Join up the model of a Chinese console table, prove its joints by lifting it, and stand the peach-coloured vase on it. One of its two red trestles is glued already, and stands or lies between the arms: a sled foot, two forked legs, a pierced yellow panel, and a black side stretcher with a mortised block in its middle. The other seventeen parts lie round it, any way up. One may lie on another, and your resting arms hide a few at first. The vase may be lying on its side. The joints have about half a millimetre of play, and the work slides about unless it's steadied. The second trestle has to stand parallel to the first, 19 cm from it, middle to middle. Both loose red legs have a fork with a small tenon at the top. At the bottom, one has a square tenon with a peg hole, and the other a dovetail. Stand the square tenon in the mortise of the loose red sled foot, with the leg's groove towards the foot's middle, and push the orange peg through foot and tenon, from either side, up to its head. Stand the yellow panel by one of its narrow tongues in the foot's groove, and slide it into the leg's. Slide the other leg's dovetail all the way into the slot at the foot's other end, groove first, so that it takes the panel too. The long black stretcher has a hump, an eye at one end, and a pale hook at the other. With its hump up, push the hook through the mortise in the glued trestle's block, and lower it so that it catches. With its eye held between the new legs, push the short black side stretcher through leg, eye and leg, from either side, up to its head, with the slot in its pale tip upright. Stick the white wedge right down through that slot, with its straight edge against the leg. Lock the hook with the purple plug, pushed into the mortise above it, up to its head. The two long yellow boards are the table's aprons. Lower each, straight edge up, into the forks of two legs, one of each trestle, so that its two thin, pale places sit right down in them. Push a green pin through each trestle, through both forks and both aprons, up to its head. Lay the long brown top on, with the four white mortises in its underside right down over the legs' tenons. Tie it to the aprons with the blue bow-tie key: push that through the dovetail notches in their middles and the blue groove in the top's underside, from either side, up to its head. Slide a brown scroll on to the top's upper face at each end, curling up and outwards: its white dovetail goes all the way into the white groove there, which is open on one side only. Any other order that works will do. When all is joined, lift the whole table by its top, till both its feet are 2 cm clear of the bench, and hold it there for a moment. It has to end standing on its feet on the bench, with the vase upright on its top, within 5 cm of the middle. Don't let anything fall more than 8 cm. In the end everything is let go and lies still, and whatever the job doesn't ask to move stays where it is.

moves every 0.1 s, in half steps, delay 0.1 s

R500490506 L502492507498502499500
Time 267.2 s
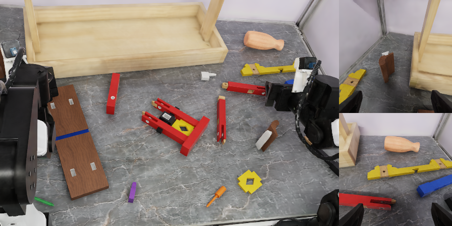C553 R613656399492536593600500509090 L441643374452530582587509548091

R501482513497502501500 L503482514496504499500
R502450527495504502500 L508454524493508495500
R503416542497506503500 L511420537493510495500
R506384539496508505500 L518398531492514493500
R512386524490510505500 L521404517486516492500
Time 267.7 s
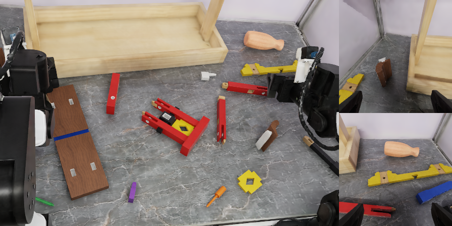C553 R612645405492536593600501508090 L442632379455532584589508545091

R516396498481510503500 L526420493478516489500
R521404480476512501500 L528426477473516487500
R524404460475512503500 L532424457473516487500
R526400446475514503500 L534418442473516487500
R527410431476514501500 L533426427474514485500
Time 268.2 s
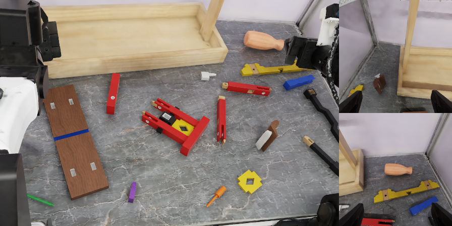C553 R614619405495541591600503505090 L447611377466540585594507534091

R526418424478512502500 L530432417475512486500
R523450432478510500500 L524460428477508489500
R519472445483508500500 L519480441480506490500
R514494465485508500500 L510498463486504492500
R513498479491506501500 L504504478491502494500
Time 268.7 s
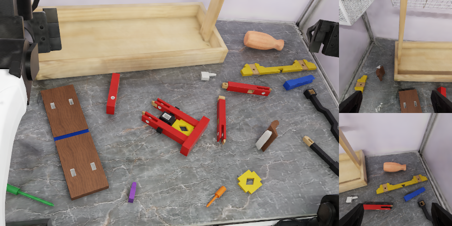C553 R616608395497549587600504501090 L452601367473551582596506528091

R511490489497506501500 L501494487
R509482495 L498484493
R510478497504506501500 L498480495
R509476499504506500500 L497478497
R507478498506504500500 L497478497
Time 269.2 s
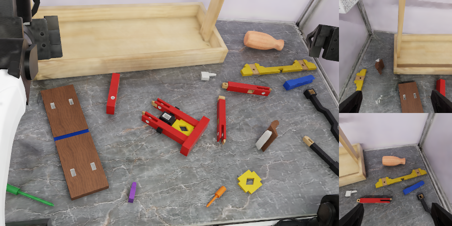C553 R617608394499551586600504499090 L452602365474553581596505527091

R504486500 L498482499
R503494499 L498490499
L499496502
hold
hold
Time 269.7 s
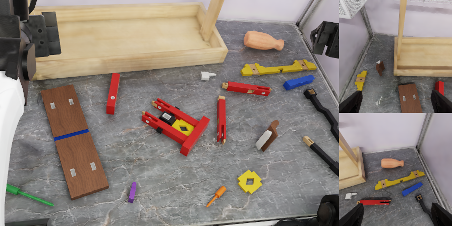C553 R617607393500550587600504498090 L451600365474552581596505528091

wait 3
R494502498496496499500 L504504500496504500500
R491504494491494496500 L511504500491506501500
R478508485481484493500 L523508496480516503500
R466512476472476489500 L535516492469522503500
R458522466462468487500 L545526483460530504500
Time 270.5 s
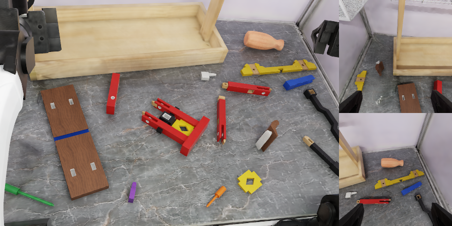C553 R617605392499552585600502500090 L452598365476555580597505525091

R451532455456462485500 L553534474455536506500
R449538443452460485500 L557538464451538504500
R450538435449458486500 L557538460451540504500
R451534427449458486500 L557536454450540502500
R453532423449456488500 L557536447450542502500
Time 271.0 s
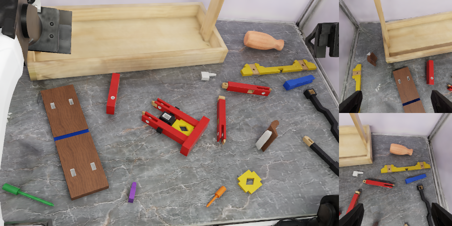C553 R610605386489569572598496519090 L461598363490571569599510504091

R456532416448456490500 L558532441451542500500
R460530415450458491500 L555530438452540501500
R469528425457466494500 L543528446461532500500
R471524431463470496500 L537526450466528499500
R476522437467474496500 L533524455468526498500
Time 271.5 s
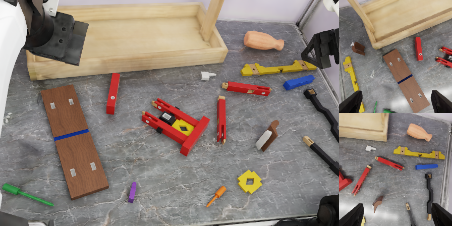C553 R606606376481583553593497537090 L469599356502584554598508483091

R475518443469474496500 L531520461473524498500
R477516450473478498500 L527518465475522499500
R481514456475480499500 L524518466477520499500
R483514461478484500500 L521516474481516499500
R482512463478484500500 L521516474483516500500
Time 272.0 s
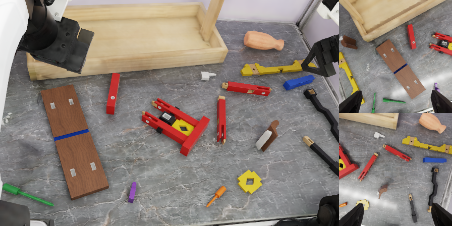C553 R604606371479587544589499545090 L472600353507589545596506474091

R482510463478484500500 L520516476484516498500
R481510462478482500500 L520512476484516498500
R484510466480484501500 L517514479486514499500
R486512471482488502500 L516514482487512499500
R486512475484490502500 L512514485487510499500
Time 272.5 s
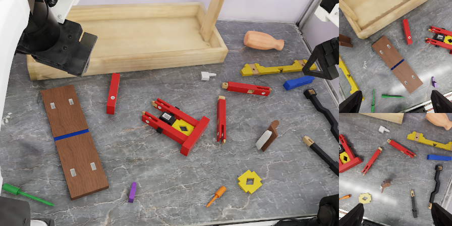C553 R603606368478589539587500549090 L473600350509591541595504470091

R487512480487490501500 L511514487489508500500
R487512480488490502500 L511514489491508501500
R488510482488492502500 L511514489492508499500
R489510485488494502500 L507514492492506499500
R494506489493496502500 L505512493494504500500
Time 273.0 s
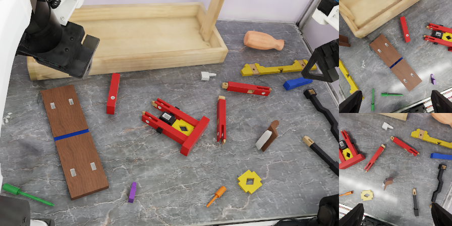C553 R602607366476591534586503552090 L475600350511592539594503467091

R497504492 L501510496
R500500496 L501506496
L501506498
L501504498
hold
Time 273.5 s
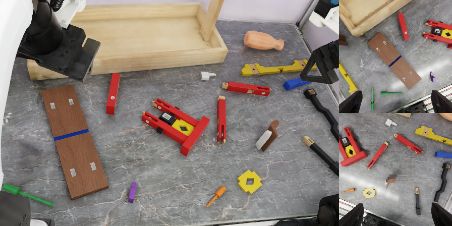C553 R601607365475591532585505553090 L475601349511592537594502466091

hold
hold
L505504509497494497500
L513508516495490491500
L530520533489478485500
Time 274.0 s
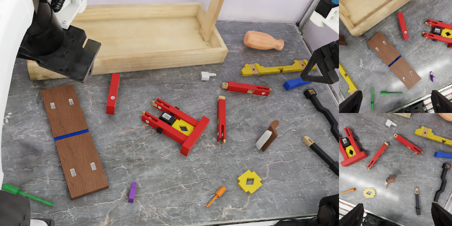C553 R601607365475591533585504553090 L476603350512593534594500467091

L544528547485468479500
L554530558482458474500
L558526566485452473500
L540508552493460480500
L544510547492460482500
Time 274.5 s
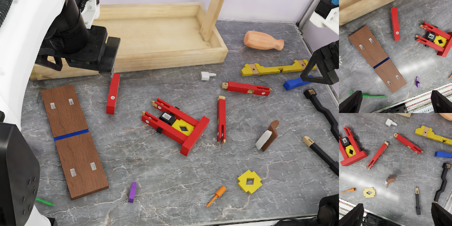C553 R601607365475591532585504553090 L485612358518596522598486484091

L548514547490458481500
L541512542493466484500
L545522544489462485500
L551524544486458486500
L543516538490466487500
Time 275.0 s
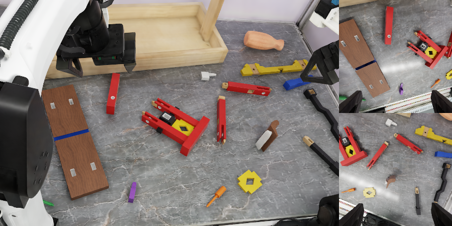C553 R601607365475591533585504553090 L494619364522596515597477506091

L550524537485464488500
L553528536484460487500
L544522535487464490500
L552532531484462492500
L555534528484460492500
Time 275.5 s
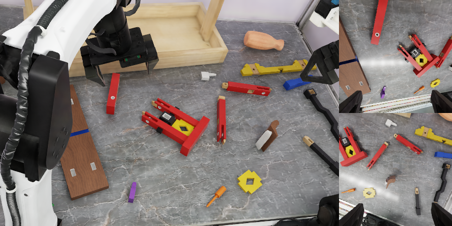C553 R601607365475591533585504553090 L502626368524597508593474525091

L547526527488464493500
L552534525483462493500
L557536525481458495500
L549532524484464496500
L554540515482462497500
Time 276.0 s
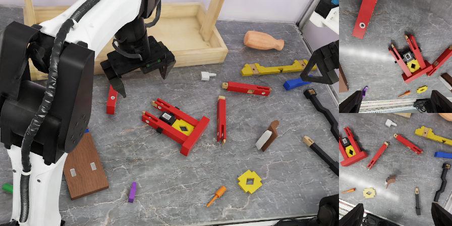C553 R601607365475591533585504553090 L512635371526597500586477545091

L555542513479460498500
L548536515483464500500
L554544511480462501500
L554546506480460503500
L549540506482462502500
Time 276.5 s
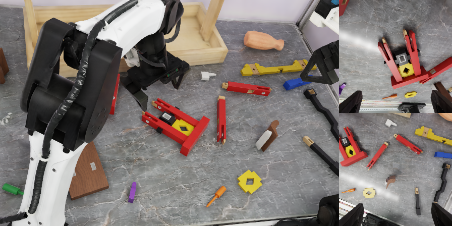C553 R601607365475591533585504553090 L522645370526596492576484563091

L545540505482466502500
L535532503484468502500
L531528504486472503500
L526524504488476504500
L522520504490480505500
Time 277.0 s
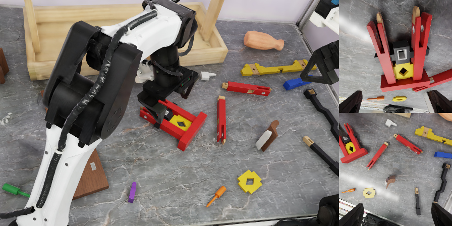C553 R601607365475591533585504553090 L529652369527595487566491574091

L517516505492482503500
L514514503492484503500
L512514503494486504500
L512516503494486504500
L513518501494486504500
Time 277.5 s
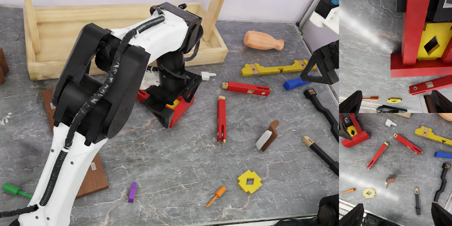C553 R601607365475591533585504553090 L532655369527595485561495579091

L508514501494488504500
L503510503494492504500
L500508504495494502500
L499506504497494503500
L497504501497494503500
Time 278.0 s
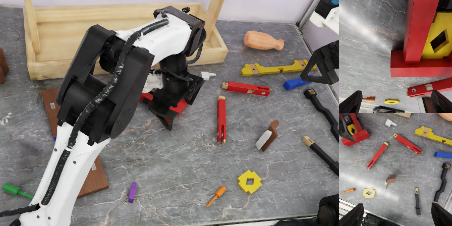C553 R601607365475591533585504553090 L534656368527595485559496580091

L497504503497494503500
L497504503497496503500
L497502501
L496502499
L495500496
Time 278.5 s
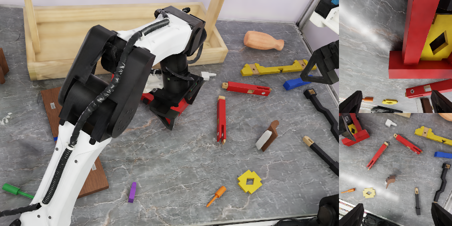C553 R601607365475591533585504553090 L534657369527595484558497582091

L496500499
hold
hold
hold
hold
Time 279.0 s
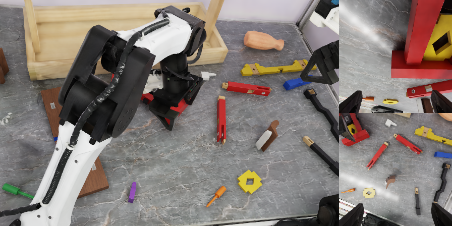C553 R601607365475591533585504553090 L534657369526595484558498582091

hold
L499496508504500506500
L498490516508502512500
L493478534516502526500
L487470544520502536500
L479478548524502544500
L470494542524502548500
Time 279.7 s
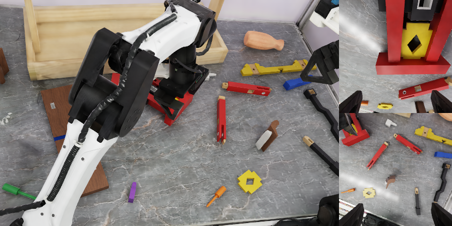C553 R601607365475591533585504553090 L535651377515599495559495580091

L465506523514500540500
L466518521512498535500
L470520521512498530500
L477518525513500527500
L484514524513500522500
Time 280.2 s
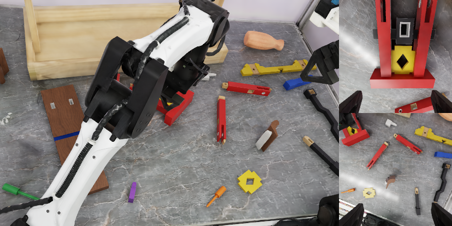C553 R601607365475591533585504553090 L532653382495600503560500580091

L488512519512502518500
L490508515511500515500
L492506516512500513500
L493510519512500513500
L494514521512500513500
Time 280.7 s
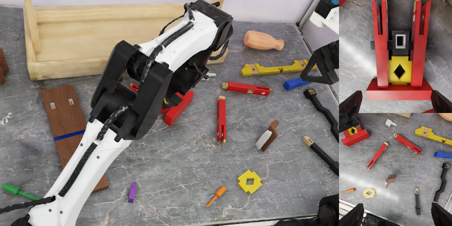C553 R601607365475591533585504553090 L531655384486599509561502580091

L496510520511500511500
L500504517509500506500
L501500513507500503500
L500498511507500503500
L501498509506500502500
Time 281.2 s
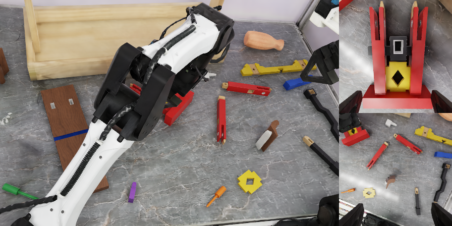C553 R601607365475591533585504553090 L530656385483598511560502580091

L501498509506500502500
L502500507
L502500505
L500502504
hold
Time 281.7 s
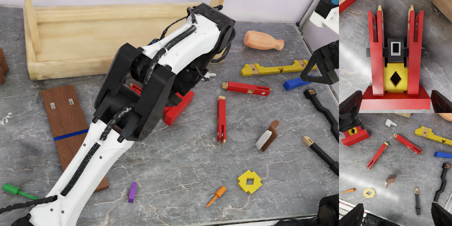C553 R601607365475591533585504553090 L531656386482598513561501580091

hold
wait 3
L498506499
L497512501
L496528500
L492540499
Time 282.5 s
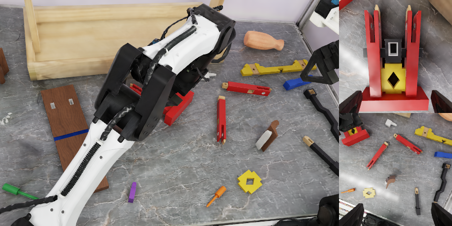C553 R601607365475591533585504553090 L531657386483598513561500580091

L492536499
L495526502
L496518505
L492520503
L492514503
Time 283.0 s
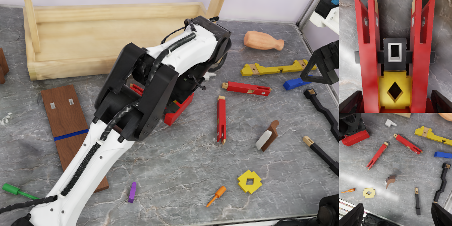C553 R601607365475591533585504553090 L531664386482598513561501580091

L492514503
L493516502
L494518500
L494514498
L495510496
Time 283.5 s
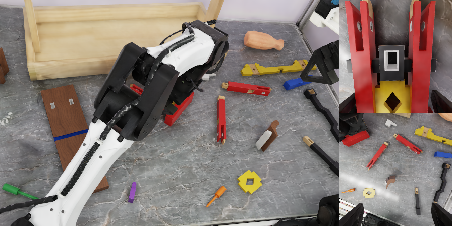C553 R601607365475591533585504553090 L530666387481597514560500580091

L496506494494502498500
L497506492494502498500
L497506492494502498500
L497506492494502498500
L497506492494502498500
L498504493494502498500
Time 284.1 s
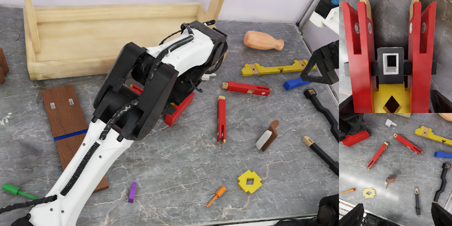C553 R601607365475591533585504553090 L529667387481597514560500580091

L500500494
L502498494
L502498494
L500498494
L500498496
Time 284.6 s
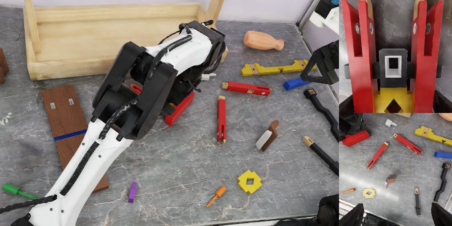C553 R601607365475591533585504553090 L529667387482598513561501579091

L500498496
L500498496
L499498497
hold
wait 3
L500498500502500501460
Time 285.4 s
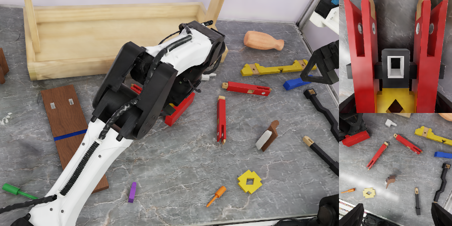C553 R601607365475591533585504553090 L529668387482598512561502579091

L500498500502500501460
L499498502502500501460
L497498501502500501460
L499498502502500501460
hold
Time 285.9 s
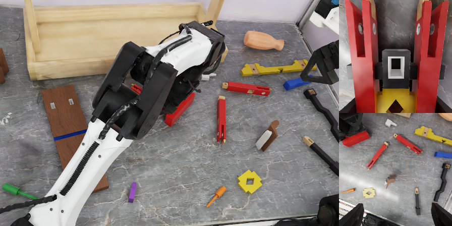C553 R601607365475591533585504553090 L529668387482598512561502579076

hold
hold
L499498504
L499498504
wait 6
R490502503497494501460 L499490502
R483506504495488502460 L499484502
R460514508490476509466 L497464497
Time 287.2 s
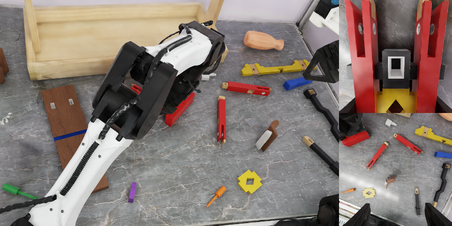C553 R601608366475592531584504553051 L529668387482598512561502579076

R441514509488464515487 L495446491504504501490
R426514507486456520493 L489442474510510502490
R418510506486452525500 L482438458514516501490
R416508501487452527500 L487436452525524501490
R415508499486450529500 L502440468536530497490
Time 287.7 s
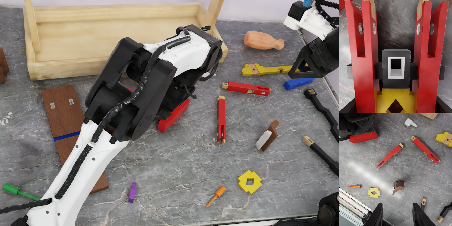C553 R590614369463592514570517570039 L524665377477597510565508575076

R414506494486450531500 L516448491545536496490
R414506494487452533500 L525454508548538498490
R414506490486452535500 L529454518552540499490
R414504490485454537500 L532452523554540500490
R412502489486454540500 L534444524553540502490
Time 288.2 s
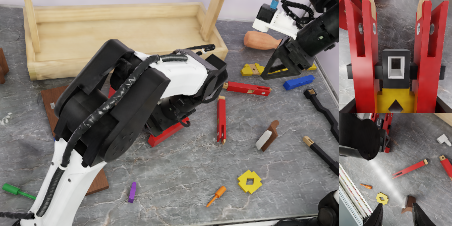C553 R575620371448585493544534583039 L523662367478592532582500558076

R413502487486456542500 L535438527555538502490
R413502481485458544500 L537434527557536503490
R413500481484458545500 L534432524559536504490
R417498482484462545500 L532426521561534505490
R419498481484466545500 L532420521561532503490
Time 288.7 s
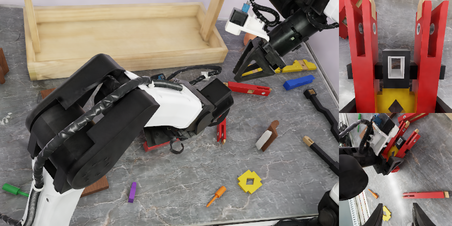C553 R559626371436571471514547587039 L525659361482581556594498533076

R426502475487476538500 L533412520563528503490
R433506469488484530500 L532408517566526502490
R446502472493490523500 L528404511568524503490
R459506478494496515500 L523402507568520503490
R475498486494500510500 L519396505568516501490
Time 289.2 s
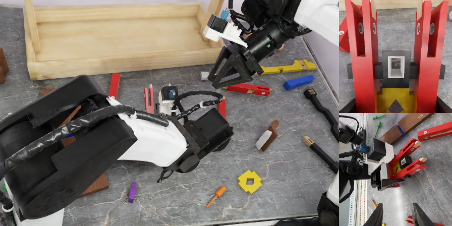C553 R548631368431561461496551586039 L527654353490560579599504509076

R485492490494502509500 L519390505569512499490
R490486492494502509500 L520400514557506492490
R492484488493500508500 L531404530549500489490
R494484487493500508500 L540410541545498485490
R494484487493500508500 L542420540540496486490
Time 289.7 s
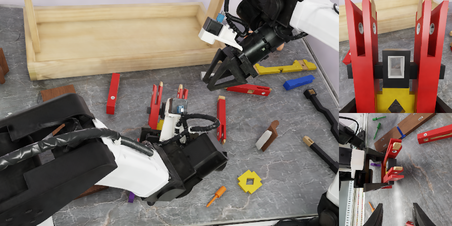C553 R547631368430560461496551586039 L528646352494542591599510502076

R496486488493500506500 L540434535535496488490
R497488490495500502500 L536444529529498488490
R499492491 L536444529526498484490
R500494494 L536444529524496482490
R501494496 L535448531523496481490
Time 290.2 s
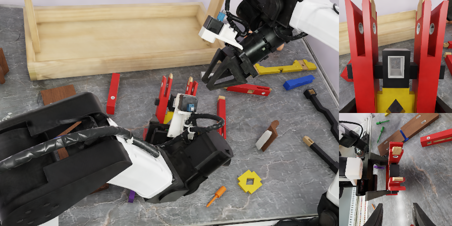C553 R546630367429557460495553585039 L531644354494534594599513501076

R503496499 L537448532523496481490
R500496500 L536444529521496480490
R500496500 L533442526520496478490
R500496500 L527442524518494477490
L524446520518494477490
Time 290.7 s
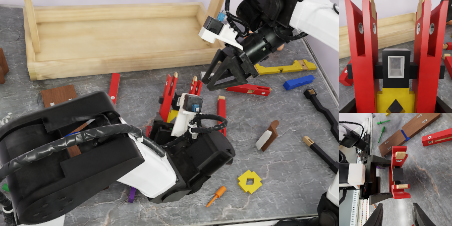C553 R546630366429557459495554584039 L533644355494532595599515501076

L524448520518494477490
L524450520516496476490
L523454518515496478490
L516466513511498483490
L510480506507498488490
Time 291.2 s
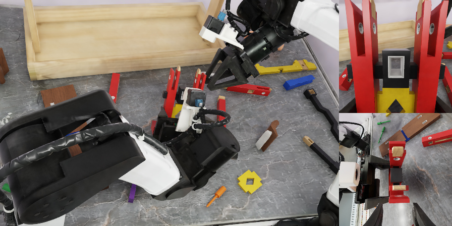C553 R546629366429557460495553584039 L535639357494527596600508504076

L505492504503500493490
L504498501
hold
hold
hold
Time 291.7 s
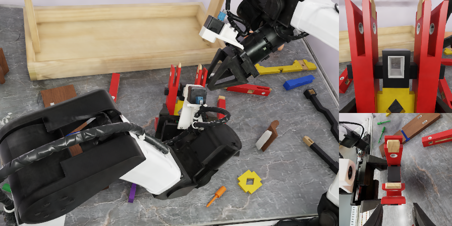C553 R546629366429557460495553584039 L535638358494525597600505504076

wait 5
R498506499
R495508496
R485518488
R482526480498500499500
R483524483
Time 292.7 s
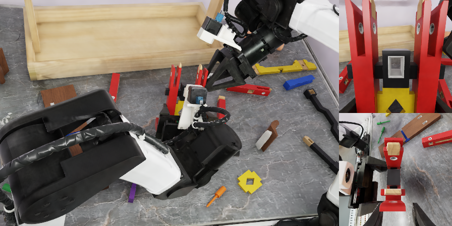C553 R544631364429557459494553584039 L536638358495525597600505504076

R483518489
R484514496
R485514494
R485514494
R489512496
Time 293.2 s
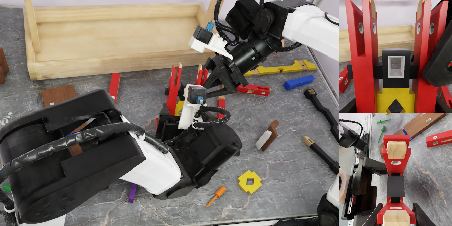C553 R541634362429557459494553584039 L536638358495525597600505504076

R489512496
R490512494
R493510495
R497506497
hold
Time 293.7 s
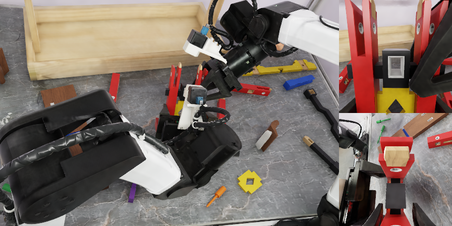C553 R539636361429557459494553584039 L536638358495525597600505504076

hold
R503502499
R503502497
R503502499
hold
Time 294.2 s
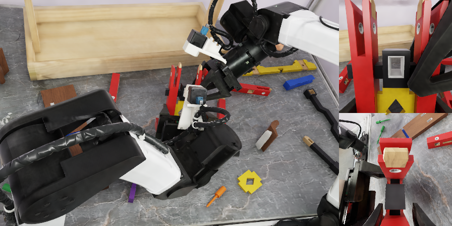C553 R539636361429557459495553584039 L536638358495526597600505504076

hold
R500502500499500502461
R500502500499500502461
R501502503500500500479
R499502502500500500479
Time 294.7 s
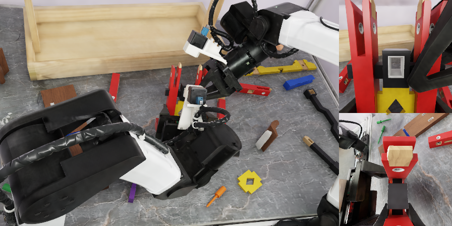C553 R539636361429557459495554584022 L536638358495526597600505503076

R499502502500500500479
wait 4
L500498500502500501514
L500498500502500501512
L500498500502500501511
R497496497 L498506499
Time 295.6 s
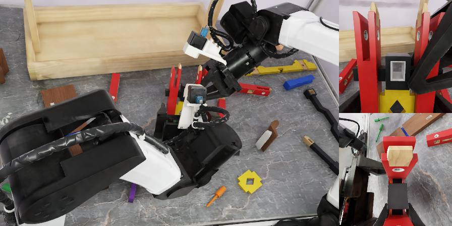C553 R540637362430559461496552585022 L536637358495524597600502505087

R495492496496500505490 L496510499497502507500
R495492496496500505490 L497510497495502507500
R495492496496500505490 L499510497496502505500
R495492496496500505490 L499510497496502505500
R495492496496500505490 L499508497
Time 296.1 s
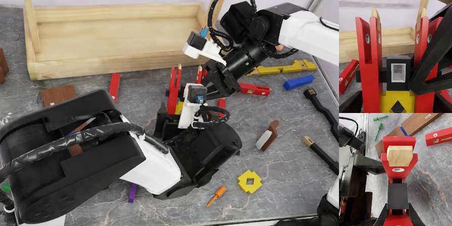C553 R540637362430559461496552585022 L536637358495524597600504504087

R495492496496500505490 L499508497
R497494497 L501506498
R499496497 L501504498
hold
hold
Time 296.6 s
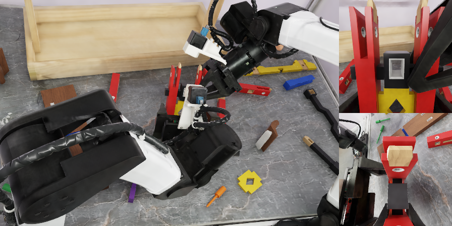C553 R539636361429557460495553584022 L536638358495525597600506504087

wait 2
L500498494
L501496486
L500492468
L501486449
L496476438497498503500
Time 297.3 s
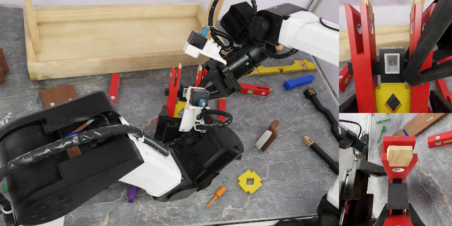C553 R539637361429557459495554584022 L537637353498526597600506501087

L493472435493498508500
L488468454484502518500
L483462478477504525500
L470470499470508533500
L463482507464512537500
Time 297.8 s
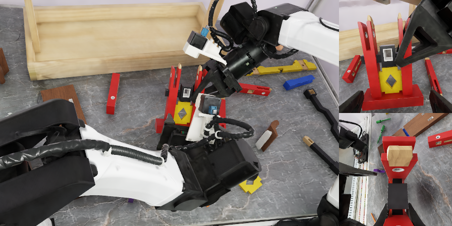C553 R539637361429557459495554584022 L538629346500534594599513495087

L451498511459514540500
L446508511456518541500
L442510510455522538500
L442510510454526534500
L442506505455530527500
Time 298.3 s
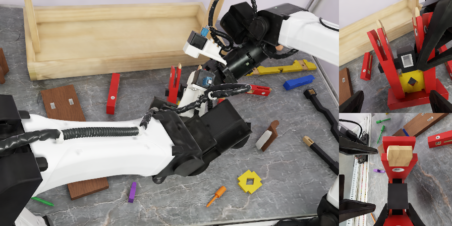C553 R539637361429557459495554584022 L528629351497556583594530483087

L445504504454534523500
L445502498454538518500
L446498494456542513500
R499500491506498500490 L450494485458548507500
R498504484511496500490 L452490479461552500500
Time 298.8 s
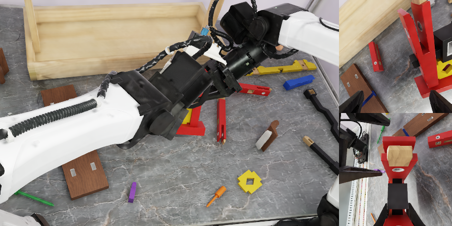C553 R539637361429557459495554584022 L512630353504578562585530457087

R500508461524494499490 L459482473466556493500
R499506444538490498490 L466478467471560486500
R502504434549490500490 L474472462480562479500
R501504442557492503490 L481470460487562473500
R504514458560496506490 L489468461495562468500
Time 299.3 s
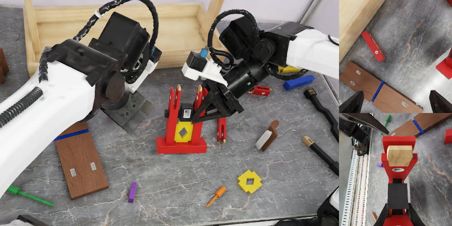C553 R540640346432563462488541590022 L501627350523586546574515435087

R504520469560500506490 L497472464502560467500
R497512497549504506490 L510478474504548474500
R493510506546506509490 L513494479509546471500
R490508513547506512490 L511508483510542470500
R493508512542506512490 L503512488509532471500
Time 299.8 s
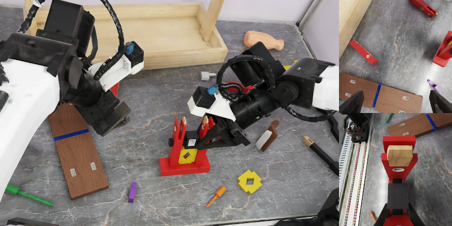C553 R543645337432568474484521596022 L496625346546580538559505419087

R489506517535506510490 L511502494511526477500
R484504530529508509490 L517492500514522482500
R482506536524508510490 L514492503512518485500
R485508533522508509490 L509494504510512487500
R484506530520506508490 L507496505509510488500
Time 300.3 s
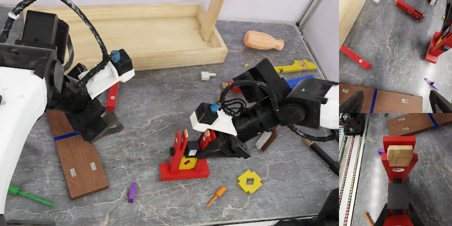C553 R544649335431569478484514598022 L496626344557574536550503414087

R484500530520506508490 L506498502506508490500
R484500530520506508490 L505496504506506491500
R484504530519506505490 L505496504505506493500
R485504528519506505490 L507496505503504493500
R485500528517506505490 L505498504502504494500
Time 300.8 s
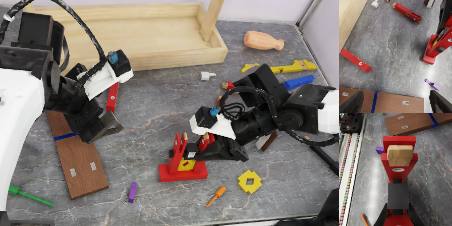C553 R544651335430568480484512598022 L496626344559572536549504413087

R485498528517506505490 L505498504
R486496529517506505490
R486496529517504505490
R487496527516504504490
R488496525514504503490
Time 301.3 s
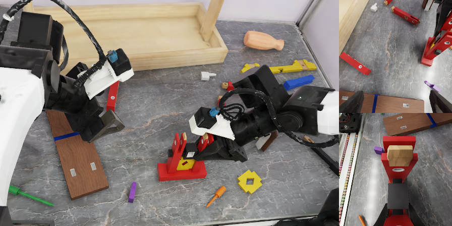C553 R543651336429568482484510598022 L497626344561570536548503412087

R490496520512502503490
R492498514507502503490
R495498507
R497498503
hold
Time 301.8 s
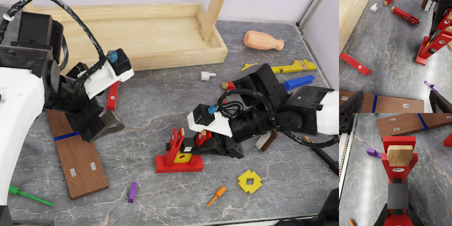C553 R542651339428568487486504599022 L497626344561570536548503412087

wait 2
R500500496
R498500495500498500490
R498504495
R499508497
R500514500
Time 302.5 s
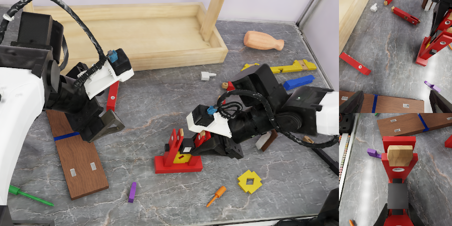C553 R541651338428568486485504599022 L497626344561570536548503412087

R500516500
R500512500
R500506500
hold
hold
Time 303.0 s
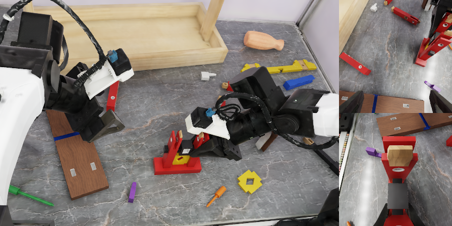C553 R541652338428568486485504599022 L497626344561570536548503412087

hold
R502502501500500500519
R502502501500500500519
R503502499498500499517
R509508495495500496500
R511512494494500493500
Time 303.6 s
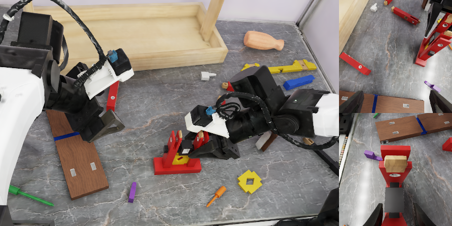C553 R540651339426566487485502599040 L497626344561570536548503412087

R511512494494500493500
R509512493496500494500
R509510493496500494500
R506508496
R505506498
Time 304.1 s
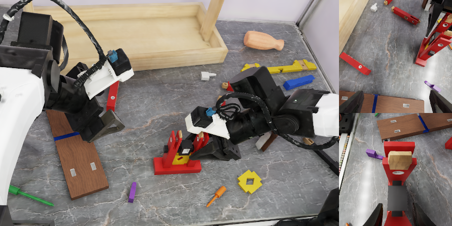C553 R541652338427567486484504599040 L497626344561571536548503412087

R503504499
hold
hold
hold
R506496502 L500502506496496500460
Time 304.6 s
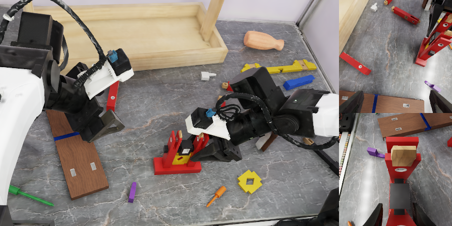C553 R541653338428568485484505599040 L497626344561571536548503412087

R511490504 L497504514493492502460
R526474506 L495508535483482504470
R539456511 L493510551478474506491
R548430508 L492512559476470508495
R550414505505498504500 L493514555477470508500
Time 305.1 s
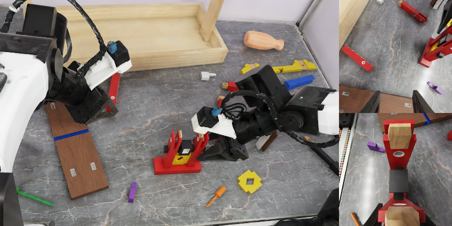C553 R547650339429569486486506599040 L495628352555576533557495418040

R549412500 L494514549481472510500
R540414481500500500500 L496514548484472509500
R530416467496502499500 L496514548484472509500
R524410456497504497500 L497516551486472509500
R516432465497504497500 L497510540491478507500
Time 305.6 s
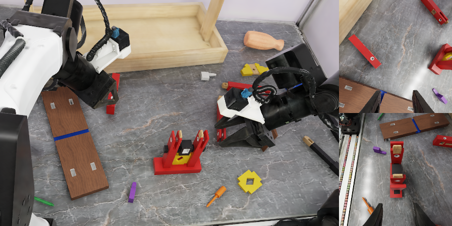C553 R554634338428568488486503599040 L494632361545584531570488429040

R518436464497510497500 L498512538491478507500
R523438464496514494500 L498514542491476507500
R526424456498516495500 L502518550490474509500
R520432471501514498500 L502514539493480508500
R527436474501518498500 L502516539494478509500
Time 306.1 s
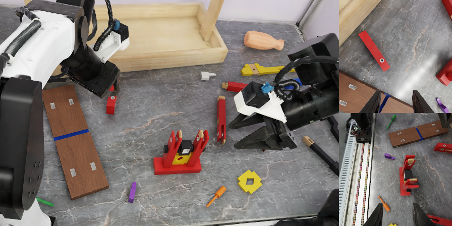C553 R556620330427568489488503599040 L494636369537588528579486440040

R536440475497522497500 L500516543494474510500
R540426469498524499500 L503522553492472510500
R532436478499522502500 L503518542494478509500
R526462521500528500500 L501524546494474510500
R518490563499534497500 L504528551495468513500
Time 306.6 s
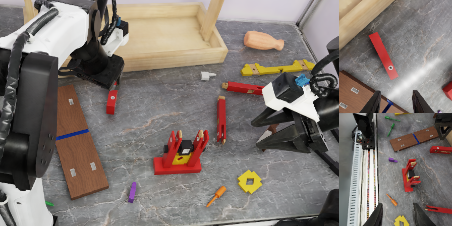C553 R561609324426567495497504600040 L493641376528592527587487453040

R513496570500532496500 L505526552496472511500
R512508573503526499500 L503530546496470511500
R513518572506518500500 L501530546497470512500
R518528580507516503500 L504530551497468514500
R508524557507508503500 L505524541500476511500
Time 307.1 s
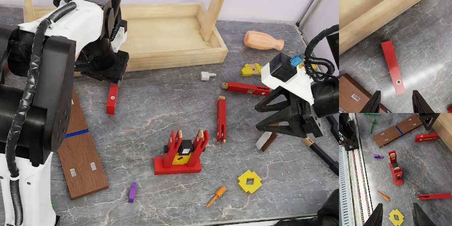C553 R565615339429571507517507598040 L494647385517595526595492469040

R510528551507504505500 L504526538500474511500
R514530553509502506500 L503528536499472513500
R523538563508504507500 L506532543501470513500
R515530549509502506500 L506528535500478511500
R512524539510500508500 L504522523501482509500
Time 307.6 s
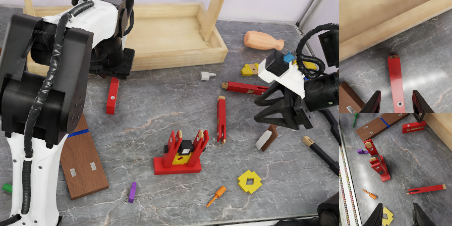C553 R571625349431572511523508597040 L495654392507597525599497484040

R512516535512498509500 L501512520503486508500
R515518534510500508500 L502508516504488506500
R514516531509500506500 L505510515502490505500
R509512525507498505500 L505510515502492505500
R506508522507500505500 L507508514502494505500
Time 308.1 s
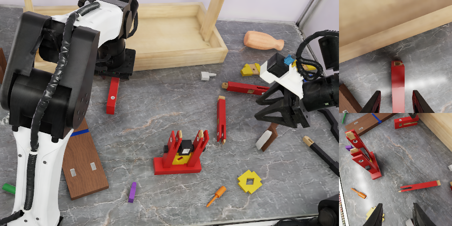C553 R574629354430570513524506597040 L495655394504597526599499490040

R504506517507500505500 L505508509502496505500
R504504512506500507500 L506506507
R506504513504500506500 L504506506
R507504514504500506500 L504504506
R507506514 L504504506
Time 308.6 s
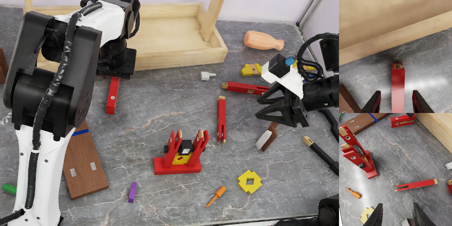C553 R576632357429569514525506597040 L495656394502597526600500492040

R505504510 L506504507
R502500507 L504502506
R499498504 L500500504
R499496504
R499498504
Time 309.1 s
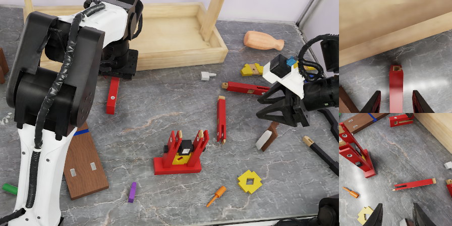C553 R577632357429569514525505597040 L495656395501596527600501492040

R499498504
hold
hold
hold
hold
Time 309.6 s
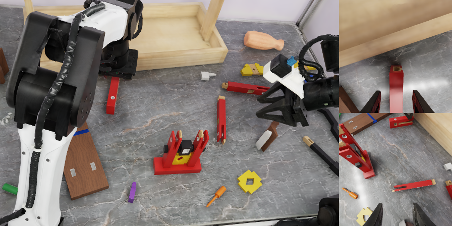C553 R577632358428568515524505597040 L495656395501596527600501492040

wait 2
L502506501
L503510503
L503526508
L503536510
L502536507
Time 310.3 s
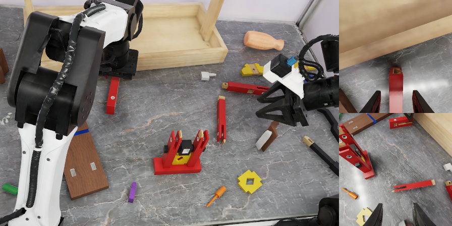C553 R577632358428568515524505597040 L496658396501596527600501492040

L500534504
L500530504
L500530500
L499534497
L498532495
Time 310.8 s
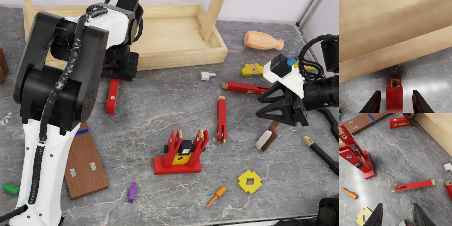C553 R577632358428568515524505597040 L496662399501596528600501492040

L498534493
L499536491
L498532488
L496526488
L497522486
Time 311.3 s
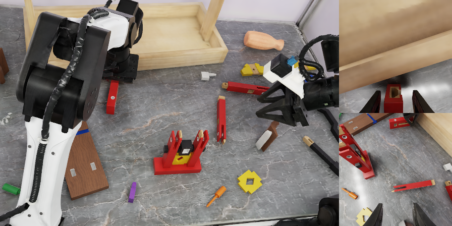C553 R577632358428568515524505597040 L496664400501596529600501492040

L497520486
L497520486
L498520484
L497518486
L499512491
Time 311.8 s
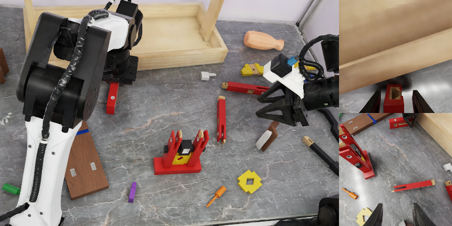C553 R577632358428568515524505597040 L496666398501596527600501492040

L500504496
hold
hold
L500498500501500498460
L500498500501502498460
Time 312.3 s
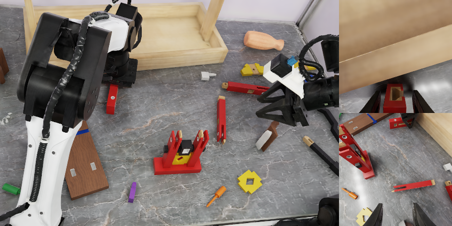C553 R577632358428568515524505597040 L496667398501596527600502492019

L502498501501502498481
L503498499501502498481
L502498501502502501480
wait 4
R495494502495502502513 L500490500
R491488507490500505513 L500482500
R476474516476500508507 L504464500504496500490
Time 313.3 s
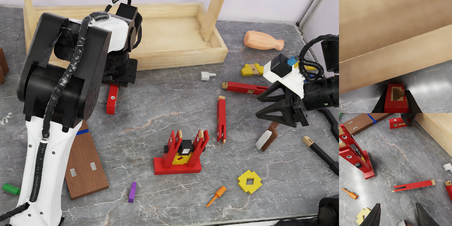C553 R576632358428568513524507597052 L496667398501596527600502492020

R463458528464498514500 L511444500506492500490
R456450536456498519500 L529428498516478498490
R453452531451498521500 L546410499525466497490
R454458529446498522500 L558396501535456494490
R455460527446500522500 L555390507540450492490
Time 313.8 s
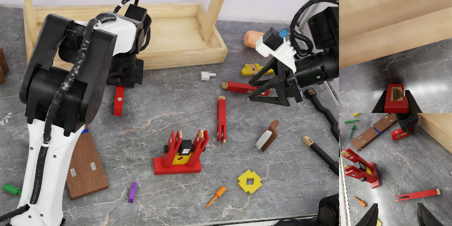C553 R569626366422563498522530593052 L503662395498595530600502500020

R454462529444502521500 L548394510544446487490
R456466530444502521500 L539400509545446485490
R456472530444504521500 L536402506544446481490
R457478526447504520500 L538398508546446477490
R453492511457502515500 L540394507547448473490
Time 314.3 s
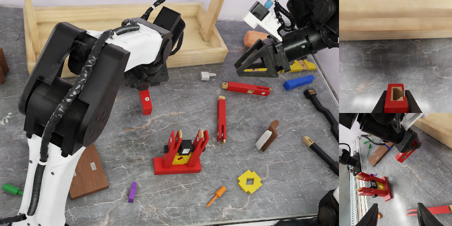C553 R561622375416551483519557580052 L513652391494589546597494525020

R445502498468502511500 L541392505549448470490
R451506489479500509500 L538392502549450468490
R454508491486500507500 L535392499548450465490
R473508498491500505500 L533392498548452461490
R485504500494502504500 L531390497548452459490
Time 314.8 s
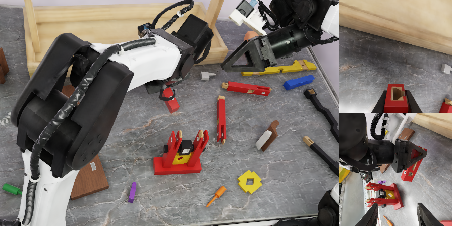C553 R554624374414546478518567572052 L522642386494579561586474543020

R488500502 L527390496547454458490
R490500498 L523394496545458457490
R491498496 L515404500538464463490
R491498496 L508412501535468466490
R491500496 L507416505531472469490
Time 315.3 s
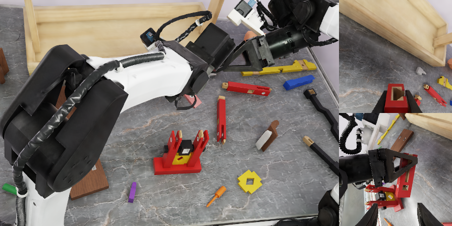C553 R553623374413545478517568571052 L527633381495569572570451552020

R493500497 L506420502529476471490
R496502499 L506422502527478474490
L503424503527480476490
R500504500 L502428505525482480490
R500504500 L500430504523484479490
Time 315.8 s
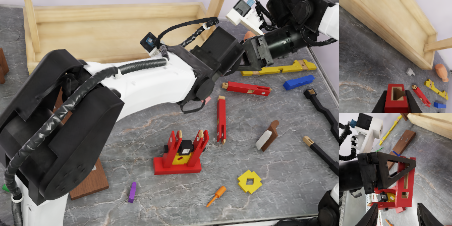C553 R553623374413544478516569571052 L529630379495566575562443554020

R500504500 L500428504523484479490
R500504500 L501428503524484477490
R500504500 L500430504523486481490
L497434507521488485490
L496438509519490486490
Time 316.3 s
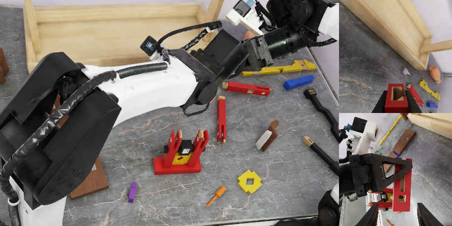C553 R553623374413544478517569570052 L530629377496563577558438554020

L494440510518490488490
L494440510518492488490
L494440510518492488490
L496446509517492490490
L497464507512494492490
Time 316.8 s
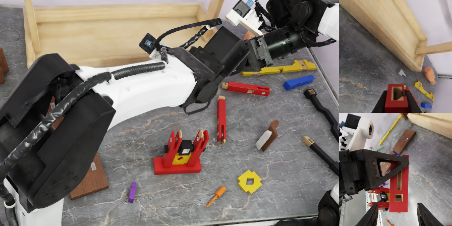C553 R553623374413544478517569570052 L529623378496559581553433552020

L500484506506496496490
L503496503
L504498501
L504500501
L506500502
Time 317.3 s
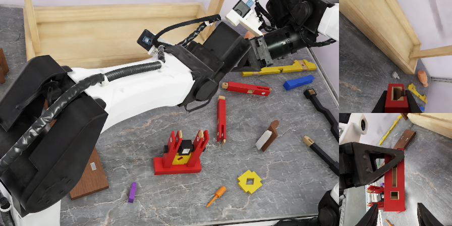C553 R553623374413544478517569570052 L528621378495557582551431551020

L504500501
L504500501
L504500501
L504500501
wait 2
L503504499
L503504499
L502504501
L500504500
L500506500
L500506500
L500506500
R496502499 L500506500
R491502496501498498500 L500506500
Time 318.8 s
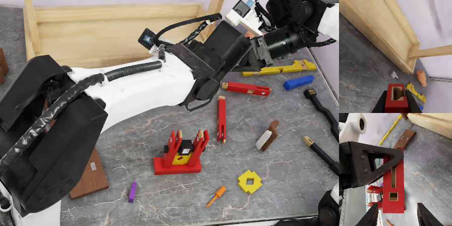C553 R553624374413544478517569570052 L529621378496557582551430550020

R478506491
R472508489
R477508493
R482506497
R484500502505504498500
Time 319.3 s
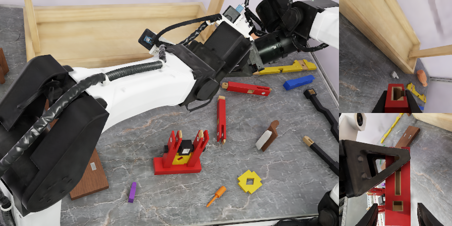C553 R548626371414544475516571569052 L529621378496557582551431551020

R484500502505502498500
R485496500507502498500
R488496502506502500500
R490498503506502500500
R490498503506502500500
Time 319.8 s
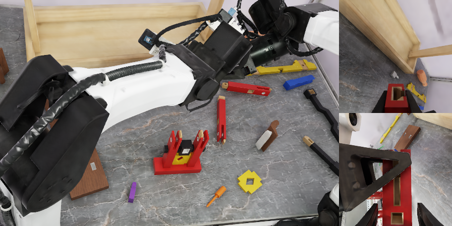C553 R544628370414544474516571568052 L529621378496557582551431551020

R492494503508502501500
R497492503506502500500
R500490504507502498500
R500488504509502499500
R502488505508502501500
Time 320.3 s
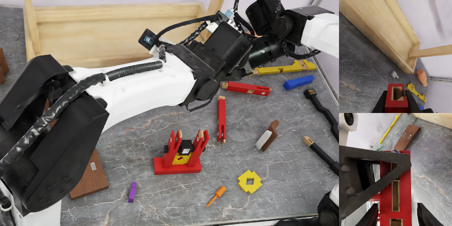C553 R544629370414544475517571568052 L529621378496557582551431551020

R500486504508502501500
R501486503506502500500
R502486501
R503490499
R501494498
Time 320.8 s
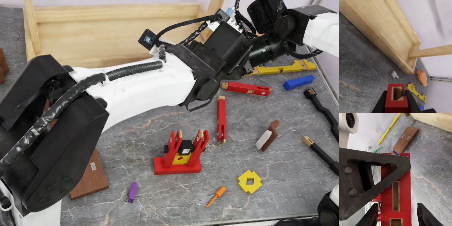C553 R544628370414545477517569570052 L529621378496557582551431551020

hold
hold
hold
R500502500500498500460
R500500500500498500460
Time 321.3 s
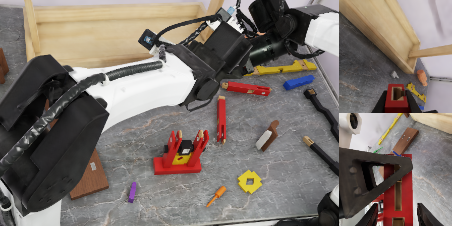C553 R544628371414546477518569570035 L529621378496557582551431551020

R500500500500498500466
R498500499499498502465
R498498499499498502465
hold
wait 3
L498500499499500502514
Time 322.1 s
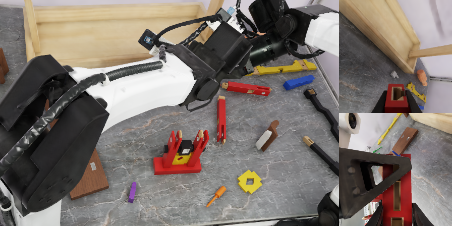C553 R544628371414546477518569570036 L529621378496557582551430551020

L500500500499500502512
L500500500499502502510
R497496503
R497494503
R497492503
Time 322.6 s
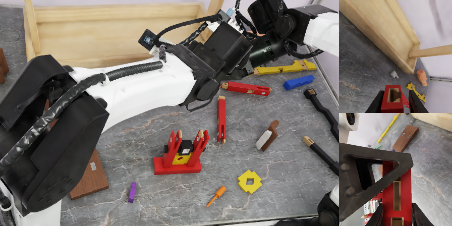C553 R544628370414546476517569570036 L529621378496557582551431551031

R497492503
R497494503
R497494503
R499494502
R499496502
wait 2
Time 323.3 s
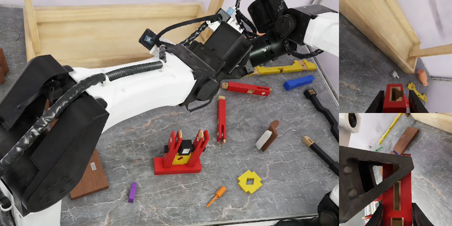C553 R544628370414545476517569570036 L529621378496557582552431550031

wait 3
L498496493
L501492487
L499480470
L499468454
L489450451496502505500
L475438456494504510500
L456444481487510521500
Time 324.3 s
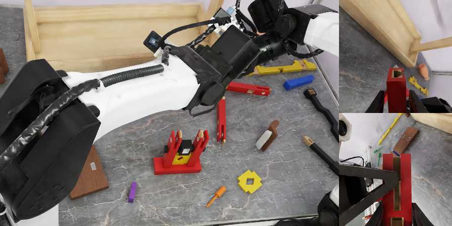C553 R544628370414545476516569570036 L531617372499559581555433550031

L448462497481518531500
R503504499 L441470509477526536500
R503504499 L438480510474532539500
R503504499 L440490504469538539500
R503504499 L444494501468542537500
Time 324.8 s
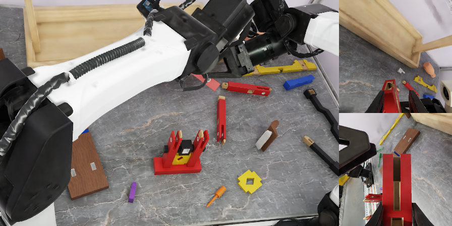C553 R543627371413544476516569570036 L522606377499567574574450546031

R503506499 L442498499468546537500
R501504498 L444502495467548534500
R501504498 L445504491467550534500
R503504499 L446504489467552530500
R503504499 L446506485467554528500
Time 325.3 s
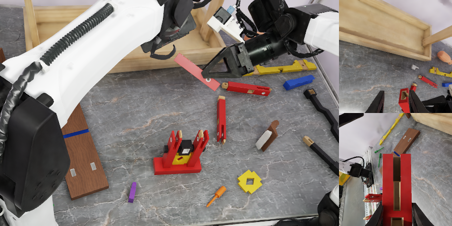C553 R544627371414544476516569571036 L511600380504577564590470530031

R503504499 L443508482469554524500
R499508504503498497490 L445514476470556522500
R494512509509494495490 L446518474471558519500
R488522519520486493490 L446522472473560513500
R480532529532478491490 L447524471475562509500
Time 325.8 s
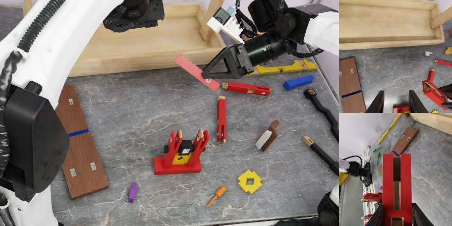C553 R544629372415547477516566573036 L500599380511585552598483508031

R477538532539470489490 L447528471478562506500
R477542530541466488490 L450528469482564502500
R481544527541464488490 L450532468486564497500
R484548524539462488490 L450534468488564491500
R485550522539460488490 L452542468493564486500
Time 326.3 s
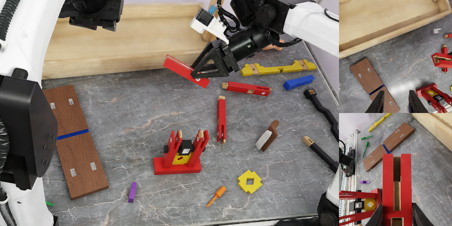C553 R539636379423558474504546589036 L486601377523589540596485477031

R486550520537458487490 L454552465494564483500
R488552515536458486490 L455560463500562478500
R490552513534456485490 L456558463508560475500
R494554509531454486490 L457558462516556470500
R494556509531454486490 L459554462523552468500
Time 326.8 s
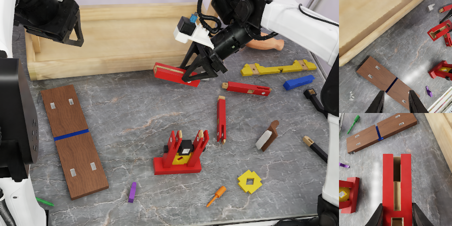C553 R535644385434569471483524596036 L472611371542586530583477449031

R502542501520466488490 L481536473521540474500
R503542499520466488490 L484530476530534473500
R500544500520462488490 L482530476535532471500
R497552501522456487490 L471538465540526469500
R498562499521452485490 L463528464549522470500
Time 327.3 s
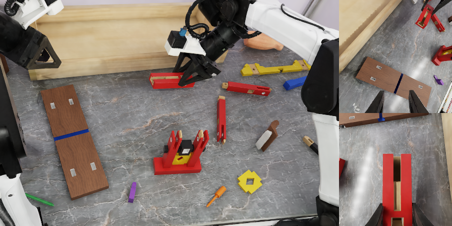C553 R533651388444577469463510592036 L462620364559574532569476431031

R505562493517454485490 L473520466556518473500
R510554491512458485490 L479508470556514477500
R513540490509468488490 L492500477546510482500
R513536488504478491490 L495490485543508485500
R510536487501486492490 L499488487537504487500
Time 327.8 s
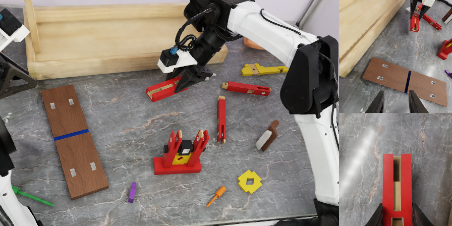C553 R532659389455583467443502582036 L454625358567559545561489422031

R508540486497490492490 L500492483531500486500
R508544486495492491490 L502494484527498487500
R507544488495492491490 L503490486524498488500
R508540486495494491490 L506486490520498488500
R508540486495496491490 L504486489518498488500
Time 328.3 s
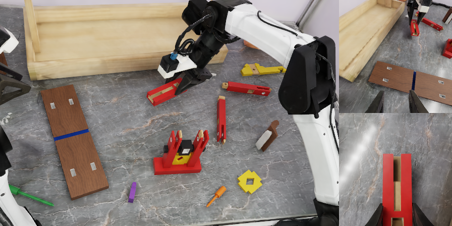C553 R532662389457584467440501580036 L451627355569550552560500420031

R506540485494498493490 L505488487516496487500
R505536487494498493490 L504490484516494487500
R505530487494498493490 L508490486510494485500
R504522489494498493490 L510488491508496486500
R505522487494498493490 L513486494505496487500
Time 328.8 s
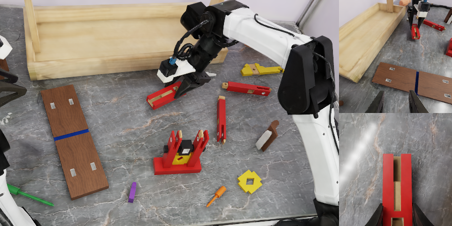C553 R533665389458584467440501580036 L450627354569546556561506421031

R505522487494498493490 L514486493503496486500
R505522487494498493490 L514488493503496486500
R505520487494498493490 L514488493501496487500
R506516490493498495490 L512488492500496489500
R507508492 L507488494499498491500
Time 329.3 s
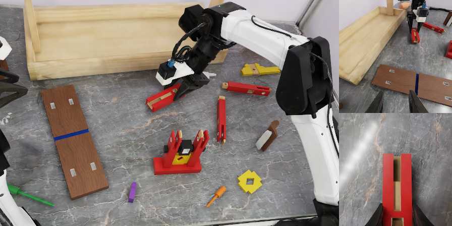C553 R533668388459585465439503579036 L450626353570543557561506421031

R507500494 L504492495498498493500
R503496497 L503498497
R503494499
R502494501
R501494503
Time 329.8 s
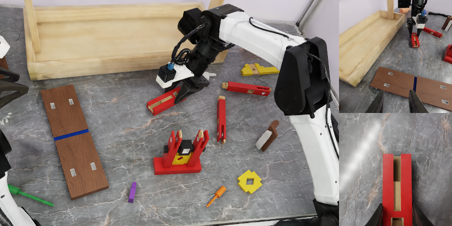C553 R533669387461584463438506579036 L451625353570541558562504422031

R499494502
R499494502
R497494501
R497496501
R497496501
R499496504
R499496504
R497496501
R497496501
R497496501
R499496502
R497496501
R497498501504502501490
R497502501506502502490
R500504500
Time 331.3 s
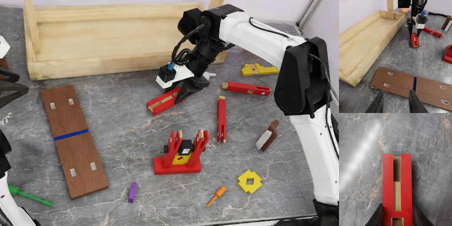C553 R534670387461584463438506579036 L451625353570541558562504422031

R499498504
R499500504
R499504504
R499504502
R499504502
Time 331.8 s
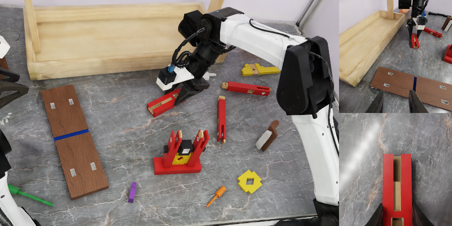C553 R533670387460585465439504579036 L451625353570541558562504422031

R499504502
R499504502
R499504502
R499502502
R499504502
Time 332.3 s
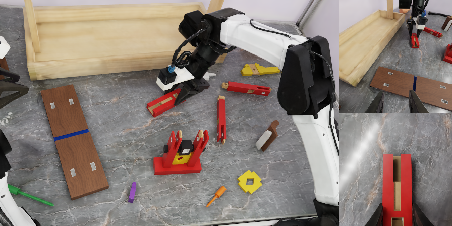C553 R533670387460585465439503579036 L451625353570541558562504422031

R499504502
hold
hold
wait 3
R500502500501498498519
R502502501501498498519
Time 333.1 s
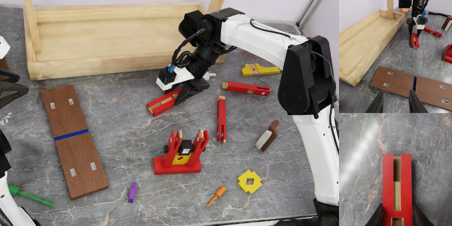C553 R533670387459585465439504579036 L451625353570541558562504422031

R502502501501498498518
R503502497
R503502497
R503502497
R503502497
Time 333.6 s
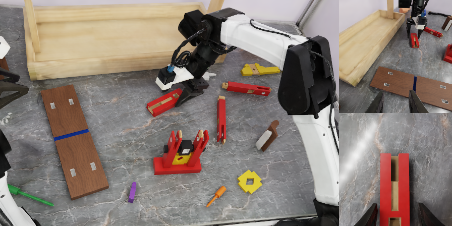C553 R533670388459585467439502579054 L451625353570541558562504422031

R503502497
R504504495
R503506497
R501508496
R501508498
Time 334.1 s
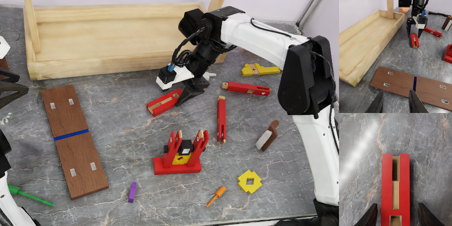C553 R533669387460585466439503579054 L451625353570541558562504422031

R500508500
R500508500
R500504500
hold
hold
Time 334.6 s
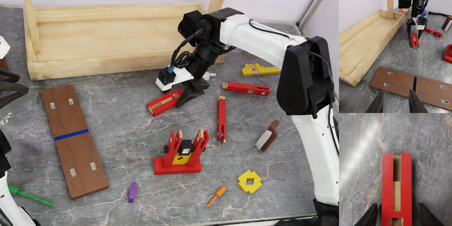C553 R533670387460585465439504579054 L451625353570541558562504422031

hold
R503492503
R506484507
R515466512
R524450516
R522428494495510496500
R521414469490520492500
R510404435485530488500
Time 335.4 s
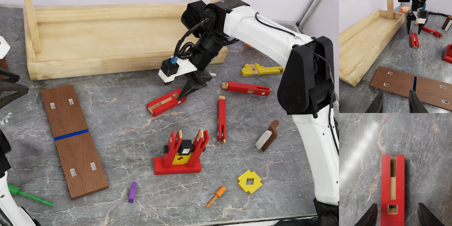C553 R535662387461585465442506581054 L451625353570541558562504422031

R499386416486540486500
R495400425486546486500
R499426448486552486500
R514462480482558484500
R524482499483560483500
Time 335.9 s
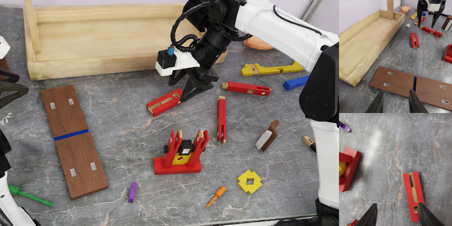C553 R534649374461586466461518590054 L451625353570541558562504422031

R522484509484560485500
R522476515488558487500
R522472521491558490500
R522472521491558490500
R523476522491560490500
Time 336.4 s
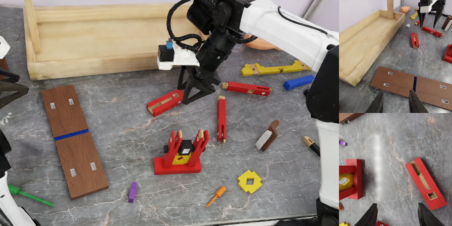C553 R538650375461587469495532595054 L451625353570541558562504422031

R523478524491560490500
R522480526490558492500
R523480528492558493500
R523480528492558493500
R525480529492558493500
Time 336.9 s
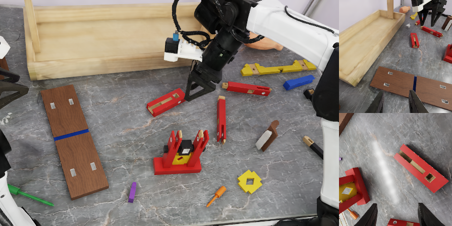C553 R543651377460588473529540587054 L451625353570541558562504422031

R522478530492558493500
R524480531492558493500
R526482532492558493500
R527482530492558493500
R526482532492558493500
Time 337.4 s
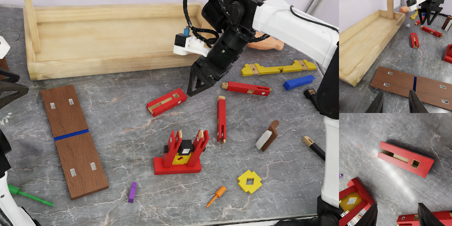C553 R547652380460589478558544569054 L451625353570541558562504422031

R526482532494558493500
R526482532494558493500
R528484533494558493500
R528482533494558493500
R530484533494558493500
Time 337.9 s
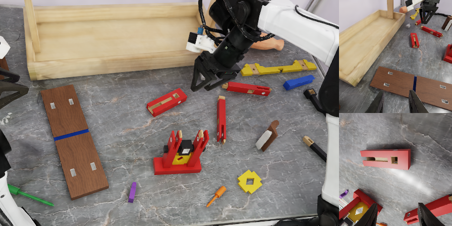C553 R552653383460590483580543541054 L451625353570541558562504422031

R530484533494558493500
R530486533494558493500
R530486533494560493500
R532488532494560493500
R532488532494560493500
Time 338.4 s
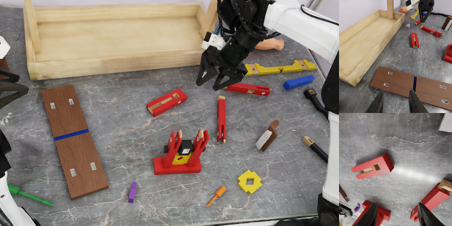C553 R556654386462591487592539508054 L451625353570541558562504422031

R532488532496558494500
R532488534496558494500
R532488534496558494500
R534486533496558494500
R534488533496560494500
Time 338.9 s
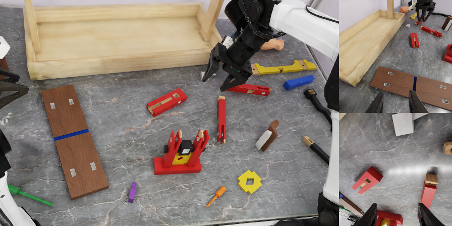C553 R561655390464593492591533475054 L451625353570541558562504422031

R535490531494560493500
R535492531494560493500
R535492531496560494500
R536494529494560493500
R538494530494560493500
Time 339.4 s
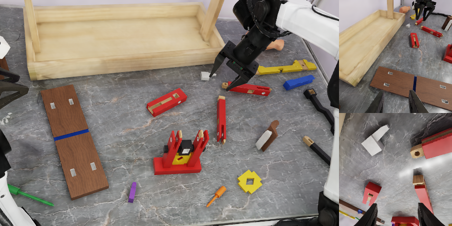C553 R566657393467594495576524440054 L451625353570541558562504422031

R538492530496560494500
R538494530496560494500
R538496528494558493500
R538494528494558493500
R540496529494560493500
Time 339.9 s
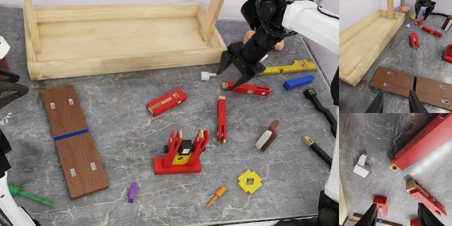C553 R571658396469595498556516419054 L451625353570541558562504422031

R540498529496560494500
R541500527494560493500
R540502524494560493500
R538500524496556494500
R533500520498546495500
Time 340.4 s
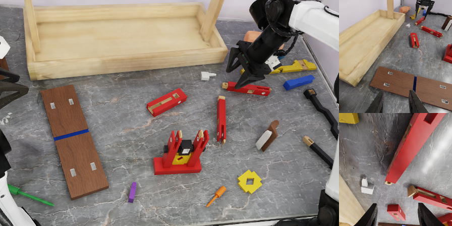C553 R576659400472596500526508404054 L451625353570541558562504422031

R529498518498540495500
R528496517500536496500
R529498518500536496500
R528498517500532496500
R528498515500530494500
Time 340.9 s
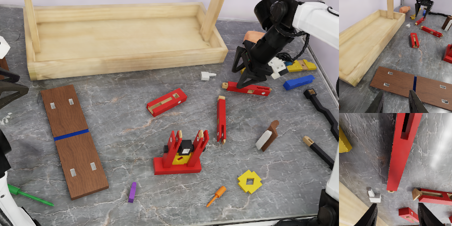C553 R578659401474596501507503400054 L451625353570541558562504422031

R527500513500528494500
R522500511502520494500
R518498509503514497500
R516498508503510497500
R516498508505508498500
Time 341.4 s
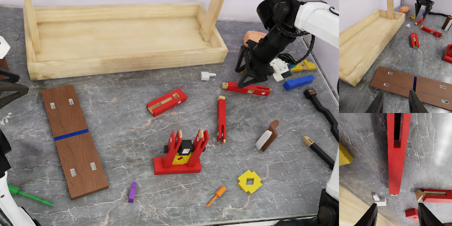C553 R580659402475597502498501400054 L451625353570541558562504422031

R514498508505506498500
R512496507505504498500
R508490507505502498500
R502488505
R501488503
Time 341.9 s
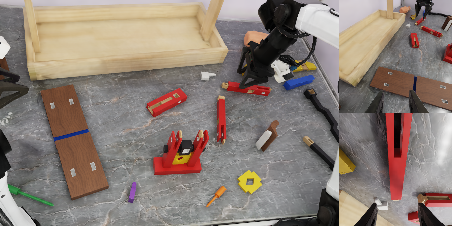C553 R582661403477597503495502400054 L451625353570541558562504422031

R499488502
R500492500
hold
hold
hold
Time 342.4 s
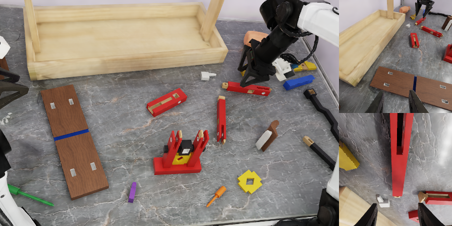C553 R582659403477597505495504400054 L451625353570541558562504422031

hold
R498506499500500500484
R496512499503500499484
R494528500504502500491
R492536499507502498500
R490530505509502499500
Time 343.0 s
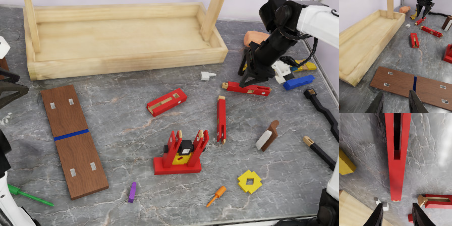C553 R582664402477597505494504400039 L451625353570541558562504422031

R487524510509500499500
R484516513508500501500
R483516510
R485520505
R486520503
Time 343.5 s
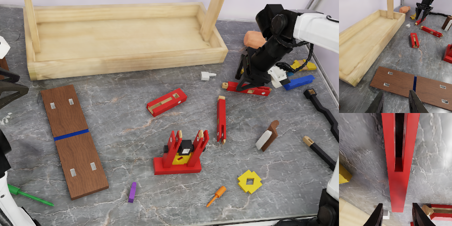C553 R581666403477597509493507400039 L451625353570541558562504422031

R487524501
R487528501
R490528498
R491524496
R491522496
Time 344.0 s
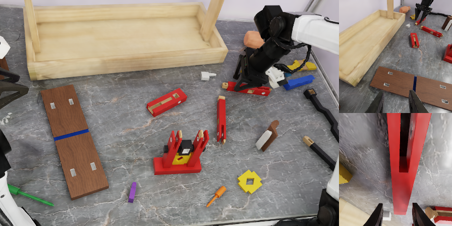C553 R580667404477597510493509401039 L451625353570541558562504422031

R491522494
R491522494
R491522494
R494522493
R498522495
R501518496
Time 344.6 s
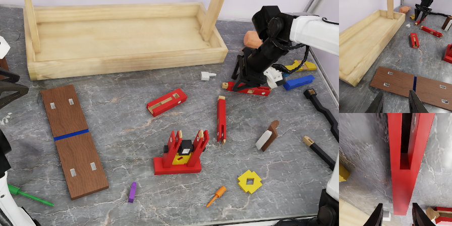C553 R579669404477597509494508401039 L451625353570541558562504422031

R501510498
hold
hold
hold
R500498500500500500462
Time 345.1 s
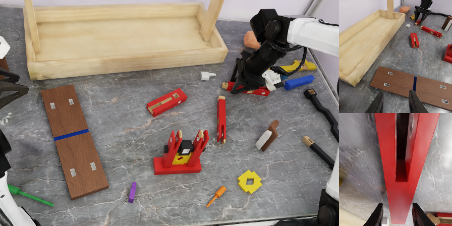C553 R579670404477597509493507400039 L451625353570541558562504422031

R500498500500500500462
R500498500500500500483
R500498500500500500484
R500498500500500500484
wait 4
R500490500
R500482500
R497466501504494500490
R493452502509490499490
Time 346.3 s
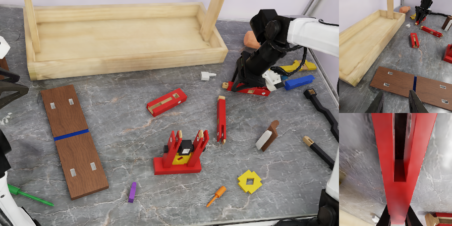C553 R580670403478597507493506400018 L451625353570541558562504422031

R483446506520478499490
R474444507529468498490
R468442509538460498490
R468446509542456497490
R470454510545454496490
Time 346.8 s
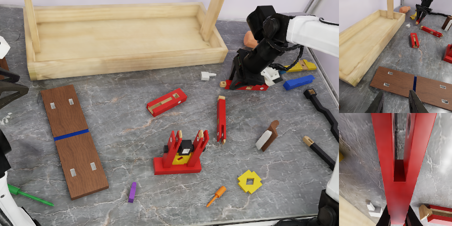C553 R576666401478597513511515402018 L451625353570541558562504422031

R471456512545454496490
R470454516546454497490
R467450519548454498490
R467448519551454496490
R465448518551454496490
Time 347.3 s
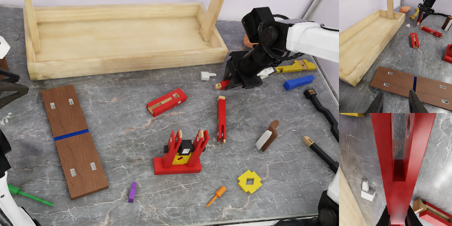C553 R571664398476594525537532413018 L451625353570541558562504422031

R465446518552456495490
R464446520553456495490
R464448520553456495490
R463446522553456495490
R463446524556458494490
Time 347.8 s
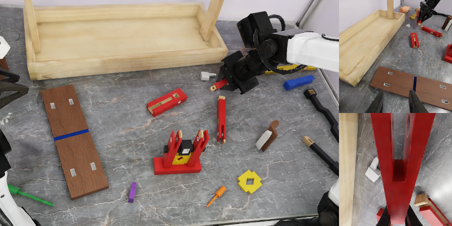C553 R565662396472588538562547437018 L451625353570541558562504422031

R460446525556458494490
R458446524558458495490
R457444526558458495490
R456444525560460496490
R455440527560460496490
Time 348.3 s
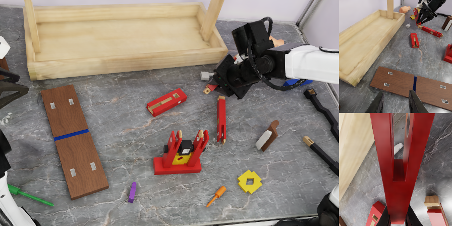C553 R561662394467582547577553463018 L451625353570541558562504422031

R453440527562462496490
R450438528564462495490
R451436526564462495490
R449434525564464495490
R449432525566466496490
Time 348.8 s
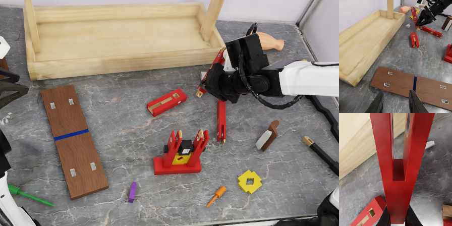C553 R554663393460571558586550498018 L451625353570541558562504422031

R449430525567466499490
R448430523567466499490
R449428521567468499490
R448430518570470497490
R450434512568470497490
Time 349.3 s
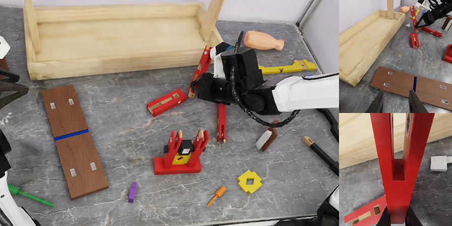C553 R548662393452559565587541527018 L451625353570541558562504422031

R453436509568472497490
R457440506568474497490
R459442501566476496490
R461442495566478496490
R466438493563480497490
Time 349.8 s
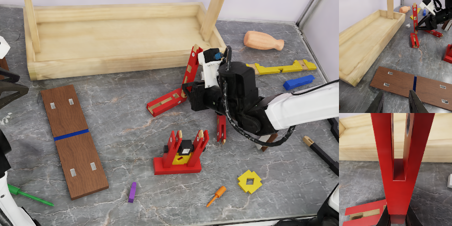C553 R542660390444543571583522552018 L451625353570541558562504422031

R471438493560482500490
R477448499550488505490
R481458505540492507490
R486466507530496510490
R488468508526498510490
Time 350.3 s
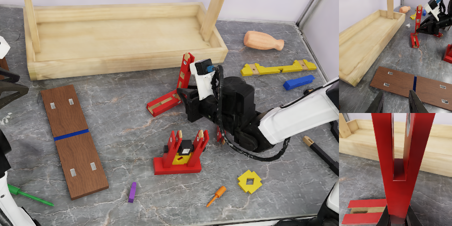C553 R539660388440532573578506562018 L451625353570541558562504422031

R491472505522498511490
R491476505518498509490
R494482504514498508490
R494488504512498507490
R495488502510498508490
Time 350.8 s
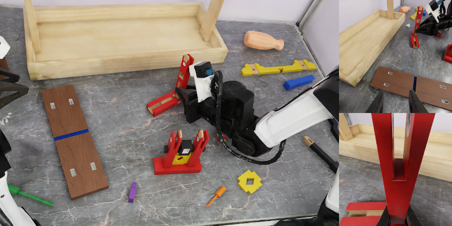C553 R539660389439527575578504562018 L451625353570541558562504422031

R495486502509498506490
R497488501507498505490
R497488501507498505490
R497488501507498505490
R497488501507498505490
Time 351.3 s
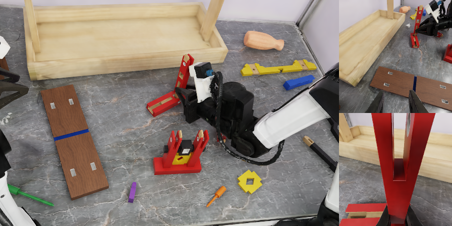C553 R538660389439526575578504562018 L451625353570541558562504422031

R497488501507498505490
R496488500505498504490
R497488501
R497488501
R497488501
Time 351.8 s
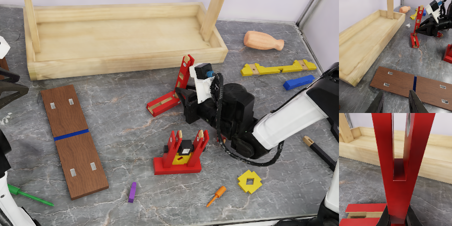C553 R538660389438524575578504563018 L451625353570541558562504422031

R496490500
R497490501
R497492501
R499494502
R498494499
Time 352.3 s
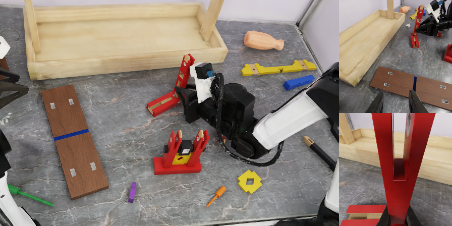C553 R538659389438523575578504563018 L451625353570541558562504422031

R498494499
R499494502
R499494502
R499496502
R498496499
R499496502
R499496502
R499496502
R499496502
R497496503
R491498505
R491500505
R493504506
R497508503
R497510503
R497512503
R497512503
R497512503
R497512503
R499512502
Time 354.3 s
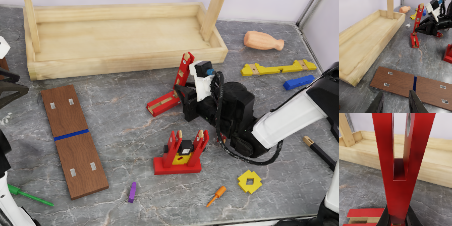C553 R537658390438522575578504563018 L451625353570541558562504422031

R500510500
R500506500
hold
hold
hold
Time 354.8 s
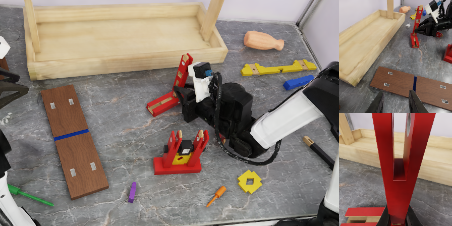C553 R537660390438523575578504563018 L451625353570541558562504422031

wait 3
R501498498
R501502498
R501506498
R501510498
R501514498
R501514498
R501516498
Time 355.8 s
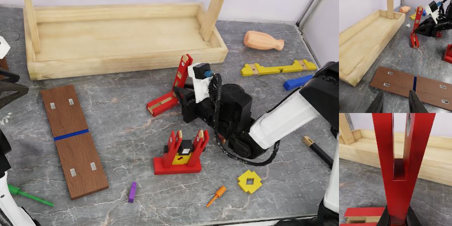C553 R537660390438521575577504563018 L451625353570541558562504422031

R501520498
R501524496
R503528497498500495490
R504530495496500494490
R504530495495500491490
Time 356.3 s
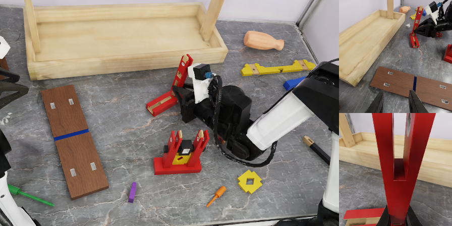C553 R536660390437518576577504563018 L451625353570541558562504422031

R505530493493500491490
R505530493493500491490
R505530493493500491490
R505530493493500491490
R505530493493500491490
R507530494493500491490
R505530493493500491490
R507528494492500493490
R507524494494500493490
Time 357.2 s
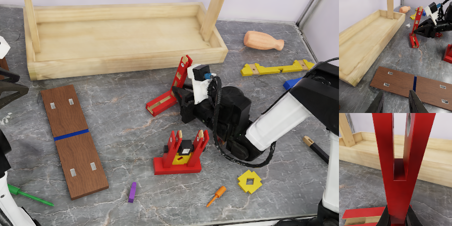C553 R536661390437518576577504563018 L451625353570541558562504422031

R507522494494500493490
R506520496494500493490
R506522496494500493490
R506520496494500493490
R504518495495500496490
R504514495495500496490
R503510497494498493490
R503506497494498493490
R503502497494496493490
R503498499494496493490
R503496499495496496490
R501492498497494497490
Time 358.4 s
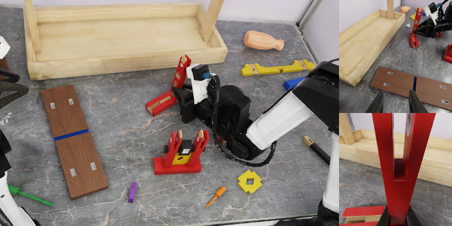C553 R536661390437521575577503564018 L451625353570541558562504422031

R498486499496494499490
R498482499496494499490
R497480501497494501490
R494466504502494505490
R493454506505494509490
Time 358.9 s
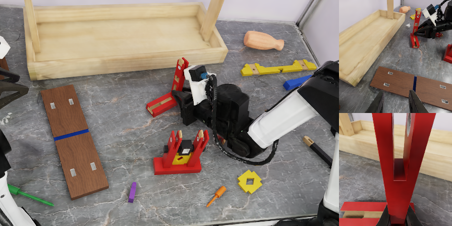C553 R537664389437528573576502565018 L451625353570541558562504422031

R493454506505494509490
R493454506505494509490
R493454508507496509490
R493454508509496510490
R491454507509498510490
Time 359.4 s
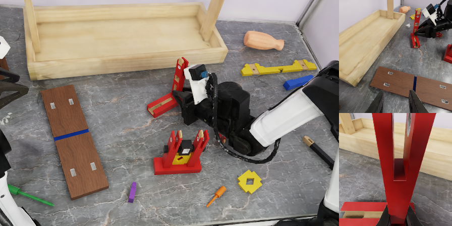C553 R537664389437530571575502566018 L451625353570541558562504422031

R493454508509498510490
R492456510508498512490
R492456510510498513490
R492456510510500513490
R492458510511500511490
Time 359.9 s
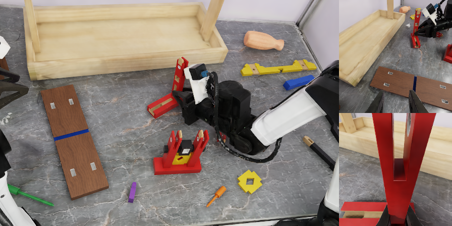C553 R537663389436531570574502567018 L451625353570541558562504422031

R492458510511500511490
R492460510511500511490
R492462510511502511490
R494466510511502511490
R494470509509502510490
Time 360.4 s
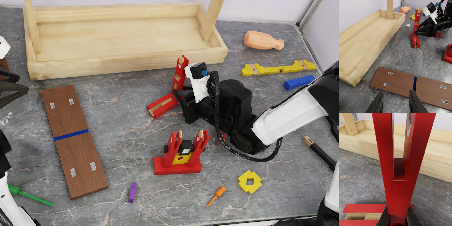C553 R536660389434527570574503568018 L451625353570541558562504422031

R496486505505502504490
hold
R503514499
R503516499495500496490
R503516499495500496490
R503516499
R503516499
R503514499
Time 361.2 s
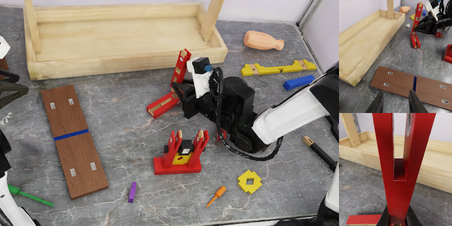C553 R535657390433522571574503568018 L451625353570541558562504422031

R503512499
R503510499
R502506501
R500504500
hold
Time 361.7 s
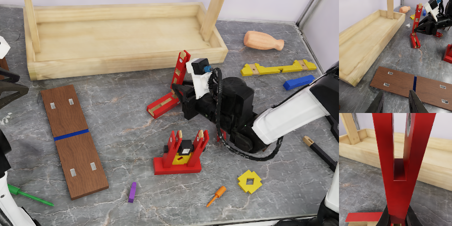C553 R536658390434524571574503568018 L451625353570541558562504422031

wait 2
R504504495
R507506492501498503490
R508506490
R508510490
R508516490
R506520491
R506524491
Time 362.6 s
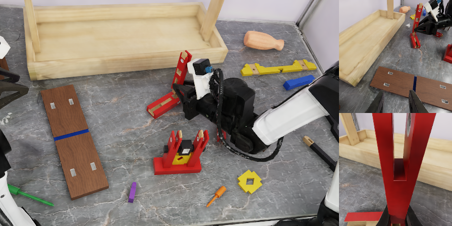C553 R536658390434523571574503567018 L451625353570541558562504422031

R506518491
R506514491
R506508491
R506510491
R506510491
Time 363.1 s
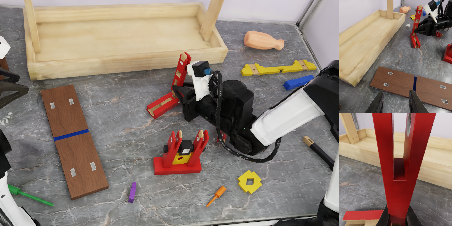C553 R536659390434523571574503567018 L451625353570541558562504422031

R506512491
R505510493
R502506494
R501506496
hold
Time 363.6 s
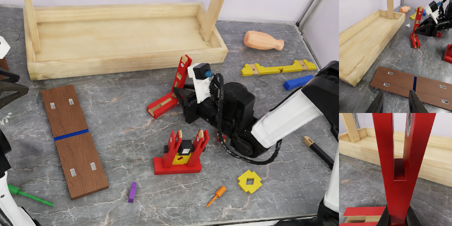C553 R537661389433523571573503568018 L451625353570541558562504422031

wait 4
R500498500498498499490
R500502500
R500506500
R500510500
R500512500
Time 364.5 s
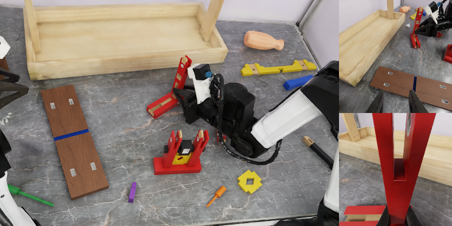C553 R537661389433523570573504568018 L451625353570541558562504422031

R500514500
R500512500
R499510502
R499508502
R499504502
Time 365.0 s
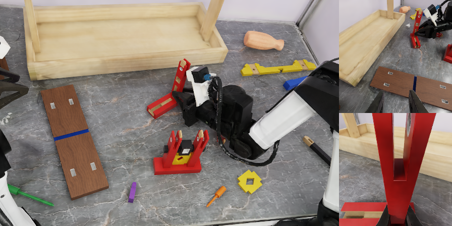C553 R537664389433524570573504568018 L451625353570541558562504422031

hold
hold
hold
R500502500500500500520
R500502500500500500520
R500502500500500500517
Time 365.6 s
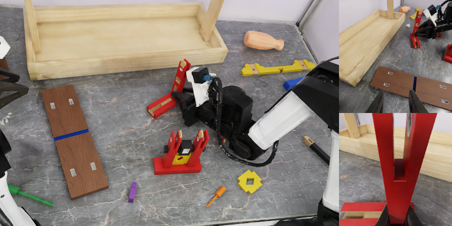C553 R537664389433523570573504569036 L451625353570541558562504422031

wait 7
R504498495
R510496491
R523490475
R534482462
R543456452
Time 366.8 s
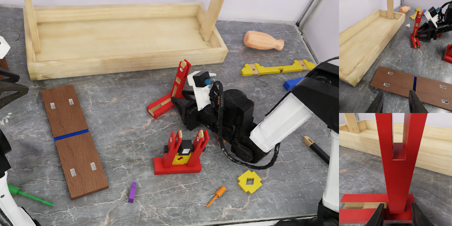C553 R540667385433527569573504569036 L451625353570541558562504422031

R545440447505500504500
R533436455507500505500
R523426464504498500500
R512424468501496492500
R517422464498494484500
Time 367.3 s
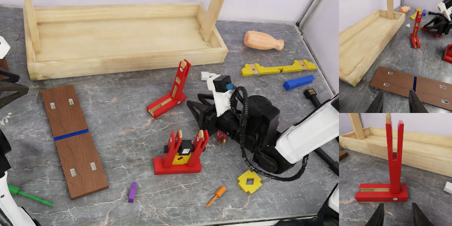C553 R547653378432522570572504569036 L451625353570541558562504422031

R521428459495492479500
R525454452490492470500
R528466446490490466500
R526482439489486457500
R528494434491482451500
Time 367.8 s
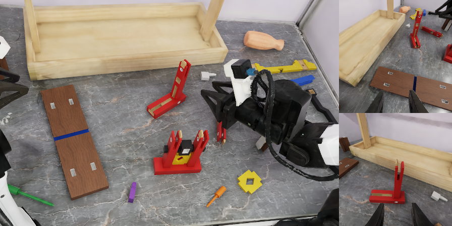C553 R551636370431526567569497572036 L451625353570541558562504422031

R527510431492476445500
R528524429491474441500
R527530431491472441500
R525530430493470441500
R528528434496468445500
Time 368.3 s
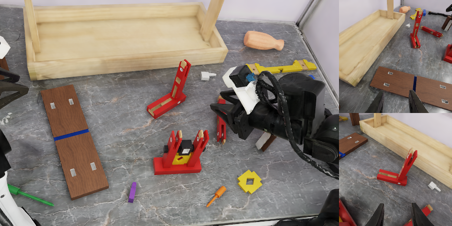C553 R555636360433549556555482581036 L451625353570541558562504422031

R528524434497466447500
R529522438496464449500
R527518437498462452500
R527516437497462454500
R527518437497460454500
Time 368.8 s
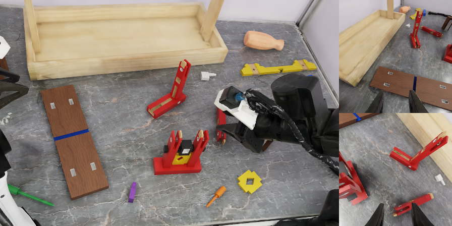C553 R558640350441568542531471590036 L451625353570541558562504422031

R529518438496460455500
R530518441494458455500
R532516440494458455500
R534514440494456455500
R537512439494456457500
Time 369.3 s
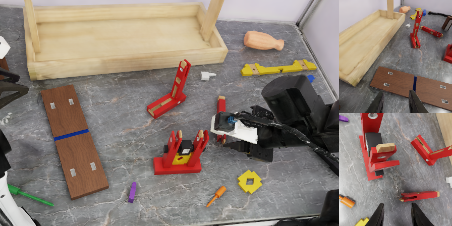C553 R561643342452583528502468595036 L451625353570541558562504422031

R541512441494456457500
R541508441491454458500
R542506442491454458500
R542506442490454460500
R544506442488452459500
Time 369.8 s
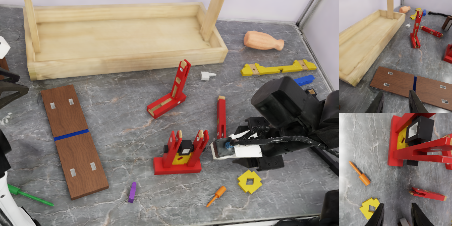C553 R564645334467593515472475593036 L451625353570541558562504422031

R544506444488452461500
R541506445486452460500
R531514448486452460500
R522520451486452460500
R509530461487460467500
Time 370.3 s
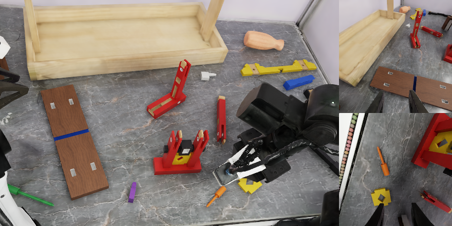C553 R566650327487599502442491581036 L451625353570541558562504422031

R504530469488470476500
R501528477490478483500
R497520481492482488500
R494514483495484491500
R496510483495486491500
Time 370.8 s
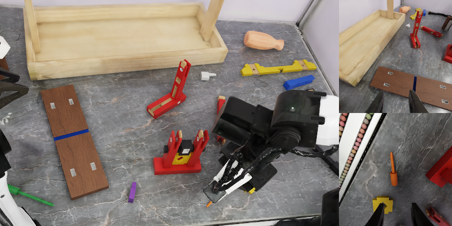C553 R564657325496600498434499575036 L451625353570541558562504422031

R500504485494488493500
R503504486494490493500
R504502484496490494500
R504504484495490491500
R505506483495490491500
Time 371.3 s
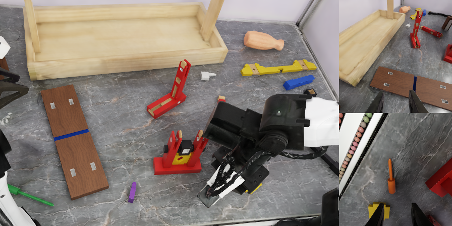C553 R561660325497600497432500573036 L451625353570541558562504422031

R508502484495492491500
R510496485496492494500
R512492485496492494500
R514492486496494494500
R515492484495494491500
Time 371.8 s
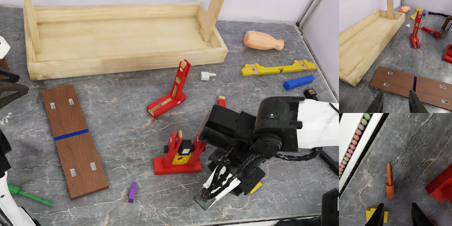C553 R560661325497600497431500572036 L451625353570541558562504422031

R517492485495494491500
R517492485495494491500
R515494489496496494500
R511496494
R506496496
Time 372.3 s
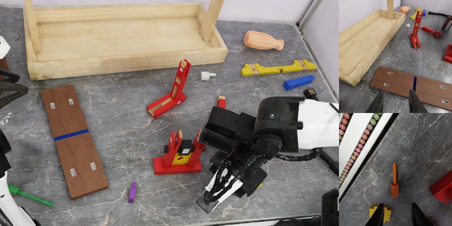C553 R562660323501600495429504570036 L451625353570541558562504422031

R503496499
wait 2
R497496501
R497496501
R497496501
hold
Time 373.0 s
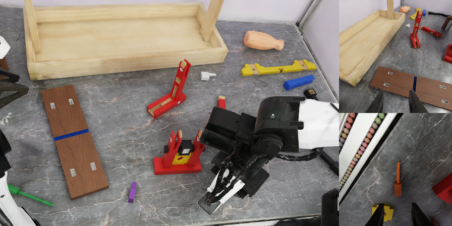C553 R562660323501600495429504570036 L451625353570541558562504422031

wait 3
R499506502
R499512502
R499528504
R500540504501502498500
R505542504
R507546503
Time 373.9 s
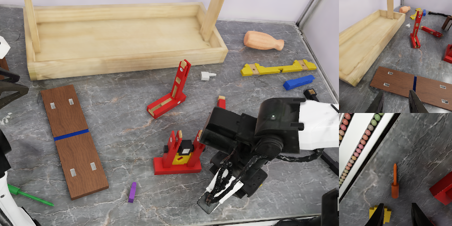C553 R562662323499600496429503570036 L451625353570541558562504422031

R506544502
R508544501
R508542501
R508538501
R508538501
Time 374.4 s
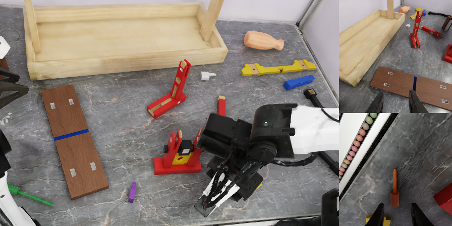C553 R561666323499600496429502570036 L451625353570541558562504422031

R508538501
R511534500
R511528500
R511524500
R513522499498502493500
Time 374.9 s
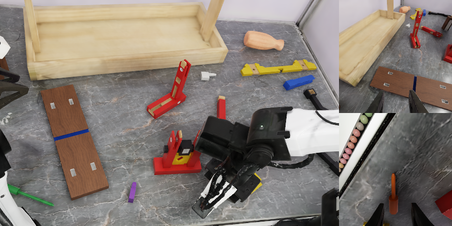C553 R561668323498600496429502570036 L451625353570541558562504422031

R513522499498502493500
R513522499498502493500
R513518499
R506510500
R502504501
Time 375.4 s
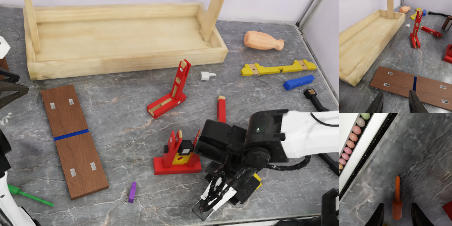C553 R562671323501600495429504570036 L451625353570541558562504422031

hold
hold
R502500501500500500464
R504500501500500500464
R502500501500500500484
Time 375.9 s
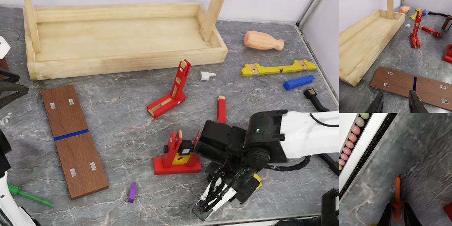C553 R562671323501600495429504570012 L451625353570541558562504422031

R502500501500500500490
R502500501500500500490
R502500501500500500490
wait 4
R502492501
R502486501
R506466502
R510446502
R533416509502502501490
R552396516501504503490
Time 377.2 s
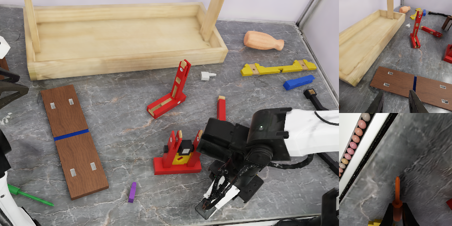C553 R565667323501600495430505571012 L451625353570541558562504422031

R578392526502510501490
R595396531500512496490
R587418541498516493490
R573438550498516493490
R560452556498516495490
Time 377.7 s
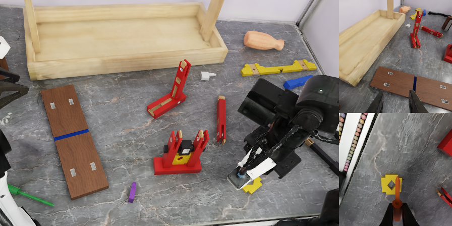C553 R581650334499600495444503583012 L451625353570541558562504422031

R550460563500516496490
R546464568501516498490
R543470571501516498490
R527478547501508498490
R528480548501506498490
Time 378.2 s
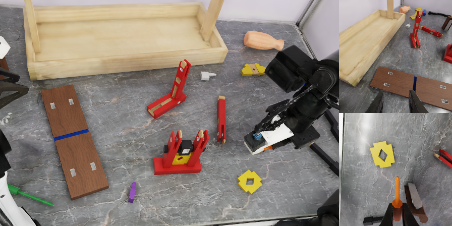C553 R591646346499600495458504591012 L451625353570541558562504422031

R533480552500508500490
R546480570502516501490
R531482551502510501490
R530486549502506501490
R535488553502508501490
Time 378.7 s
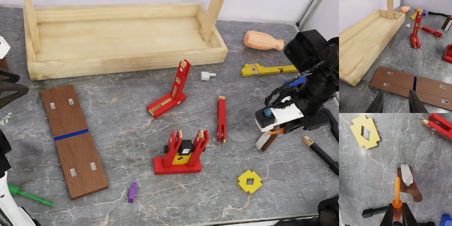C553 R599645355499600494468505595012 L451625353570541558562504422031

R548488569504514501490
R533488552504508501490
R531492553506504502490
R535498559506506502490
R547502572506510502490
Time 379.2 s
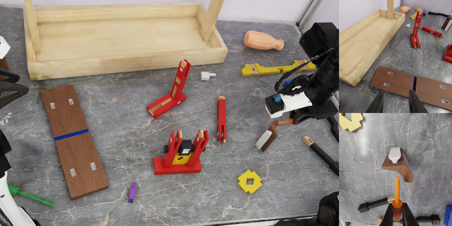C553 R611647366499600493480507598012 L451625353570541558562504422031

R532500560506506500490
R521508562506502500490
R518516568506502500490
R526526581506504500490
R526538586508506501490
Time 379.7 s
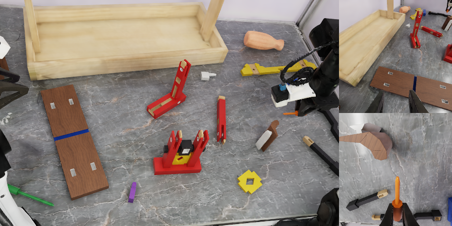C553 R617652375498600492486508599012 L451625353570541558562504422031

R518538580508502501490
R510534573510500502490
R505526564510498502490
R502522550510498502490
R499520540508498501490
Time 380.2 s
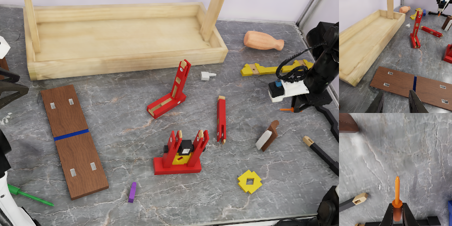C553 R621661384498600493489507599012 L451625353570541558562504422031

R496518531506498500490
R497518525
R496518520
R497516514
R496518509
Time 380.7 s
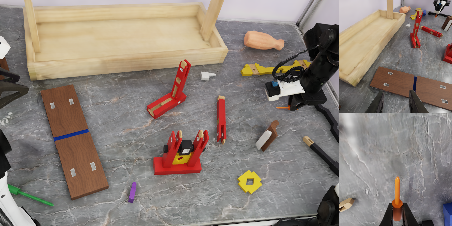C553 R621665388498600496489504599012 L451625353570541558562504422031

R498520506
R496520505
R496514505
R495508507
R495504507
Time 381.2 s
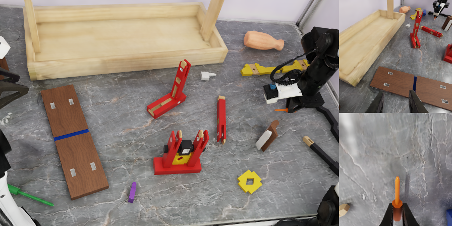C553 R621667388498600496489504599012 L451625353570541558562504422031

R496504505
R497504503
R497504503
R497502503
R496500505
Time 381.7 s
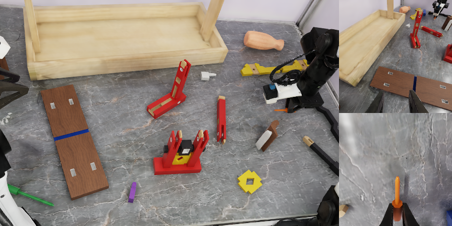C553 R621668388498600495489505599012 L451625353570541558562504422031

R496498505
R496496505
R498494506
R498494506
R499496504
hold
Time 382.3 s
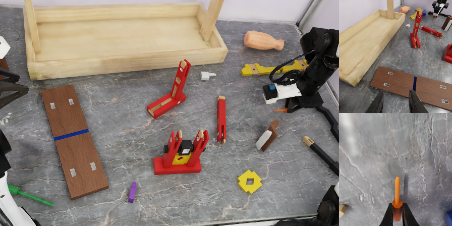C553 R621668389498600496489504599012 L451625353570541558562504422031

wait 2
R496498499
R494498498
R496500499
R496504499
R496508499
R496510499
R496514499
R497518497
R496520494
R497522492
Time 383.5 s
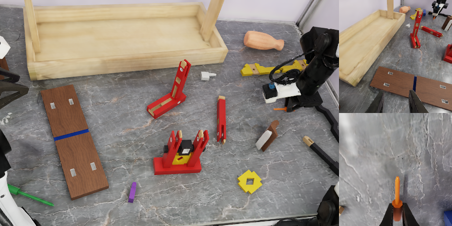C553 R621668390498600497489503599012 L451625353570541558562504422031

R497520490
R497518492
R497514492
R497512490
R497512490
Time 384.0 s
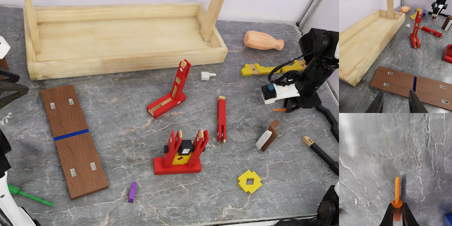C553 R621669390498600497489503599012 L451625353570541558562504422031

R497512490
R497510492
R498506495
R499502497
hold
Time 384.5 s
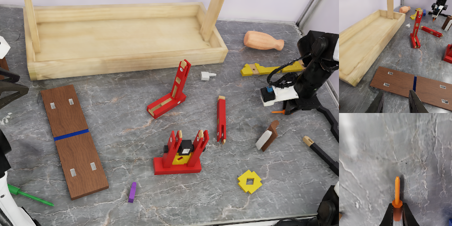C553 R621671389498600496488504599012 L451625353570541558562504422031

hold
hold
R500500500501502498520
R500500500501502498520
R500500500501502498517
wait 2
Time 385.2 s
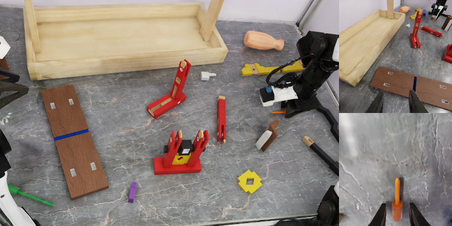C553 R620671388498600496489504599031 L451625353570541558562504422031

hold
hold
hold
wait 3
R500488500
R500478500
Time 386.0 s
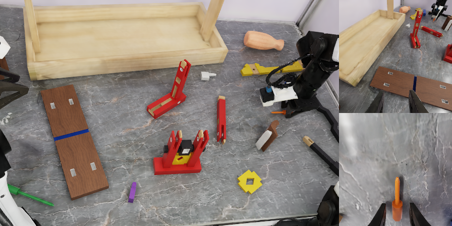C553 R621671388499600495490505599031 L451625353570541558562504422031

R500456500
R500432500
R502424505501498503500
R507428505
R507450498
R506468491
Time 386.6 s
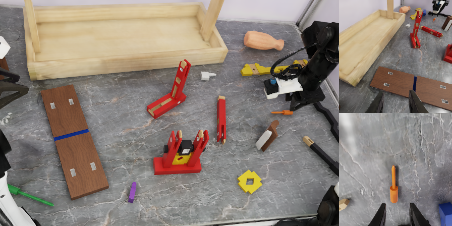C553 R620663389499600495489504599031 L451625353570541558562504422031

R505476493
R504476500
R504476501
R505476504
R503478503
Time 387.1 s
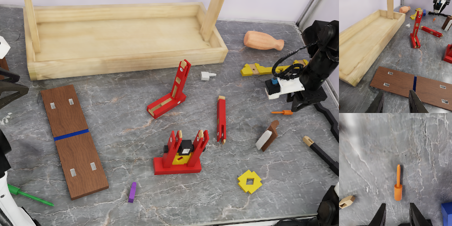C553 R621662388499600494489506599031 L451625353570541558562503422031

R500484504
R497494501
hold
hold
hold
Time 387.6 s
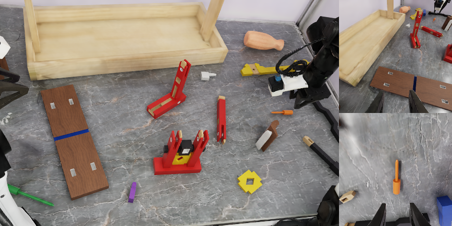C553 R621660389498600495488505599031 L451625353570541558562503422031

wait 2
R500508500
R500514500
R500530500
R500542500
R501546498499502502500
R500546500
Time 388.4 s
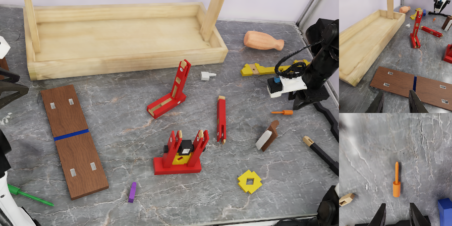C553 R621662388498600496488504599031 L451625353570541558562503422031

R501544503
R499544502
R500544500
R501544498
R501544498
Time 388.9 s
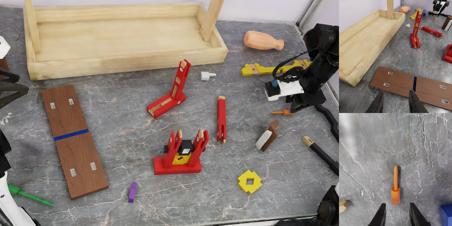C553 R621666389497600497489502599031 L451625353570541558562503422031

R501544498
R500540496
R500534494
R500530494
R500528494
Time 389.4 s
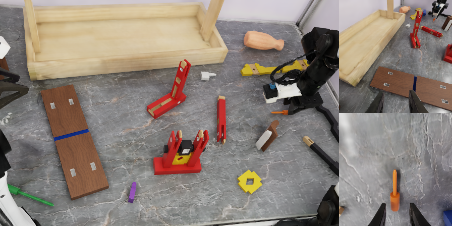C553 R621668389497600498489502599031 L451625353570541558562503422031

R500526494
R500526494494500500500
R500524494
R501514496
R501506498
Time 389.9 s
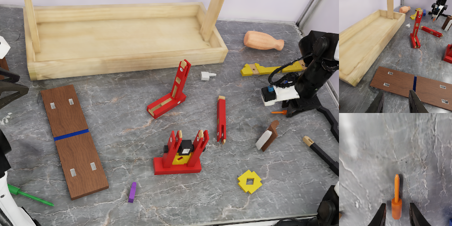C553 R621671388497600495488505599031 L451625353570541558562503422031

hold
hold
R500500500500500500469
R501498498500500500469
R501498498500500500487
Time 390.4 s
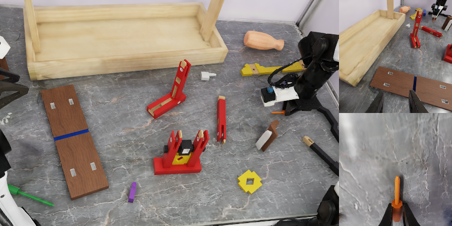C553 R621671389497600495488504599012 L451625353570541558562503422031

R500498500500500500489
R500498500500500500489
R500498500500500500489
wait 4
R500494500
R500488500
R500472500
R500456500
R496444520
R494436543505500498490
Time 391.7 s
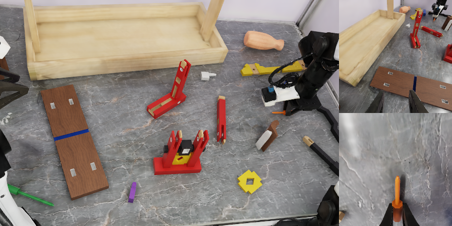C553 R621669389497600494489506599012 L451625353570541558562503422031

R495458539
R496494516
R498522493493500497490
R499528491493500497490
R500526496
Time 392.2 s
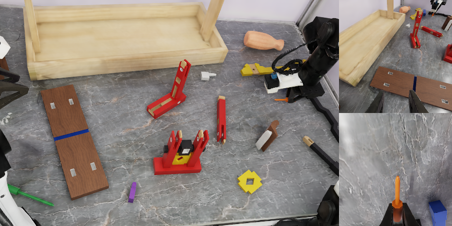C553 R621665394497600496489503599012 L451625353570541558562503422031

R498520499
R499520504
R499520504
R499518502
R499514502
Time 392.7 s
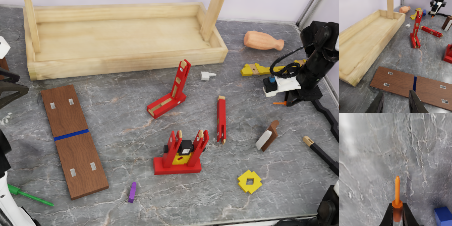C553 R621667393497600496489504599012 L451625353570541558562503422031

R499510504
R499508504
R499508504
R499508502
R500504500
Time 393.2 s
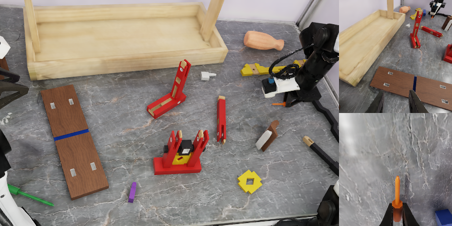C553 R621668394497600496489504599012 L451625353570541558562503422031

R500502500
hold
hold
hold
R496498499
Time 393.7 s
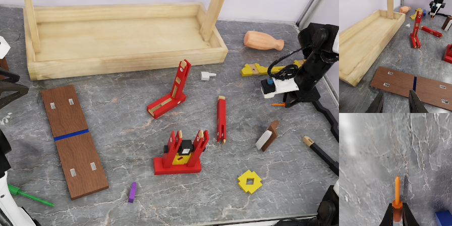C553 R621668394498600496489504599012 L451625353570541558562503422031

R494496498501500498490
R496502499
R498506499
R502508501
R501510503
R501512503
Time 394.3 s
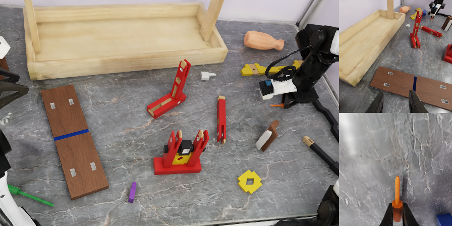C553 R620670393499600496489504599012 L451625353570541558562503422031

R501514503
R501508503
R501504503
hold
hold
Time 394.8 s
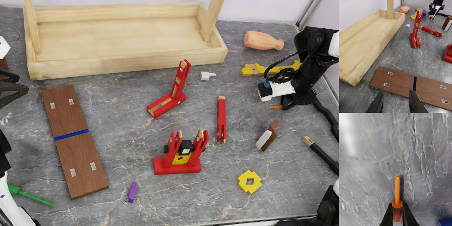C553 R620671394499600496489504599012 L451625353570541558562503422031

hold
hold
R500500500500500500520
R501500498500500500520
R501500498500500500517
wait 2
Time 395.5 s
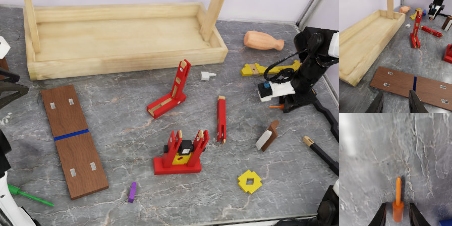C553 R620671393499600496489504599031 L451625353570541558562503422031

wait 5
R499488502
R499480502
R499458502
R499436502
R500424504
R502422501501500503500
R501440496
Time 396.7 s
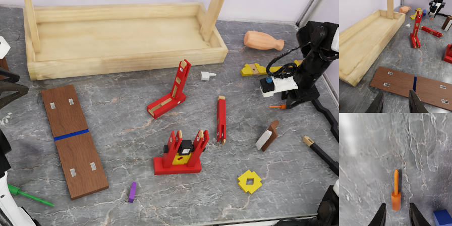C553 R620665394499600496489504599031 L451625353570541558562503422031

R500458494
R498472493
R499474497
R499476504
R498482506
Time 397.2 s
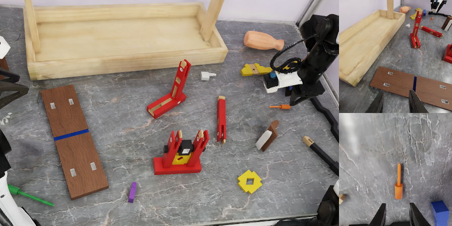C553 R620661393499600494489506599031 L451625353570541558562503422031

R499492504
hold
hold
hold
hold
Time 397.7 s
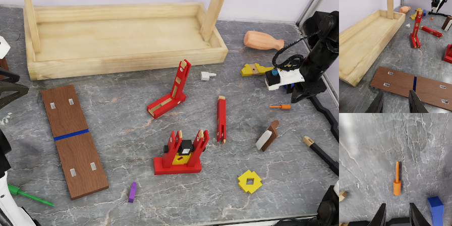C553 R620660393498600495488505599031 L451625353570541558562503422031

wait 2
R501508503
R501514503
R501530503
R502542501
R503546497
R501548496
R501546498
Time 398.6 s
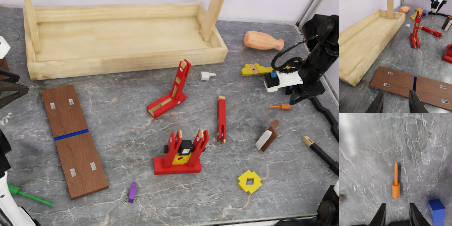C553 R620662394498600497489503599031 L451625353570541558562503422031

R499548497
R500548496
R500548496
R500548494494502500500
R501548492494502500500
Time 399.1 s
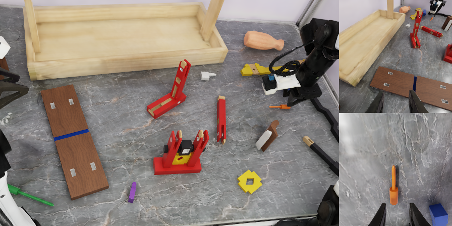C553 R620666395498600498489501599031 L451625353570541558562503422031

R499542491494502500500
R499536491494500500500
R499532491494500500500
R499530491494500500500
R500530489494502500500
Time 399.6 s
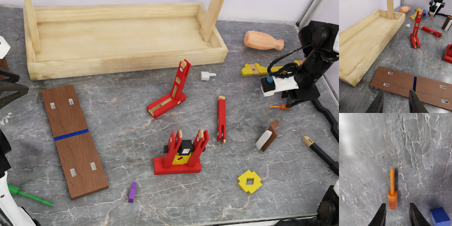C553 R620668395498600499489501599031 L451625353570541558562503422031

R501530487492502499500
R500526489494500500500
R500516494
R500504500
R499500502
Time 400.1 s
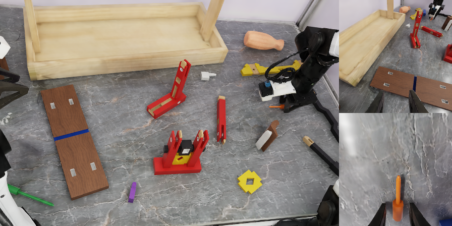C553 R620671394498600496489504599031 L451625353570541558562503422031

hold
R500498500500500500469
R500498500500500500469
R500498500500500500488
R500498500500500500489
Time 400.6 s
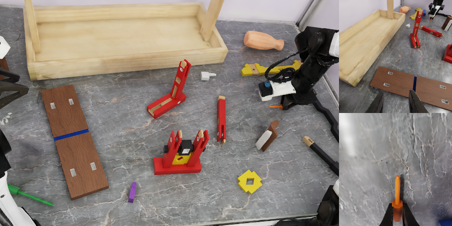C553 R620671394498600496489504599012 L451625353570541558562503422031

R500498500500500500489
R500498500500500500489
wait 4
R500492500
R500484500
R500464500
R500444500
R499454502
R500472500
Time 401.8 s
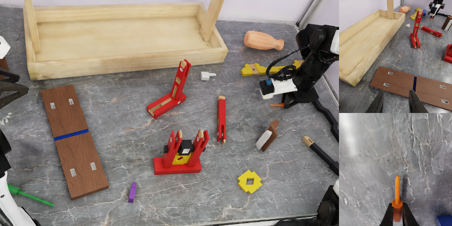C553 R620668394498600495489505599012 L451625353570541558562503422031

R501488496
R501496498
R500502500
R500506500
hold
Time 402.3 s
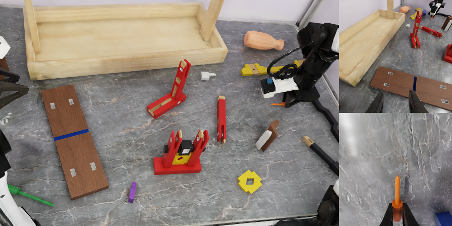C553 R620668393498600494489505599012 L451625353570541558562503422031

hold
hold
hold
hold
R500494500
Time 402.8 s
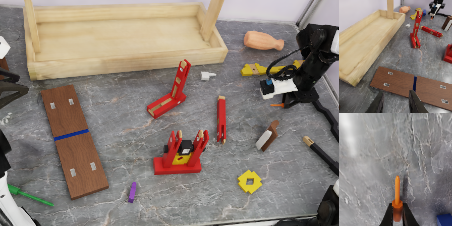C553 R620669393498600495489505599012 L451625353570541558562503422031

R499494502
R500494500
R499492502
R500494500
R500494500
hold
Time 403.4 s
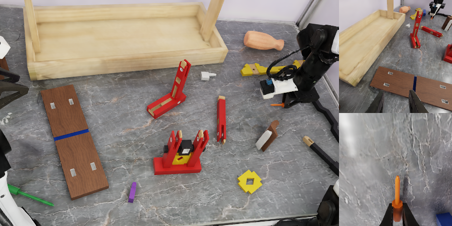C553 R620669394498600496489504599012 L451625353570541558562503422031

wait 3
R500498500499500497490
R500496500500500494490
R501500498
R503506499
R503510499
R502514501
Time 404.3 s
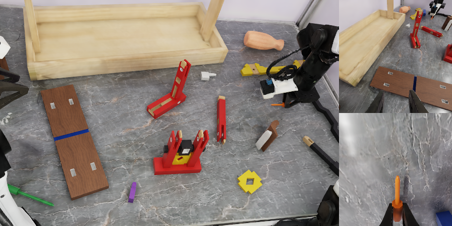C553 R621669393499600496489504599012 L451625353570541558562503422031

R501514503
R500516504
R500514504
R500512504
R501510503
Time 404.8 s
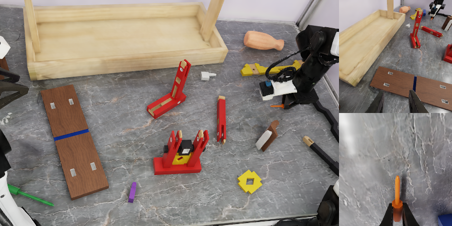C553 R621670393499600497489503599012 L451625353570541558562503422031

R502510501
R502510501
R502510501
R500510500
R501508498
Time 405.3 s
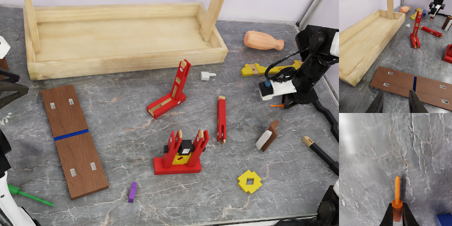C553 R621670394500600498489502599012 L451625353570541558562503422031

R501508498
R501508498
R501506498
hold
hold
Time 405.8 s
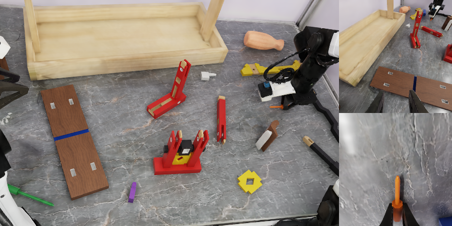C553 R621671394501600496489504599012 L451625353570541558562503422031

hold
R500500500499500502520
R500498500499500502520
R500498500499500502517
hold
hold
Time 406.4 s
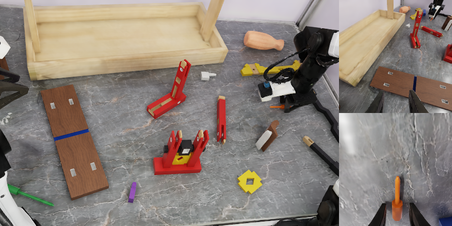C553 R621671394501600496489504599031 L451625353570541558562503422031

hold
hold
hold
hold
hold
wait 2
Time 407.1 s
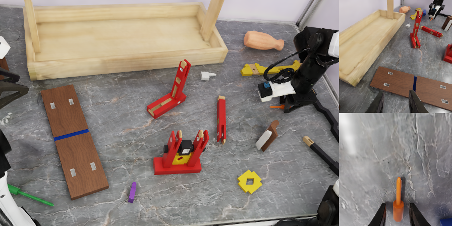C553 R621671393500600496489504599031 L451625353570541558562503422031

hold
hold
hold
R500498500500500504500 L508506501497502501520
R500496500500500511500 L517512505494504504520
R502490501498500521500 L539530511490508509511
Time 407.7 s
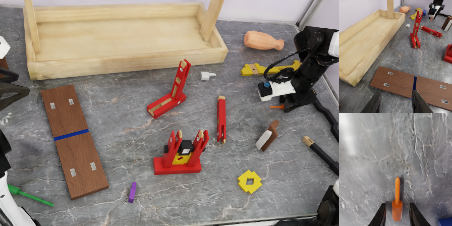C553 R620671393497600496489504599031 L452626353571542557561502421049

R504486500495500528500 L559544515484512513500
R503486499496500526500 L552542514485510516500
R498492495494498526500 L548540519487506521500
R493496491493498528500 L546544525489504522500
R492498493493498528500 L552546527489502523500
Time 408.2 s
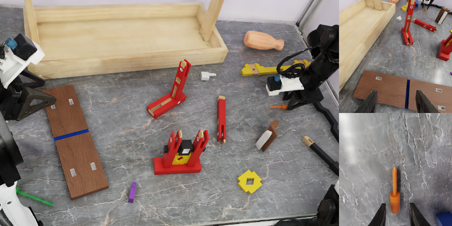C553 R621669394483598494489504599031 L465633355573551546554498416050

R496498494495498528500 L556546533493500523500
R493496495496498526500 L554546538495494524500
R493496495496498526500 L548542541497492523500
R493496495496498526500 L547538549503488520500
R494496493494498526500 L544538556508486518500
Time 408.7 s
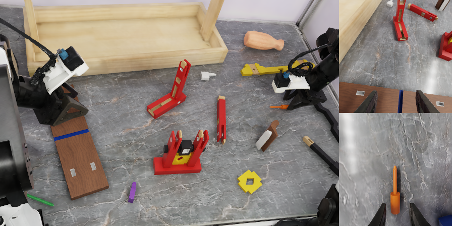C553 R622669394469595492488504599031 L481643359570562537549496413050

R494496493495498524500 L541532555509484514500
R495496491496500522500 L543528560515484512500
R495496491496500522500 L546526563518482509500
R495496491496500520500 L542524557517482507500
R496496494496500522500 L546526559516482502500
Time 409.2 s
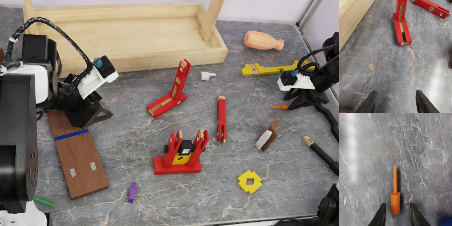C553 R622669394457590491487504599031 L494651363565565539552500414050

R494496493496500522500 L549526560518480498500
R494496493495500519500 L543522556518482498500
R495496491496500516500 L550516548521482495500
R493494491496500511500 L549506550523480492500
R495494491496500509500 L547504544523482492500
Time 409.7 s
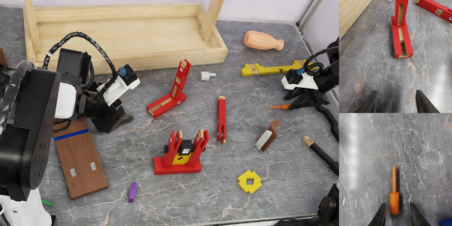C553 R622669394450586490487504599031 L506658367564563545556501417050

R497496492497500507500 L544498541521482491500
R497498492495502507500 L535488537521484489500
R498500493496502505500 L530486533521484489500
R498500495 L522486530519486490500
L519486529518488492500
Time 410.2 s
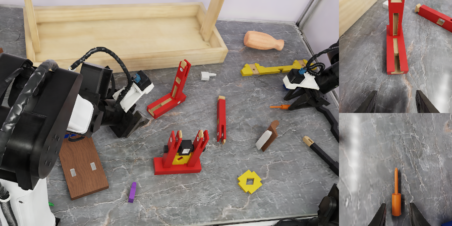C553 R621669394447584489487505599031 L514661368565557550560501420050

L515484527516488493500
L515486523516490493500
L514488519514490493500
L513490516513492494500
L510488517513492494500
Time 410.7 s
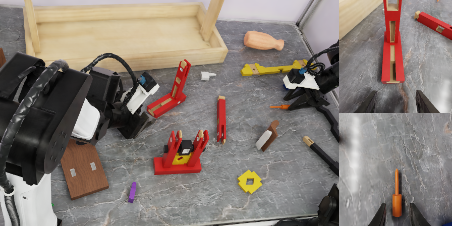C553 R621669394447584488487505599031 L518661369566554553562500422050

L505486519514492497500
L499486519512492498500
L497488518512494498500
L497490518512494498500
L497488518512494498500
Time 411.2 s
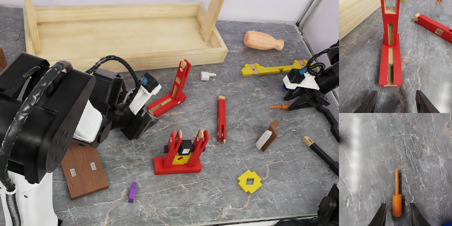C553 R621669394447584489487505599031 L519660369566552555563501423050

L496490516509494499500
L497490512509496499500
L500492506
L501496503
hold
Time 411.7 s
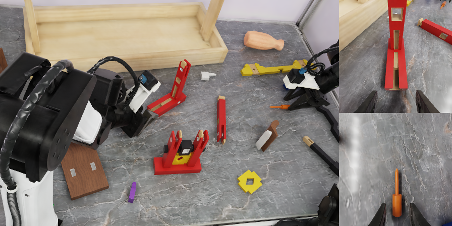C553 R621669394447584488487505599031 L518659371565549558565504424050

hold
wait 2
R502506501 L504506501
R502512501 L509508504
R504518501 L517512511498502499500
R504522501 L522508520
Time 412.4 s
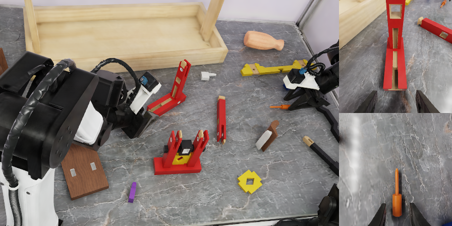C553 R621669393446584488487506599031 L519661370565551557565503424050

R504520501 L520500525
R503514503 L519494529
R502508505 L517490528
R502508505 L517492528
R503508503 L516494526
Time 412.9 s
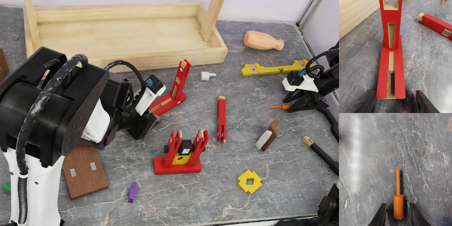C553 R621671393446583488487506599031 L523664372565551556564502423050

R501506503 L512492524
R501506503 L512492524
R501504503 L514492525
L511490521
L508488518
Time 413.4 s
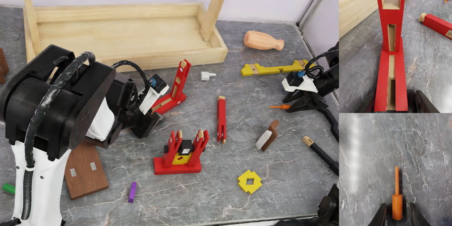C553 R622672394446584488487505599031 L525666374565551556564503423050

L503488514
L503488514
L503486514
L503488514
L504490512
L502494507
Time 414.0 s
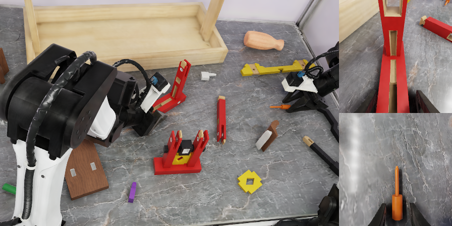C553 R622672394446584488487505599031 L525664376565550557564504424050

hold
hold
R500498500500500500495 L500500500500500500495
R500498500500500500495 L500500500500500500495
R500500500500500500494 L500500500500500500494
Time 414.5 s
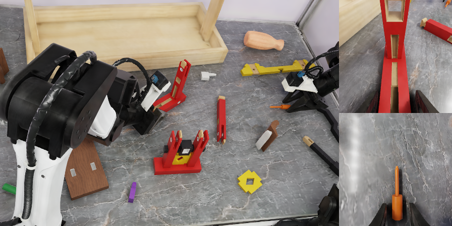C553 R622672394446584488487505599026 L525664376565549557564504424045

R500500500500500500494 L500500500500500500494
R500500500500500500494 L500500500500500500494
R500500500500500500494 L500500500500500500494
R500500500500500500494 L500500500500500500494
R500500500500500500494 L500500500500500500494
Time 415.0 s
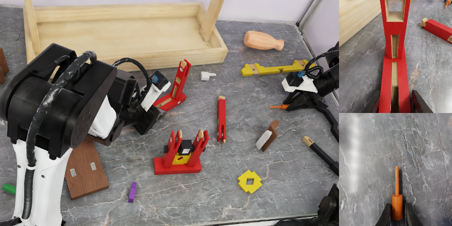C553 R622672394446584488487505599017 L525664376565549558565504424036

R500500500500500500494 L501500498500500500494
R500500500500500500495 L501500498500500500495
R500498500500500500495 L501500498500500500495
R500500500500500500495 L501500498500500500507
R500500500500500500495
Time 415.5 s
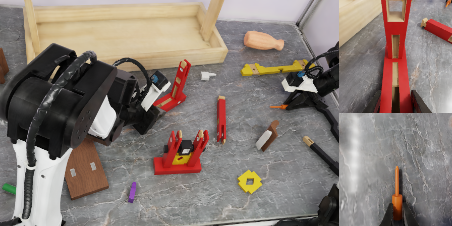C553 R622672394446584488487505599012 L525664376565549558565504424036

R500500500500500500507
hold
hold
hold
R500492500500500500490
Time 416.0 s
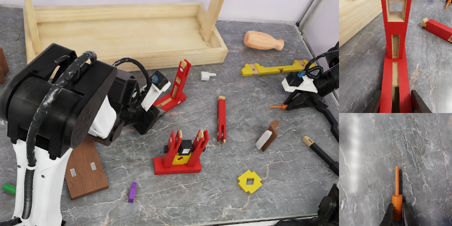C553 R622672394446584488487505599012 L525664376565549558565504424036

R500484500
R492466499501502498490
R484448498499506497490
R459436495496516494490
R436426494495524491490
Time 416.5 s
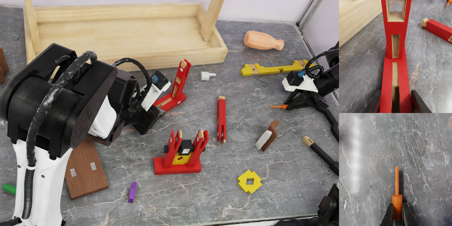C553 R621670393446584488490507599012 L525664376565549558565504424036

R428430491495528491490
R423442482492534493490
R428454482492540493490
R433460484494540493490
R429460489496542494490
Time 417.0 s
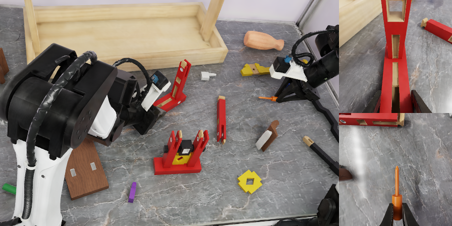C553 R606659389449586492505513599012 L525664376565549558565504424036

R425462490497544497490
R436470492499540497490
R432476492497542501490
R427482495499546504490
R437486497499542504490
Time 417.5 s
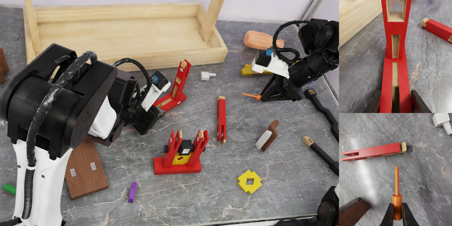C553 R592656384449586497526519595012 L525664376565549558565504424036

R430488498500542506490
R428492504501546509490
R436494505503540510490
R428496504501540513490
R424498508502542516490
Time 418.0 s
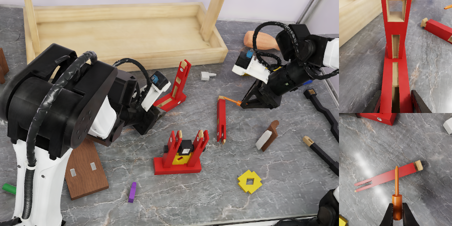C553 R578659378447585502547527584012 L525664376565549558565504424036

R428498508504538517490
R421500503503538519490
R421498505502540522490
R424494507502538522490
R424492507501536524490
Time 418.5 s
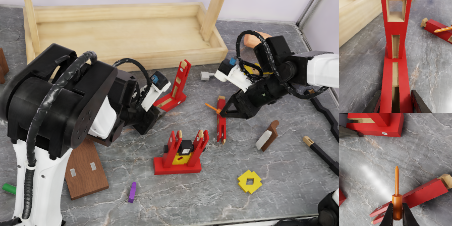C553 R566665372443582505559536572012 L525664376565549558565504424036

R428488508503534525490
R433488506503532525490
R446482511506524522490
R457484522510520519490
R465488529511514515490
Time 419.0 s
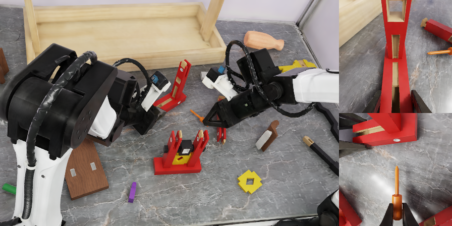C553 R557668368438578509566545560012 L525664376565549558565504424036

R468496526512510513490
R470502522511508511490
R474506518510506508490
R476500516510504508490
R479500520510504506490
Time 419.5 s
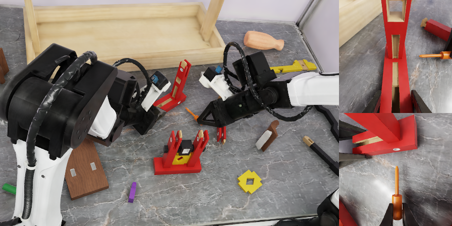C553 R553670370436576512567547557012 L525664376565549558565504424036

R480502522510502506490
R481506521510502506490
R482500519510502506490
R482490519512502507490
R485490516510502506490
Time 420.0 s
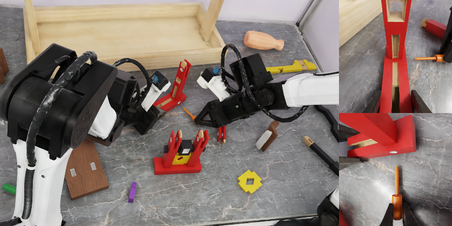C553 R553672370436576512567548557012 L525664376565549558565504424036

R486490514510500506490
R486492514511500504490
R486492514511500504490
R487492512509500504490
R492494510507502505490
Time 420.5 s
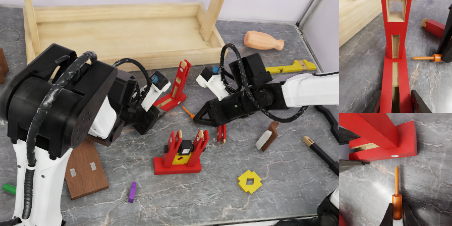C553 R551671372435574514566547559012 L525664376565549558565504424036

R496496505
hold
hold
hold
hold
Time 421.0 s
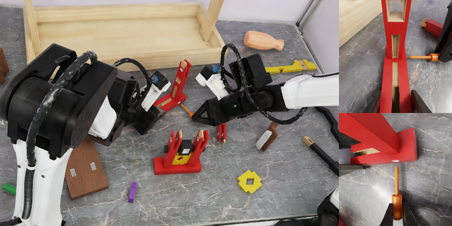C553 R551671372434574516566547559012 L525664376565549558565504424036

hold
R500496500498498499490
R500496500497496497490
R497496501
R493494506
R490494509
R490498509
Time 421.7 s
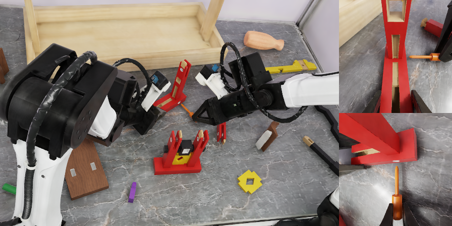C553 R551670373435574515567547558012 L525664376565549558565504424036

R493500506
R496500505
R496500505
R496498505
R497498503
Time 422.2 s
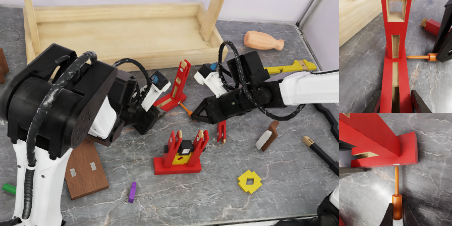C553 R550671373435575515566547558012 L525664376565549558565504424036

hold
hold
hold
hold
hold
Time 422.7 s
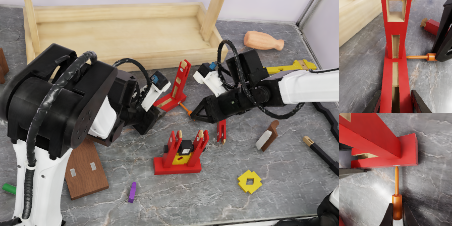C553 R550671373435575514566546559012 L525664376565549558565504424036

hold
R498502499497500501490
R497502501
R494500504
R491498505
R491498507
R491498507
R491498505
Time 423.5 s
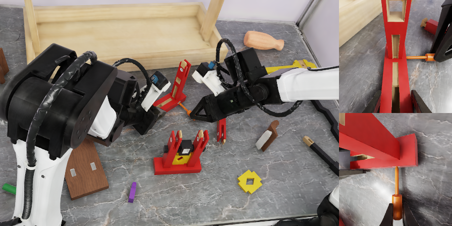C553 R549671374436576513567547558012 L525664376565549558565504424036

R493500506
R493500506
R493500506
R493500506
R494500504
R494498504
R497498503
R497498501
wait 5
R504500495
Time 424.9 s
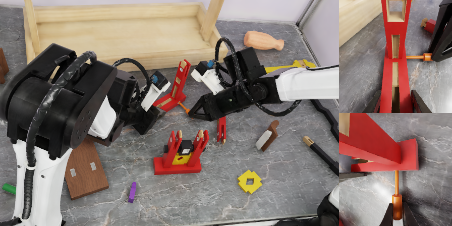C553 R548671375435575513566547559012 L525664376565549558565504424036

R504500495
R504500495
R504500495
R504500495
R504500495
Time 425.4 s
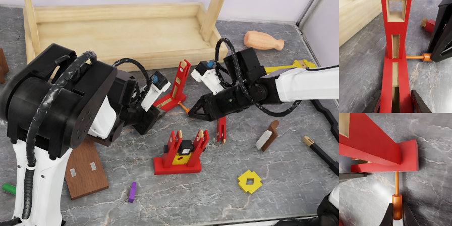C553 R548671375435574514566547559012 L525664376565549558565504424036

R504500495
R504500495
R504500495
R504500495
R504500495
R503500497
R503500497
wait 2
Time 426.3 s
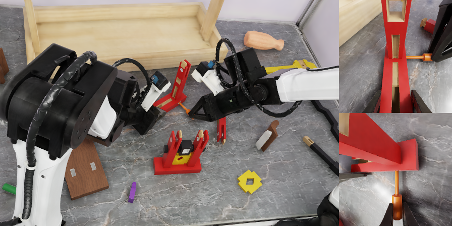C553 R549671374435575513566547558012 L525664376565549558565504424036

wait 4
R497500501
R497500503498500499490
R497500503
R497500503
R497500503
R497500503
R496500505
R496498505
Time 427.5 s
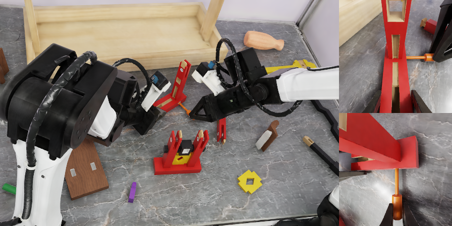C553 R549671374435575512566547558012 L525664376565549558565504424036

R496500505
R497500507
R497500507
R497500507
R498500506
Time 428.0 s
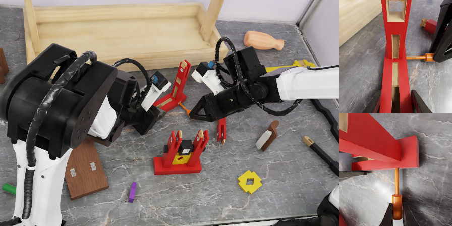C553 R549670374436576512567548557012 L525664376565549558565504424036

R498500506
R499500504
R499500504
hold
hold
hold
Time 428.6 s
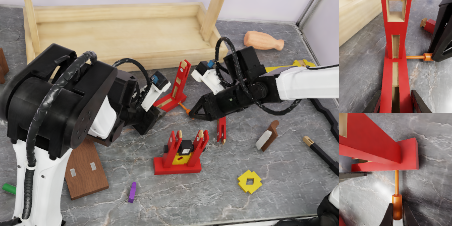C553 R549670374435575512566548558012 L525664376565549558565504424036

hold
hold
hold
R497500503500502500507
R493500508
R492500510
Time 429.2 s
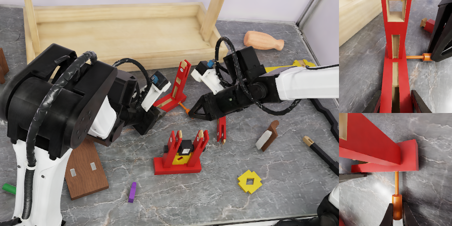C553 R548670375435575513566548558012 L525664376565549558565504424036

R489500513
R489500513
R489500511
R489500511
R489500511
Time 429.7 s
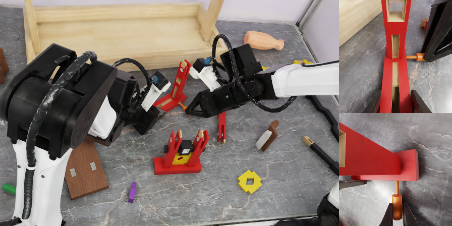C553 R546671377434574513566548558012 L525664376565549558565504424036

R489500511503500499500
R489500511
R489500511
R489500511
R489500513
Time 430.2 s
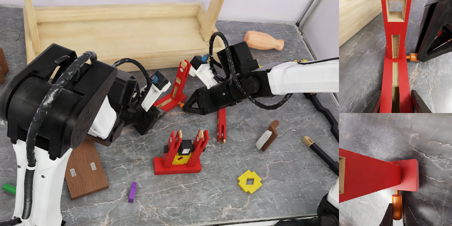C553 R544671380434574513566548558012 L525664376565549558565504424036

R489500513
R489498511
R495500507
R496500505
R497500503
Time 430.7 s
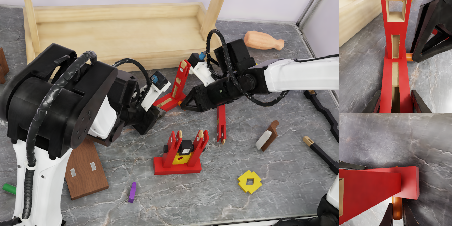C553 R543671381434574513566548558012 L525664376565549558565504424036

R496500505
R496500505
R496500505
R497500503
R497500503
R497500503
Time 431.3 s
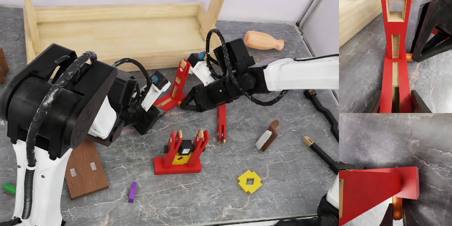C553 R543671381435575513566548558012 L525664376565549558565504424036

R497500503
R497500503502502501514
R497500503502502501513
R499498502502500501509
R504498501
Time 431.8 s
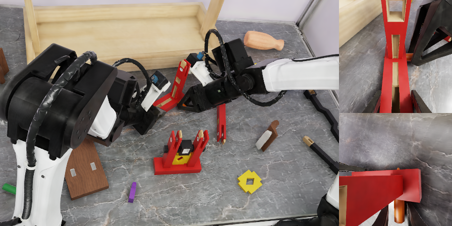C553 R542671381434574513566548558024 L525664376565549558565504424036

R506500500
R506500502
R506500500
R504500500
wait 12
R503494497 L500500500500500500490
R508488497
R519474495
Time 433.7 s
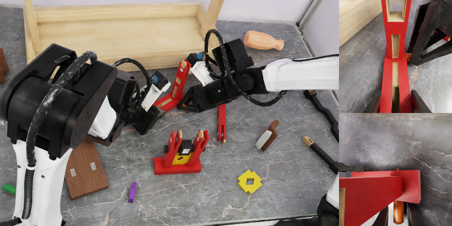C553 R543671381435575513566547558025 L525664376565549558565504424036

R528458494
R540438486506496502500
R549430479508490501500
R543442474506488500500
R543446468509482499500
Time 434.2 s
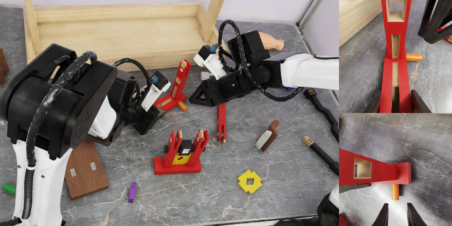C553 R550660381434574517566544561025 L525664376565549558565504424036

R546450460513474499500
R547454458513474499500
R548448454518470498500
R548446450522468500500
R541460452518470498500
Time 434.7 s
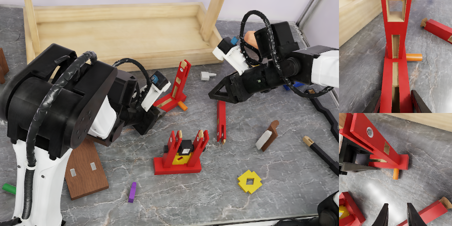C553 R560649377433572517557536574025 L525664376565549558565504424036

R543460446520468499500 L499496502500502500490
R544460442520466499500 L499494502
R536470447515472500500 L499492502500504500490
R535466443520470499500 L497494507499516502490
R536468437520468499500 L496494511499528502490
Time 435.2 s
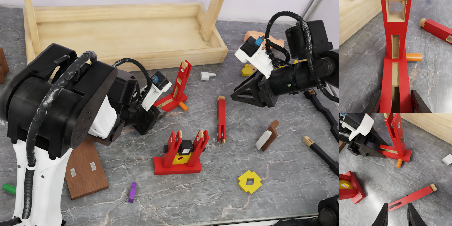C553 R568639370431570518545522586025 L526664376567550555562503422036

R531476443515472500500 L494494510500528500490
R526478446515474500500 L494496510502528501490
R521486446513476499500 L498496510504530500490
R521490448511478500500 L500496511504530500490
R515490456508482501500 L498498510504524500490
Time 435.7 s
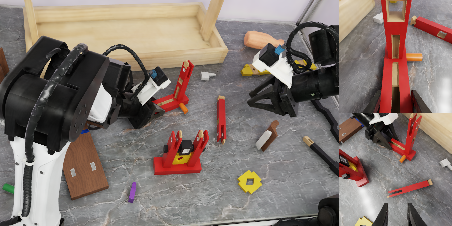C553 R575633362430569518532508594025 L525663378576551541547502412036

R510492463506484502500 L496498509504528500490
R507498466504486501500 L496498511504530500490
R505500472502488501500 L496498511504526500490
R500500478499492502500 L494498509504526500490
R498502484497494503500 L495498507504530500490
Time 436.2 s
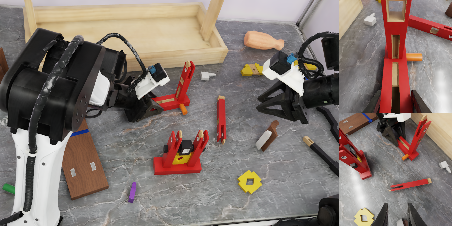C553 R577631359430569518527503596025 L524663379580551530534502406036

R496504488496496505500 L494498510504532500490
R496502488496496505500 L492498510503532497490
R496502488494498504500 L491498505503530497490
R497500492 L493498502503530497490
R498500495 L494502498501522496490
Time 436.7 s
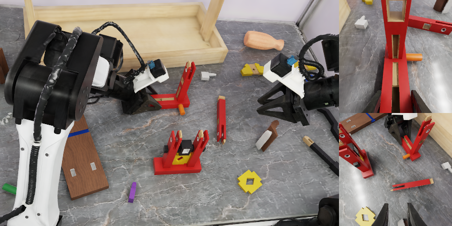C553 R577632358429568515525504597025 L524663382584552515515504401036

R497500497 L496506494501514496490
R499502497 L496506494500508496490
L494504498
L495504502
L493504506
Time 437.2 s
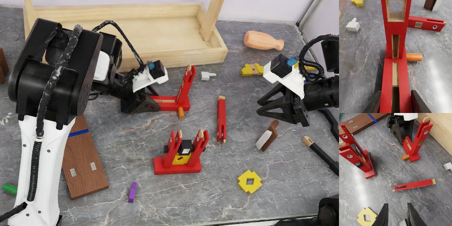C553 R577632357428568515525505597025 L524664380586551510510503401036

L493502508
L493502506
L493502506
L495500507
L496500505
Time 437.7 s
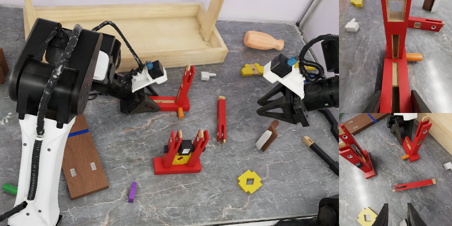C553 R577632357428568515525506597025 L524664381586549509509503400036

L496500505
L498500506
L499500504
L499500504
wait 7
L499500502501500503518
L499500502501500503518
L499500502502500501514
L501502496
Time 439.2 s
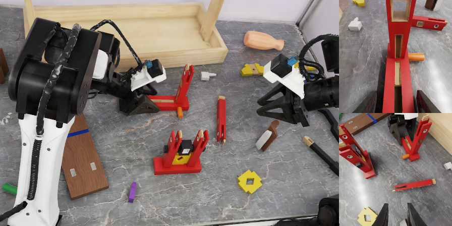C553 R577632357428568515525506597025 L523664382586551511510504401052

L502502494
L502502494
L502502494
L502502494
L502502494
L503502493
L502502494
L502502494
L503500497
L503500497
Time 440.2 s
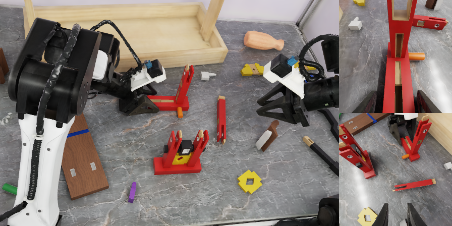C553 R577632357428568515525506597025 L523664382586551511510504401053

L503500497
L503498497
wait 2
R500506496497502497540 L496494499
R497514490491504494540 L490492498
R495532479479510487535 L476484495
R492548467468516483515 L459476495
R495556459462520476508 L438458493499498502500
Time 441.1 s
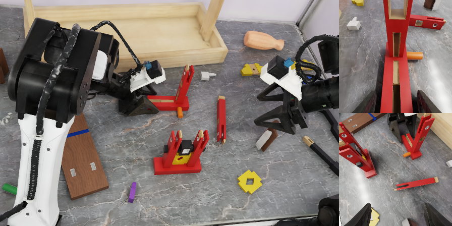C553 R575635354432572512528511595078 L520665381586551510510502401053

R502560458459524473500 L426440492
R506550468466522476500 L440434494
R512550468468524477500 L450416491507500505500
R513550467469524475500 L456410481505500510500
R511550466470522473500 L456406476502500512500
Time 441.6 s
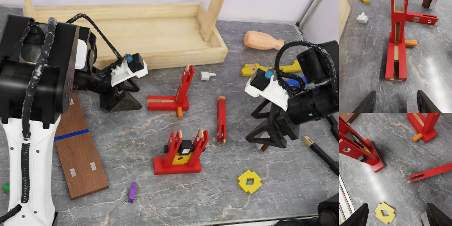C553 R575642348442581506540522589078 L510657379585552511512502401053

R512548464471522471500 L451404472502496516500
R517548464473524470500 L447412466501496520500
R519546462476524469500 L450422457497494523500
R524546462478524468500 L453426451496496522500
R527546463479526466500 L453426445495496524500
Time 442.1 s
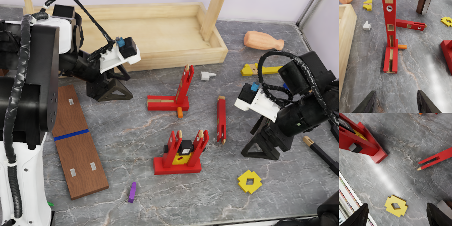C553 R576650340456590500554526580078 L502640372580559514514505401053

R529544464481526467500 L455430446496496522500
R531542465484526464500 L458434443496496522500
R532538468486524464500 L462442444496496520500
R531534471490524466500 L466450450495496519500
R530530478492520471500 L471460459496498516500
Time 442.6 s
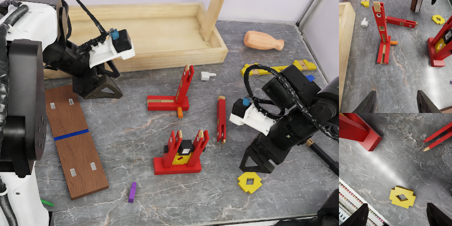C553 R579655335470596498566522572078 L497631364575565514515504401053

R532528478494520472500 L476468469497498514500
R532526478494518472500 L480474475497498512500
R532524478496516473500 L482474480500498511500
R531522480496516473500 L482474484501498509500
R531520482498514473500 L484474487503498510500
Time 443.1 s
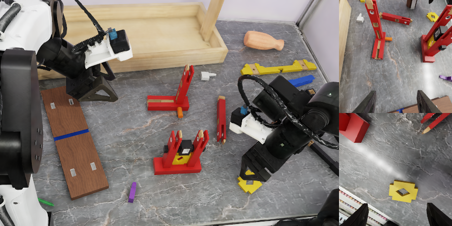C553 R581658331482598500575514565078 L496629360572568512515502401053

R527516487497512480500 L485476490503498508500
R527516487497510480500 L486478492503498508500
R529516486498512478500 L487478495503498508500
R527514485500508478500 L487480495503498508500
R524512488498506482500 L487480495504498506500
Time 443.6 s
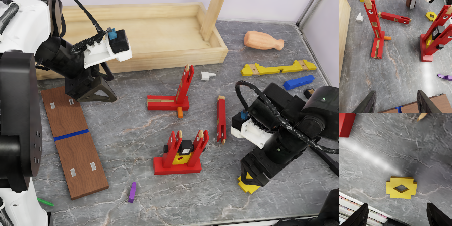C553 R583660330489599501579508561078 L495627359571569513515502401053

R523508492498506484500 L489482496
R519506495498504488500 L493490497
R519506495498502488500
R517506494498500488500
R516506493497500490500
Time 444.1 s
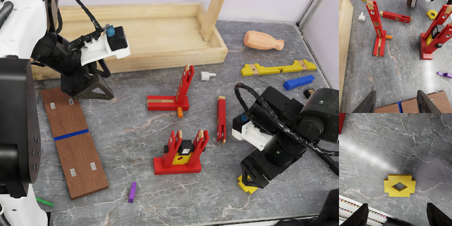C553 R584660329492600502580506560078 L494626359570570514516504401053

R510504495497500492500
R507502498
hold
hold
hold
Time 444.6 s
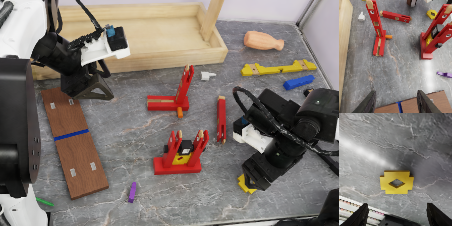C553 R586661329496600500580504560078 L494626359570570514516504401053

hold
R497504501
R497510501
R499526502
R499538504
R496534505
R490528509504502506500
R489524513505502509500
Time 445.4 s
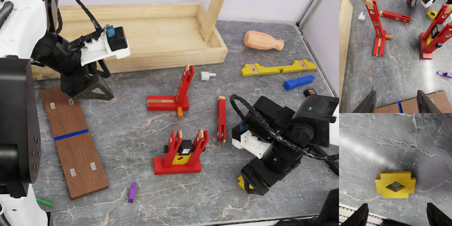C553 R587666328497600499580503560078 L494626359570570514516504401053

R489524511504500506500
R490522509
R490520509
R491520507
R493520508
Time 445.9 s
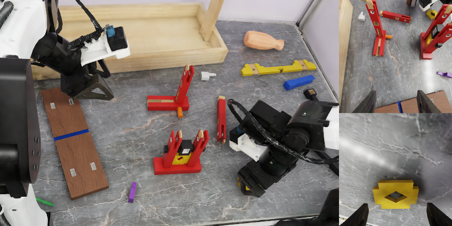C553 R587670328497600499580503560078 L494626359570570514516504401053

R493514508
R493508508
R493504506
R493504506
R497504503
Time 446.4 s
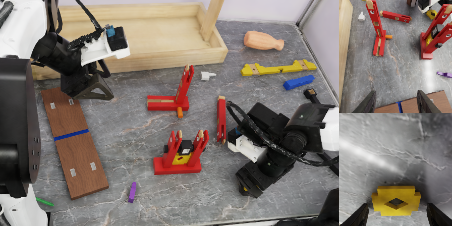C553 R586671329496600500580503560078 L494626359570570514516504401053

hold
hold
hold
R498500499500500500460
R499500497500500500460
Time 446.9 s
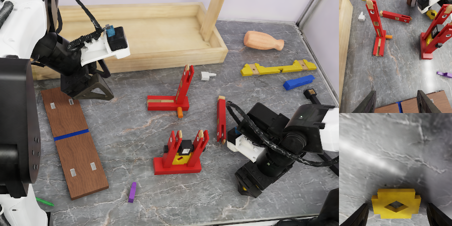C553 R586672329495600501580504560061 L494626359570570514516504401053

R501500498500502500460
R501500498500502500460
R498498499500500500460
R498498499500500500460
hold
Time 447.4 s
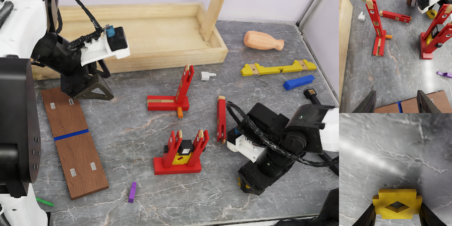C553 R586672329495600501580504560057 L494626359570570514516504401053

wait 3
R500492500 L507506505499496502469
R500484500 L511514511500492504469
R497462503501502503490 L526528521504480506482
R493442506503504503490 L537536532508470507500
R480422518510510508490 L543526538514464508500
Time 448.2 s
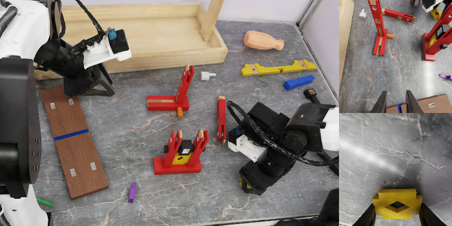C553 R586669329495600501581504559057 L497632359569571516522501402023

R474412522515516510490 L536506551522460504500
R477418521516518508490 L527494556525458503500
R479416520518520509490 L526486553523458496500
R482414519519524512490 L530480550523460492500
R482408519521526513490 L531474547523460490500
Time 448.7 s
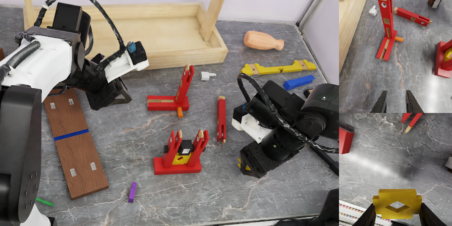C553 R580654333487599511586505551057 L505636363564569532540506409023

R476406523521528517490 L534466544526460484500
R473408526522530520490 L536458540528458479500
R480426524519526516490 L528454539526464478500
R472430528520528521490 L529444535526464472500
R465428534522532526490 L532434534528462466500
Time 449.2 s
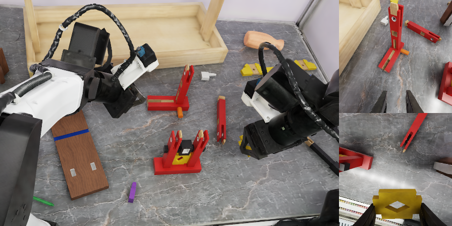C553 R574639336480595524592510538057 L511636365564560548557505418023

R469438531519526523490 L526440526526468474500
R457436537521528528490 L526430521526470467500
R446432543522530532490 L524422520526468461500
R451444537519524529490 L518434516523474468500
R442442544519526533490 L522426509524476462500
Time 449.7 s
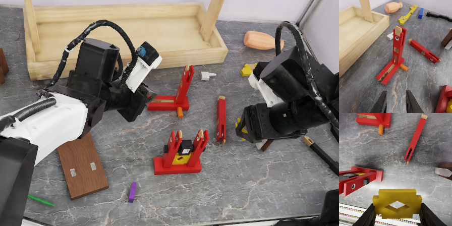C553 R567630341472589536595520524057 L517633363566547559568498426023

R434442547520528536490 L520416508524474456500
R443446542518524531490 L515426506521478463500
R433440544520526536490 L515418500521480459500
R429436549520528542490 L514412497523478453500
R438444542518522535490 L511424494520482461500
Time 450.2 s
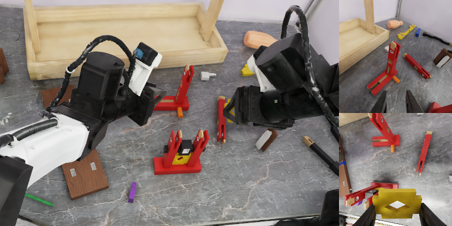C553 R559625345465582545594533512057 L520628361568532567573487433023

R433438544517524539490 L509418488520484454500
R426432546517528543490 L505408487521482448500
R416424549518530552490 L504404474519484441500
R411418551517532556490 L507398466519488436500
R414416548516532558490 L499394465518488434500
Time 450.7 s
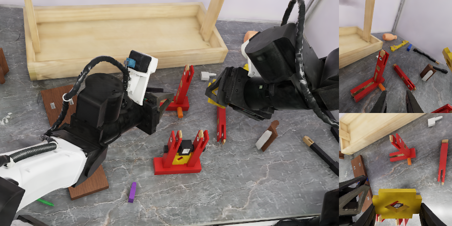C553 R547620351458572555586550501057 L522623354570514570570470435023

R420412546517530556490 L494398465517490436500
R439426536514524546490 L490408477516490448500
R451432530512520539490 L487412478515492450500
R461440528510516534490 L486414475515494452500
R468446522511512528490 L486426475512494458500
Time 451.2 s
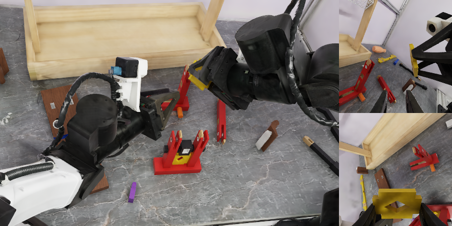C553 R537613356451561563574567492057 L522616349571495571561453436023

R476452518511510521490 L494430489514494465500
R481456514510506517490 L497436501514494471500
R482460512509504514490 L502444507511494477500
R484462513510504513490 L503446510511492478500
R485462511510504513490 L502442507512492481500
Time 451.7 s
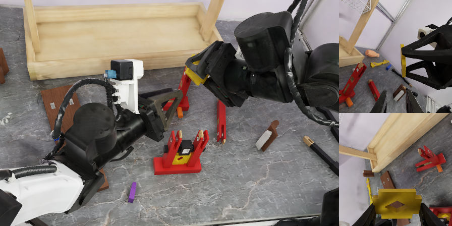C553 R535612356451558564570570490057 L523614348570488570555447436023

R485464511510504513490 L502440512514492482500
R487468510509502510490 L500440515515492484500
R493480508506502507490 L502444516515492484500
R496490505 L500446511514492486500
L498448506514494486500
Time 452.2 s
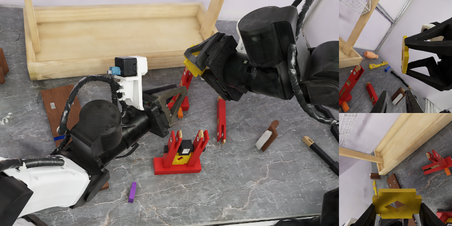C553 R533607358449553568566575492057 L524612350570487570555446436023

L494448504514494486500
L494448504514494486500
L494450504512492485500
L494450504512492485500
L495456502511494487500
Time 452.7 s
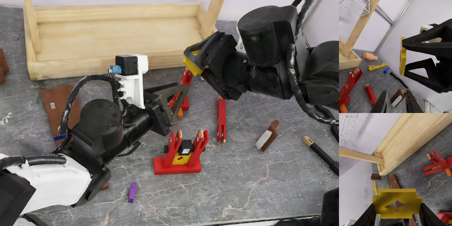C553 R533607358449553568566575492057 L524609350568482571554446435023

L493470502507496492500
L496484500504498495500
L498494499
L499496497
hold
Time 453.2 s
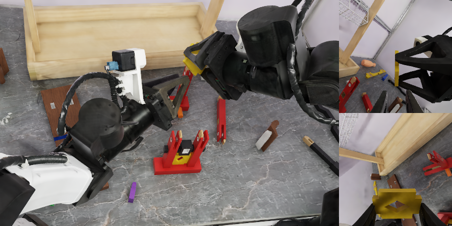C553 R533607358449552568566575492057 L523606350566478572553446434023

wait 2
L503504499
L503506499
L503506499
L500504500
L500504500
L500506500
L499506502
L499506502
L499506502
L499504502
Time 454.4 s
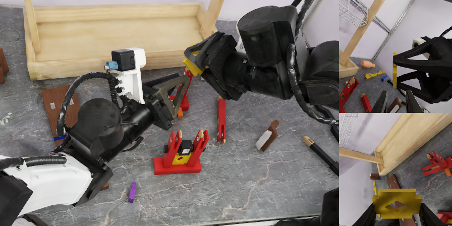C553 R533607358449553568567574492057 L524606350566478571553446434023

L499504502
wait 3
L505502504
L508500507
L516496519
L522490526
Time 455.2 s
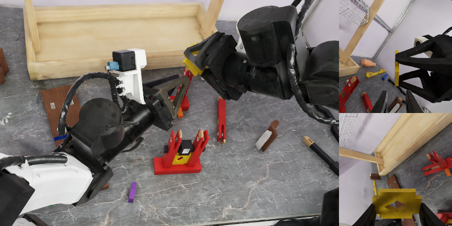C553 R533607358449553568567574492057 L524607351567479572553446435023

L521486523
L519488518
L513488516
L515486517
L513486516
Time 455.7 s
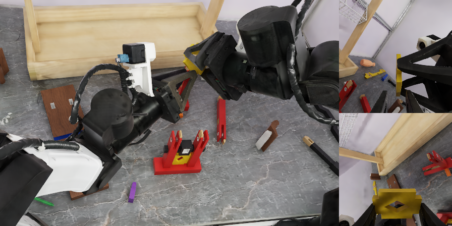C553 R533607358449553568567574492057 L528606355567480571553446435023

L512486513
L512490513
L512490513
L509490510
L506490507
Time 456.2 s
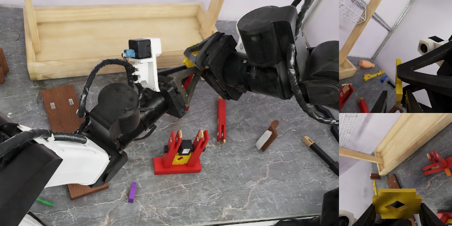C553 R533607358449553568567574492057 L530605357567479571553446434023

L502494505
L503496503
L503496503
L503494503
L501494503
L499492502
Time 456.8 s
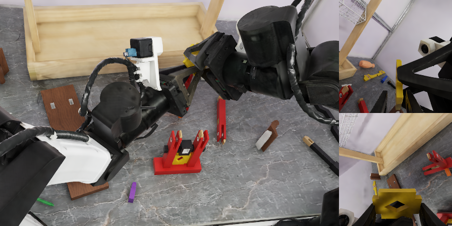C553 R533607358449553568567574492057 L530605357567479571553446435023

L500494500
L500496500
hold
hold
L500498500502500501477
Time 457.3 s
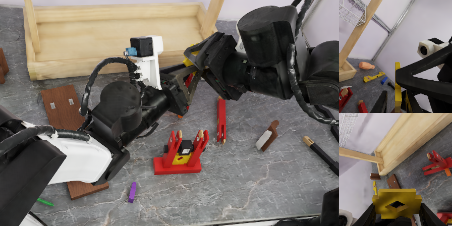C553 R533607358449553568567574492057 L530604357567478571553446434023

L500500500502500501477
L500500500500500500492
L499502502499498502495
L499502502499500502495
L499502502499500502495
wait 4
R500500500500500500514
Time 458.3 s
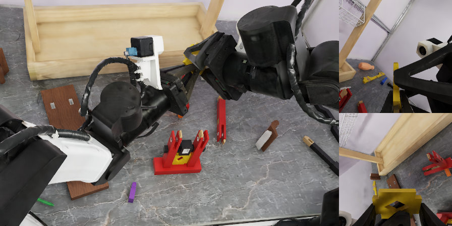C553 R533607358449553568567574492057 L531604357567478571553447434006

R500500500500500500514
R500500500500500500512
hold
L499498497
L499496497
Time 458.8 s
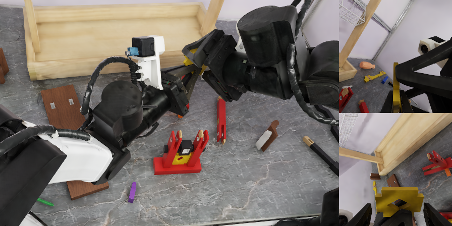C553 R533607358449553568567574492069 L531605357567479571554447434006

L499496497
L497496497
L499496497
L499496497
L499496497
L498498499
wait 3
R504496495 L499506502500500504495
R508492490 L499510504503500510495
R518480477 L499524508503502525495
R530468467 L497538514506504539495
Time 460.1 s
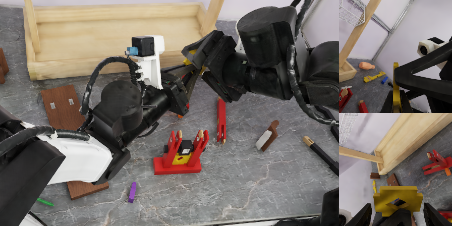C553 R533607356448554567567574493069 L530605358568481571556450434006

R538438468 L493548517507508548495
R542418476 L494550515507512552495
R535432488 L499542508505512543495
R526466515501498486500 L499544504505516543495
R522498537502490468500 L496548500505518547495
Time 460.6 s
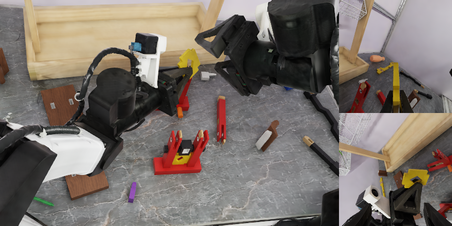C553 R536593352445550567564577495069 L529611360573495568563465430006

R518522548504480458500 L485554500505522552495
R516542547504472452500 L481554493507526552495
R519558533503462449500 L478556485505532552495
R521556530504458452500 L478560479504536549495
R521552528502454456500 L477556476504542545495
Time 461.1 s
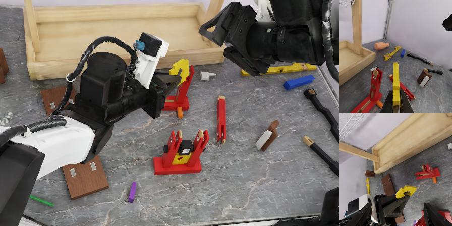C553 R541597362451561562581559505069 L525619361579515560562486422006

R522552526504452458500 L477552472504548540495
R523552524503450460500 L480548479506554533495
R523554522502448462500 L484548487505558526495
R525552518501450466500 L496562511502556516495
R524552516499450470500 L504566527503552510495
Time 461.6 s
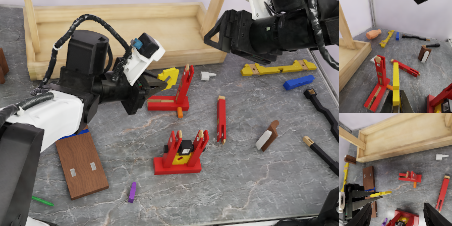C553 R547604370452571552588539528069 L520625364587529540541501409006

R518544509497458475500 L509556527503544503495
R517542507498460478500 L512554530504538500495
R517542505497460480500 L510554534506532496495
R520538508498460484500 L512562541505528493495
R522540509498460484500 L511574539501524492495
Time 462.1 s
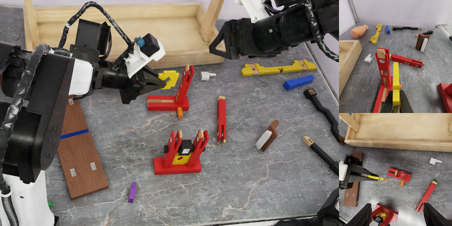C553 R553610374451577541583527548069 L522638375593530521521504402006

R520544508497458486500 L509576536501522492495
R518546503496458488500 L508568533504522491495
R519550505496452488500 L512562524506518491495
R522554504495448490500 L517560511503514493495
R521562506497442490500 L518550498500510494495
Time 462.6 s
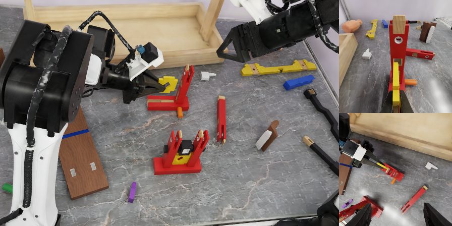C553 R557614379448579533573521565069 L524651382595528515514505401006

R517562505498440495500 L519540497500508494495
R508562501500438500500 L513522494500506494495
R503560499501436503500 L509514493498506495495
R494560498504436506500 L506514490495506496495
R487560499505438510500 L505516487493506495495
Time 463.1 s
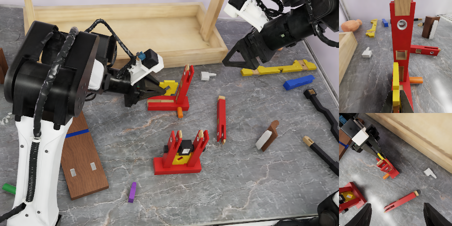C553 R560623384443580518548516586069 L525654383595527515513509401006

R474562500507440514500 L505516487491506496495
R462564502509442516500 L505516487491506496495
R449568499510444517500 L505516487491504496495
R446566496510448519500 L504510491493504497495
R454552491507458516500 L502504494
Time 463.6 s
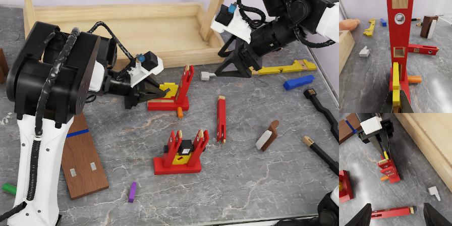C553 R554634387435576503518511598069 L526655382596526513512507401006

R459544488504464517500
R464538483503468514500
R468540483501472513500
R471542480497476512500
R476538480496480511500
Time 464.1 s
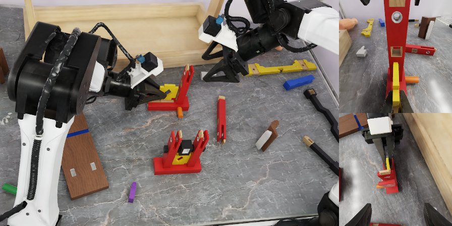C553 R548639388431572497500504600069 L526655382596525512511505401006

R482532480494484509500
R484530481493484508500
R485530479493484508500
R485534479493484508500
R485530479493486508500
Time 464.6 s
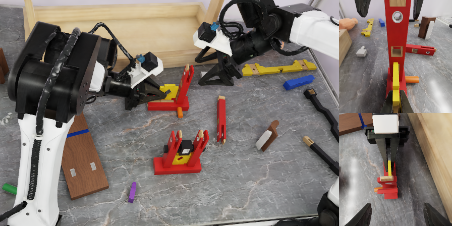C553 R545642388430571494493501600069 L526656382596525512511505401006

R489524479491490505500
R492522476490492505500
R496522477488494504500
R498522478486494503500
R498522478486496503500
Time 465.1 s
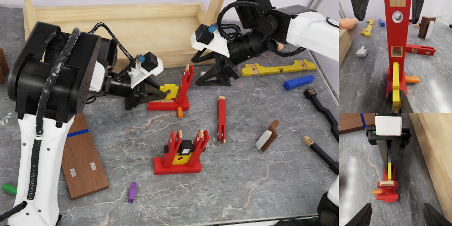C553 R544642388429570494490499599069 L526656382596525512511505401006

R498522478486496503500
R500520478487496501500
R500512485491498501500
R501504492
R500500494
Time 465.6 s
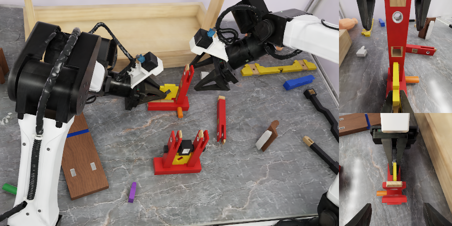C553 R544645386428568489488504599069 L526656382596525512511505401006

R501500496
hold
hold
hold
R498504499500500500468 L501502498
R494508500500500500468 L503502497
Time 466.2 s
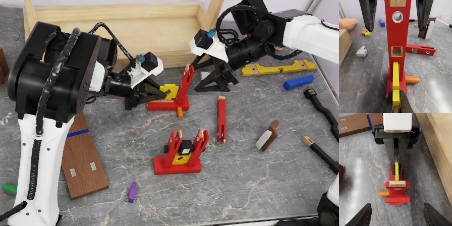C553 R544645385428568488488505599056 L526656382596525512511505401006

R484516498500498500482 L503504497
R477522499 L501506498
R477524504 L501508498
R480522507 L501508498
R483518510 L501508498
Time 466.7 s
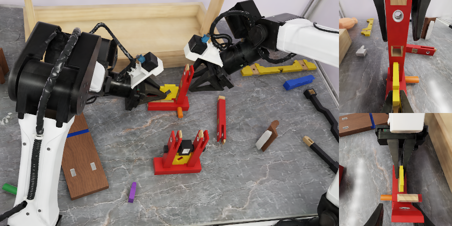C553 R541649383429569485485506599038 L526656382596525512511504401006

R483514510 L501506498
R483516510 L501506498
R486514509 L501506498
R487516510 L501506498
R487516510 L501504498
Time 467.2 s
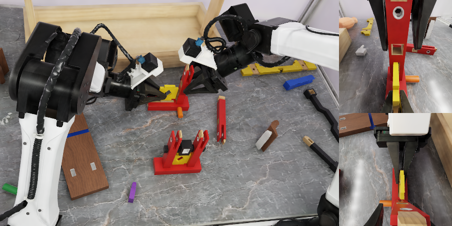C553 R538651383428568485485506599038 L526657382596525512511504401006

R491512512 L501504498
R495510513 L501504496
R497506514 L501504496
R499506513 L500506496
R499506513 L500506496
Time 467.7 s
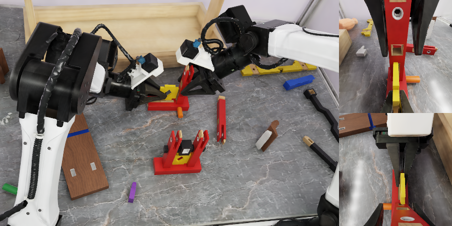C553 R537652383428568485485506599038 L526657382596525512511506401006

R499506513 L499504497
R500506511
R501504509
R502502507
R500500504
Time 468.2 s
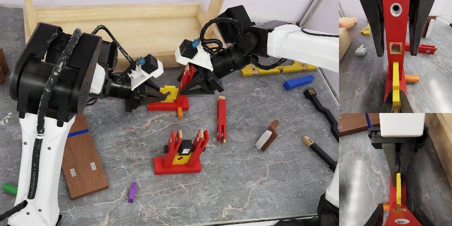C553 R537653384428568487487505599038 L526657381596525512511505401006

hold
hold
R500500500500500500495
R500500500500500500495
R500498500500500500494
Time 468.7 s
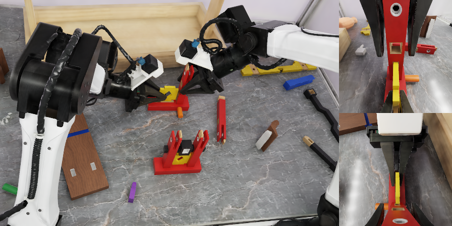C553 R537653384428568487487505599033 L526657381596525512511505401006

R500498500500500500494
R500500500500500500494
R500498500500500500494
R500498500500500500494
R500498500500500500494
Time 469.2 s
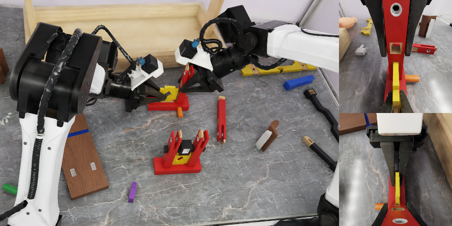C553 R537653384428568487487505599023 L526657381596525512511505401006

R500498500500500500494
R500498500500500500494
R500498500500500500495
R500498500500500500495
R500498500500500500507
hold
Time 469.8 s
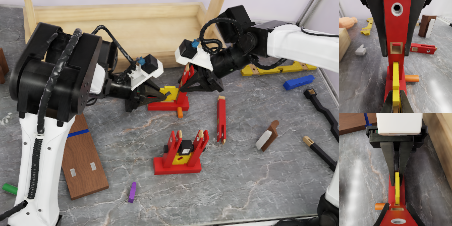C553 R537653384428569487487505599022 L526657381596525512511505401006

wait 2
L500500500499500497495
hold
L500502500
L500504500
L500504500
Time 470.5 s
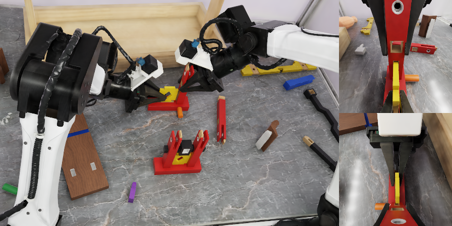C553 R537653384428569487487505599022 L526658381596525512511505401006

L500506500
hold
hold
hold
hold
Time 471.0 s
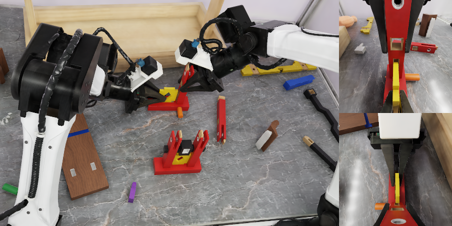C553 R537653384428569487487505599022 L526658381596525512511505401006

L504500500
L506498500
L510498502
L512498503
L512498503
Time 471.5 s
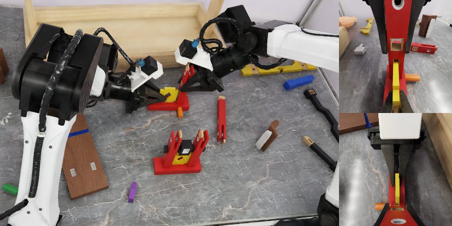C553 R537653384429569487487505599022 L527658381596524512511504401006

L511498504
L509500504
L507500505
L505500504
L505498504
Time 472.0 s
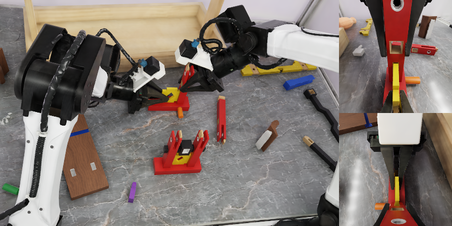C553 R537653384429569487487505599022 L528658381596524511511504401006

L503498503
L503498503
L503498503
L503498503
L501498503
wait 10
R498500499499500502519 L501498503502498501519
R498500499499500502519 L501500503502498501519
R498500499500500500512 L499498502502500501514
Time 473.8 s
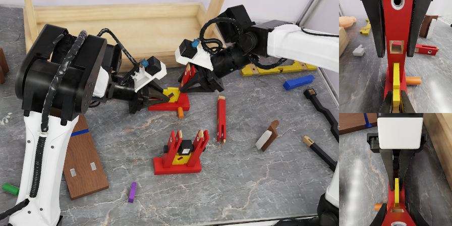C553 R537653385428568487487505599040 L529659382596526512512504401023

L496494499
L496494499
L497494497
L499494497
L500494496
L500494496
L499494497
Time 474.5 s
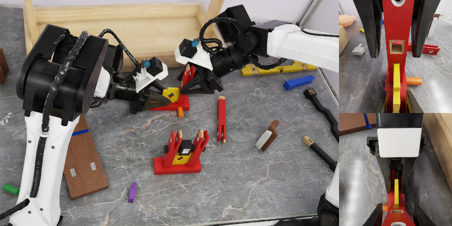C553 R537652384428568487487505599040 L529659382596526512511505401023

L499496497
L500496500
L499496502
hold
hold
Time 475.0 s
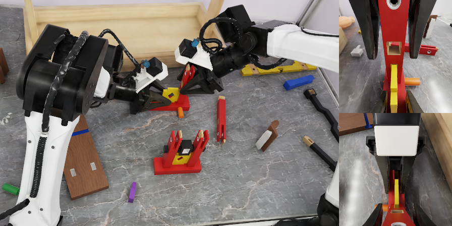C553 R537653384428568487487505599040 L529659381596525511510505401023

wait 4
R508496501 L491498501
R512490503 L485496500
R528476505 L468492498
R539458509 L455486495
R556438511502502501500 L444472491499498502500
R567422509502502501500 L439464487499496504500
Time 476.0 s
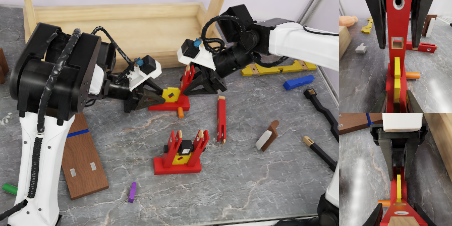C553 R541651385430570486488508599040 L523657382596525513512505401023

R561420503501502503500 L448466484498498506500
R546440492492506499500 L457456472494494510500
R533464483483510493500 L463452464489490517500
R523478479478514491500 L466446461486486520500
R522484483477520489500 L462454450483480526500
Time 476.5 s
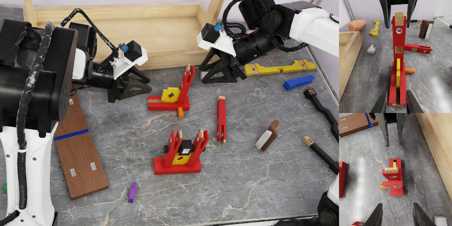C553 R549642386431571487494513599040 L514642379594530519517508402023

R522488487475524486500 L458470443478476528500
R521490489478524485500 L458486438474476528500
R521490491478526485500 L457492436473476530500
R519494490477526482500 L455496429473474530500
R519494490479526483500 L457502425471474529500
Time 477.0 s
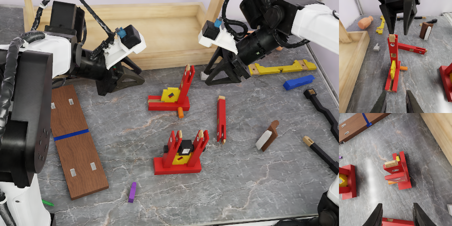C553 R552642383436575485511528595040 L507628368584545530529509405023

R519494490479528483500 L454506420471474529500
R520500488477528482500 L452510419472474528500
R518500488477526482500 L453518417470474527500
R516498487478528480500 L455522411470474527500
R517502485477530478500 L456524410470474527500
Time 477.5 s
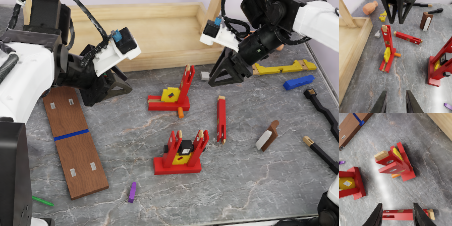C553 R555642381441580485529538588040 L501622354572558538540510409023

R516506487479526481500 L461532424472478521500
R519508486477530478500 L467536442474480518500
R520510487475534477500 L475540456475484514500
R521514485474538473500 L482540469479488511500
R522520483471540471500 L487534480482490508500
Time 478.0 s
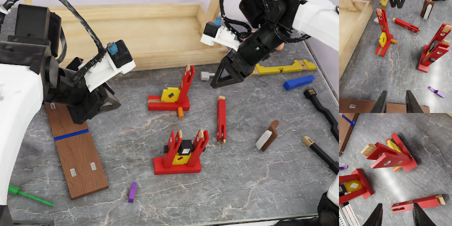C553 R557642379448584484548544576040 L497622346564566539545508411023

R522522483471540469500 L489532489485492505500
R524526484472542467500 L490530492486492503500
R524530484472544467500 L492528493488494504500
R526532482475544466500 L492528493488494502500
R526534482475544464500 L493524495490494503500
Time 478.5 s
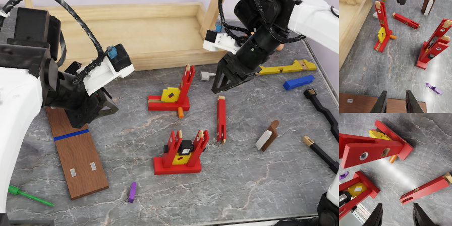C553 R560645375458589483572544554040 L497624345562568538547506412023

R526536482475544464500 L496516499493496502500
R527542481476544463500 L497506501
R529544481478544463500
R531544480481546462500
R533546476481546462500
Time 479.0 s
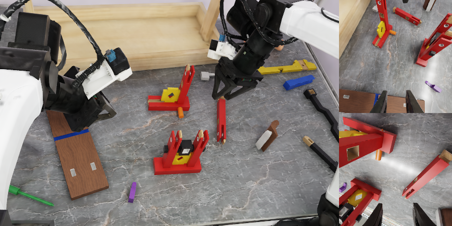C553 R563649373470594482590534528040 L496626344561570537549504413023

R534548475481546460500
R533546476482542463500
R530538479485534468500
R529534481488528471500
R529532481489526472500
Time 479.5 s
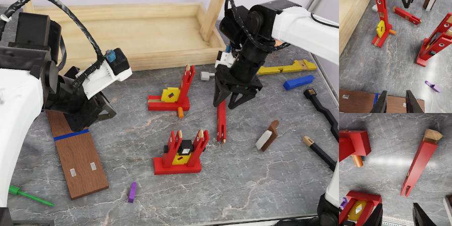C553 R565653370481596481598520504040 L496626344561570537549503413023

R528532479489524472500
R527530481489522474500
R527530481490520477500
R529528481490518477500
R526524482491512479500
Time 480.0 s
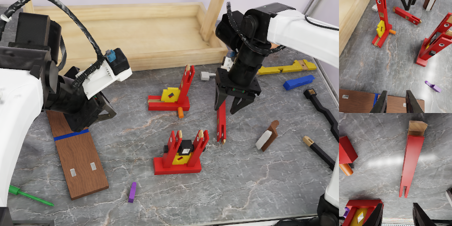C553 R567656368488597481599510489040 L496626344561570537549503413023

R521520485491506484500
R519518484493504486500
R519514486494502489500
R519514486494500489500
R519514486493498491500
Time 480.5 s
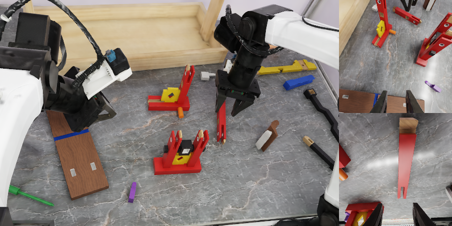C553 R567657368490598480599507486040 L496626344561570537549503413023

R516512487495498491500
R512510492496500494500
R506504496
hold
hold
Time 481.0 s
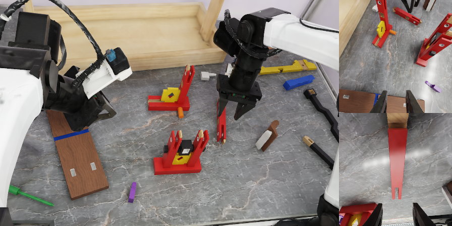C553 R569658366494597478599503487040 L496626345561570537549504413023

hold
R499506497
R500512496
R498526493
R495532496
R491530501505500504500
R486526507507500505500
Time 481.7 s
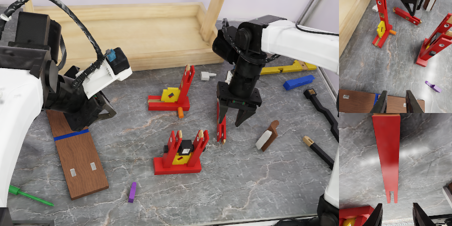C553 R571663363496597474599500487040 L496626345561570537549504413023

R485520511509500506500
R487522510507500505500
R489522506505500504500
R491520507505500504500
R489518506505500504500
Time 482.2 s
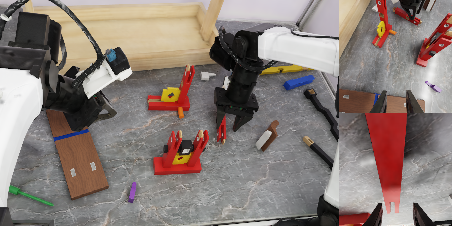C553 R571667362496597475599501487040 L496625345561570537549504413023

R489518506507500505500
R490514509507500505500
R490508509505502504500
R489502511505502504500
R491502512505502504500
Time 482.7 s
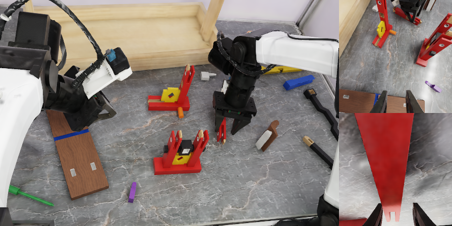C553 R571669362496597476599501487040 L496625345561570537549504413023

R491502512505500504500
R491502512505500504500
R493500508
R493500506
R496498505
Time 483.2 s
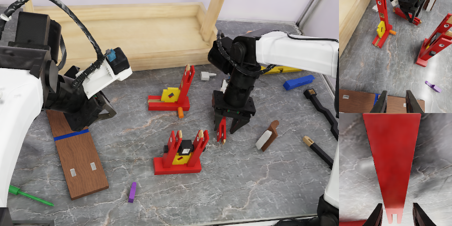C553 R570669363495597478599502487040 L496625345561570537549504413023

R497498501
hold
hold
R498498499499500502460
R497498501499500502460
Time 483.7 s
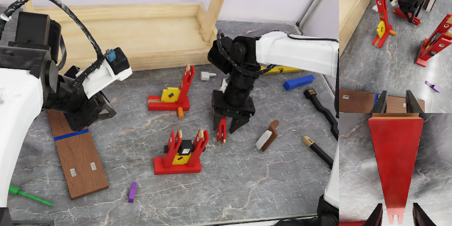C553 R569669363494597478599503487018 L496625345561570537549504413023

R500498500500500500482
R500498500500500500484
R500498500500500500484
R500498500500500500484
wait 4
R500492500 L505500498498504506515
R500484500 L512500496498506510515
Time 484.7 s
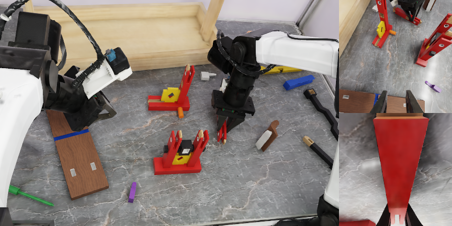C553 R569669363494597478599503487018 L496625345561570537549503413029

R501466498501496503490 L521498491497512525508
R501450496500494504490 L528500483496516537500
R505440487501482513490 L528498479498516549500
R508430480502470522490 L520500478498514553500
R512428475503462529490 L510498476501510556500
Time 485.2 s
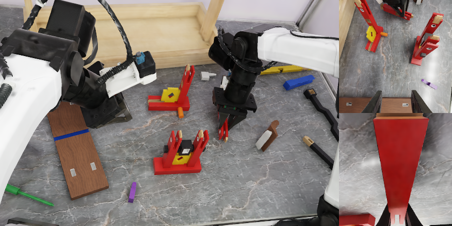C553 R569664363493597478600506493018 L506622341553579529532513406037

R512434468502458533490 L501496477503508557500
R517448464500456532490 L496492477510508558500
R515454461500454532490 L493488480512508556500
R513456462504454534490 L493484486517508556500
R510456463506454535490 L490482492522508554500
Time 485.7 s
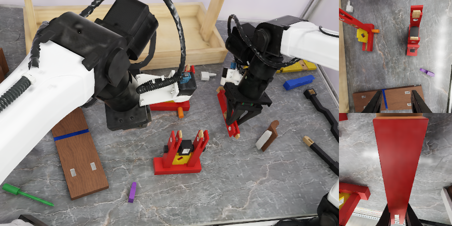C553 R572655359481595477596523518018 L514618335533590529512526404037

R510458463508454535490 L494480500527508552500
R510462465509454538490 L494480504530508550500
R510466465509454536490 L503478514535510548500
R508468464511454537490 L507478520538510545500
R505470465513454537490 L516478526541510542500
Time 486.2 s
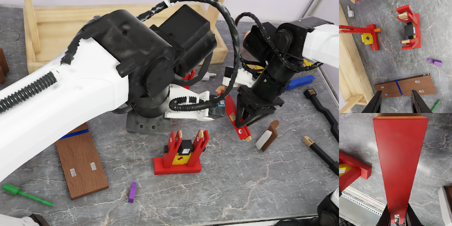C553 R574649354470592475582538543018 L520614332515590540489542410037

R505474465515456538490 L522478530544512541500
R504476467517456539490 L532478534547514538500
R503478471519456540490 L541478538548514536500
R500482474522456541490 L553480540551516533500
R499484476524458542490 L564480540555516530500
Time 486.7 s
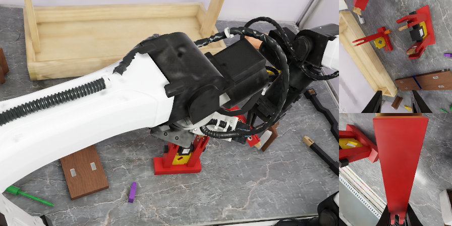C553 R577647348461588473560546565018 L530614333504582557466555424037

R497486475525458540490 L571486539555516528500
R495486479527458541490 L576492536558514527500
R493486480527460541490 L577500533556512527500
R493488480528462539490 L577510528556512527500
R491488486524470533490 L551508522546506520500
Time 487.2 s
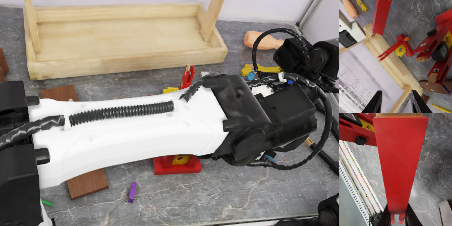C553 R578646344452584474535546582018 L547618335503564577446565447037

R491488490519476527490 L548512515546504520500
R490490494516482524490 L553512508550504520500
R491492494512488520490 L543512506543504517500
R491490494509492516490 L545522496543504521500
R492490499505496515490 L543516494546502520500
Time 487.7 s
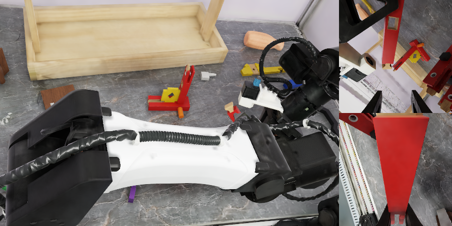C553 R578646343448582474522542588018 L558625334503549587434567465037

R492490499503498514490 L536510495543500517500
R492492499504498512490 L529518486541500516500
R493492497504498512490 L520512488540498514500
R493492497503500510490 L518508488539496511500
R496494499502500507490 L510504491533494509500
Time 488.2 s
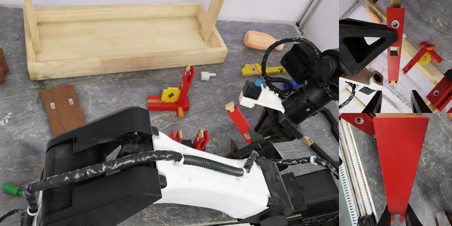C553 R577645343445580475519541589018 L566632331505532594426565481037

R497498501 L502500505528492507500
L493498517522492504500
L491500522519492505500
L491502522517492505500
L487502521516490504500
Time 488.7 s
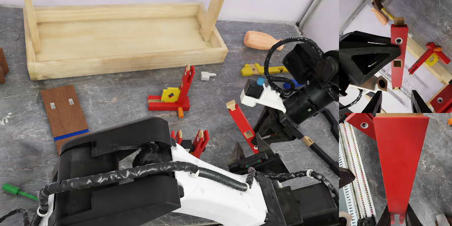C553 R577645343443579475518541589018 L569633331506525597424564488037

L482500523512490503500
L482502523512490503500
L480504524510490502500
L479502520509490504500
L482502512507490503500
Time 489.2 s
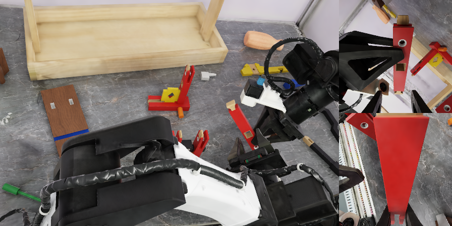C553 R577645343443579475518541589018 L569633335506523597424565490037

L482504508507492503500
L483506506507492503500
L483506506507492503500
L480506507506490502500
L483504506506490502500
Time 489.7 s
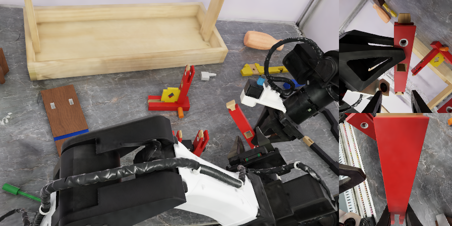C553 R577645343443579475518541589018 L569633335505521598424564490037

L485502505504492501500
L490502503
L493502502
L496502500
hold
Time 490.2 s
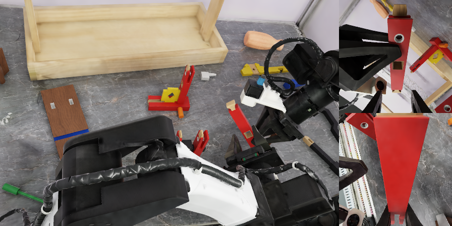C553 R577645343443579475518541589018 L567634336502519598424565489037

hold
hold
hold
hold
L500500504
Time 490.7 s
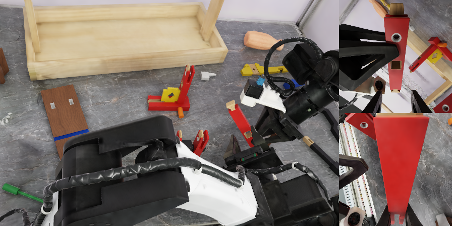C553 R577645343443579475518541589018 L567634336501520598424564488037

L500500511
L499502525
L500502532
L503502529
L510500523
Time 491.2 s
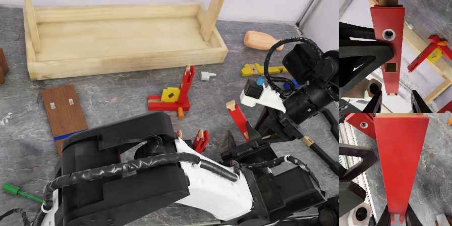C553 R577645343443579475518541589018 L564635341498519598424563486037

L516500519500508500500
L516502519500506500500
L514502519500506500500
L513502516499506497500
L514500514499506497500
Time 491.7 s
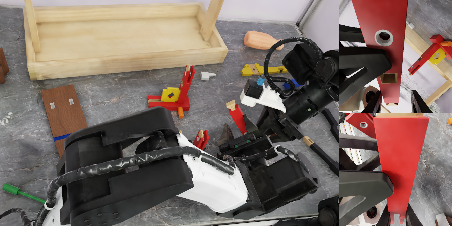C553 R577645343444579475518541589018 L565635344498519598423563487037

L513500516499506497500
L513502511499506497500
L515500506499506497500
L514498501499508497500
L513498499499506497500
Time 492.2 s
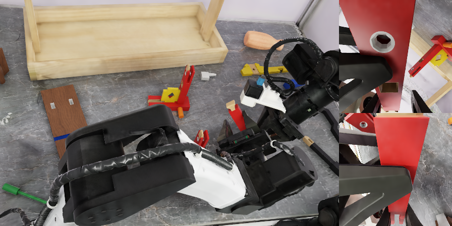C553 R577645343444579475518541589018 L565636346499519598423563486037

L513498499501506498500
L511498500501506498500
L511498500
L507500498
L504498500
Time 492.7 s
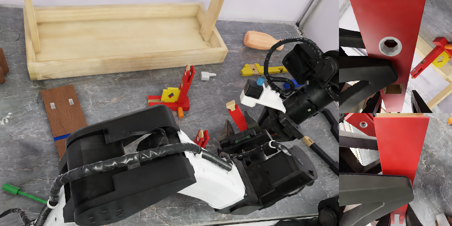C553 R577645343444579475518541589018 L566635346501519598424564489037

hold
hold
hold
L499502497500500500462
L501502498500500500462
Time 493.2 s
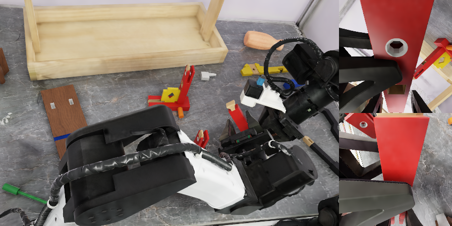C553 R577645343444579475518541589018 L566635346502519598424564489022

L501500498500500500479
L501500498500500500479
L500500500500500500479
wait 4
R498498499500500500514
R498498499500500500513
R500500500500500500511
R500500500
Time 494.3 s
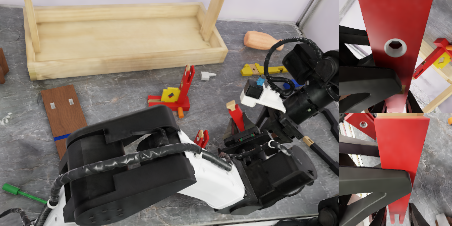C553 R577645343444579475518541589030 L566636346502519598424564489022

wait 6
R504494501
R507488503
R519470507
R525454514
R517450539508498507500 L505488504496502499490
R508458557510498513500 L508478507493504497490
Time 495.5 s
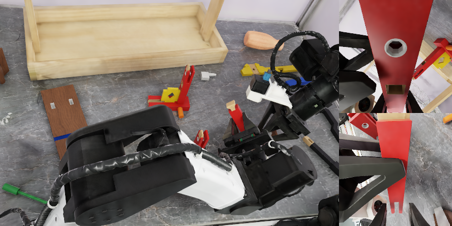C553 R580640347443579478521541589030 L566636346502520598423562489022

R486486568512496520500 L509458514487506495490
R467502573516496526500 L512432520483506489490
R450512577520496531500 L508414524482506486490
R442514587525498536500 L496406522478506485490
R438516592528498537500 L484414518475506488490
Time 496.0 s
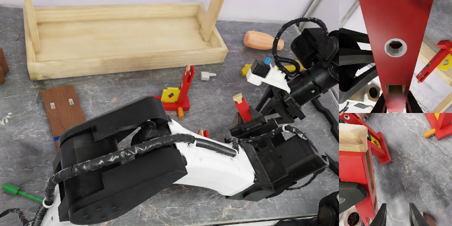C553 R576643358435574480517539591030 L569628349506529596423563486022

R438518592528498539500 L477422515471506491490
R435522588527496541500 L467444517465506490490
R435524584526496543500 L457460522461506491490
R439520573525494540500 L455472521462504492490
R437520572528494543500 L450484523459504488490
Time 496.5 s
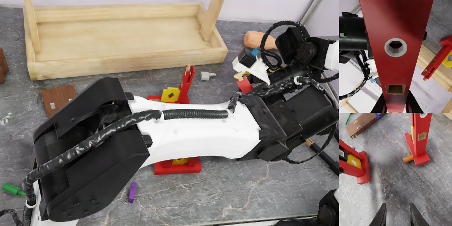C553 R566651374421561488509530595030 L564620355510549587425561474022

R432520570531492547500 L448490523456504487490
R442512554525492540500 L458488514465504486490
R442512548526488543500 L457488515462502483490
R441512546529486546500 L456494513459502479490
R440520537531482551500 L450498517454500475490
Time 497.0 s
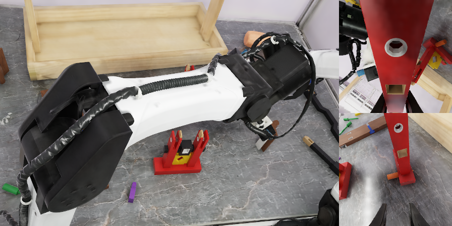C553 R558657382412546491501521598030 L556623360512567573427556461022

R442524527531478551500 L443504518451498472490
R454508518530480544500 L447506509450498469490
R464494514528482539500 L454506503450498468490
R476482508523486528500 L459504501452498464490
R482482502516490519500 L462504498453498462490
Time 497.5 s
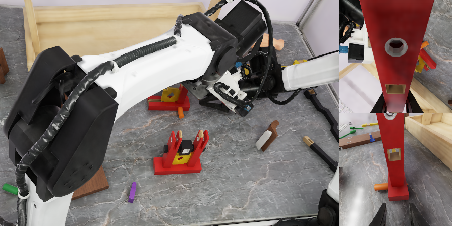C553 R551663386405528488490509599030 L542626367519583552437551441022

R488484497510492513500 L465504497453498460490
R491490496507494509500 L467502496454498458490
R491492496505496509500 L472500495455496456490
R491494496505496509500 L474502494456496455490
R493496495502496505500 L476500495456496453490
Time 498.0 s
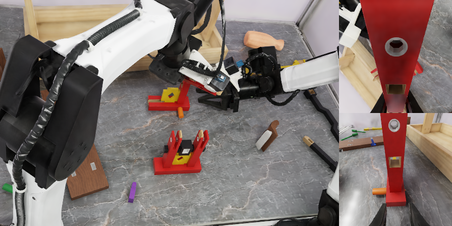C553 R550662386404524487488504599030 L531628371535588532452546425022

R496498499 L479494494460494450490
L480490496462494449490
L483486495463492447490
L483488495463492447490
L482490497464492445490
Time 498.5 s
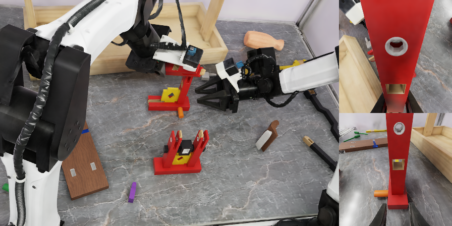C553 R549662385404523486487504599030 L522628375555581519470540413022

R499498504 L482494497464490443490
L482496497466490444490
L483502500467490442490
L484504507472490441490
L486520507472488440490
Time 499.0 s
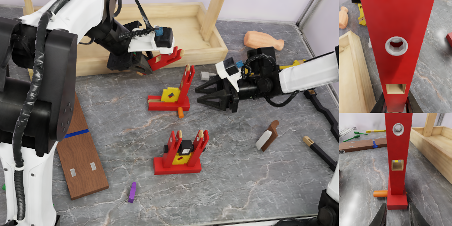C553 R549661386404523486487504599030 L514631379574566512490530405022

L488532508472488440490
L493546502474490440490
L494552500476490441490
L499530497484494453490
L500524496488494454490
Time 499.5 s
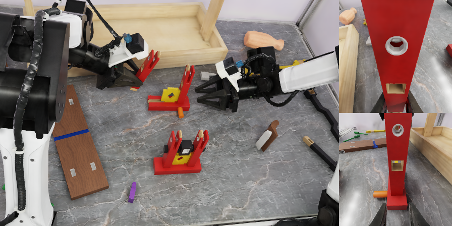C553 R549661386404523486487504599030 L509646380589545510505512401022

L501514496491496458490
L499518491488496459490
L508518497491498468490
L516508498494500476490
L521498502499500480490
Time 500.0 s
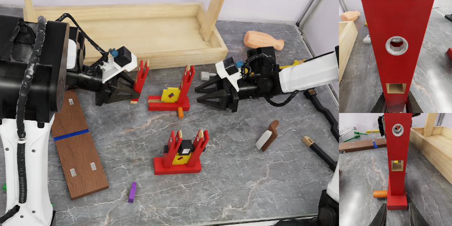C553 R549661386404523486487504599030 L508653379594532512511506401022

L523494501500502485490
L522498498497502486490
L520496497496504488490
L519500495494504487490
L518502492494504487490
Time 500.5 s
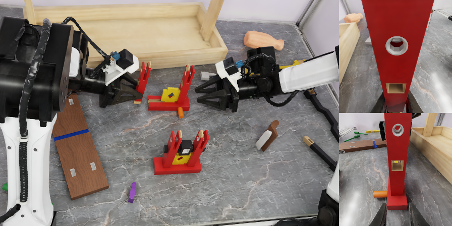C553 R549661386404523486487504599030 L511655381594530514512508401022

L521502491494504489490
L517498490494504489490
L512492492495504490490
L508492490495504490490
L506492490495504491490
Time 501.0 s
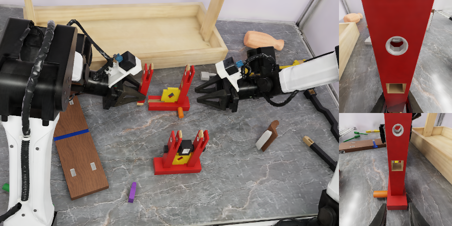C553 R549661386404523486487504599030 L512656381595529515513508401022

L506492490495504491490
L507492488493506491490
L506494490495504491490
L506496491494504493490
L504496495
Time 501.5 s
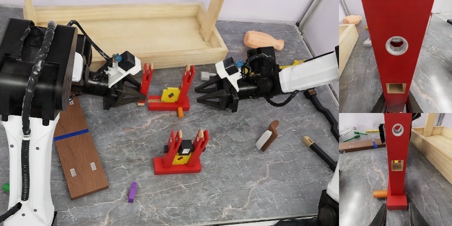C553 R549661386404523486487504599030 L513655380596526513512506401022

L501498496
hold
hold
hold
L500498504
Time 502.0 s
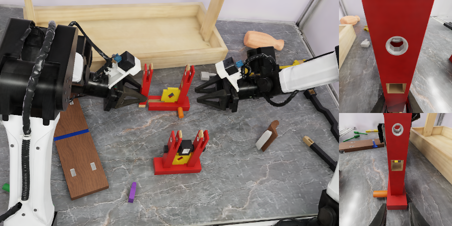C553 R549661386404523486487504599030 L513655379596525511511503401022

L500498504
L500498504
L500498504
L500498504
hold
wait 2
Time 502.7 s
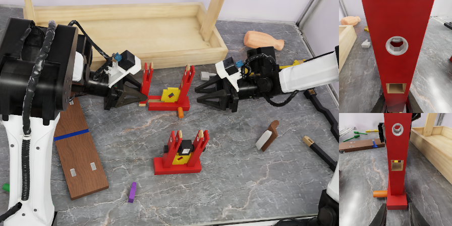C553 R549661386404523486487504599030 L513655380596525511511504401022

hold
R496500499500500500508
R490502498500498500508 L502500501
R477506497501496503505 L504500501
R468508498 L506500502
R472506500 L506500502
R475502503 L504502501
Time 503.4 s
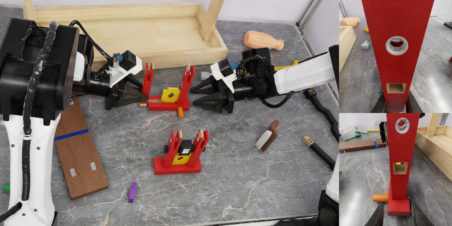C553 R545663384404523483484504599037 L514655380596525511510506401022

R481500505
R483502504 L502504501
R482504502 L502504501
R487504501 L502504501
R487504501 L500506500
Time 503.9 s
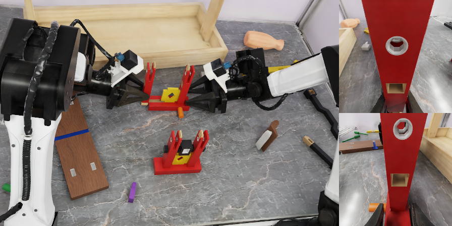C553 R541663385404522484484503599037 L515654380596525511510506401022

R487506499 L498506499
R491504501 L498506499
R496504500 L498506499
L498506499
L499506497
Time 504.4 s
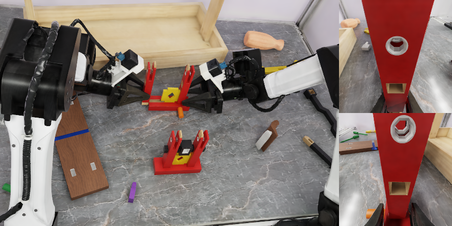C553 R539663385404522484484503599037 L515654380596525511510506401022

L499506497
L500504496
R501504498
R501504496
R501504496
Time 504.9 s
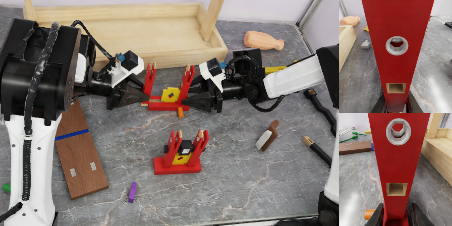C553 R539663385404522485485503599037 L514655380596526512511505401022

R501504496
hold
hold
R501500498500498500495
R500500500500498500495
R500500500500498500494
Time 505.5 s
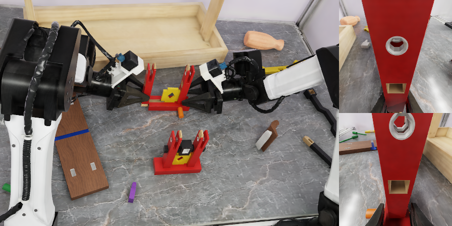C553 R539664385404522485485503599033 L514655380596526512511504401022

R500500500500498500494
R500498500500498500494
R499496502502498501494
R499494504502500501494
R499494504501500503494
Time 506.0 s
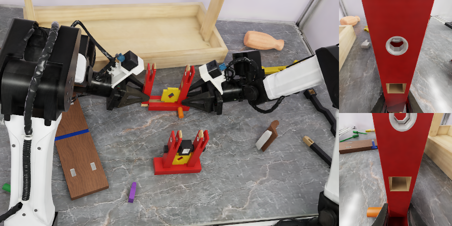C553 R539664385404523484485504599023 L514655380596526512511504401022

R499494502499500502494
R499496502501500503495
R499496502501500503495
R499496502501500503507
R499496502
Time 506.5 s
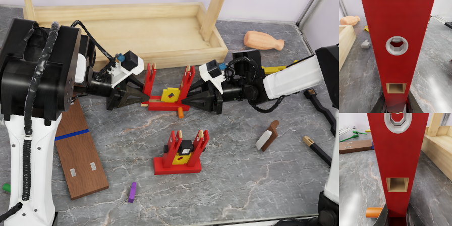C553 R539664385404522484485504599022 L514655380596526512511504401022

R500496500
R500496500
R501496498
R501496498
R501496498
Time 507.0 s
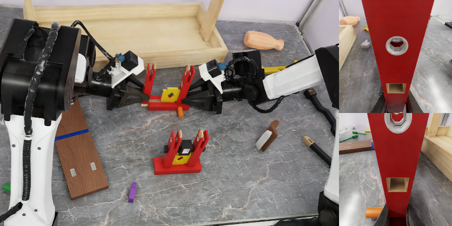C553 R539664385404522485485503599022 L514655380596526512511504401022

R499496497
R499496497
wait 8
L502498501
L506498502503502499490
L507498503
L509498506
L505498504
L502498505
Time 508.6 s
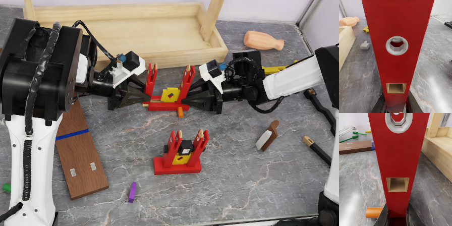C553 R539664385404522484485503599022 L515655380596525511510505401022

L502498505
L503500503
L502500505
L503500503
hold
hold
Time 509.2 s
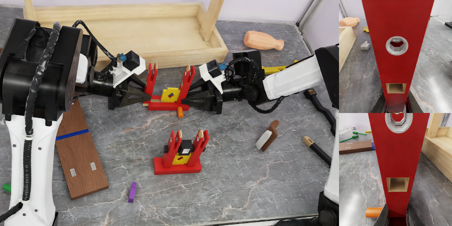C553 R539664385404522484485503599022 L515655380596525511510505401022

hold
L501500503
L499500502
L504500501
L508500501
L510500502
L514502501
L512502503
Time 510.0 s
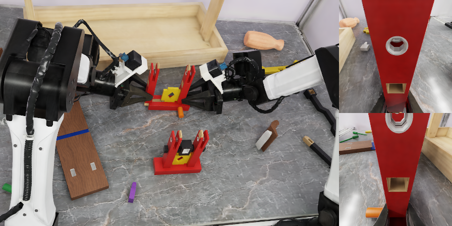C553 R539664385404521484485503599022 L517654380596525511509506401022

L507504503
L504506501
L502506501
L501506498
L501506498
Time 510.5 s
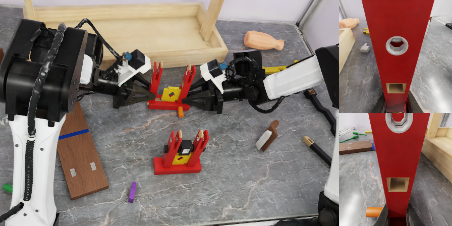C553 R539664385404521484485503599022 L518654381596525511510505401022

L501506498
L501506498
L501506496
L501506496
L501506496
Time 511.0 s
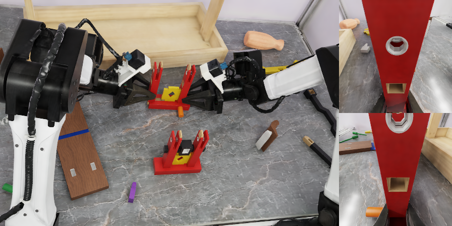C553 R539664385404522485485503599022 L519654381596525511510507401022

L499506497
L497506497
L496504499
L496502499
R503502503 L496502499
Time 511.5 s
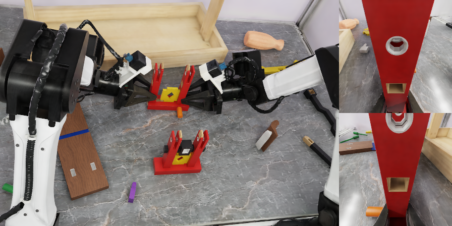C553 R539664384404522484484503599022 L519655381596525511510506401022

R503502503 L496502499
R504502501
R503502503
R504502501
hold
hold
L501502498498500499518
L501502498498500499518
L501502498498500499516
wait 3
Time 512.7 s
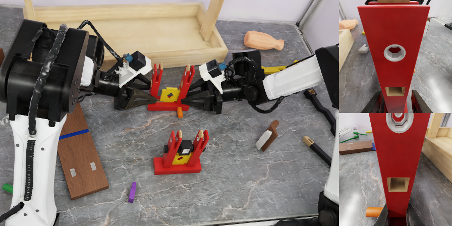C553 R539664384404522484484503599022 L519655380596524510509506401038

hold
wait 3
L491506501501500503500
L485510500500500506500
L479516498499500508500
L473516502500498511500
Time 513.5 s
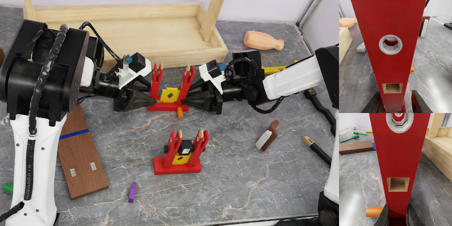C553 R539664384404522484484504599022 L519656379596525509508504400038

L471514508502498512500
L472512511505498510500
L477508510505498510500
L478510506503498510500
L478510506503498510500
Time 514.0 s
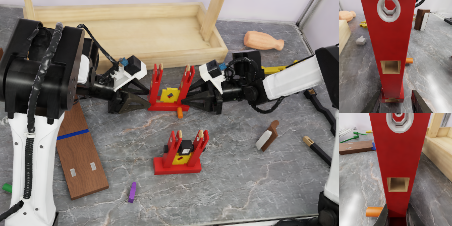C553 R539664384404522484484504599022 L515659379595529509509503400038

L477508508503498510500
L481506510503498508500
L485502511503498508500
L487500510504498506500
L489498511504498506500
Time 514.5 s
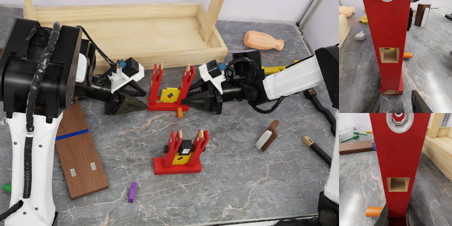C553 R539664384404522484484504599022 L514660378594532509509504400038

L489496511505498504500
L489496511
L492496510
L495496507
hold
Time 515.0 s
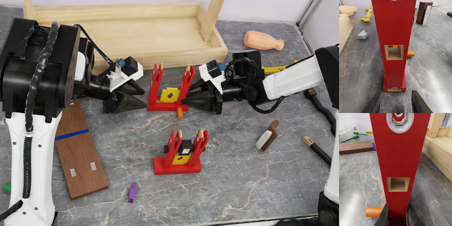C553 R539664384404522484484504599022 L513660380594533511510505401038

hold
hold
hold
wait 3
L500498500500500500461
L500498500500500500461
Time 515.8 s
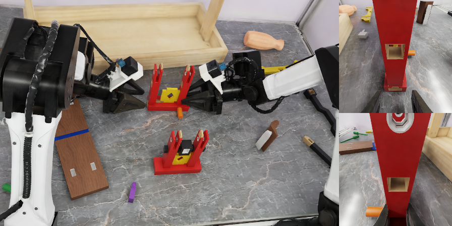C553 R539664384404522484484504599022 L513660380594533511510505401018

L500498500500500500482
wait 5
L506496502
L510496502
L516496504
L522496504
L522496504
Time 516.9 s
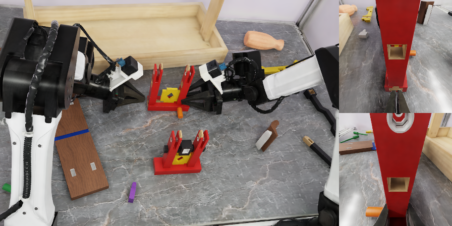C553 R539664384404522484484504599022 L513660380594533511510505401000

L525498501
L526498500
L524500499
L525500497
L525502497
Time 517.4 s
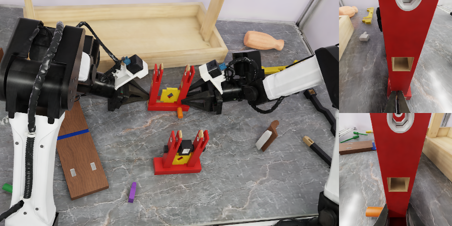C553 R539664384404522484484504599022 L516659381594533512510506401000

L524502494
L526504495
L526504493
L526504493
L520504493
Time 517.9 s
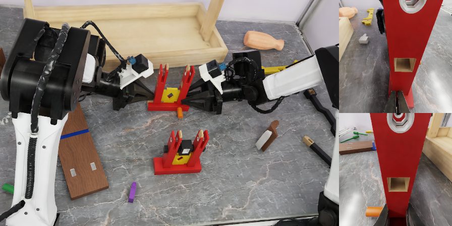C553 R539664384404522484484504599022 L520659382594533512510506401000

L514504493
L510504491
L510504491
L510504491
L510504491
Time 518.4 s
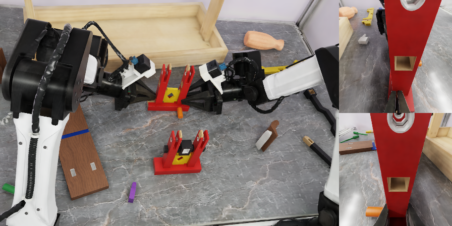C553 R539664384404522484484504599022 L520660382594533512511506401000

L510502491
L509500493
L509498495
L505496498
L503496497
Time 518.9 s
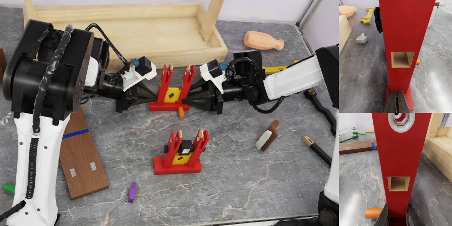C553 R539664385404522485485504599022 L521660381593534512511505401000

L503496497
L503496497
L503496497
L503498497
L503498499
L503498499
L503496499
L503498499
L503498499
L503498499
L503498499
L503498499
L503498499
L503498499
R498500499500500500519
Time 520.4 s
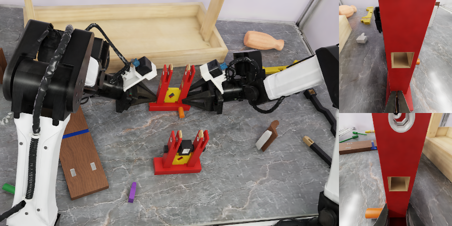C553 R539664385404522484485503599025 L521660381593534512511505401000

R498500499500498500519 L503496499
R500500500499500497512
R505504504 L486500509
R505506504495502496500 L483500510
R505506504495504496500 L485500511
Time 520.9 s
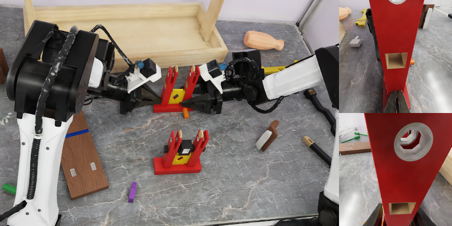C553 R538663384404521483483502599040 L523660380594533509508505400000

R505504504 L486500509
R503504503 L488500508
R503504503 L493500506
R501504503
R501502503
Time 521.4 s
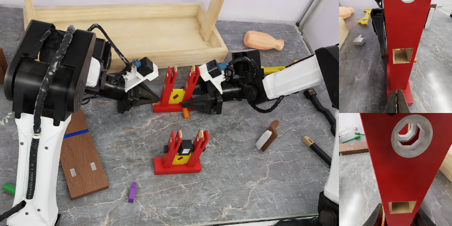C553 R539664384404522483483503599040 L522660380594533510509505401000

hold
hold
hold
hold
hold
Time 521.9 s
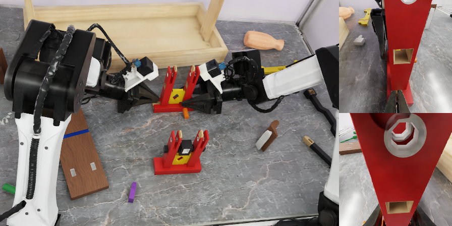C553 R539664384404522484484504599040 L522660380594533510509505401000

R508500501 L493502502
R516498502 L487502501
R537492504 L470500499
R556488505 L457496496
R570476513499504497500 L455474495500496506500
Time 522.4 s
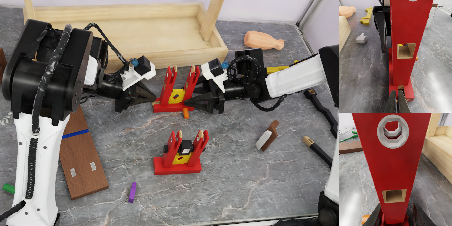C553 R543663386404524486487504599040 L518660381593534512511505401000

R574468519498508495500 L461452495498492510500
R567462520498510495500 L472438495497492512500
R565460519495514491500 L473434492494488515500
R568462518492518488500 L470438490488484519500
R569466521491522484500 L467444485484480519500
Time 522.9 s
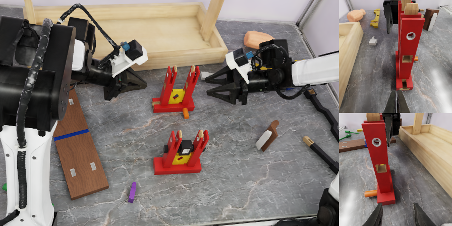C553 R558656392404528497498505600040 L512646381590540519517508402000

R574466520490526481500 L465442480483478521500
R574466519488528480500 L463442475481476521500
R572472513488526480500 L463446473481476521500
R574474510486528481500 L461448467479474520500
R577478507486528481500 L461452463479474520500
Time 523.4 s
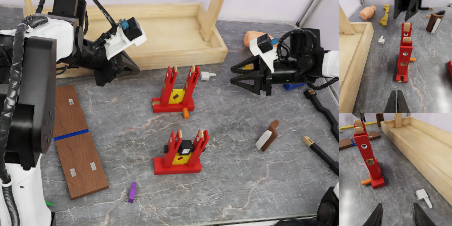C553 R574647396409538514517507598040 L506630378581551529529507405000

R574480503486528481500 L462456459480474518500
R575486502483528483500 L460458454480472518500
R573490501483530483500 L460458450480472518500
R571494500483528483500 L462462450481472516500
R578498499481532482500 L461464446483472517500
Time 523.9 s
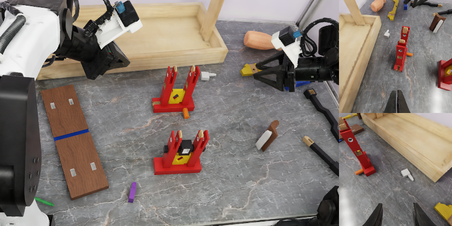C553 R589643397418549528537509592040 L500617369570561538543506410000

R584504499481534482500 L461468441483472517500
R571506500484528485500 L468480451484476513500
R573512501482530484500 L475490466486482509500
R575520502482532484500 L481502477486486507500
R568518503484528485500 L484510487487490506500
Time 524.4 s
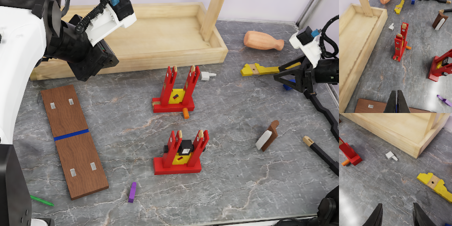C553 R605643397430560539557512582040 L495609360560567543553506415000

R573522505484530485500 L490510494490492503500
R576528504484530485500 L492506499495494502500
R571528505486528486500 L495506502
R575534506486530486500 L496506505
R574542508484530485500 L496506505
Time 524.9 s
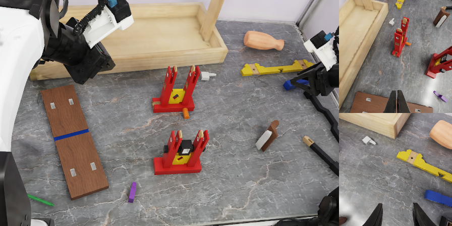C553 R621647397447570548574511566040 L494610359558569542555505417000

R572544507485530488500 L498506506
R579552507484532487500 L498506506
R581560506484532487500 L499506504
R578562505483530489500 L499506504
R571558500485528490500 L500504504
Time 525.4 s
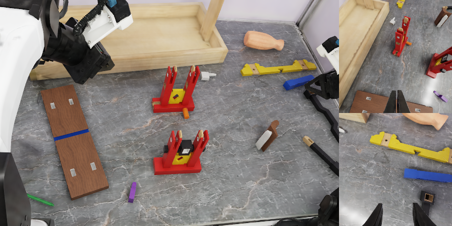C553 R634652398462577552586508551040 L494610359558570543556504417000

R559552498487524490500 L500504504
R551548496488520493500 L500504504
R542546497490518494500 L501502503
R536544497489514496500
R527540496491512496500
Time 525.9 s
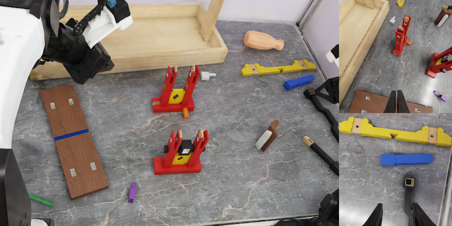C553 R644656397474581553592505538040 L494611359558570542556504417000

R519534497492508499500
R517534496492506499500
R517534496491506501500
R519536495491508501500
R521536495492508499500
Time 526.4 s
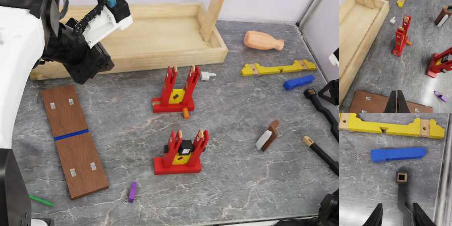C553 R648658397478582553594504534040 L494610360558570542556504417000

R517532496494506500500
R510530497494504500500
R506532496493502502500
R503530497493502502500
R501530496492500503500
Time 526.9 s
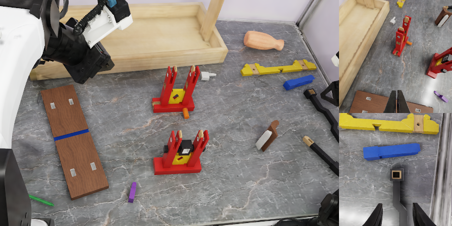C553 R649658397480582553595503532040 L494610360558570542556504417000

R501530496493500502500
R501524496
R501512498
hold
hold
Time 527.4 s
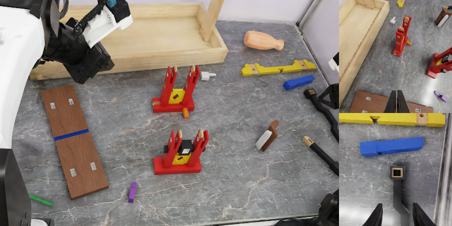C553 R649661396479584550595504531040 L494610360558570542556504417000

hold
hold
R499508502499500502494
R499512504499500502494
R496524511
R494530515499502502500
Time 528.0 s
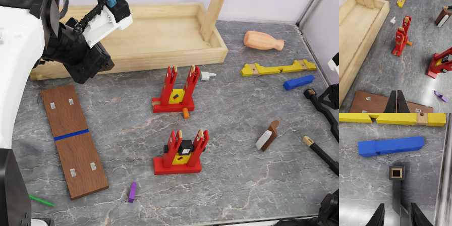C553 R650664397479584550595505531035 L494610360558570542556504417000

R493526517
R493522517
R491514518
R489514517
R490514515
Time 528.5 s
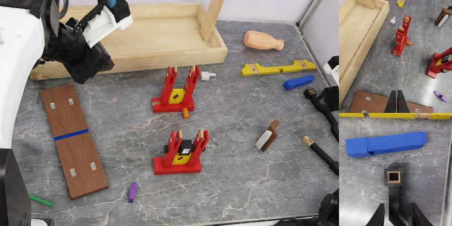C553 R650669399479584550595505530035 L494610360558570542556504417000

R490514513
R490514513
R490514513
R489508511
R491504507
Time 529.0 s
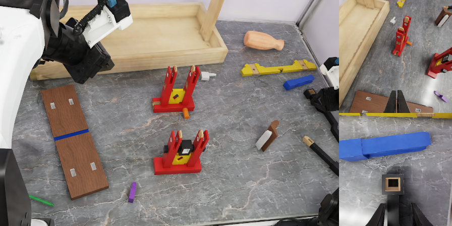C553 R649672400480584550595505530035 L494610360558570542556504417000

R491498505
R491498505
R490500503
R490500503
R492500503
R496500500
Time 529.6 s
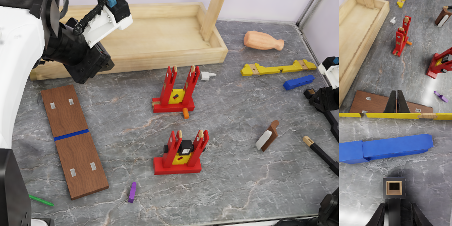C553 R648672401479584550595505530035 L494610360558570542556504417000

hold
hold
R500500500500500500466
R500498500500500500466
R500500500500500500486
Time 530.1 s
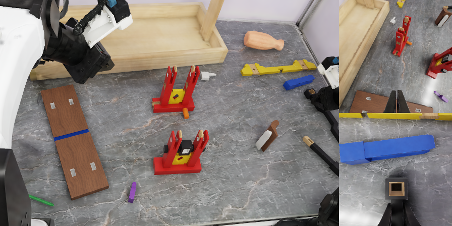C553 R648672401479584550595506530014 L494610360558570542556504417000

R500500500500500500488
R500500500500500500488
R500500500500500500488
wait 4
L502500501502502505529
L506498500503504510529
L514494501508510523520
L522492500510514534500
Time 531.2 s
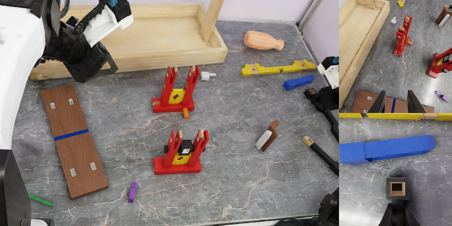C553 R648672401479584550595506530014 L495609360556571543555508417027

L524494499511516543500
L518498498511514549500
L515508506510512551500
L515516512508512555500
L518522520510510556500
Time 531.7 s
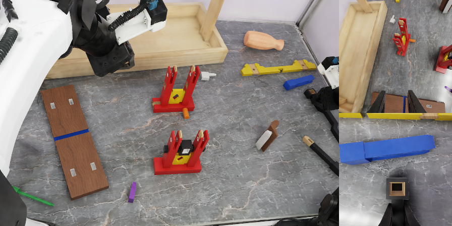C553 R648672401479584550595506530014 L504605360542578546539529413027

L521520523511510558500
L523518524514508557500
L526512527517508556500
R502492501 L530510527518506557500
R500484500 L535508527521506556500
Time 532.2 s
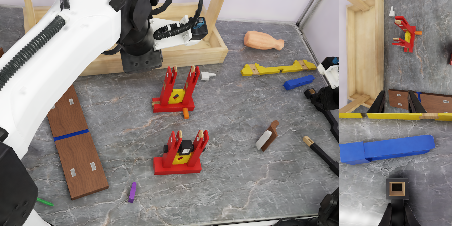C553 R648672401479584550595506530014 L516607363523583551519548414028

R499462502497504503490 L541504522524506554500
R497442501494508504490 L544502519524506554500
R494422504489518513490 L549496517529506552500
R490406509486528518490 L554494515529506552500
R486402503482534523490 L557496508532506549500
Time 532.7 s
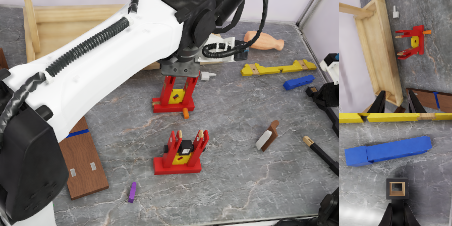C553 R648666402478586546597512523014 L532607364506578562495563422028

R479406494477538525490 L562492507535506548500
R482430486479530520490 L534496507527502536500
R473436481479530520490 L538492508530502533500
R465440480477532519490 L547490506532502532500
R467444485481528514490 L545490507530502527500
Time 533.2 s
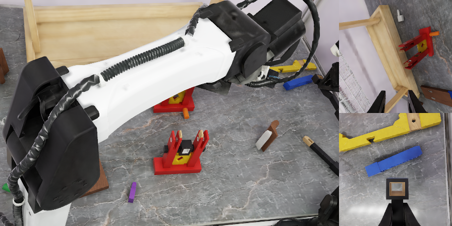C553 R644656401475589540597526502014 L544607362496567574476571434028

R457442489481528514490 L560498496532506528500
R449446488481532516490 L559500493534504528500
R452450490482530512490 L551500496533502526500
R442454490482532512490 L557510492535502527500
R436456488480536512490 L560512489537502525500
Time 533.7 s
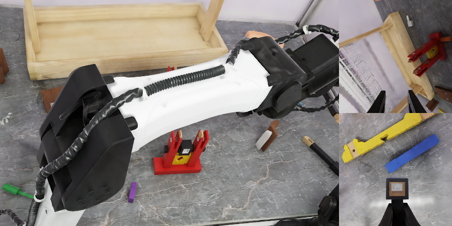C553 R633650400474591533593533483014 L558609358494553585462577449028

R440460489481532510490 L551512490534502522500
R433460489482534508490 L547536489534500524500
R432464488482536508490 L540552492533498526500
R430468485483536506490 L536556495531496525500
R427472484483536506490 L525562497528496522500
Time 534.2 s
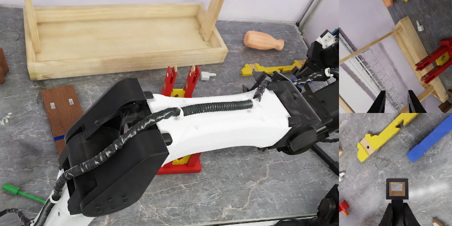C553 R616648398474593524585534461014 L569617354494535593450580466028

R426472481483536504490 L513560499528494517500
R423474482484538502490 L504560501526494517500
R448474486489530500490 L503542503522492511500
R450476485489530500490 L497542501520492510500
R445478481489532500490 L492546499518492509500
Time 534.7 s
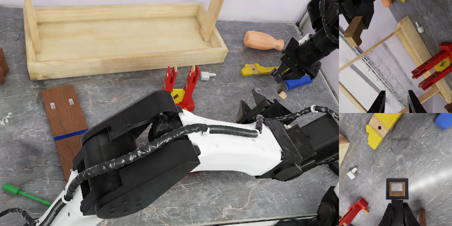C553 R601647395475595519578531446014 L571625354492525596446580474028

R433478478488534497490 L484558496518492514500
R445478482492526499490 L487550495515492512500
R446478479492528499490 L489536506512494509500
R448482475491532496490 L488524519510494506500
R441482470491534496490 L483522528509494506500
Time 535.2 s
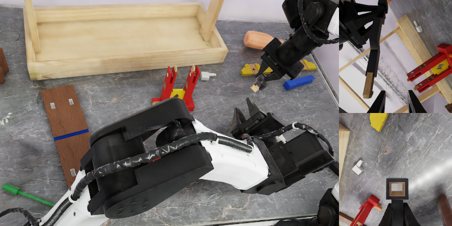C553 R588647391478596516569527432014 L571632354491518598443580480028

R449482476493526497490 L482526523505492509500
R459482478495526496490 L480526522503492508500
R471482482495526496490 L483524517502494507500
R473482481496524494490 L484522513502494507500
R471482480497520497490 L484526513501494509500
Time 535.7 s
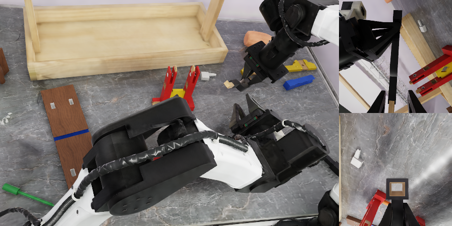C553 R577647385481597513560522423014 L570632358490516598444581481028

R478482485498518495490 L484528513501496509500
R485482490500516496490 L483530510498496510500
R494482493500512496490 L484528509499496508500
R494484493500510496490 L484528507499496508500
R494484493500508496490 L487528506499496508500
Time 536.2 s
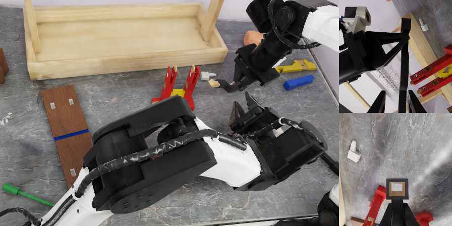C553 R572647382483598512553520418014 L570632359489515598444581482028

R492484493500508496490 L485528505499496508500
R490484492500508496490 L485530505498496510500
R496484494501506496490 L487526506499496508500
R501486498501504496490 L490518503500496506500
R506486500 L496504500
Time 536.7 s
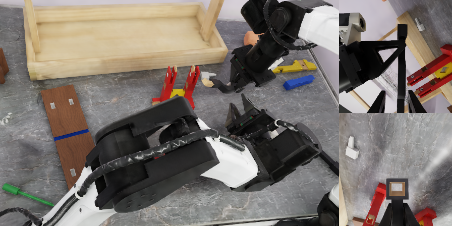C553 R569646381483598512551519416014 L568636359488516598441578480028

R508486501 L496496499
R508486501 L498496499
R508486501
R506486502
R504488501
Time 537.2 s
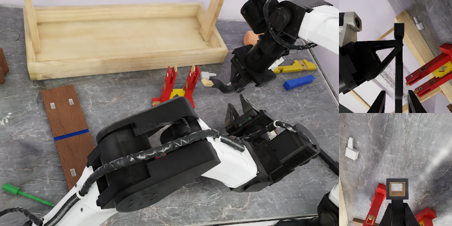C553 R570645381485598513551519416014 L568636360487515598441578480028

R503492499
R503496499
R500496500
R500496500
R499496502
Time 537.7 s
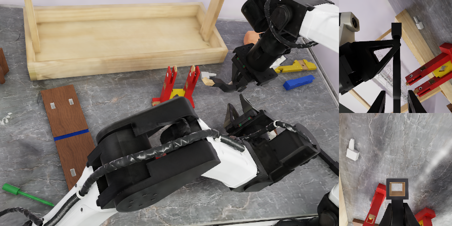C553 R570645381485598513551519416014 L568636360487515598441578480028

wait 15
L498502506
L498504510
L497508525
L494510536499500497500
L494508536
L497502535
L502498529
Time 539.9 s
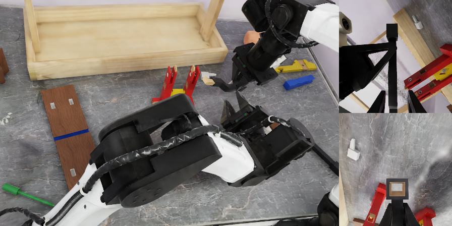C553 R570645381485598513551519416014 L567638364485516598441577478028

L503498525
L501500524
L501500524
L501500524
L501498524
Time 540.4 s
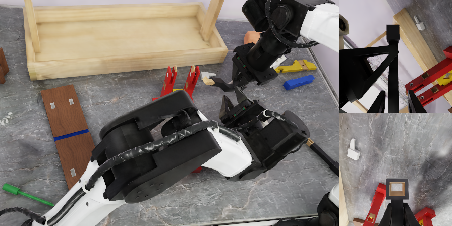C553 R570645381485598513551519416014 L567638368485516598441578479028

L502498518
L501498513
L501498509
L502498507
L502498507
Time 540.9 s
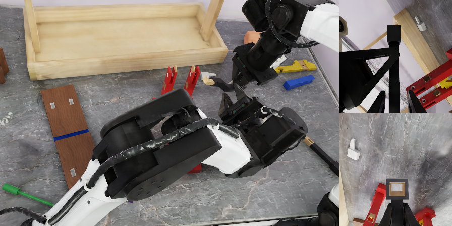C553 R570645381485598513551519416014 L567638369486516598441578479028

L502498507
L500498506
L500498504
L499500502
hold
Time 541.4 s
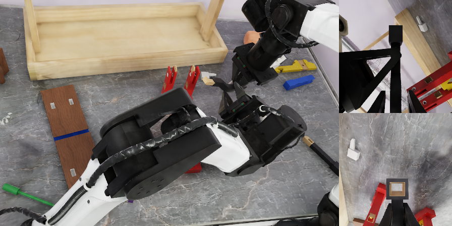C553 R570645381485598513551519416014 L567638370487516598442579479028

hold
L498502499500500500472
L498502499499500502472
L500500500500500500487
L500500500500500500487
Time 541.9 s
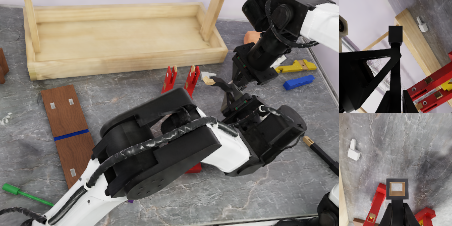C553 R570645381485598513551519416014 L567638370487516598441578479014

L500500500500500500487
hold
hold
hold
hold
R500500500500500500514
R500500500500500500513
R500500500500500500511
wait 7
R501494498500502500540
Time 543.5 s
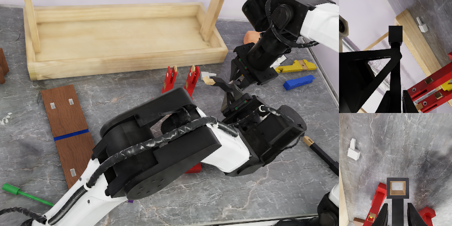C553 R570645381485598513551519416025 L567638370487516598441578480014

R503486499500502500540
R505464498500500500540 L504500489498500495490
R509446495500500500526 L509498478497502492490
R522432477498500499518 L515496456493502484490
R536430458496500499505 L519488441492502477490
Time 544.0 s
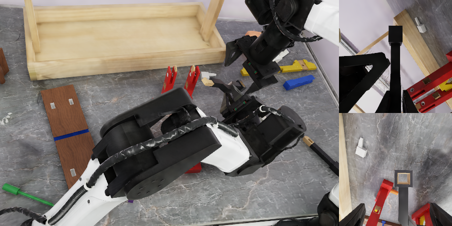C553 R569637382483597516550522416090 L567640369487518597443579478014

R541440452495500496500 L522478433491504473490
R532464463493500495500 L516460422492502467490
R520488478493498495500 L505448416492498460490
R513506488493498495500 L502448436494498467490
R509510493493498495500 L493450431494496467490
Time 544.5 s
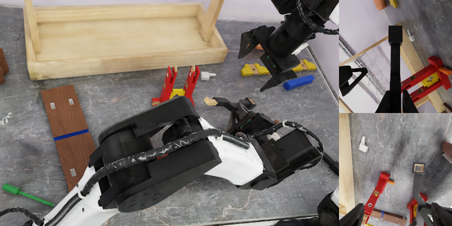C553 R574628376483597516550522416090 L572638354493526596455585474014

R508510497495500496500 L483456424491494468490
R508510497 L480460436493494474490
R507508498 L474450430492494471490
R504508500 L467444425493492469490
R503508499 L469448438493492474490
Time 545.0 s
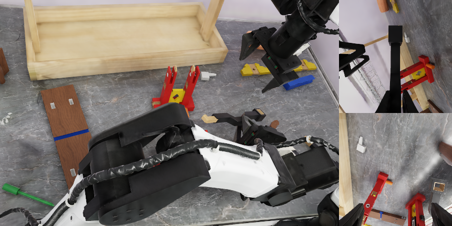C553 R575628376484598514550521416090 L570634342495532595469589468014

R500508500 L461440435494490472490
R500508500 L450436435493486469490
R500508500 L453444449494488476490
R500508500 L446432451492484471490
R500506500 L435426457492478467490
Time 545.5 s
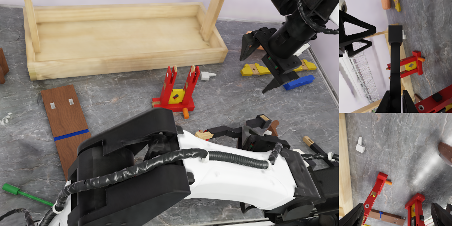C553 R575629376484598514550520416090 L567627334495537593484592463014

R500506500 L430418466489472461490
L427416473488470459490
L427422488486468458490
L429432500485466462490
L437438514483464461490
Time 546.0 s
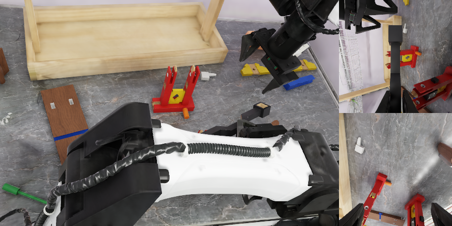C553 R575629376485598514550519416090 L560614331491546588515588456014

L440444528482464463490
R517488479 L447454531485468468490
R534476458 L456464530485474473490
R546460439503500503500 L464470527486478475490
R539452451507500505500 L473478515491484486490
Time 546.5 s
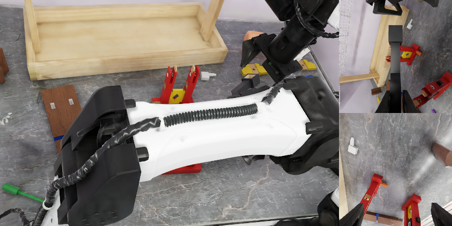C553 R578630371486598511550517415090 L554605341486557581545577454014

R539454444509498506500 L476478518491486486490
R540468436506496502500 L479482522491486486490
R550476423504494501500 L476484534490482481490
R537476444504496501500 L478490523492486488490
R532482442506482496500 L477490530490484481490
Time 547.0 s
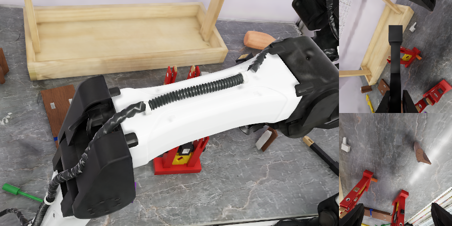C553 R586624360485598515551521416090 L551601348486562577560567457014

R528496436506468490500 L478488539489480474490
R524506434506456485500 L474486554488474465490
R518502438508450484500 L472486560489472461490
R511502455509448482500 L482494534491482473490
R511506461509448482500 L496500509493492484490
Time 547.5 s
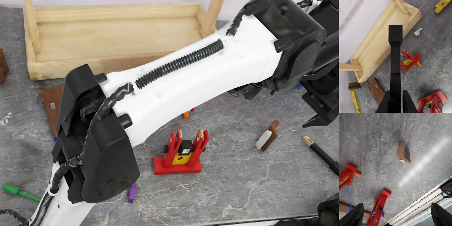C553 R590626348490599514573517434090 L546597360488569571579551465014

R511508468507448481500 L505504493494498493490
R509506471507448481500 L504502491
R508504475507448481500 L501500492
R509504478507448481500 L499496491
R509504478507448481500 L489498511496490488490
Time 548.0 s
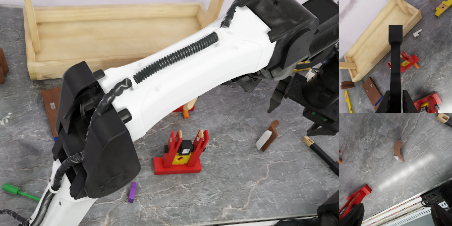C553 R591629344498599514592507461090 L547597360490570570581547465014

R510502480507448483500 L480502529494482478490
R508498486507462488500 L483506528495484481490
R507496488507462488500 L487506523497488486490
R505498487506458485500 L499502508499494491490
R505498487505458487500 L500508511498492488490
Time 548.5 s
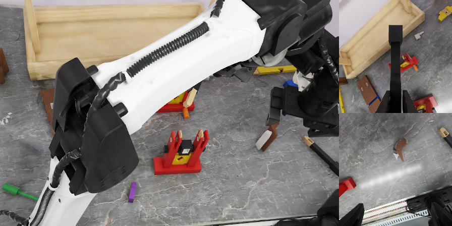C553 R591631342503599516599500484090 L544598364491573568587539470014

R507498488504464489500 L495512517497488486490
R508496490504470491500 L490514524496486483490
R506496491503476493500 L488516525496484483490
R505494493505480493500 L491518522495486485490
R506496491504472491500 L497516514497492492490
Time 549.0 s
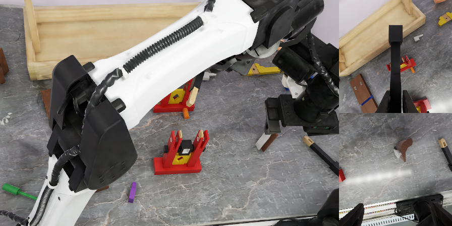C553 R591632341506598517600493502090 L542598367492575566592530476014

R504500489503462486500 L499516508497496497490
R503500486503454482500 L500514504
R503502488504450480500 L499512504
R503498493503464486500 L498512506
R508498497503478493500 L496512505
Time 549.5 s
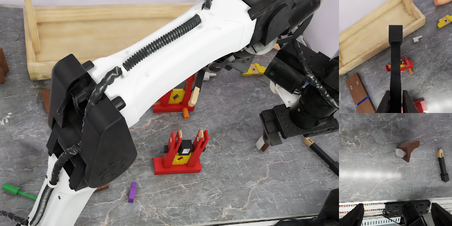C553 R591633339511597520595484527090 L542599368493576565593528477014

R507494498501490496500 L496512505
R505494498 L497508503
R504492500
R505492498
R503494497
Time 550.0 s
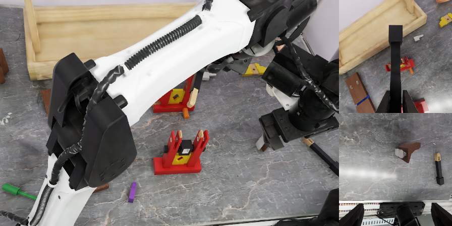C553 R592633339512597521593482531090 L542600368492576564593528477014

R503494499
R501494498
R500496500
hold
hold
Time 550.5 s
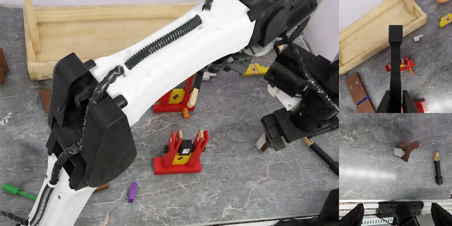C553 R592632339512597521593482531090 L542600368492576565593528477014

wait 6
R496500499502486494500
R495504496503472488500 L498498499
R494506493502460484500 L492518510495488490490
R496510494502454479500 L484538518491476479490
R498514495501452477500 L485536516490478481490
R500516494500452474500 L494520509495486485490
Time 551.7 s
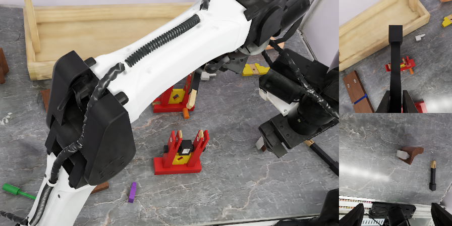C553 R590632338513596527582475551090 L539605371490579561596524484014

R500520494498452471500 L506500500501494487490
R500520496499452470500 L510498497501498492490
R500520496500450468500 L506498496500498494490
R500520496500452468500 L506494496
R499520497502452468500 L504494495
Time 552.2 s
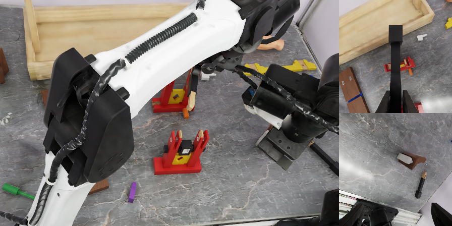C553 R588632337517593533555463575090 L539606371492579560597520487014

R497520497502452468500 L503494497
R497518497502452468500 L501494498
R494518498502452468500 L501494498
R492518499502452468500 L499494497
R492518499502452468500 L499494497
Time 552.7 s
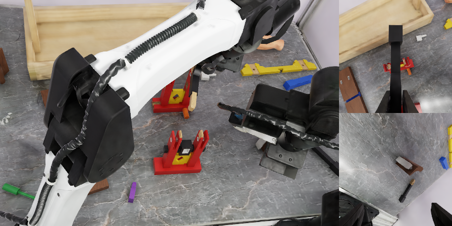C553 R586632337519590540527456586090 L539606371492580560597520487014

R490516498502452467500 L498494499
R490516498504452467500 L498494499
R490516498504454467500 L498494499
R491516496504454467500 L498494499
R488516497505454465500 L498496499
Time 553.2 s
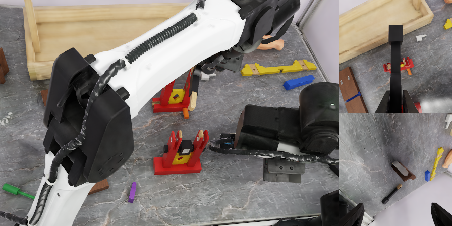C553 R582632336519585548493452587090 L539605371492579560597519487014

R488516497505454465500
R488516497507454466500
R489514496507454466500
R487514495508454464500
R484514496508454464500
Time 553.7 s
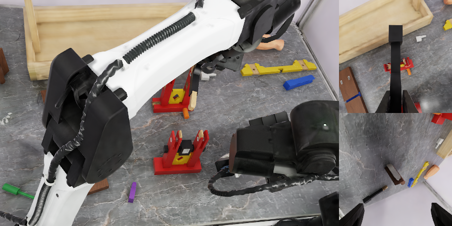C553 R577632334517580557460453578090 L539605371493579561597519487014

R484514496510454463500
R485514494510454463500
R483512493510454463500
R483512493513456462500
R481512493513456462500
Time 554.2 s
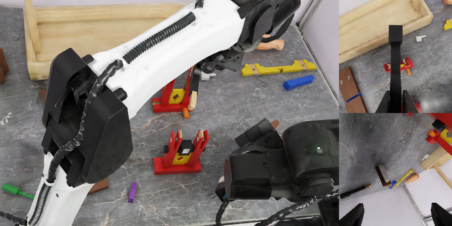C553 R572632332512574566431458560090 L539605371493579561597519487014

R481512493513456462500
R480512492515456463500
R480512492515456461500
R478514491516456459500
R476514490518456460500
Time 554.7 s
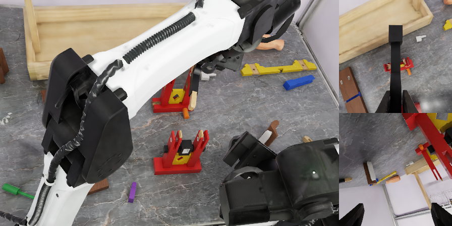C553 R566632329505568573411469534090 L539605371493579561597519487014

R474512490518456460500 L493528506495488491490
R471512486520456461500 L485552511490476483490
R468514488520458461500 L478576513486468475490
R466514489521460463500 L474580518486460471490
R474514494516470470500 L483554515492468471490
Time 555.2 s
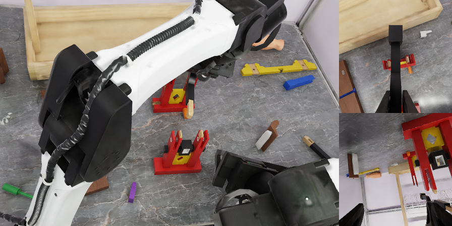C553 R558632325496560580401485506090 L535617372489584553599514498014

R462516502515476474500 L497550514499478476490
R450518506514480475500 L505558510501486481490
R439520508513480477500 L505568509501490486490
R450514508510486485500 L504560506497492490490
R452510518508492490500 L501572503493494497490
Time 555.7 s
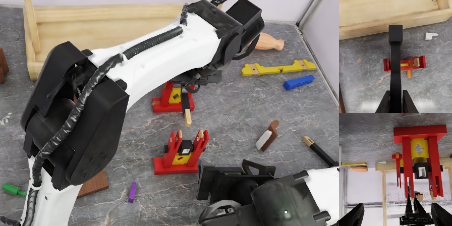C553 R549635324491556582400496492090 L533623375494582557600502508014

R454510523507496494500 L501582496485496500490
R453512527506498496500 L501590487480500501490
R458514524506498496500 L502596479475502503490
R464514520506498496500 L503600471473504504490
R470512516504498495500 L505602465467506506490
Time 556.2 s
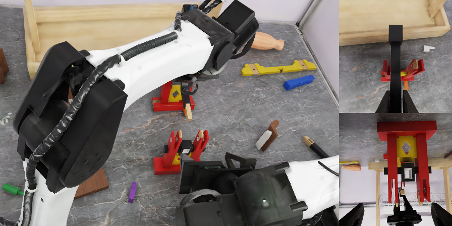C553 R542635327490555583401497490090 L532623379494577564599498513014

R478512513504500495500 L503602460465508508490
R481510514504500495500 L502606456462508509490
R483512515504500495500 L501610453462508509490
R483514517504502495500 L502612451460510508490
R483514517504502495500 L501616449458510509490
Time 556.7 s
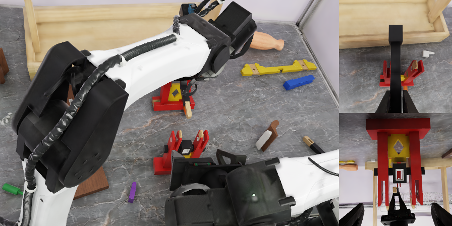C553 R538636329490554583401497490090 L532624381493574567599496514014

R486512514504502495500 L502614447456510508490
R492510510504500495500 L502614445455512510490
R496510509504500495500 L503614443455512510490
R497510507 L504614441453512511490
R499510508 L504614441453512511490
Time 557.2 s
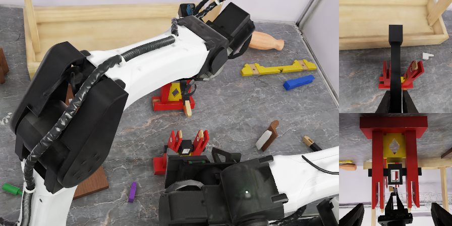C553 R536636329490554583401497490090 L532624382493573568599495515014

R501510509 L503614439453512511490
R502510507 L503614439453512511490
R500508504 L503614439453512511490
R502506501 L503614439453512511490
R502504501 L505614439453512511490
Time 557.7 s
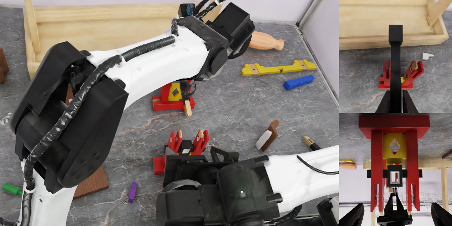C553 R536637330491553584401499490090 L532624382493573568599495515014

L503614439453512511490
L503614439453512511490
L503614439453512511490
L503614439453512511490
L503614439453512511490
L502614441453512511490
L502614441453512511490
L503614439453512511490
L502612441453512511490
L503614439453512511490
L503614439453512511490
L502614441453512511490
R503500497 L511620444453512511490
R505500493 L519628447453512511490
R505500493 L522598451453512511490
R504500495 L525568452453512509490
R503500497 L523562447451514509490
R503500497 L514534443457514506490
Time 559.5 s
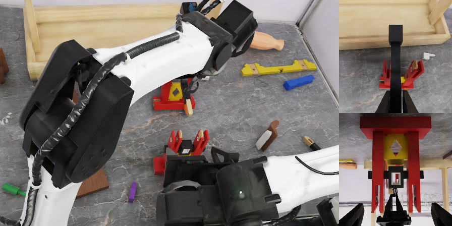C553 R536637330492553584400499491090 L533623381492577563599498514014

R503500497 L505510444461512506490
L500486451468510505490
L497518464476506506490
L494552476483502506490
L492580482486502507490
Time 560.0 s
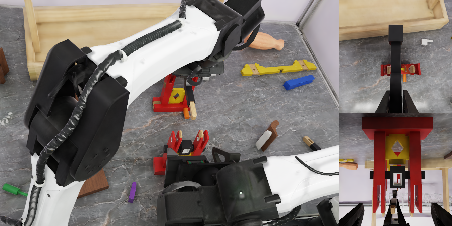C553 R537637330492553584400500491090 L533623376495584554600500510014

L495568490492502503490
L501550496
L504532501
L504526501
L501520503
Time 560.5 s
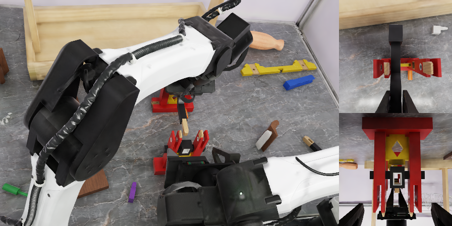C553 R537637330492553584400500491090 L533635374493586550600502509014

L501516503
L501512503
L502512501
L502514501
L500514500
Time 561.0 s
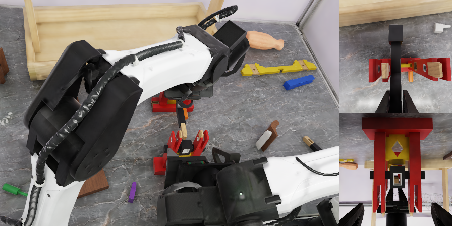C553 R537637330492553584400500491090 L533638374494586551600502509014

L500508500
hold
hold
hold
hold
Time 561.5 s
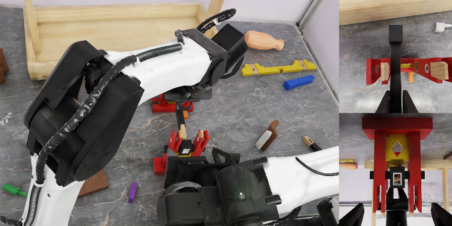C553 R537637330492553584400500491090 L533639374494586551600501509014

hold
R499502504 L499498497
R497504507 L499496497499500504490
R495512519 L498496495
R492514527501500503500 L498496495
R492512527 L498496495
R490506526 L498496493
R487502523500500506500 L498496493
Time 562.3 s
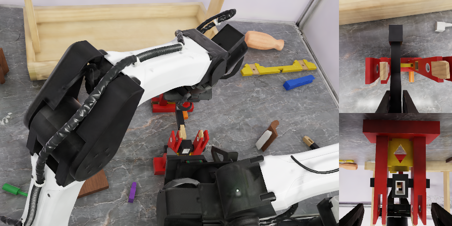C553 R537641333493553585400502490090 L533639374494586551600502509014

R487502523500500506500 L498496493
R489500523500500506500 L497496492
R489498517 L496496494
R492498516 L496496494
R490498515500500506500 L494496493
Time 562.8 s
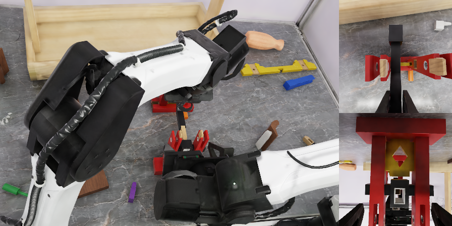C553 R536642336492552585401501490090 L534639374494586550600502509014

R492498514 L494496493
R493494512500500506500 L495496496
R493494508 L496498499
R495492507
R495490507500502506500
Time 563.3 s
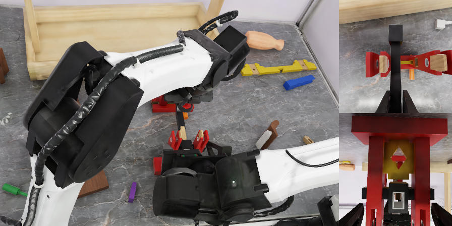C553 R536643337492552585401501490090 L533639373493586550600503509014

R495490507
R496490505
R497492503
R496492500
R497494501
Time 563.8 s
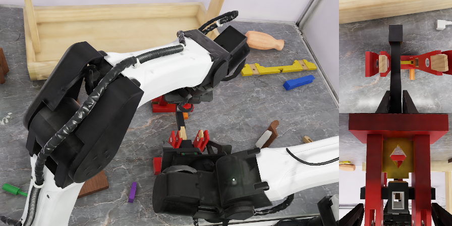C553 R536643338492552585400500490090 L533639373493586550600503509014

R497496501
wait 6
R498498499500500500495
R498498499500500500495
R500500500498500499494
R501502498498500499494
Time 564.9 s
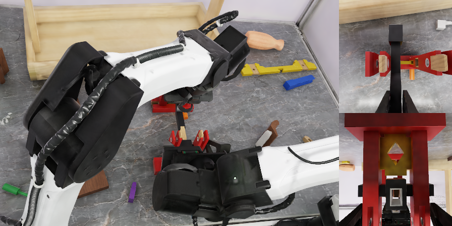C553 R535642338491552585400498491085 L533639373493586550600503509014

R503502499499500497494
R503502499499500497494
R503502499499500497494
R501502498500500500494
R498502499499500502494
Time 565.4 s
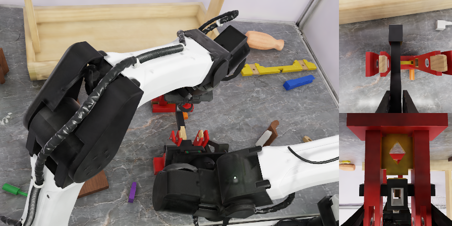C553 R535642338492552585400499491076 L533639373493586550600503509014

R498502499499500502495
R498502499499500502495
R498502499499500502507
hold
hold
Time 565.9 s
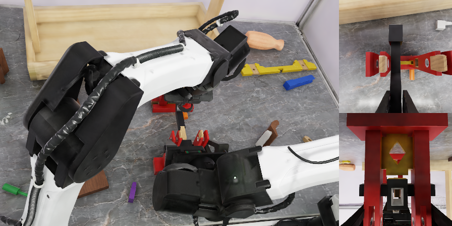C553 R535642338492552585400499491076 L533639373493586550600503509014

hold
R505498498500498500490 L503498499
R510496497 L506496496
R512496496 L509496495
R517498496 L511500494
R519498495 L514504491498498499490
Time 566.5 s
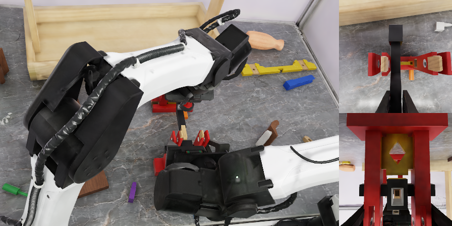C553 R536642338491553584400499490076 L534637373492585551599503510014

R521498495 L514506491
R521498495 L516510491
R524498494 L514512491
R524498494503498497490 L514514491
R526500493 L514514491496498500490
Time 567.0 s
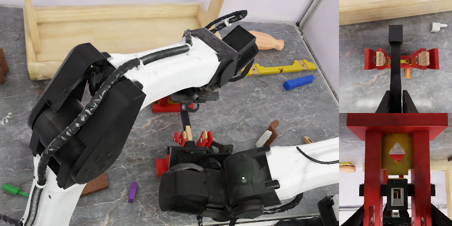C553 R538641337490553584401497490076 L536636372492585552599503511014

R523500496 L511514494
R518498498 L509514495
R513500499 L504516495
R513502501 L504516495
R513502501 L504516495
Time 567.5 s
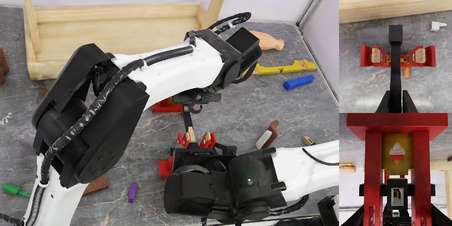C553 R539641337490554584401497489076 L536636371491585552599503512014

R513502499 L504516495
R513502499 L504514495
R513502501 L504514495
R513502501 L504514495
R510502502 L504512495
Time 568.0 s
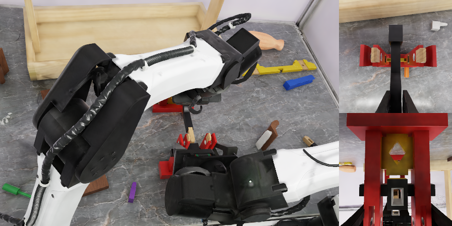C553 R540642336489553584401498489076 L537637371491585551599503512014

R507502503 L503510497
R506500502 L503508497
R506500502 L501506498
R504500501 L501504498
L501504498
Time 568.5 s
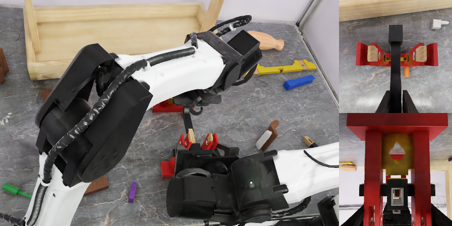C553 R540642336490552585401499489076 L537638371491586551599504512014

hold
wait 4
L502500501
L506502502501500498490
L504502500
L506502496
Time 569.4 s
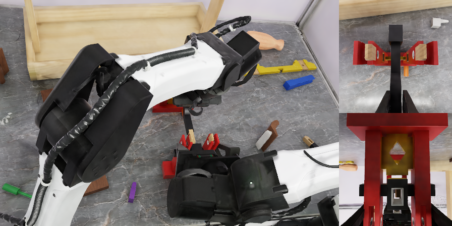C553 R541642336491552585401499489076 L537638371492586550599503511014

L504502495
L504500495
hold
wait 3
L503498499503502499490
L501498496
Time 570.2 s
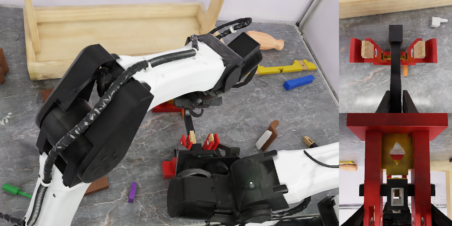C553 R541642336491552585401499489076 L538639371492586550599503511014

L501498492
L502492490
L501490486
L501488486
L500486485
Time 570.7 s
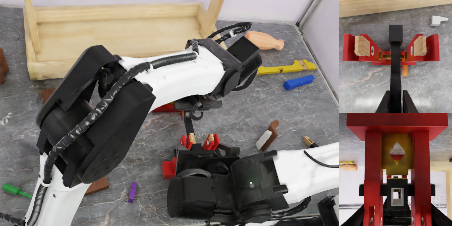C553 R541642336491552585401499489076 L538640370492585551599503511014

L499486487
L499488487
L500488485
L500488485
L501488487
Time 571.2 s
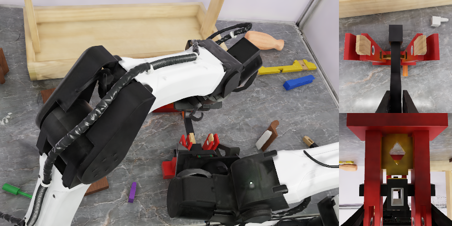C553 R541642336490553584401499489076 L538640370492585552599503511014

L502488490
L501492492
L501496492
L502498494
hold
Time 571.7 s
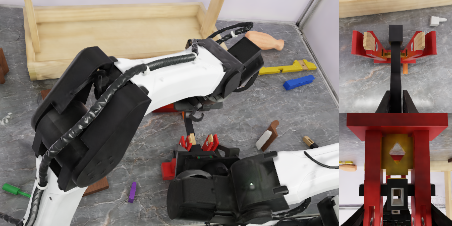C553 R540642336490553584401499488076 L538639367493586551599503510014

L498500510
L496498516
L498496516
L499498514
L499496513
L499498513
L499498513
L500498511
L501498509
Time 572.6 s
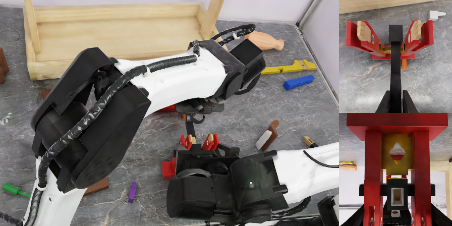C553 R541642336490553585401500489076 L539639367493586550600502509014

L500500506
L500500504
hold
hold
hold
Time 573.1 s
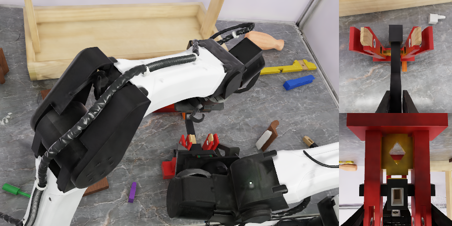C553 R541642336490552585401500489076 L538639368493585552599502510014

hold
L502502494
L503502488
L503502488
L503502482
L501502477500498500490
L498502478
L500502472
L501502466
L501502466
L503504460
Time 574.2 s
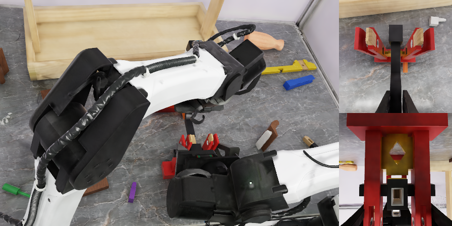C553 R541642336490552585401500489076 L538638367492584553599502512014

L504504458
L503506460494500498490
L502506462494500498490
L502506467493500497490
L502508468493502497490
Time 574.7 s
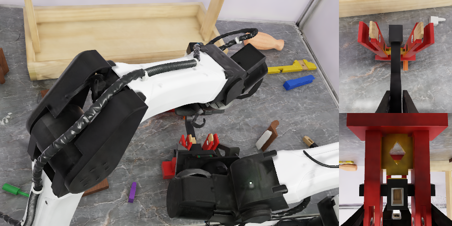C553 R541642336491552585401500489076 L538638366491583554599502513014

L504508469492502499490
L504508469492502499490
L502506473492502499490
L502506479494502500490
L500506483494502498490
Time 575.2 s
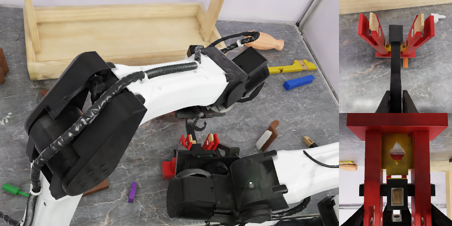C553 R541642336491552585401500489076 L538638363492584553599502512014

L501504487
L498502493
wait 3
L499504497
L500508496
L501512496
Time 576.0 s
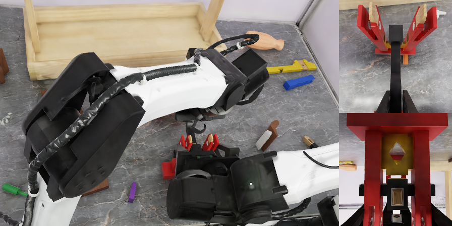C553 R540642336490552585401500489076 L538638362493585553599501512014

L501516496
L502520494
L505524493495502502490
L505524493
L502524494
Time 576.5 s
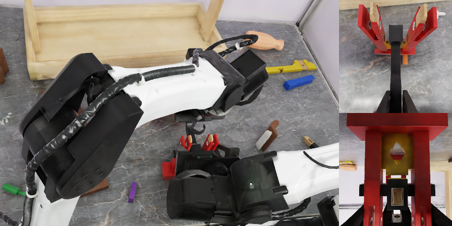C553 R540642336490552585401500489076 L538639362493584553599500512014

L502524494
L505524493
L502524494
L502524494
L502522494
L502522494
L501518496497502501490
L500514500500500500490
L500514500
L501514498
L500514500
L500514500
L500514500
L501514498
L501514498
L500514500
L501514498
L501514498
L500514500
L500514500500500500490
L500514500
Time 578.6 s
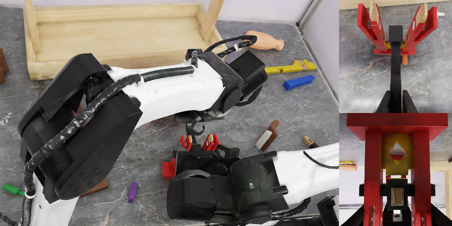C553 R540642336490552585401500489076 L538639362494584554599499512014

L500514500
L500514500
L500514500
L500512500
L500512500
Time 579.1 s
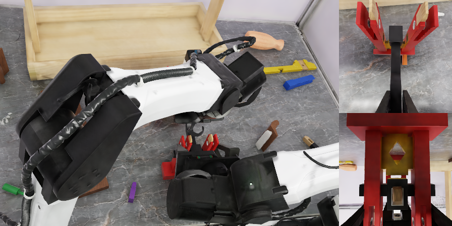C553 R540642336490552585401500489076 L538639362494584554599499512014

L501510498
L501510498
L500510500
L500508500
R500500500500500500516 L500504500
R500500500500500500516 L500502500500500500490
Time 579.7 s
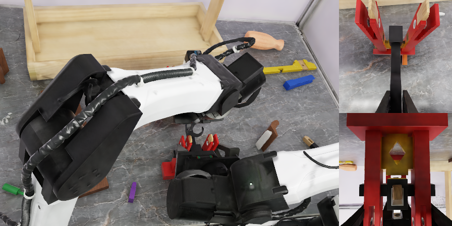C553 R540642336490552585401500489079 L538640362495584554599498512014

R501502498498500499512
R503508493495498496500 L499498504
R503512493493498495500 L499498504
R503512493493498495500 L499498504
R503510493493498495500 L499498504
R503510493493498495500 L499498504
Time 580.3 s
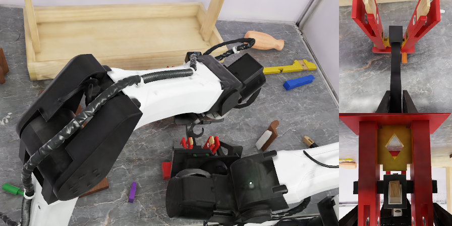C553 R540640337490550586401498489090 L539640362495585553599498511014

R502508494494498498500 L499498504
R501506496 L499498504
R501504498 L499498504
R501502498 L499498504
hold
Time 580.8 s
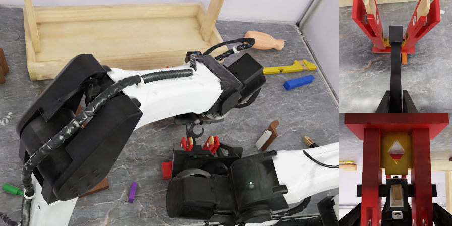C553 R540642336490552585401499489090 L539640362495584554599498512014

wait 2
R502496494
R503494486
R506484468
R508472452
R516464438494504504500
R527466431491510505500
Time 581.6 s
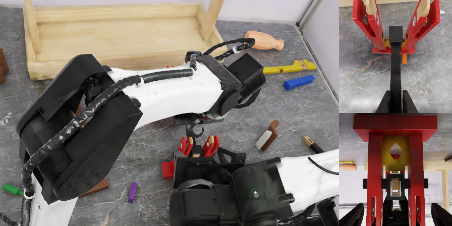C553 R540638329487553584401497487090 L539640362495584554599498512014

R550488440482520508500
R563510450472528511500
R573526462467536513500
R574526465463538518500
R575524463463540518500
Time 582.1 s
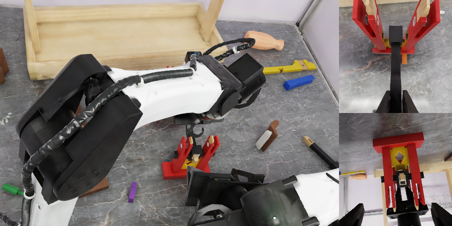C553 R549638319492565576401486501090 L539640362495584554599498512014

R577528462464542516500
R577530462465544512500
R580532461466546510500
R580526465468550509500
R580522467468550509500
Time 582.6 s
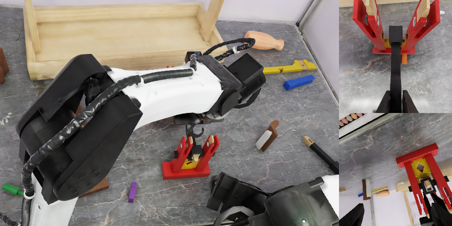C553 R563643312500581559408477531090 L539640362495584554599498512014

R579518475472552506500
R579514480473552504500
R575508489473554502500
R573504494476556501500
R572498509478556502500
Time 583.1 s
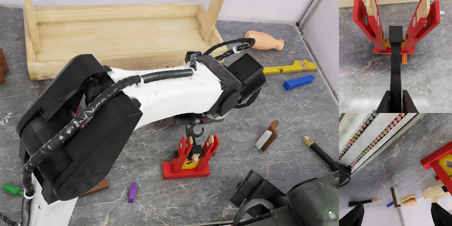C553 R574644310508589544422478558090 L539640362495584554599498512014

R569496516478554502500
R568490534479554505500
R567484544483552506500
R565480554489544506500
R562478557493534506500
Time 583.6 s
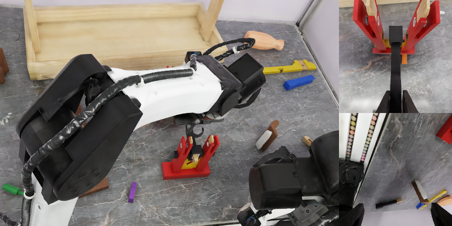C553 R586641319512595529451480585090 L539640362495584554599498512014

R558480555497526503500
R560480554500520500500
R562480555503516497500
R562478555505514498500
R569480553509518495500
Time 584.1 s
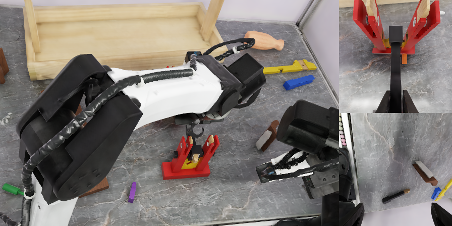C553 R598636331511595528472476593090 L539640362495584554599499512014

R573484550509520495500
R563486542507518494500
R566494539503524493500
R566500539500530494500
R548502530500522496500
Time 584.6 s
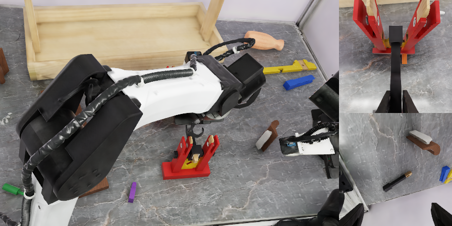C553 R616633339520594527497474596090 L539640362495584554599499512014

R541510527498522499500
R541516527497526501500
R551526529493538506500
R547532529492540510500
R538538530490538515500
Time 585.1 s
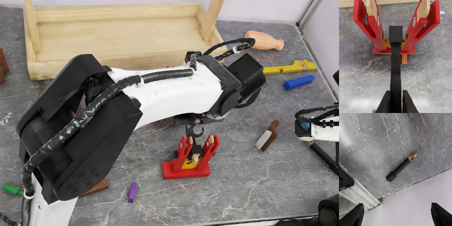C553 R628636342525595518523476594090 L539640362495584554599499512014

R531546531489538517500
R527550530489538522500
R528552528491538522500
R529552524495540524500
R530552523497540525500
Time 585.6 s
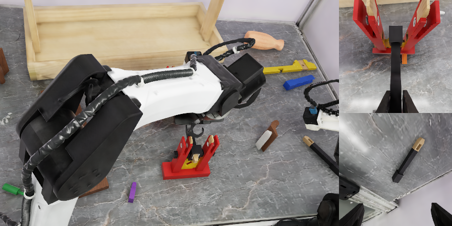C553 R636644344520598504550486586090 L539640362495584554599499512014

R531554519496540526500
R530550516499538525500
R520540514500528522500
R515534512502522518500
R511530511502518516500
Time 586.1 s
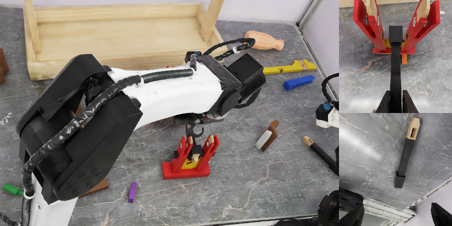C553 R644653344508600498571495571090 L539640362495584554599499512014

R510530506500518515500
R509526504501516513500
R507524505501512513500
R502518505500508511500
R502520505500508511500
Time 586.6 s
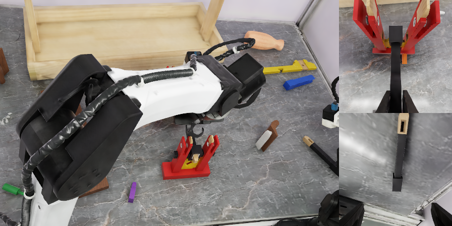C553 R647656344503600498578499562090 L539640362495584554599499512014

R503520503500510511500
R506522500499512513500
R504518501498508510500
R499514504499504508500
R494512504500502506500
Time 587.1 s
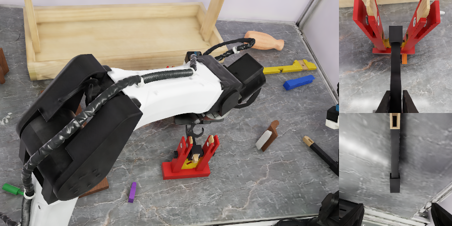C553 R649658343500600498581501558090 L539640362495584554599499512014

R494510504500500506500
R492510503500500506500
R492510503500500506500
R495508502500500506500
R496506500
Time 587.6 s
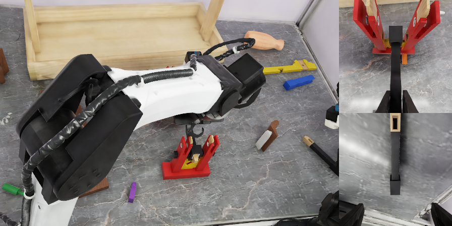C553 R648659344498600498581503558090 L539640362495584554599499512014

hold
hold
hold
hold
hold
R501506498500500500460
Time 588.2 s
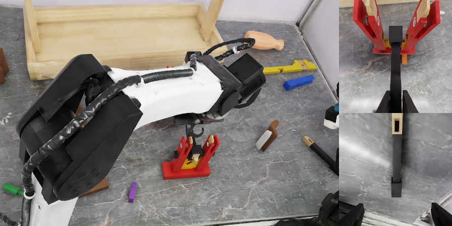C553 R647659344497600498581503558090 L539640362495584554599499512014

R503512499500500500460
R503528497502502501466
R504536500504500501487
R504532501504500501493
R505526509
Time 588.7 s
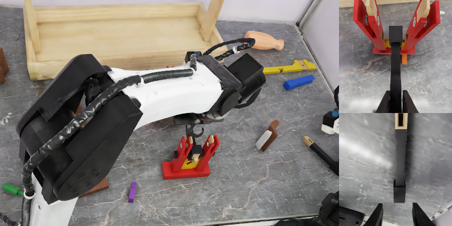C553 R647665342495600497582505557039 L539640362495584554599499512014

R505522510
R503522508
R504520506
R503518508
R503518508
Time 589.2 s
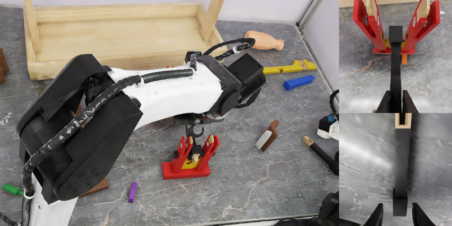C553 R648669342496600498581505558039 L539640362495584554599499512014

R502518505
R502512505
R502506505
R502500505
hold
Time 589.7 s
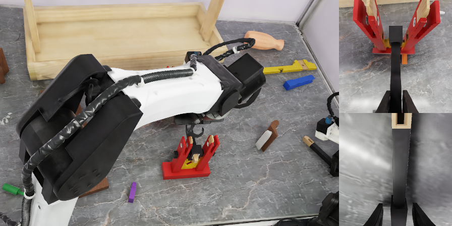C553 R648671343496600499581504558039 L539640362495584554599499512014

hold
hold
R501500503500500500462
R499500502500500500462
R499500502500500500483
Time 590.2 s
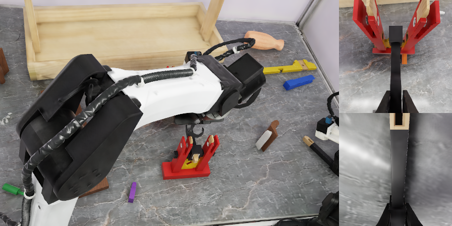C553 R648671343496600499581504558017 L539640362495584554599499512014

R502500501500500500484
R500500500500500500484
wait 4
R500494500
R500486500
R500470504
R500452511
R499446540
R497450563
R494464560498500499490
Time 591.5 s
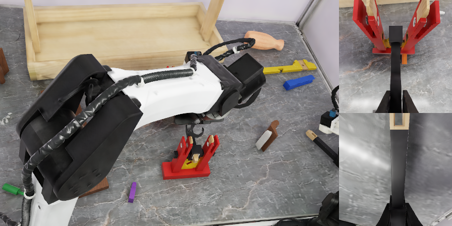C553 R648665351497600501580502560018 L539640362495584554599499512014

R488476562
R483478564494504500490
R481478574494502498490
R479482575
R479488563497506497490
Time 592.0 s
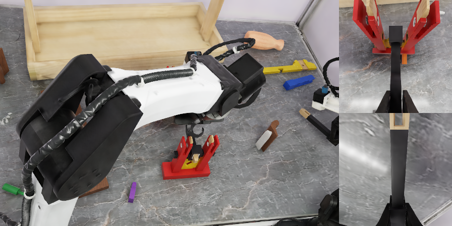C553 R645662366496600499579504561018 L539640362495584554599499512014

R479492552495506496490
R485494544495506496490
R492492525498506495490
R499502513498504495490
R502508505500504496490
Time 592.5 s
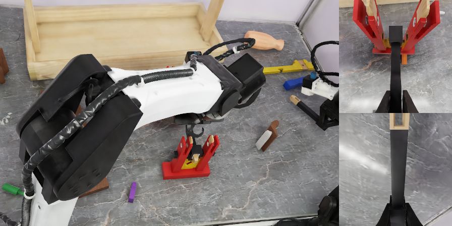C553 R642663373496600498580505560018 L539640362495584554599499512014

R502514507
R501518509
R500520506
R499516502
R499516502
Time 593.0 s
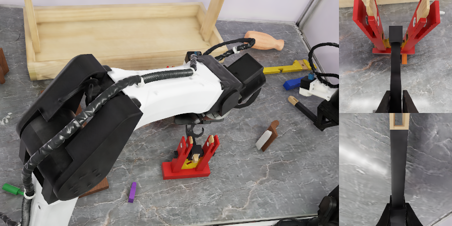C553 R641666374496600498580505560018 L539640362495584554599499512014

R501516503
R502516501
R503512499
R502506501
hold
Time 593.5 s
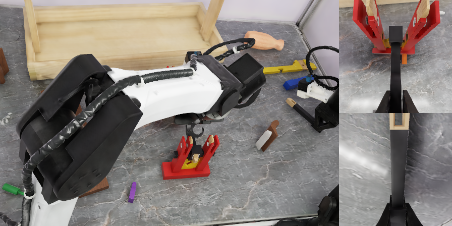C553 R641668374496600498580504560018 L539640362495584554599499512014

hold
hold
R501502496
hold
hold
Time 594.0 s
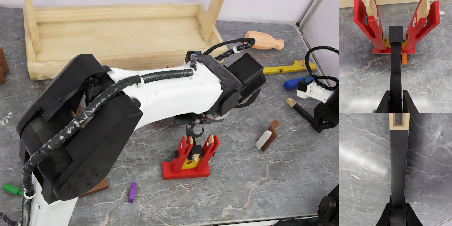C553 R642668374497600497580504559018 L539640362495584554599499512014

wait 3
R497498501496498499490
R498498499493498495490
R498500499495498496490
R501502503
R503502503
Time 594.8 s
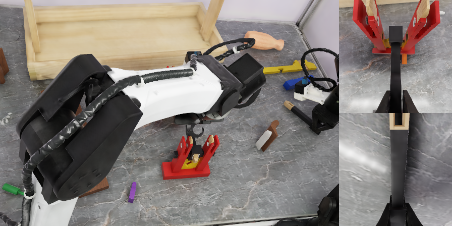C553 R641669373499600495580504560018 L539640362495584554599499512014

R503504503
R502508505
R503510503
R501510503
R502506501
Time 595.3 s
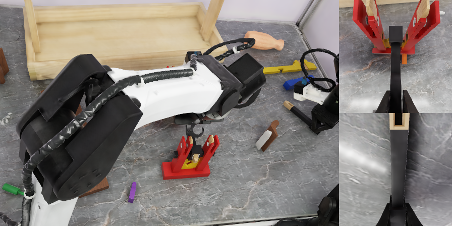C553 R641670374499600495580503560018 L539640362495584554599499512014

R500506500
R501506498
R501506498
R501506498
R501506498
R501506498
R501506498
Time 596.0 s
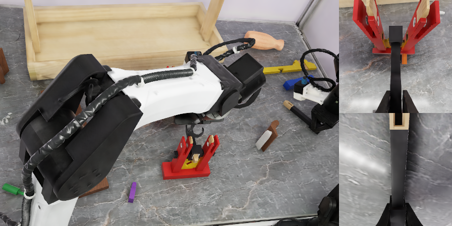C553 R641670374499600496580503560018 L539640362495584554599499512014

R501504496
R501504496
R501504498498500499520
R501502498498500499520
R500500500500500500517
R501492503
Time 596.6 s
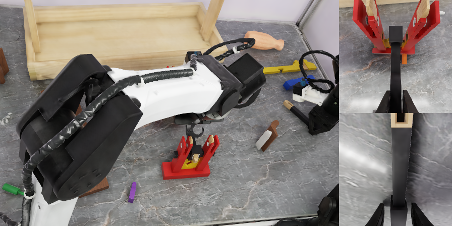C553 R641672373499600494580504560036 L539640362495584554599499512014

R500490504
R500490504
R500490504
R500490504
R500490504
R500490504
R500490504
R501490503
R501492503
R501494503
hold
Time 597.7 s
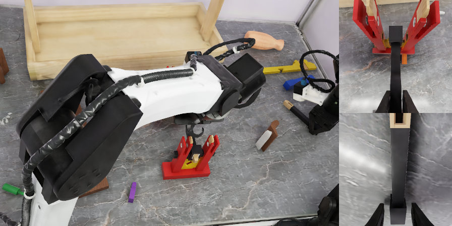C553 R641671374499600496580503560036 L539640362495584554599499512014

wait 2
R499496502505500504500
R499494502510500508500
R499490504521500519500
R497490503532500528500
R492496503538498534500
R486498509543496538500
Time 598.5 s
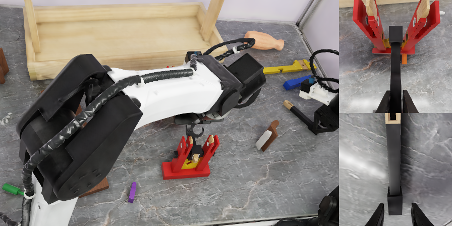C553 R643668373491599507581503558036 L539640362495584554599499512014

R483502517547492538500
R482502519549492539500
R481502521548492536500
R482498523548492536500
R483494526547492534500
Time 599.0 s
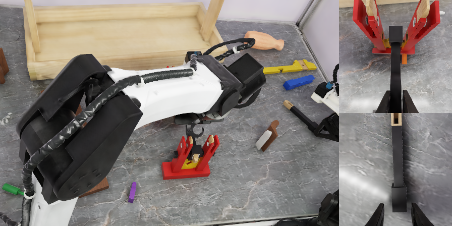C553 R642669372471591530581506559036 L539640362495584554599499512014

R485494522546492531500
R485492522544492530500
R484490519543492528500
R484490518541492527500
R484492513537494525500
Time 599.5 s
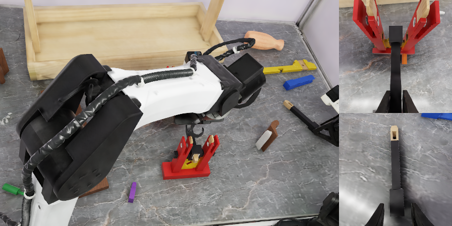C553 R641669374458577548580506560036 L539640362495584554599499512014

R485496511535494527500
R486498509533494526500
R484500507529494524500
R484500507527494524500
R485500505524494520500
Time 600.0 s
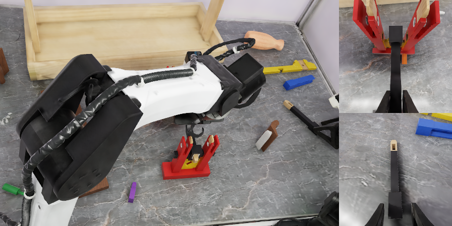C553 R641668375450563559579505562036 L539640362495584554599499512014

R486500503521496519500
R485502500514496514500
R487502501511496511500
R487504499507498509500
R487506499505498509500
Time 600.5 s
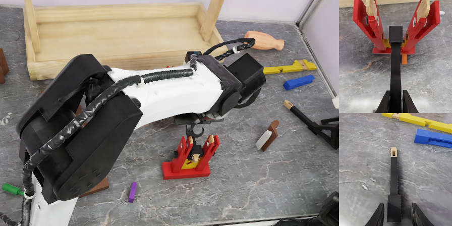C553 R641668376447557563578503563036 L539640362495584554599499512014

R490506498503498508500
R494502500502500505500
hold
hold
hold
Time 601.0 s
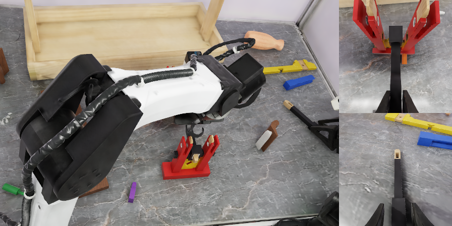C553 R639669376444554563577505564036 L539640362495584554599499512014

hold
R503506497
R505510498499500502500
R503510497
R503514499
R504514500502498501500
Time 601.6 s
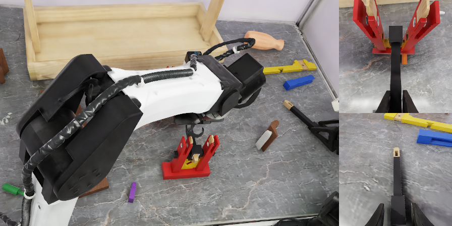C553 R640670376444554563577506563036 L539640362495584554599499512014

R504512500
R502508501
R500504500
R499502502
hold
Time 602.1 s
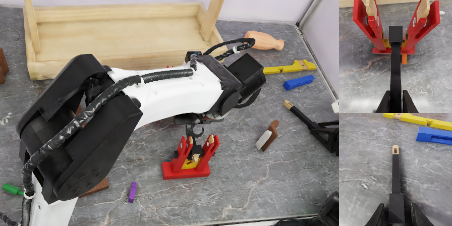C553 R640671376444553564577506563036 L539640362495584554599499512014

hold
hold
R498502499500500500464
R500500500500500500464
R500500500500500500484
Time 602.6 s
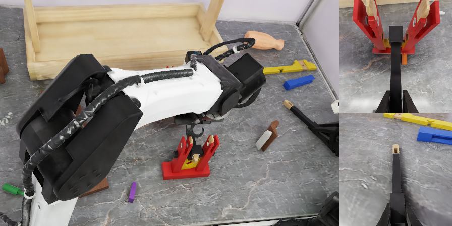C553 R640671376444553564577505563018 L539640362495584554599499512014

R500500500499500502484
R500500500500500500484
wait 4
R500492500
R500484500
R493466506500494500490
R486450514500490500490
R468440532503476499490
R446442543503464497490
R448458533500468500490
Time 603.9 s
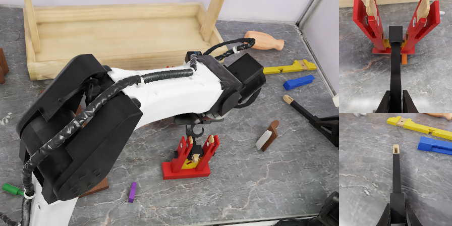C553 R637665380438553559570503571018 L539640362495584554599499512014

R440468526497468501490
R434476521494466504490
R443478520494468504490
R434474521497466503490
R431472518497464503490
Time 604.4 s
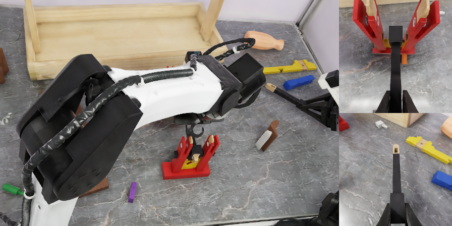C553 R625660387427553543552503585018 L539640362495584554599499512014

R437472514497468503490
R428472513497466503490
R424470508494466504490
R427474506494468504490
R421472503494466504490
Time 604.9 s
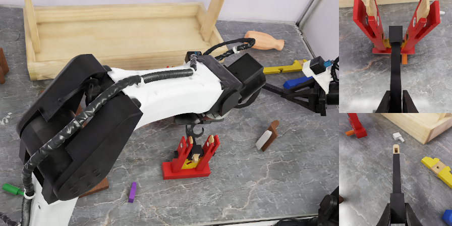C553 R611655392419553525531502595018 L539640362495584554599499512014

R420472496494466504490
R424472496494468504490
R420470490494466504490
R420470485494466504490
R422470484494468504490
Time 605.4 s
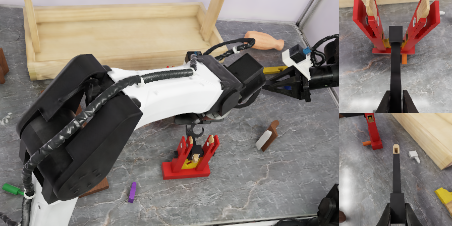C553 R595651394416553506508502600018 L539640362495584554599499512014

R420472479494468504490
R425474477492470503490
R434478476492474503490
R450482480492480503490
R462494481492486503490
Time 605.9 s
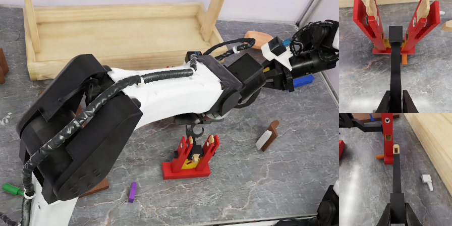C553 R580647391416553489488501599018 L539640362495584554599499512014

R471502486493490502490
R475508488493494502490
R476508490495494502490
R480508492495496502490
R483506493
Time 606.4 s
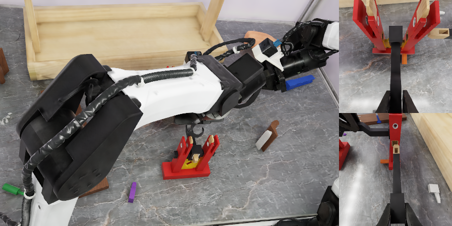C553 R576649390416552484483502599018 L539640362495584554599499512014

R485510494
R488514493
R488518493493500502490
R490514492493500502490
R490510494493500502490
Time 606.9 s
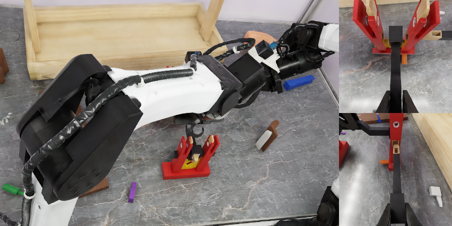C553 R574651390416552484482501598018 L539640362495584554599499512014

R492504493493500502490
R492504493493500502490
R495504491493500502490
R495502491493500502490
R495502491493502502490
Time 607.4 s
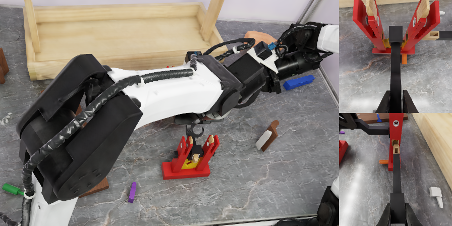C553 R574651390416552484482501598017 L539640362495584554599499512014

R496502494494502500490
R498500495
hold
hold
hold
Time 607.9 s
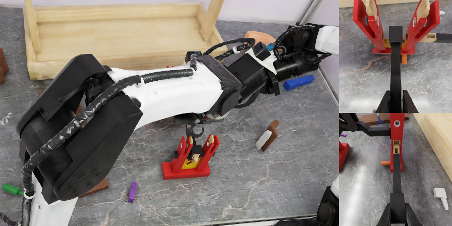C553 R573651389416551483483505598017 L539640362495584554599499512014

L501500503500502500507
L503502503498506499500
L506502507498508499500
L510504506496510499500
L509504506496508499500
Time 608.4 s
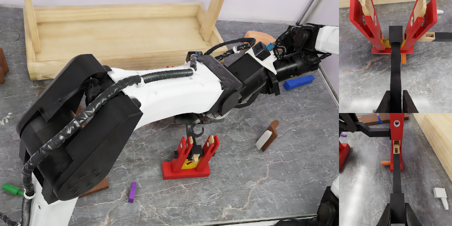C553 R573651389416551483483505598018 L539640362496584554600499509014

L506504507
L504502506
L502502505
L502500505
L502502505
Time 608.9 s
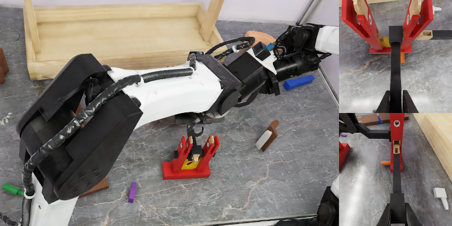C553 R573651389416551483483505598018 L540641362498585553600498507014

L502500505
L500500504
L500500504
hold
hold
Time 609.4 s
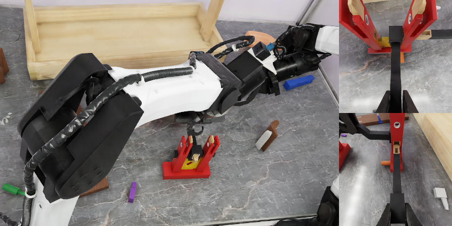C553 R573651389416551483483505598018 L540641362498586552600498507014

L498500506
L497500507
L497500507
L498500506
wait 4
R502496501
R500492500501500498490
R497492501
R494492500
R494496500
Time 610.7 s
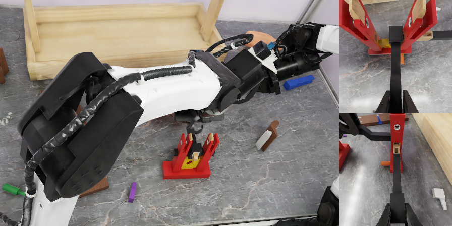C553 R573650389416551484483504598018 L540641363499585552600498507014

R494498500
hold
hold
hold
R499500502500500496490
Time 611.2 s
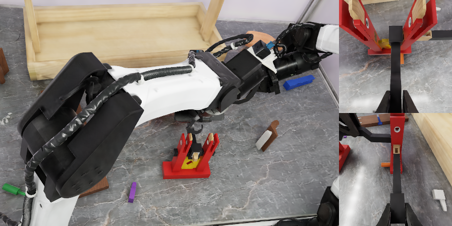C553 R573650389416551483483504598018 L540641363499585552600498506014

hold
hold
R499498504
R499498504
R499496504
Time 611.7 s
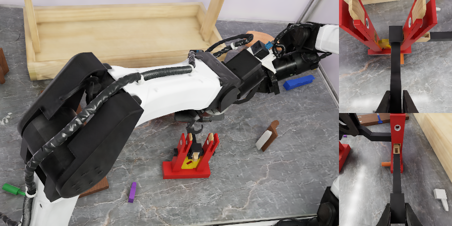C553 R572650388417552483483505598018 L540641363499585552600498506014

R500498504
hold
hold
hold
hold
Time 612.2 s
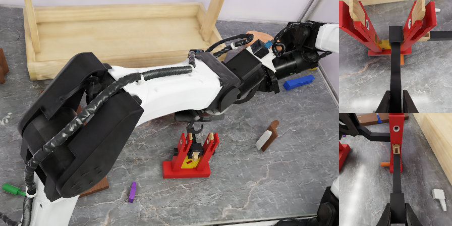C553 R572650389417553483483505598018 L540641363498585553600498507014

R496500499
R494500498
R492500499
R490502498
R490500498
R490500498
R493502497
R494502498
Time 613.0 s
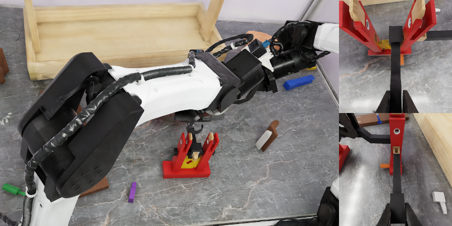C553 R570650389417553483483504598018 L540641363498585553600498507014

R497504497
R499504497
R499504497
R500504496
R500504496
R499504497
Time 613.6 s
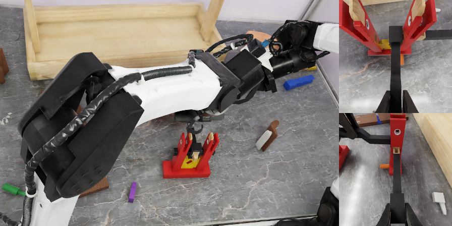C553 R570650389417553484483504598018 L540641363498585553600498507014

R499502497
hold
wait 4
R492502499500500500507
R484502498
R479502498500498500500
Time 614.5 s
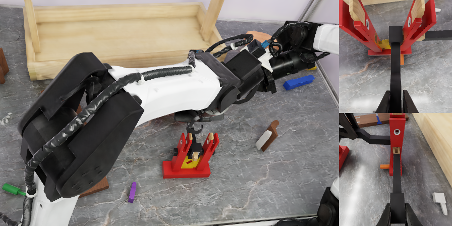C553 R569650388417552483483504598018 L540641363498585553600498507014

R480500501
R487500501
R487500501
R484500502498498499500
R486500503
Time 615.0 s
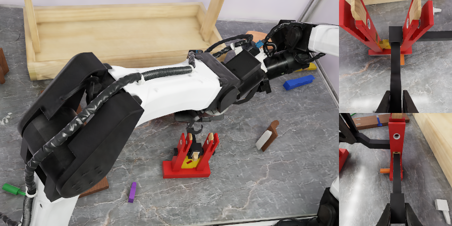C553 R566650388417552482482504598018 L540641363498585552600498507014

R492500503
R495500502
R497500503
R497500503
R497500503
R497500503
R497500503
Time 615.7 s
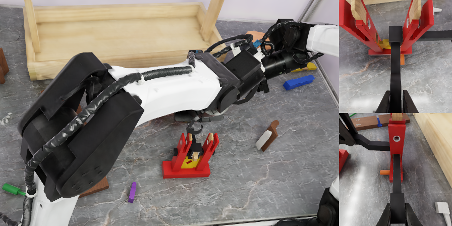C553 R565650388417553482482505598018 L540641363498585552600498507014

hold
hold
hold
hold
hold
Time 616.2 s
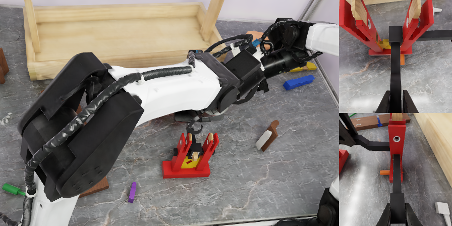C553 R565650388417553481481505598018 L540641363498585552600498507014

R499500502502500501519
R499500502502500501519
R499502502502500501512
hold
R504502501
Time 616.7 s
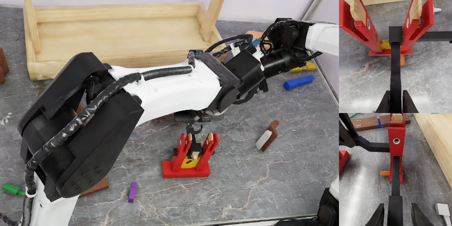C553 R564650388417552482481505598036 L540641363498585553600498507014

hold
R503502499
hold
R503502499
R503502499
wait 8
R509502499
R516502502499500497500
R525502501
R531504504
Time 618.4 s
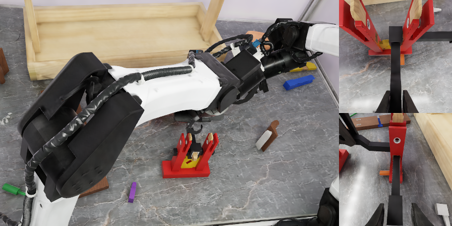C553 R565650388417553481481504598036 L540641363498585553600498507014

R531504504498502495500
R526504504
R520500504
R522502504
R523502507
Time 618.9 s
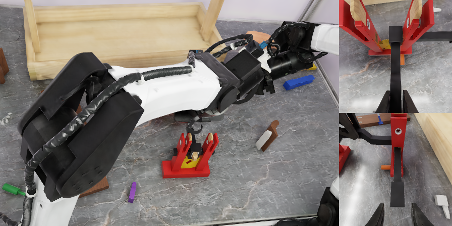C553 R570650388417553482481504598036 L540641363498585553600498507014

R523502507
R517502507
R511500504
R507500503
R507500505
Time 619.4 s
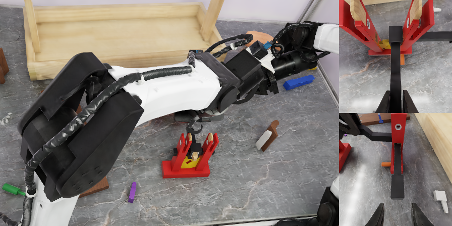C553 R572651389417553482481504598036 L540641363498585552600498507014

R507502505
R507502505
R507502505
R504500501
hold
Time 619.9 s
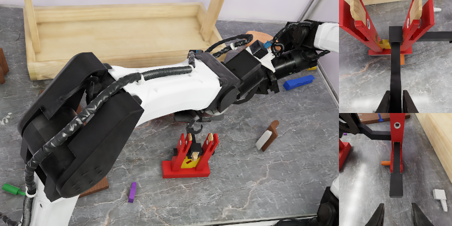C553 R573651389418554482481505598036 L540641363498585552600498507014

hold
hold
hold
hold
R500500500501500498464
R500500500501500498464
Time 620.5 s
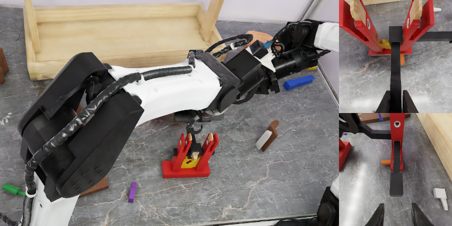C553 R573651389418554481481505598016 L540641363498585552600498507014

R500500500502500501485
hold
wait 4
R496500499
R491504496504504501500
R485504494
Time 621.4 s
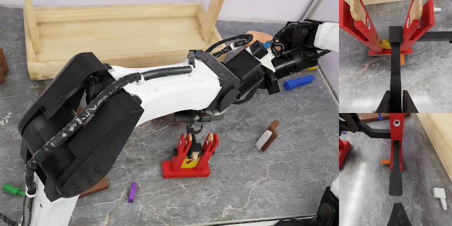C553 R573652389418555482482505598000 L540641363498585552600498507014

R483498495
R480484501
R478480500
R478482496
R481486495
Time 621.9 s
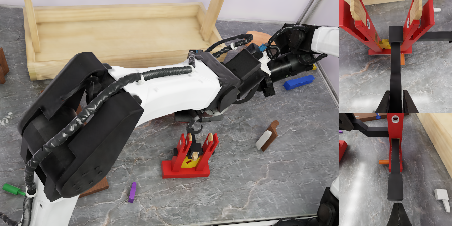C553 R570653389418555484483505598000 L540641363498585552600498507014

R479486494
R476486495
R475484492
R473484492
R471486491
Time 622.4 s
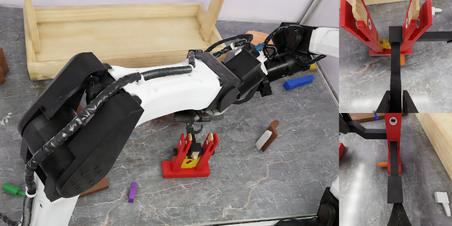C553 R569653389418555485485505599000 L539641363497585552600498508014

R470486490
R467486487503496503500 L504500500
R463486485502494505500 L506500500
R463486485502494505500 L507498503
R461484485502494505500 L507498503
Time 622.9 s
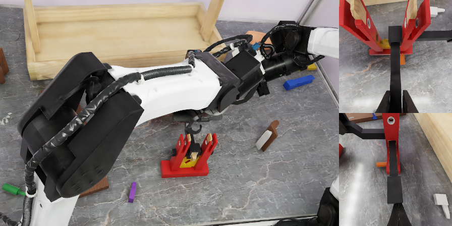C553 R567653390418556486486504599000 L538641363495585552600500509014

R459484484502494505500 L507498503
R460484482500494504500 L510498502
R456484481502494507500 L510498502
R453482477502494507500 L513498501
R500500500500500500500 L513498501
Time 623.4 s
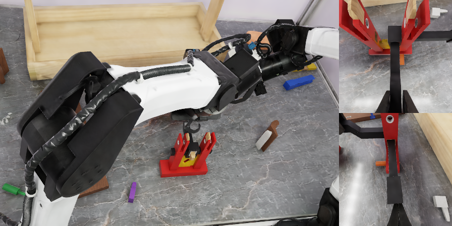C553 R565654390419557487487504599000 L537641364494585552600501509014

R500500500 L514498501
L514498501
R494498498 L511498500
R494498500 L511498500
R494498500 L511498500
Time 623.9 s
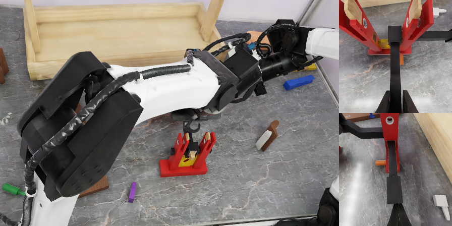C553 R566654390419558487488505599000 L538641364495585552600501508014

R492496499500496504500 L511498500
R491496496500496506500 L509498499
R489494496500494506500 L509498499
R487492495501492509500 L509498499
R485490494499492513500 L508498501
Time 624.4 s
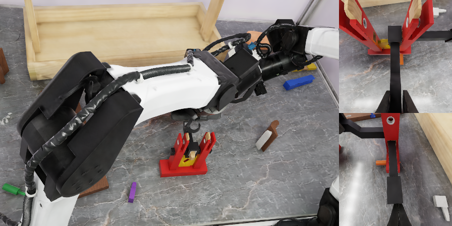C553 R566654390420558486486504599000 L538641364495585552600500508014

R484488492499490514500 L508498501
R480486490499492514500 L508500501
R477482489497494512500 L508498501
R473480487497496512500 L508498501
R469478486497496512500 L509500499
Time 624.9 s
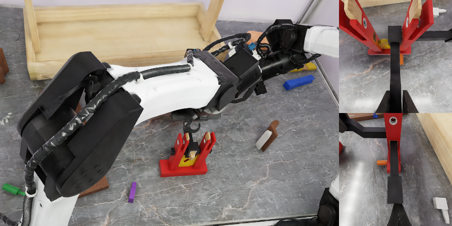C553 R566654390419557484483503599000 L538641364495585552600500508014

R463478485497496512500 L509498499
R458478486497496512500 L508498501
R456478485500496511500 L509500499
R453478483500494511500 L511498500
R450478480500494511500 L511498500
R450478480500494511500 L513498501
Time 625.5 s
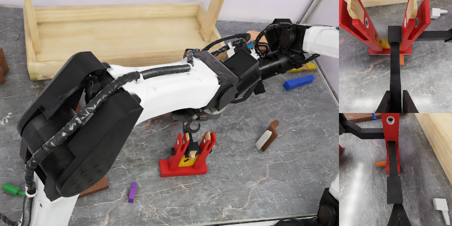C553 R564654391419557485485505599000 L537641364494585552600501510014

R500500500500500500500 L513498501
R500500500 L514498501500504496500
L514498501500504496500
R496498499 L513498501
R496498499 L513500501
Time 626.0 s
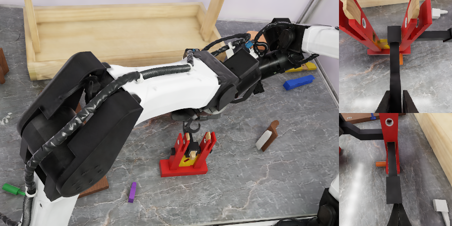C553 R564654391419557485485505599000 L537641364495585552600500510014

R496498499 L513498501
R496498499 L511500500
R496500499 L513498501
R502500501 L511498500
R508500501 L511498500
R508500501 L513498501
R514500501 L511500500
R518500503 L511500500
R516500502 L509500499
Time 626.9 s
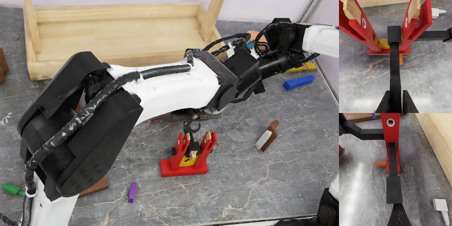C553 R565653391419557484484504599000 L538641364496585552600499509014

R512494498498498506500 L504500500
R505490493499494508500
R502490494499494508500
R500490496499496508500
R500492496497500507500
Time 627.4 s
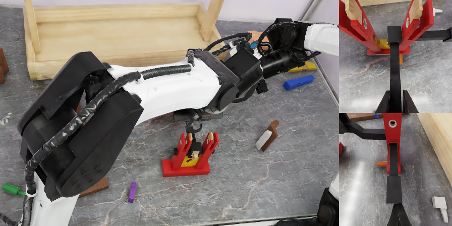C553 R566653391420557483481503598000 L539641364498585552600498508014

R500492496497500507500
R501492498497502507500 L496500500
R499492497497502507500 L496500500
R501494498497502507500 L496500500
R501496498 L496500500
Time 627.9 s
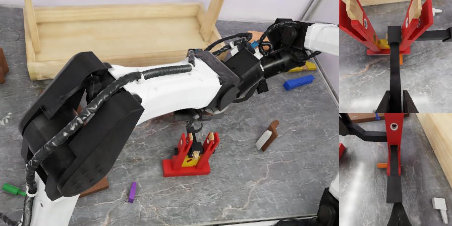C553 R566652391419555482481503598000 L539641364498585552600498508014

L496500500
L494500500
R500502496 L494500500
R501504496 L494500500
R501504498 L494500500
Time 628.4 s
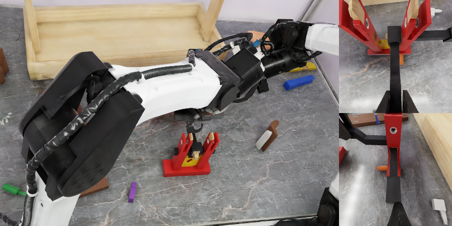C553 R566652390417553482482504598000 L540641364498585552600498508014

L494500500
L494500500
L494500500
L494500500
L494500500
L496500500
L496500500
L496500500
L496500500
L496500499
L496500499
L496500499
L496500499
L496500499
L496502499
R496500499 L496500500
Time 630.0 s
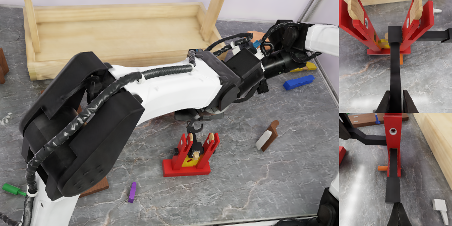C553 R566652390417553482482504598000 L540641364498585552600498508014

R490500498 L496500500
R486500497 L496502500
R482498497
R483496495
R481492493
R478486489
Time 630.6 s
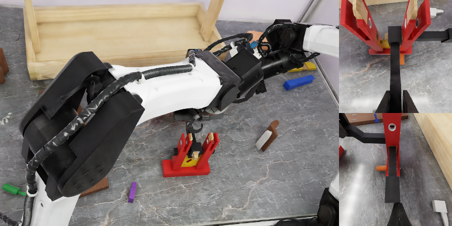C553 R565653391418554483482504598000 L539641364496585552600499509014

R477482487
R474478485
R470476484
R467476485
R469476486 L504500501
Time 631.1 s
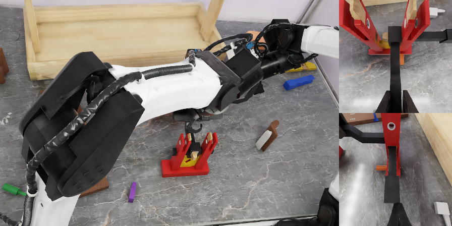C553 R563654390419556483483505598000 L538641364495585552600500509014

R468476488 L506500502
R465476486500496504500 L506500500
R463476485502496507500 L506500500
R459476484502494507500 L506500500
R455476482501494509500 L508500501
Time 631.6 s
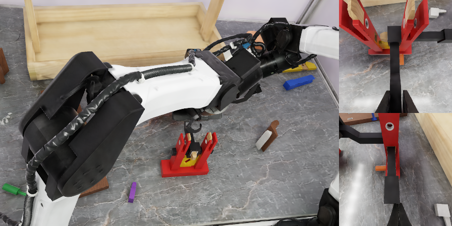C553 R562654390419557485484505599000 L538641364495585552600500509014

R454474480501494509500 L508500501
R452474479501494509500 L511500500
R449474476500492511500 L513500499500504496500
R449474476500492511500 L515500500500504494500
R448474473499490513500 L516500498500504494500
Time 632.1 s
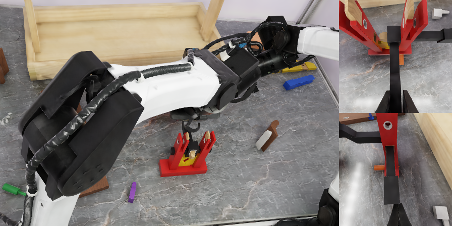C553 R560654391420558486486504599000 L536641364493585552599502510014

R500500500500500500500 L519500497500504494500
R500500500 L520500497501506492500
L522500498501506492500
R495498496 L520500497501504492500
R495496496 L519500497501504492500
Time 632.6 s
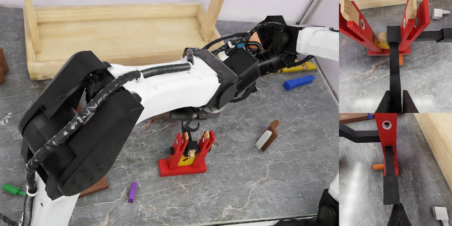C553 R560654391420559487486504599000 L537641364493585552599502510014

R495496496 L519500497501504492500
R496494494499496504500 L519500497501504492500
R495490491498494506500 L519500497501504492500
R495488490497492507500 L519500497501504492500
R495484490496492509500 L519500497501502492500
R495480491495492513500 L517500496501502492500
R494478493497492514500 L510500495
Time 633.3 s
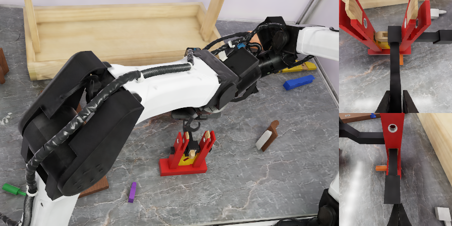C553 R560654390421559484483504598000 L538641365496585553600500508014

R487476495497492514500 L507500494
R483474493496494511500 L505500493
R481474495496496509500 L498500495
R479474494496498509500 L491500494
R474476496498498510500 L491500494
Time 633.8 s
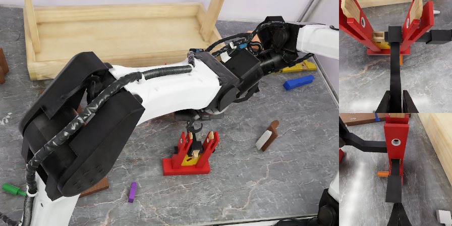C553 R559653389420557482481504598000 L540641364498585553600498507014

R472476495498498510500 L491500494
R473476498499500508500 L491500496
R472478500499500508500 L491500496
R470478499501500509500 L491500496
R474478500501500509500 L493500497
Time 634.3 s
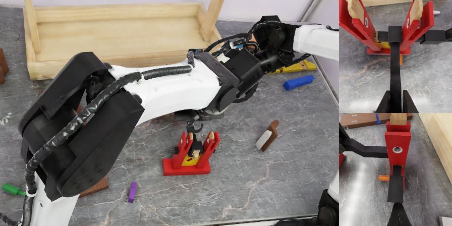C553 R556653388420557480480505598000 L540641364499585553600497508014

R476478501501500509500 L493500497
R475480499501500509500 L493500497
R475480499501500509500 L493500497
R473480498501500509500 L494500498
R471480497501500509500 L494500498
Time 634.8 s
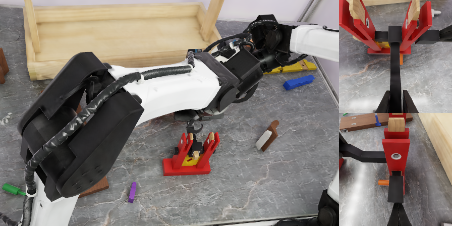C553 R554653387420557480481506598000 L539641364498585553600497509014

R474480496502498507500 L494500498
R472480495503498508500 L496500499
R471480497503498508500
R477480499503500508500
R473480498503500508500
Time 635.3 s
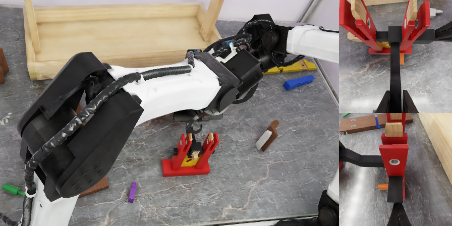C553 R551653387420556480481507598000 L539641364497585553600498509014

R469480496503498508500
R469480496503498508500
R465480495503496508500 L503498503
R464478494505496509500 L505498504
R464478494505496509500 L507498503
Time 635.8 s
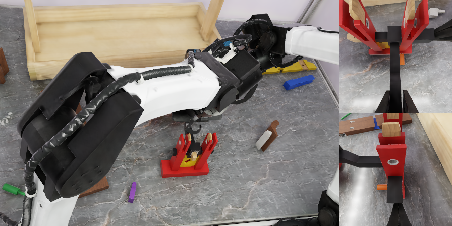C553 R550653387420556481482508598000 L538641363495585553600500509014

R465478495507496509500 L507498503
R470478495507496509500 L509498504
R470478495507494509500 L509498504
R470478495507494509500 L509498504
R470476495507494509500 L509498504
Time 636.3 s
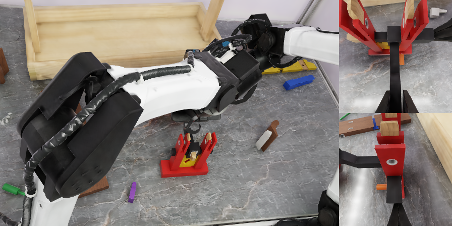C553 R550653387420557481483509598000 L538641363495585553600500509014

R471476493507494509500 L509498504
R470476495507494509500 L509498504
R470476495507494509500 L509498504
R470476495509494510500 L509498504
R467476491509496510500 L509498504
R461476489509498510500 L509498504
R456476487509500510500 L509498504
R452474485509500510500 L509498504
R449474482507498509500 L510498502
R445474481506498511500 L512498503
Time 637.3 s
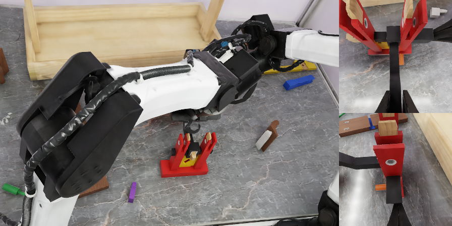C553 R549653387420558486488508599000 L537641364495585552600501509014

R450474480506496513500 L512498503
R452474479506492513500 L514498501
R454472480506490513500 L516498502
R455474478506488513500 L516498502
R455474478506488513500 L516498502
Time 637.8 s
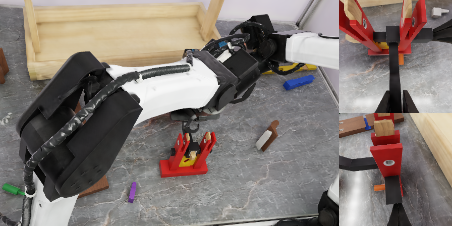C553 R548653387419558489492507599000 L537641364494585552600501510015

R455472478506488513500 L516498502
R455472478506488513500 L516498502
R457472479506488513500 L516498502
R469476481504490512500 L516498502
R480480486503492510500 L516498502
R487484489503492508500 L516498502
R493486491502494507500 L516498502
R498488493500494506500 L516498502
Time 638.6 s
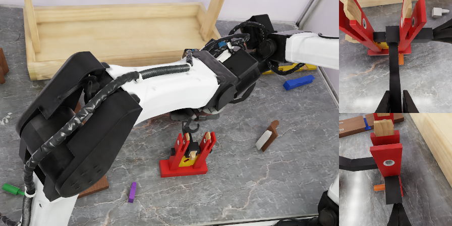C553 R548654387420558489491507599000 L537641364494585552600501509015

R498488493500496506500 L516498502
R502488494500496506500 L516498502
R503490497500498506500 L514498501
R507490498499498504500 L513498501
R510492502 L513498501500498494500
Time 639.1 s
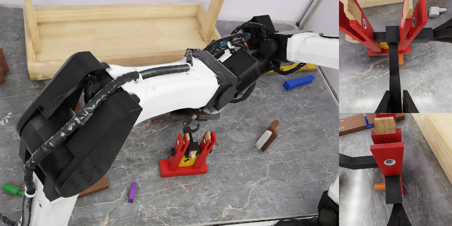C553 R550654387420559488491508599000 L538641364496585552600501507015

R506492500 L510500502501496496500
R502490501 L506500500501494496500
R497488501500500506500 L504500501501494498500
R497488503502500507500 L502500501501494498500
R497488503502500507500
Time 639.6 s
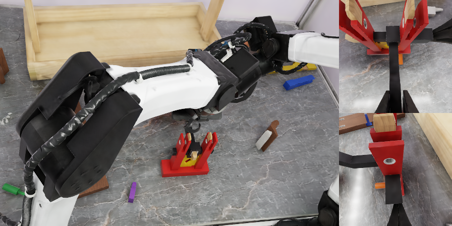C553 R551654387421559488491509599000 L539641364497585552600499506015

R497488503502500507500
R495488502502498507500
R495488502
R495490502
R495490502
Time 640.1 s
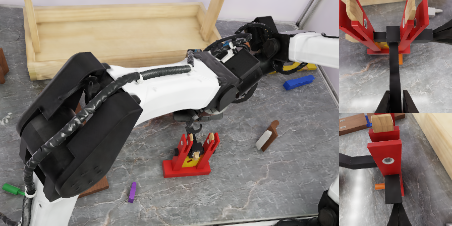C553 R551654387420558488491509599000 L539641364498585552600498508015

R495492502
R495492502 L497500503
R495492502
R496494500
R496494500
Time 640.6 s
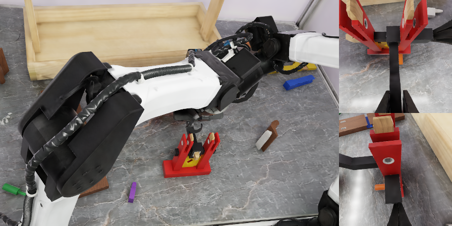C553 R551654387419558488491508599000 L539641364497585552600498508015

R496494500
R496494500
R496494500
R504490501
R510486502
R521488519
R532492534
R543510556498502499500
R552540564493502497500 L496500500
R562564561488502493500 L490502498
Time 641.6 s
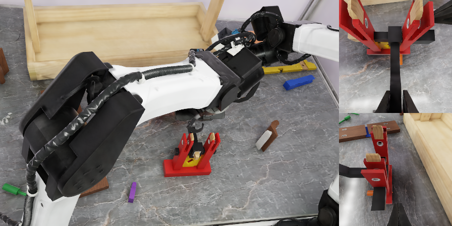C553 R552647396414550489487500599000 L541640364500585553600497506014

R570574558487504490500 L486502497
R570570551488502491500 L486502497
R569566549488502491500 L486502497
R559558530487502490500 L486502497
R557560518485502490500 L486502497
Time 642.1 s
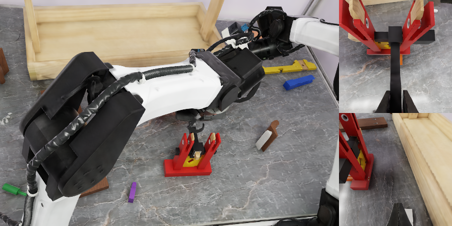C553 R561654411412546490488498599000 L541640364500585553600497506014

R555560509485502490500 L486502497
R553560512485504490500 L486502497
R554560511485506490500 L486502497
R551556507484504487500 L488502497
R544552502484504487500 L488502497
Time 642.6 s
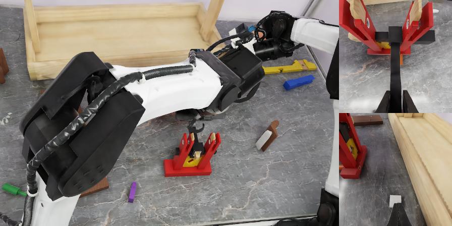C553 R566658416410543491488497599000 L541641364499585553600497507014

R538548496484504487500 L490502498
R538550491482504486500 L491502496
R540552492482504486500 L493502497
R541554495482504486500 L493502497
R543556495480504486500 L493502497
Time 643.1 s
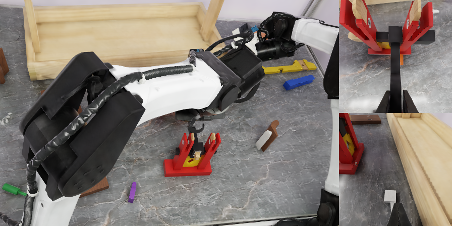C553 R568659418409541491488495599000 L540641364499585553600497508014

R538552491480504486500 L493502495
R533548487481504484500 L495502496
R531544482481504484500 L495502496
R528544483481504484500 L496502499
R528544483481504484500
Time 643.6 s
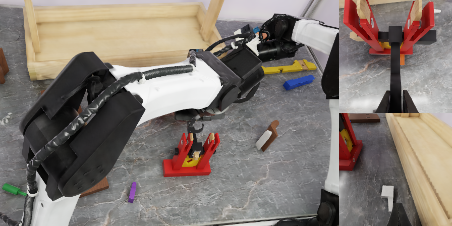C553 R569660419409541491488495599000 L540641364498585552600498508014

R528544483481504484500
R527542485481504484500
R522538487484502485500
R513528488490502487500
R505514493497500492500
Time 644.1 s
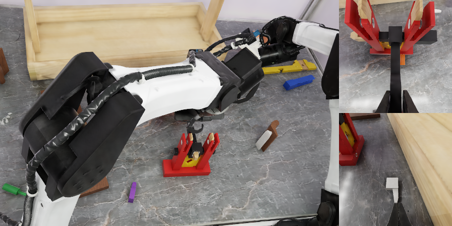C553 R572665417411544489490504599000 L540641364498585553600498508014

R501504498
hold
R498496499
R498494499
R497494501
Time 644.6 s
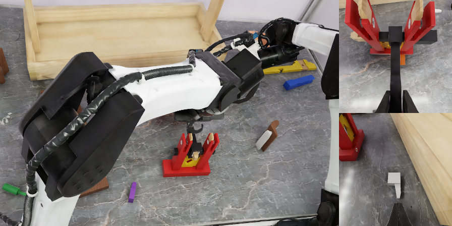C553 R573666417412546489490505599000 L540641364498585552600498508014

R497494501
R497492501
R499494502
R499492504
R499492504
R499492504
R499492504
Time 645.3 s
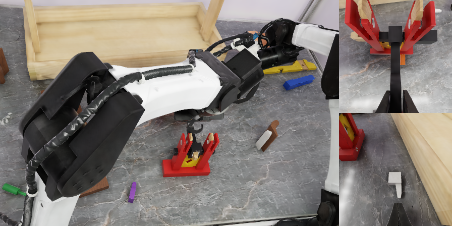C553 R573667416412546489490505599000 L540641364498585552600498507014

R499492502
R499492502
R499492502
R499492502
R495496502502500501530
R488498502502500501530
R478504502503502499521
R471510502
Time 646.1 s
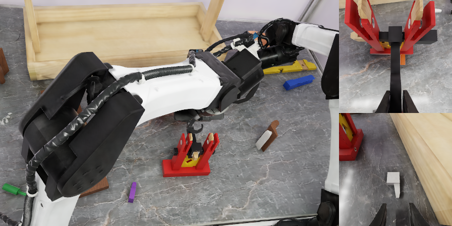C553 R572667417412546490491505599030 L540641364498585552600498507014

R470510501
R473512504
R480514503
R482514502
R482514502
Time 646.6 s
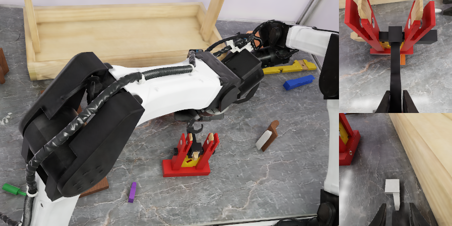C553 R568669417412546490491504600030 L540641364498585552600498507014

R483510500
R483510500
R485512500
R488506502
R491506501
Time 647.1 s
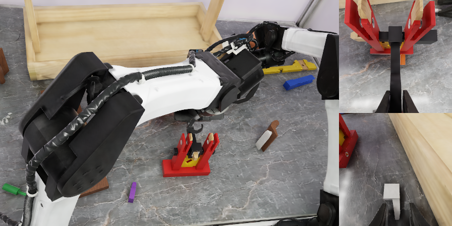C553 R565670417412546490491504600030 L540641364498585552600498507014

R496506499
R496506499
R496506499
R496506499
R499504497
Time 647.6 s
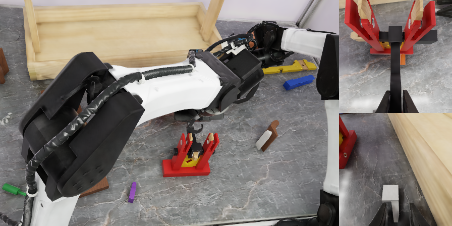C553 R565670417412546491492504600030 L540641364498585552600498507014

R499504497
hold
hold
hold
R502502501501500498470
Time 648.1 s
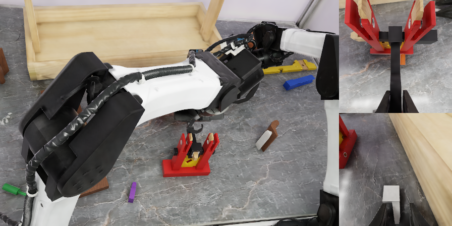C553 R565670417412547490491504600030 L540641364498585552600498507014

R500500500501500498470
R500500500501500498488
R500498500502500501493
R500500500500500500493
R500500500500500500493
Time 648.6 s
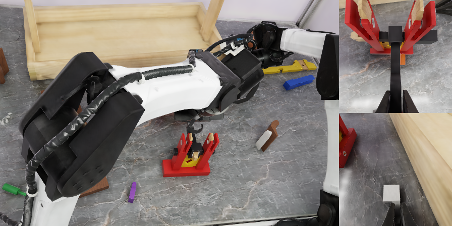C553 R565671417412547491491503600008 L540641364498585552600498507014

hold
hold
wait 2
L501500498500500500517
L501500498500500500517
L499498502501500498511
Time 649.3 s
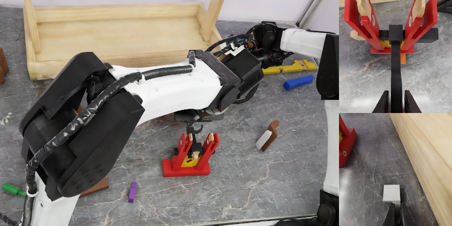C553 R565671417412547491491503600008 L539642363497586551600499507029

L502494507
L503492508
L506492507
L505492509
L506492507
L504492506
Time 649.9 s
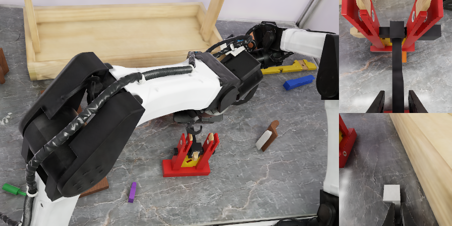C553 R565671417412547491491503600008 L540642363498586551600498507030

L500494504
L501494503
hold
hold
hold
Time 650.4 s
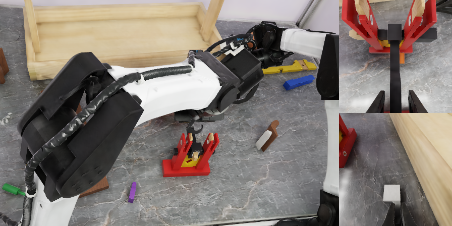C553 R565670417412547491491504600008 L540641363499586552600497507030

R500492500 L499494497
R500484500 L498488495
R496462499503500499493 L500470485
R493442495504502495493 L497454475
R481412482512510485493 L501430475494502500500
R469390469520518478493 L506414479489506496500
R466386456525528475493 L504414500477512489500
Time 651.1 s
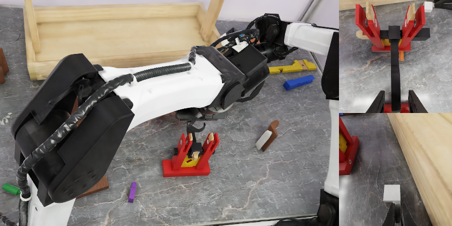C553 R563659413415553494494501600008 L541631361500585552600496505030

R467390463530536478493 L500428511467520487500
R477416478532544485493 L490442520459528484500
R484438492532552491493 L489460523457534483500
R484458502532554502493 L492480514456542481500
R480464512532556511493 L499484508459546478500
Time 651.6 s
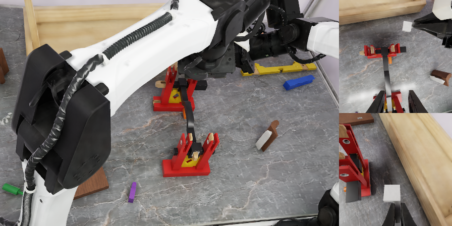C553 R556640400423561520512484598008 L539612370519589541598481495030

R477464519533554520493 L500484504463548473500
R475458525534554528493 L502484505469548469500
R475454525535552536493 L505492504473546464500
R477450521535548542493 L506496507477544461500
R481446516534546550493 L511502511481544456500
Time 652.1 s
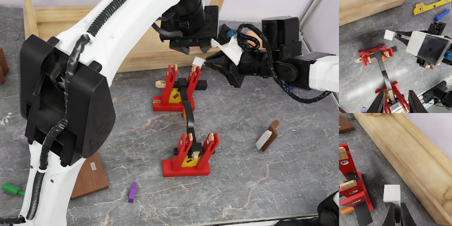C553 R550640395427548549542475587008 L534605377545586522588460475030

R483440510534544554493 L513502516484542453500
R490432503532540560493 L514508519489540451500
R495422496531536562493 L515510521493538448500
R505412487530534566493 L513514522496536445500
R513406479529532569493 L511524528499534444500
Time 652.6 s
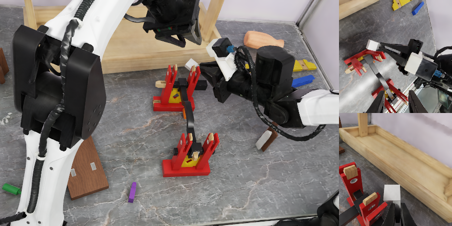C553 R547639390428527564561480577008 L532605381566574510572441463030

R522406472526528570493 L508528529501532442500
R527408470522524569493 L505522530505528444500
R524414477520518557493 L509512521505522455500
R521418480520514549493 L507504520507518455500
R520428482517512543493 L503504519507518455500
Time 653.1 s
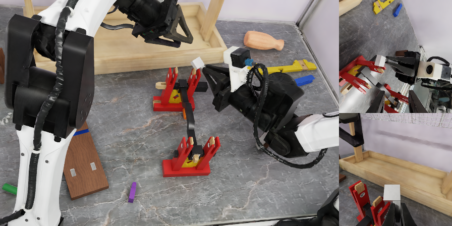C553 R548631384432501573573496568008 L529609385584555503549427453030

R520444487515510532493 L511512515504514463500
R519458495512508524493 L518514514501512470500
R519464501512508518493 L529516509499510476500
R517470500509506514493 L529514507497508480500
R517476500508506512493 L526516504496506483500
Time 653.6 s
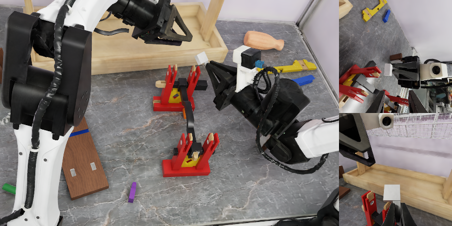C553 R549628382433494574574500567008 L530611387589546502540424449030

R517478500509506510493 L527514502493506484500
R513478501509506510493 L530510499493506486500
R508478501508504507493 L529508498493506486500
R504484501506502507493 L522508498492504488500
R502494501 L516508498491504490500
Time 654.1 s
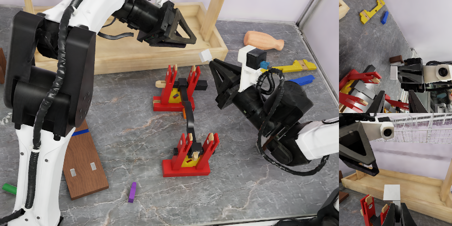C553 R550625382435488575576501565008 L533613388590544502539424448030

L513504499491504490500
R500506500 L512502496491504490500
R500510500 L512502496491504490500
R498510499 L512502498491504490500
R497508501 L510504497493504491500
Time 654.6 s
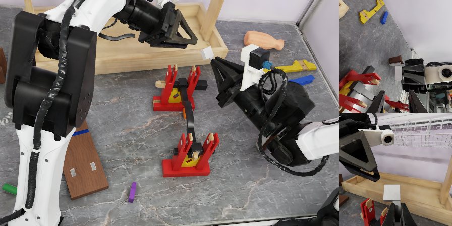C553 R551624382435487575576501565008 L533612387590543501537423449030

R497508501 L509506499494504493500
R497508501 L504508500495502496500
R497506501 L502506501
R497504501
hold
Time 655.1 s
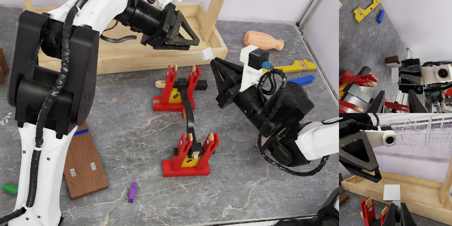C553 R551624382435487575576501565008 L534613387592540499534420450030

hold
hold
hold
hold
hold
hold
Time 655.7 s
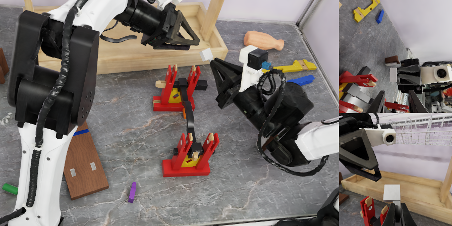C553 R550625382435488575576501565008 L534613387592540499534420450030

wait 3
L504504500
L507508498499500497500
L519514497495500496500
L526516493493500495500
L527506496496500494500
L525500497
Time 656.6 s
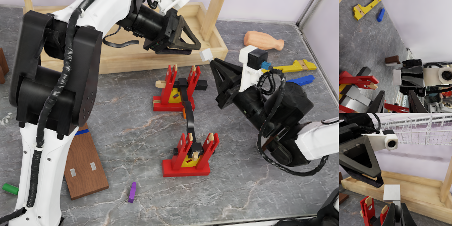C553 R550625382435488575576501565008 L537617387592539498533418453030

L522496500
L520494499
L520494497
L516492498
L513494499
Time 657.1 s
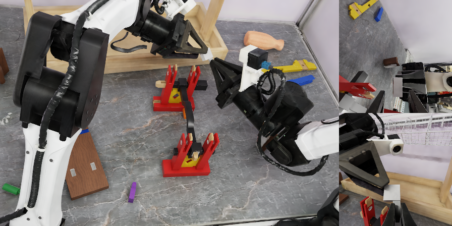C553 R550625382435488575576501565008 L541618387593538497532417453030

L513496499
L509496499
L507496498
L503494499
L500496500
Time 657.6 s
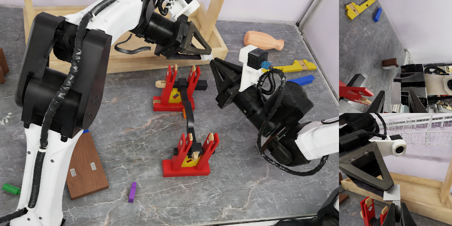C553 R550625382435488575576501565008 L542618387593537497531417453030

L501496498
L501496498
L501496498
L500492500
L500492500
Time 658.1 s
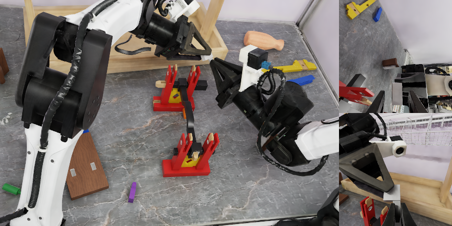C553 R550625382435488575576501565008 L542619387593537497532417454030

L500492500
L500490500
L498490499
L499490497
L499490497
L499492497
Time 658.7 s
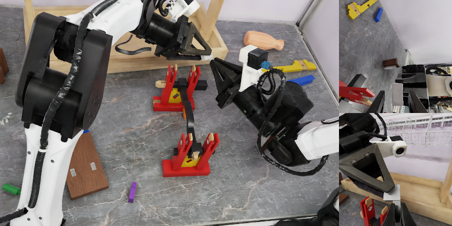C553 R550625382435488575576501565008 L542619387593537498532418453030

L500494500
hold
hold
hold
L500502500500500500470
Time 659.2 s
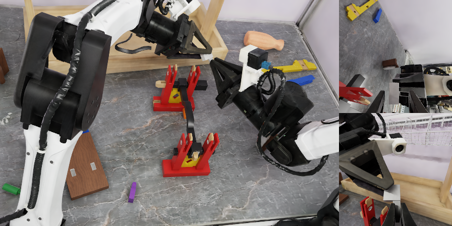C553 R550625382435488575576501565008 L542618387593537498532418453030

L500502500500500500470
L500500500500500500487
L501498498498502499489
L501498498498502499489
L501498498498502499489
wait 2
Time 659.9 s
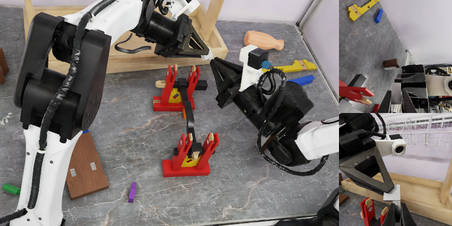C553 R550624382435487575576501565008 L542618387592538499533418453011

hold
R501504498
R501506498 L503502499
R503506499 L503504499
R503506499 L503504499
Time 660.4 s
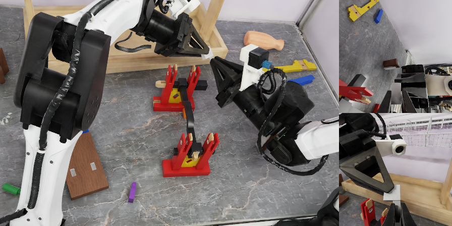C553 R550624382435487575576501565008 L542617387592538499533419452011

R501508498 L503504499
R501508498 L503504499
R501506498 L503504499
R502506501 L503504499
R503504499
R501504498
hold
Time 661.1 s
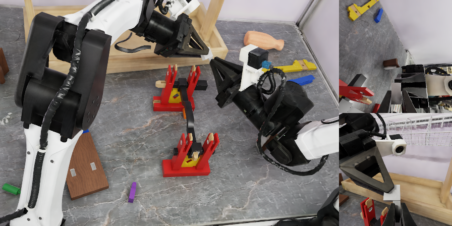C553 R550625382435488575576502565008 L542618387593538498533418453011

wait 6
R500500500501500498515
R500500500501500498515
R500500500500500500512
R500492500 L495504507505496504490
R500486500 L489508513504494506490
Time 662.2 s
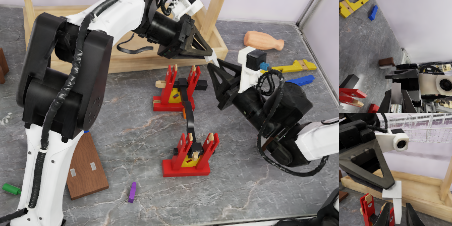C553 R551626382435490575576501565021 L544617385594535495529416454011

R500486500 L489508511504494506490
R500486500 L492508510504494506490
R500488500 L493508508504496506490
R500488500 L494506504503496503490
R500488500 L495502502
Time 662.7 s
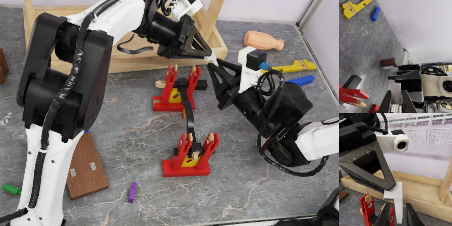C553 R551626382435489575576501565021 L544618386593537497531417453011

R499492502 L496498500
R499494502 L497490501
L497488501
L497488501
L497488501
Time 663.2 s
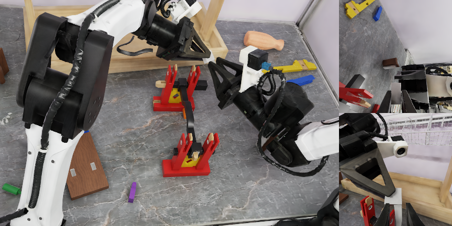C553 R551625382435488575576501565021 L543619386593538497532418453011

L498490499
L500492500
L500496500
hold
hold
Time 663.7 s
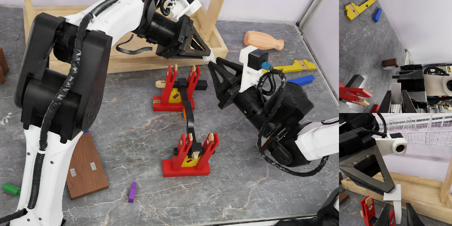C553 R551625382435488575576501565021 L543618386593537498532418453011

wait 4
R504502495
R509504488
R522504472 L493494495506502502490
R534508458 L485490490511502504490
R542518454495500491500 L466480478524506510490
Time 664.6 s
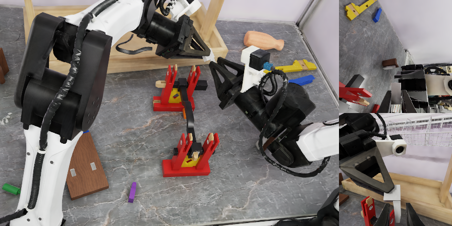C553 R553624380435487575576501565021 L542618386593538498532418452011

R540524458491500484500 L449470465538508513490
R525538480483498472500 L437470452547510518490
R513558499475498460500 L434478444547512523490
R507576509466496450500 L438496445545516527490
R507576514464494449500 L441512449543518528490
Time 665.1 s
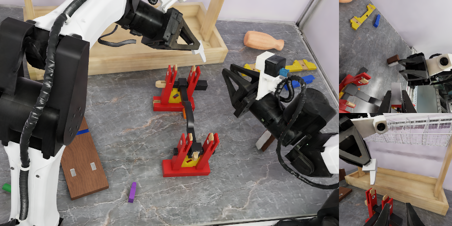C553 R558625377434500575575497566021 L531606378590544506534440427011

R516568504463492451500 L446532457539520531490
R520568493461490452500 L448542462539522531490
R527564481458488453500 L453548477539524531490
R533558472457488455500 L456554485539526531490
R540554458455486456500 L463562501539528533490
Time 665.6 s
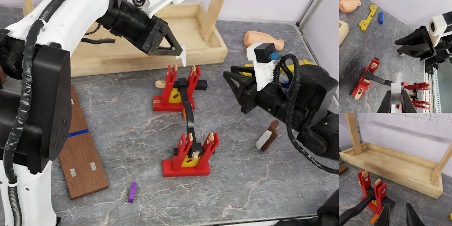C553 R561628378435525571573493569021 L524608374584553509532465412011

R546552449454486458500 L466570510539530533490
R552548434453486462500 L470580521537532532490
R556544423452486464500 L470590531534532533490
R555540416452486468500 L475590535529530531490
R552536417457486472500 L480580529524528527490
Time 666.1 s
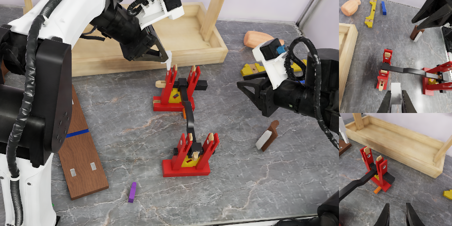C553 R570628370438551560568496573021 L520617376576564511520492402011

R545536423460488476500 L485564522520524521490
R532534440469490481500 L488548515513516516490
R524528451475492486500 L497546512506512511490
R517522462482492491500 L506546511503508510490
R515514467486494492500 L512550509501506509490
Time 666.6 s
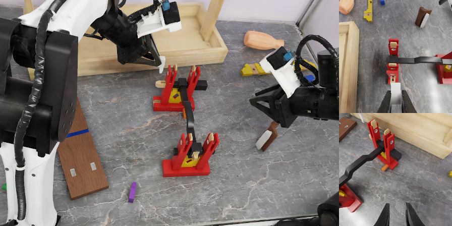C553 R576632361442565549565502576021 L519623379573568511511504401011

R512506475490494494500 L515550506499506508490
R510504476491494494500 L516550504497506507490
R508504480493496497500 L516550498493506506490
R507506483493496497500 L517554496491504507490
R505504487494496498500 L517554496491504507490
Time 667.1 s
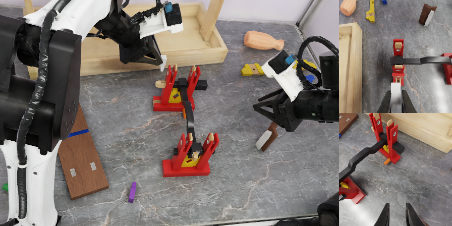C553 R577632359442567546565503576021 L520624381572568513510508401011

R504504489494496498500 L517554494491504507490
R504504491 L514554493489502506490
R504506491 L510550491487502506490
R501506492 L506548491487500506490
R500504494 L506546491487500506490
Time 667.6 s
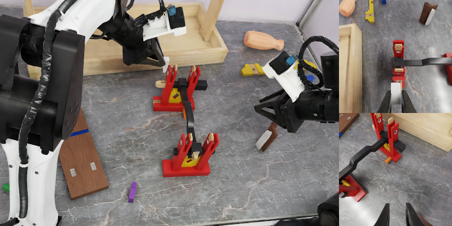C553 R577632358442569544564504577021 L521625381572568513509510401011

R500502496 L506544491488500504490
L506544491487502506490
L504540491490502505490
L503526493492500503490
L500508494
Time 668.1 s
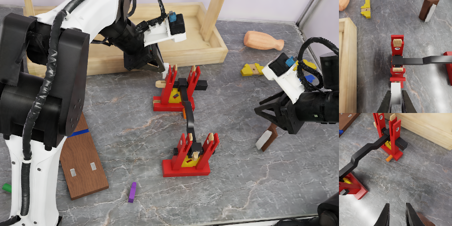C553 R577632357442569543563505577021 L522631380570571509508504400011

hold
L500494500
L500494500
L500494500
L500494500
L500496500
L500496500
L500496500
L500496500
L500496500
L500496500
L500496500
L500496500
L500496500
L500496500
L500496500
hold
L500498500
L500500500
L500504500
L500506500
L500510500
L500510500
L500508500
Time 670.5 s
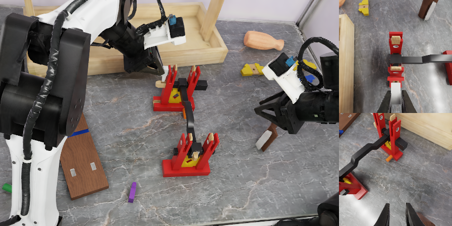C553 R577632357442569543563505577021 L522632380570571509509504400011

L500506500
L500506500
L500506500
hold
hold
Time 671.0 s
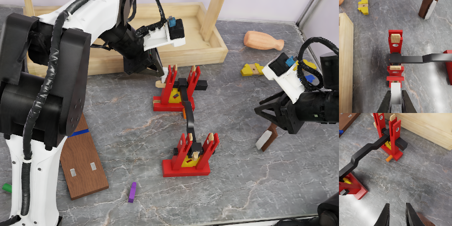C553 R577632357442569543563504577021 L522633380570571509509504400011

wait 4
L500498500
L500502500
L500504500
L500508500
L500510500
L500508500
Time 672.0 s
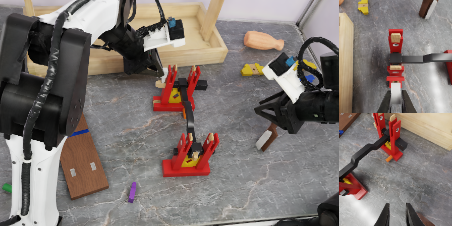C553 R577632357442569544563504577021 L522634380570571509509504400011

L502504501
hold
hold
hold
L500508500
L502514501
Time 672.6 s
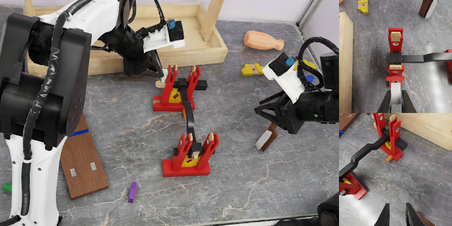C553 R577632357442569544563504577021 L522634380570571509509505400011

L502512501
L501512503
L504514501
L504520501
L504520501
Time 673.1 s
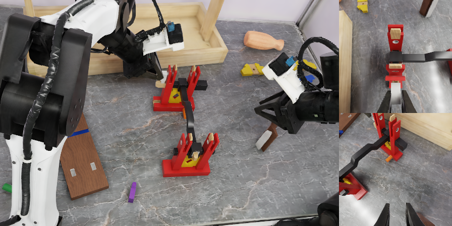C553 R577632357442569544563504577021 L522636380570571510509505400011

L504520501
L504522501
L502518501
L502514501
L501512503
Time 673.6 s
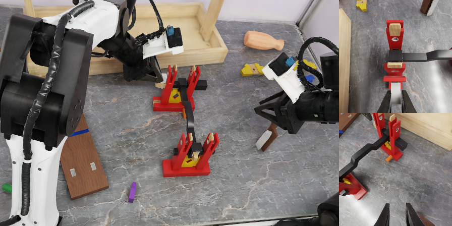C553 R577632357442569544563504577021 L523638380570570510509506401011

L502512501
L502512501
L502512501
L502512501
L502512501
L500512500
L500510500
L500504500
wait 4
L498502499498500499519
L498502499498500499519
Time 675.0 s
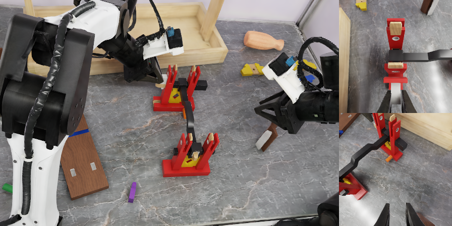C553 R577632357442569544563504577021 L523639380570570510509505400013

L498502499498500499516
hold
L500492500
L500492500
L500492500
L500492500
L500492500
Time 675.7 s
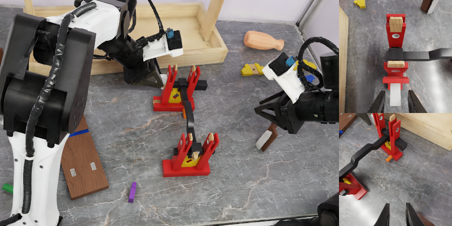C553 R577632357442569544563504577021 L523640380570571508509503400028

L502492501
L502492501
L502492501
L502492501
L502492501
L502492501
L502492501
L501492503
L499492502
L499494502
L500496500
hold
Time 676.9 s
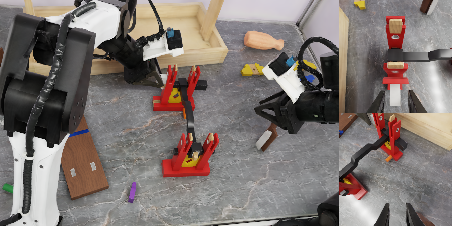C553 R577632357442569544563504577021 L523640380571570508508503400028

hold
hold
hold
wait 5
R492498493498500499510 L494496500
R484496485496502499510 L487490499
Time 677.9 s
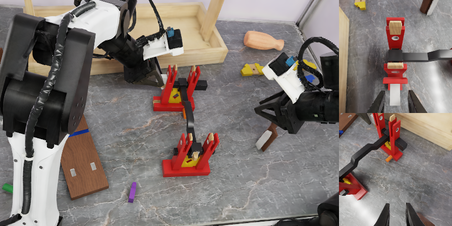C553 R577632357442569544563504577028 L523639380571570508508503400028

R466488465490504498506 L477476497
R455482450484506498500 L467464498
R462486450482510497500 L462464498
R471488448483516495500 L452456490500496500500
R478492442481520493500 L447450481499492502500
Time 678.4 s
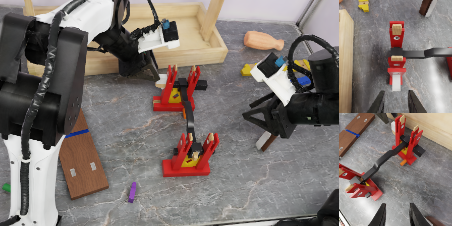C553 R567627348440570538560508579031 L518633380571570510510504401028

R474486436481520493500 L442442477497488503500
R473486442481524493500 L440436472499482504500
R476490452481528493500 L440438468497478503500
R477494454480532492500 L440444461494472504500
R489500472484528492500 L452474468490476505500
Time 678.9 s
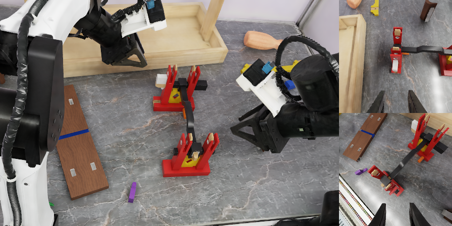C553 R557622334442574534564515576031 L508617376570569520520509402028

R484504476484530492500 L452486464487472506500
R477506478482534491500 L449492460484468507500
R462506470480534490500 L439482454484462507500
R476508480484528492500 L450486468487470506500
R476516484485532490500 L452488464488468504500
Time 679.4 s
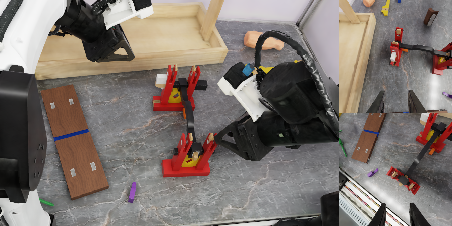C553 R547621327448579532573521565031 L500606368565569532536509407029

R472522483485534488500 L450496457486466503500
R459524479484534485500 L444494450485462505500
R455536478482536484500 L442484445488458504500
R457542483482540484500 L444484441490456503500
R467540487485538483500 L449498445487458501500
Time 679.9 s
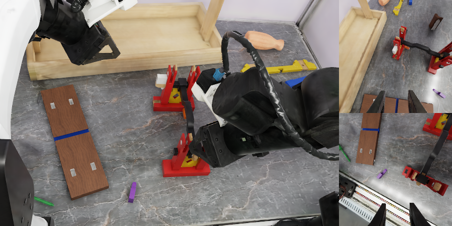C553 R536625322458585531584524549031 L493598357558568544553508416029

R465550486488540482500 L450502446487456499500
R465556486488542482500 L450504446486456499500
R470554488490538483500 L456512453486460499500
R475562488490538481500 L464514466487466499500
R475566486491538479500 L470522477487472499500
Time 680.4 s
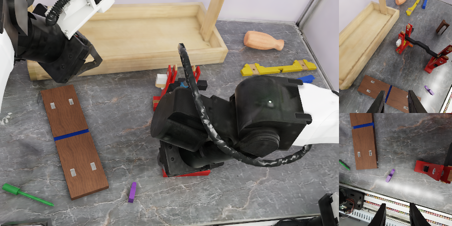C553 R524633318470591530594522528031 L487592345549567556571507429029

R478564485493536480500 L471528486487476499500
R481574482494536478500 L475528497487482501500
R487580480494538478500 L479526505488486502500
R487578480495536479500 L483526510490490503500
R495574481496534477500 L482526512490492503500
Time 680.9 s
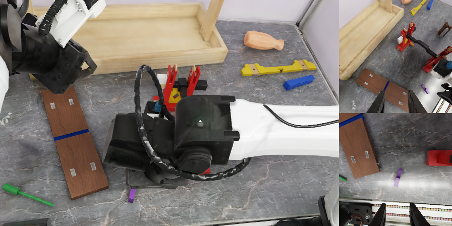C553 R514646314482594529598517507031 L485592342546567558575505434029

R504566484498530478500 L482526512492492503500
R513554488499524480500 L482524512492492503500
R520546488499520480500 L485522511492494503500
R521540491499516480500 L489514511495496502500
R519536490500514483500 L495508507
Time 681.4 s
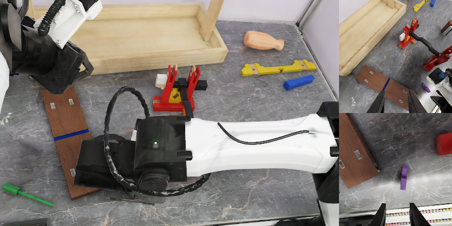C553 R510654311489595529599513494031 L483595343544570556577503437029

R524532492500510483500 L499502504
R527530491501510481500
R524530492501508481500 L501496503
R524534492501508481500 L501496503
R526536493501508481500
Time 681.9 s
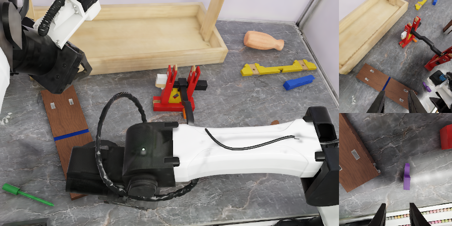C553 R509658310492595530599512488031 L483596344543571556578503437029

R530530495501506481500
R529524497500504483500
R529518497500502483500
R529516497500502483500
R529516497500502483500
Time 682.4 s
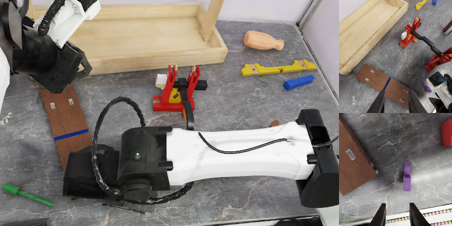C553 R509659310493595529598511486031 L483596344543570556578503437029

R529518497500502483500
R527518498502502484500
R520512499501500487500
R513504501500500494500
R506498502
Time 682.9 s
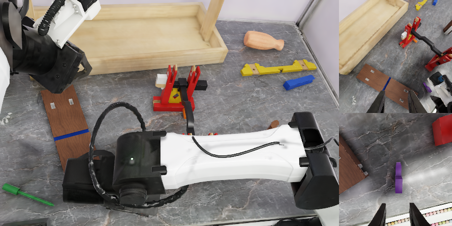C553 R512661309501596529599503486031 L483596344543570556578503437029

R501496503
R499496502
R499496502
R499496502
R499496502
R499496502
R499496502
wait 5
R499502502
R501508503
R502524507
R501532509
R494526509502500505500
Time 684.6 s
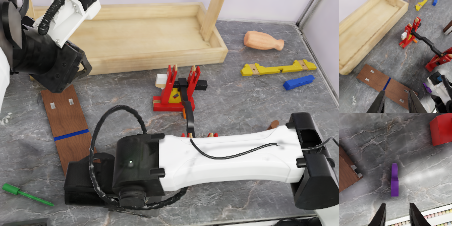C553 R514665309503596529599501486031 L483596344543570557578503437029

R489522511502500507500
R489518511502500507500
R490516513
R492516514
R493514512
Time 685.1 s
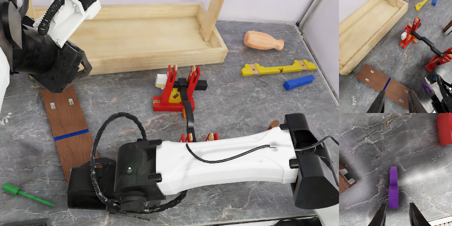C553 R513669310501596530599503486031 L483596344543570557578503437029

R496516511
R496518511
R494514510
R496510509
R496506509
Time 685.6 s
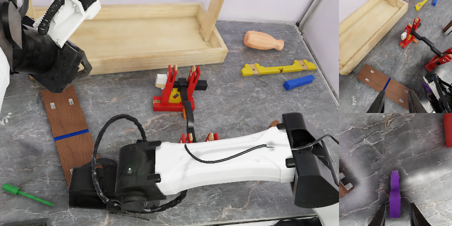C553 R513671311500596530599504486031 L483595344543570557578503437029

R497506507
R497504507
R497504507
R500504506
R500504504
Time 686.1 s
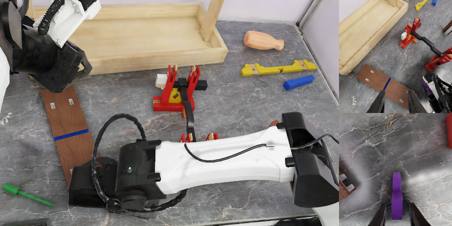C553 R513671311500596530599505486031 L483595344543570557578503437029

R501504503
hold
hold
R501500503501502498469
R502502501501502498469
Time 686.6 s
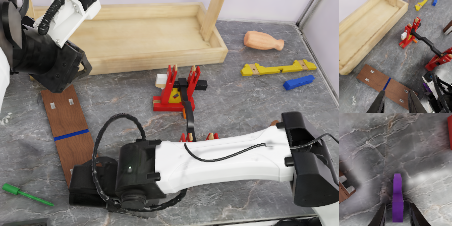C553 R513672312500595530599505486013 L483595344543570557578503437029

R500500500500500500487
R500502500500500500491
R500502500500500500491
R502502501500500500491
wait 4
R500494500 L504506500503504497508
R500486500 L510514497505510493508
R504464500 L525536508511520489505
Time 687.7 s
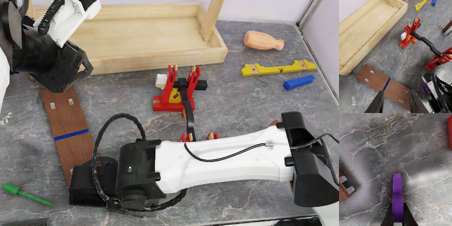C553 R513672312500595530599505486010 L484596344545569556577502436036

R506444500 L535558514515530484500
R520418499500496500491 L545566528519532484500
R526396500501492503491 L549562539523530485500
R532388500500490504491 L549552545525528486500
R545390501501488503491 L550550541525526486500
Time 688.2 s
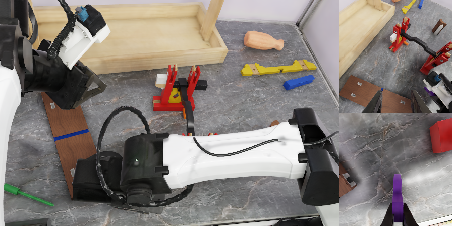C553 R516662312499595530599505488010 L491610347560562551566498425036

R556402501500488500491 L549554539522522487500
R565412500500486496491 L552558531520522488500
R550438498500490496491 L537536525516514491500
R558448499500488496491 L536536518514514491500
R571456500500484496491 L541542510515514489500
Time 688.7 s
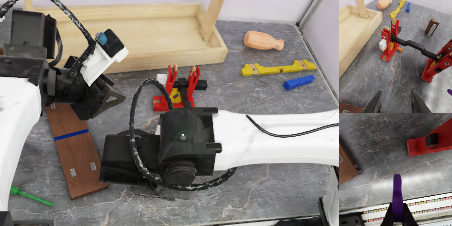C553 R524647312496595530600506494010 L498620351570553548556501417036

R584452499500482496491 L551562501511518487500
R585462501500480500491 L555570492510520487500
R585482503499478502491 L554562489512520485500
R578502503500480500491 L551552486514518486500
R544512515500484504491 L550548477515520484500
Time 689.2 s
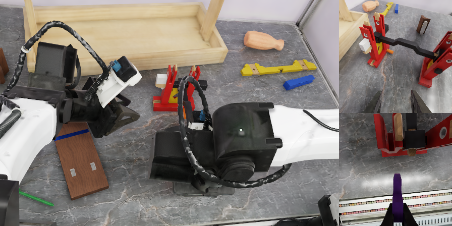C553 R544644313498596529600501505010 L508634348579547539544500410036

R511512526502488507491 L551548469515520484500
R494512532501490509491 L546544466512520485500
R487508527501492509491 L544540459512522485500
R486500518501492509491 L540534460513520484500
R485494511499494508491 L535532456512520485500
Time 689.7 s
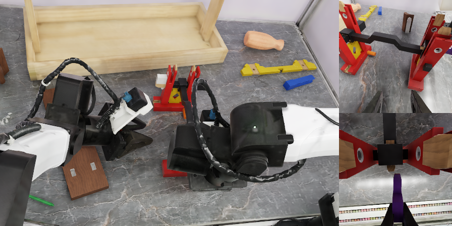C553 R548648318497596529600501509010 L516645341587539529532501405036

R486490507499496508491 L527520465511516489500
R488490504499498508491 L522512477511516487500
R487490501499498508491 L519512479511516487500
R487490499499498508491 L516520476506516490500
R486490499499498508491 L515516474506516490500
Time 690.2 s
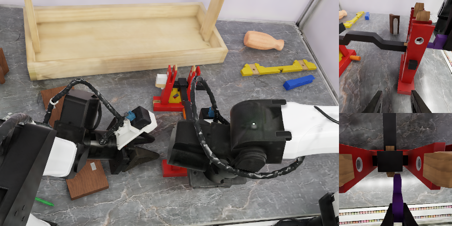C553 R548648319497596529600500510010 L521650336593532521522501402036

R486490499499498508491 L513510477508514490500
R486490499499498508491 L511512478507514492500
R487490499499498508491 L511514478507514494500
R488490497500498506491 L510514480507514494500
R490494498 L510514480507514494500
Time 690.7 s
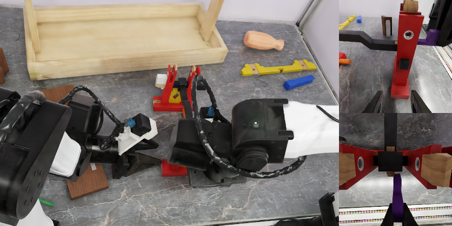C553 R547647319494595530599503511010 L522652334595527515514502401036

R493496497 L507510483507510494500
R494498498 L503504486508506497500
R494498498 L502500490507504498500
R494498498 L501502487
R497498497 L501504487
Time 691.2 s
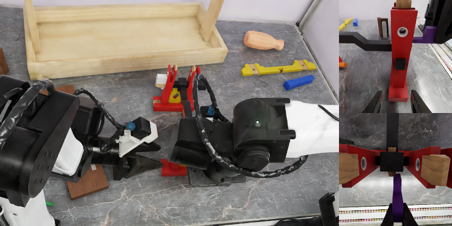C553 R545647320491595530599506511010 L523653334596525513512505401036

R506502496 L501504487
R512504498 L499504487
R512504498 L499504491
R512504498 L500502496
R510504497
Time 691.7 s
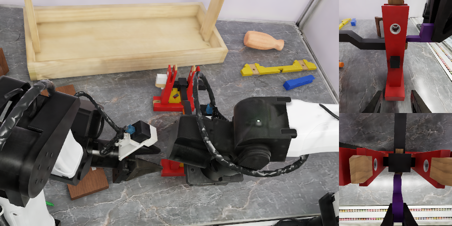C553 R545647320491595529599506511010 L523653332596525512511505401036

R509504499
R506504500
R504504500
hold
hold
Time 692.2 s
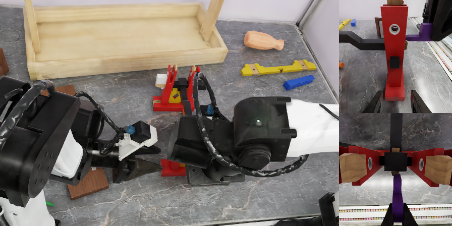C553 R546647319492595529599504511010 L523653332596525512511505401036

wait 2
R496502499498504499491 L508502501498502499500
R493502495497506501491 L516506504499504497500
R494502498497506501491 L524510505
R491502501 L526510510
R492500503 L526502517
R492500503 L522500521
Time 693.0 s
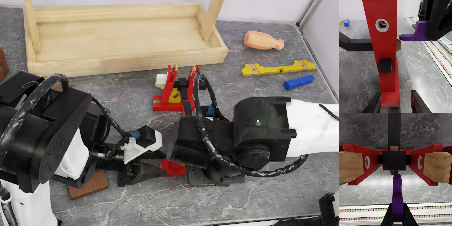C553 R546647319493596528599504509010 L527655330597524507506504400036

R490500503 L518502526502494501500
R491500505 L516502526501494503500
R491500507 L518504526499492502500
R491498507 L518506524499492502500
R491498507 L513506522499492502500
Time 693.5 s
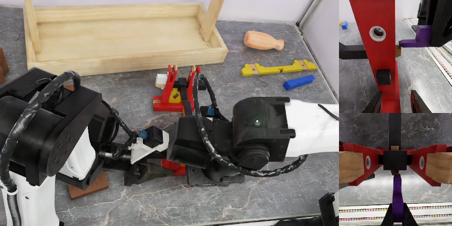C553 R546647319493596528599504509010 L530655331597523507505505400036

R491498507 L508502523499492502500
R491498505 L505500521499492502500
R491498505 L503500520499494502500
R492500503 L503500520502494501500
R495500502 L503500520502494501500
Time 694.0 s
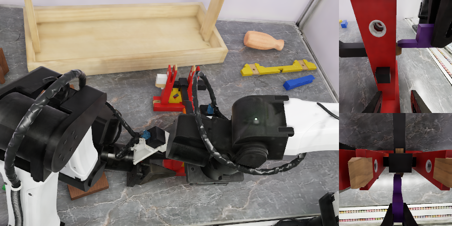C553 R545647320493596528600505508010 L531656331597524507506505400036

R496500500 L502502518
L502502512
L500502504
hold
hold
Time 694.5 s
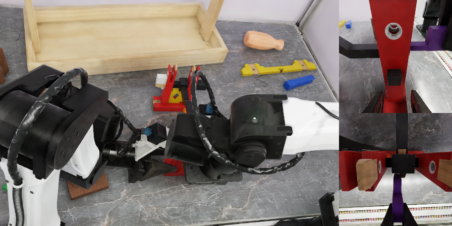C553 R545647320493596528600505508010 L531656334597524510509506401036

L499502497497500501495
L499502497497500501495
L499502497497500501494
L499502497497500501494
L499502497497500501494
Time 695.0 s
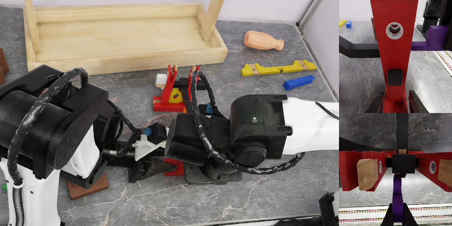C553 R545647320493596528600505508010 L531656334597524510509506401029

L499502497498500499494
L499500497500500500494
L500500500500500500494
L499500497500502500494
L499500497500502500495
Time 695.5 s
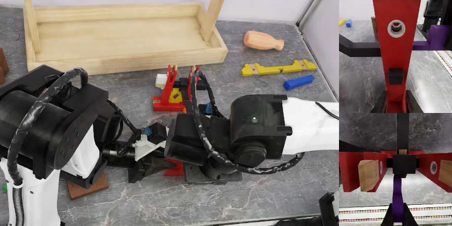C553 R545647320493596528600505508010 L531656334596524510509505401022

L499500497500502500495
L499500497500502500507
hold
hold
hold
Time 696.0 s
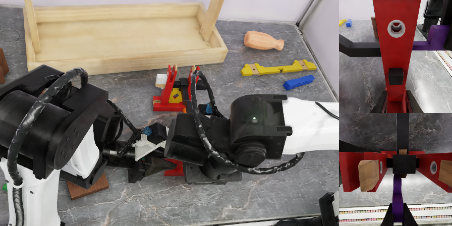C553 R545647320493596528600505508010 L531656334596524510509505401022

L501500496
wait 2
R504498501503502499491
R508496501505502498491
R509496506
R509496510
R509496510
R508496507
R509496506
R508496507
R508496507
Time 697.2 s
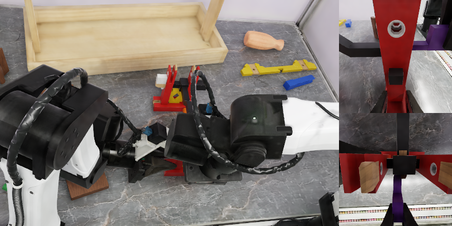C553 R545647320493595529600505508010 L531656334596525510509505401022

R507496505
R506498502
R504498501
hold
hold
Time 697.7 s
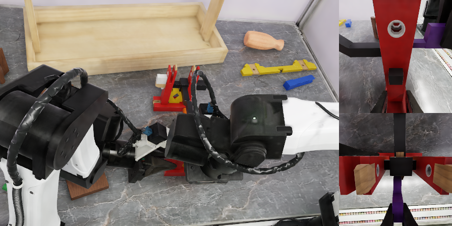C553 R545647320494595530600504508010 L531656334596525510509505401022

hold
hold
hold
hold
hold
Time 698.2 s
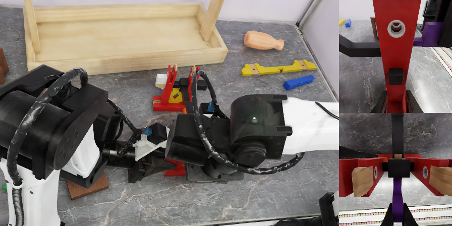C553 R546647321494595531600504507010 L531656334597524509508505400022

R500498500497502503491
R502498501496502505491
R501498503496502505491
R500498506496502505491
R501498509
R500500511
R499500508
R499498508
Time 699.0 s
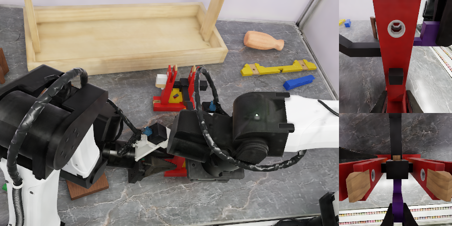C553 R546647321494595529600505506010 L531656334597524509508505400022

R498498506
R498498506
R498498506
R498498506
R498498506
R499500504
hold
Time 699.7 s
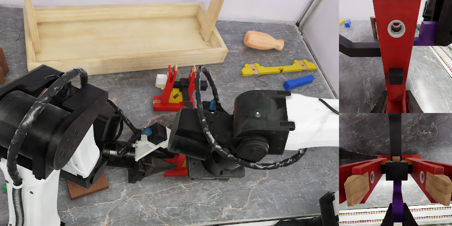C553 R546647322493596528600505507010 L531656334597524509508505400022

hold
hold
hold
R499500508502500501507
R498500516
R498500521
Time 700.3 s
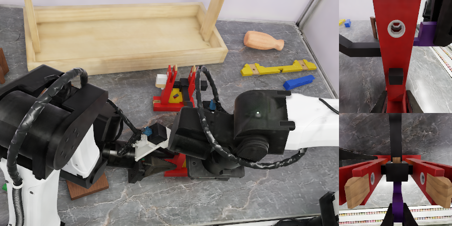C553 R546647322493596528600506506011 L531656334597524509508505400022

R497498523
R499498514
R497498514
R496498516
R496498516
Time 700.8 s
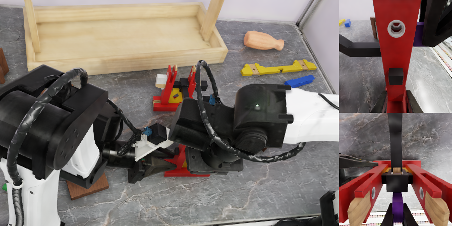C553 R546647325492596528600506507011 L531656334597524509508505400022

R496498511
R497498507
R497498507
R497498507
R497498507
R497498507
R495498507
R496498505
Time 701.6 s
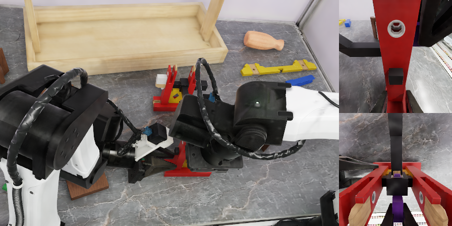C553 R546647326492596528600506507011 L531656334597524509508505400022

R496500505
R498500506
R498500506
R499500504
R495498502 L496498499
R493496502500498500500 L492496499498498499500
R491496501 L490498498
R487496501 L489498496
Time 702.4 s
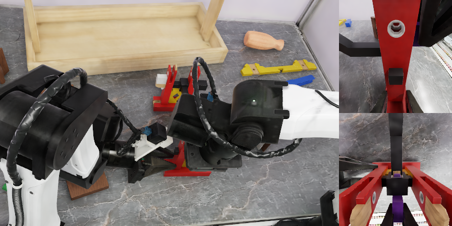C553 R545647327493596528600505507011 L531656334596524510510504401022

R487496499 L490498494500500500500
R487496499501496503500 L488498493
R490496498 L492498493
R494496498 L497498492
R495498496 L498500493
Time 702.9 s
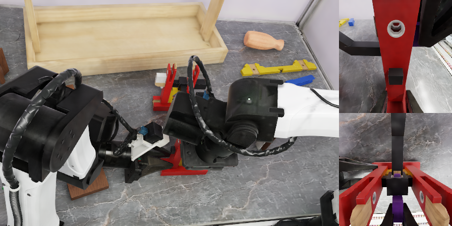C553 R544647327493596528600505508011 L529656334596525512511505401022

R495500496 L498502493
R497500497 L498500493
R497500497 L498500493
R497500497 L498502493
R497500497 L498502493
R497500497 L499500491
L501502492
L500502494
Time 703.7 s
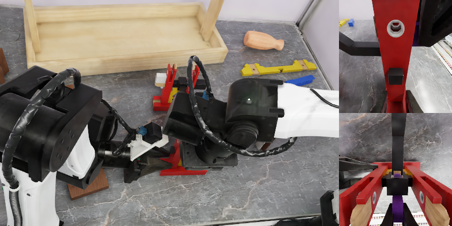C553 R543647327492596528599505509011 L529656334596524511510505401022

L500502494
hold
hold
hold
hold
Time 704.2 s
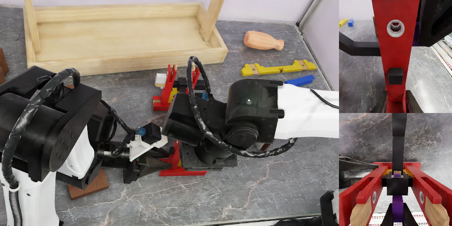C553 R543647326492596528599506509011 L529656334596524511510505401022

R502500501500500500519 L500500500497498501518
R502500501500500500519 L500500500497498501518
R504502495496500499512 L502498505500498500511
R507504483490498498500 L503492520504494500500
R505504483490498498500 L502490522506494500500
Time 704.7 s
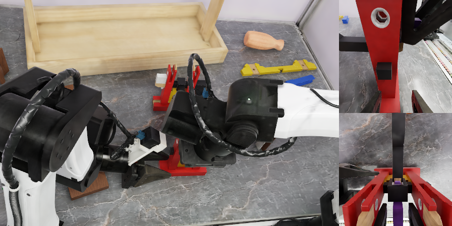C553 R542646329491594532599506508029 L528657331597525508508502400039

R505504483490498498500 L502490522506494500500
R504504484492498499500 L503492520504494500500
R503504486493498497500 L502494518504494500500
R504504489494500498500 L500498511
R505504493 L500500506
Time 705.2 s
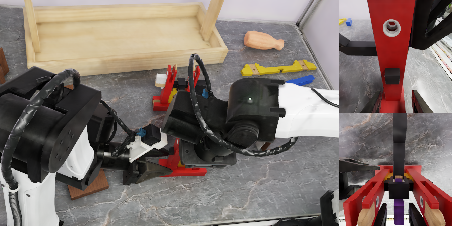C553 R543646327491595529599507508029 L529656333596524510510504401039

R501502496
hold
hold
hold
L501504498
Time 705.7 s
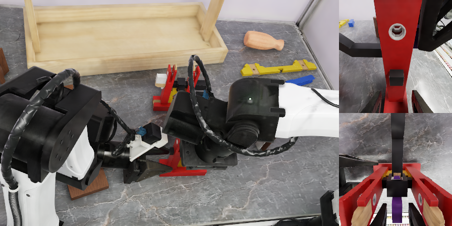C553 R543646327492596528599506508029 L529655334596524512511505401039

hold
L501504498
L499504497
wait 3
R500494500 L492500499
R499486497 L484498498
R501466492 L466494493
R501448487 L450486491
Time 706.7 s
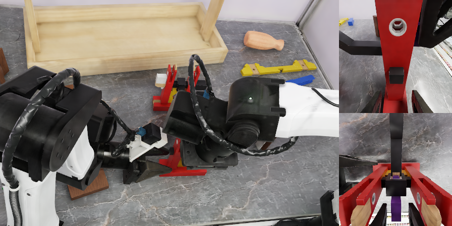C553 R543645327492596528599506508029 L527656334596525512511504401039

R507428488499494502500 L439478497500498500500
R517416490499490504500 L436480498499496502500
R524422492497488503500 L447486498495498502500
R534434507495480507500 L445486508494492504500
R539448522494474510500 L440482517491484505500
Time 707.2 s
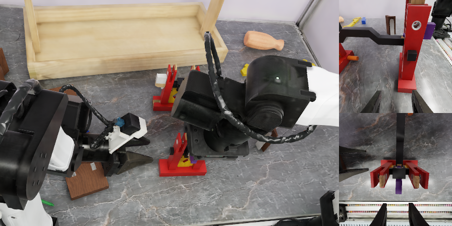C553 R543631325486595527599511512029 L515653338594527520519506402039

R542456536493470512500 L432478525491478505500
R545464544497466514500 L428472525491476505500
R546474542500460515500 L425472522491474507500
R541482542502460516500 L426474518491474507500
R537480543508458518500 L425474511488472508500
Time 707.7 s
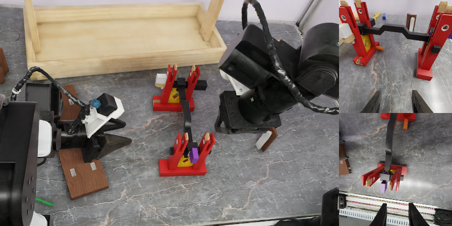C553 R555623336476594523595519524029 L501647346587531537537505407039

R532476545513456520500 L422474506488470508500
R529478541515458521500 L425474500488470508500
R530480540522458521500 L424472496488470508500
R528480539526458521500 L422472491486468509500
R521484534527462519500 L432476488486472507500
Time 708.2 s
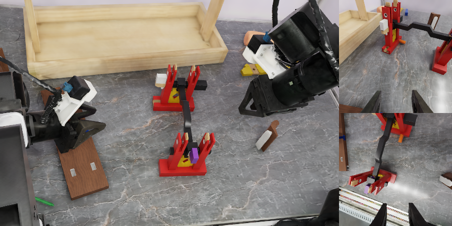C553 R568620346462589526587524543029 L483641349574539556559503419039

R518484535531460519500 L430478481484470507500
R520490536536460518500 L427482478482468508500
R512492530533466515500 L440486478484472507500
R510500530537466515500 L437490479484470507500
R508508533544464513500 L432496477480466507500
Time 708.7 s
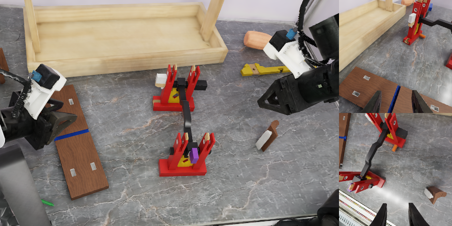C553 R575620351454583532579522558029 L471638348560546565573501432039

R503510529536470512500 L443496482485472505500
R497522529539470511500 L439498485484472507500
R488536530543468511500 L435504485483468506500
R490540526537474510500 L442502488485472505500
R488522525535478510500 L435510490485468505500
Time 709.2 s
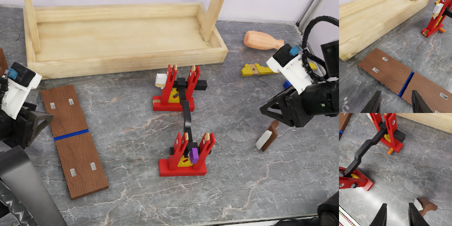C553 R580632353449577538570512570029 L458639346543555572586500448039

R480500529533482513500 L428516491483464504500
R480494522528486511500 L434516493486468503500
R483490517520488510500 L429520500488466504500
R483484517515490510500 L421524503489464506500
R484486513512492509500 L425520505491466507500
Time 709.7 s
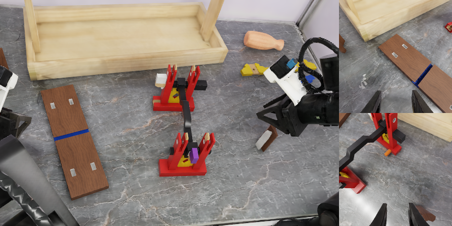C553 R580633356445572543566506575029 L447644346528562573594498466039

R486490509510494508500 L419526504491464507500
R486492507508494507500 L414528505491462507500
R489492506506494507500 L421526503493464506500
R491492505505496504500 L416526499493460506500
R495494502 L417524497495460507500
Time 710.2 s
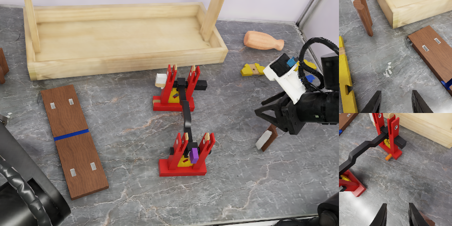C553 R578632357442568544564505577029 L432650348508568573599500489039

L423526493495462507500
L433524491496466505500
L442520490498468506500
L449518488499472504500
L457516489499476504500
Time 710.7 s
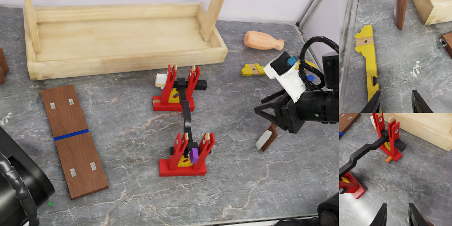C553 R578632358442568544564505577029 L421654348494570571600502506039

L461514489499478502500
L470510488499482502500
L475510488499484502500
L477510487499486502500
L477512487497486501500
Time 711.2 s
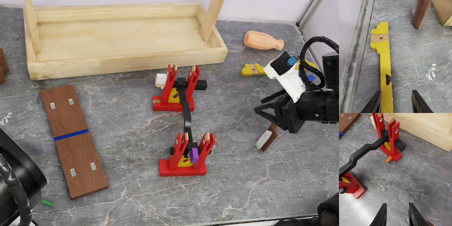C553 R578632358442568544564505577029 L416656348486570570599504515039

L477512487498486499500
L483510489498488499500
L487506489500492500500
L493504491500494500500
L495504491
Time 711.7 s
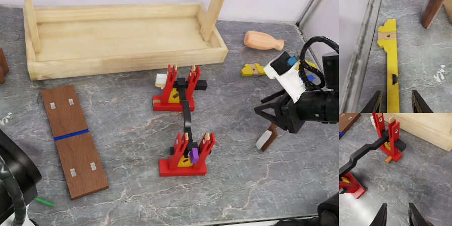C553 R578632358442568544564505577029 L414657347483570569598504519039

L497504490
L497504490
L497504490
L498502495
hold
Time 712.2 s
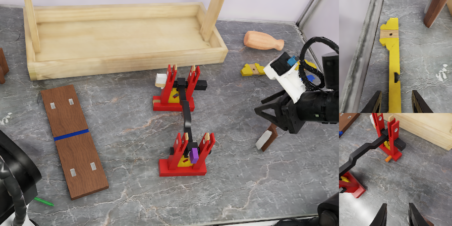C553 R578632357442568544564504577029 L413657346482570569598504521039

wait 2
L499504504
L499508508
L495518519499498502500
L496526526
L497524525
L497518525
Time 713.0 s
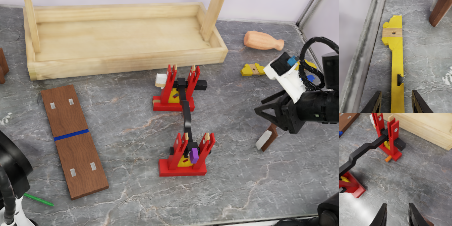C553 R578632357442568544564505577029 L412661348481571568597504523039

L493512523
L495512524
L495512524
L495508524
L493506523
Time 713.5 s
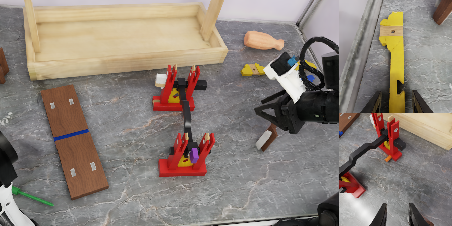C553 R578632357442568544564505577029 L411665350481572567597504524039

L492504525
L493498523
L495494519
L495492517
L496492516
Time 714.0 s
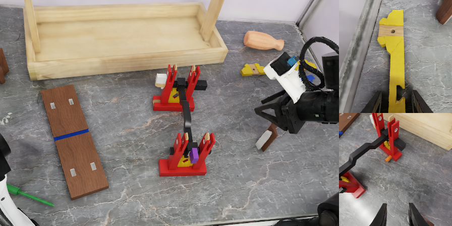C553 R578632357442568544564505577029 L411666351480571567597504524039

L496492516
L496492516
L495494513
L497496507
L499498504
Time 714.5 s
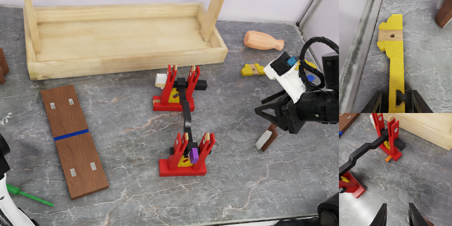C553 R578632357442568544564505577029 L411665353480571568597505523039

hold
hold
L500500500500500500461
L500500500500500500461
L500500500500500500481
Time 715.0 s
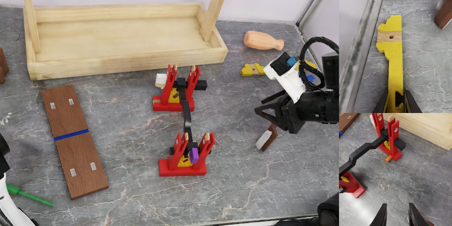C553 R578632357442568544564505577029 L411665353480571568597505523020

L500500500500500500481
L500500500500500500481
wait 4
L500492500
L498484499
L504464501503500499490
L508444501505498498490
L533414504512498492490
L556394509520498487490
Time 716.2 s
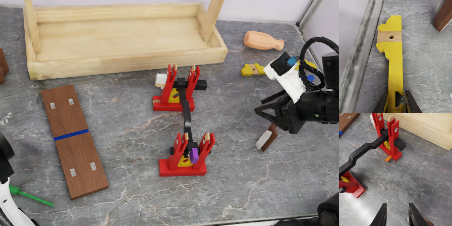C553 R578632357442568544564505577029 L412658354480569570597503524020

L583386507527498476490
L601390501528498468490
L617406488526500461490
L627424479523502453490
L636438472521504448490
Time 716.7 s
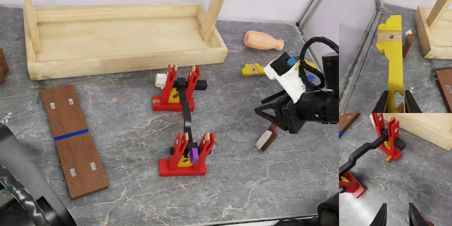C553 R578632357442568544564505577029 L426635354486556581596490524020

L638444471521504446490
L629458478517506446490
L615470485514506449490
L595482493510506452490
L590488501508506454490
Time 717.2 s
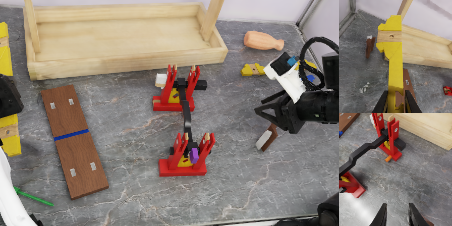C553 R578632357442568544564505577029 L448623352503546589591463516020

L590486507509508454490
L579484512509506461490
L574480519511506461490
L569472527512504464490
L564472529513502467490
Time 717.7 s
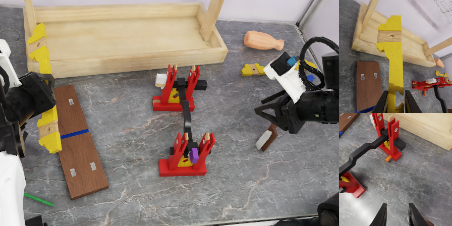C553 R578632357442568544564505577029 L466621355523539589578438507020

L564474534513502467490
L564476534511500466490
L563476536511500466490
L564472534513500467490
L567470533513500467490
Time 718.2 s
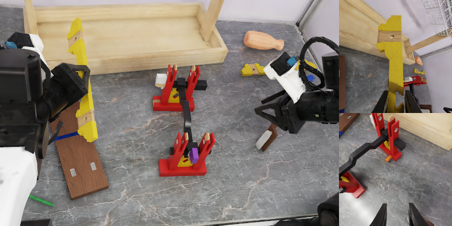C553 R578632357442568544564505577029 L479620361535533588565424502020

L566470528513500467490
L570470523512502464490
L570470519513502462490
L567470516512502464490
L570468508510502463490
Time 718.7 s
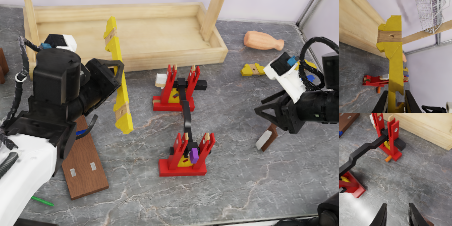C553 R578632357442568544564505577029 L496619365547524585548412498020

L570464502509502461490
L563466499510502463490
L562470495507504462490
L565470489505504461490
L559470487506504464490
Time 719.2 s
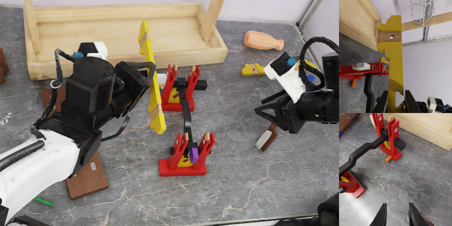C553 R578632357442568544564505577029 L514618364558514581527404497020

L554472483506504464490
L543476485504502467490
L537476482504502469490
L525476486504502474490
L510488491505498481490
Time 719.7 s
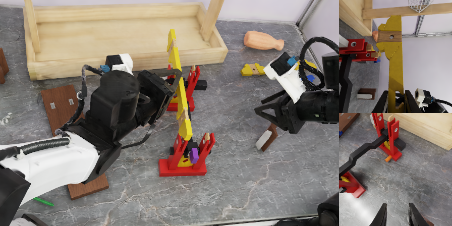C553 R578632357442568544564505577029 L524618361563506577512401499020

L502500494506498485490
L500508494504498489490
L500506494506498491490
L498498493507498492490
L497496492509498493490
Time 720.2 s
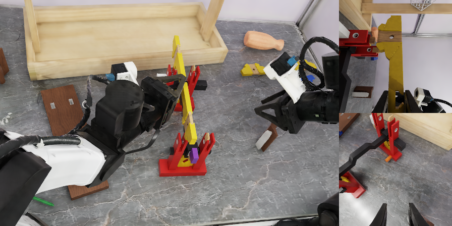C553 R578632357442568544564505577029 L526621361563504577507400500020

L494500493507498494490
L493502495507498494490
L493498495506498496490
L493494495508498497490
L491494494505498498490
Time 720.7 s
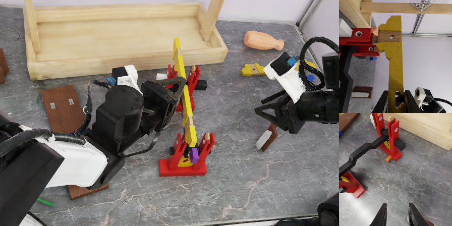C553 R578632357442568544564505577029 L526623361563502577505400499020

L493494495505498498490
L493494495
L493494495
L493494495
L495494496
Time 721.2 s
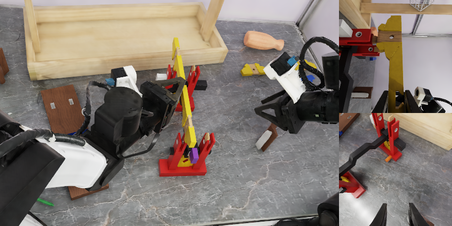C553 R578632357442568544564505577029 L525623360563502578505400498020

L499492497
L498492499
L500494500
L500494500
L500496500
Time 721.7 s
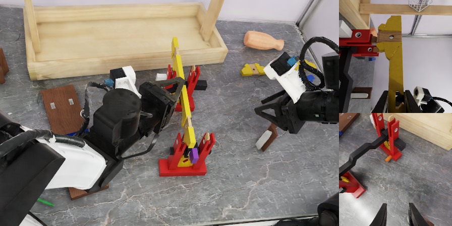C553 R578632357442568544564505577029 L525622360563500578504400497020

hold
L503498499
L503500499501498503490
L503504499
L502508501
L499512502
L499518502
L502526501
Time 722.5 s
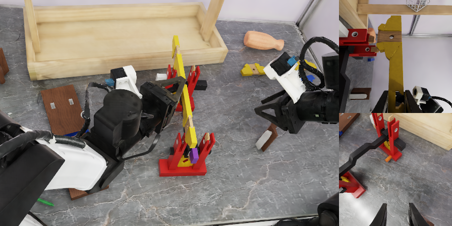C553 R578632357442568544564505577029 L525622360562499578504400495020

L502530501
L502526501
L501518503
L501516503
L501516503
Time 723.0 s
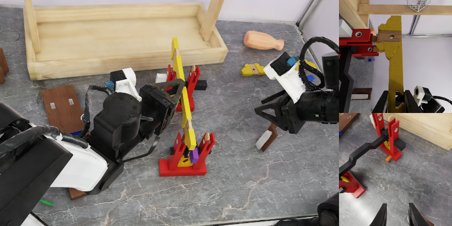C553 R578632357442568544564505577029 L525623360562499579504400495020

L501516503
L501518503
L501518503
L502516501
L500512500
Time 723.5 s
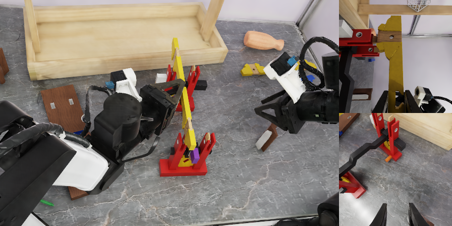C553 R578632357442568544564505577029 L525624360562499579504400496020

L500508500
L500508500
L500508500
L500508500
L500508500
L500508500
L500506500
L500506500
L500504500
hold
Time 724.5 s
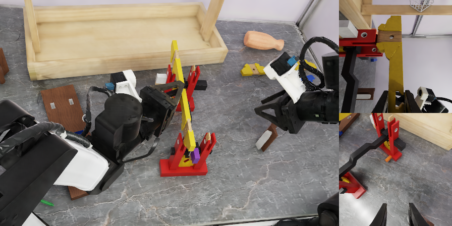C553 R578632357442568544564505577029 L525625360562501579505400497020

hold
L500494500
L500490500
L500490500
L500490500
L500490500
L501492498
L501492498503498497490
L501490498
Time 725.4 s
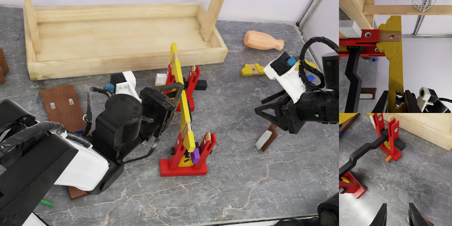C553 R578632357442568544564505577029 L525626360562502579506400498020

L501488498
L501486498
L501484498
L501486498
L501486498
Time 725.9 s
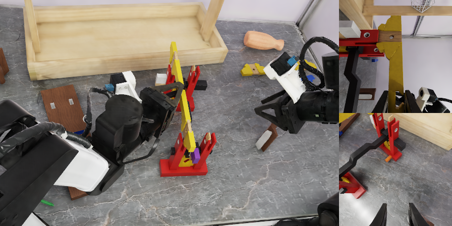C553 R578632357442568544564505577029 L525626360561501579506400497020

L501490498
L503490499
L503490499
L502492501
L501496503
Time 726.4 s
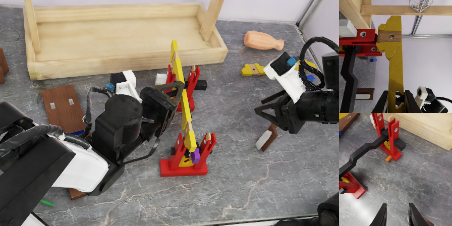C553 R578632357442568544564505577029 L526624359561500579505400496020

hold
hold
hold
L499496502
L499496502
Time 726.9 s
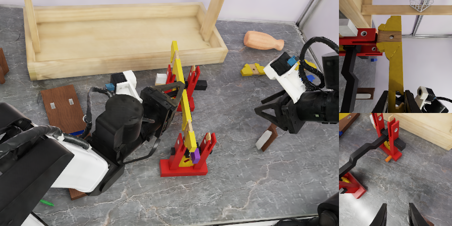C553 R578632357442568544564505577029 L526625359561501579506400497020

L501498503
L502500505500498500490
L502502505
L502506505
L501510503
L502512501
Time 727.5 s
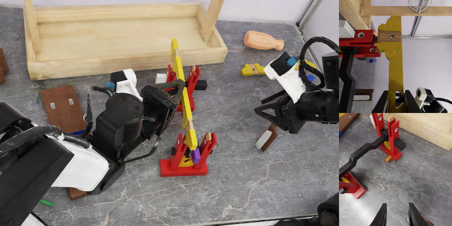C553 R578632357442568544564505577029 L526624360561500580505400496020

L502512501
L502512501
L502512501
L502512501
L502510501
L503508499
L501506498
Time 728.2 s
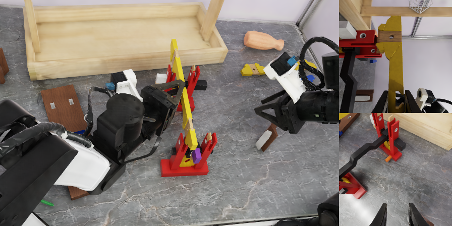C553 R578632357442568544564505577029 L526625360560500580505400497020

L501506498
L501506498
L501504498
L501504498
L501504498
L501504498
L501504498
L501504498
L498504499
hold
hold
L498504499
hold
hold
L498504499
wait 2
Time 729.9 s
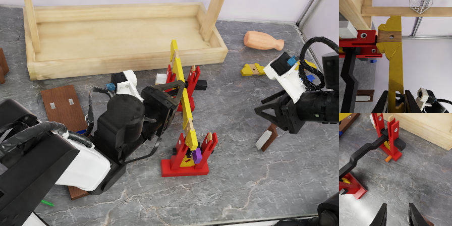C553 R578632357442568544564505577029 L526625360560501580505400497020

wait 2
L501500498500498500490
L503500497
L503504497
L503508497
L503510497
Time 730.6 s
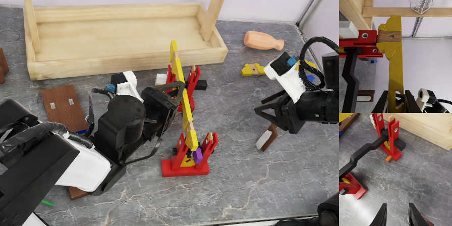C553 R578632357442568544564505577029 L526625360559501580505400497020

L503514497
L503518499
L503522499
L503522499495500502490
L503524499494500504490
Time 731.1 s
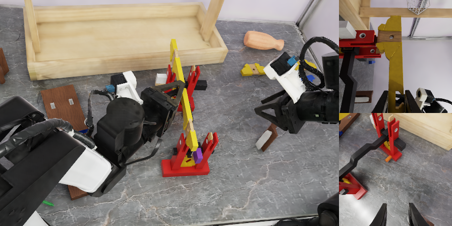C553 R578632357442568544564505577029 L526625360559497581503400495020

L503524499493500506490
L503524499493500506490
L503524499493500506490
L503524499493500506490
L503524499493500506490
L503524499493500506490
L503524499493500506490
L503522499493500506490
L503522499493500506490
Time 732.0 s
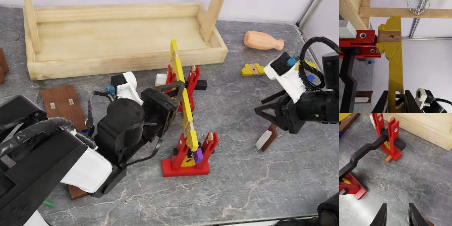C553 R578632357442568544564505577029 L526625360559498581503400495020

L501506498495500507490
L501492498495500507490
L501490496495502507490
L501488498496502505490
L501474498
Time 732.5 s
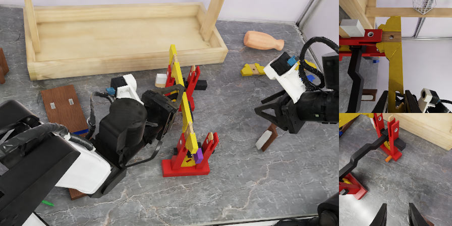C553 R578632357442568544564505577029 L526628359559505581508400500020

L499466497506500496490
L501466498507500494490
L500466500507500492490
L499470502507500492490
L499474504507500492490
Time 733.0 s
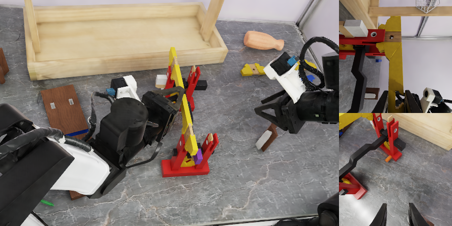C553 R578632357442568544564505577029 L526628359559506580509400501020

L499478504507500492490
L499480504507500492490
L499484504507500492490
L499486502506500491490
L497488501506500491490
L498492499505500493490
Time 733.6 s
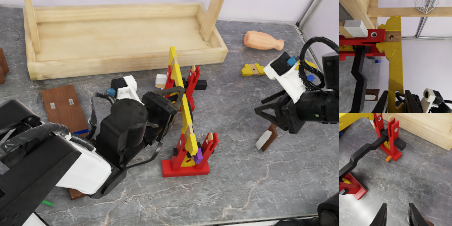C553 R578632357442568544564505577029 L526629359559505581509400500020

L500492500505502493490
L500492500503502493490
L500490500503502493490
L498488499503502493490
L498486499503502493490
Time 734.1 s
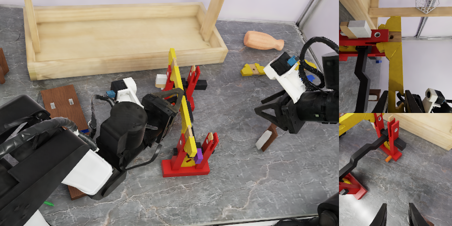C553 R578632357442568544564505577029 L526630359559504581508400499020

L498486499503502493490
L500486500502502494490
L501486498502502494490
L501486498502502494490
L501486498502502494490
L501486498502502494490
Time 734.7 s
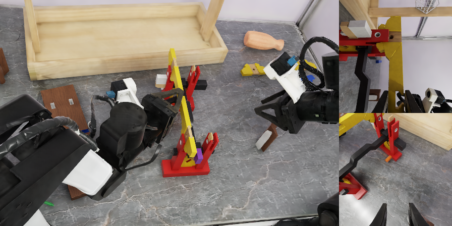C553 R578632357442568544564505577029 L526630359559504581508400499020

L503486497502502494490
L503484499
L503484499
L500484500
L500486500
L500486500
L502486501
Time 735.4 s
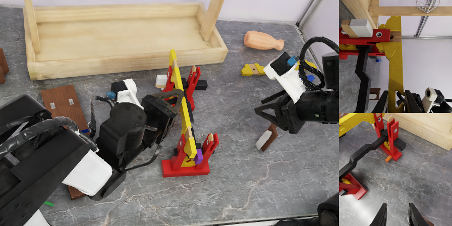C553 R578632357442568544564505577029 L526630359560504580507400500020

L500486500
L500486500
L502488501
L501494503
hold
hold
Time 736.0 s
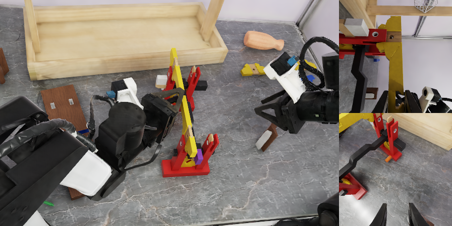C553 R578632357442568544564505577029 L526629358560502580505400499020

hold
hold
hold
hold
hold
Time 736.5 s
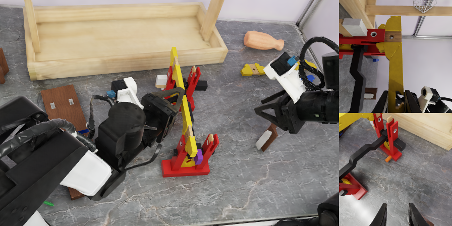C553 R578632357442568544564505577029 L526628358560502580505400498020

hold
hold
hold
L502508501
L500514500
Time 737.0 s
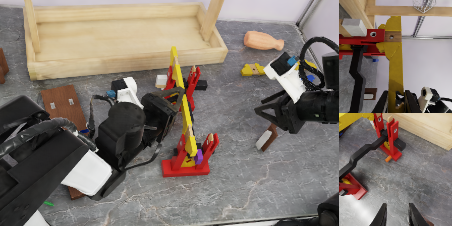C553 R578632357442568544564505577029 L526629359560501580505400498020

L501518498
L499522497
L499526497
L497530497499498504490
L496534494
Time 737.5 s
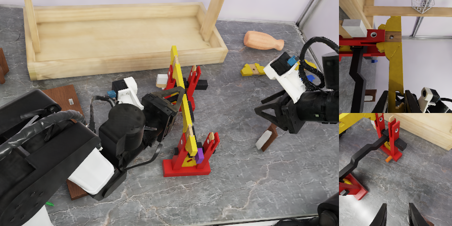C553 R578632357442568544564505577029 L527630360560498580503400495020

L494538493496496505490
L492540493493496506490
L492542493493496506490
L490546492493496506490
L490546492493496508490
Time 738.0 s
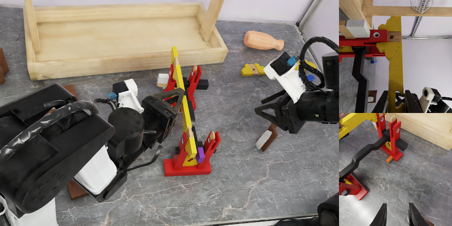C553 R578632357442568544564505577029 L527631360560495580502400493020

L490544492490496509490
L490546492489496511490
L490546492489496511490
L490546494489496511490
L491546494487496512490
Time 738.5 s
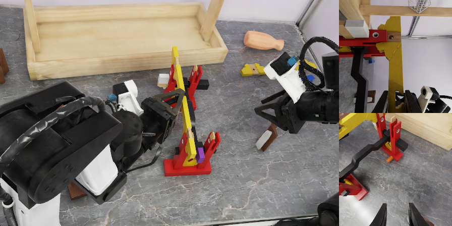C553 R578632357442568544564505577029 L527631360560493580500400491020

L491546494487496512490
L491546494487496512490
L491546494487496512490
L494546498493498506490
L501540503491500505490
L503540503491500505490
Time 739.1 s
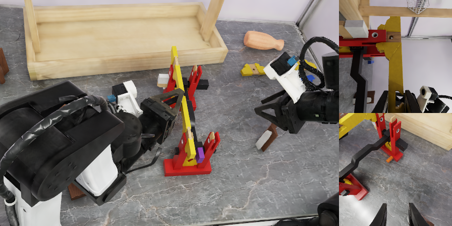C553 R578632357442568544564505577029 L527631360559491580498400491020

L500500500500500500490
L500500500
L500500500
hold
L500496500497500503490
L500492500496500505490
L501488503493500508490
L499482502493498506490
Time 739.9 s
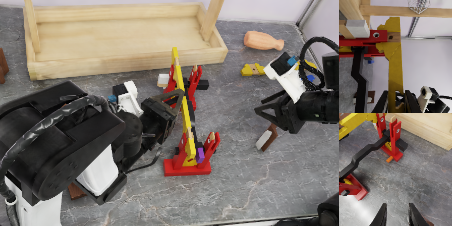C553 R578632357442568544564505577029 L527632359559495580501400493020

L500476504495498507490
L502470505497498503490
L502470507
L502470507
L502470507504498495490
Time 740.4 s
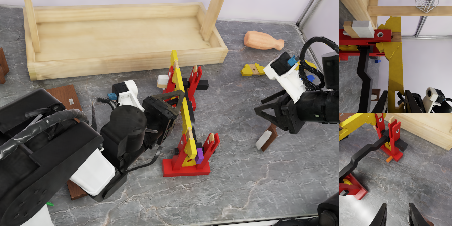C553 R578632357442568544564505577029 L527632359560502580507400498020

L502470507504498495490
L500470506504498495490
L500470504505498493490
L500472504507500494490
L500472504507498494490
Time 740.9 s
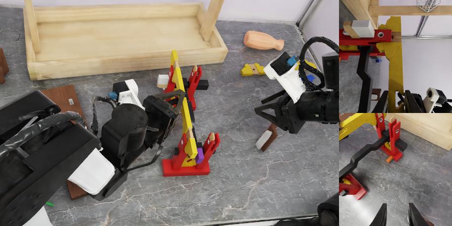C553 R578632357442568544564505577029 L527631359560504580508400499020

L500472504507498494490
L500472504507498492490
L499474504507500492490
L499474504507500492490
L501474503507500492490
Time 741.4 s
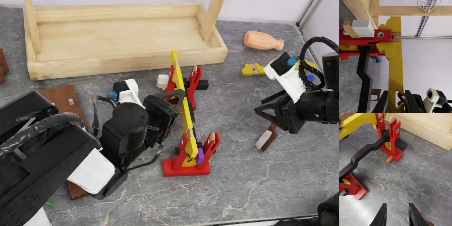C553 R578632357442568544564505577029 L527630360559503580507400499020

L502474501507500492490
L502474501507500492490
L499476502507500494490
L500490500
L501516498
L501538496490502509490
L501542496488502508490
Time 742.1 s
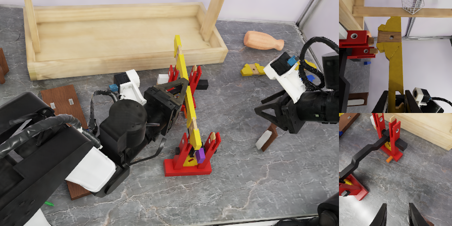C553 R578632357442568544564505577029 L527623360559493581500400491020

L501540498488500508490
L501540498490502509490
L499538497490500509490
L499532497491500507490
L500526496493502506490
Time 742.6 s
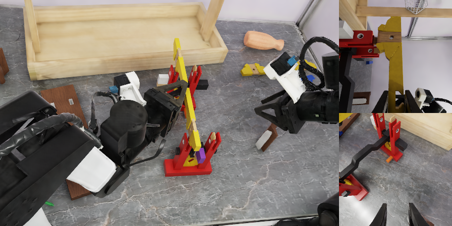C553 R578632357442568544564505577029 L527625360559495581501400493020

L499524497494500509490
L499524497494500509490
L501522496494502509490
L499528497494500509490
L499534497494500509490
L501536496494500509490
L501542498494498509490
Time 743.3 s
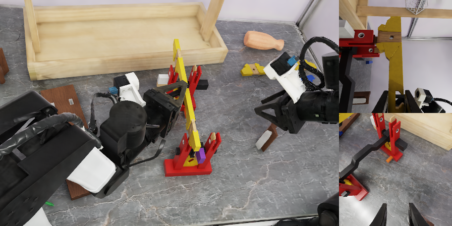C553 R578632357442568544564505577029 L527625360559494581499400493020

L500548500494498510490
L501550498493498512490
L503554499492498516490
L503562499489498517490
L503564499488498519490
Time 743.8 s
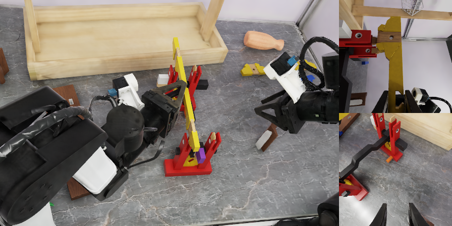C553 R578632357442568544564505577029 L527625360558489581495401490020

L504570500487498521490
L504578500485498522490
L504580500484498524490
L507586498483498526490
L507592498483498528490
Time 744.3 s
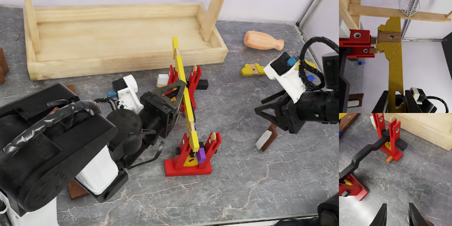C553 R578632357442568544564505577029 L526625360557485581491401488020

L507594498482498529490
L500500500500500500490
L500500500500500500490
L502504501
L502506501
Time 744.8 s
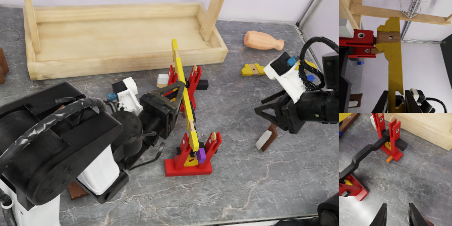C553 R578632357442568544564505577029 L526626360556486581488401490020

L502510501
L502516501
L502520501
L502522501495500507490
L504522501495500507490
L504522501495500507490
L502522501495500507490
L502522501497500507490
L502520501497500507490
L502520501497500507490
L502520501497500507490
L502520501497500507490
L504520501495500513490
L504522501493500517490
L504522500492500520490
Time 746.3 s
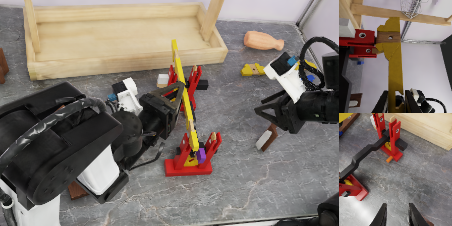C553 R578632357442568544564505577029 L526626360556487582488401492020

L506522500492500525490
L506512500494498521490
L503492503498498516490
L505484504499498513490
L505470504503496510490
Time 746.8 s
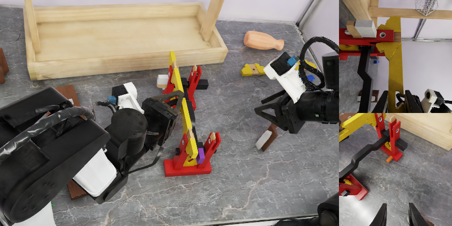C553 R578632357442568544564505577029 L527632359558502582505400499020

L504472506503496503490
L504472506
L503472508507498498490
L503472508507498498490
L503472508507498498490
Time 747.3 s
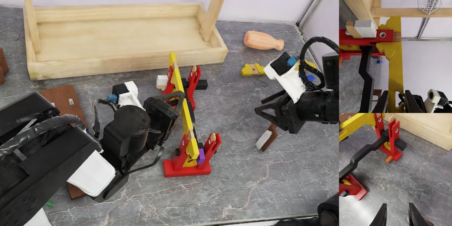C553 R578632357442568544564505577029 L527632359558505582508400501020

L503472508508498497490
L502472505508498497490
L502474505509498495490
L500474504509498495490
L500476504507498494490
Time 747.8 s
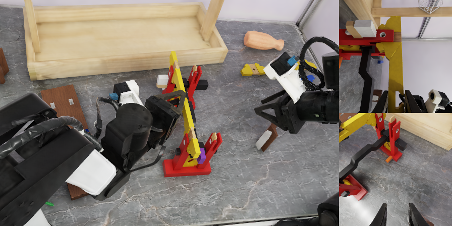C553 R578632357442568544564505577029 L528632359558506582509400501020

L500476504507498494490
L500476504507498494490
L499476504507498494490
L499478504507500494490
L499478504507500494490
L499478502507500494490
L502478501507500494490
L502478501507500494490
L499478502507500494490
L499480502507500494490
L501480503507500494490
L502480501507500494490
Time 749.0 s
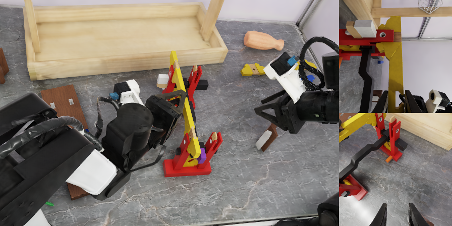C553 R578632357442568544564505577029 L528631359557506582510401500020

L502480501505500493490
L503494499
L501526496490502505490
L500552494483502510490
L500560496480502512490
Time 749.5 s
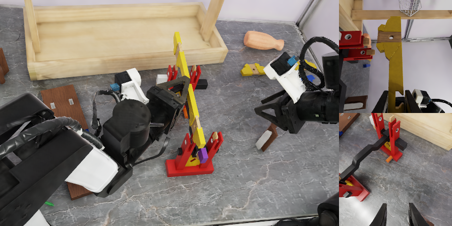C553 R578632357442568544564505577029 L528622360556492583502401489020

L500558496480502512490
L500556496482502512490
L500548494485502511490
L501534496489502506490
L500534496489502506490
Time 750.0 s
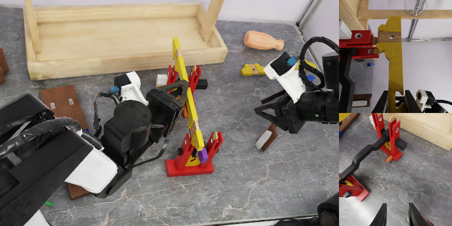C553 R578632357442568544564505577029 L528624360556496582504400493020

L501538496490496509490
L505540498490492509490
L503546499490492509490
L502550501490494509490
L499554502489496511490
L500560500489496513490
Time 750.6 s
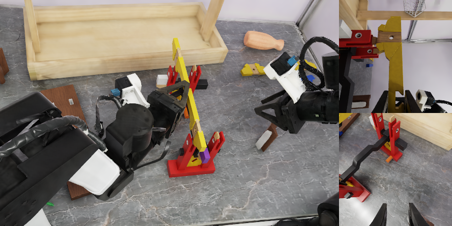C553 R578632357442568544564505577029 L528625360555494584501400492020

L500566500488496515490
L501568498487498516490
L500570500486498518490
L501576498487498523490
L500580500487498523490
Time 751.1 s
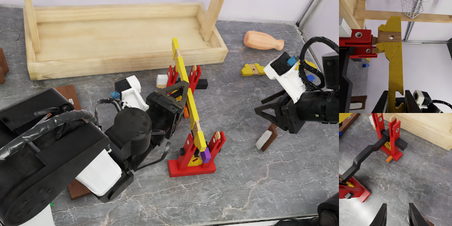C553 R578632357442568544564505577029 L528625360554490584496400491020

L500586500486498525490
L500590500485498528490
L501594498483498532490
L503594499482498534490
L503594499483498536490
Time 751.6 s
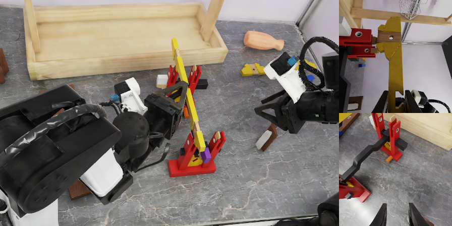C553 R578632357442568544564505577029 L528625359553486584491401490020

L503594499483498536490
L503594499483498538490
L503594499483498538490
L503594499483498538490
L503594499483498538490
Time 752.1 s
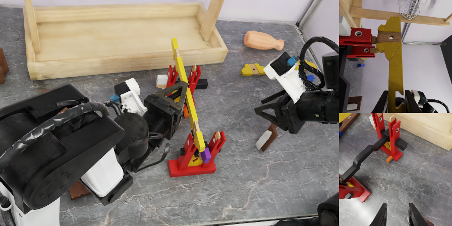C553 R578632357442568544564505577029 L527625359553486583490401489020

L503594499483498538490
L502576501484498535490
L502560501486498529490
L504544501489498523490
L504528501492500516490
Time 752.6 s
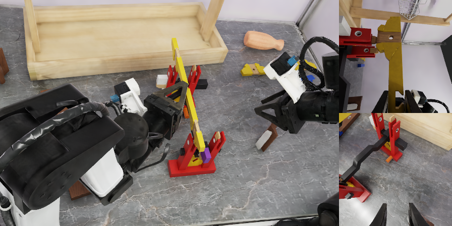C553 R578632357442568544564505577029 L527625359553486584491401489020

L503514503494500510490
L503500503494500504490
L507498505490498515490
L511494504484494524490
L510492506485494528490
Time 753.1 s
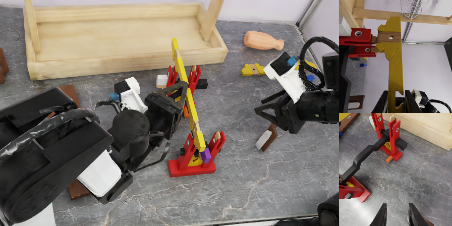C553 R578632357442568544564505577029 L528624359554494584498400495020

L510492508487492527490
L505496510492494520490
L503498508497494514490
L502498507499496508490
L500498506500496506490
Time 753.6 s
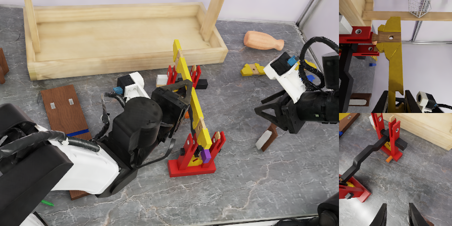C553 R578632357442568544564505577029 L529623359553502585506400499020

L500498506
L500498506
L500498504
L499498504
L499498504
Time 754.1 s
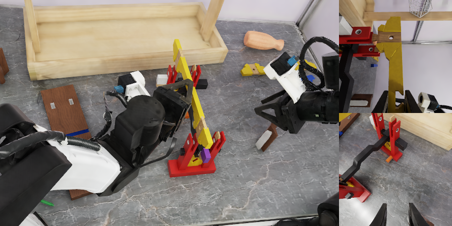C553 R578632357442568544564505577029 L530623359553504585508400499020

hold
hold
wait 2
R504504495501496498509
R508510490499490497509
R518518475497476492505
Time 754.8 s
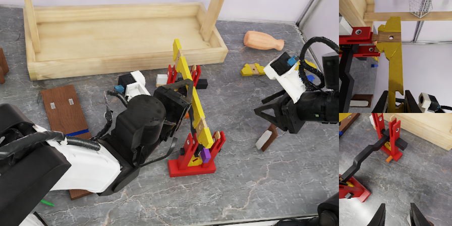C553 R578632357442568544563504578037 L530623360552504585509400500020

R525528458491466490500
R528532440489454489500
R525530426488446493500
R514524422490442503500
R504518420492440510500
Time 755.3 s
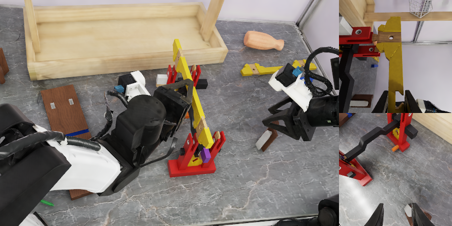C553 R584636352438573529546504588037 L530623359552504585509400500020

R487516430495440517500
R475518438496442522500
R460528454496444526500
R449532467499448530500
R438540478500452532500
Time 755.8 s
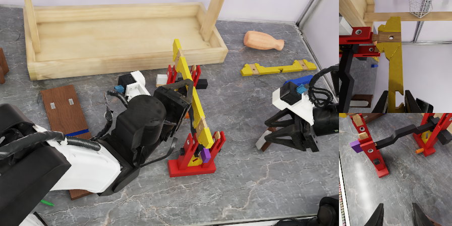C553 R580640345425566507516508598037 L530623359552504585509400500020

R435538485505456532500
R442528490506464528500
R451522489505472526500
R458516488504476523500
R464518483501478520500
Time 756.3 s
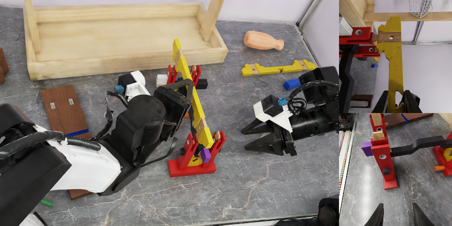C553 R570647344418556492494505600037 L530623360552504585509400500020

R471518482498482516500
R477516482499486514500
R481514482497488514500
R484512481496488511500
R485514479494488510500
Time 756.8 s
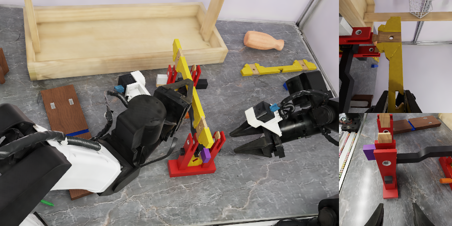C553 R565650344415551487486502599037 L530623360552504585509400500020

R485514477492488510500
R488514476491490507500
R492510477491492507500
R495506479491494505500
R499506480491494505500
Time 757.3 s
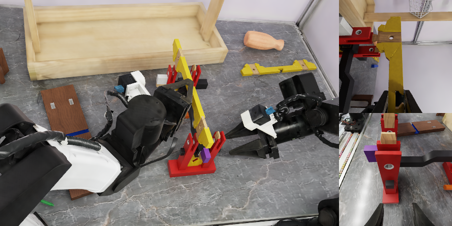C553 R563652344414549484482500598037 L530623360552504585509400500020

R499506480490496503500
R500506478488496502500
R502506479488496502500
R500506483490496503500
R501506486491498501500
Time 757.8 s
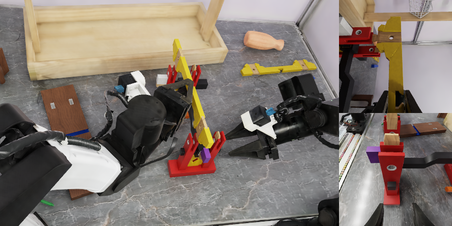C553 R563652342414547482480502598037 L530623360552504585509400500020

R502504490494500500500
R502500494
hold
hold
hold
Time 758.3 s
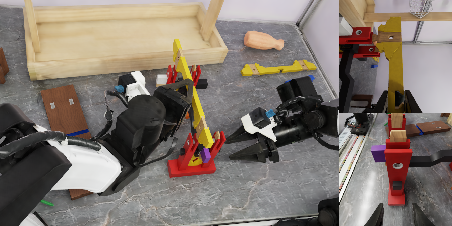C553 R563653341414547480480505598037 L530623360552504585509400500020

hold
hold
hold
hold
hold
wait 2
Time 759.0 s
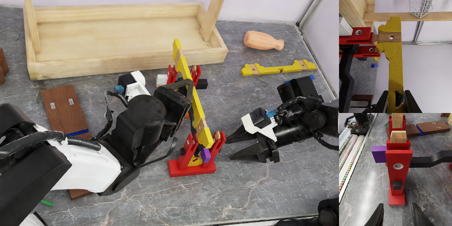C553 R563652341414547480480504598037 L530623360552504585509400500020

hold
R496502500 L501494498
R491506501 L500490500
R478512500 L500486500
R472518500503498499500 L500482500
R475518503 L500480500
R479520509 L499482497
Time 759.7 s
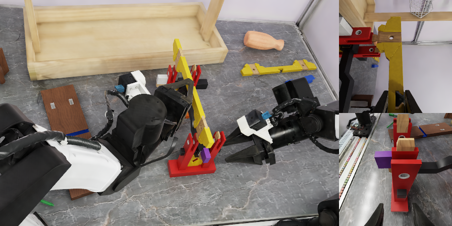C553 R559653339414545477477505597037 L530623360552505585509400500020

R483522510503506497500 L499482497
R484524509503504497500 L501482498
R485522511503504497500 L500482500
R486518514503504497500 L498482499
R487518512503504497500 L498482499
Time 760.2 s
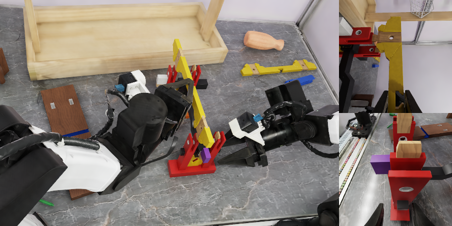C553 R556655338414545477477505597037 L530622360552506585510400501020

R487520510503504497500 L500484500
R492520510503504497500 L502488501
R496516509503504497500 L502494501
R498512510505504498500
R498512510506504496500
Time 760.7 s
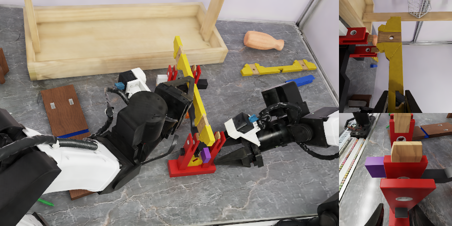C553 R554656338413545478478506597037 L530621360552504585509400500020

R499512508504504495500
R499512508503504497500
R500510506
R500508504
R500504504
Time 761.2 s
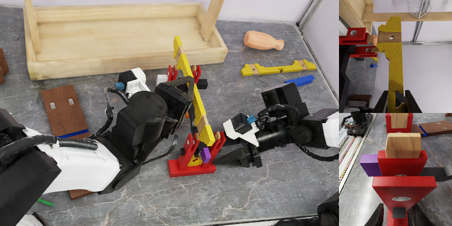C553 R554657339414546480479505598037 L530621360552504585509400500020

hold
hold
hold
R500498500500500500463
R500498500500500500463
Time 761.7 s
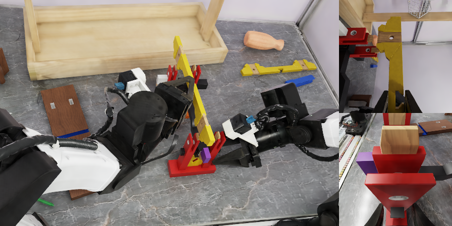C553 R554657339414546480480504598022 L530621360552504585509400500020

R500498500502500501480
R500498500502500501480
R500498500502500501480
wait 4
R497496501
R496494500
R492494499
R487492499
R483494500
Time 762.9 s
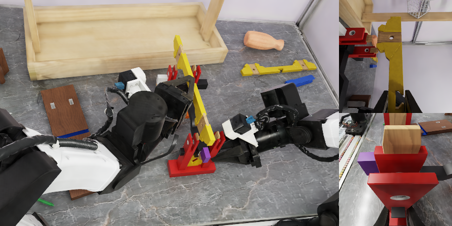C553 R554657339414547480480504598022 L530620360552504585508400499020

R481494499
R480494501
R480494501
R485494500499502502490
R487494501499506502490
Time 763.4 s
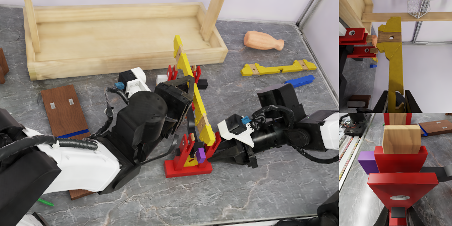C553 R552657339414548481480504598022 L530620360552504585508400499020

R491496501499508502490
R496496500501508503490
R497498503501506503490
R497500503
R496500505
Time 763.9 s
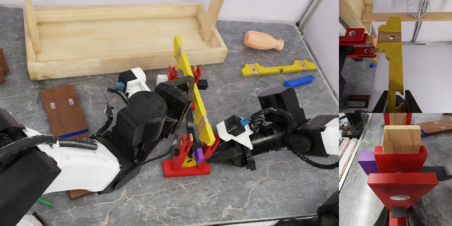C553 R551657338413547483483504599022 L530620360552504585508400499020

R496500505
R496500505
R496500505
R496500505
R496500505
R496500505
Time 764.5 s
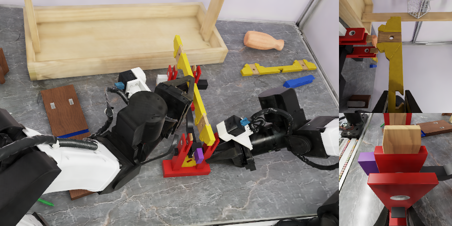C553 R551657338413546484484504599022 L530620360552504585508400499020

R499500504
R499500504
hold
hold
hold
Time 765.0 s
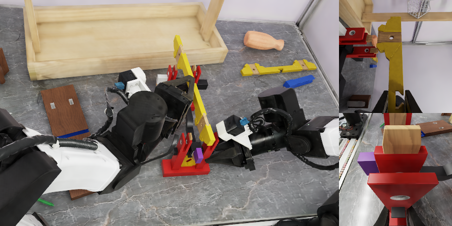C553 R551657338413546484484504599022 L530620360552504585508400499020

hold
hold
R499500502500500500519
R499500502500500500519
R500500500500500500517
hold
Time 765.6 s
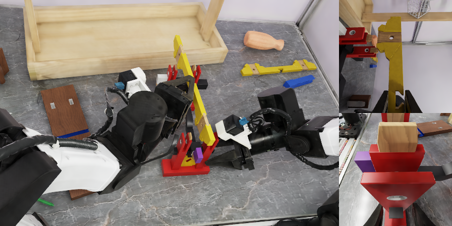C553 R551658339413546485485503599039 L530620360552504585508400499020

R501498496
R501498496
R501498496
R502498494
R501498496
R500496496
R500496496
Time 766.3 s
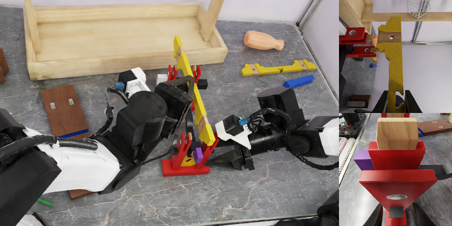C553 R551658339413547485485504599040 L530620360552504585508400499020

R499494497
R500494500
R498496499
hold
hold
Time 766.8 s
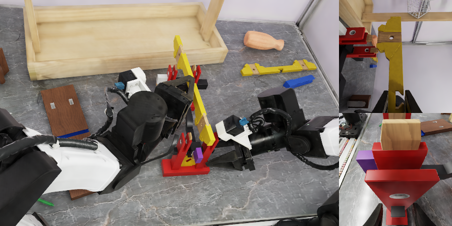C553 R551658338413546484484505599040 L530620360552504585508400499020

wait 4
R505496504
R511494504
R525486503
R539480505
R550466509500502496500
R558456512497504492500
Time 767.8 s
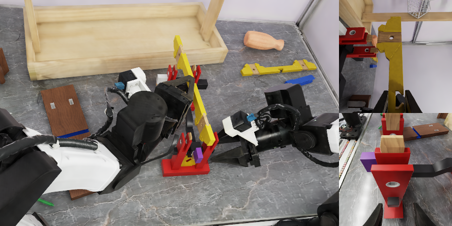C553 R555653341412546487486502599040 L530620360552504585508400499020

R549444513494512489500 L497502501501500498490
R537444510491518486500 L496502500501502498490
R526450504489520485500 L496502499
R522478504487518484500 L494502498
R521488506485520483500 L494502498503504499490
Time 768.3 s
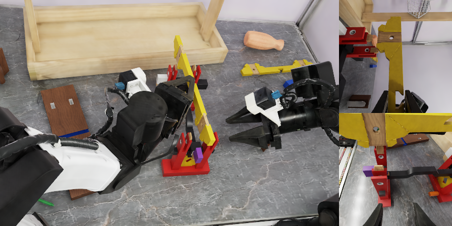C553 R560637346412547496494498600040 L530620360552504585508400499020

R523494507485522483500 L493506497
R522486511489522485500 L493508497
R519484512492520488500 L493512495500504500490
R517490511494518489500 L493512495
R516498508494518489500 L491512494500504500490
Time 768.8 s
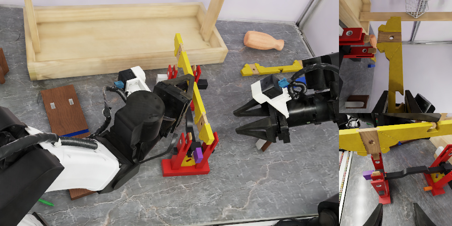C553 R562632347414550501502502600040 L529620360553502585507400498020

R516498508494516489500 L491512494500506500490
R513496510495514491500 L489514496
R512500509495512491500 L489514496501506498490
R510506506497510492500 L490514494501508498490
R510510506497508492500 L492512493501508498490
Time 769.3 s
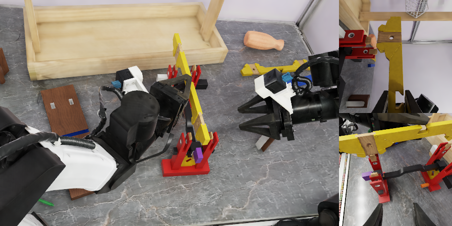C553 R563630347415552504507503600040 L528621360555501584506400497020

R509508506496508494500 L492510493501508496490
R509508506498506495500 L494508493501508496490
R508508507498506495500 L494508493
R506506507498506495500 L497506492
R505504504 L497506492
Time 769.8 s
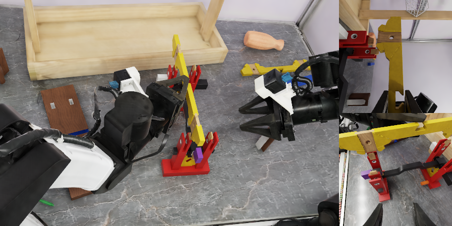C553 R564631348416554505509504600040 L527621360557499582504400496020

R501502503 L496508494
L496508494
L495508496
L497504497
hold
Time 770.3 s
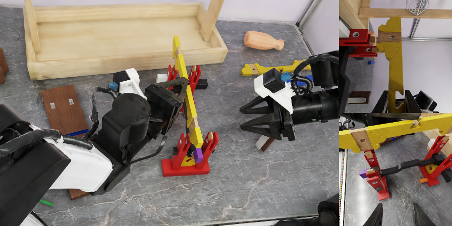C553 R565632348417555507511504599040 L527622360558500582504400497020

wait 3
L496500500
L491502501
L492502499
L496498499
L501498498
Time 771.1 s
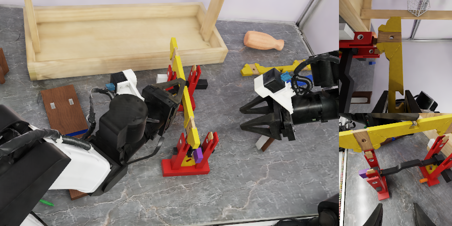C553 R565631348417555507511504599040 L526623360558500582505400497020

L501500498
L501504498
L501510498
L502512501
L502512501
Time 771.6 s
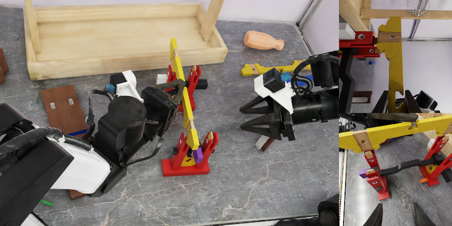C553 R565631348417555507511504599040 L525624360558500582504400497020

L502506501
hold
hold
hold
hold
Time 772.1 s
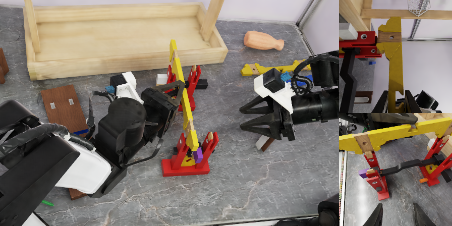C553 R565632348417555506511504599040 L525625360558499582504400496020

L501504498
L501504498
hold
hold
hold
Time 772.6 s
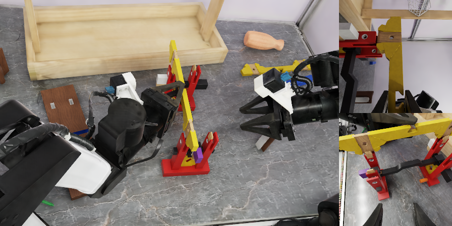C553 R565632348417555506511504599040 L526625359558499581504400497020

hold
L503500499498504499490
L504502500
L504502500
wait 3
L499504502
L499506502
L499508502
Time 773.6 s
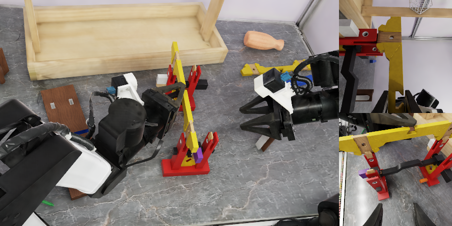C553 R565631348417555507511504599040 L526626359559500581504400497020

L499508502
L497506501
L498508499
L498510499
L498514499
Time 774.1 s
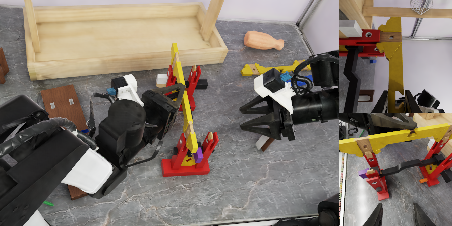C553 R565631348417555507511504599040 L526627360559499581503400497020

L500516500
L500518500
L501514498
L499510497
L499510497
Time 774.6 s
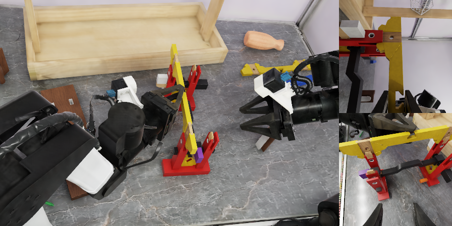C553 R565631348417555507511504599040 L526628360559499581502400497020

L501510498
L501508498
L500506500
L500506500
L501506498
L500506500
L500506500
L500506500
L500506500
L500504500
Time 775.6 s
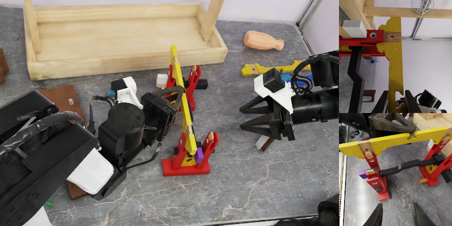C553 R565631348417555506510504599040 L526629360559499581503400497020

hold
hold
L500502500499500502514
L500502500499500502506
L500500500499500502505
L500496500
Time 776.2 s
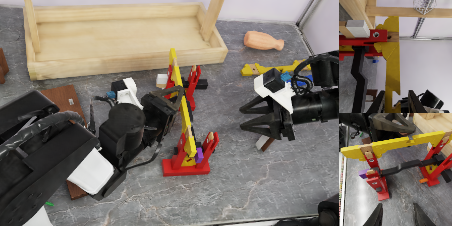C553 R565631348417555506510504599040 L526630360559501581504400498027

L498492499
L498490499
L498490499
L500496500
L500502500
L500508500
L500514500
L500518500
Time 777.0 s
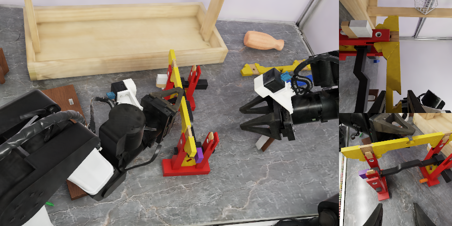C553 R565631348417555506510504599040 L526632360559502581505400499027

L500516500
L500516500
L500520500
L500514500
L500520500
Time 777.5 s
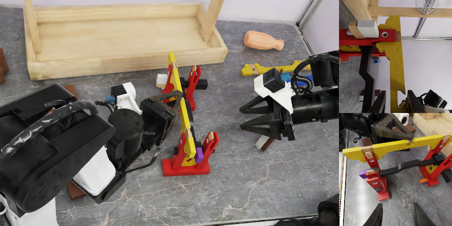C553 R565631348417555506510504599040 L526634360559499581503400497026

L500526500
L498526499
L498528499
L499534497
L499534497496500505500
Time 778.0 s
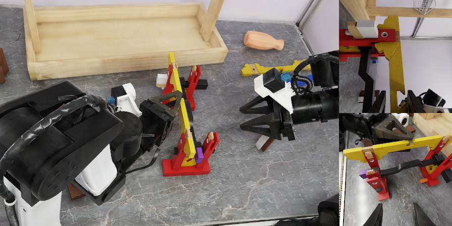C553 R565631348417555506510504599040 L526634360559496580501400494027

L499534497493500506500
L499534497491500507500
L499534497491500507500
L499534497491500507500
L499534497491500507500
L499534497491500507500
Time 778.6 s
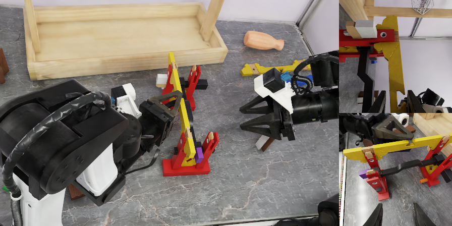C553 R565631348417555506510504599040 L526634360559495580501400493026

L499534497491500507500
L499534497491500507500
L499534497491500507500
R494498498497500497461 L499532497491500507500
R491494496491502494461 L499532497491500507500
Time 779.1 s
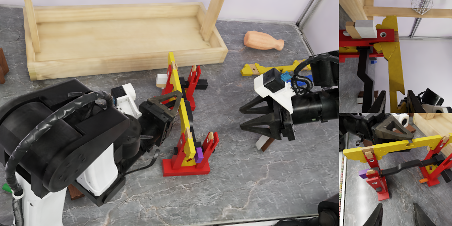C553 R564631348416555506510504599009 L526634360559494580500400493026

R478486491481508484482 L499532497491500507500
R469484486472514474500 L499532497491500507500
R466484478466520465500 L499532497491500507500
R471490476463528457500 L499532497491500507500
R477498472465534452500 L499532497491500507500
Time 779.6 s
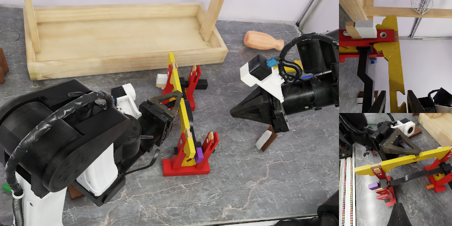C553 R555624344422562500511514598000 L526634360559494580500400493026

R481502471467538448500 L499532497491500507500
R484510470474542447500 L499532497491500507500
R485516473479546444500 L499532497491500507500
R485524473487550445500 L499532497491500507500
R484528476495552447500 L499532497491500507500
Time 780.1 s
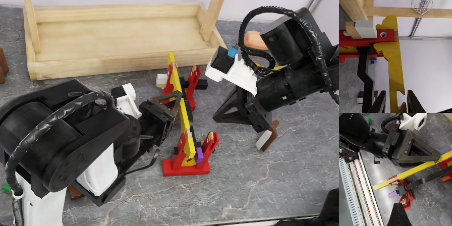C553 R545620336440580499530523593000 L526634360559494580500400493026

R501528492499544459500 L499532497491500507500
R503526499505540465500 L499532497491500507500
R505524504510538470500 L499532497491500507500
R494520498513534473500 L499532497491500507500
R498516499511524478500 L499532497491500507500
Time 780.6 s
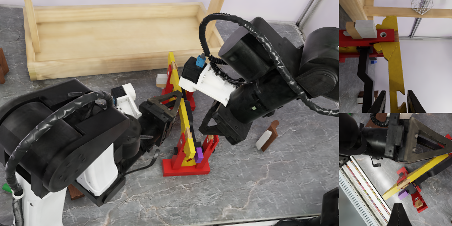C553 R539623329457590508550516585000 L526634360559494580500400493026

R506518507512522481500 L499532497491500507500
R510514508513520484500 L499532497491500507500
R506516507514518486500 L499532497491500507500
R503516503512514485500 L499532497491500507500
R504514506511514487500 L499532497491500507500
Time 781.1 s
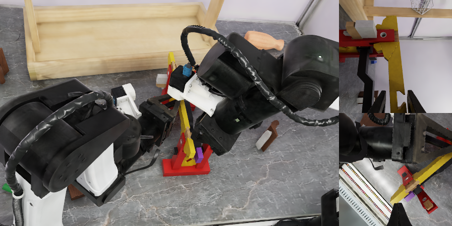C553 R537625327463592514556511582000 L526634360559494580500400493026

R506516511511512489500 L499532497491500507500
R510518513510510491500 L499532497491500507500
R514518514509508493500 L499532497491500507500
R512518513507506492500 L499532497491500507500
R513518511507504492500 L499532497491500507500
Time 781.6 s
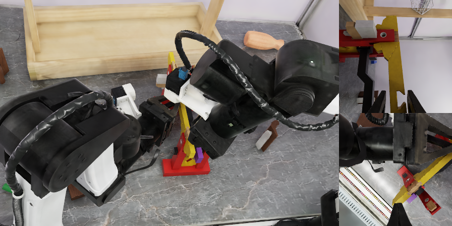C553 R537626327464592516559509580000 L526634360559494580500400493026

R513516511507504492500 L499532497491500507500
R513516511507504492500 L499532497491500507500
R513516511507504492500 L499532497491500507500
R512512509507504494500 L499532497491500507500
R506506507506504496500 L499532497491500507500
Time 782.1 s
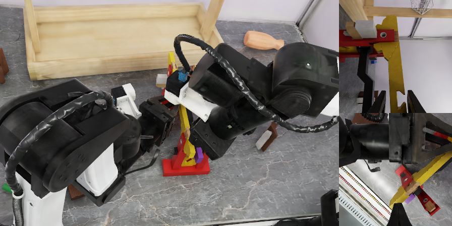C553 R538628328467593518560506580000 L526634360559494580500400493026

R503502503 L499532497491500507500
L499532497491500507500
L499532497491500507500
L499532497491500507500
L499532497491500507500
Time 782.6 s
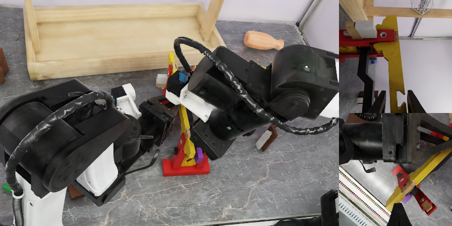C553 R538628329468592521561504579000 L526634360559494580500400493026

R503506499 L499532497491500507500
R504512500 L499532497491500507500
R503512499 L499532497491500507500
R500508500 L499532497491500507500
R497506501 L499532497491500507500
R497510501 L499532497491500507500
R500512500 L499532497491500507500
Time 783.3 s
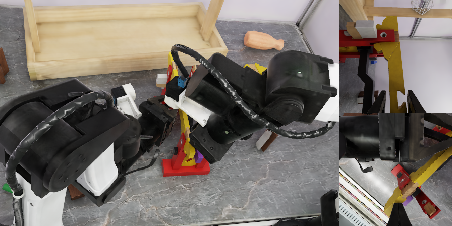C553 R539631329469593521561503579000 L526634360559495580501400493026

R500516500 L499530497491500507500
R502520501 L501528498491500507500
R502524501 L501526498491500505500
R503522499 L500520500494500504500
R500512500 L502508501
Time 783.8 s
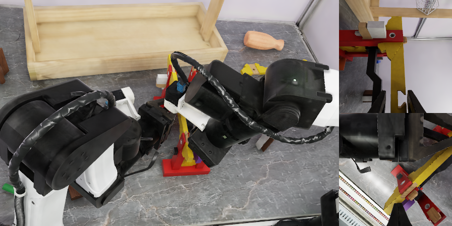C553 R539635329469593521561503579000 L526637359559498581503400496027

R497504501 L502508501
R497504501 L502508501
R497504501 L501508503
R497504501 L502508501
R497504501 L502508501
R497504501 L501508503
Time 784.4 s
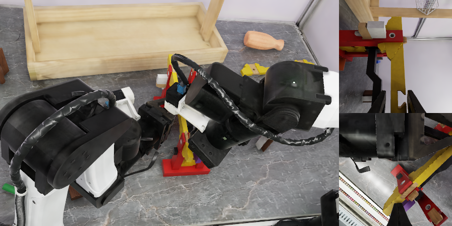C553 R539635329468592521561503579000 L526637359559498581503400496027

R497504501 L499508502
R498504499 L499506502
R496492499 L502500501497498501507
R496480499 L504492501497498501507
R498480499 L503490503497498501505
R497480501 L501484503
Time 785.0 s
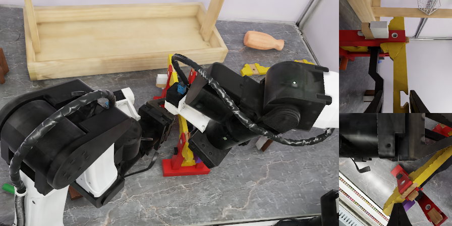C553 R539634329468592521561503579000 L526638359559500581504400497033

R500484500 L501486503
R501486498 L501486503
R501486498 L501486503
R501486498 L501486503
R500488500 L501486503
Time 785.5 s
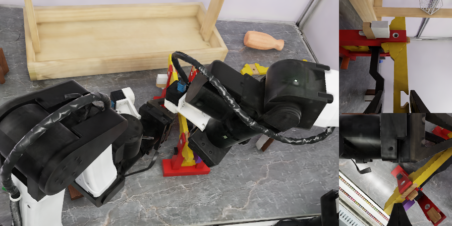C553 R538633329467592521561504579000 L526638359559502581505400499033

R501494498 L501486503
L501488503
L501488503
L501488503
L499488502
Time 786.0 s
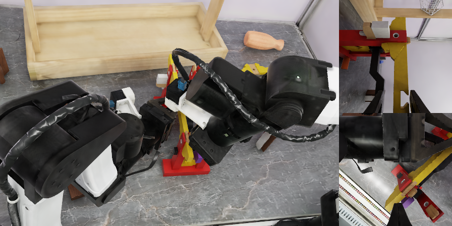C553 R539632329468593520561503579000 L526638360558502581505400499033

L499488502
L500488500
L500488500
L499488502
L499488502
L500488500
L502488501
L500488500
L500488500
L500490500
L500490500
L500490500
L500492500
L500494500
L500496500
hold
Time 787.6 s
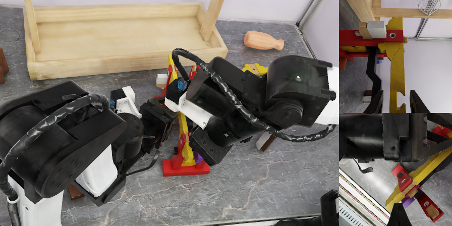C553 R539632329468593520561504579000 L526636360558500581504400498034

hold
hold
R500492500499500502540 L496500494
R500486500500500500540 L492500488
R499476514500506500526 L479502472501498503500
R499470530501514498500 L467502459500498504500
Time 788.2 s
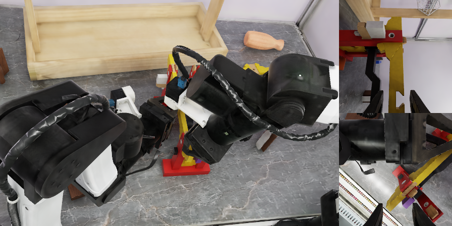C553 R537630329466592521561505579040 L525636359558500581504400497034

R504474555501528496500 L467502470503498519500
R509478575502538494500 L475500488508498533500
R515488564502536494500 L484508498505498536500
R520490568503538493500 L481528503501498546500
R523488572503540493500 L482538508499498551500
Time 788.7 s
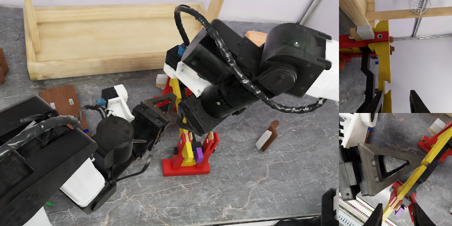C553 R535624340468591527573505568040 L521631355557500582513401491034

R519488566504536495500 L484536509499498547500
R525488572504540495500 L485528505500502549500
R529490574505542493500 L482528502498504553500
R527490567505538493500 L483526500499504547500
R533492573505540493500 L482526497498504549500
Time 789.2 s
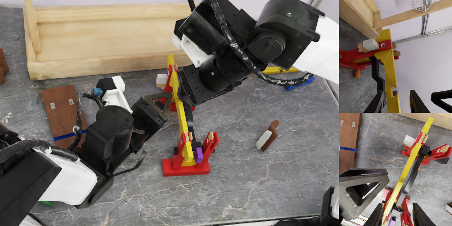C553 R535620355474589536587505550040 L518629356555509583536407487034

R538494573505542493500 L479536494496506554500
R536494566505538493500 L479532494496506548500
R541496570505540493500 L475524492498508549500
R545498571505542493500 L474528490497510552500
R542500562505538493500 L478526489497508546500
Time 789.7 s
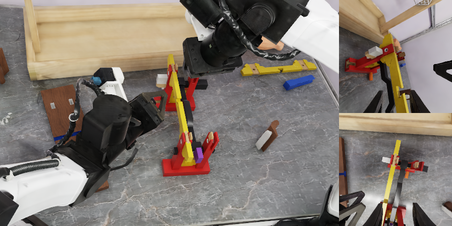C553 R538618368482588543595505530040 L515629356552521583557419485034

R549502567505540493500 L477524487498510549500
R553506568505542493500 L474528483497512552500
R547504560505538493500 L474526485495510545500
R554510564505542493500 L472520485497512546500
R556512565505544493500 L471522482495514550500
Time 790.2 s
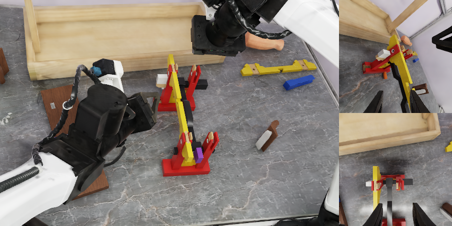C553 R544617381491587549600505508040 L512628355549531581573435480034

R551512555503538493500 L472522483496514543500
R558518560504540491500 L471518480495516545500
R563520559504542491500 L470522477494518547500
R557518551504538491500 L474520479495516541500
R565522554506540491500 L474518479494520543500
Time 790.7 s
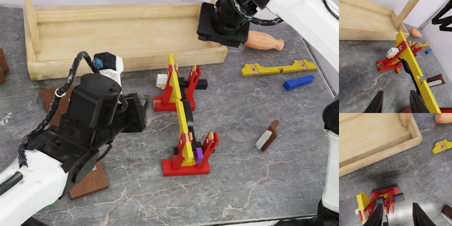C553 R551620394503586552599506485040 L507627353546541579585454475034

R569526553506542491500 L472518478493522545500
R561524546506538491500 L474514479495520541500
R564530551506540490500 L475512477495522541500
R567534554506542490500 L473514476495524541500
R561528546506538490500 L474514479494522536500
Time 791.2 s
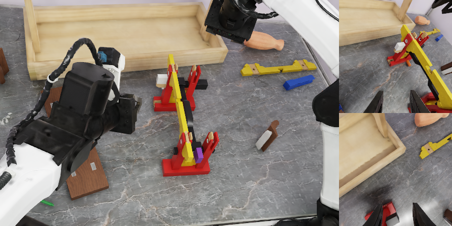C553 R561625404517584552592505462040 L503626352542552574591475466034

R570534547506540490500 L475510477492526538500
R575536545506542490500 L474510473492528538500
R568534540506538490500 L475508475492526536500
R572540541506540490500 L477512472490528535500
R574544540509540488500 L476516467489532534500
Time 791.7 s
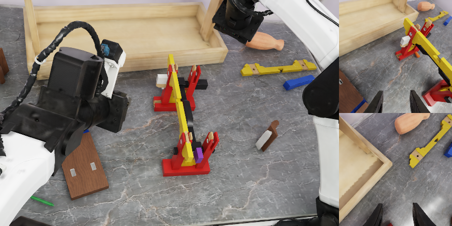C553 R571632412529583548583503445040 L499625350540559570589491456034

R570540536509538488500 L478512468488530532500
R574546536509540488500 L483512467490526526500
R577556533506540485500 L491514468489524522500
R576558530506540485500 L490514470489520517500
R580558525506540485500 L494510478489514511500
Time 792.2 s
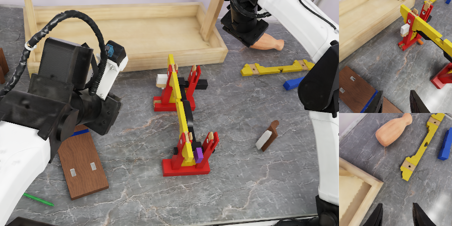C553 R583642420542580543567504426040 L496624347539567563583504445034

R583554524508540484500 L497510481491510505500
R583550520508538484500 L500512485492508503500
R587558515507538483500 L501510486493506502500
R590566512505538483500 L501510487493504502500
R589566509503538482500 L501510487493504502500
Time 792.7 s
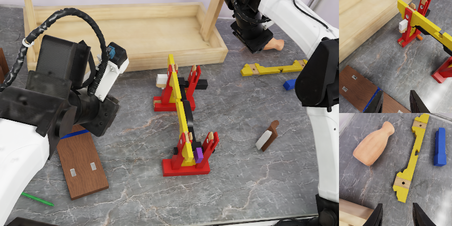C553 R595650425553576537552506415040 L496625347539568562582505443034

R566546502502528484500 L500508489494504500500
R559538498502524484500 L500504494
R551526496504522484500
R553528495502520484500
R553534491500520485500
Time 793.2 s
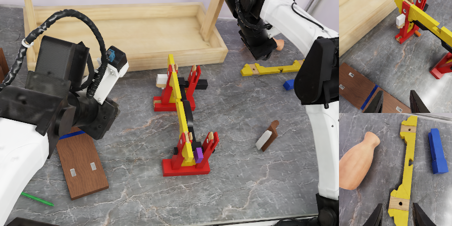C553 R603656428560574532539508408040 L496626345540570559581503441034

R551534490498518484500
R547528489498516484500
R537524487495512485500
R534522485495510485500
R534522485495510485500
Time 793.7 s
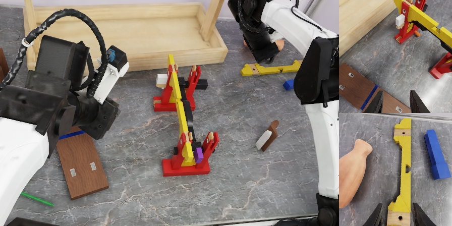C553 R608660428563572529532510406040 L496626345540570559581503441034

R537522487495510485500
R538524485495510485500
R534522484493510486500
R528520483493508486500
R524514484493506486500
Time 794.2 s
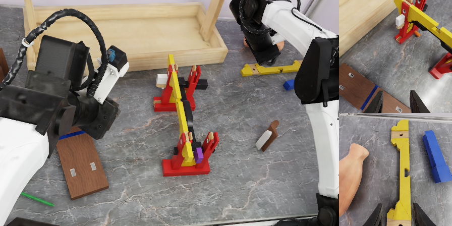C553 R610662429565571527529510405040 L496626345540570559581503441034

R521508485494504487500
R521504485494504487500
R521504485494504487500
R519504484494504489500
R515508484492502493500
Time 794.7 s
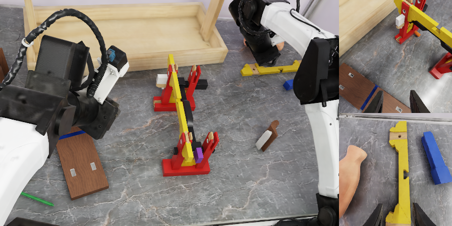C553 R612662428568569526528509405040 L496626345540570559581503441034

R511508487493502495500
R507508492
R501504496
hold
hold
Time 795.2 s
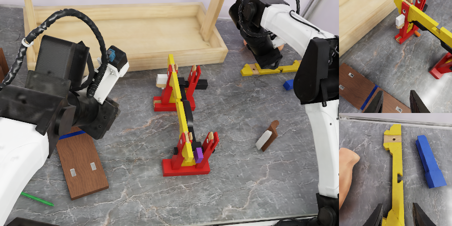C553 R613663427569568524528506404040 L496626345540570559581503441034

hold
R501506503
R506510502
R515522506
R523526511499498502500
R521518517
R518512520505498504500
R510510519507498505500
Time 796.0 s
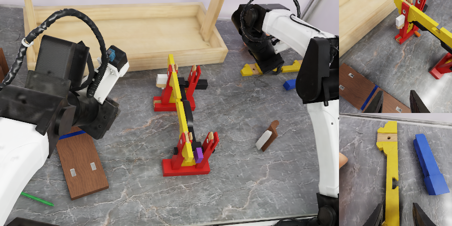C553 R618668426570568521526503404040 L496625345540570559581503441034

R506510517505496504500
R505508519505496504500
R505506519507496505500
R508508518507498505500
R509508516505498504500
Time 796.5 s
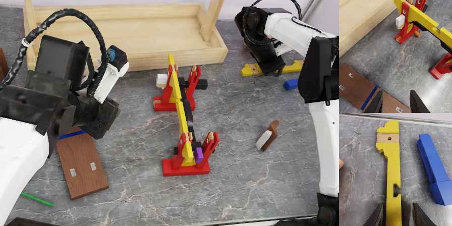C553 R620672427570568521527503404040 L496625345540570559581503441034

R503500519507498505500
R499498514505498504500
R495498513505496504500
R494498510503496503500
R494498510503496503500
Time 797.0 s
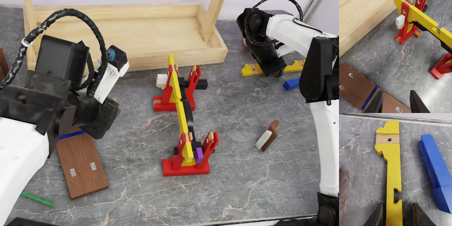C553 R621672427570568522527503404040 L496625345540570559581503441034

R494494510505498504500
R494494510505498504500
R495494507
R496494505
R497496503
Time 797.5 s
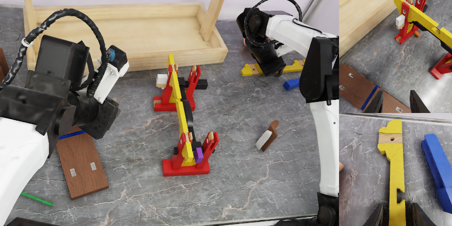C553 R621672429570568524528505404040 L496625345540570559581503441034

R497494501
R497494501
R497494501
R497494501
R497494501
R497494501
R497494501
R500494500
R500496500
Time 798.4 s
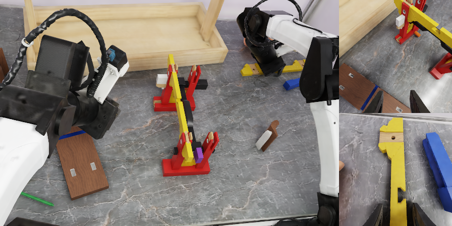C553 R621672429569569524528505404040 L496625345540570559581503441034

R502494501
R502494501
R502494501
R503496499
R503496499
R502496501
R502496501
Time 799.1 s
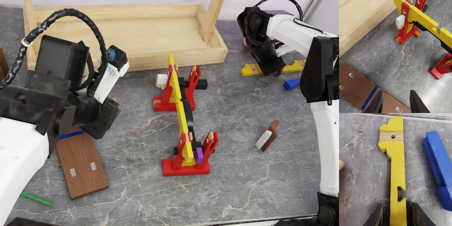C553 R620672429568569524528506404040 L496625345540570559581503441034

R502498501
R502498501501500498461
R502498501501500498461
R502498501501500498481
R502498501501500498482
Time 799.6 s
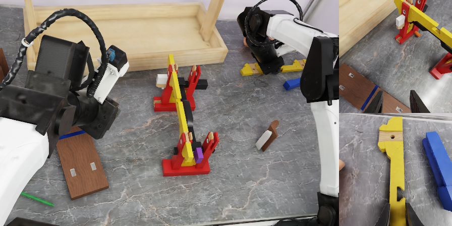C553 R620672429568569524528505404020 L496625345540570559581503441034

R502498501499500497482
hold
hold
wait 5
R501506498
R500506500
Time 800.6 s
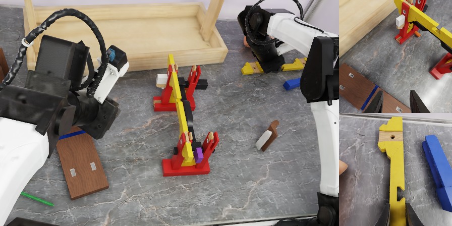C553 R621671429569568524528506404020 L496625345540570559581503441034

R500506500
R500506500
R501510498
R501510498
R501510498
R501510498
R501510498
R501508498
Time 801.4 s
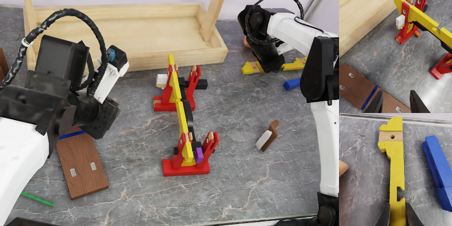C553 R621671429569568524528506404020 L496625345540570559581503441034

R501506498
hold
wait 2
R501494498 L500500500500500500492
R500486500 L500500500500500500492
R493466497501498503490 L500500500500500500495
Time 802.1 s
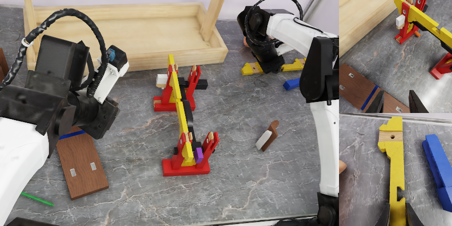C553 R621671429569569524528505404020 L496625345540570559581503441027

R486446497500496504490
R465426495503488508490
R447406492506480513490
R433398491506476517490
R422392484507470520490
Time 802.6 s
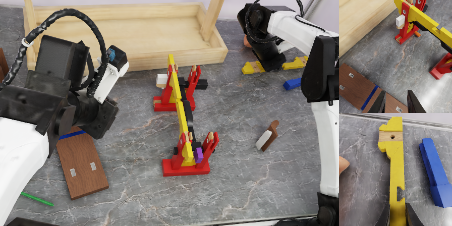C553 R617665427567570526533504406020 L496625345540570559581503441027

R420400479506470522490
R423410472505468521490
R442432484505476519490
R441432481505474519490
R438430478505472521490
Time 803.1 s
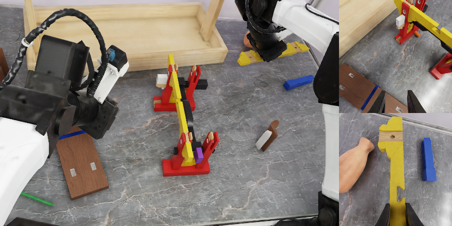C553 R606652423557574536548506412020 L496625345540570559581503441027

R429420468506468522490
R438426478509474521490
R437424475511472521490
R436426471508470523490
R432426460506466522490
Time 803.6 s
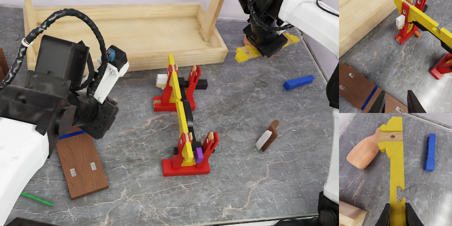C553 R598643417546577544560509421020 L496625345540570559581503441027

R425418455510462523490
R422416452511458526490
R430422455510460523490
R432424454509458525490
R432428449509456525490
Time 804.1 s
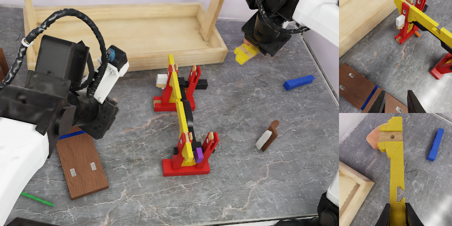C553 R587632408529579553575516436020 L496625345540570559581503441027

R442442458508462523490
R440440457509456525490
R435442457511452526490
R435444453511446528490
R430440453512442530490
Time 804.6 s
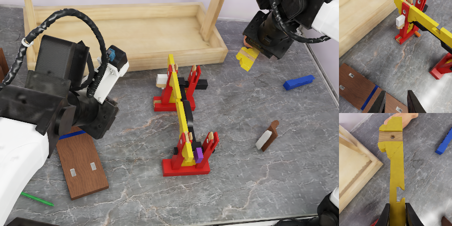C553 R580626397508581558588522457020 L496625345540570559581503441027

R432442460514438531490
R434448465514438529490
R436454472515436527490
R437454479517436528490
R441456487521434530490
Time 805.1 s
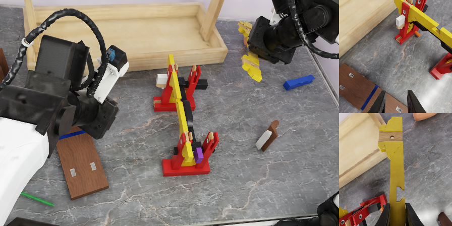C553 R574624390484581556594530484020 L496625345540570559581503441027

R445452493524434531490
R451450500529436531490
R450446506533434530490
R454444512536434529490
R459444516539434531490
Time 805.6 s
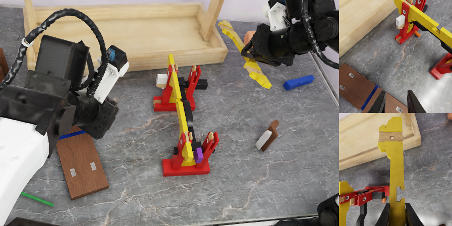C553 R572626390461576551592537515020 L496625345540570559581503441027

R466442521544436530490
R472442521547436529490
R475436525553436529490
R479434526555436530490
R478436523558438527490
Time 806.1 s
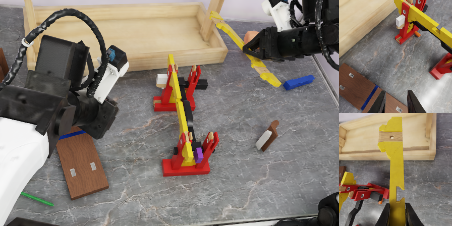C553 R574626396440564548580540545020 L496625345540570559581503441027

R477440521559440525490
R473444515560440524490
R473444513560442522490
R473440509562444522490
R474438507565446521490
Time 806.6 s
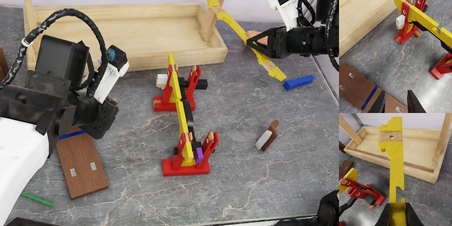C553 R575624402425548545563530572020 L496625345540570559581503441027

R471436502565446519490
R470436499566448518490
R467438496566448518490
R467440491564450517490
R464442488565450515490
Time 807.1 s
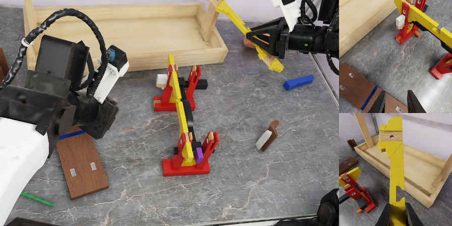C553 R573620406414533539544509589020 L496625345540570559581503441027

R463442485565450515490
R458442481565452515490
R454442480565452515490
R448440475566452513490
R443442471566450513490
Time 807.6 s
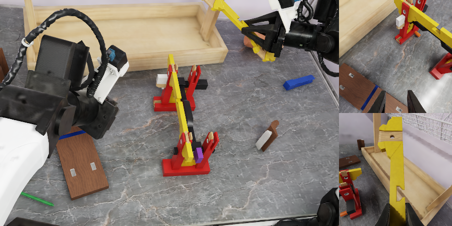C553 R568617408407521530526483595020 L496625345540570559581503441027

R433440467566450513490
R430434466568450514490
R426430464568452514490 L498488499
R421428460569452516490 L497476497
R422434458564456517490 L495448491
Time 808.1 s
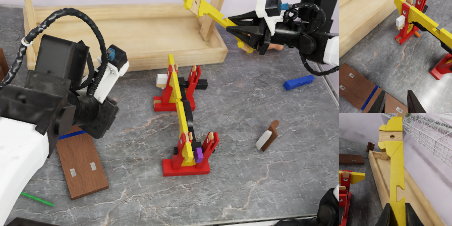C553 R555615406402513514507456590020 L496624346540569560581504442027

R427438456558458516490 L492432482496498500500
R437442458552462514490 L492434477493500502500
R442442458550464515490 L490440466488500502500
R444444456547466517490 L489448457484500502500
R441450453547466517490 L489446451484500502500
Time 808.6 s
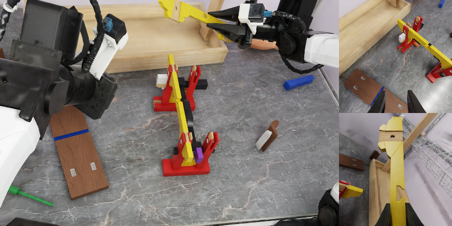C553 R542611403400507501496437578020 L494606345539567563582506444027

R456454459540470514490 L494466457485502500500
R457452455540470514490 L495468457482500502500
R456452453541470516490 L497466458478498502500
R448454447543468517490 L497444458480496501500
R435458436547464518490 L504438474476490501500
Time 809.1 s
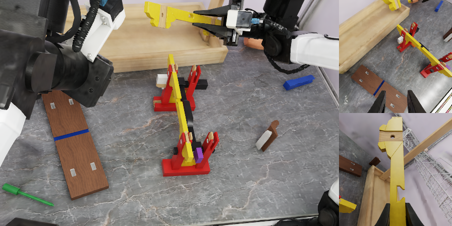C553 R532609398400503491492425566020 L492591340537568563584505445027

R429458429552462521490 L509446488467484502500
R449456439545468518490 L509474493469484503500
R455458439544470519490 L511500515468480505500
R460458439544470519490 L517516528465476506500
R457462440544470519490 L524498542474478505500
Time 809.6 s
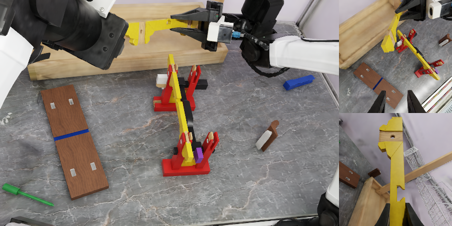C553 R520607390402499479490414549020 L496580344533576556587499451027

R456466433543470521490 L525508557481480505500
R458468432541470521490 L519526555483482506500
R467468437538472519490 L517530550485486505500
R475468445534476518490 L515524543490490503500
R484468453530480516490 L514524531495494502500
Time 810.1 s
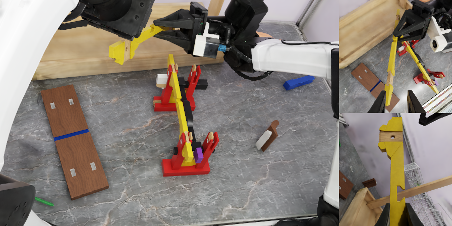C553 R511606382406496467492406534020 L502582358527581552591497459027

R490470460526482515490 L515526523
R492472465523482511490 L515524521
R496474466522484511490 L513532520
R496476466518484509490 L512532520
R498478467518484509490 L510530517
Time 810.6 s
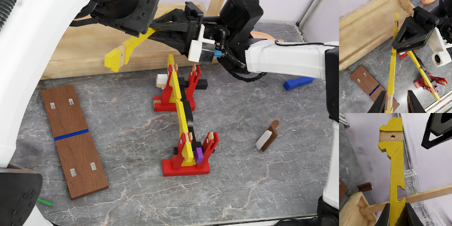C553 R509605379407495464495404527020 L503584361526580553592497460027

R499480470515486506490 L511530515
R500480474513486505490 L510532513
R501478475513488505490 L511534511495500502500
R501478477511488504490 L510530508
R501480475511486504490 L509522506
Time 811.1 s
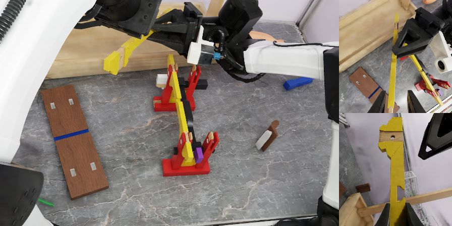C553 R509605378408495462495403524020 L504587363526580553592497460027

R502480479509488504490 L506520502
R503486486507492503490 L506522500495500502500
R503492493 L506522500495500502500
R503494497 L504522500493500502500
R503494499 L504516500
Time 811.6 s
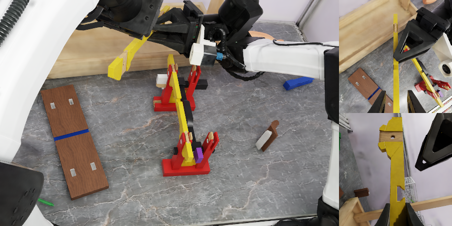C553 R509603375410495457495402521020 L505588364526581553592497460027

R500494500 L502510501
R500496500 L501506498
R502496501 L499504497
R502496501
R500496500
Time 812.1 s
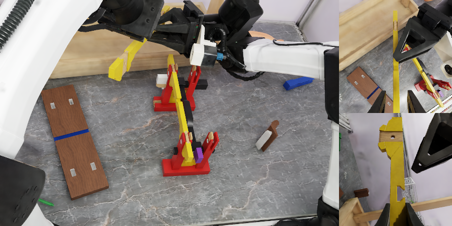C553 R509603375410495457495402520020 L505589364526582552592496460027

R500496500
hold
R500496500 L502504501
L504510501
L506522507500498500500
L508528512
L507518514
L509506516508498497500
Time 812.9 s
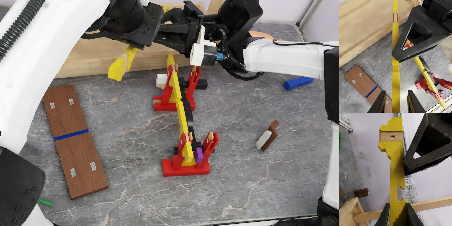C553 R509603375410495457495402520020 L506596365524584548592496461027

L508496518510498497500
L507496516510498497500
L507500516507498498500
L506500513507498498500
L506500513505500498500
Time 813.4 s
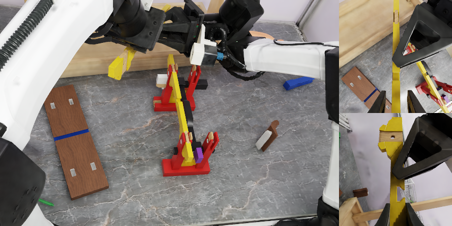C553 R509602375410495457496402520020 L507598367524583550592496461027

L505504515
L504500512
L505500510
L503498508
L502500507
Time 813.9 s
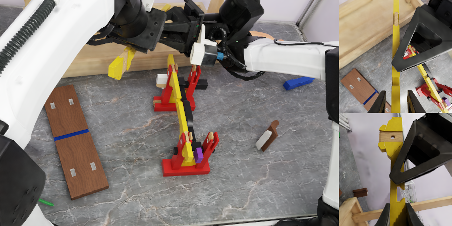C553 R509602375410495457496402520020 L507599368525583551592496461027

L502500507
L502500507
L502498505
hold
hold
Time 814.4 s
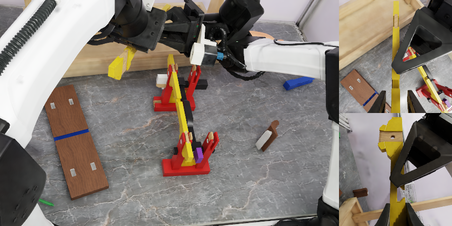C553 R509602375410495457496402520020 L508599368525582551592496461027

hold
L500500500502500501473
L500500500502500501473
L498500499500500500490
L498500499500500500491
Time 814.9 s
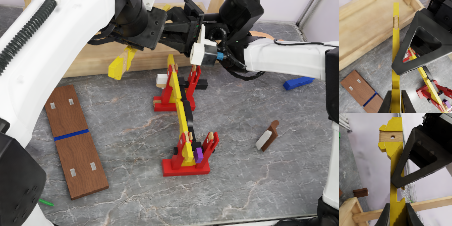C553 R509602375410495457496402520020 L508599369525582551592496461010

L500500500500500500491
L501500498500500500491
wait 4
R500500500500500500514
R500500500500500500513
R500500500500500500511
L500494500
L500492500
L500492500
L499492502
L500492500
L499492502
L500492500
L500492500
L500492500
L500492500
L500494500
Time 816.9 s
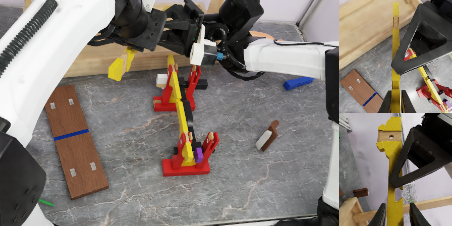C553 R509602375410495457496402520031 L508599369525582551592496461010

hold
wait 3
R507500503
R512502507
R531504514
R547506518
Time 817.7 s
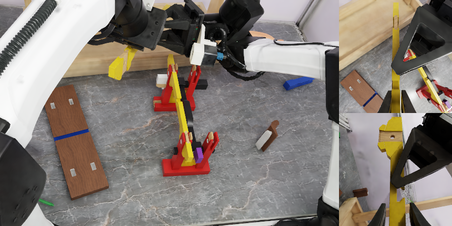C553 R509602375410495457496402520031 L508599369525582552592496461010

R569498532493502497500
R579486540488504493500
R561484526490502494500
R551468518482506491500
R544462513472510485500
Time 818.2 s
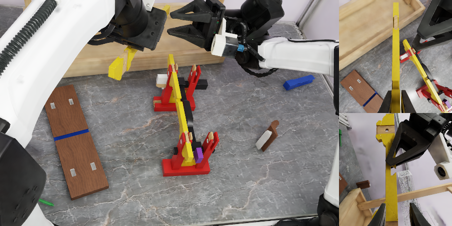C553 R521600383407495462496403525031 L508599369525582551592496461010

R546462514461516480500
R550466520456520476500
R552484521452524475500
R549504517449524471500
R549524511447524471500
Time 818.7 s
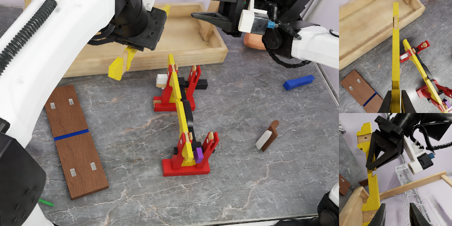C553 R531589383404498473490410543031 L508599369525582551592496461010

R553534508448524469500
R556548505448524469500
R558558501448524469500
R559570498446522468500 L510506502499494502490
R559578493448522469500 L520514504497490503490
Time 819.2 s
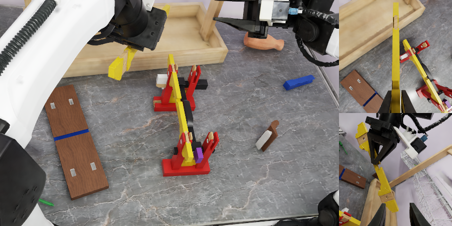C553 R542592383401508488486427567031 L508599368525582552592497462010

R557584492449518471500 L544526502496478505490
R556586490453516473500 L562540507493468508490
R544572492461512478500 L556546511492466510490
R541568488463510479500 L555552513494460510490
R540566486464508482500 L552550505500456511490
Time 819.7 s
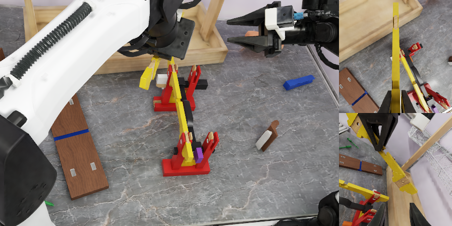C553 R552604383402522495485448584031 L521602367517584552596498471010

R543562485465508484500 L554544504505454510490
R545566485465508484500 L562542496509456510490
R543566483465506484500 L560540496513454510490
R543566483465506486500 L558540490518456509490
R543570478460506486500 L557538486523458507490
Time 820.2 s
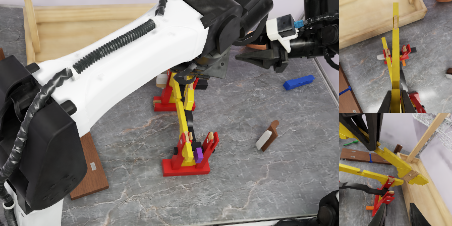C553 R560614381405531497486465593031 L537607363504581558599502490010

R544572476458504488500 L553536486526460506490
R537568476459504488500 L545530490526464504490
R527556481467502491500 L528522500522470504490
R524548477468502494500 L512526507517476505490
R524544477468502494500 L502530512513482505490
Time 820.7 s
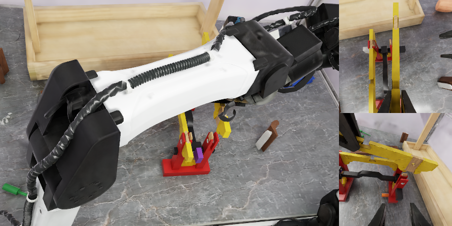C553 R567623377407538496488481597031 L548611357496574567600501505010

R526544478467502496500 L498536510510486506490
R523542479467502496500 L497546507507490509490
R519538479471500497500 L498548506505492510490
R516532482473500498500 L499544504505494510490
R514530482474500500500 L498540506505494510490
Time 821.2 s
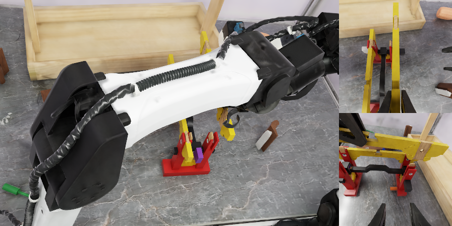C553 R570627375409540493489491599031 L548613358495572570600499509010

R514528482474500500500 L494544504504494512490
R514526482474502500500 L492544503501494513490
R513524484476502501500 L492544503501496513490
R508522486480500501500 L491540505501496513490
R504518489482500502500 L490538505501496513490
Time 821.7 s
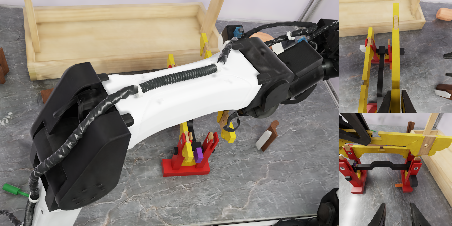C553 R573629373409541491489497599031 L549615358495571570600498509010

R504516491484500502500 L490534505501496513490
R503516493484500502500 L490532505501496513490
R503516493483500504500 L490532503501496513490
R502514494483500504500 L492530503499498513490
R502510494486502503500 L495522502501498509490
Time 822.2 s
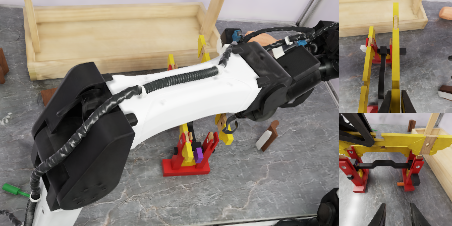C553 R573631373410542489489501599031 L548618358491571570599502511010

R500502496492500503500 L497510501
R497494497
R496494499
R497494501
R497496501
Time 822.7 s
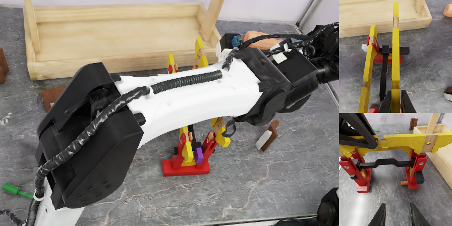C553 R573632372409541488489505599031 L548619358489570571599504511010

hold
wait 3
L501500498
L501502496499502497490
L501506496
L499512497
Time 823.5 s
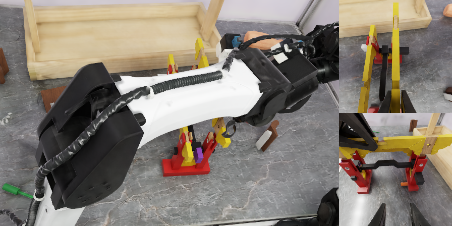C553 R573631372409540488489505599031 L548620358489570571599504511010

L499510497
L501508498
hold
L501496498
L501494498
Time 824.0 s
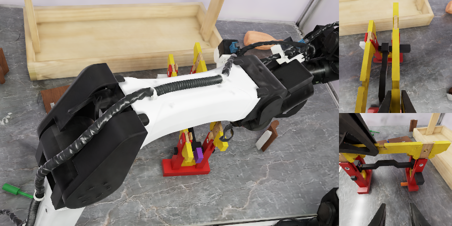C553 R573631372409540488489505599031 L548623358489570570599504511010

L499494497
L499494497
L499494497
L499494497
L499492497
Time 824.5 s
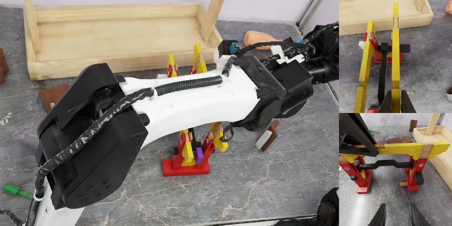C553 R573631372409540488489504599031 L548623358489570570599504511010

L499492497
L501492498
L500494500
hold
hold
hold
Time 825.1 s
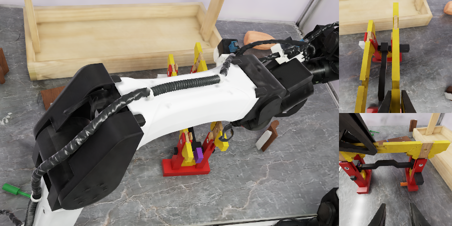C553 R573631372409540488489504599031 L548622358491571570599503510010

hold
L499498502
L499502502
L499506502
L500510500
L500514500
L500516500
L500514500
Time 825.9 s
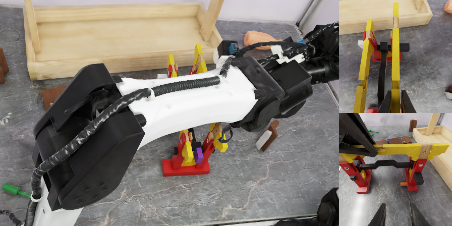C553 R573631372409540488489504599031 L548624358491571570599503510010

L500514500
L500516500
L500512500
L500510500
L500508500
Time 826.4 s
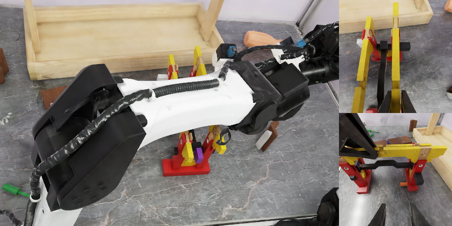C553 R573631372409540488489504599031 L548625358491570570599503510010

L500508500
L500508500
L500508500
L500506500
L503504499
hold
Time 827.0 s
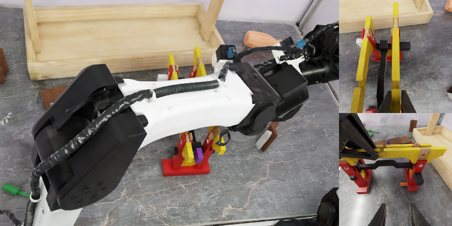C553 R573631372409540488489504599031 L548626358491570571599503510010

hold
L500506500
L500510500
L500514500
L500516500
L500516500499500502490
L500516500
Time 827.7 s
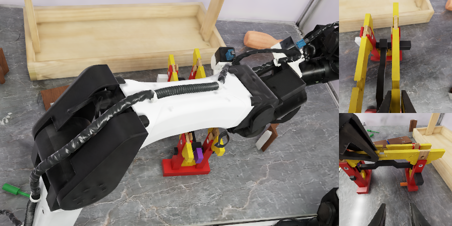C553 R573631372409540488489504599031 L548627358491570571599503510010

L500518500
L500520500
L500520500
L502518501
L502520501
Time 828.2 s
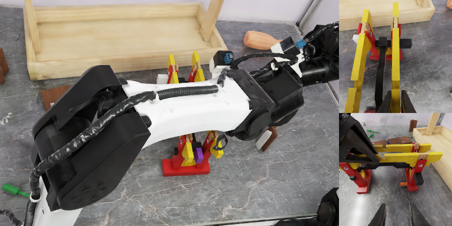C553 R573631372409540488489504599031 L548630358491570571599502510010

L500522500
L500524500
L501526498
L503526499
L503526499
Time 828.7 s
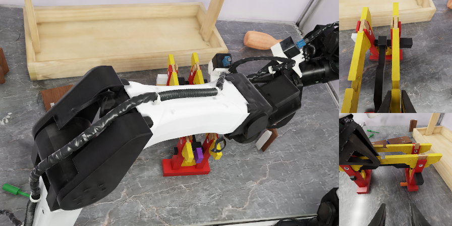C553 R573631372409540488489504599031 L548631358491569572599502510010

L501524498
L501524496495500502490
L501522496495500502490
L501522496495500502490
L501522496494500504490
L501522496494502504490
L501522496494502504490
L501522496494502504490
L501522496495500502490
L501522496
L501520498
L501520498492500503490
L501522498490500503490
L500522500488500502490
L500522500487500501490
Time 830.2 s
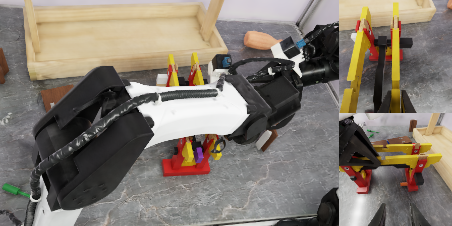C553 R573631372409540488489504599031 L548631358491569572599503510010

L500522500487500501490
L501522498487502501490
L499522497487502501490
L499522497487500501490
L499522497487500501490
L499522497487502501490
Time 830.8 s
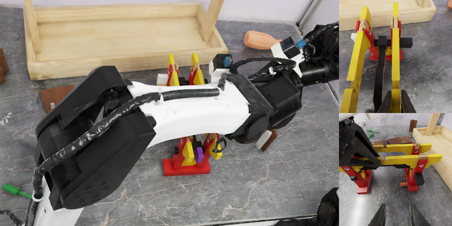C553 R573631372409540488489504599031 L548631358490569571599503510010

L499522497487502499490
L499520497487500499490
L499512497492500499490
L499512497492502499490
L499512497492502499490
L499508497494500500518
L498504499496500500518
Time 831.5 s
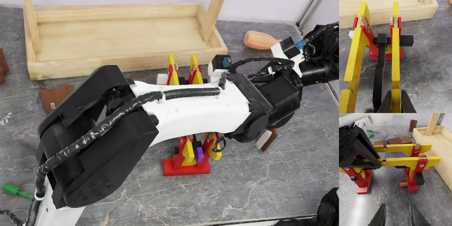C553 R573631372409540488489504599031 L548633358491571569599503510012

L498502499497500501515
L493486506506498502500
L493484506506498502500
L493484506506498502500
L493484506506498502500
L493484506507498503500
L493484506507498503500
L493484506506498502500
L493486506506498500500
L493486506506498500500
L496486505506498500500
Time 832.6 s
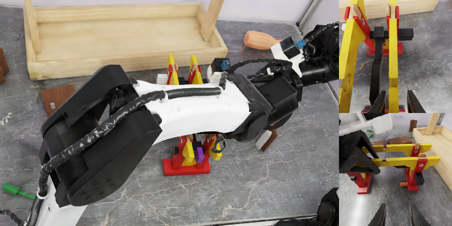C553 R573631372409540488489504599031 L548635358491574567599504509026

L497488503
L499488502
L500490500
L502492501
L502492501
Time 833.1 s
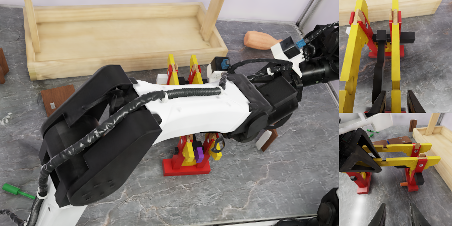C553 R573631372409540488489504599031 L548635358490572568599505510026

L502492501
L503492499
L503494499
L503496499
hold
hold
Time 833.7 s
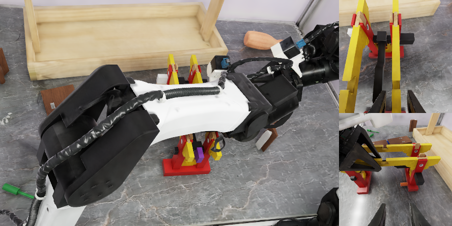C553 R573631372409540488489504599031 L548633358490572568599504510026

hold
L502496494
L504490489
L506474474
L506460464
L499436442497500503500
L484422427491500505500
L448436434482502512500
L419458444474504518500
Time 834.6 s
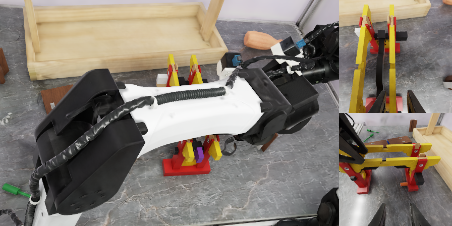C553 R573631372409540488489504599031 L549621349493573568600502508026

L411484454468506522500
L406500461461508523500
L405510463456510525500
L411514463458512524500
L410522471458512524500
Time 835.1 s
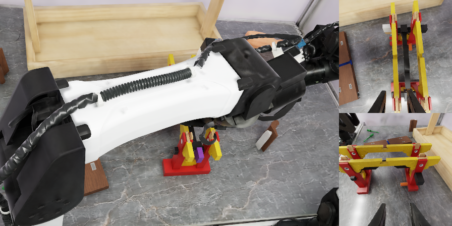C553 R573631372409540488489504599031 L533616345487582555599512505026

L407530478458514524500
L402538487457514526500
L404544492458514524500
L412544495460516521500
L415546499458516518500
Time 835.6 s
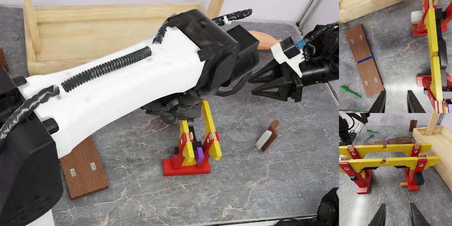C553 R573631372409540488489504599031 L515619347479589539597523500026

L443536492467514513500
L443538492468514511500
L438540493468514511500
L422546497464512509500
L441536496472510506500
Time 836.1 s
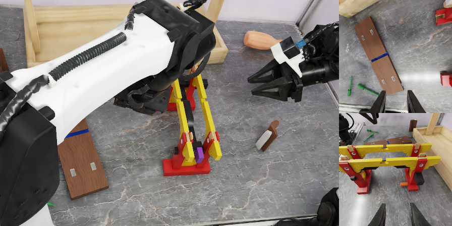C553 R573631372409540488489504599031 L500625350473593526595530493026

L447536492473514504500
L444540491471514502500
L428546493469512503500
L446536494474510500500
L452538492475512497500
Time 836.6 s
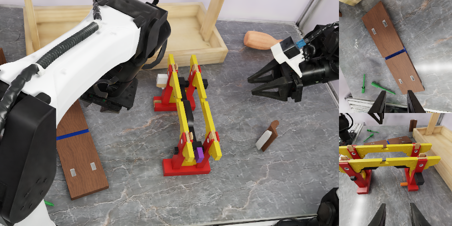C553 R573631372409540488489504599031 L486631351469594513594533487026

L448542490474514496500
L430552487470510495500
L451540489476510495500
L456540487477512493500
L453544483476514490500
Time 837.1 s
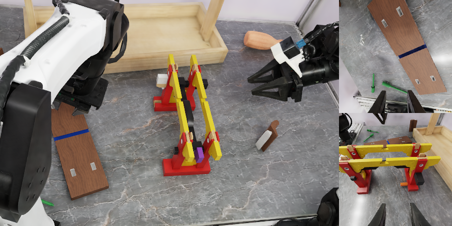C553 R573631372409540488489504599031 L474636351470595504593531480026

L434554476472510489500
L452544479476510490500
L458544477477512489500
L457548472475514486500
L441556464472510483500
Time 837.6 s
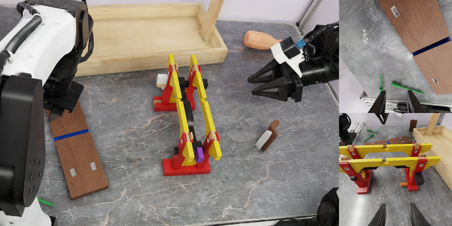C553 R573631372409540488489504599031 L462642348472596496593526475026

L459548469476508484500
L464548466479512483500
L463552462478514480500
L453556451477512478500
L465546463480510479500
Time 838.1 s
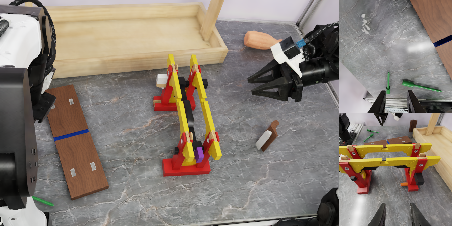C553 R573631372409540488489504599031 L449648342477596486594518472026

L477544465483512478500
L485542466485512479500
L485542462485508479500
L488540465485508479500
L494536472487506480500
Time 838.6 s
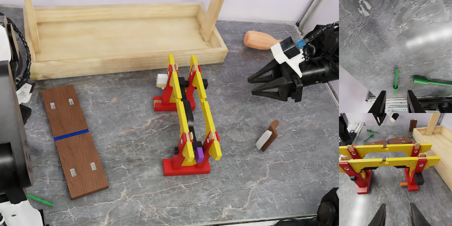C553 R573631372409540488489504599031 L441652336482597481594511468026

L500534474488506480500
L506530479490506483500
L508530480490504483500
L508528480491504484500
L506530474490502483500
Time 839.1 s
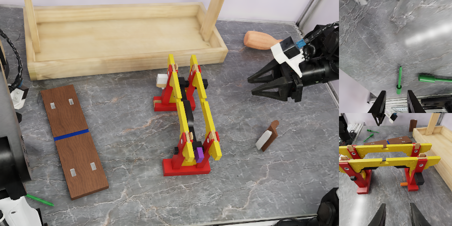C553 R573631372409540488489504599031 L439654334485597480594508466026

L506530474490502483500
L510526480491502484500
L515526484491502484500
L518524488493502484500
L518524488493500486500
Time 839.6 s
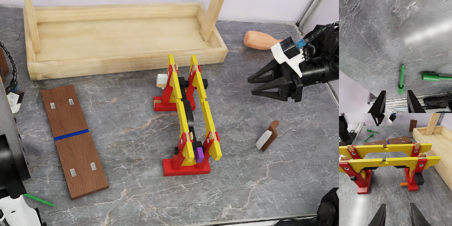C553 R573631372409540488489504599031 L437655332486597479593506465026

L518522488493500486500
L518522488493498486500
L515518489494498489500
L510510491495500491500
L506504496
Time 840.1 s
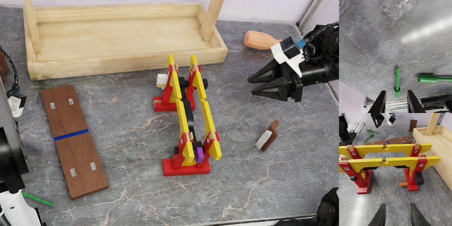C553 R573631372409540488489504599031 L439658331491597476594500465026

L503500497
L501500496
L501498496
hold
hold
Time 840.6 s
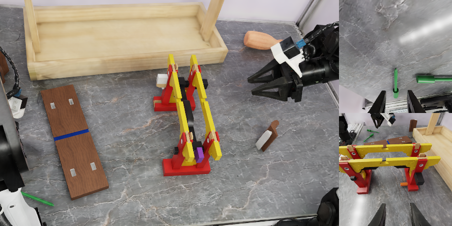C553 R573631372409540488489504599031 L439658331492597476594499465026

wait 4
L498504499
L498510499
L496526494
L494538493
L493536497
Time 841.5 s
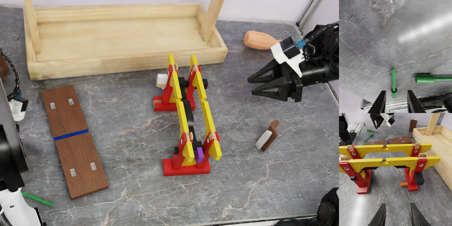C553 R573631372409540488489504599031 L440660329493596474594497465026

L490532503
L489528506505500504500
L490526505505500504500
L491526505505500504500
L492522503505500504500
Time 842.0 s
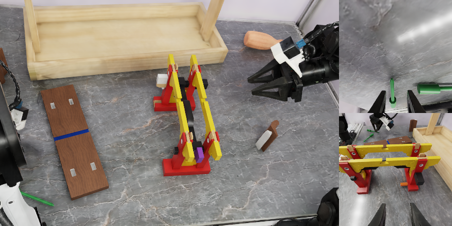C553 R573631372409540488489504599031 L440665328494596474594497465026

L492522503
L490522503
L492518503
L491512505
L493506506
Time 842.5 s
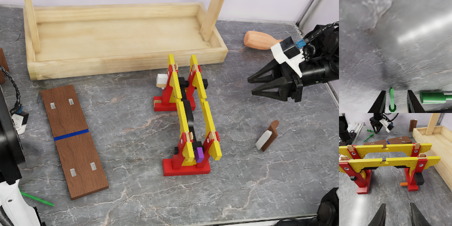C553 R573631372409540488489504599031 L439668327494597475594497465026

L493504506
L494504504
L494504504
L495504502
L496504500
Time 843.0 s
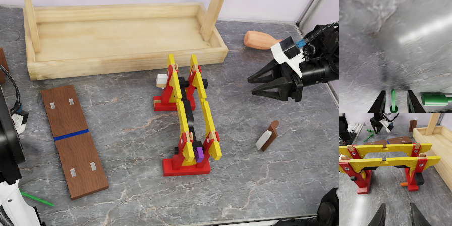C553 R573631372409540488489504599031 L439668328493597476594498465026

hold
hold
hold
L500500500500500500473
L500500500500500500473
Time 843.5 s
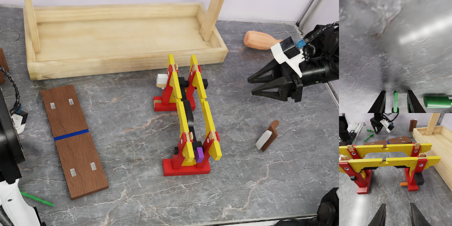C553 R573631372409540488489504599031 L438669328492597476594499465011

L500500500500500500489
L500500500500500500495
L502500501500500500495
L503500499500500500495
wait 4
R493502497500500496500 L502492501
R486502492500500489500 L502484501
R472502485501500475500 L506464507504496501495
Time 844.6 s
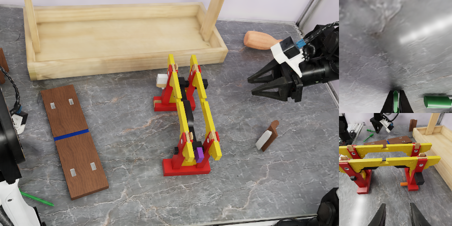C553 R573632372410541488489505599032 L438669328492597476594499465005

R458498475506502464500 L509444510508492501495
R451490472511510457500 L521426528520480504495
R452486479514520454500 L531418542530470505495
R454488492516534459500 L547420544535462503495
R454492503520544465500 L554424543537458499495
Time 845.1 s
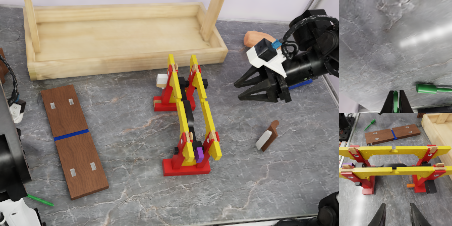C553 R562629363422562490489502599032 L441659331491598485597505474005

R453490511523554479500 L557424540538454496495
R452482518526560493500 L557422540540454492495
R452472524527562508500 L560422539541454488495
R452462528527562519500 L563422538543454485495
R451454530524560531500 L564424538540454481495
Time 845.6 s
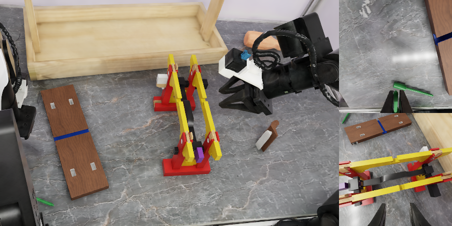C553 R552629358430570515512491599032 L451646336495600506600506499005

R453446527523558539500 L566426539539454477495
R457440526519552544500 L568430546539456472495
R461432523518548548500 L566432550540456470495
R457444537515538543500 L567434559538458468495
R453458544514530536500 L568434568540458464495
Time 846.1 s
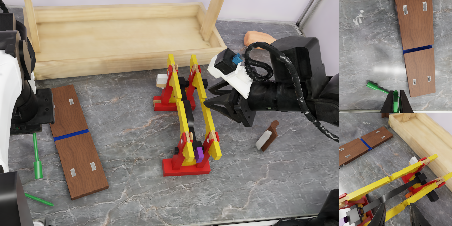C553 R545626356426557536537489592032 L462637340505597523597490523005

R458468546512522529500 L570434579539460462495
R465478540511514521500 L572434584540462458495
R476476529510510517500 L551442572534472468495
R483472521511508515500 L552442574530474467495
R487470516511506515500 L557442578529476464495
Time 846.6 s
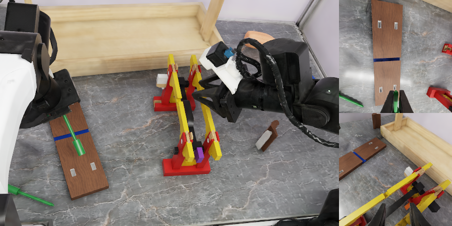C553 R540626361426552542544490589032 L471632348516591537586469539005

R488470515510506513500 L555446573528482468495
R490474513510506513500 L559450579527482465495
R490474513510504513500 L564450583525482463495
R491476512508504512500 L563452581525484465495
R494482509507502509500 L568450583524484462495
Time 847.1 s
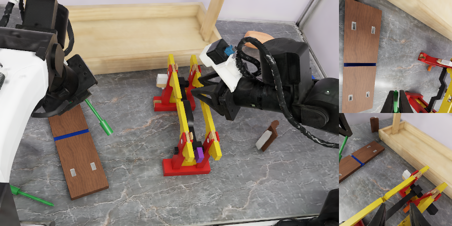C553 R539624362425548545546489588032 L482630358529584546573450546005

R496486505504502506500 L572448584523484458495
R499492502 L570450579522486459495
R500496500 L575448577519488456495
L581444573518490455495
L578446565517492457495
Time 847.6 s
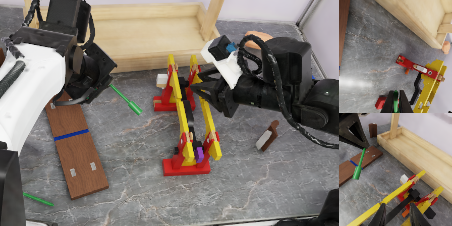C553 R539623363424546546547489588032 L492630367541576551558436550005

L573444559515494461495
L565442554517494464495
L559444547515496467495
L552446542515498472495
L545448537516498476495
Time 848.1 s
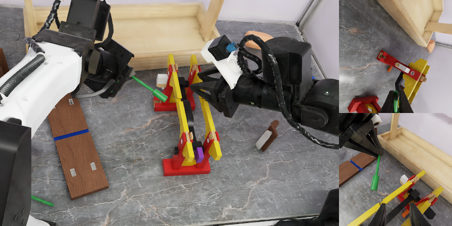C553 R539623363424546546547489588032 L502629372551568552544427552005

L540450535515500478495
L537450532514500480495
L534454528514500482495
L537454527514502482495
L537454527514502482495
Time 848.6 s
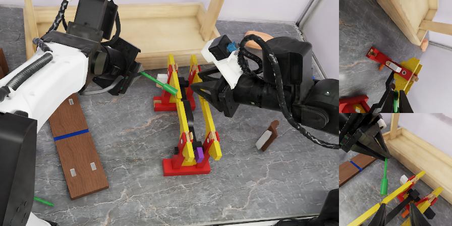C553 R539622363424545546547489588032 L505628374555564553538424553005

L529456524514502486495
L523458522513502488495
L520456521514502491495
L518458520514504491495
L517460517514504493495
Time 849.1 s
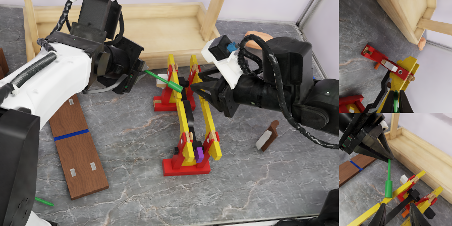C553 R539623363424546546547489588032 L507628375557563553535423554005

L517458517514504493495
L515462517513502494495
L510472513510502495495
L504486506505502498495
hold
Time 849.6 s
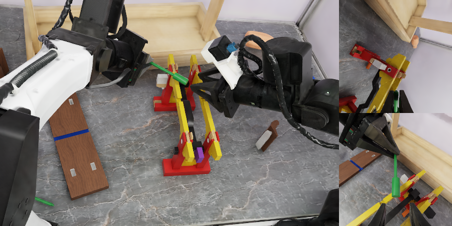C553 R539623363424546546547489588032 L509623377559558556533419548005

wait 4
R497502503
R491504505
R482510512501500498500
R476514518
R475512520
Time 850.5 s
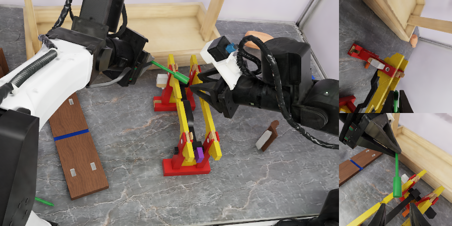C553 R538626363425549545546489588032 L509623377560557556533419548005

R474500522
R472486521509500506500
R472484523508500507500
R472482523508500507500
R474478522508500507500
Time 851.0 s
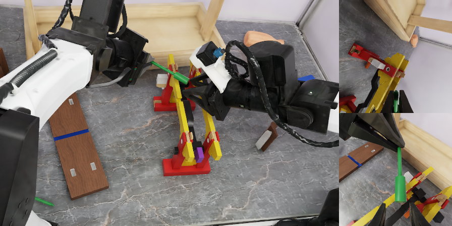C553 R536630364426550544546489588032 L509623377560558556533419548005

R474476522508500507500
R474478522508500507500
R477480521507500505500
R480480518507500505500
R483476515507500505500
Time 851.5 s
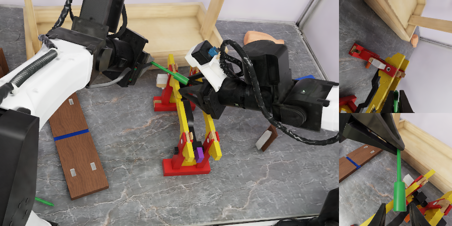C553 R534630365426550545546489588032 L509623377560558556534419548005

R486476514506500507500
R486478514506500507500
R486478514506500507500
R487480512507500505500
R492488510
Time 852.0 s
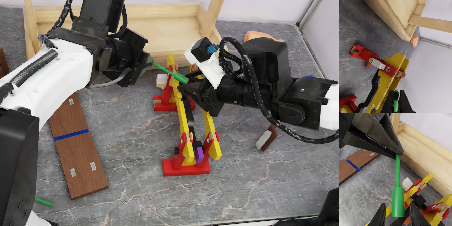C553 R533628367425547545546489588032 L509623377560558556534419548005

R496494505
hold
hold
hold
R502502501500502500469
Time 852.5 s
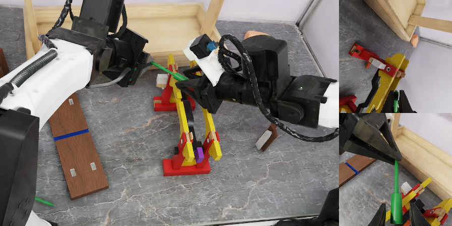C553 R532627367424546546546488588023 L509623377560558556533419548005

R500500500500502500469
R500500500500502500487
R502502501500502500488
R502502501500502500488
R502502501500500500488
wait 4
L500502500500500500514
L500502500500500500513
L500502500500500500510
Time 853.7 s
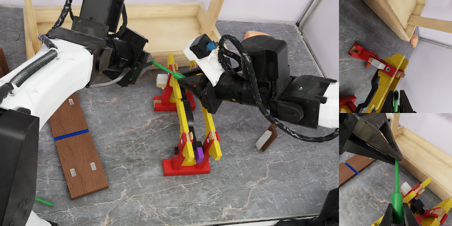C553 R532627367424546547546487588013 L509623377560558556533419548016

R501504498
R501504496
R501504496
R500504496
R500504496
R501504496
R501504498
R501504498
R501504498
R503504499
R503504499
R501504498
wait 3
L495496496500500500508
L492492493500500500508
R500492500498498495490 L480480479500500500505
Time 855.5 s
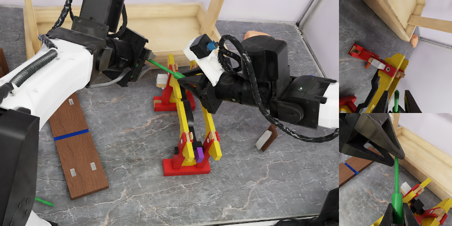C553 R532627367424546547546488588013 L509623377560558556534419548023

R501482503500496489490 L468468468
R504456501499488480490 L470450451496500505500
R504428500500482474490 L480436441491502512500
R527434496495476468490 L514434437482506523500
R553462486490472460490 L537436439479506532500
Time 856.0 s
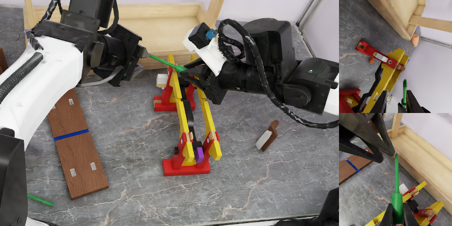C553 R532616368426552543540482590013 L506615372557562554537422550023

R551502479489476463490 L531462450480504529500
R564526469485472462490 L517490446475500535500
R574532465482468465490 L505506444472496543500
R567520473485472473490 L505498450478496539500
R571508468487470480490 L504492446483498536500
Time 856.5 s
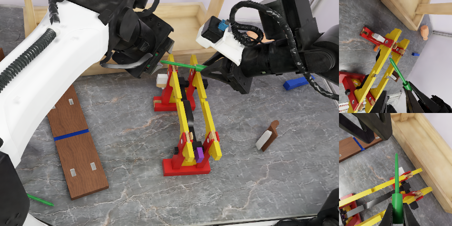C553 R547619367436572528522483596013 L518605362548576543556435551023

R571506457484466485490 L493498446485496537500
R576504450484464487490 L493500448486496540500
R580496445483464495490 L498504445489498539500
R575492435481462503490 L493506448491498539500
R574490428478460506490 L488510450493496540500
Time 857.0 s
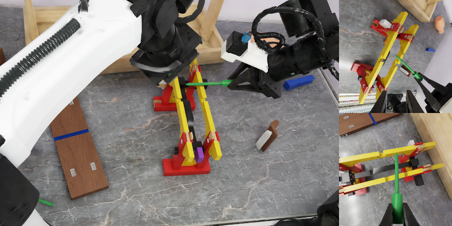C553 R562622362439579510506492600013 L523604353534586538571450550023

R550492438482468508490 L481506467496494531500
R546498428480468513490 L484512466499496534500
R551498421478468523490 L487514463502498538500
R550496423477472525490 L492512467503498536500
R547502424478476534490 L496520462508502540500
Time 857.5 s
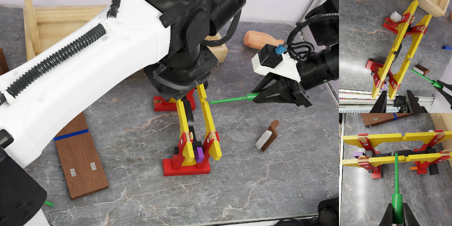C553 R574623355434575496494501600013 L527606347521591536581463546023

R537508422480476546490 L494526461512502546500
R531532428483482549490 L496532462517504545500
R519544441488488551490 L495540464517504545500
R505542455496490548490 L484540474516502541500
R489540468502494539490 L486546475522504541500
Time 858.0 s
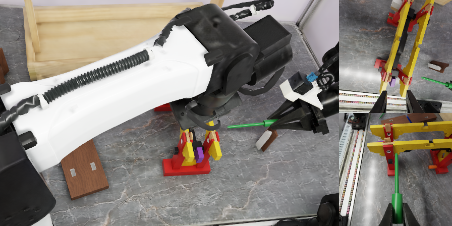C553 R581635345420558483486509599013 L534612338506591542591478535023

R477540482506498533490 L493550469527508541500
R473530492504498523490 L499550465531512540500
R475514497504500517490 L500538474534510535500
R480496503503500514490 L494524487533506526500
R486492499497502512490 L490514494531504521500
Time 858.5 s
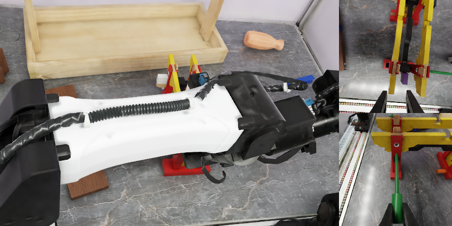C553 R579643343415551485483502599013 L538623328493584555598495519023

R490488494494502509490 L489508496528504517500
R491488490491502507490 L489506496526504517500
R493488486490502509490 L487504495522502515500
R493488486488502508490 L486504497520502514500
R494488487491502507490 L485500500518500514500
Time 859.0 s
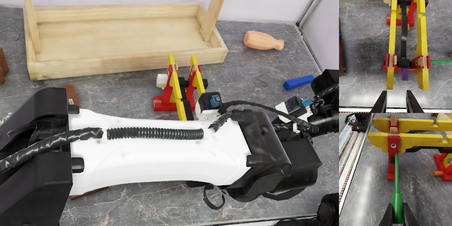C553 R578643344414548486484501599013 L540626324493578563599498513023

R495490490492500503490 L485500500518500514500
R497494490493500502490 L485500500518500514500
R498498493 L484502498518502514500
L482500502515500510500
L481496505513498510500
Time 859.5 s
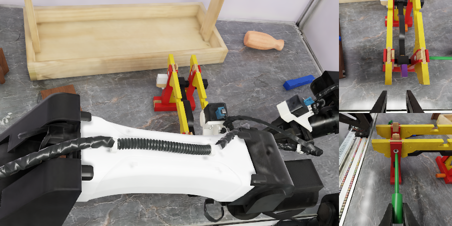C553 R577642342413547484484505599013 L541628322493574567599501510023

L481492510510496508500
L482490508510496508500
L482490508510496508500
L482490508510496508500
L483492506508498507500
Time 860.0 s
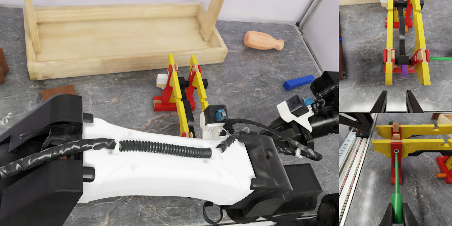C553 R577642342413547484484505599013 L540627322492572569599501511023

L486494503504500506500
L489498500
L492500499
L496500499
hold
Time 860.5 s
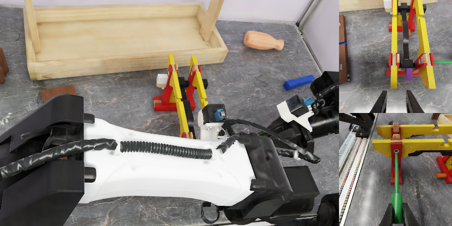C553 R577642342413547484484505599013 L539627323489571570599504511023

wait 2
R501498503 L499500504
R501496503503498497490 L499504508
R499496502 L498512516
R497498501 L500514522
L501512524
R499500502 L503508525502500494500
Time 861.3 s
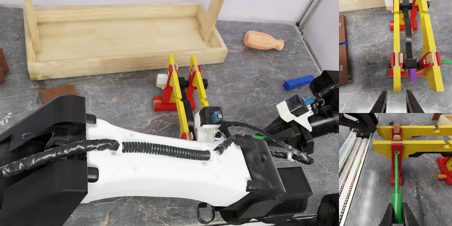C553 R577641342413547483483505598013 L537630324488571570599506511023

R499500504 L506506522503502493500
R499500504 L506506522502502494500
R498500506 L506506522500500494500
R498500506 L507502520501500492500
R500500504 L505504519500500494500
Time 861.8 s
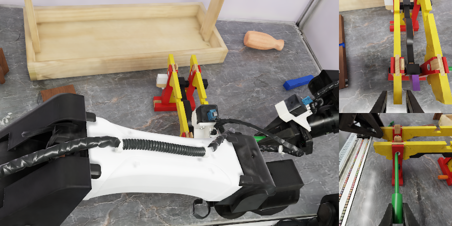C553 R576641342413547483483506598013 L537632327488570570599506511023

R500500504 L506506517
R502502505 L507500516
R502502505 L506498511
R503502503 L505498509
L505498509
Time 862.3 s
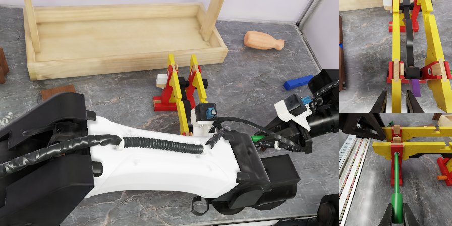C553 R576641342413547483483504599013 L537633328489570570599505511023

L503496508
L503496508
L504496506
L504498501
hold
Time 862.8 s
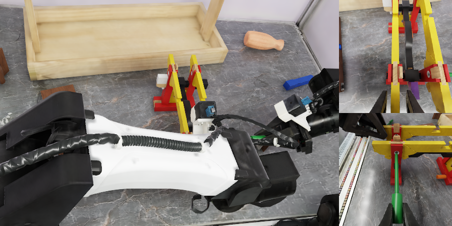C553 R576641342414548484483504599013 L538633329489570570599504511023

hold
hold
hold
L500502500500500500476
L500500500500500500476
L498500499500500500490
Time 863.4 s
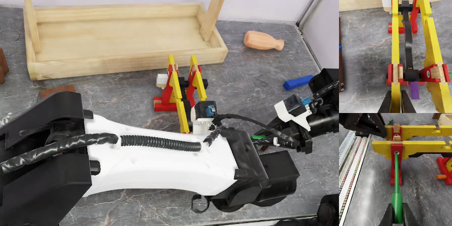C553 R576641342414548484483504599013 L538633329490570570599504511010

L500500500500500500490
L500500500500500500490
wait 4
R496500500 L500504500
R492500499 L500506500498500499490
R489500500 L500508500
R487500499 L501510498496500500490
R487502499 L501510498
R487502499 L501510498
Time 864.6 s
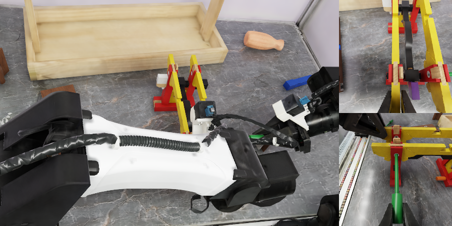C553 R575641342414548484483503598013 L537633329490570571599503511010

R492502499 L501510498
R494502500 L501510498
L501510498
L501510498
L501510498
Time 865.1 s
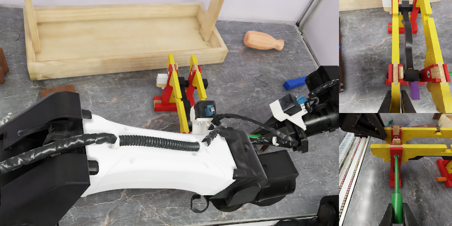C553 R574641342414549484483503599013 L537633329490570570599503511010

L501508498
L501510498
L501508498
L501508498
L501508498
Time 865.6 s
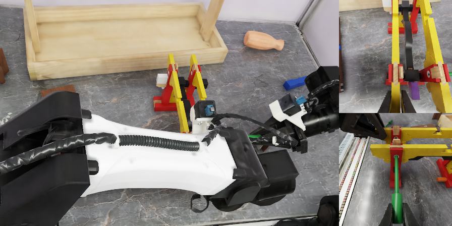C553 R573641342414548484484504599013 L537633329490570570599503511010

L501508498
R494498498500500500509 L501510498
R488498497 L501508498
R488498497 L501508498
R486498499 L501508498
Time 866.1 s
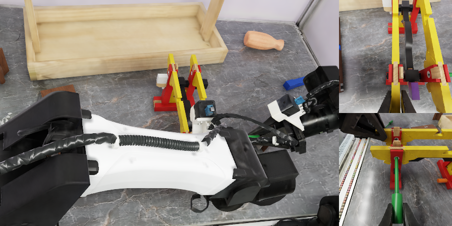C553 R572641342414548484483503599014 L537633329490570570599503511010

R486498499 L501508498
R486498499 L501508498
R486498499 L501508498
R484498498 L501508498
R486498499 L501508498
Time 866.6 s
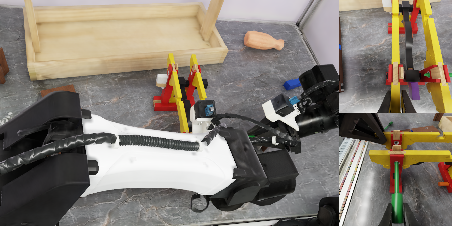C553 R569641341414548484483504599014 L537633330490570570599503511010

R486498499 L501508498
R486498499 L501508498
R486498499 L501508498
R484498498 L501508498
R484498498 L501508498
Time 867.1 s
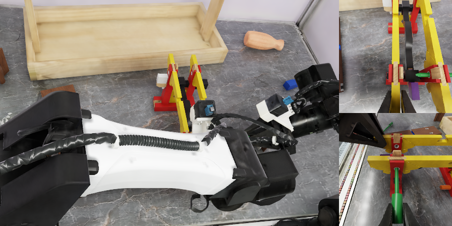C553 R566641341414548484484504599014 L537633330490570570599503511010

R486498499 L501508498
R486498499 L501508498
R484498498 L501508498
R486498499 L501508498
R484498498 L501508498
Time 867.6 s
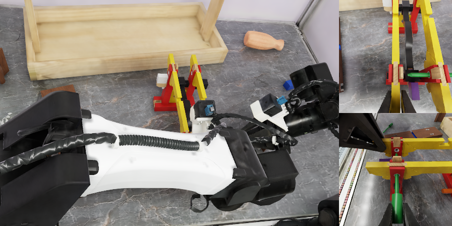C553 R563641340414548484484505599014 L537633330490570570599504511010

R484498498 L501508498
R484498498 L501508498
R484498498 L501508498
R483498500 L501508498
R486498499 L501508498
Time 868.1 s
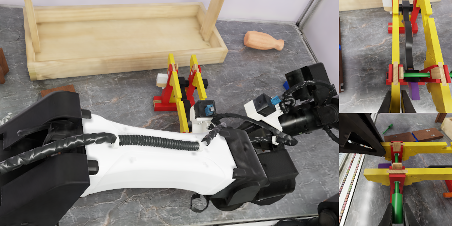C553 R560641340414548484484505599014 L537633330490570570599504511010

R484498498 L501508498
R481498499 L501508498
R483498500 L501508498
R483496500 L501508498
R481498499 L501508498
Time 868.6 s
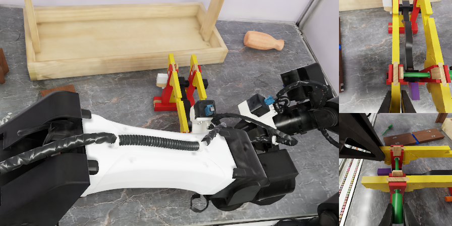C553 R557641340414549484485505599014 L537633330490570570599504511010

R481498499 L501508498
R486498499 L501508498
R491498501 L501508498
R491496501 L501508496
R491496501 L501508496
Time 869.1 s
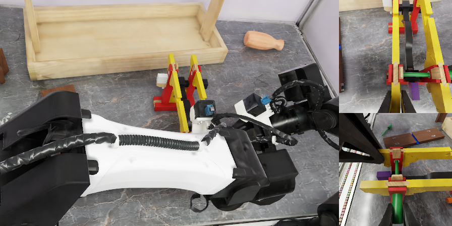C553 R556641339414549484486506599014 L537633330490570570599504511010

R491496501 L503508499
R491498501 L501508498
R491496501 L501508496
R491496501 L503508497
R494498500504498501519 L501504498498500499518
R496498500502498501519 L500500500500500500518
R499498502502500501512 L500498500500500500515
R500498506 L499488504508500501500
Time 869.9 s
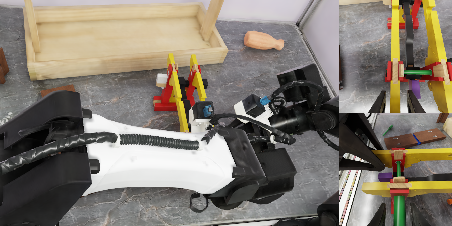C553 R555641339414549483485506599032 L538635329490574567599503511026

R500500504 L498484506510500502500
R500500504 L497482507510500502500
R500498504 L497482507512500503500
R498498506 L497482507512500503500
R499498504 L499482508512500503500
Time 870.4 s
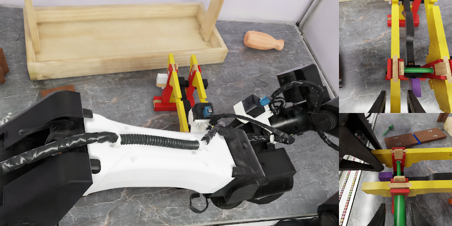C553 R556642338414549483485507599032 L537636329491574566599503510026

R499498504 L499482508510500502500
R499498504 L500484506508500501500
L500488504
L502490501
L502494501
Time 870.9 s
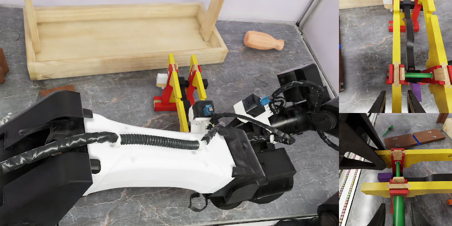C553 R555641339414549484485506599032 L537634330489571569599504511026

L503494499
L503496499
L503498499
hold
hold
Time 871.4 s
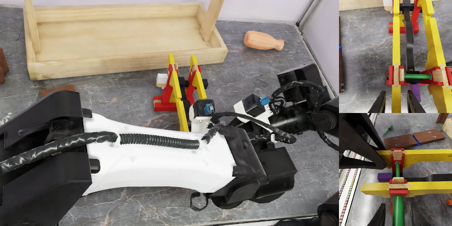C553 R555641339414548484485506599032 L537633330489571570599504511026

R506498502 L503494493
R511494504 L503490488
R528484505 L504476474
R541474505 L503466465
R551460507501500498500 L511448461499494497500
R556454505499500497500 L514438465497492497500
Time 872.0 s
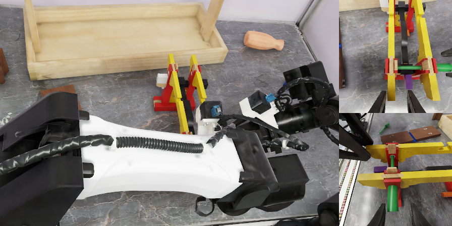C553 R561639342414550488489505599032 L540627325493571570600501509026

R546464497 L510452476496490499500
R538478498494502493500 L513464501496488499500
R528488500494508489500 L519470523493484497500
R526488515493514484500 L535466537492484493500
R520492514497514486500 L522480530491486494500
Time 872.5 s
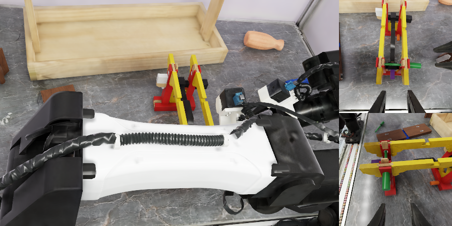C553 R568634346416554493495505600032 L548613326495571570599492515026

R522492521497518486500 L518484535492488493500
R523496524496522483500 L521484540490488492500
R525492534497528481500 L532474556492486488500
R519492527497522486500 L524488542492490493500
R523492528497524486500 L508494546491490494500
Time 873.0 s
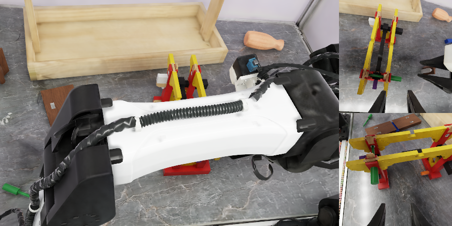C553 R571634350421561501506505600032 L553605335497572569596482523026

R524492531497526486500 L496494554489490496500
R527486536500528485500 L495486571489486489500
R524486531499526487500 L470502559485486494500
R523488524500522489500 L444524538482488502500
R519492518499518491500 L431538522478490506500
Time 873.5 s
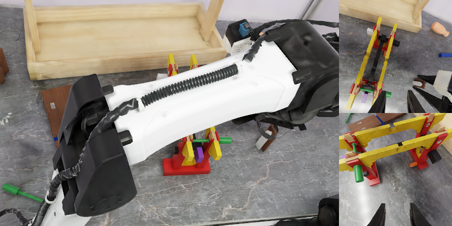C553 R575633356426566511520505598032 L549602347493575566592478534026

R515492512500512494500 L422540501480492507500
R510490508500508496500 L419534487481492505500
R508490507 L420538475483494504500
R507490505 L425542472483494504500
R506492502 L427550473483492504500
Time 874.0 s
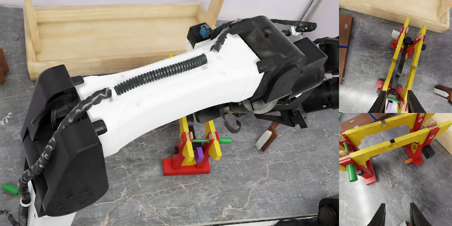C553 R576633357428568514524505597032 L531611345481580556590492542026

R506492502 L429550474483492504500
R504494501 L453538482489494500500
R504496501 L453536482490494498500
L447540481488492497500
L429550478485490500500
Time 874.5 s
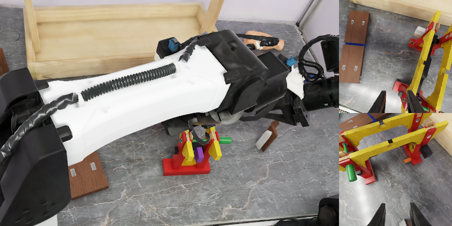C553 R577632357429569515525505597032 L519618341475583550589499546026

L448536484487492499500
L451536483488492497500
L447542481486492499500
L429554474483488500500
L450538480487492499500
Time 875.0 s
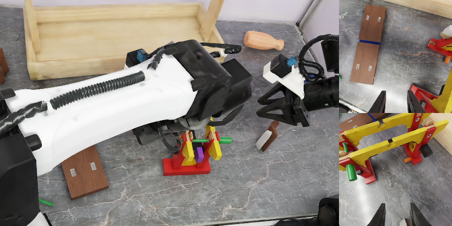C553 R577632357429569515525505597032 L507624339470585543585504552026

L452538479486490497500
L446542479486488497500
L427554473482484497500
L449540478487490495500
L453538477486490492500
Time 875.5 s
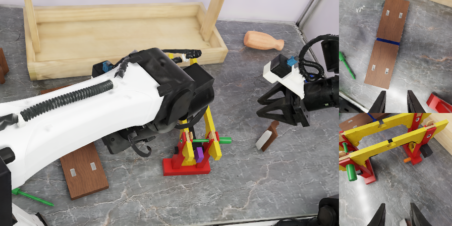C553 R577632357429569515525505597032 L494631335465587534580509559026

L449544476484488492500
L432554471481482493500
L454542475486488492500
L458540475487486489500
L453544473486484486500
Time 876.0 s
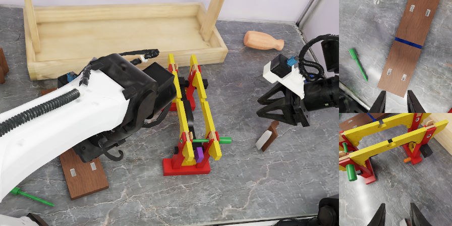C553 R577632357429569515525505597032 L484637332464590525574511566026

L438552467482478484500
L436552462484474481500
L439552463486474475500
L456544470490480477500
L462544470492480476500
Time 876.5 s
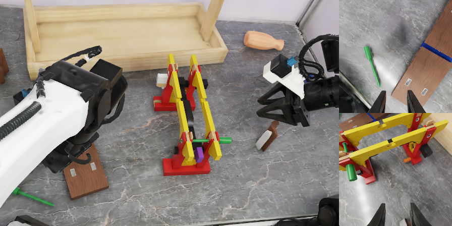C553 R577632357429569515525505597032 L466645325468594510558511581026

L469544470495480474500
L471542471497480475500
L479538472499484476500
L489534479502488479500
L491534479501490481500
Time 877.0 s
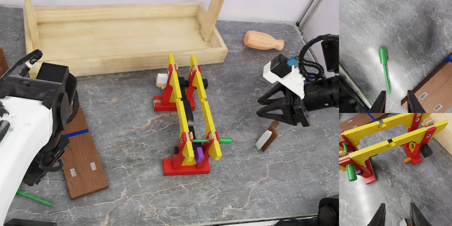C553 R577632357429569515525505597032 L458650320476597504546507589026

L496530483503492482500
L496526488502492484500
L499522491503494486500
L501522492503496486500
L502522490503496486500
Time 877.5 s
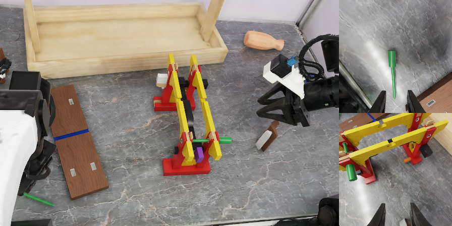C553 R577632357429569515525505597032 L455653317482598503540505592026

L500522489503494486500
L503522493503494488500
L506518496504498491500
L509516499503500493500
L509514499503500493500
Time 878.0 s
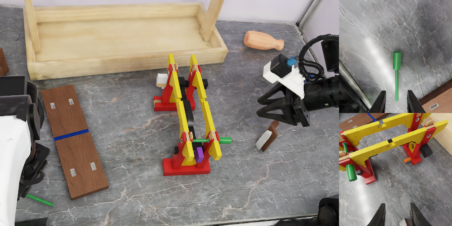C553 R577632357429569515525505597032 L453654315484599503536503593026

L507514498503500493500
L507514498503500493500
L507510498502500494500
L506504502
L503502503
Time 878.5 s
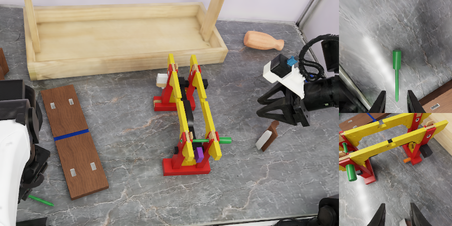C553 R577632357429569515525505597032 L454656315487599504536501593026

hold
hold
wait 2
L498506499
L496512499
L494526500498498499500
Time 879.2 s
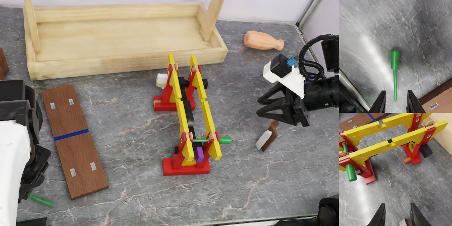C553 R577632357429569515525505597032 L454657315488599504537501593026

L492534503
L491532505
L493526508
L494522510
L494520510
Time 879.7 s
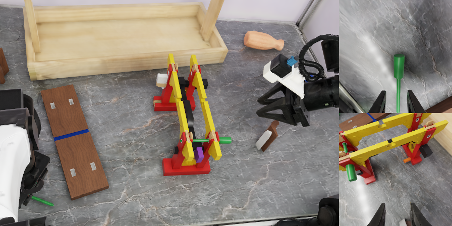C553 R577632357429569515525505597032 L453663314488599503536502593026

L495520507
L495518507
L495516507
L495516507
L496512505
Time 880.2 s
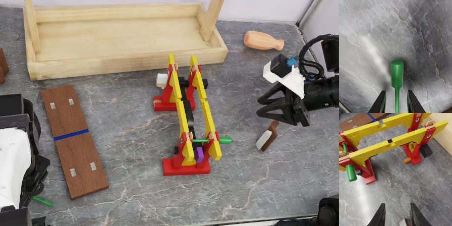C553 R577632357429568515525505597032 L453667315488599503536501593026

L497508503
L497502503
hold
hold
hold
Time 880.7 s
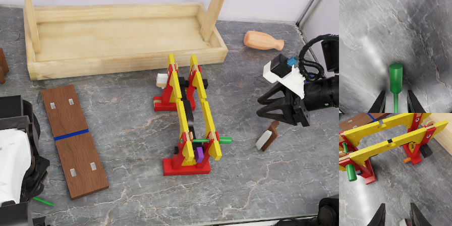C553 R577632357429568515525505597032 L453667315488599504536501593026

L500502500497498501473
L500500500499498502473
L500500500499498502489
L500500500500498500495
L500500500500498500495
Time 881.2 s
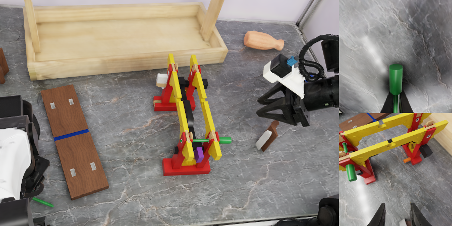C553 R577632357429568515525505597032 L453668315488599503536501593005

L499498502500498500495
L500498500
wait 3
R489494500497500503500 L499492502
R480488503491500505500 L499484502
R453474505480498512500 L502470505503506499495
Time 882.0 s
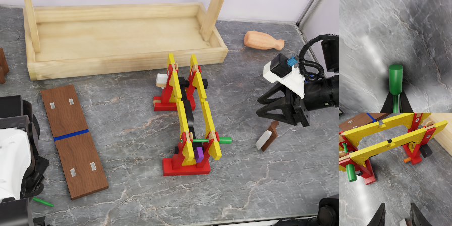C553 R576631358429568515526506596032 L453667315488599503535501594005

R431462505472496517500 L507458509503510497495
R435466500472496517500 L507460509503510497495
R431468494466498516500 L518468514504522491495
R428468491459498516500 L529476514503532486495
R429472489461498512500 L530478516506534485495
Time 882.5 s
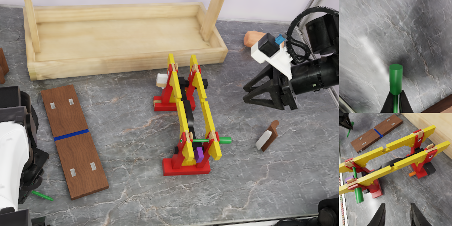C553 R563625361422563503521521595032 L454662317490599506540499592005

R427474484459498512500 L535476520508538484495
R425474479455496510500 L536476523509540482495
R433478480458496509500 L534476522511538483495
R429480478454496508500 L535474525511540483495
R427482473453496505500 L537474525514542482495
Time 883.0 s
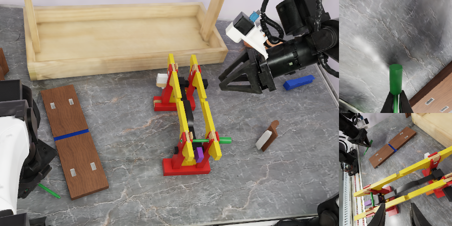C553 R549620360418556489516542589032 L459660321501599510556491582005

R431482473457494505500 L534476522513538484495
R429486468454494501500 L536474523513540484495
R428488465452494501500 L538472524515542484495
R434490465456494498500 L536472523515538484495
R431494462454492497500 L537472521515540484495
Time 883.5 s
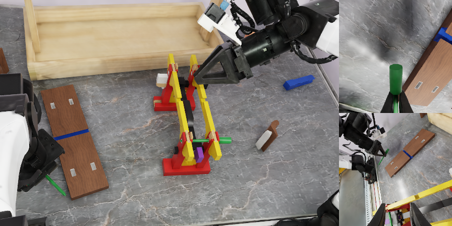C553 R533617356417549472511562578032 L464656324512598515570481568005

R430494459453492494500 L539470522517542483495
R436496460457494494500 L537472521517538485495
R435500453456492491500 L539468522519540484495
R434502450454492491500 L542466523522544483495
R443502458462492492500 L537468521519538486495
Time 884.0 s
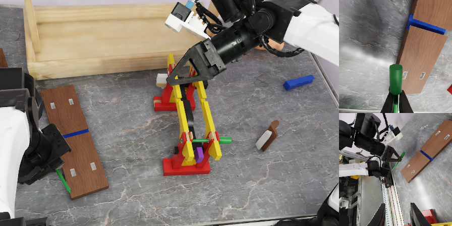C553 R520615350420543458509578562032 L470653327523596519581471552005

R449514456469494492500 L541464522521542485495
R450520457477496493500 L545460522524544482495
R456518463484498496500 L549454524529550481495
R462520470490498498500 L551452524531552480495
R478520485493500497500 L553450523534554479495
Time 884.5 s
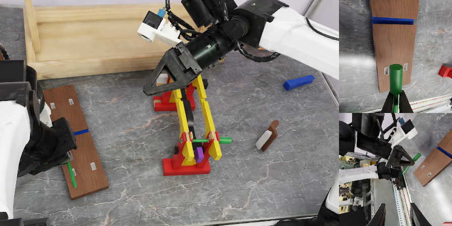C553 R510616343422539451508584553032 L476648330535591522587460528005

R488522491493500495500 L554448521534552479495
R494522493493500495500 L555444519536552480495
R494522493493500495500 L555442519539552479495
R495522491495498496500 L553440519539552479495
R497522492495498496500 L552440516540552479495
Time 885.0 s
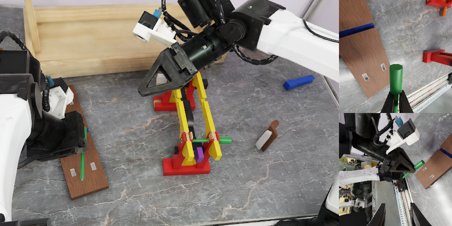C553 R509616343421538451509585552032 L484640333550583526586449496005

R497520490495498496500 L552436514541550478495
R498514493 L551434512543550478495
R500504496 L550434509543548478495
L548436508543544478495
L540446507537536482495
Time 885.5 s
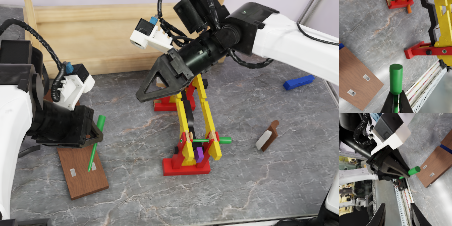C553 R509619342423539450510586550032 L491632335564572526576446465005

L535450505533532483495
L530452505530528484495
L528454505529526486495
L526456504527524485495
L525458503525520486495
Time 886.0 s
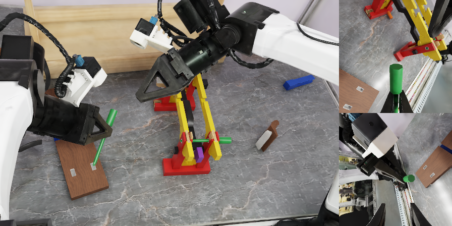C553 R509619342423538450510586550032 L495627334571565526567448448005

L525458503525520486495
L525458503525520486495
L523460503522518487495
L518464503517514490495
L514470501514510491495
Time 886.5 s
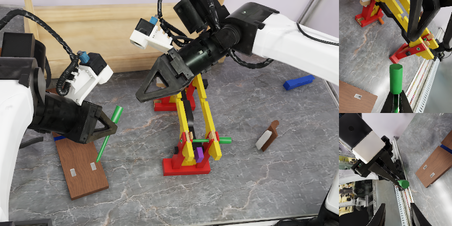C553 R509619342423538450510586550032 L497624334574562526563450441005

L514474503513508490495
L512476503512508492495
L512476503512508492495
L510478502509506493495
L508484501507504494495
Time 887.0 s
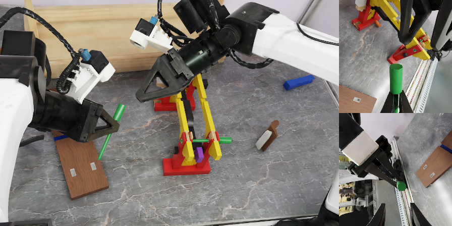C553 R509619342423538450510586550032 L498622335576559526560450437005

L504492500
L502496501
hold
hold
hold
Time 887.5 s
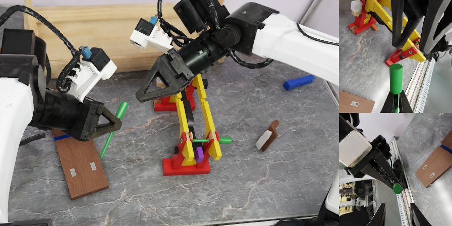C553 R509619342423538450510586550032 L499621334578557526558450436005

R496502499
R493506497498498499500
R482512491
R474516485496496499500
R473518487496496499500
R474520490
R476514495
R476510495
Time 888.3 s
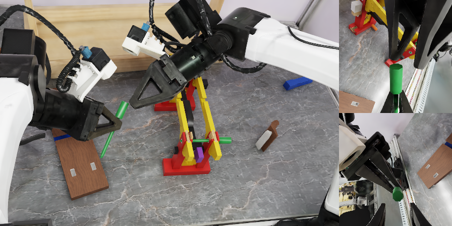C553 R506621339424538447509587549032 L499621335578557526558450436005

R477512493
R481516495
R480520496
R479520498
R483520500
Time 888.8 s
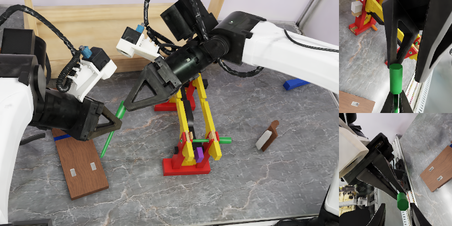C553 R503621337424537447508587549032 L499621335578557526558450436005

R487520501
R491518505
R491518505
R491516505
R491516505
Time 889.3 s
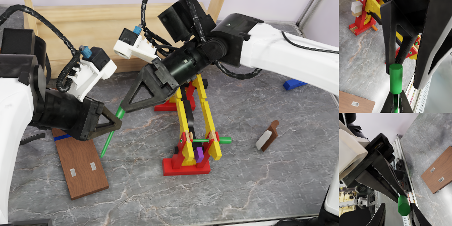C553 R503621337424536446508587548032 L499621335578557526558450436005

R493516506
R496512505
R497504503
hold
hold
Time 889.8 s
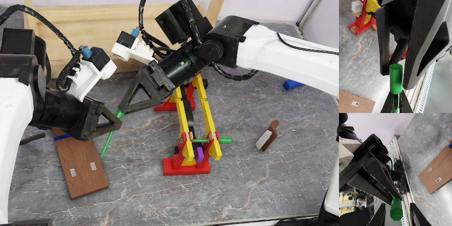C553 R502623337424538447510587549032 L498621335578557526558450436005

hold
R500496500499500502468
R500498500499500502468
R500498500499500502487
R502498501499500502488
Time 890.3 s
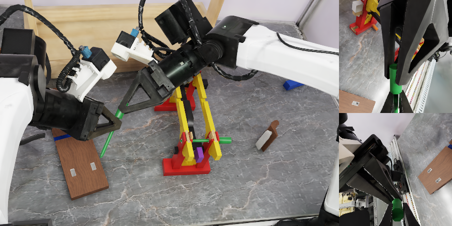C553 R502623337424538448510587549013 L498621335578558526559450436005

R502498501499500502488
R503496499499500502488
R503496499
R503496499
R503496499 L503496499
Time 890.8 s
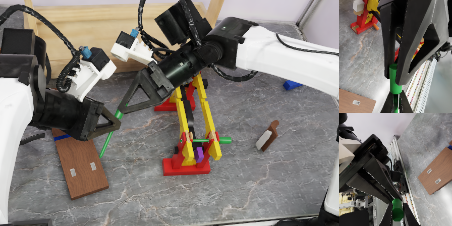C553 R501624337424538448509587549013 L498622335577558526559450436005

R503494499 L503496499
R503494499 L503496499
R503496497 L503496499
R503496497 L503496499
R503496497 L503496499
R503494499 L503496499
R501494496 L503496499
R501494496 L503496499
R503496499
R503496499
R503496499
R501496498
hold
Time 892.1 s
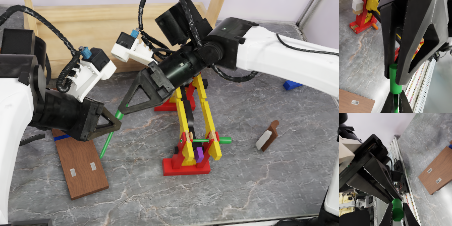C553 R502624337424538447509587549013 L498621334577558526559449437005

hold
L499500502502502501514
L499500502502502501513
L499500502502500501510
L495508502
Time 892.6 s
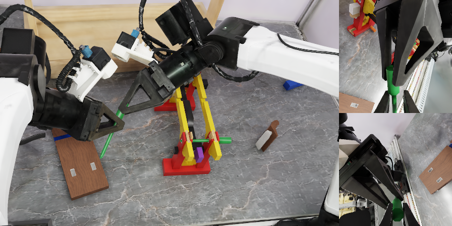C553 R502623337424537447510587548013 L499620334579556526557450434016

L495508502497496503500
L495508502497498503500
L497508501
L497508501
L497508501
L495508502
L495508502
L497508501
L499506497
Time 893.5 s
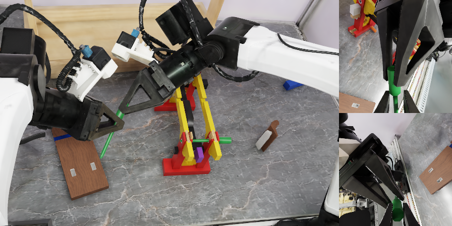C553 R502623337424537447509587548013 L499620335578557526557451434016

L499504497
L499504497
L500504496
L501502496
L501502496
L501502496
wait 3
R508498507497506497490 L493498495497500501508
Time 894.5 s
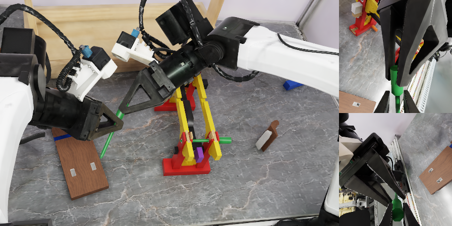C553 R502623337424537447509587548013 L499621335578557526558451435016

R515494512495510496490 L487494495497500501508
R534488522487522495490 L474480490500500500505
R555482535481534493490 L459466490
R567474548477544493490 L461448502498504510500
R566466556476546495490 L473440513489508517500
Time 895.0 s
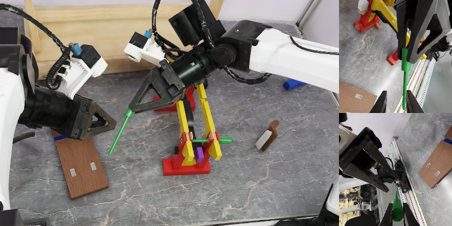C553 R510622340419536454518590539013 L493618335576559527561449439023

R563468559476546495490 L494438532481508527500
R562476561474546494490 L508448544474504533500
R544488547480534496490 L511472528476500527500
R541490542480532496490 L514478536478490528500
R542490540480530496490 L518478542479482531500
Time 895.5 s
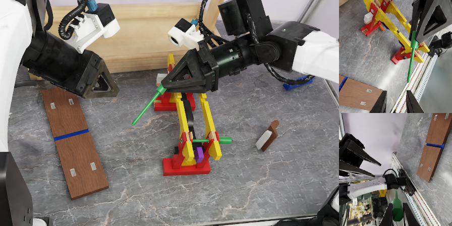C553 R521615349410533471527594521013 L495607344567573517565454440023

R547490540480530496490 L524468553484482530500
R553486545481532499490 L532472560490476530500
R554486543479532498490 L534482561490470530500
R554488538479530498490 L535486559493468529500
R557488540478532500490 L541492566497464529500
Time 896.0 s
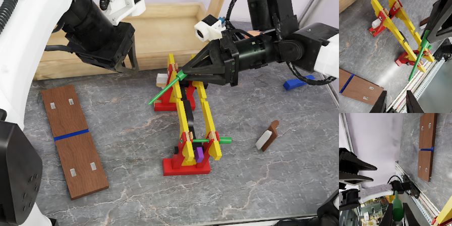C553 R531612357406531485531595504013 L505601354551585516577464448023

R562490539476534501490 L544500567502458529500
R555492535478530502490 L539504560503462525500
R556494537477530504490 L541514564508458523500
R559498541475532503490 L542522568513454522500
R552502531477528504490 L534518561514460519500
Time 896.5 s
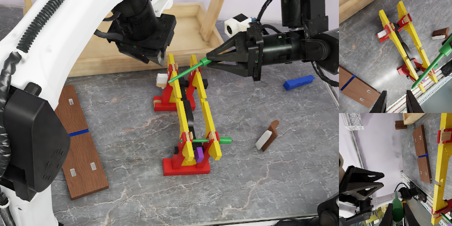C553 R543609364404529501529595486013 L516604362533592522590477464023

R555506535478528506490 L537528560517458517500
R558512538477530508490 L536538561521456519500
R551514535480526507490 L527534556519460516500
R549522539480524507490 L526550549519462516500
R548530541481524510490 L519560544519462516500
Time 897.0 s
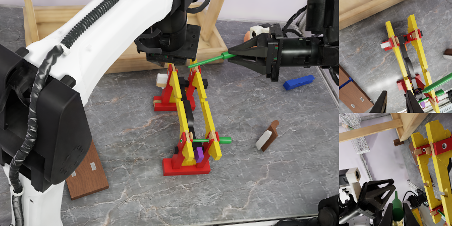C553 R555612373405528517521592467013 L525613368515593532598490482023

R550536541481524510490 L519560540519462516500
R551548546483524510490 L521556539523464513500
R543552543487520510490 L525554536527464513500
R543564545487518510490 L522554532527464513500
R527552534491512507490 L514534531525472508500
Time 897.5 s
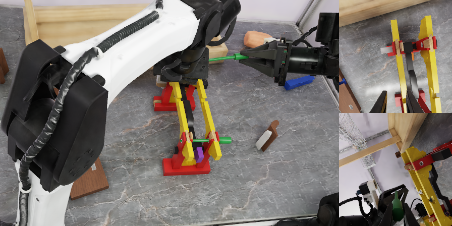C553 R565622381408526529511588455013 L530625369500591541600500499023

R527554530491512507490 L507522531522476504500
R526552526494510509490 L502512527520480504500
R533560526493512508490 L504510523517484505500
R531558525491512507490 L503514519515486506500
R516546515495508507490 L502514516511490504500
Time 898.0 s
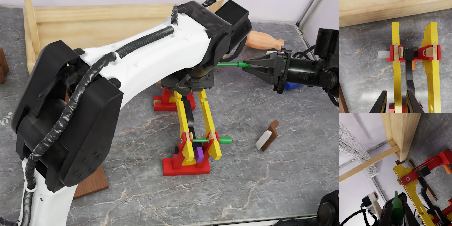C553 R570631385410526534505586449013 L531628371496588546600501507023

R503538508498504506490 L499510514509492504500
R497536503 L497506514509494504500
R497534503 L497504514507496505500
R495530502 L497504512507496505500
R497528501 L498502510505498504500
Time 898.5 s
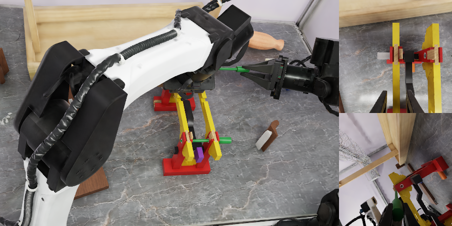C553 R571635386410524536503586449013 L531629372493587548600502510023

R496528500 L500502506
R493530497 L500502504
R491532496
R493528497
R496522499
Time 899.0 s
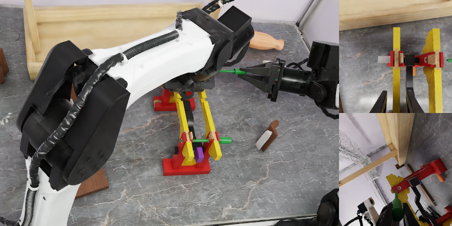C553 R570638386409523536502587450013 L531629373492586550599503511023

R498518499
R499520497
R499520497
R499520497496504500490
R498518499496504500490
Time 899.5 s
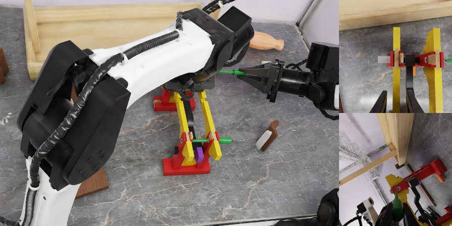C553 R570639386409523536502586450013 L531629373492586550599503511023

R499510502
R500502504
hold
hold
hold
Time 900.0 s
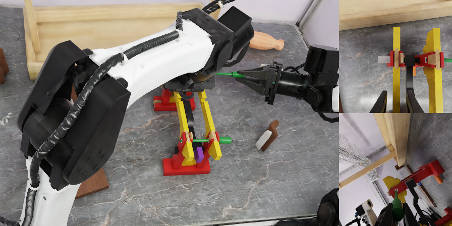C553 R570640386410523537501586449013 L531629373492586550599503511023

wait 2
R498502499 L500504500
R498502499500498500490 L501508503
R496502499 L501520509
R494502498 L499530514
R494500498 L499530514
R494500500 L500524515
R496500500 L500516517
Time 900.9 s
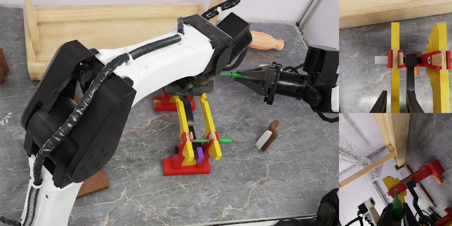C553 R569640386410523536501586449013 L531633373491587549599504510023

R494500500 L499516519
R496500500 L497518518
R496500500 L496516516
L495516513
L494514515
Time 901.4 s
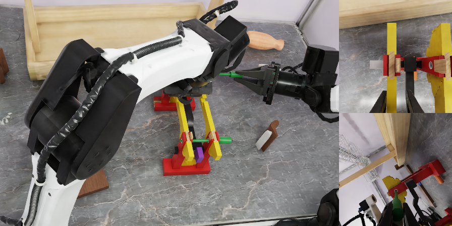C553 R568640386410523536501586449013 L532636375492586550599504510023

L495512513
L496508511
L495504507
L495504507
L496502505
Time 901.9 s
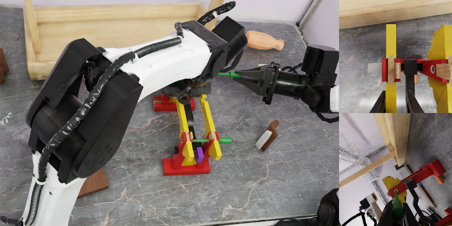C553 R568640386410523536501586449013 L531637376492586550599503510023

L497502503
hold
L500500500501500498476
L500498500501500498476
L500498500501500498490
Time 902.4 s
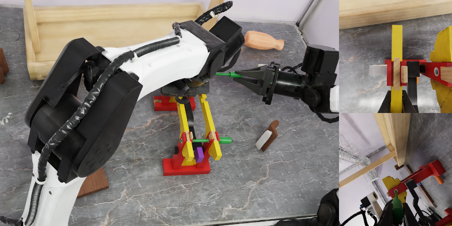C553 R568640386410523536501586449013 L531638376492587549599503510010

L500496500501500498491
L500496500501500498491
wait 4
R498498499 L500498500
R494498500500498500490 L500500500
R492498499 L500502500498500499491
R491498501 L500504500
R491498501
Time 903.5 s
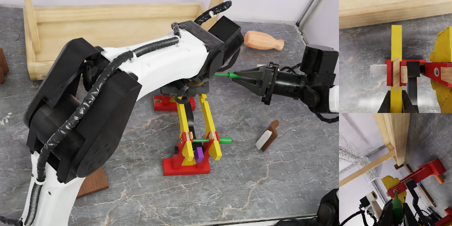C553 R567640385410523536502586449013 L531638376493587550600503509010

R489498500
R491498501
R496498500
hold
hold
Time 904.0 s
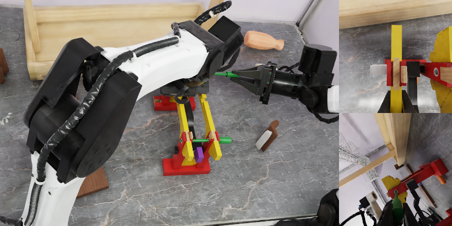C553 R566640386410523536502586449013 L531638377493587550600503509010

hold
R494500500500500500509
R488500497
R484500498
R484500498
R484500498
R488500497
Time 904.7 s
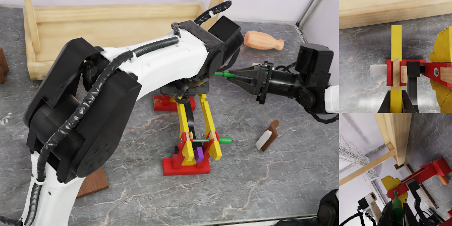C553 R563640385409523536502586449014 L531638377493587550600502509010

R486500497
R486500499
R486500499
R486500499
R486500499
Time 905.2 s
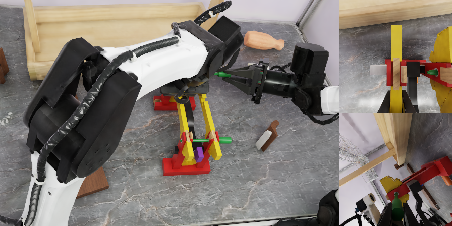C553 R560640385409523535502586449014 L531638377493587550600502509010

R486500499
R486500499
R486500499
R486500499
R486500499
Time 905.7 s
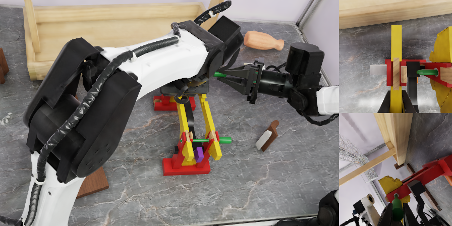C553 R557640384409523535502586449014 L531638377493587549600502509010

R486500499
R486500499
R486500499
R486500499
R486500499
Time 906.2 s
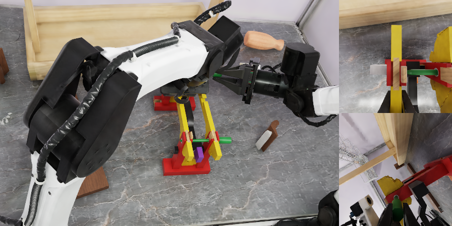C553 R554640384410523536502586449014 L531638377493587549600502509010

R484500498
R483500500
R486500499
R482500497
R477500497
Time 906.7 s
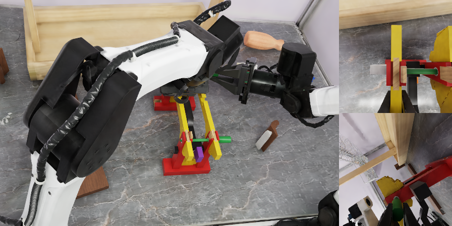C553 R552640384410523537501586450014 L531638377493587549599502510010

R476502495
R472502493 L503502497
R469502492497494501500 L505502498
R468502489496494500500 L507502498
R472502489496494500500 L508502497
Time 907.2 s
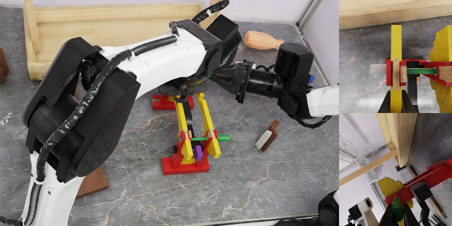C553 R550640385411523539501587451014 L529638377492587549599503511010

R475500486496492500500 L510502497
R477500487496492500500 L509502499
R478500485496492500500 L509502499
R478500485496492500500 L509502499
R478500485496492500500 L509502499
R478500485496492500500 L509502499
R478500485496492500500 L509502499
R478500485496492500500 L509502499
R479498483496490500500 L509502499
R479496483496490500500 L509502499
R478494480496490500500 L509502499
R478490479496492500500 L509502499
R474492479496492500500 L509502499
R471492480496490500500 L509502499
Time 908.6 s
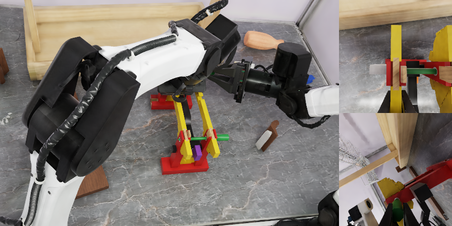C553 R550640385411523540501587451014 L529638377491587549599503511010

R469494479495490502500 L509502499
R467494480495490502500 L509502499
R465494480495490502500 L509502499
R462496481497490501500 L509502499
R465496480497488501500 L509502499
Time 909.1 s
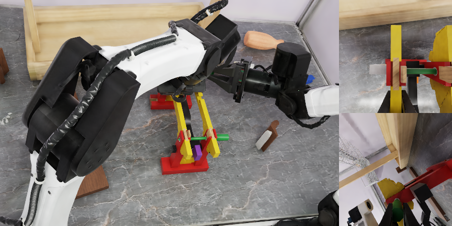C553 R549640385412523541500587450014 L529638377491587549599504512010

R465496480497488503500 L511502500
R467496480497488503500 L511502500
R467496480497488503500 L511502500
R468496479497488503500 L511502500
R468496479497488503500 L511502500
R468496479497488503500 L511502500
R468496479497488503500 L512502498
R472496483497488503519 L511502500
R478498485497490501519 L513502499
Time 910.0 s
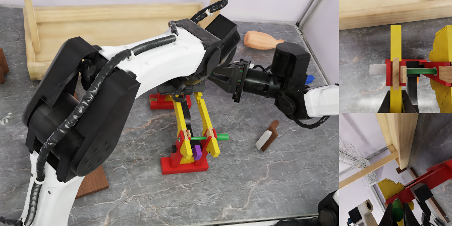C553 R547641384411524539501586449026 L529638377491587549599504511010

R490496494499494502512 L511502500
R509490510502502501500 L505502498
R512488513 L503502497
R510488513
R509488510
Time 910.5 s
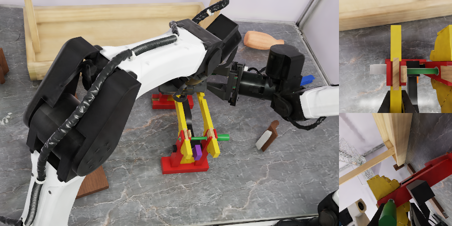C553 R546641383410524537502586449032 L530638377492587550599503510010

R507488509
R507488509
R507488509
R505488509
R502488505
R499486502
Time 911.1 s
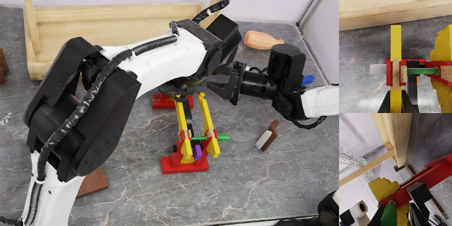C553 R547641384411525538502586448032 L530638377492587550599503510010

R498490499
R500492500
R500492500
R500492500
R500494500
hold
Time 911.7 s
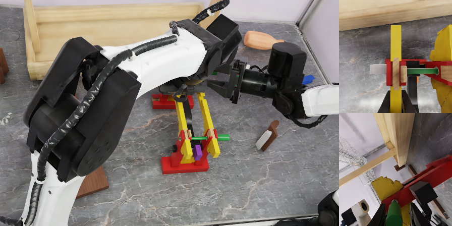C553 R547640384411524538502586449032 L530638377492587550599503510010

hold
hold
R506500502500498500500
R512500503500494500500
R524502505500488500500
R529504503501482498500
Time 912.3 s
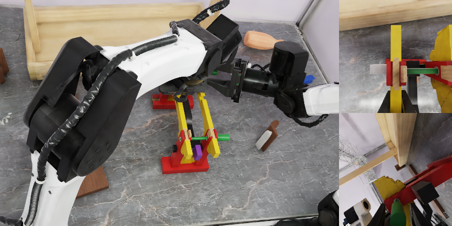C553 R550639385410523536502587451032 L530638377492587550599503509010

R524508499499480497500
R518514492496480499500
R513520490496480499500
R516520493496482499500 L494502498
R514522497494484498500 L494502498
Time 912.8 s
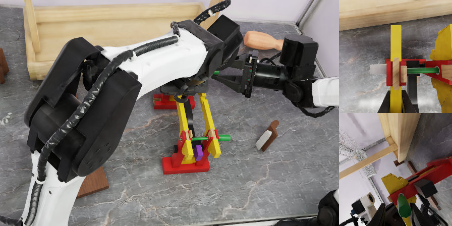C553 R554637386407522529506588453032 L531638377493586550600503509010

R512522496494488498500 L494502498
R510524495494488498500 L494502498
R512524498494490498500 L494502498
R507524498493492497500 L494502498
R503524497492494499500 L494502498
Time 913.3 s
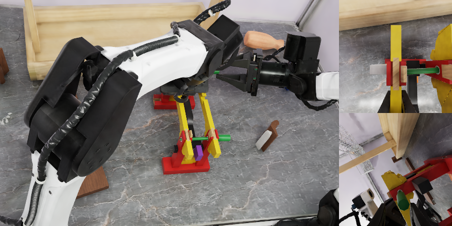C553 R557637386405523524510588454032 L531638377493586550600503509010

R500524496492496499500 L494502498
R498524495492496499500 L494502498
R498524495492498499500 L494502498
R499524497492498499500 L494502498
R499522497492498499500 L494502498
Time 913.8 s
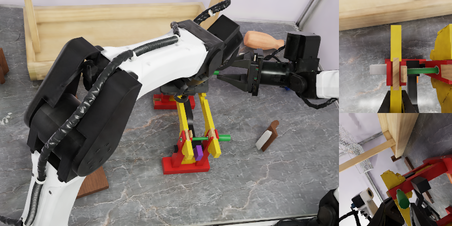C553 R557638386405523522510588453032 L531638377493586550600503509010

R499514497 L494502498
R499506497 L494502498
L494502498
L494502498
L494502498
R508498501 L494502498
R514498501502502501500 L494502498
R518498503 L494502498
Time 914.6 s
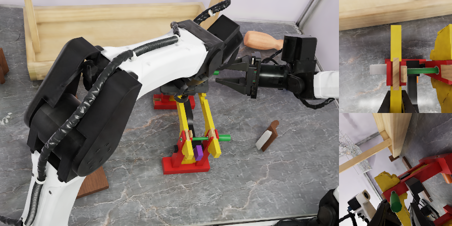C553 R557640386405524521511586451033 L531638377493586550600503509010

R518498503 L494502498
R517498500503502499500 L494502498
R518498498 L494502498
R514496497 L494502498
R509494495 L494502498
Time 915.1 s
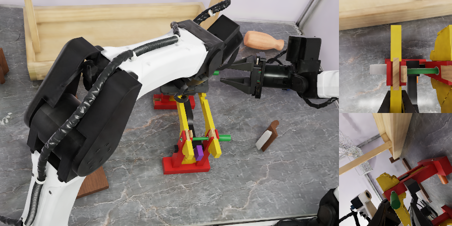C553 R561641387406524523510587451033 L531638377493586550599502510010

R504492495 L494502498
R501490496 L494502498
R501490496 L494502498
R501490496 L496502499
R501490496 L496502499
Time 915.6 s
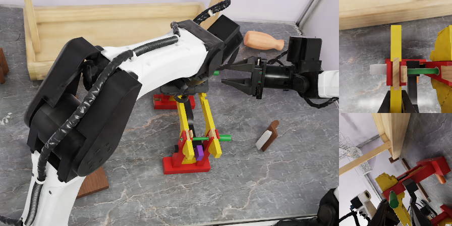C553 R561641387406524522511586451033 L531638377493586550599502510010

R501490496 L496502499
R501494498 L496502499
L496502499
R501504498 L496502499
R501504498 L496502499
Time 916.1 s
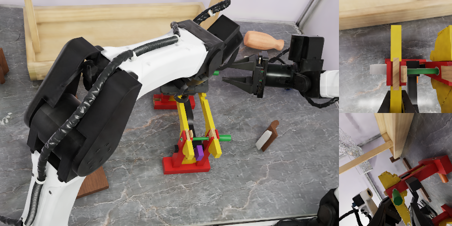C553 R561640386406524523510587452033 L531638377493586550599502510010

R501504498 L496502499
R501504498 L496502499
R501504498 L496502499
R501504498 L496502499
L496502499
L496502499
L496502499
L496502499
R501500503500502500468 L496502499
R500500500500502500468 L496502499
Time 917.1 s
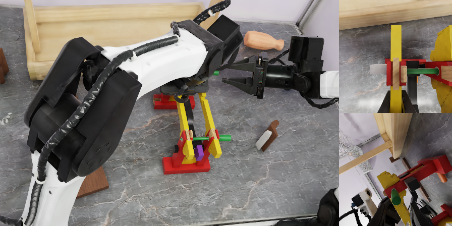C553 R561640386406524522510587452014 L531638377493586550599502510010

R499500502502502501487 L496502499
R500498504 L496502499
R500494504 L496502499
R500496504 L496502499
L496502499
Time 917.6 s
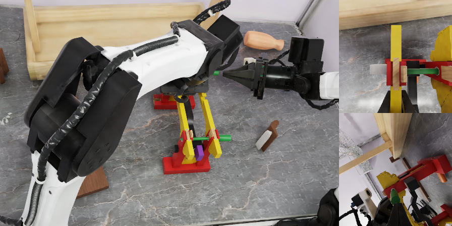C553 R561640386405523523510587452000 L531638377493586550599502510010

L496502499
R496500500 L496502499
R492502499 L496502499
R490504498500502500500 L496502499
R488506497 L496502499
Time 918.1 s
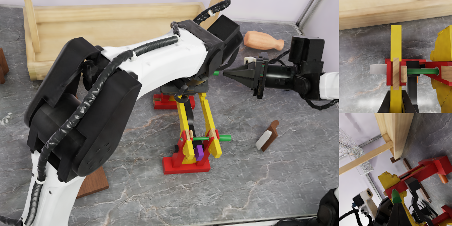C553 R561640387406523524509587452000 L531638377493586550599502510010

R483504495 L496502499
R476502495 L496502499
R480502496 L496502499
R482502497 L496502499
R482502497 L496502499
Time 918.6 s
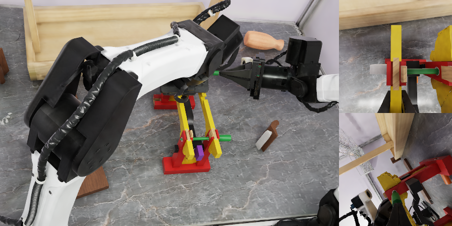C553 R559640386406523525509588453000 L531638377493586550599502510010

R484504496 L496502499
R483504495 L496502499
R480504496 L496502499
R483506495 L496502499
R481506495 L496502499
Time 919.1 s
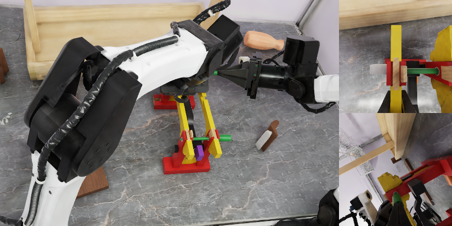C553 R556639386406522525509588453000 L531638377493586550599502510010

R480506496 L496500499
R482506497 L496502499
R480506496
R480508496
R482508497
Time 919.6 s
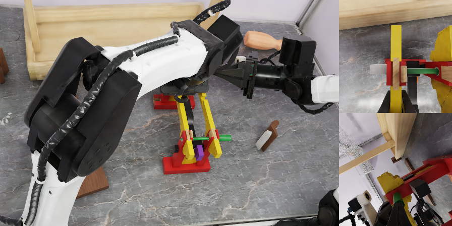C553 R554639385406522525508588453000 L531638377493586550599502510010

R486508497
R492510499
R494510500
R494510498
R494510498
R494510498
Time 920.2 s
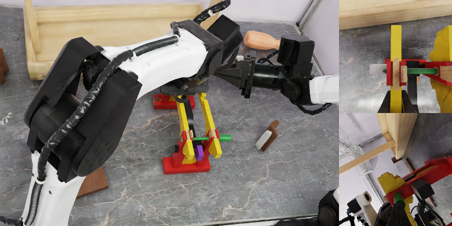C553 R553639385406522525508588453000 L531638377493586550599502510010

R494510498
R496510499
R496510499
R496510499
R497510497
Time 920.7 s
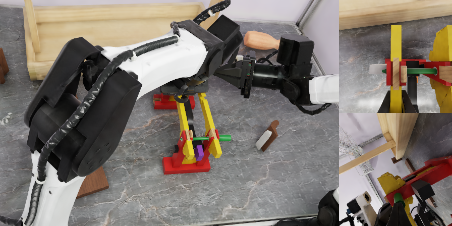C553 R552639385406522525508588454000 L531638377493586550599502510010

R497510497
R497508497
R497508497
R505506498
R511506500496500499500
R513504501
R519504501498500499500
R525502503
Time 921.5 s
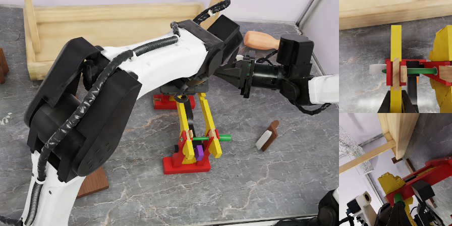C553 R553640385406523525509588453000 L531638377493586550599502510010

R526496504502500501500
R522492504
R518490503
R514490501
R514490501
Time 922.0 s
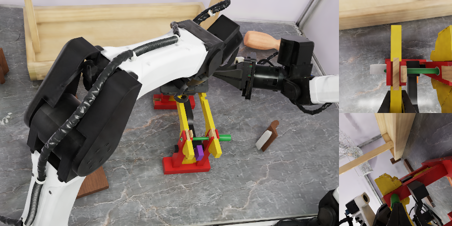C553 R554640386406523525509588453000 L531638377493586550599502510010

R514490501
R514490501
R512490503
R506490500
R503490499
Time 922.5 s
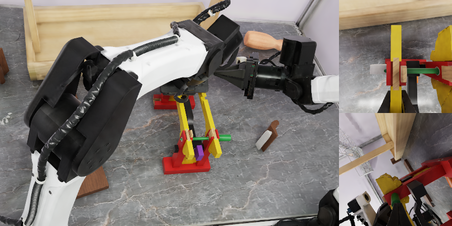C553 R555640386406523525509588453000 L531638377493586550599502510010

R501490498
R500490500
R500490500
R502492501
R501494503
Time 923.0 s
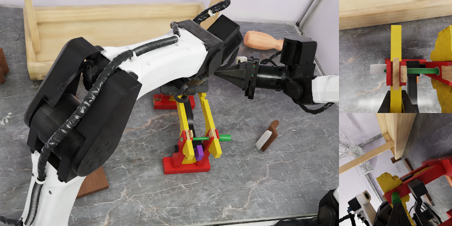C553 R555639386406522525509588454000 L531638377493586550599502510010

hold
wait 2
L500500500499500502518
L500500500499500502518
L499500502500500500515
L500486511507498498500
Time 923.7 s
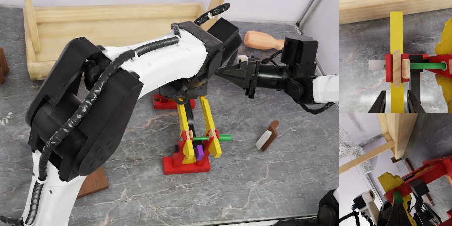C553 R556639386406522525509588454000 L530641375493589545600504509026

L502478516510498497500
L502478516510498497500
L502478516510498497500
L503478514510500497500
L504478512510500497500
L505480510507500498500
L503482508
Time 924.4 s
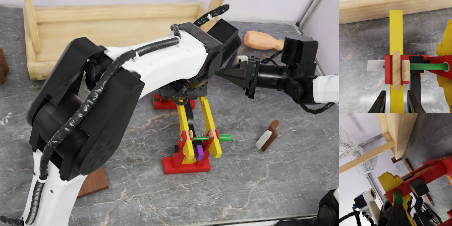C553 R556639386406522525509588454000 L531640376493588547599503510026

L502484505
L499492502
L499498497
hold
hold
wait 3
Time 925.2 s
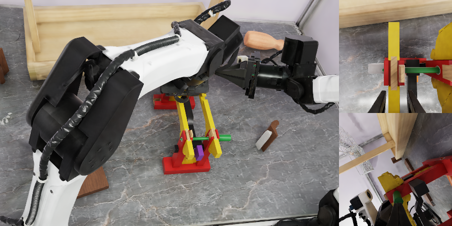C553 R556639386406522525509588454000 L531638377493587549599502510026

hold
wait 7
R507500498 L500494496
R515498495 L499488491
R516492491511500494500 L503468482
R516484482524498488500 L506448474
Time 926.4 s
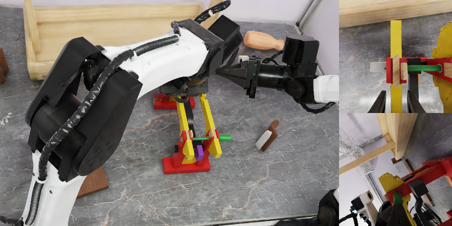C553 R557639386406523526509588454000 L530638376492588547599504509026

R509478478533496483500 L508428464
R504482478536498480500 L502418456
R502494479532498478500 L494422455
R501502481530500478500 L469440447495492502500
R500504478528498477500 L448460441492490503500
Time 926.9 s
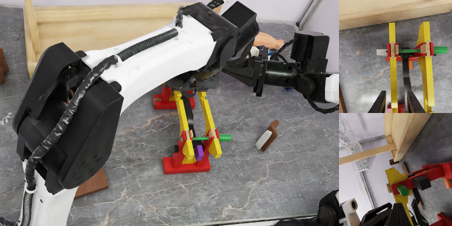C553 R559635384409527530520595475000 L531621367495587549600501507026

R501502477531498476500 L433472435489490506500
R503506482521498480500 L448488452490492505500
R503508482521498480500 L442514462484492507500
R504510480521496480500 L433536469478490506500
R503504477526496478500 L414550468473488509500
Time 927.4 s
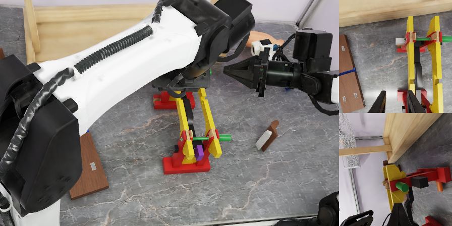C553 R559634382411532533530595488000 L521618360492589545599504510026

R502502479522496483500 L436534477479492505500
R502502479522496483500 L443534480478494500500
R504508478521496480500 L443542482475494499500
R506508474524494477500 L426556480470492499500
R505508476518496481500 L447546481474494500500
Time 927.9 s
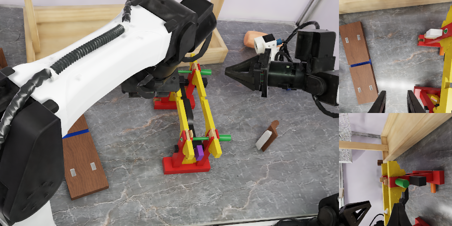C553 R560633380413536535539592503000 L506624358486594533598508518026

R507510477519494479500 L451546478474496496500
R508512475520494478500 L449548478472496493500
R509512471523492475500 L431560473469490492500
R505508476518494481500 L452546479475494492500
R508510475519494479500 L460546476476494490500
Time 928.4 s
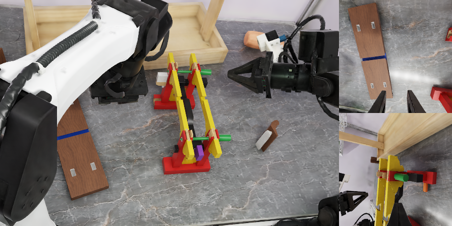C553 R561632377416540537549586517000 L492633355486598517597510524026

R510514476520494478500 L456550474474494485500
R512512470523492475500 L440560468470490484500
R510512476516494481500 L459546478477492487500
R512516475517492479500 L467548485479494483500
R514520471517492474500 L465554490477492478500
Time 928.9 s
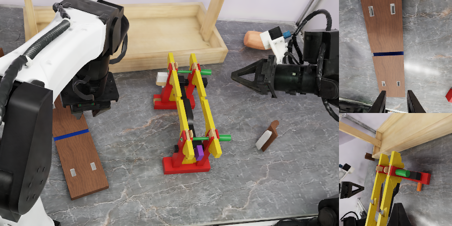C553 R563631375419544539557577530000 L482640352491600504596508528026

R512520468519490473500 L454568491473488476500
R516516465523488470500 L459576512474490479500
R520518467523488468500 L474578533479494481500
R520520467521488469500 L484570545485498483500
R523520464524486466500 L490552548493498486500
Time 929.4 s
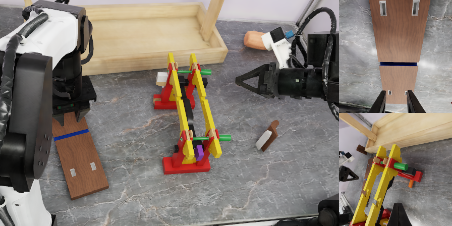C553 R565630371424550541565562544000 L472652355500599490593503535026

R526520461527484463500 L492538542496498488500
R530520458529482460500 L498526527497498490500
R533524455530480458500 L501520513497498492500
R535530456527480455500 L504516506496498494500
R537534456524480456500 L503514503496498494500
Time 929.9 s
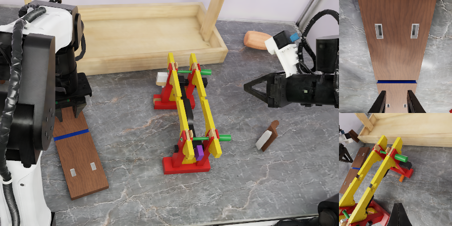C553 R570628365430556544569537562000 L470655360503600491594501535026

R529534464517484464500 L503514503496498494500
R527532470512486468500 L504514501494498493500
R524532473509488471500 L504512501495498496500
R523530475508490473500 L502508501
R520526476509490478500
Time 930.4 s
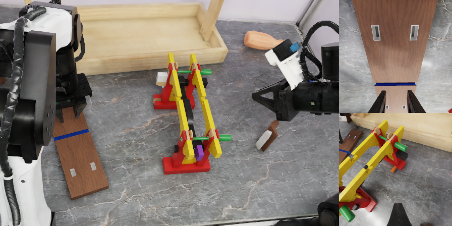C553 R574629361437563545568517572000 L471657360505599489593499536026

R517524479507492481500
R517524479505492481500
R518524477505492481500
R514524480502494484500
R510522485500496489500
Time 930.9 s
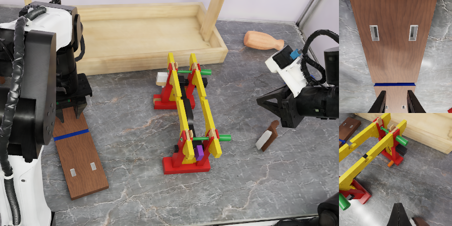C553 R577629359440566546565506576000 L471657360505599489593499536026

R506522490497498492500
R506522491496498494500
R504520491
R503520493
R503518493
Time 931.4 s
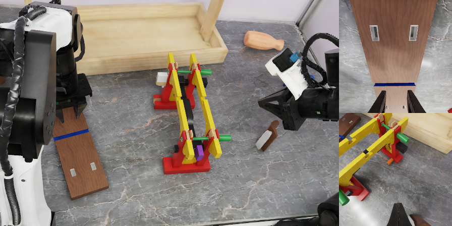C553 R578630358441567545564505577000 L471657360505599489593499536026

R502514494
R501506496
hold
hold
hold
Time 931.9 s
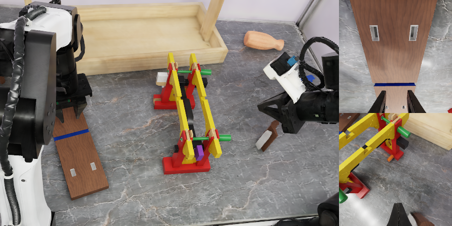C553 R578632357442568544564505577000 L471657360505599489593499536026

L501500498500500500540
L501500498500500500540
L500500500500500500540
L501500498500500500525
L500500500500500500516
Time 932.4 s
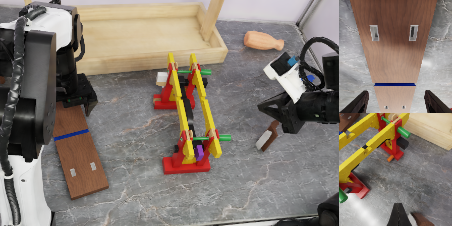C553 R578632357442568544564505577000 L471657360505599489593499536087

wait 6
L501506498
L501512498
L500528496
L500540496497498501500
L500542494
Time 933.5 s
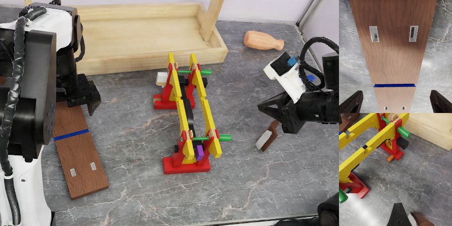C553 R578632357442568544564505577000 L471659360505599488593499536089

L501540498
L503534499
L503530499
L503530497
L503528497
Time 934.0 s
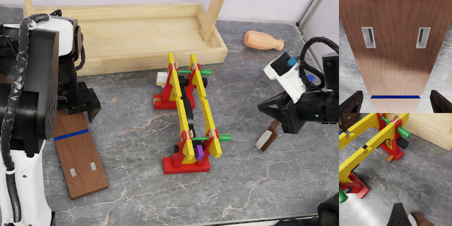C553 R578632357442568544564505577000 L471664359505599488593499536089

L503528497
L503528497
L503522497
L503516497
L503512497
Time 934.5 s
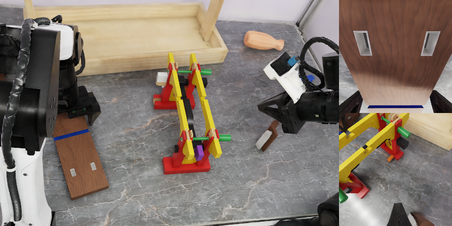C553 R578632357442568544564505577000 L471667359506599488593499537089

L503512497
L502512494
L502510494
L502508494
L503506499
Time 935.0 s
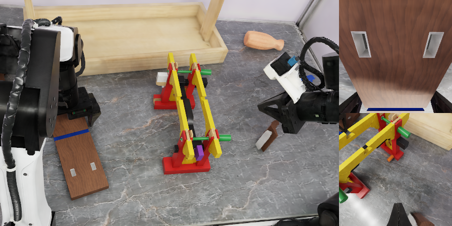C553 R578632357442568544564505577000 L471668359506599488593499537089

hold
hold
hold
hold
L499498497500500500460
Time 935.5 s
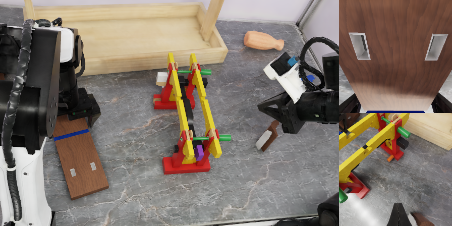C553 R578632357442568544564505577000 L471668359505599488593499537089

L499498497500500500460
L499498497500500500460
L501498498500502500460
L501498498500500500460
hold
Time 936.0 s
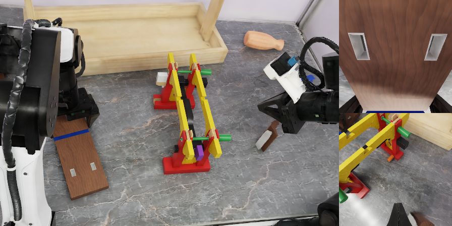C553 R578632357442568544564505577000 L471668359506599488593499537082

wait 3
R495498502500504506540 L499492497
R490496505498506510540 L499484497
R479488509495512524540 L503462499503498497490
R469476514494518536540 L508440501508498497490
R464468516491520544540 L519412507520492488490
R460462514492520548526 L530392516531486480490
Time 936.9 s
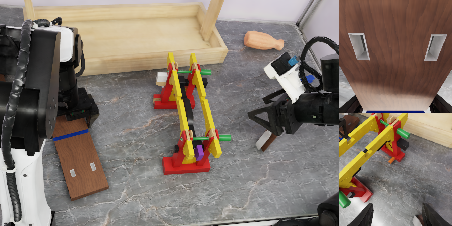C553 R576633357438564545568515572081 L471665358506599489592499538082

R466464515495516541509 L529406520530486479490
R467464513492514542500 L537408515531486476490
R467460513491514544500 L539414509529486471490
R470462510493512540500 L536424508526488474490
R471460508491512539500 L538412508531488471490
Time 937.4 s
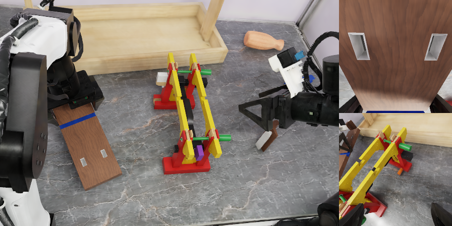C553 R570629358429551548569536562090 L476648359517598510588480543082

R469458507489510543500 L538406508534486468490
R472462506492508538500 L534416507531488469490
R473462504490508541500 L536408506534490468490
R471456503489508543500 L540404507536492465490
R475456503491506539500 L536414508534494468490
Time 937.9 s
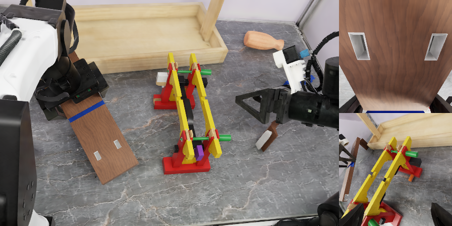C553 R566627358423541549564553555090 L480637356528593523582464545082

R474452500488504542500 L542404514540494464490
R473448498486504546500 L548398519545494462490
R477458497489504539500 L541414522538496468490
R478454496488502541500 L548408532543500463490
R476450495485500544500 L556404539546504460490
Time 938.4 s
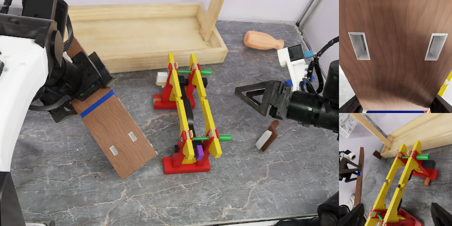C553 R562622356417528548551573546090 L485625354541582540572444542082

R476444490480498550500 L567398544553506454490
R475442486479496552500 L575386549558508452490
R476440480477494553500 L582380558560514451490
R477436476477492553500 L588378565561518449490
R480436475475490552500 L594382567562522447490
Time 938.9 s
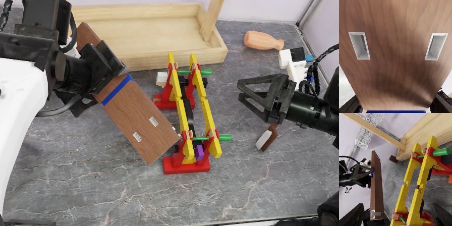C553 R558617353411514544531589534090 L494618358556564552558425531082

R482436474476490551500 L597384564562524447490
R488448482485492537500 L574394551553520459490
R490450483486490535500 L576396547550522460490
R490452481485490533500 L579398544551524458490
R475458488486490529500 L594404535553530454490
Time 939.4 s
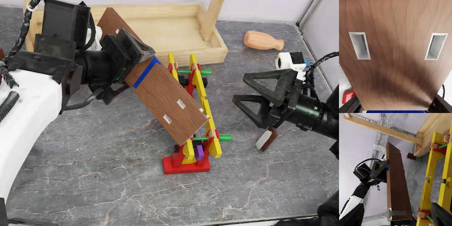C553 R555611348407499537507598520090 L508614366573540555539409513082

R460462497490492524500 L598406524553534454490
R461468506497496518500 L594400507553536452490
R471470514501502513500 L586392495555534453490
R484464518506506511500 L566392490552530460490
R495452513510506513500 L552394482548526465490
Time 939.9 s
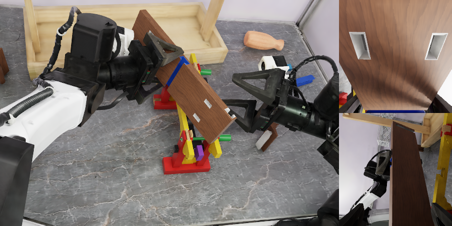C553 R548612347405498532502599514090 L523615367586520547522402501082

R499456514511506511500 L542398480547524469490
R499458513509506510500 L537410476543522472490
R499460513509506510500 L536420475540522475490
R499460513509506510500 L528426477537520478490
R498466510508504507500 L521426480535516482490
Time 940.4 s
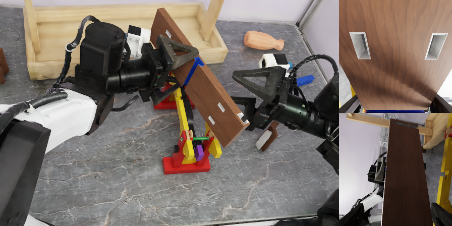C553 R548609348406495534500599516090 L529611365591507540510401493082

R498478506504502506500 L519428479534514484490
R499492502 L517430479534514484490
L520436478533516483490
L517440479530514484490
R500506500 L514440482529512486490
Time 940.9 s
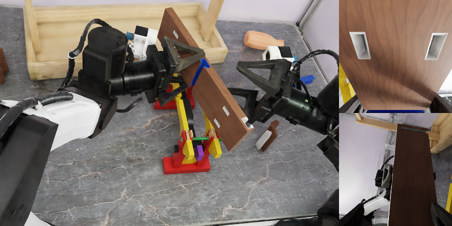C553 R548606349407491535497598518090 L531610363593501536505401489082

R500506500 L508438484530510488490
R500506500 L507438488530508488490
R501504498 L504442489528506489490
R501504498 L504444491528506489490
L504446491527506491490
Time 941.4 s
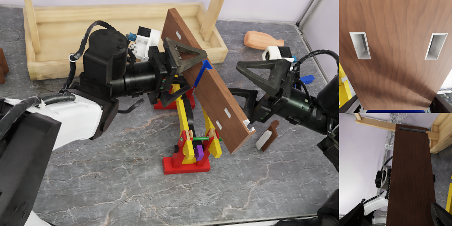C553 R548606349407491535497598518090 L532608362594498534503401486082

L506448491525506491490
L504454495523504492490
L503460499517502494490
L499468502513500494490
L499478504508500497490
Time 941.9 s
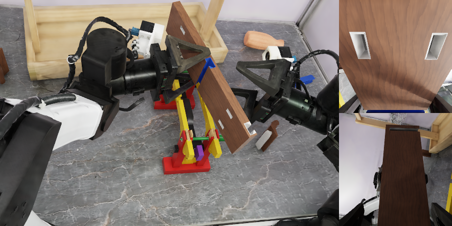C553 R548606349407491535497598518090 L533604361595493531500402478082

L499488504
L499498504
L499502504
L499504502
L499504502
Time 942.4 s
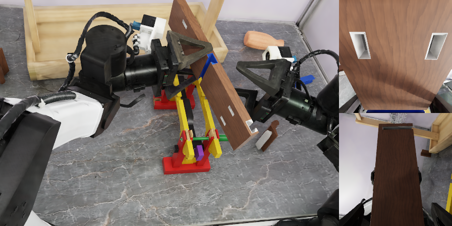C553 R548606349407491535497598518090 L533602360595491530498403476082

R500504500 L499504502
R500504500 L499504502
R500504500 L500504500
R500504500 L502504501
L500504500
L500504500
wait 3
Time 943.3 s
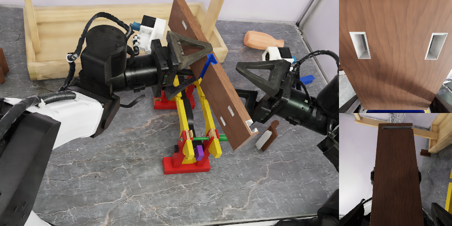C553 R548606349407492535498598518090 L533602361595491530499403477082

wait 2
R495500502
R488500502
R476500506503500499500
R468498509
R473488513506502502500
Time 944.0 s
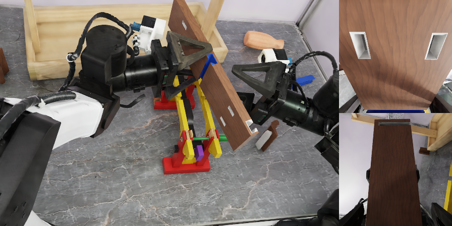C553 R545610348406495533500599514090 L533602361595492530499403477082

R476472516510504506500
R478458517512504509500
R476456516513504510500
R476458512512504507500
R480462507512502507500
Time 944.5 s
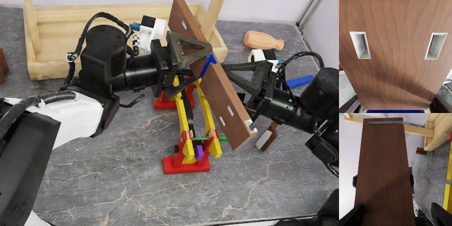C553 R542610351407496536501599514090 L532602361595492531499403477082

R479466505510500506500
R475468503510496506500
R476468501509496506500
R480470496509494506500
R482472491509494506500 L503502497
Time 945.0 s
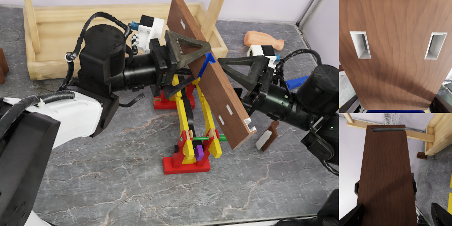C553 R541609353408495538501599515090 L532602361595492531499403477082

R483474489509492506500 L503500497
R483474489509492504500 L503500497
R483474489509492504500 L503500497
R483474489507492503500
R485476488507492503500
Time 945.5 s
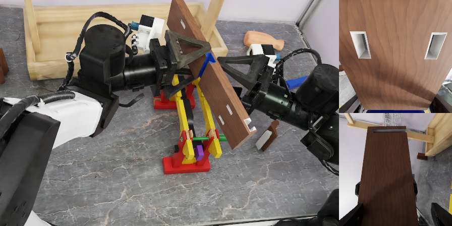C553 R540609354408494539501599516090 L532602361595491531499403477082

R485478488507492503500
R485480488507492503500 L503502499
R486480486507492503460
R486480486507492503460 L503502499
R487490489504492501460
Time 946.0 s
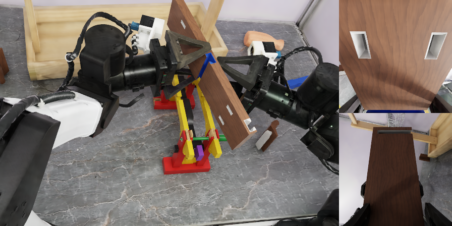C553 R540605353408489538497598520047 L532602361595492531499403477082

R489508489500492496460
R489514489498492495460
R491524490495492491477
R491528490493492491500 L500496500
R490528492493492491500 L500496500
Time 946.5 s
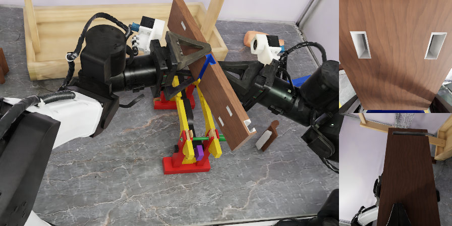C553 R540602353408487538495597523000 L532603361595492531499402478082

R490528492493494491500 L502496501
R490528492493492491500 L500496500
R490528492493492491500 L500496500
R490528492493492491500 L500496500
R491528490493492491500 L503496499
R491528490493492491500 L503496499
R491528490493492491500 L503496499
R491528490493492491500 L503496499
R491528490493492491500 L503496499
R491528490493492491500 L500496500
R501530487491492490540 L503496499
R510530485491492490540 L503496499
R521522480494492493540 L502498501
R527502474502492501540
R531496476503494503540 L498504506
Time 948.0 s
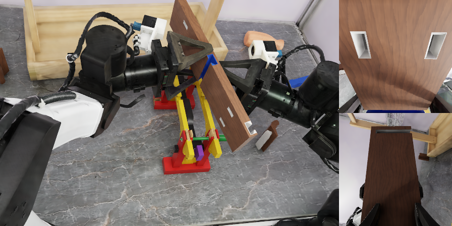C553 R541608352407495537501599517064 L533602360595491529498403476082

R529488481504496506526 L494504510
R530486490506500507509 L494504510
R529490497505502504500 L494504509
R531494504503506503500 L496504505
R533496509503508503500
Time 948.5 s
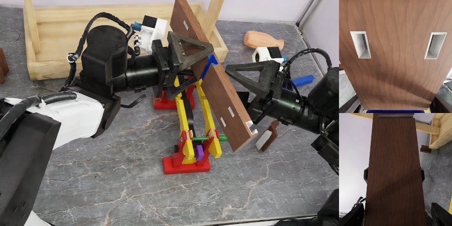C553 R544607347405493531499598518090 L533602360595491530499403477082

R529498509503510503500
R523498511501510503500
R518496514503510503500
R517494517503512503500
R517494517503512503500
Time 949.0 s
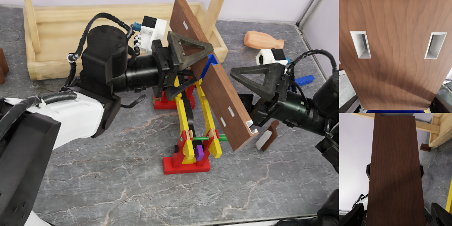C553 R546607346405494530499598517090 L533602360595491530499403477082

R519494518503512503500
R516494515503510503500
R510494513503508503500
R505494509501506503500
R502494505
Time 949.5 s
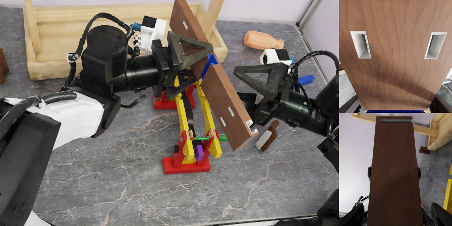C553 R547607347406493533499598518090 L533602360595491531499403477082

R502492505
R501494503
R500494500
hold
hold
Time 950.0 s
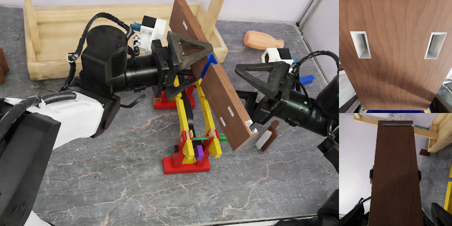C553 R548607348406492534499598519090 L533602360595491530499403477082

hold
R496498500
R490498503
R485498505
R480498507
R478494506499502502500
R483486504
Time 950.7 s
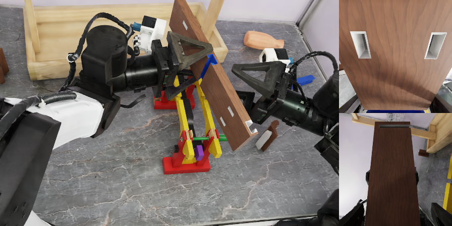C553 R546609349407494535500599517090 L533602360595491530499403477082

R484480507
R484480509
R484480507
R488480504
R491478501
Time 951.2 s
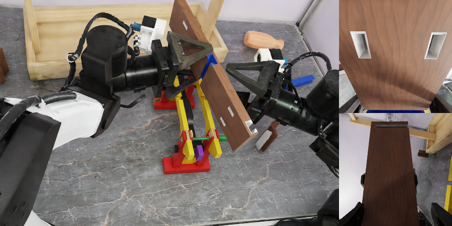C553 R544609350407493536500599517090 L533602360595491530499403477082

R491480501
R491482501
R493482502
R494484500
R496492499
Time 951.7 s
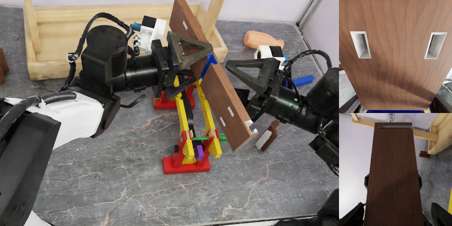C553 R544606350407491536498598518090 L533602360595491530499403477082

hold
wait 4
R495500502
R490500503
R488498504
R488496504
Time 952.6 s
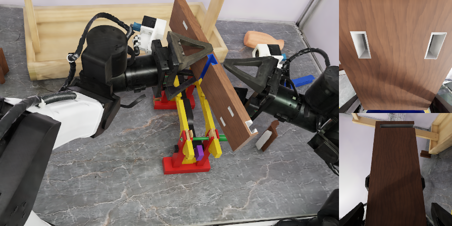C553 R542607350407492535499598517090 L533602360595491530499403477082

R487494506
R485494505
R485494505
R487494506
R491496505
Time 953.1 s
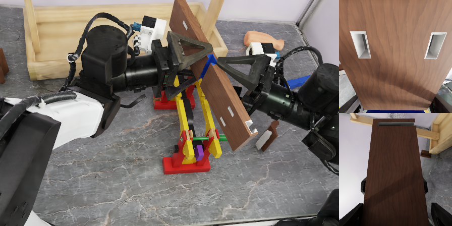C553 R539607351407493535499598517090 L533602360595491530499403477082

R497496503
R499496502
R500496500
hold
hold
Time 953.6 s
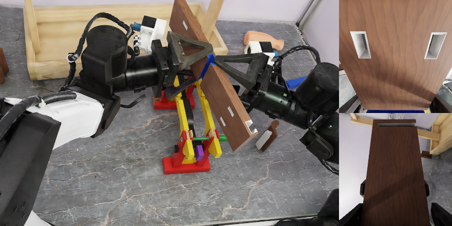C553 R539606352407492536498598518090 L533602360595491530499403477082

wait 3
R500498500500498500460
R500498500501498498460
R500500500501498498460
R500500500501498498460
R500502500500498500460
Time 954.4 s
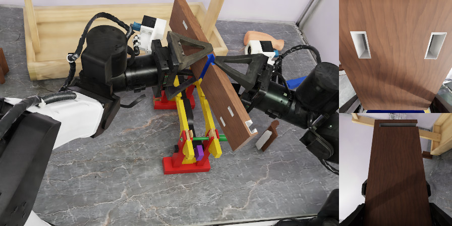C553 R539606352407491536498598519082 L533602360595491530499403476082

hold
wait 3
L502502501500500500514
L502502501500500500509
L502500501500500500508
R501496498 L503502499
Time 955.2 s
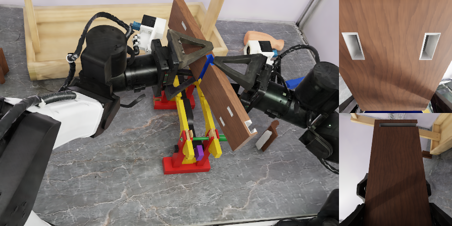C553 R538607352407492535499598518082 L533602361595491531499403476089

R501496496
R501496498
R501496498
R501498498
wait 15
R500496500
hold
R500496500
R502496501
R502496501
hold
hold
hold
hold
R495500507498504495490 L492502499
R489500513495508490490 L484502496
R479500522494516476490 L466504489
R472498532492522467490 L446504483
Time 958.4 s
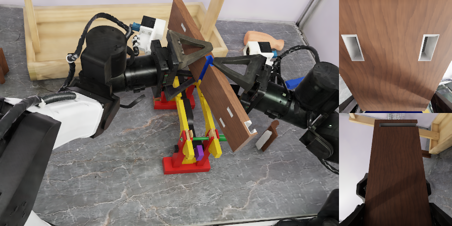C553 R537607352407496536502599516082 L532603361595492531499403477089

R475500535494526457490 L429488483503496503500
R483510536494530450490 L426472486504494506500
R496520533496530445490 L436458492505488510500
R503536525496528440490 L451452500504486517500
R511548521495526436490 L461446500503484520500
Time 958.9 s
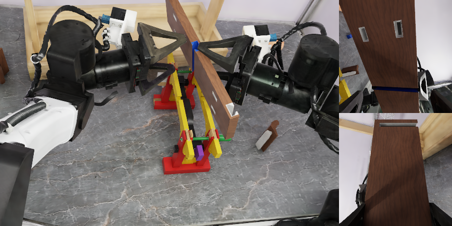C553 R533604355415520549529595512082 L517595359592494540506404472089

R517552517499526433490 L461442502502480522500
R522550515502522434490 L459452490499478523500
R527548513505520433490 L457460483497478525500
R529546514507518434490 L456468470495476528500
R529544514509516433490 L457472462495476530500
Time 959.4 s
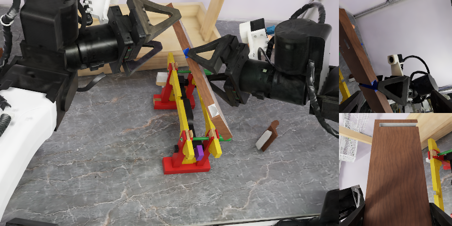C553 R535609356430544556558581508082 L511582356587502549521408467089

R527544513511514433490 L459482447494476532500
R529546514513512434490 L461494440492478536500
R529546514516510433490 L462512433490478541500
R526544515516508433490 L463526430489478545500
R526538515518506434490 L464542432489480549500
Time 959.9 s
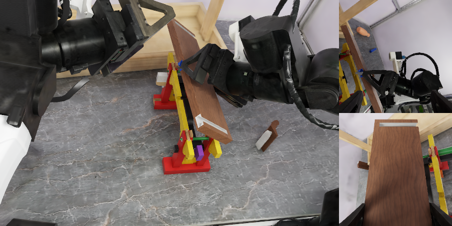C553 R537616357450561562582556510082 L505574343577518561544416469089

R526534515518506434490 L467554436488482553500
R529530514519504435490 L469564449489486556500
R529528514519504436490 L468564457490488558500
R530526512520502439490 L467566474492490559500
R530524510519502441490 L469562481494492558500
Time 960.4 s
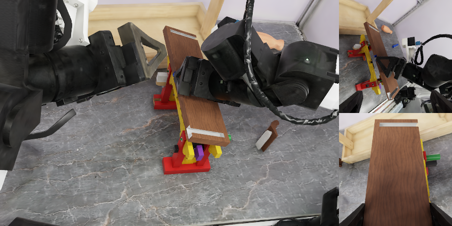C553 R537621358471568568595526515082 L502582332562544565572436475089

R530534510517502451490 L469558492499492558500
R529542509514504458490 L470552501501494556500
R528536511511504468490 L472536506502494544500
R527542508509504471490 L471528508505494543500
R525540508507504477490 L474524507506496543500
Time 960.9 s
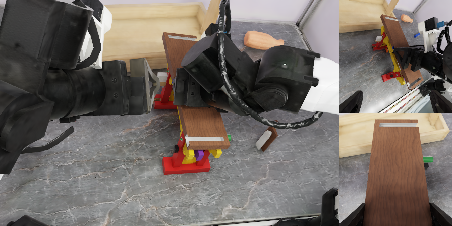C553 R538625359478568570597514517082 L500590331548559565587457475089

R521534506508504480490 L480516503506498535500
R519524507507504481490 L476514506505498536500
R519516507507504483490 L476512506507498537500
R519514507507504483490 L479512505508498535500
R521516506507504481490 L478512502508500540500
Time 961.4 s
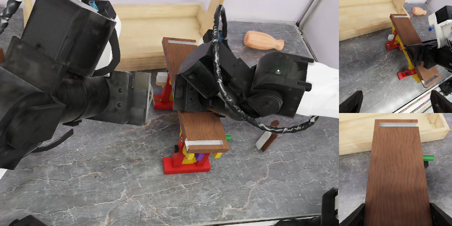C553 R539627359478567571598513518082 L500594330535567566593481470089

R521516506505504481490 L473512504509500542500
R519516505505504483490 L476508506508498535500
R516512502501504486490 L476504506506498528500
R513506501502502490490 L479500505506498524500
R509500499 L483496504504498517500
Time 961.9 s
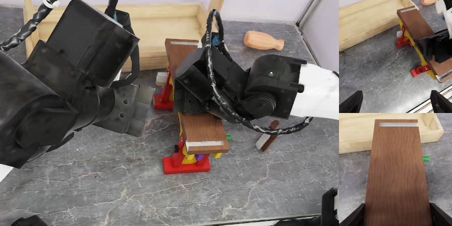C553 R541629360485567572599505516082 L498596331524570567594499467089

R504498500 L488496502504498512500
L490496503502496507500
L493496502
L493494502
L494494500
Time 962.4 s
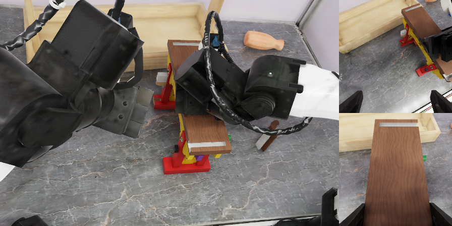C553 R541629360486567573599504516082 L498596331521570568595503467089

L496494500
hold
hold
hold
hold
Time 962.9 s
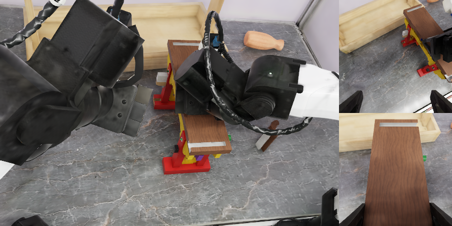C553 R541629360486567573599504516082 L497595331520570568595504468089

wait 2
R498498499
R496500499499500504490
R496502499
R496506499
R496508499
R496512499
R496510499
R496508500
R496504500
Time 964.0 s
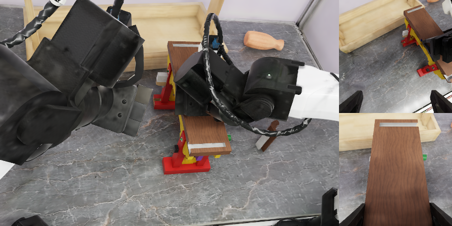C553 R542630360486567573599504516082 L497595331520570568595504469089

R496504500
R496504499
R498504499
R498504499
hold
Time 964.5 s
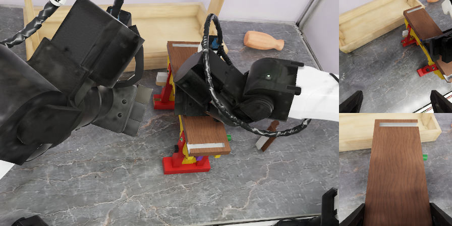C553 R541631360485567573599504516082 L497595331520570568595504469089

hold
hold
hold
hold
hold
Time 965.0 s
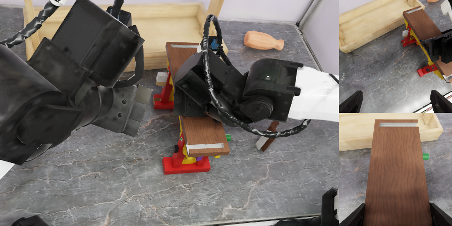C553 R541631360485567572599505516082 L497595331520570568595504469089

hold
R498498499
R496498499497500501490
R498502499
R498504499
R498508499
R498512499
R498514499
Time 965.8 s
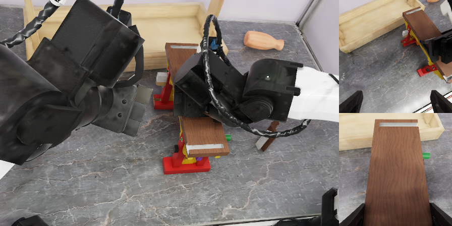C553 R541631359484568572598505517082 L497595331520570568595504469089

R498516499
R496512499
R496510499
R496506499
R498506499
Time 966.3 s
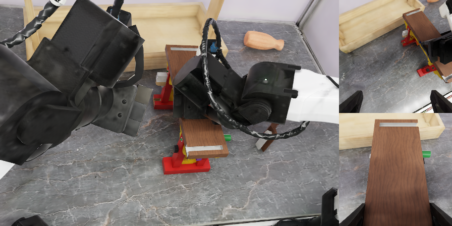C553 R541633360484568572599506516082 L497595331520570568595504468089

R496506500
R498506499
R498506499
R496504499
R498504499
R498504499
R497504501
R498504499
R498504499
R496504499
R498504499
R497504501
R497504501
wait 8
R498502499500500500514
R498502499500500500510
R497502501500500500509
R505500498
R507498498
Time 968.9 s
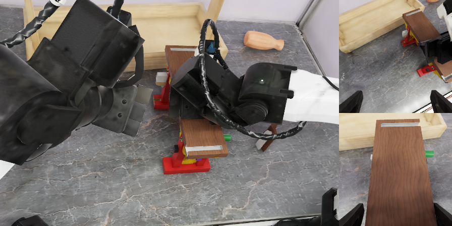C553 R540634360484568572599507516090 L497595331520570568595504468089

R507498498
R507498498
R505498498
R506498496
R505498498
R505498498
R505498498
R505498498
R504496500
R504496500
R504496500
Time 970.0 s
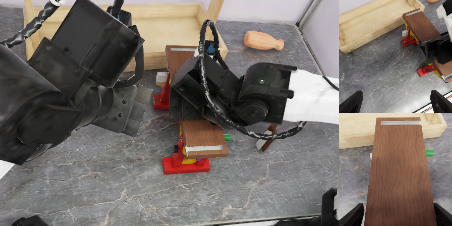C553 R540634360484568571599506516090 L497595331520570568595504468089

R502494501
R502496501
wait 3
R501494496
R502488490
R503474475
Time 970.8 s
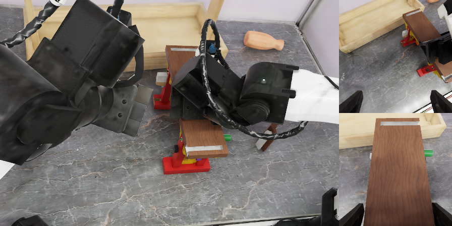C553 R541633359484569571598505516090 L497595331520570568595504468089

R504458463
R521440468504510501500
R540430481506520502500
R561444515506532500500
R574464542507540498500
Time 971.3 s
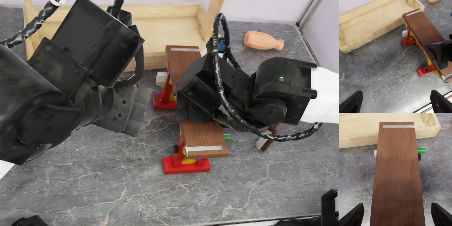C553 R545623354487568572599507511090 L497595331520570568595504468089

R573484555507540494500
R578490563509542495500
R574488564510540497500
R571488560510538497500
R573490561510538497500
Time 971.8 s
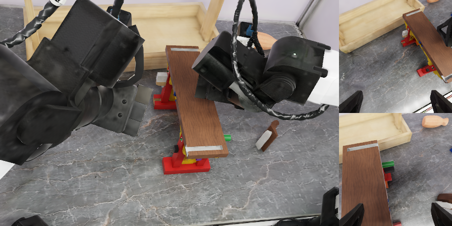C553 R559622365507566575599505487090 L497595331520570568595504468089

R573492561510538495500
R568494557510536495500
R567502559510538495500
R566510562510538495500
R560516560509538493500
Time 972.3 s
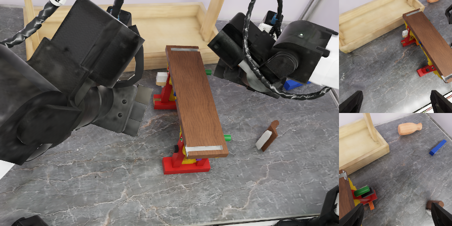C553 R573622376524563573593505465090 L497595331520570568595504468089

R557528563509536493500 L505502504498498499500
R554534564509536493500 L512504509496496499500
R555536567511536494500 L516506513496494499500
R555546567511536494500 L530512523493488497500
R553552566509534493500 L539514531490480498500
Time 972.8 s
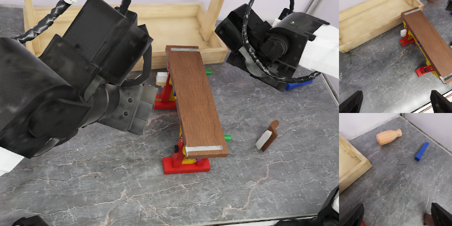C553 R584628387542560568583504445090 L501597333520573565595502469089

R552558564509532493500 L547516540488476497500
R538546545507524492500 L531512531493478497500
R538550541507522492500 L531518530494474498500
R543556543507524492500 L537516525494472498500
R552568548507528492500 L554524532494470500500
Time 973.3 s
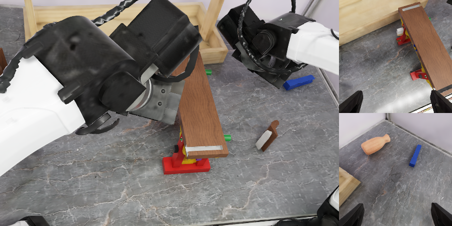C553 R591634395551558564576505435090 L511601339514578561597500477089

R545558537506522491500 L535522527496474500500
R545560533506520491500 L532526521497474501500
R547560534506522491500 L536522518500472500500
R556572539506526491500 L554530521499472502500
R548562530504522491500 L536530518499476504500
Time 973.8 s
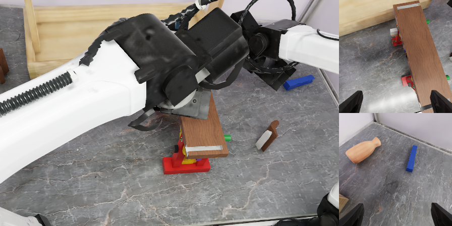C553 R600645402561556557566505425090 L524607343507581558599499489089

R550558526506520491500 L531532514500476504500
R553558523506520491500 L533530513503474503500
R561570524504522489500 L547536512504474506500
R554564517502520490500 L532534511504478506500
R549558511502518490500 L520532508504480506500
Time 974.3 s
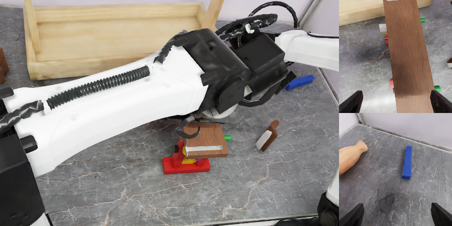C553 R610655407569553549555505417090 L536616345499582557600501500089

R542548508504516491500 L513522505507482505500
R542548508504514491500 L516520504506484507500
R542550504499514491500 L516524504505486509500
R538546502499512491500 L507522505505486509500
R530540501499512491500 L500516504505488509500
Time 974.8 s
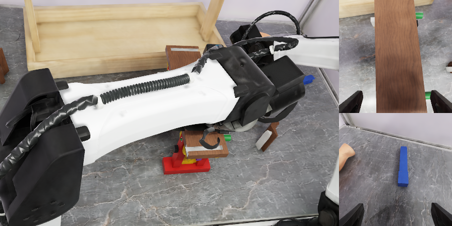C553 R615659408572552546550506414090 L541620345496581558600500506089

R524534499499508491500 L496510505505490509500
R525534497499508491500 L496508505503492508500
R525530497499508491500 L494510504503492508500
R527534496499508491500 L495514502503492510500
R528538494497510490500 L496514500505492510500
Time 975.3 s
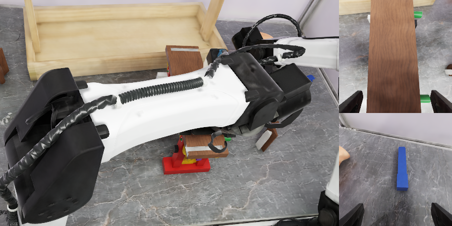C553 R618662409574551544547508412090 L544622345495581559600500509089

R524534492497508490500 L493512502505494510500
R520530493495506491500 L488508502503494510500
R516524493497504492500 L483504504503494510500
R514522493497504492500 L483504504503496510500
R514522493497504492500 L481504503502496512500
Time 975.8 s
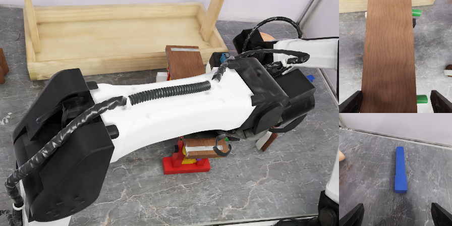C553 R619663409574551544546508412090 L545622345495580559599499510089

R514522493495504491500 L481506503502496512500
R512522492495504491500 L482506502502496512500
R509514493498504495500 L485504500501498509500
R506504496 L489502500
L494500500
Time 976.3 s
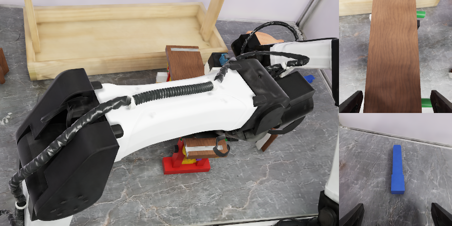C553 R620666408577549541545505411090 L543623346490579560599503512089

hold
hold
hold
hold
hold
R503502503500498500460 L501504503
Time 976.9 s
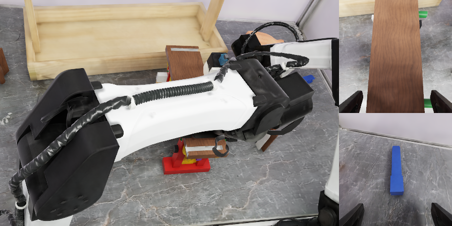C553 R621666408577548541544505411081 L543623346489579560599504512089

R509506506500498500460 L500508504
R520512510498498499470 L500516511
R526514515498498499491 L501524513501502498500
R524514516500498500495 L499526513
R518516516 L497524512
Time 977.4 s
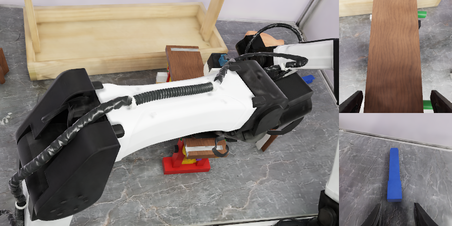C553 R625667409578548540543505410043 L543625346490579560599504512089

R511518515 L500514511
R509520514 L498514510
R509520514 L497514507
R508520512 L497514507
R508520512 L498512506
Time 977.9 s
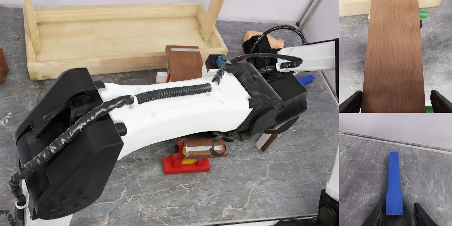C553 R628669411578547541543505410043 L543626348490579561599503512089

R508520512497496503500 L497512503
R503518510497496503500 L497512503
R499516508497496503500 L497512503
R493514506497496503500 L497508503
R491512505497496503500 L500504500
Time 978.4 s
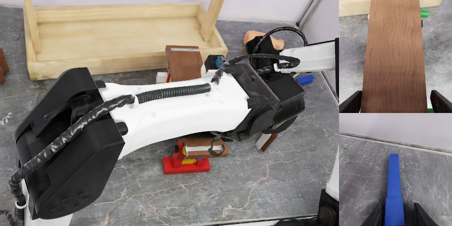C553 R630670412579547540543505410043 L542627348490579561599504512089

R492512503497496503500
R492512503499496504500
R494510504499496504500
R494508504
R496506500
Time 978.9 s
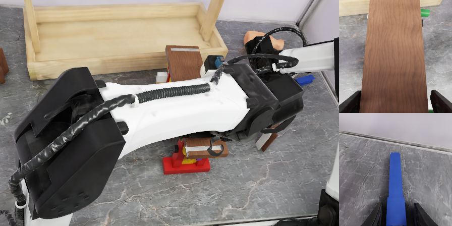C553 R630671413578547541544505410043 L543627348490579560599503511089

R496506499
R498504499
hold
hold
hold
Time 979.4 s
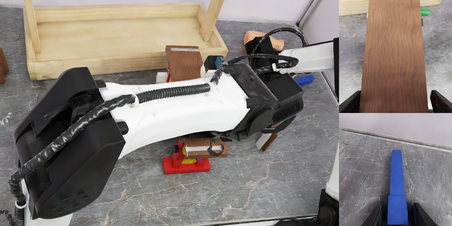C553 R630672413577548541545505411043 L543627348491579560599503511089

hold
R500500500500500500460 L499502502
R500500500500500500460 L498506506
R500498500500500500479 L497508507
R500500500500500500480 L498508510
R500498500500500500480 L499506513
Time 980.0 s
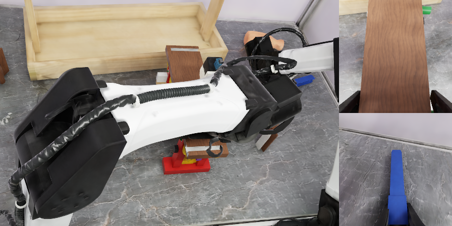C553 R630672413577548541545505411022 L542629348490579560599504511089

L499506514
L499508514
L499508514
L499508513
L501508513
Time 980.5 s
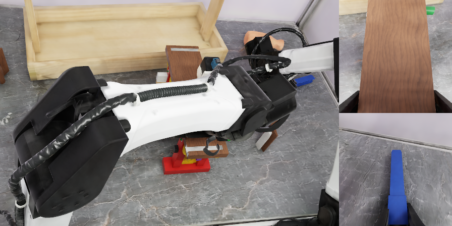C553 R630672413577548541545505411022 L541630350490579560599504511089

L500506511
L501504509
L502504507
L502502505
L500502504
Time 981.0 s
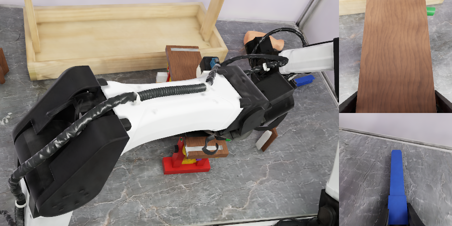C553 R630672413577548541545505411022 L542631351491579560599503511089

L500502504
L500502504
L499502502
L500502500
hold
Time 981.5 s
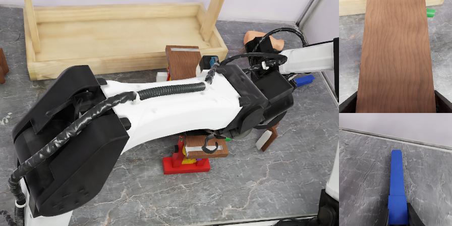C553 R630672413577548541545505411022 L541631351491579560599503511089

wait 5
R500492500 L500502500500500500460
R500484500 L500502500500500500460
R495464502497498501490 L500502500500500500460
R488444504497494503490 L500502500500500500460
R471422508493486508490 L500502500500500500460
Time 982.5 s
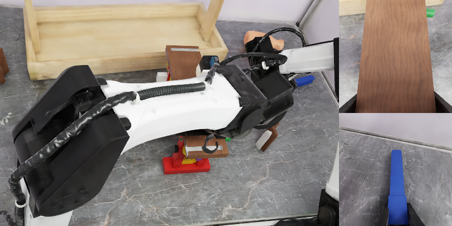C553 R630671412577550540545501411022 L542631351491579561599503511082

R454402514491478512490
R447402520493476512490
R441404513489472513490
R441412502485470511490
R446418496483470510490
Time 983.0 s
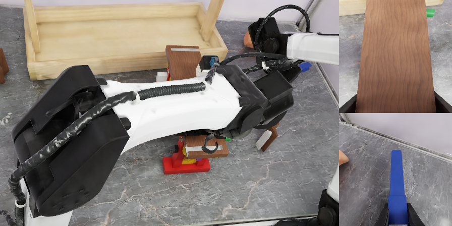C553 R621657413568558545557497418022 L542631351491579561599503511082

R445412491485470511490
R445408487484468513490
R448410484487470512490
R447408477487468512490
R447408471487466512490
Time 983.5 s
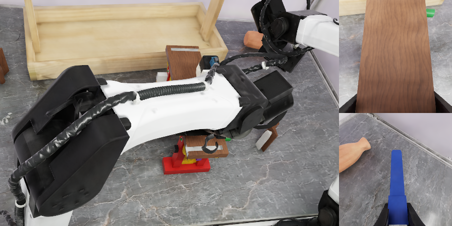C553 R612644411555568549572493431022 L542631351491579561599503511082

R452414470487468512490
R452412464487466512490
R454412458487464512490
R460424460487466510490
R462426455487462510490
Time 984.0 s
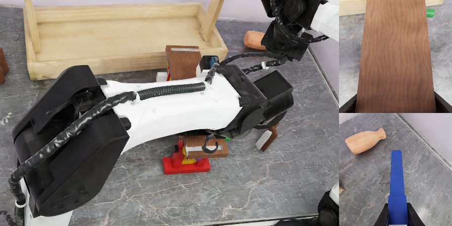C553 R603630403539577550586490449022 L542631351491579561599503511082

R462428450485458511490
R460434443481454510490
R459434441480452512490
R463446440480450512490
R468456440479448511490
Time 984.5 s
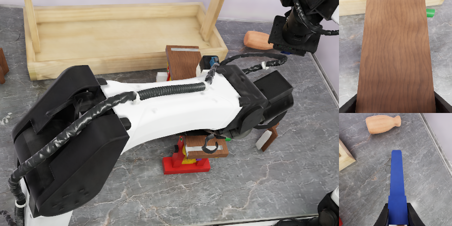C553 R598622394523585547595489472022 L542631351491579561599503511082

R469464443479448511490
R467466446480446512490
R468470451482446512490
R470474451483446515490
R470476456485446516490
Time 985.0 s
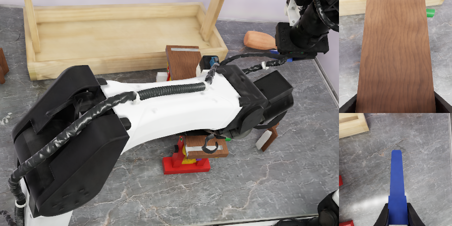C553 R594620384507593535599491504022 L542631351491579561599503511082

R469480458486446518490
R472484461488446519490
R474488462488446519490
R474494462487444521490
R474500462487444521490
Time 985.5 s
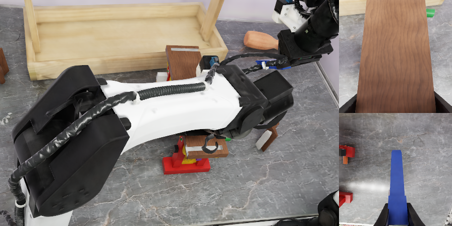C553 R590620377489597522592502538022 L542631351491579561599503511082

R473504464487444523490
R473504466490444526490
R471502469493444529490
R471504469495444530490
R470502473496444533490
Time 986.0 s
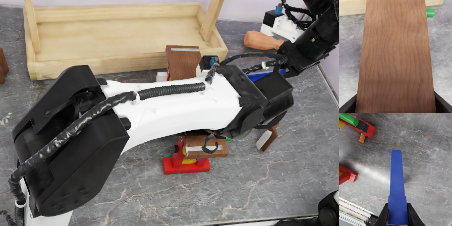C553 R588624373475597508577515562022 L542631351491579561599503511082

R469502475499446536490
R470502477500446539490
R471506480502448539490
R470502484506448543490
R469502486508450546490
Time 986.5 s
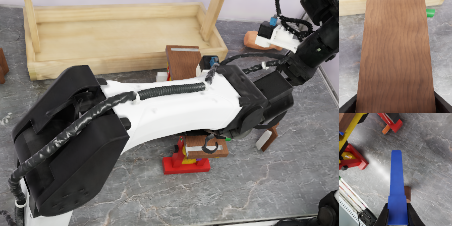C553 R586629369460591494553529580022 L542631351491579561599503511082

R468500488511452547490
R465498490512452550490
R467496491516456552490
R468496494517458554490
R469494496519462555490
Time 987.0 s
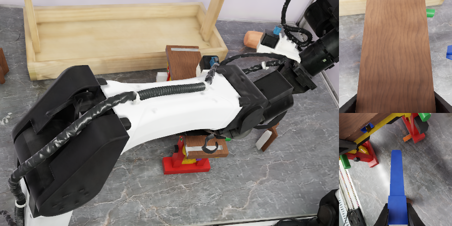C553 R583632367441579485520533592022 L542631351491579561599503511082

R468492498521464556490
R470488499525466555490
R472488500525470555490
R475484503526474553490
R477484504527478552490
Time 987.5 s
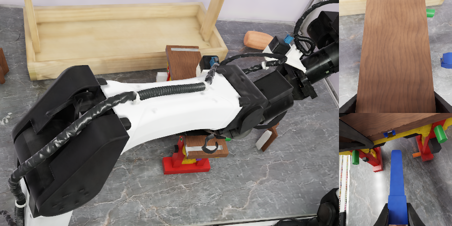C553 R581633367427566481496524597022 L542631351491579561599503511082

R479482505526482549490
R479482505525486546490
R477490504519490538490
R477498504514494531490
R477502504509498525490
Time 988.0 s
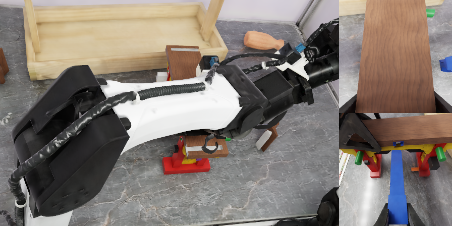C553 R579634367418555481483509598022 L542631351491579561599503511082

R478502506506500522490
R481498505503500519490
R481496505502502518490
R480498503500502515490
R478502500499502514490
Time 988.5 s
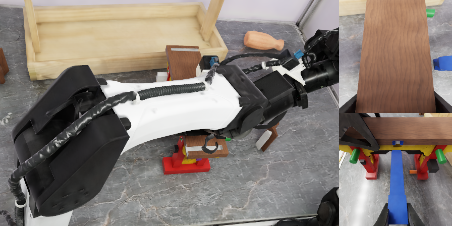C553 R578637367416552483483504598022 L542631351491579561599503511082

R480496501497502514490
R482488502497502514490
R485484500497502514490
R486484499495502513490
R486484499495502513490
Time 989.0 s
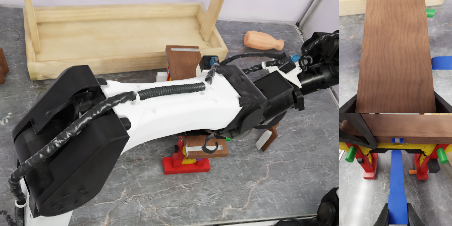C553 R577638368416552484482503598022 L542631351491579561599503511082

R486484497495502513490
R488486497496502511490
R492490499494502509490
R496494499496500505490
hold
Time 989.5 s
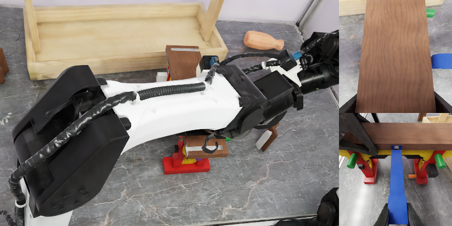C553 R575636368413547483483504599022 L542631351491579561599503511082

hold
hold
hold
hold
hold
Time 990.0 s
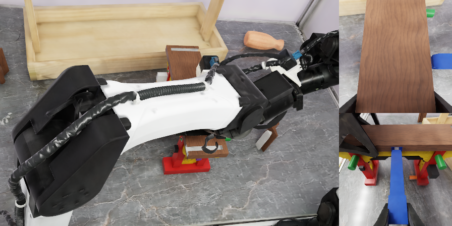C553 R575636367413546482483506598022 L542631351491579561599503511082

hold
hold
hold
R500500504
hold
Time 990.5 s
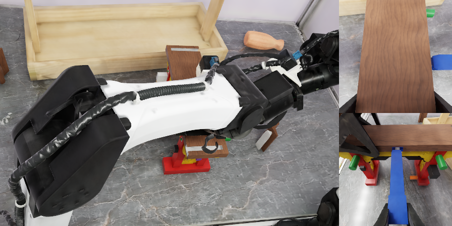C553 R575636367413546482483505598022 L542631351491579561599503511082

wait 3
R497502501
R496502500503500499490
R493504502
R493504502504500500490
R494504500
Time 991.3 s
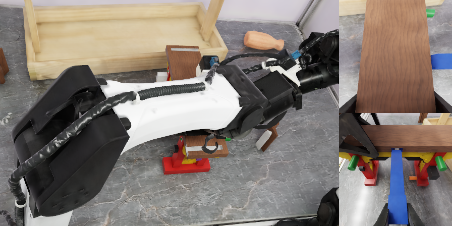C553 R574636368413547482482504598022 L542631351491579561599503511082

R494506500
R494504498
R498504495
R500504494
R500504494
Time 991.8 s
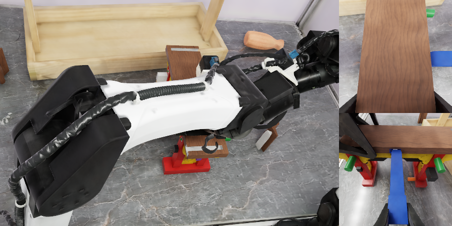C553 R573636368413547483482503598022 L542631351491579561599503511082

R500504494
R500502496
hold
hold
hold
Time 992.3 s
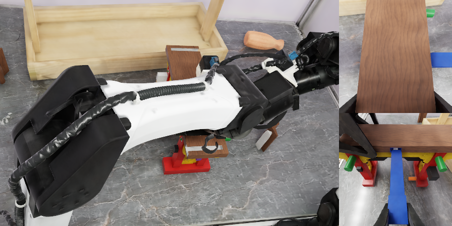C553 R573637368413547483483504598022 L542631351491579561599503511082

hold
hold
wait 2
R497502497502500501507
R491502494
R486500497
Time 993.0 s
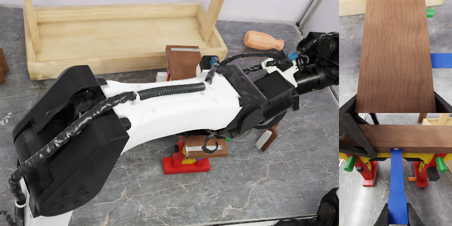C553 R573637367413547484483503598022 L542631351491579561599503511082

R482500497
R482502497
R482502497
R482502497
R482502497
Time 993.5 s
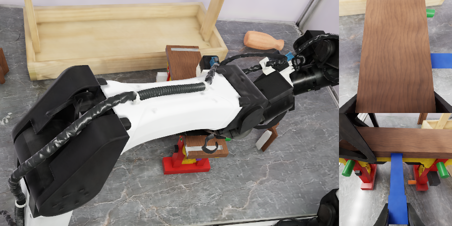C553 R569637367413547484483502598022 L542631352491579561599503511082

R482502497
R484502498
R488502497
R494502500
hold
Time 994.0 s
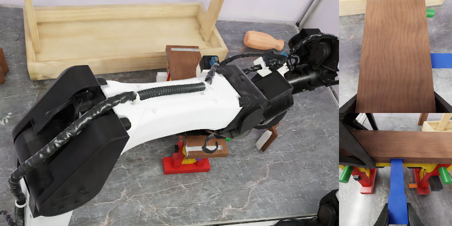C553 R567637366413546484483502598022 L542631351491579561599503511082

hold
hold
R494504500
R487504499
R486504499
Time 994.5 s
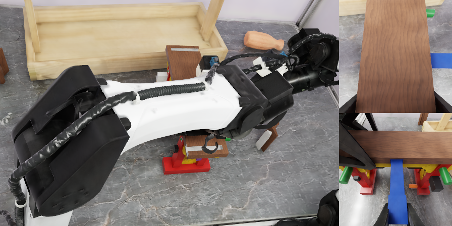C553 R566637366413546484483502598022 L542631352491579561599503511082

R486504499
R484504498
R486504499
R486504499
R486504499
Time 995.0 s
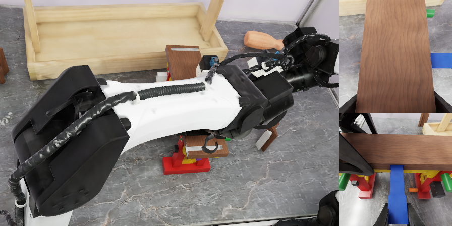C553 R563637366413546484482502598022 L542631352491579561599503511082

R487504499
R486504499
R484504498
R486504499
R486504499
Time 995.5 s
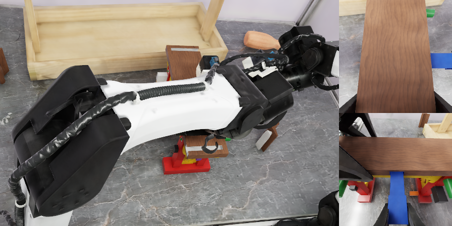C553 R560637365413546484483502598022 L542631352491579561599503511082

R486504499
R487504499
R486504499
R484504498
R486504499
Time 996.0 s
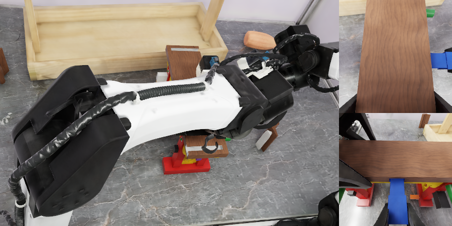C553 R557637365413546484483502598022 L542631352491579561599503511082

R486504499
R484504498
R486504497
R484504498
R484504498
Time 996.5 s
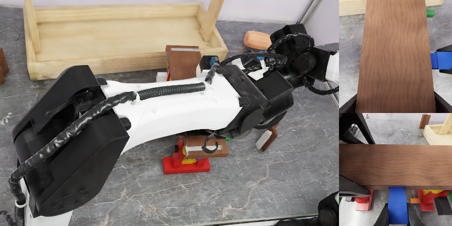C553 R554637365413546484483502598022 L542631352491579561599503511082

R486504499
R484504498
R484504498
R484504498
R488504497
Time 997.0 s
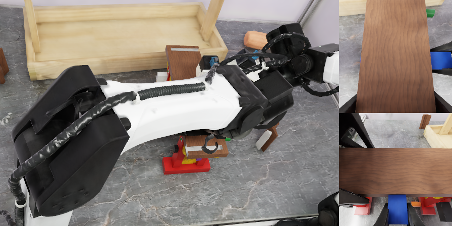C553 R552637364413547484483503599022 L542631351491579561599503511082

R488504497
R488504497
R488504497
R488504497
R488504497
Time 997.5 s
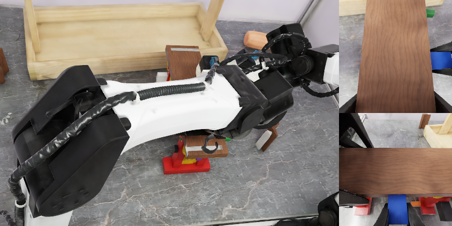C553 R552637364413547484484503599022 L541631351491579561599503511082

R488504497
R488504497
R492502499500498500519
R496502499500498500519
R497500501500500500512
R502500505
R502500505
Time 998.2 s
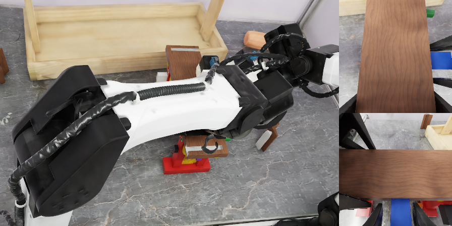C553 R551637363413547483483504598040 L542631352491579561599503511082

R502500505
R502502505
R502500505
R500500504
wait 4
R507498505
R513494505
R533482509
R550472509
R560460511496502499500
R562454505490504498500
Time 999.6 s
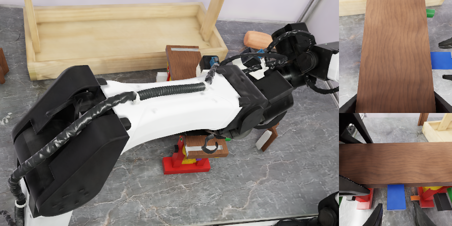C553 R558635366414549487487504599040 L542631352491579561599503511082

R549468496477510493500
R536482491466514489500
R526496489458520486500
R524502494455526482500
R527508502452532479500 L499500497500502500490
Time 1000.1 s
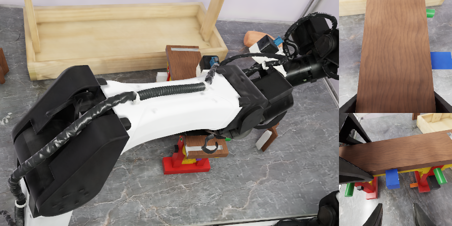C553 R566632367415552487497520598040 L542631352491579561599503511082

R526508504453534477500 L498496499
R526508506453534477500 L496496500500514500490
R526510506453536477500 L491498501500526500490
R528512505453536477500 L487498499500534500490
R528514505453538477500 L486498503501536503490
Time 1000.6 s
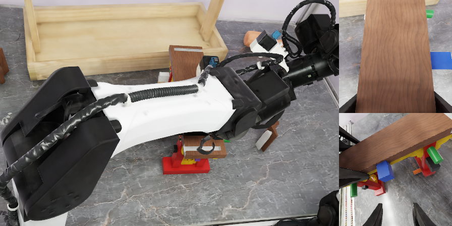C553 R571633367420559490521542588040 L541630351498579562600501503082

R528514507453538477500 L487498506500536504490
R528514507455538478500 L490500505500534504490
R528512507455540478500 L492498503499534504490
R528512505458540477500 L496498500497532503490
R528512505458540477500 L500500500497526503490
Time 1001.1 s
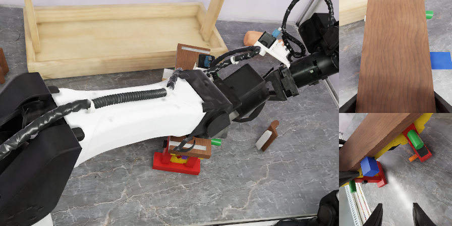C553 R575635367426566493545558568040 L538631352506578563599503486082

R528512505458540477500 L503502497497520501490
R530512505458542477500 L507502494497516501490
R531512504459544478500 L507502492497514501490
R530510501459544478500 L507502492497512501490
R530510501461544478500 L507502492496510500490
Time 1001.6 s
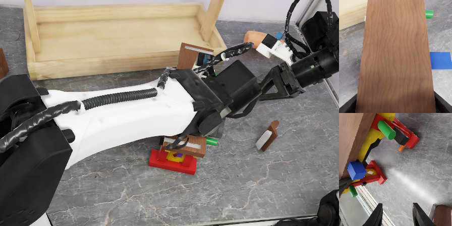C553 R580637366434574495568563537040 L537631352509577563598503482082

R531506504464544477500 L507502494496510500490
R531508504464544477500 L507502492496510500490
R533508502464544477500 L507502492496510500490
R533508502464546477500 L507502492496510500490
R534508501465546475500 L507502492496510500490
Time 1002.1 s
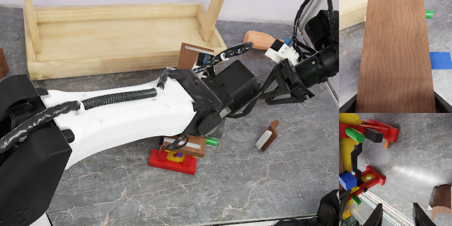C553 R585637366441580496580559508040 L537631352509577563598503482082

R532508500465546475500 L506502491496510500490
R533508498466546476500 L506502491496510500490
R535508499466548476500 L507502492496510500490
R537508499466548476500 L506502491496510500490
R537506499469548475500 L507502492496510500490
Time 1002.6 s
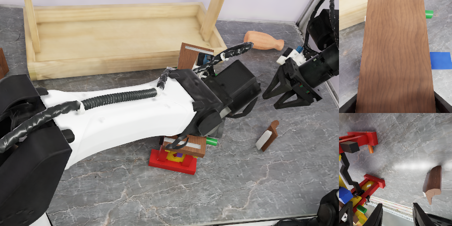C553 R589638365450587497584548475040 L537631352509577563598503482082

R538506498469548475500 L507502492496510500490
R536506495469550475500 L507502492496510500490
R536504495472550474500 L506502491496510500490
R538504496472550474500 L506502491496510500490
R538504496472550474500 L507502492496510500490
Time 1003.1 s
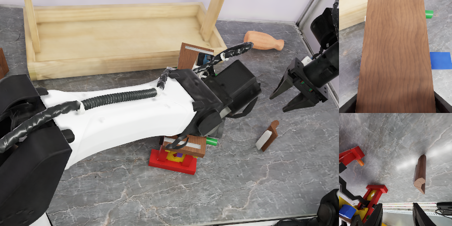C553 R594638364460592496577531445040 L537631352509577563598503482082

R540504496472550474500 L507502492496510500490
R539504494474548474500 L507502492496510500490
R537504493475546475500 L507502492496510500490
R533502492477542476500 L507502492496510500490
R533502492479540477500 L507502492496510500490
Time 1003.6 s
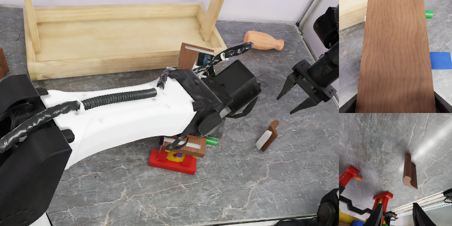C553 R598638364470595495560515422040 L537631353509577563598503481082

R527510491484532481500 L506502491496510500490
R521518491487524484500 L506502491496508500490
R516522491488516487500 L506502491496506500490
R514522493490512487500 L504502491496506500490
R509522493493506491500 L504502491
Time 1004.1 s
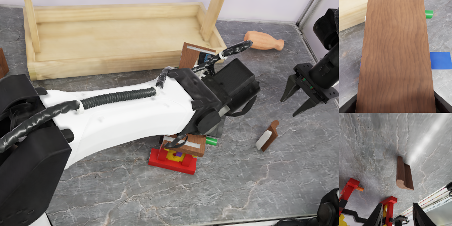C553 R600640363475597493548506412040 L538631353511577562598503479082

R507524494495502491500 L503502493
R507526494494500493500 L501502492
R506518496496500494500 L500502494
R506514496496500494500 L500502494
R506510496496498494500 L500502494
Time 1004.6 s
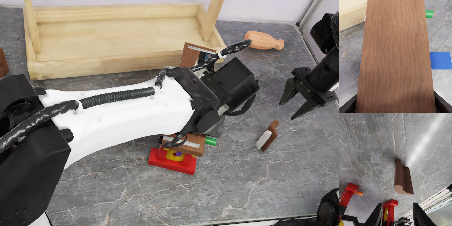C553 R600642363476597493546505412040 L538631353511578562598503478082

R506508496496498494500 L500502494
R507508494496498494500 L501502496
R507508494496498494500 L501500496
R505508493496498494500
R504506495
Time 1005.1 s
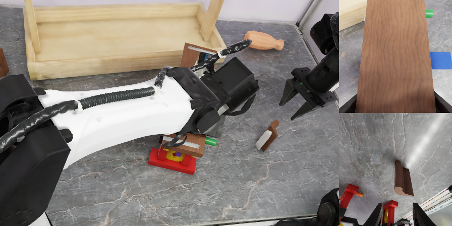C553 R600643363477597493547505412040 L538631353511578561597503478082

R502504494
R501504496
R501502496
R500500496
hold
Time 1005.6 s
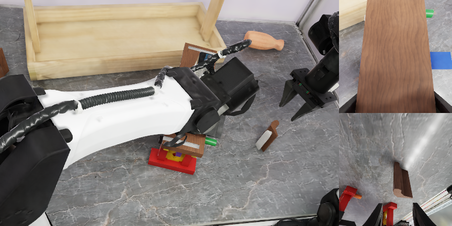C553 R601643363479597492547503412040 L538631353511578561597503478082

hold
hold
hold
hold
hold
L503500499501498498514
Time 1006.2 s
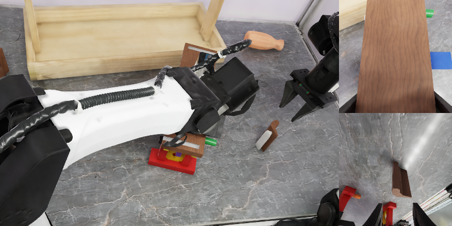C553 R601643362479597491547502412040 L538631353511578561597503478082

L503500499501498498509
L501500498501498498508
L498490516510494497500
L499486525514492497500
L498484527514490497500
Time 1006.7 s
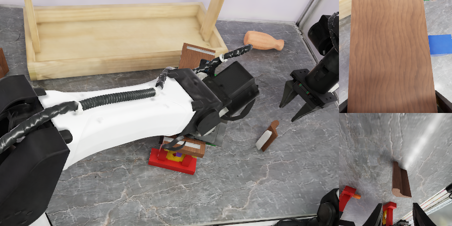C553 R601643362479597491547502412040 L538633349512582555596503474089

L499484525514490497500
L500484526514492497500
L499486523514492497500
L498488521512494498500
L499490514507494498500
L496494509
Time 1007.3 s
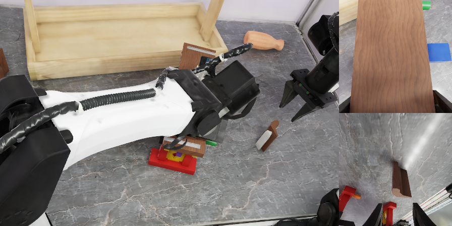C553 R601643362479597491547502412040 L538631351512579560597503477089

L496498505
hold
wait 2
L498494493
L498488488
L494472476
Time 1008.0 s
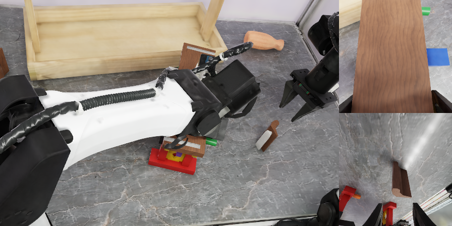C553 R601643362479597491547502412040 L538631352512578561597502478089

L491454464
L478430453
L466406444501496498500
L443424471501490498500
L419458503500482500500
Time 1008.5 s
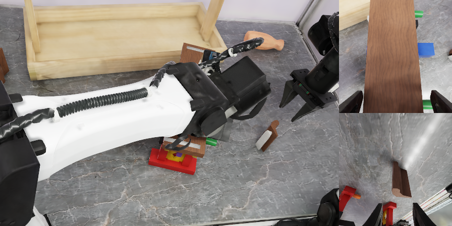C553 R601643362479597491547502412040 L536618345513577563598500479089

L401496528498476506500
L420512522495482507500
L426518518495486507500
L426516518498486506500
L412516527499484504500
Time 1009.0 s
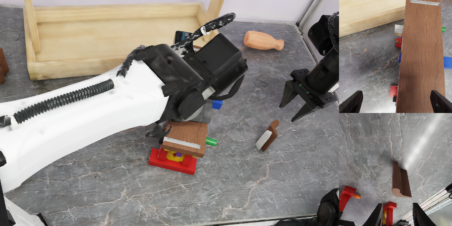C553 R601643362479597491547502412040 L522619352503577563600502493089

L437510518499490502500
L441508518500492500500
L441512520501492498500
L421518525500486500500
L442512516500492500500
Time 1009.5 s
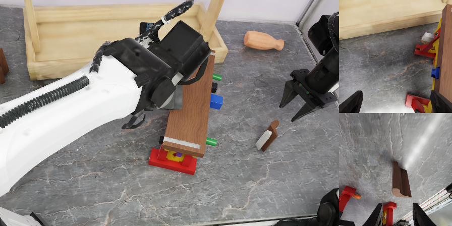C553 R601643362479597491547502412040 L506622358493577564600503507089

L448512516501492498500
L444514521503492499500
L425520526503486499500
L446514517503492499500
L451514520503492499500
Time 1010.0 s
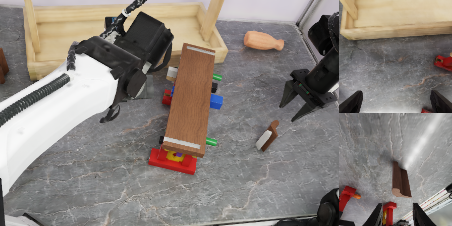C553 R601643362479597491547502412040 L493625363485576563598503520089

L447514524503492497500
L428522530503486499500
L449520521503492499500
L454524523502492501500
L450530528500492500500
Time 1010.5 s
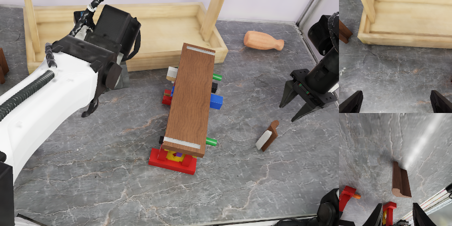C553 R601643362479597491547502412040 L481627368478574564595502530089

L430536535500486500500
L449532525500492500500
L454532525500494500500
L450532528502492501500
L433538534502488501500
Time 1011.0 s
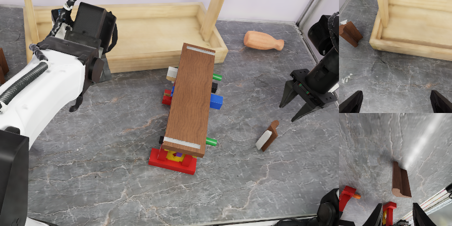C553 R601643362479597491547502412040 L469632374470573562591502542089

L450534523500492500500
L453532522500494500500
L447532524502492501500
L431540527502488501500
L450536519499494502500
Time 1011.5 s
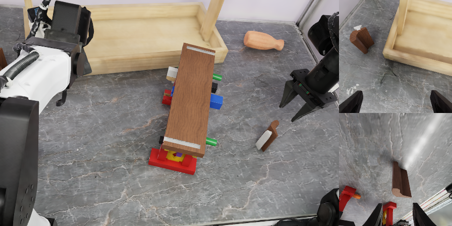C553 R601643362479597491547502412040 L455638379462572558585502552089

L449534514500494500500
L444534517502494501500
L429540515502490501500
L446538511499494502500
L457532506500496500500
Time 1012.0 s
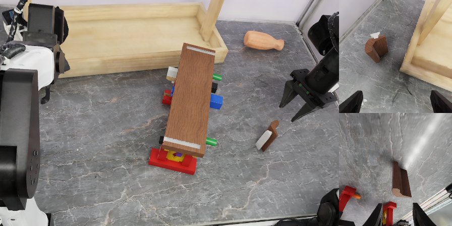C553 R601643362479597491547502412040 L442645382455571554579503561089

L463526507502498501500
L458528503500496500500
L463530501498496499500
L472526500
L478522500498500499500
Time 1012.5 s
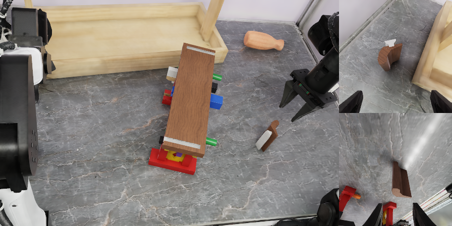C553 R601643362479597491547502412040 L435648383452570553576503565089

L485518500
L487518499
L488518497498502499500
L486520497
L484522496
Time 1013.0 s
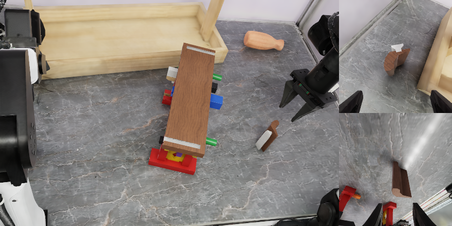C553 R601643362479597491547502412040 L432648383450569553574502567089

L489522496496502499500
L493520495
L500516496
L501514496
L502514494
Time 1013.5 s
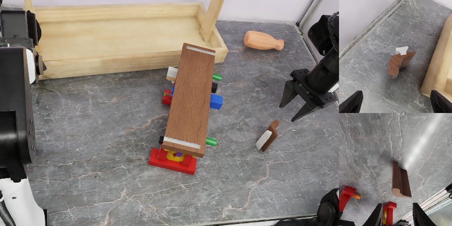C553 R601643362479597491547502412040 L430649383450569552574503567089

L502514494
L500514494
L500510496
L501506498
hold
hold
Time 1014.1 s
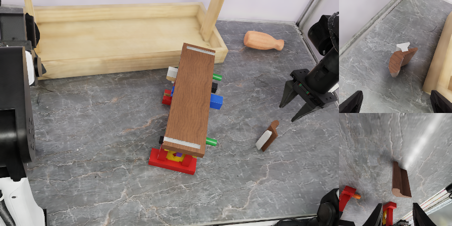C553 R601643362479597491547502412040 L430651382451570552575503566089

hold
R500506500 L500500500500500500460
R498512499 L500500500500500500460
R494528498 L497504503500500500463
R491542496 L493508506499500502484
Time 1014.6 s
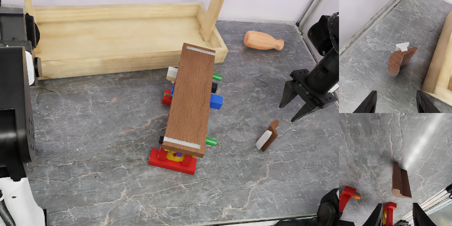C553 R600645361479597490548502412040 L430651383452570552575503566040

R488550497 L484518513499500502491
R488546502 L477522519
R491536507 L479516520
R494524509 L482504525
R494518509 L485492528507500503500
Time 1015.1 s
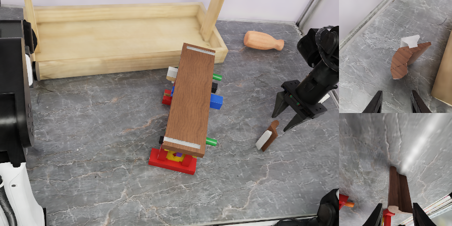C553 R599652360479597490548502412040 L428658383452572549575505566036

R496514505 L484490530507500503500
R497514501 L482490529507500503500
R497514501 L483490528507500503500
R498512499 L483490526508500501500
R498510499 L485490526508500501500
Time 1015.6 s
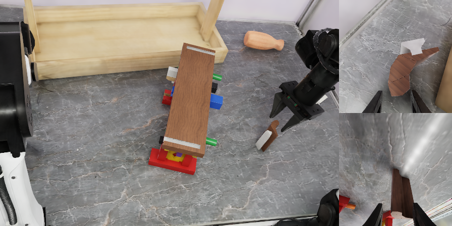C553 R599653361479597492548503412040 L426661385451572549575505566036

R498508499 L488486525508500501500
R498508499 L491482522507500503500
R499508497 L492480520506500502500
R499506497 L493480519506500502500
R501504498 L493480517506498502500
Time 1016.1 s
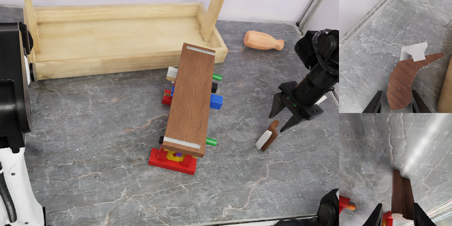C553 R598654361479597492547503412040 L425661387451571551575505566036

R500502500 L494484515
L496486511
L496492505
hold
hold
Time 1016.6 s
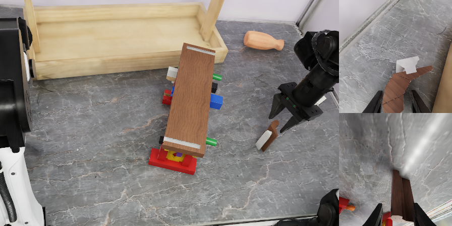C553 R598654361479597492547502412040 L424659388451570552575504566036

hold
R500500500499500502460 L498500499500500500464
R500500500500500500460 L498500499500500500464
R500500500500500500482 L500500500500500500485
R500500500500500500487 L500500500500500500486
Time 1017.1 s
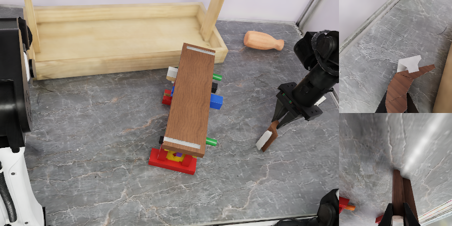C553 R598654361479597491547502412014 L424659388451570552575504566014

R500500500500500500487 L498500499500500500486
R500500500500500500487 L500500500500500500486
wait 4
R500492500 L500492500
R500484500 L500486500
R501466503503494503490 L503464497
R502448505506490507490 L508444497
R502442512515482512490 L523420490502502501490
R502444512519476516490 L538400485504504501490
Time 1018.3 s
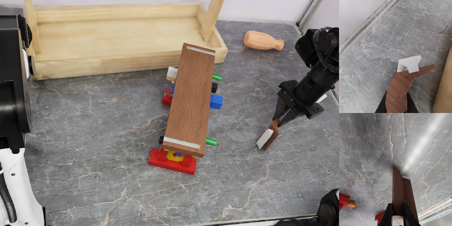C553 R598651362477597492550505414014 L425656387451572550575505566014

R503450508521474517490 L546400482504506500490
R502448512524470516490 L553408474504508500490
R500448515526470517490 L557418464501508498490
R502448516528468517490 L557422458498508499490
R502456512523476513490 L544444466
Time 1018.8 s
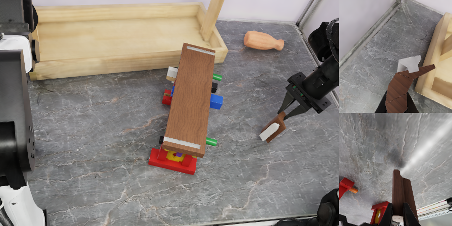C553 R600646363469595497561517423014 L433639383453570554578504563014

R500456511523476511490 L550450470498506499490
R499452513525474512490 L560450474498508499490
R500448515531472514490 L575438474501512498490
R500454515525478512490 L557442482504508500490
R501454513528478511490 L558444484504510500490
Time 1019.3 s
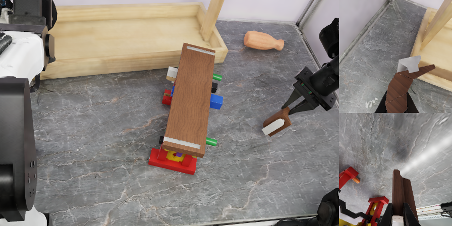C553 R601643365464593502569529434014 L444631380458571556582504556014

R500452515528476511490 L566454485502512501490
R502448516532474512490 L579452484500514500490
R500452515528478511490 L563456488503512499490
R499452513530478510490 L561454487504510500490
R499450513530476510490 L565460487503512499490
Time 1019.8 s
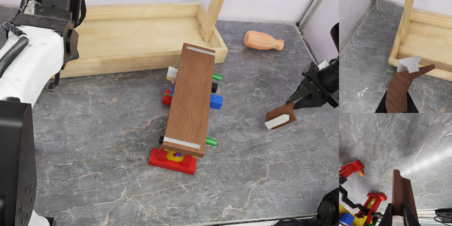C553 R602639366458591507575538446014 L456626379463571559587504549015

R503446514534474511490 L581456487503514499490
R501452513530478510490 L566460490504512500490
R501450513531478508490 L562460486504512500490
R499448513533476509490 L565462483503512499490
R500444515538474508490 L578458483503516499490
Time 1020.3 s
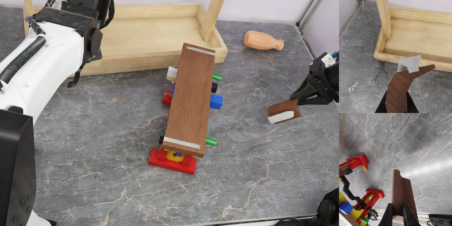C553 R603636367454588512579547460014 L470622379469572562592505540015

R499450513532480506490 L563462486505512498490
R499448513534478507490 L560468483504512500490
R501446513536476508490 L565470478502512501490
R503442514538474507490 L580464478502516501490
R500448511535480505490 L562468484504512500490
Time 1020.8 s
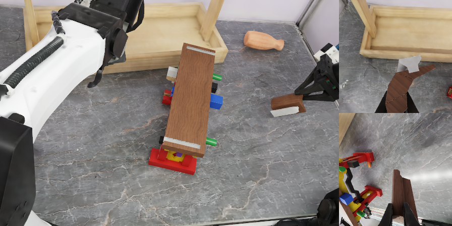C553 R605632369450584518581553476014 L486617377478572566596504528015

R498448510535478505490 L557476482503510499490
R500446511536478506490 L561484477500512500490
R504444512539476505490 L577480474500516500490
R500448511535480505490 L562482479500512500490
R498446510535478503490 L558488478499510502490
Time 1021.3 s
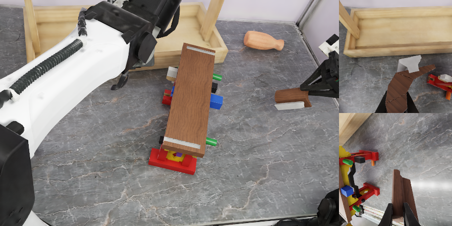C553 R606628370446581523582557493014 L501613374487571569599502516015

R498444510538478502490 L560488472499512502490
R502440512542476502490 L573486468499514502490
R501446509535480503490 L558486473499512502490
R501444509538480502490 L553488474499510502490
R499444508538478502490 L557490469499512502490
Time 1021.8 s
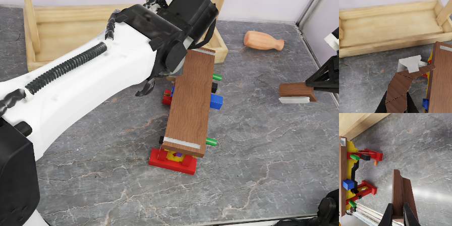C553 R607624371443577528582556510014 L514611369493571570600503506015

R502440507542476502490 L571490461501516503490
R500444506536480501490 L557490469502512501490
R500444506539480500490 L554492467501512503490
R498442506541480499490 L556492466501512503490
R500438504544478498490 L569492461501514503490
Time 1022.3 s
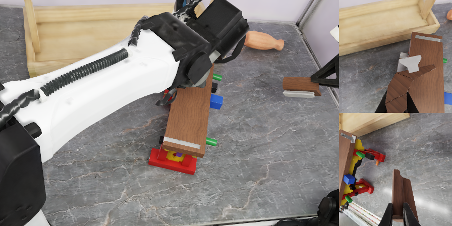C553 R609620371441574533581553527014 L528610363501571570600503495015

R500444506537482499490 L554496466500512500490
R499444508539480498490 L550498466500510500490
R500444506539480498490 L553500463502512501490
R500440504544478498490 L569500456502514501490
R499442504538482498490 L556500462502512501490
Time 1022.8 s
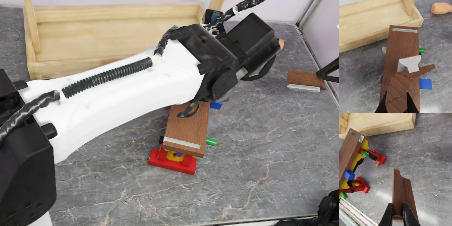C553 R610617372439570537579547540014 L540611357508571570599503485015

R497440503540482496490 L552504467502510501490
R497440501540480496490 L553508465502510501490
R500438500545480496490 L567512460504512501490
R499444502538484496490 L554508466503510499490
R497442501538482496490 L554514472503510497490
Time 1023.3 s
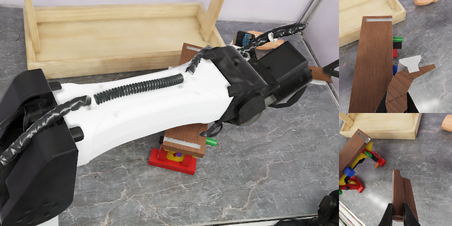C553 R612612373438566542576537554014 L552614349514572568597505475015

R497440501541480495490 L556518477506508496490
R502438501546480492490 L570528474506510496490
R498444499539484494490 L558524478503508497490
R497444497539482494490 L553534486503508497490
R496442499542482493490 L549538496504506495490
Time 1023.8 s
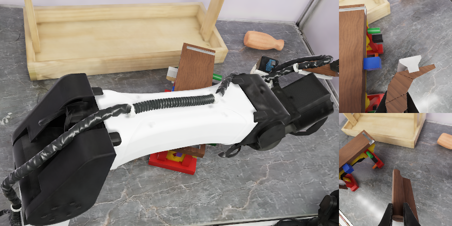C553 R613608373437563546572525565014 L563621345518572567595505469015

R499440497544480492490 L557552497505506493490
R497444497537484493490 L540548496503504497490
R494446498535486494490 L537560493503506499490
R494452498529488497490 L537564493503506499490
R494454498529490497490 L543576495503508499490
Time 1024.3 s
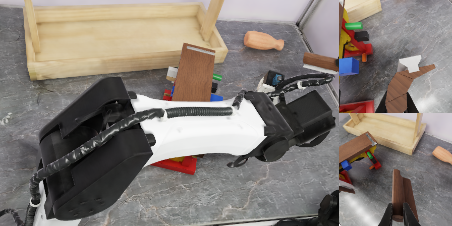C553 R614605373436560549568513572014 L570630346521571568595503468014

R494456498525492497490 L535562492502508501490
R493458497522494500490 L532564489502508501490
R494460500519494501490 L532560489503508499490
R494462500519496501490 L532564489503508499490
R494462500517496500490 L525564486502508501490
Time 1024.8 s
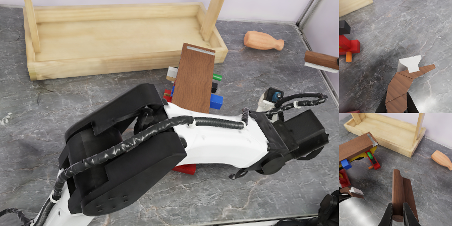C553 R614604373436559550566510574014 L576643347522570567594503466014

R494464500516496502490 L518556488502508501490
R496468500514496501490 L513542488503506499490
R496478499510498502490 L511536489503506499490
R497490501 L507534488502506501490
L505532487501506503490
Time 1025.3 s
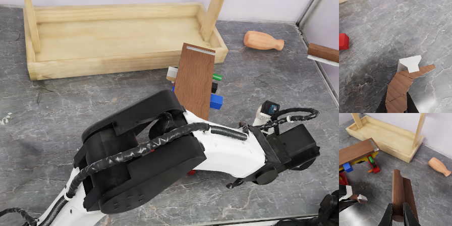C553 R613599373434554552565505576014 L578651347524570568594502465014

L503530486501506503490
L503528486501506503490
L500530485500506504490
L500530485500504504490
L500526485500504504490
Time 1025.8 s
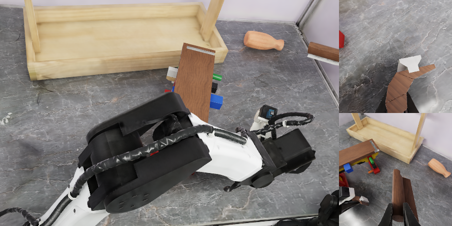C553 R613599373434554553565505576014 L578654347524569568593502464014

L500520485500504504490
L500516485
L497514486
L497514486
L497514486500504504490
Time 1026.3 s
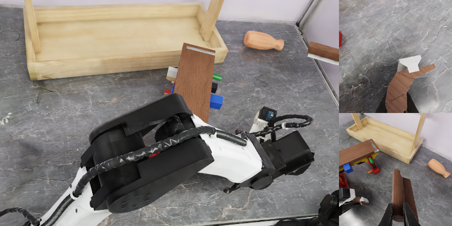C553 R613599373434554553565504576014 L578655346525569568593502464014

L496512488
L498506495
hold
hold
hold
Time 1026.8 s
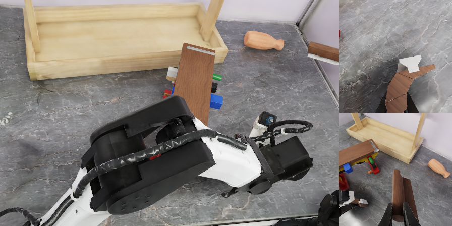C553 R613599373434554553565504576014 L578656345525570567593503462014

L497504501
L497508501
L498510499
L500512500
L500512500
L500512500
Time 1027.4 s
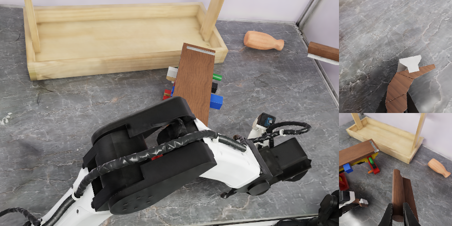C553 R613599373434554553565505576014 L578658345524570567593504462014

L500506500
hold
hold
hold
L500502500500500500526
L500502500500500500526
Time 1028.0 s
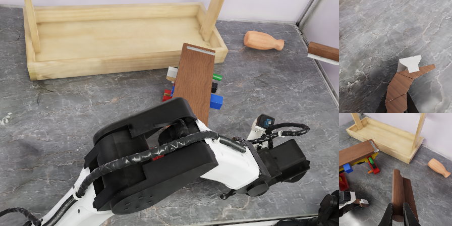C553 R613599373434554553565505576014 L578659345525569568593504463028

L500502500499500502521
hold
hold
hold
hold
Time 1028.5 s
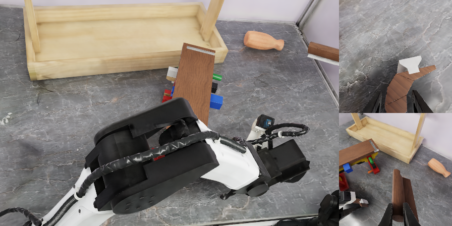C553 R613599373435554553565505576014 L578659345524569568593504463038

hold
hold
hold
L504496501
L504496501
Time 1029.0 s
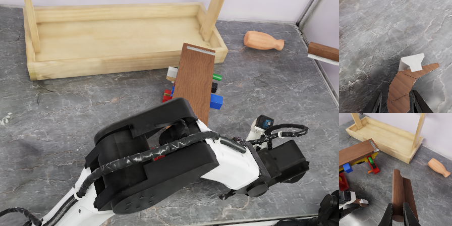C553 R613599373435554553565505576014 L578660345523570567593505463038

L504496501
hold
hold
L500492496501500498540
L497488490501500498540
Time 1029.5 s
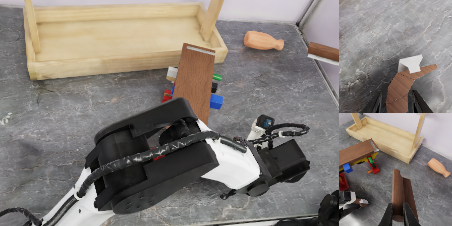C553 R613599373435554553565505576014 L578659345524570567593505463056

L492472476501500498533
L488458461499500497513
L483428461498498499507
L479400470496494499500
L479400483496492499500
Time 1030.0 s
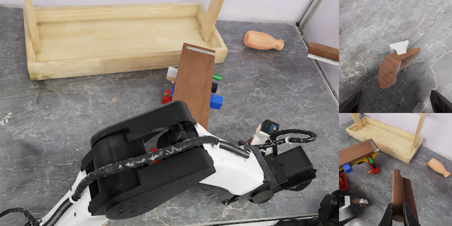C553 R613599373435554553565505576014 L578654339523572565591507460089

L480396503494490498500
L476402512492490503500
L473402519489490506500
L473426513490492505500
L454440523484490507500
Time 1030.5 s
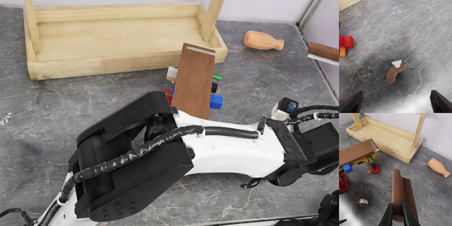C553 R613599373435554553565505576014 L579634341521573565593505464089

L440450526481490510500
L437432535479490509500
L451444526485492505500
R493500497499498497490 L444460523483494506500
R484502496497496497490 L435476524479494509500
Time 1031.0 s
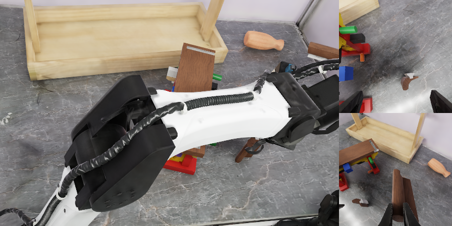C553 R613599373435554553565505576014 L572625349515578561595506469089

R481502495495496496490 L425468537477492508500
R483500495495498496490 L442468533483494504500
R468500488492496493490 L439478530481496505500
R452500481487494489490 L436492526478498506500
R437498475486490486490 L428488534476498506500
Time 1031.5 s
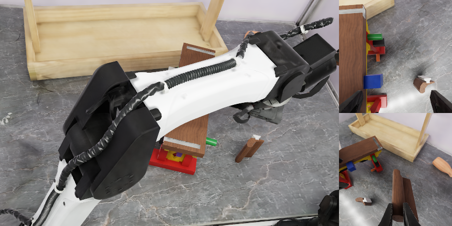C553 R605601371434560544560507580014 L560619359509584553596505474089

R459494479490496487490 L441494528481496503500
R460492471491500486490 L441498524481498503500
R453494462490500483490 L438502521477498504500
R433492452489494479490 L429496528476498501500
R436486445492496477490 L436502533481496499500
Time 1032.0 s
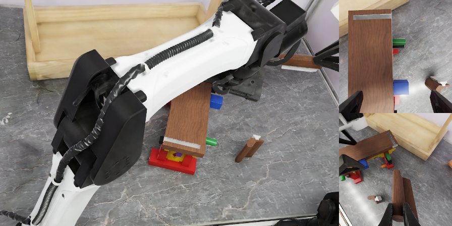C553 R593601366436568534553508584014 L549616367506589546598504478089

R446486446494502478490 L449518521483498500500
R458488449495506479490 L471526508485502500500
R463482447499508480490 L486530503487504499500
R466478446505508481490 L491534501489504500500
R472476450507508483490 L493536502491502501500
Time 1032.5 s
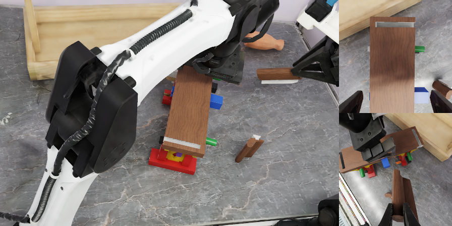C553 R578599354443577527547504588014 L542618371506591541598503480089

R479470449511510487490 L497528501494502500500
R481466450514512491490 L501518503
R485468455516512493490 L499514502
R488460454519512501490 L499514502
R490456455521514506490 L499512502
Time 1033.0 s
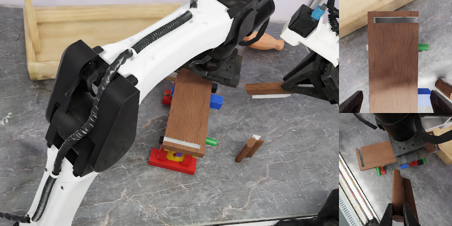C553 R570594340446580528542497590014 L542620371505592540598503479089

R493456463520514508490 L497512501
R492450460519512516490 L497512501
R491448464519512523490 L497508501
R489452468518510524490
R482450465515506534490
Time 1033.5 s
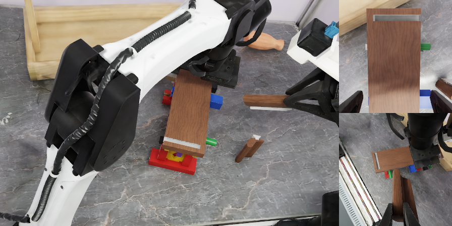C553 R566589326441574532538491592014 L542621372506592538598502479089

R470450462514506542490
R472460474511506539490
R456476474505502543490
R444488478501500546490
R434510482503492546490
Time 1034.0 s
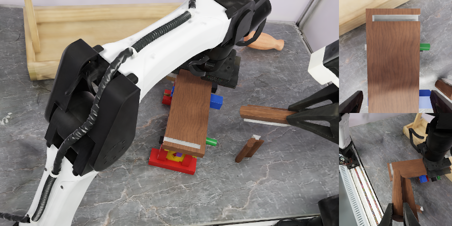C553 R561588317427562530534494594014 L542621372506592538598502479089

R426518490505486547490
R436502505505490543490
R439500513509486542490
R438502516514482542490
R450508517516482536490
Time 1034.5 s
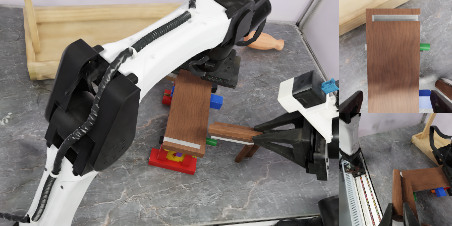C553 R552600317417550525528497596014 L542621372506592538598502479089

R455512517520478536490
R457512517524476542490
R464504516523480539490
R469500514528480539490
R470488512530480540490
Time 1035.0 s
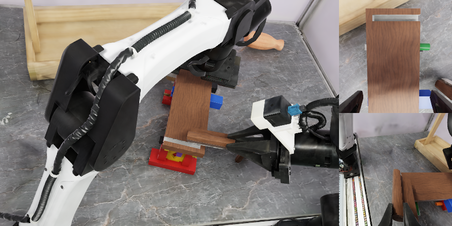C553 R547615322410540520518491598014 L542621372506592538598502479089

R476492516530482538490
R481478510524486531490
R472464506521490530490
R465456501516492526490
R465466506513496522490
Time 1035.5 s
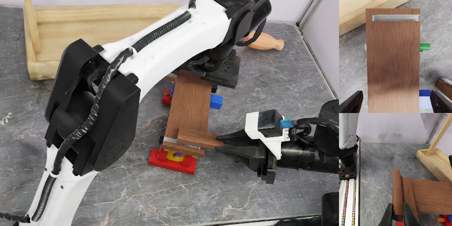C553 R544617323406529517513484598014 L542621372506592538598502479089

R469474507510498517490
R474478507509498514490
R481476505509498514490
R481474505509500516490
R479476505507500516490
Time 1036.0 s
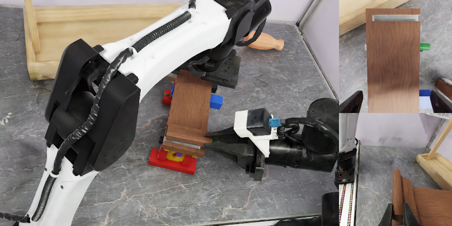C553 R539618325406528517512483598014 L542621372506592538598502479089

R479480505506500513490
R486480503506500511490
R490476503506500513490
R493474502506500513490
R495474502506500513490
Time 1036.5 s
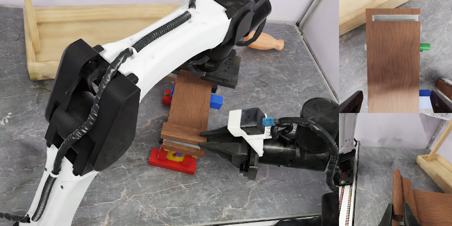C553 R537619325405528517512483598014 L542621372506592538598502479089

R496476500506500511490
R496478500506500511490
R496480500505500510490
R497486501503500508490
R499490502
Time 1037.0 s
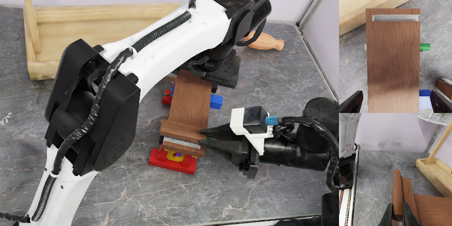C553 R536616325404523517513482598014 L542621372506592538598502479089

R502496501
hold
hold
hold
hold
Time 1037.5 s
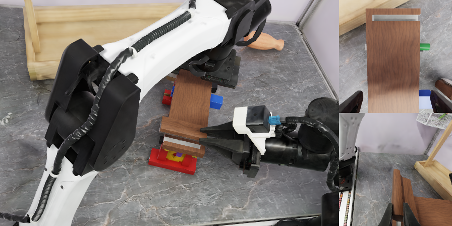C553 R536616325404522517513481597014 L542621372506592538598502479089

hold
R495502502 L499504502
R488504504 L499510504
R470504505 L499518508
R454504508 L497526512
R437498507 L499530513
R429480511502502505490 L500530511500498500500
R428472514503504510490 L503520508
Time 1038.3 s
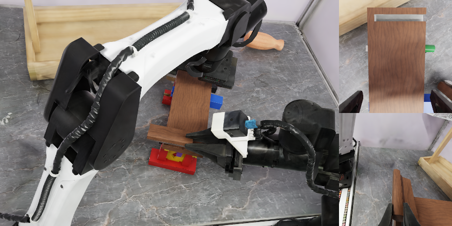C553 R528622326405528515510482598014 L541624373506592538598503479089

R438472516504504512490 L504516506
R449480514502504512490 L503512503
R465478512500504511490 L503512503
R476480508500504511490 L501512503
R481484505500502511490 L502512501
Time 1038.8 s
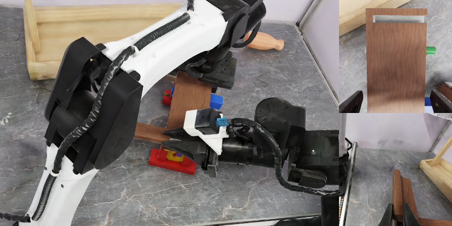C553 R521623327405526516511481598014 L541624374506592538598502479089

R483492506501502509490 L502510501
R485504505500502506490 L500506500
R490512505
R497514501
R504514501
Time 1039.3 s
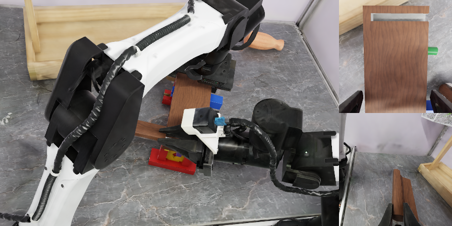C553 R520624327404523516512480597014 L541626374506592538598503479089

R504510501
R501504503
hold
R499496502
hold
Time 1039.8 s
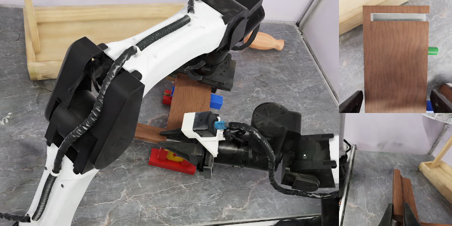C553 R520625327404523516512480597014 L541626374506592538598503479089

hold
hold
hold
hold
hold
hold
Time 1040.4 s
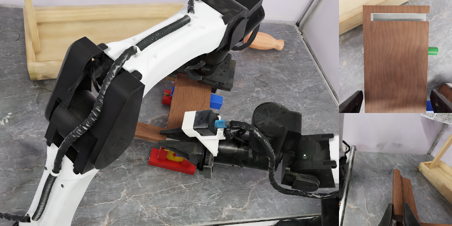C553 R520625328404522517513481597014 L541626374506592538598503480089

hold
R502500501 L499502502
R503502499 L501506503
R504502500 L502510505
R504500500 L503510508
R504498500 L503512510
R506496500 L502514512
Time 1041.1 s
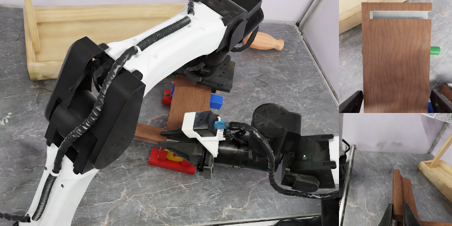C553 R521625327404523517513481597014 L541627374505592538598503480089

R506496500 L504516512
R504496501 L504516512
R502496501 L505514509
L506514507
L506510507
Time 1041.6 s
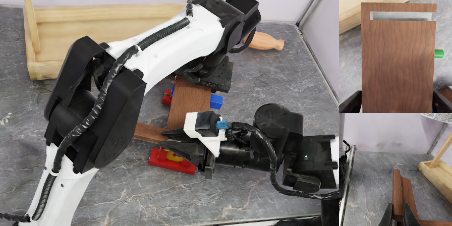C553 R521625327404522517513481597014 L541629375505592538598502480089

L504508506
L504508506
L504508506
L505508504
L503508503
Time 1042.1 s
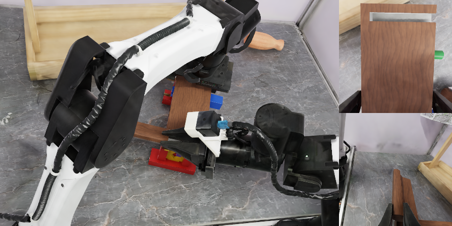C553 R521624327404522517513481597014 L541630375505592538598502481089

L504502501
hold
L502498501501502498460
L502498501501502498460
L500498500501502498460
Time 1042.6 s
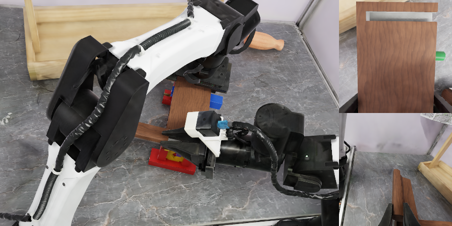C553 R521624327404522517513481597014 L541630376505592538598503480082

L500498500501502498460
L500498500501500498460
hold
hold
hold
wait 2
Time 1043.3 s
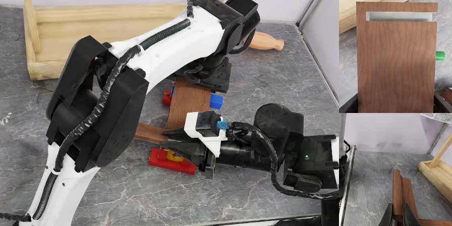C553 R521625327404523517513481597014 L541630376506592538598502480082

hold
hold
R499500502498500499490
R501502503
hold
R501502503
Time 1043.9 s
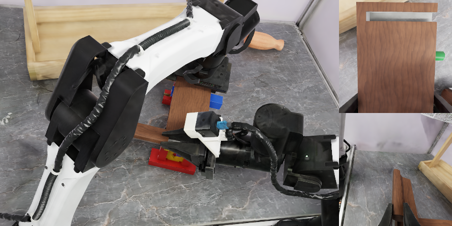C553 R521625327404523517513481597014 L541630376506592538598502480082

R504502501
R506502502
R508502501
R511504500
R513508499
R516510498
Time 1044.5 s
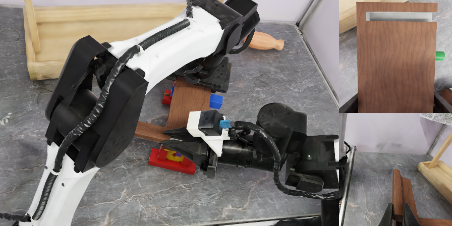C553 R522624327404522517513481597014 L541630376506592538598502480082

R518512498
R518512498
R500500500500500500490
R500500500
L498500499499504504490
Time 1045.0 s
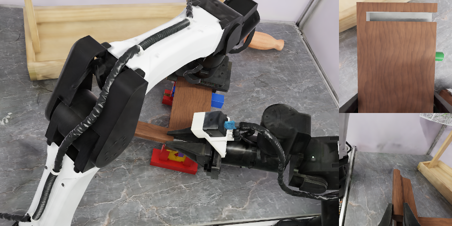C553 R523624327404522517513481597014 L542630376507592538598500481082

L498500499499504504490
R496502500 L496500499499504504490
R493504502500500496490 L498500499499504504490
R490508505 L496500499499504504490
R487510506498500493490
R488512504498500493490
R492514503498500495490
R495516502
R496516500
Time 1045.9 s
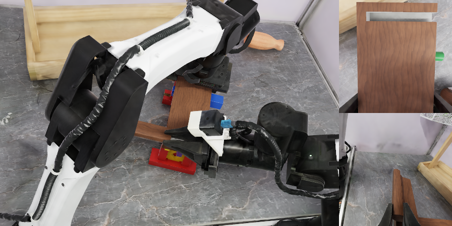C553 R522624327404522517513481597014 L542630376507592538598501479082

R495516502
R496516500
R497516503
R497514501
R497512501
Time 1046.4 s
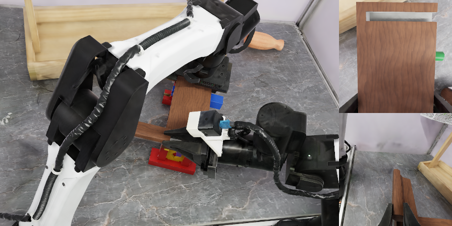C553 R522625327404523517513481597014 L541630376506592538598502479082

R497506501
R499504502
R499504502
R500504500
hold
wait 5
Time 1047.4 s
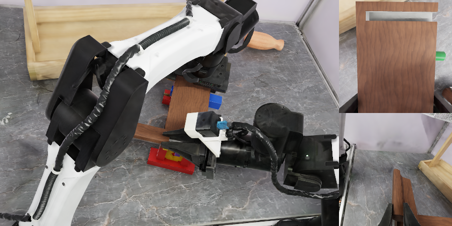C553 R522626328404524517513481597014 L541630376506593538598502479082

L504500500
L504498500
L504500500
L504498500
L504498500
L504498500
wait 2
R503500499 L502502501
R507500498 L502504501
R509500499 L502506501
R513500499 L502508501
R516500498 L501510503
R516500498 L502510501
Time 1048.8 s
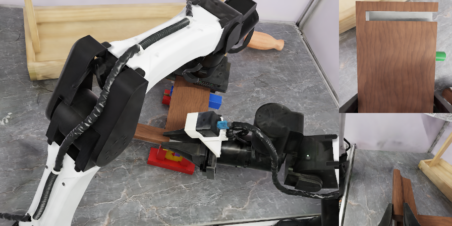C553 R522626327405524517513481597014 L541630376505593538598502480082

R518500498 L502508501
R518502498 L502508501
R516502498 L502508501
R513502499 L502508501
R509500499 L502508501
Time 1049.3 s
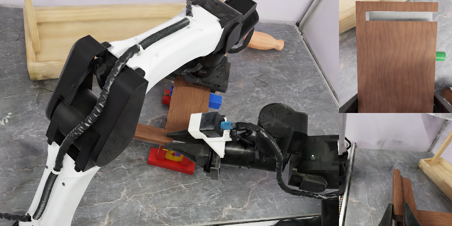C553 R524626327405525517513482597014 L541630376505593538598502480082

R509500499 L502510501
R509500499 L502508501
R509502499 L502508501
R509500499 L502508501
R504500500 L502508501
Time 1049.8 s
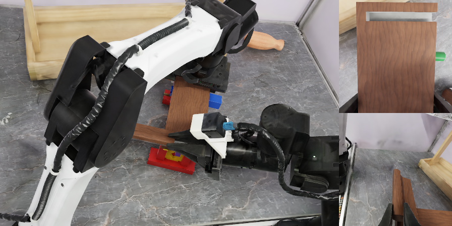C553 R525626327404524517512482598014 L541630376506592538598502480082

L502508501
L502508501
L502508501
R506500500500500500507 L504508500
R511500500 L504508500
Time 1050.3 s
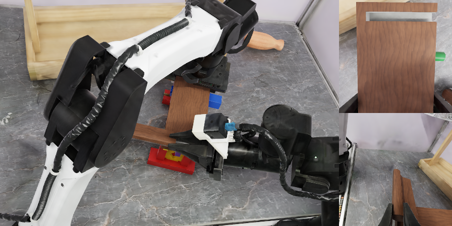C553 R525626327404524517513482598014 L541630376506592538598502480082

R511500500 L502508501
R513500499 L502508501
R516500498 L502508501
R513500499 L504508500
R513500499 L503508499
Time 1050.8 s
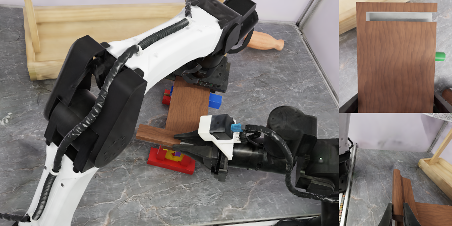C553 R528625327404524517512482598015 L541630376506592539598502480082

R513500499 L503508499
R512500498 L502508501
R513500499 L502508501
R513500499 L503508499
R512500498 L503508499
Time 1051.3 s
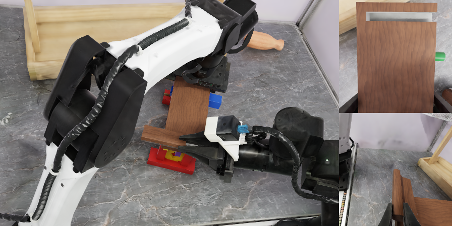C553 R530625326404524517512482598015 L541630376506592539598502480082

R513500499 L503508499
R514500497 L502508501
R512502498 L502508501
R513500499 L503508499
R513502499 L504508500
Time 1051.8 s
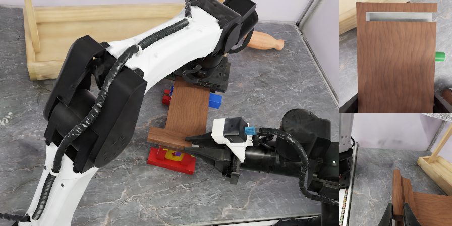C553 R532625326404523517513482598015 L541630376506592539598502480082

R513502499 L503508499
R513502499 L503508499
R514500497 L503508499
R512502498 L503508499
R513502499 L502508501
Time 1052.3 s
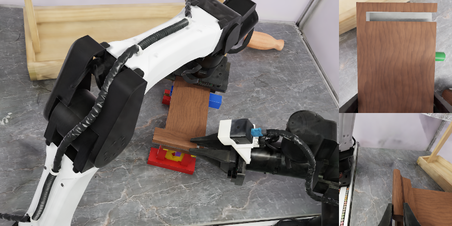C553 R535625325404523517513482598015 L541630376506592539598502480082

R514500497 L502508501
R512502498 L502508501
R513502499 L503508499
R513502499 L503508499
R512502498 L503508499
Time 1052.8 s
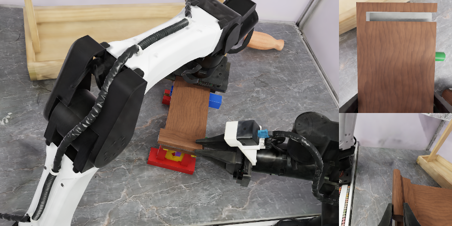C553 R538625325404523517513482598015 L541630376506592539598502480082

R514500497 L503508499
R514502497 L503508499
R512502498 L503508499
R507500498 L503508499
L503508499
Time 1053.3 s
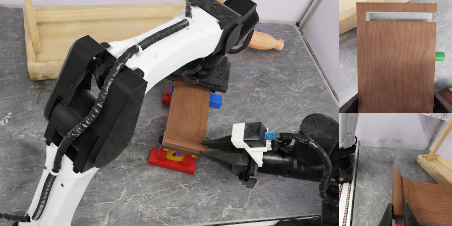C553 R540626325404523517513482598015 L541630376506592539598502480082

L503508499
L503508499
L503508499
L503508499
L503508499
L501508498
L501508498
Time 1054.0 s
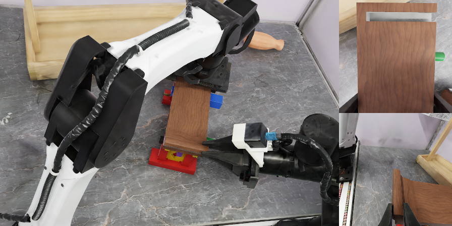C553 R540625324404524517513482598015 L541630376506592539598502481082

R499500502501500498519 L500508500
R500500500501500498519 L500508500
R497498501500500500513 L500508500
R496488500 L500508500
R494484500502500505500 L500508500
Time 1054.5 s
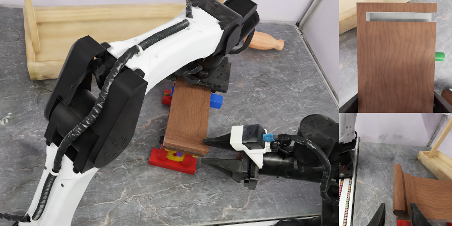C553 R541628324405527517512482598033 L541630376506592539598502481082

R495484502502500505500 L500508500
R494484500502500505500 L500508500
R494484500502498505500 L500508500
R494486500 L500506500
R496488500 L500506500
R498494499 L500506500
R500496500 L500508500
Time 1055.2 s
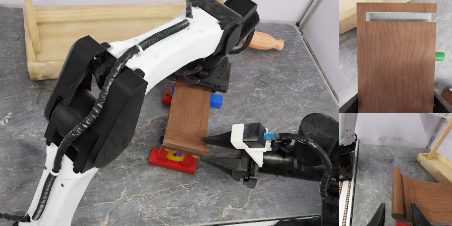C553 R540626325405525517512481597033 L541630376506592539598502481082

L500506500
L500506500
L500506500
R507498498 L500506500
R514496497 L500506500
R535490492 L500506500
R555492487 L500506500
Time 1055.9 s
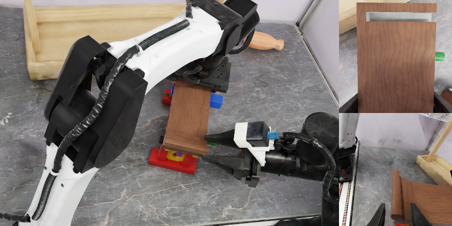C553 R543622324404521517513481597033 L541630376506592539598502481082

R559508491503502482500 L500506500
R557530497509502467500 L500506500
R543550506513504451500 L500508500
R535568514517504440500 L500506500
R532570517521504437500 L500506500
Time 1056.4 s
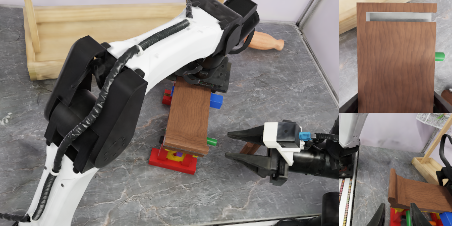C553 R550619324406528519511472595033 L541630376506592539598502481082

R533570520523502436500 L500508500
R536564518523500436500 L500506500
R540558518525498437500 L500506500
R541554516524496439500 L500506500
R544552515524494439500 L500506500
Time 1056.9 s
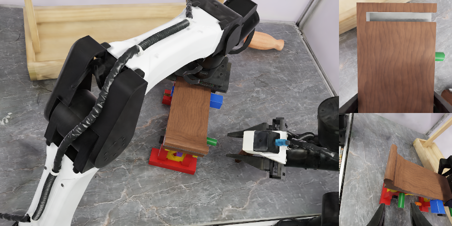C553 R553624328419553525499456590033 L541630376506592539598502481082

R546552514524492439500 L500506500
R547550512522490438500 L500506500
R550548509522488438500 L500506500
R550546509522486438500 L500506500
R553542508522484438500 L500506500
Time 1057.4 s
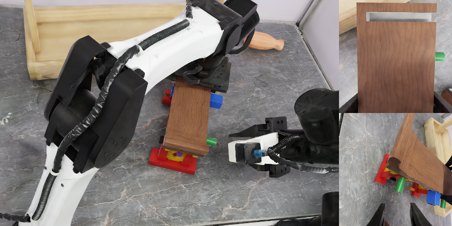C553 R558629331440574530476448582033 L541630376506592539598502481082

R552542510521482437500 L500506500
R552542510519480436500 L500506500
R555540509519480436500 L500506500
R555536509517478436500 L500506500
R555534507516478438500 L500506500
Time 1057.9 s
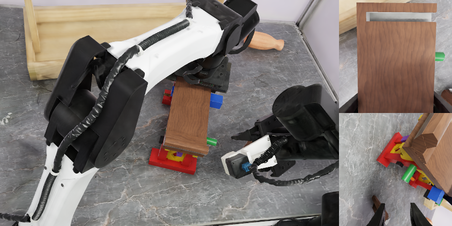C553 R562633334461586533450450571033 L541630376506592539598502480082

R555532509514476437500 L500506500
R555532507514476437500 L500506500
R555530507512474436500 L500506500
R555526507512474436500 L500506500
R557524508510472435500 L500506500
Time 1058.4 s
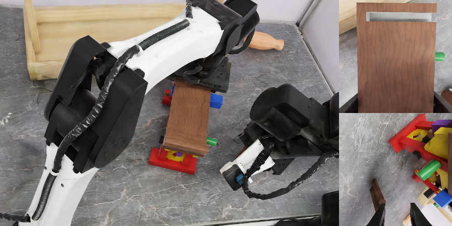C553 R565636336481591536430462560033 L541630376506592539598502480082

R557520508509472435500 L500506500
R555518507508472436500 L500506500
R555516507507472438500 L500506500
R556514505506474442500 L500506500
R556512505503476443500 L500506500
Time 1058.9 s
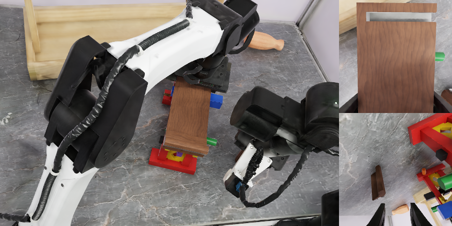C553 R568638339500592539414480547033 L541630376506592539598502480082

R552516505502480451500 L500506500
R547520506501486460500 L500506500
R547522506501490466500 L500506500
R547524506502492468500 L500506500
R546524503501494470500 L500506500
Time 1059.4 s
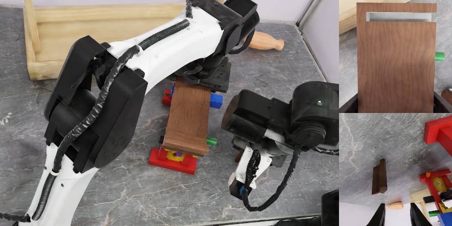C553 R569640340507591541408490539033 L541630376506592539598502480082

R546528503500496472500 L500506500
R544530502499498476500 L500506500
R543532504499500476500 L500506500
R542526502498500478500 L500506500
R539522498498498478500 L500508500
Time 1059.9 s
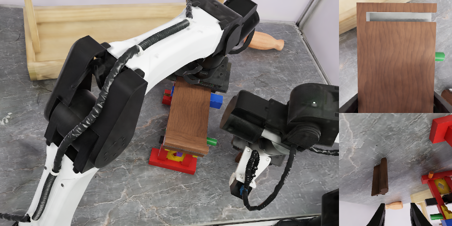C553 R569642342509591542408492538033 L541630376506592539598502480082

R541518495498498478500 L500506500
R542518493498498478500 L500506500
R542518493498500478500 L498506499
R542518493498500478500 L500506500
R537514493497500480500 L500506500
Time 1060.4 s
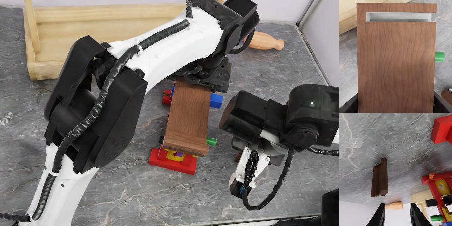C553 R571643342511590542407494537033 L541630376506592539598502480082

R530508495498500484500 L500506500
R520504497500500489500 L500506500
R512502498500500494500 L500506500
R504502500 L500506500
L500506500
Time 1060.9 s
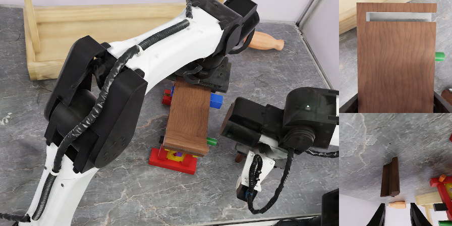C553 R575644341518589541407501537033 L541630376506592539598502480082

L500506500
L500506500
L500506500
R499504502 L500506500
R500510504 L500506500
R502524512497498501500 L500506500
R501530520 L500506500
R496526520 L500506500
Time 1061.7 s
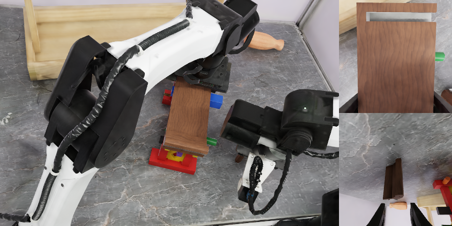C553 R577648343520589540408504538033 L541630376506592539598502480082

R489522517500496506500 L500506500
R486520514500496506500 L500506500
R489520513500498506500 L498506499
R489520513500498506500 L500506500
R489516511500498506500 L500506500
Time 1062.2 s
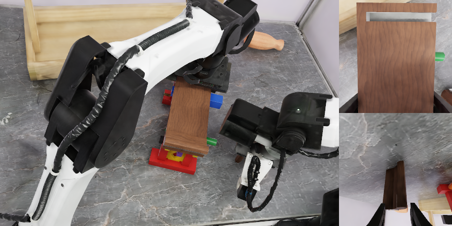C553 R578652345520589541407504537033 L541630376506592539598502480082

R489516511500498506500 L498506499
R489516511500500506500 L500506500
R488512508500500506500 L500506500
R487508506500500506500 L500506500
R488502504500498506500 L500506500
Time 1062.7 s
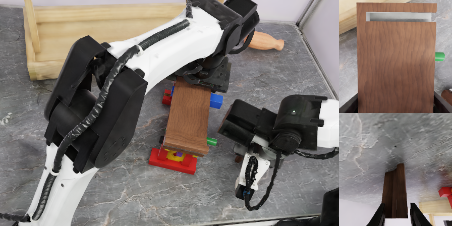C553 R578654346520589541407504537033 L541630376506592539598502480082

R490502503500500506500 L500506500
R490502503 L500506500
R490502503 L500506500
R493502502 L500506500
R494500500 L500506500
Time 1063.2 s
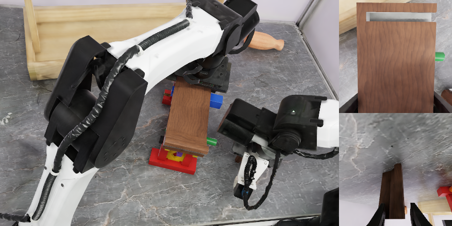C553 R577654346518589541407502537033 L541630376506592539598502480082

L500506500
L500506500
R498500499500498500467 L500506500
R500500500500500500467 L500506500
R500500500500500500486 L500506500
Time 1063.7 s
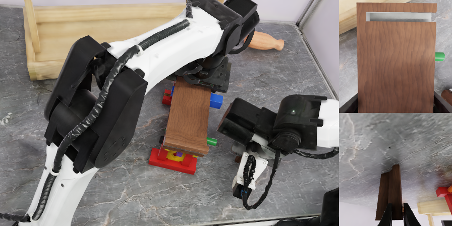C553 R576655346517590541407502537014 L541630376506592539598502480082

R500500500500500500487 L500506500
R500500500500500500487 L500506500
R500500500500500500487 L500508500
L498506499
L498506499
L500506500
L500506500
L500506500
L500506500
L500506500
L498506499
R500492500 L500506500
R500484500 L500506500
R507466503497502501490 L500506500
R512446507495504502490 L500506500
R533434520487514510490 L500506500
R552434525481522514490 L498506499
R552452516480518512490 L498506499
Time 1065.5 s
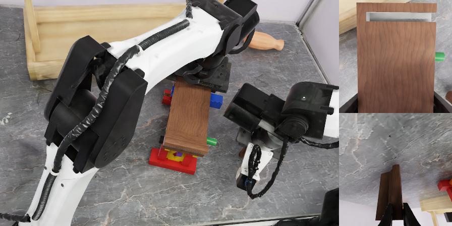C553 R581648350517592535411499545014 L541630376506592539598502480082

R534464507477514515490 L498506499
R516470502473514519490 L500506500
R503466508472522528490 L498506499
R496464511473526530490 L500506500
R486468509470526531490 L500506500
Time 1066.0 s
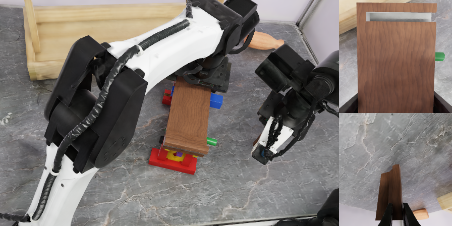C553 R587642355509598520420495560014 L541630376506592539598502480082

R482472508470526533490 L500506500
R479468511471528536490 L498506499
R476466512472528538490 L500506500
R473464515471530540490 L500506500
R472462517471530540490 L500506500
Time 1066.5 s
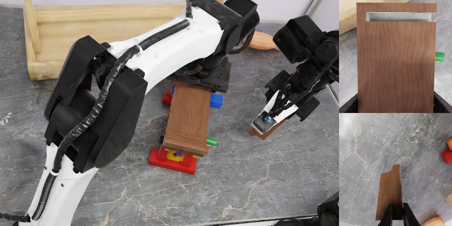C553 R586637361491600504435491575014 L541630376506592539598502480082

R470460521471532540490 L500506500
R470458522473532541490 L498506499
R473456526474532544490 L500506500
R474454526474534544490 L500506500
R477452530474534544490 L500506500
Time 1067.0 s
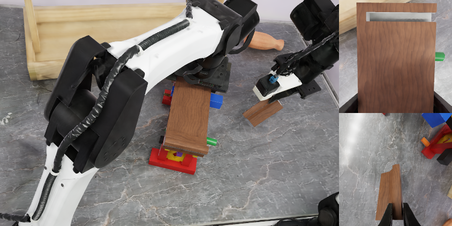C553 R584632368469595495455489588014 L541630376506592539598502480082

R476452534476532544490 L500506500
R479450537475532546490 L500506500
R480450539475532546490 L500506500
R481446542477534547490 L500506500
R483446543476534549490 L498506499
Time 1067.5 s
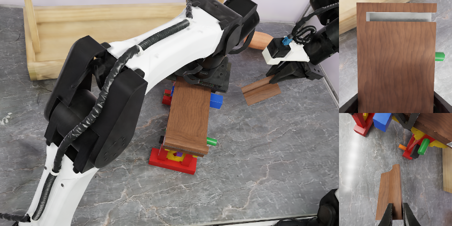C553 R585626379447584495477492597014 L541630376506592539598502480082

R485446544476532549490 L500506500
R486446546476532551490 L500506500
R483450547476532551490 L500506500
R482452547476532551490 L500506500
R469460546471530551490 L500506500
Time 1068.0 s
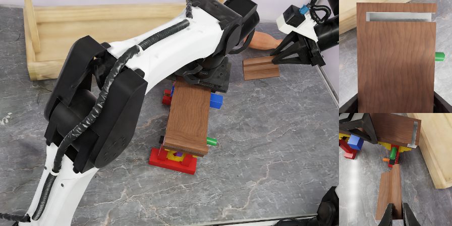C553 R586621388427569499500501600014 L541630376506592539598502480082

R459470548469528550490 L498506499
R447482546468522548490 L500506500
R445488541472520543490 L500506500
R454484529480514535490 L500506500
R458490518485508526490 L500506500
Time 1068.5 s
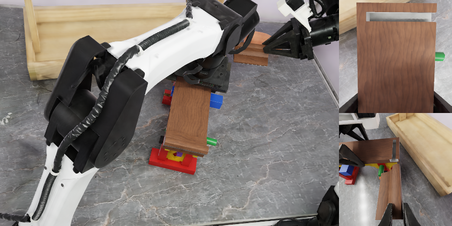C553 R581622396414552501513519597014 L541630376506592539598502480082

R461498511490504520490 L500506500
R463508507492502516490 L498506499
R467510506492502514490 L498506499
R471504508495500513490 L500506500
R476498508497500514490 L500506500
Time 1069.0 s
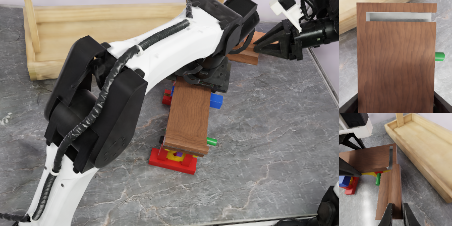C553 R577624397412548502515523596014 L541630376506592539598502480082

R475500503497500512490 L498506499
R474504500496498511490 L500506500
R474502500496498511490 L498508499
R478494502498498510490 L500506500
R480494501498498510490 L500506500
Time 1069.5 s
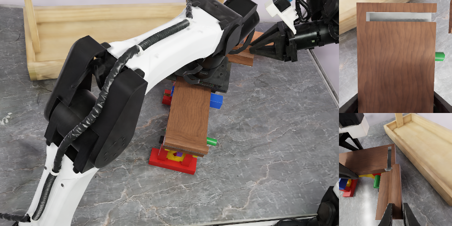C553 R575626398412547502515524596014 L541630376506592539598502480082

R483494500498498510490 L500506500
R484494498496498509490 L498506499
R484492496496498509490 L498506499
R484492496496498509490 L500506500
R486492497496498509490 L500506500
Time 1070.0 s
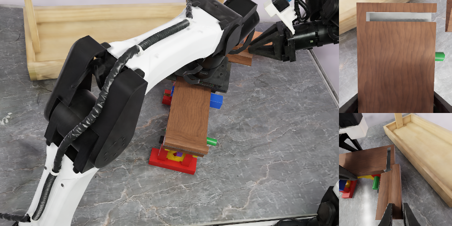C553 R574626398411546502514525596014 L541630376506592539598502480082

R492496499498498506490 L500506500
R496498500 L498506499
L500506500
L500506500
L500506500
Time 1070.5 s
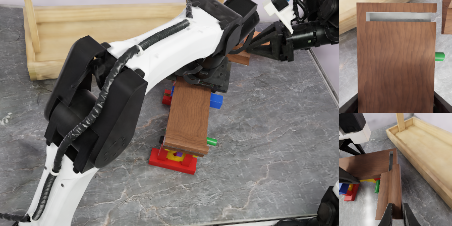C553 R572626397410543500513526596014 L541630376506592539598502480082

L500506500
R497498501503502499490 L498506499
R495498502 L498506499
R490500503 L500506500
R491502501 L500506500
R494502500 L500506500
R497504501 L500506500
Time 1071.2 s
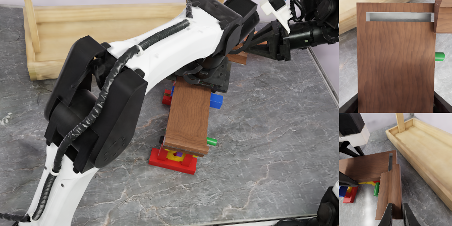C553 R570626398410543500513526596014 L541630376506592539598502480082

R500502500 L500506500
R500504500 L498506499
L500506500
L498506499
L498506499
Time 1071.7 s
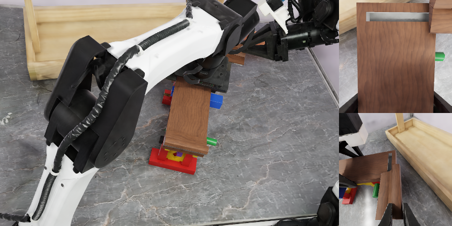C553 R570627398409542501513526596014 L541630376506592539598502480082

R503500497 L500506500
R503500497 L500506500
R505500498 L500506500
R503500497 L500506500
R503500497 L500506500
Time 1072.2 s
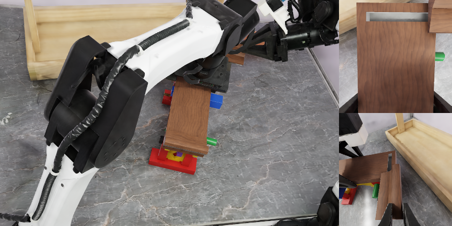C553 R570627398409542501513526596014 L541630376506592539598502480082

R503500497 L500506500
L500506500
L500506500
L498506499
L500506500
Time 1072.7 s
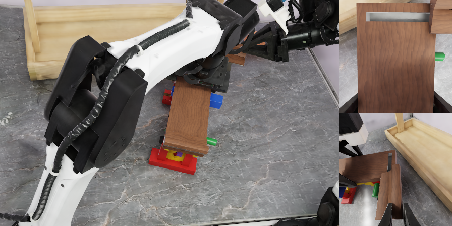C553 R570627398410543502514525596014 L541630376506592539598502480082

L500506500
R500500500501500496490 L500506500
R500502500 L500506500
R499502502500500496490 L500506500
R499504502 L500506500
L498506499
R499504502 L500506500
L500506500
L500506500
R499504502 L500506500
R499504502 L500506500
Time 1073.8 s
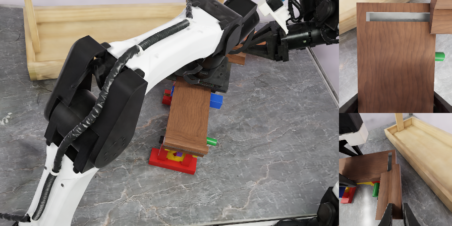C553 R570626398411545502514524596014 L541630376506592539598502480082

R499504502 L500506500
R499504502 L500506500
R499504502 L500506500
R499504502 L500506500
R499504502 L500506500
R499504502 L498506499
R499504502 L500506500
R499504502 L500506500
R499504502 L500506500
R499504502 L500506500
R499504502 L500506500
L500506500
L500506500
L500506500
R497502501 L500506500
R496502500 L500506500
R494500500 L501506498
R491500501 L500506500
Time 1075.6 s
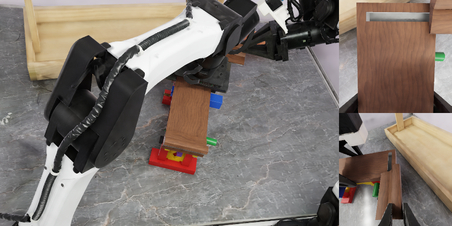C553 R570626398411545501514525596014 L541630376506592539598502480082

R489500500 L501506498
R489500500 L501506498
R489500500 L501506498
R491500501 L501506498
R491500501 L501506498
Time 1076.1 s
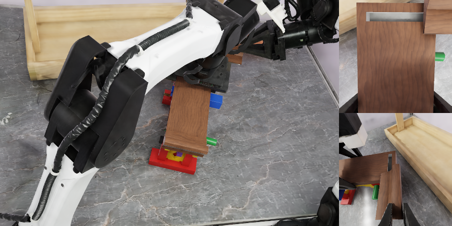C553 R568626398411545501514525596014 L541630376506592539598502480082

R491500501 L501506498
R489500500 L501506498
R489500500 L501506498
R491500501 L501506498
R494500500 L501506498
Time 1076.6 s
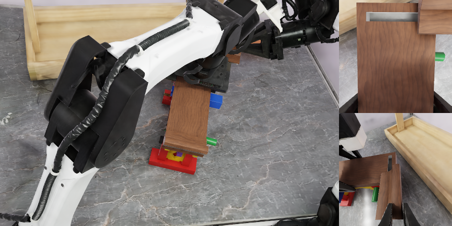C553 R567626398411545501514525596014 L541630376506592539598502480082

L501506498
L501506498
L501506498
L501506498
L501506498
L501506498
L501506498
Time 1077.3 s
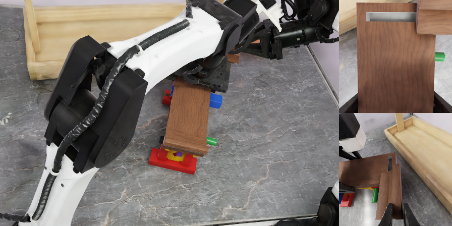C553 R566626398411545501514525596014 L541630376506592539598502481082

L501506498
L501506498
L501506498
R501498498501500498507 L503506499
R501496498 L503506497
R499496497 L503506497
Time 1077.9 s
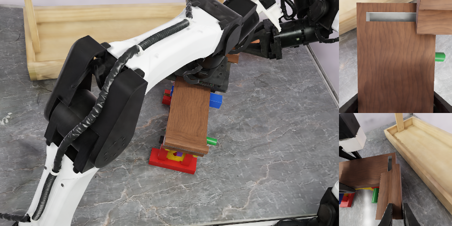C553 R566626399411545502514525596014 L541630376505592539598502481082

R497494497 L503506499
R494494498 L503506499
R489494500 L503506497
R487492499 L503506497
R487492499 L503506499
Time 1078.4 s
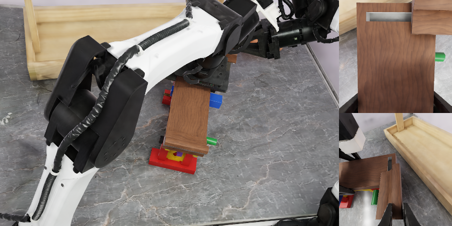C553 R564627399411546502515525596015 L541630376506592539598502481082

R487492499 L501506498
R487492501 L501506498
R485492500 L503506499
R482492502 L503506497
R485492500 L503506497
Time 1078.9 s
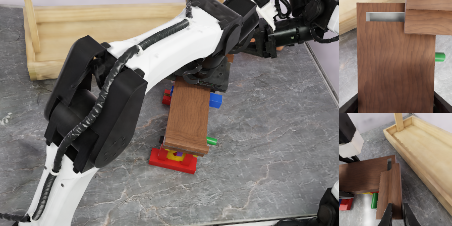C553 R563627399411546502515525595015 L541630376505592540598502482082

R487492499 L503506497
R487492499 L504508495497506501490
R487492499 L504506495497506501490
R487492499 L506508496497506501490
R488492497 L506506496497506501490
R490492498 L506506496497506501490
R490492498 L506508496497506501490
R493492497 L506506496497506501490
R497492497 L506508496497506501490
R501492496 L506506496497506501490
R506492496 L506506496497506501490
R508492497 L506508496497506501490
R509492495 L506506496497506501490
R509492495 L506506496497506501490
R509492495 L506506496497506501490
R509492495 L506506496497506501490
R509492495 L506508496497506501490
R508492497 L504506495497506501490
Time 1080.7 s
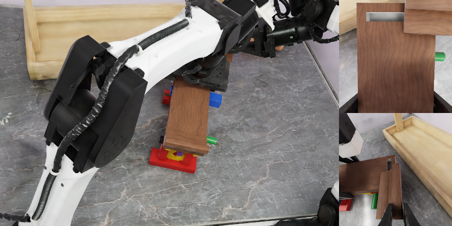C553 R563627399411546502515525596015 L541630376505592540598502482082

R507492498 L504506495
R503492497 L503506497
R503492499 L501506496
R501492498 L501506496
R499492497 L501506498
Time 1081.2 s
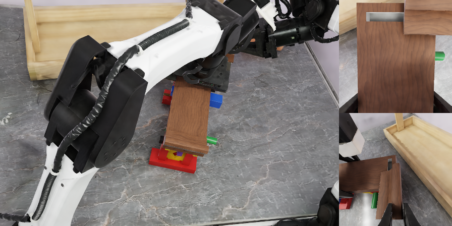C553 R563627399412547502515524596015 L541630376506592539598502481082

R499492497 L501506498
R498492499 L499506497
R498494499 L499506497
R498494499 L499506497
R498494499 L499506497
R498494499 L499506497
R498494499 L499506497
R498494499 L499508497
R498494499 L499506497
R498494499 L499506497
R498494499 L499506497
R498494499 L499506497
R498494499 L499506497
R498494499 L499506497
R498494499 L499506497
R498494499 L499506497
R498494499 L499506497
R498496499 L499506497
R496496500 L499506497
R495496502 L499506497
R495496502 L499506497
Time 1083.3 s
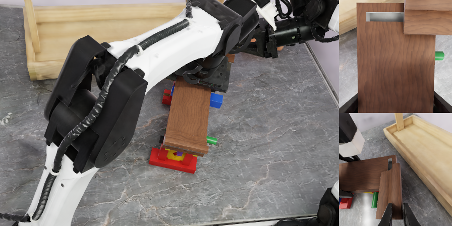C553 R564627399412547502515525596015 L541630376506592539598502480082

R492496503 L499508497
R490498505 L499508497
R485496505 L499506497
R481498505 L499508497
R478498506 L499506497
R474498505 L499508497
R472498506 L499508497
R469498507 L500506496
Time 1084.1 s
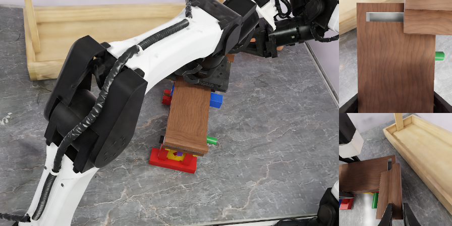C553 R563626399412547502516526595015 L541630376506592539598502481082

R465498506 L501506496
R463498507 L501506496
R465498506 L501508496
R468498505 L504508495
R469498503 L504508495
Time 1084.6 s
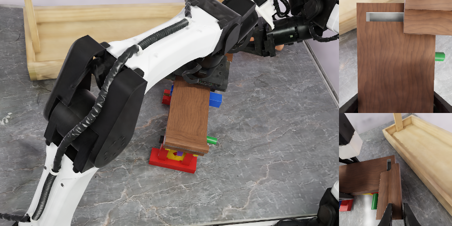C553 R563626399412547502516526595015 L541630376506592540598502482082

R469498503 L504506495497506501490
R469498503 L504508495497506501490
R469498503 L504508495497506501490
R469498503 L504508495497506501490
R469498503 L504508495497506501490
R478498502504498501516 L504508495497506501490
R484498502502498501516 L505508493497506501490
R493500502503500499511 L504508495
R509512510502504494500 L501506496
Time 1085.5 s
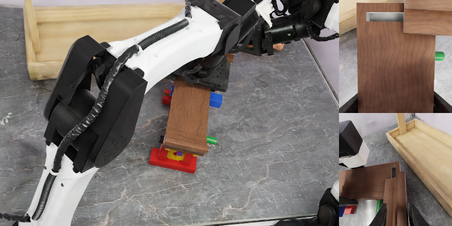C553 R559624398410543499512527595030 L541630376506592539598501481082

R518520509501506492500 L501506496
R522522509501506492500 L501506496
R526522510502506490500 L500506496
R524524510504506491500 L500508496
R518522509504504489500 L500508496
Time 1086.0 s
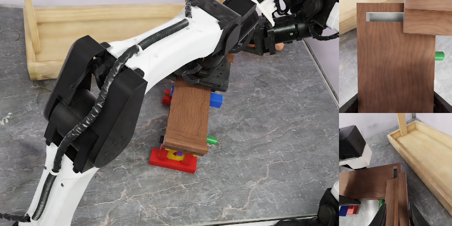C553 R561624398410543499513529595030 L541630376506592539598501481082

R513522510506504490500 L500508496
R512522509506504490500 L500508496
R511522511506504490500 L500508496
R511522511506504490500 L500508496
R511520511506504491500 L500506496
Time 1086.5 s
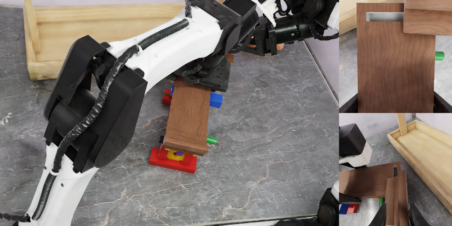C553 R561624398410543499513529595030 L541630376506592539598501481082

R511520511504504491500 L501506496
R508516507503504493500 L500508496
R505512504 L500506496
R502508501 L500508496
L500508496
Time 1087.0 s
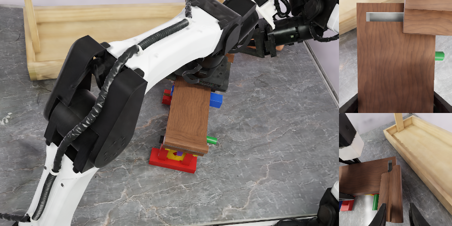C553 R563627399412547502516526595030 L541630376506592539598502481082

R498496499 L500508496
R498494499 L500508496
R499494497 L500506496
R499496497 L500508496
R499496497 L500508496
R499496497 L500506496
R499496497 L500508496
R498496499 L500508496
L500508496
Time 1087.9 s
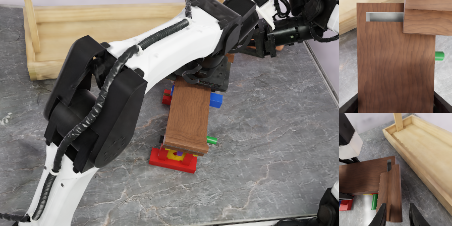C553 R563626399412547502516526595030 L541630376506592539598502481082

L500508496
L500508496
R503496499 L500506496
R507494498 L500508496
R518488498 L500508496
R528482500 L500506496
R533482498502502505500 L500508496
R533488492505502509500 L500506496
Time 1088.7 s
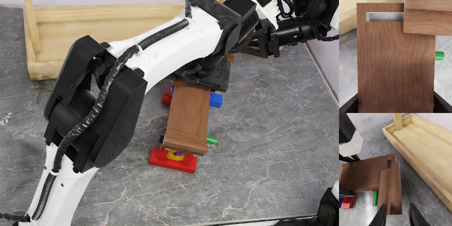C553 R566626399412547503518527595030 L541630376506592539598502481082

R523504481506504513500 L500508496
R511518477506504517500 L500508496
R502520484508504518500 L500506496
R499510497509504514500 L500506496
R498504506510504513500 L500506496
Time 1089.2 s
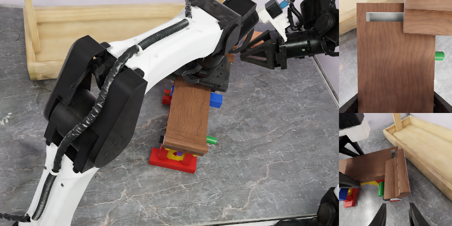C553 R570630394409542506519528594030 L541630376506592539598502480082

R500502506510504513500 L500508496
R502506501507504514500 L500508496
R503508499506504513500 L500508496
R501502503505504510500 L500508496
R500500504505502509500 L500508496
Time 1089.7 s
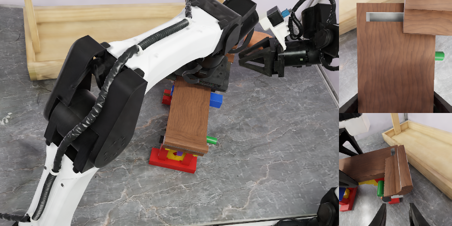C553 R570632393408537510521527594030 L541630376506592539598502480082

R501498503507502509500 L500508496
R502500501505502509500 L500506496
R502500501504502506500 L500506496
R500496504 L500508496
R500496504 L500506496
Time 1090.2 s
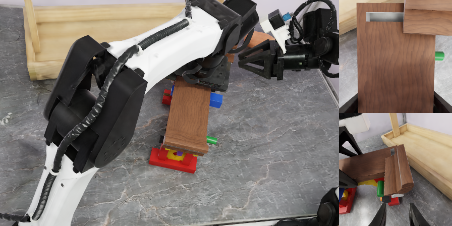C553 R570632393407535512522525594030 L541630376506592539598502480082

L500508496
L500508496
L500506496
L500508496
L500508496
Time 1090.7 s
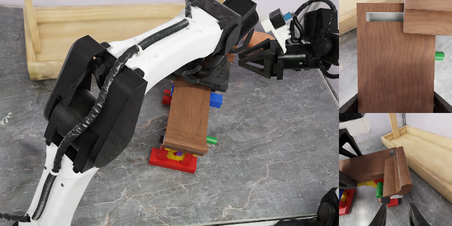C553 R570632393407533513521524595030 L541630376506592539598502480082

L500508496
L500508496
L500508496
R500502500498500499470 L500508496
R500502500498500499470 L500506496
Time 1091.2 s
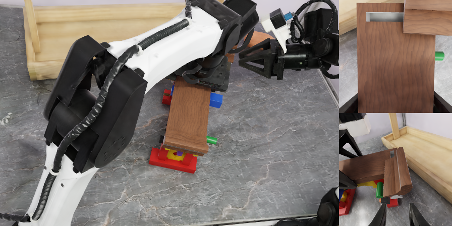C553 R570632393406533513521524595013 L541630376506592539598502480082

R500502500498500499488 L500508496
L500508496
L500508496
L500508496
R497502501 L500508496
R496500500 L500506496
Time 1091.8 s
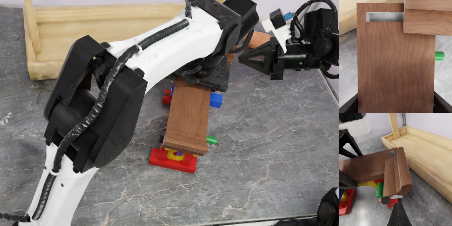C553 R570632393406533512521525594000 L541630376506592539598502480082

R492500503 L500508496
R488502504 L500508496
R485500505 L500508496
R484502507 L500506496
R482502508 L500506496
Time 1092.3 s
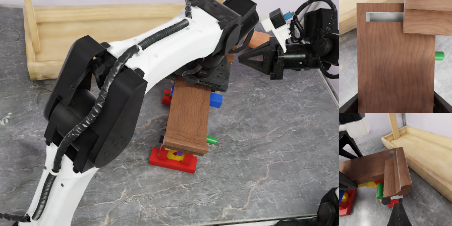C553 R569632393406533512522526594000 L541630376506592539598502480082

R484502509 L500508496
R483504510 L500506496
R482506512 L500508496
R482506512 L500508496
R481506514 L500508496
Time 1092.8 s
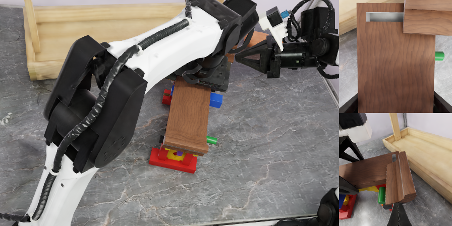C553 R566631393406532511520527594000 L541630376506592539598502480082

R481508516 L500506496
R478508517 L500506496
R474510516 L500508496
R473510515 L500508496
R474510516 L501506496
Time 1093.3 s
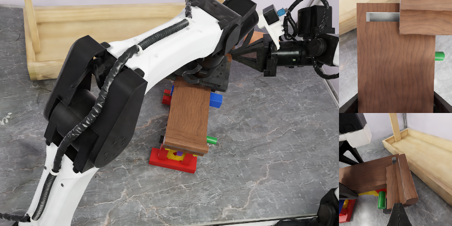C553 R564630394406532512521526594000 L541630376506592540598502481082

R476512516 L501506496
R476512516 L501506496
R478512517 L501506496
R478510517 L501506496
R477510519503502497500 L501506496
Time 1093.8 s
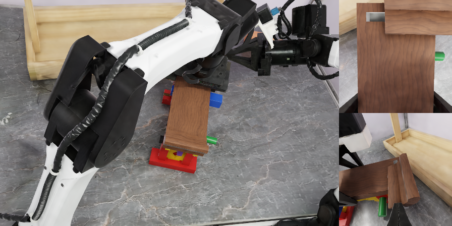C553 R561631394406532511520527594000 L541630376506592540598502481082

R480508518505502498500 L502506494
R477508519506502496500 L501506496
R477506519506502496500 L501506496
R475506520506504496500 L501506496
R477506521505504498500 L501506496
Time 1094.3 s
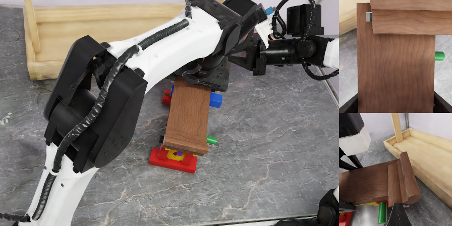C553 R558631394406532510520527594000 L541630376506592540598502481082

R477504521505504498500 L501506496
R479506520505504498500 L501508496
R484506519506504496500 L501506496
R488506519506504496500 L501506496
R491506518506504496500 L501506496
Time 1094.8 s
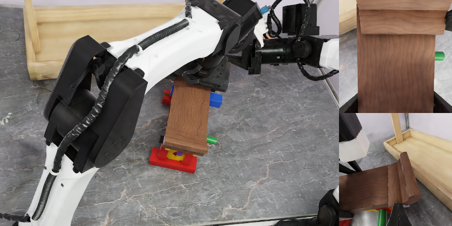C553 R556631394406532511520527594000 L541630376506592540598502481082

R491504518505502498500 L501506496
R491504518505502498500 L501506496
R492504514 L501506496
R496502509 L501506496
R498498506 L501506496
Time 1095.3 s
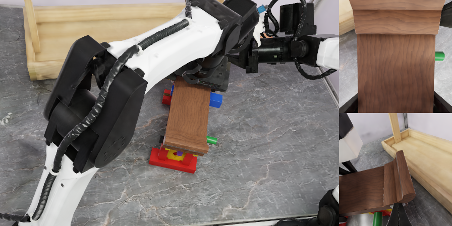C553 R555632396406533512521525594000 L541630376506592540598502481082

R499498504 L500506496
L501506496
L501508496
L501506496
R509498499 L501506496
R518498498 L501506496
R545492494 L502506494
R567488488 L501506496
R569490499486508497500 L501506496
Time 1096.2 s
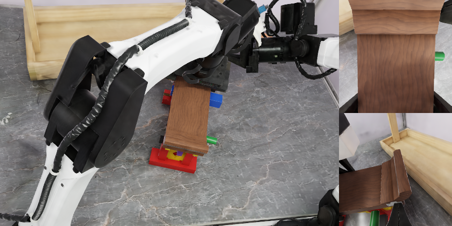C553 R559633398407534514523524594000 L541630376506592540598502481082

R554490506475516497500 L501506496
R534490511467520498500 L501508496
R527504519459526495500 L501508496
R526516526453532494500 L501504496
R532528532449538493500 L501502498500500500490
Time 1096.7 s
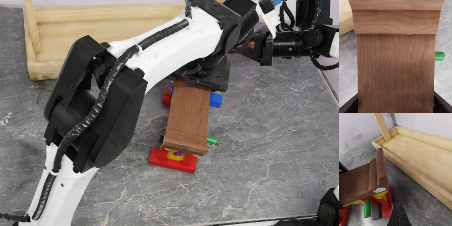C553 R565630403410538521535535587000 L541630376506592540598502481082

R536534534446540494500 L500498500
R536532534446542494500 L500494500
R535528536450542495500 L500488500
R536528534450544495500 L500484500497500501490
R539530533452544496500 L500474500
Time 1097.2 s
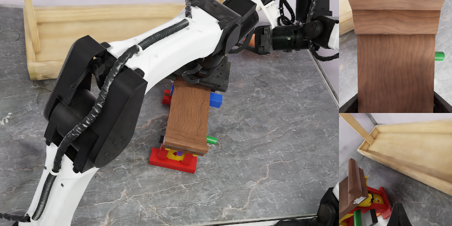C553 R569634411417547530554554565000 L541630376506592539598502481082

R541532533451546498500 L499466497496500500490
R543532532453546499500 L497456497
R543530532453548499500 L496448494
R544530530455548499500 L494440493
R544528530458548498500 L493432495
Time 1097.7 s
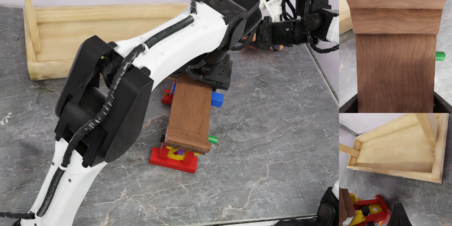C553 R575637418427555539568565534000 L542630377504593535598503480082

R545530528459548501500 L493426495
R547530529459550501500 L491420494506500496490
R547530527461550502500 L491420494507500494490
R549528528461552502500 L491418494509500493490
R550528526462552502500 L491418494512500492490
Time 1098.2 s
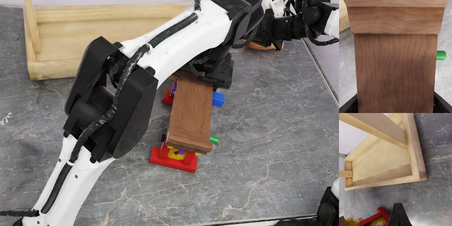C553 R580640425438563547571570501000 L542630377502595532598504480082

R551528524464552503500 L491418494512500492490
R551530522465554501500 L491418496512500492490
R554530521465554501500 L491418496512500492490
R554528521467554502500 L491418496512500492490
R556528522468556505500 L491418496513500490490
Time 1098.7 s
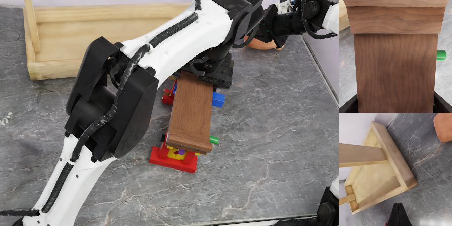C553 R586642432451570553565569469000 L542630376502595531598504480082

R557528518470556505500 L494422500514500491490
R557530518471556503500 L496426505516500491490
R558528516473556504500 L498430510517500490490
R558528516474558505500 L502438512517500490490
R561528515474558505500 L500452511516500491490
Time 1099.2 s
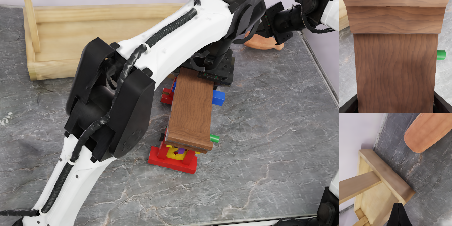C553 R592644438465575557547566442000 L541624375503595531598503480082

R561528513476558506500 L501468509511500494490
R561528513477558504500 L503486508508500497490
R563530510479560505500 L505502509
R563528510479560505500 L507510509
R564530508481558505500 L507510509
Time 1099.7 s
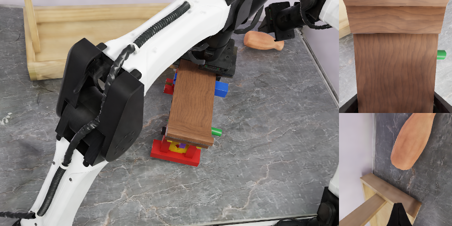C553 R598646443480578559522562425000 L541619375506593536598501480082

R562528507483556504500 L506512507
R561530503484552502500 L505512504
R549534502487540501500 L502514501
R540536503487528499500 L500514500
R532538500488520497500 L501514498
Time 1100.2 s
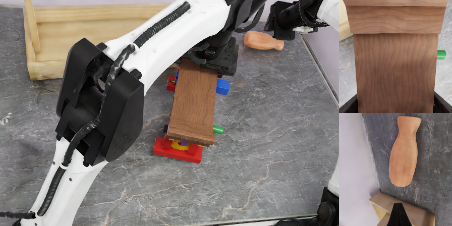C553 R604649447492580559499559420000 L541619376507592538598501480082

R528534500491514496500 L499510497
R527532496491512496500 L501508498
R525528497493508495500 L501508498
R523526501493506495500 L500508500
R523526503493506495500 L500508500
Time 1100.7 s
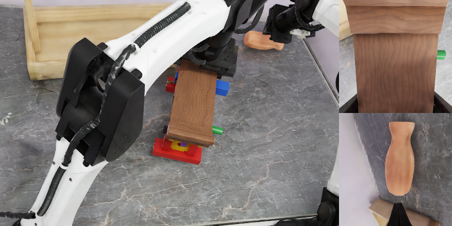C553 R605653449495581558495558418000 L541619376507593537598501480082

R522522500495506496500 L500508500
R522518494493504495500 L501508498
R523514492494504493500 L500506500
R523514492496504494500 L500506500
R523514492496504494500 L500506500
R521514491495504496500 L500506500
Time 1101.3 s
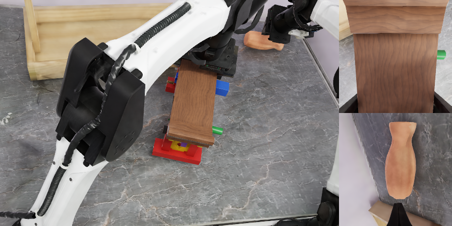C553 R605654450495581558494558419000 L541620376506593537598501480082

R519514490493504495500 L499502497
R514514491493502495500
R506514490494500498500
R502512490
R499512491
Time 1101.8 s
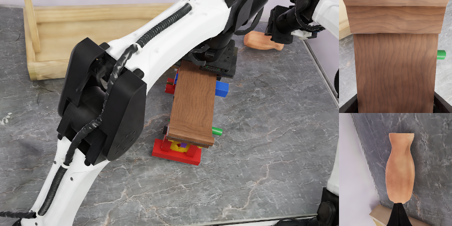C553 R607655449498582557494557418000 L541620376506593537598501480082

R500504496
hold
hold
hold
L500496500
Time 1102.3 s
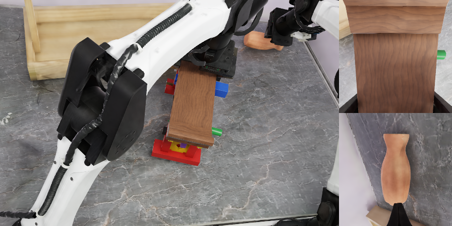C553 R608655449498583556494556417000 L541621376506593536598502480082

L500494500
L500494500
R497498501500500500540 L500494500
R497498501500500500540 L500494500
R497498501500500500540 L502494501
R497498501502500501530 L502494501
R499498504502500501523 L502494501
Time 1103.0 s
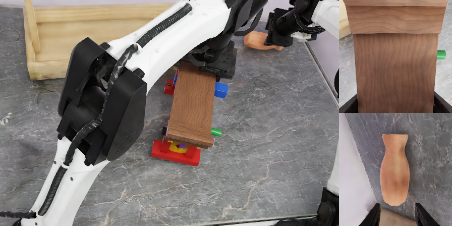C553 R608656448498583556494555417060 L541621376505593536598502480082

R499498504502500501509 L502494501
R499498504 L502494501
R499498504 L502494501
R499498502 L502494501
R499498504 L502494501
L502494501
L501502503
L501508503498500499490
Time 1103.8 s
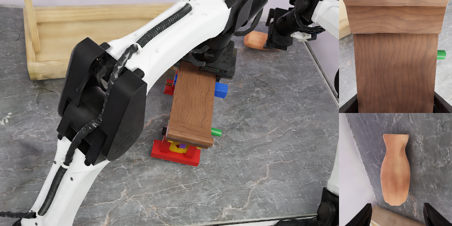C553 R608655449498583556494556417069 L541621376505593536598502480082

R499504504 L502520501
R500508506 L502530501494500500490
R499520513 L502540501494500500490
R501530520 L502548501491500501490
R502536529500502500500 L502550501491500501490
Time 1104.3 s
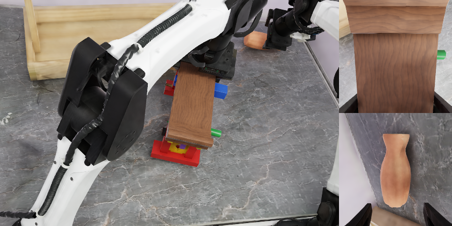C553 R607658450498583556494555417069 L541623376505594535598502480082

R503532531 L500544500494500500490
R503522529 L501540503494500500490
R503514525 L499536502
R504508523 L499528502
R505506521 L499528502
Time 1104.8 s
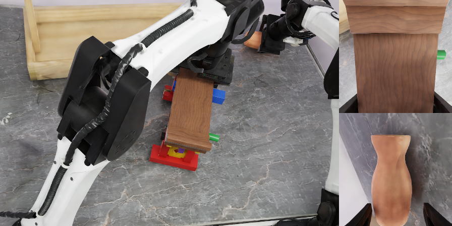C553 R607665454498584555494555417069 L542626376505594534598502480082

R503508519 L498530499
R505504515 L498526499
R504504512 L496526499
R503504514 L496526499
R504500512 L496528499
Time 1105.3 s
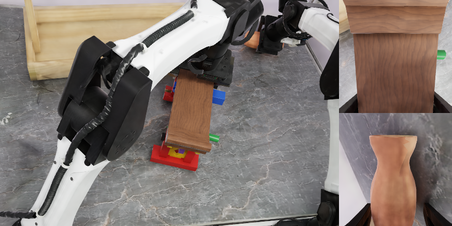C553 R607667455498583555494555417069 L542627376505594534598502480082

R505500510 L496528499
R506498507 L494526498
R504494506 L494524498
R506494507 L494522498
R504496506 L494520498
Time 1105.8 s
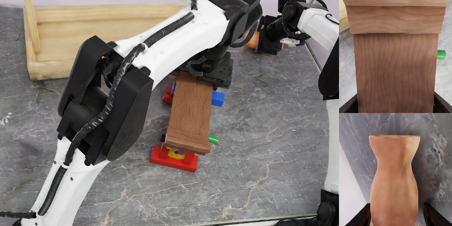C553 R607668456498583556494555417069 L542629376505594534598502480082

R505496504 L494516498
R504500501 L494516498
L495512496
L497510497
L498510495
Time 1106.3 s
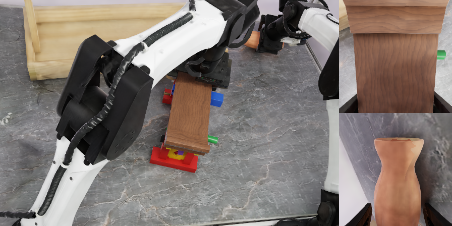C553 R608667457498583556494556417069 L542630377506594533598501480082

L498508495
L497508497
L497508497
L497508497
R500500500500500500460 L499510497
R500500500498500499460 L499510497499500502490
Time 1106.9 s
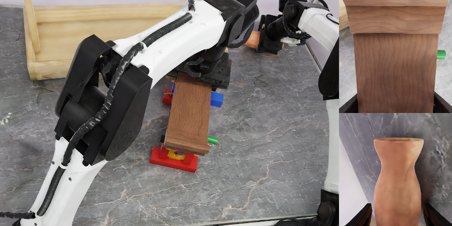C553 R608668457498583556494556417052 L541630377506594533598501480082

R500500500500500500460 L499512497
R500500500498500499460 L499512497
R499500497498500499460 L498514499
R501500498498500499460 L498514499
L498514499
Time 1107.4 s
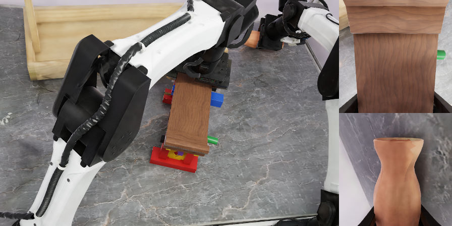C553 R608668457498583556494556417048 L541630376507594534598500480082

L498514499
L498512499
L498512499
L498512499
L498512499
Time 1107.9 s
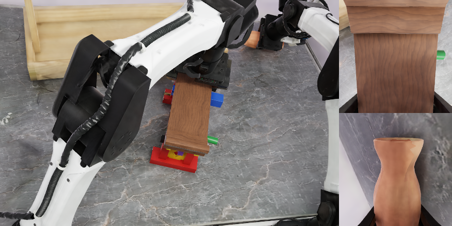C553 R608668457498583555493555417048 L541630376507594534598500480082

L498510499
L498510499
L498510499
L498510499
L498510499
L498510499
L498510499
L498510499
L498508499
L498508499
L498508499
L498508499
L498508499
L498508499
L498506499
R501492498 L498502499500500500514
R500486496 L500498500500500500509
R501464492 L501498498500500500508
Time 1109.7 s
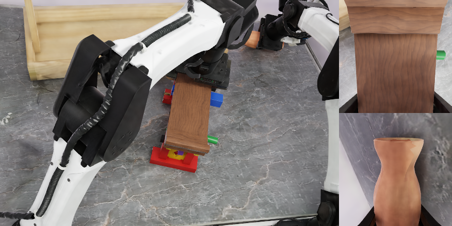C553 R608668457498583555493555417048 L541630377505594535598502481089

R503444488 L503498497
R484420485507490498490 L504492495
R465398486514480497490 L504488495
R459390490519478497490 L504484495
R439368487527468496490 L502466490
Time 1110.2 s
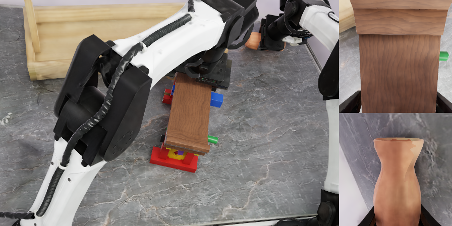C553 R607664454498585553499553415048 L541630377504594535598503481089

R421360482532460495490 L501448487
R409360475535454494490 L489428479499504487500
R406356478540450496490 L474418473500508478500
R412362478540450496490 L460428459501514470500
R419368477540452496490 L451424455507518460500
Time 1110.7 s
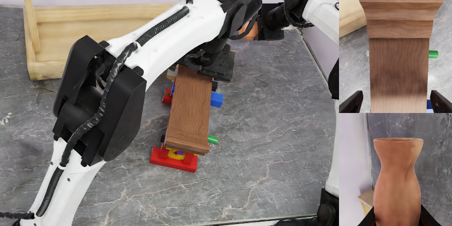C553 R594649447489579560522561424048 L538622375508593535598499480089

R436386483537462499490 L465432463511518461500
R436388477537462499490 L480438469517522457500
R434388472539460498490 L491452468522526455500
R439394474537466499490 L492464471517524462500
R435384470539464500490 L488454471524526460500
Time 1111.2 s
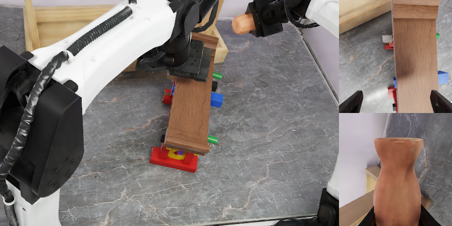C553 R585640441480573565541567437048 L525618367524590537595485473089

R432378466543462500490 L488446471530528456500
R443390471538466502490 L488458470528526462500
R441388464540464501490 L487452467533528461500
R438384461542462502490 L489448468537532461500
R446398462538466502490 L492458471532528468500
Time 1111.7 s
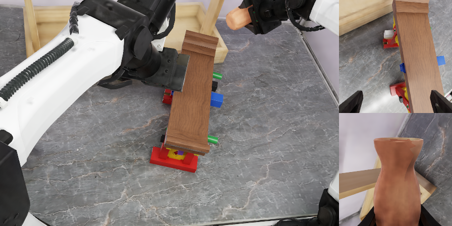C553 R576631434470566569555571456048 L515616359543578546589474462089

R440392455542464502490 L490452470538530470500
R440388450545460501490 L492450467542532469500
R449400454540466503490 L491458468536528473500
R446392451544464502490 L490452466543530474500
R445392444547462501490 L492448465548534476500
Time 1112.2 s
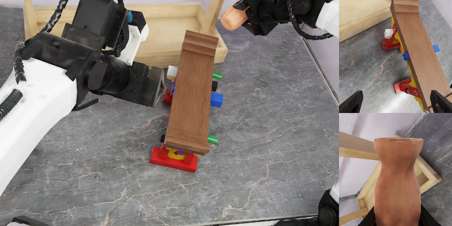C553 R570623427461559570564573475048 L509614354553566553583472451089

R453404451542468504490 L495456468540530479500
R449398443543464504490 L497450464546532482500
R449396439548462504490 L498450462552532484500
R459408447542468504490 L499460465544528487500
R455404439546464503490 L500456461547530489500
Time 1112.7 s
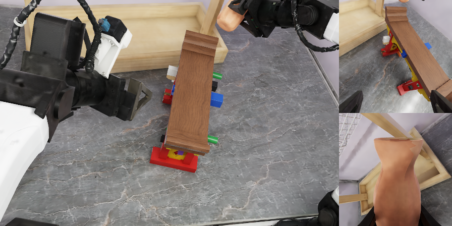C553 R563617416451552570570571496048 L501612348561552560577478440089

R451402433550462505490 L499456459553532491500
R460416443543468506490 L501466464544526492500
R459412436547466506490 L504464457548528493500
R458408432552464505490 L507462455553530497500
R456412416557460503490 L502470458550526498500
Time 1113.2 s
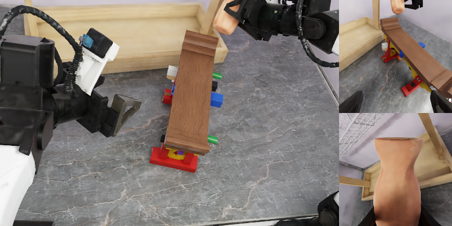C553 R559613407442544569572566519048 L497611342566538565573491432089

R452406408559456504490 L509470461546526499500
R454406409562456505490 L517468472533526498500
R459410408564458506490 L519472479525522497500
R461420407564458506490 L520476482519518497500
R463424408564458506490 L517478483517516496500
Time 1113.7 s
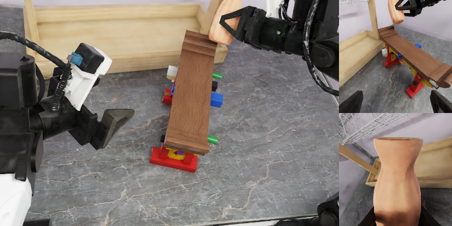C553 R552608392429532563568554550048 L496609339569530566569502428089

R464428411565460509490 L515480484514514497500
R467430410567460509490 L516480482512514496500
R466438411567462509490 L514482486510512495500
R465440413568462512490 L511488489508510497500
R460454422568462512490 L507492494505506498500
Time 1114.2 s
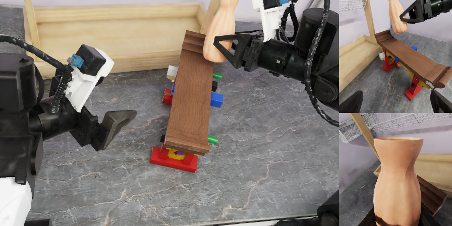C553 R546609377417519552556532577048 L498607337573525564565506424089

R456466427570464515490 L503498497
R458474432567466516490
R465476437562470518490
R473470448553476519490
R483468461541482521490
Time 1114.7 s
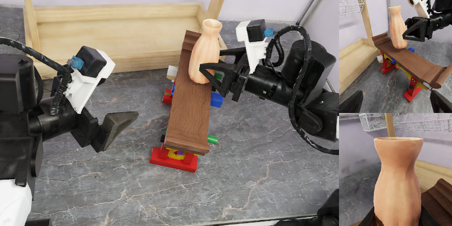C553 R540616369410510543544512589048 L498607336574524563564506423089

R490464470532486521490
R495468474525488518490
R495472474521488517490
R497474475518488516490
R497474475516488515490
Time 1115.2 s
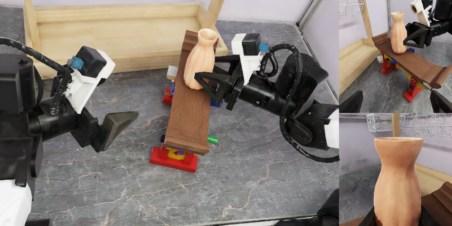C553 R539618369409504542542506591048 L498607336574524563564506423089

R497476475514490514490
R499478476514490514490
R499480476514490514490
R499476476514490514490
R498470478512490513490
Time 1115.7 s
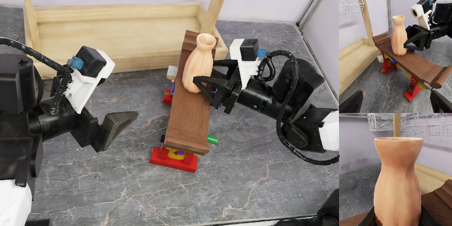C553 R539620368409503541541505591048 L498607336573524564564506424089

R498470478510490513490
R499470476510490513490
R499470476510490513490
R499470476510490513490
R499470480511492511490
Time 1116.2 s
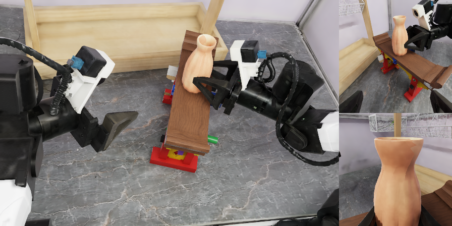C553 R539620367408501540540504592048 L498607336573524564564506424089

R500470485509494510490
R500472489507496509490
R502478494504498506490
R501488496
hold
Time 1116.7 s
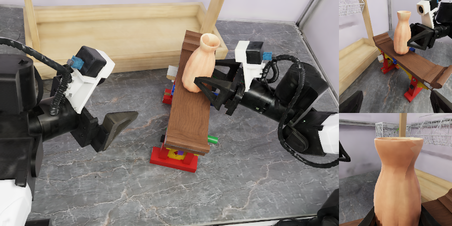C553 R538616365407495537537502593048 L498607336573524564564506424089

R501504503
R501506503
R501506503
R501506503
R501506503
R501506503
R501506503
R499506502
R499506502
R499504502
hold
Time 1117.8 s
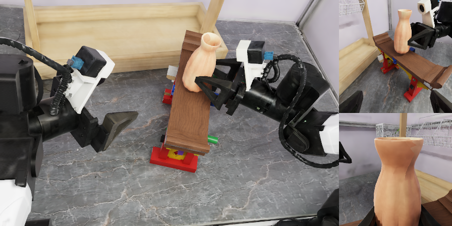C553 R538616365407496537537502593048 L498607336573524564564506424089

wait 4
R502504501
R502508501501500498490
R504512500501500496490
R505518498502500494490
R505520498500502494490
R504518500501502492490
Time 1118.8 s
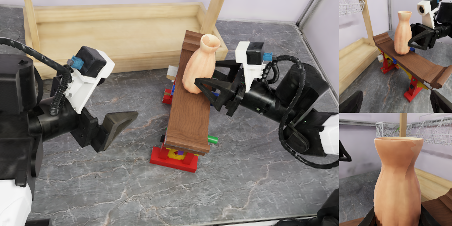C553 R538618365407498537537503593048 L498607336573524564564506424089

R504516500
R503512499
R503510499
R503510499
R502510501
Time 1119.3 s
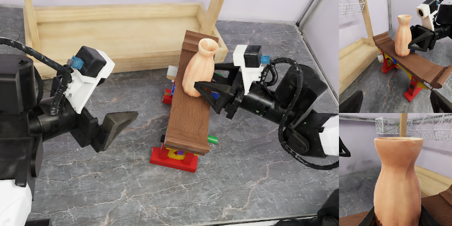C553 R539620365407500537537502593048 L498607336573524564564506424089

R502510501
R502510501
R502510501
R501512503
R501514503
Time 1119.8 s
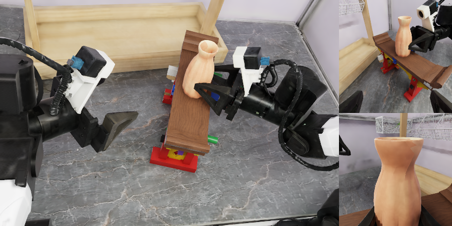C553 R539620365407499537537502593048 L498607336573524564564506424089

R501512503
R501512503
R501512503
R502514501
R502512501
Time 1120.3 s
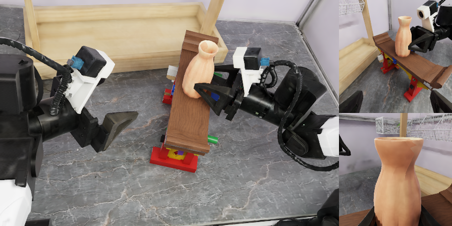C553 R539620365407499537537502593048 L498607336573524564564506424089

R502512501
R501512503
R501512503
R501512503
R501512503
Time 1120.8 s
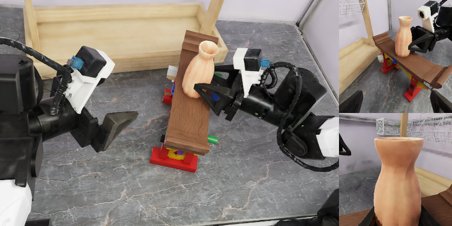C553 R539620365407498536536500593048 L498607336573524564564506424089

R502512501
R502512501
R502512501
R502512501
R502512501
R501512503
R500500500500500500490
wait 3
R500500500500500500531
R500500500500500500531
R500500500500500500528
R498486499
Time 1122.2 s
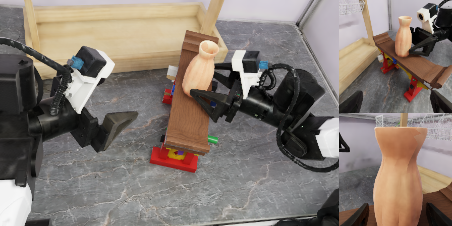C553 R539623365407500537537500593078 L498607336573524564564506424089

R498480499504500506500
R498480499504500506500
R498480499504500506500
R498480499504498506500
R498480499504498506500
R498482499
R498486499
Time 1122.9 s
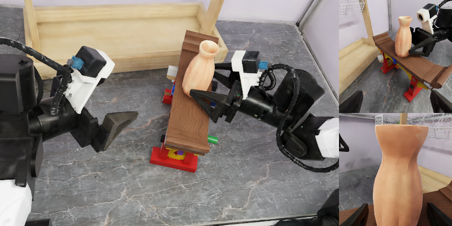C553 R539622365407499537537500593078 L498607336573524564564506424089

R498488499
R498492499
R498494499
R498494499
R498496499
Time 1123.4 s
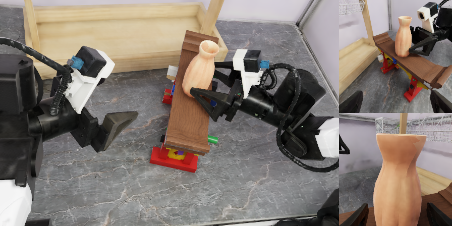C553 R539621365407498537537500593078 L498607336573524564564506424089

hold
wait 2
R506500496
R513498494
R529498486
R544504481
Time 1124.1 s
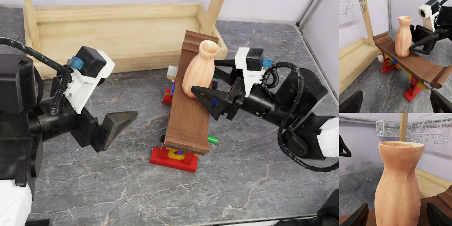C553 R540617365407494537537498593078 L498607336573524564564506424089

R560520463493500491500
R566534448489500485500
R554546433483500478500
R542558426481500471500
R534580432476500463500
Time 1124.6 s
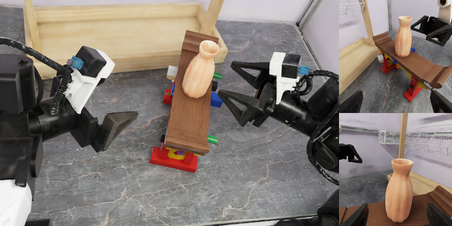C553 R552610354407491537537496593078 L498607336573524564564506424089

R533598438475502456500
R540608458473506448500
R544608470475506445500
R550592483475504443500
R554566489479502444500
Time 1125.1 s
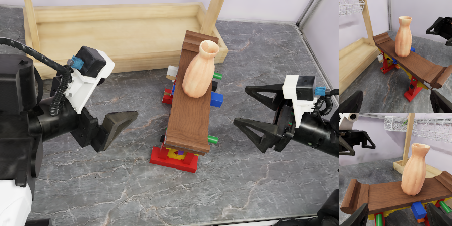C553 R560616344408514537537495593078 L498607336573524564564506424089

R559546491477498448500
R560536483476492452500
R557522480469488458500
R553512476463484462500
R523518485465482473500
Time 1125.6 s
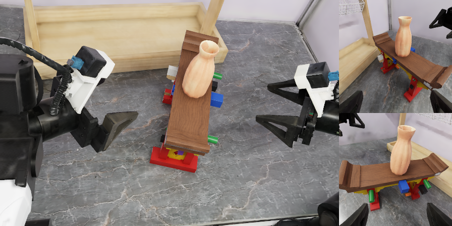C553 R571612347415535539539494592078 L498607336573524564564506424089

R498530493472482483500
R483542495477484489500
R482532502484488492500
R483516504491492496500
R483506504494492498500
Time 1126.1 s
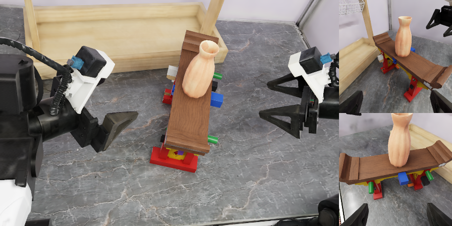C553 R571616350416546530535503594078 L498607336573524564564506424089

R487506501496494499500
R486502503498494499500
R487504506
R486508509
R486508507
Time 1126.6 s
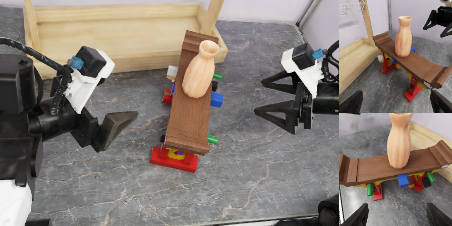C553 R569616352416547528534504594078 L498607336573524564564506424089

R488506504
R493504502
R496504499
R496506499
R496506499
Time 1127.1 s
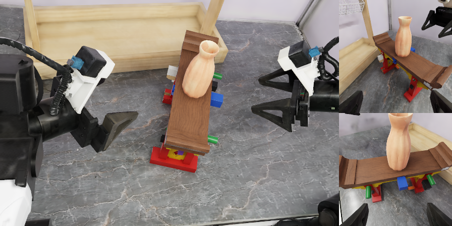C553 R568616353416546528533503594078 L498607336573524564564506424089

R496506499
R497506497
R499506497
R501504498
R501504498
R501504498
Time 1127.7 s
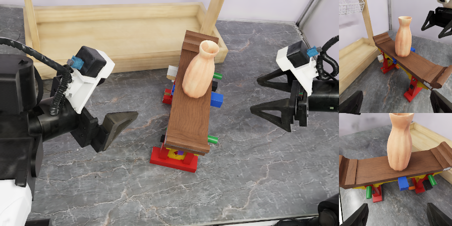C553 R567617353416547527532504595078 L498607336573524564564506424089

hold
hold
hold
R501504498
hold
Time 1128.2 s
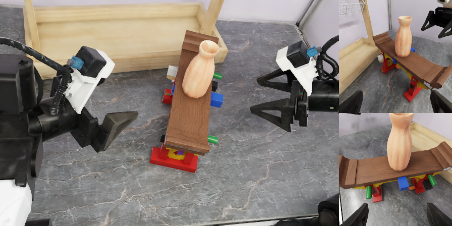C553 R567617353416547527532504595078 L498607336573524564564506424089

hold
hold
hold
hold
hold
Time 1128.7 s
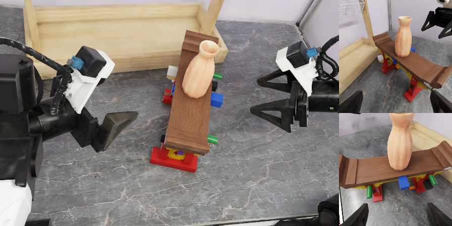C553 R567617352416547527532504595078 L498607336573524564564506424089

done
